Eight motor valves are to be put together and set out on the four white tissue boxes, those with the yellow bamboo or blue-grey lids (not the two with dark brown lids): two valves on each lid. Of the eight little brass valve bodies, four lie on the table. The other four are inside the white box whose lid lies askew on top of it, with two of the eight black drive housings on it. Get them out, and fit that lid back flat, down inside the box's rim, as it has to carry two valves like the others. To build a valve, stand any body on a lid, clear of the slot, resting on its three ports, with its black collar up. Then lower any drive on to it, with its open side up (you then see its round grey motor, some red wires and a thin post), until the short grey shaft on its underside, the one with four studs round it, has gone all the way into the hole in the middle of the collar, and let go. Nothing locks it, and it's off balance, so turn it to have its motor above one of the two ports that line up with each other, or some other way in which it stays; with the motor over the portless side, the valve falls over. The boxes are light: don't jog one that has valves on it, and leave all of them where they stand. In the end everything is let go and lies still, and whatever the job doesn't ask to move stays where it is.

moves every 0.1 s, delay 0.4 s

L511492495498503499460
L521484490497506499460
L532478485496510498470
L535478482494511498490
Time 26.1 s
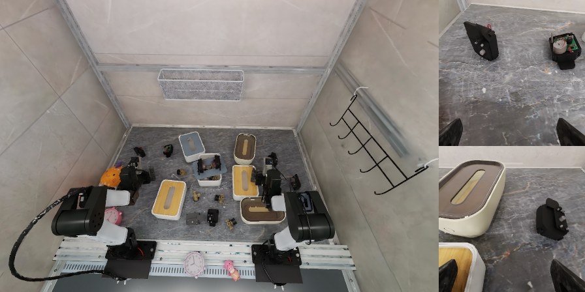C551 R557702372497540592600506501095 L401708374488550586599499515094

L526490484492508498495
L528494483490508498500
L531494482490509498500
L531491483492509498500
L533488482493509498500
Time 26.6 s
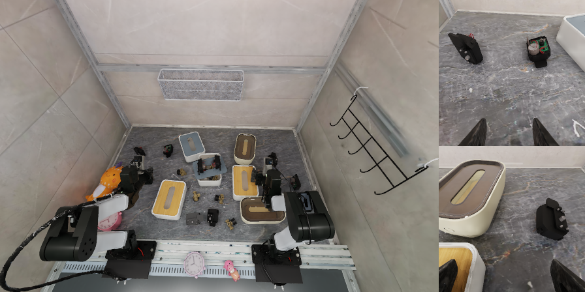C551 R557702372497540592600506501095 L410701370496551586600499505047

L533489481492509499500
L536489479491510499500
L524490485493506499500
L522491485493505500500
L526492483493506500500
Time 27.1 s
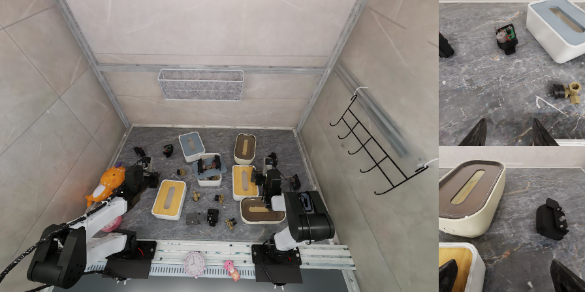C551 R557702372497540592600506501095 L423698362509559580600497491047

L534489480493508500500
L525488486495506500500
L523488486495505500500
L525490485494505501500
L533489481494508501500
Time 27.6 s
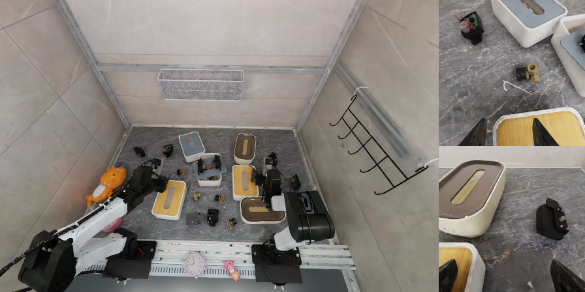C551 R557702372497540592600506501095 L437696354521566572597496476046

L525491487495505501500
L523494487494504502500
L525496485494505503500
L533494482494508503500
L524493487495505502500
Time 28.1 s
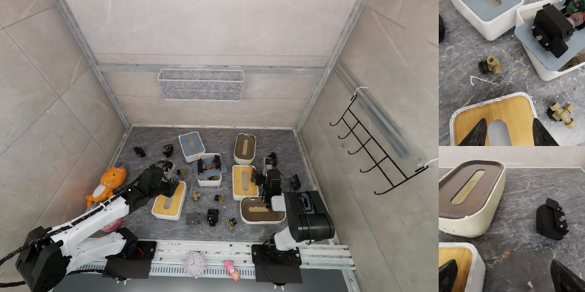C551 R557702372497540592600506501095 L451692347530571564592494462046

L524494488495505502500
L526496486495505503500
L534496482494508503500
L526496487496506502500
L525496488496505503500
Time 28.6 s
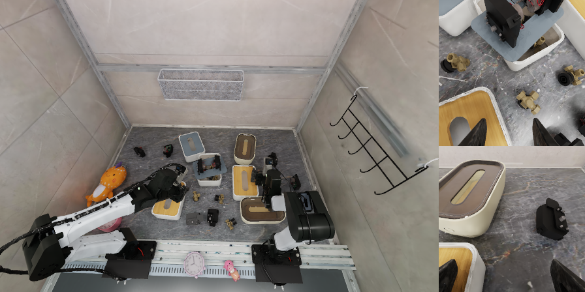C551 R557702372497540592600506501095 L462692339535576554587494451046

L528497486495506503500
L536497482495509504500
L527497486496506503500
L526498486496506503500
L528500484495507504500
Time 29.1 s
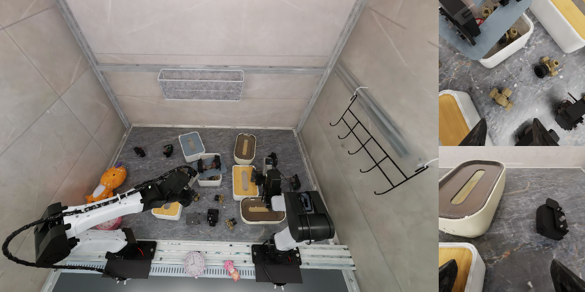C551 R557702372497540592600506501095 L474692332538581545581494442046

L536501481495509505500
L528500484496507504500
L527502484496507504500
L528503483495508505500
L535505481495509506500
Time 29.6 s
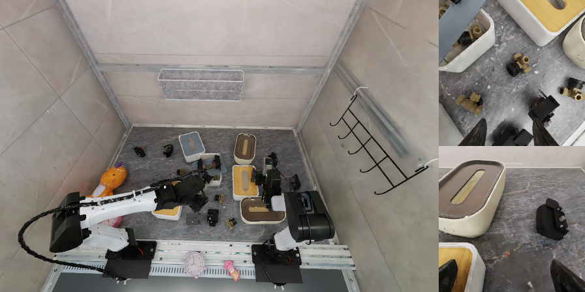C551 R557702372497540592600506501095 L486692325539585536574495432046

L527504484495508504500
L525506483496508505500
L526509483496509506500
L532510482496510506500
L526510483497509506500
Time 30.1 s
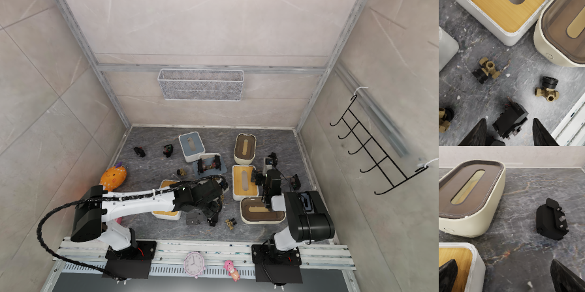C551 R557702372497540592600506501095 L500694318538588528565496424046

L516513488497507506500
L511514493498505506500
L510515495498504506500
L509515495499504506500
L507512495499504505500
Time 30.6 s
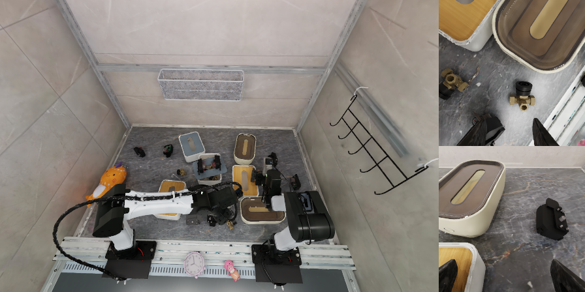C551 R557702372497540592600506501095 L511697311536591520557495418046

L506509495499503504500
L505507497499503504500
L506507497499503504500
L505508496499503504500
L504508496499503504500
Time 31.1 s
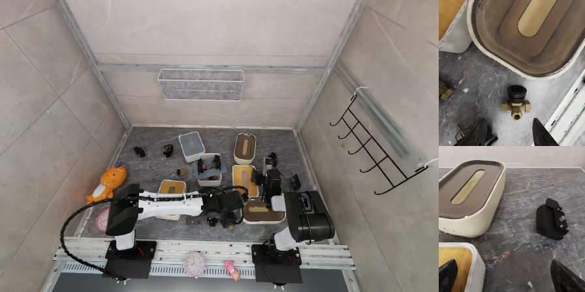C551 R557702372497540592600506501095 L514703310532593517554497416046

L502507497499502503500
L501504498499502503500
L501502498
L501501498
L500502498
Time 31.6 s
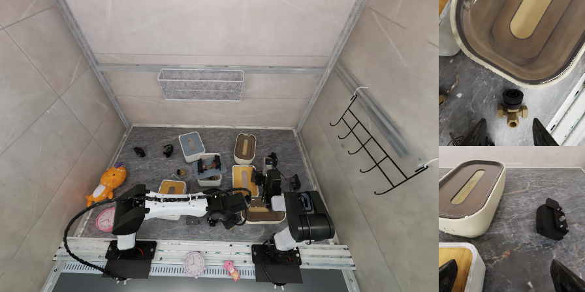C551 R557702372497540592600506501095 L516705309530594516553498415046

L500502498
L499502499
L499502499
hold
hold
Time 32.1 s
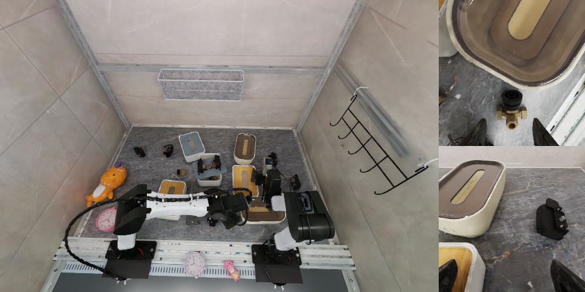C551 R557702372497540592600506501095 L517705309530594516552498415046

hold
hold
hold
L503509501500500501500
L506518501500500502500
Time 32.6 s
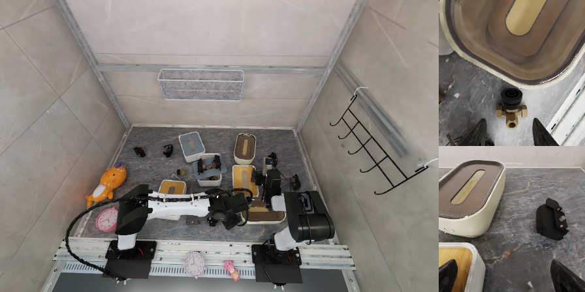C551 R557702372497540592600506501095 L516706308528595515551499414046

L507523501499500503500
L506516501
L506510503500499500500
L507506504501499499500
L507507504
L505509504500499500500
L504509504
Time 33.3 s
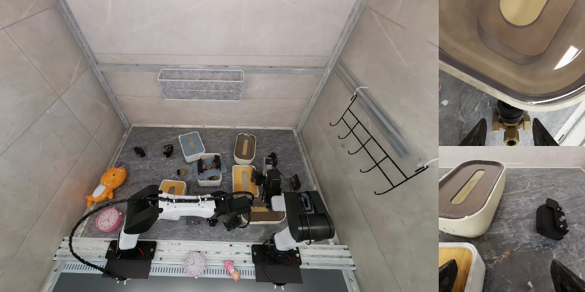C551 R557702372497540592600506501095 L517713308523596514551500414046

L504508505500499501500
L504508505
L503506505
L501504503
L501502503
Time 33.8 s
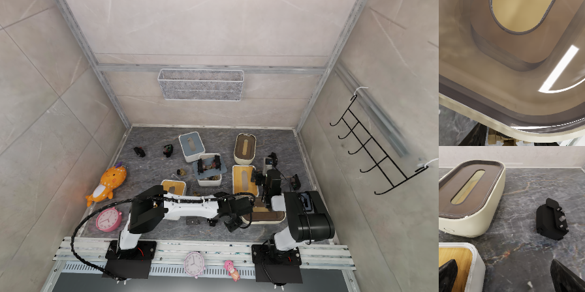C551 R557702372497540592600506501095 L518716309522597514551500414046

L502501503
L502501503
L501501503
L501500503
L500500502
L500500502
L499500502
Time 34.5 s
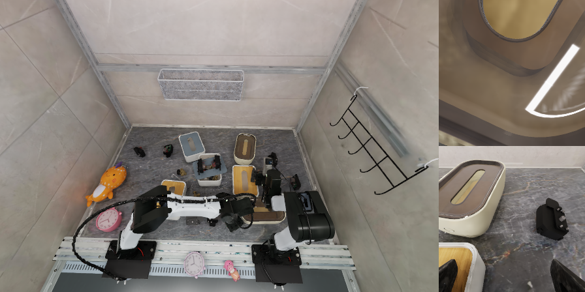C551 R557702372497540592600506501095 L519718309521597513551501414046

L499500502
L499501502
hold
L499500501500499501468
L499500500500499501468
L499500500500499501483
L499500500500500501486
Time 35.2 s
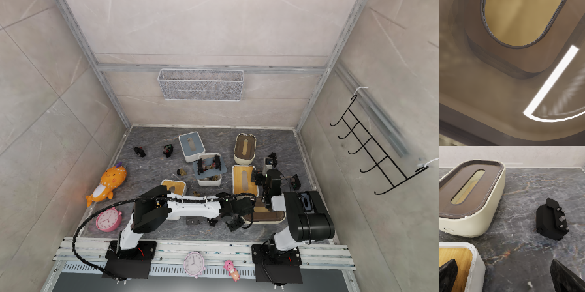C551 R557702372497540592600506501095 L519718309522597514551500414046

L499500500500500501486
L499500500500500501486
hold
hold
hold
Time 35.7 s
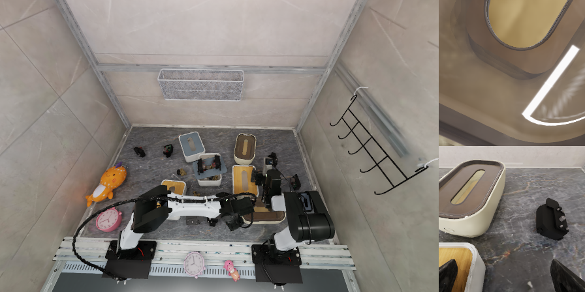C551 R557702372497540592600506501095 L519718309522597514551501414029

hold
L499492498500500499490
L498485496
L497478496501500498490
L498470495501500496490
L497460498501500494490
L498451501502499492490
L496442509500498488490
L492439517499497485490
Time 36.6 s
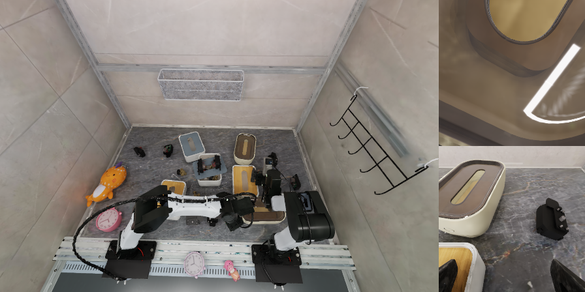C551 R557702372497540592600506501095 L518718309520597513551501414029

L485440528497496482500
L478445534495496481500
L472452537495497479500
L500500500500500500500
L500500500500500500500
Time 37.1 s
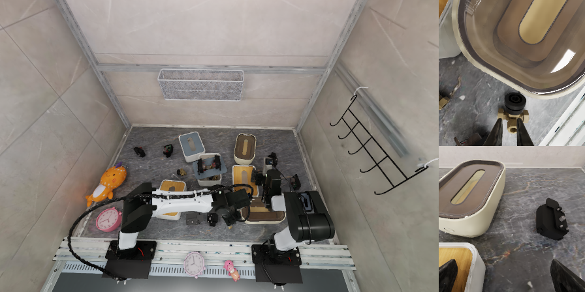C551 R557702372497540592600506501095 L516706311525596514553498415015

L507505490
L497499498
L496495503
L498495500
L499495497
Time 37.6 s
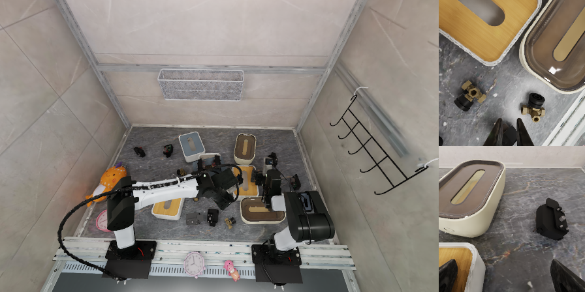C551 R557702372497540592600506501095 L511695322534593514559490420015

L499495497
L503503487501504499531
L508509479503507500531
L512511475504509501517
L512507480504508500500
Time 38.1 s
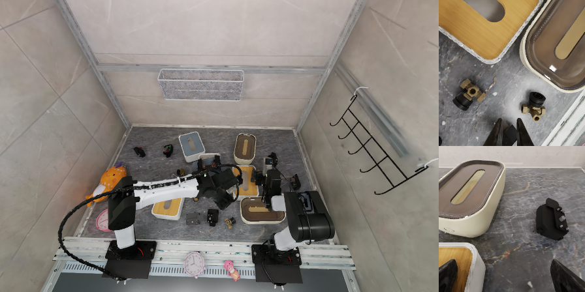C551 R557702372497540592600506501095 L511696323534593514560490420015

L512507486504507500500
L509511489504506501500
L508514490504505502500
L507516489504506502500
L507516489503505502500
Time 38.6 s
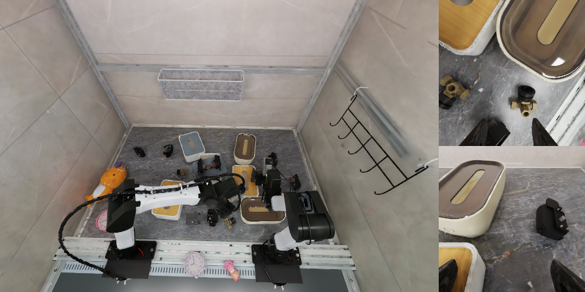C551 R557702372497540592600506501095 L512698315533594512554492416045

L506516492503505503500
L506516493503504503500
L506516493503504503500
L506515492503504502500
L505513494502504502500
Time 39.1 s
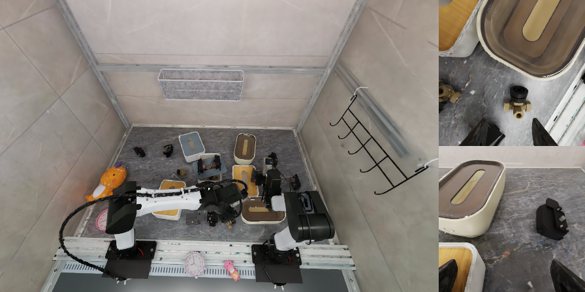C551 R557702372497540592600506501095 L513700312534593513550494414045

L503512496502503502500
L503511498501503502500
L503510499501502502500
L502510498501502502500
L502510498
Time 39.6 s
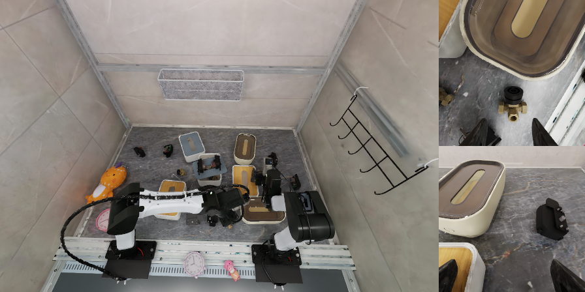C551 R557702372497540592600506501095 L514702310533593514548496412045

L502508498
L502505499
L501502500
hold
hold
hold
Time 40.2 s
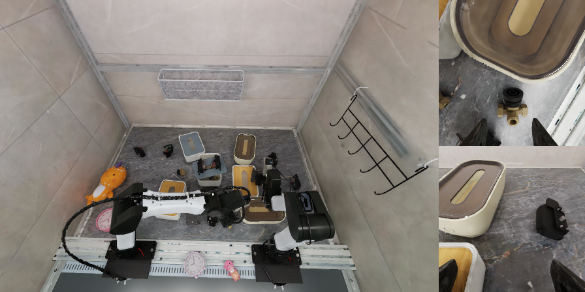C551 R557702372497540592600506501095 L515704310532594514546498411045

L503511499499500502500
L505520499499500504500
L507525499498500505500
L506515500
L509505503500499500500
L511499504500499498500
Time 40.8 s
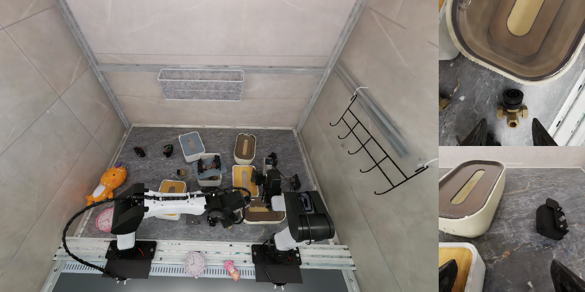C551 R557702372497540592600506501095 L515706310531594514546499411045

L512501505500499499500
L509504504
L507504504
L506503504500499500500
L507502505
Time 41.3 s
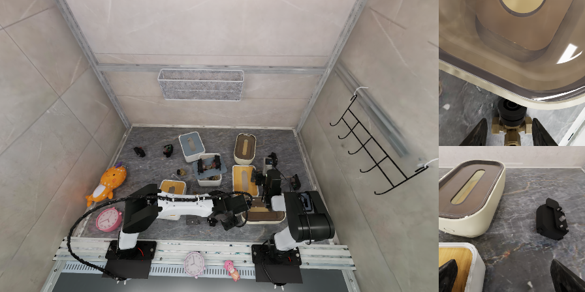C551 R557702372497540592600506501095 L515715309525596513545500411045

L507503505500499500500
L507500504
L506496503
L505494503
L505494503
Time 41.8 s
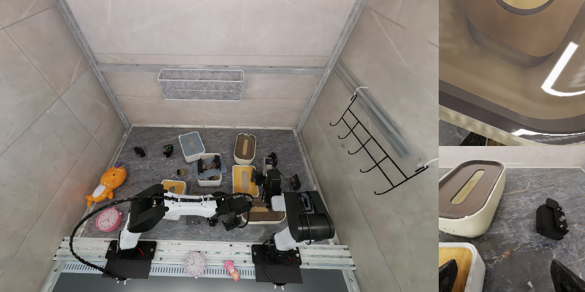C551 R557702372497540592600506501095 L516719310522597512545501411045

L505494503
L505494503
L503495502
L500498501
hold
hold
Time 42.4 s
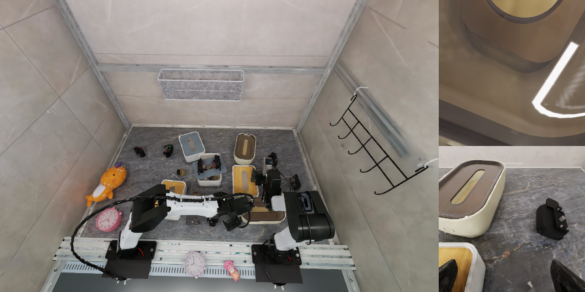C551 R557702372497540592600506501095 L518719310523597513545501411045

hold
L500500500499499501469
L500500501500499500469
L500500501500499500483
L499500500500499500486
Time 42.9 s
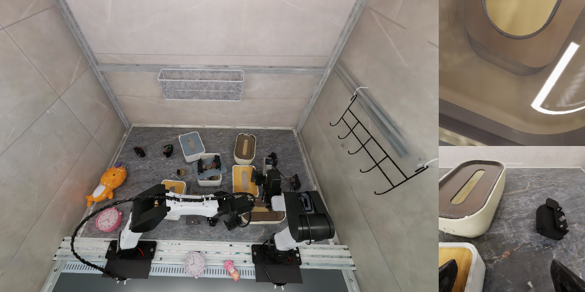C551 R557702372497540592600506501095 L518718310523596513545501411045

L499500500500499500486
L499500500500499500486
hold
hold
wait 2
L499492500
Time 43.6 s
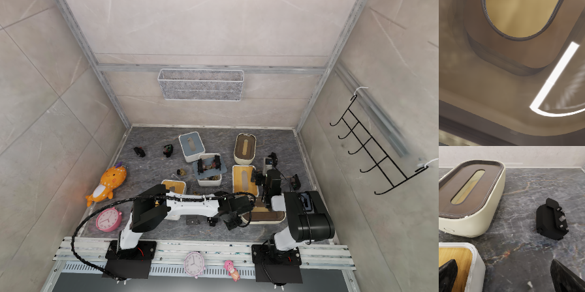C551 R557702372497540592600506501095 L518718310523597512546501411029

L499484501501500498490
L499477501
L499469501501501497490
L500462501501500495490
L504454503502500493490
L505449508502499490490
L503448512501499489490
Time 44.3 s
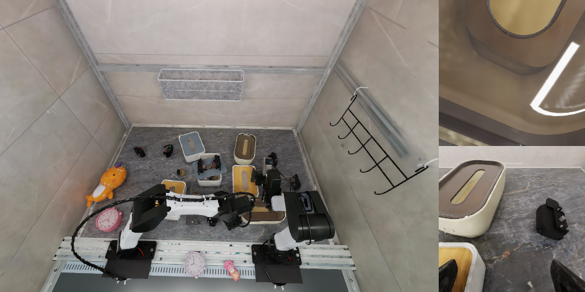C551 R557702372497540592600506501095 L517718310521597512546501411029

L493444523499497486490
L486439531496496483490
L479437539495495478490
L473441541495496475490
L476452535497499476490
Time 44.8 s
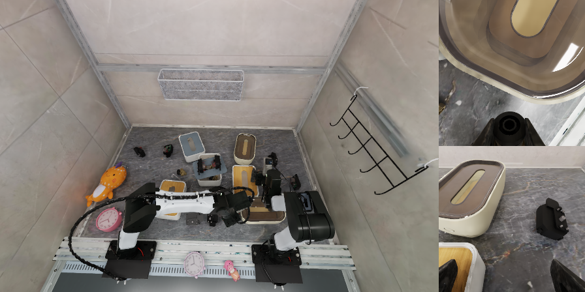C551 R557702372497540592600506501095 L516708312524596513548500412029

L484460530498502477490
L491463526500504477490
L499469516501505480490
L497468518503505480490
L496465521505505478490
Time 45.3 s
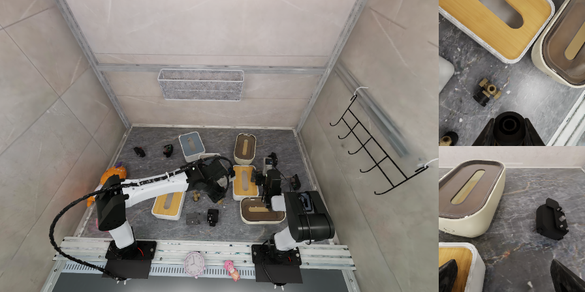C551 R557702372497540592600506501095 L504691331542590514560484421029

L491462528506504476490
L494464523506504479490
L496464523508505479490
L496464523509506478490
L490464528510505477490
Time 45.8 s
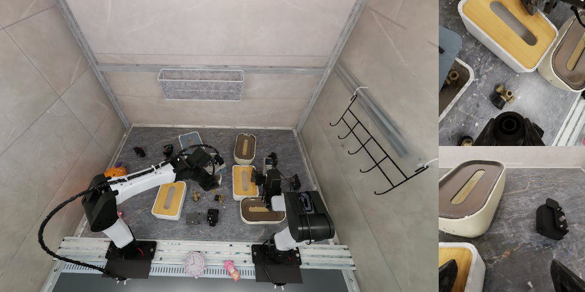C551 R557702372497540592600506501095 L498686341555582513559472424029

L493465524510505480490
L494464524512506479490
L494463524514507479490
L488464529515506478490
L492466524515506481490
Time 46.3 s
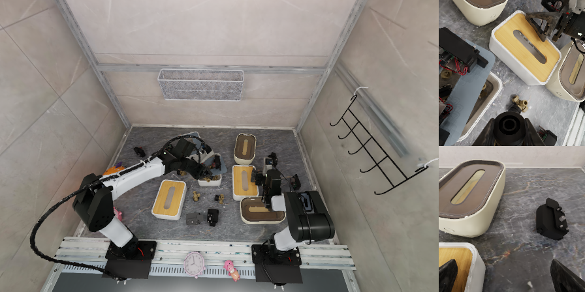C551 R557702372497540592600506501095 L490682354567572517558463427029

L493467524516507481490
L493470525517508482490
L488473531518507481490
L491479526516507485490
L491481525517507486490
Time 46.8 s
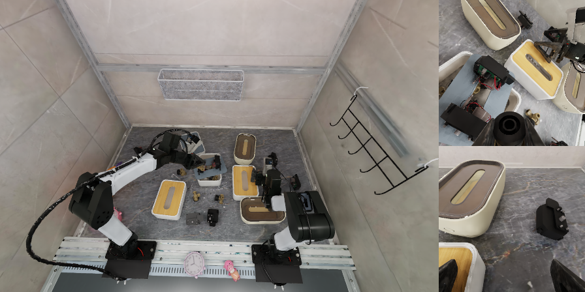C551 R557702372497540592600506501095 L484678366577559524554459427029

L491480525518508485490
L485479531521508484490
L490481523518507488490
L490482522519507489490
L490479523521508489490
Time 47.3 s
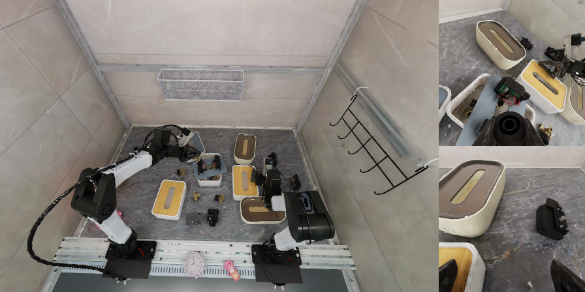C551 R557702372497540592600506501095 L477674378584544531549459423029

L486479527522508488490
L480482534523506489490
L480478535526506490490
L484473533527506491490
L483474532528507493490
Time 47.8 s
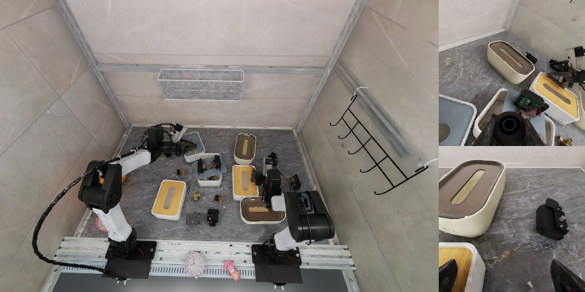C551 R557702372497540592600506501095 L471676390589530535545463419029

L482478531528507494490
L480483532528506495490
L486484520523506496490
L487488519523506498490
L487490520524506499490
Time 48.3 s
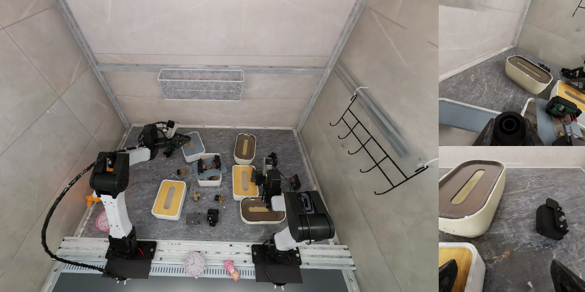C551 R557702372497540592600505501095 L462678405590516540543473414029

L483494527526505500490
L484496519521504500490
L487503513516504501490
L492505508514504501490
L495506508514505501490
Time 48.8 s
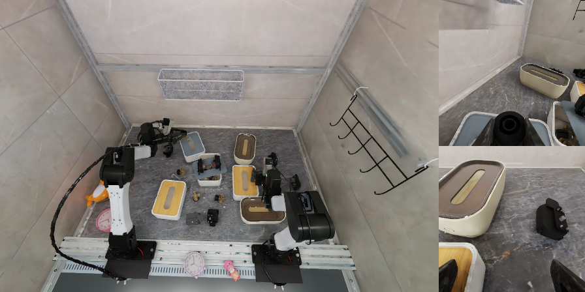C551 R557702372497540592600505501095 L456681418591504541541488410029

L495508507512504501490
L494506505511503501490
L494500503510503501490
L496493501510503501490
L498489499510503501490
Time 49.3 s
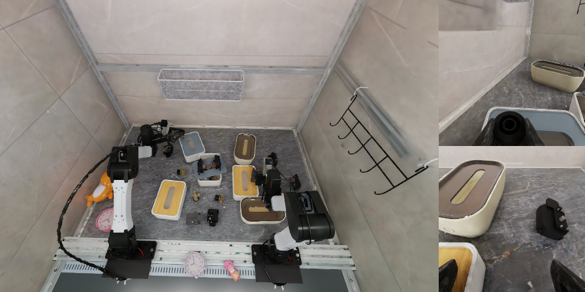C551 R557702372497540592600505501095 L451688426591500541541497409029

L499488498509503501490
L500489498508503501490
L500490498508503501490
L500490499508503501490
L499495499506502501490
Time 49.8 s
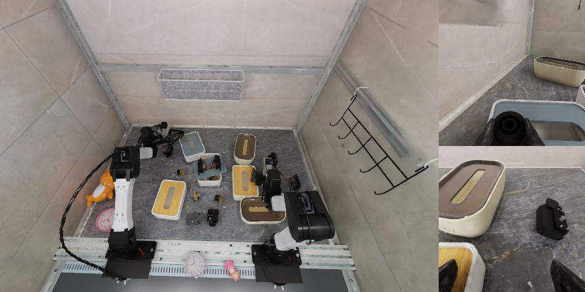C551 R557702372497540592600505501095 L449692427591499541541498409029

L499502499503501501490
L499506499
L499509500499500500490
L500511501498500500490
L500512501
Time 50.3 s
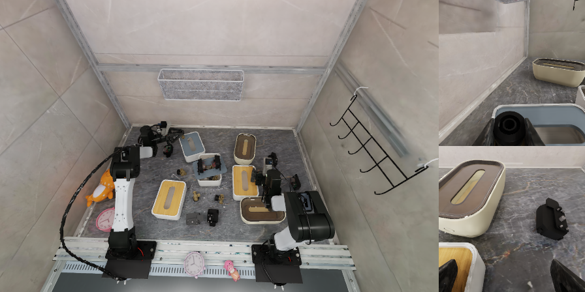C551 R557702372497540592600505501095 L450689427592497538538504408029

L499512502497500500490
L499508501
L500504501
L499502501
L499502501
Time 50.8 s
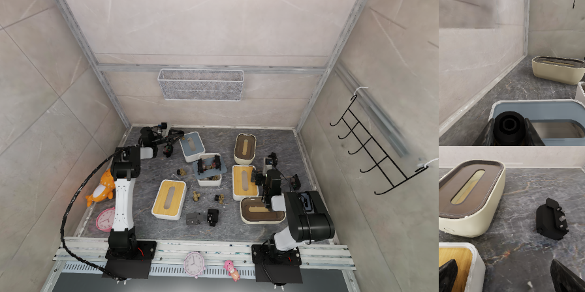C551 R557702372497540592600506501095 L450692427592497538538503408029

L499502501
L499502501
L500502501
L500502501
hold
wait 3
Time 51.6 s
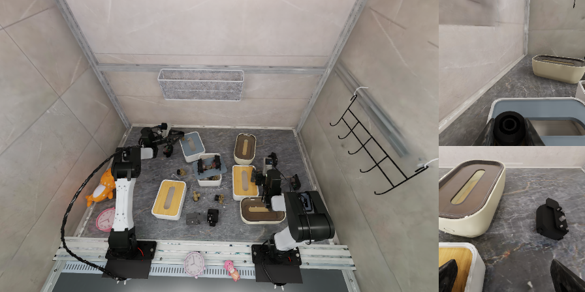C551 R557702372497540592600505501095 L449693427593498538538502407029

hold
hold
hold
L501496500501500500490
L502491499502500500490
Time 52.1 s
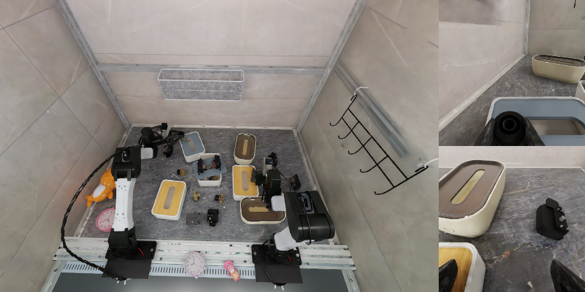C551 R557702372497540592600505501095 L449694427593498538538500407029

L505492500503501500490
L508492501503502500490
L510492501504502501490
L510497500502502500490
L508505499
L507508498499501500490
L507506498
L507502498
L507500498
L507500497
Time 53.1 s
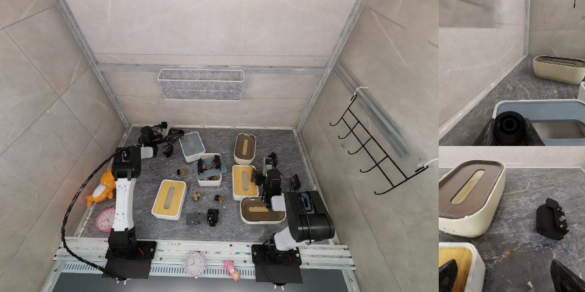C551 R557702372497540592600505501095 L449693428593498538538503407029

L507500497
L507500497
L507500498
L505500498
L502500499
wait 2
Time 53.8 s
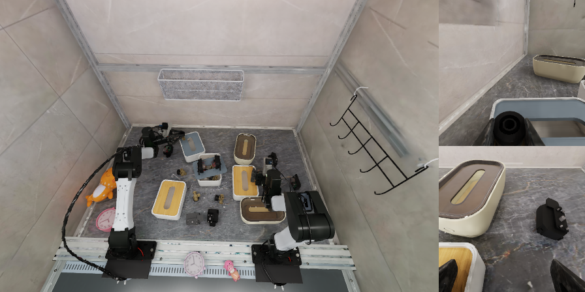C551 R557702372497540592600505501095 L450694428593498537537502407029

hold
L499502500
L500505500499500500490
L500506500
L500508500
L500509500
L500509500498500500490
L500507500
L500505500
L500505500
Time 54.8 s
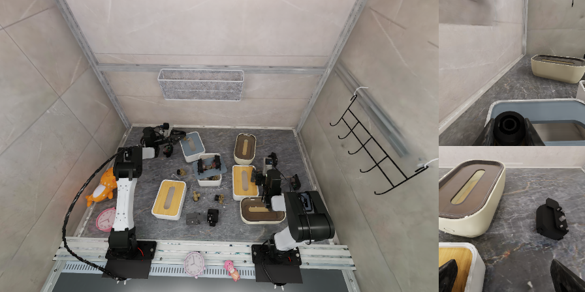C551 R557702372497540592600505501095 L452694428593498536536502407029

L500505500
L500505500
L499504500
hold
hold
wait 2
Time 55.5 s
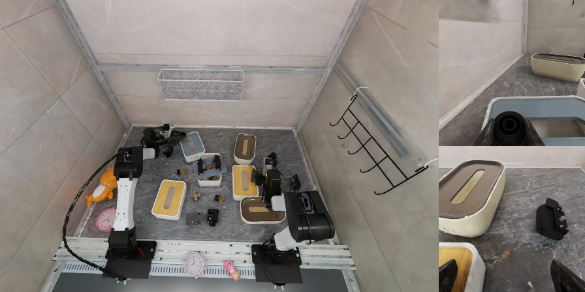C551 R557702372497540592600505501095 L452696428593498536536502407029

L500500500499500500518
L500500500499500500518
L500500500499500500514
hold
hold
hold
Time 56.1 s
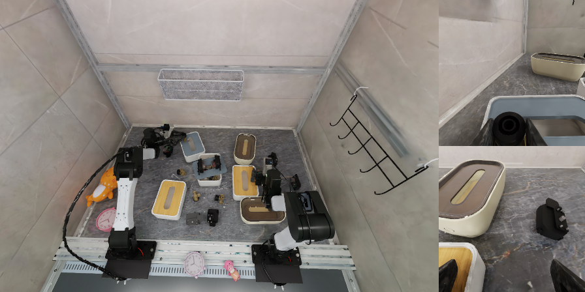C551 R557702372497540592600505501095 L452696428593498536536501407039

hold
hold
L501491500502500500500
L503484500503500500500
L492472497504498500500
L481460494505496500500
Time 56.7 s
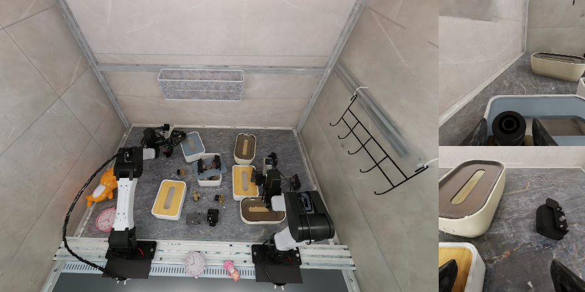C551 R557702372497540592600505501095 L452697428593499536536500407046

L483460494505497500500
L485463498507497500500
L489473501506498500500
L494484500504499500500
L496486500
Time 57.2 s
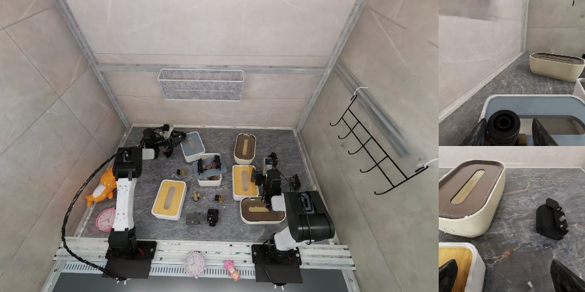C551 R557702372497540592600505501095 L451695426593499537537499407046

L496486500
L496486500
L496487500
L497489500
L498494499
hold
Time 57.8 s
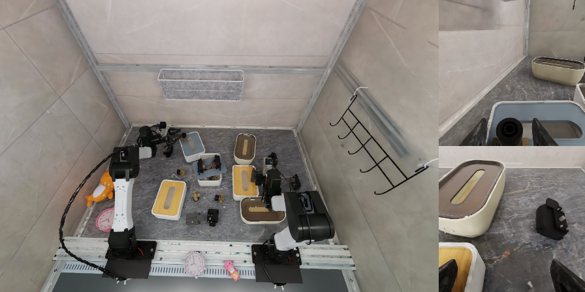C551 R557702372497540592600505501095 L449690426592498538538503408046

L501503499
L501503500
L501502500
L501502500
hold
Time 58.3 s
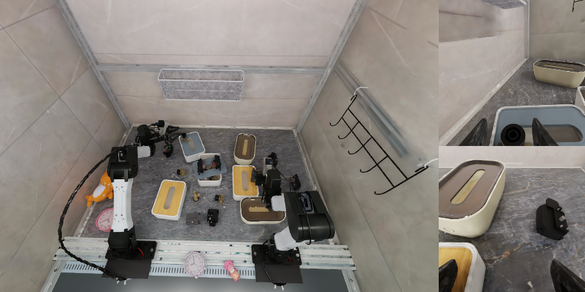C551 R557702372497540592600505501095 L447686426592496539539506408046

L501502500
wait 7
R493493497499499499460
R486487493498498498460
R477479487496498497460
R470476484495497495478
R481486488495499496487
R482494485492500495500
R481500482489501494500
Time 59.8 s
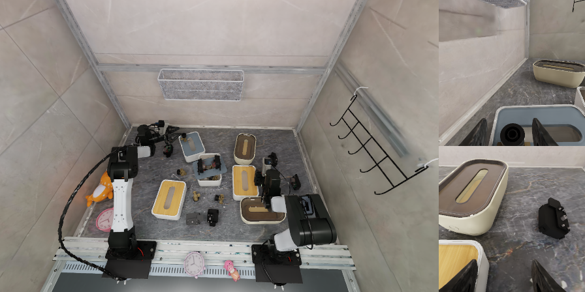C551 R554700371496541591600505503051 L447686426592497539539505408046

R478495483491500495500
R475490482493500495500
R476492481492501494500
R475494479491501493500
R472494478491501493500
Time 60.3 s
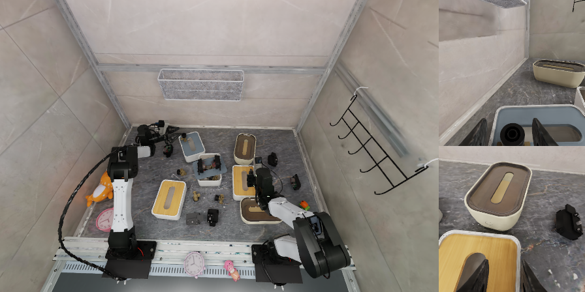C551 R542694366491545589599499510033 L447687426592497539539505408046

R474494477491502493500
R473496476491501492500
R485499483493503493500
R485503483493503492500
R482505481492502491500
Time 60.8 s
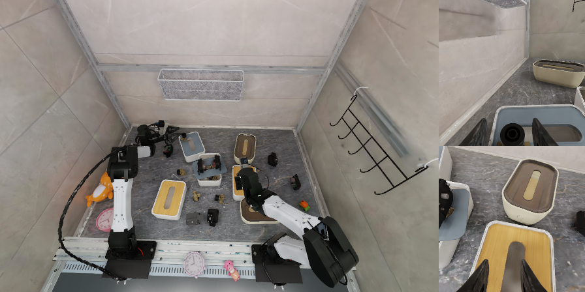C551 R527689359488553584598494517033 L447687426592497539539505408046

R472501478492501491500
R479499483494501493500
R482501483495502493500
R482504481494502492500
R474505479493500491500
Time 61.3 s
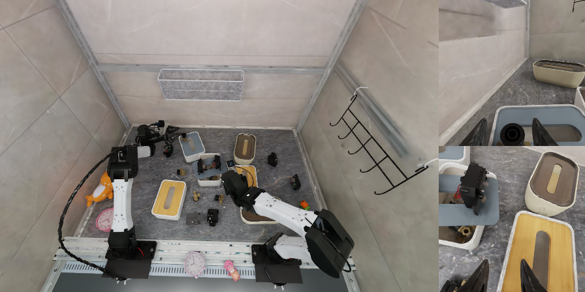C551 R514688351489561578597489523033 L447687426592497539539505408046

R480503483495500493500
R482504484495501492500
R481506482495501491500
R473507480494500490500
R481506482495500492500
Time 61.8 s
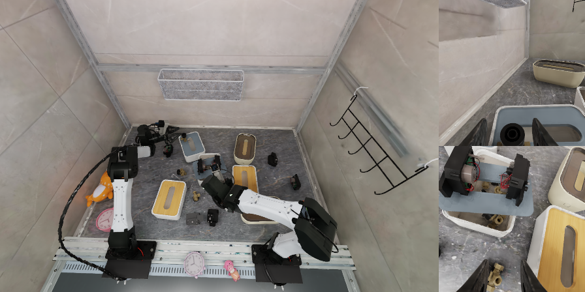C551 R500689344488568573594485529033 L447687426592497539539505408046

R484508483495501492500
R483511483495500491500
R476513481495499491500
R481512482496499492500
R487512485496499492500
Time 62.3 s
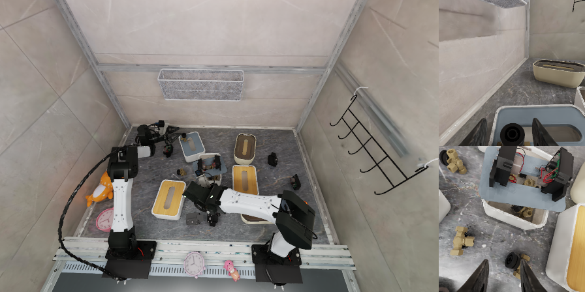C551 R487691337490574567592481535033 L447687426592497539539505408046

R491512489496500493500
R491513490496500494500
R492513489496500494500
R494511489497500495500
R496508491498500495500
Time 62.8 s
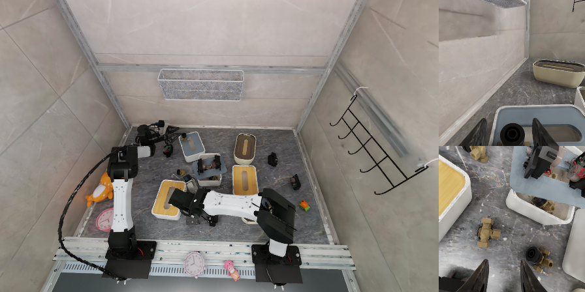C551 R478695332492577563590478538033 L447687426592497539539505408046

R497507492498500495500
R498507493498500495500
R498508494498500495500
R498508493498499495500
R499507494498500496500
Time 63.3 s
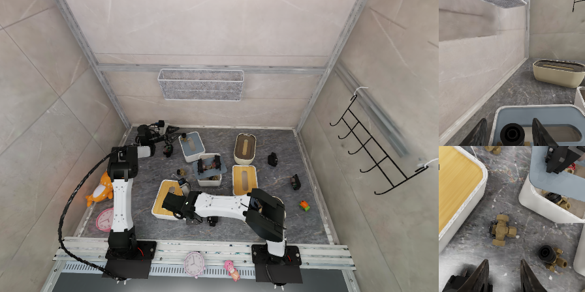C551 R472699329494580560588476540033 L447687426592497539539505408046

R501505495498500496500
R503503497499500496500
R504502497499500496500
R504503497499500496500
R504503497499500496500
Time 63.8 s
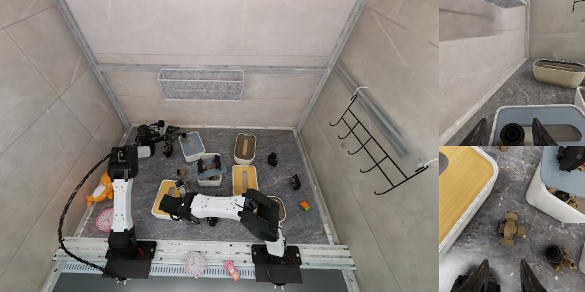C551 R470701328494581559588476542033 L447687426592497539539505408046

R503503497499500497500
R503502498
hold
hold
hold
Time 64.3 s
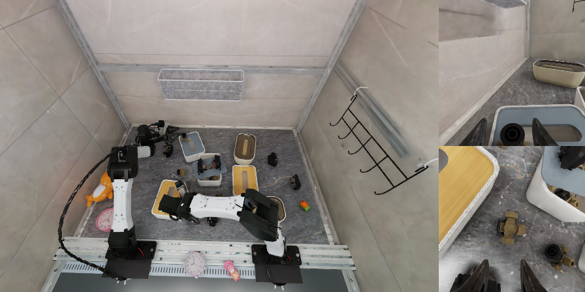C551 R470701328496581558587475542033 L447687426592497539539505408046

hold
hold
R499508506500503498500
R500515511499505497500
R501520514499506495500
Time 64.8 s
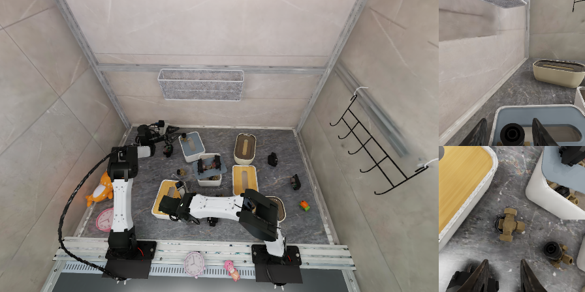C551 R471701327497582558587473542033 L447687426592497539539505408046

R505516512499505496500
R505512512499504497500
R504508510500503498500
R503508510500503498500
R504510509499503497500
R504509509499503497500
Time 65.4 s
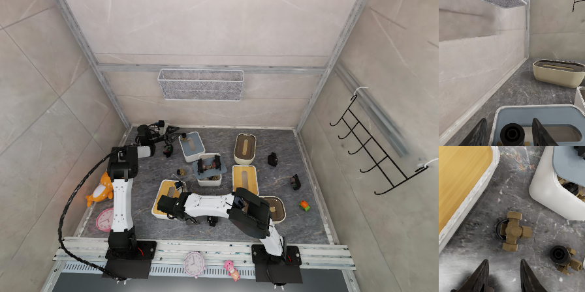C551 R470707329503583556587470539033 L447687426592497539539505408046

R504508509500503498500
R505508508500503498500
R505507507500502498500
R504505506
R503503505
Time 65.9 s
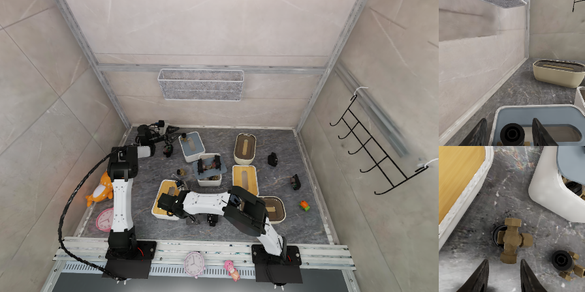C551 R470710332506583556587469537033 L447687426592497539539505408046

R502501505
R502501505
R502501504
R501500503
hold
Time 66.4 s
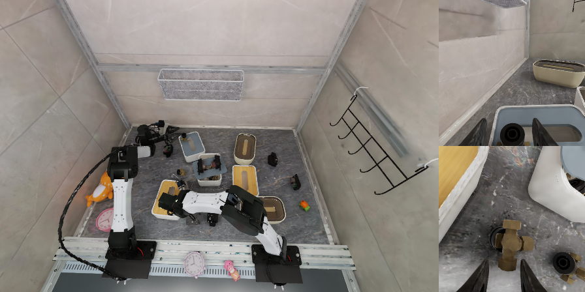C551 R471712333508583555587468536033 L447687426592497539539505408046

hold
R500500501500500500472
R500500501500500500472
R500500501500500500487
R499500500500500500487
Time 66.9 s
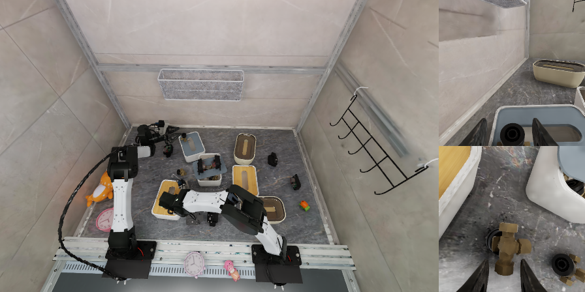C551 R472712334509583555588467535033 L447687426592497539539505408046

R499500500500500500487
hold
hold
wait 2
R499494498 L503489491501498502508
R498488496501499502490 L507479481502497505508
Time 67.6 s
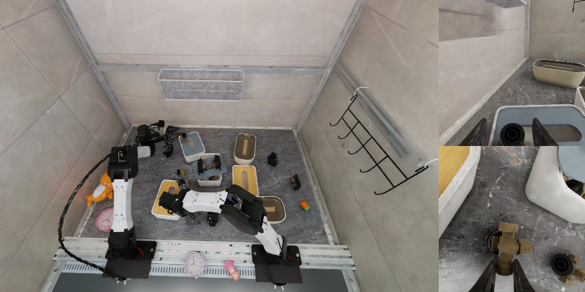C551 R472712334509583555588467535019 L447687426592497539539505408046

R498485494 L508472476502496507505
R499477492501499503490 L508456471507496509500
R500467492501499504490 L507451467510495511500
R499460491501498506490 L506461465508495511500
R498450499500499511490 L507474462506496511500
R497444507498499514490 L510484460505497512500
R498442513497499516490 L512490457504498513500
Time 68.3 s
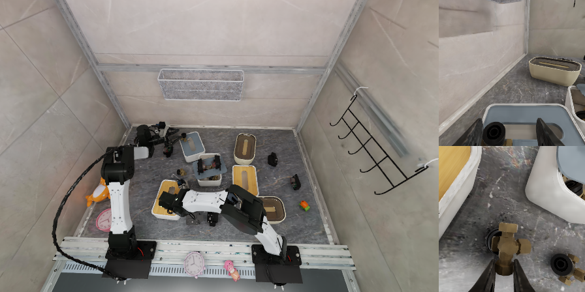C551 R472712334510583555587467535019 L449683419591503542542506409054

R499446522495499518490 L509491469504499510500
R500450526493498520490 L504491483504499507500
R497461519494497517490 L499495493503499504500
R492462520494495520490 L498498495
R488461522494494523490 L498496495
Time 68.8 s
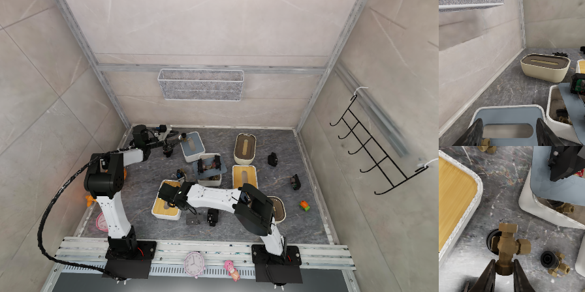C551 R470698336499584554591478536019 L452675404589512545543516411054

R488464515495494521490 L498494495
R487459521496495524490 L498493495
R486456523496495526490 L499491497
R484454528495495530490 L499493499
R484452533494495532490 L499497500
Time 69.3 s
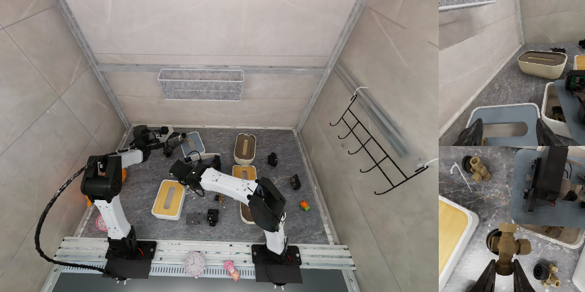C551 R473690347485588545594498535019 L453675402588515545542519411054

R483453533494494532490
R480454531495493533490
R478461529495492532490
R478470528493491531490
R479475529492491530490
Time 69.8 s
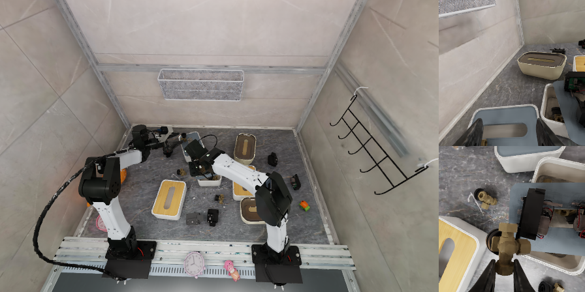C551 R473684358467586538592522532019 L453673401588515545542521412054

R479474530493492531490
R480471530493493532490
R479469529494493533490
R479469530494493534490
R481471530495492534490
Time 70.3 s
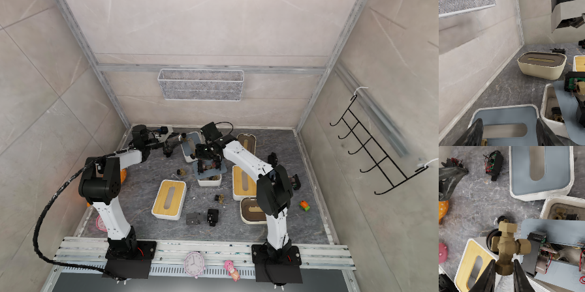C551 R473675375439574530579555527019 L453673401588515545542521412054

R483471518498493526490
R484472515499493525490
R484471513500493524490
R484471515501492524490
R487475511502493519490
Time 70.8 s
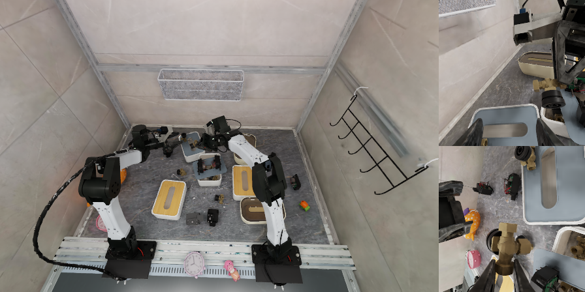C551 R472675391420555523559579518019 L453673401588515545542521412054

R491477509502494516490
R492476506503494515490
R491476504504494515490
R492479504504494514490
R493481504504494512490
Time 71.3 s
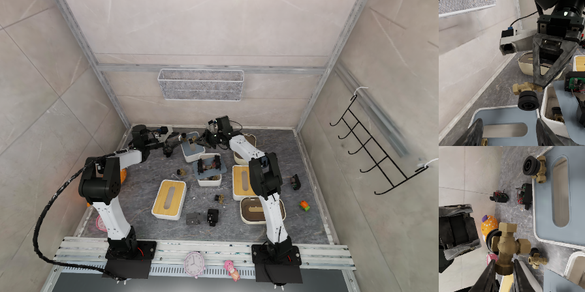C551 R470676398411540520543590512019 L453673401588515545542521412054

R494484503503494511490
R494484503503494511490
R495481501504495510490
R495477499506495509490
R495475497507495508490
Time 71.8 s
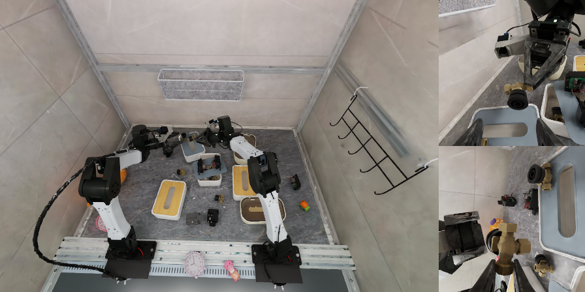C551 R469676402407532519534593510019 L453673401588515545542521412054

R495477496507494507490
R496479495506494506490
R496480495506495506490
R496481496505496505490
R497484497504497504490
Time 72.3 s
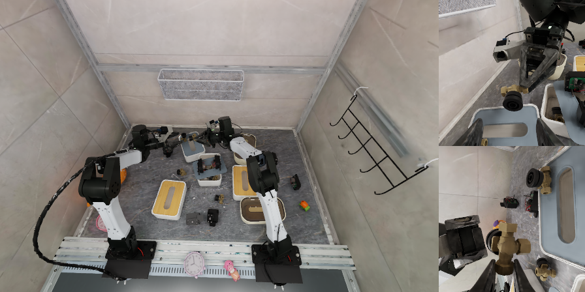C551 R469677403406528519530595509019 L453673401588515545542521412054

R499489498503498502490
R499491499
R500493500
R500495500
R500497499
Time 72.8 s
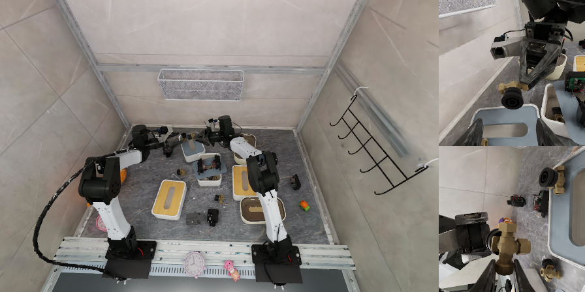C551 R468674402404523516525596513019 L453673401588514545542522412054

R501497499
R500497499
R500497499
R500497500
R500497499
R501497500
R500498500
R501498500
hold
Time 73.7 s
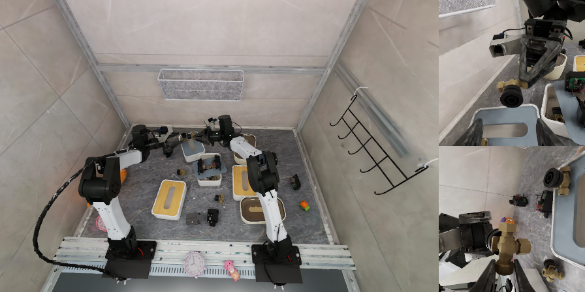C551 R468673402404522515524596515019 L453673401588514545542522412054

hold
hold
hold
hold
hold
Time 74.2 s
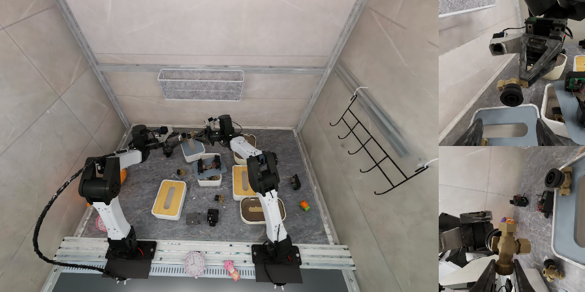C551 R468672402404522515524596515019 L453673401588514545542522412054

L508503504500501497500
L515505507501503495500
L515505507501503496500
L518503506501504497500
L520495505503505498500
L521491507504505498500
L519492507503505498500
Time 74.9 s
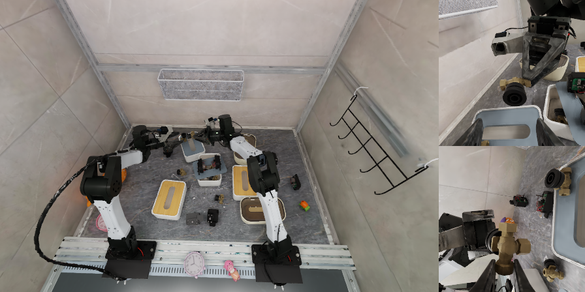C551 R468672402404522516525596515019 L454675402588513546543521412054

L516493506502504498500
L515494505502504499500
L515494505502504499500
L516495505502504499500
L514496503502504499500
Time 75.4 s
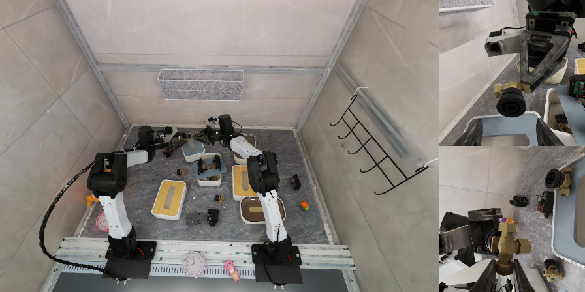C551 R468672402404522516525596515019 L459676404590511542540520411054

L511496502502503499500
L508495501501503499500
L507493501502502499500
L507494501
L507494501
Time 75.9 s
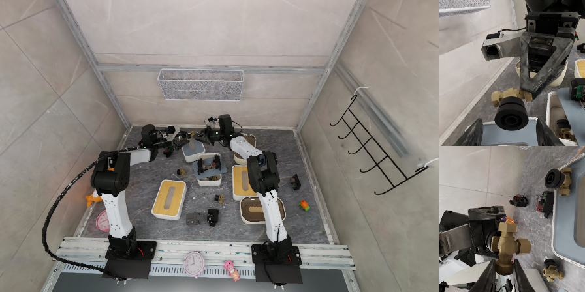C551 R468672402404522516525596515019 L462676406591510541538521410054

L507495501
L505497500
L502499499
hold
hold
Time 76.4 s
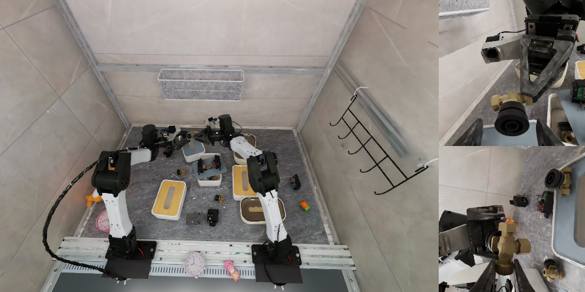C551 R468672402404522516525596515019 L463675406591509540537522410054

L500501500499500500460
L500501500499500500460
L499501500499500500479
L499501501499500500484
L500501501500500500484
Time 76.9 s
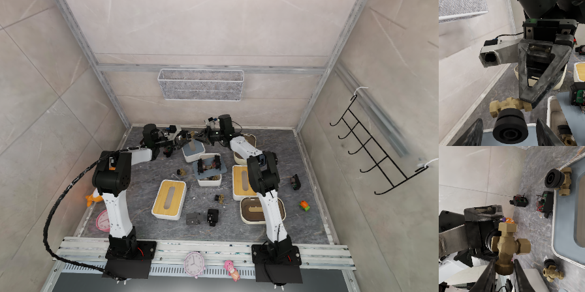C551 R468672402404522516525596515019 L464675406592508539536522410045

L500501500500500500484
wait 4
R499500499500500500515
R499500499500500500515
R499500499500500500512
hold
L500497499
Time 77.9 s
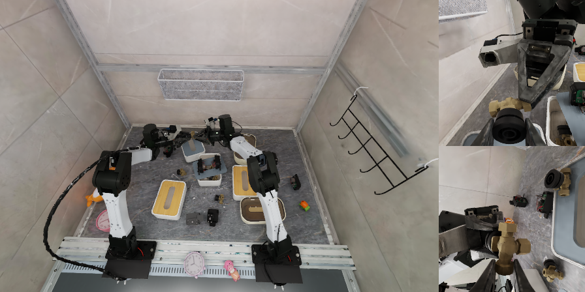C551 R468672402404522516525596515020 L464675406592508539536522409031

L500497499
L500497499
L500497500
R510499499498502500500 L500497499
R519497498497503499500 L500497500
R518498498497503499500 L500498500
R520498500498504499500 L500498500
R519502499497503499500 L500498500
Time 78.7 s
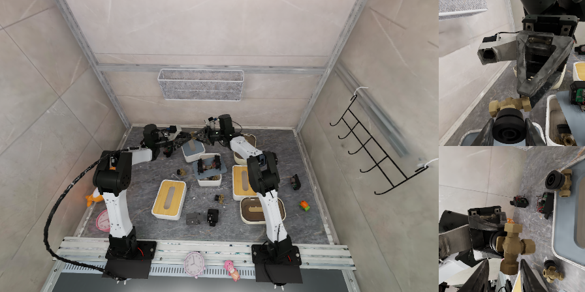C551 R468672402404522516525596516033 L464676406592508538536521409031

R518506498496503499500 L500498500
R516506499496503499500 L500498500
R514505499497503499500 L500498500
R512504499497502499500 L500498500
R511503499497502499500 L500498500
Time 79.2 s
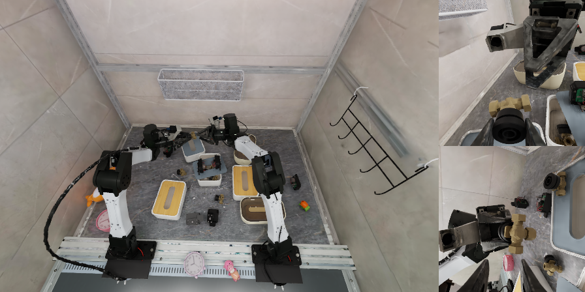C551 R475668402404522519525596515033 L464676406592508538536521409031

R512504499497502499500 L500498500
R512506498497502499500 L499498500
R509507498497502499500 L500498500
R506508499497501499500 L500498500
R504508499497501499500 L500498499
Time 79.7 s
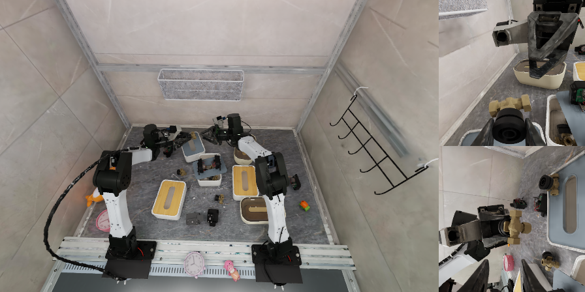C551 R479667401405523522526596513033 L464676406592508539536521409031

R503508500 L500498500
R503507500
R503507500 L500498500
R503507500 L500498500
R503506500 L500498500
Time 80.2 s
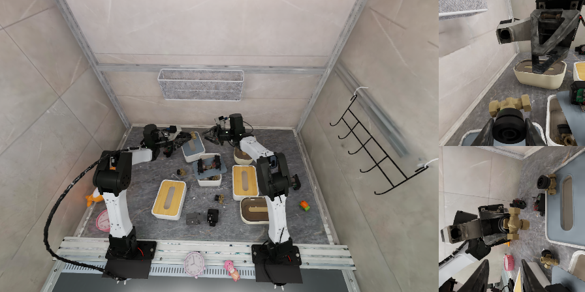C551 R481667401405523523526596512033 L464676406592508539536522409031

R502504500 L500498500
R500502500 L500498500
L500498500
L500498500
hold
L500498500
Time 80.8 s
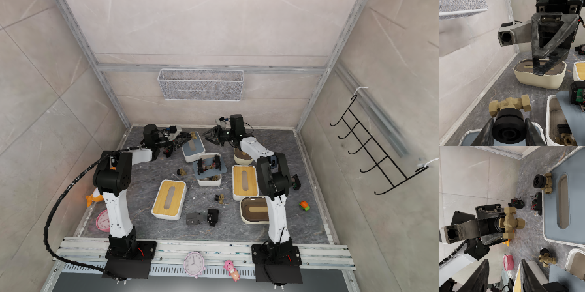C551 R481668401406524523527596511033 L464676406592508539536522409031

hold
hold
hold
hold
hold
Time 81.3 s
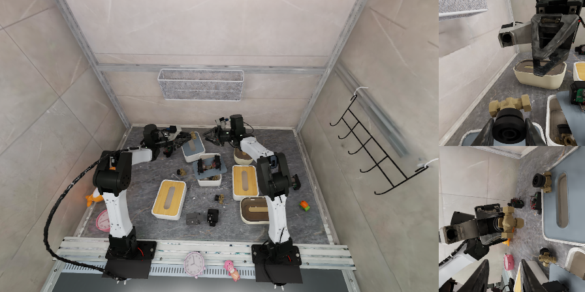C551 R482669401406524523527596510033 L464676406592508539536522409031

R514502494501501495500 L499502491499501505490
R528503489501502490500 L498505482499502509490
R527502489502502490500 L498506483499502509490
R533501489503502488500 L498511480498503510490
R536506486503502485500 L499519478497503512490
R532512485501501486500 L499523479495502511490
R537514483500502484500 L498522477495503512490
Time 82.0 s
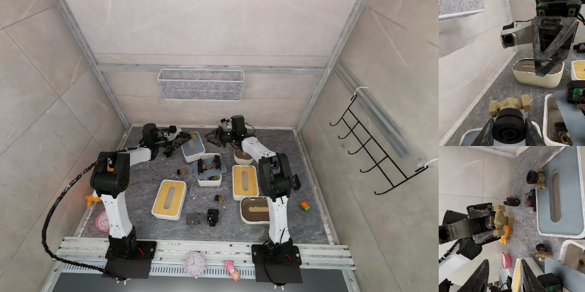C551 R485669399407529524531595508033 L464674404592511538535524409031

R539514482501502483500 L498520476496503512490
R541514480500502482500 L499520474496504513490
R543512479501501482500 L499520471496504514490
R545512479501501481500 L499521469496504514490
R544514478500501481500 L498522468495504515490
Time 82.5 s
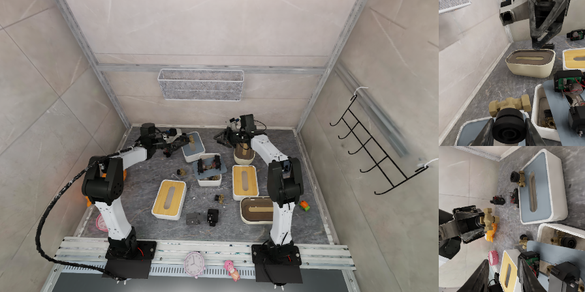C551 R497668394414542528546588509033 L462674397590522537530528409031

R545515478499502481500 L497523464494505516490
R545515477499501480500 L497523462494505517490
R544514477499501481500 L497524460494506518490
R545513477499501481500 L496524457494506519490
R546513477499501480500 L495525456493506519490
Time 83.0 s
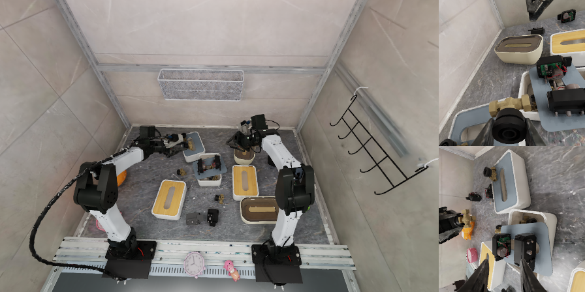C551 R513669387426558533564577508033 L461676388587536535523533408031

R545513477499501481500 L494526456492505519490
R545513477499501481500 L494526456492506519490
R545513476499501481500 L494525456492506520490
R545512478499501481500 L494525456492506520490
R545512478499501481500 L493524455492505520490
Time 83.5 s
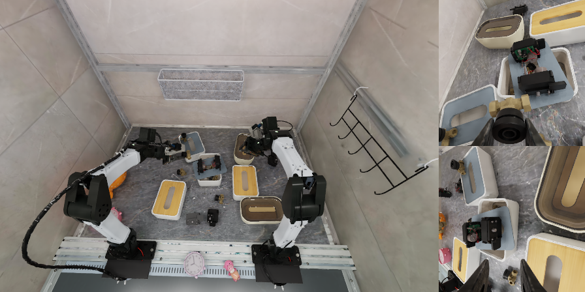C551 R528671380440572536578562506033 L460678377580552532513536408031

R546511478499501480500 L492524455492505520490
R545512478498501481500 L491524456492504520490
R545511478498502481500 L490524456492504520490
R545511478498502481500 L490524456492504521490
R545510478498501481500 L489523457491504521490
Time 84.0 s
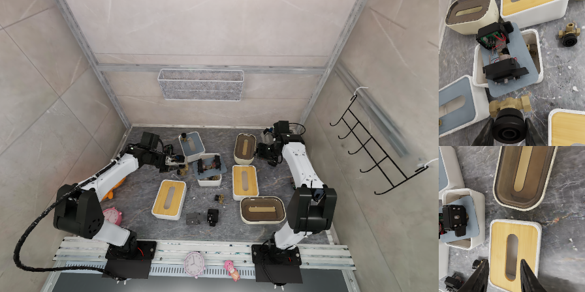C551 R546673371461583539591542502033 L458681362566570527499537407031

R545509478498501481500 L489523457491504521490
R546509479498501481500 L487523456491504522490
R545510479497501481500 L486523456491503522490
R531508485497500486500 L485523453491502524490
R517507492498499492500 L484522453491501524490
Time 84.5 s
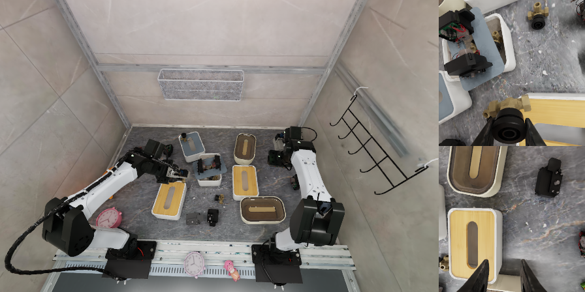C551 R562675364482589541598520498033 L456684348550583524486535407031

R506506497498498496500 L483521458491500522490
R503506499498498498500 L481521464491499521490
R503505500 L481521469491498520490
R502505500 L483520472492499519490
R502504500 L484518474492499517490
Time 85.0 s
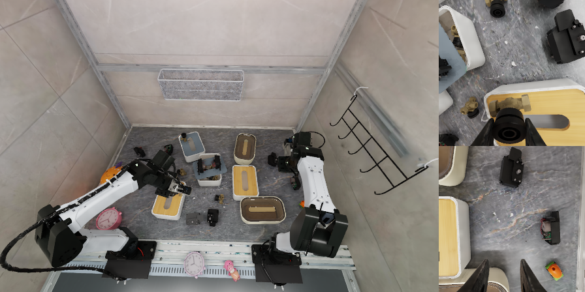C551 R574676357499591541600504495033 L455687334532593520471529409031

R501504500 L484517478492499515490
R501504500 L484516482492498513490
R500504500 L486518486491498513490
R500504500 L487520489489498513490
R500503500 L488522491487498513490
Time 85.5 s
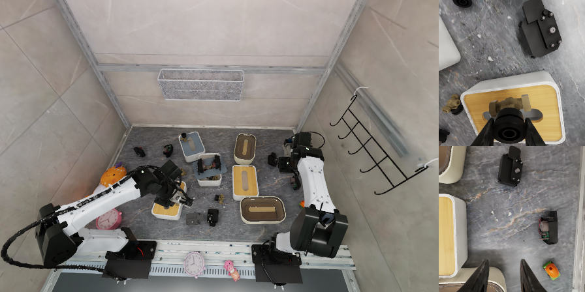C551 R575676357500592540600502497033 L453689325518597518466523409031

L489521493487498513490
L491515493489498510490
L492509494492498508490
L492505494493499506490
L492505494494499506490
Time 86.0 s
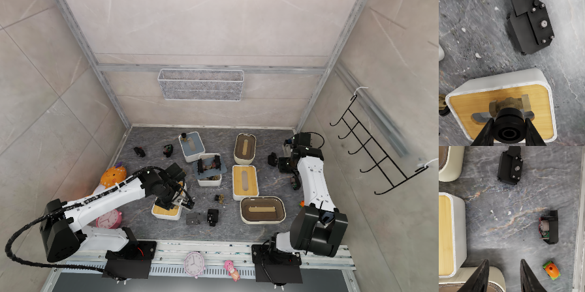C551 R575677357499592539600502497033 L452693323510599514465516408031

L492505493493499506490
L491505493493499506490
L492505494494499505490
L494503495496499504490
L497502496497500502490
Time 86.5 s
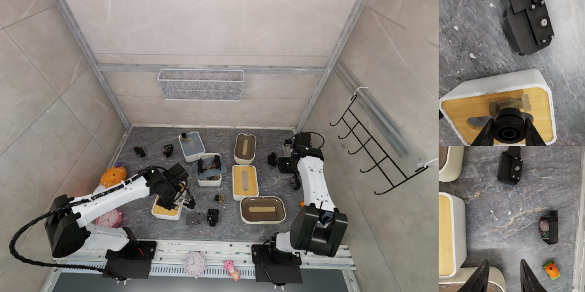C551 R575677357499592539600502497033 L452695323507599511466513407031

L499500498
hold
hold
hold
hold
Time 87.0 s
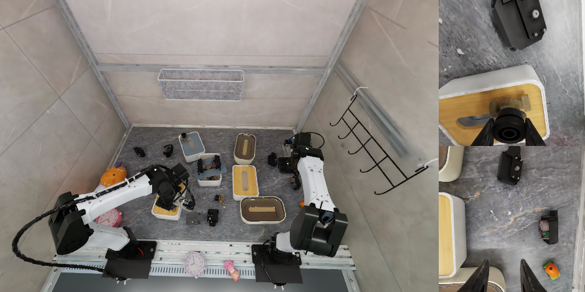C551 R575677357499592539600502497033 L450696322501600506466507406031

L500503500499500501490
L500505500498500502490
L499506500498500502490
L499505500498500502490
L499504500
L500504499499500501490
L500503499
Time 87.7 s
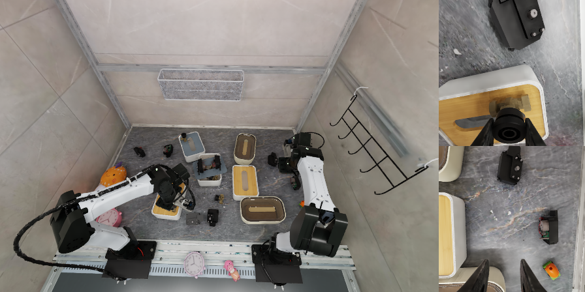C551 R575677357499592539600502497033 L449697322500600505466504406031

L500502499
hold
hold
hold
hold
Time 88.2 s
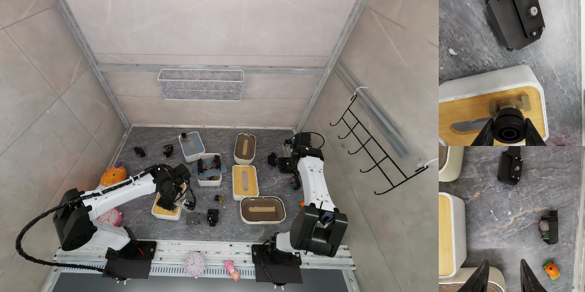C551 R575677357499592539600502497033 L449698322498600503466502406031

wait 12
L500500500500500501516
L500500500500500501516
L500500501500500500513
hold
hold
hold
hold
hold
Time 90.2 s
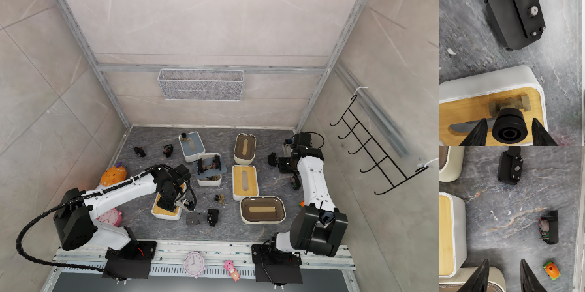C551 R575677357499592539600502497033 L449698322498600503467502406045

L501492501503501497500
L501484502506501494500
L502470501511501489500
L502457500516501484500
L502466500513501487500
L500480500507501493500
L501495500
hold
L501498500
L501498500
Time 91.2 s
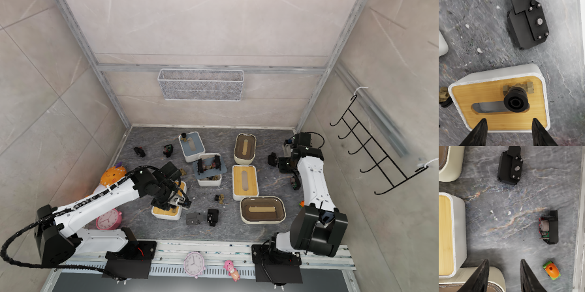C551 R575677357499592539600502497033 L450688322513598516468520407045

L501498500
L501498501
L501498501
L501498501
L501498501
L501498501
L501498501
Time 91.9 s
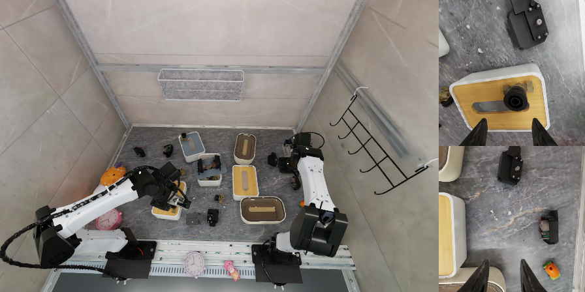C551 R575677357499592539600502497033 L450688322513598516468520407045

hold
hold
hold
L507492511500496499535
L514486522499493499535
L517484526499492499518
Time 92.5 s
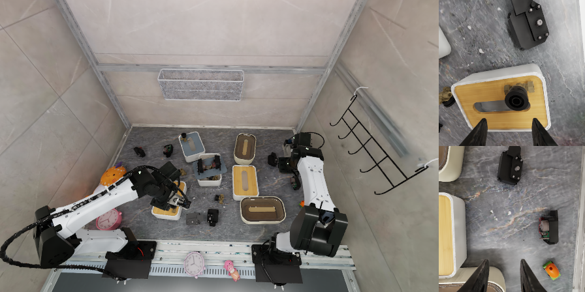C551 R575677357499592539600502497033 L450687322513598517468520408045

L517488529497489500500
L515491529496488500500
L514492528495488501500
L515494530495487500500
L515495532495487500500
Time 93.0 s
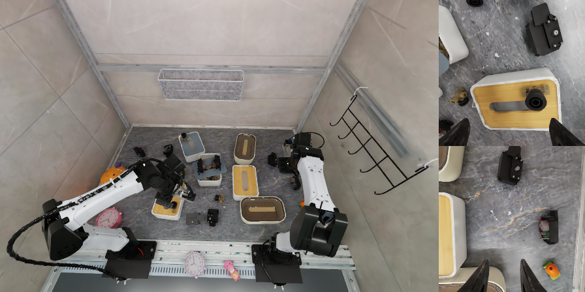C551 R575677357499592539600502497033 L455682328514597518470522407080

L511498528495487501500
L512501530495487501500
L512503532494486501500
L509505528494488501500
L509508531494487501500
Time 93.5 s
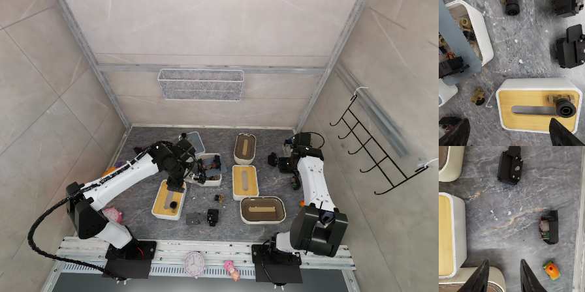C551 R575677357499592539600502497033 L464677341513598518481520404080

L508511532494486501500
L507510528494488501500
L506515529494487501500
L504517525494488501500
L504517526494488501500
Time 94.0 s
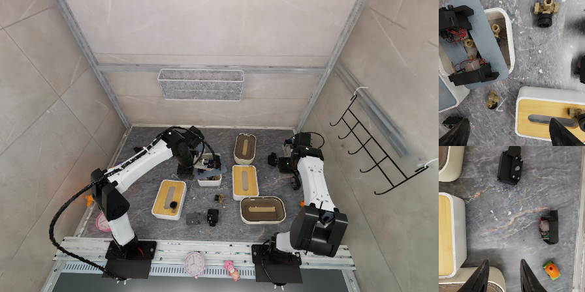C551 R575677357499592539600502497033 L471676353512598516493517402080

L501515518495490501500
L499515514495491501500
L497515511495492502500
L498515513496492501500
L498516513496492501500
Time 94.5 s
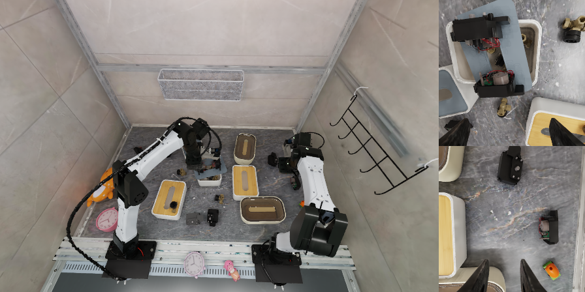C551 R575677357499592539600502497033 L476678365512598515504515401080

L497516511495493502500
L498514511496493501500
L498514510496494501500
L496515508496494502500
L496514507496494502500
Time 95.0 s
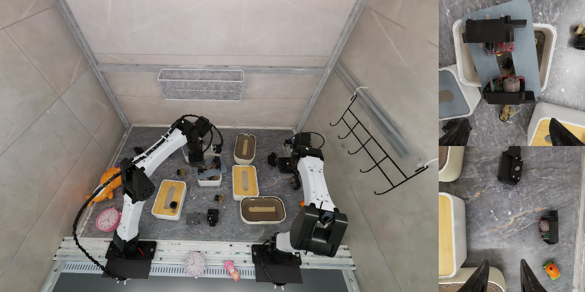C551 R575677357499592539600502497033 L477680370511598514510513401080

L496514505496495502500
L495513503496495502500
L495512503496496501500
L495511503497496501500
L495511503497496501500
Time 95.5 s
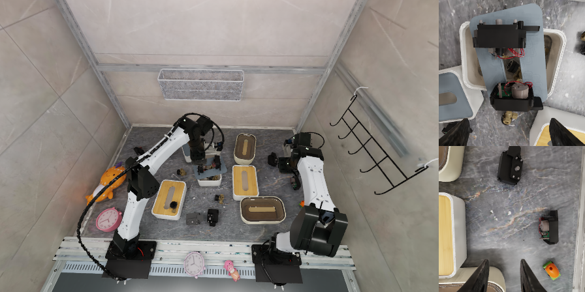C551 R575677357499592539600502497033 L479681373511598514513513402080

L496510503497497502500
L498508501498498501500
L499505500
hold
L499498499
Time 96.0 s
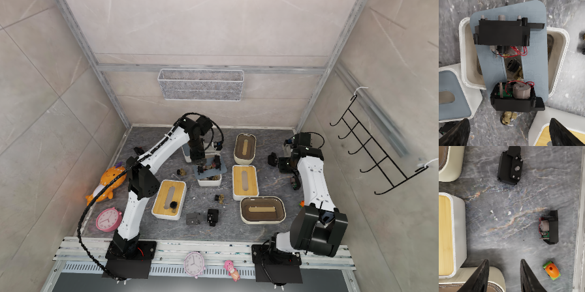C551 R575677357499592539600502497033 L478683373510599513515511402080

L499497499
L500496499
L500496500
L500495500
L500495500
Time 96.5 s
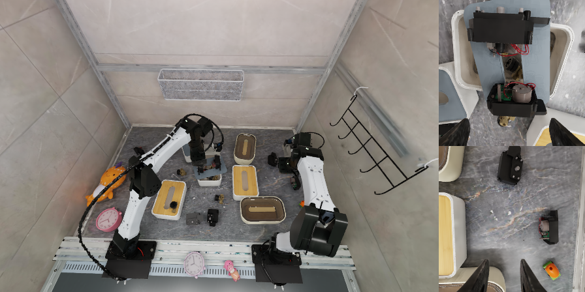C551 R575677357499592539600502497033 L477685373508599510517509402080

L500495500
L500494500
L500494500
L500496500
L500498500
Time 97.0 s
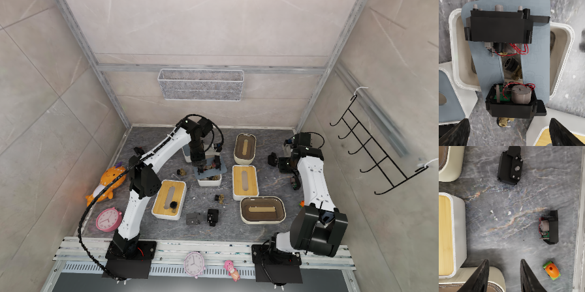C551 R575677357499592539600502497033 L477686373508599510517508402080

hold
hold
hold
L502511500497500502500
L503519500496501503500
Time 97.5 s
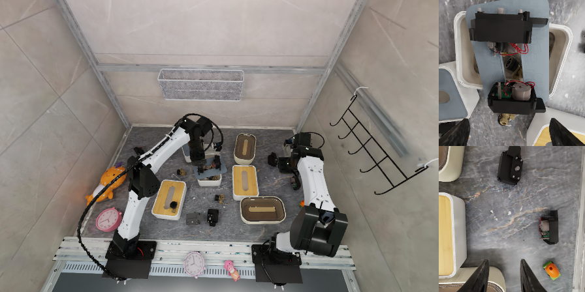C551 R575677357499592539600502497033 L477684373509599511517509402080

L505525500494501504500
L505525501495501504500
L505528500494501505500
L503527498494501505500
L503526498494501505500
L503525498494501504500
L503525498494501504500
L503524497495501504500
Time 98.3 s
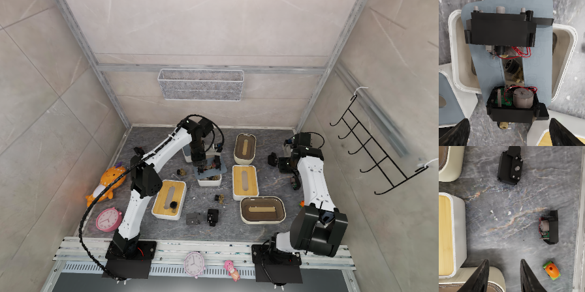C551 R575677357499592539600502497033 L478688374507599509517508402080

L503524497495501504500
L503523497495501504500
L503522497495501504500
L503521497495501504500
L503518498496501504500
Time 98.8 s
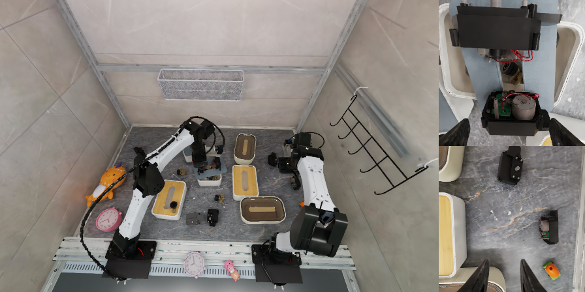C551 R575677357499592539600502497033 L478691374505600506516505402080

L503516498496501503500
L503515497497501503500
L501513497497500503500
L500509497497500502500
L500505497
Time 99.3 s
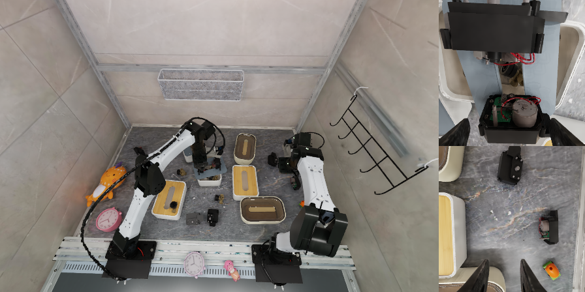C551 R575677357499592539600502497033 L478693374504600505516504401080

L500502498
hold
L501497500
L500497501
L500497501
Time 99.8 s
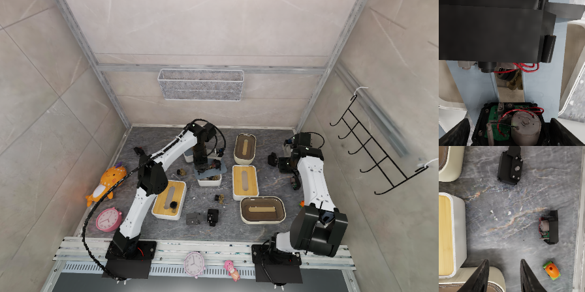C551 R575677357499592539600502497033 L478697373501600501516501401080

L500498501
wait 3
L500499500501500500468
L500499500501500500468
L500499500501500500483
L500499501501500500485
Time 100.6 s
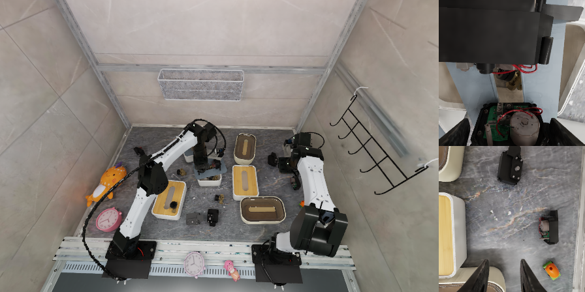C551 R575677357499592539600502497033 L478697373501600501516501401080

L500499501501500500485
L500499501501500500485
hold
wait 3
L500491501502500499490
L499483501503500498490
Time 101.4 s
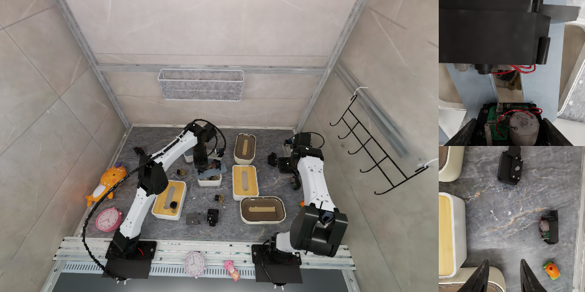C551 R575677357499592539600502497033 L478697373501600501516501401064

L495471507507498494490
L491460513511496489490
L488457519514494483490
L485459526516492479490
L485466532517491476490
L489473535518492475490
L495476537519493474490
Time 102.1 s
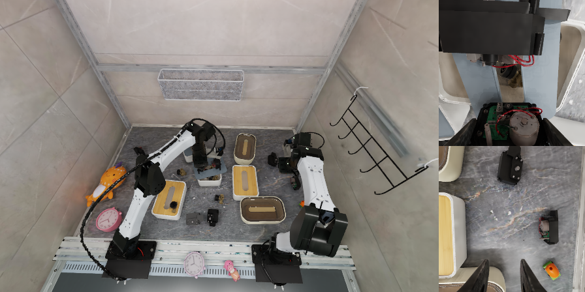C551 R575677357499592539600502497033 L478695373503600504517504401064

L497473538520493473490
L498470540521494472490
L497466541522493471490
L496465541523494471490
L496464541523494471490
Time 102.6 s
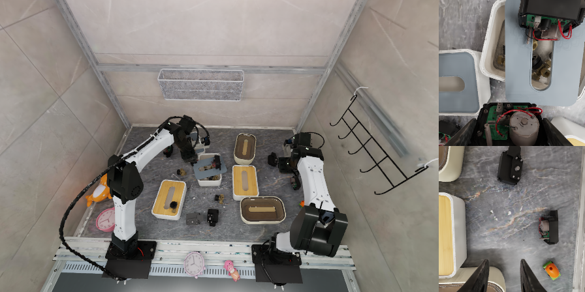C551 R575677357499592539600502497033 L468687381525594523532514406064

L496463541524494472490
L496462541524494472490
L496460540525494473490
L495458539525495473490
L494456537526495474490
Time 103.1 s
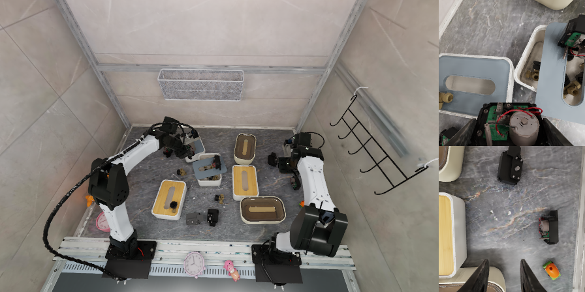C551 R575677357499592539600502497033 L462685391544579542548518414064

L493455536526495475490
L492455534526495476490
L491454534526496477490
L490458533525496478490
L489465532524496478490
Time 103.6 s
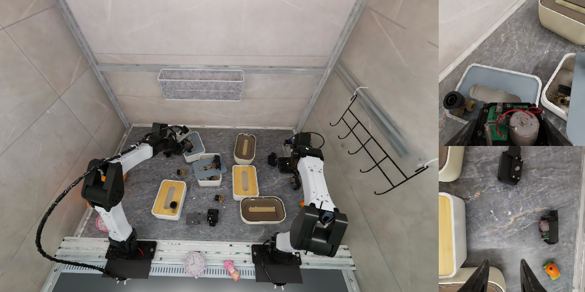C551 R575677357499592539600502497033 L458685402556558559563517424064

L488475531522496479490
L487480528520495480490
L491479521517497485490
L494475514515499490490
L497473509513500494490
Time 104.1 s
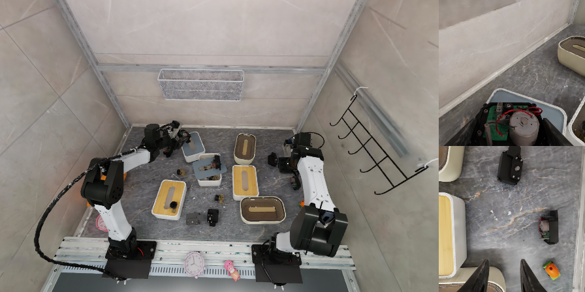C551 R575677357499592539600502497033 L455678412560531574574514434064

L497478507511501496490
L497484506509501498490
L497487506508501498490
L492490512510499494490
L488493517512496489490
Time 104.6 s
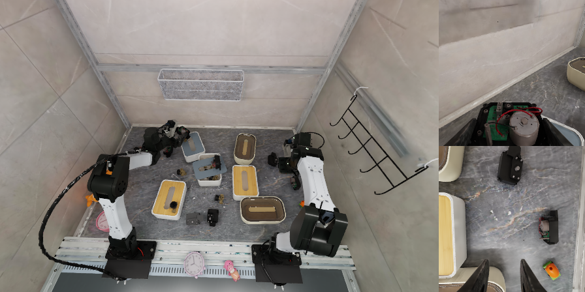C551 R575677357499592539600502497033 L453676417559516579579509439064

L487502519511495487490
L488504518510494487490
L489500516510494488490
L492490512510495491490
L493482509509496494490
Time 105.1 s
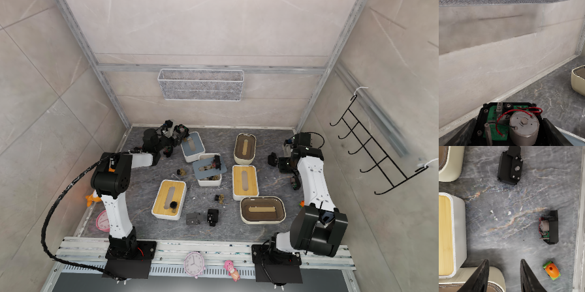C551 R575677357499592539600502497033 L451677420559506580580507441064

L495478506508497497490
L496480505507497498490
L496485505505497499490
L496488505504497500490
L497490504503498500490
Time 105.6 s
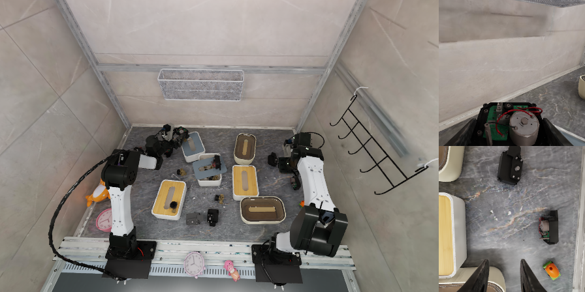C551 R575677357499592539600502497033 L450683424557497582582500443064

L498499503501498500490
L499507502499499500490
L499512501497500501490
L500515501497500501490
L500517501496500501490
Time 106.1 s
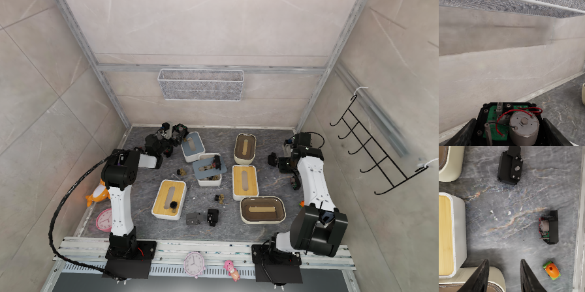C551 R575677357499592539600502497033 L449679425555492583583502445064

L501519501495500501490
L501519501495500501490
L501518501495500501490
L501517501495501501490
L501515501495501501490
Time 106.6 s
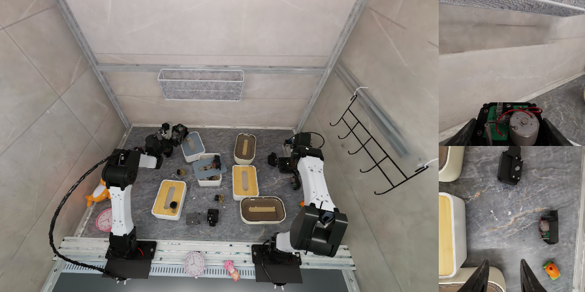C551 R575677357499592539600502497033 L449680425554493584584501446064

L501513500496501501490
L501512500496501501490
L501512500496501501490
L501512500496501501490
L501511500496501501490
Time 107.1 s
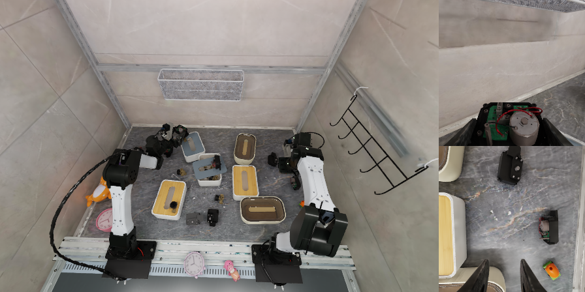C551 R575677357499592539600502497033 L449682426554494584584500446064

L501508500
L501504500
hold
hold
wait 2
L503500499
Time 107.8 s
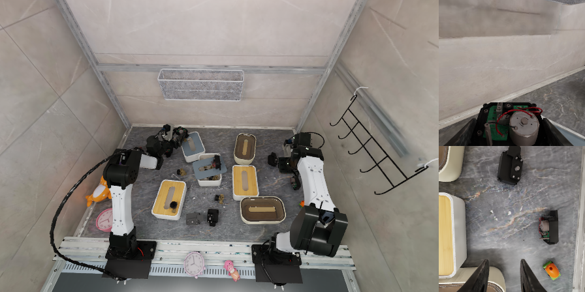C551 R575677357499592539600502497033 L448686426554498584584499446064

L505501499
L504501499
L504500499
L504499499
L504499499
L504499499
L504499499
L503499499
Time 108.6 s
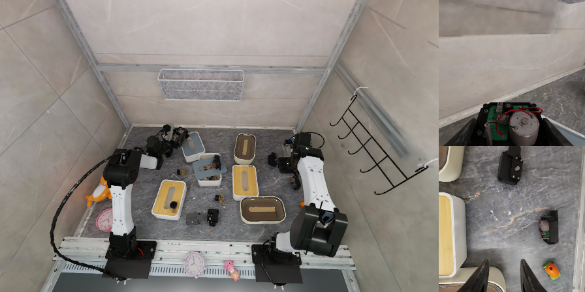C551 R575677357499592539600502497033 L449686426554498584584499446064

L502499499
hold
hold
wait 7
L500505500
L500508500498500500490
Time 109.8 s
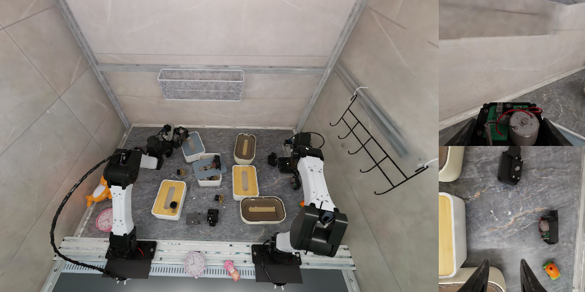C551 R575677357499592539600502497033 L449685426555497584584499445064

L500510500
L500509500
L500509500
L500508500498500500490
L500508500
L500508500
L500507500
L500505500
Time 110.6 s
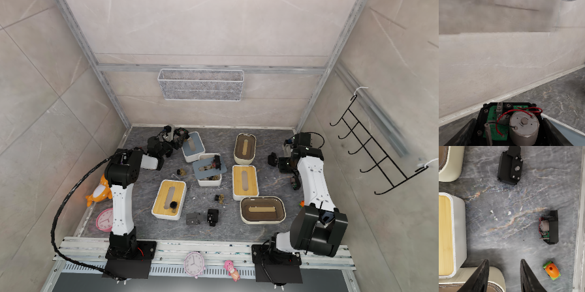C551 R575677357499592539600502497033 L449688426555499584584499445064

L500503500
hold
hold
L500501500499500500517
L500501500499500500517
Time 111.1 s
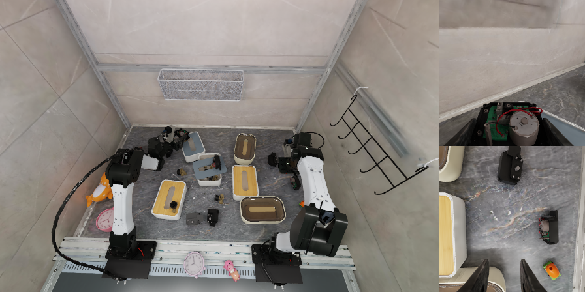C551 R575677357499592539600502497033 L449690426555500584584498445064

L500501500499500500513
L500503500
L500504500
L500504500
L500504500
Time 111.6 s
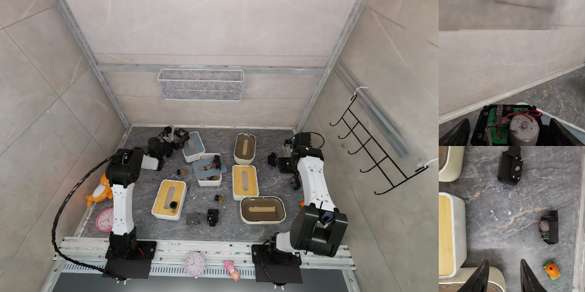C551 R575677357499592539600502497033 L449689426555498584584499445079

L500504500
L500496500499500500500
L499487500501500500500
L493474492503499500500
L487461485505498499500
L489461486506498499500
L491466492506498499500
L492480498504498500500
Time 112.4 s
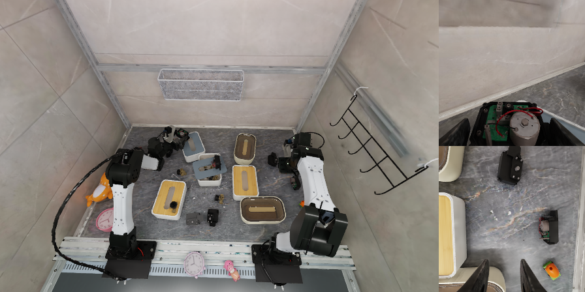C551 R575677357499592539600502497033 L449690426555500584584498445079

L492489498
L492490498
L492490498
L493489499
L496490500
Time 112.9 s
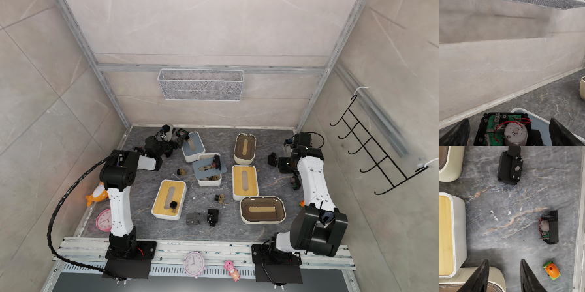C551 R575677357499592539600502497033 L449683422555498584584499445079

L499494500
hold
hold
hold
L510491493498505503500
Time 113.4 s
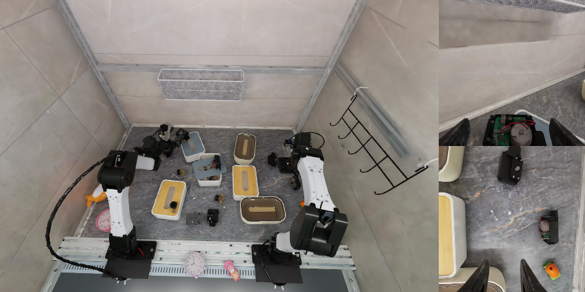C551 R575677357499592539600502497033 L446680422553496585585500447079

L519481486496509506500
L528475478494513509500
L535475473493516511500
L540489470491518512500
L542503470488519513500
L541510471486519514500
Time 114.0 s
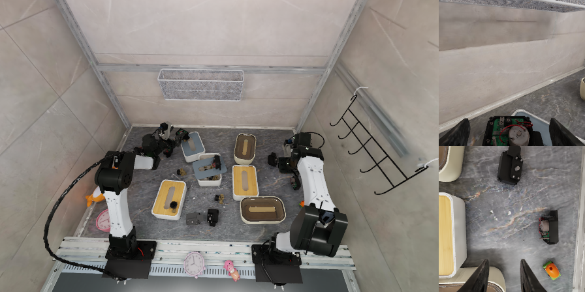C551 R575677357499592539600502497033 L447677421555499584584502445079

L539508471487519514500
L539504470489519514500
L539504468489520514500
L540509466489520515500
L540513464488521515500
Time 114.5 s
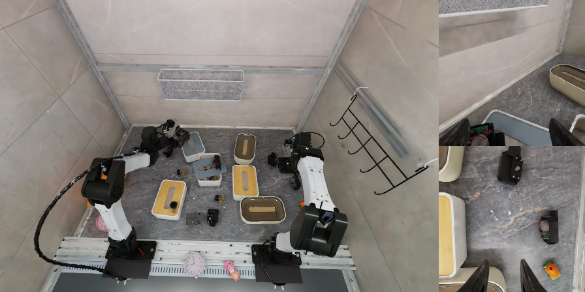C551 R575677357499592539600502497033 L459670410568515572572508431079

L540518462488521515500
L539520461488521514500
L529516470490516510500
L527521472490515510500
L526526473490515510500
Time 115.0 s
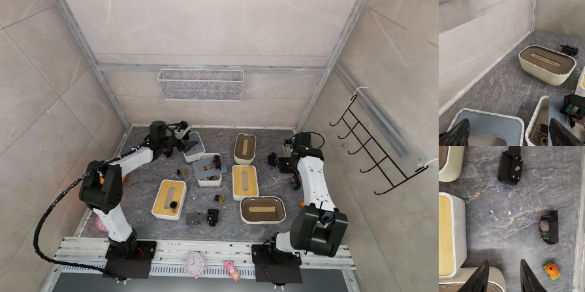C551 R575677357499592539600502497033 L470671400576533556555512417079

L526527476490514510500
L524531480490512509500
L520532483491510507500
L515530487492508506500
L513526490493507505500
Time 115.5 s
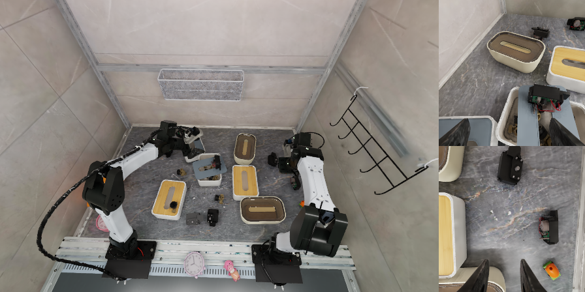C551 R575677357499592539600502497033 L481675387579550536535511407079

L513522492494506504500
L513518494495505503500
L512517494496505503500
L511516495496504502500
L511516495496504502500
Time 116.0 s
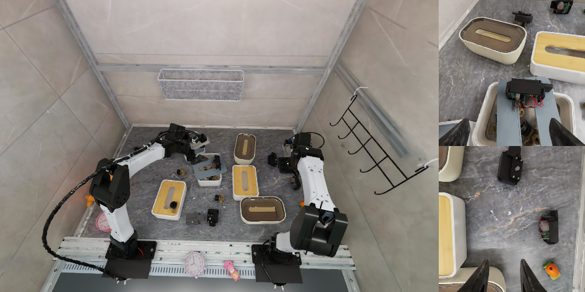C551 R575677357499592539600502497033 L486682381577559525525507403079

L511516496495504502500
L510515496496503502500
L509513497496503502500
L507511498496502501500
L507510498496502501500
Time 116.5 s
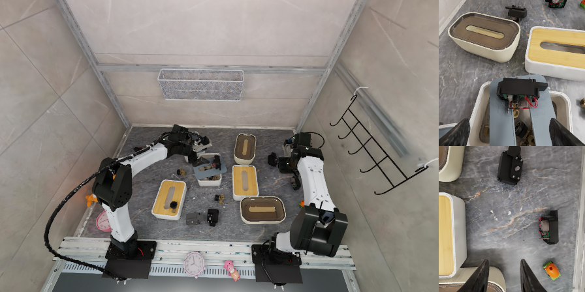C551 R575677357499592539600502497033 L488685379576561521522507403079

L507510499496502500500
L507509499497502500500
L506508499497502500500
L504505498498502500500
L503501498
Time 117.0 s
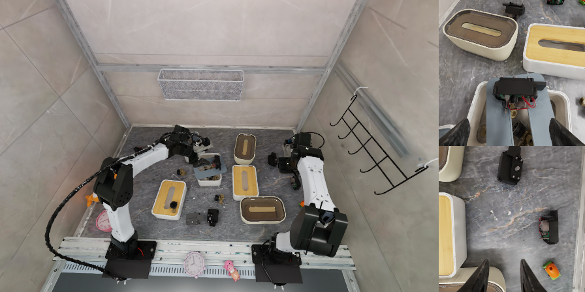C551 R575677357499592539600502497033 L488686379576562520521506402079

L502498499
L502498498
L501498499
hold
hold
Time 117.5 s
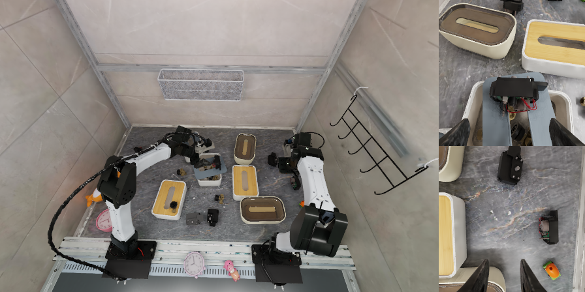C551 R575677357499592539600502497033 L489689379575564518520504402079

hold
hold
L507508501498500500500
L513514501497501501500
L516518502497501501500
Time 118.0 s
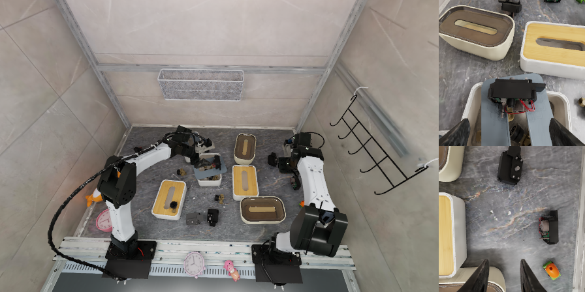C551 R575677357499592539600502497033 L490688378576563517519504402079

L512515501
L509510502
L508506505499499500500
L509506507
L509508506
L507509503499499500500
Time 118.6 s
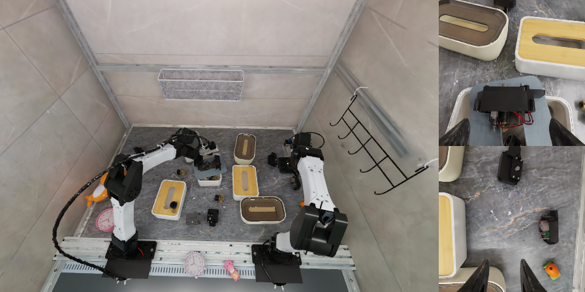C551 R575677357499592539600502497033 L494694377575565512515501401079

L507508504
L507507505499499500500
L506505505
L504503504
L502502503
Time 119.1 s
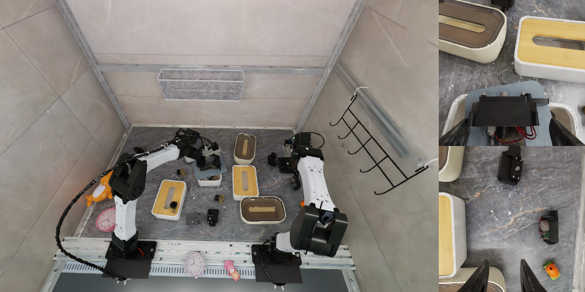C551 R575677357499592539600502497033 L497696378575565511514501401079

L501502503
L501502503
L501502502
L501501502
L500501502
L500501502
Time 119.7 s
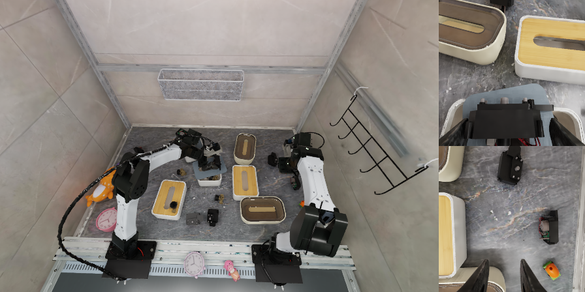C551 R575677357499592539600502497033 L499697378575565510513500401079

L499501502
L499502501
hold
hold
L499500500500500501468
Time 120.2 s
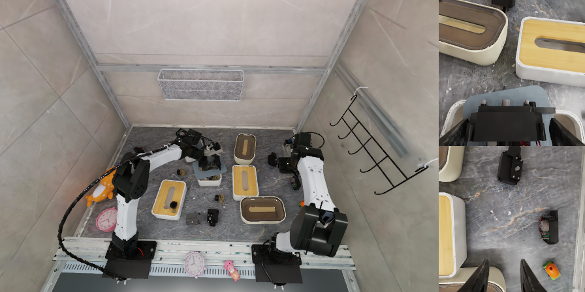C551 R575677357499592539600502497033 L499697379576565510514499401079

L499500500500500501468
L499500500500500501483
L500500499500500500485
L500500499500500500485
L500500499500500500485
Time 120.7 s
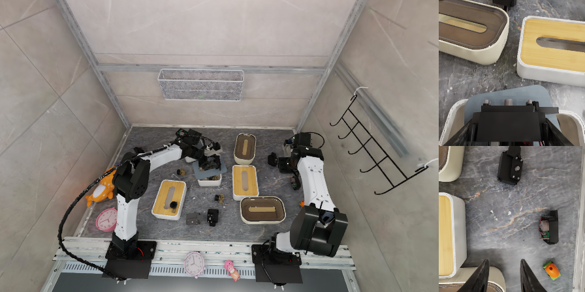C551 R575677357499592539600502497033 L499698379575565511515500401065

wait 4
L499492500501500500490
L499484500503500499490
L495474495506503501490
L492464490510505503490
L486461482514509508490
L483458478518513511490
L480462475520516513490
L478469473521517515490
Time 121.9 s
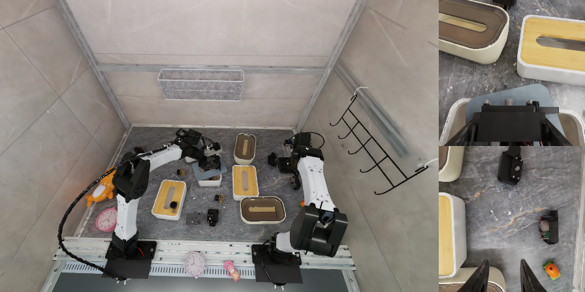C551 R575677357499592539600502497033 L498698379574566511514500401064

L477476472520517516490
L475481471519517516490
L474485470518517517490
L473487470518516518490
L473488471519516518490
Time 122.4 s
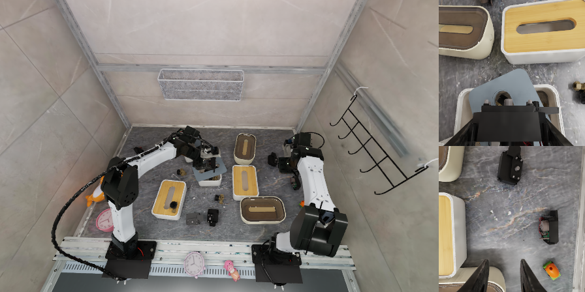C551 R575677357499592539600502497033 L492688372565575513498519402064

L473488471519516517490
L473488473519516517490
L473489474519516517490
L473490475518516518490
L473491475518516518490
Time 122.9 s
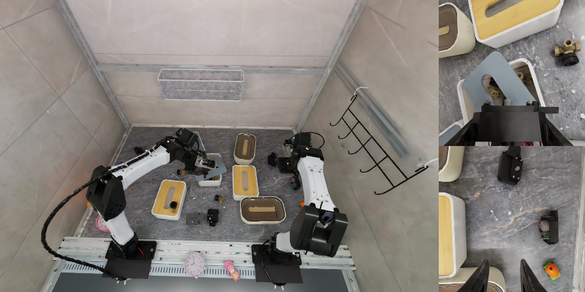C551 R575677357499592539600502497033 L484685362552584518474536410064

L472491476518515518490
L472492476518515518490
L471493476518515518490
L472494477518514518490
L471495477518514519490
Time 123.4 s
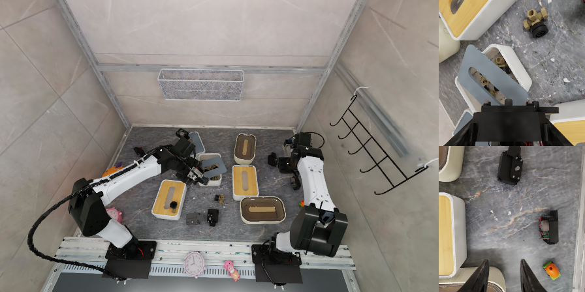C551 R575677357499592539600502497033 L475682352538588527448545427064

L472496478519514519490
L471496479519514519490
L470497480519513519490
L470497481519513518490
L470498481519512519490
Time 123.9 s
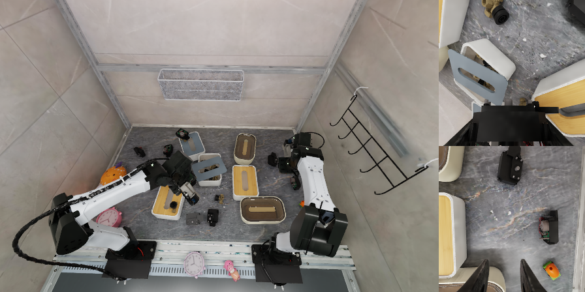C551 R575677357499592539600502497033 L467681342527588539426545449064

L470500481518512519490
L471500483518511518490
L476499490514507514490
L478501494512505513490
L481503496511504512490
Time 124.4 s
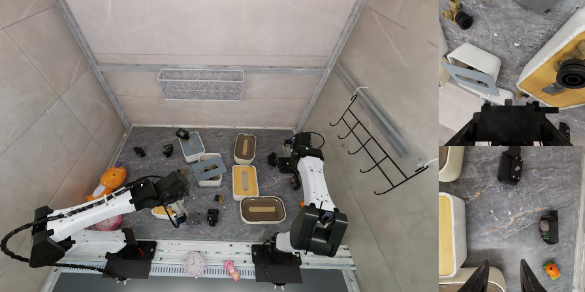C551 R575677357499592539600502497033 L459681331519583553410536475064

L481506495510504512490
L482505495509503511490
L484501499508502508490
L487501502505500508490
L489503504503498508490
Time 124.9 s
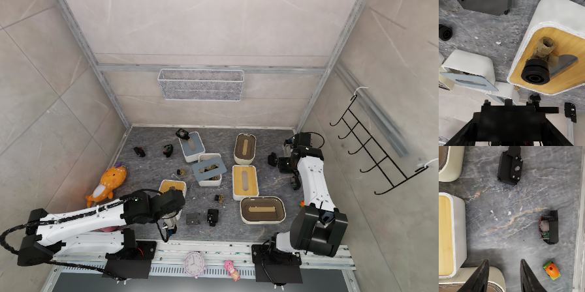C551 R575677357499592539600502497033 L454683326514577562403525491064

L491505504501498509490
L493507504500498510490
L493502504500498507490
L494498504501499504490
L495493504502499501490
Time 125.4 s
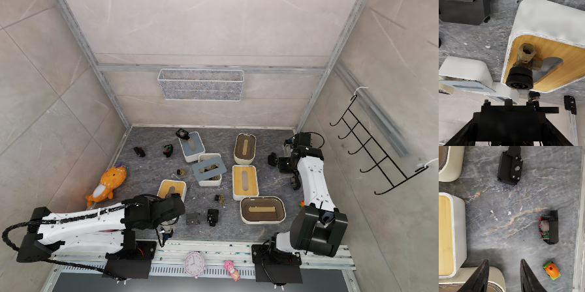C551 R575677357499592539600502497033 L452685324510576564401516496064

L495493504503499501490
L495493504503499501490
L495493504
L495493504
L496493503
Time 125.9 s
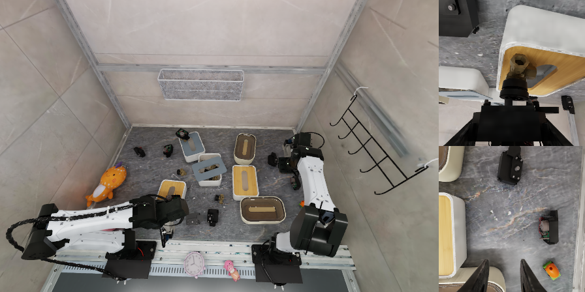C551 R575677357499592539600502497033 L452688324505578563401510495064

L497495502
L499498501
hold
hold
hold
L500502500
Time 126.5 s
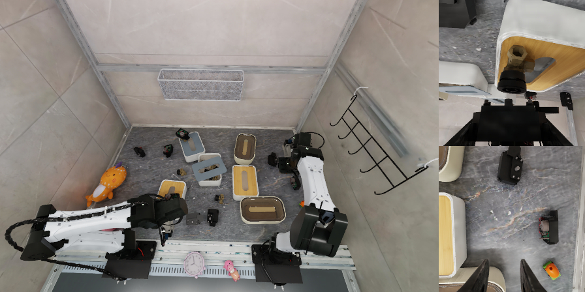C551 R575677357499592539600502497033 L451686325504576565401510495064

L499502500499499500490
L499503500
L499502500
L499502500
L499502500
L500502499
L500502499
L500502499
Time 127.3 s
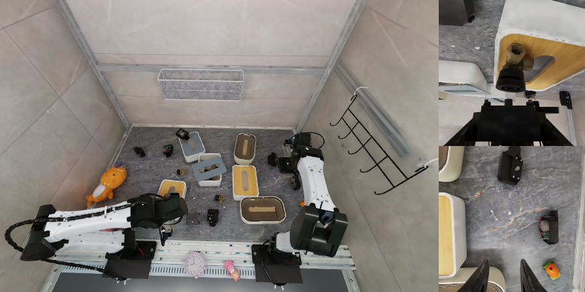C551 R575677357499592539600502497033 L450686325503576565401509494064

L501502499
L501502499
L500502499
L500502499
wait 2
L500504500499500502490
L500507500499500504490
L500509500498500505490
L500508500498500505490
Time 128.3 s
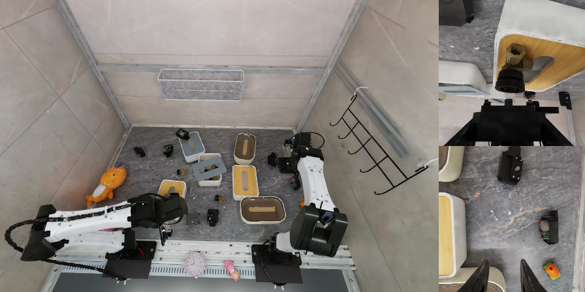C551 R575677357499592539600502497033 L450686325503576564401509494064

L500507500499500504490
L501506501499500503490
L501505501499500503490
L501503501
hold
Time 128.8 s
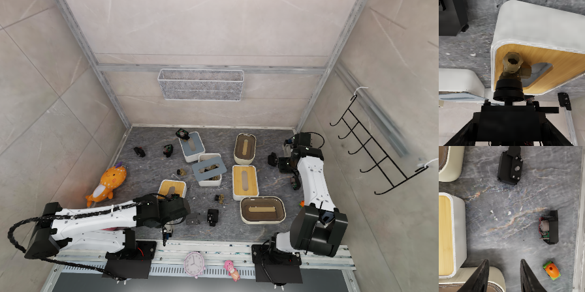C551 R575677357499592539600502497033 L450689325499578563400504494064

L500500500
hold
hold
hold
L500501500500500500517
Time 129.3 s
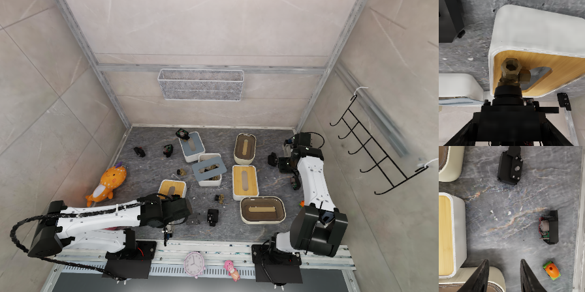C551 R575677357499592539600502497033 L450691325497578562400501494064

L500502500500500501517
L500502500500500501513
hold
L500491500502500495500
L499482500504500490500
L500476497505501486500
L501474495505503484500
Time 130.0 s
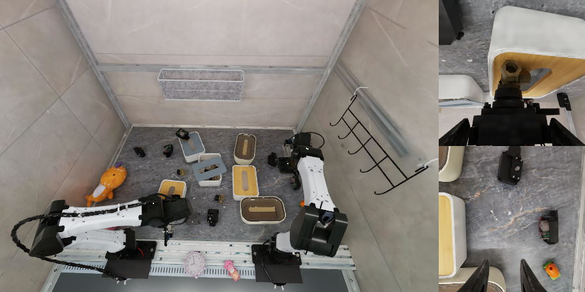C551 R575677357499592539600502497033 L451691325496578562400500494079

L501476493505504485500
L501478491504505486500
L500487492503504492500
L500496495501503497500
L499502497
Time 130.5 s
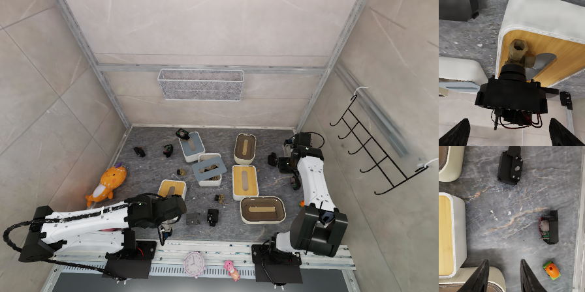C551 R575677357499592539600502497033 L450684325507575566401515494079

L499503497
L500503497
L500503497
L500503498
L499503499
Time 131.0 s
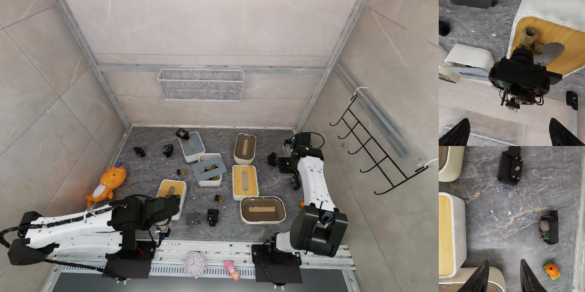C551 R575677357499592539600502497033 L450679324517572567403525498079

L499503499
L499502499
hold
hold
hold
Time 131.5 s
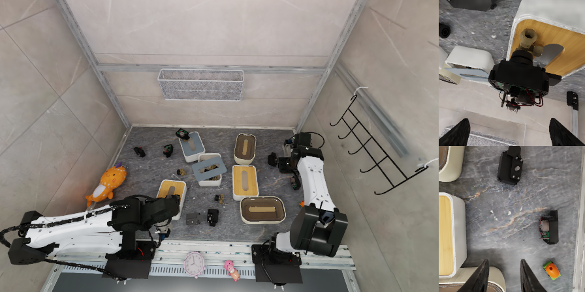C551 R575677357499592539600502497033 L450679323517572567403524498079

L504491508497493496460
L508484515494487493460
L513479522492481490460
L518480524491478487471
L517486523489477485481
L516490522489477485495
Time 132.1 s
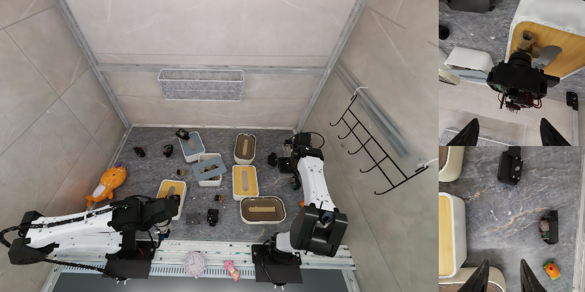C551 R575677357499592539600502497033 L450679324516573567403524497051

L516491522489476484500
L518494521489476484500
L518496522488476484500
L518498522488475484500
L518499522488475484500
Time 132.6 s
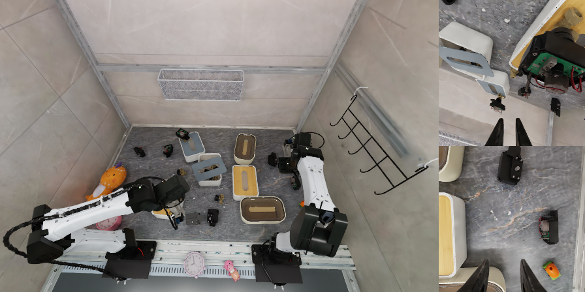C551 R575677357499592539600502497033 L456674333507579561411532469013

L517501522488475484500
L517502522488475485500
L517503522488475485500
L518505522488475485500
L518507521488474485500
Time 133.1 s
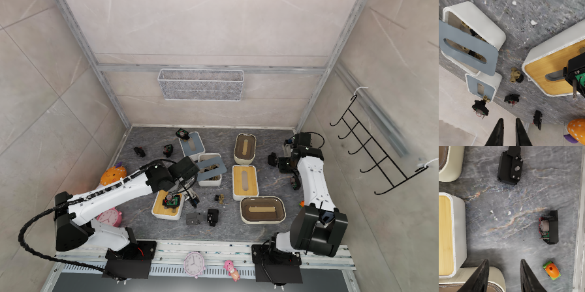C551 R575677357499592539600502497033 L462673342502585552429538441013

L518508522488474485500
L518509522488474485500
L518511522488474485500
L518512522488474485500
L519514522488474485500
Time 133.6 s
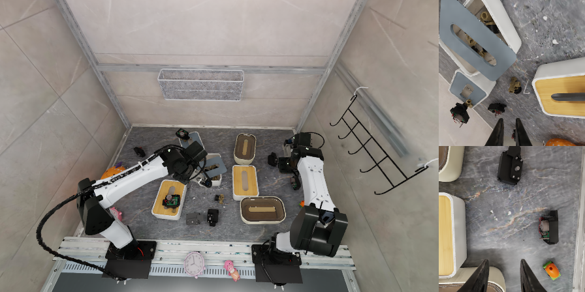C551 R575677357499592539600502497033 L468676351502591541455537419013

L519515523487473485500
L519517524487473485500
L519518524487473484500
L519520523487474485500
L518520520488476486500
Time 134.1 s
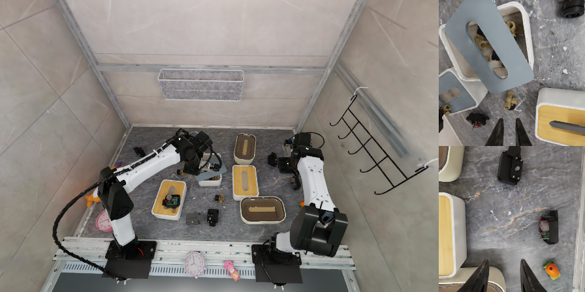C551 R575677357499592539600502497033 L474681359505595530486530406013

L516517517491481488500
L513515514492484490500
L512513513494487491500
L512511515496488491500
L510511513496490492500
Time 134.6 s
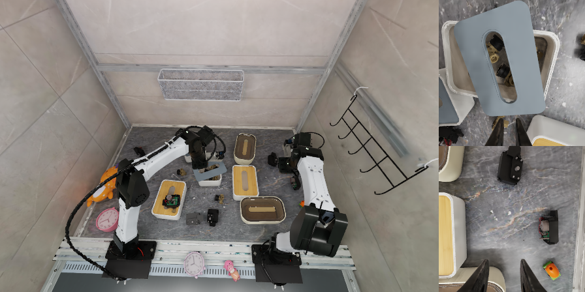C551 R575677357499592539600502497033 L481688367511598519517517403013

L509510513497491493500
L508510513497492494500
L508509513497492494500
L508509513497492494500
L507507512498493494500
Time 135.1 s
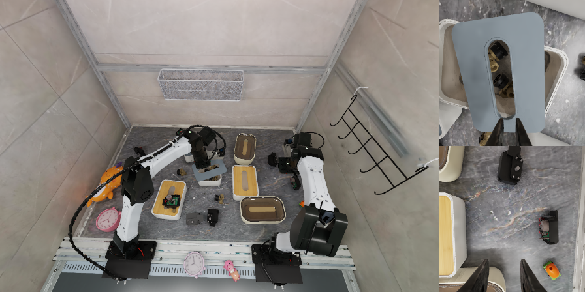C551 R575677357499592539600502497033 L483693369514598515530510405013

L506505511499494495500
L505503510499495496500
L504503508499496496500
L504503508499497496500
L504503508499497497500
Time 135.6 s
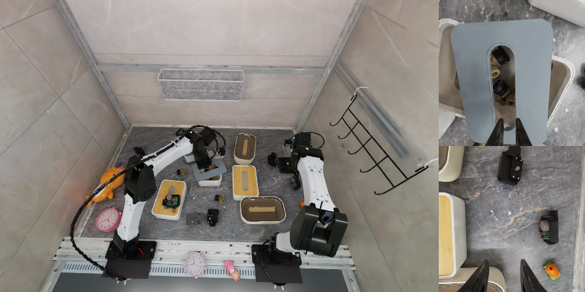C551 R575677357499592539600502497033 L485696370516598513535507407013

L503503507499498497500
L502502504
hold
hold
hold
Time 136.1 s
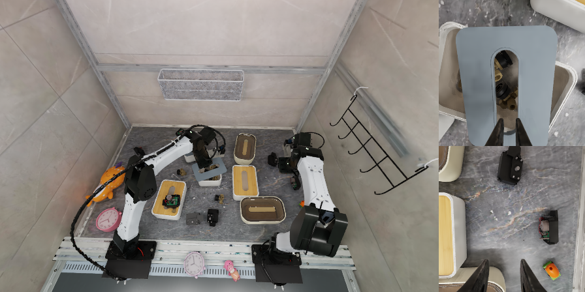C551 R575677357499592539600502497033 L486696372518597513538505408013

hold
hold
L501507500499500502500
L502512501498500503500
L502517502497501503500
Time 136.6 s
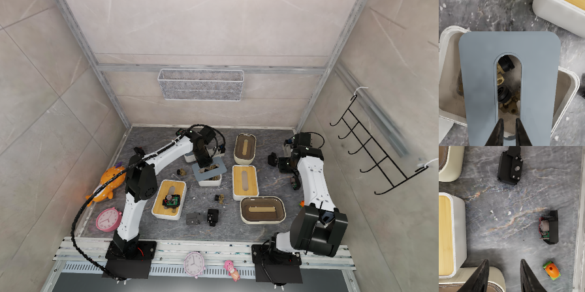C551 R575677357499592539600502497033 L486697372520597513539504408013

L502517501497501503500
L502513500498501503500
L502509500
L502508501499501502500
L502509500499501502500
L503510501499501503500
L502508500499501502500
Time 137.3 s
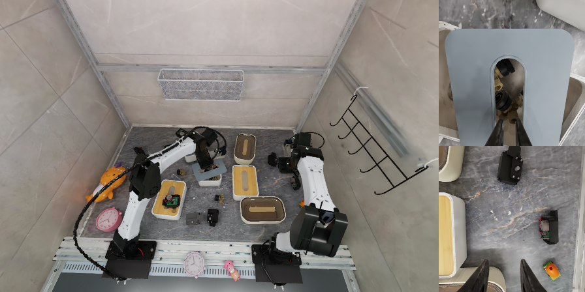C551 R575677357499592539600502497033 L487702373518598510539502408013

L502504499
L501501498
L501500498
L501500498
L501500498
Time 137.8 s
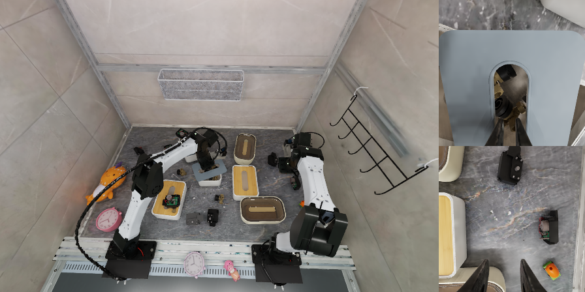C551 R575677357499592539600502497033 L487705374517598508539501408013

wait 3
L499502499
L499502499
L500502500
L500501499500501501518
L500501499500501501518
L500500500500501500511
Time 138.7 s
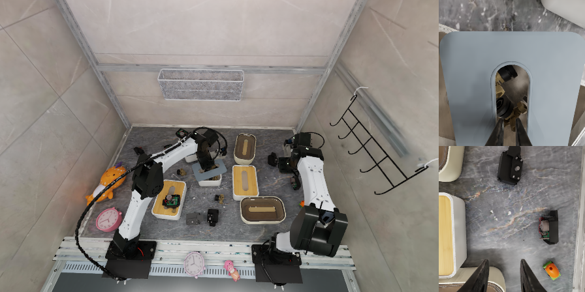C551 R575677357499592539600502497033 L487705374516598509539502408013

L500500500500500500510
L500500500500500500510
L500500500500500500510
L500500500500500500510
L500500500500500500510
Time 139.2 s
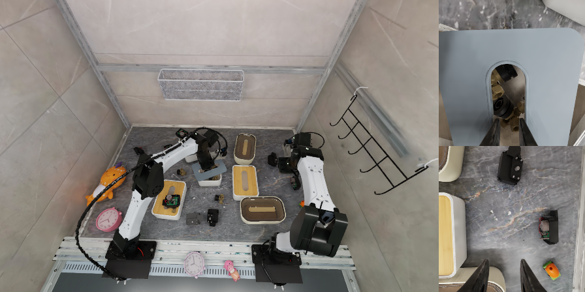C551 R575677357499592539600502497033 L487705374516598509539502408020

L500500500500500500510
L498492501501500499510
L496485502502500498510
L489477502503500498510
L483469501503501498510
L470465500503501498510
L458461501504501498510
L450462500503501498510
L450469500503502498510
L453476498503503499510
L454482496502504499510
L469484496503504498510
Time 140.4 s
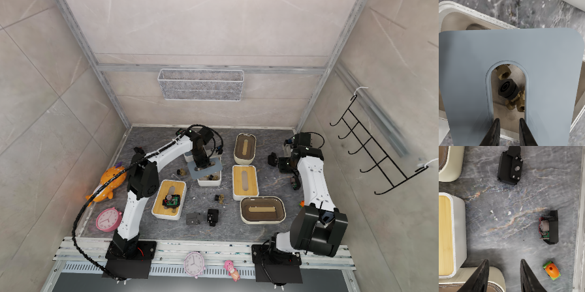C551 R575677357499592539600502497033 L480700374515598509538503407020

L468485497503504497510
L466486497503504497510
L458488498503504497510
L467487500504503497510
L468489500505503496510
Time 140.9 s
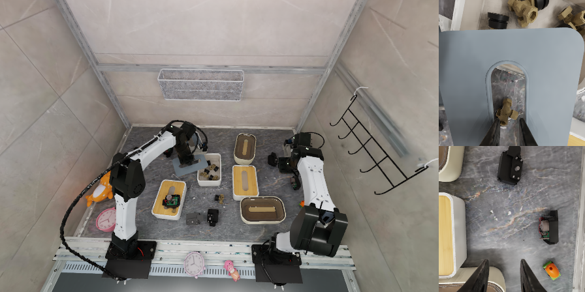C551 R575677357499592539600502497033 L462696375513599509536504407020

L468492499505504496510
L462495498505504496510
L469493500505503497510
L470495501505504497510
L470497501506505497510
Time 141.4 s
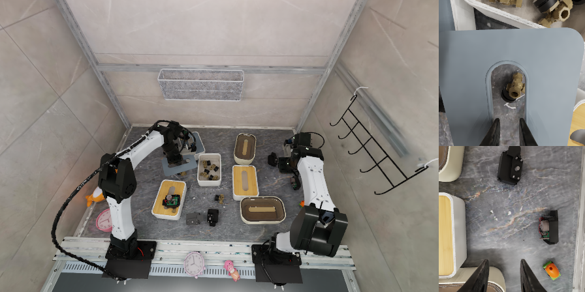C551 R575677357499592539600502497033 L448696375512599508534504406020

L463501499505505497510
L470497499505503497510
L472499500505503497510
L473502500506504497510
L467507499505504497510
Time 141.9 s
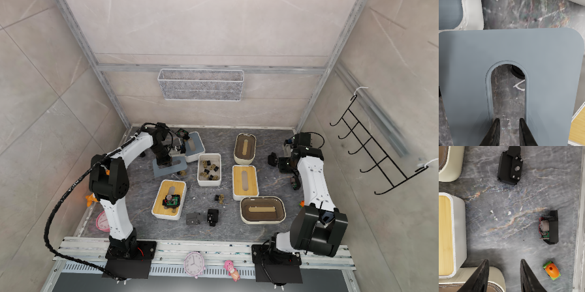C551 R575677357499592539600502497033 L433700376513599508531504405020

L472503500505503497510
L475506502506503497510
L479511502505504497510
L478516500504504497510
L480514500503503498510
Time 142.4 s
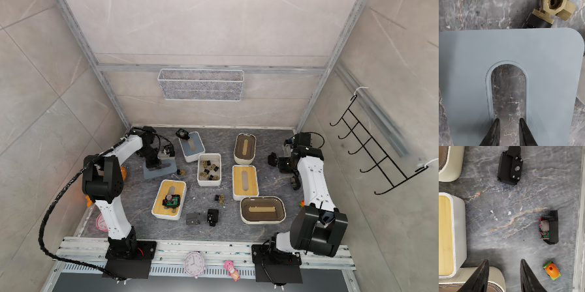C551 R575677357499592539600502497033 L419705375512599508530504405020

L488517500501502497510
L495519499499502497510
L498519498498501497510
L498517497498501497510
L498512497498500496510
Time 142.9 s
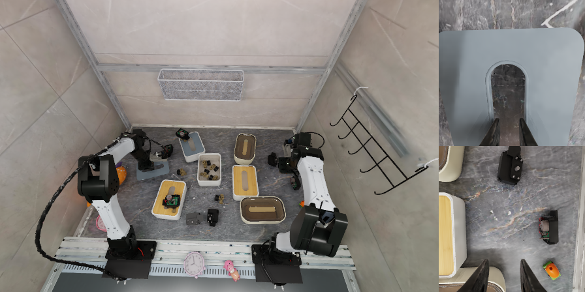C551 R575677357499592539600502497033 L410710377512599511528508404020

L499511496499500496510
L500510496499499497510
L501510497500499497510
L501511496500499497510
L501510495499499497510
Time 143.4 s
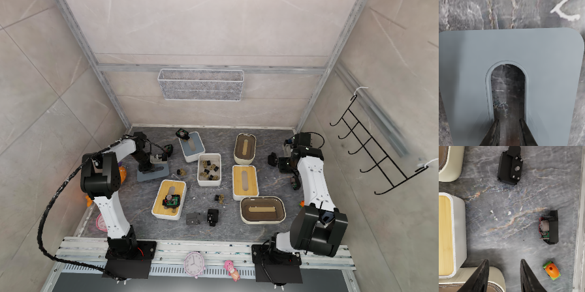C551 R575677357499592539600502497033 L408716377513599509526505403020

L501507495499499497510
L501504496499499497510
L501502496500499497510
L501502496500499497510
L501502496500499497510
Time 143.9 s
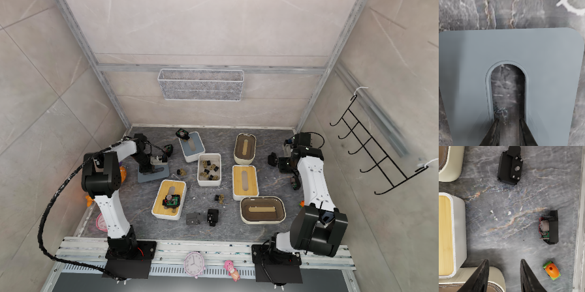C551 R575677357499592539600502497033 L408719377513599509526505403020

L500500498500499498510
L500499499500500499510
L500498499500500500510
L500498499500500500510
L500498499500500500510
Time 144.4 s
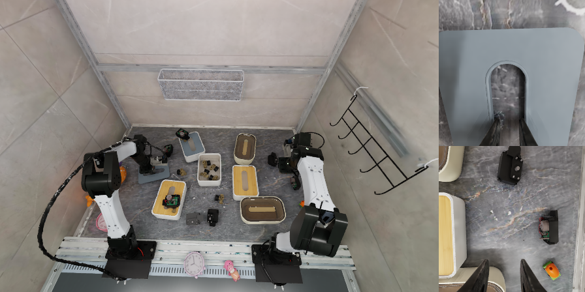C551 R575677357499592539600502497033 L408720377515599508526504404020

L500498499500500500510
L500498499500500500510
L500498499500500500510
L500498499500500500510
L500498499500500500510
L500499499500500500510
L500499499500500500510
L500499499500500500510
L500499500500500500510
L500499500500500500510
L500499500500500500510
L499499500500500500491
L499499500500500500491
L500499501500500500493
L500499502
L500499502
L500499503
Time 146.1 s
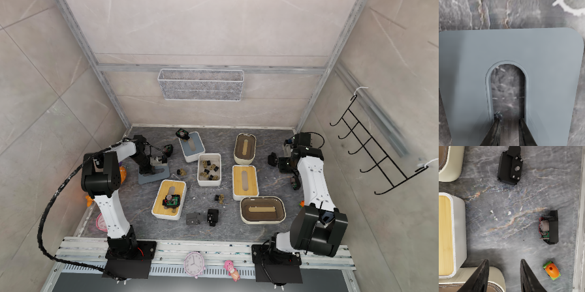C551 R575677357499592539600502497033 L408720376516598508527503404016

L500500500
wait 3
L496478499506499501500
L492456498513498501500
L493459500512498501500
L495473502508498501500
L500497502
L501509499
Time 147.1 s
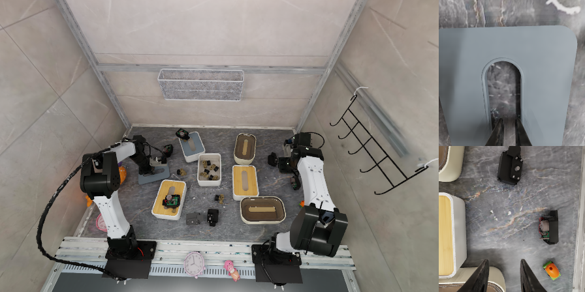C551 R575677357499592539600502497033 L408718375515598509527505404013

L501509499
L501509499
L501509499
L501508500
L501504500
hold
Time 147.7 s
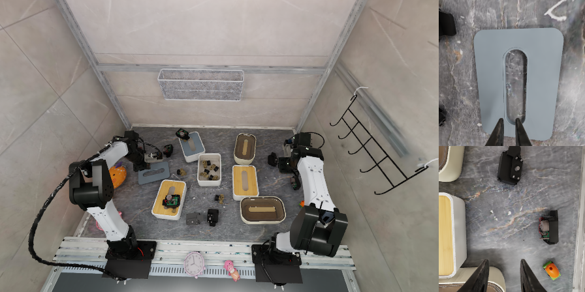C551 R575677357499592539600502497033 L406707376514597521528516405013

L501499501
L501499501
hold
hold
hold
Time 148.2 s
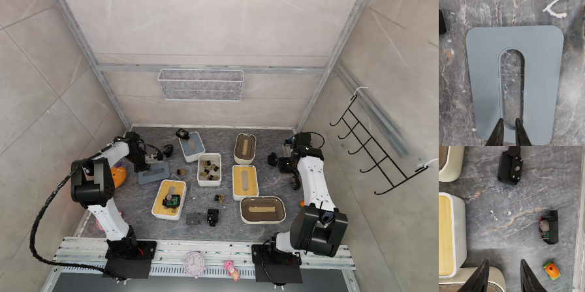C551 R575677357499592539600502497033 L406709375514597518529513405013

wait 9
R485499504501495500500 L498494499501495499500
R471498508502489500500 L496490497502489498500
R461497511503486499500 L495486495502486498500
R457499514504484499500 L495482494502483497500
R458500516504484499500 L494480493503481497500
R459502516504484499500 L493481491502480496500
R459504517504483499500 L493483489501480496500
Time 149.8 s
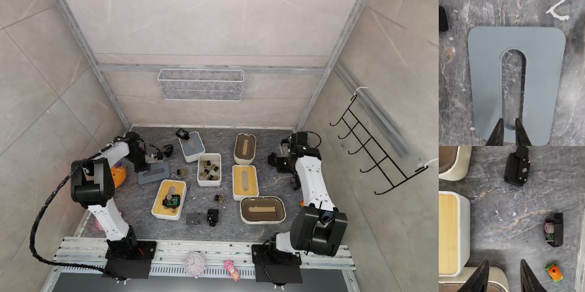C551 R570677358497592539600502503033 L406709375514597518534513407013

R458504518505483499500 L493483490501480496500
R458503519506483499500 L493484489501480496500
R457503519506482500500 L494484488501480496500
R456503520507482500500 L493484488501480496500
R455503520507482500500 L493484489501480496500
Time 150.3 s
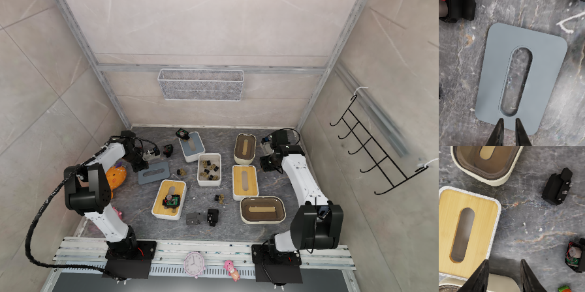C551 R553679362489591540597501525033 L405703373513596525553514416013

R453503521507482501500 L493484489501480496500
R453503521507481501500 L493485489500480496500
R453503521507482501500 L492485489500480496500
R452504520507481501500 L492485489500479497500
R451505519507481501500 L491484489501479497500
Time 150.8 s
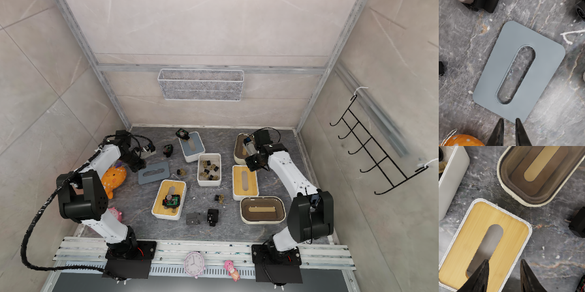C551 R537683366481590539589498546033 L404697370512595529571512430013

R451506518506481502500 L491483489501479497500
R452507518506481502500 L491484489501479497500
R451508518506481502500 L490485488501479497500
R451508517506480502500 L491485489501479498500
R463504513505485502500 L491489491501484499500
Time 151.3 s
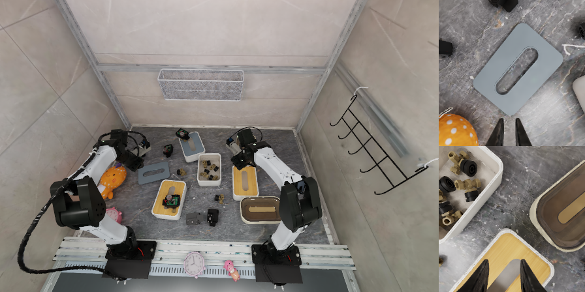C551 R521687372473589538576495565033 L404691368510594532585508448013

R464505512505485502500 L491490491501485499500
R462507512505484501500 L491489491501484499500
R455510514505483501500 L490487490501482499500
R462510510504485501500 L491488492501485499500
R468510508504487502500 L491489493501486499500
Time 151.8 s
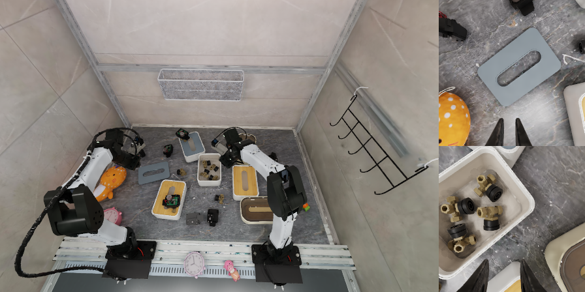C551 R506692377466587535561493579033 L403686365507593535594505467013

R473508508504489502500 L491489494501488500500
R473507509504490502500 L491488495502489500500
R474507507503490502500 L491486497503490501500
R477506505502491502500 L491486498503491501500
R480505504502492502500 L491487499503492502500
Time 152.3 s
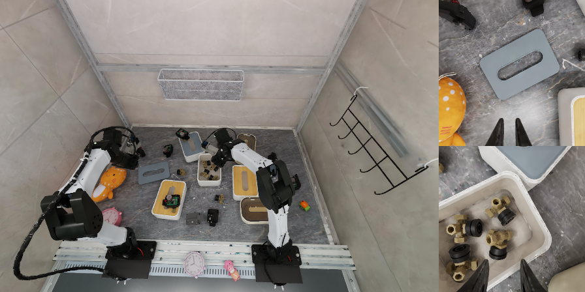C551 R495697381461587532548490587033 L402684363505594535598501483013

R482504504502493502500 L491487500504493502500
R482504503501494502500 L492487500504494502500
R482505503501494502500 L492486500504494502500
R483505503501494502500 L492487500504494502500
R486505502501495501500 L492488500504495502500
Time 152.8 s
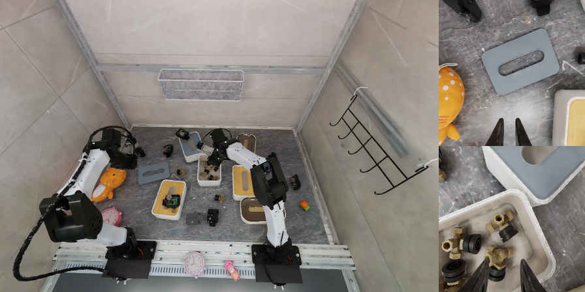C551 R490699384459586530541488590033 L402683362503594534600499492013

R488503501501495502500 L492488501504496503500
R490502501501496502500 L492489501503497503500
R491501500501497502500 L492490501503498503500
R491501500500497502500 L493490501503498503500
R491501500 L494491501503498502500
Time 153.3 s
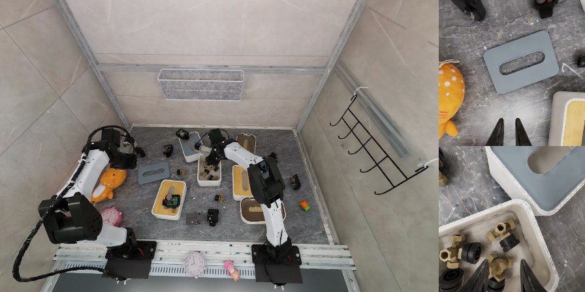C551 R487701385458586529537487592033 L401682361503594535600499496013

R492502500 L496493501502499502500
R495502500 L497497501
R498501500
hold
hold
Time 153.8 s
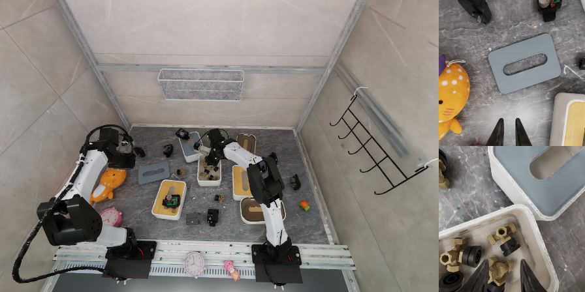C551 R485701385456585529535487593033 L400680361500593537600501498013

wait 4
R496509502499500499500
R492517504
R490522504498500498500
R493518501498500498500
R494512502
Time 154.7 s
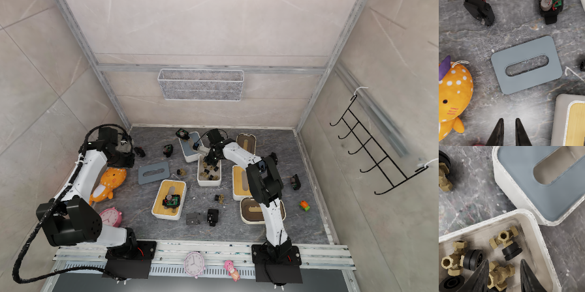C551 R484701385455585528534487593033 L399679362499593537600502499013

R495507503499501499500
R495506504
R496509503
R498511500
R497510500498501499500
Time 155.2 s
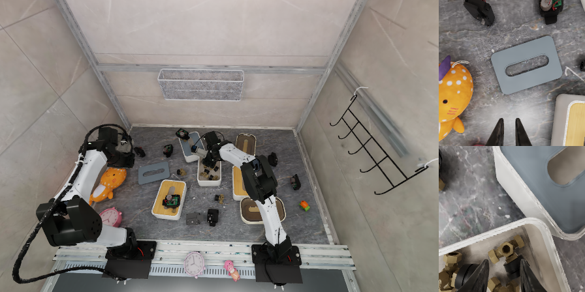C551 R481708386456586525533489594033 L399679362499593537600502499013

R496509501
R497506502
R499504500
R499502499
hold
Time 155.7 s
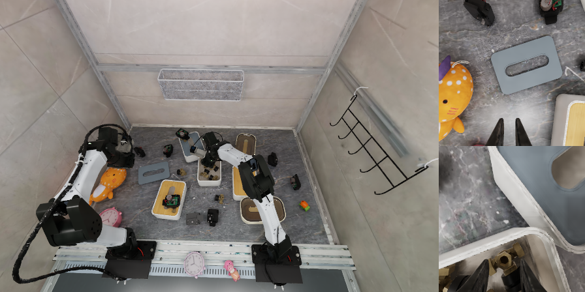C551 R479711388456586525532489594033 L399679362499593537600502499013

hold
R500501499499501499467
R500501500500501499467
R501501500500501499487
R502501500500501499486
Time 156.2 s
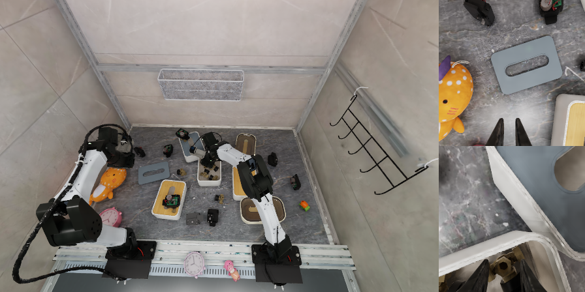C551 R479712388456586524532490594033 L399679362499593537600502499013

R502501500500501499486
R502501500
R502501500
R502501500
R502501500
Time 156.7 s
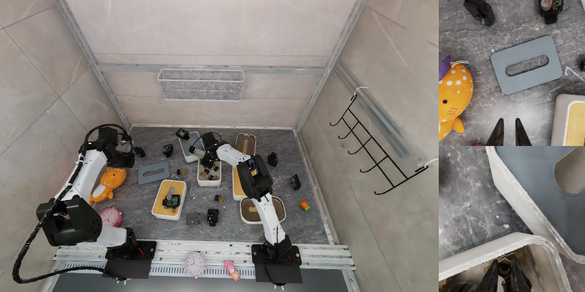C551 R478712388456586524533490594014 L399679362499593537600502499013

R502501500
R502501499
R502501500
R502501500
R505493500
R508486500
R509479498501500500490
R508472496
R510463494502500501490
R509454494503500503490
R503442486505502505490
R498435476505504506490
R494441466504506506490
R489449460503508507490
R488459456502509507490
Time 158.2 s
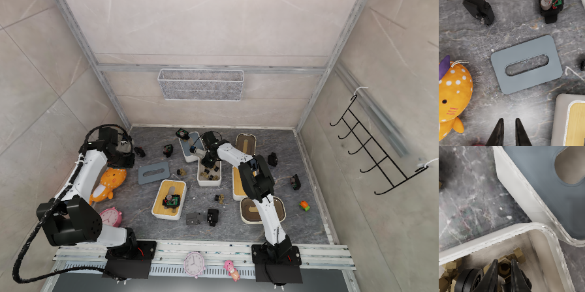C551 R481709385459588524534490594014 L399679361499593537600501498013

R492471472502507506490
R493475476503509507490
R492477474504510508490
R493478465504512508490
R489474475505509509490
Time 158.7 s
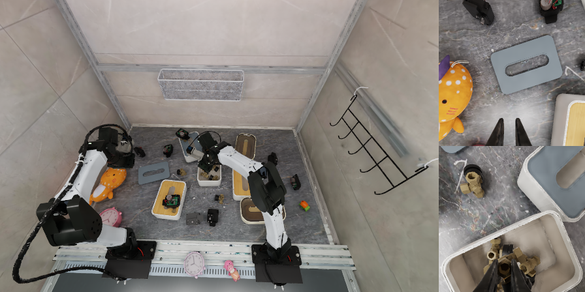C551 R479695371459587528540490591014 L399679361499593537600501498013

R486476477507509510490
R487482478507511511490
R491490470506512510490
R490486479505509509490
R487489482505509510490
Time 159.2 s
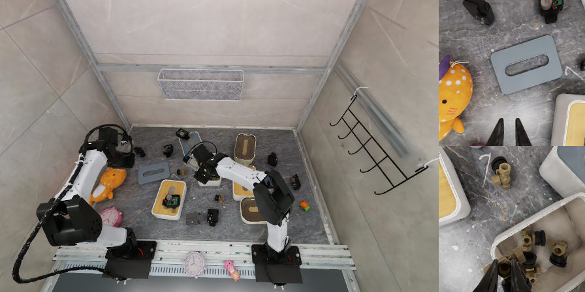C551 R476694357461587531549491587015 L399679361499593537600501498013

R487493484506510511490
R490500480506511511490
R489505482505509509490
R488503491505507509490
R488499500505507508490
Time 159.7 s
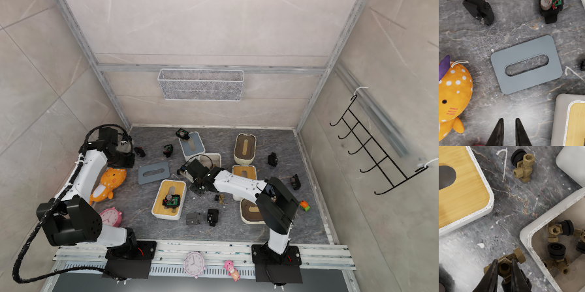C551 R474698345463586536557490582015 L399679361499593537600501498013

R490501503504505507490
R491503503503504505490
R492507500502503504490
R493504500502502503490
R494500501502501504490
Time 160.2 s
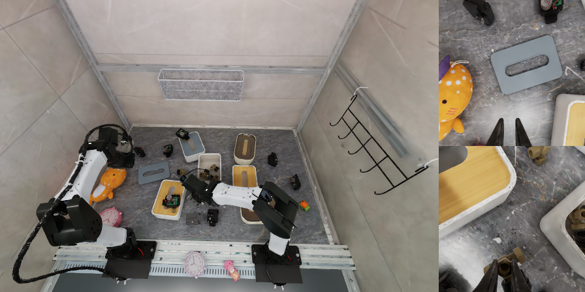C551 R472705337464584540563490577015 L399679361499593537600501498013

R494496503503501504490
R494494503503501504490
R495494503503500504490
R495494503502500503490
R496495502502500503490
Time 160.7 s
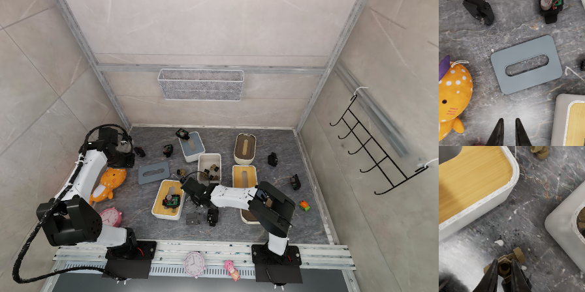C551 R471708336465584541566491575015 L399679361499593537600501498013

R496498502501500501490
R497502502
R498505501500500498490
R498509501499500497490
R498509500499500496490
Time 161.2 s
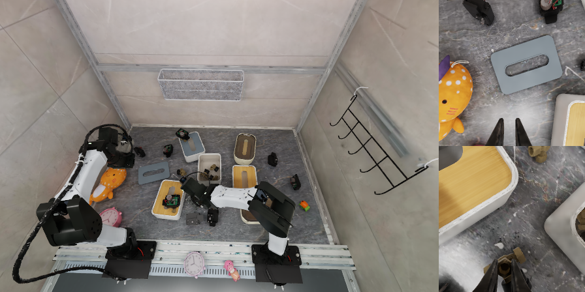C551 R471708337464583542566491574015 L399679361499593537600501498013

R498504501
R497498501
R496495502
R497495502
R497496502
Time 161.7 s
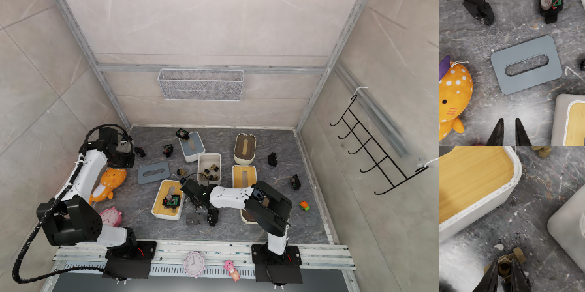C551 R471711337466584542566489574015 L399679361499593537600501498013

R498497501
hold
R501502499
R501502499
hold
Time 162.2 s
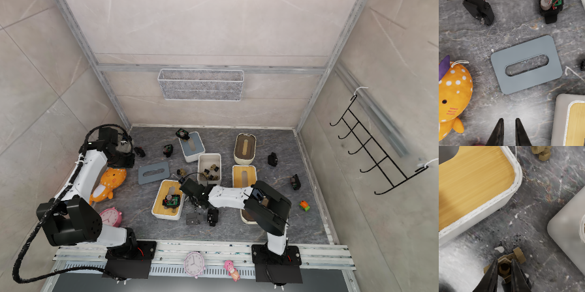C551 R470710337466584543566489574015 L399679361499593537600501498013

hold
hold
hold
R500501500
R500504500500500499490
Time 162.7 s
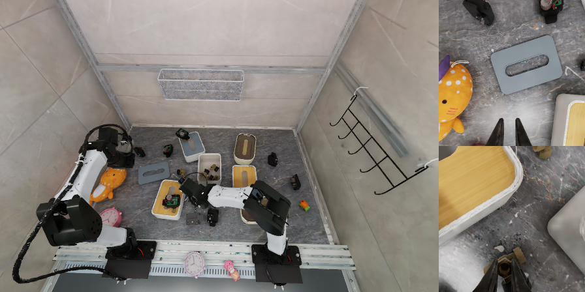C551 R470711337467584542566489574015 L399679361499593537600501498013

R501506500
R501507500499500498490
R501506500
R501505500
R501503500
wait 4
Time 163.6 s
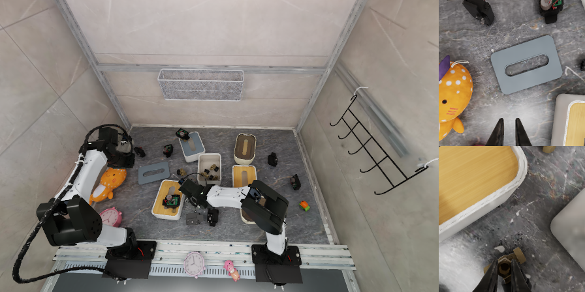C551 R470713337468585541566488575015 L399679361499593537600501498013

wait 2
R500501500500500500517
R500501500500500500517
R501501500500500500514
R502502500
R502502499
R503502499
R503502499
R503503499
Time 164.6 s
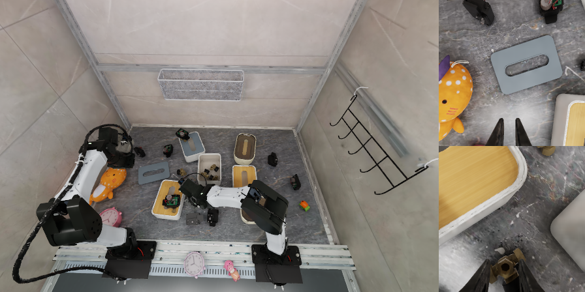C551 R470713337468585542566488574030 L399679361499593537600501498013

R505496495500500500500
R507489492501499502500
R511475487502498505500
R511458484504497509500
R506462487504498508500
R501474492502498506500
R500491496
R502498497
R502498497
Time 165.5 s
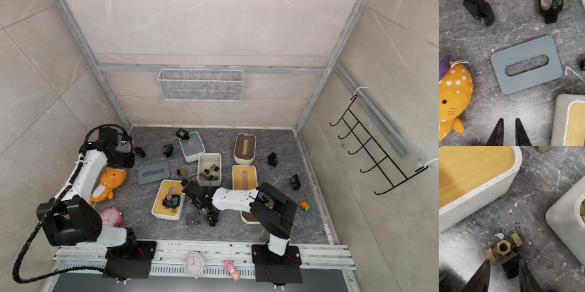C551 R473707334464583543565489575030 L399679361499593537600501498013

R502498497
R502498497
R501497497
R500496498
R499496499
R499497499
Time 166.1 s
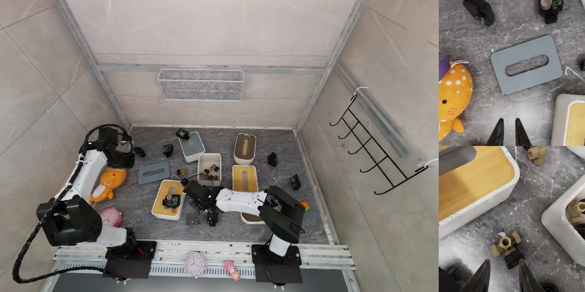C551 R473704333462581544565490575030 L399679361499593537600501498013

hold
hold
hold
R505502502500493499515
R510503505499486499515
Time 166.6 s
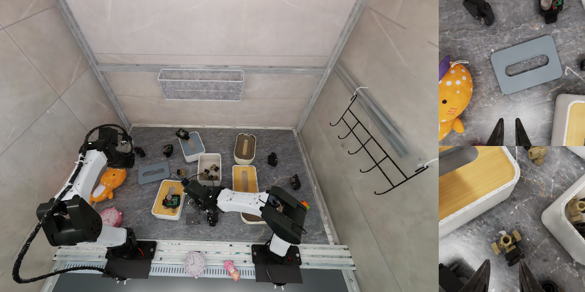C551 R474703333461581544565490576030 L399679361499593537600501498013

R514504506498480499509
R513501509498477500500
R504499504499481501500
R500499500499480502500
R501500499499481501500
R503501499499481501500
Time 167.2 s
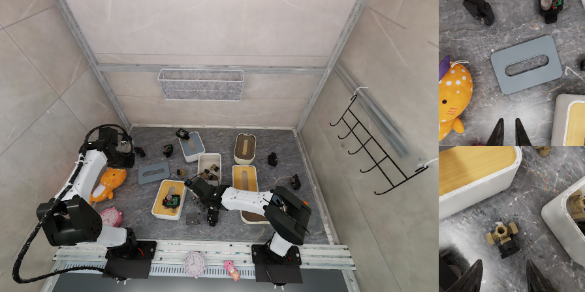C551 R479705333459584537556491582045 L399679361499593537600501498013

R504500502499487501500
R504501499499487501500
R505502498498486500500
R507502499498485500500
R506502500498487500500
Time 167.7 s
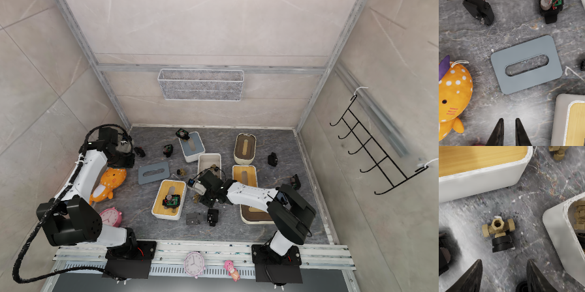C551 R481705335452584526539494592046 L399679361499593537600501498013

R503501499499490500500
R500500498499493500500
R498500498499496500500
hold
R498499501
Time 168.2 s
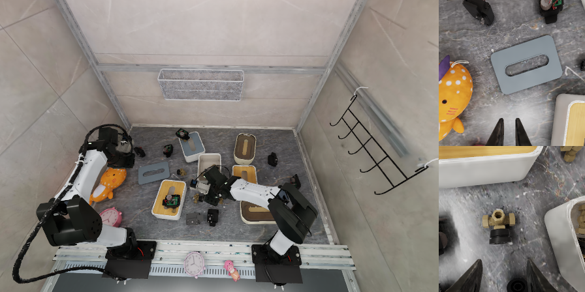C551 R484706335449584518526495596046 L399679361499593537600501498013

R498499501
R498499502
R498499502
R498499503
R498500502
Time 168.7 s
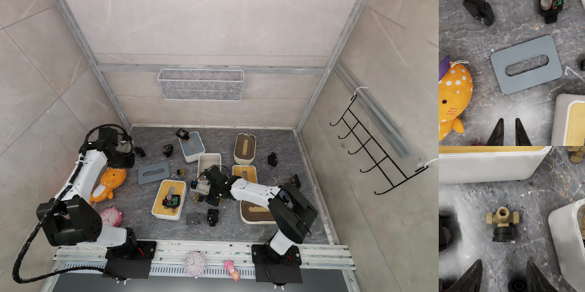C551 R485706334449585515522496597046 L399679361499593537600501498013

R499502501
R500503500
R501503500
hold
hold
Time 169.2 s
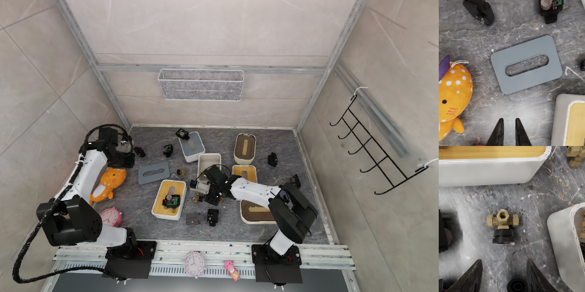C551 R484705334448584515521496598046 L399679361499593537600501498013

hold
R495510500498499498500
R492518500497498497500
R489522499496497496500
R491514498498497498500
R490507500499498499500
R490504499499498500500
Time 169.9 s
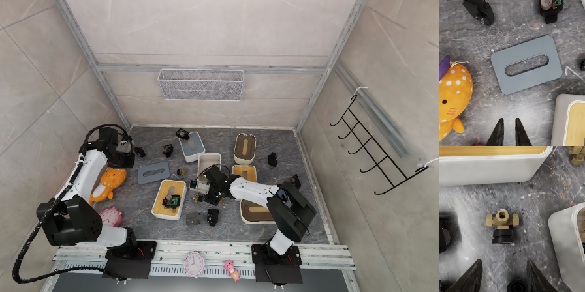C551 R484707335449585514521497598046 L399679361499593537600501498013

R489506499
R492509497499498499500
R492508497499498499500
R491506498499498499500
R491505499
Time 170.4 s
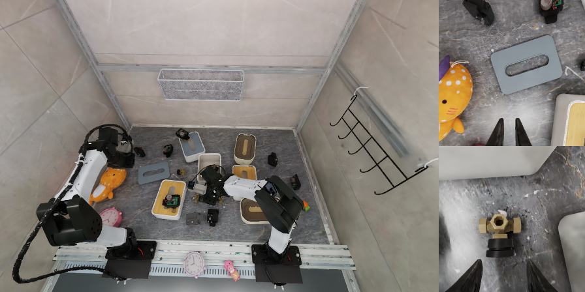C551 R482713336453588510521500598046 L399679361499593537600501498013

R492505498
R495504497
R495501497
R495499498
R495499498
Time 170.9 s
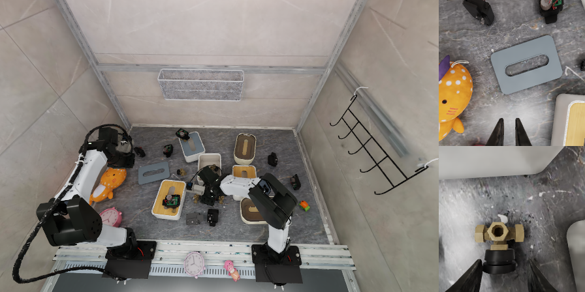C551 R480717336455589507520502598046 L399679361499593537600501498013

R495499498
R495499498
R496499498
R497499499
hold
hold
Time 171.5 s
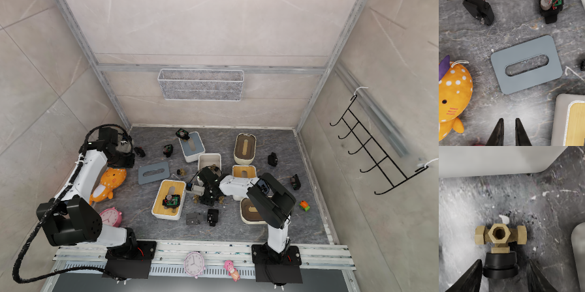C551 R480717336455589507519502598046 L399679361499593537600501498013

R500500500500499500468
R500500500499500500468
R500500500499500500483
R500500501500500500485
R500500501500500500485
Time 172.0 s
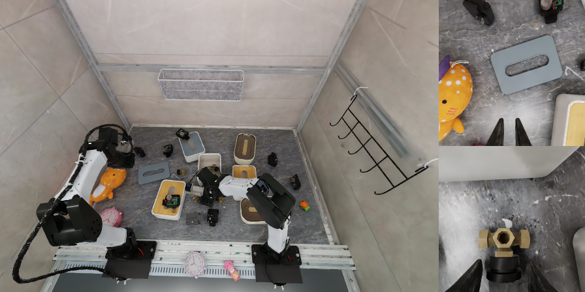C551 R479717335454589507518502598038 L399679361499593537600501498013

R500500500500500500485
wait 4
R501491502501500501490
R502483503502500503490
R506469503507498501490
R508454502511495500490
R515448505517492495490
R520451510521490491490
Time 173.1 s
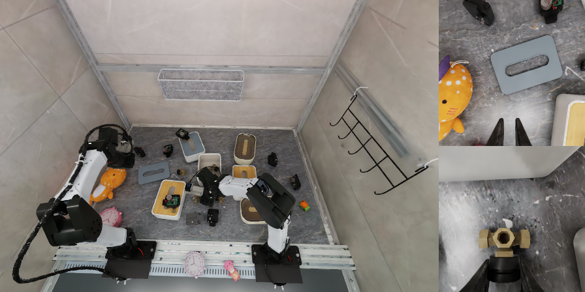C551 R479717335455589506518502598030 L399679361499593537600501498012

R526463510521489486490
R532474508520489482490
R534478507520488479490
R534477508521488479490
R533475509521487480490
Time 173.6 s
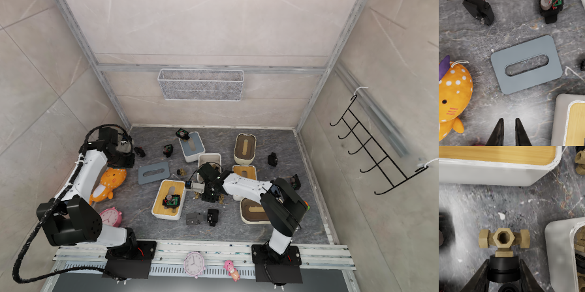C551 R482705337457589515511489599030 L399679361499593537600501498012

R534474510520487480490
R534475511520487479490
R534476510519487478490
R534477509519487478490
R534477509518487477490
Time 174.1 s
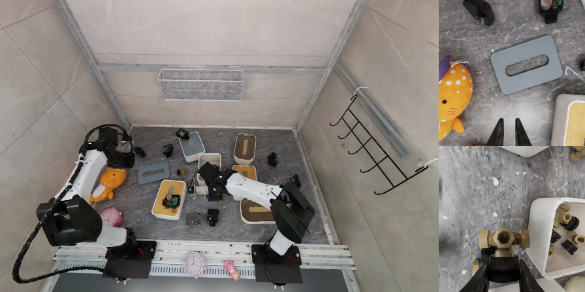C551 R492700338475593526491471595030 L399679361499593537600501498012

R535477509517487477490
R536480508517488476490
R537482507516488475490
R538484505515488474490
R540487504514488472490
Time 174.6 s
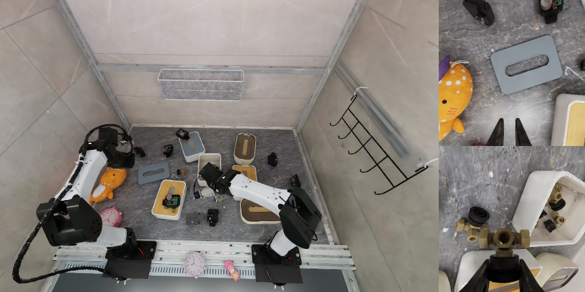C551 R501695340490592538469461587030 L399679361499593537600501498012

R540488504514489471490
R540488504513489471490
R539488504513489471490
R538489503513489470490
R537491503513490470490
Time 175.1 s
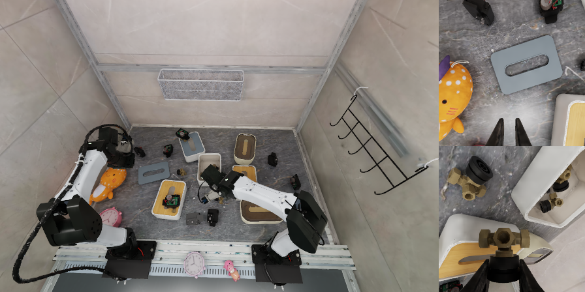C551 R511690343507586551443461573030 L399679361499593537600501498012

R533496503511491472490
R528498504510493476490
R524498504509495480490
R520498504509496483490
R516496503508497487490
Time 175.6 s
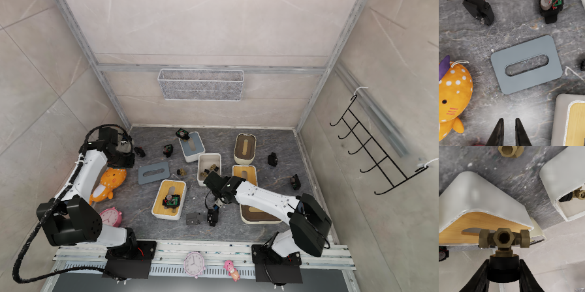C551 R521690343524576560424477560030 L399679361499593537600501498012

R514495502507498489490
R512493502506499492490
R512493501506500493490
R512493500505501493490
R513494500505501493490
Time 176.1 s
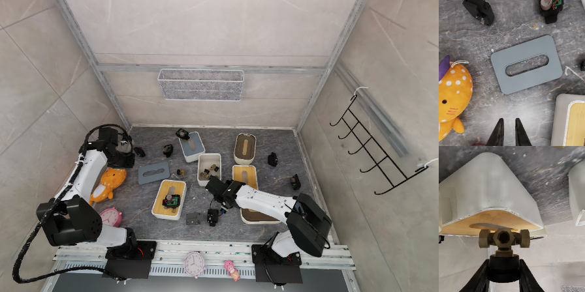C551 R526693344531570565417487554030 L399679361499593537600501498012

R511493500504501494490
R509497501502501494490
R506500501500501495490
R503505502498501495490
R502508502496501495490
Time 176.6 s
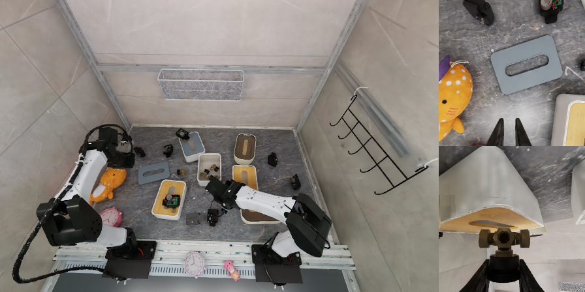C551 R527692344533567567416489553030 L399679361499593537600501498012

R501508502496501496490
R500505502497501498490
R499501503
R498500503
R498500503
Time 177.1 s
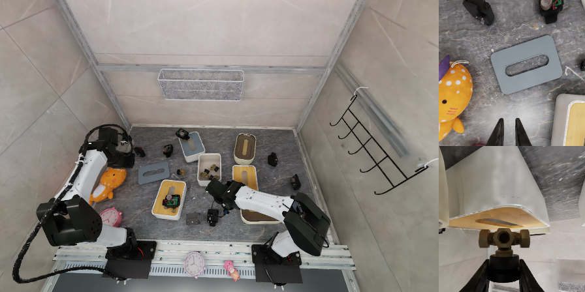C551 R529693344537565566415494553030 L399679361499593537600501498012

R498500503
R499501502
hold
hold
hold
hold
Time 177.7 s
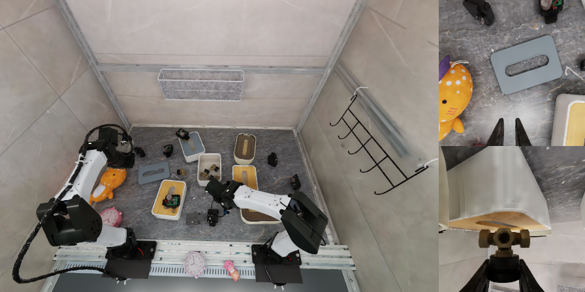C551 R528693344538565565416496553030 L399679361499593537600501498012

hold
hold
hold
R500502500500500499490
R500505500499500498490
R500506500
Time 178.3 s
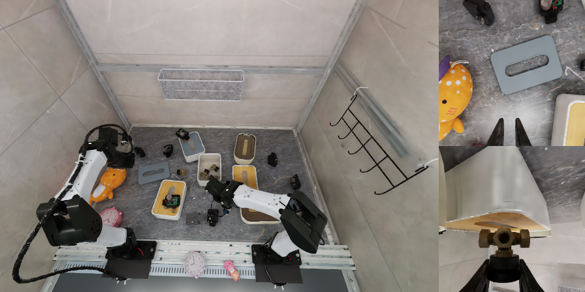C551 R528694344538566565416496554030 L399679361499593537600501498012

R500505500499500498490
R500504500
R500503500499500499490
R500502500
hold
hold
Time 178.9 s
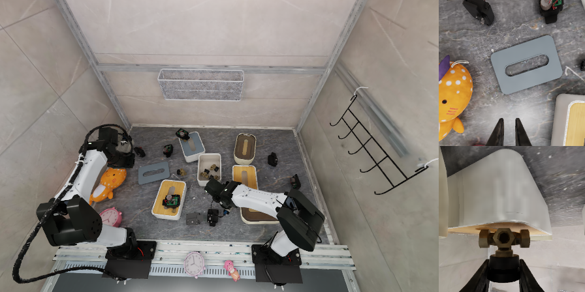C551 R528695344540566564416499554030 L399679361499593537600501498012

hold
R500500500500500500517
R500500500500500500517
R500500500500500500513
hold
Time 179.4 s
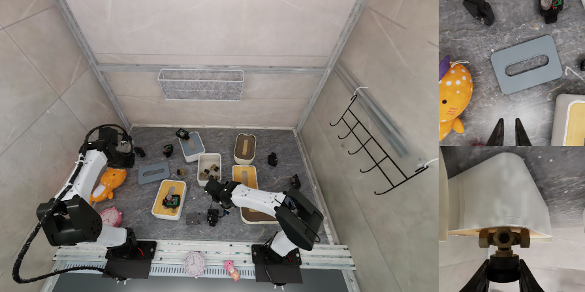C551 R528696344540566563416500554030 L399679361499593537600501498012

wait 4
R500494499502500502500
R500486500504500505500
R497472495508497510500
R494459490511495515500
R496468490509495512500
R498485492504497505500
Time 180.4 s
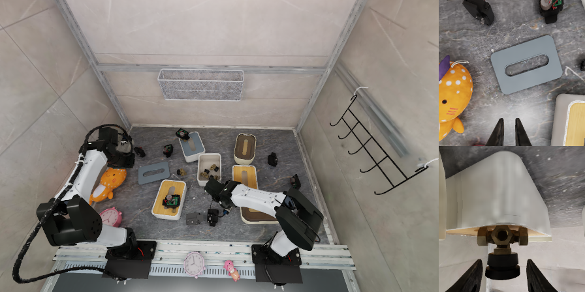C551 R528696345540566563416499554045 L399679361499593537600501498012

R501501495
R502506496
R501505496
R501504497
R501503497
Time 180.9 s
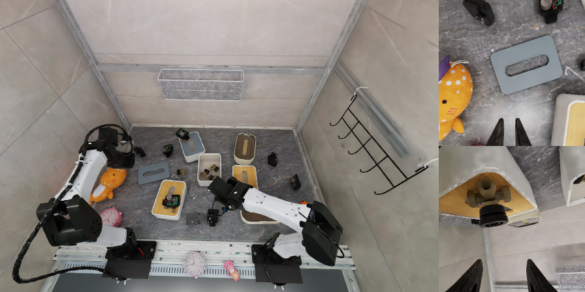C551 R527684343528564571416481550045 L399679361499593537600501498012

R501501498
hold
hold
hold
hold
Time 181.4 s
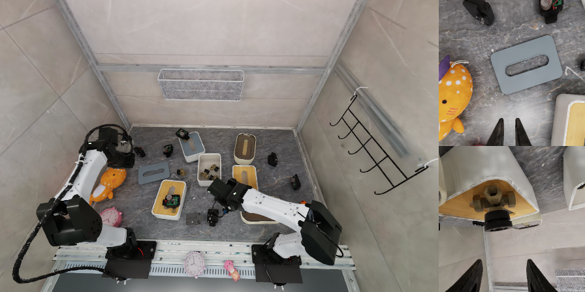C551 R527686342529564571415483550045 L399679361499593537600501498012

R490498506496502506485
R480495511491503512485
R468495516487504517492
R462496517486504522500
R460503515484503522500
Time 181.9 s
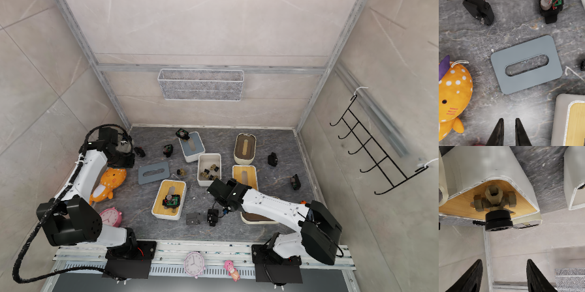C551 R527686342529564571415484550042 L399679361499593537600501498012

R461509512482503522500
R459510513482503523500
R458510514482503524500
R457510515483503525500
R457510516483503525500
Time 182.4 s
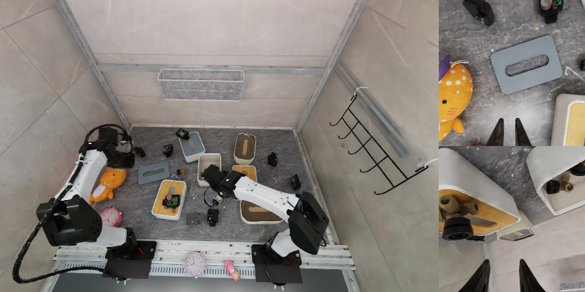C551 R517685349520577561421476557031 L399679361499593537600501498012

R456511516483503525500
R455511518484503526500
R456510518485502526500
R460509517486502525500
R464506515489501522500
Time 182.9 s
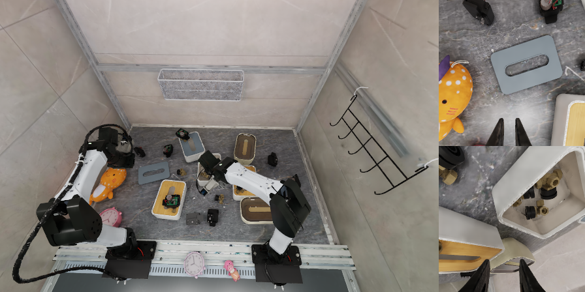C551 R505691356504590544432470567031 L399679361499593537600501498012

R468503514491501520500
R471502512493500517500
R475500511494500516500
R478499511495500514500
R480498510496500513500
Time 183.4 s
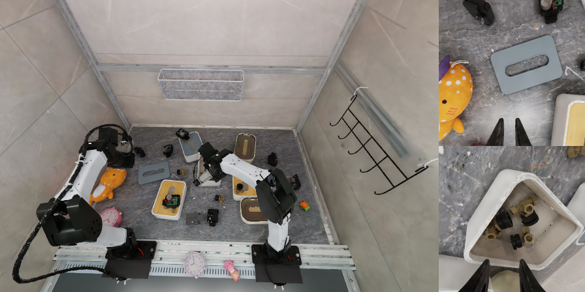C551 R495698362487595530443468576031 L399679361499593537600501498012

R480498511497500512500
R481498510497500512500
R481498511497500512500
R483496510498500511500
R485494509499500509500
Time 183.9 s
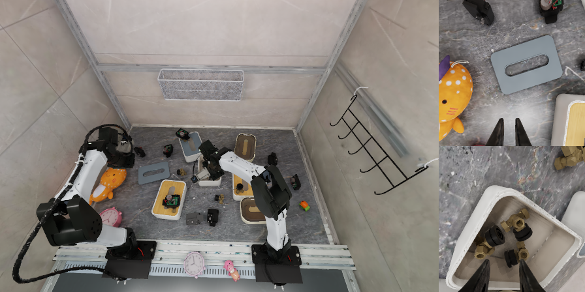C551 R490701364478595524447468579031 L399679361499593537600501498012

R487492507499499508500
R487492507500499508500
R488493507499499508500
R489494506499499507500
R491494506500499506500
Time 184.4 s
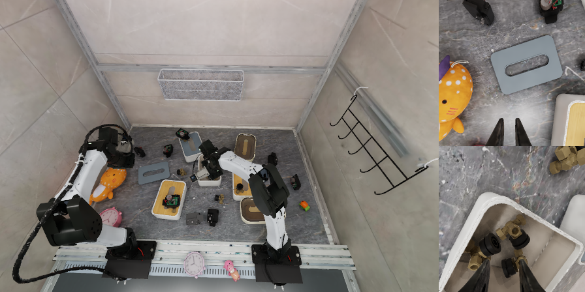C551 R488703365474594522450467580031 L399679361499593537600501498012

R494496503500499504500
R496498501
R498499500
hold
hold
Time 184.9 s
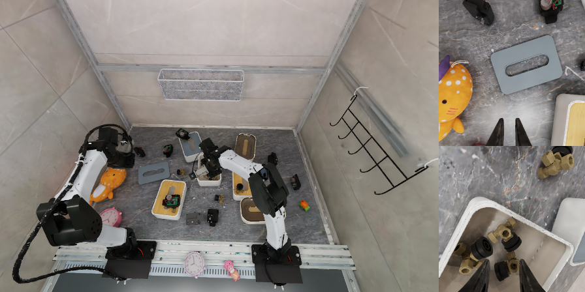C551 R486701367469593522451465580031 L399679361499593537600501498012

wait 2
R498510501499500498500
R495518502498500497500
R493523502497499497500
R495517500498499498500
R495511500499500498500
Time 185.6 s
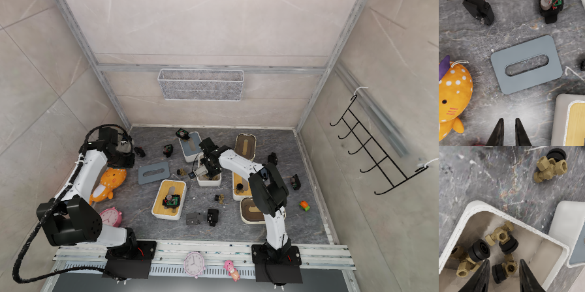C551 R485701367467592521451464580031 L399679361499593537600501498012

R495507501500500499500
R495508502499500499500
R496510500
R496510499498499498500
R496509499
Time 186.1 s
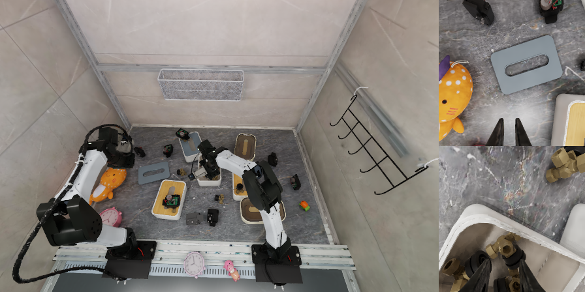C551 R484708368470594518450469581031 L399679361499593537600501498012

R496508499
R497508497
R497505497
R498503497
R498502497
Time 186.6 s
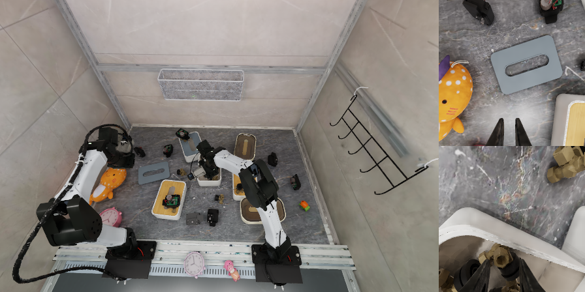C551 R482711370470594517450470581031 L399679361499593537600501498012

R498502496
R498502496
R498502496
R498502497
R498502497
R500502497
R501502498
R502501499
R502501499
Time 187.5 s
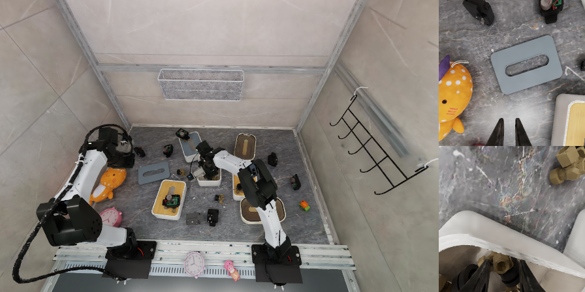C551 R482712370470594516450470581031 L399679361499593537600501498012

R502501499
R502501499
R502501499
R502501499
R502501499
R501501499
R502501499
R502501499
R501501499
R501501499499500499469
R501500500500500499469
R500500501500500499485
R500500501500500499484
R500500501500500499484
hold
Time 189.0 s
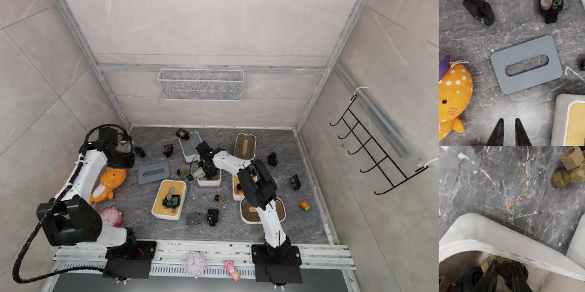C551 R482713369471594515449471581016 L399679361499593537600501498012

hold
hold
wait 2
R503493498
R505487496
R508480494501501501490
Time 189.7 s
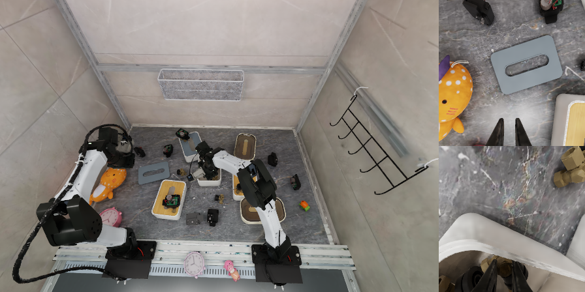C551 R482713369471595515449472581016 L399679361499593537600501498012

R510473493
R512467491
R511462492503501503490
R510457492505501504490
R510454492505500505490
R507450486505498505490
R505446480505496504490
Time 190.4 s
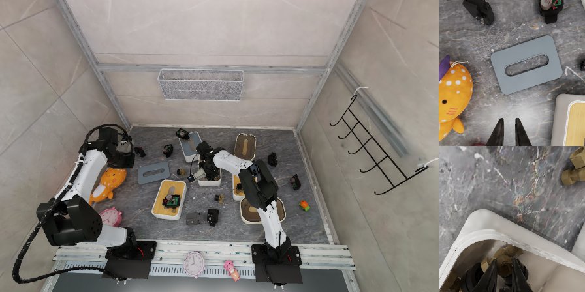C551 R484711366474596513448475582016 L399679361499593537600501498012

R498455469504490502490
R491465460504484501490
R489475463503484501490
R489487462502482500490
R489493464503482500490
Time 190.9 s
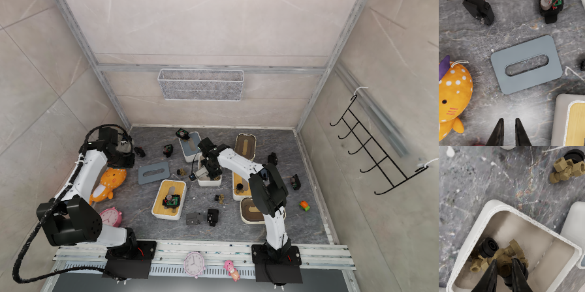C551 R487698362473595515448472581016 L399679361499593537600501498012

R490494469503484501490
R487498468504483502490
R486501470504483503490
R486503471505484504490
R487496483505489505490
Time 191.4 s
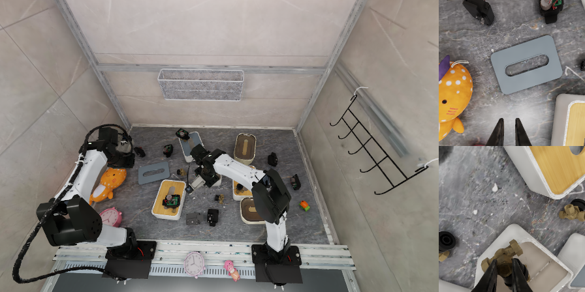C551 R483696347476597508430477568016 L399679361499593537600501498012

R488497491504492506490
R489497498504494506490
R491503498503495505490
R493506497502496503490
R492507496501496502490
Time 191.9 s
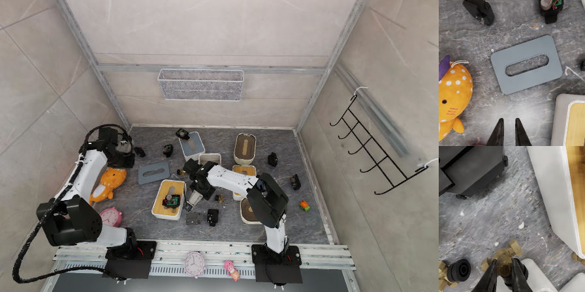C551 R479703335480598502417482553016 L399679361499593537600501498012

R493508496501496502490
R494505498501497502490
R496503500500499503490
R496503502499500502490
R496505502
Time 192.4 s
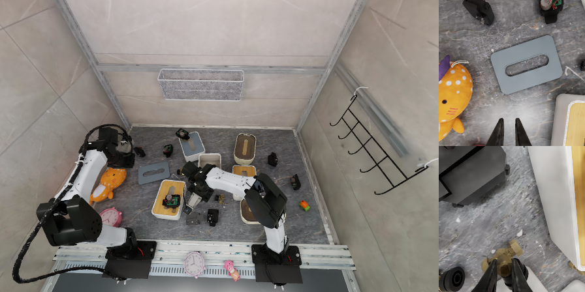C551 R478706333479598502415481549016 L399679361499593537600501498012

R496506503498500501490
R495501503
R494497503499500504490
R493492503500500505490
R493490503500500505490
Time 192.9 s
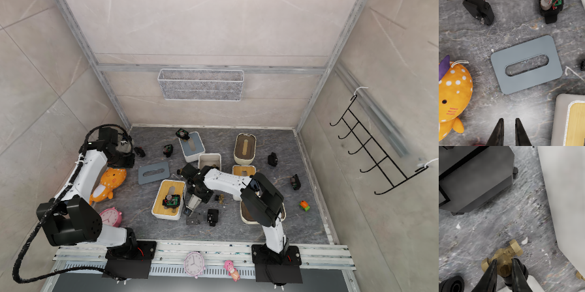C551 R478710333482598500414484549016 L399679361499593537600501498012

R493490503501500505490
R493490503500500505490
R493491502500500505490
R494492502500500505490
R496493502501500504490
R497494501
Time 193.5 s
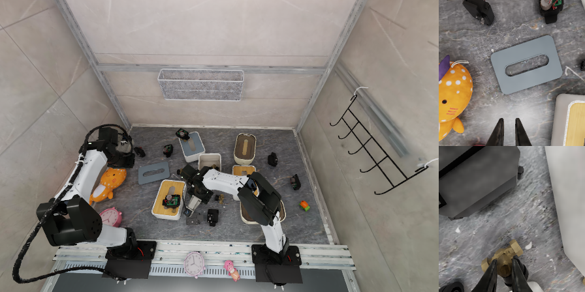C551 R478712333483599499414486549016 L399679361499593537600501498012

R498495501
R500495500
R500496500
R501498500
hold
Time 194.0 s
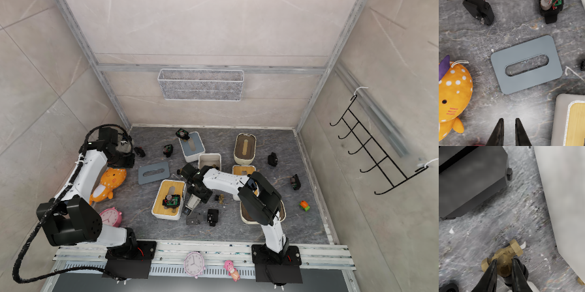C551 R476711333480598499415483549016 L399679361499593537600501498012

R502503499
R502503499
R502503499
R502503499
R502503499
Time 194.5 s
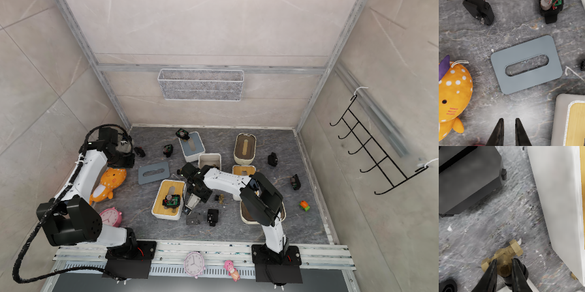C551 R476709334478598500415481549016 L399679361499593537600501498012

R502502499
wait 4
R500503500500500499490
R501506500499500498490
R501509500
R501510499
R502511499498500497490
R502513499498500497490
R502514499498500497490
R502514499498500497490
R502514499498500497490
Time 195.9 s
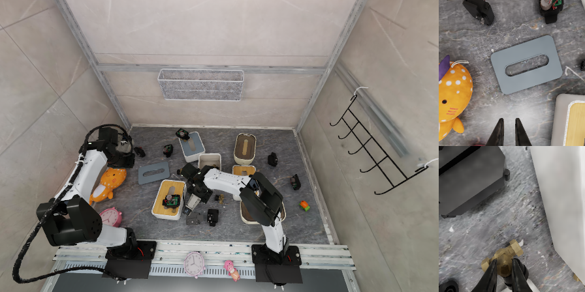C551 R476710333479598500415482549016 L399679361499593537600501498012

R502513499498500497490
R502513499498500497490
R502511499498500497490
R501506499
hold
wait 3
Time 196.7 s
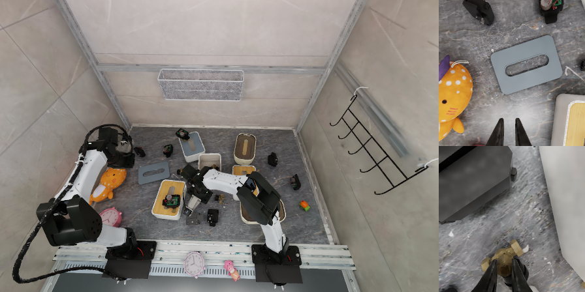C551 R477713333481598498414484549016 L399679361499593537600501498012

hold
R500500500
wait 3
R500500500500500500515
R500500500500500500515
R500500500500500500513
R499496500
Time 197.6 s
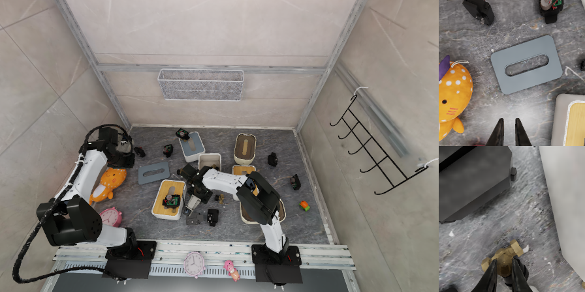C551 R477713333481598498414485549016 L399679361499593537600501498012

R499495501
R499494501
R499495501
R499495501
R501487501502500503500
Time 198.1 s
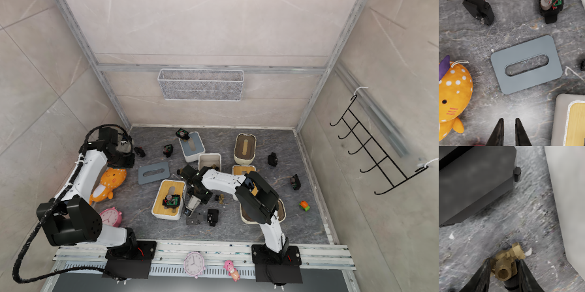C551 R477714333482598497414486549030 L399679361499593537600501498012

R503480501503501505500
R505466500505501508500
R508458500507501510500
R507468500505501507500
R504484500503501504500
R503499499
R503505498
R503505499
R503505499
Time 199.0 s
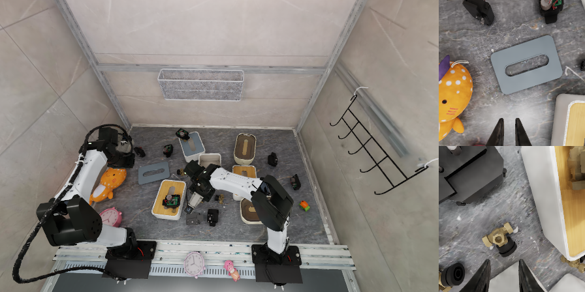C551 R478701333473596504417474549030 L399679361499593537600501498012

R503504499
R501502500
hold
hold
hold
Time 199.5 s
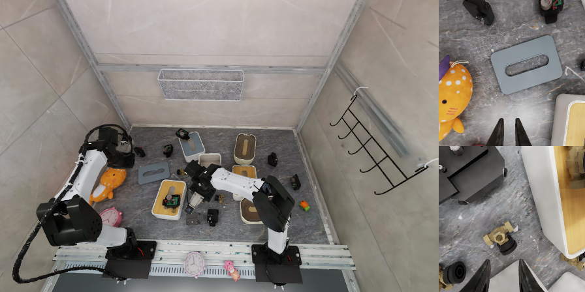C551 R479702333473596504417474549030 L399679361499593537600501498012

hold
R511493504499508501500 L501500500501500500534
R521487507498515503500 L501500500500500500534
R530482509497522504500 L501500500500500500518
R531478509498525505500
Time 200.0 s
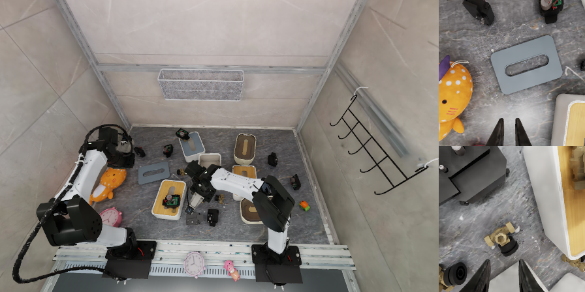C551 R479702333473596504416475549030 L399679361499593537600501498012

R527481506497523505500 L515502497500501499500
R524487504497521504500 L530503493499501498500
R523491504496519503500 L541505490498500497500
R522493503496519503500 L544503488498499497500
R521491504497518503500 L540502487498497497500
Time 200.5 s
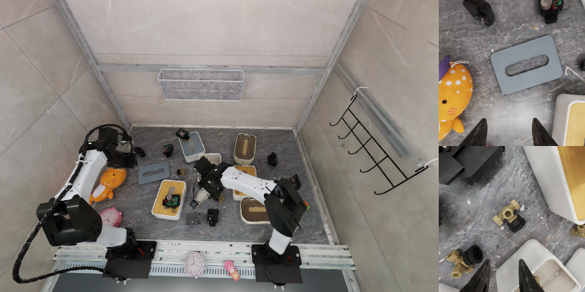C551 R488697336470595509429472565030 L399679361499593537600501499045

R521491503497518503500 L539504486497495498500
R515493502498513502500 L527503488497495499500
R516494502498513502500 L527504487497495499500
R518494502497514502500 L529504486497495498500
R521493503497516502500 L535506485496495498500
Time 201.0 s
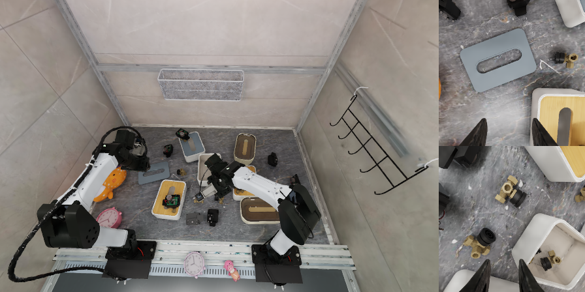C551 R496694337468594513448471580030 L416681358505594535600497493045

R516493502498513502500 L527504487497496498500
R516494502498513502500 L526504488497495499500
R518495502498514502500 L528505488496494499500
R521494503497516502500 L536507486496495499500
R516494502498513502500 L527507489496496499500
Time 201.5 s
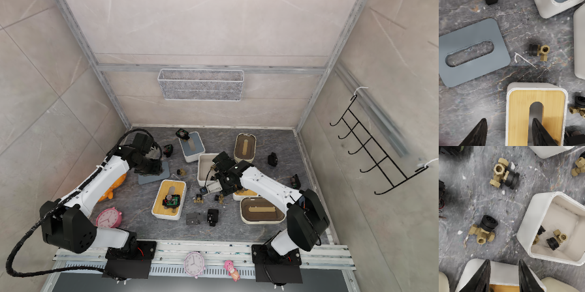C551 R502691339468593517464471589030 L431683354508594532600494493045

R516494502498513502500 L526507491496495500500
R518496502498514502500 L528506492496495500500
R521495503497516502500 L537506491496496499500
R516495502498513502500 L530502495498496499500
R516495502498513502500 L529500496499495499500
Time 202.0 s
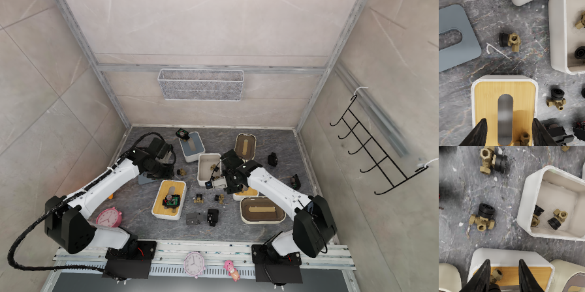C551 R508689340468592521480471594030 L445684349511595529599490493045

R517496502498514502500 L532500496499495499500
R521495503497516502500 L539501495499496498500
R516495502498513502500 L531501496499497499500
R516495502498513502500 L529505497499496499500
R518495503498514503500 L531509497498495499500
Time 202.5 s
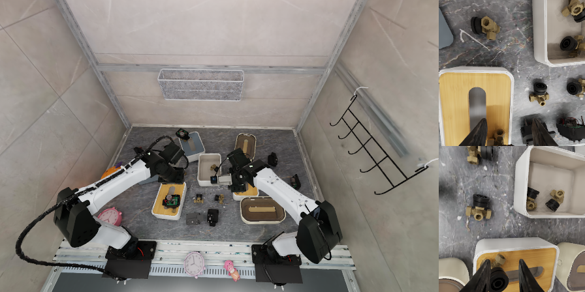C551 R514687342469592525496473596030 L457687344512596524599489495045

R522495504498516503500 L538513496498496499500
R516497502498512502500 L529509497499497499500
R515496501498513503500 L517518501499497501500
R518496502497515503500 L508527503499497502500
R520495503497516503500 L505533504498497503500
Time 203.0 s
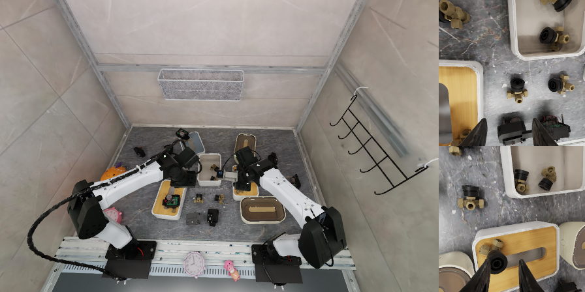C551 R521685344471591529514475596030 L471690340514597520599487496045

R524493505497519504500 L501539501497498505500
R526492505497521505500 L500537501497498505500
R529490507498524505500 L500525501499499503500
R529489507498525506500 L500514501
R529489508498525506500 L499506500
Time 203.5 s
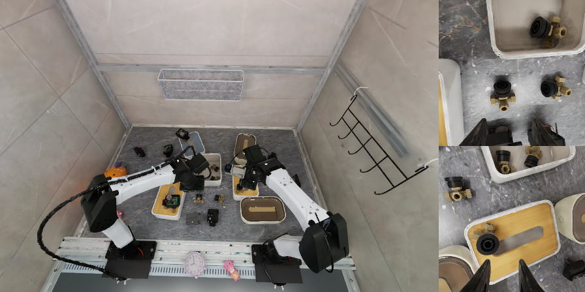C551 R529684345473591532533478592030 L477698339513598517599487497045

R530489509498526506500 L499504500
R530487510499526506500 L498505499
R529485511499526506500 L497505498
R529485512500526506500 L497505498499499503500
R529486512499526506500 L496505499499499503500
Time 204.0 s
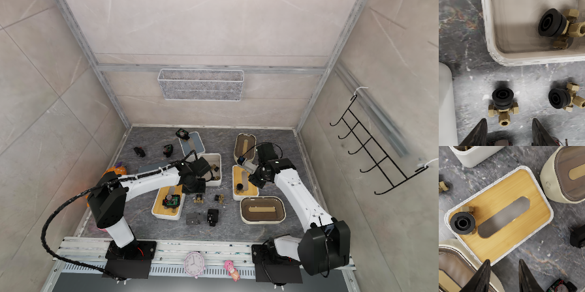C551 R541682347479591535561484578030 L478704339512598516599488498045

R530489512498525506500 L496504499
R531491512498526506500 L497502499
R530493512498526506500 L498500499
R529494511498525506500
R528494512498524505500
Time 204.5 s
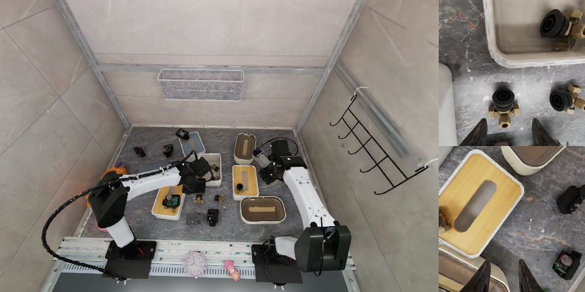C551 R553679351486591540584490553030 L478705340511598516599489499045

R525495511498522504500
R521495510499518503500
R514495507500512502500
R512496507500510502500
R511496507500509501500
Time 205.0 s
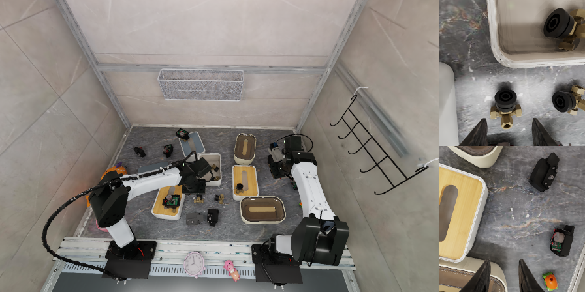C551 R565678354493591540597497524030 L477706339509598516600491499045

R511497508500510501500
R511497508500509501500
R511497507500509501500
R512496508500509501500
R510496507500508501500
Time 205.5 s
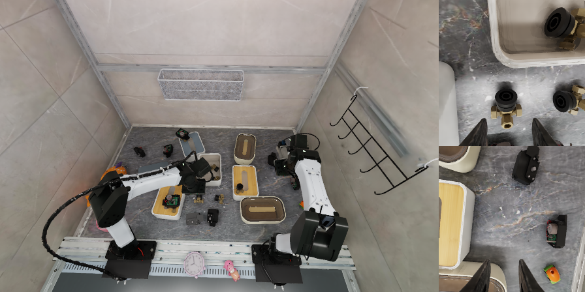C551 R571678355496592539600501509030 L477706339509598516600491499045

R507496507501505500500
R504496505501503499500
R503496505
R503496505
R503496505
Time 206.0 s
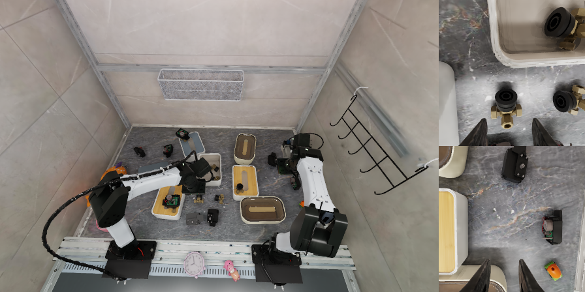C551 R574678356497592538600503499030 L477706339509598516600491499045

R502497505
R501498503
R500499502
hold
hold
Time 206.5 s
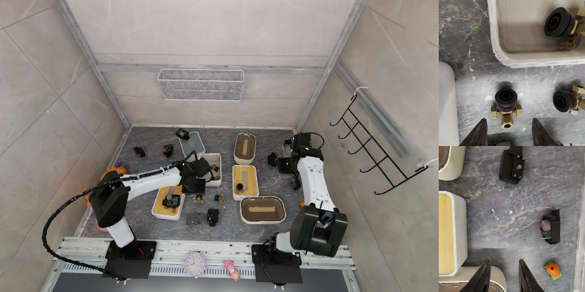C551 R575678357499592539600503497030 L477706339509598516600491499045

hold
hold
L500509501499500502500
L499518502497499504500
L498523502496499505500
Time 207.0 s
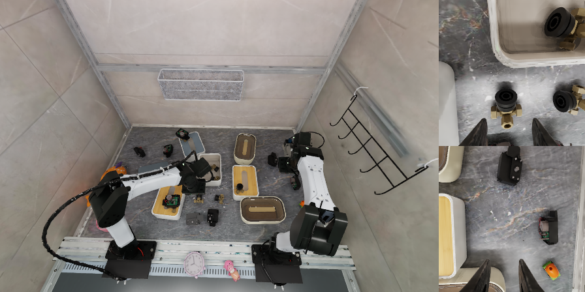C551 R575677357499592539600502497030 L477706339509598516600491499045

L498517501497499504500
L499511502499499503500
L500508504499499502500
L500509504
L499511503499499502500
L498510502499499503500
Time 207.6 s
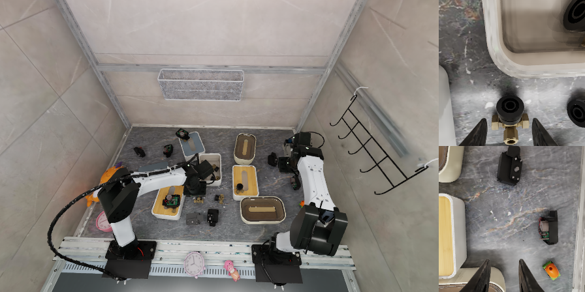C551 R575677357499592539600502497030 L476712339503599511600497499045

L498510503499499503500
L498509503499499503500
L498507502
L498503502
L498501502
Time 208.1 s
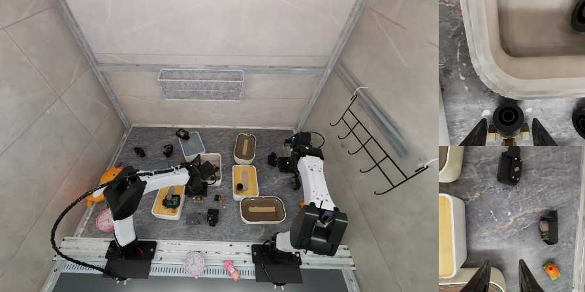C551 R575677357499592539600502497030 L477716339501600509600499499045

L498500502
L497501501
L497501501
L497501501
L498501500
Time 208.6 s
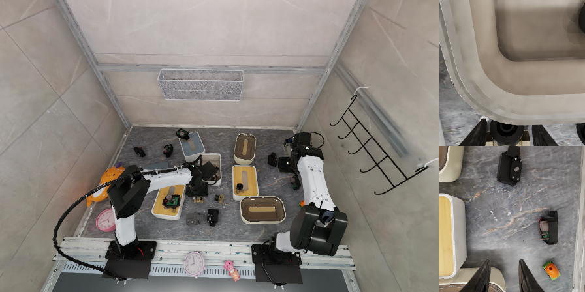C551 R575677357499592539600502497030 L477718340500600508600500500045

L498501500
L498502499
L499501499
L499501499
L499501499
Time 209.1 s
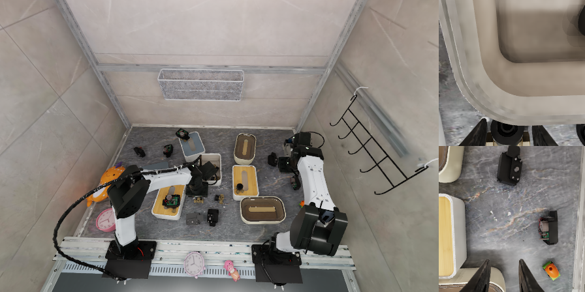C551 R575677357499592539600502497030 L477718340499600509600501500045

L499501499
L499501499
L499501499
L499501499
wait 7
L499501499500500500469
L499500500500500500468
L500500500500500500483
L500500500500500500486
L500500500500500500486
L500500500500500500486
hold
hold
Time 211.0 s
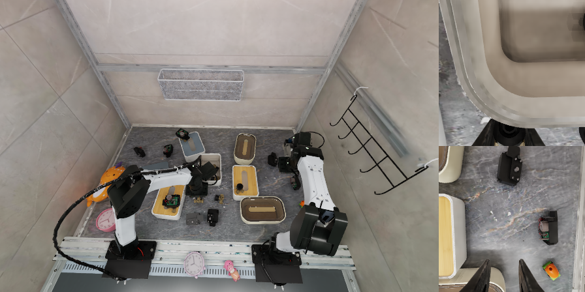C551 R575677357499592539600502497030 L477718340499600509600501500029

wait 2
L500492500501500499490
L501484499501500498490
L501474498502500496490
L502464497504501495490
L505452503507501491490
L509444510510501486490
L513444520514502482490
L517447527516504479490
L519450535518505477490
L521453539520507476490
L521454540522509476490
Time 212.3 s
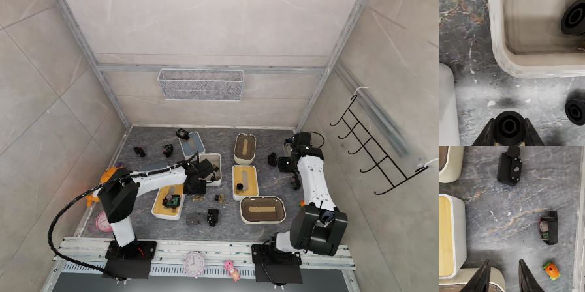C551 R575677357499592539600502497030 L476709340504599513600496500029

L522452542524510477490
L521448544527510477490
L521444547529510477490
L518441547531510478490
L516438548533511479490
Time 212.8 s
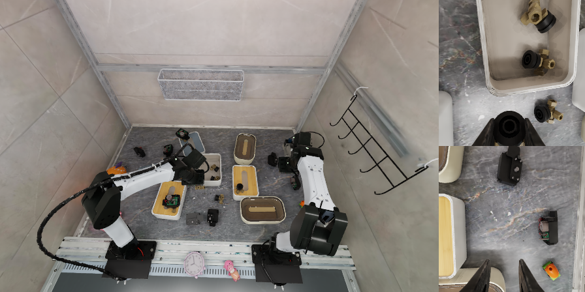C551 R575677357499592539600502497030 L480698351524593528597476496029

L513436547535511480490
L510434547536511481490
L507432546538511483490
L505430545539511485490
L501431542541510487490
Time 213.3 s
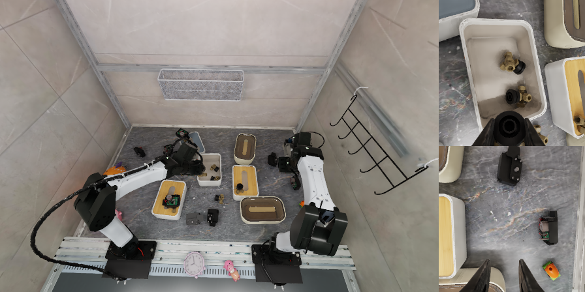C551 R575677357499592539600502497030 L482691365542579545591462482029

L499433540541510489490
L494438538542509491490
L492441537542509493490
L489449535542508496490
L486455532542508499490
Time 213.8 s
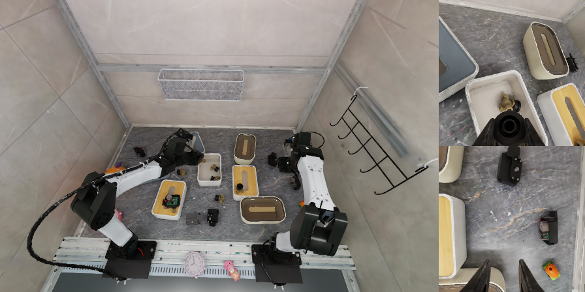C551 R575677357499592539600502497030 L480682380554557562584459465029

L483461528542507501490
L480464526543507503490
L480473522540506505490
L480480518537506506490
L485480512533506505490
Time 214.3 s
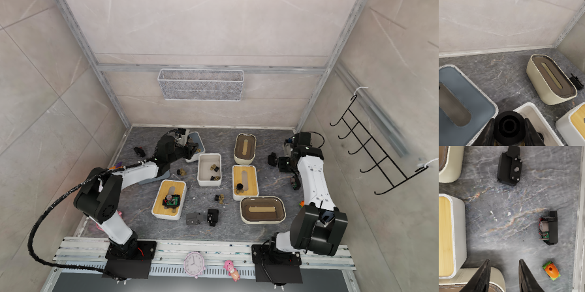C551 R575677357499592539600502497030 L472678394558534574581471450029

L491485508527506504490
L497486506522506503490
L500487504519505503490
L500487504517505502490
L499484503515504501490
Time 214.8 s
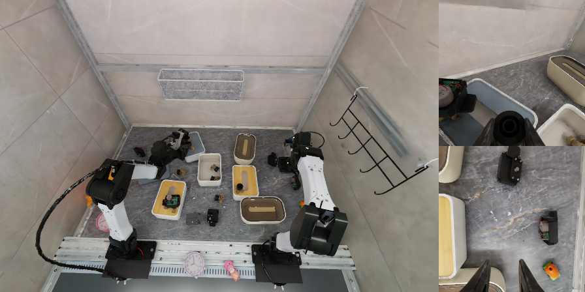C551 R575677357499592539600502497030 L462687403558521579582489443029

L500478503515504500490
L501472502515503500490
L503469502515504499490
L503470502514503499490
L503471502514503499490
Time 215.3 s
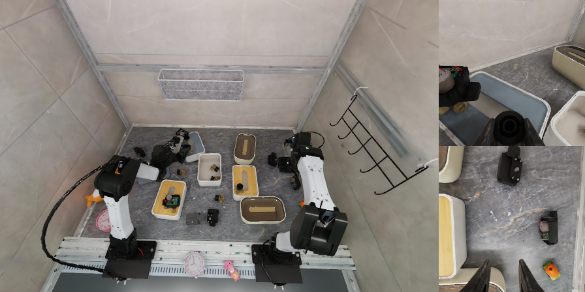C551 R575677357499592539600502497030 L460694404559519579581495441029

L503471502513503499490
L502478502511503499490
L502487503508502500490
L501493503505501500490
L501496503503501500490
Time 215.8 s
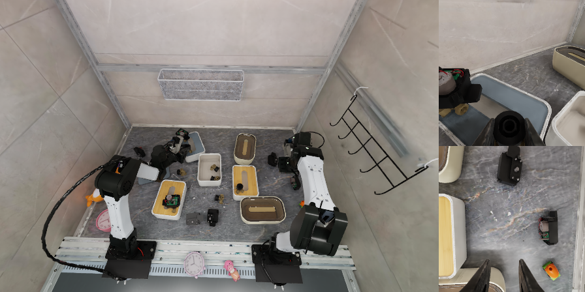C551 R575677357499592539600502497030 L460693404559517579580497440029

L501498504
L500499504502500500490
L500501505501500500490
L500500505
L500498505
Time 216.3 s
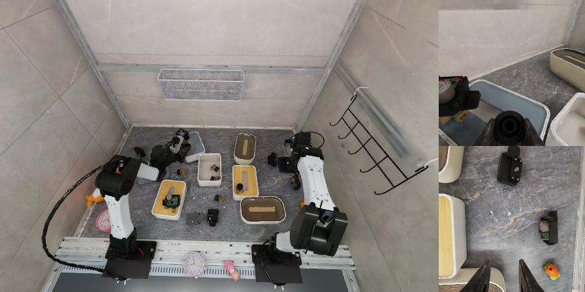C551 R575677357499592539600502497030 L461692404561514578579500438029

L500495505
L500492505
L501490505503500499490
L501490505503500499490
L501490505503500499490
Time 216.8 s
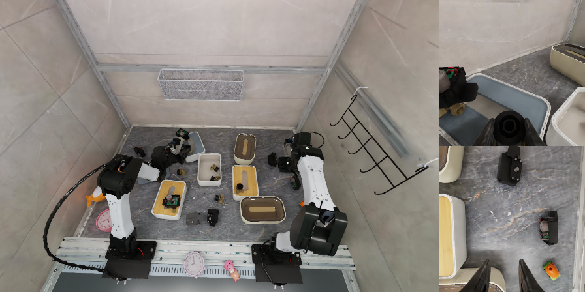C551 R575677357499592539600502497030 L461696404561516577579499438029

L500491505
L500492504
L500495502
L500497501
hold
hold
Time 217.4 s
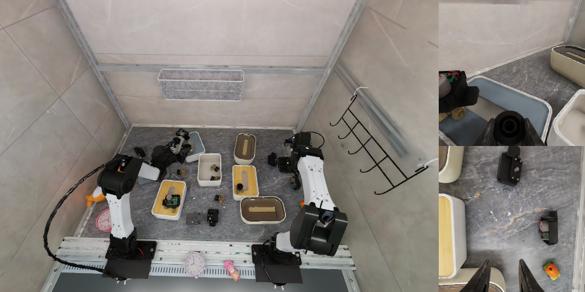C551 R575677357499592539600502497030 L461695405561515578579500438029

L500502500
L500505500499500500490
L500507500
L500509500
L500508500498500500490
L500507500
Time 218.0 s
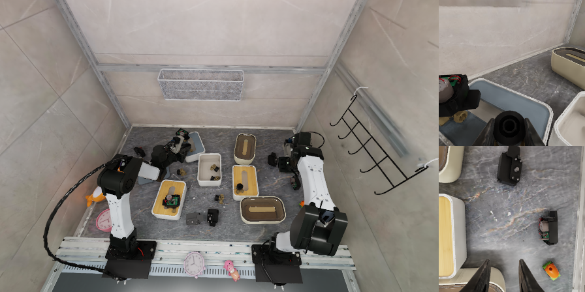C551 R575677357499592539600502497030 L461694405561514578579500438029

L500506500
L500505500
L500504500
L500503499
L500503500
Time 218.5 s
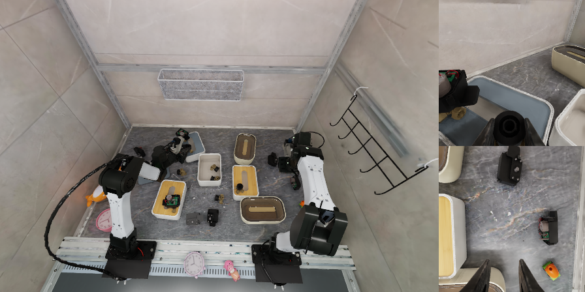C551 R575677357499592539600502497030 L461696405561515578579500438029

L500503500
L500503499
hold
hold
hold
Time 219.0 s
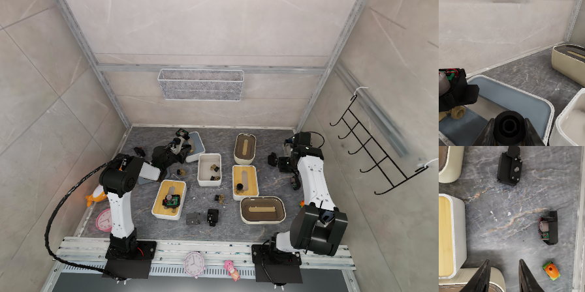C551 R575677357499592539600502497030 L461696405561515578579500438029

L500500500499500500518
L499500500499500500518
L500501499499500500514
L500502499
L499502499
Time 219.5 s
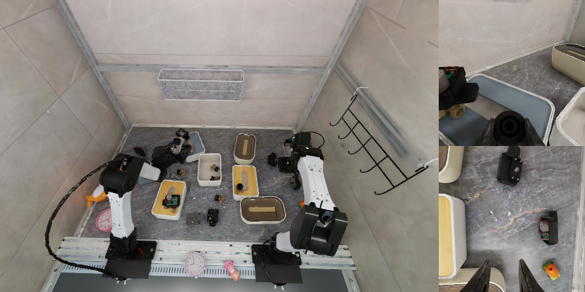C551 R575677357499592539600502497030 L461697405561515578579500438031

L500503499
L499503499
L499502499
L499495499500500500500
L499487500502500500500
L495473493504499499500
L490461486507498499500
L491466487506498499500
L494480491504499500500
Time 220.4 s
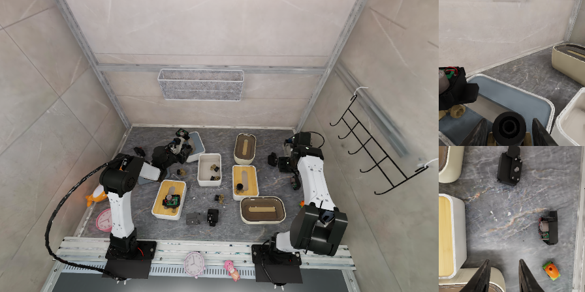C551 R575677357499592539600502497030 L461697405561515577578499438046

L497497497
L498505497
L498505497
L499505497
L499504497
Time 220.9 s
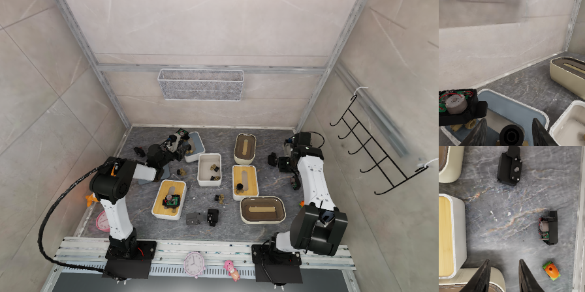C551 R575677357499592539600502497030 L459685403561509579579502439046

L499502498
hold
hold
hold
hold
hold
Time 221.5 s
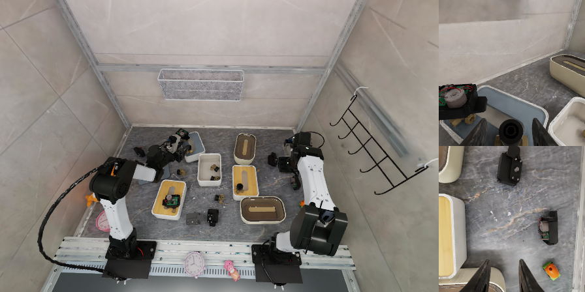C551 R575677357499592539600502497030 L458687402560510579579502439046

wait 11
L509496494497499503487
L517493488494498506487
L525495483490498510493
L529502480487497512500
L528516480483496515500
L525525481481494517500
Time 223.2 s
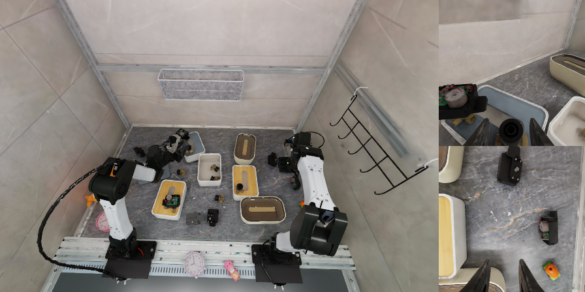C551 R575677357499592539600502497030 L458686402560511579580503440037

L525526481481493519500
L525523480482493519500
L526524478482492520500
L525526477482492521500
L514522484486493516500
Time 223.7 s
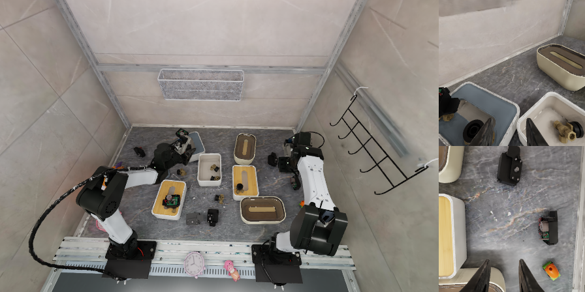C551 R575677357499592539600502497030 L470683392557528577579507439034

L511525484486492515500
L510528484486492515500
L513527485486492514500
L516529485488494512500
L509532488488494511500
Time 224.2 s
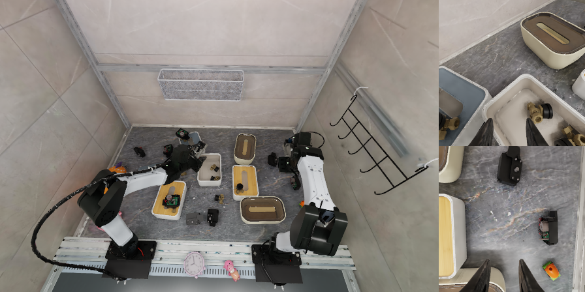C551 R575677357499592539600502497030 L482688382547551572578514439034

L505531490489494510500
L504526493491494509500
L506520495493495507500
L507518494494496506500
L507518494495497506500
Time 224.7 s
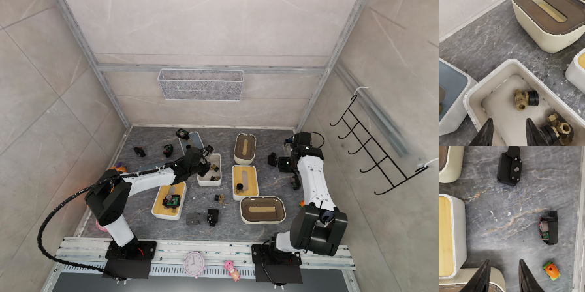C551 R575677357499592539600502497030 L487694376537564568578518440034

L506518495495496506500
L506518495495496506500
L505516497495497505500
L503513498496497504500
L502512499497497503500
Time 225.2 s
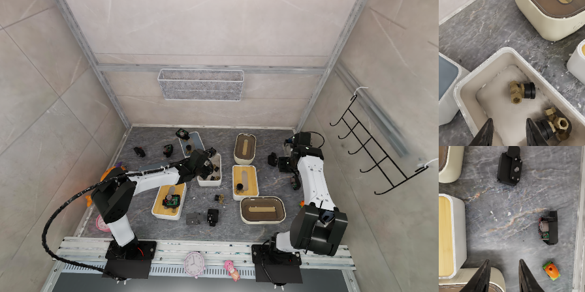C551 R575677357499592539600502497030 L488697374532569565579520441034

L502511499497497503500
L503511499497498503500
L503511499498498503500
L502509499498498502500
L500506499
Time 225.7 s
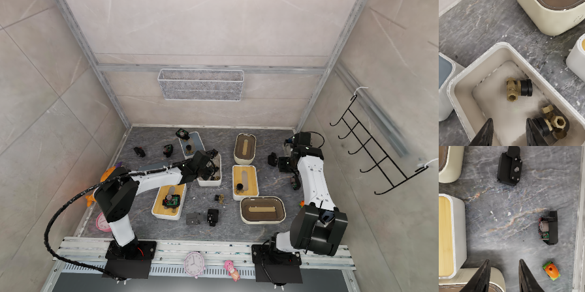C551 R575677357499592539600502497030 L489699373529571564579521442034

hold
hold
hold
hold
hold
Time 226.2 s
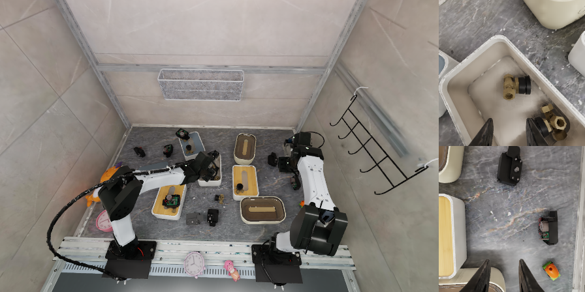C551 R575677357499592539600502497030 L489702372526573563579521443034

L501509506499499501500
L502515512498497502500
L502519515498496502500
L500514510498497502500
L498510509499497501500
L498506510
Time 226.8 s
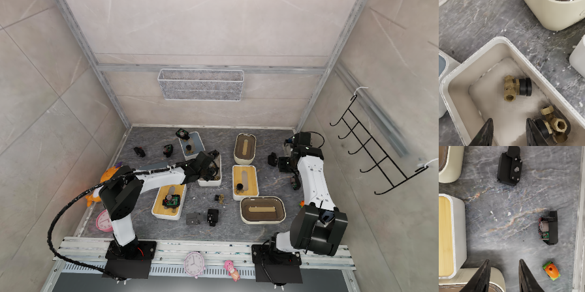C551 R575677357499592539600502497030 L490703373525573563580521443034

L498507511500497501500
L497508511
L497507510
L496506510499498501500
L497506510
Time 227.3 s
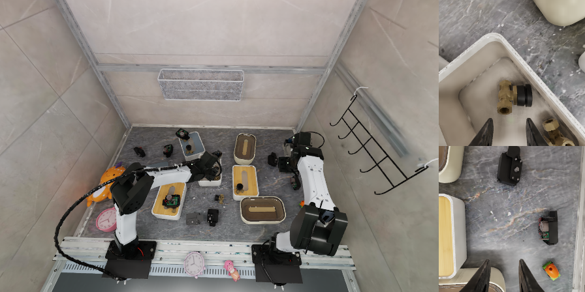C551 R575677357499592539600502497030 L492708376522576562580522444034

L497505510
L495504506
L495503504
L495501504
L496501503
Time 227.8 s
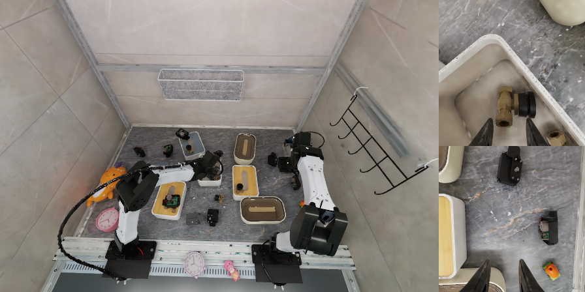C551 R575677357499592539600502497030 L493711378520576561581523445034

L496501503
L496501503
L498501502
hold
hold
hold
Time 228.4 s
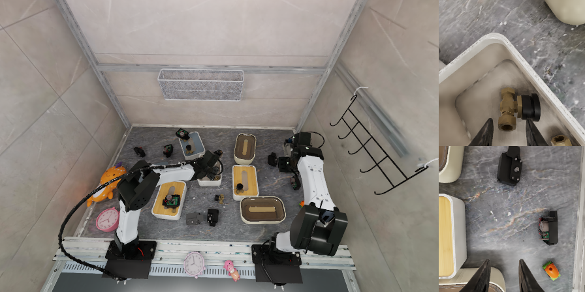C551 R575677357499592539600502497030 L492712379520576561581523446034

L501500499500500500472
L501500500500500500472
L501499500500500500487
L501500500500500500489
L501500500500500500489
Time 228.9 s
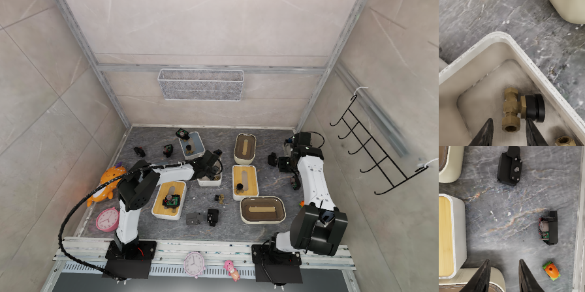C551 R575677357499592539600502497030 L491712380519577561581523447026

L501500499500500500489
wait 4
R500501500500500500524 L502491499501500499490
R500501500500500500524 L502483498501501499490
R500501500500500500512 L501476499502501498490
L501469500503500497490
L502461500504500496490
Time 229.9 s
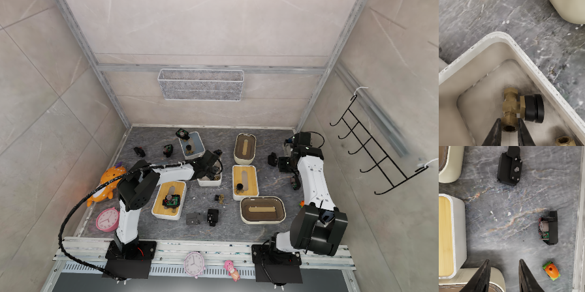C551 R575677357499592539600502497035 L491712380519577561581523447017

L502454500505500495490
L504447501506500493490
L506443502507499492490
L510438501507497489490
L514434499507496486490
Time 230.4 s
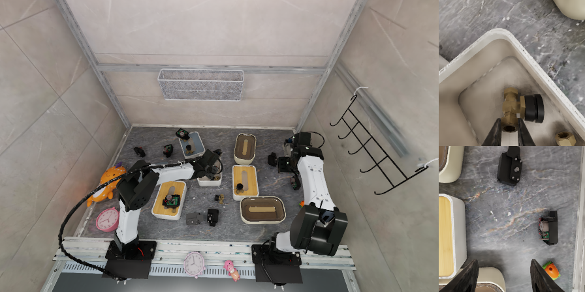C551 R575677357499592539600502497053 L491711379517578560581523446017

L513439498506495486490
L515437497506494483490
L517436497506492481490
L516440496506492481490
L519437496507490478490
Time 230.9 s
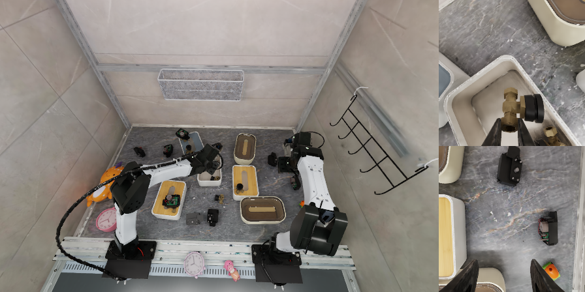C551 R575677358500592539600502497053 L494698379521575563584519448017

L520434496508489476490
L514443498507490479490
L516441498508489477490
L518439498509488475490
L523435499510486471490
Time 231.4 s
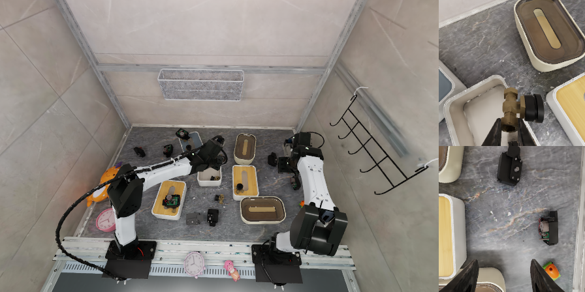C551 R575677357499592539600502497053 L501685378529569566590505456017

L527432498512486468490
L527435499512485467490
L524440501511485467490
L524444502510484467490
L524450502510484467490
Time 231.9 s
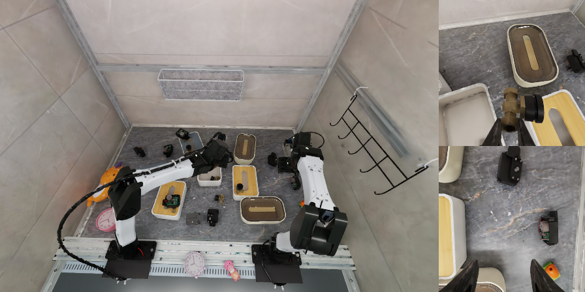C551 R575677357499592539600502497053 L510676375534562571594487467017

R500484500502500500500 L525459502510484468490
R500469500504500500500 L524469501509485469490
R500468500504500500500 L516474503507488476490
R498459500506500500500 L514473503507488475490
R496457496506499500500 L515470503508487474490
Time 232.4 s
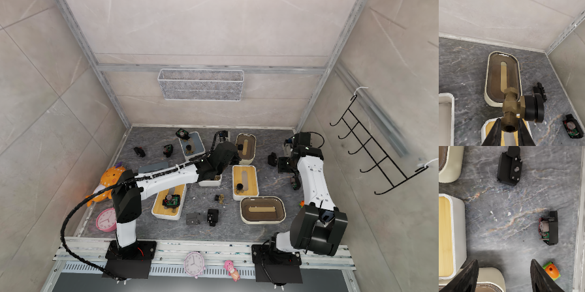C551 R575677357499592539600502497053 L521663373539544581589459480017

R496461495505499500500 L513469502508489476490
R490457494509500502500 L514475500507490477490
R485457492511500505500 L514479499507490477490
R481454492512501507500 L514480500507490477490
R474452496514501511500 L516485499507489476490
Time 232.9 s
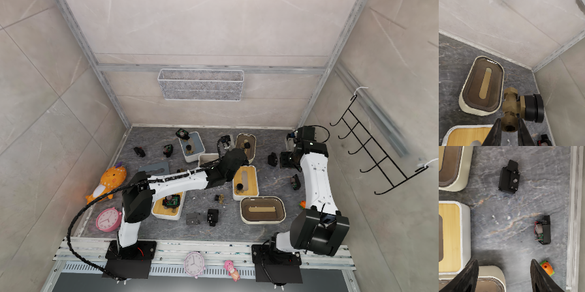C551 R575667359500590544600501497053 L530661373536532587579440489017

R468455500514501515500 L516489498507488475490
R470465501511500515500 L513487498506490476490
R468472505507500518500 L513497498506490476490
R465474510506500520500 L513505498506489474490
R468477511504500518500 L512504499506490476490
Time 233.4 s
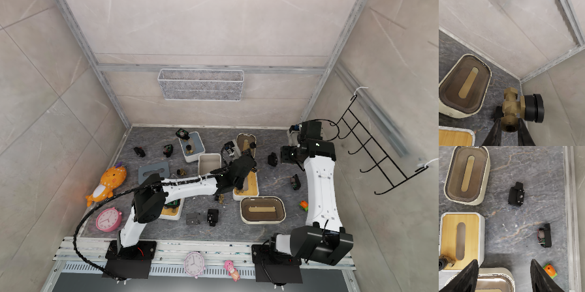C551 R570652358495583556600507497053 L537662372533522592567426494017

R469487517500500518500 L506499499505493482490
R472494520498501518500 L500487499504495488490
R474498520497500516500 L497475500504496489490
R479500518497500513500 L497473500504497491490
R484498516498500510500 L497478500503498493490
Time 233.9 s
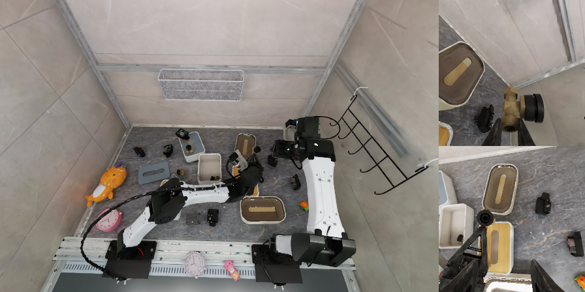C551 R558645360479576562596527499053 L545671371526513596551414498017

R488497514499500508500 L497482500503499494490
R491495511501500506500 L498484500502500495490
R492494510501500504500 L499486500502500496490
R493495509501500503500 L499489499
R493497510 L499490499
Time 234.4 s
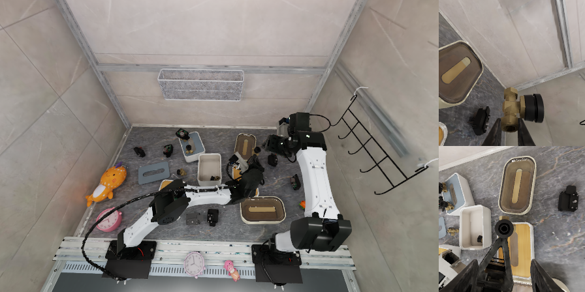C551 R551648366468576556591541496053 L545670371524510597546411498017

R494499510500499502500 L499491499
R494499510 L499492499
R495497509 L499492499
R495494507 L499493499
R496492505 L499495500
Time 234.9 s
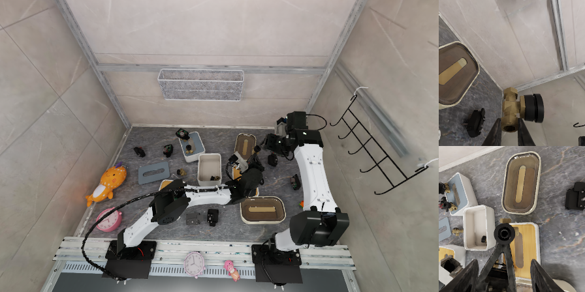C551 R549650368465577553589545494053 L545668371523507597542410497017

R497492505 L500498500
R497492505
R497492505 L501503500
R498493504 L501503500
R498495503 L500503500
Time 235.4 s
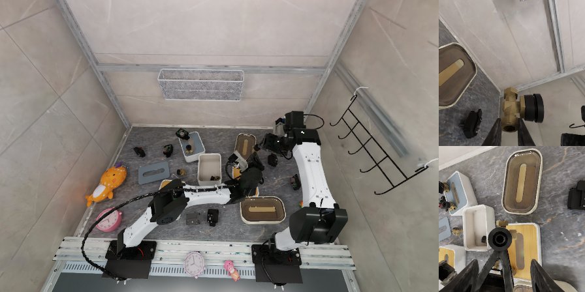C551 R549651369464577552589546494053 L544665371523507597541409496017

R499498502 L500502500
L500502500
L500503500
L500502500
L500503500
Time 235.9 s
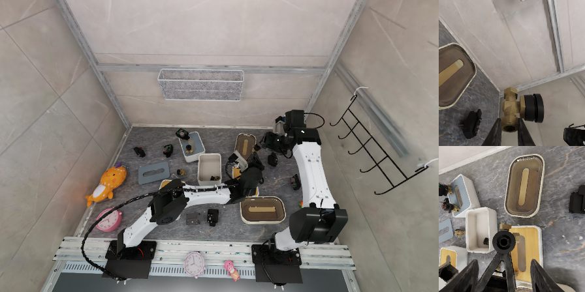C551 R548650370463576554589546495053 L544665371523506597541409496017

L500502500
L500502500
L501502500
L500502500
L500502500
L500502500
L500502500
L500502500
L500502500
L500502500
L500502500
L500502500
hold
R496508504497499499500
R493514507495497499500 L500502500
R491518509494497499500
R495516505495498499500
R497512502496499499500
R498509502497499498500
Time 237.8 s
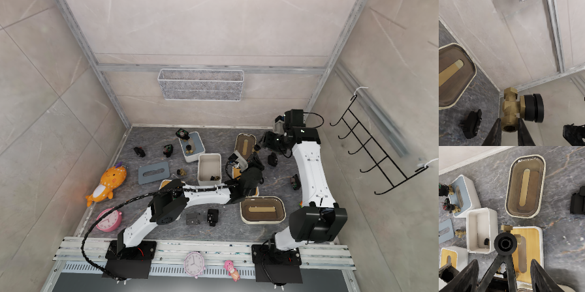C551 R547650371463576553588546496053 L544665371523506597542409496017

R497510502496499498500
R497511503496499498500
R499511502496499498500
R500511501496499498500
R500510501496499498500
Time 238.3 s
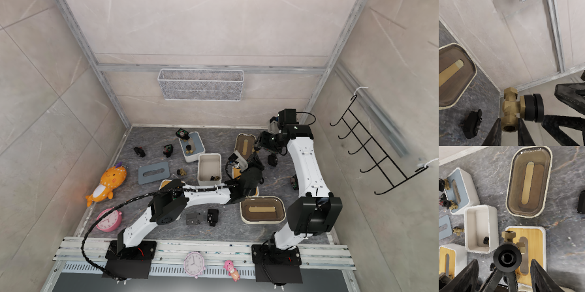C551 R544655374461579548588546496053 L544665371523507597542409496017

R500509499496499498500
R501507498497499498500
R502505496498500498500
R502504496
R503504496498500498500
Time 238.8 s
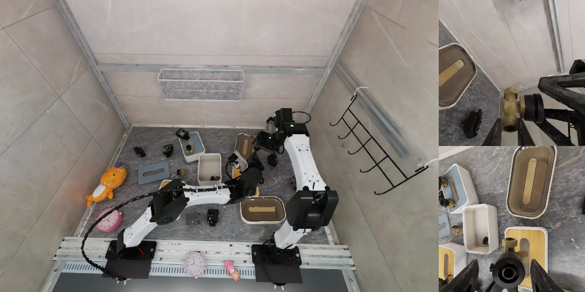C551 R543658376460580545589546496053 L544665371523507597542409496017

R503504496498500498500
R503503497
R502503497
R502502498
hold
hold
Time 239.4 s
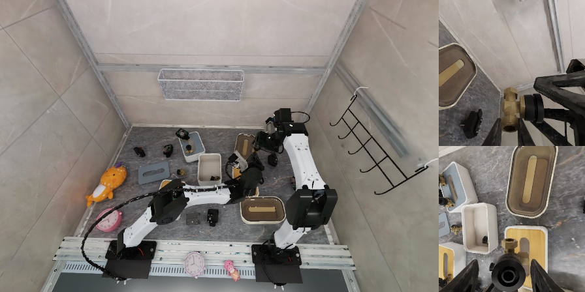C551 R543658376460581544589546495053 L544665371523507597542409496017

hold
R500500500500500500460
R500500500500500500460
R500500500500500500479
R500500500500500500483
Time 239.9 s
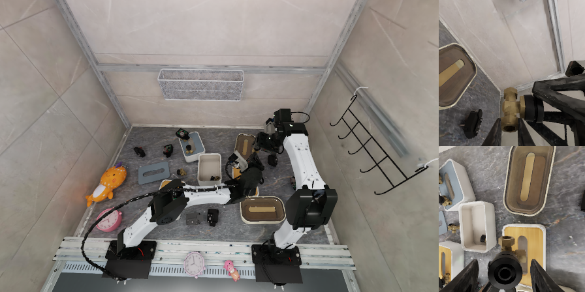C551 R543659375461582543589545495053 L544665371523507597542409496017

R500500500500500500483
R500500500500500500483
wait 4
L500500500500500500517
L500500500500500500517
L500500500500500500514
hold
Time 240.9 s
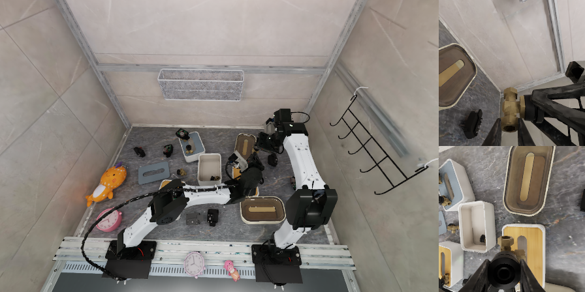C551 R543659375462582543589544495031 L544665371523507597542409496017

R499499502
R499499502
R499499502
R499499502
R499499502 L498500490499502502500
R499499502 L497500481499503503500
R499499502 L497498482499503502500
R500498502 L498492480500503501500
R500498502 L498492481500503501500
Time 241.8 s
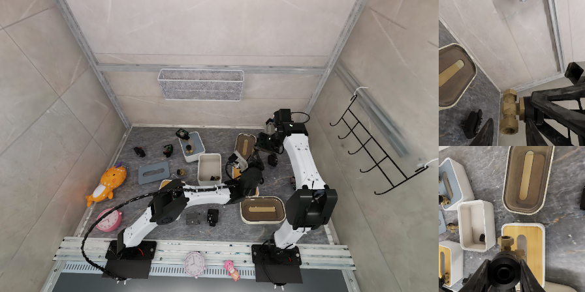C551 R543659375462582542590544495031 L544666371523507597542409496033

R500498501 L496494483499503501500
L496493485
L497492488500502500500
L497493489
L497495489500502501500
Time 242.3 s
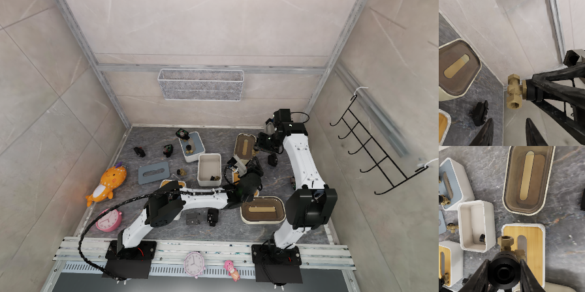C551 R543659375462582542590544495031 L543667364527509596546411496033

L497495489
L497494489500502500500
L498493492
L499493495
L499493498
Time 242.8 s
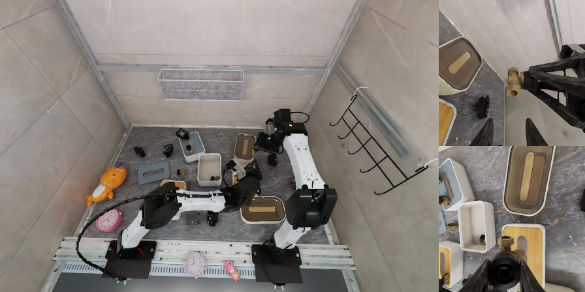C551 R543659375462582542590544495031 L542667360529510595547412495033

L499494498
L499494498
L499494498
L500494498
L500496499
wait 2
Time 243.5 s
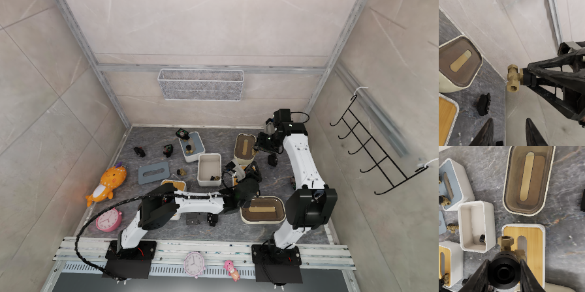C551 R543659375462582542590544495031 L541666358530511595547412495033

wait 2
L485503501497501504500
R500500500 L470504503495502507500
L459504504493502509500
R499510498501498496490 L455501507492503508500
R498520497502495492490 L454505509491503509500
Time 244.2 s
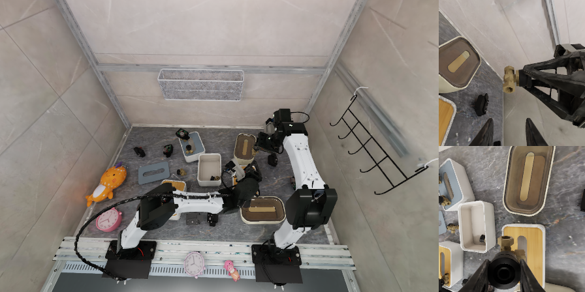C551 R543659375462582542590544495031 L541665357531510595547412494033

R497530495503492488490 L454513507490503511500
R498525495503493489490 L469515504492503509500
R500523497505493488490 L470517503491503510500
R501522498507492487490 L466518503491504510500
R500527497507491485490 L456518504490504512500
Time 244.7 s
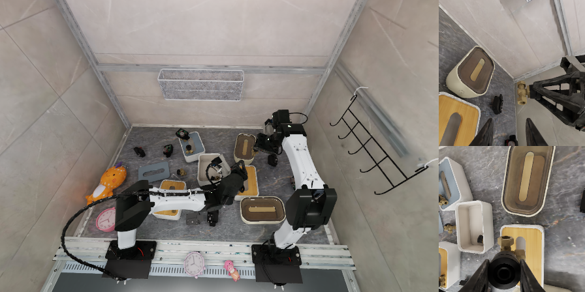C551 R542662375463583542591542497031 L525664357533520592555417498033

R501522498505493488490 L465513504492502509500
R501523499505493487490 L467510504492503510500
R502524499506492487490 L466514502491504512500
R501530497506491485490 L456519502490505515500
R501523497505493488490 L465516502492503512500
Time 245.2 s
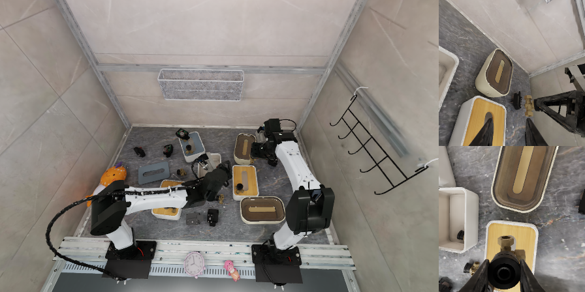C551 R540673372471587540595529506031 L510666358535531588564423502033

R502522499505493487490 L466515501492504512500
R502523500506493487490 L465517501491505513500
R502530498505491485490 L455520501489505515500
R502525497503493488490 L464516501491504513500
R504518500502496491490 L466515499491505513500
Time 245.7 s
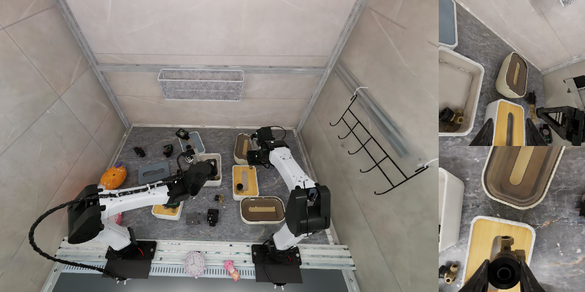C551 R539683371478589540597516516031 L496666359535541584570429505033

R506514504500498494490 L465518498490506513500
R506517503497499495490 L455520500489505515500
R506519500495500495490 L464517499491504512500
R505516499496500496490 L466516498491505512500
R504510499498500496490 L465518497490506513500
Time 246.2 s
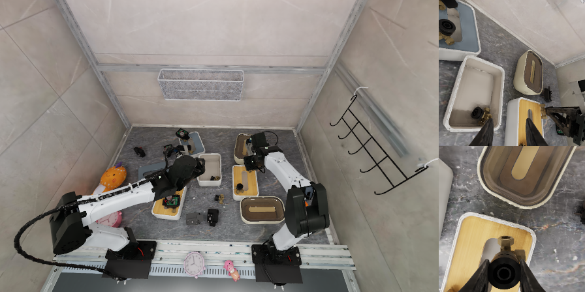C551 R538690370485590541597506524031 L482668360533551579578438507033

R504507499499500497490 L455519498488506514500
R504507499499500497490 L465515497490505512500
R505507499499500497490 L467515496490506512500
R503506499499499497490 L466514496490507512500
R502506499 L456512499489506513500
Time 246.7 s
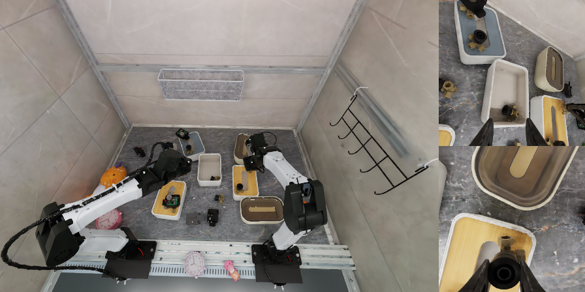C551 R539693371486591539597505524031 L466670361529561574585448509033

R501506498 L466507499492505510500
R501505498 L469503498492507509500
R501503498 L467502498492507509500
R501503498 L458502500491507511500
R500502498 L469501500493506509500
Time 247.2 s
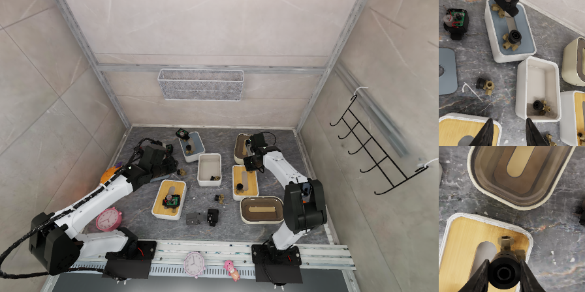C551 R540693371488591539597502524031 L450675361522572565592462511033

L470502498492507509500
L467505498491507509500
L457507500489506511500
L469507501491505508500
L471508500490507508500
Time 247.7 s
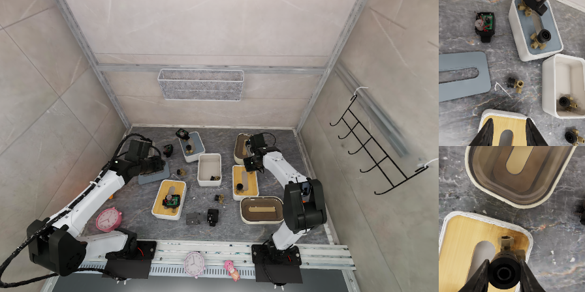C551 R540694371489592539597502525031 L435676361517579559596473509033

L468508499490507509500
L460507500490506510500
L468506500491505508500
L473506499491506507500
L477505500492505506500
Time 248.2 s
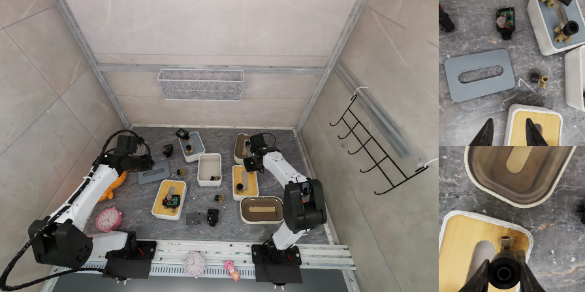C551 R540695371489592538597502525031 L422677361511585552599484506033

L476505500492504505500
L479505500493503504500
L482505500493503503500
L485504501494502503500
L487504501495502502500
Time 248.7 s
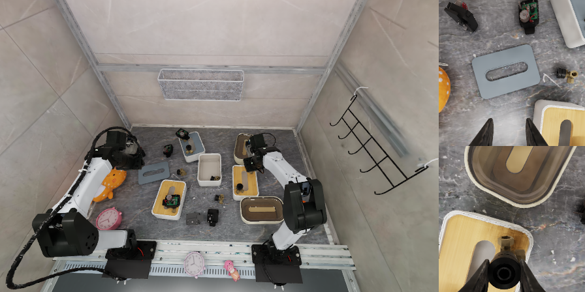C551 R540695370489592538597502525031 L409678361504589545600495502033

L487504501495501502500
L486504501495500502500
L486504502495500502500
L489504502495500501500
L491504501496499501500
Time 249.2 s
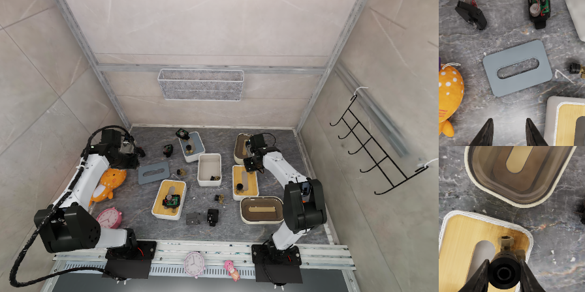C551 R540695370489592538597502525031 L404678361501591542600499499033

L493503501496499500500
L494503501497499500500
L494503501497498500500
L495503501497498500500
L496503501497498500500
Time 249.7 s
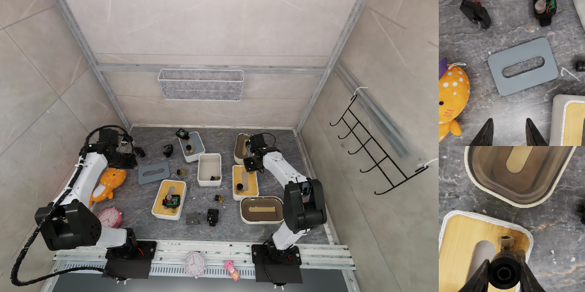C551 R540695370489592538597502525031 L401678361500592540600501497033

L497502500
L498501500
hold
hold
hold
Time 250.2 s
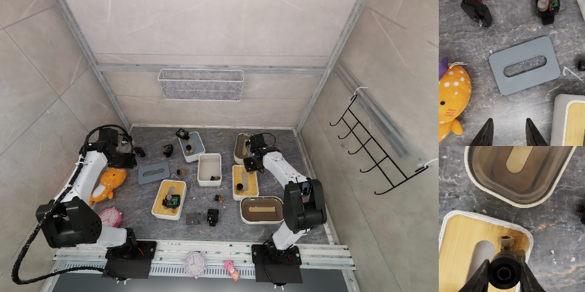C551 R540695370489592538597502525031 L400679361500592538600501497033

hold
R500501500
R500503500499500500490
R500504501
R500505501
R500507501498500499490
R500508500
R500507500
R500505501
R500504501
R500504501
R500504501
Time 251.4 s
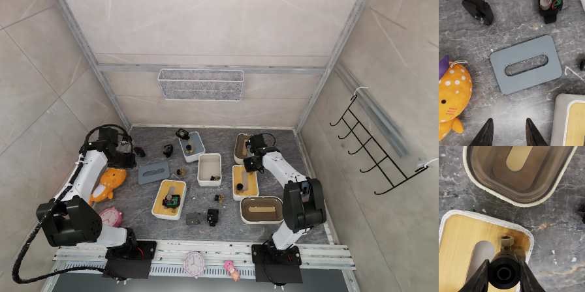C551 R540695370489592538597502525031 L400679361499593537600501498033

R500503501
hold
hold
R500499501500500500515
R500499501500500500515
R500499501500500500513
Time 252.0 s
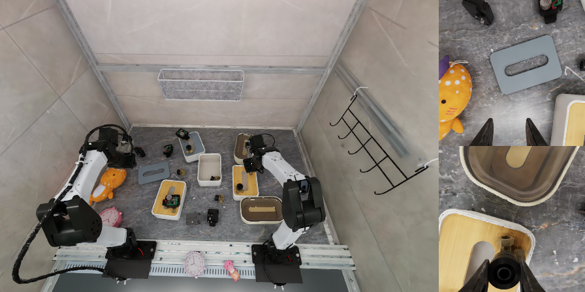C551 R540697370489592536597502525031 L400679361499593537600501498033

hold
hold
hold
hold
hold
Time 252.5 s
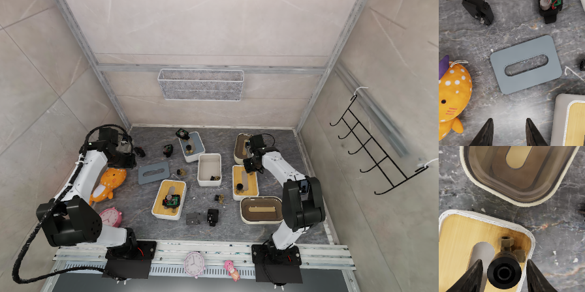C551 R540697371489592537597502525045 L400679361499593537600501498033

R500492500502500501500
R500485500504500501500
R501470497509500502500
R502456495513500504500
R502460494512500503500
R502476494507500502500
R501496494
R501504495
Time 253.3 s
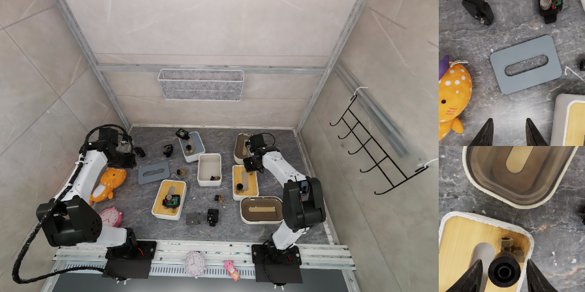C551 R540694371488591540597502525045 L400679361499593537600501498033

R501504495
R501504495
R501504495
R501503495
R501501497
R500499498
R500497499
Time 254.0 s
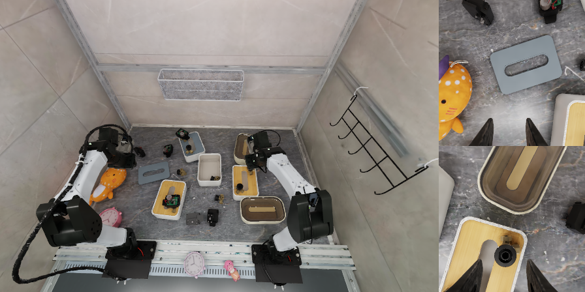C551 R540685371487587548597501525045 L400679361499593537600501498033

R500497499
R500497500
hold
hold
hold
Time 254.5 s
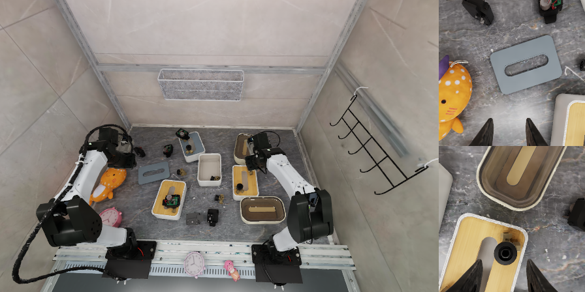C551 R540686370487587547597501525045 L400679361499593537600501498033

R508498497499502500500 L507497501500505500506
R516496495499504500500 L515493502500509499506
R524494493498505500500 L522490502499513499500
R526494492498506500500 L527490500498515498500
R531495489496506500500 L532494498497519497500
R535494486495507500500 L534498497496521497500
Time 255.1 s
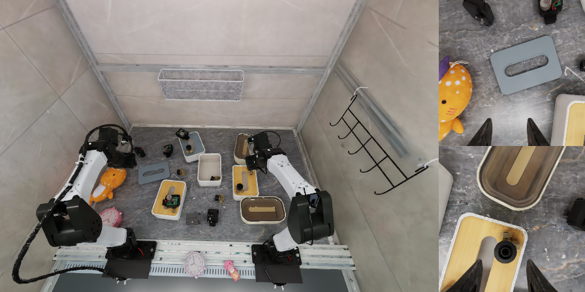C551 R541685369487587547597501524045 L400679362499593538600502498037

R534494486495506500500 L533500496496520497500
R534492486496506501500 L534501497496521497500
R533490486496506501500 L535501497496522497500
R531489488496505501500 L532502497497521498500
R532487488497506501500 L533503497497521498500
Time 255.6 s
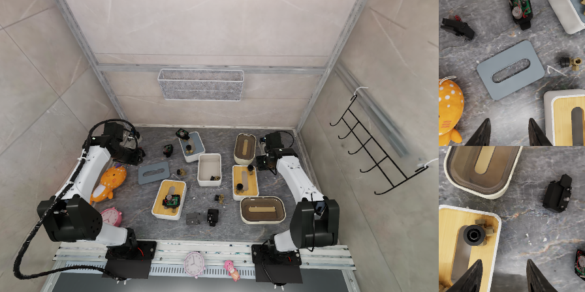C551 R554683366493589546599501513045 L409674364507592538598500480038

R533485489497505501500 L534504496497522497500
R532486489498505501500 L532503497497521497500
R519488494 L537505497497523497500
R505492498 L541507497496526497500
R497494501500497502500 L546509497496529497500
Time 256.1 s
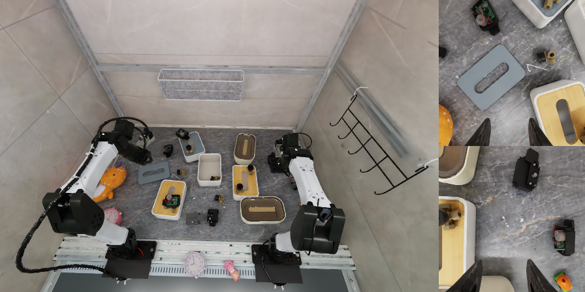C551 R569681360499591541600501500045 L420674365517593533591498458038

R496494503501497502500 L547511497496530496500
R497493504502498502500 L546512496496530496500
R498495504 L546512496497530496500
R498498503 L546513496497530496500
R499499502 L546515495497530496500
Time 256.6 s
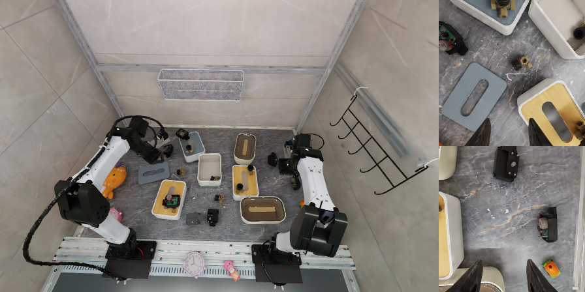C551 R576679356501593538600501495045 L433677367527593525575495434038

L545516495496530496500
L545518495496531495500
R500502500 L544519494496531495500
R500502500 L544521492495531495500
R500502500 L531515490495523496500
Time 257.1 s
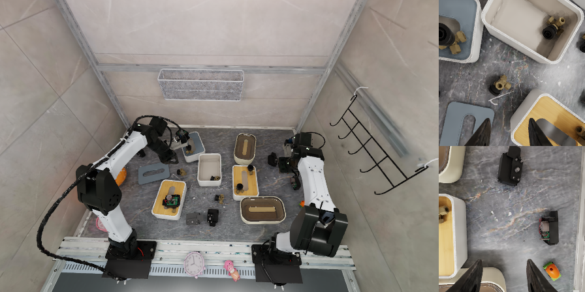C551 R575677357499592540600503497045 L450682369536593512548493413038

R501502500 L530516489495522497500
R501502500 L531517488495523497500
R501502500 L526514490495520497500
R500502500 L528520488494521497500
L527521486493521497500
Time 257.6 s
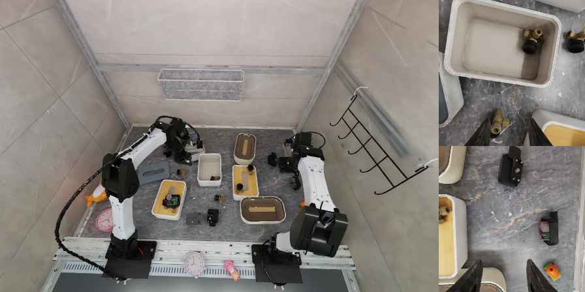C551 R575677357499592540600503497045 L466689372540591498517491402038

L527520487494520497500
L523520486493518498500
L517518483493515498500
L513515485493512498500
L510513485493510498500
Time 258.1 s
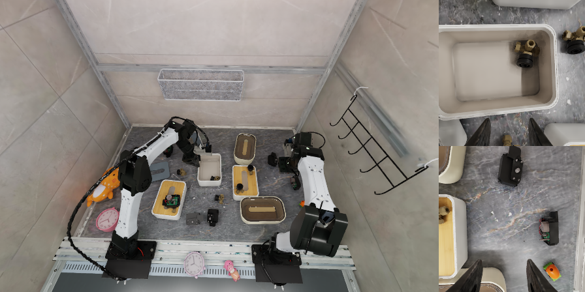C551 R575677357499592540600503497045 L476696374541591490495491401038

L510511486493509498500
L509510485493508499500
L509510484493508499500
L508510484493507499500
L508510484493507499500
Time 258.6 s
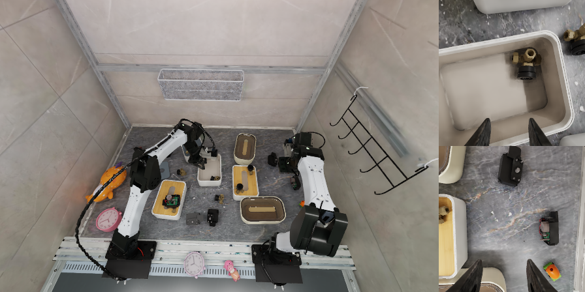C551 R575677357499592540600503497045 L482702375540590483481490402038

L506508484493506499500
L504506484493505499500
L503504484493504499500
L503504484493503499500
L503504485493503499500
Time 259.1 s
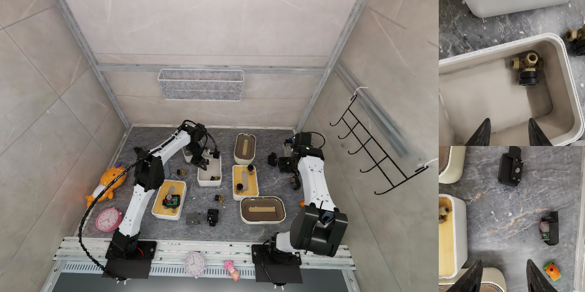C551 R575677357499592540600503497045 L485705375539590481475491404038

L503504485493503499500
L502504486493503500500
L501503490495502500500
L500501495
L499498498
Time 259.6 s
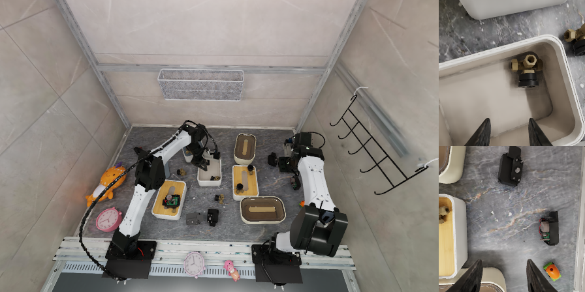C551 R575677357499592540600503497045 L485705374539590479474490404038

hold
hold
hold
hold
hold
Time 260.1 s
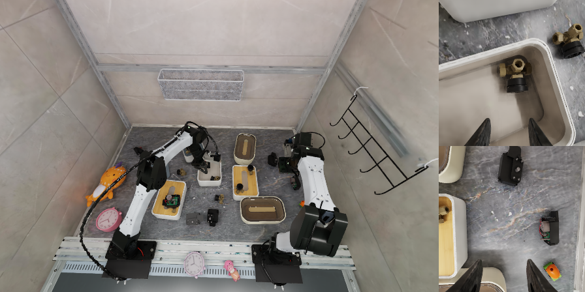C551 R575677357498592540600503497045 L486706371538588473471484406038

L504505495499494501507
L508511490497488501507
L510515489496489501500
L514508495500491500500
L516500503503494498500
L512500503502495498500
L509499502502496499500
L507501500501497499500
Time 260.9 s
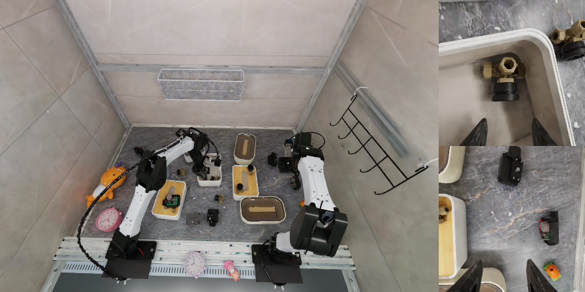C551 R575677357499592540600503497045 L485714365536588469478476406045

L506503499500497500500
L507504498
L506505498499497500500
L505505499
L504503500
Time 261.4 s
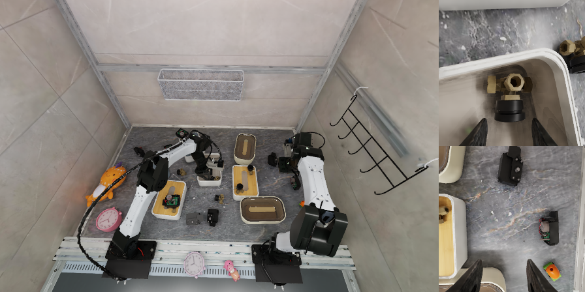C551 R575677357499592540600503497045 L489716365537588471481477405045

L503503501
L502503501
L502503501
L502503501
L502503500
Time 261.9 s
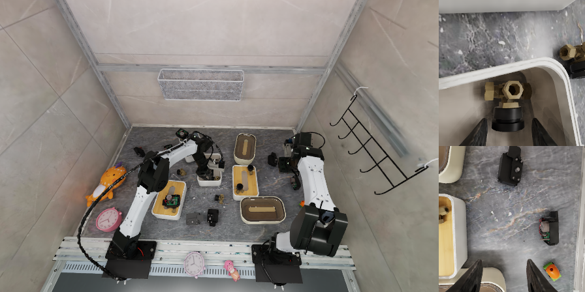C551 R575677357499592540600503497045 L490716364537588471482476405045

L501503499
L500503499
L500502499
hold
L500501500500500501469
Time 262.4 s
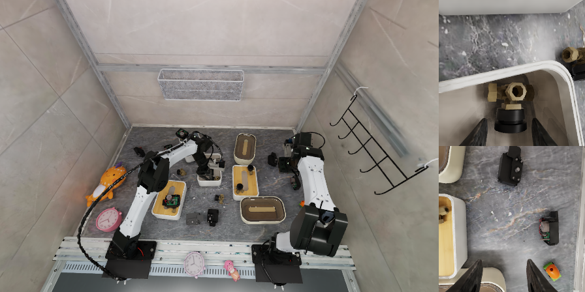C551 R575677357499592540600503497045 L491716364538588472483477404045

L500501500500501501469
L500501500500501500483
L500501500500501500484
L500501500500500500484
L500501500500500500484
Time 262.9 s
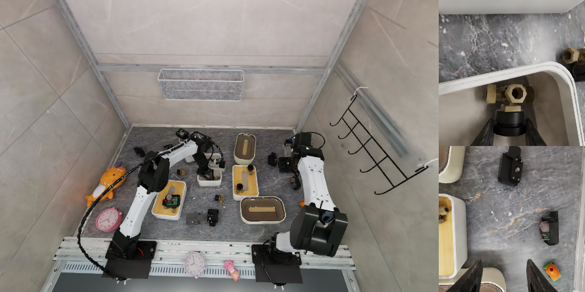C551 R575677357499592540600503497046 L491717364538588471483476404031

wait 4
L499493500501501500490
L499485500502501499490
L498477501503499498490
L496470502503498498490
L493463503502494498490
L491456503500490499490
L488451503499486499490
L486449505498483499490
L484450507497480498490
L483454505496479498490
L482456503494477498490
L482457501493476498490
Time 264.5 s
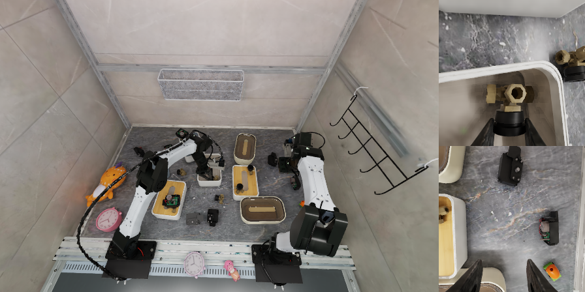C551 R575677357499592540600503497046 L489713363538588471490473404031

L481456501492474498490
L481455501491473498490
L481456501491472498490
L481457500491472498490
L480460498490473498490
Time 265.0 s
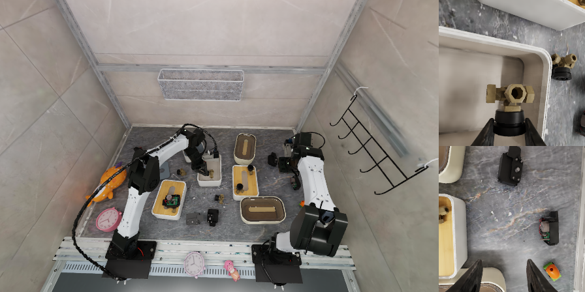C551 R575677357499592540600503497046 L483704365542587475515466407031

L481460498490473497490
L481462498490473497490
L480463498490472497490
L481464497491472497490
L481464497491473497490
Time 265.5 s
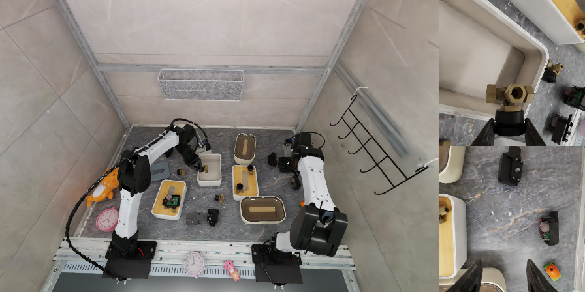C551 R575677357499592540600503497046 L477697365547585478544455422031

L482465498491473496490
L483466499491473496490
L482469497491473496490
L483470497491474496490
L488473498496481496490
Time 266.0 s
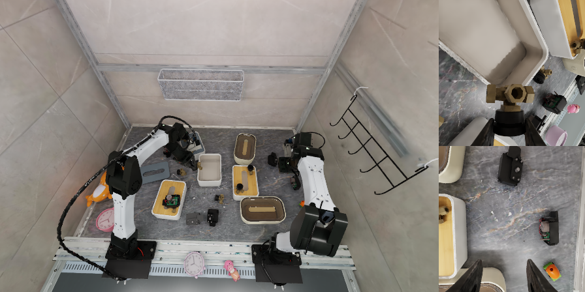C551 R575677357499592540600503497046 L470691364552583480567446449031

L489474500497482496490
L490475499497483496490
L490476499497483496490
L491476500500487496490
L492477500500488496490
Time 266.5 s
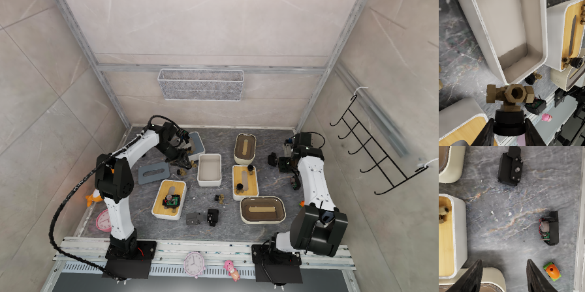C551 R575677357499592540600503497046 L464686362556581483578441478031

L492477500500488496490
L490478499499486496490
L490478499499486496490
L492478499501490496490
L495479501503493497490
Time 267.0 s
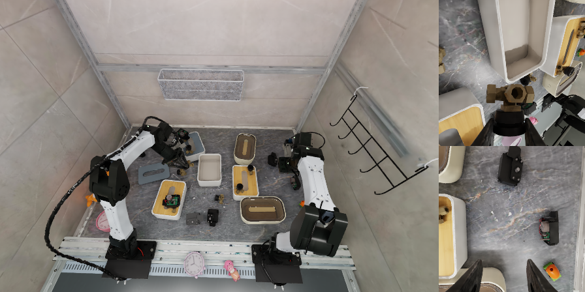C551 R575677357499592540600503497046 L462685362559580485580440494031

L497480501505496497490
L498481501505497497490
L498481501506498497490
L498481501506498497490
L498483501506498497490
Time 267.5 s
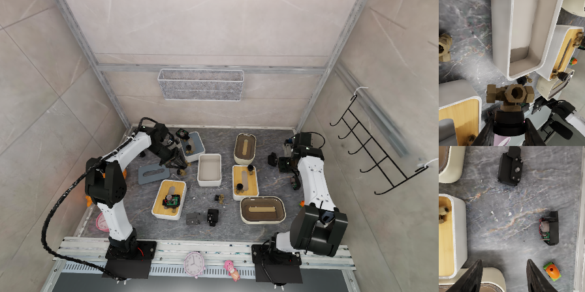C551 R575677357499592540600503497046 L460683361561578487580440509031

L498489501504499498490
L499497501
L500502501
L500503501
L500503501
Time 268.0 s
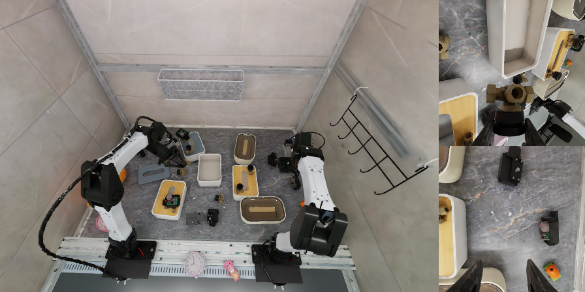C551 R575677357499592540600503497046 L460679361563577491578438508031

L500503501
L500503501
L500503501
L500503501
L500503501
L500503501
L500502501
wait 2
L495498498496493499490
L490497496492486499490
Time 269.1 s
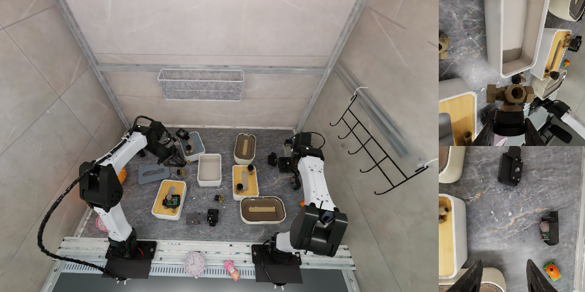C551 R575677357499592540600503497046 L459678361563577492578437508031

L486496493488480498490
L485492490486477497490
L487486489487476496490
L488485489487476495490
L489488489487476495490
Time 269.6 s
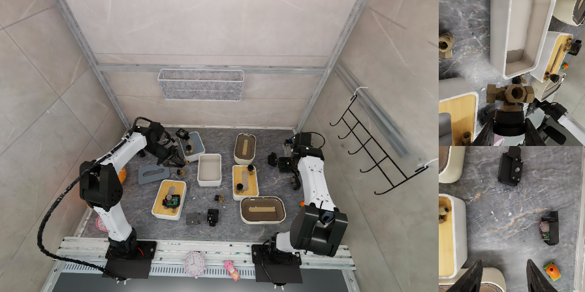C551 R575677357499592540600503497046 L458680361564577492577438516031

L489491489486476495490
L489493489485476495490
L489493490485476495490
L489494489485476494490
L490495489485476494490
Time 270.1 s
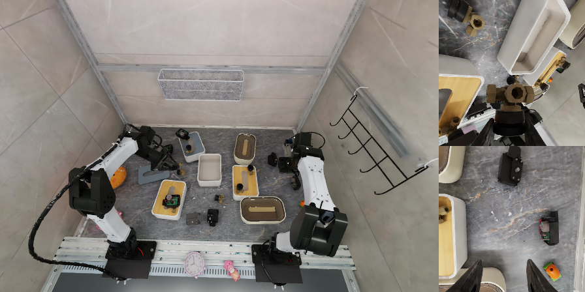C551 R575677357499592540600503497046 L452679358567574497566442548031

L491496488485476494490
L491497488485476493490
L491499488484476493490
L491500489484476493490
L492502489484477492490
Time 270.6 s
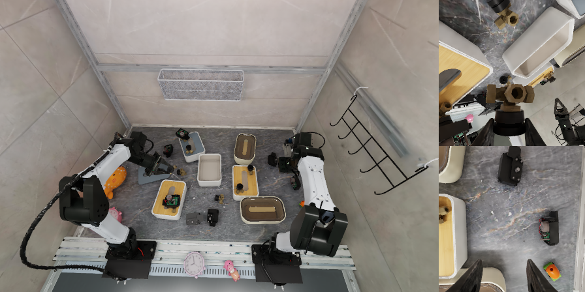C551 R575677357499592540600503497046 L447680355570571503546452575031

L492504489484477492490
L492506488484477492490
L493508488484477492490
L495510490485480492490
L497510493488483493490
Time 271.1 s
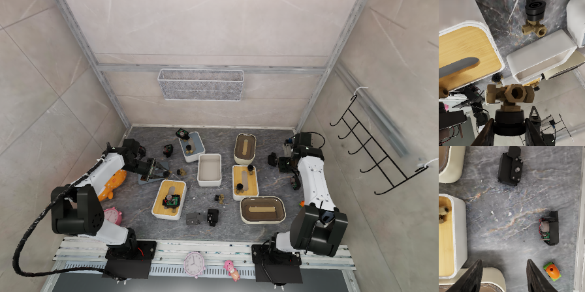C551 R575677357499592540600503497046 L443682352573568510519466592031

L498509496490487494490
L498507497492489495490
L499503497494492496490
L500500497496494497490
L501498497498497498490
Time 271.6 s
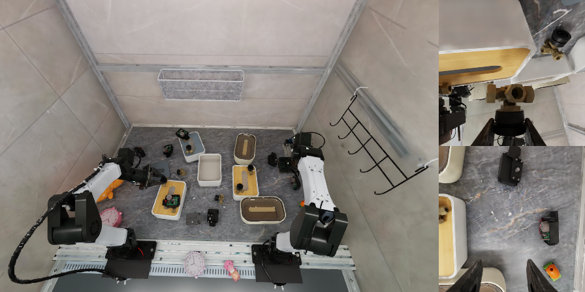C551 R575677357499592540600503497046 L440688348575565514496483599031

L501497497499498498490
L501497497
L501497496
L501497496
L502500497497499499490
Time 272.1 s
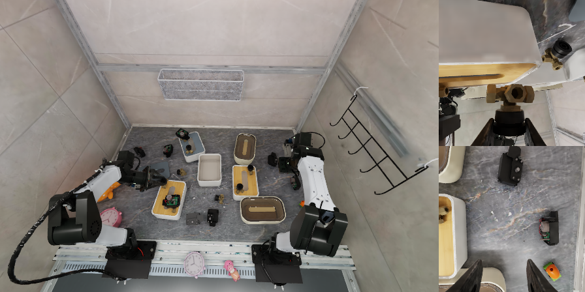C551 R575677357499592540600503497046 L439691349575564516487490599031

L502503498495499500490
L502507499493500500490
L502510499492501501490
L502510500493501501490
L502506501495501501490
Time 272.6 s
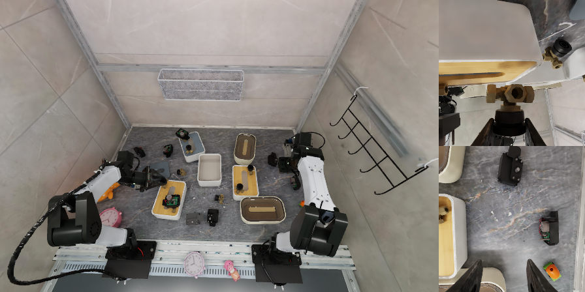C551 R575677357499592540600503497046 L439690349576563517486490599031

L501501502
hold
hold
L501501501
hold
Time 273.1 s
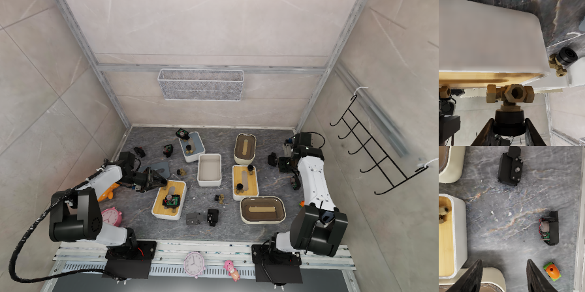C551 R575677357499592540600503497046 L439693348576563514485496599031

L500502499
L499502499
hold
hold
hold
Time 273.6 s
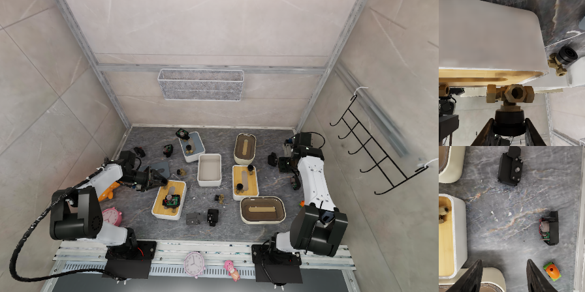C551 R575677357499592540600503497046 L439692349576563513486497599031

hold
hold
L500502500
L500504500498500500490
L500506500
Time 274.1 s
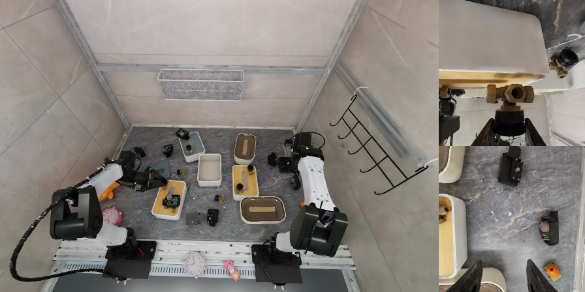C551 R575677357499592540600503497046 L439693348575565512486498599031

L500506500497500500490
L500504500
L500504500
L500502500
hold
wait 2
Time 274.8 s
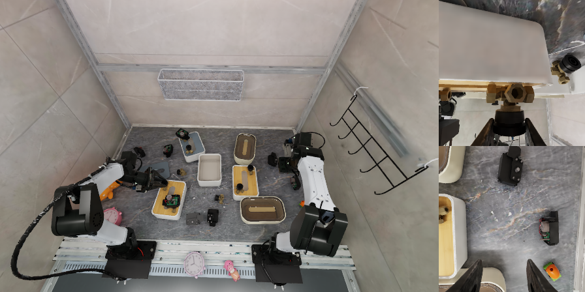C551 R575677357499592540600503497046 L439695348575565510486501599031

L500501500499500500516
L500501500499500500516
L500501500500500500513
hold
hold
hold
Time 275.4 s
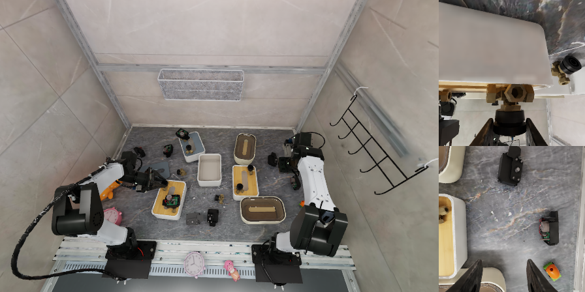C551 R575677357499592540600503497046 L439695348575565510486501599038

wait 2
L500493499503500500500
L499486500507499500500
L494472499514497502500
L489460497520495503500
L490469496515495502500
L492485497508496501500
L497501497
L498505498
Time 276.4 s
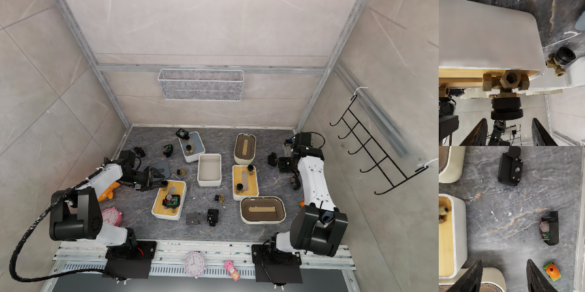C551 R575677357499592540600503497046 L439690349575565516485493599045

L498503499
L498502499
L498502499
L498502499
hold
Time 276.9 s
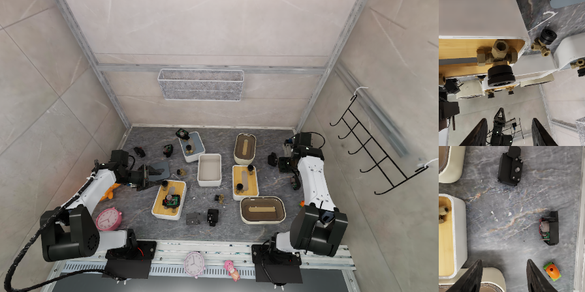C551 R575677357499592540600503497046 L437684348573563525483482597045

hold
hold
hold
L495499507497499507467
L490499514495498513467
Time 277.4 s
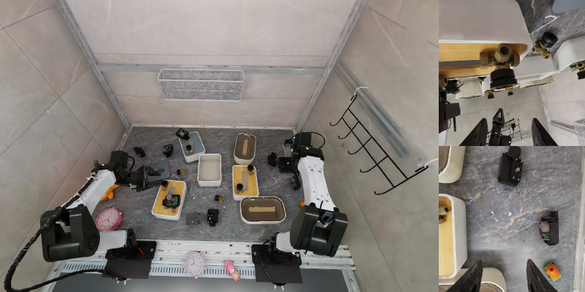C551 R575677357499592540600503497046 L437685348573563525482483597045

L484502522493496520482
L481505525492496523500
L479512522490495525500
L477517521489494526500
L477519520490493527500
L476520521490493527500
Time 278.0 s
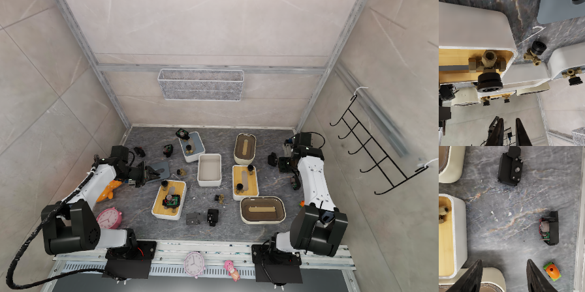C551 R575677357499592540600503497046 L434684353566571525481484597013

L475521522491493527500
L474521523491493527500
L473523522491493528500
L473523522491494528500
L474524521491494528500
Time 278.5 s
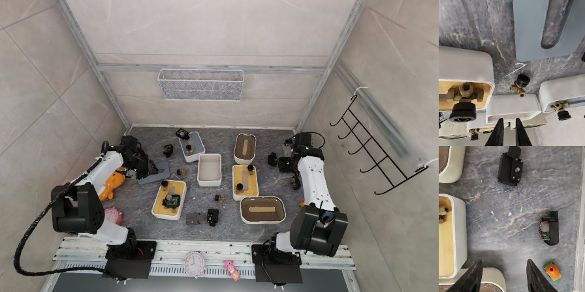C551 R575677357499592540600503497046 L428690361544588519480489597013

L475522519492494526500
L478518514494495522500
L481514511495496519500
L484511509496497516500
L488510508496498514500
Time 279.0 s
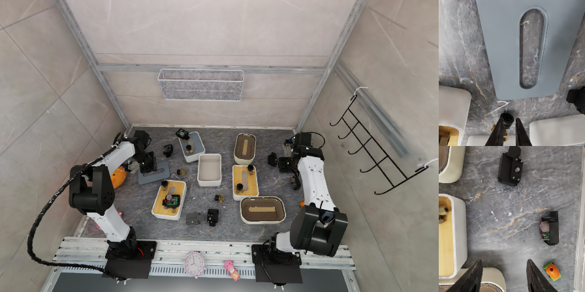C551 R575677357499592540600503497046 L421702371513599511476493597013

L490509506497499512500
L491507505497499511500
L492506505497500510500
L493505507498500510500
L493506506498500509500
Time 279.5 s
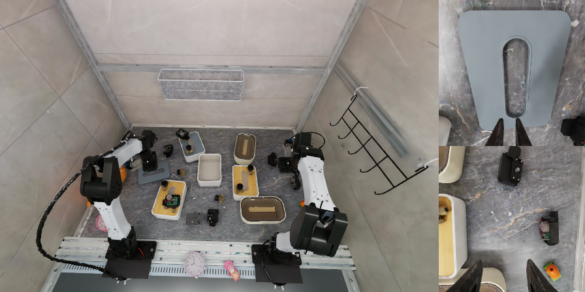C551 R575677357499592540600503497046 L416709376497600506472494596013

L494505504498500508500
L495502504498500507500
L496500504499501506500
L497499503499501506500
L497499501499501505500
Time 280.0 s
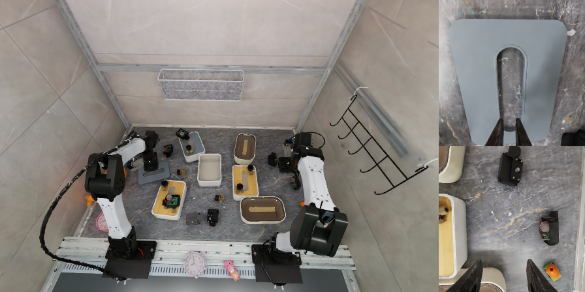C551 R575677357499592540600503497046 L414712377491599504471494596013

L498499501499501505500
L498499501499501504500
L498500500498501503500
L498500498
L499500498
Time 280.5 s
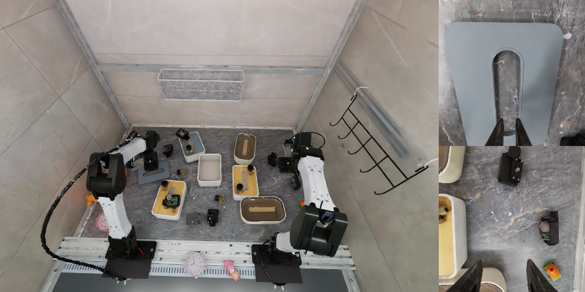C551 R575677357499592540600503497046 L413713378488599504471493595013

L500500498
hold
hold
hold
hold
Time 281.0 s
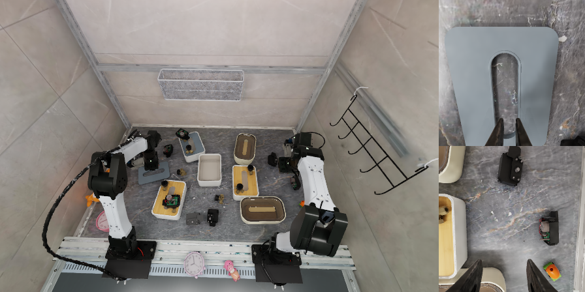C551 R575677357499592540600503497046 L413712378484599502472493596013

L499506500499499500500
L498512499497499500500
L497515499496499500500
L497514500496499500500
L498511500
L497508501498499500500
L497508500
L496510500498498500500
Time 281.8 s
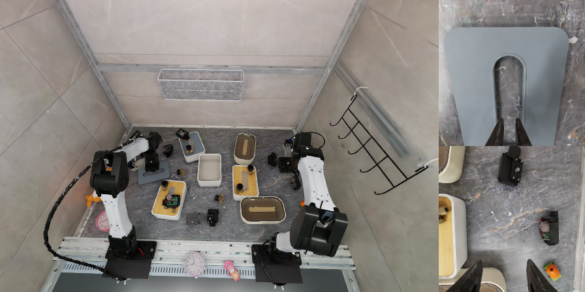C551 R575677357499592540600503497046 L412716377484599498472497596013

L496509500
L496506500
L496503501
L496501502
L496501502
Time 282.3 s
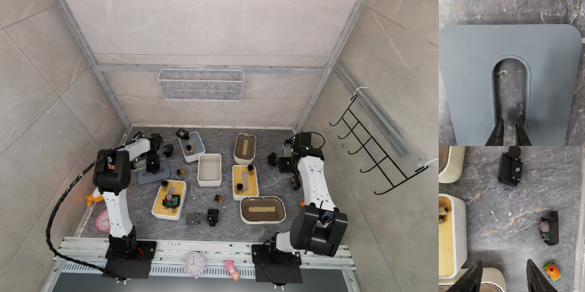C551 R575677357499592540600503497046 L412719377483599495472500596013

L496501502
L496501502
L497501501
hold
hold
hold
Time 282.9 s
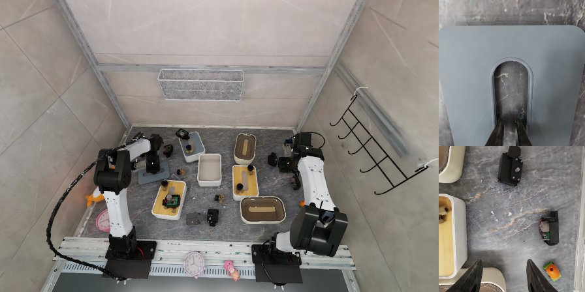C551 R575677357499592540600503497046 L412720377483598494471501596013

hold
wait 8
L501501499499500499518
L501501499499500499518
L501501497498500499512
L501501497498500499511
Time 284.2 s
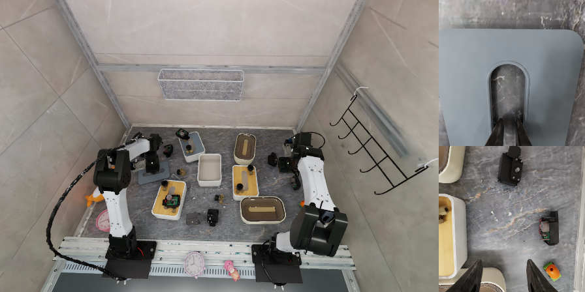C551 R575677357499592540600503497046 L411720378484599495470500595013

L501501497498500499511
L501501497498500499511
L501501497498500499511
L501501497498501499511
L501501497498501499511
L501501498498501500511
L501501498499500500511
L500501499499500500511
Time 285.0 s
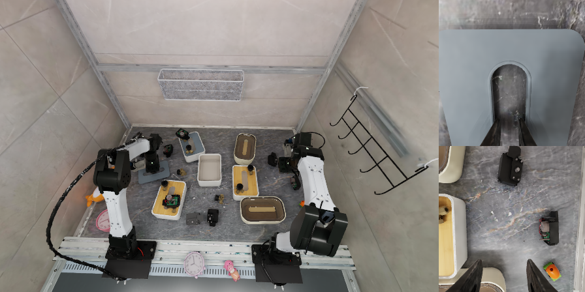C551 R575677357499592540600503497046 L411720378484599496470499595019

L501501499499500500511
L500501499499501500511
L502493499502501500511
L503485500504502500511
L507473502504505500511
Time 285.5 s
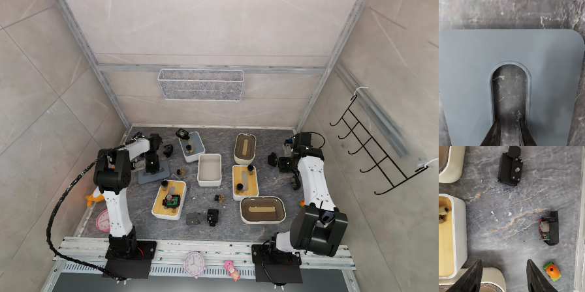C551 R575677357499592540600503497046 L411720378484599495470500595019

L511462504505508499511
L520445511506515499511
L528431521509521499511
L535427525511526499511
L536433521509528499511
L535443514507528499511
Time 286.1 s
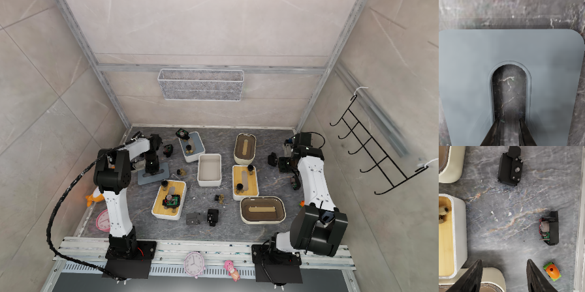C551 R575677357499592540600503497046 L412719375485598491473505596019

L534449512506529500511
L535456511505529500511
L537461511505530500511
L538469510504529500511
L538475509504529501511
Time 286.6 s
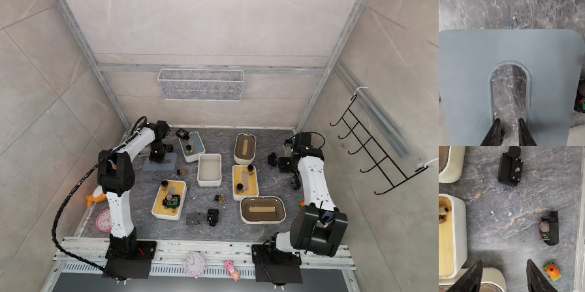C551 R575677357499592540600503497046 L426699382487599501502499600019

L539478508504529501511
L540478508505530501511
L541478508506530500511
L541480507506529500511
L541483506507529500511
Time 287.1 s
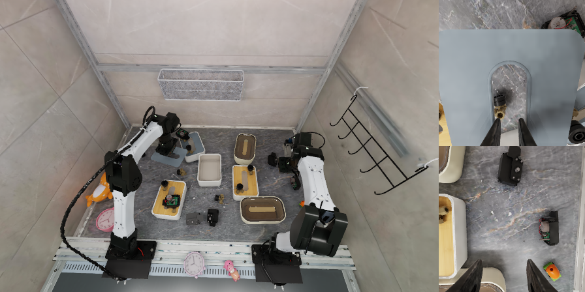C551 R575677357499592540600503497046 L439689384489599506533497594019

L542485505507529500511
L542488504508529499511
L544489505508529499511
L544492505509529499511
L546494506510529498511
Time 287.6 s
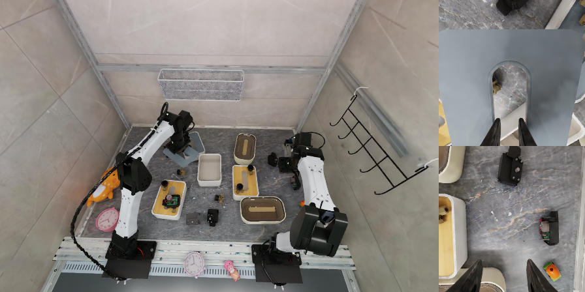C551 R575677357499592540600503497046 L455685383492599510567498575019

L547498504510530498511
L548500504511529497511
L548507503511529497511
L546512503510527497511
L537507506510521496511
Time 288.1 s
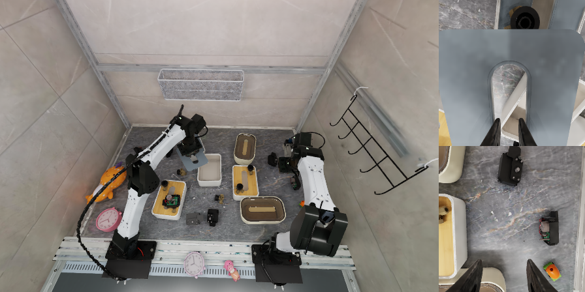C551 R575677357499592540600503497046 L468686380495599512586498550019

L532505510511517495511
L527506511511513495511
L524506511510511495511
L523502512510509495511
L523497512510508494511
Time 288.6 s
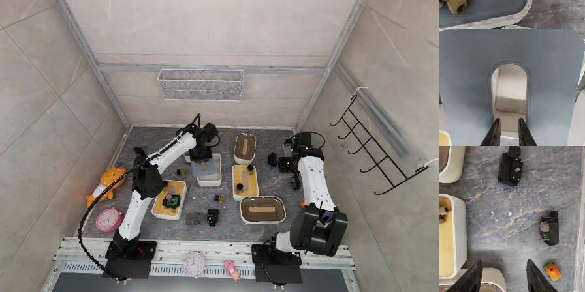C551 R575677357499592540600503497046 L482693374499599514599499517019

L522497511510507494511
L519496510509506495511
L516496510508504496511
L515494512508503497511
L514497511507503498511
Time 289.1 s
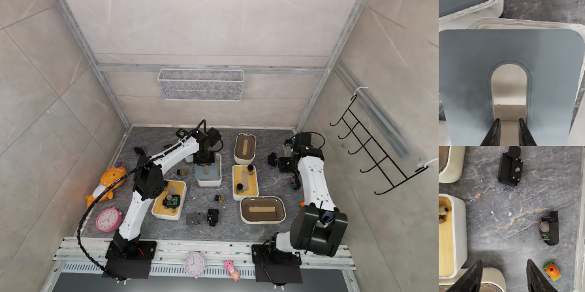C551 R575677357499592540600503497046 L485700374501599515600498507019

L513499511507503499511
L513494513508502498511
L513487514509502496511
L513485514509502496511
L513485514509502496511
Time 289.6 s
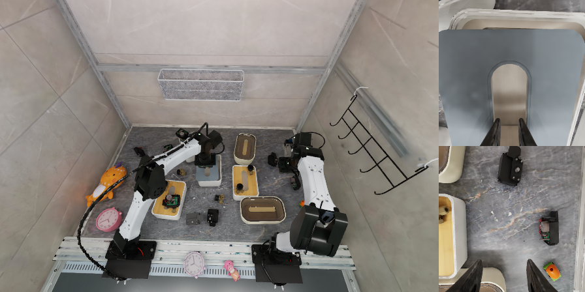C551 R575677357499592540600503497046 L486704373500599513600500504019

L513485514509501496511
L512486513509501496511
L510487511508501497511
L507490509507501497511
L504491507505501498511
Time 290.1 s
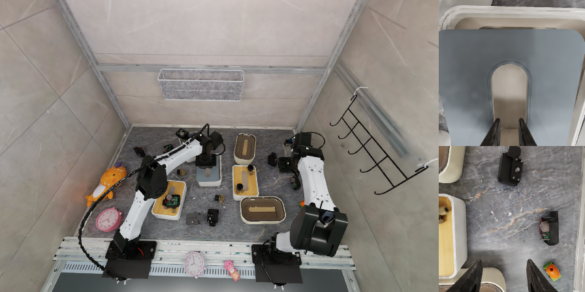C551 R575677357499592540600503497046 L487705373499599513600500503019

L502492504503500498511
L500493501502500499511
L500493500501500499511
L499493500501500499511
L499494499501500499511
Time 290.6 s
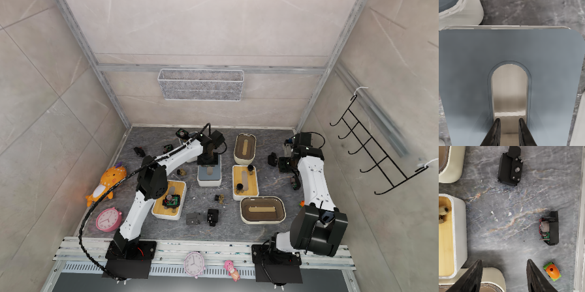C551 R575677357499592540600503497046 L490704376502598519600498502019

L499494499500500499511
L499496499500500500511
L499500498499500500511
L499503498499500501511
L499503498499500501511
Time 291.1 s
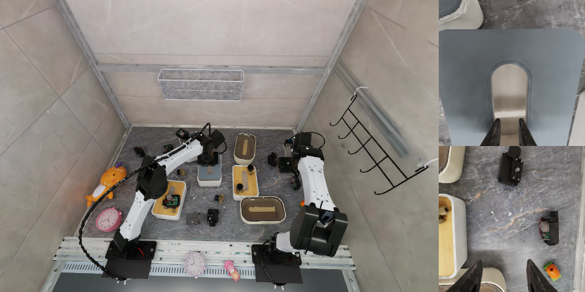C551 R575677357499592540600503497046 L490702376503598520600497502019

L499503498499500501511
L499503498499500501511
L499502499499500501511
L499502499499500500511
L500502499499500500511
L500502500500500500511
L500505500499500501511
L499508500499500501511
L499511500498500502511
L499511500498500502511
L499512499498500502511
L500513500498500502511
L500515500498500502511
L499516500497500502511
L499518499497500503511
L499520499496500503511
L499521499496500503511
L499522499496500503511
L500519500497500503511
L500517500497500503511
L499517500497500502511
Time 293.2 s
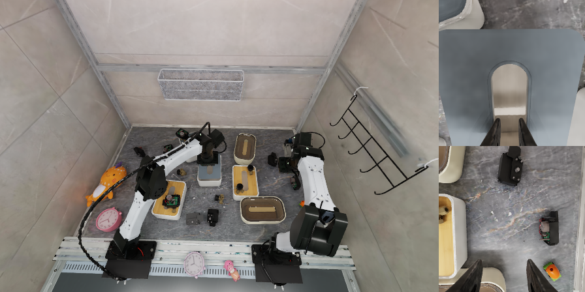C551 R575677357499592540600503497046 L490702376503598520600497502019

L500516500498500502511
L500514501498500502511
L500513500498500502511
L500510500499500501511
L501502502500500500511
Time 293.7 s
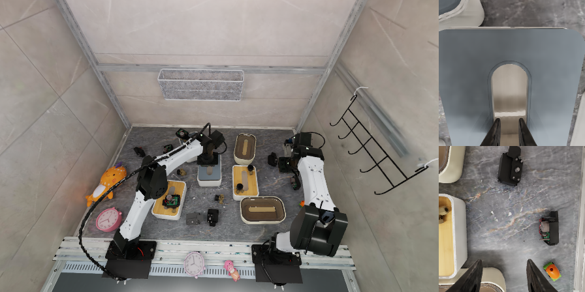C551 R575677357499592540600503497046 L489704376501598519600498502019

L501499501501500500511
L500499501500500500511
L500500501500500500492
L500499501500500500492
L501499501501500500494
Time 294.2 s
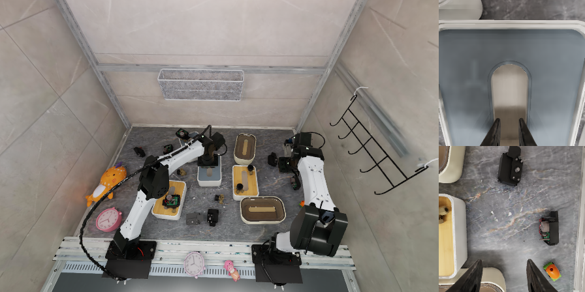C551 R575677357499592540600503497046 L489707375499599517600500502019

hold
hold
hold
L500500500
hold
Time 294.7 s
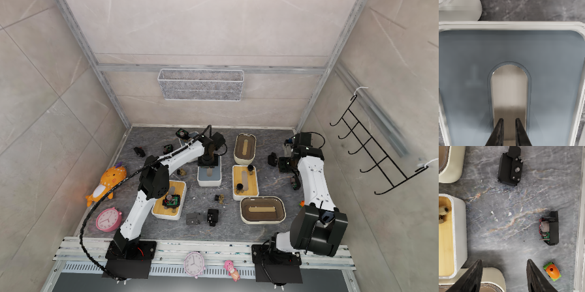C551 R575677357499592540600503497046 L489707376499599517600500502013

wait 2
L500478495503501497500
L499456491506501495500
L499457491506501495500
L501459495506501495500
L499473497504500496500
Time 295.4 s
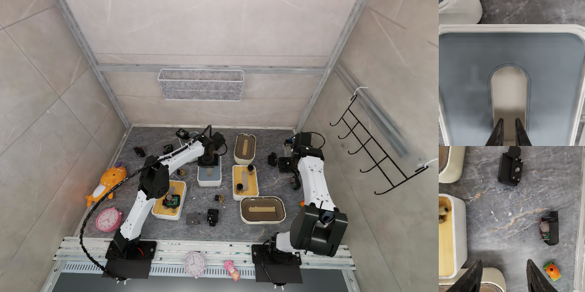C551 R575677357499592540600503497046 L489707376499598518600500502013

L497488497
L497492497
L498491498
L498490498
L498491498
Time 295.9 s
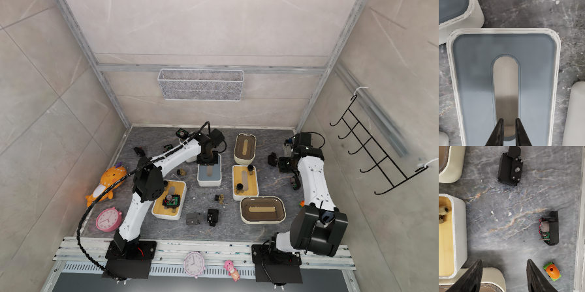C551 R575677357499592540600503497046 L490698375504597522600496501013

L499493498
L500497499
hold
L500503499
L501503499
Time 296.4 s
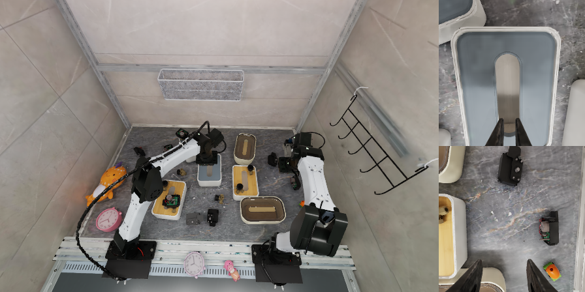C551 R575677357499592540600503497046 L489697374504597523600495501013

L501502500
L501502500
L500502500
L501502500
L501502500
L501502500
hold
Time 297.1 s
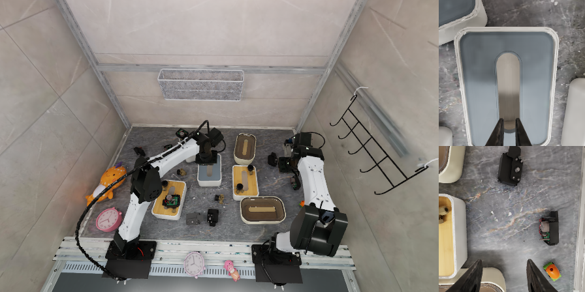C551 R575677357499592540600503497046 L489696374505597523600495501013

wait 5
R489499503498495499500 L487495499
R478498505496489497500 L474489497
R470498508495485497500 L464481495
R469499507494484496500 L458469498504500498500
R472501504494485496500 L457464500506501497500
R472503502493485495500 L457468497506502498500
R481502500495489496500 L471478499504503498500
R481503500495489496500 L470483498504503499500
R479503499495488495500 L467485498503503499500
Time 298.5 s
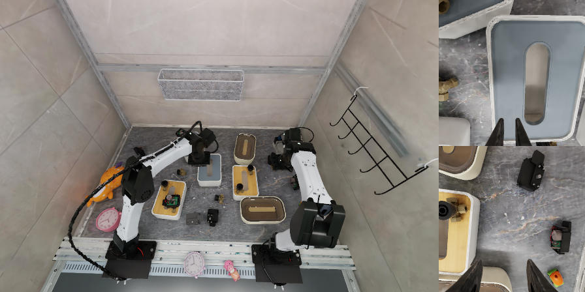C551 R566677360495593536599501511046 L478695371502598520600497502013

R474504501495486495500 L459483495503502499500
R478504500496488496500 L468481498504502499500
R480505498496489495500 L468480498505502499500
R479505497495488495500 L467483496505503499500
R474506498495486494500 L459486494504503500500
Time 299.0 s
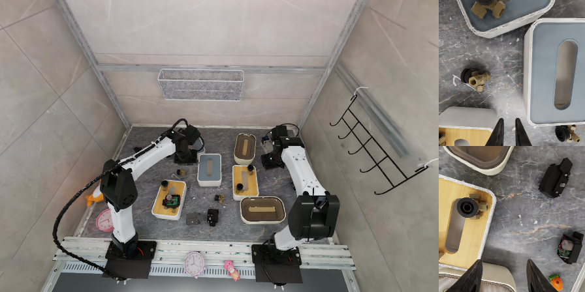C551 R556678361493595529596499527046 L464689369503597522600496501013

R479505498496488496500 L467486497504502500500
R480506496496488495500 L469485498505503500500
R479506495496488495500 L467486497505504500500
R474507495495486494500 L458488494505503500500
R479506495496488495500 L467487496505503500500
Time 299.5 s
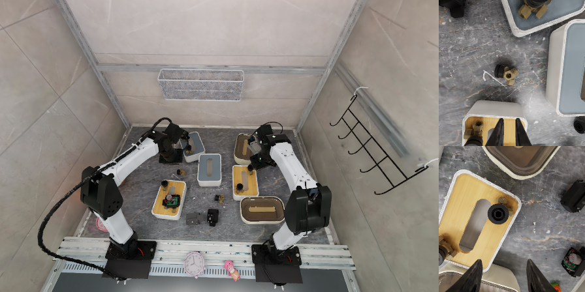C551 R545680361492597523590497543046 L449685367503597524600496502013

R480507494496488495500 L469487497505504501500
R480508492496488495500 L468489497505504501500
R475509492495486494500 L459491495505503501500
R479508493496488495500 L467491496504503501500
R481508492496488494500 L468489497505504502500
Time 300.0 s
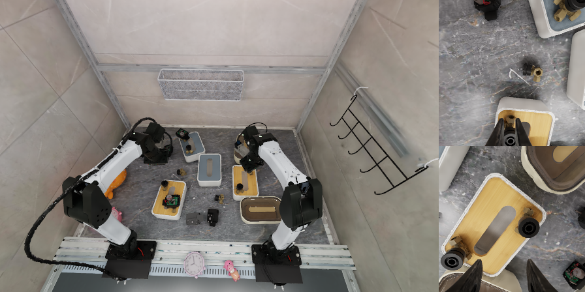C551 R535683360493598518582495557046 L435681366503596528600496502013

R481508490496487494500 L468491496505505502500
R476510489496485493500 L459493494505504502500
R481509490496488494500 L468493496505504502500
R482510489496488494500 L470494497506505502500
R482510488496488494500 L469496497506505502500
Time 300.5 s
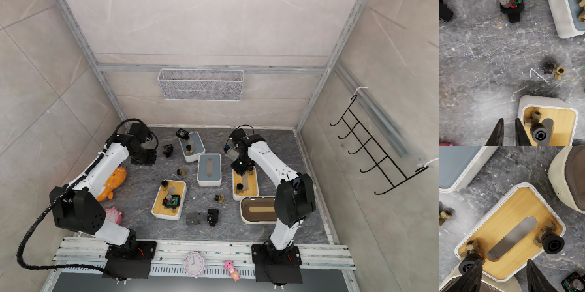C551 R526686358495599513572494569046 L421680364501595530600498501013

R478512486496486493500 L460498495506504502500
R482510487497488494500 L469496498506504502500
R480512484496486493500 L485495502506505502500
R478514482496484493500 L498493504505505501500
R479514483496485492500 L501493504504504500500
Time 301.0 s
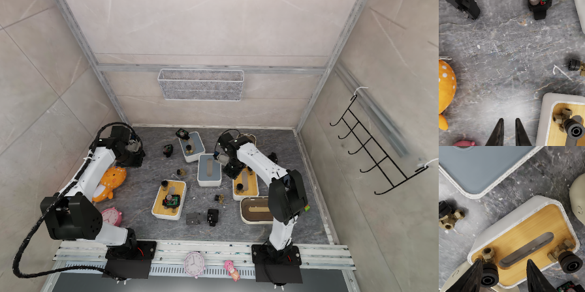C551 R517690354499600509559493580046 L406680361499595532600500502013

R477518479496483492500 L501493504504503500500
R478516480497484492500 L500493503504502500500
R480516481497484492500 L500493503504502500500
R483516483497486493500 L500494503503501500500
R488514486498489494500 L499496502
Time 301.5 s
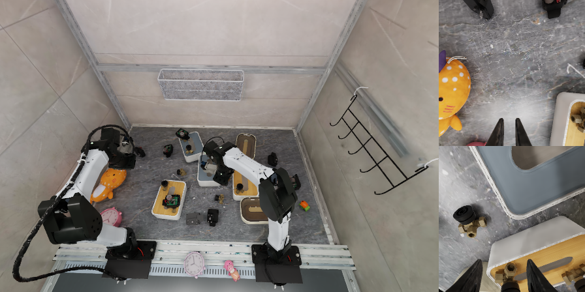C551 R508694349502600506544494590046 L400681361499594534600502500013

R492511490499491495500 L499498502
R494510492499492495500 L499498501
R496511492499493495500
R497511492498494495500
R498509493498495495500
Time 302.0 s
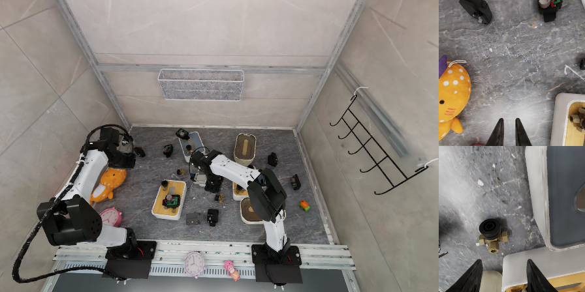C551 R498700341508600503526495596046 L400680361499593536600502498013

R498509493498495495500
R498509493499495495500
R499507494499495496500
R500505496499497496500
R502505497499498496500
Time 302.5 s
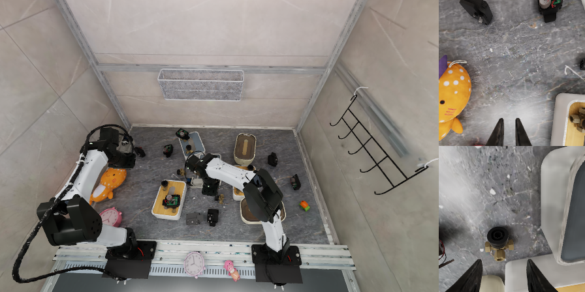C551 R495703339509599504519494598046 L400680361499593536600501498013

R503505498499498496500
R503504498499498497500
R503503498499498497500
R503503498499498497500
R503503497499499497500
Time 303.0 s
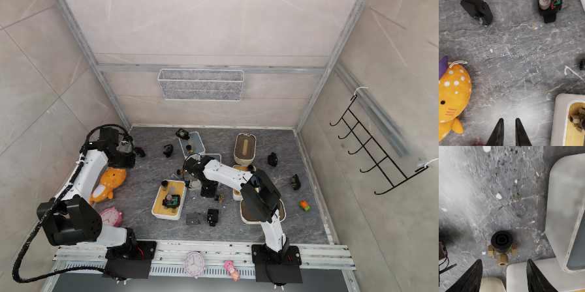C551 R494704338511599504516494599046 L400679362499593537600502498013

R503503497499499497500
R503501498
R502500499
hold
hold
hold
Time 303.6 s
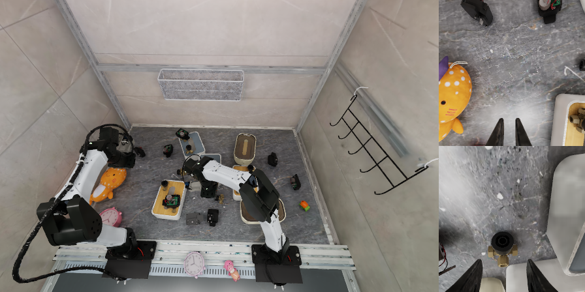C551 R494705337513599504514494599046 L400679362499593537600502498013

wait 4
R503509500498501498500
R505517501496501496500
R507522501495501495500
R505516500496501497500
R505512501497501498500
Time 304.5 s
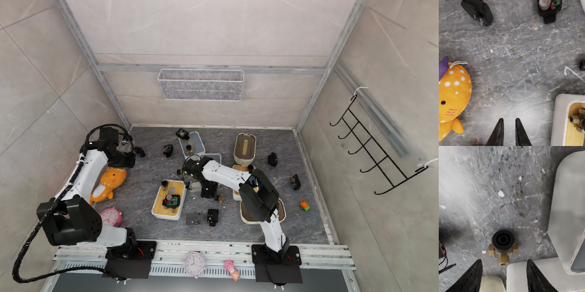C551 R494705337514599503514495599046 L400679362499593537600502498013

R505509502498501498500
R505512501498501498500
R505512501498501498500
R504511501498501498500
R505511501498501498500
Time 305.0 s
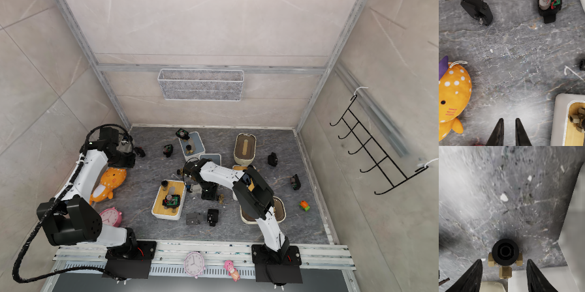C551 R496711337519598499514498599046 L400679362499593537600502498013

R505512501497502498500
R504509501
R503505502
R502502502
R502501502
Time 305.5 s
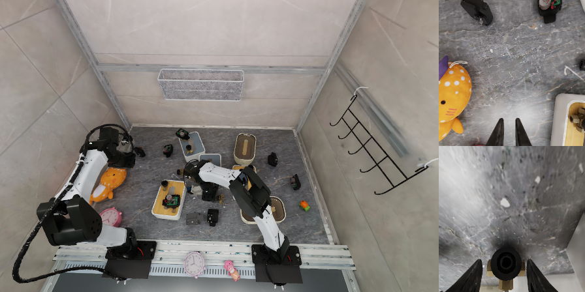C551 R497715336522597496514501599046 L400679362499593537600502498013

R502501502
R502501502
hold
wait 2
R500501498
R500501498
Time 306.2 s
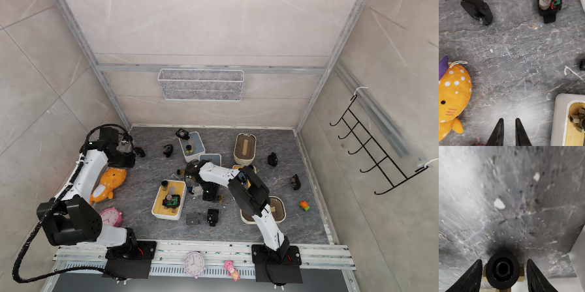C551 R498716337523597495515501599046 L400679362499593537600502498013

R501501498
R501501498
R501501498
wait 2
R500500499500500499468
R500499500500500500468
R500499500500500500483
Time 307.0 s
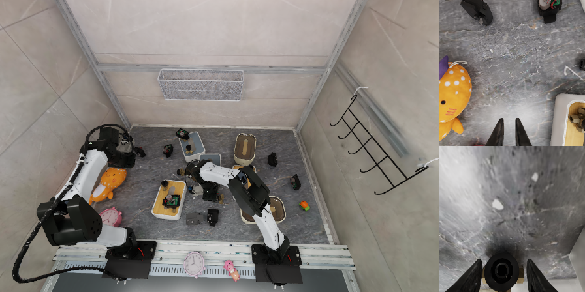C551 R498717337523597495515502599046 L400679362499593537600502498013

R500499500500500499485
R500499500500500499485
R500499500500500499485
hold
hold
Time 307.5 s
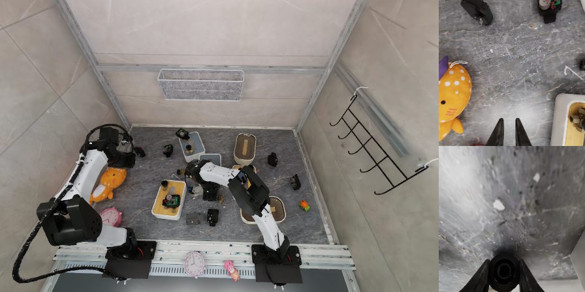C551 R498717337523597494515502599030 L400679362499593537600502498013

hold
hold
hold
hold
hold
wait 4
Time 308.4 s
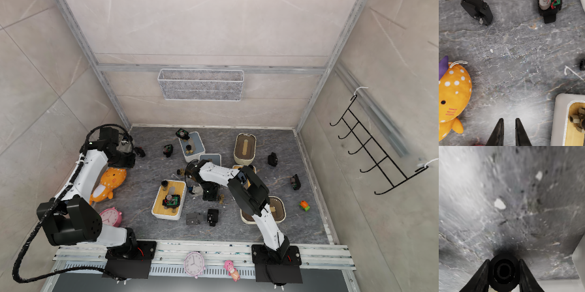C551 R498717337524597493515503599030 L400679362499593537600502498013

R500492500502500502490
R499484500503499504490
R496472504506500509490
R492460509508501513490
R484453516510503520490
R478455522511503524490
R475460525510504526490
R472463526510503527490
R471463525510502527490
R471461525511501528490
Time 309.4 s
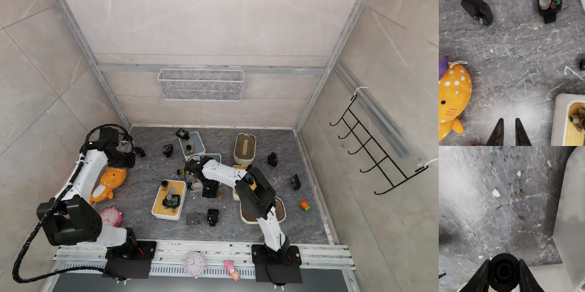C551 R496708339514599500517498599030 L400679362499593537600502498013

R471457526511500530490
R472455527512500532490
R475454527512499532490
R476454527512499532490
R477453527513497533490
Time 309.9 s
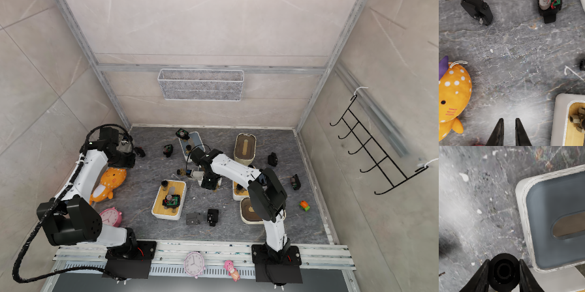C551 R490698347490599509524494597030 L400679362499593537600502498013

R478451528515496534490
R482450526516495534490
R483447526517494534490
R486447525519493534490
R489448524520492535490
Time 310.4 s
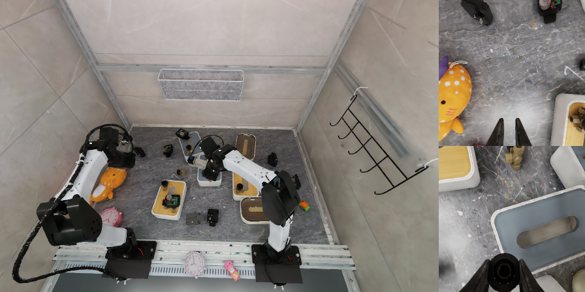C551 R486688356462591519530492595030 L400679362499593537600502498013

R495455519520490534490
R499460516521489534490
R504474509519488531490
R506485502517487528490
R502484499516488524490
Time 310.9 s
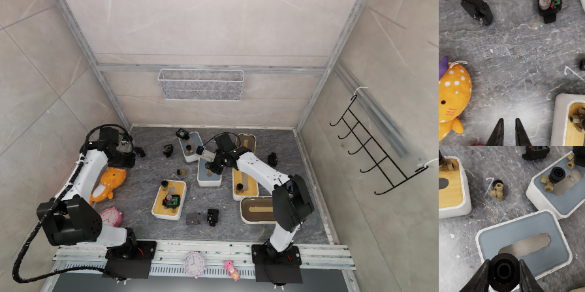C551 R487681363440575527532492594030 L400679362499593537600502498013

R498487498514489519490
R494486499512491515490
R494491499510492512490
R496498499508493509490
R497502499506494507490
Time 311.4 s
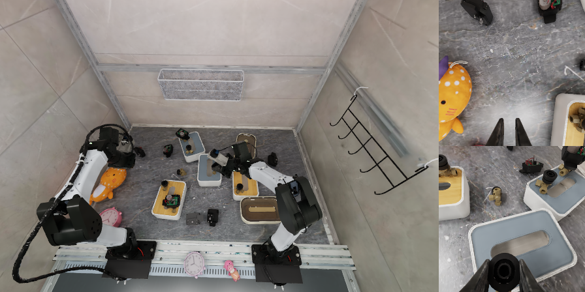C551 R494687364421556527530495595030 L400679362499593537600502498013

R498501499506495507490
R497495500507496507490
R496489501508496507490
R495486502508496507490
R495485502508496507490
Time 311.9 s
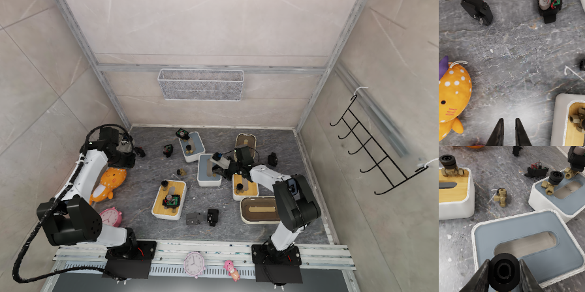C551 R495691363417551524526497596030 L400679362499593537600502498013

R495486502508496506490
R495486502508496506490
R496487502507497505490
R496493503505498504490
R497497504503499503490
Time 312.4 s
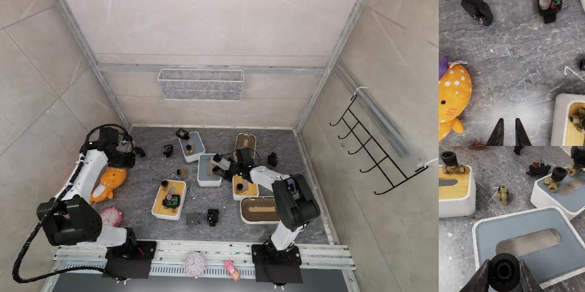C551 R495692362417550523525497597030 L400679362499593537600502498013

R498502504501499501490
R499507504498499500490
R499509503
R499506504498500500490
R499501504
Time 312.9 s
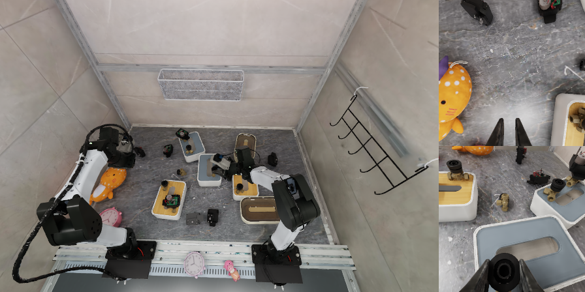C551 R494691363414546523523494597030 L400679362499593537600502498013

R499498504
R498497504
R498497504
R498497504
R498497504
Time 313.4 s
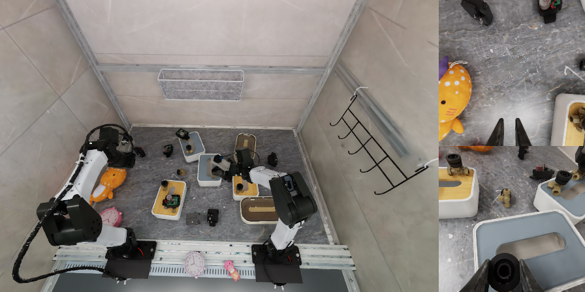C551 R494694363414547521522497598030 L400679362499593537600502498013

R498497504
R498496504
R498496503
R499497502
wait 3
R500502500
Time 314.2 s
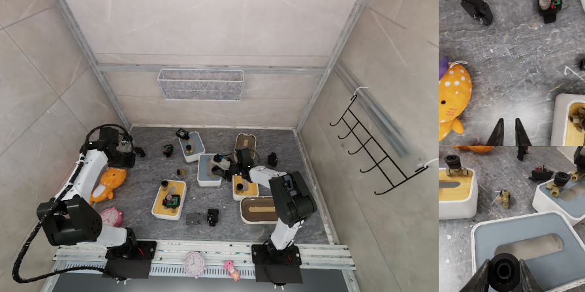C551 R494694363414546521522497598030 L400679362499593537600502498013

R500505501498500499490
R500506501
R500507500
R501507498
R501507497
R501508498498500499490
R501507498
R501507497
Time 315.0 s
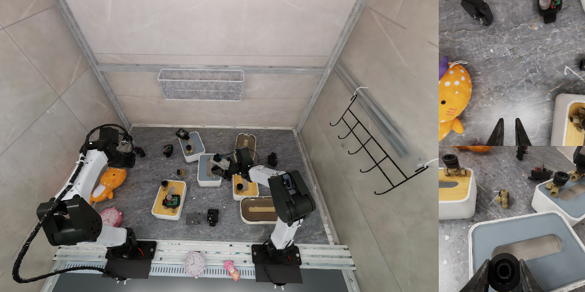C551 R494694364414546521522497598030 L400679362499593537600502498012

R501505497
R501504498
R502504498
R502504498
R501504497
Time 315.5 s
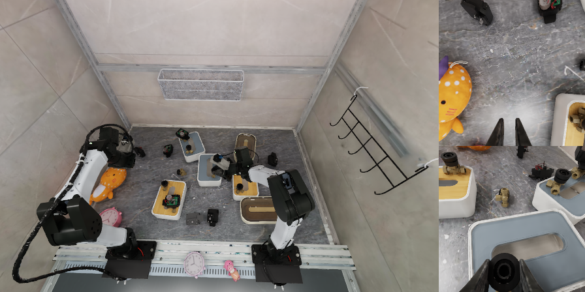C551 R494695364414547520522498598030 L400679362499593537600502498012

R501504497
R501504497
R501504498
R501504498
R501504498
R501503498
R501502499
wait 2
R500500500499500500517
R500500500499500500517
R500500500500500500513
hold
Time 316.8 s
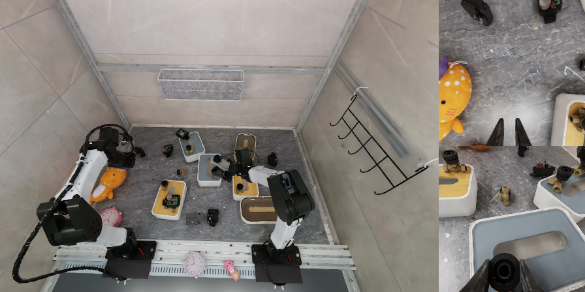C551 R494696364414547520522499598030 L400679362499593537600502498012

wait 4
R500493500501500501500
R500485500503500502500
R506472498507501503500
R513458497510503504500
R512462497509503504500
R508474498506502503500
R503493498
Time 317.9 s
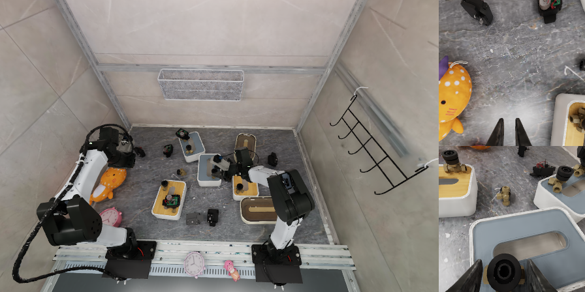C551 R494696364414547520522498598045 L400679362499593537600502498012

R503501497
R502500498
R502499499
R502498499
R502497500
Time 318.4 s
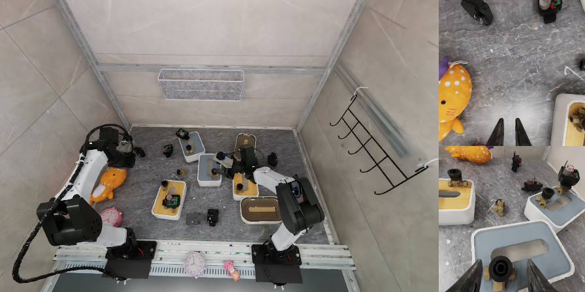C551 R496686363413542526524490597045 L400679362499593537600502498012

R501497499
R500496500
R500496499
R500498500
hold
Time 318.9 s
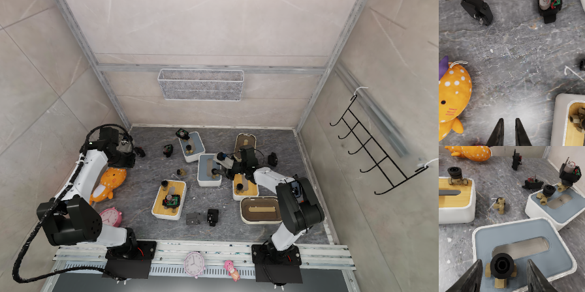C551 R497687363413542526525492597045 L400679362499593537600502498012

hold
hold
R485497501497503495487
R471494502493506491487
R468492504493507490493
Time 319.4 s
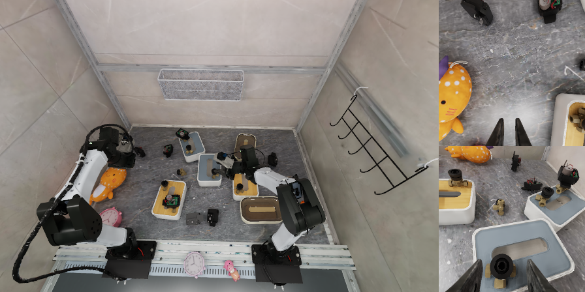C551 R497686363413542526525491596045 L400679362499593537600502498012

R464496508492511487500
R467511511489515483500
R474519511489515483500
R472524510490516483500
R472525510491517482500
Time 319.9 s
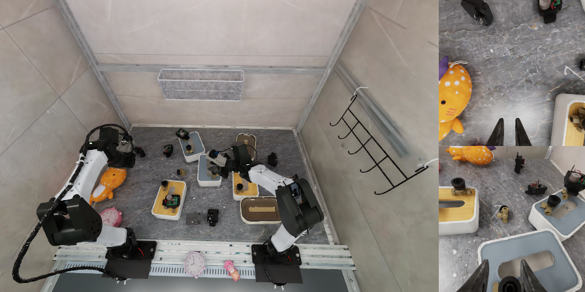C551 R488681362415546525525493597033 L400679362499593537600502498012

R473523512493516483500
R469524511496516483500
R471527511497517482500
R471528512498517482500
R483523510499513486500
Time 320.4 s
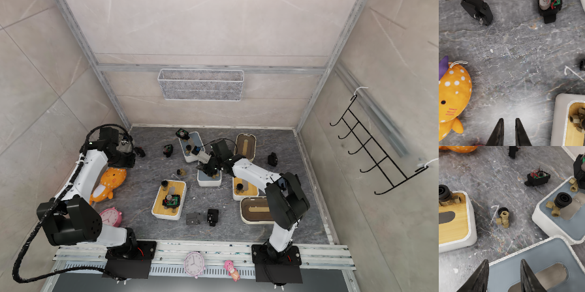C551 R474683364427562529536498593033 L400679362499593537600502498012

R490523509501512488500
R493521509502510489500
R488520511503510490500
R486519508502508491500
R488518505502506492500
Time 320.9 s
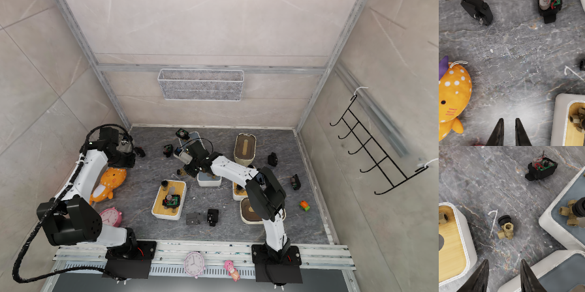C551 R460690365442574534547496588033 L400679362499593537600502498012

R491515506502506493500
R494514507503505494500
R493513506503505494500
R492513505502504495500
R491513505502504495500
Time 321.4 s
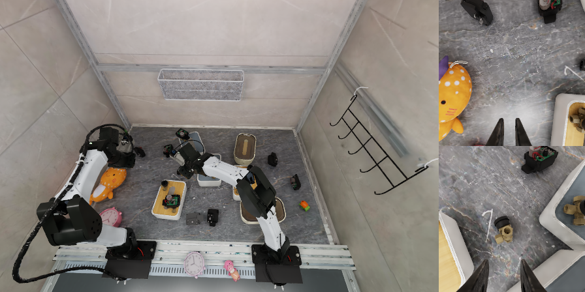C551 R456694367451578539553491584033 L400679362499593537600502498012

R493512505502504495500
R496510504502503496500
R498509504502502496500
R498508504502502497500
R498508504502502497500
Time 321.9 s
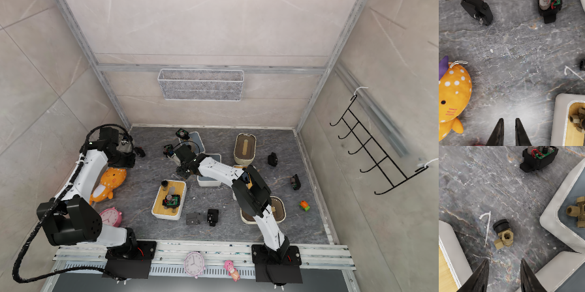C551 R454697368454579541555489583033 L400679362499593537600502498012

R498508504502502497500
R498507503502501497500
R498504501
hold
hold
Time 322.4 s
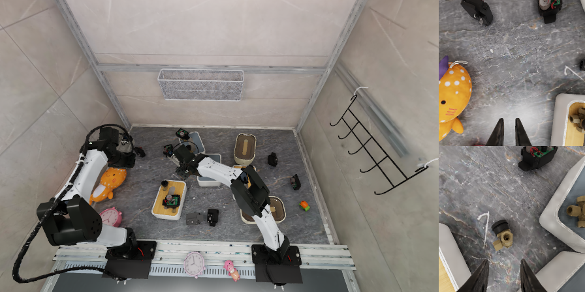C551 R453698368456579542556488582033 L400679362499593537600502498012

hold
hold
hold
hold
R498509505499501499500
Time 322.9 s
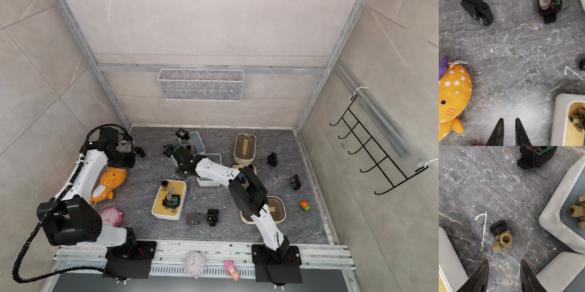C551 R453699369458580544557485581033 L400679362499593537600502498012

R496516509
R495521512499502499500
R498518509
R497512508
R496506510501502501500
R494503511
R495505511
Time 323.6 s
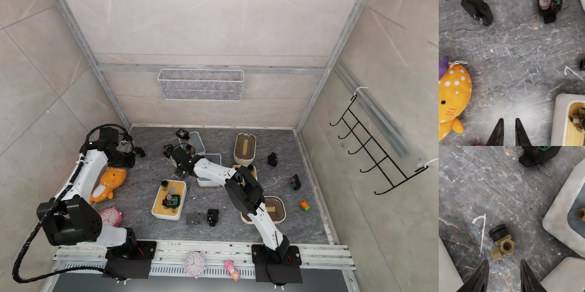C551 R451704370460581543557485581033 L400679362499593537600502498012

R497507509
R498507509
R497506510500502501500
R497504510
R499501508
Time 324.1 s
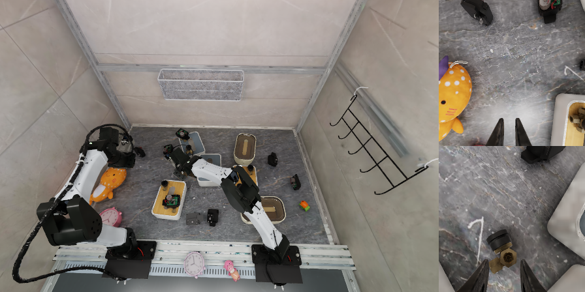C551 R450707372461582543557485581033 L400679362499593537600502498012

R503501506
R503501505
R503501505
R503501505
R503501504
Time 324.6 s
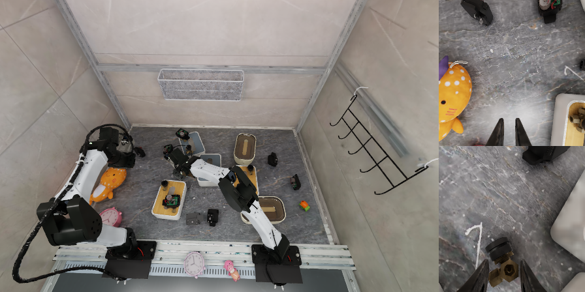C551 R448710373461582543557485581033 L400679362499593537600502498012

R502501503
hold
hold
R499501500500500500472
R499500500500500500472
R499500500500500500488
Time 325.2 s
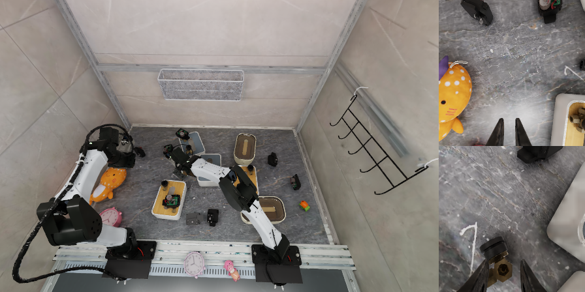C551 R449710374461582543558485580033 L400679362499593537600502498012

R499500500500500500488
R499500500500500500488
hold
hold
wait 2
R499492498501499501490 L499500500500500500540
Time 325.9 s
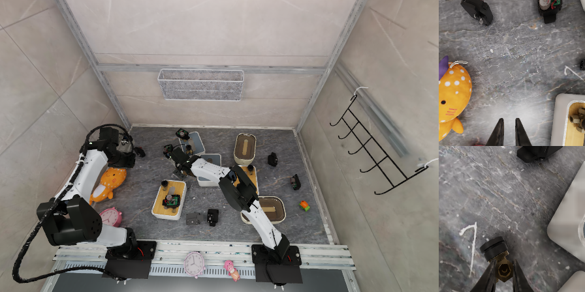C551 R449710374462582543558486580018 L400679362499593537600502498012

R498484497502499502490 L498500500500500500540
R499473497505501506490 L498500500500500500523
R500461497508503510490
R502453497512507515490
R502445497516510519490
R497439500518510522490 L513493503501500494500
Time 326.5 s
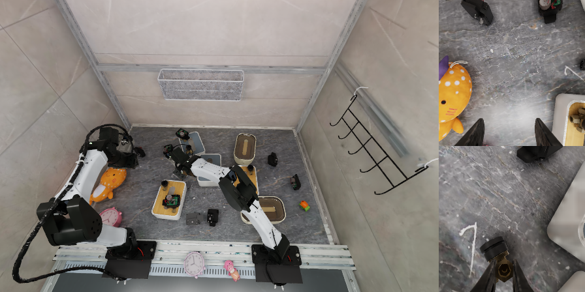C551 R449710374462582543559486580018 L400679362499593537600502498052

R493436502520510525490 L527486506501501489500
R492439505518509523490 L531483507501502487500
R495442505517510522490 L539481508500502483500
R497442504517510522490 L543482507499502481500
R498444502516509521490 L540485505498501482500
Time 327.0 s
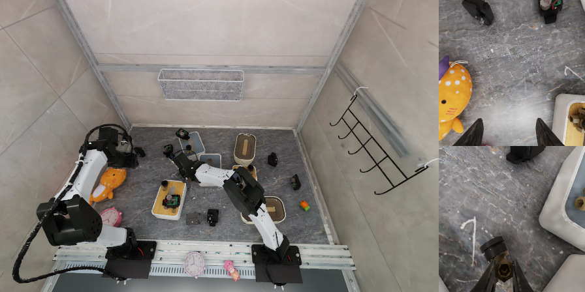C551 R452706372459574554566484573018 L400678362500593537600500499053

R499442501516509521490 L543483505498501481500
R499439501517510522490 L544482504498501480500
R500441501516509521490 L540483504498501481500
R501440500517509522490 L542481505498501480500
R503440500517510523490 L544480506498501479500
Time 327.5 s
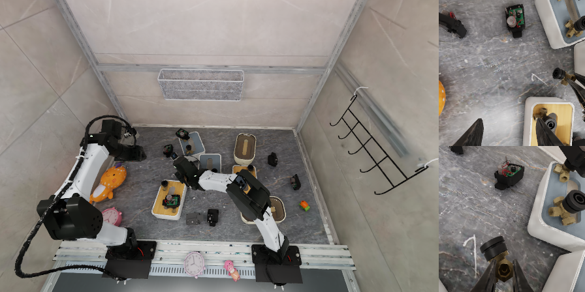C551 R452699372455558568576485563018 L412670366517590539599483496053

R504442499516509522490 L541481506498501481500
R504441498516510522490 L543480505498502480500
R505438498517510523490 L543478506498502480500
R505440498516509522490 L540480506499502481500
R507439497517510523490 L540483508498503483500
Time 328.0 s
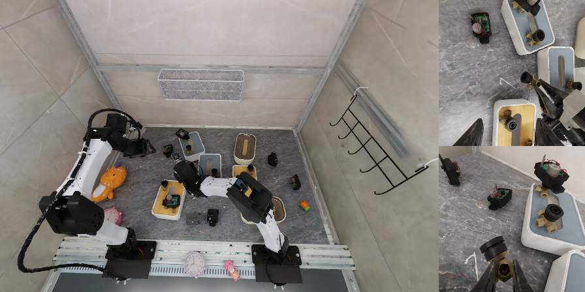C551 R451692372455541579584488554018 L426663368536585539593463495053

R508440497517510523490 L538488509498503485500
R509444496515509521490 L533491510498503487500
R510448495515509521490 L523494507499502491500
R510452495514509520490 L514494504500501493500
R510457494514509519490 L510494503501501495500
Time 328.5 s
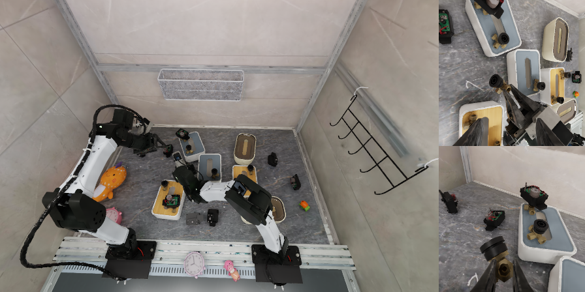C551 R451684372458522588590494544018 L439656370552577536584446495053

R508467495511506514490 L508495503501501496500
R508475495509505511490 L508495502501501497500
R507479495508505509490 L507496502501502498500
R507478494508505509490 L506497502
R506478493508504509490 L504498501
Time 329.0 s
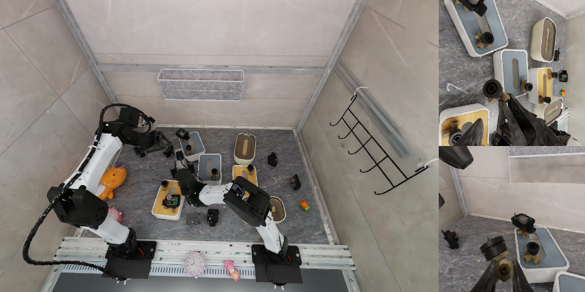C551 R452671371466500594594507534018 L445656371558574534580440496053

R505476494508504509490 L503500500
R505477495508503509490
R504479495506502507490
R502481495505501505490
R501481495504500504490
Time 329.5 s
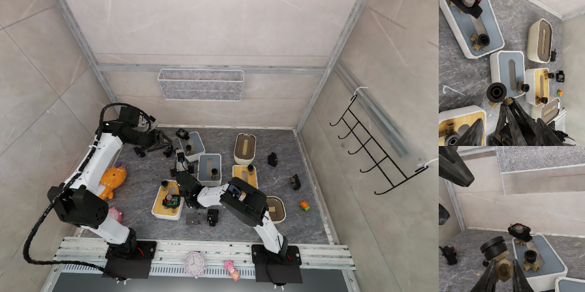C551 R453668371472491596595512529018 L446654372560573534578438495053

R500482495504499504490
R500483496504499504490
R500484496503499503490
R500487497502499503490
R500490498
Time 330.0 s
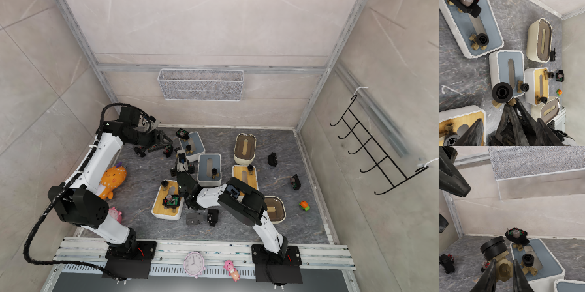C551 R455667371476487596595514526018 L447655372560572534578438495053

R500490499
R501491499
R501492499
R501493499
R500494499
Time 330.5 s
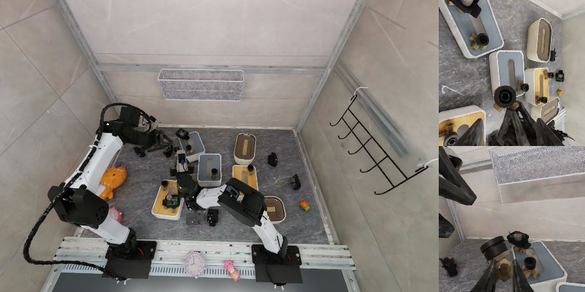C551 R454665370475485596595516527018 L447655372560572534578438495053

R500497500
hold
hold
hold
hold
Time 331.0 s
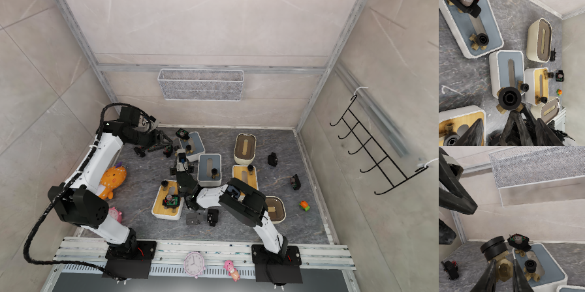C551 R455663370476483596595517527018 L447655372560572534578438495053

hold
L506507502498501501500
L510513504497503501500
L513517506496504502500
L510517506496503502500
L508512506497502502500
L505508504
L504506504499501502500
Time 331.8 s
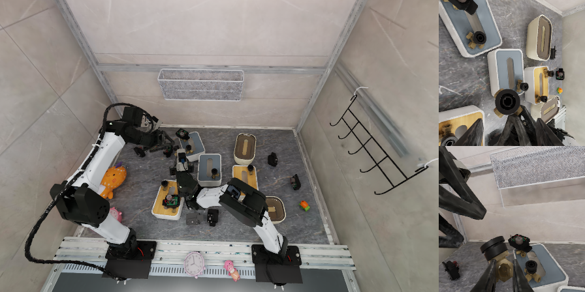C551 R454662370475483595595517528018 L449656372560573531578438494053

L504507503499501502500
L504509504498501502500
L504510503498501502500
L502507503
L500505502
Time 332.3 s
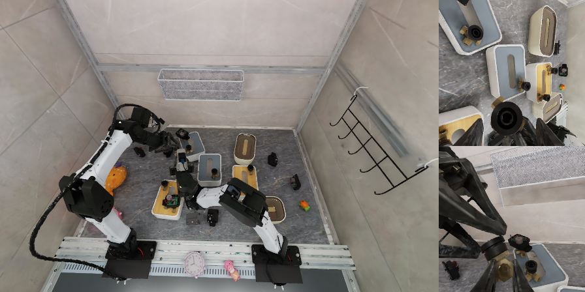C551 R454663370475483595595517528018 L453661374560575526579439493053

L499502501
L499501501
L499501501
L499501501
L498501501
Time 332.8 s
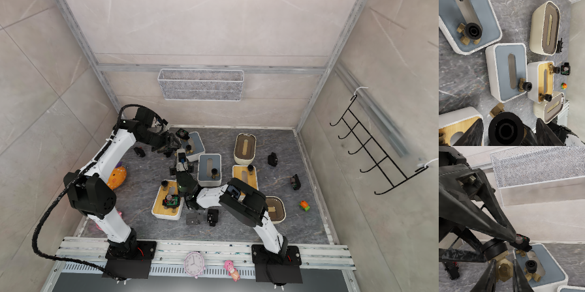C551 R454663370475484595595517528018 L454663374560576524579440493053

hold
L499501501500500500461
L500501500500500500461
L500501500500500500479
L501500500500501499485
L500500500500500499485
L501500500500501499485
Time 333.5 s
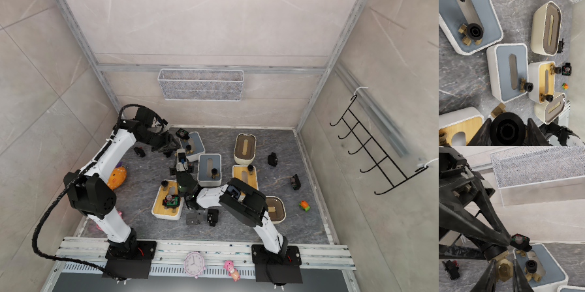C551 R454663370475483595595517528018 L454663374559577524580440494033

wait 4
R499500500500500499516
R499500500500500499516
R499500500500500499513
R501502500 L500498499
R501503500 L500496499
R501503500 L500497499
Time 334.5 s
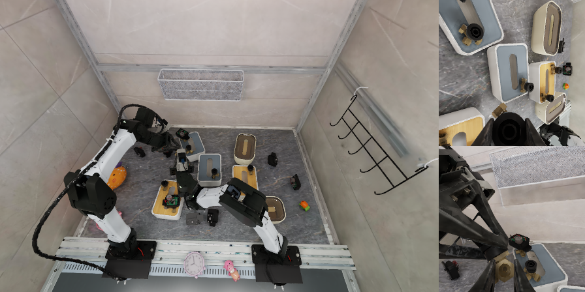C551 R454662370475483595595517528026 L454664375559577524580441493030

R501502500 L500497499
R501502500 L500497499
R504504491499499498500 L500497499
R506506482499497496500 L500497499
R505506482499497496500 L500497499
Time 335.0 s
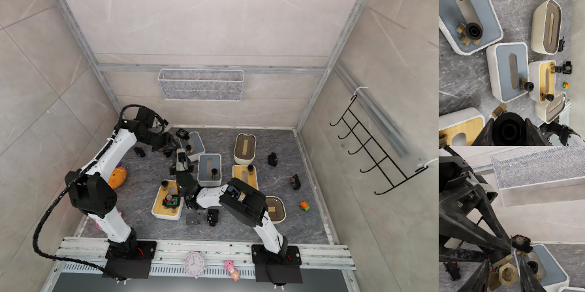C551 R454662370475483595594517528032 L454664375560577523580440492030

R504505481499497497500 L499498499
R503505482499497497500 L499498499
R505508482499497497500 L499498499
R505506484499497497500 L500498499
R504506487499498498500 L500498499
R504505488 L500498499
R503506488499498498500 L500498499
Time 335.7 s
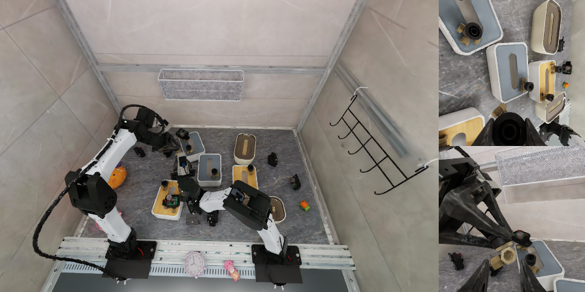C551 R456663364471485595594514531032 L455664375560577523580440492030

R504506488499498498500 L500498499
R504506489
R503505492
R502505495
R503505497
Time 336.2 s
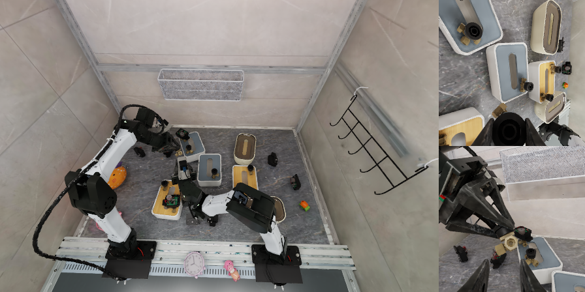C551 R457664359468487594593513534032 L454664374560577523580440493030

R503505498
R503505498
R503505498
R503504498
R502501498
hold
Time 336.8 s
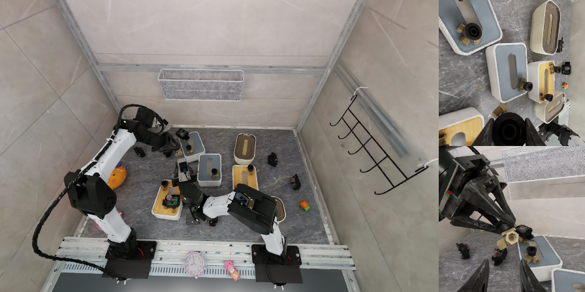C551 R457664357467487593593512535032 L454663374560577523580440493030

hold
hold
hold
hold
hold
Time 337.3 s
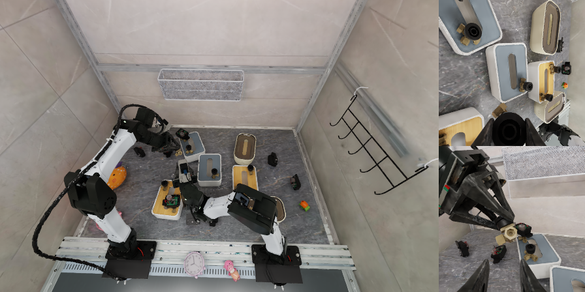C551 R457665356467488593593512535032 L454663374560577523580440493030

hold
R514503502496501498500 L512507505504501504490
R528505504491502497500 L524515509508503508490
R532505505490502497500 L528518512510503509490
R534506507488503497500 L530522516513503511490
R534514508487502495500 L528523523516501512490
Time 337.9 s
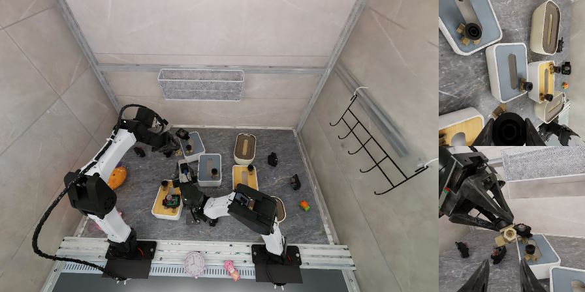C551 R458664356467488594593512534032 L454663374560577523580440493030

R529521506486501494500 L522522525516499511490
R529521505486501494500 L525524528517500511490
R529520504485501494500 L528527529517500512490
R527520504486500494500 L525527529515500512490
R530520504486500494500 L527530529516500513490
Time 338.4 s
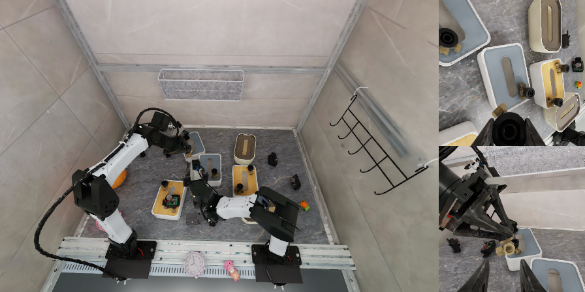C551 R471662356470497595594515530032 L467669375555579528584450479030

R532521503485500493500 L528530529517500514490
R529522502485500493500 L524527528517500513490
R531521502484501493500 L526528529518501513490
R534522502483501493500 L528528529519502513490
R531523501484501493500 L525525528518501512490
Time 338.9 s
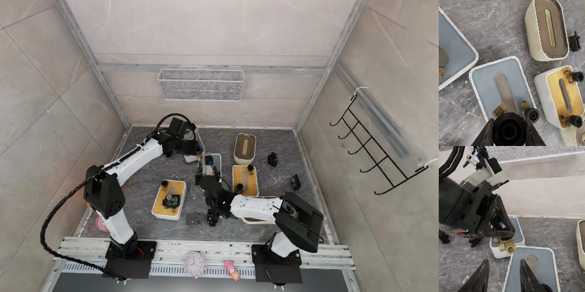C551 R484663357473511596595516526032 L480675379548579539587463467030

R534523501484501493500 L527527528518501513490
R535524499483500493500 L528526529519501514490
R536524500483500493500 L528523529519501513490
R539522499482500493500 L519517526515500510490
R540523498480500493500 L509511523511499507490
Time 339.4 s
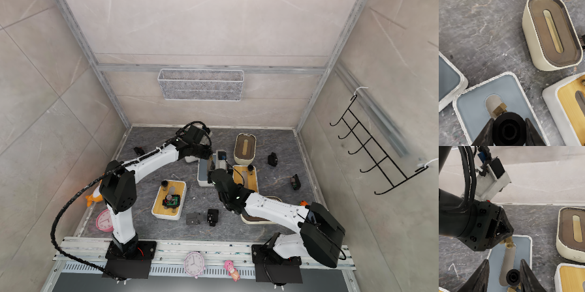C551 R497664358476525594596516521032 L492685384541577549588480457030

R539522498480500493500 L502506521508497506490
R539518498480500494500 L499503520507497504490
R538512498481499495500 L499504517506497503490
R540510498482499495500 L498505514505498503490
R526507496486498496500 L499506514505498503490
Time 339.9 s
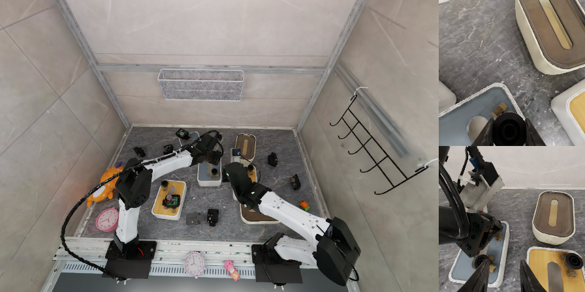C551 R513668358481542589598514514032 L500694386535576555587495451030

R526508496485497496500 L499506513505498503490
R529508496484497496500 L499505514505497503490
R539507499483499496500 L499505512504498502490
R527506498487498497500 L499501508503498501490
R524509496485497497500 L499497505
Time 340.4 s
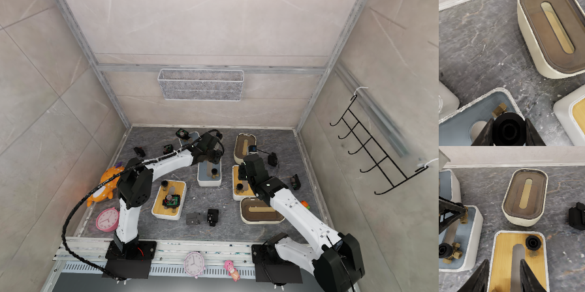C551 R530672358487558580599512507032 L500694388534575557588497452030

R527511497483496496500 L499496503
R538510499482498496500 L500497502
R528508498486498497500
R525509496485497498500
R527510496483497498500
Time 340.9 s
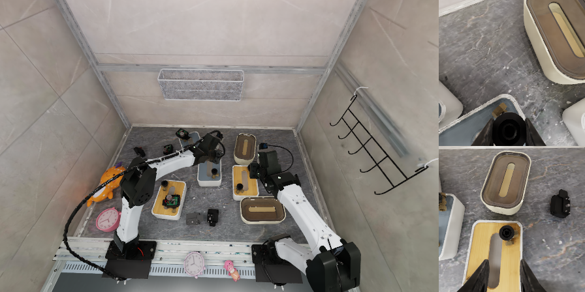C551 R544673358491570571599510503032 L500696391531574560588501453030

R535509499483498497500
R528508497486498498500
R521508495487497499500
R517507495487497500500
R519506497488498500500
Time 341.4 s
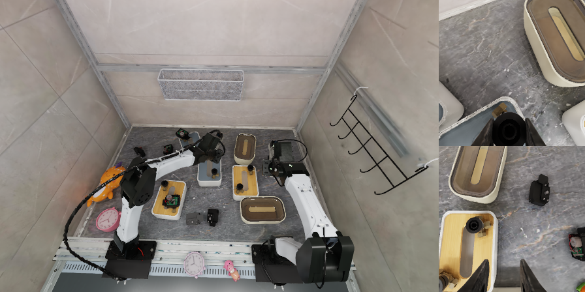C551 R558674359496580559600506498032 L500695391531573561589501454030

R516506497489498500500
R512506496490498500500
R509505497492498501500
R508504498493499501500
R508504498493499502500
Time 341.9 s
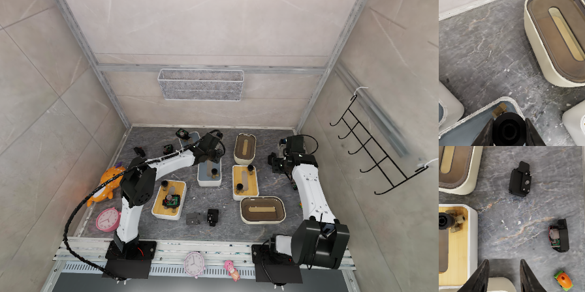C551 R569676358500587549600502496032 L500695391531573561589501454030

R508504499493499502500
R509504499493500502500
R505504498494499502500
R502504498495499502500
R500504498495499502500
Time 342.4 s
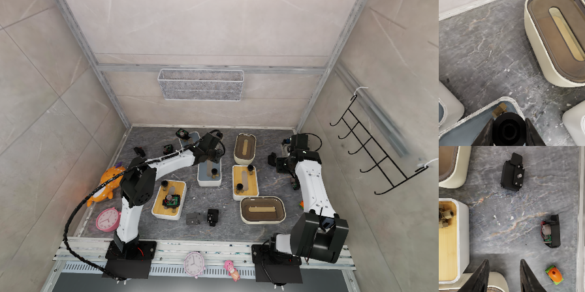C551 R573676358501590544600501497032 L500695391531573561589501454030

R500503499496499502500
R500503499496500502500
R500503499496500503500
R500503499497500502500
R499502499498500502500
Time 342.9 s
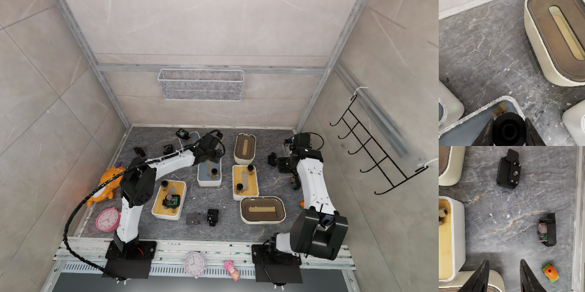C551 R575677357501591542600500497032 L500695391531573561589501454030

hold
hold
hold
hold
hold
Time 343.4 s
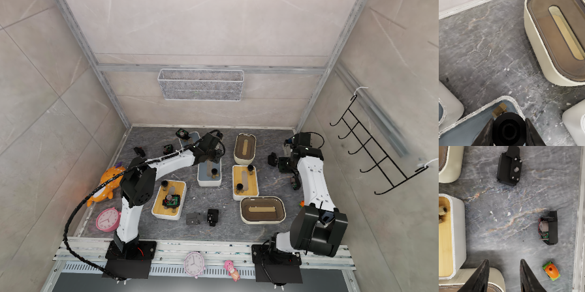C551 R575677357500592539600502497032 L500695391531573561589501454030

L500503500
L500506500499500501490
L500509500
L500510500
L500510500498500501490
L500510500
L500509500
L500508500
L499507500
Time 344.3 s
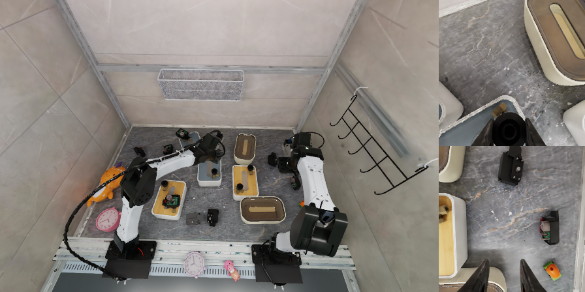C551 R575677357499592539600503497032 L500696391531574560589501454030

L499506500
L499506500
L499506500
L499506500
L499506500
L500506500
L500505500
L500504499
L500502499
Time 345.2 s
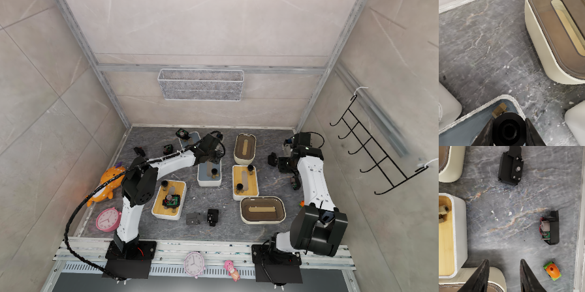C551 R575677357499592539600503497032 L500697391531574559588501453030

hold
hold
L500500499499500501517
L500500499499500501517
L500500499500500501513
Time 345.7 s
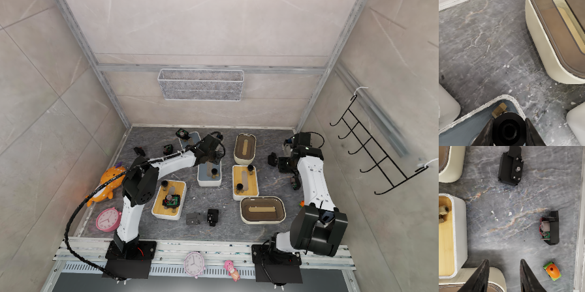C551 R575677357499592539600502497032 L500699391530575559588501453030

hold
hold
hold
hold
hold
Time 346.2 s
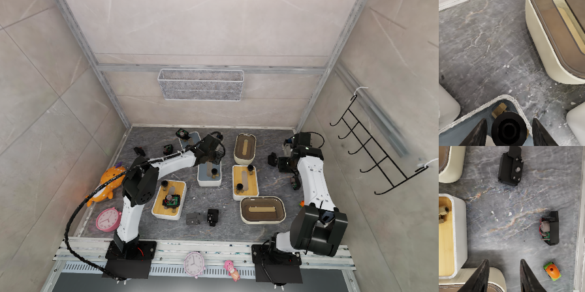C551 R575677357499592539600502497032 L500699391530575559589501454046

L501492499501500500500
L502484498502500499500
L500471494504501497500
L497457491506501495500
L497457492506501495500
L497463493505501496500
L499477495503501498500
L499489495
L499492495
L500491495
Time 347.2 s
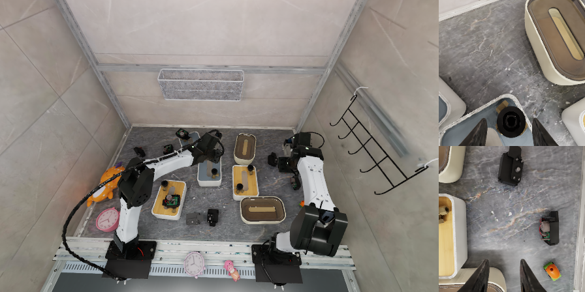C551 R575677357499592539600502497032 L499692390532572562589500454046

L500491495
L500492496
L499493497
L499497499
hold
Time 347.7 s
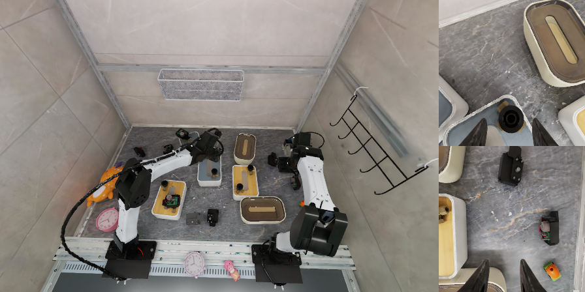C551 R575677357499592539600502497032 L499690390533571562589500454046

L499503500
L500503500
L500502500
hold
hold
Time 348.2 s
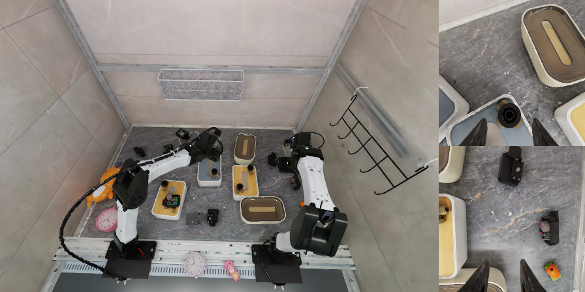C551 R575677357499592539600502497032 L499687389534570563588499453046

hold
L485499503499499502521
L470497505498497505521
L461495505497497507511
L452492508496496508500
L449492507496496508500
L450494505495497509500
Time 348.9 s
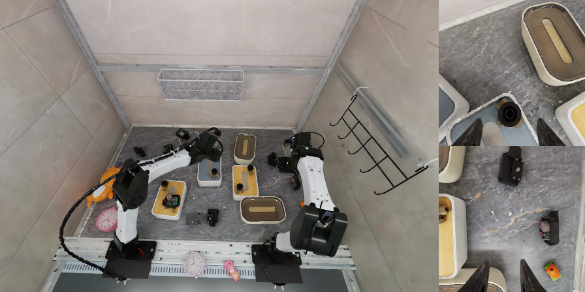C551 R575677357499592539600502497032 L498688389533571562588500453060

L451497504494498509500
L451498503493499508500
L451498503493499508500
L452496503494499507500
L454494503494499506500
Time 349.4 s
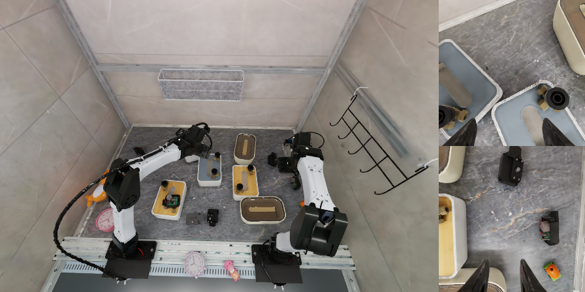C551 R575677357499592539600502497032 L481686392522577560590508458066

L455492504494500505500
L455492505494500504500
L456493505494500504500
L456495504494500504500
L457496503493500503500
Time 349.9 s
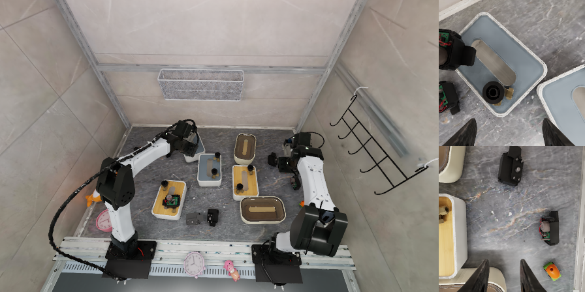C551 R575677357499592539600502497032 L460688394509584554591515461066

L457498504492500503500
L456500505492500503500
L456506505491500502500
L457514503489500502500
L457519502487501502500
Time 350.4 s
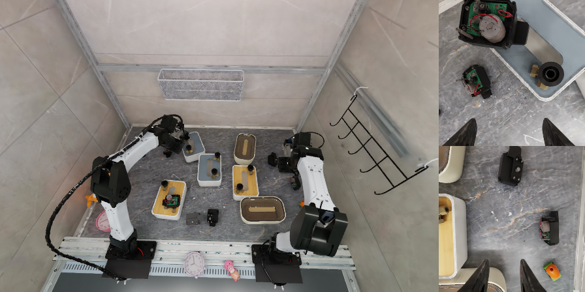C551 R575677357499592539600502497032 L442687396502588548591518463066

L458519502487501501500
L458517503488501500500
L458516502488500500500
L458517502488500499500
L458519501488501498500
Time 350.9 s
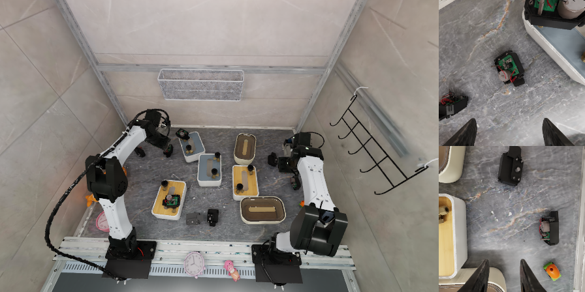C551 R575677357499592539600502497032 L423686399496591541591520464066

L458520500487501498500
L458521499487501497500
L459522499488500496500
L463522498488500496500
L477519495490501496500
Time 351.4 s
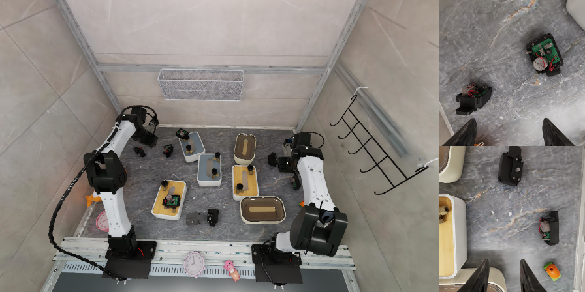C551 R575677357499592539600502497032 L405689402493595532592519464066

L483521496490501496500
L487523494490502495500
L486523498491501495500
L484524496491500495500
L488522494492499495500
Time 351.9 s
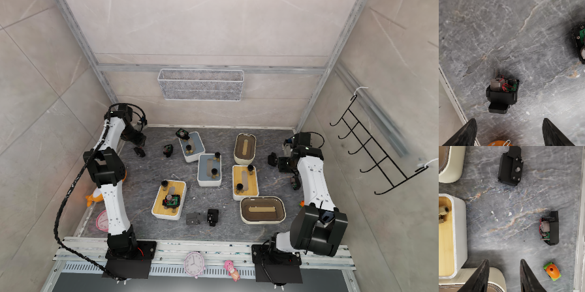C551 R575677357499592539600502497032 L388692404492597523592516465066

L494521494493500495500
L499520495494500495500
L500521497494500495500
L499522498494499495500
L499523498494499495500
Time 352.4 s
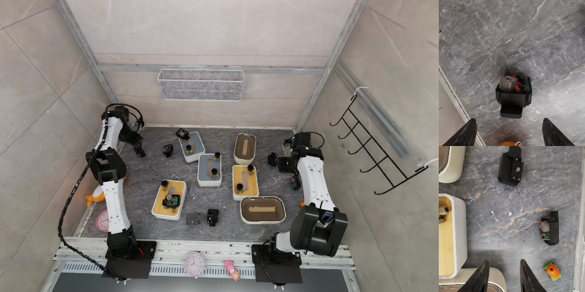C551 R575677357499592539600502497032 L383696405493598518592513463066

L499522497495499495500
L499518495495499496500
L499515496496499496500
L500515495495499496500
L500516495495499496500
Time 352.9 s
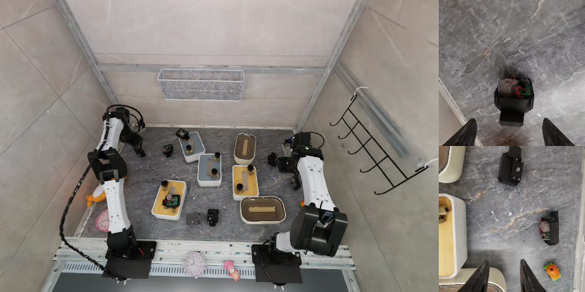C551 R575677357499592539600502497032 L383699405494599515592512462066

L499515495496499496500
L499513496496499496500
L500508497498499497500
L501504498
L502500500
L502499500
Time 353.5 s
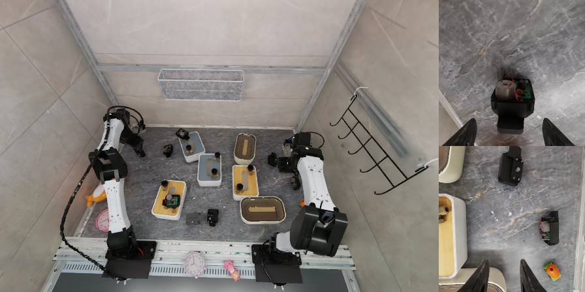C551 R575677357499592539600502497032 L382701405495599513592510462066

hold
hold
L502505500497500500500
L503511501494501499500
L503513501493501499500
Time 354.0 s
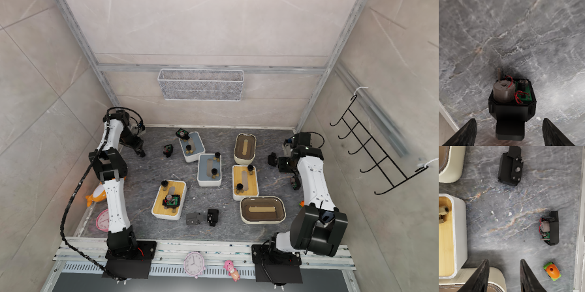C551 R575677357499592539600502497032 L382704404498599511593506463066

L504515497492501499500
L507516490490501498500
L505516492492501499500
L504513496495500500500
L503512499497500500500
L502509501
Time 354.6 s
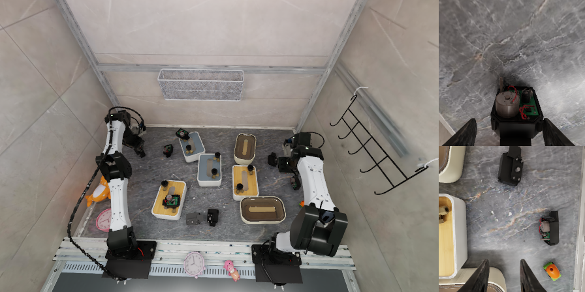C551 R575677357499592539600502497032 L382707406499600508593504463066

L502509502
L502510502
L502511502
L502512503
L502508503
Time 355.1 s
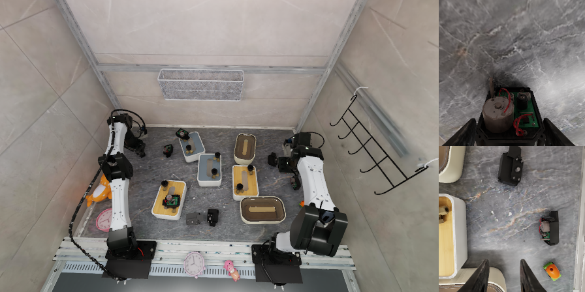C551 R575677357499592539600502497032 L382712404500600502593501463066

L500488511507501503500
L499485513508501503500
L500485511506500503500
L500484508505500502500
L500484507505500502500
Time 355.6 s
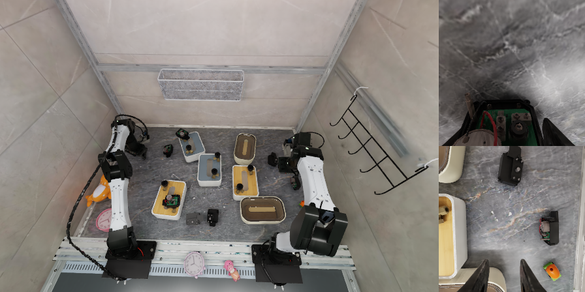C551 R575677357499592539600502497032 L383720402501600496593497463066

L501485506504500502500
L501487505504500502500
L499487504503500502500
L500489503503500502500
L499494502
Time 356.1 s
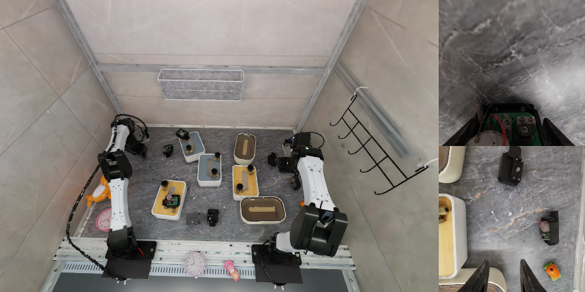C551 R575677357499592539600502497032 L383719403501600499593499463066

hold
L499503499
L500504499
L500504498
L500504499
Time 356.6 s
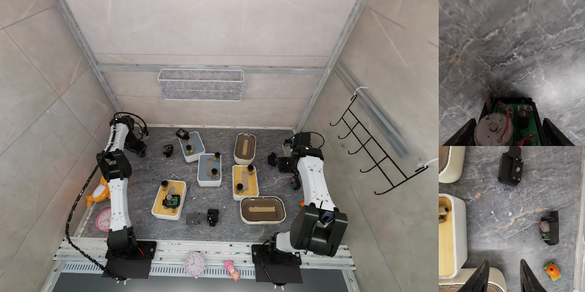C551 R575677357499592539600502497032 L383715405499600503593502462066

L500504499
L500502499
L500502499
L500502499
L500502499
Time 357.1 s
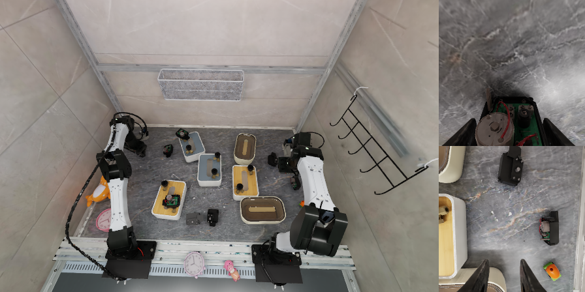C551 R575677357499592539600502497032 L382715405499600503593502462066

L500502499
L501502499
L501502499
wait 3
L500499501500500500468
L500499501500500500468
L500499501500500500483
L500500501500500500485
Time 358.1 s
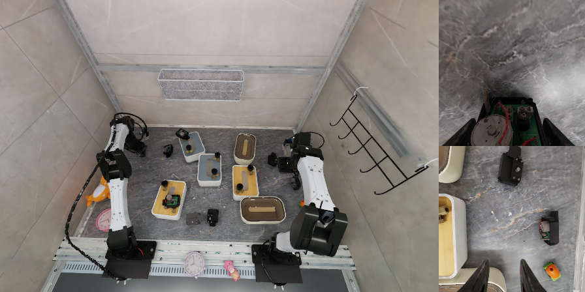C551 R575677357499592539600502497032 L383716404499600502593502462066

L500502500500500500485
L500503499499500499485
L500503499
L500503499
L501504499
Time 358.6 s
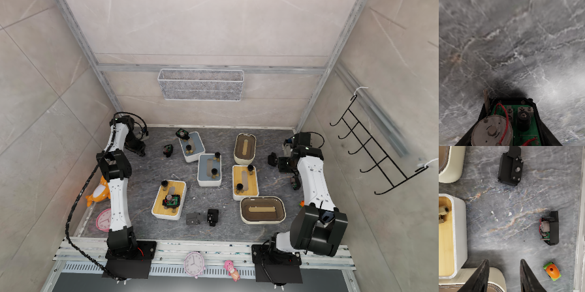C551 R575677357499592539600502497032 L383715405499600503593502462050

L501504499
L501504499
L501503499
hold
hold
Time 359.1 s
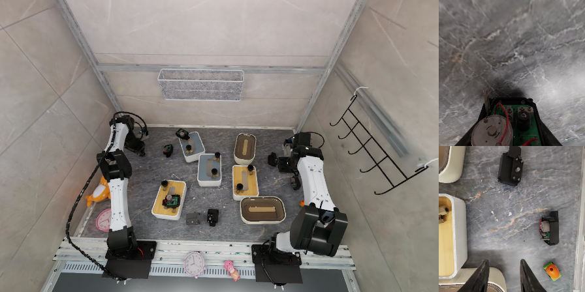C551 R575677357499592539600502497032 L383715405499600503593502462050

hold
L501491500502501501490
L501482501503501501490
L506469501507501501490
L511456500510500500490
L521450501514501499490
L527445508520501498490
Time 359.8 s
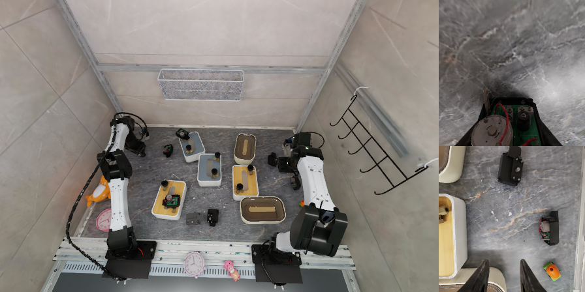C551 R575677357499592539600502497032 L383716404499600502593501462050

L534447513524501497490
L537453514526501495490
L525464516521500496490
L526466517522501495490
L530465518524501494490
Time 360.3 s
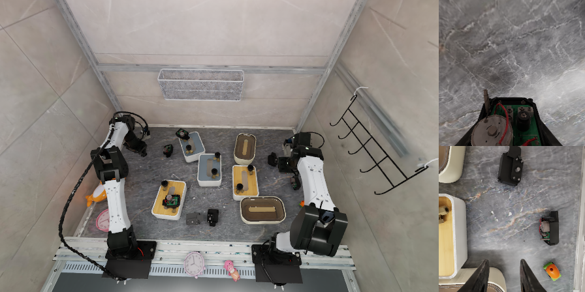C551 R575677357499592539600502497032 L389708400502600507592501461050

L529467511522501494490
L534460513524502492490
L539455518527503491490
L536459517525503491490
L539459516525503490490
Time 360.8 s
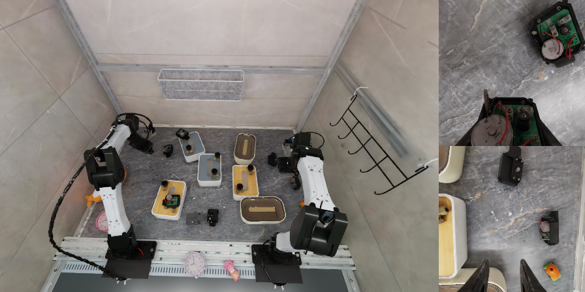C551 R575677357499592539600502497032 L402702399509597522591501458050

L540460516526504489490
L536462514525504490490
L539460514525505488490
L541457516527506487490
L536458516525505488490
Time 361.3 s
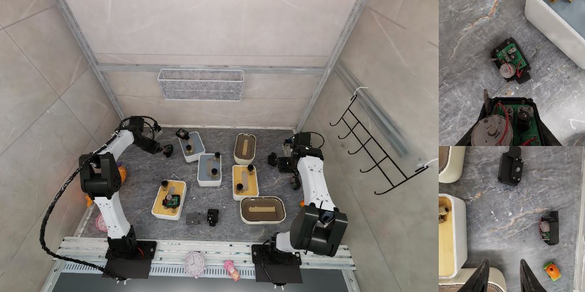C551 R575677357499592539600502497032 L417696398521590539589499454050

L540458515525506487490
L542456515526507486490
L537458513525507487490
L540457512525508486490
L543454512526509485490
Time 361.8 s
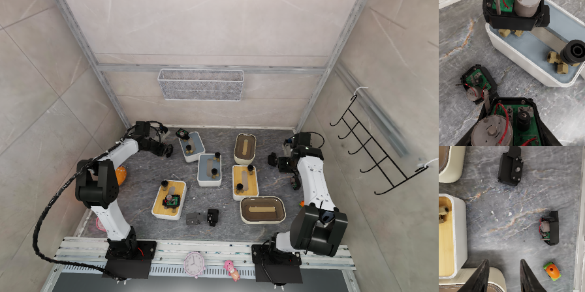C551 R575677357499592539600502497032 L431693397535579550585496448050

L537455512525508487490
L541454510525509486490
L543453509526510485490
L537454509524509486490
L540455508524511485490
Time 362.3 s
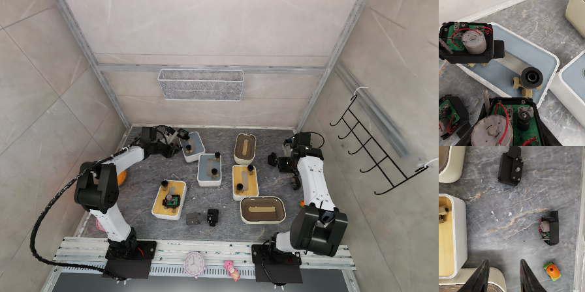C551 R575677357499592539600502497032 L446691397550566557579492440050

L542457508524512484490
L536463507522510486490
L539472504520512486490
L542476502520513485490
L536476503518511486490
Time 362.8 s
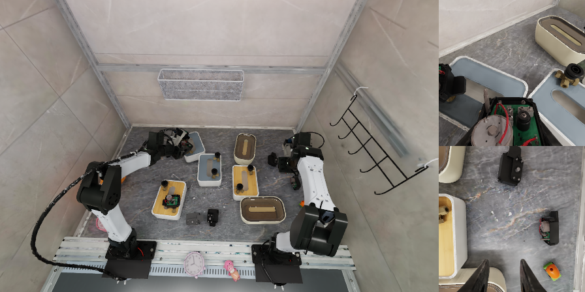C551 R575677357499592539600502497032 L461686397565548559570492429050

L539475501519512486490
L541472501521514485490
L534471502520512487490
L537472501520513486490
L540468502522514485490
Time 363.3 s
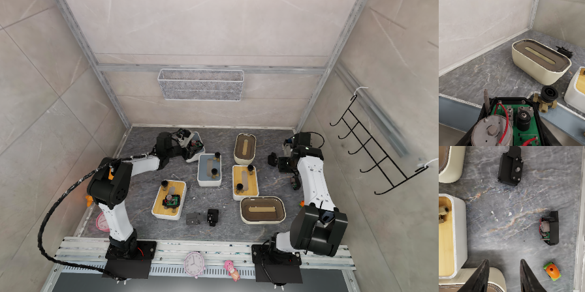C551 R575677357499592539600502497032 L476685396579531553558491419050

L535464504522512485490
L523466502518508488490
L509465501515504491490
L503465503514502493490
L501468505512500494490
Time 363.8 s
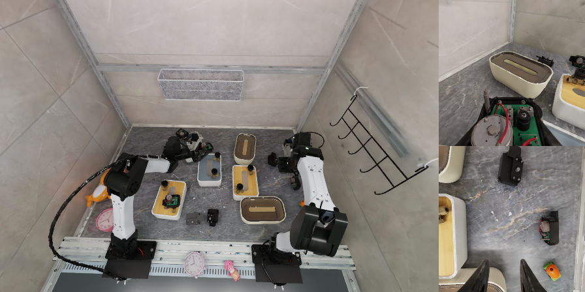C551 R575677357499592539600502497032 L491688395589517542544493410050

L500471506511500495490
L500472506511499495490
L510480504512503493490
L517491502511506493490
L523503500509508494490
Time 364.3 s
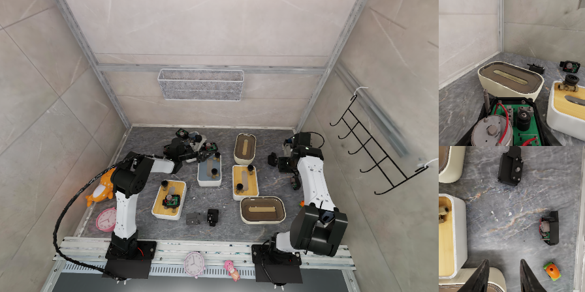C551 R575677357499592539600502497032 L496686393592510537538496408050

L522512497505508495490
L518509494504506496490
L511501495503504497490
L505496497503502498490
L503494499503501498490
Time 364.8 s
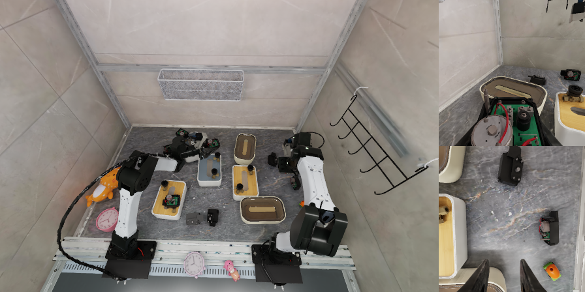C551 R575677357499592539600502497032 L499681396594500535535503406050

L502497499
hold
hold
L501506500500499500490
L501511501498499501490
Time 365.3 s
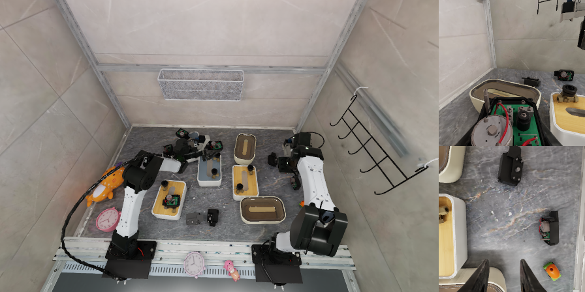C551 R575677357499592539600502497032 L503683394596496529529504404050

L501512501
L501513501497499502490
L501513501497500502490
L501513501496500502490
L501515501496499502490
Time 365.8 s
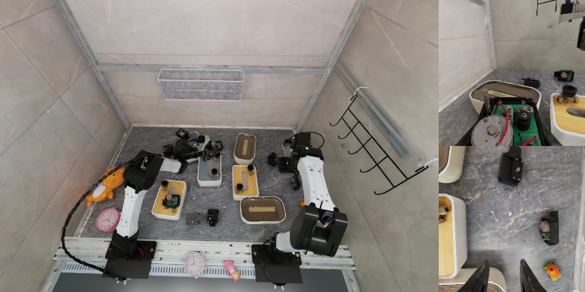C551 R575677357499592539600502497032 L503684394596495529529505404050

L501513501496499502490
L501510500497499502490
L501508500497499502490
L501508500497499502490
L501508500497500502490
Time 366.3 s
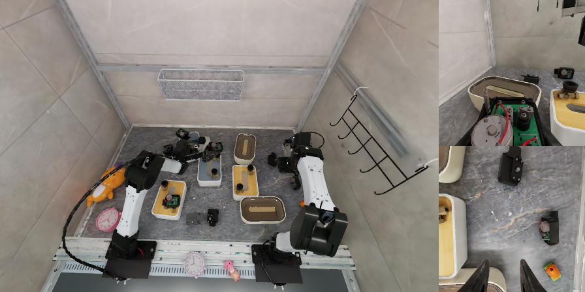C551 R575677357499592539600502497032 L503687394596497529529503404050

L501507500497500502490
L500506500
L500504500
L500503500
hold
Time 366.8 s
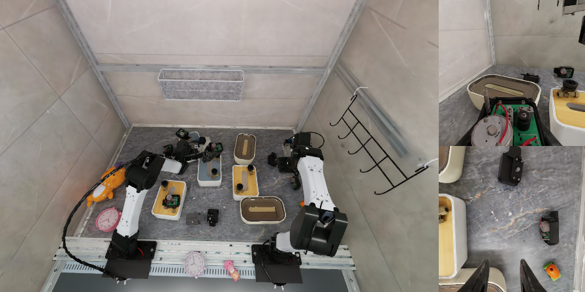C551 R575677357499592539600502497032 L503687394596497529529502404050

hold
hold
L500503500
L500506500499500500490
L500509500
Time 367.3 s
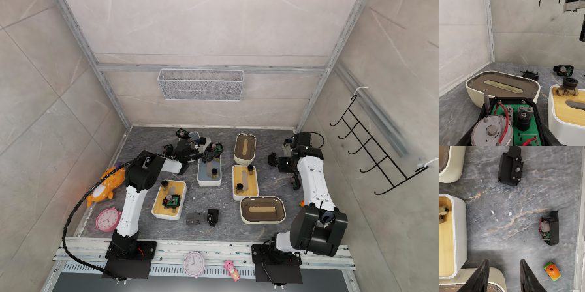C551 R575677357499592539600502497032 L504689394596500529529500404050

L500509500498500501490
L500508500
L500505500
L500506500499500500490
L500507500
L500505500
hold
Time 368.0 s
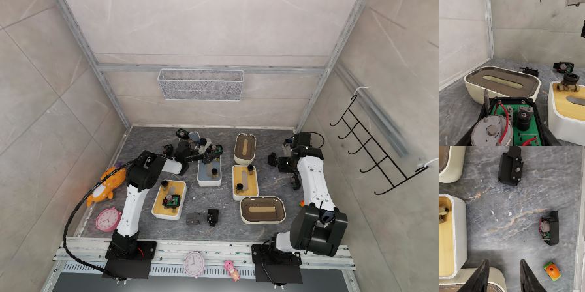C551 R575677357499592539600502497032 L504692394596501529529498404050

hold
hold
hold
hold
hold
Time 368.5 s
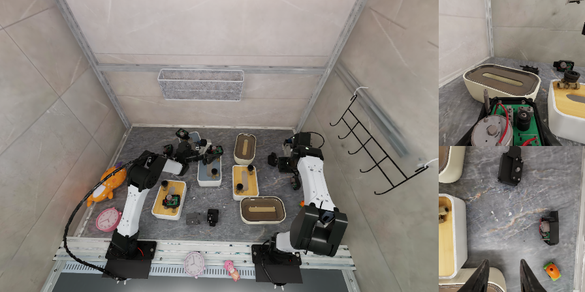C551 R575677357499592539600502497032 L504694394596502528529498404050

hold
hold
L500501501499500501517
L500501501499500501517
L500501500499500501514
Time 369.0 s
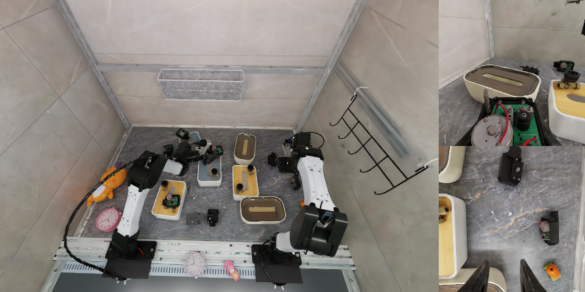C551 R575677357499592539600502497032 L504694394596501528528499404050

hold
hold
hold
hold
hold
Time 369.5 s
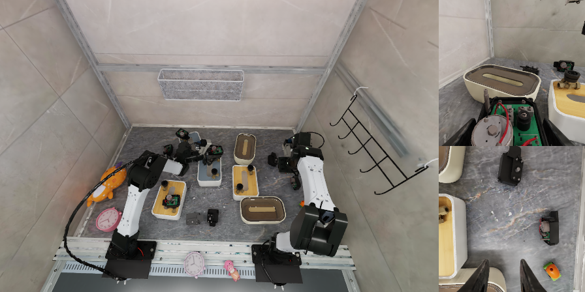C551 R575677357499592539600502497032 L504694394596501528528498404066

L499490501502500499500
L499482501503499498500
L490470499505498498500
L481459497506496497500
L482460496505497497500
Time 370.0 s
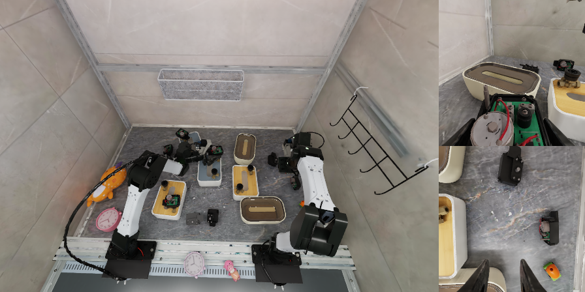C551 R575677357499592539600502497032 L504695394596503528529497404066

L486467498505497498500
L490480501503498498500
L493491499
L493493499
L493493499
L494491500
L496489500
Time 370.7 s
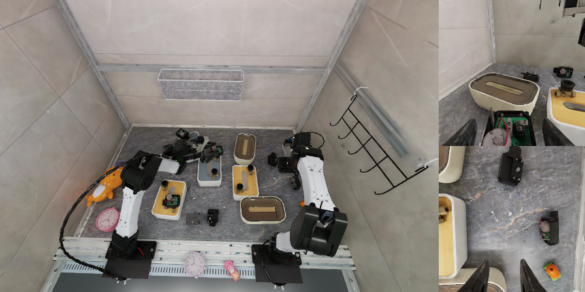C551 R575677357499592539600502497032 L501686393595500530530500405066

L498490500
L500494499
hold
L500502500
L500502500
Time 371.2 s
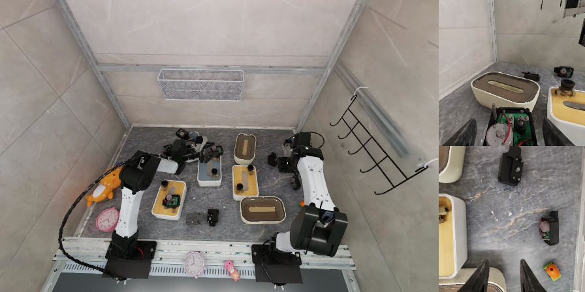C551 R575677357499592539600502497032 L499686393595500531531500405066

L500502500
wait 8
L495496498501500500500
L490491496501499500500
L488485490498497502500
L489476485496496504500
L495476481492495507500
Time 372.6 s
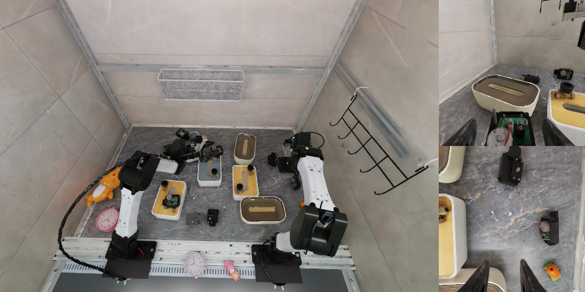C551 R575677357499592539600502497032 L499684393595498531531501405066

L500485480488495509500
L504501478483494512500
L506514476479494515500
L506520474477493516500
L504519475477493516500
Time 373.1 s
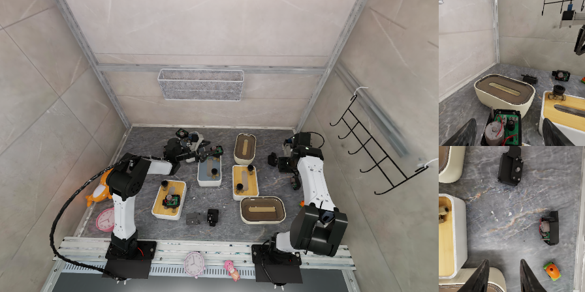C551 R575677357499592539600502497032 L494677389593503536536497407066

L502519474476492517500
L501520473475492517500
L501519472475492517500
L502514472475491516500
L502509473476491516500
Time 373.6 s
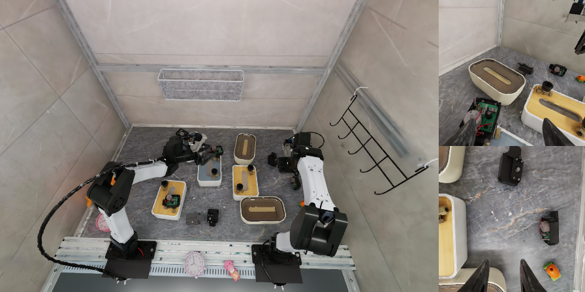C551 R575677357499592539600502497032 L495675380588524541545484412066

L501508472476491516500
L499509471476491516500
L497511469476491516500
L497511468476491516500
L497510467476491516500
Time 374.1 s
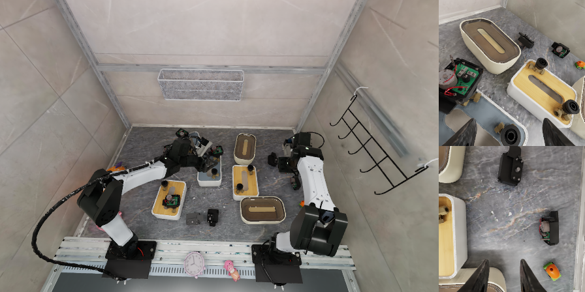C551 R575677357499592539600502497032 L496680369577551538557471423066

L497510467476491516500
L497513467476491517500
L496519466474491518500
L496524465473491519500
L495525463473491519500
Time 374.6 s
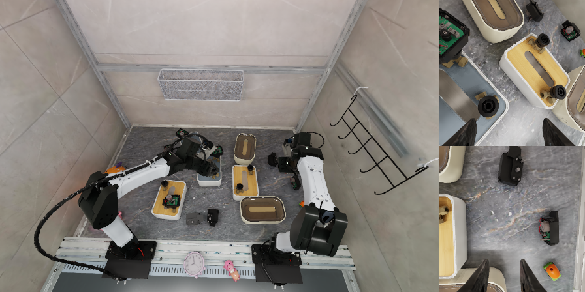C551 R575677357499592539600502497032 L496681358563572529569464437066

L494523462473491519500
L494521462474491519500
L494521463474491519500
L494521462473491519500
L493521461473491519500
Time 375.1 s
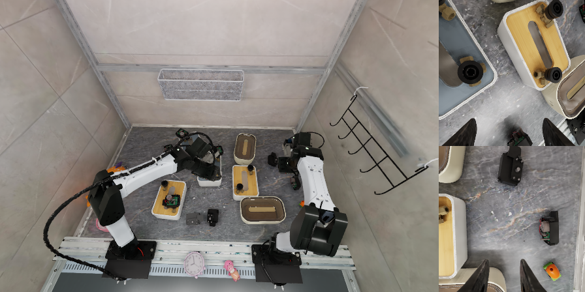C551 R575677357499592539600502497032 L497684347547587514581463454066

L493520459473492519500
L494519457472492519500
L494514466478495515500
L494513468480495514500
L492511469481495513500
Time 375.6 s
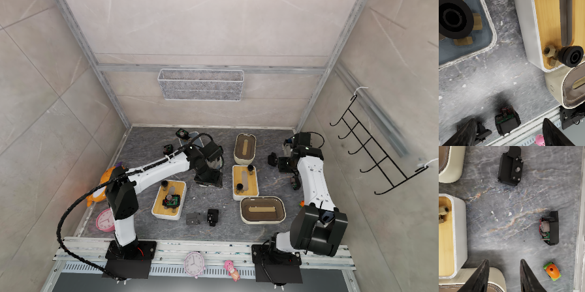C551 R575677357499592539600502497033 L497688337530595495591470472066

L494511470481495513500
L495510473484497511500
L495509476486498510500
L495508478487498509500
L496508479487498509500
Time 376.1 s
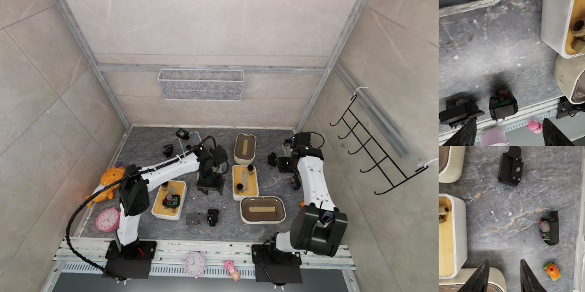C551 R575677357499592539600502497033 L497692329519596478596478485066

L496509479487498509500
L496509478487499509500
L496508478488499509500
L496506481489499508500
L495504484491500507500
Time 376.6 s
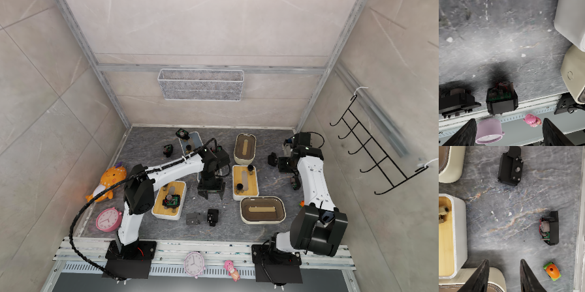C551 R575677357499592539600502497033 L497694325514594469598483491066

L495503486492500506500
L495502487493500506500
L495502487493500506500
L495502487493501506500
L495502488494501505500
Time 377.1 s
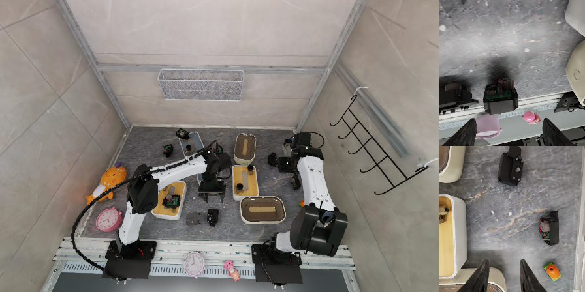C551 R575677357499592539600502497033 L497696322511593465599485493066

L494502491495501504500
L495500494497500503500
L497500497
hold
hold
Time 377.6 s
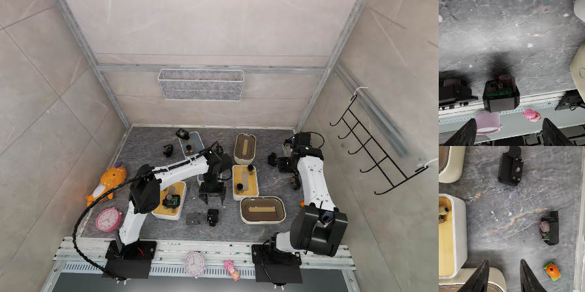C551 R575677357499592539600502497033 L497697320508592461599488494066

hold
hold
hold
L500510497498501502500
L500517493497502505500
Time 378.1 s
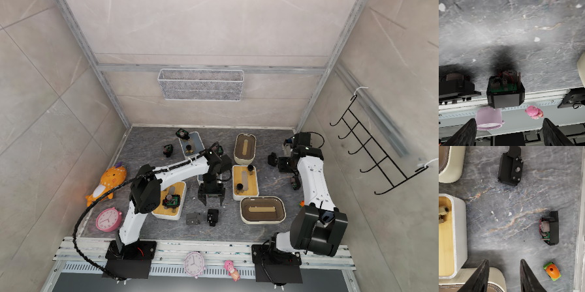C551 R575677357499592539600502497033 L496696319506591459599491494066

L500521491495502506500
L499516492496502505500
L498512494497501504500
L498508494498501503500
L497509494498501503500
L497510493498501504500
L496511493497501504500
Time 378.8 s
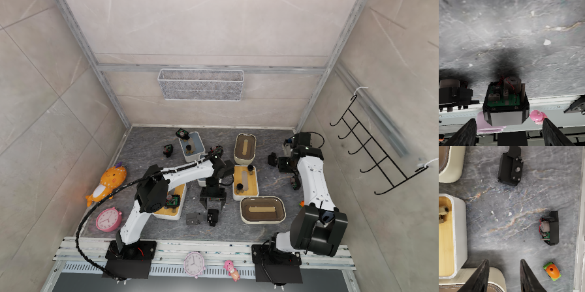C551 R575677357499592539600502497033 L496703316500589455600496492066

L496511494497501504500
L496511494497501504500
L496509494498501503500
L496506495498501502500
L496503496
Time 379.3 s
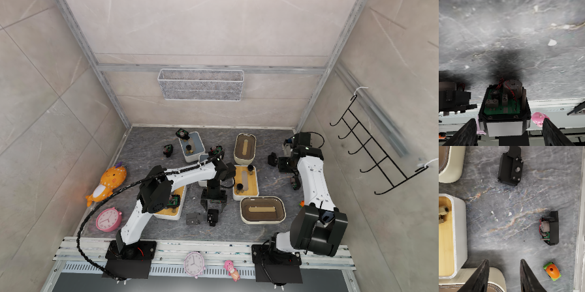C551 R575677357499592539600502497033 L496705315497588453600498491066

L496503497
L495503498
L495503498
L495503498
L497502498
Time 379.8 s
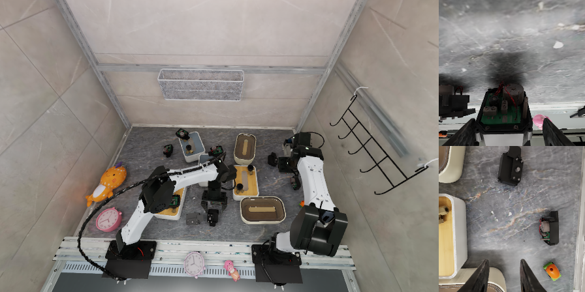C551 R575677357499592539600502497033 L496707314495588452599500490066

hold
hold
L499500500500500500468
L499500500500500500468
L500500500500500500483
L500500500500500500485
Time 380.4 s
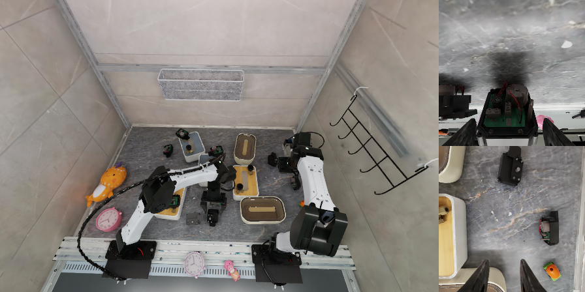C551 R575677357499592539600502497033 L495708313494587451599501490066

L500500500500500500485
L500500500500500500485
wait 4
L500492499501500498490
L500484499502501497490
L501470502505500492490
L501456506508499486490
L504445511511499479490
L509440516514498474490
L512445523514498471490
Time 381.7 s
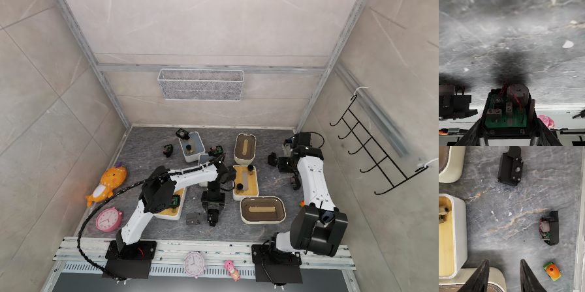C551 R575677357499592539600502497033 L495708313494587451599502490051

L513453526514498471490
L515458528514499471490
L516458529515499470490
L517455531517500469490
L517452532518500468490
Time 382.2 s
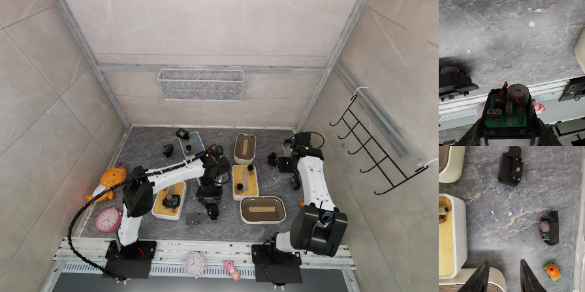C551 R575677357499592539600502497033 L495693316513591461598482490051

L517450534520501468490
L517449535521501468490
L516448537522502468490
L515446537523502468490
L513444538525503468490
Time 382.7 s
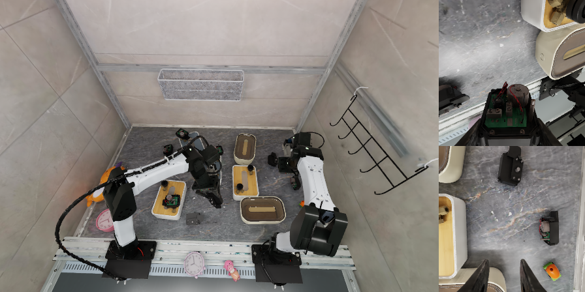C551 R575677357499592539600502497033 L497684324538588472590458489051

L512442538527503468490
L510440538529504469490
L509438539530504469490
L507436539532504470490
L504435538533504471490
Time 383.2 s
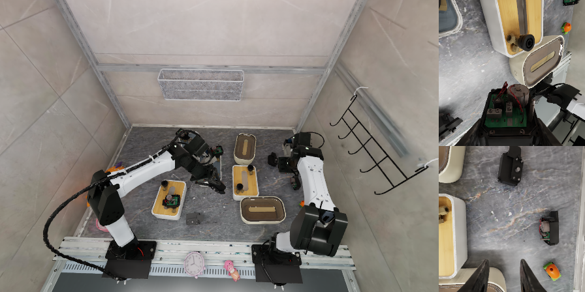C551 R575677357499592539600502497033 L499676335561578486576437481051

L501434537535504472490
L499433536536504472490
L496433535538505474490
L494432534539505475490
L497438525533504479490
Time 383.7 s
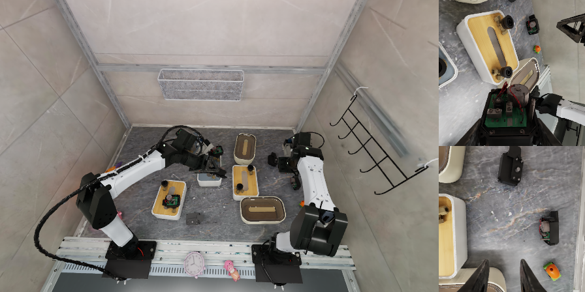C551 R575677357499592539600502497033 L499668348578563500559427466051

L500444514527504483490
L503449505522504487490
L503452502519503489490
L502455502517502490490
L501456502516502490490
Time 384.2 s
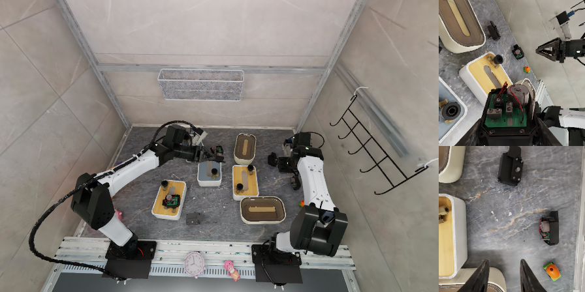C551 R575677357499592539600502497033 L496661360588545512545427449051

L501460502515502491490
L501470503512501493490
L501482505508500496490
L501491506504499498490
L501496505
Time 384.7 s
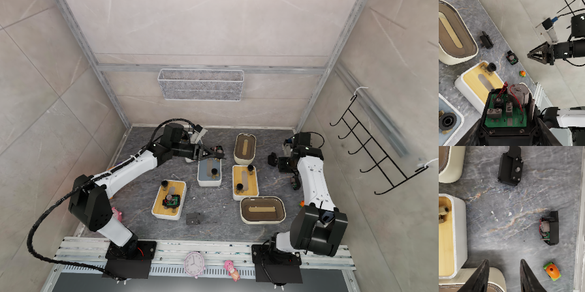C551 R575677357499592539600502497033 L497655359591539514539429441051

L501497504
L501498503
L501500503
L500502503
L500504502
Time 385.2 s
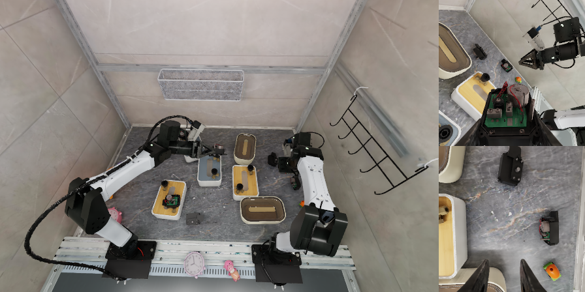C551 R575677357499592539600502497033 L497649360593533516535432435051

L500504502
L500504502
L500504502
L500505502
L500505501
L500504501
L500503500
L500502500
L500502499
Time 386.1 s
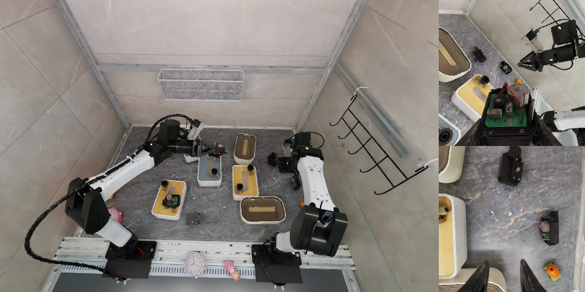C551 R575677357499592539600502497033 L497648361593532516534433434051

L494497508507501497490
L488491517514501494490
L482488523521501492490
L481489524526502491490
L482492521528504492490
L482494520530505492490
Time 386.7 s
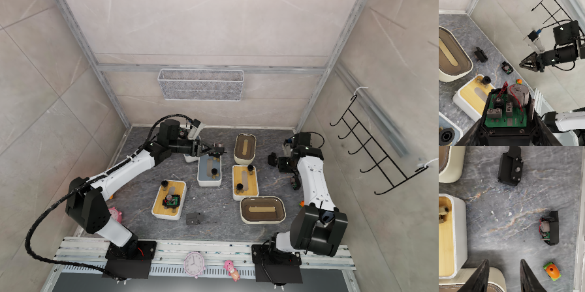C551 R575677357499592539600502497033 L496648362593531518535433434051

L479497520531505494490
L476499519532505495490
L474505518533504497490
L473510517533504498490
L482509509526504499490
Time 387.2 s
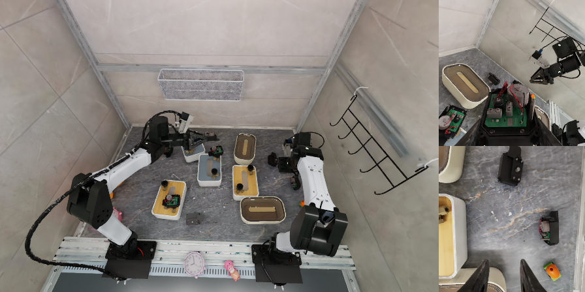C551 R575677357499592539600502497033 L488645376595516527531450420051

L483514508523503500490
L482518507522503501490
L479522509522502501490
L476531511519501502490
L478535510517501502490
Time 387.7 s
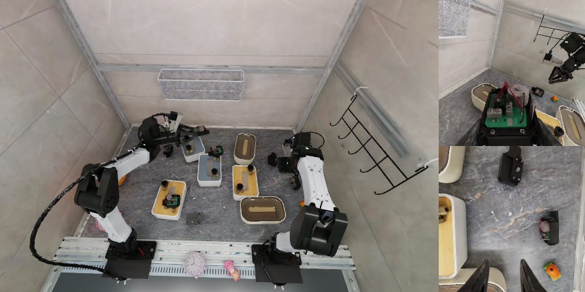C551 R575677357499592539600502497033 L477648387595503530530473408051

L479536508516502503490
L486527503513502502490
L488529502511502502490
L489532501509501502490
L487540504508501503490
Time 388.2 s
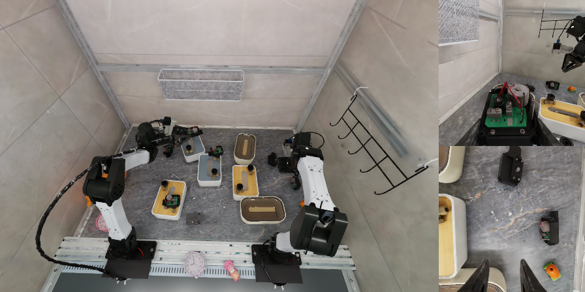C551 R575677357499592539600502497033 L468658395595497530530494405051

L489534503505500503490
L491532502503500502490
L494527500502501502490
L496528500
L496528500
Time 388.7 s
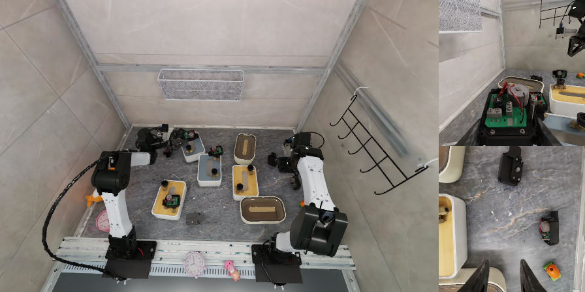C551 R575677357499592539600502497033 L462670399596496529529505404051

L496523501500500501490
L497516500
L498509499
L499505499
L500504499
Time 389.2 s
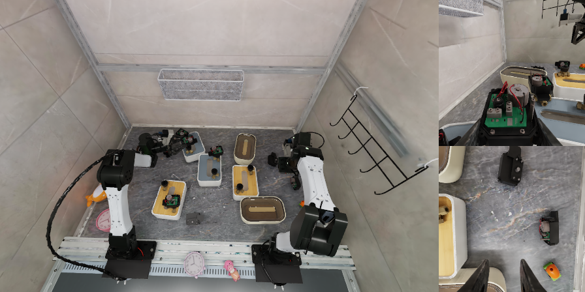C551 R575677357499592539600502497033 L459681400596497529529505404051

L500504499
L500505499
L500505499
L500508499499500501490
L500509499498500500490
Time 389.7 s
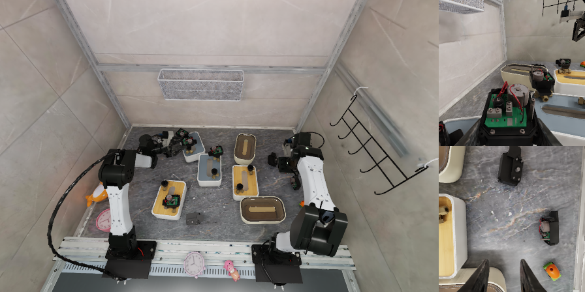C551 R575677357499592539600502497033 L459683401596497529529505405051

L500511499496500500490
L500513500495500500490
L500513500495500500490
L500510499495500500490
L500507499496500500490
L500504499497500500490
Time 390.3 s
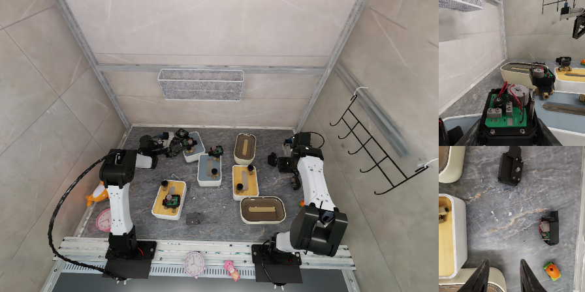C551 R575677357499592539600502497033 L459685401596498529529506405051

L500504499497500500490
L500504499497500500490
L500504499497500500490
L500504499
L500503499
L500503499
L500502499
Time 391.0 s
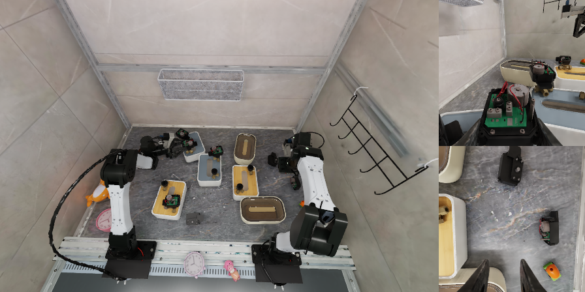C551 R575677357499592539600502497033 L459687401596498529529504404051

hold
hold
hold
hold
hold
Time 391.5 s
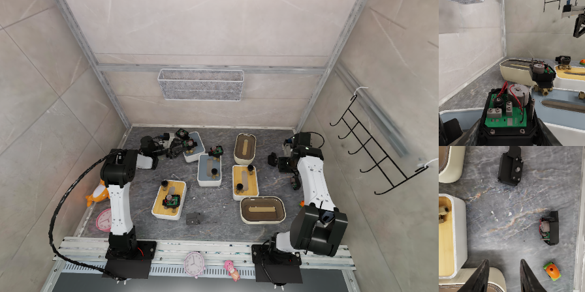C551 R575677357499592539600502497033 L459688401596499529529502404051

hold
hold
hold
L501500499
L502501499499501500490
L502501499
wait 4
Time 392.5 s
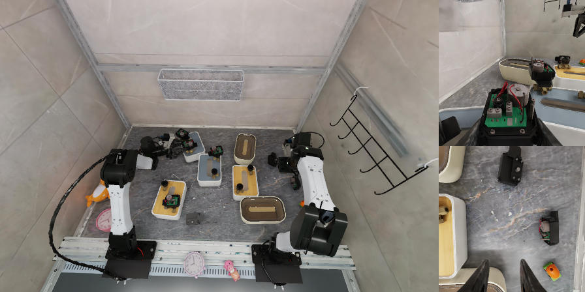C551 R575677357499592539600502497033 L459688400596499529529501404051

L501503500
L500505500499500500490
L500507501
L500507501499500500490
L500506501
L500505501499500500490
L500504501
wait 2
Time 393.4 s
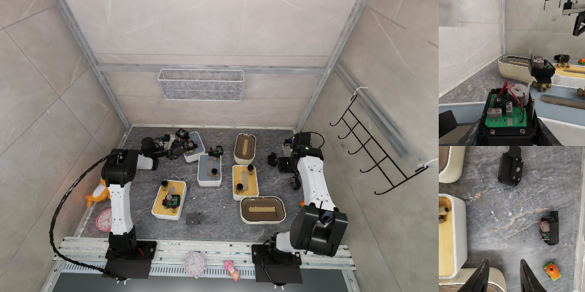C551 R575677357499592539600502497033 L459691400596500529529499404051

hold
hold
L500501501500500500517
L500501501499500500517
L500501501499500500513
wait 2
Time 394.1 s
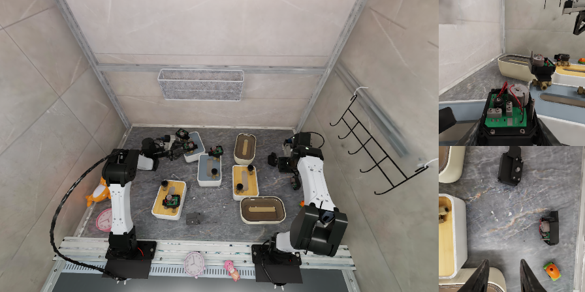C551 R575677357499592539600502497033 L459692400596500529529498404052

hold
hold
hold
L500492500502499500500
L499484500504499500500
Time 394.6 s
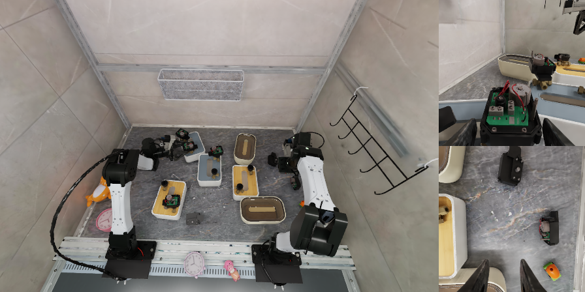C551 R575677357499592539600502497033 L459692400596500529529498404066

L491472497506497500500
L482461494508495500500
L483462494508495500500
L488469496507496500500
L496482497504498500500
L500490496
L500491496
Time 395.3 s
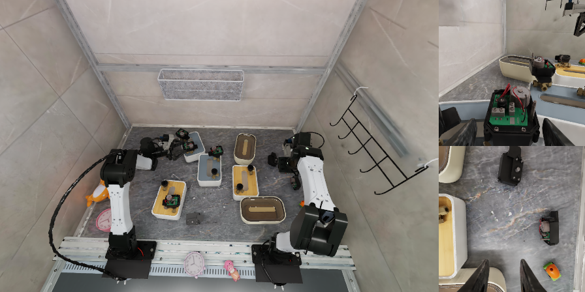C551 R575677357499592539600502497033 L456689400595500530530500405066

L500491496
L500490497
L500490498
L500493499
L501498500
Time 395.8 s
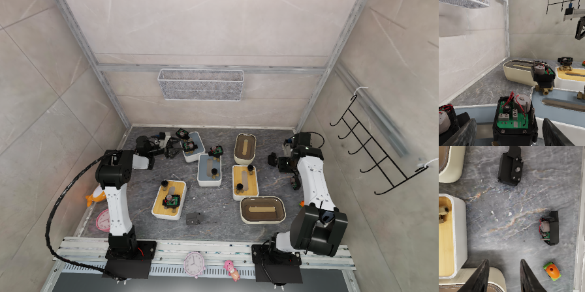C551 R575677357499592539600502497033 L454685400595499532532502405066

hold
hold
hold
hold
hold
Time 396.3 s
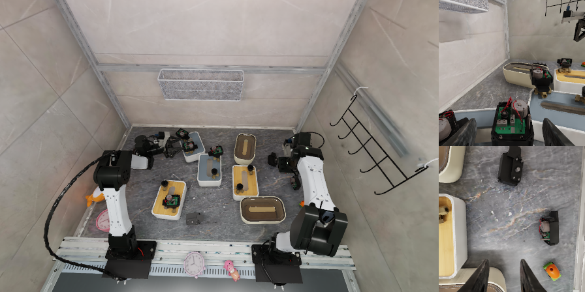C551 R575677357499592539600502497033 L454682399595498532532504405066

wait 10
L495500501497496500500
L490499502494492500500
L487498503490488500500
L484494505490485501500
L480493508489482501500
L477497510488480501500
L475504510485479501500
L474507510484478501500
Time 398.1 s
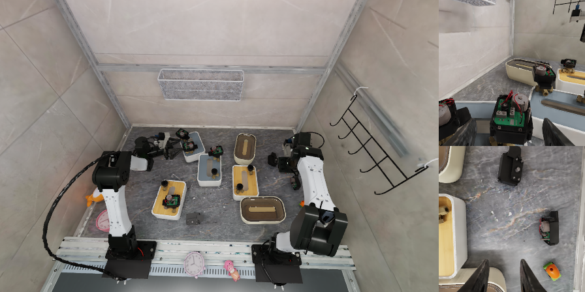C551 R575677357499592539600502497033 L453684399592501539539497408066

L475508509483478501500
L476509509483478501500
L475510508483477500500
L475512508482477500500
L475514507482477500500
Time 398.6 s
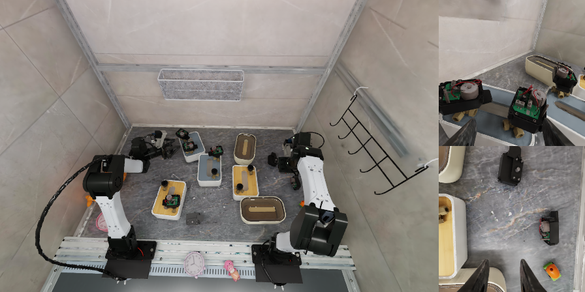C551 R575677357499592539600502497033 L447685401581511558559485421066

L475513507483477500500
L476515506483477500500
L477516505483477500500
L477517505483477499500
L478517504483477499500
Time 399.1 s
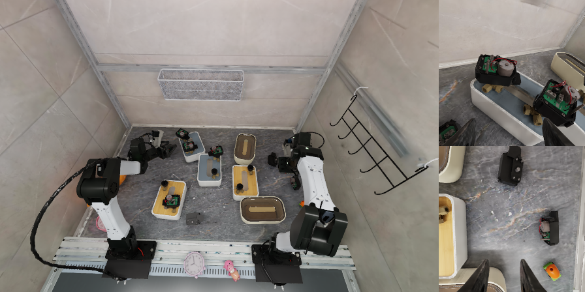C551 R575677357499592539600502497033 L439689404564524573577474441066

L478516505484478499500
L479512506486479500500
L482505507490483500500
L486503508493486500500
L489503507495489500500
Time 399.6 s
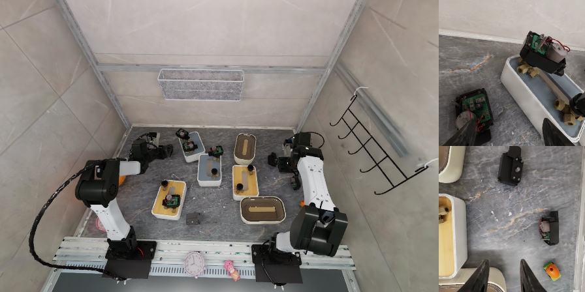C551 R575677357499592539600502497033 L430699405540545580590465475066

L491504506495491499500
L493504506496493499500
L494506506496493499500
L495507507496494499500
L495509506495494499500
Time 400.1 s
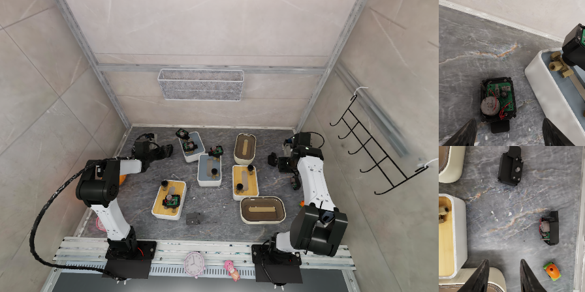C551 R575677357499592539600502497033 L424704406524555580594465496066

L497506506496496500500
L498503505498497500500
L500501505
L501501505
L501501505
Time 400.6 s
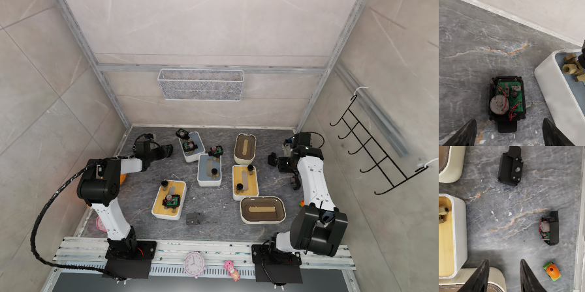C551 R575677357499592539600502497033 L422706406518559579594465505066

L501501505
L501500504
L500499503
hold
hold
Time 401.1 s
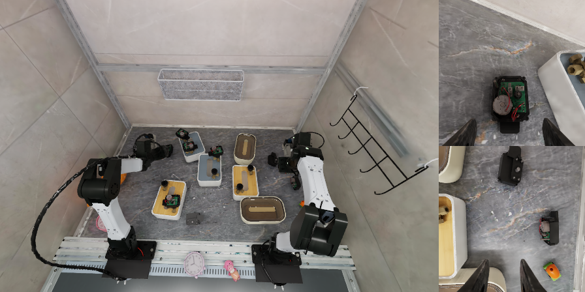C551 R575677357499592539600502497033 L422707407517560578594465507066

hold
hold
hold
hold
hold
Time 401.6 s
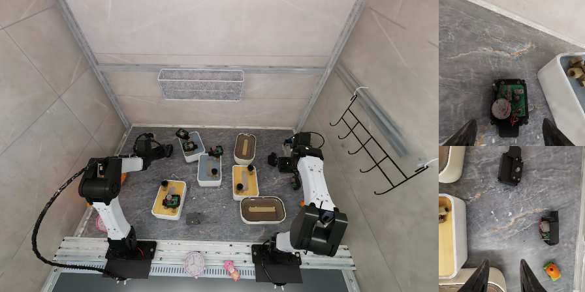C551 R575677357499592539600502497033 L422707408517560578593465507066

L502507508
L503513514499500500500
L505516517
L504510512
L503505510501499500500
L501501511
L501502513
L502503511501500500500
L502503510
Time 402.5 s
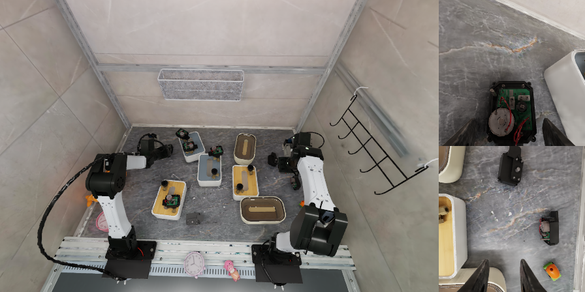C551 R575677357499592539600502497033 L423713411517563576593465508066

L502502509
L502503508
L502505506
L501503504
L501500503
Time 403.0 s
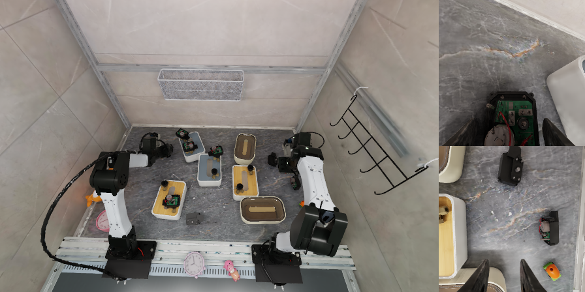C551 R575677357499592539600502497033 L424715415517562576593465508066

L501498502
L501497502
L501498502
L500498502
L500498502
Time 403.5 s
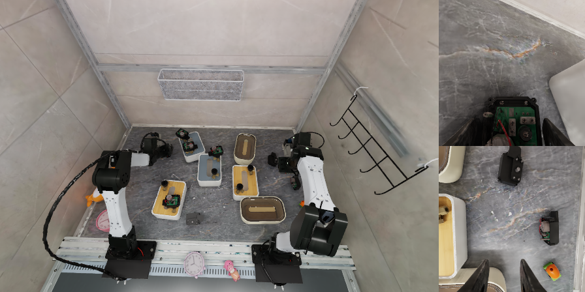C551 R575677357499592539600502497033 L424716417517563576593465508066

L500498502
L500498502
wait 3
L500501500500500500468
L500501499500500500468
L500501499500500500483
L499501499499500500484
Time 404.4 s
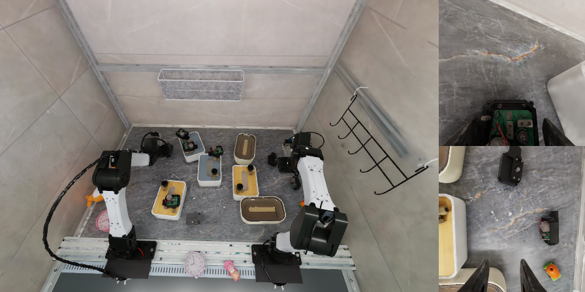C551 R575677357499592539600502497033 L425716417517562577593465508066

L499501499499500500484
L500501499499500500484
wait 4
L498493499501500500490
L497485499502500500490
L503475491501498499490
L510465483500497499490
L514461471496494499490
L518459465495492500490
L517464462494490500490
L513473458492488501490
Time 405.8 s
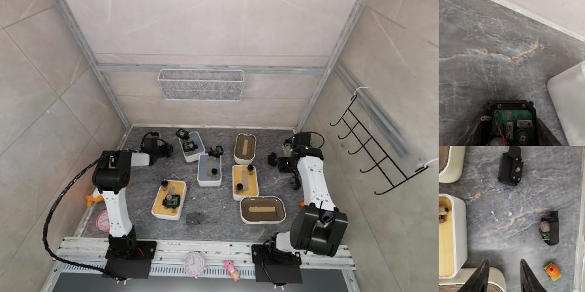C551 R575677357499592539600502497033 L425715416516563576593465509051

L509480455491487502490
L507482454491486503490
L508480454493486505490
L508479454495486506490
L506479454496486507490
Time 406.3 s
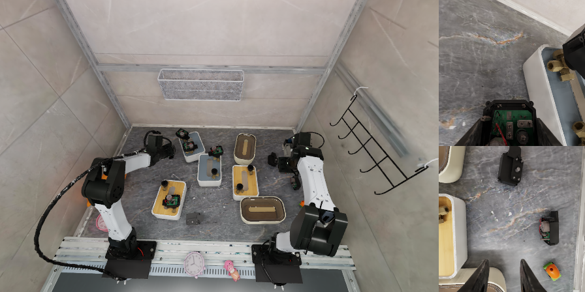C551 R575677357499592539600502497033 L433704404510569571593467519051

L504480454498486507490
L502480454499486508490
L501481454501486509490
L501480454503486510490
L499480455504487510490
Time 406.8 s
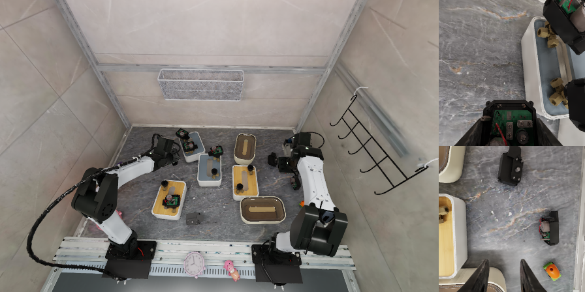C551 R575677357499592539600502497033 L441697388498575566592475531051

L496481459505487510490
L490484468505488509490
L488486473506489509490
L489486477506491508490
L489486480507492507490
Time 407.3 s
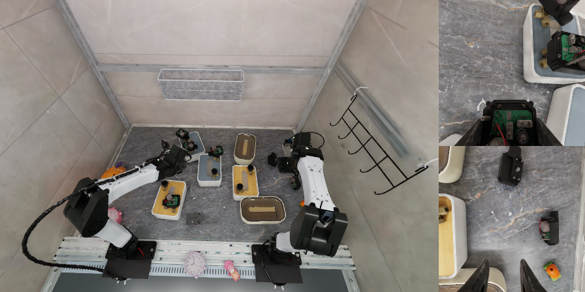C551 R575677357499592539600502497033 L448692373487575565591482538051

L490485482507494506490
L489486485506494506490
L489487487506495506490
L489488488505495505490
L490488489505495505490
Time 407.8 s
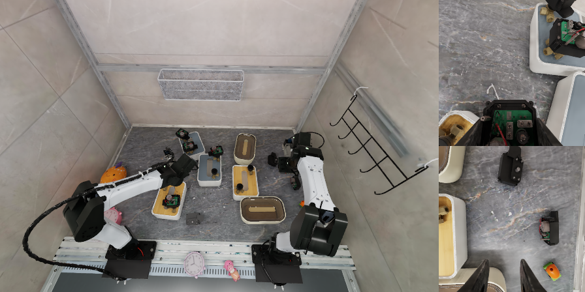C551 R575677357499592539600502497033 L451689363477571567589488544051

L490488489505496505490
L490487491505496505490
L490488494505497504490
L489488497505497503490
L489488498505497503490
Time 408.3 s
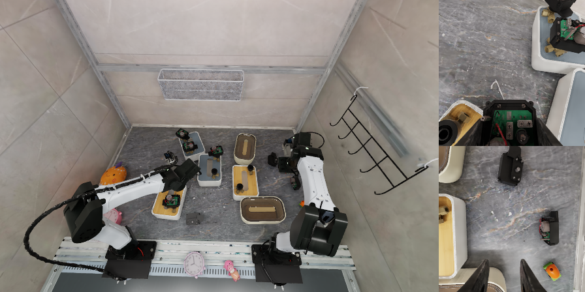C551 R575677357499592539600502497033 L452688359473568568588490546051

L489488498504497503490
L489489498504498503490
L491490498503498503490
L494493499503499502490
L496498499
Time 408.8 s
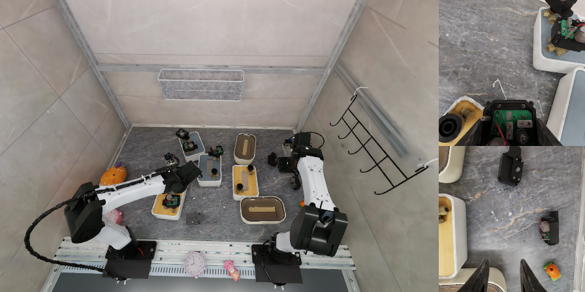C551 R575677357499592539600502497033 L451688357471567569588490547051

L498501499
L499502499
L500503499
L500503499
L500502499
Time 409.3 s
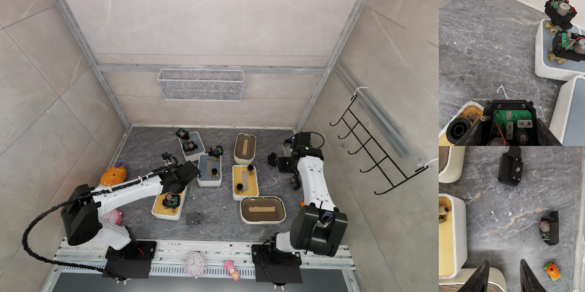C551 R575677357499592539600502497033 L449684357468563571587490548051

hold
hold
hold
hold
L490496495501499498490
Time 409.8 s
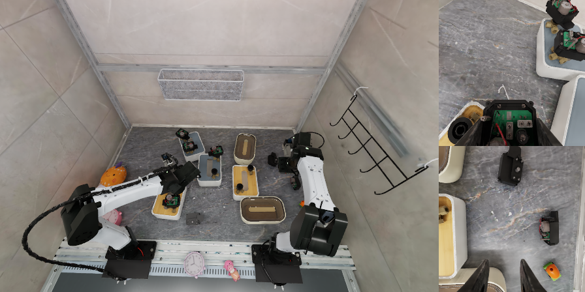C551 R575677357499592539600502497033 L449685357468563571587491548051

L480493489502499496490
L472496485502498497490
L472500485501498498490
L482504492
L484507494
L485506494
L483506493
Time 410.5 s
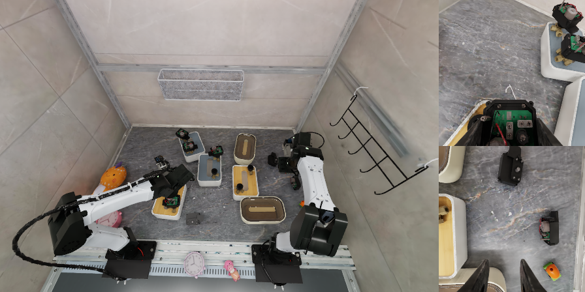C551 R575677357499592539600502497033 L443683353469562572587487548051

L486504494498499500490
L490504497
L492505498
L495509498496501502490
L499510500495501504490
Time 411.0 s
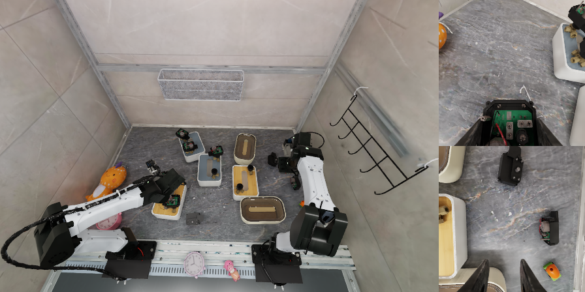C551 R575677357499592539600502497033 L435685349468562571586487550051

L502512501494501505490
L503514501493501506490
L502510501494501505490
L502505502496501503490
L502502502
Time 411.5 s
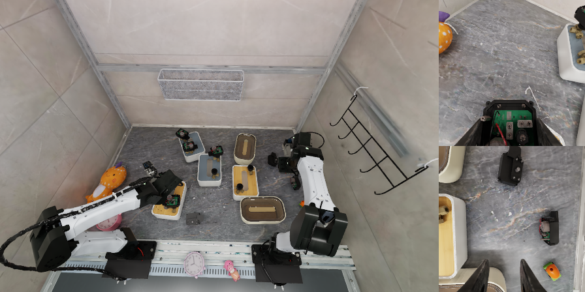C551 R575677357499592539600502497033 L433686348466562571586489550051

L503501502
L503501502
L503501502
L503500502
L503499502
L502499501
hold
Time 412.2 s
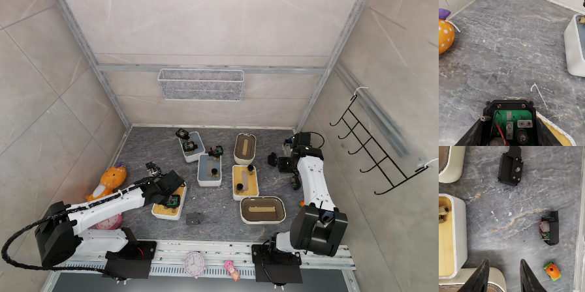C551 R575677357499592539600502497033 L432689348463563568586496550051

hold
hold
hold
hold
hold
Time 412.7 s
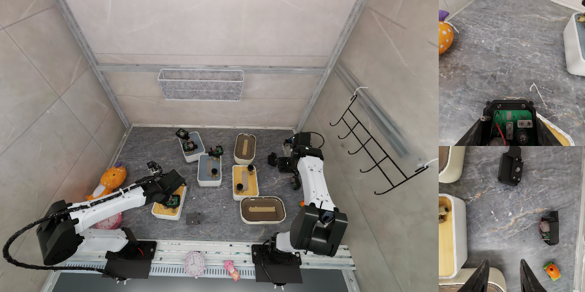C551 R575677357499592539600502497033 L433688348464564568587496550051

L499501501
L498502502500499501490
L498502502
L499501502
hold
L499499501
L499499501
L499499501
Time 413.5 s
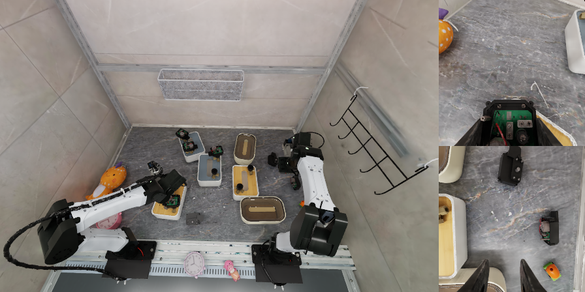C551 R575677357499592539600502497033 L433689348463564567587498550051

hold
hold
L499499501
L499498501
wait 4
L500501500
L500504500499500501490
L500506500498500502490
L500508500497500502490
L500508500497500503490
L500509499497500503490
L500500500500500500490
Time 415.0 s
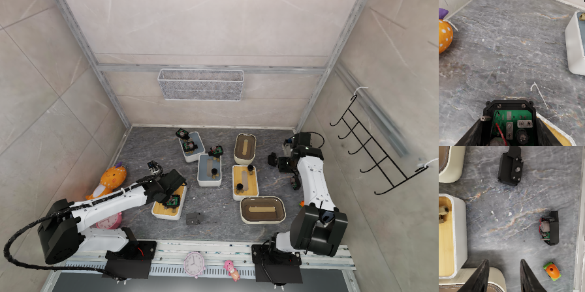C551 R575677357499592539600502497033 L433689349463564567586497550051

L500500500
hold
hold
L500499499
L501497499501500498490
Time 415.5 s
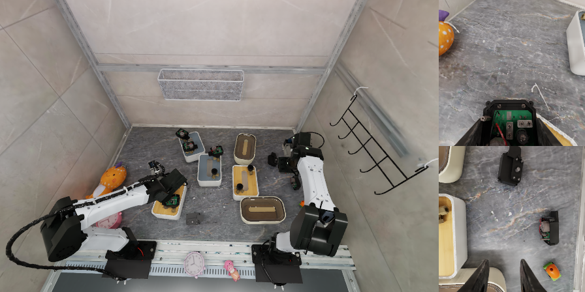C551 R575677357499592539600502497033 L433690349461564567586499551051

L501494499
L500492499502500497490
L500487498504500495490
L499483498506500493490
L499486498505500495490
L500493498502500497490
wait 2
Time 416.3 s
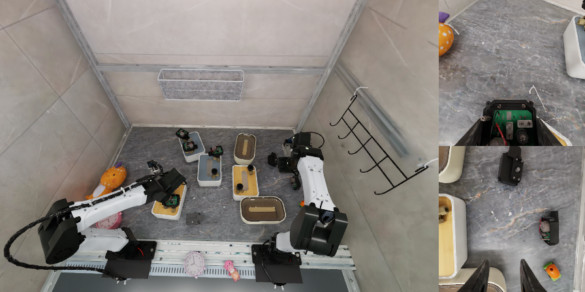C551 R575677357499592539600502497033 L433687349463563569586495551051

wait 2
L500498486501503496490
L500496475503505493490
L499497474503505492490
L498501474501505493490
L497506477499503495490
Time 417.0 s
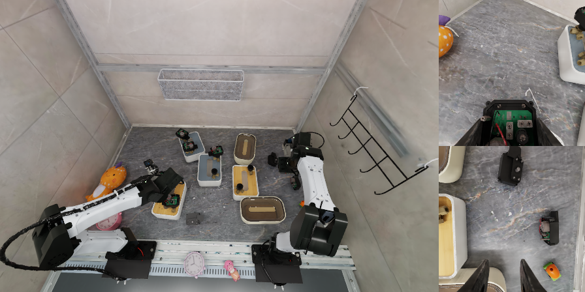C551 R575677357499592539600502497033 L433684349465562570586490551051

L497508477498503496490
L498508479499503496490
L497508482499503497490
L497509484498502498490
L497508486498502499490
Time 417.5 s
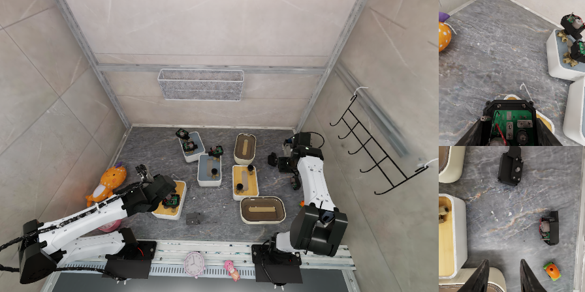C551 R575677357499592539600502497033 L433680342476560576587478545051

L497508487498502499490
L497508487499502499490
L497508489
L497509492
L497509495
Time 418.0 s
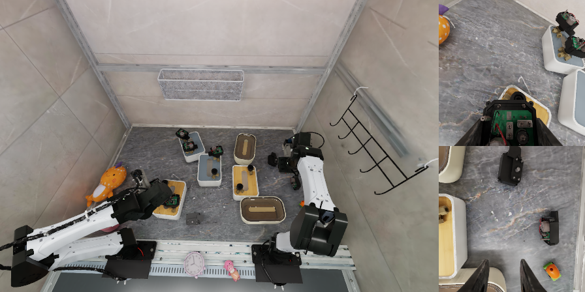C551 R575677357499592539600502497033 L432679336482560578587473541051

L497508496
L497508497
L498508497
L498506498
L499503499
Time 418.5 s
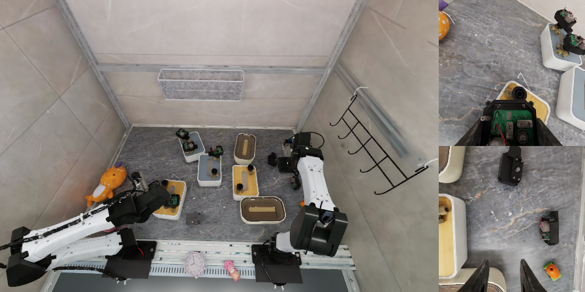C551 R575677357499592539600502497033 L432679334484561578587471540051

hold
hold
hold
hold
hold
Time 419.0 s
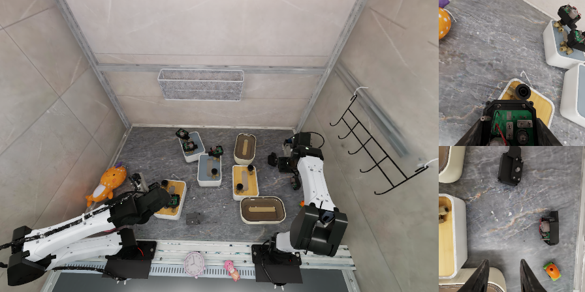C551 R575677357499592539600502497033 L432681333483562577587473540051

L500504515498497503490
L500508527496495506490
L502508529496495506490
L508507528496498505490
L512502526497500502490
L511497526498499500490
L510497524498500500490
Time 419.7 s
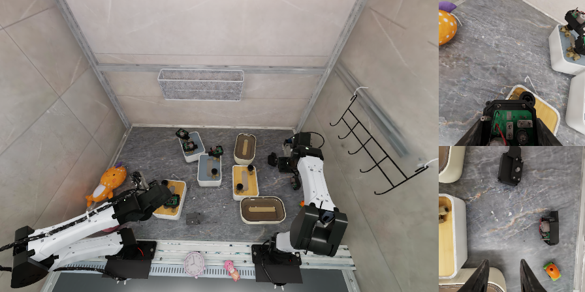C551 R575677357499592539600502497033 L429683337475561575586478546051

L510498520498501500490
L508498517498501499490
L508497513
L509499510498501499490
L509502508497502501490
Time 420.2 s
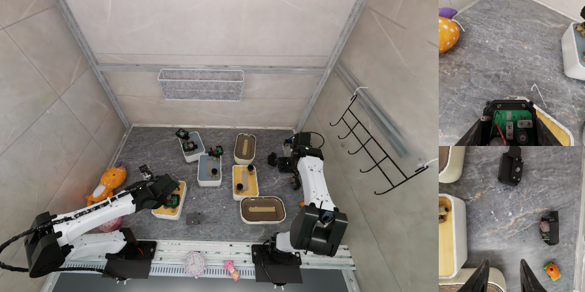C551 R575677357499592539600502497033 L430686345466562571585488551051

L509504507496502503490
L509504506496502503490
L508500505497502502490
L507497504
L505496504
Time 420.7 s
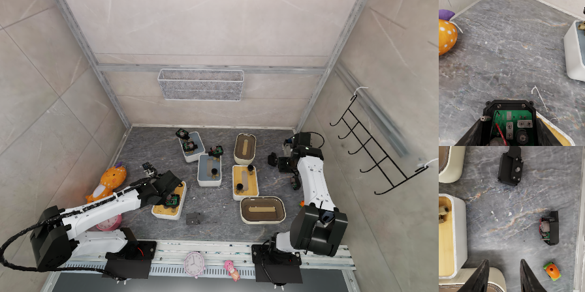C551 R575677357499592539600502497033 L431688347464563569585492552051

L505496503
L504496503
L505496503
L504497503
L503499502
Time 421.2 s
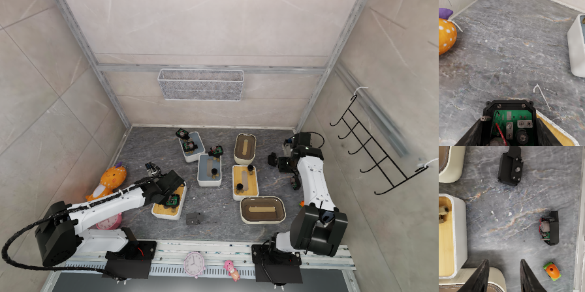C551 R575677357499592539600502497033 L431689348462563567586496552051

hold
hold
hold
hold
L501502500
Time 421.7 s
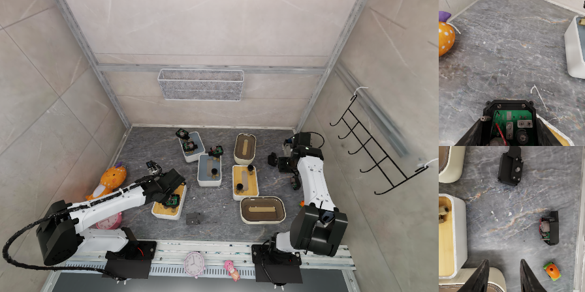C551 R575677357499592539600502497033 L432688349463563568586496551051

L502502500
L502502500
hold
hold
hold
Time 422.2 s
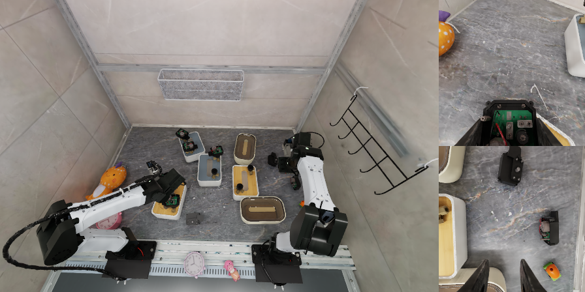C551 R575677357499592539600502497033 L433688349463564568586497551051

hold
L501503500499500500490
L500506500498500501490
L500507500498500502490
L500507500498500502490
L500507500498500502490
L500500500500500500490
L500500500
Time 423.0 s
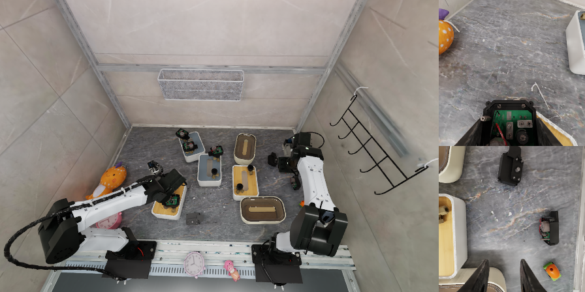C551 R575677357499592539600502497033 L433690349462564567586498550051

hold
hold
L500498499
L500496499501500499490
L499494499502500498490
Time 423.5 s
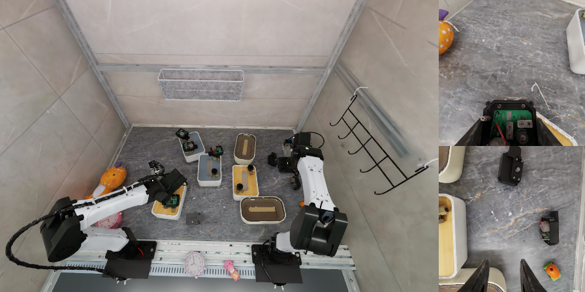C551 R575677357499592539600502497033 L433690349462564566586499550051

L499492499503500497490
L498486499505500495490
L498481498507500493490
L498485499505500495490
L498491499503500497490
L499497499
L499498499
L499498500
L499498500
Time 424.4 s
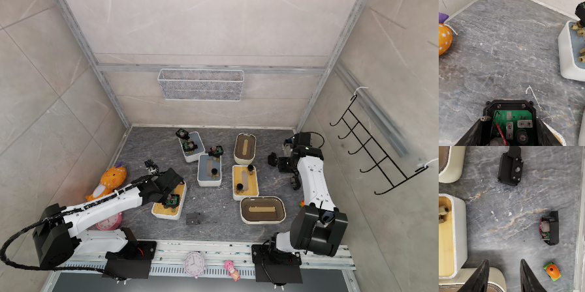C551 R575677357499592539600502497033 L433685349466563570586491550051

L499498500
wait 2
L498496487503502496490
L497494477504504494490
L496496477503503494490
L494501477502502495490
L495506480500501496490
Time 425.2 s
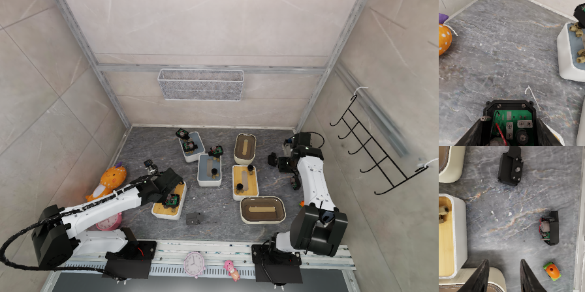C551 R575677357499592539600502497033 L433685349466563570586491550051

L494508480500501497490
L495506482500500497490
L495506485500500497490
L495507488
L494507489500499499490
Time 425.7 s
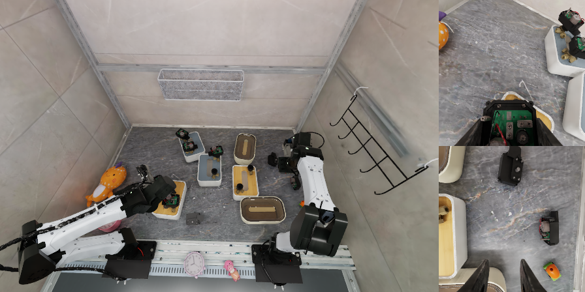C551 R575677357499592539600502497033 L433680341478561576588479543051

L494507490500499499490
L494507489501499499490
L494506492
L495506495
L494506498500497502490
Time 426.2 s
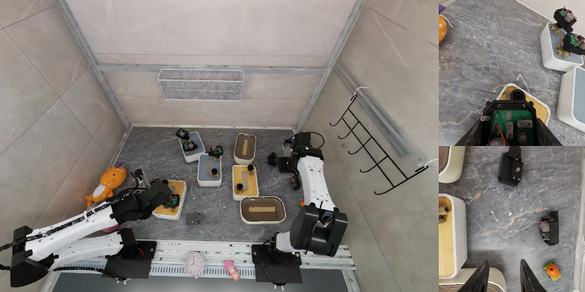C551 R575677357499592539600502497033 L433679336484561577588474539051

L494506500501497502490
L495506500501497502490
L495505500501497502490
L496504501
L497502501
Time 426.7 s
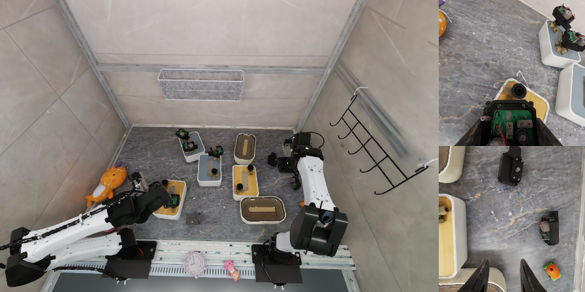C551 R575677357499592539600502497033 L433679333486562578588472538051

L498501501
hold
hold
hold
hold
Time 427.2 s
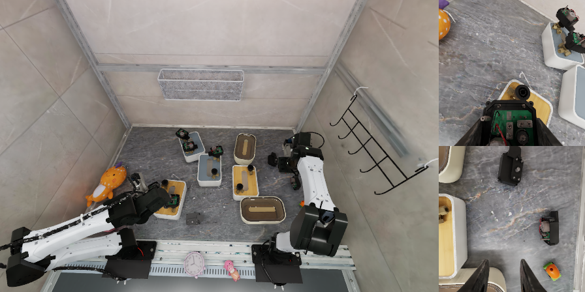C551 R575677357499592539600502497033 L432680333484561578587472540051

L502505514498498503490
L502509526496496506490
L503510528495496507490
L508507528495498506490
L511502526497500502490
L511497525498500500490
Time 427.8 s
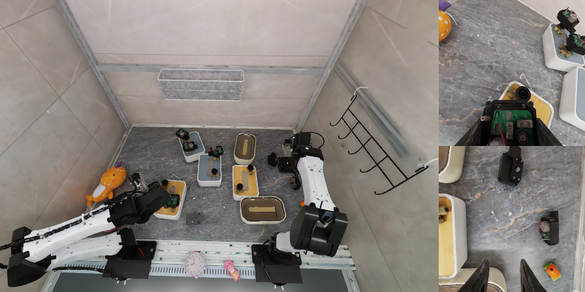C551 R575677357499592539600502497033 L431681335480560577587474542051

L510498522498500500490
L510498519
L509498516498501499490
L508497512
L508498509497502500490
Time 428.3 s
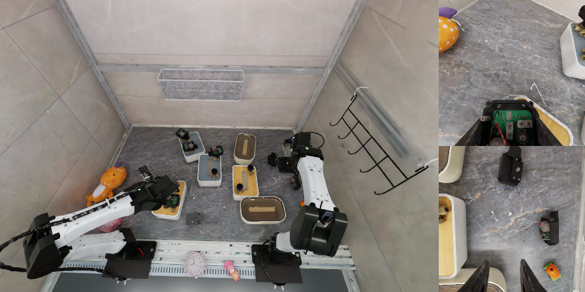C551 R575677357499592539600502497033 L430686344467562572586487550051

L509501506496502501490
L508504505495502503490
L507505503495502503490
L506502502496502502490
L505498502498502501490
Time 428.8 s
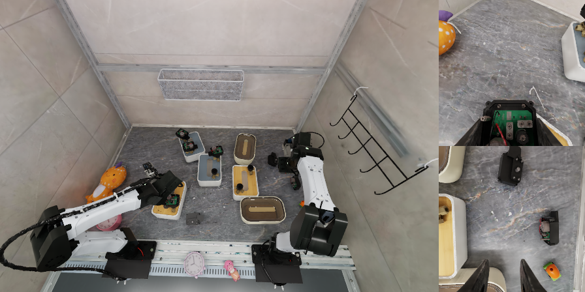C551 R575677357499592539600502497033 L432687348465562570586491551051

L505495502
L504495502
L504495502
L504495502
L504496502
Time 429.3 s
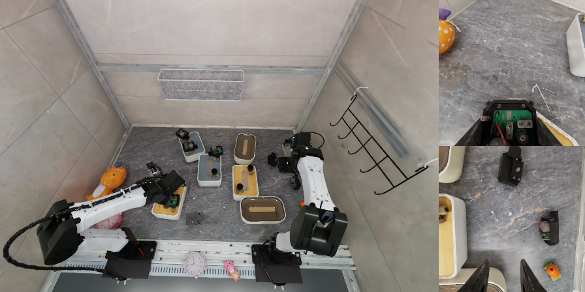C551 R575677357499592539600502497033 L432690348462563568586496551051

L502499501
hold
L501502499
L501502499
hold
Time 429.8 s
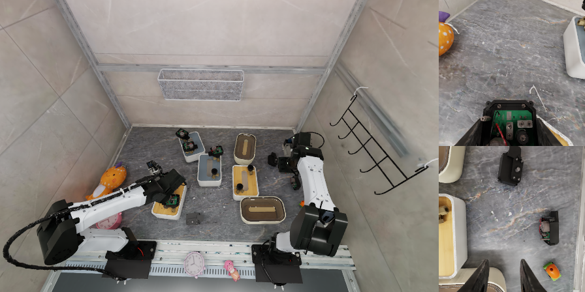C551 R575677357499592539600502497033 L433688349463563568586496551051

hold
hold
hold
L500503500499500500490
L500506500498500502490
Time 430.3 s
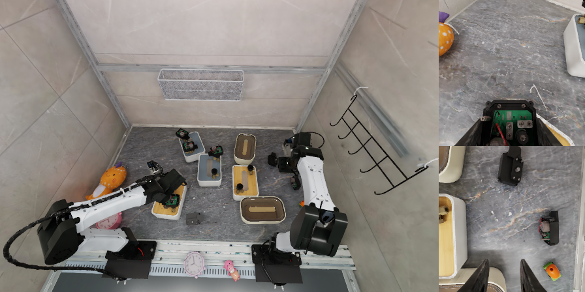C551 R575677357499592539600502497033 L433688349463563568586497550051

L501506500
L501506500
L500504500499500502490
L500506500498500502490
L500508500497500503490
L499508499497500502490
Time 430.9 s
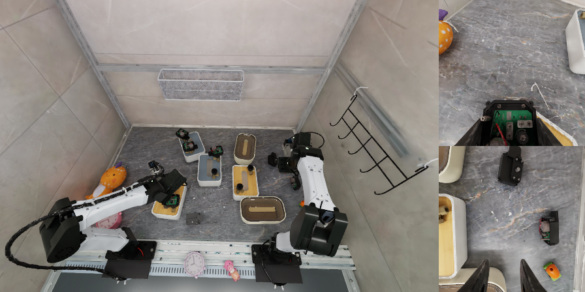C551 R575677357499592539600502497033 L433690349462564567587499550051

L500500500500500500490
L500500500
hold
hold
L500498500
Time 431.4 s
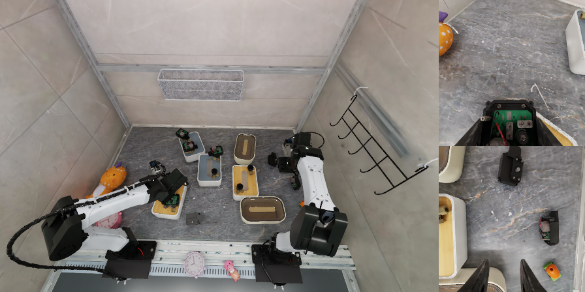C551 R575677357499592539600502497033 L434690349461564567587500550051

L500496499501500499490
L500494499502500498490
L500492499503500497490
L499486499505500495490
L498480499507500493490
L498483499506500494490
L498490499504500496490
L499496500
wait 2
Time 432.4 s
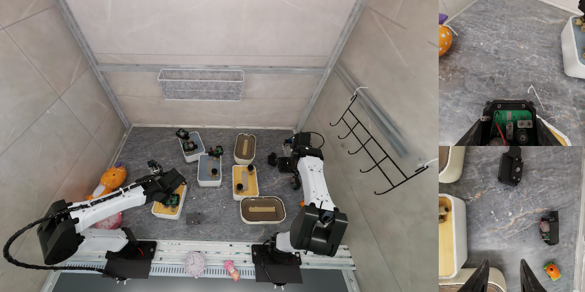C551 R575677357499592539600502497033 L434686349464563569587495550051

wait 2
L499495488503502496490
L499493478504504493490
L498495477504503493490
L496498478502502494490
L495502480500501496490
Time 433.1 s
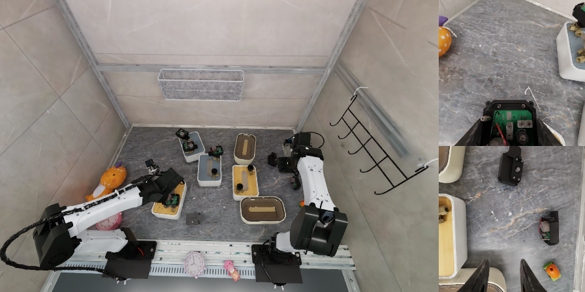C551 R575677357499592539600502497033 L434685349466562570587492549051

L495504480500501496490
L495503482500501496490
L495504485500500497490
L495505487499500498490
L496505488499500498490
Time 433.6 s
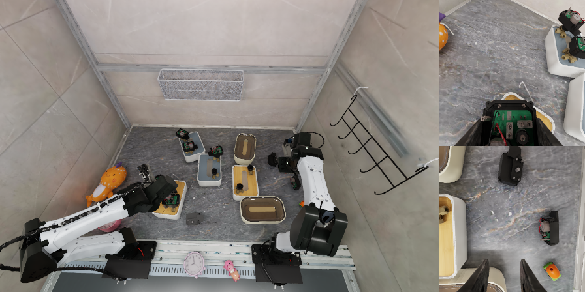C551 R575677357499592539600502497033 L434680342477560576588480543051

L495504489
L496504489500499498490
L496505491
L495505494
L495505497
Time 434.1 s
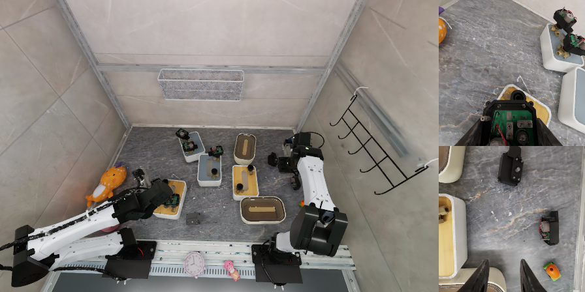C551 R575677357499592539600502497033 L433679337483560578588475539051

L495505498
L496505498
L496504499
L496503499
L497501500
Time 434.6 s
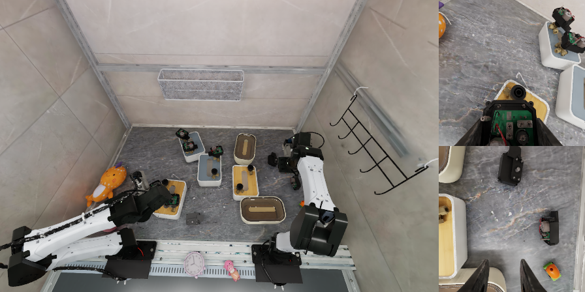C551 R575677357499592539600502497033 L433679334485561578588472539051

L497500501
L498500501
hold
hold
hold
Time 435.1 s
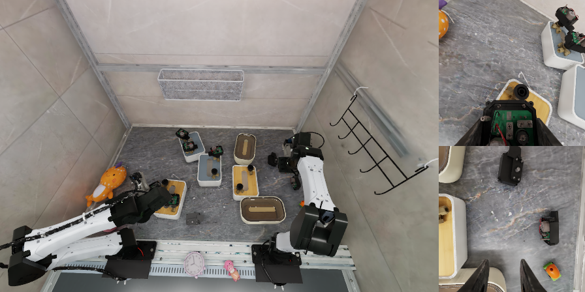C551 R575677357499592539600502497033 L433680334484561577587472540051

hold
L501504514498498503490
L502508526496496506490
L503508529496496506490
L508506529496498505490
L512499527498500501490
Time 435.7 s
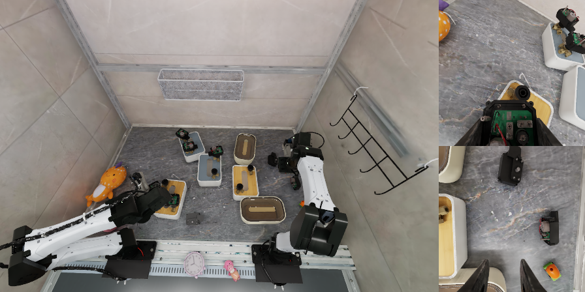C551 R575677357499592539600502497033 L432680334483561578587473540051

L512495526499499499490
L511497523499500499490
L509497519499500499490
L508498516
L508496513
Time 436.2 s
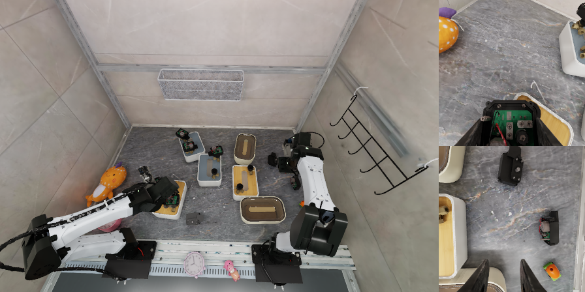C551 R575677357499592539600502497033 L431686343468562572586488549051

L509498510498501498490
L509500508497502500490
L509503506496502502490
L508504504496502502490
L507501504497502501490
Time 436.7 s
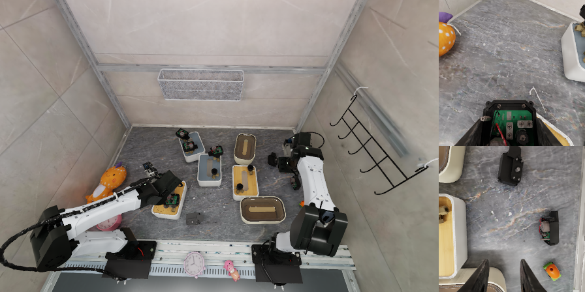C551 R575677357499592539600502497033 L431687348465562571586491551051

L506497504
L505495503
L506494503
L506494503
L506494503
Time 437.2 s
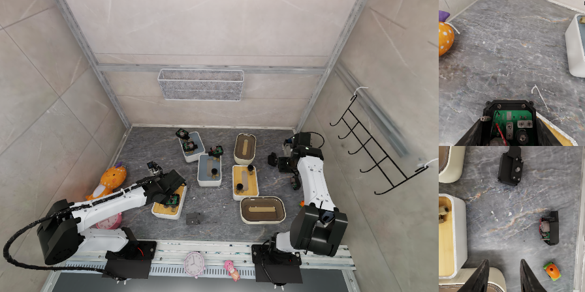C551 R575677357499592539600502497033 L432689349462563568586497550051

L505497502
L503500500
L502502499
L501502499
hold
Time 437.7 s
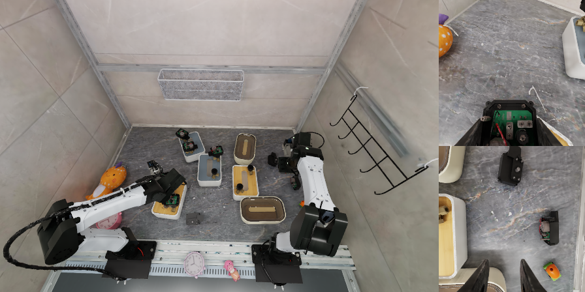C551 R575677357499592539600502497033 L433688350463562569587496550051

hold
hold
hold
L499500501
L499501501500498500490
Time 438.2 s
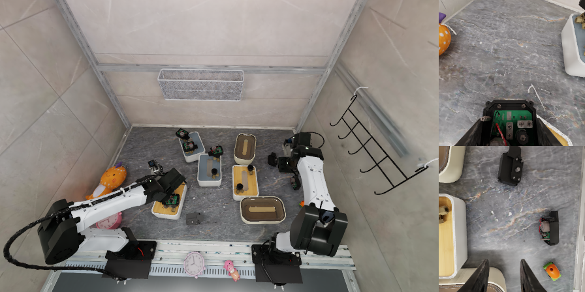C551 R575677357499592539600502497033 L434688350464564568587497549051

L499501501
L499501501
hold
L498499501
L498499501
L498499501
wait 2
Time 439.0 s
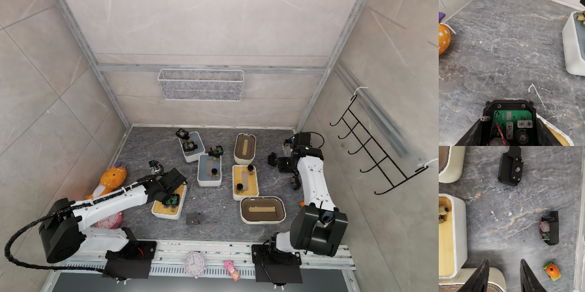C551 R575677357499592539600502497033 L434689350463564568587498549051

hold
hold
hold
hold
L500502500499500501490
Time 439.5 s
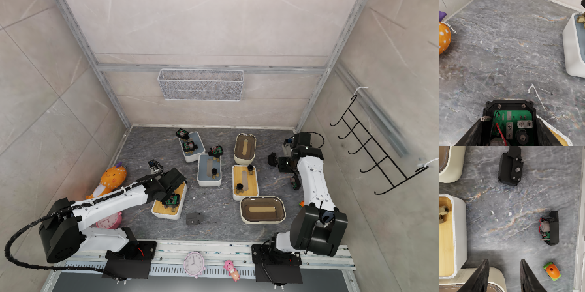C551 R575677357499592539600502497033 L434689350463564568586497550051

L500505500
L500506501498500502490
L500507500498500502490
L500508500498500503490
L501507500498500502490
L500500500500500500490
L500500500
hold
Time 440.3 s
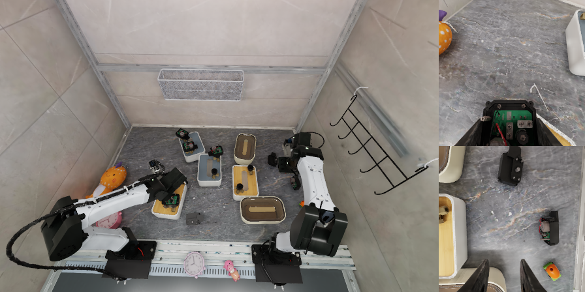C551 R575677357499592539600502497033 L433690350462564566586499551051

hold
L500498499
L500496499501500499490
L500494499502500498490
L499492499503500497490
L499486499505500495490
L499481498507500493490
L499485498505500495490
L499491499503500497490
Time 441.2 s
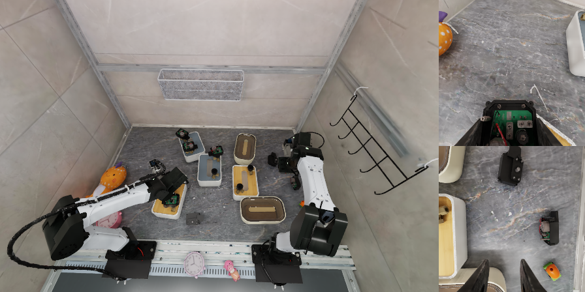C551 R575677357499592539600502497033 L434690350461564566586499551051

L500497499
hold
hold
L500495488503503496490
L500492477504505493490
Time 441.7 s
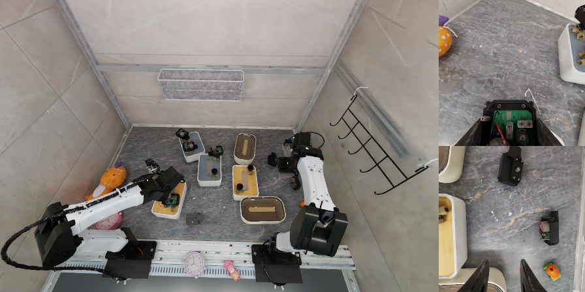C551 R575677357499592539600502497033 L433685350465562570586492551051

L500493476504505493490
L499499475502505494490
L498506478500504496490
L497508477499504497490
L498506480499504497490
L498506483499503498490
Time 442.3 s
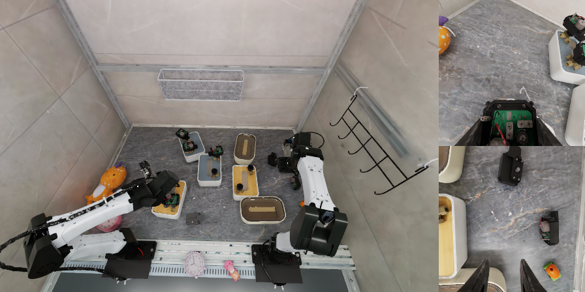C551 R575677357499592539600502497033 L433680346472560575586481547051

L498508485499503499490
L498509486499503500490
L498508487499502500490
L497506488499502500490
L497506490
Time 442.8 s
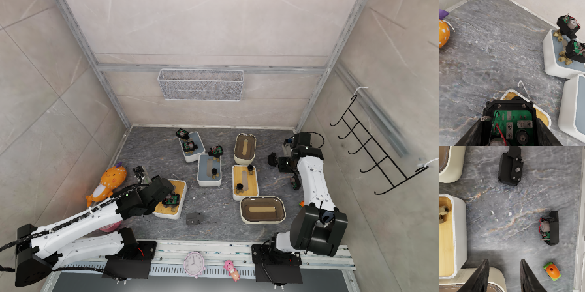C551 R575677357499592539600502497033 L433678339479560577587475543051

L497506493
L498508495
L498508497
L499507497
L499507497
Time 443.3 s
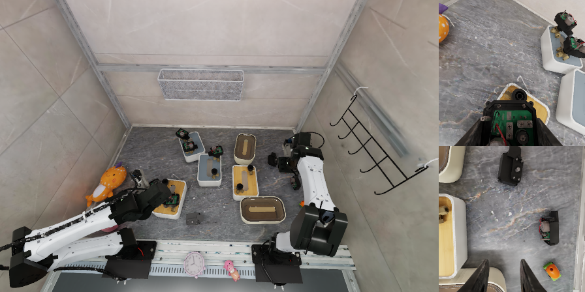C551 R575677357499592539600502497033 L432678336483561578587472541051

L499506498
L498503499
hold
hold
hold
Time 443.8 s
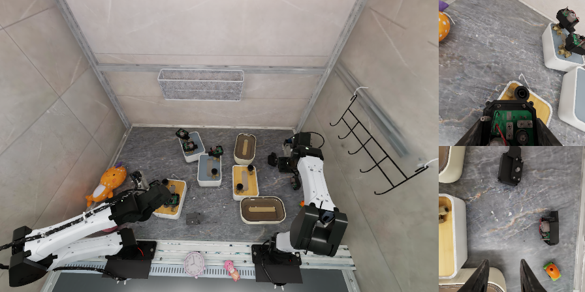C551 R575677357499592539600502497033 L432679335483561577587473541051

L500503515499497503490
L501507527497495505490
L502507529497496505490
L507506529497498505490
L511500527498500501490
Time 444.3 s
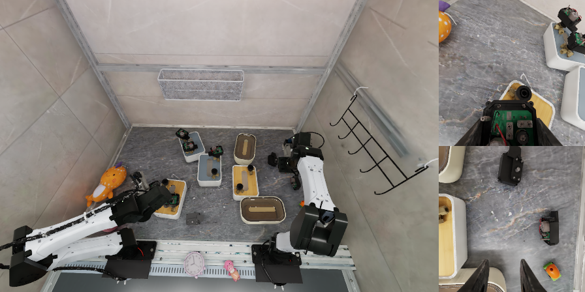C551 R575677357499592539600502497033 L432680335482561577587474541051

L511497527499499500490
L511497525499500500490
L510497521499500499490
L509497517
L508496514499501498490
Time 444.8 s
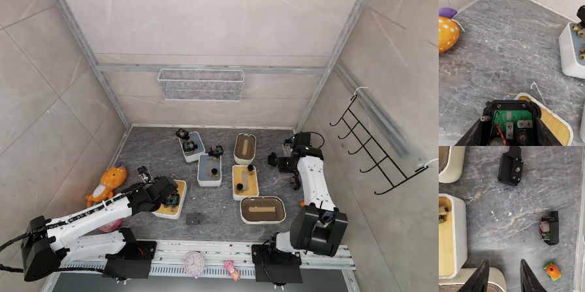C551 R575677357499592539600502497033 L430685343468562572586487549051

L508498510498502499490
L509501508497502501490
L509504507496502502490
L509504506496502502490
L507501505497502501490
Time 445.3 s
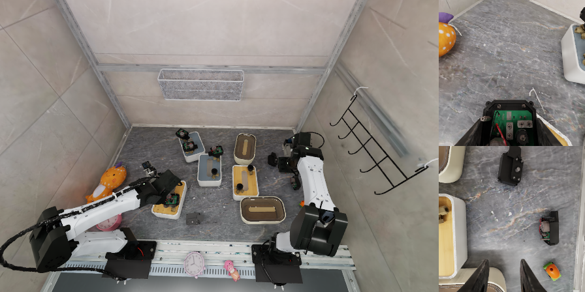C551 R575677357499592539600502497033 L431686348465562570585490551051

L507497504
L506496504
L506496504
L505496504
L506496504
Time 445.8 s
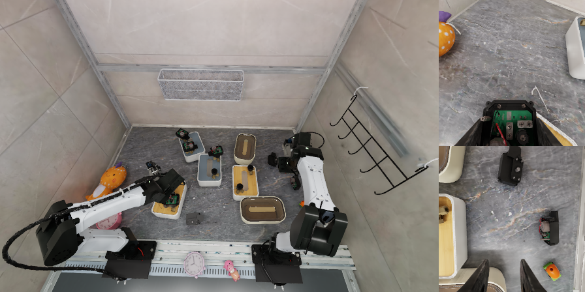C551 R575677357499592539600502497033 L432689349462563568586496551051

L505497503
L503500501
L502502500
L501502499
hold
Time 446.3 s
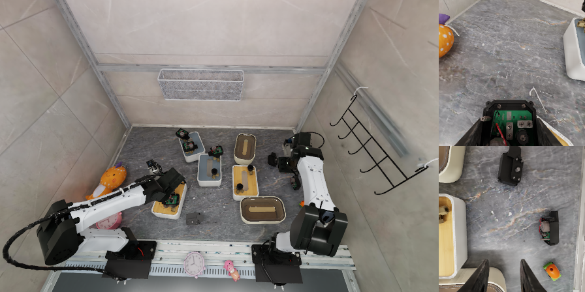C551 R575677357499592539600502497033 L433687350463563569586496551051

hold
hold
hold
L499500501
L498501501500499500490
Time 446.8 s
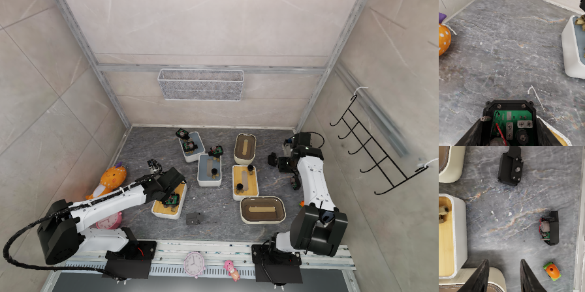C551 R575677357499592539600502497033 L433688350464564568587496550051

L498501501
L498501501
L498501501
L498501501
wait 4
L500503501499500501490
L500506501498500502490
L500506501
L501506500498500502490
L501505500
L500505500498500502490
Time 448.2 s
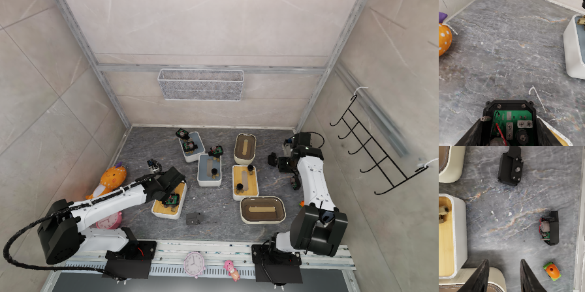C551 R575677357499592539600502497033 L433688350463564567586497550051

L500505500
L500503500
hold
hold
hold
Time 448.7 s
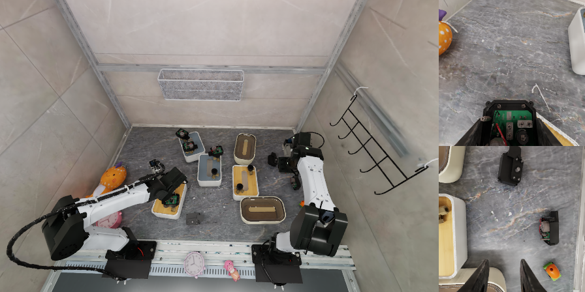C551 R575677357499592539600502497033 L433691350461565565586501550051

L500501499500500501516
L500501499500500501516
L500501499500500501513
hold
hold
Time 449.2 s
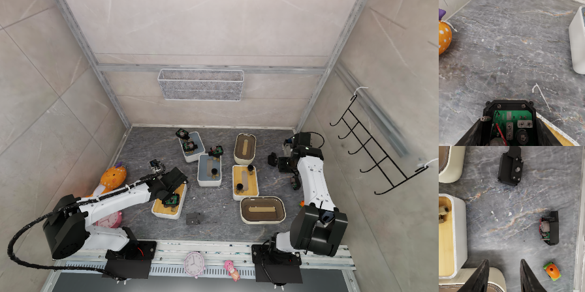C551 R575677357499592539600502497033 L433691351461565565586501550052

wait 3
L499492499502500498500
L499485499505500495500
L502471494510503490500
L505460489514505486500
L504469490511505489500
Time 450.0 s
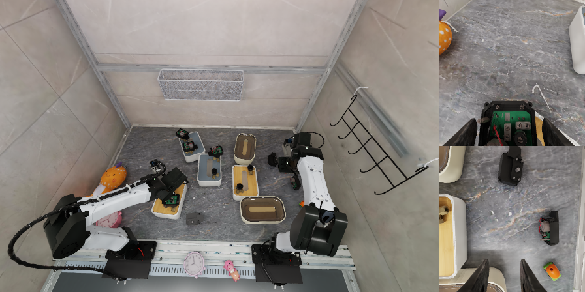C551 R575677357499592539600502497033 L433691351461565565586502551065

L501486493505503495500
L499502497
L499506497
L499506498
L499505498
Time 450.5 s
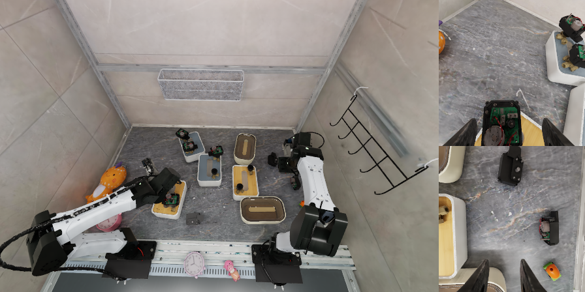C551 R575677357499592539600502497033 L435680349472560575587483546065

L499504498
L500502499
hold
hold
hold
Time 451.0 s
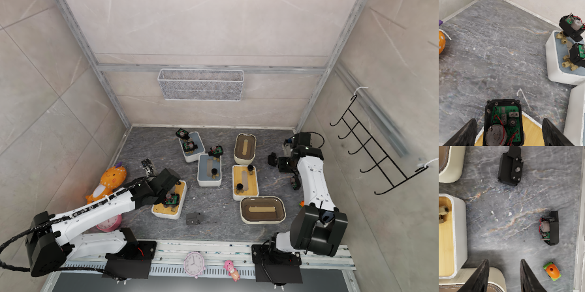C551 R575677357499592539600502497033 L435680349472560575587483546065

hold
L507487497497506502500
L514475495495511505500
L521467493493516507500
L525465492491519508500
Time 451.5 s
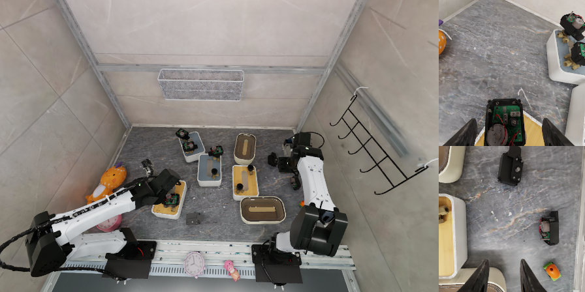C551 R575677357499592539600502497033 L434681348472560575587484546065

L523477489489521512500
L521486486488522514500
L521492485488523514500
L522493485488523513500
L523494486489523513500
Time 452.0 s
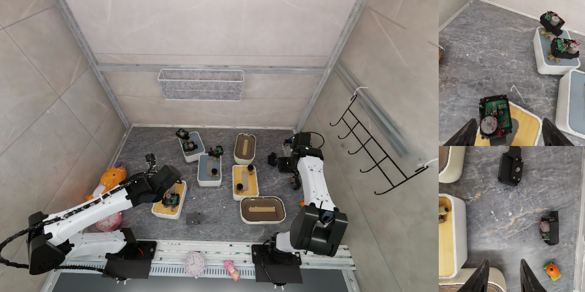C551 R575677357499592539600502497033 L439672347478561576593490535065

L523495485490523512500
L523498484490523512500
L522499484491524511500
L523501484491524511500
L522502483492524511500
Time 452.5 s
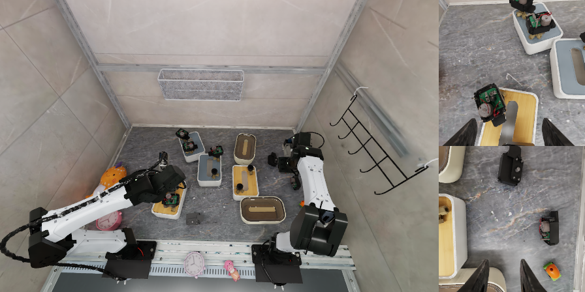C551 R575677357499592539600502497033 L448668341488568572599512505065

L523504482492524510500
L523505482493524510500
L522507481493524510500
L522509481493524509500
L521512480493524509500
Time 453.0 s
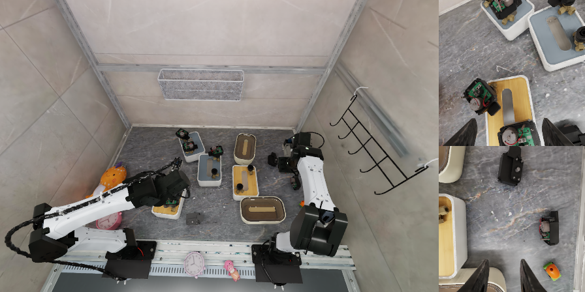C551 R575677357499592539600502497033 L454669335496574568594526477065

L521515480493524509500
L520520479494525510500
L520524478494525510500
L520526478494525509500
L520526478494525508500
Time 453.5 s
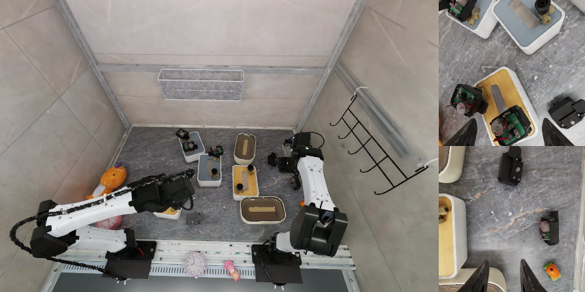C551 R575677357499592539600502497033 L461673327505579561576537446065

L520529477494525507500
L521531477495525507500
L520533477495524506500
L519532480495521504500
L517527483496518502500
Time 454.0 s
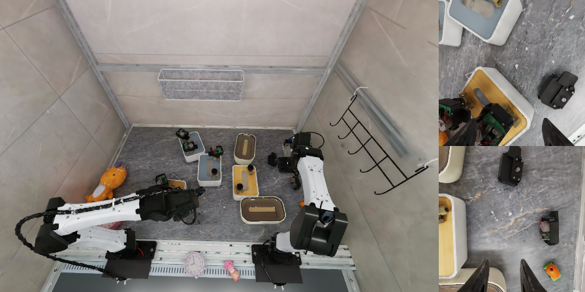C551 R575677357499592539600502497033 L464681320510583554552543426065

L515516489497512500500
L515513491497509499500
L513513493497507498500
L511515493497506499500
L509514493497505499500
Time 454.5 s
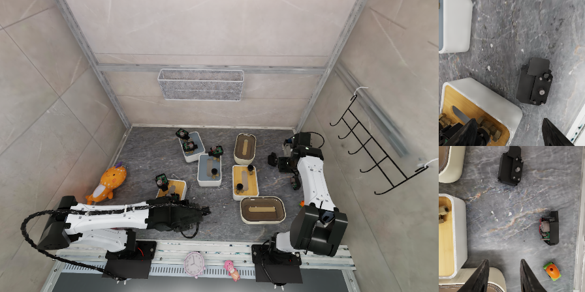C551 R575677357499592539600502497033 L467694312513587547523543413065

L510511493498505498500
L509510494498504498500
L509510494497504498500
L509510494497504498500
L508509494497503498500
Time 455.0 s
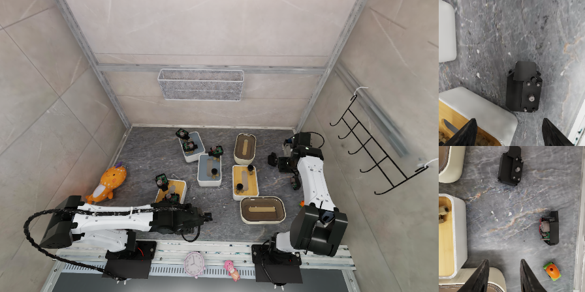C551 R575677357499592539600502497033 L469700310515588545513543411065

L507506495498502498500
L507503496498501498500
L507502496498501498500
L506502497498501498500
L506501497498500498500
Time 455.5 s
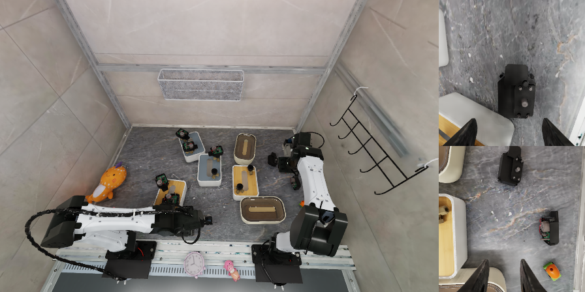C551 R575677357499592539600502497033 L469703309516589543509543410065

L505501497
L503501498
L503500499
L502499500
hold
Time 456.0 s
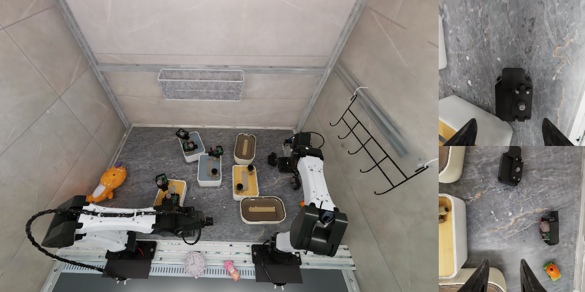C551 R575677357499592539600502497033 L471704308517589543508542410065

hold
hold
hold
hold
hold
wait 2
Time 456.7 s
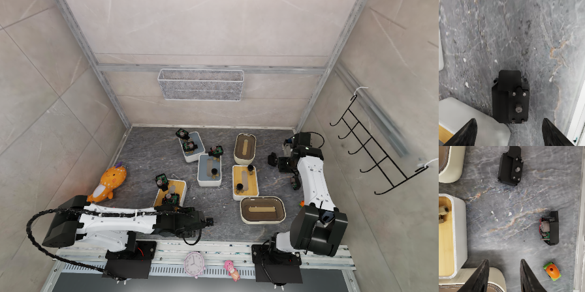C551 R575677357499592539600502497033 L471704308518589542508541409065

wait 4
L500508505499498504500
L499516508498497508500
L498521509498496510500
L496515508499497507500
L497511507499497505500
L498509507499497504500
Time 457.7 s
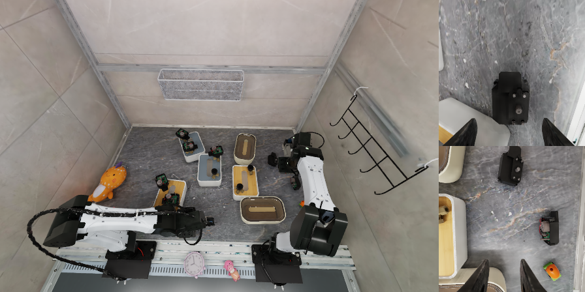C551 R575677357499592539600502497033 L472705308516590541508541409065

L498510507499497505500
L497510506499497505500
L497509506499497504500
L497509506499497504500
L496509506499497504500
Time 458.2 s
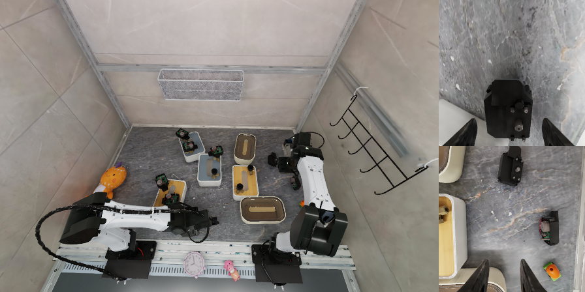C551 R575677357499592539600502497033 L471711310506591540507540409065

L497508505500498504500
L497504504
L497502503
L497500503
L497501503
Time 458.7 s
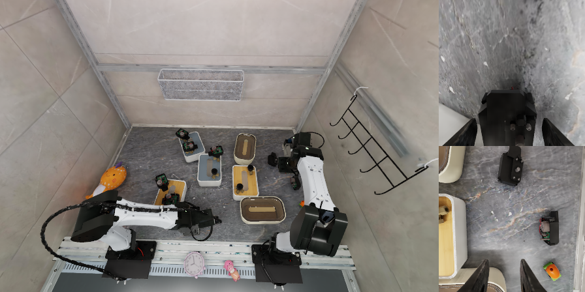C551 R575677357499592539600502497033 L471715311500592539507539408065

L497500503
L497501503
L497500503
L498500502
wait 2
L499501500500500500469
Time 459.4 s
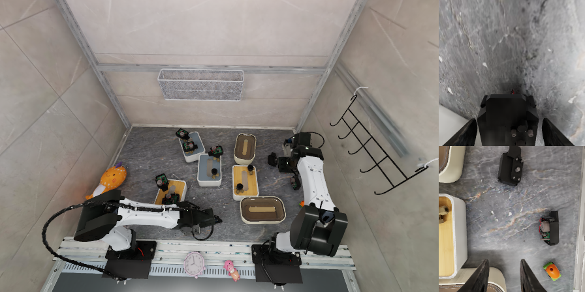C551 R575677357499592539600502497033 L471715312499592539507539408065

L500501500500500500469
L499501499499500500483
L499500500500500500485
L499500499500500500485
L499500500500500500485
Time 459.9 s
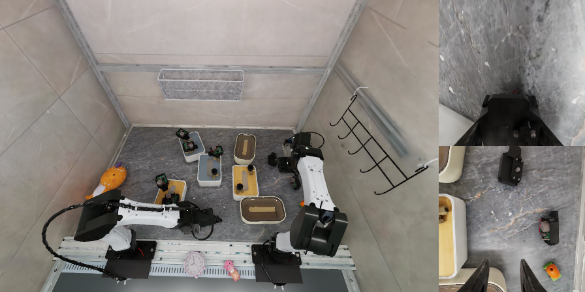C551 R575677357499592539600502497033 L471715312498592540508540408051

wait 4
R500500500500500500540 L500492497500501498490
R500500500500500500540 L500484494500502496490
R500500500500500500536 L501473493501502493490
R500500500500500500516 L501465491501502491490
R500500500500500500508 L508464494499499486490
L515467496497497482490
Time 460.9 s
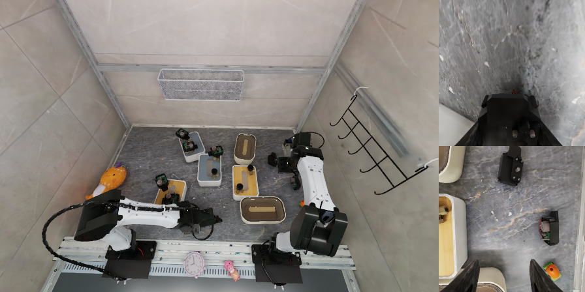C551 R575677357499592539600502497062 L471715312499592540508540409050

R488497499504502506500 L524473501495495478490
R476493498508505511500 L532477505494493474490
R466490497511507517500 L538478510493492471490
R461486498513508521500 L542478510493493469490
R460484501513508523500 L543476512493494468490
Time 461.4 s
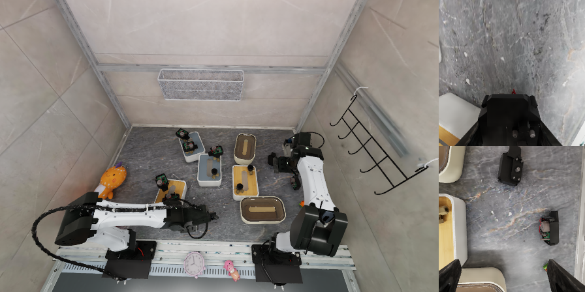C551 R575677357499592540600503497087 L472705311510591540514538409050

R460485502512508525500 L544474512494495467490
R459485502511507526500 L542472514494495467490
R459485502511506527500 L542470515495496467490
R459483502510505528500 L542465517495497466490
R458482502509503528500 L541460518496498465490
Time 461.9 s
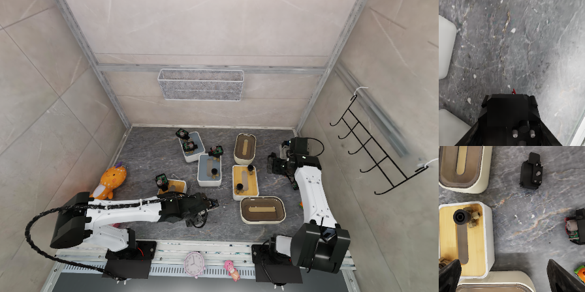C551 R564674356487585551597521490087 L481701316530589534534524409050

R458481503507502529500 L540456520497499464490
R458481502506501529500 L538453520499500463490
R458480501504500529500 L535449521500502463490
R458479500504498529500 L533445522501503463490
R458478500503497529500 L529441524503504462490
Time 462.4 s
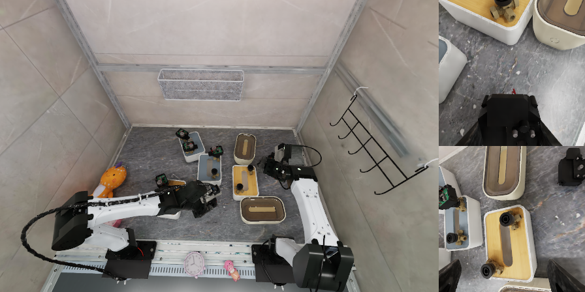C551 R549670355467572561586550488087 L492696323553579532548504412050

R458478500502496529500 L526439523504505462490
R458478499500494528500 L521439522506507463490
R458476499499493528500 L517438521507508463490
R459476498498492527500 L511437521510510464490
R459477498497491527500 L505437519512511465490
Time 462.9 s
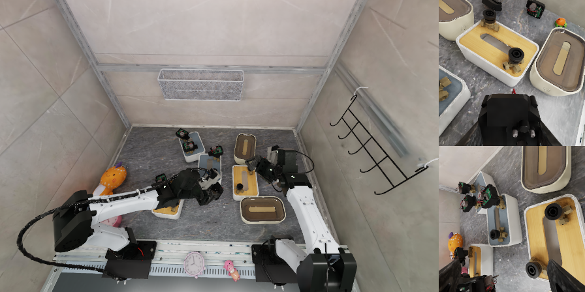C551 R535666354446556563565575489087 L500685333574558533551483415050

R459480498495489526500 L498437516514513466490
R460480497495488524500 L494439511516514468490
R471483498497491518500 L497449502515513475490
R473482497497491516500 L495455497516513479490
R475484497497491515500 L492460494516513482490
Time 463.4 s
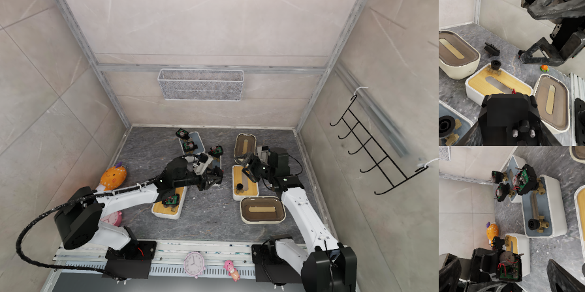C551 R520660354426538556539591490087 L501672346590529534542468415050

R475486497496490514500 L489466496516512484490
R482489497498492511500 L492472494514510487490
R485490498499494508500 L494478491513510490490
R486491498500494506500 L495481490512510491490
R485494498500494505500 L493485493511508493490
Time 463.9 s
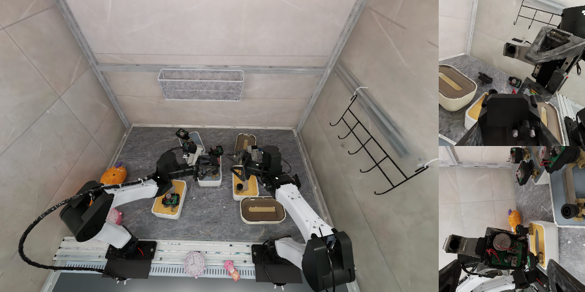C551 R510656354414525546520597486087 L498661353596504529528466410050

R486494499500494505500 L493488494510507493490
R487491500501495505500 L494489493510507494490
R488490500501495505500 L494489493510507494490
R488489501502495505500 L494489493510507495490
R490488501503496504500 L496488492510506495490
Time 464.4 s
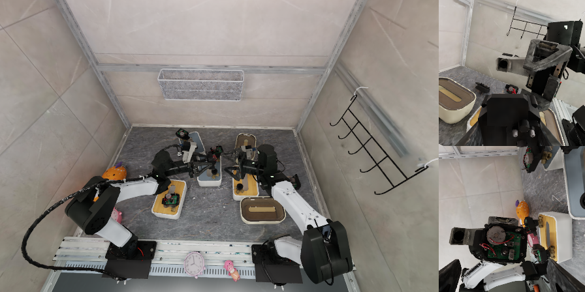C551 R505655353410520539514597482087 L494659355597495523521469407050

R493487501504497503500 L498488491509505496490
R495486501504498503500 L500489490508504496490
R496486501505498503500 L500490491507504497490
R496487501505498502500 L501491492507503497490
R496488501505498502500 L501491493506503498490
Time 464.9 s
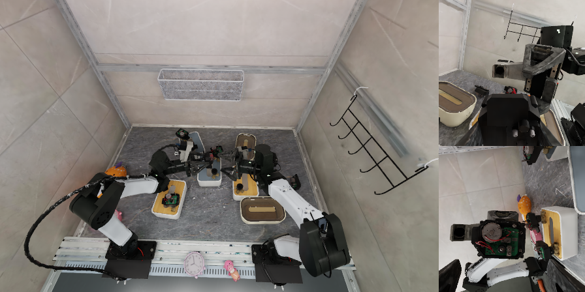C551 R501656353408519535511597478087 L492659356598491520517471406050

R497490501504498502500 L501493494506502498490
R498494501503499501500 L501495495504502499490
L500496497503501499490
L501499498
hold
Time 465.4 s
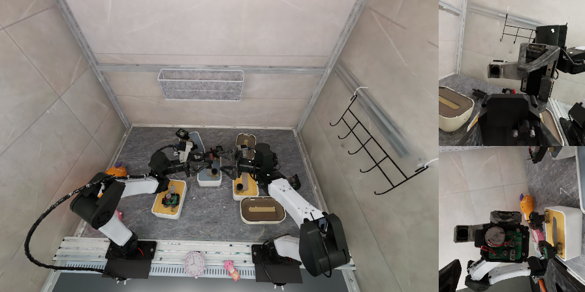C551 R501654354407516534510598481087 L492657354598488517514474404050

hold
hold
R491502502499498499500
R483503503499496499500
R479504504498495499500
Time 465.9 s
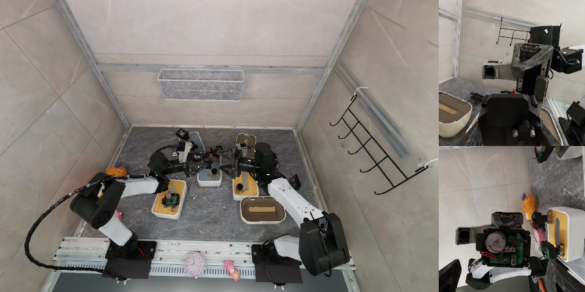C551 R500653354407515533510598483087 L492656353598486515512477403050

R487505503499497499500
R491503503499499499500
R492502503500499499500
R490501503
R491503504499499499500
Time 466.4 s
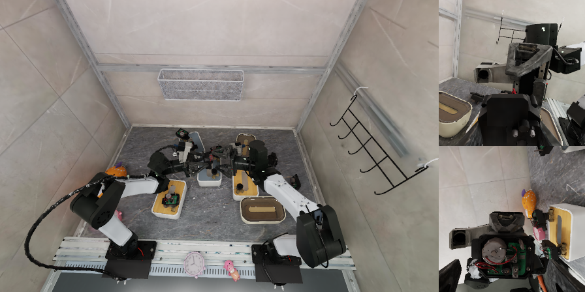C551 R495653355405516528511598481087 L492656353598486515512477403050

R492504504
R493503504499500498500
R492503504499500498500
R495503504
R499505503
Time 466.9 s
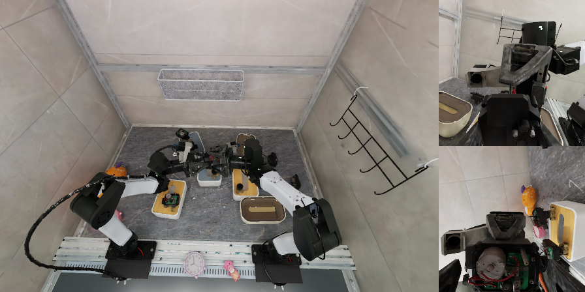C551 R491654355405517525512597481087 L492656353598486515512477403050

R501507502
R502506502
R502506502
R502506502
R502506502
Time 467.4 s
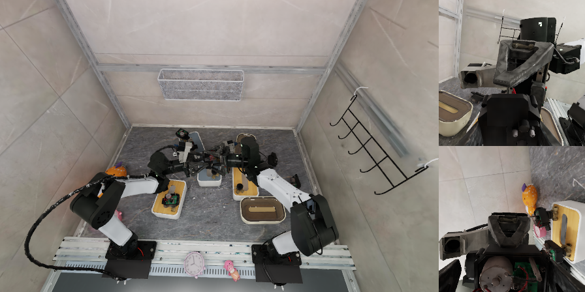C551 R488653356404517523512597481087 L492656353598487516512477403050

R501504501
R501503501
R501502500
hold
hold
R500501500500499500460
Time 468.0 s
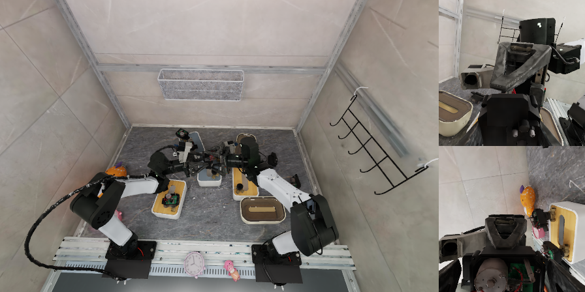C551 R488654356405518524514597480087 L492656353598487516512477403050

R500501500500499500460
R500501500500499500479
R500499499500499501484
R500499499500499501484
R499499499500499501484
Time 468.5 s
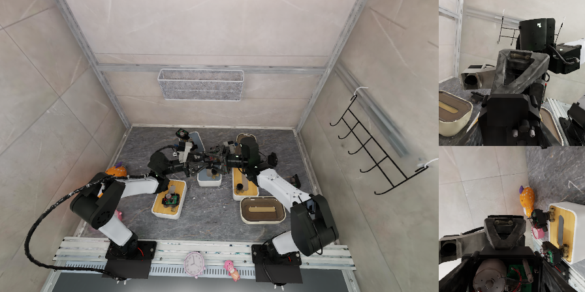C551 R488655356405519524514597480067 L492656353598487516512477403050

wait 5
L500500500500501500517
L500500500500501500517
L500499500500501500514
hold
hold
hold
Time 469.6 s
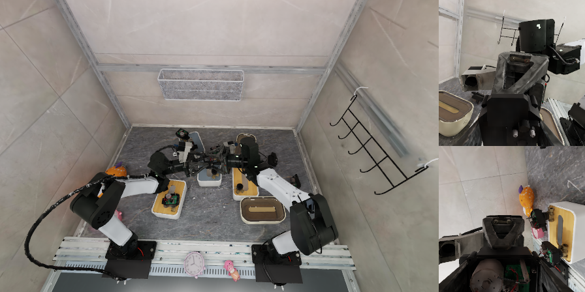C551 R488655356405519524514597480065 L492656354598487516513477403059

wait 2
L491500499500497500500
L482501497499495500500
L482501497499495500500
L478499496500495500500
L480497496501495499500
L479499495500495500500
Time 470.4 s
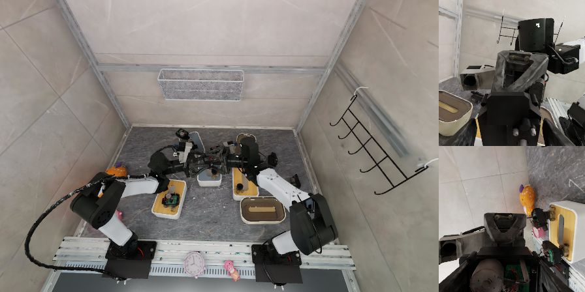C551 R488655356404518523514597480065 L491657353598487516513477404066

L481498495500495500500
L483497495501496499500
L485498496500496500500
L486501496500496500500
L486500496500496500500
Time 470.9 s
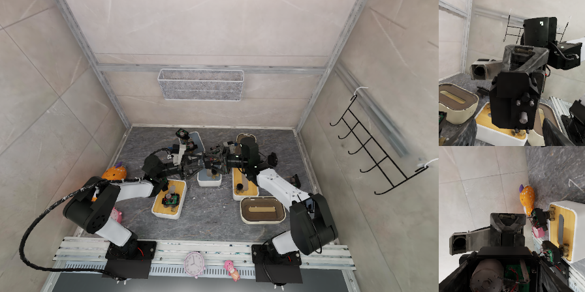C551 R488655356404518523514597480065 L485658353597488521518475405066

L486500496500496500500
L489499497
L492499497
L494499498
L494500498
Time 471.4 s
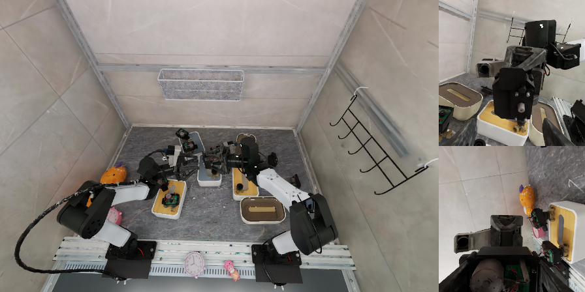C551 R488655356405518523514597480065 L481658352596488525521476405066

L494500498
L495500498
L496499498
L498499499
hold
L499502501
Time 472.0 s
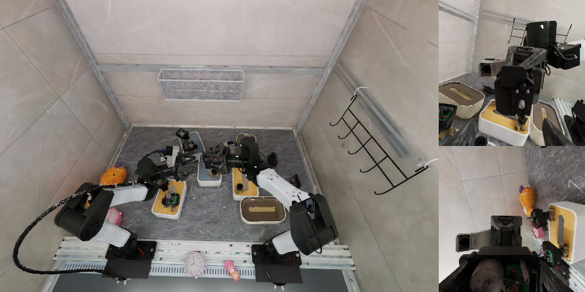C551 R488655356405518524514597480065 L479658352596488526523476406066

L500502501
hold
hold
hold
hold
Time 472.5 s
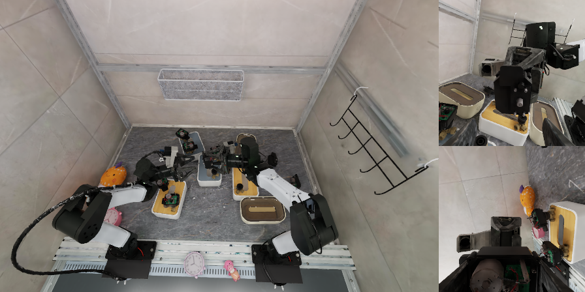C551 R488655356405518524514597480065 L479658351596488527523476406066

R510505504501506494490 L488503503496494502500
R520509509503511489490 L477506504493488504500
R527513512504515484490 L468508505491483507500
R531517514504516480490 L467510506490482508500
R532522516502516477490 L469515508488482510500
R532521516502515476490 L470522509485482511500
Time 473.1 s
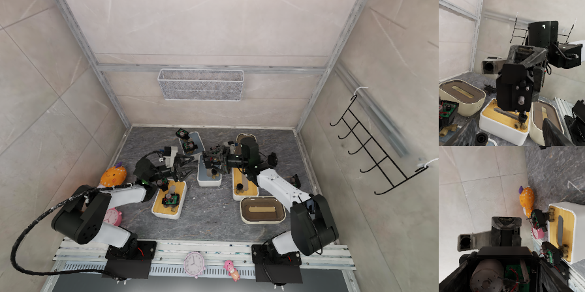C551 R489655356405520526515597480065 L477659352595489530526474407066

R532517516503513475490 L470525509484483512500
R532513515504512474490 L469525508484483512500
R532512514503511473490 L467523508484483512500
R533513513503510473490 L467518508485484513500
R533514513502508472490 L465513508486484513500
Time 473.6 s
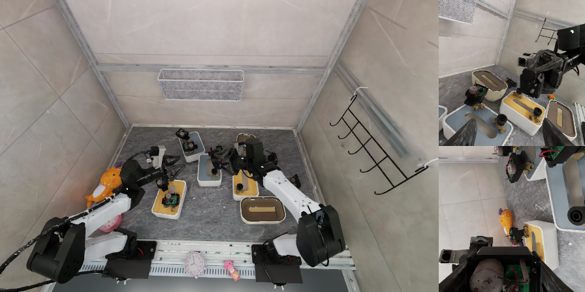C551 R499661360419540542533592478065 L464658354586500551549469419066

R534516512500507471490 L464511507486484514500
R532517512499505470490 L463513505484484515500
R531520512498504470490 L462514504483485516500
R532523510497503469490 L461514504483485516500
R532522509496503469490 L461515503482486517500
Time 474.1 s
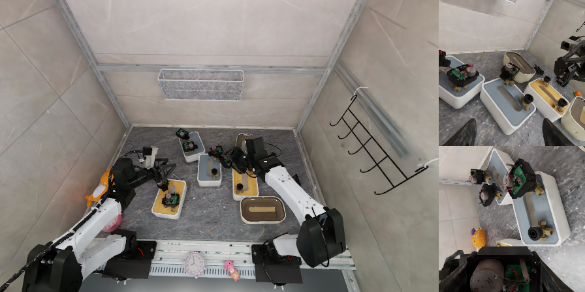C551 R509665364440560553557579476065 L450665357570523568571464439066

R533520509495502469490 L461517502481487517500
R533518509495501469490 L461517502480488517500
R533518508494500469490 L460516501480489517500
R533518507494499469490 L460515501480490516500
R532520506492498469490 L460514500479491516500
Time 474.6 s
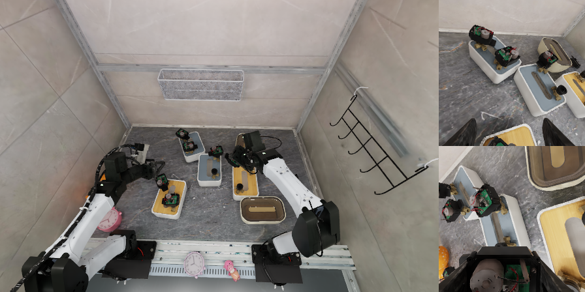C551 R519670367465576554578556472065 L434669360547548574588469464066

R532521506491498469490 L460514499478492516500
R524516503492498477490 L463512499479493515500
R517511500494499484490 L467511498481495513500
R511505497496499490490 L472510497483497511500
R508503499497500493490 L482506496488499507500
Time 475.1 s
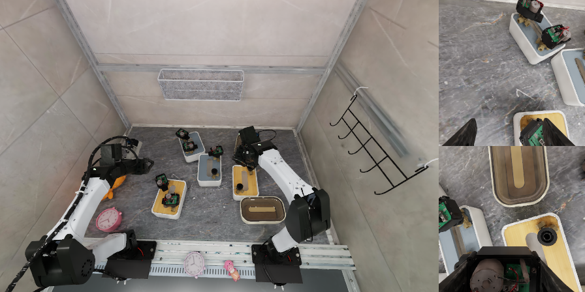C551 R529675371491586550591527470065 L418674361524572565597481486066

R505502499497500494490 L486504497490500506500
R505502499497500495490 L488502498492500505500
R503503499498500496490 L487501501492500505500
R502504499498500497490 L488502502493500504500
R501504499 L489502502493500503500
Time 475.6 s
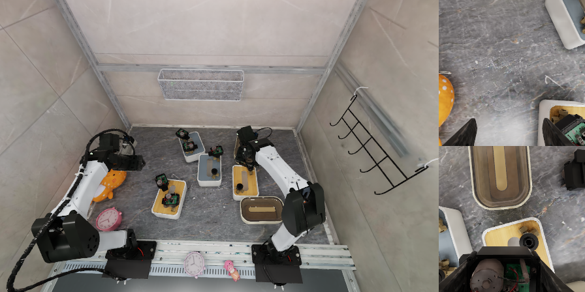C551 R533678371502589546595514471065 L407678361508586550600493496066

R500502499 L490502501494500503500
L491501502494500503500
L493500502495500503500
L495499502496501502500
L497499502
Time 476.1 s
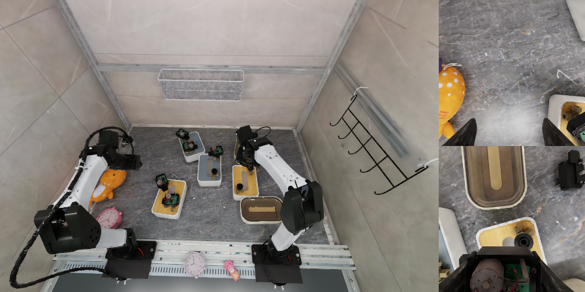C551 R534679371505590544595509470065 L402679361502591542600498498066

L498499502
L499498502
L500498503
L500498503
L500499503
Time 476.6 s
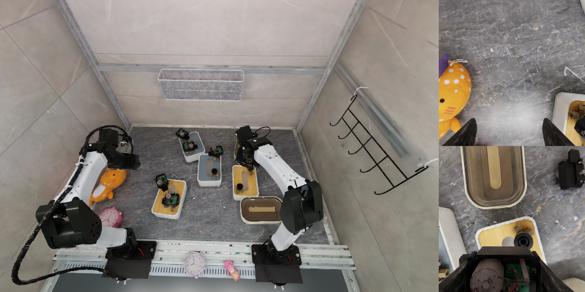C551 R534679371506590544595508470065 L400679361499593538600501499066

hold
hold
hold
hold
hold
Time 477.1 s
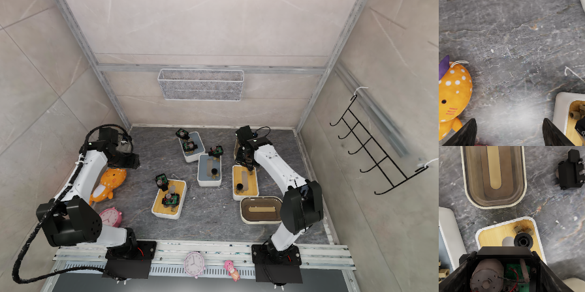C551 R534679371506590544595508470065 L400679361499593537600501498066

R507504505500501501490
R514509508499502500490
R518513510498503500490
R519516510497503500490
R515519508496501500490
R511519506496500500490
R508517504496499500490
R504519501495499499490
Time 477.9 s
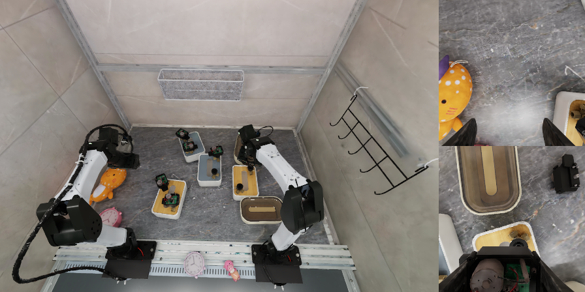C551 R537679373507589545594509468065 L400679361499593537600502498066

R501521500494499498490
R500522499493499498490
R500521499493499498490
R501516499495499498490
R501511498496499498490
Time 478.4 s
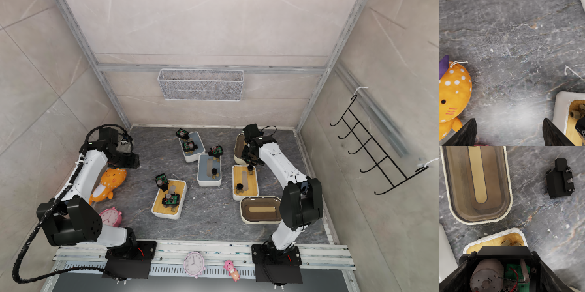C551 R541682376508590543594508466065 L400679361500593537600501498066

R501508498497499499490
R501508498497499499490
R501508498497499499490
R501508498497499499490
R501507498
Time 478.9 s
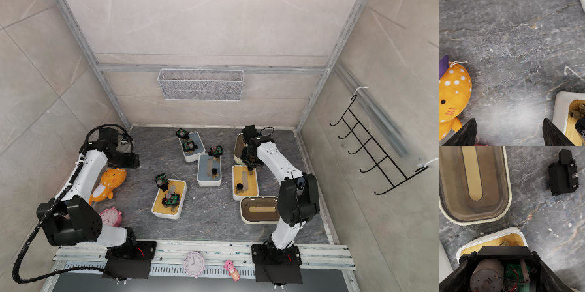C551 R541686376509591540594505466065 L400679361500593537600501498066

R501505498
R501503498
R501502498
R501502498
R500501498
R500501499
hold
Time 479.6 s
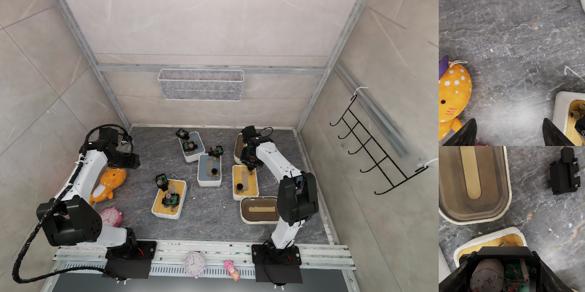C551 R541687376510592538594504467065 L400679361500593537600501498066

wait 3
R500501500
R502502499
R502502499
R501502499
R502502499
R502502499
R502502499
R502502499
hold
hold
R501498502
R500498502
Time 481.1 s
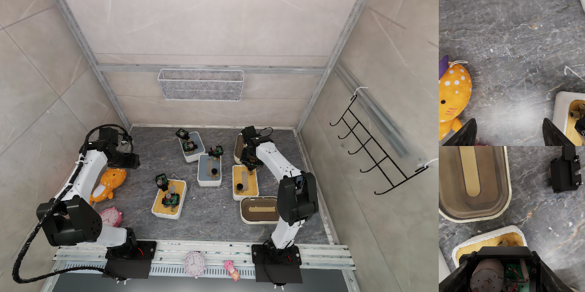C551 R541688375509592537594504467065 L400679361500593537600501498066

R500498501
R500498501
R500498500
hold
hold
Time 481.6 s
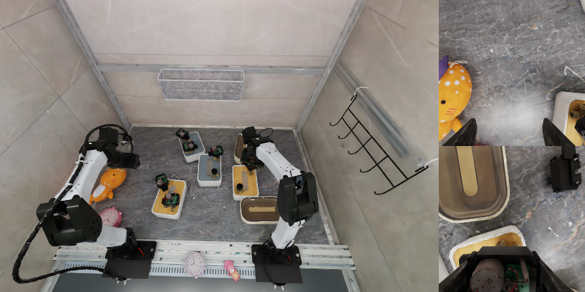C551 R541689375510592537594503467065 L400679361500593537600501498066

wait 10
R500501500
R500504500499500500490
R500506500
R500508501498500499490
R500510501497500499490
R500512500497500499490
R500512500497500499490
R500512500497500499490
R500512500497500499490
R500512500497500499490
R500511500497500499490
R500509500
R500505500
hold
hold
hold
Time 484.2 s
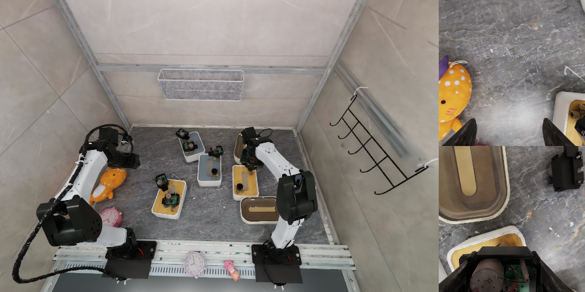C551 R541691375510593535594503467065 L400679361500593537600501498066

R500500500500500500516
R500500500500500500516
R500500500500500500513
hold
hold
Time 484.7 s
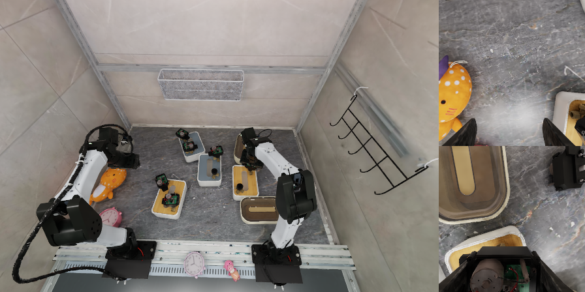C551 R541691375510593535594502467066 L400679361500593537600501498066

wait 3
R500493499501500500500
R500485499504500501500
R498470496508499502500
R497456494512499504500
R497459494511499503500
R499472495508499502500
R498489496
R498497497
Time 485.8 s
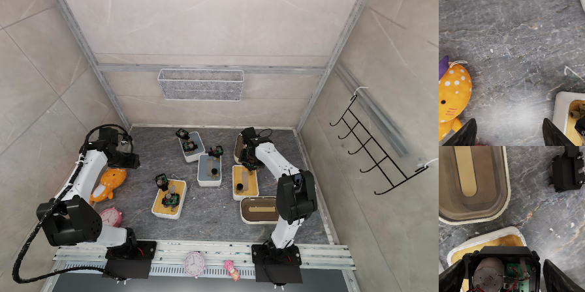C551 R541690376510593536594503467079 L400679361500593537600501498066

R498496498
R498495498
R498495498
R499495499
R500496499
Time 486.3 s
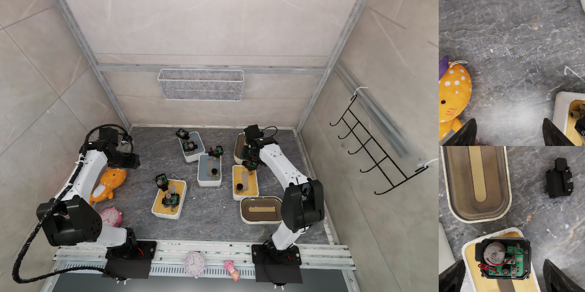C551 R542681375507589544594508467079 L400679361500593537600501498066

R501497499
R501498499
hold
hold
hold
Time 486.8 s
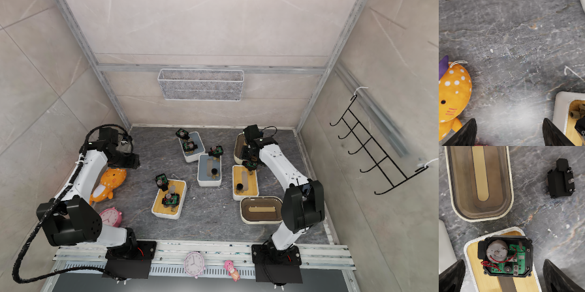C551 R541681374507589545594509468079 L400679361500593537600501498066

R515490510499497503487
R529479519499494506487
R537481527497492508492
R537490531495490509500
R527508526490486509500
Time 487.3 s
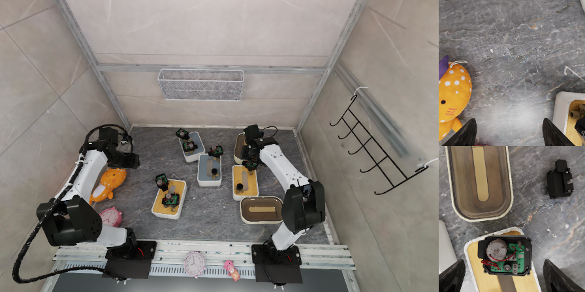C551 R541680374507589545594509468079 L400679361500593537600501498066

R523523520488485510500
R523526517489486512500
R524525516490488512500
R523526516491489513500
R522529515492490513500
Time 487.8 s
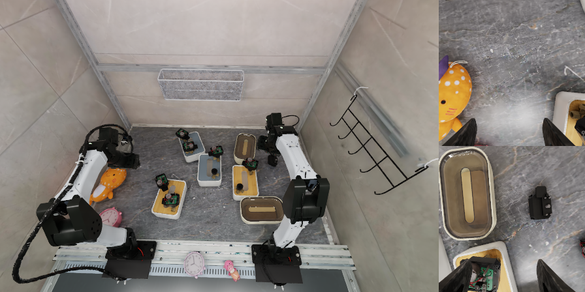C551 R557673383500590544595514472066 L400679361500593537600501498066

R521532512492491514500
R519534509492492514500
R515532508494493514500
R510528505495494513500
R507523504496495512500
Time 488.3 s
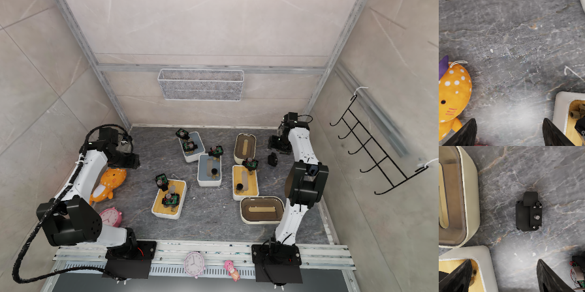C551 R571684389485594531595522480066 L400679361500593537600501498066

R502515505498497509500
R501514504498498508500
R500514503497498508500
R501515503497499508500
R502517503497500508500
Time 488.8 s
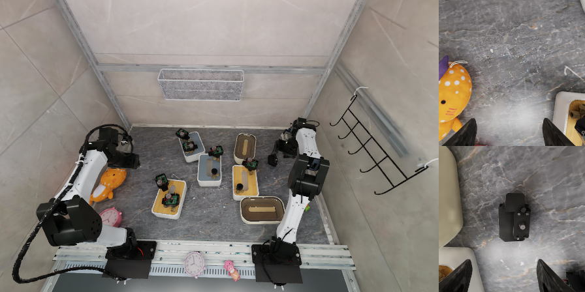C551 R579694390475594523594529482066 L400679361500593537600501498066

R501516501497500508500
R501515502497500508500
R501515502497500508500
R500513502497500507500
R499511502498500507500
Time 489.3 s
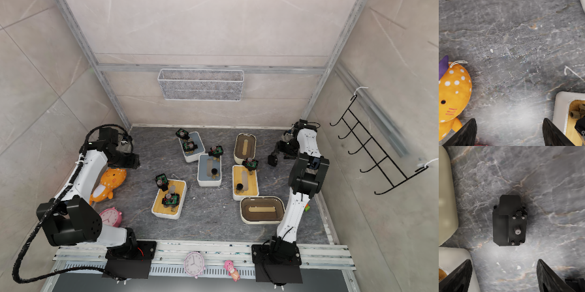C551 R581697391471593521593532483066 L400679361500593537600501498066

R498508502499500506500
R498506502499500506500
R498506502499500506500
R498506502499500506500
R498506502499501506500
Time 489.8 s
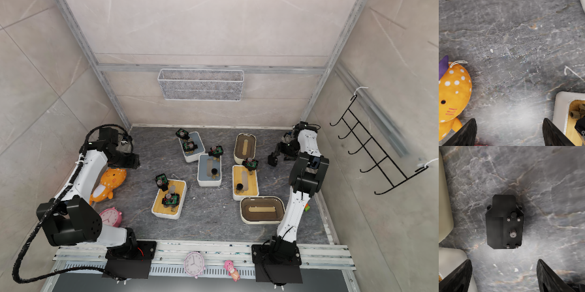C551 R582700390469593519593534483066 L400679361500593537600501498066

R499506502499501505500
R499504500499501503500
R498501501
hold
hold
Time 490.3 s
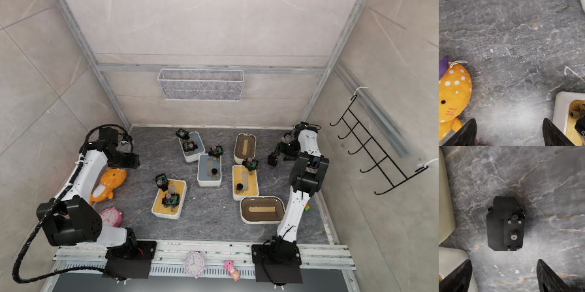C551 R582701391466592519591537483066 L400679361500593537600501498066

hold
hold
hold
R495510501498499500500
R492517501496498501500
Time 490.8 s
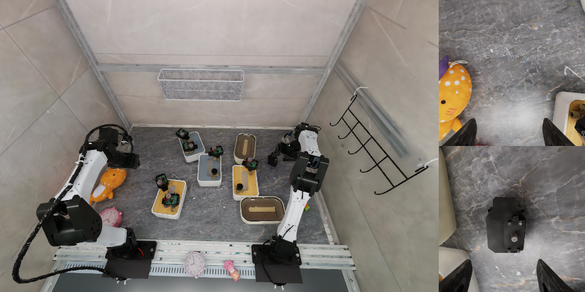C551 R581702391464592518591539483066 L400679361500593537600501498066

R491523501495498501500
R491519501496498501500
R491515500497498501500
R493511501
R494511501498499500500
R494513501
R493514500497499501500
R494513501
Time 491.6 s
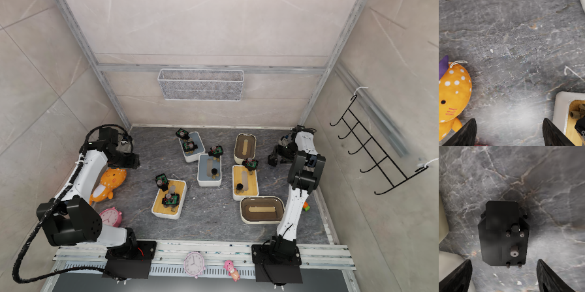C551 R579708391462592513590540483066 L400679361500593537600501498066

R494512501498498500500
R495509502
R496506502
R497503502
R499502502
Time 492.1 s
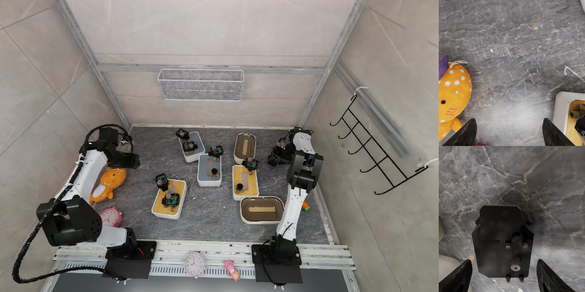C551 R578712391461592510590540482066 L400679361500593537600501498066

R499502501
R499502501
R498503500
R499502500
R499502500
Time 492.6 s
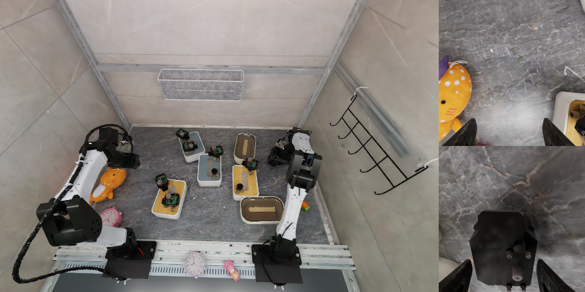C551 R577713391461592509590540483066 L400679361500593537600501498066

R500502499
hold
hold
hold
R501501499499500500468
R501501499499500500468
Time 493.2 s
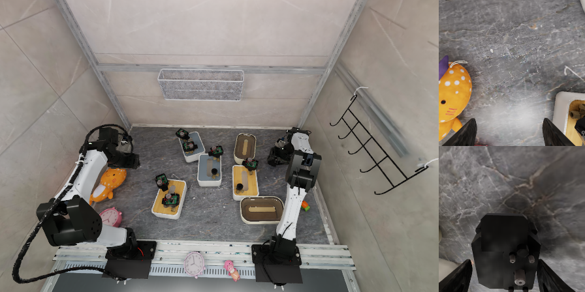C551 R576713392461592510590540483066 L400679361500593537600501498066

R500501499499500500483
R501500500500500500484
R501500500500500500484
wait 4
R502492500501501500490 L500500500500500500522
R502484500503501499490 L500500500500500500522
R498475502506501499490 L515495499497500495511
R493465504509500498490 L529490497494500490500
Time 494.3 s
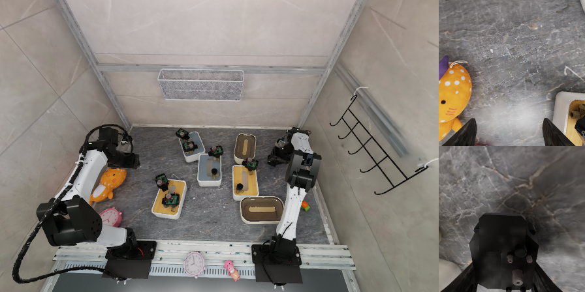C551 R576714392461592509590540483051 L400679361500593537600501498066

R491459505510501498490 L537487497492500488500
R483448508515501498490 L543485494491500486500
R476442512518502499490 L544487490489499485500
R471440513520502500490 L545488488487498484500
R479451513517502500490 L533492488489498487500
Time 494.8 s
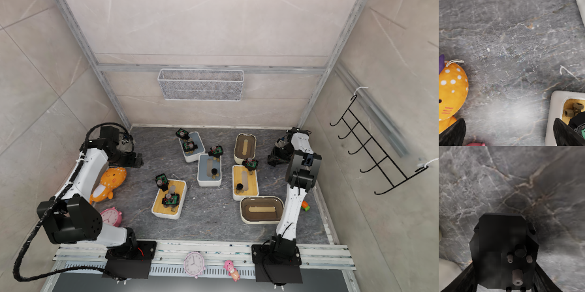C551 R576713392462592510590540483051 L403677362503594535600498498088

R478453511518503502490 L533492488489498487500
R475453509519503503490 L537490487488498486500
R469448507521503504490 L543486489488499485500
R475450510520502504490 L535490490490499488500
R473446511522501505490 L534490488489499488500
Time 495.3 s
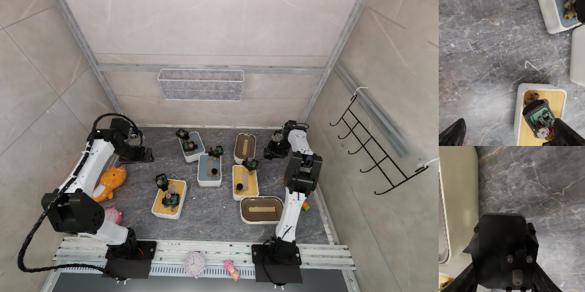C551 R569700394464591522592538489051 L417672362516595527599484498088

R473447509523501506490 L536489487488499487500
R469446504523501507490 L542486489487499485500
R465440502525501508490 L547484488486499484500
R462436502527500509490 L547484486485499483500
R464437501527500509490 L545484486485499483500
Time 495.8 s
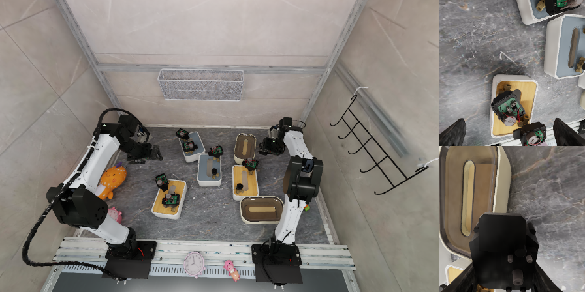C551 R560691395464587535591540494051 L428668359528594518596471501088

R466438498527499510490 L546483485485499483500
R467439495527499511490 L547482486485499483500
R469441493526499512490 L546482486485499483500
R468439490527498512490 L546482487485499483500
R468438488527497513490 L547481487484499483500
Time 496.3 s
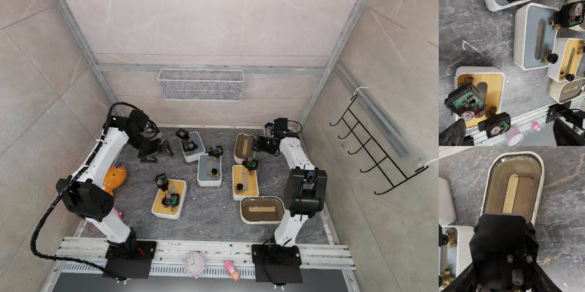C551 R547679392460576551589546502051 L445662358545589506589454506088

R470440486526497513490 L545481488485499484500
R471440483527496514490 L546480488485499483500
R472441479527496515490 L547480488484499483500
R474444478526495515490 L544480489485499483500
R475443475526495515490 L546479491486499483500
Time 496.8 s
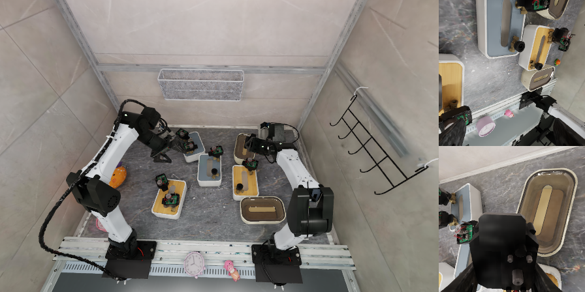C551 R536669385453561563584552513051 L461655355561579495579440513088

R476442473527494516490 L547478492486499482500
R478445472525494515490 L545478493487500483500
R479446468525493516490 L545478494487500483500
R480447465526493517490 L545477495487500483500
R483451465524493517490 L541478495488500484500
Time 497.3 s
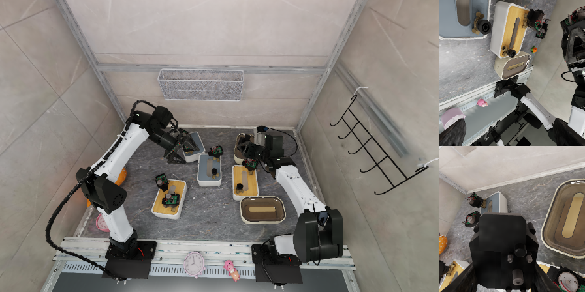C551 R527660376444543571577558526051 L477649352573566485568430524088

R484452462524493517490 L538481495489501485500
R487453462524493517490 L534485495489501486500
R489456461524493517490 L530488495489501488500
R493459472521494514490 L522490495492501491500
R495461476519495513490 L519488494494502492500
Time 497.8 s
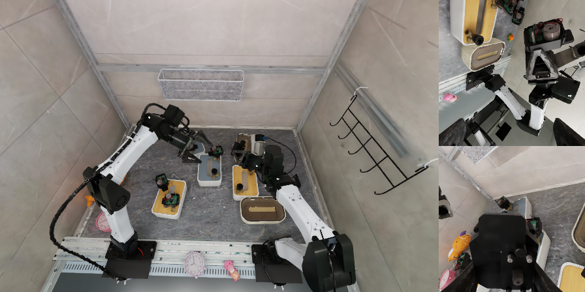C551 R519654363434523571566562541051 L492642350584550479554423533088

R497464477518496512490 L517490494496503493500
R497468474517495511490 L516492492496503494500
R498468475516495510490 L515495491496503495500
R499468479516496510490 L513497492496503496500
R499470480515497509490 L511496492496503497500
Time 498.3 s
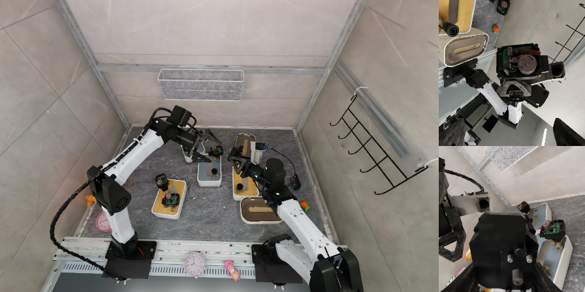C551 R515651354428507569556564553051 L501639350589539476546421541088

R499472480514497509490 L511496493497503497500
R500472480514497509490 L511497493497504497500
R501472481514497509490 L511497493497504497500
R501473484513498508490 L510498494497504497500
R501473486512498507490 L508498494498503497500
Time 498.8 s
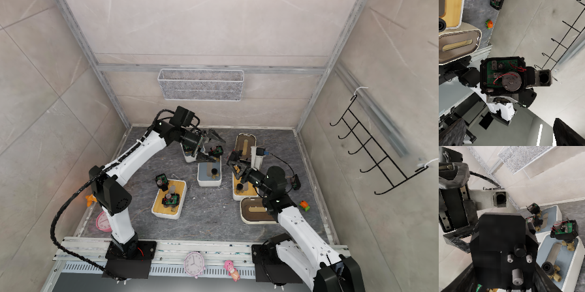C551 R514650348425499566550564559051 L505638349590536475543421543088

R501473488512499506490 L506497494499503497500
R502474489511499506490 L505498494499503498500
R502475490511499505490 L505499493498503498500
R503476490511500505490 L504500493498503499500
R502478491510500505490 L504500494498503499500
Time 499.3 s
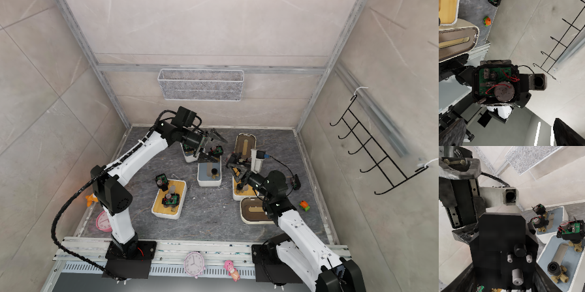C551 R513649346424494564547563561051 L506637349590534473543421544088

R501483494508500504490 L502501496
R501490498505500502490 L501502499
R501495501 L500503500
L500503501
L500502501
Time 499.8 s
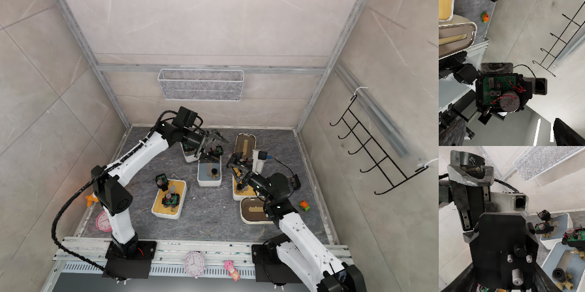C551 R513645343423488563545560566051 L508636348590532471542420543088

R500502502
R500502501
R500502501
hold
hold
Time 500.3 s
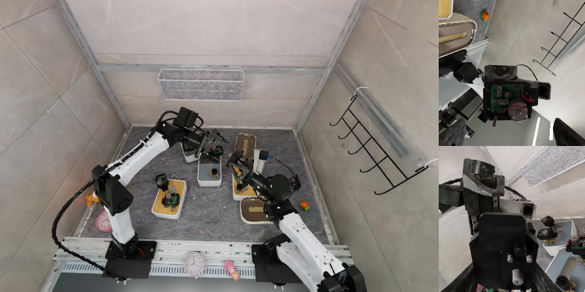C551 R513643343424484562544558569051 L508637347590532470542421544088

hold
hold
hold
L500498500
hold
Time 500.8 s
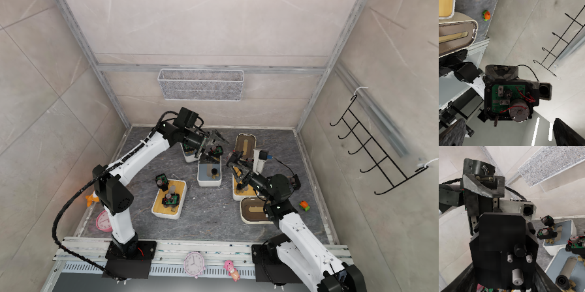C551 R513643343424484562544559568051 L508637347590532470543421544088

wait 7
L508502496500502500500
L515504494500503500500
L519506492500504500500
L519509494500504500500
L515510498499503501500
L512508500
L510506500499502501500
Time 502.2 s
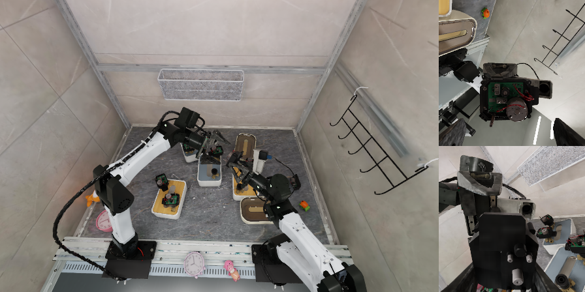C551 R513643343423485563544559568051 L510637345589532468543420542088

L510506498
L510507498499502501500
L510509497
L508508499
L505506501
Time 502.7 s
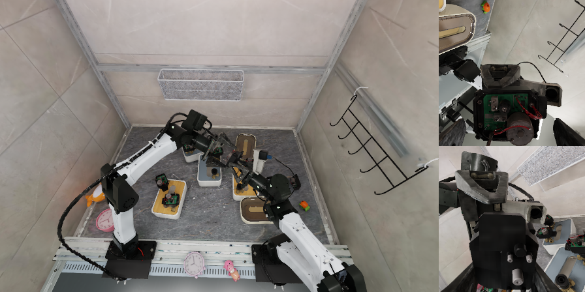C551 R513643343423485563544559568051 L515638343588532464545420540088

L503505502
L502505503
L502505503
L502505503
L502505502
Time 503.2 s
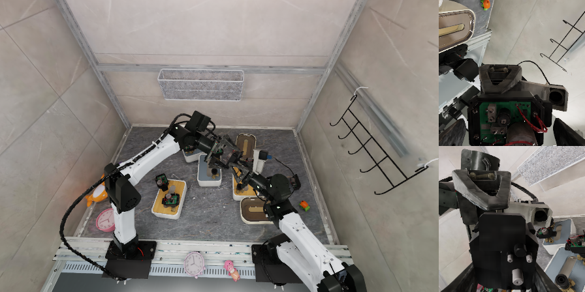C551 R513643343423485563544559568051 L517639342587532462546420539088

L502504502
L501503501
L501502500
L500502500
hold
L500501500500501500460
L500501500500501500460
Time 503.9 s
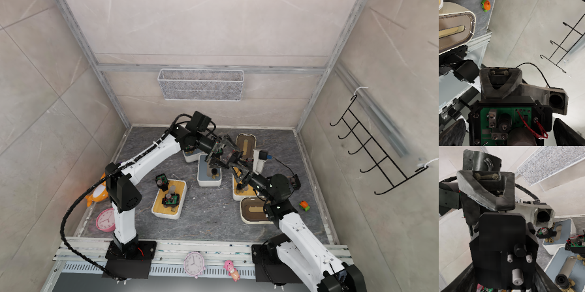C551 R513643343423485563544559568051 L518640343587532462546421540088

L500501500500501500479
L500500499500501500485
L500500499500501500485
L500500499500500500485
hold
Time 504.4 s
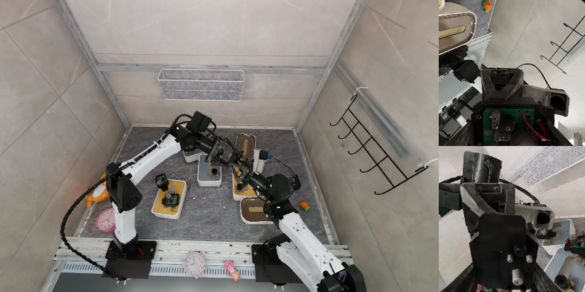C551 R513643343424484563544559568051 L518641343587532462547421540064

hold
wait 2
R499500499500499500516
R499500499500499500516
R500500499499500500513
L499498500
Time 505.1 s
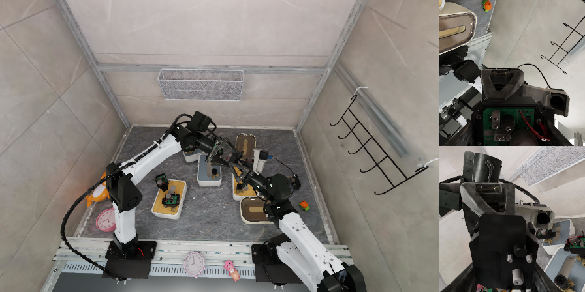C551 R513643343424484563544559568051 L518641343587532462547421540064

R501500502 L499496500
R501501502 L499496500
R501501502 L499496500
R501501502 L499496500
R510502495502503501500 L499496500
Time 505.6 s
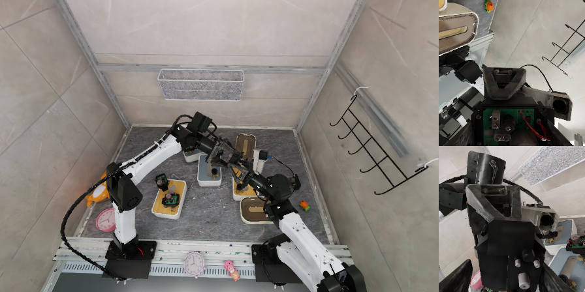C551 R513643343423484562543558569066 L518642343587533462547422541064

R517502490504505502500 L499496499
R518504488504505502500 L499496499
R517508489504505502500 L499497500
R514510492503504501500 L499498501
R513512493502504501500 L499498501
R511511494502504501500 L499498501
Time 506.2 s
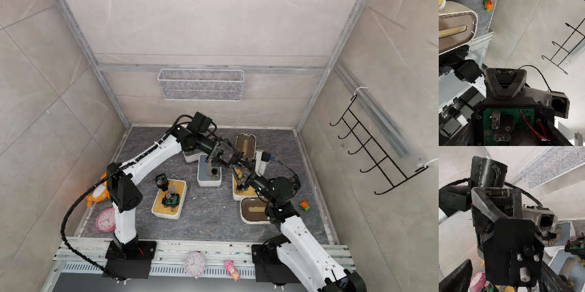C551 R515642341424482563544557569066 L518641342586532462547422540064

R509510494502503501500 L499498501
R508512496501503500500 L499498500
R509511497501503500500 L499498500
R509511497501503500500 L499498500
R507512498 L499498500
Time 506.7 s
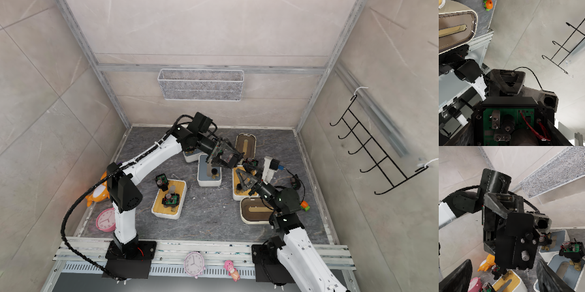C551 R520641336429475565547552571066 L518641342586532461547422540064

R504512499 L499498500
R501512500 L499498500
R500513501 L499498500
R500513501 L499498500
R500513501 L499498500
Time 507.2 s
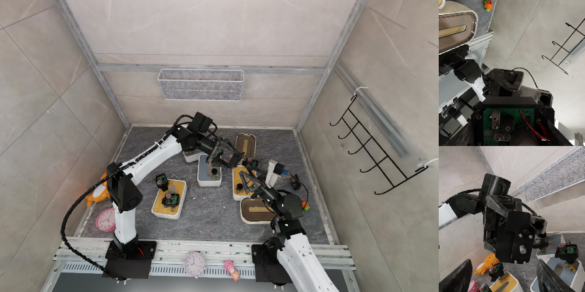C551 R524641334431472567549550571066 L518641342586533462547422540064

R500511501
R499506500
hold
hold
hold
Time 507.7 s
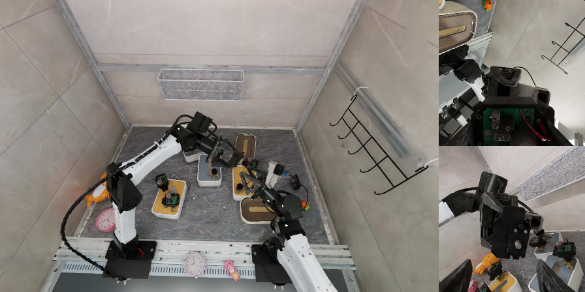C551 R524643334432473568550551570066 L518641342587532462547421540064

hold
R506503503496502497500 L495508503506498503490
R513507507492503492500 L491516508513496507490
R519511510488504488500 L488524510519495511490
R520511510487504486500 L487531510521495514490
R517514508485502485500 L486536510522496516490
R516520507483501484500 L486538511523497518490
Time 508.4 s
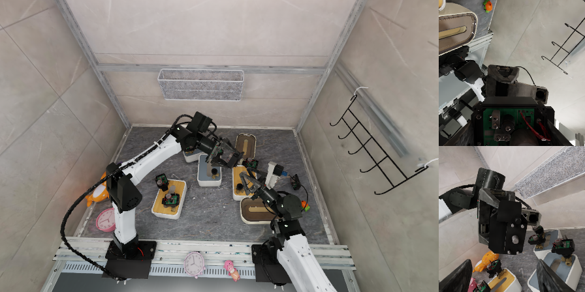C551 R525645335432476569551552569066 L518641342587534463547421539064

R517523509482501483500 L486538511523499519490
R518525509481501483500 L486537511523500519490
R520525508481502483500 L486536509523501520490
R521524507481502482500 L485536509523502521490
R523523506481503481500 L486534508522503521490
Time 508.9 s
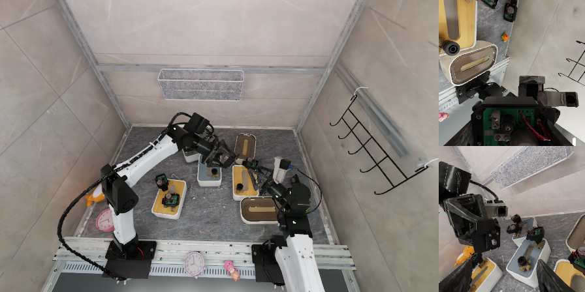C551 R534648340437497577565553555066 L513650347582553480557421522064

R524523506481503481500 L486534508522504522490
R526525507481504480500 L485534509521505523490
R528525507481505480500 L485533509521506523490
R530524506481506479500 L485533509520507524490
R531522506481506479500 L484535510519507525490
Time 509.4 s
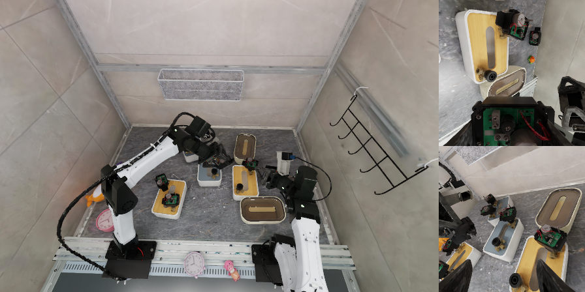C551 R544655345444528578578550538066 L508661352569572497572431501064

R532522506481506479500 L484536510519507525490
R531520506481506479500 L484539511518507526490
R532520506481506479500 L483540512517508527490
R533519505480506479500 L485536514517508527490
R531517504481506480500 L486537513515508526490
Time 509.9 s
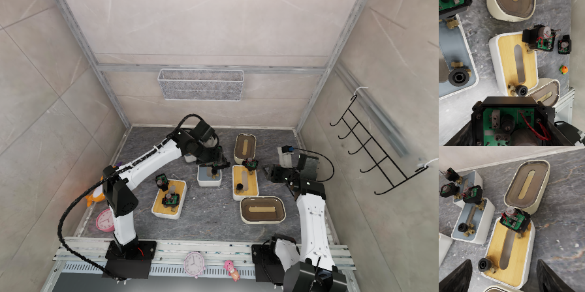C551 R554664351458557570589540521066 L503669355552585513585451481064

R527515503483505481500 L488541511511507525490
R522513500485504484500 L489543509508506523490
R516507497490502488500 L493536508505505518490
R514505497491502490500 L495531506503503515490
R511503498492501492500 L498526504502502512490
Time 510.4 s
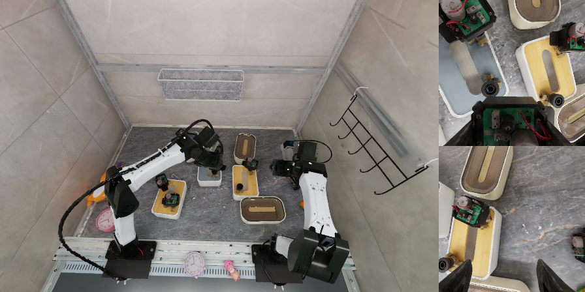C551 R565672356478579557597523505066 L497676359533590528591477466064

R510503500492501492500 L499525502501502510490
R509503500492501493500 L500524501500502509490
R509503499493501493500 L500524501499501509490
R509502500493501493500 L500526501499501509490
R508502499493501494500 L500526501499501509490
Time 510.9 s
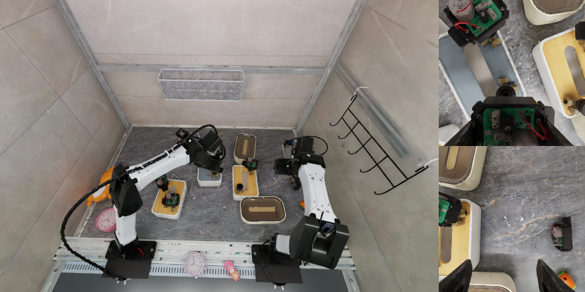C551 R571676357491587548599511499066 L495682361522592532592491462064

R505500499494500495500 L500522501499501509490
R503499497496499497500 L500520501499501508490
R501498496497499498500 L500519500499501508490
R500498496497499498500 L500517500500501507490
R500497497497499499500 L500515501500501507490
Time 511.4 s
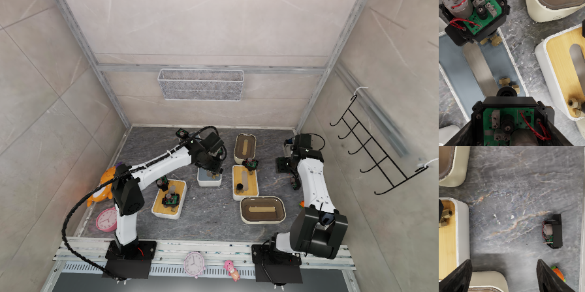C551 R574678358497591542600505496066 L495684361520593532592493462064

R500498497497499499500 L500513501500501506490
R500498498 L499509501500501504490
R499500497 L499503500
R499501498
hold
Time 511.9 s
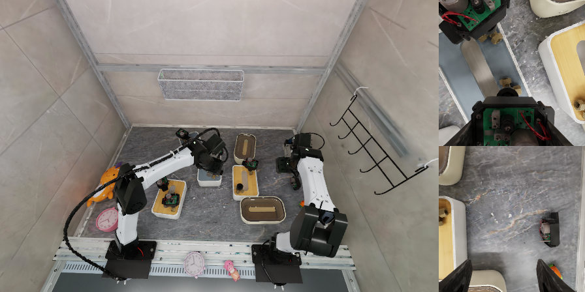C551 R575678358499591541600503496066 L495687361516594531592497461064

hold
hold
hold
hold
L500502500
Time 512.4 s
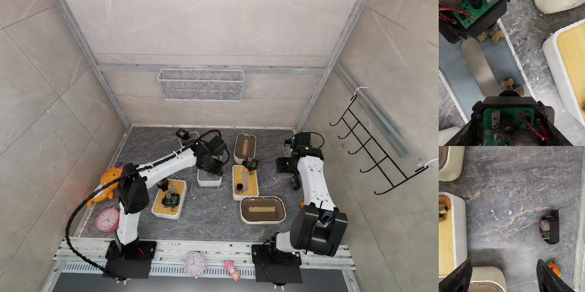C551 R575678357499592539600502497066 L495689361514594531592500460064

L500505500499500501490
L500506500
L500508500
L500510500498500502490
L500511500
L500513500498500502490
L500511500
L500509500
L500508500
L500508500
L500508500
L500506500
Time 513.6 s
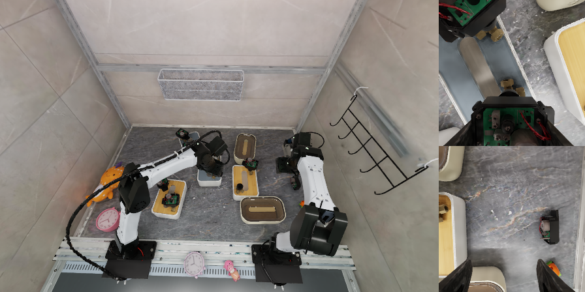C551 R575677357499592539600502497066 L495690361513594531592500460064

L500503500
hold
hold
hold
hold
hold
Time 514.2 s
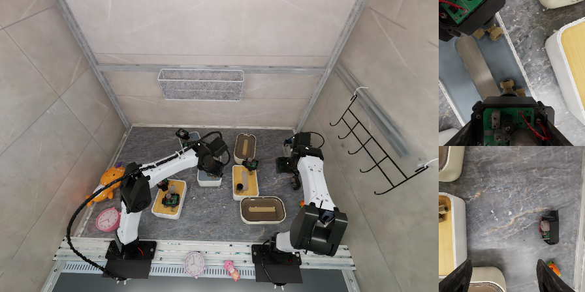C551 R575677357499592539600502497066 L495692361512595530592501460064

hold
L500500500500500500517
L500500500500500500517
L500500500500500500513
hold
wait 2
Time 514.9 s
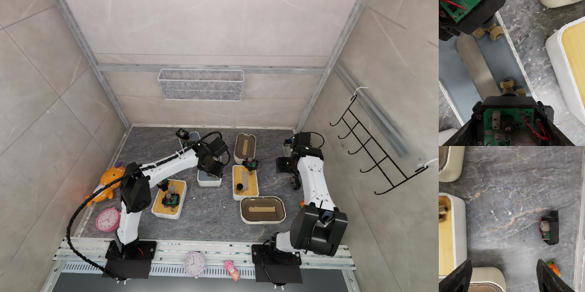C551 R575677357499592539600502497066 L495692361512595530592501460073

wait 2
L499493499500500499500
L499485499502500498500
L498471497504500495500
L497456495507500493500
L497457495506500493500
L497464496505500494500
L498479497503500496500
L498488498
L498489498
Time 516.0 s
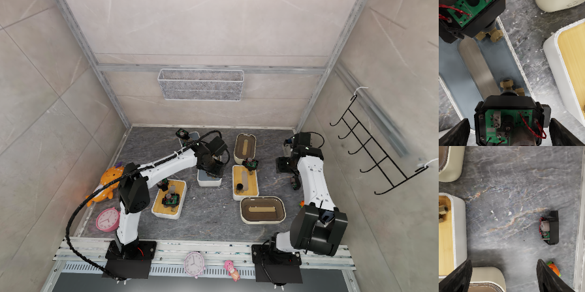C551 R575677357499592539600502497066 L495689361515594532592499460079

L498489498
L498489498
L499490498
L499494499
hold
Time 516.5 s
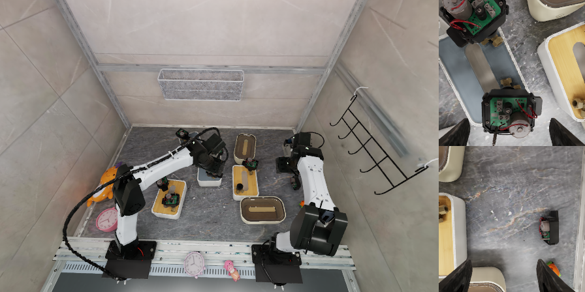C551 R575677357499592539600502497066 L495684361517592534592498460079

L500502500
L501502499
L501502500
hold
hold
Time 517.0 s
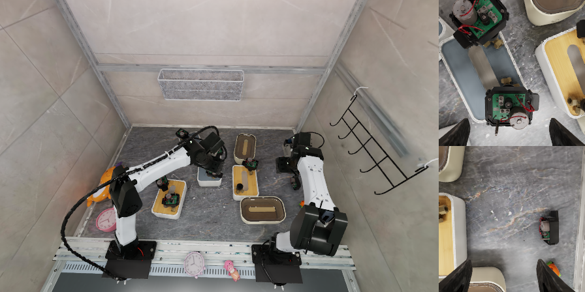C551 R575677357499592539600502497066 L494681360519591536592496460079

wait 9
R503502500499496497506 L486497500500498501500
R506505500497491494506 L472492501500497501500
R507507500496489493500 L465489499499496501500
R508508500494487491500 L455483501500495500500
R509509498494486490500 L453479500502495499500
R509508497494486490500 L453482498502495500500
R509509496493485489500 L453486497501496500500
R509509496492485489500 L454489497501496501500
R508509496492484489500 L453491497500496501500
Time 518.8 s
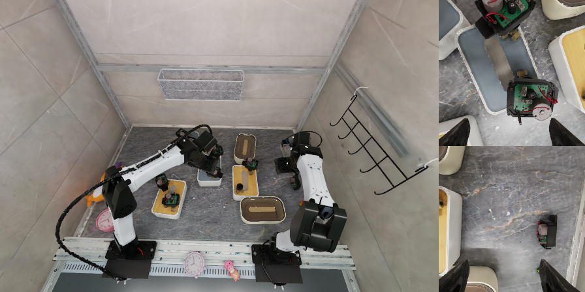C551 R576679358499593536600498508072 L485680361516592535593497464079

R508510495492484489500 L453492497500496501500
R509510494492484489500 L452492497501496500500
R509510494492485489500 L453493496501496501500
R509510494492485489500 L453493495501497501500
R509510495492484489500 L454493496501497500500
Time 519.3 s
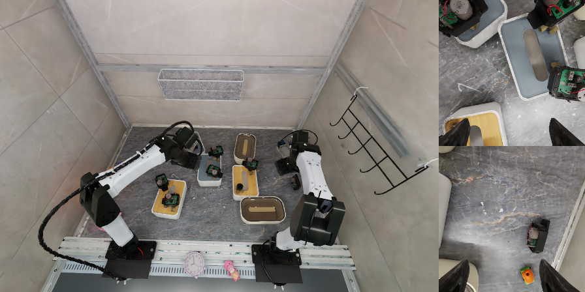C551 R578682358503595531596488525072 L467676361513592536596498472079

R508510495492484489500 L454496495500497501500
R508510495491484489500 L454497495500497501500
R507510496491484489500 L455498495500498501500
R508510496492484490500 L456499495500498501500
R508510496492484489500 L456499494500498501500
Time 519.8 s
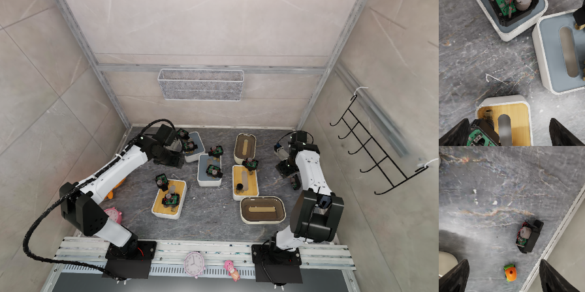C551 R581685358509596525588481543072 L448675362509592537598498480079

R508510496492484489500 L457500494501498501500
R508511496492484489500 L457500494501498500500
R508513495491484489500 L457501495501498500500
R508514495491484489500 L458501497501498500500
R508515493490484490500 L459502497501499501500
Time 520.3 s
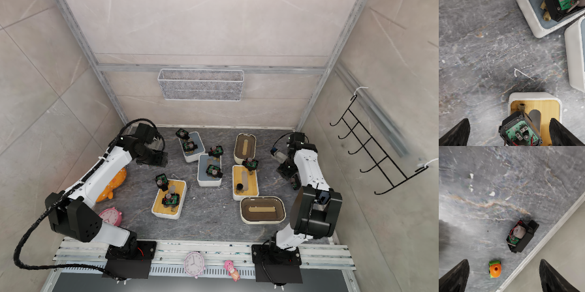C551 R584687357515597521577476559072 L430675362504593537599500489079

R507517492490484490500 L460505497502499501500
R507516492490484489500 L461507497502499501500
R507516492490485490500 L464507498502499501500
R505514493491488492500 L475503501503501500500
R507515492490486490500 L488500502504502500500
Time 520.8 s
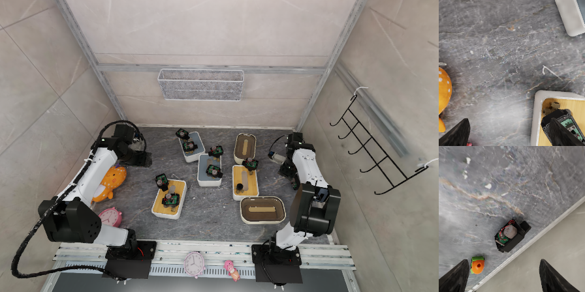C551 R587689358521596519562472574072 L411677362501593536600501497079

R508517492489483488500 L497500502503503500500
R510519491488480486500 L500500501502503500500
R511519492487479485500
R512519493487478485500
R511518494487478485500
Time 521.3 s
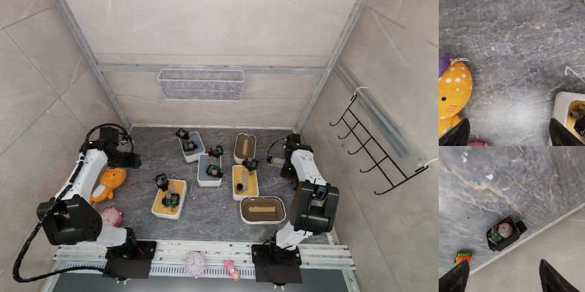C551 R589692359527595517546472584072 L400679361499593536600501500079

R509514494489483488500
R508513494490484489500
R508512494491485489500
R508514492490485489500
R508514491490485489500
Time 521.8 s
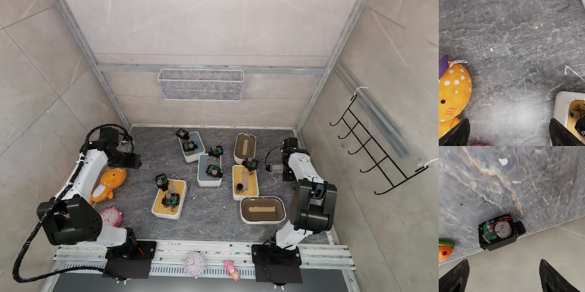C551 R592696358537592515521476595072 L400679361499593536600501498079

R508512493490485488500
R507512493491486489500
R505509493492490491500
R504507492493494494500
R503505492494496496500
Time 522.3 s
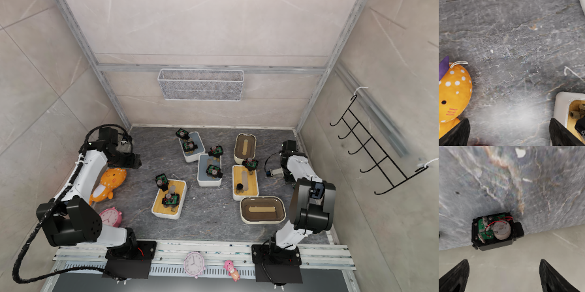C551 R595699358543589516501481598072 L400679362500593537600501498079

R502506491495498496500
R502506490495499497500
R502506490495499497500
R501506490495499498500
R501504493496500499500
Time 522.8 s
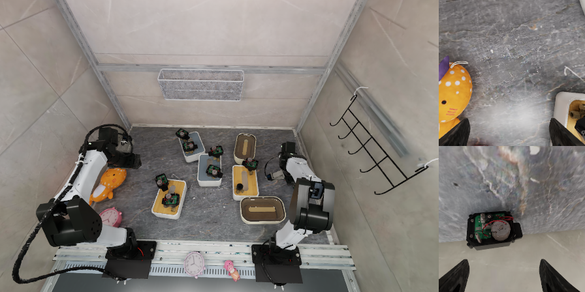C551 R596700359547587518491485598072 L400679361500593537600501498079

R500502495
R500502497
R499502498
hold
hold
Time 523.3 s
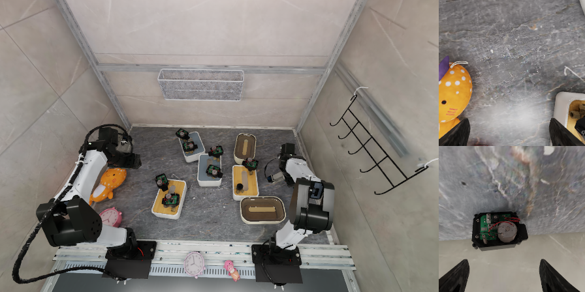C551 R597701357548586515490488599072 L400679361500593537600501498079

hold
hold
hold
hold
R506508500496503501500
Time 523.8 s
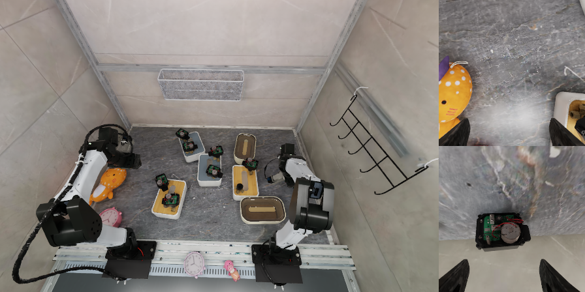C551 R597701357548586514489490599072 L400679361500593537600501498079

R511515500492506502500
R511514501493506502500
R512511502496506502500
R511506502499504501500
R510507503500504501500
R509507504500503501500
R508505505
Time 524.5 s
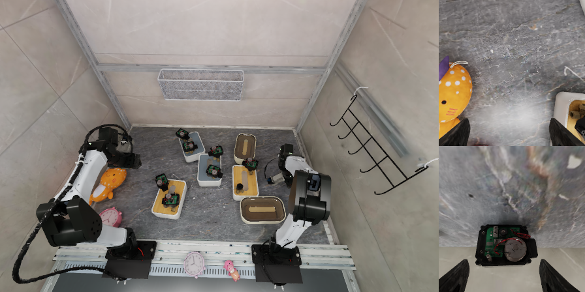C551 R598707356547588505492498600072 L400679361500593537600501498079

R509505504500502501500
R508504505
R508505505501502501500
R507504505
R506501505
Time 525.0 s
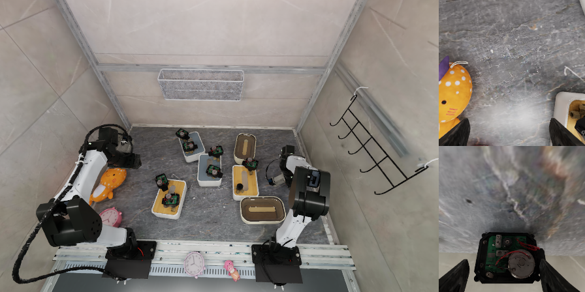C551 R600711356547589501495502600072 L400679361500593537600501498079

R505499505
R504498505
R503498505
R503498504
R503498505
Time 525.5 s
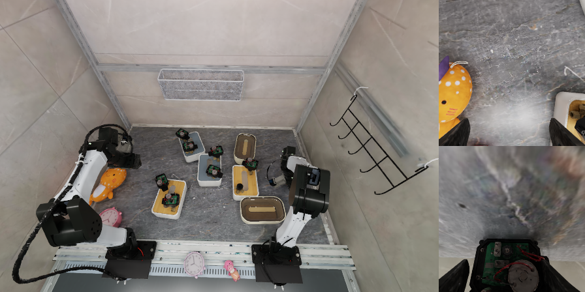C551 R602713356546589499497503600072 L400679361500593537600501498079

R503498504
R501498504
R500499502
hold
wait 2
R500500500499500500476
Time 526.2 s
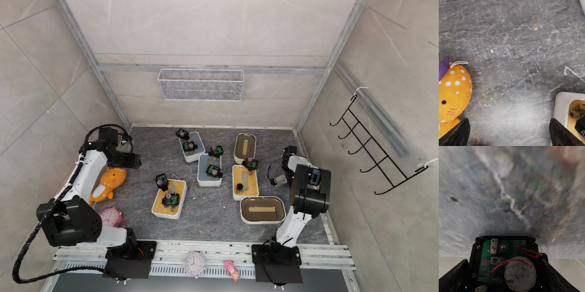C551 R603713356546589500498502600072 L400679361500593537600501498079

R500500500499500499476
R500500500499500499484
R500500500500500499484
R500500500500500499484
hold
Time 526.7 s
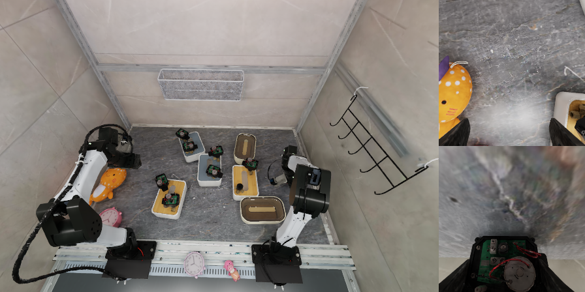C551 R603713357545589500497502600065 L400679361500593537600501498079

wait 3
R502491499501501499490
R503483499502501499490
R503475499504501499490
R502468501505501498490
R500456500508502499490
R498447500510502501490
R490444496512506507490
R482446492514508514490
R476456488514510519490
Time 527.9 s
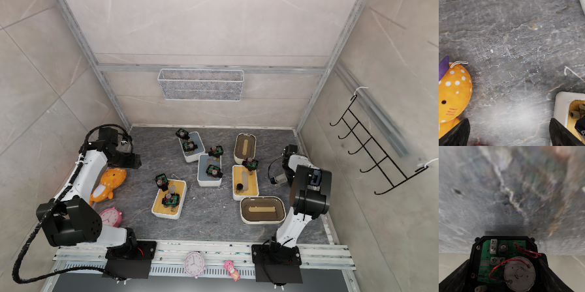C551 R603710357546589500497501600065 L400679361500593537600501498079

R472464485514511523490
R470470485514512524490
R468472487515512525490
R468472490516512525490
R467473491517512526490
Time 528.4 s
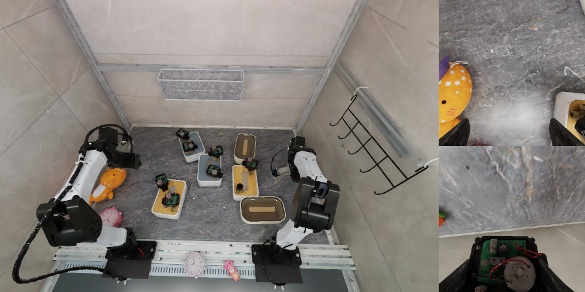C551 R600694356540591510503488599065 L400679361500593537600501498079

R467475491517512526490
R466478490516512527490
R464482489515511527490
R464484489515511528490
R464485491516511528490
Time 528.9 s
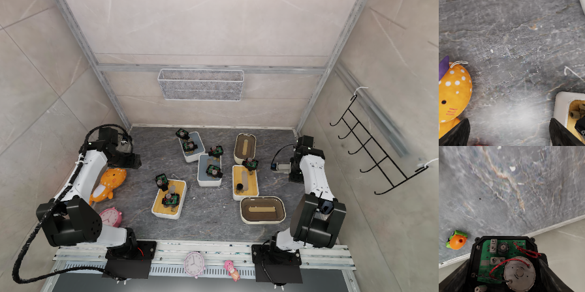C551 R590684352517596523524473593065 L400679361500593537600501498079

R465484492517511528490
R465482495518511527490
R466481497519510527490
R466481499520510527490
R466482499520510527490
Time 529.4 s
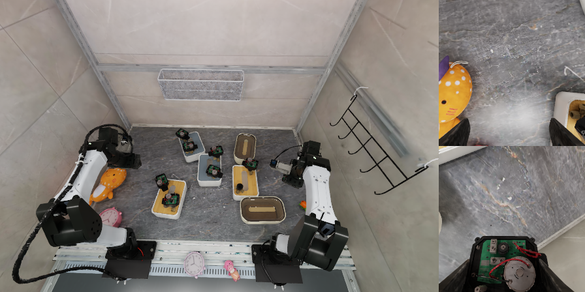C551 R580680347497593537545468583065 L400679361500593537600501498079

R466482500520510527490
R466481501520509527490
R466481501521509527490
R466481501521509527490
R466481501521508527490
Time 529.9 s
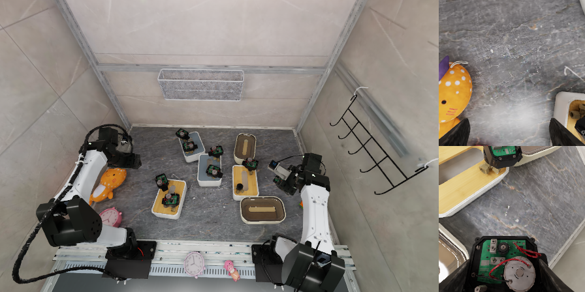C551 R569678343482582554565469569065 L400679361500593537600501498079

R468480502522509527490
R469482502522509527490
R470483501522509527490
R481480505518507521490
R492477508514506514490
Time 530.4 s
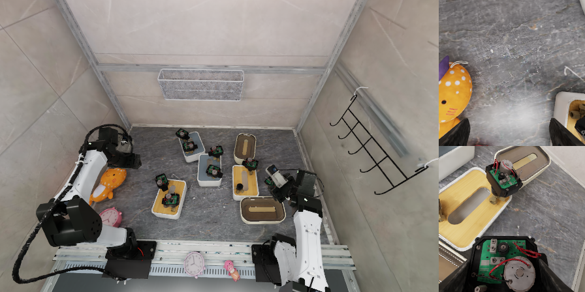C551 R559678340473564572582476552065 L400679361500593537600501498079

R499476511511504508490
R499479509510502505490
R498482507509500503490
R498483506509499502490
R492488502511501506490
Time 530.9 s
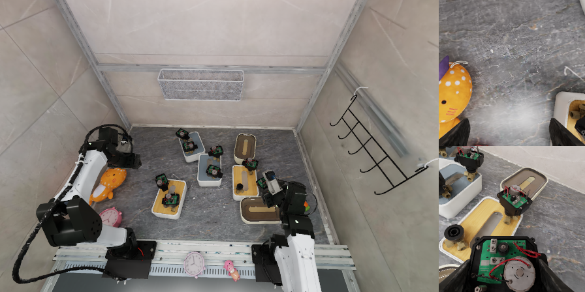C551 R550678338468547582590488542065 L400679361500593537600501498079

R487493499512503510490
R485499497510504512490
R492496500508505509490
R499496503506507507490
R502497503505506505490
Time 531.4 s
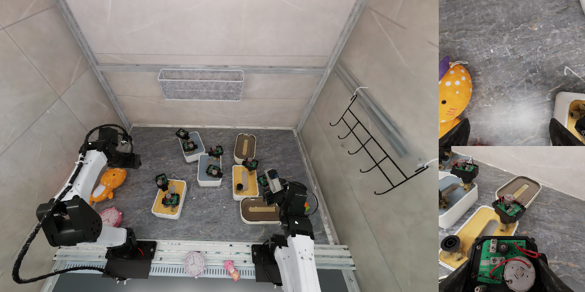C551 R550676339468540586592490539065 L400679361500593537600501498079

R500499502505505505490
R499500502505504504490
R498501501505504504490
R499499501505504503490
R501496502505504502490
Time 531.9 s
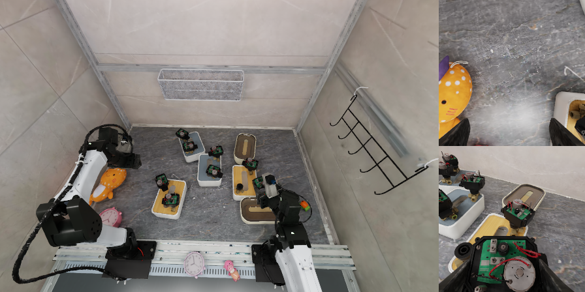C551 R545678338467531589594496535065 L400679361500593537600501498079

R503493503504503501490
R504492503504503501490
R503493502503502500490
R501493502503501500490
R501494502503501500490
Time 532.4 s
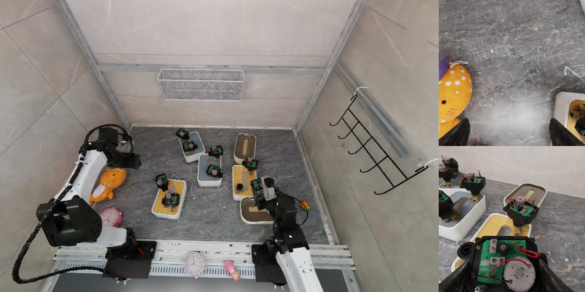C551 R544681338468528591594500533065 L400679361500593537600501498079

R501495501
R500497501
R500499500
hold
hold
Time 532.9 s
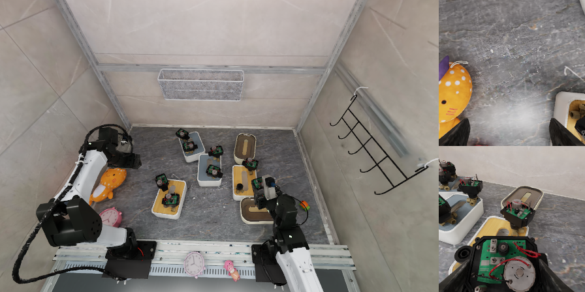C551 R544679338470526592595500531065 L400679361500593537600501498079

hold
R490504500497497499490
R480507501495496499490
R469511502492494499490
R469509504491496499490
R482501506495500500490
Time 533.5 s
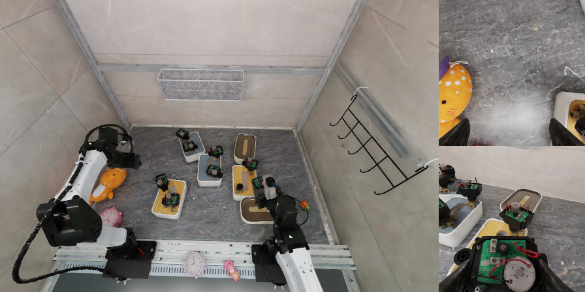C551 R544679339470524592595499531065 L400679361500593537600501498079

R487492508498502501490
R488486508501502502490
R485486508501501502490
R485489506500500502490
R489489506500501502490
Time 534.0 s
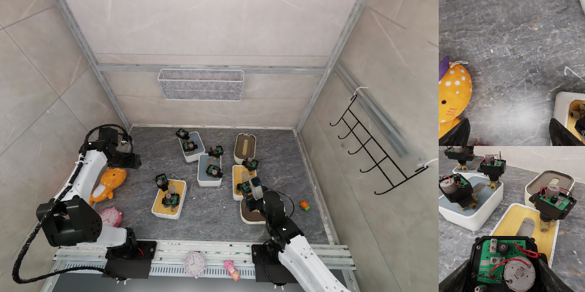C551 R533687338461539584591501542065 L400679361500593537600501498079

R492488506
R495489506500501501490
R497492506499501500490
R498495506498501499490
R498497505498501498490
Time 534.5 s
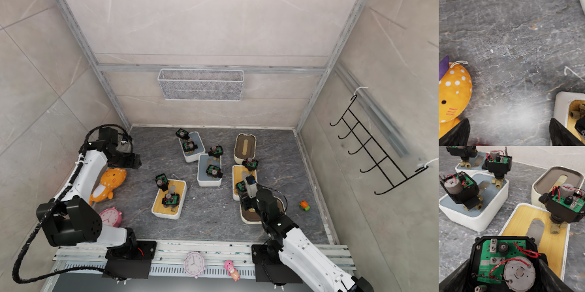C551 R528688338460542582590502543065 L400679361500593537600501498079

R499496504
R500493504
R500494503
R500493502
R500493502
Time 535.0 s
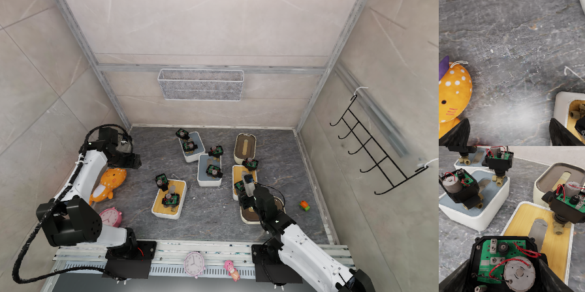C551 R526689339461545580590502543065 L400679361500593537600501498079

R500493502
R500495502
R500498501
hold
R500502499
hold
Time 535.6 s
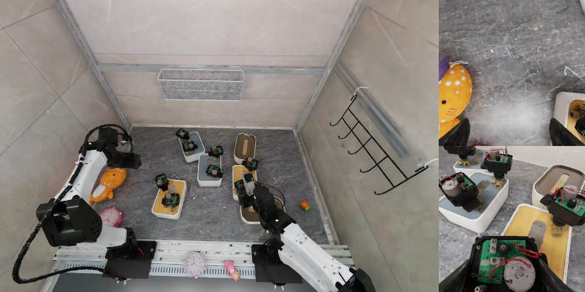C551 R526687340461544581591502542065 L400679361500593537600501498079

hold
hold
hold
R499500501
R499501501499500500490
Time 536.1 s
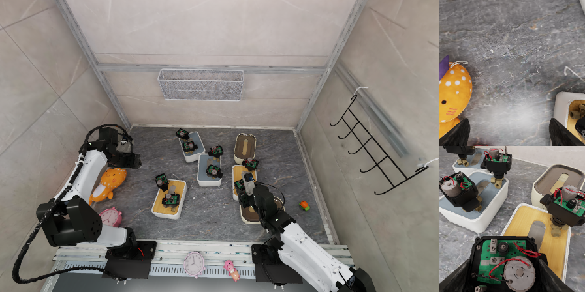C551 R527688340462545581591502542065 L400679361500593537600501498079

hold
hold
hold
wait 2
R500502500
R500505501498500499490
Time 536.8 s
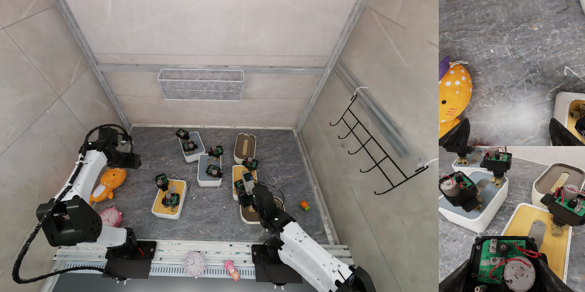C551 R526688340462546580591502542065 L400679361500593537600501498079

R500507501
R500508500497500498490
R499506500
R500505500498500499490
R500504500
R500503500
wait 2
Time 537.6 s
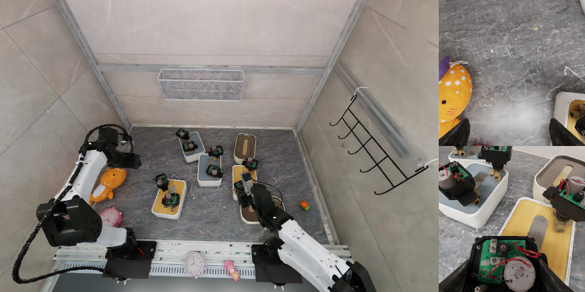C551 R526691341463550579591502542065 L400679361500593537600501498079

R500501500500500500516
R500501500500500500516
R500501500500500500513
R501503499
R501504499
R501504499
R501504499
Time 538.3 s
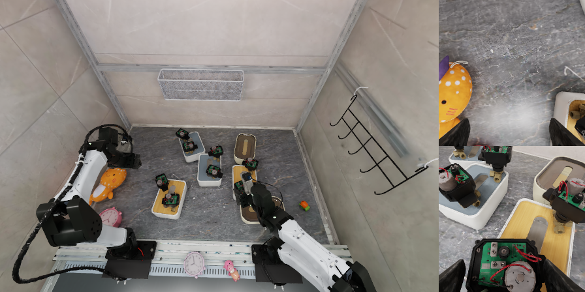C551 R526690341463549579591502541079 L400679361500593537600501498079

R501504499
R501496499502500501500
R502488499505500503500
R503482496508500505500
R503479492510499506500
R504482489510499506500
R505488489509499505500
R504497492505499503500
R502506495
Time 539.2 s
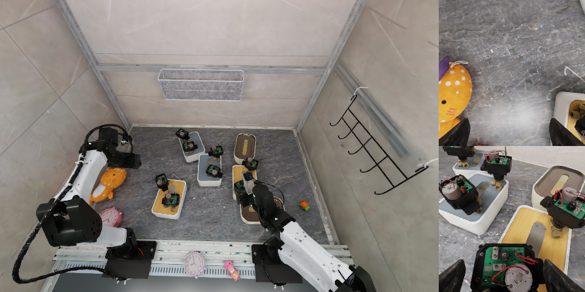C551 R526685341461543582591503542079 L400679361500593537600501498079

R501509497
R500509498
R501508498
R500508498
R500507498
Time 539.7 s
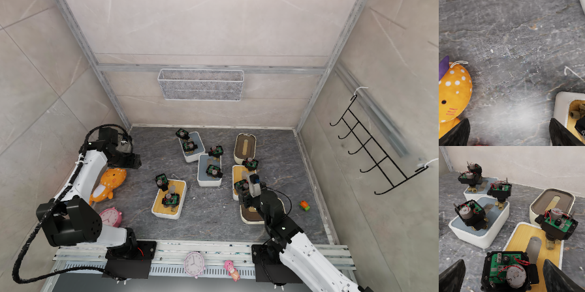C551 R527678338458529586590505542079 L400679361500593537600501498079

R500504499
hold
hold
hold
R509494504496502498500
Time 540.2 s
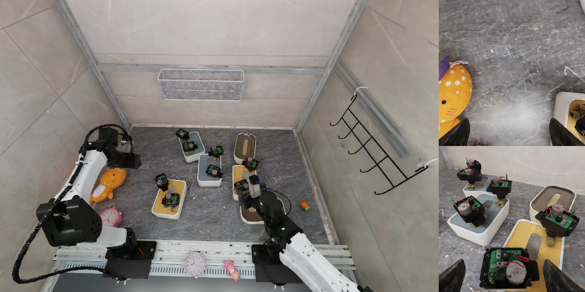C551 R528680338458530586590504542079 L400679361500593537600501498079

R517488508492505497500
R527483513487507496500
R530480514484507496500
R532489513480506495500
R531497510477504494500
R531502508475504494500
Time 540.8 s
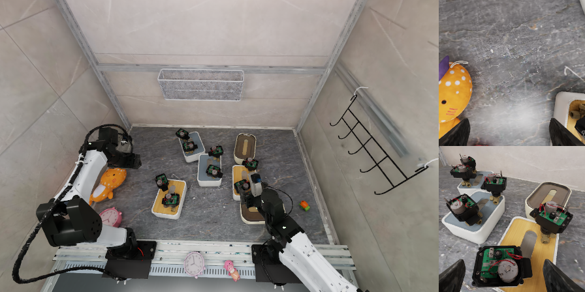C551 R531678339462534586592505538079 L400679361500593537600501498079

R531503507475504495500
R531503507476504495500
R532504506476505496500
R533505506476505496500
R534506506476506496500
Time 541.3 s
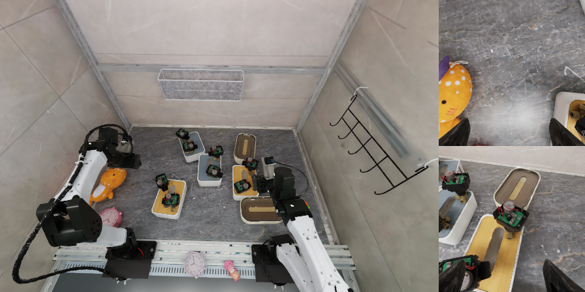C551 R547671348478554581597507522079 L400679361500593537600501498079

R532506505478506496500
R529507503480505496500
R525509500482505496500
R522509498484504496500
R518508497487504497500
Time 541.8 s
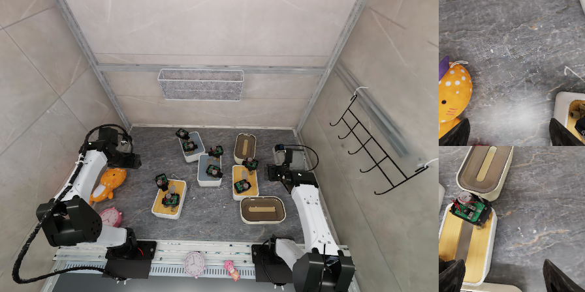C551 R561673354489576563599507509079 L400679361500593537600501498079

R516506497489503498500
R514505497491503498500
R512504499492503498500
R511503499492502498500
R511503499492503498500
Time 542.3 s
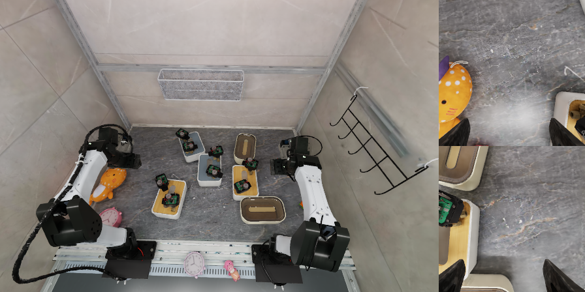C551 R569675357495586550600505502079 L400679361500593537600501498079

R512503499493503498500
R510503497494502499500
R507501496495502499500
R505500496496501500500
R504499497497501500500
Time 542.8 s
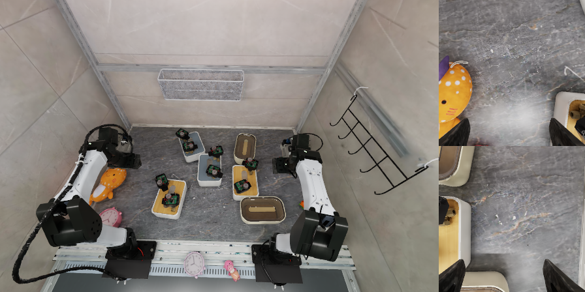C551 R573677358498590543600503499079 L400679361500593537600501498079

R503499497497501500500
R503499497497500500500
R503500498497500500500
R502501498
R501501498
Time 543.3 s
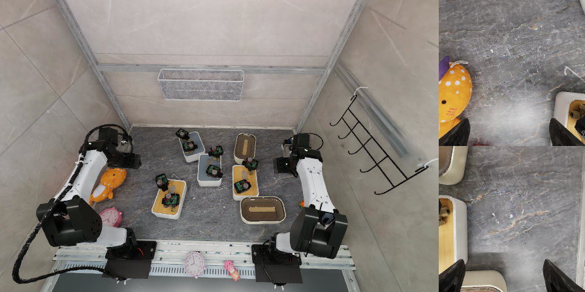C551 R574678358499591541600502498079 L400679361500593537600501498079

hold
hold
hold
hold
hold
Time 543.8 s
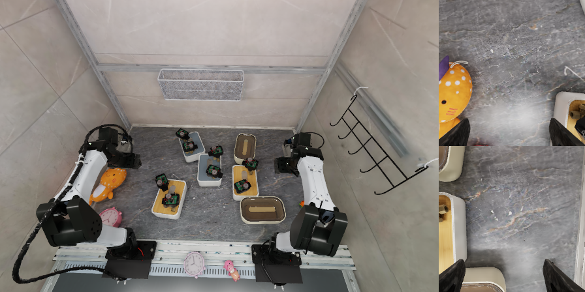C551 R575678357499592539600502497079 L400679361500593537600501498079

hold
hold
hold
hold
hold
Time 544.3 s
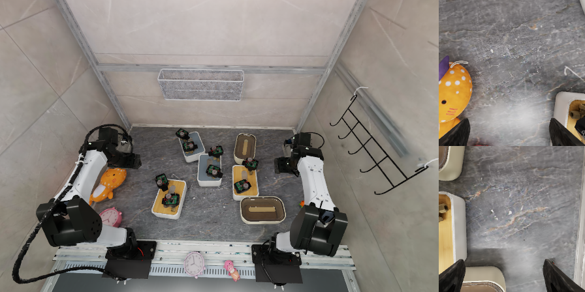C551 R575678357499592539600502497079 L400679361500593537600501498079

hold
hold
hold
hold
hold
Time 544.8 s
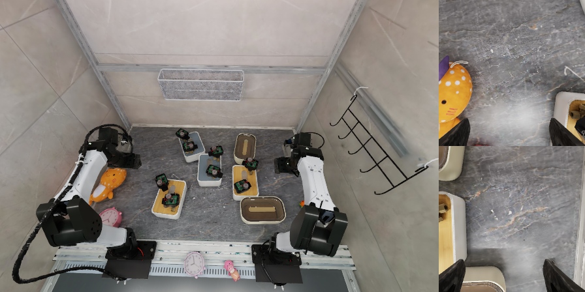C551 R575678357499592539600502497079 L400679361500593537600501498079

done
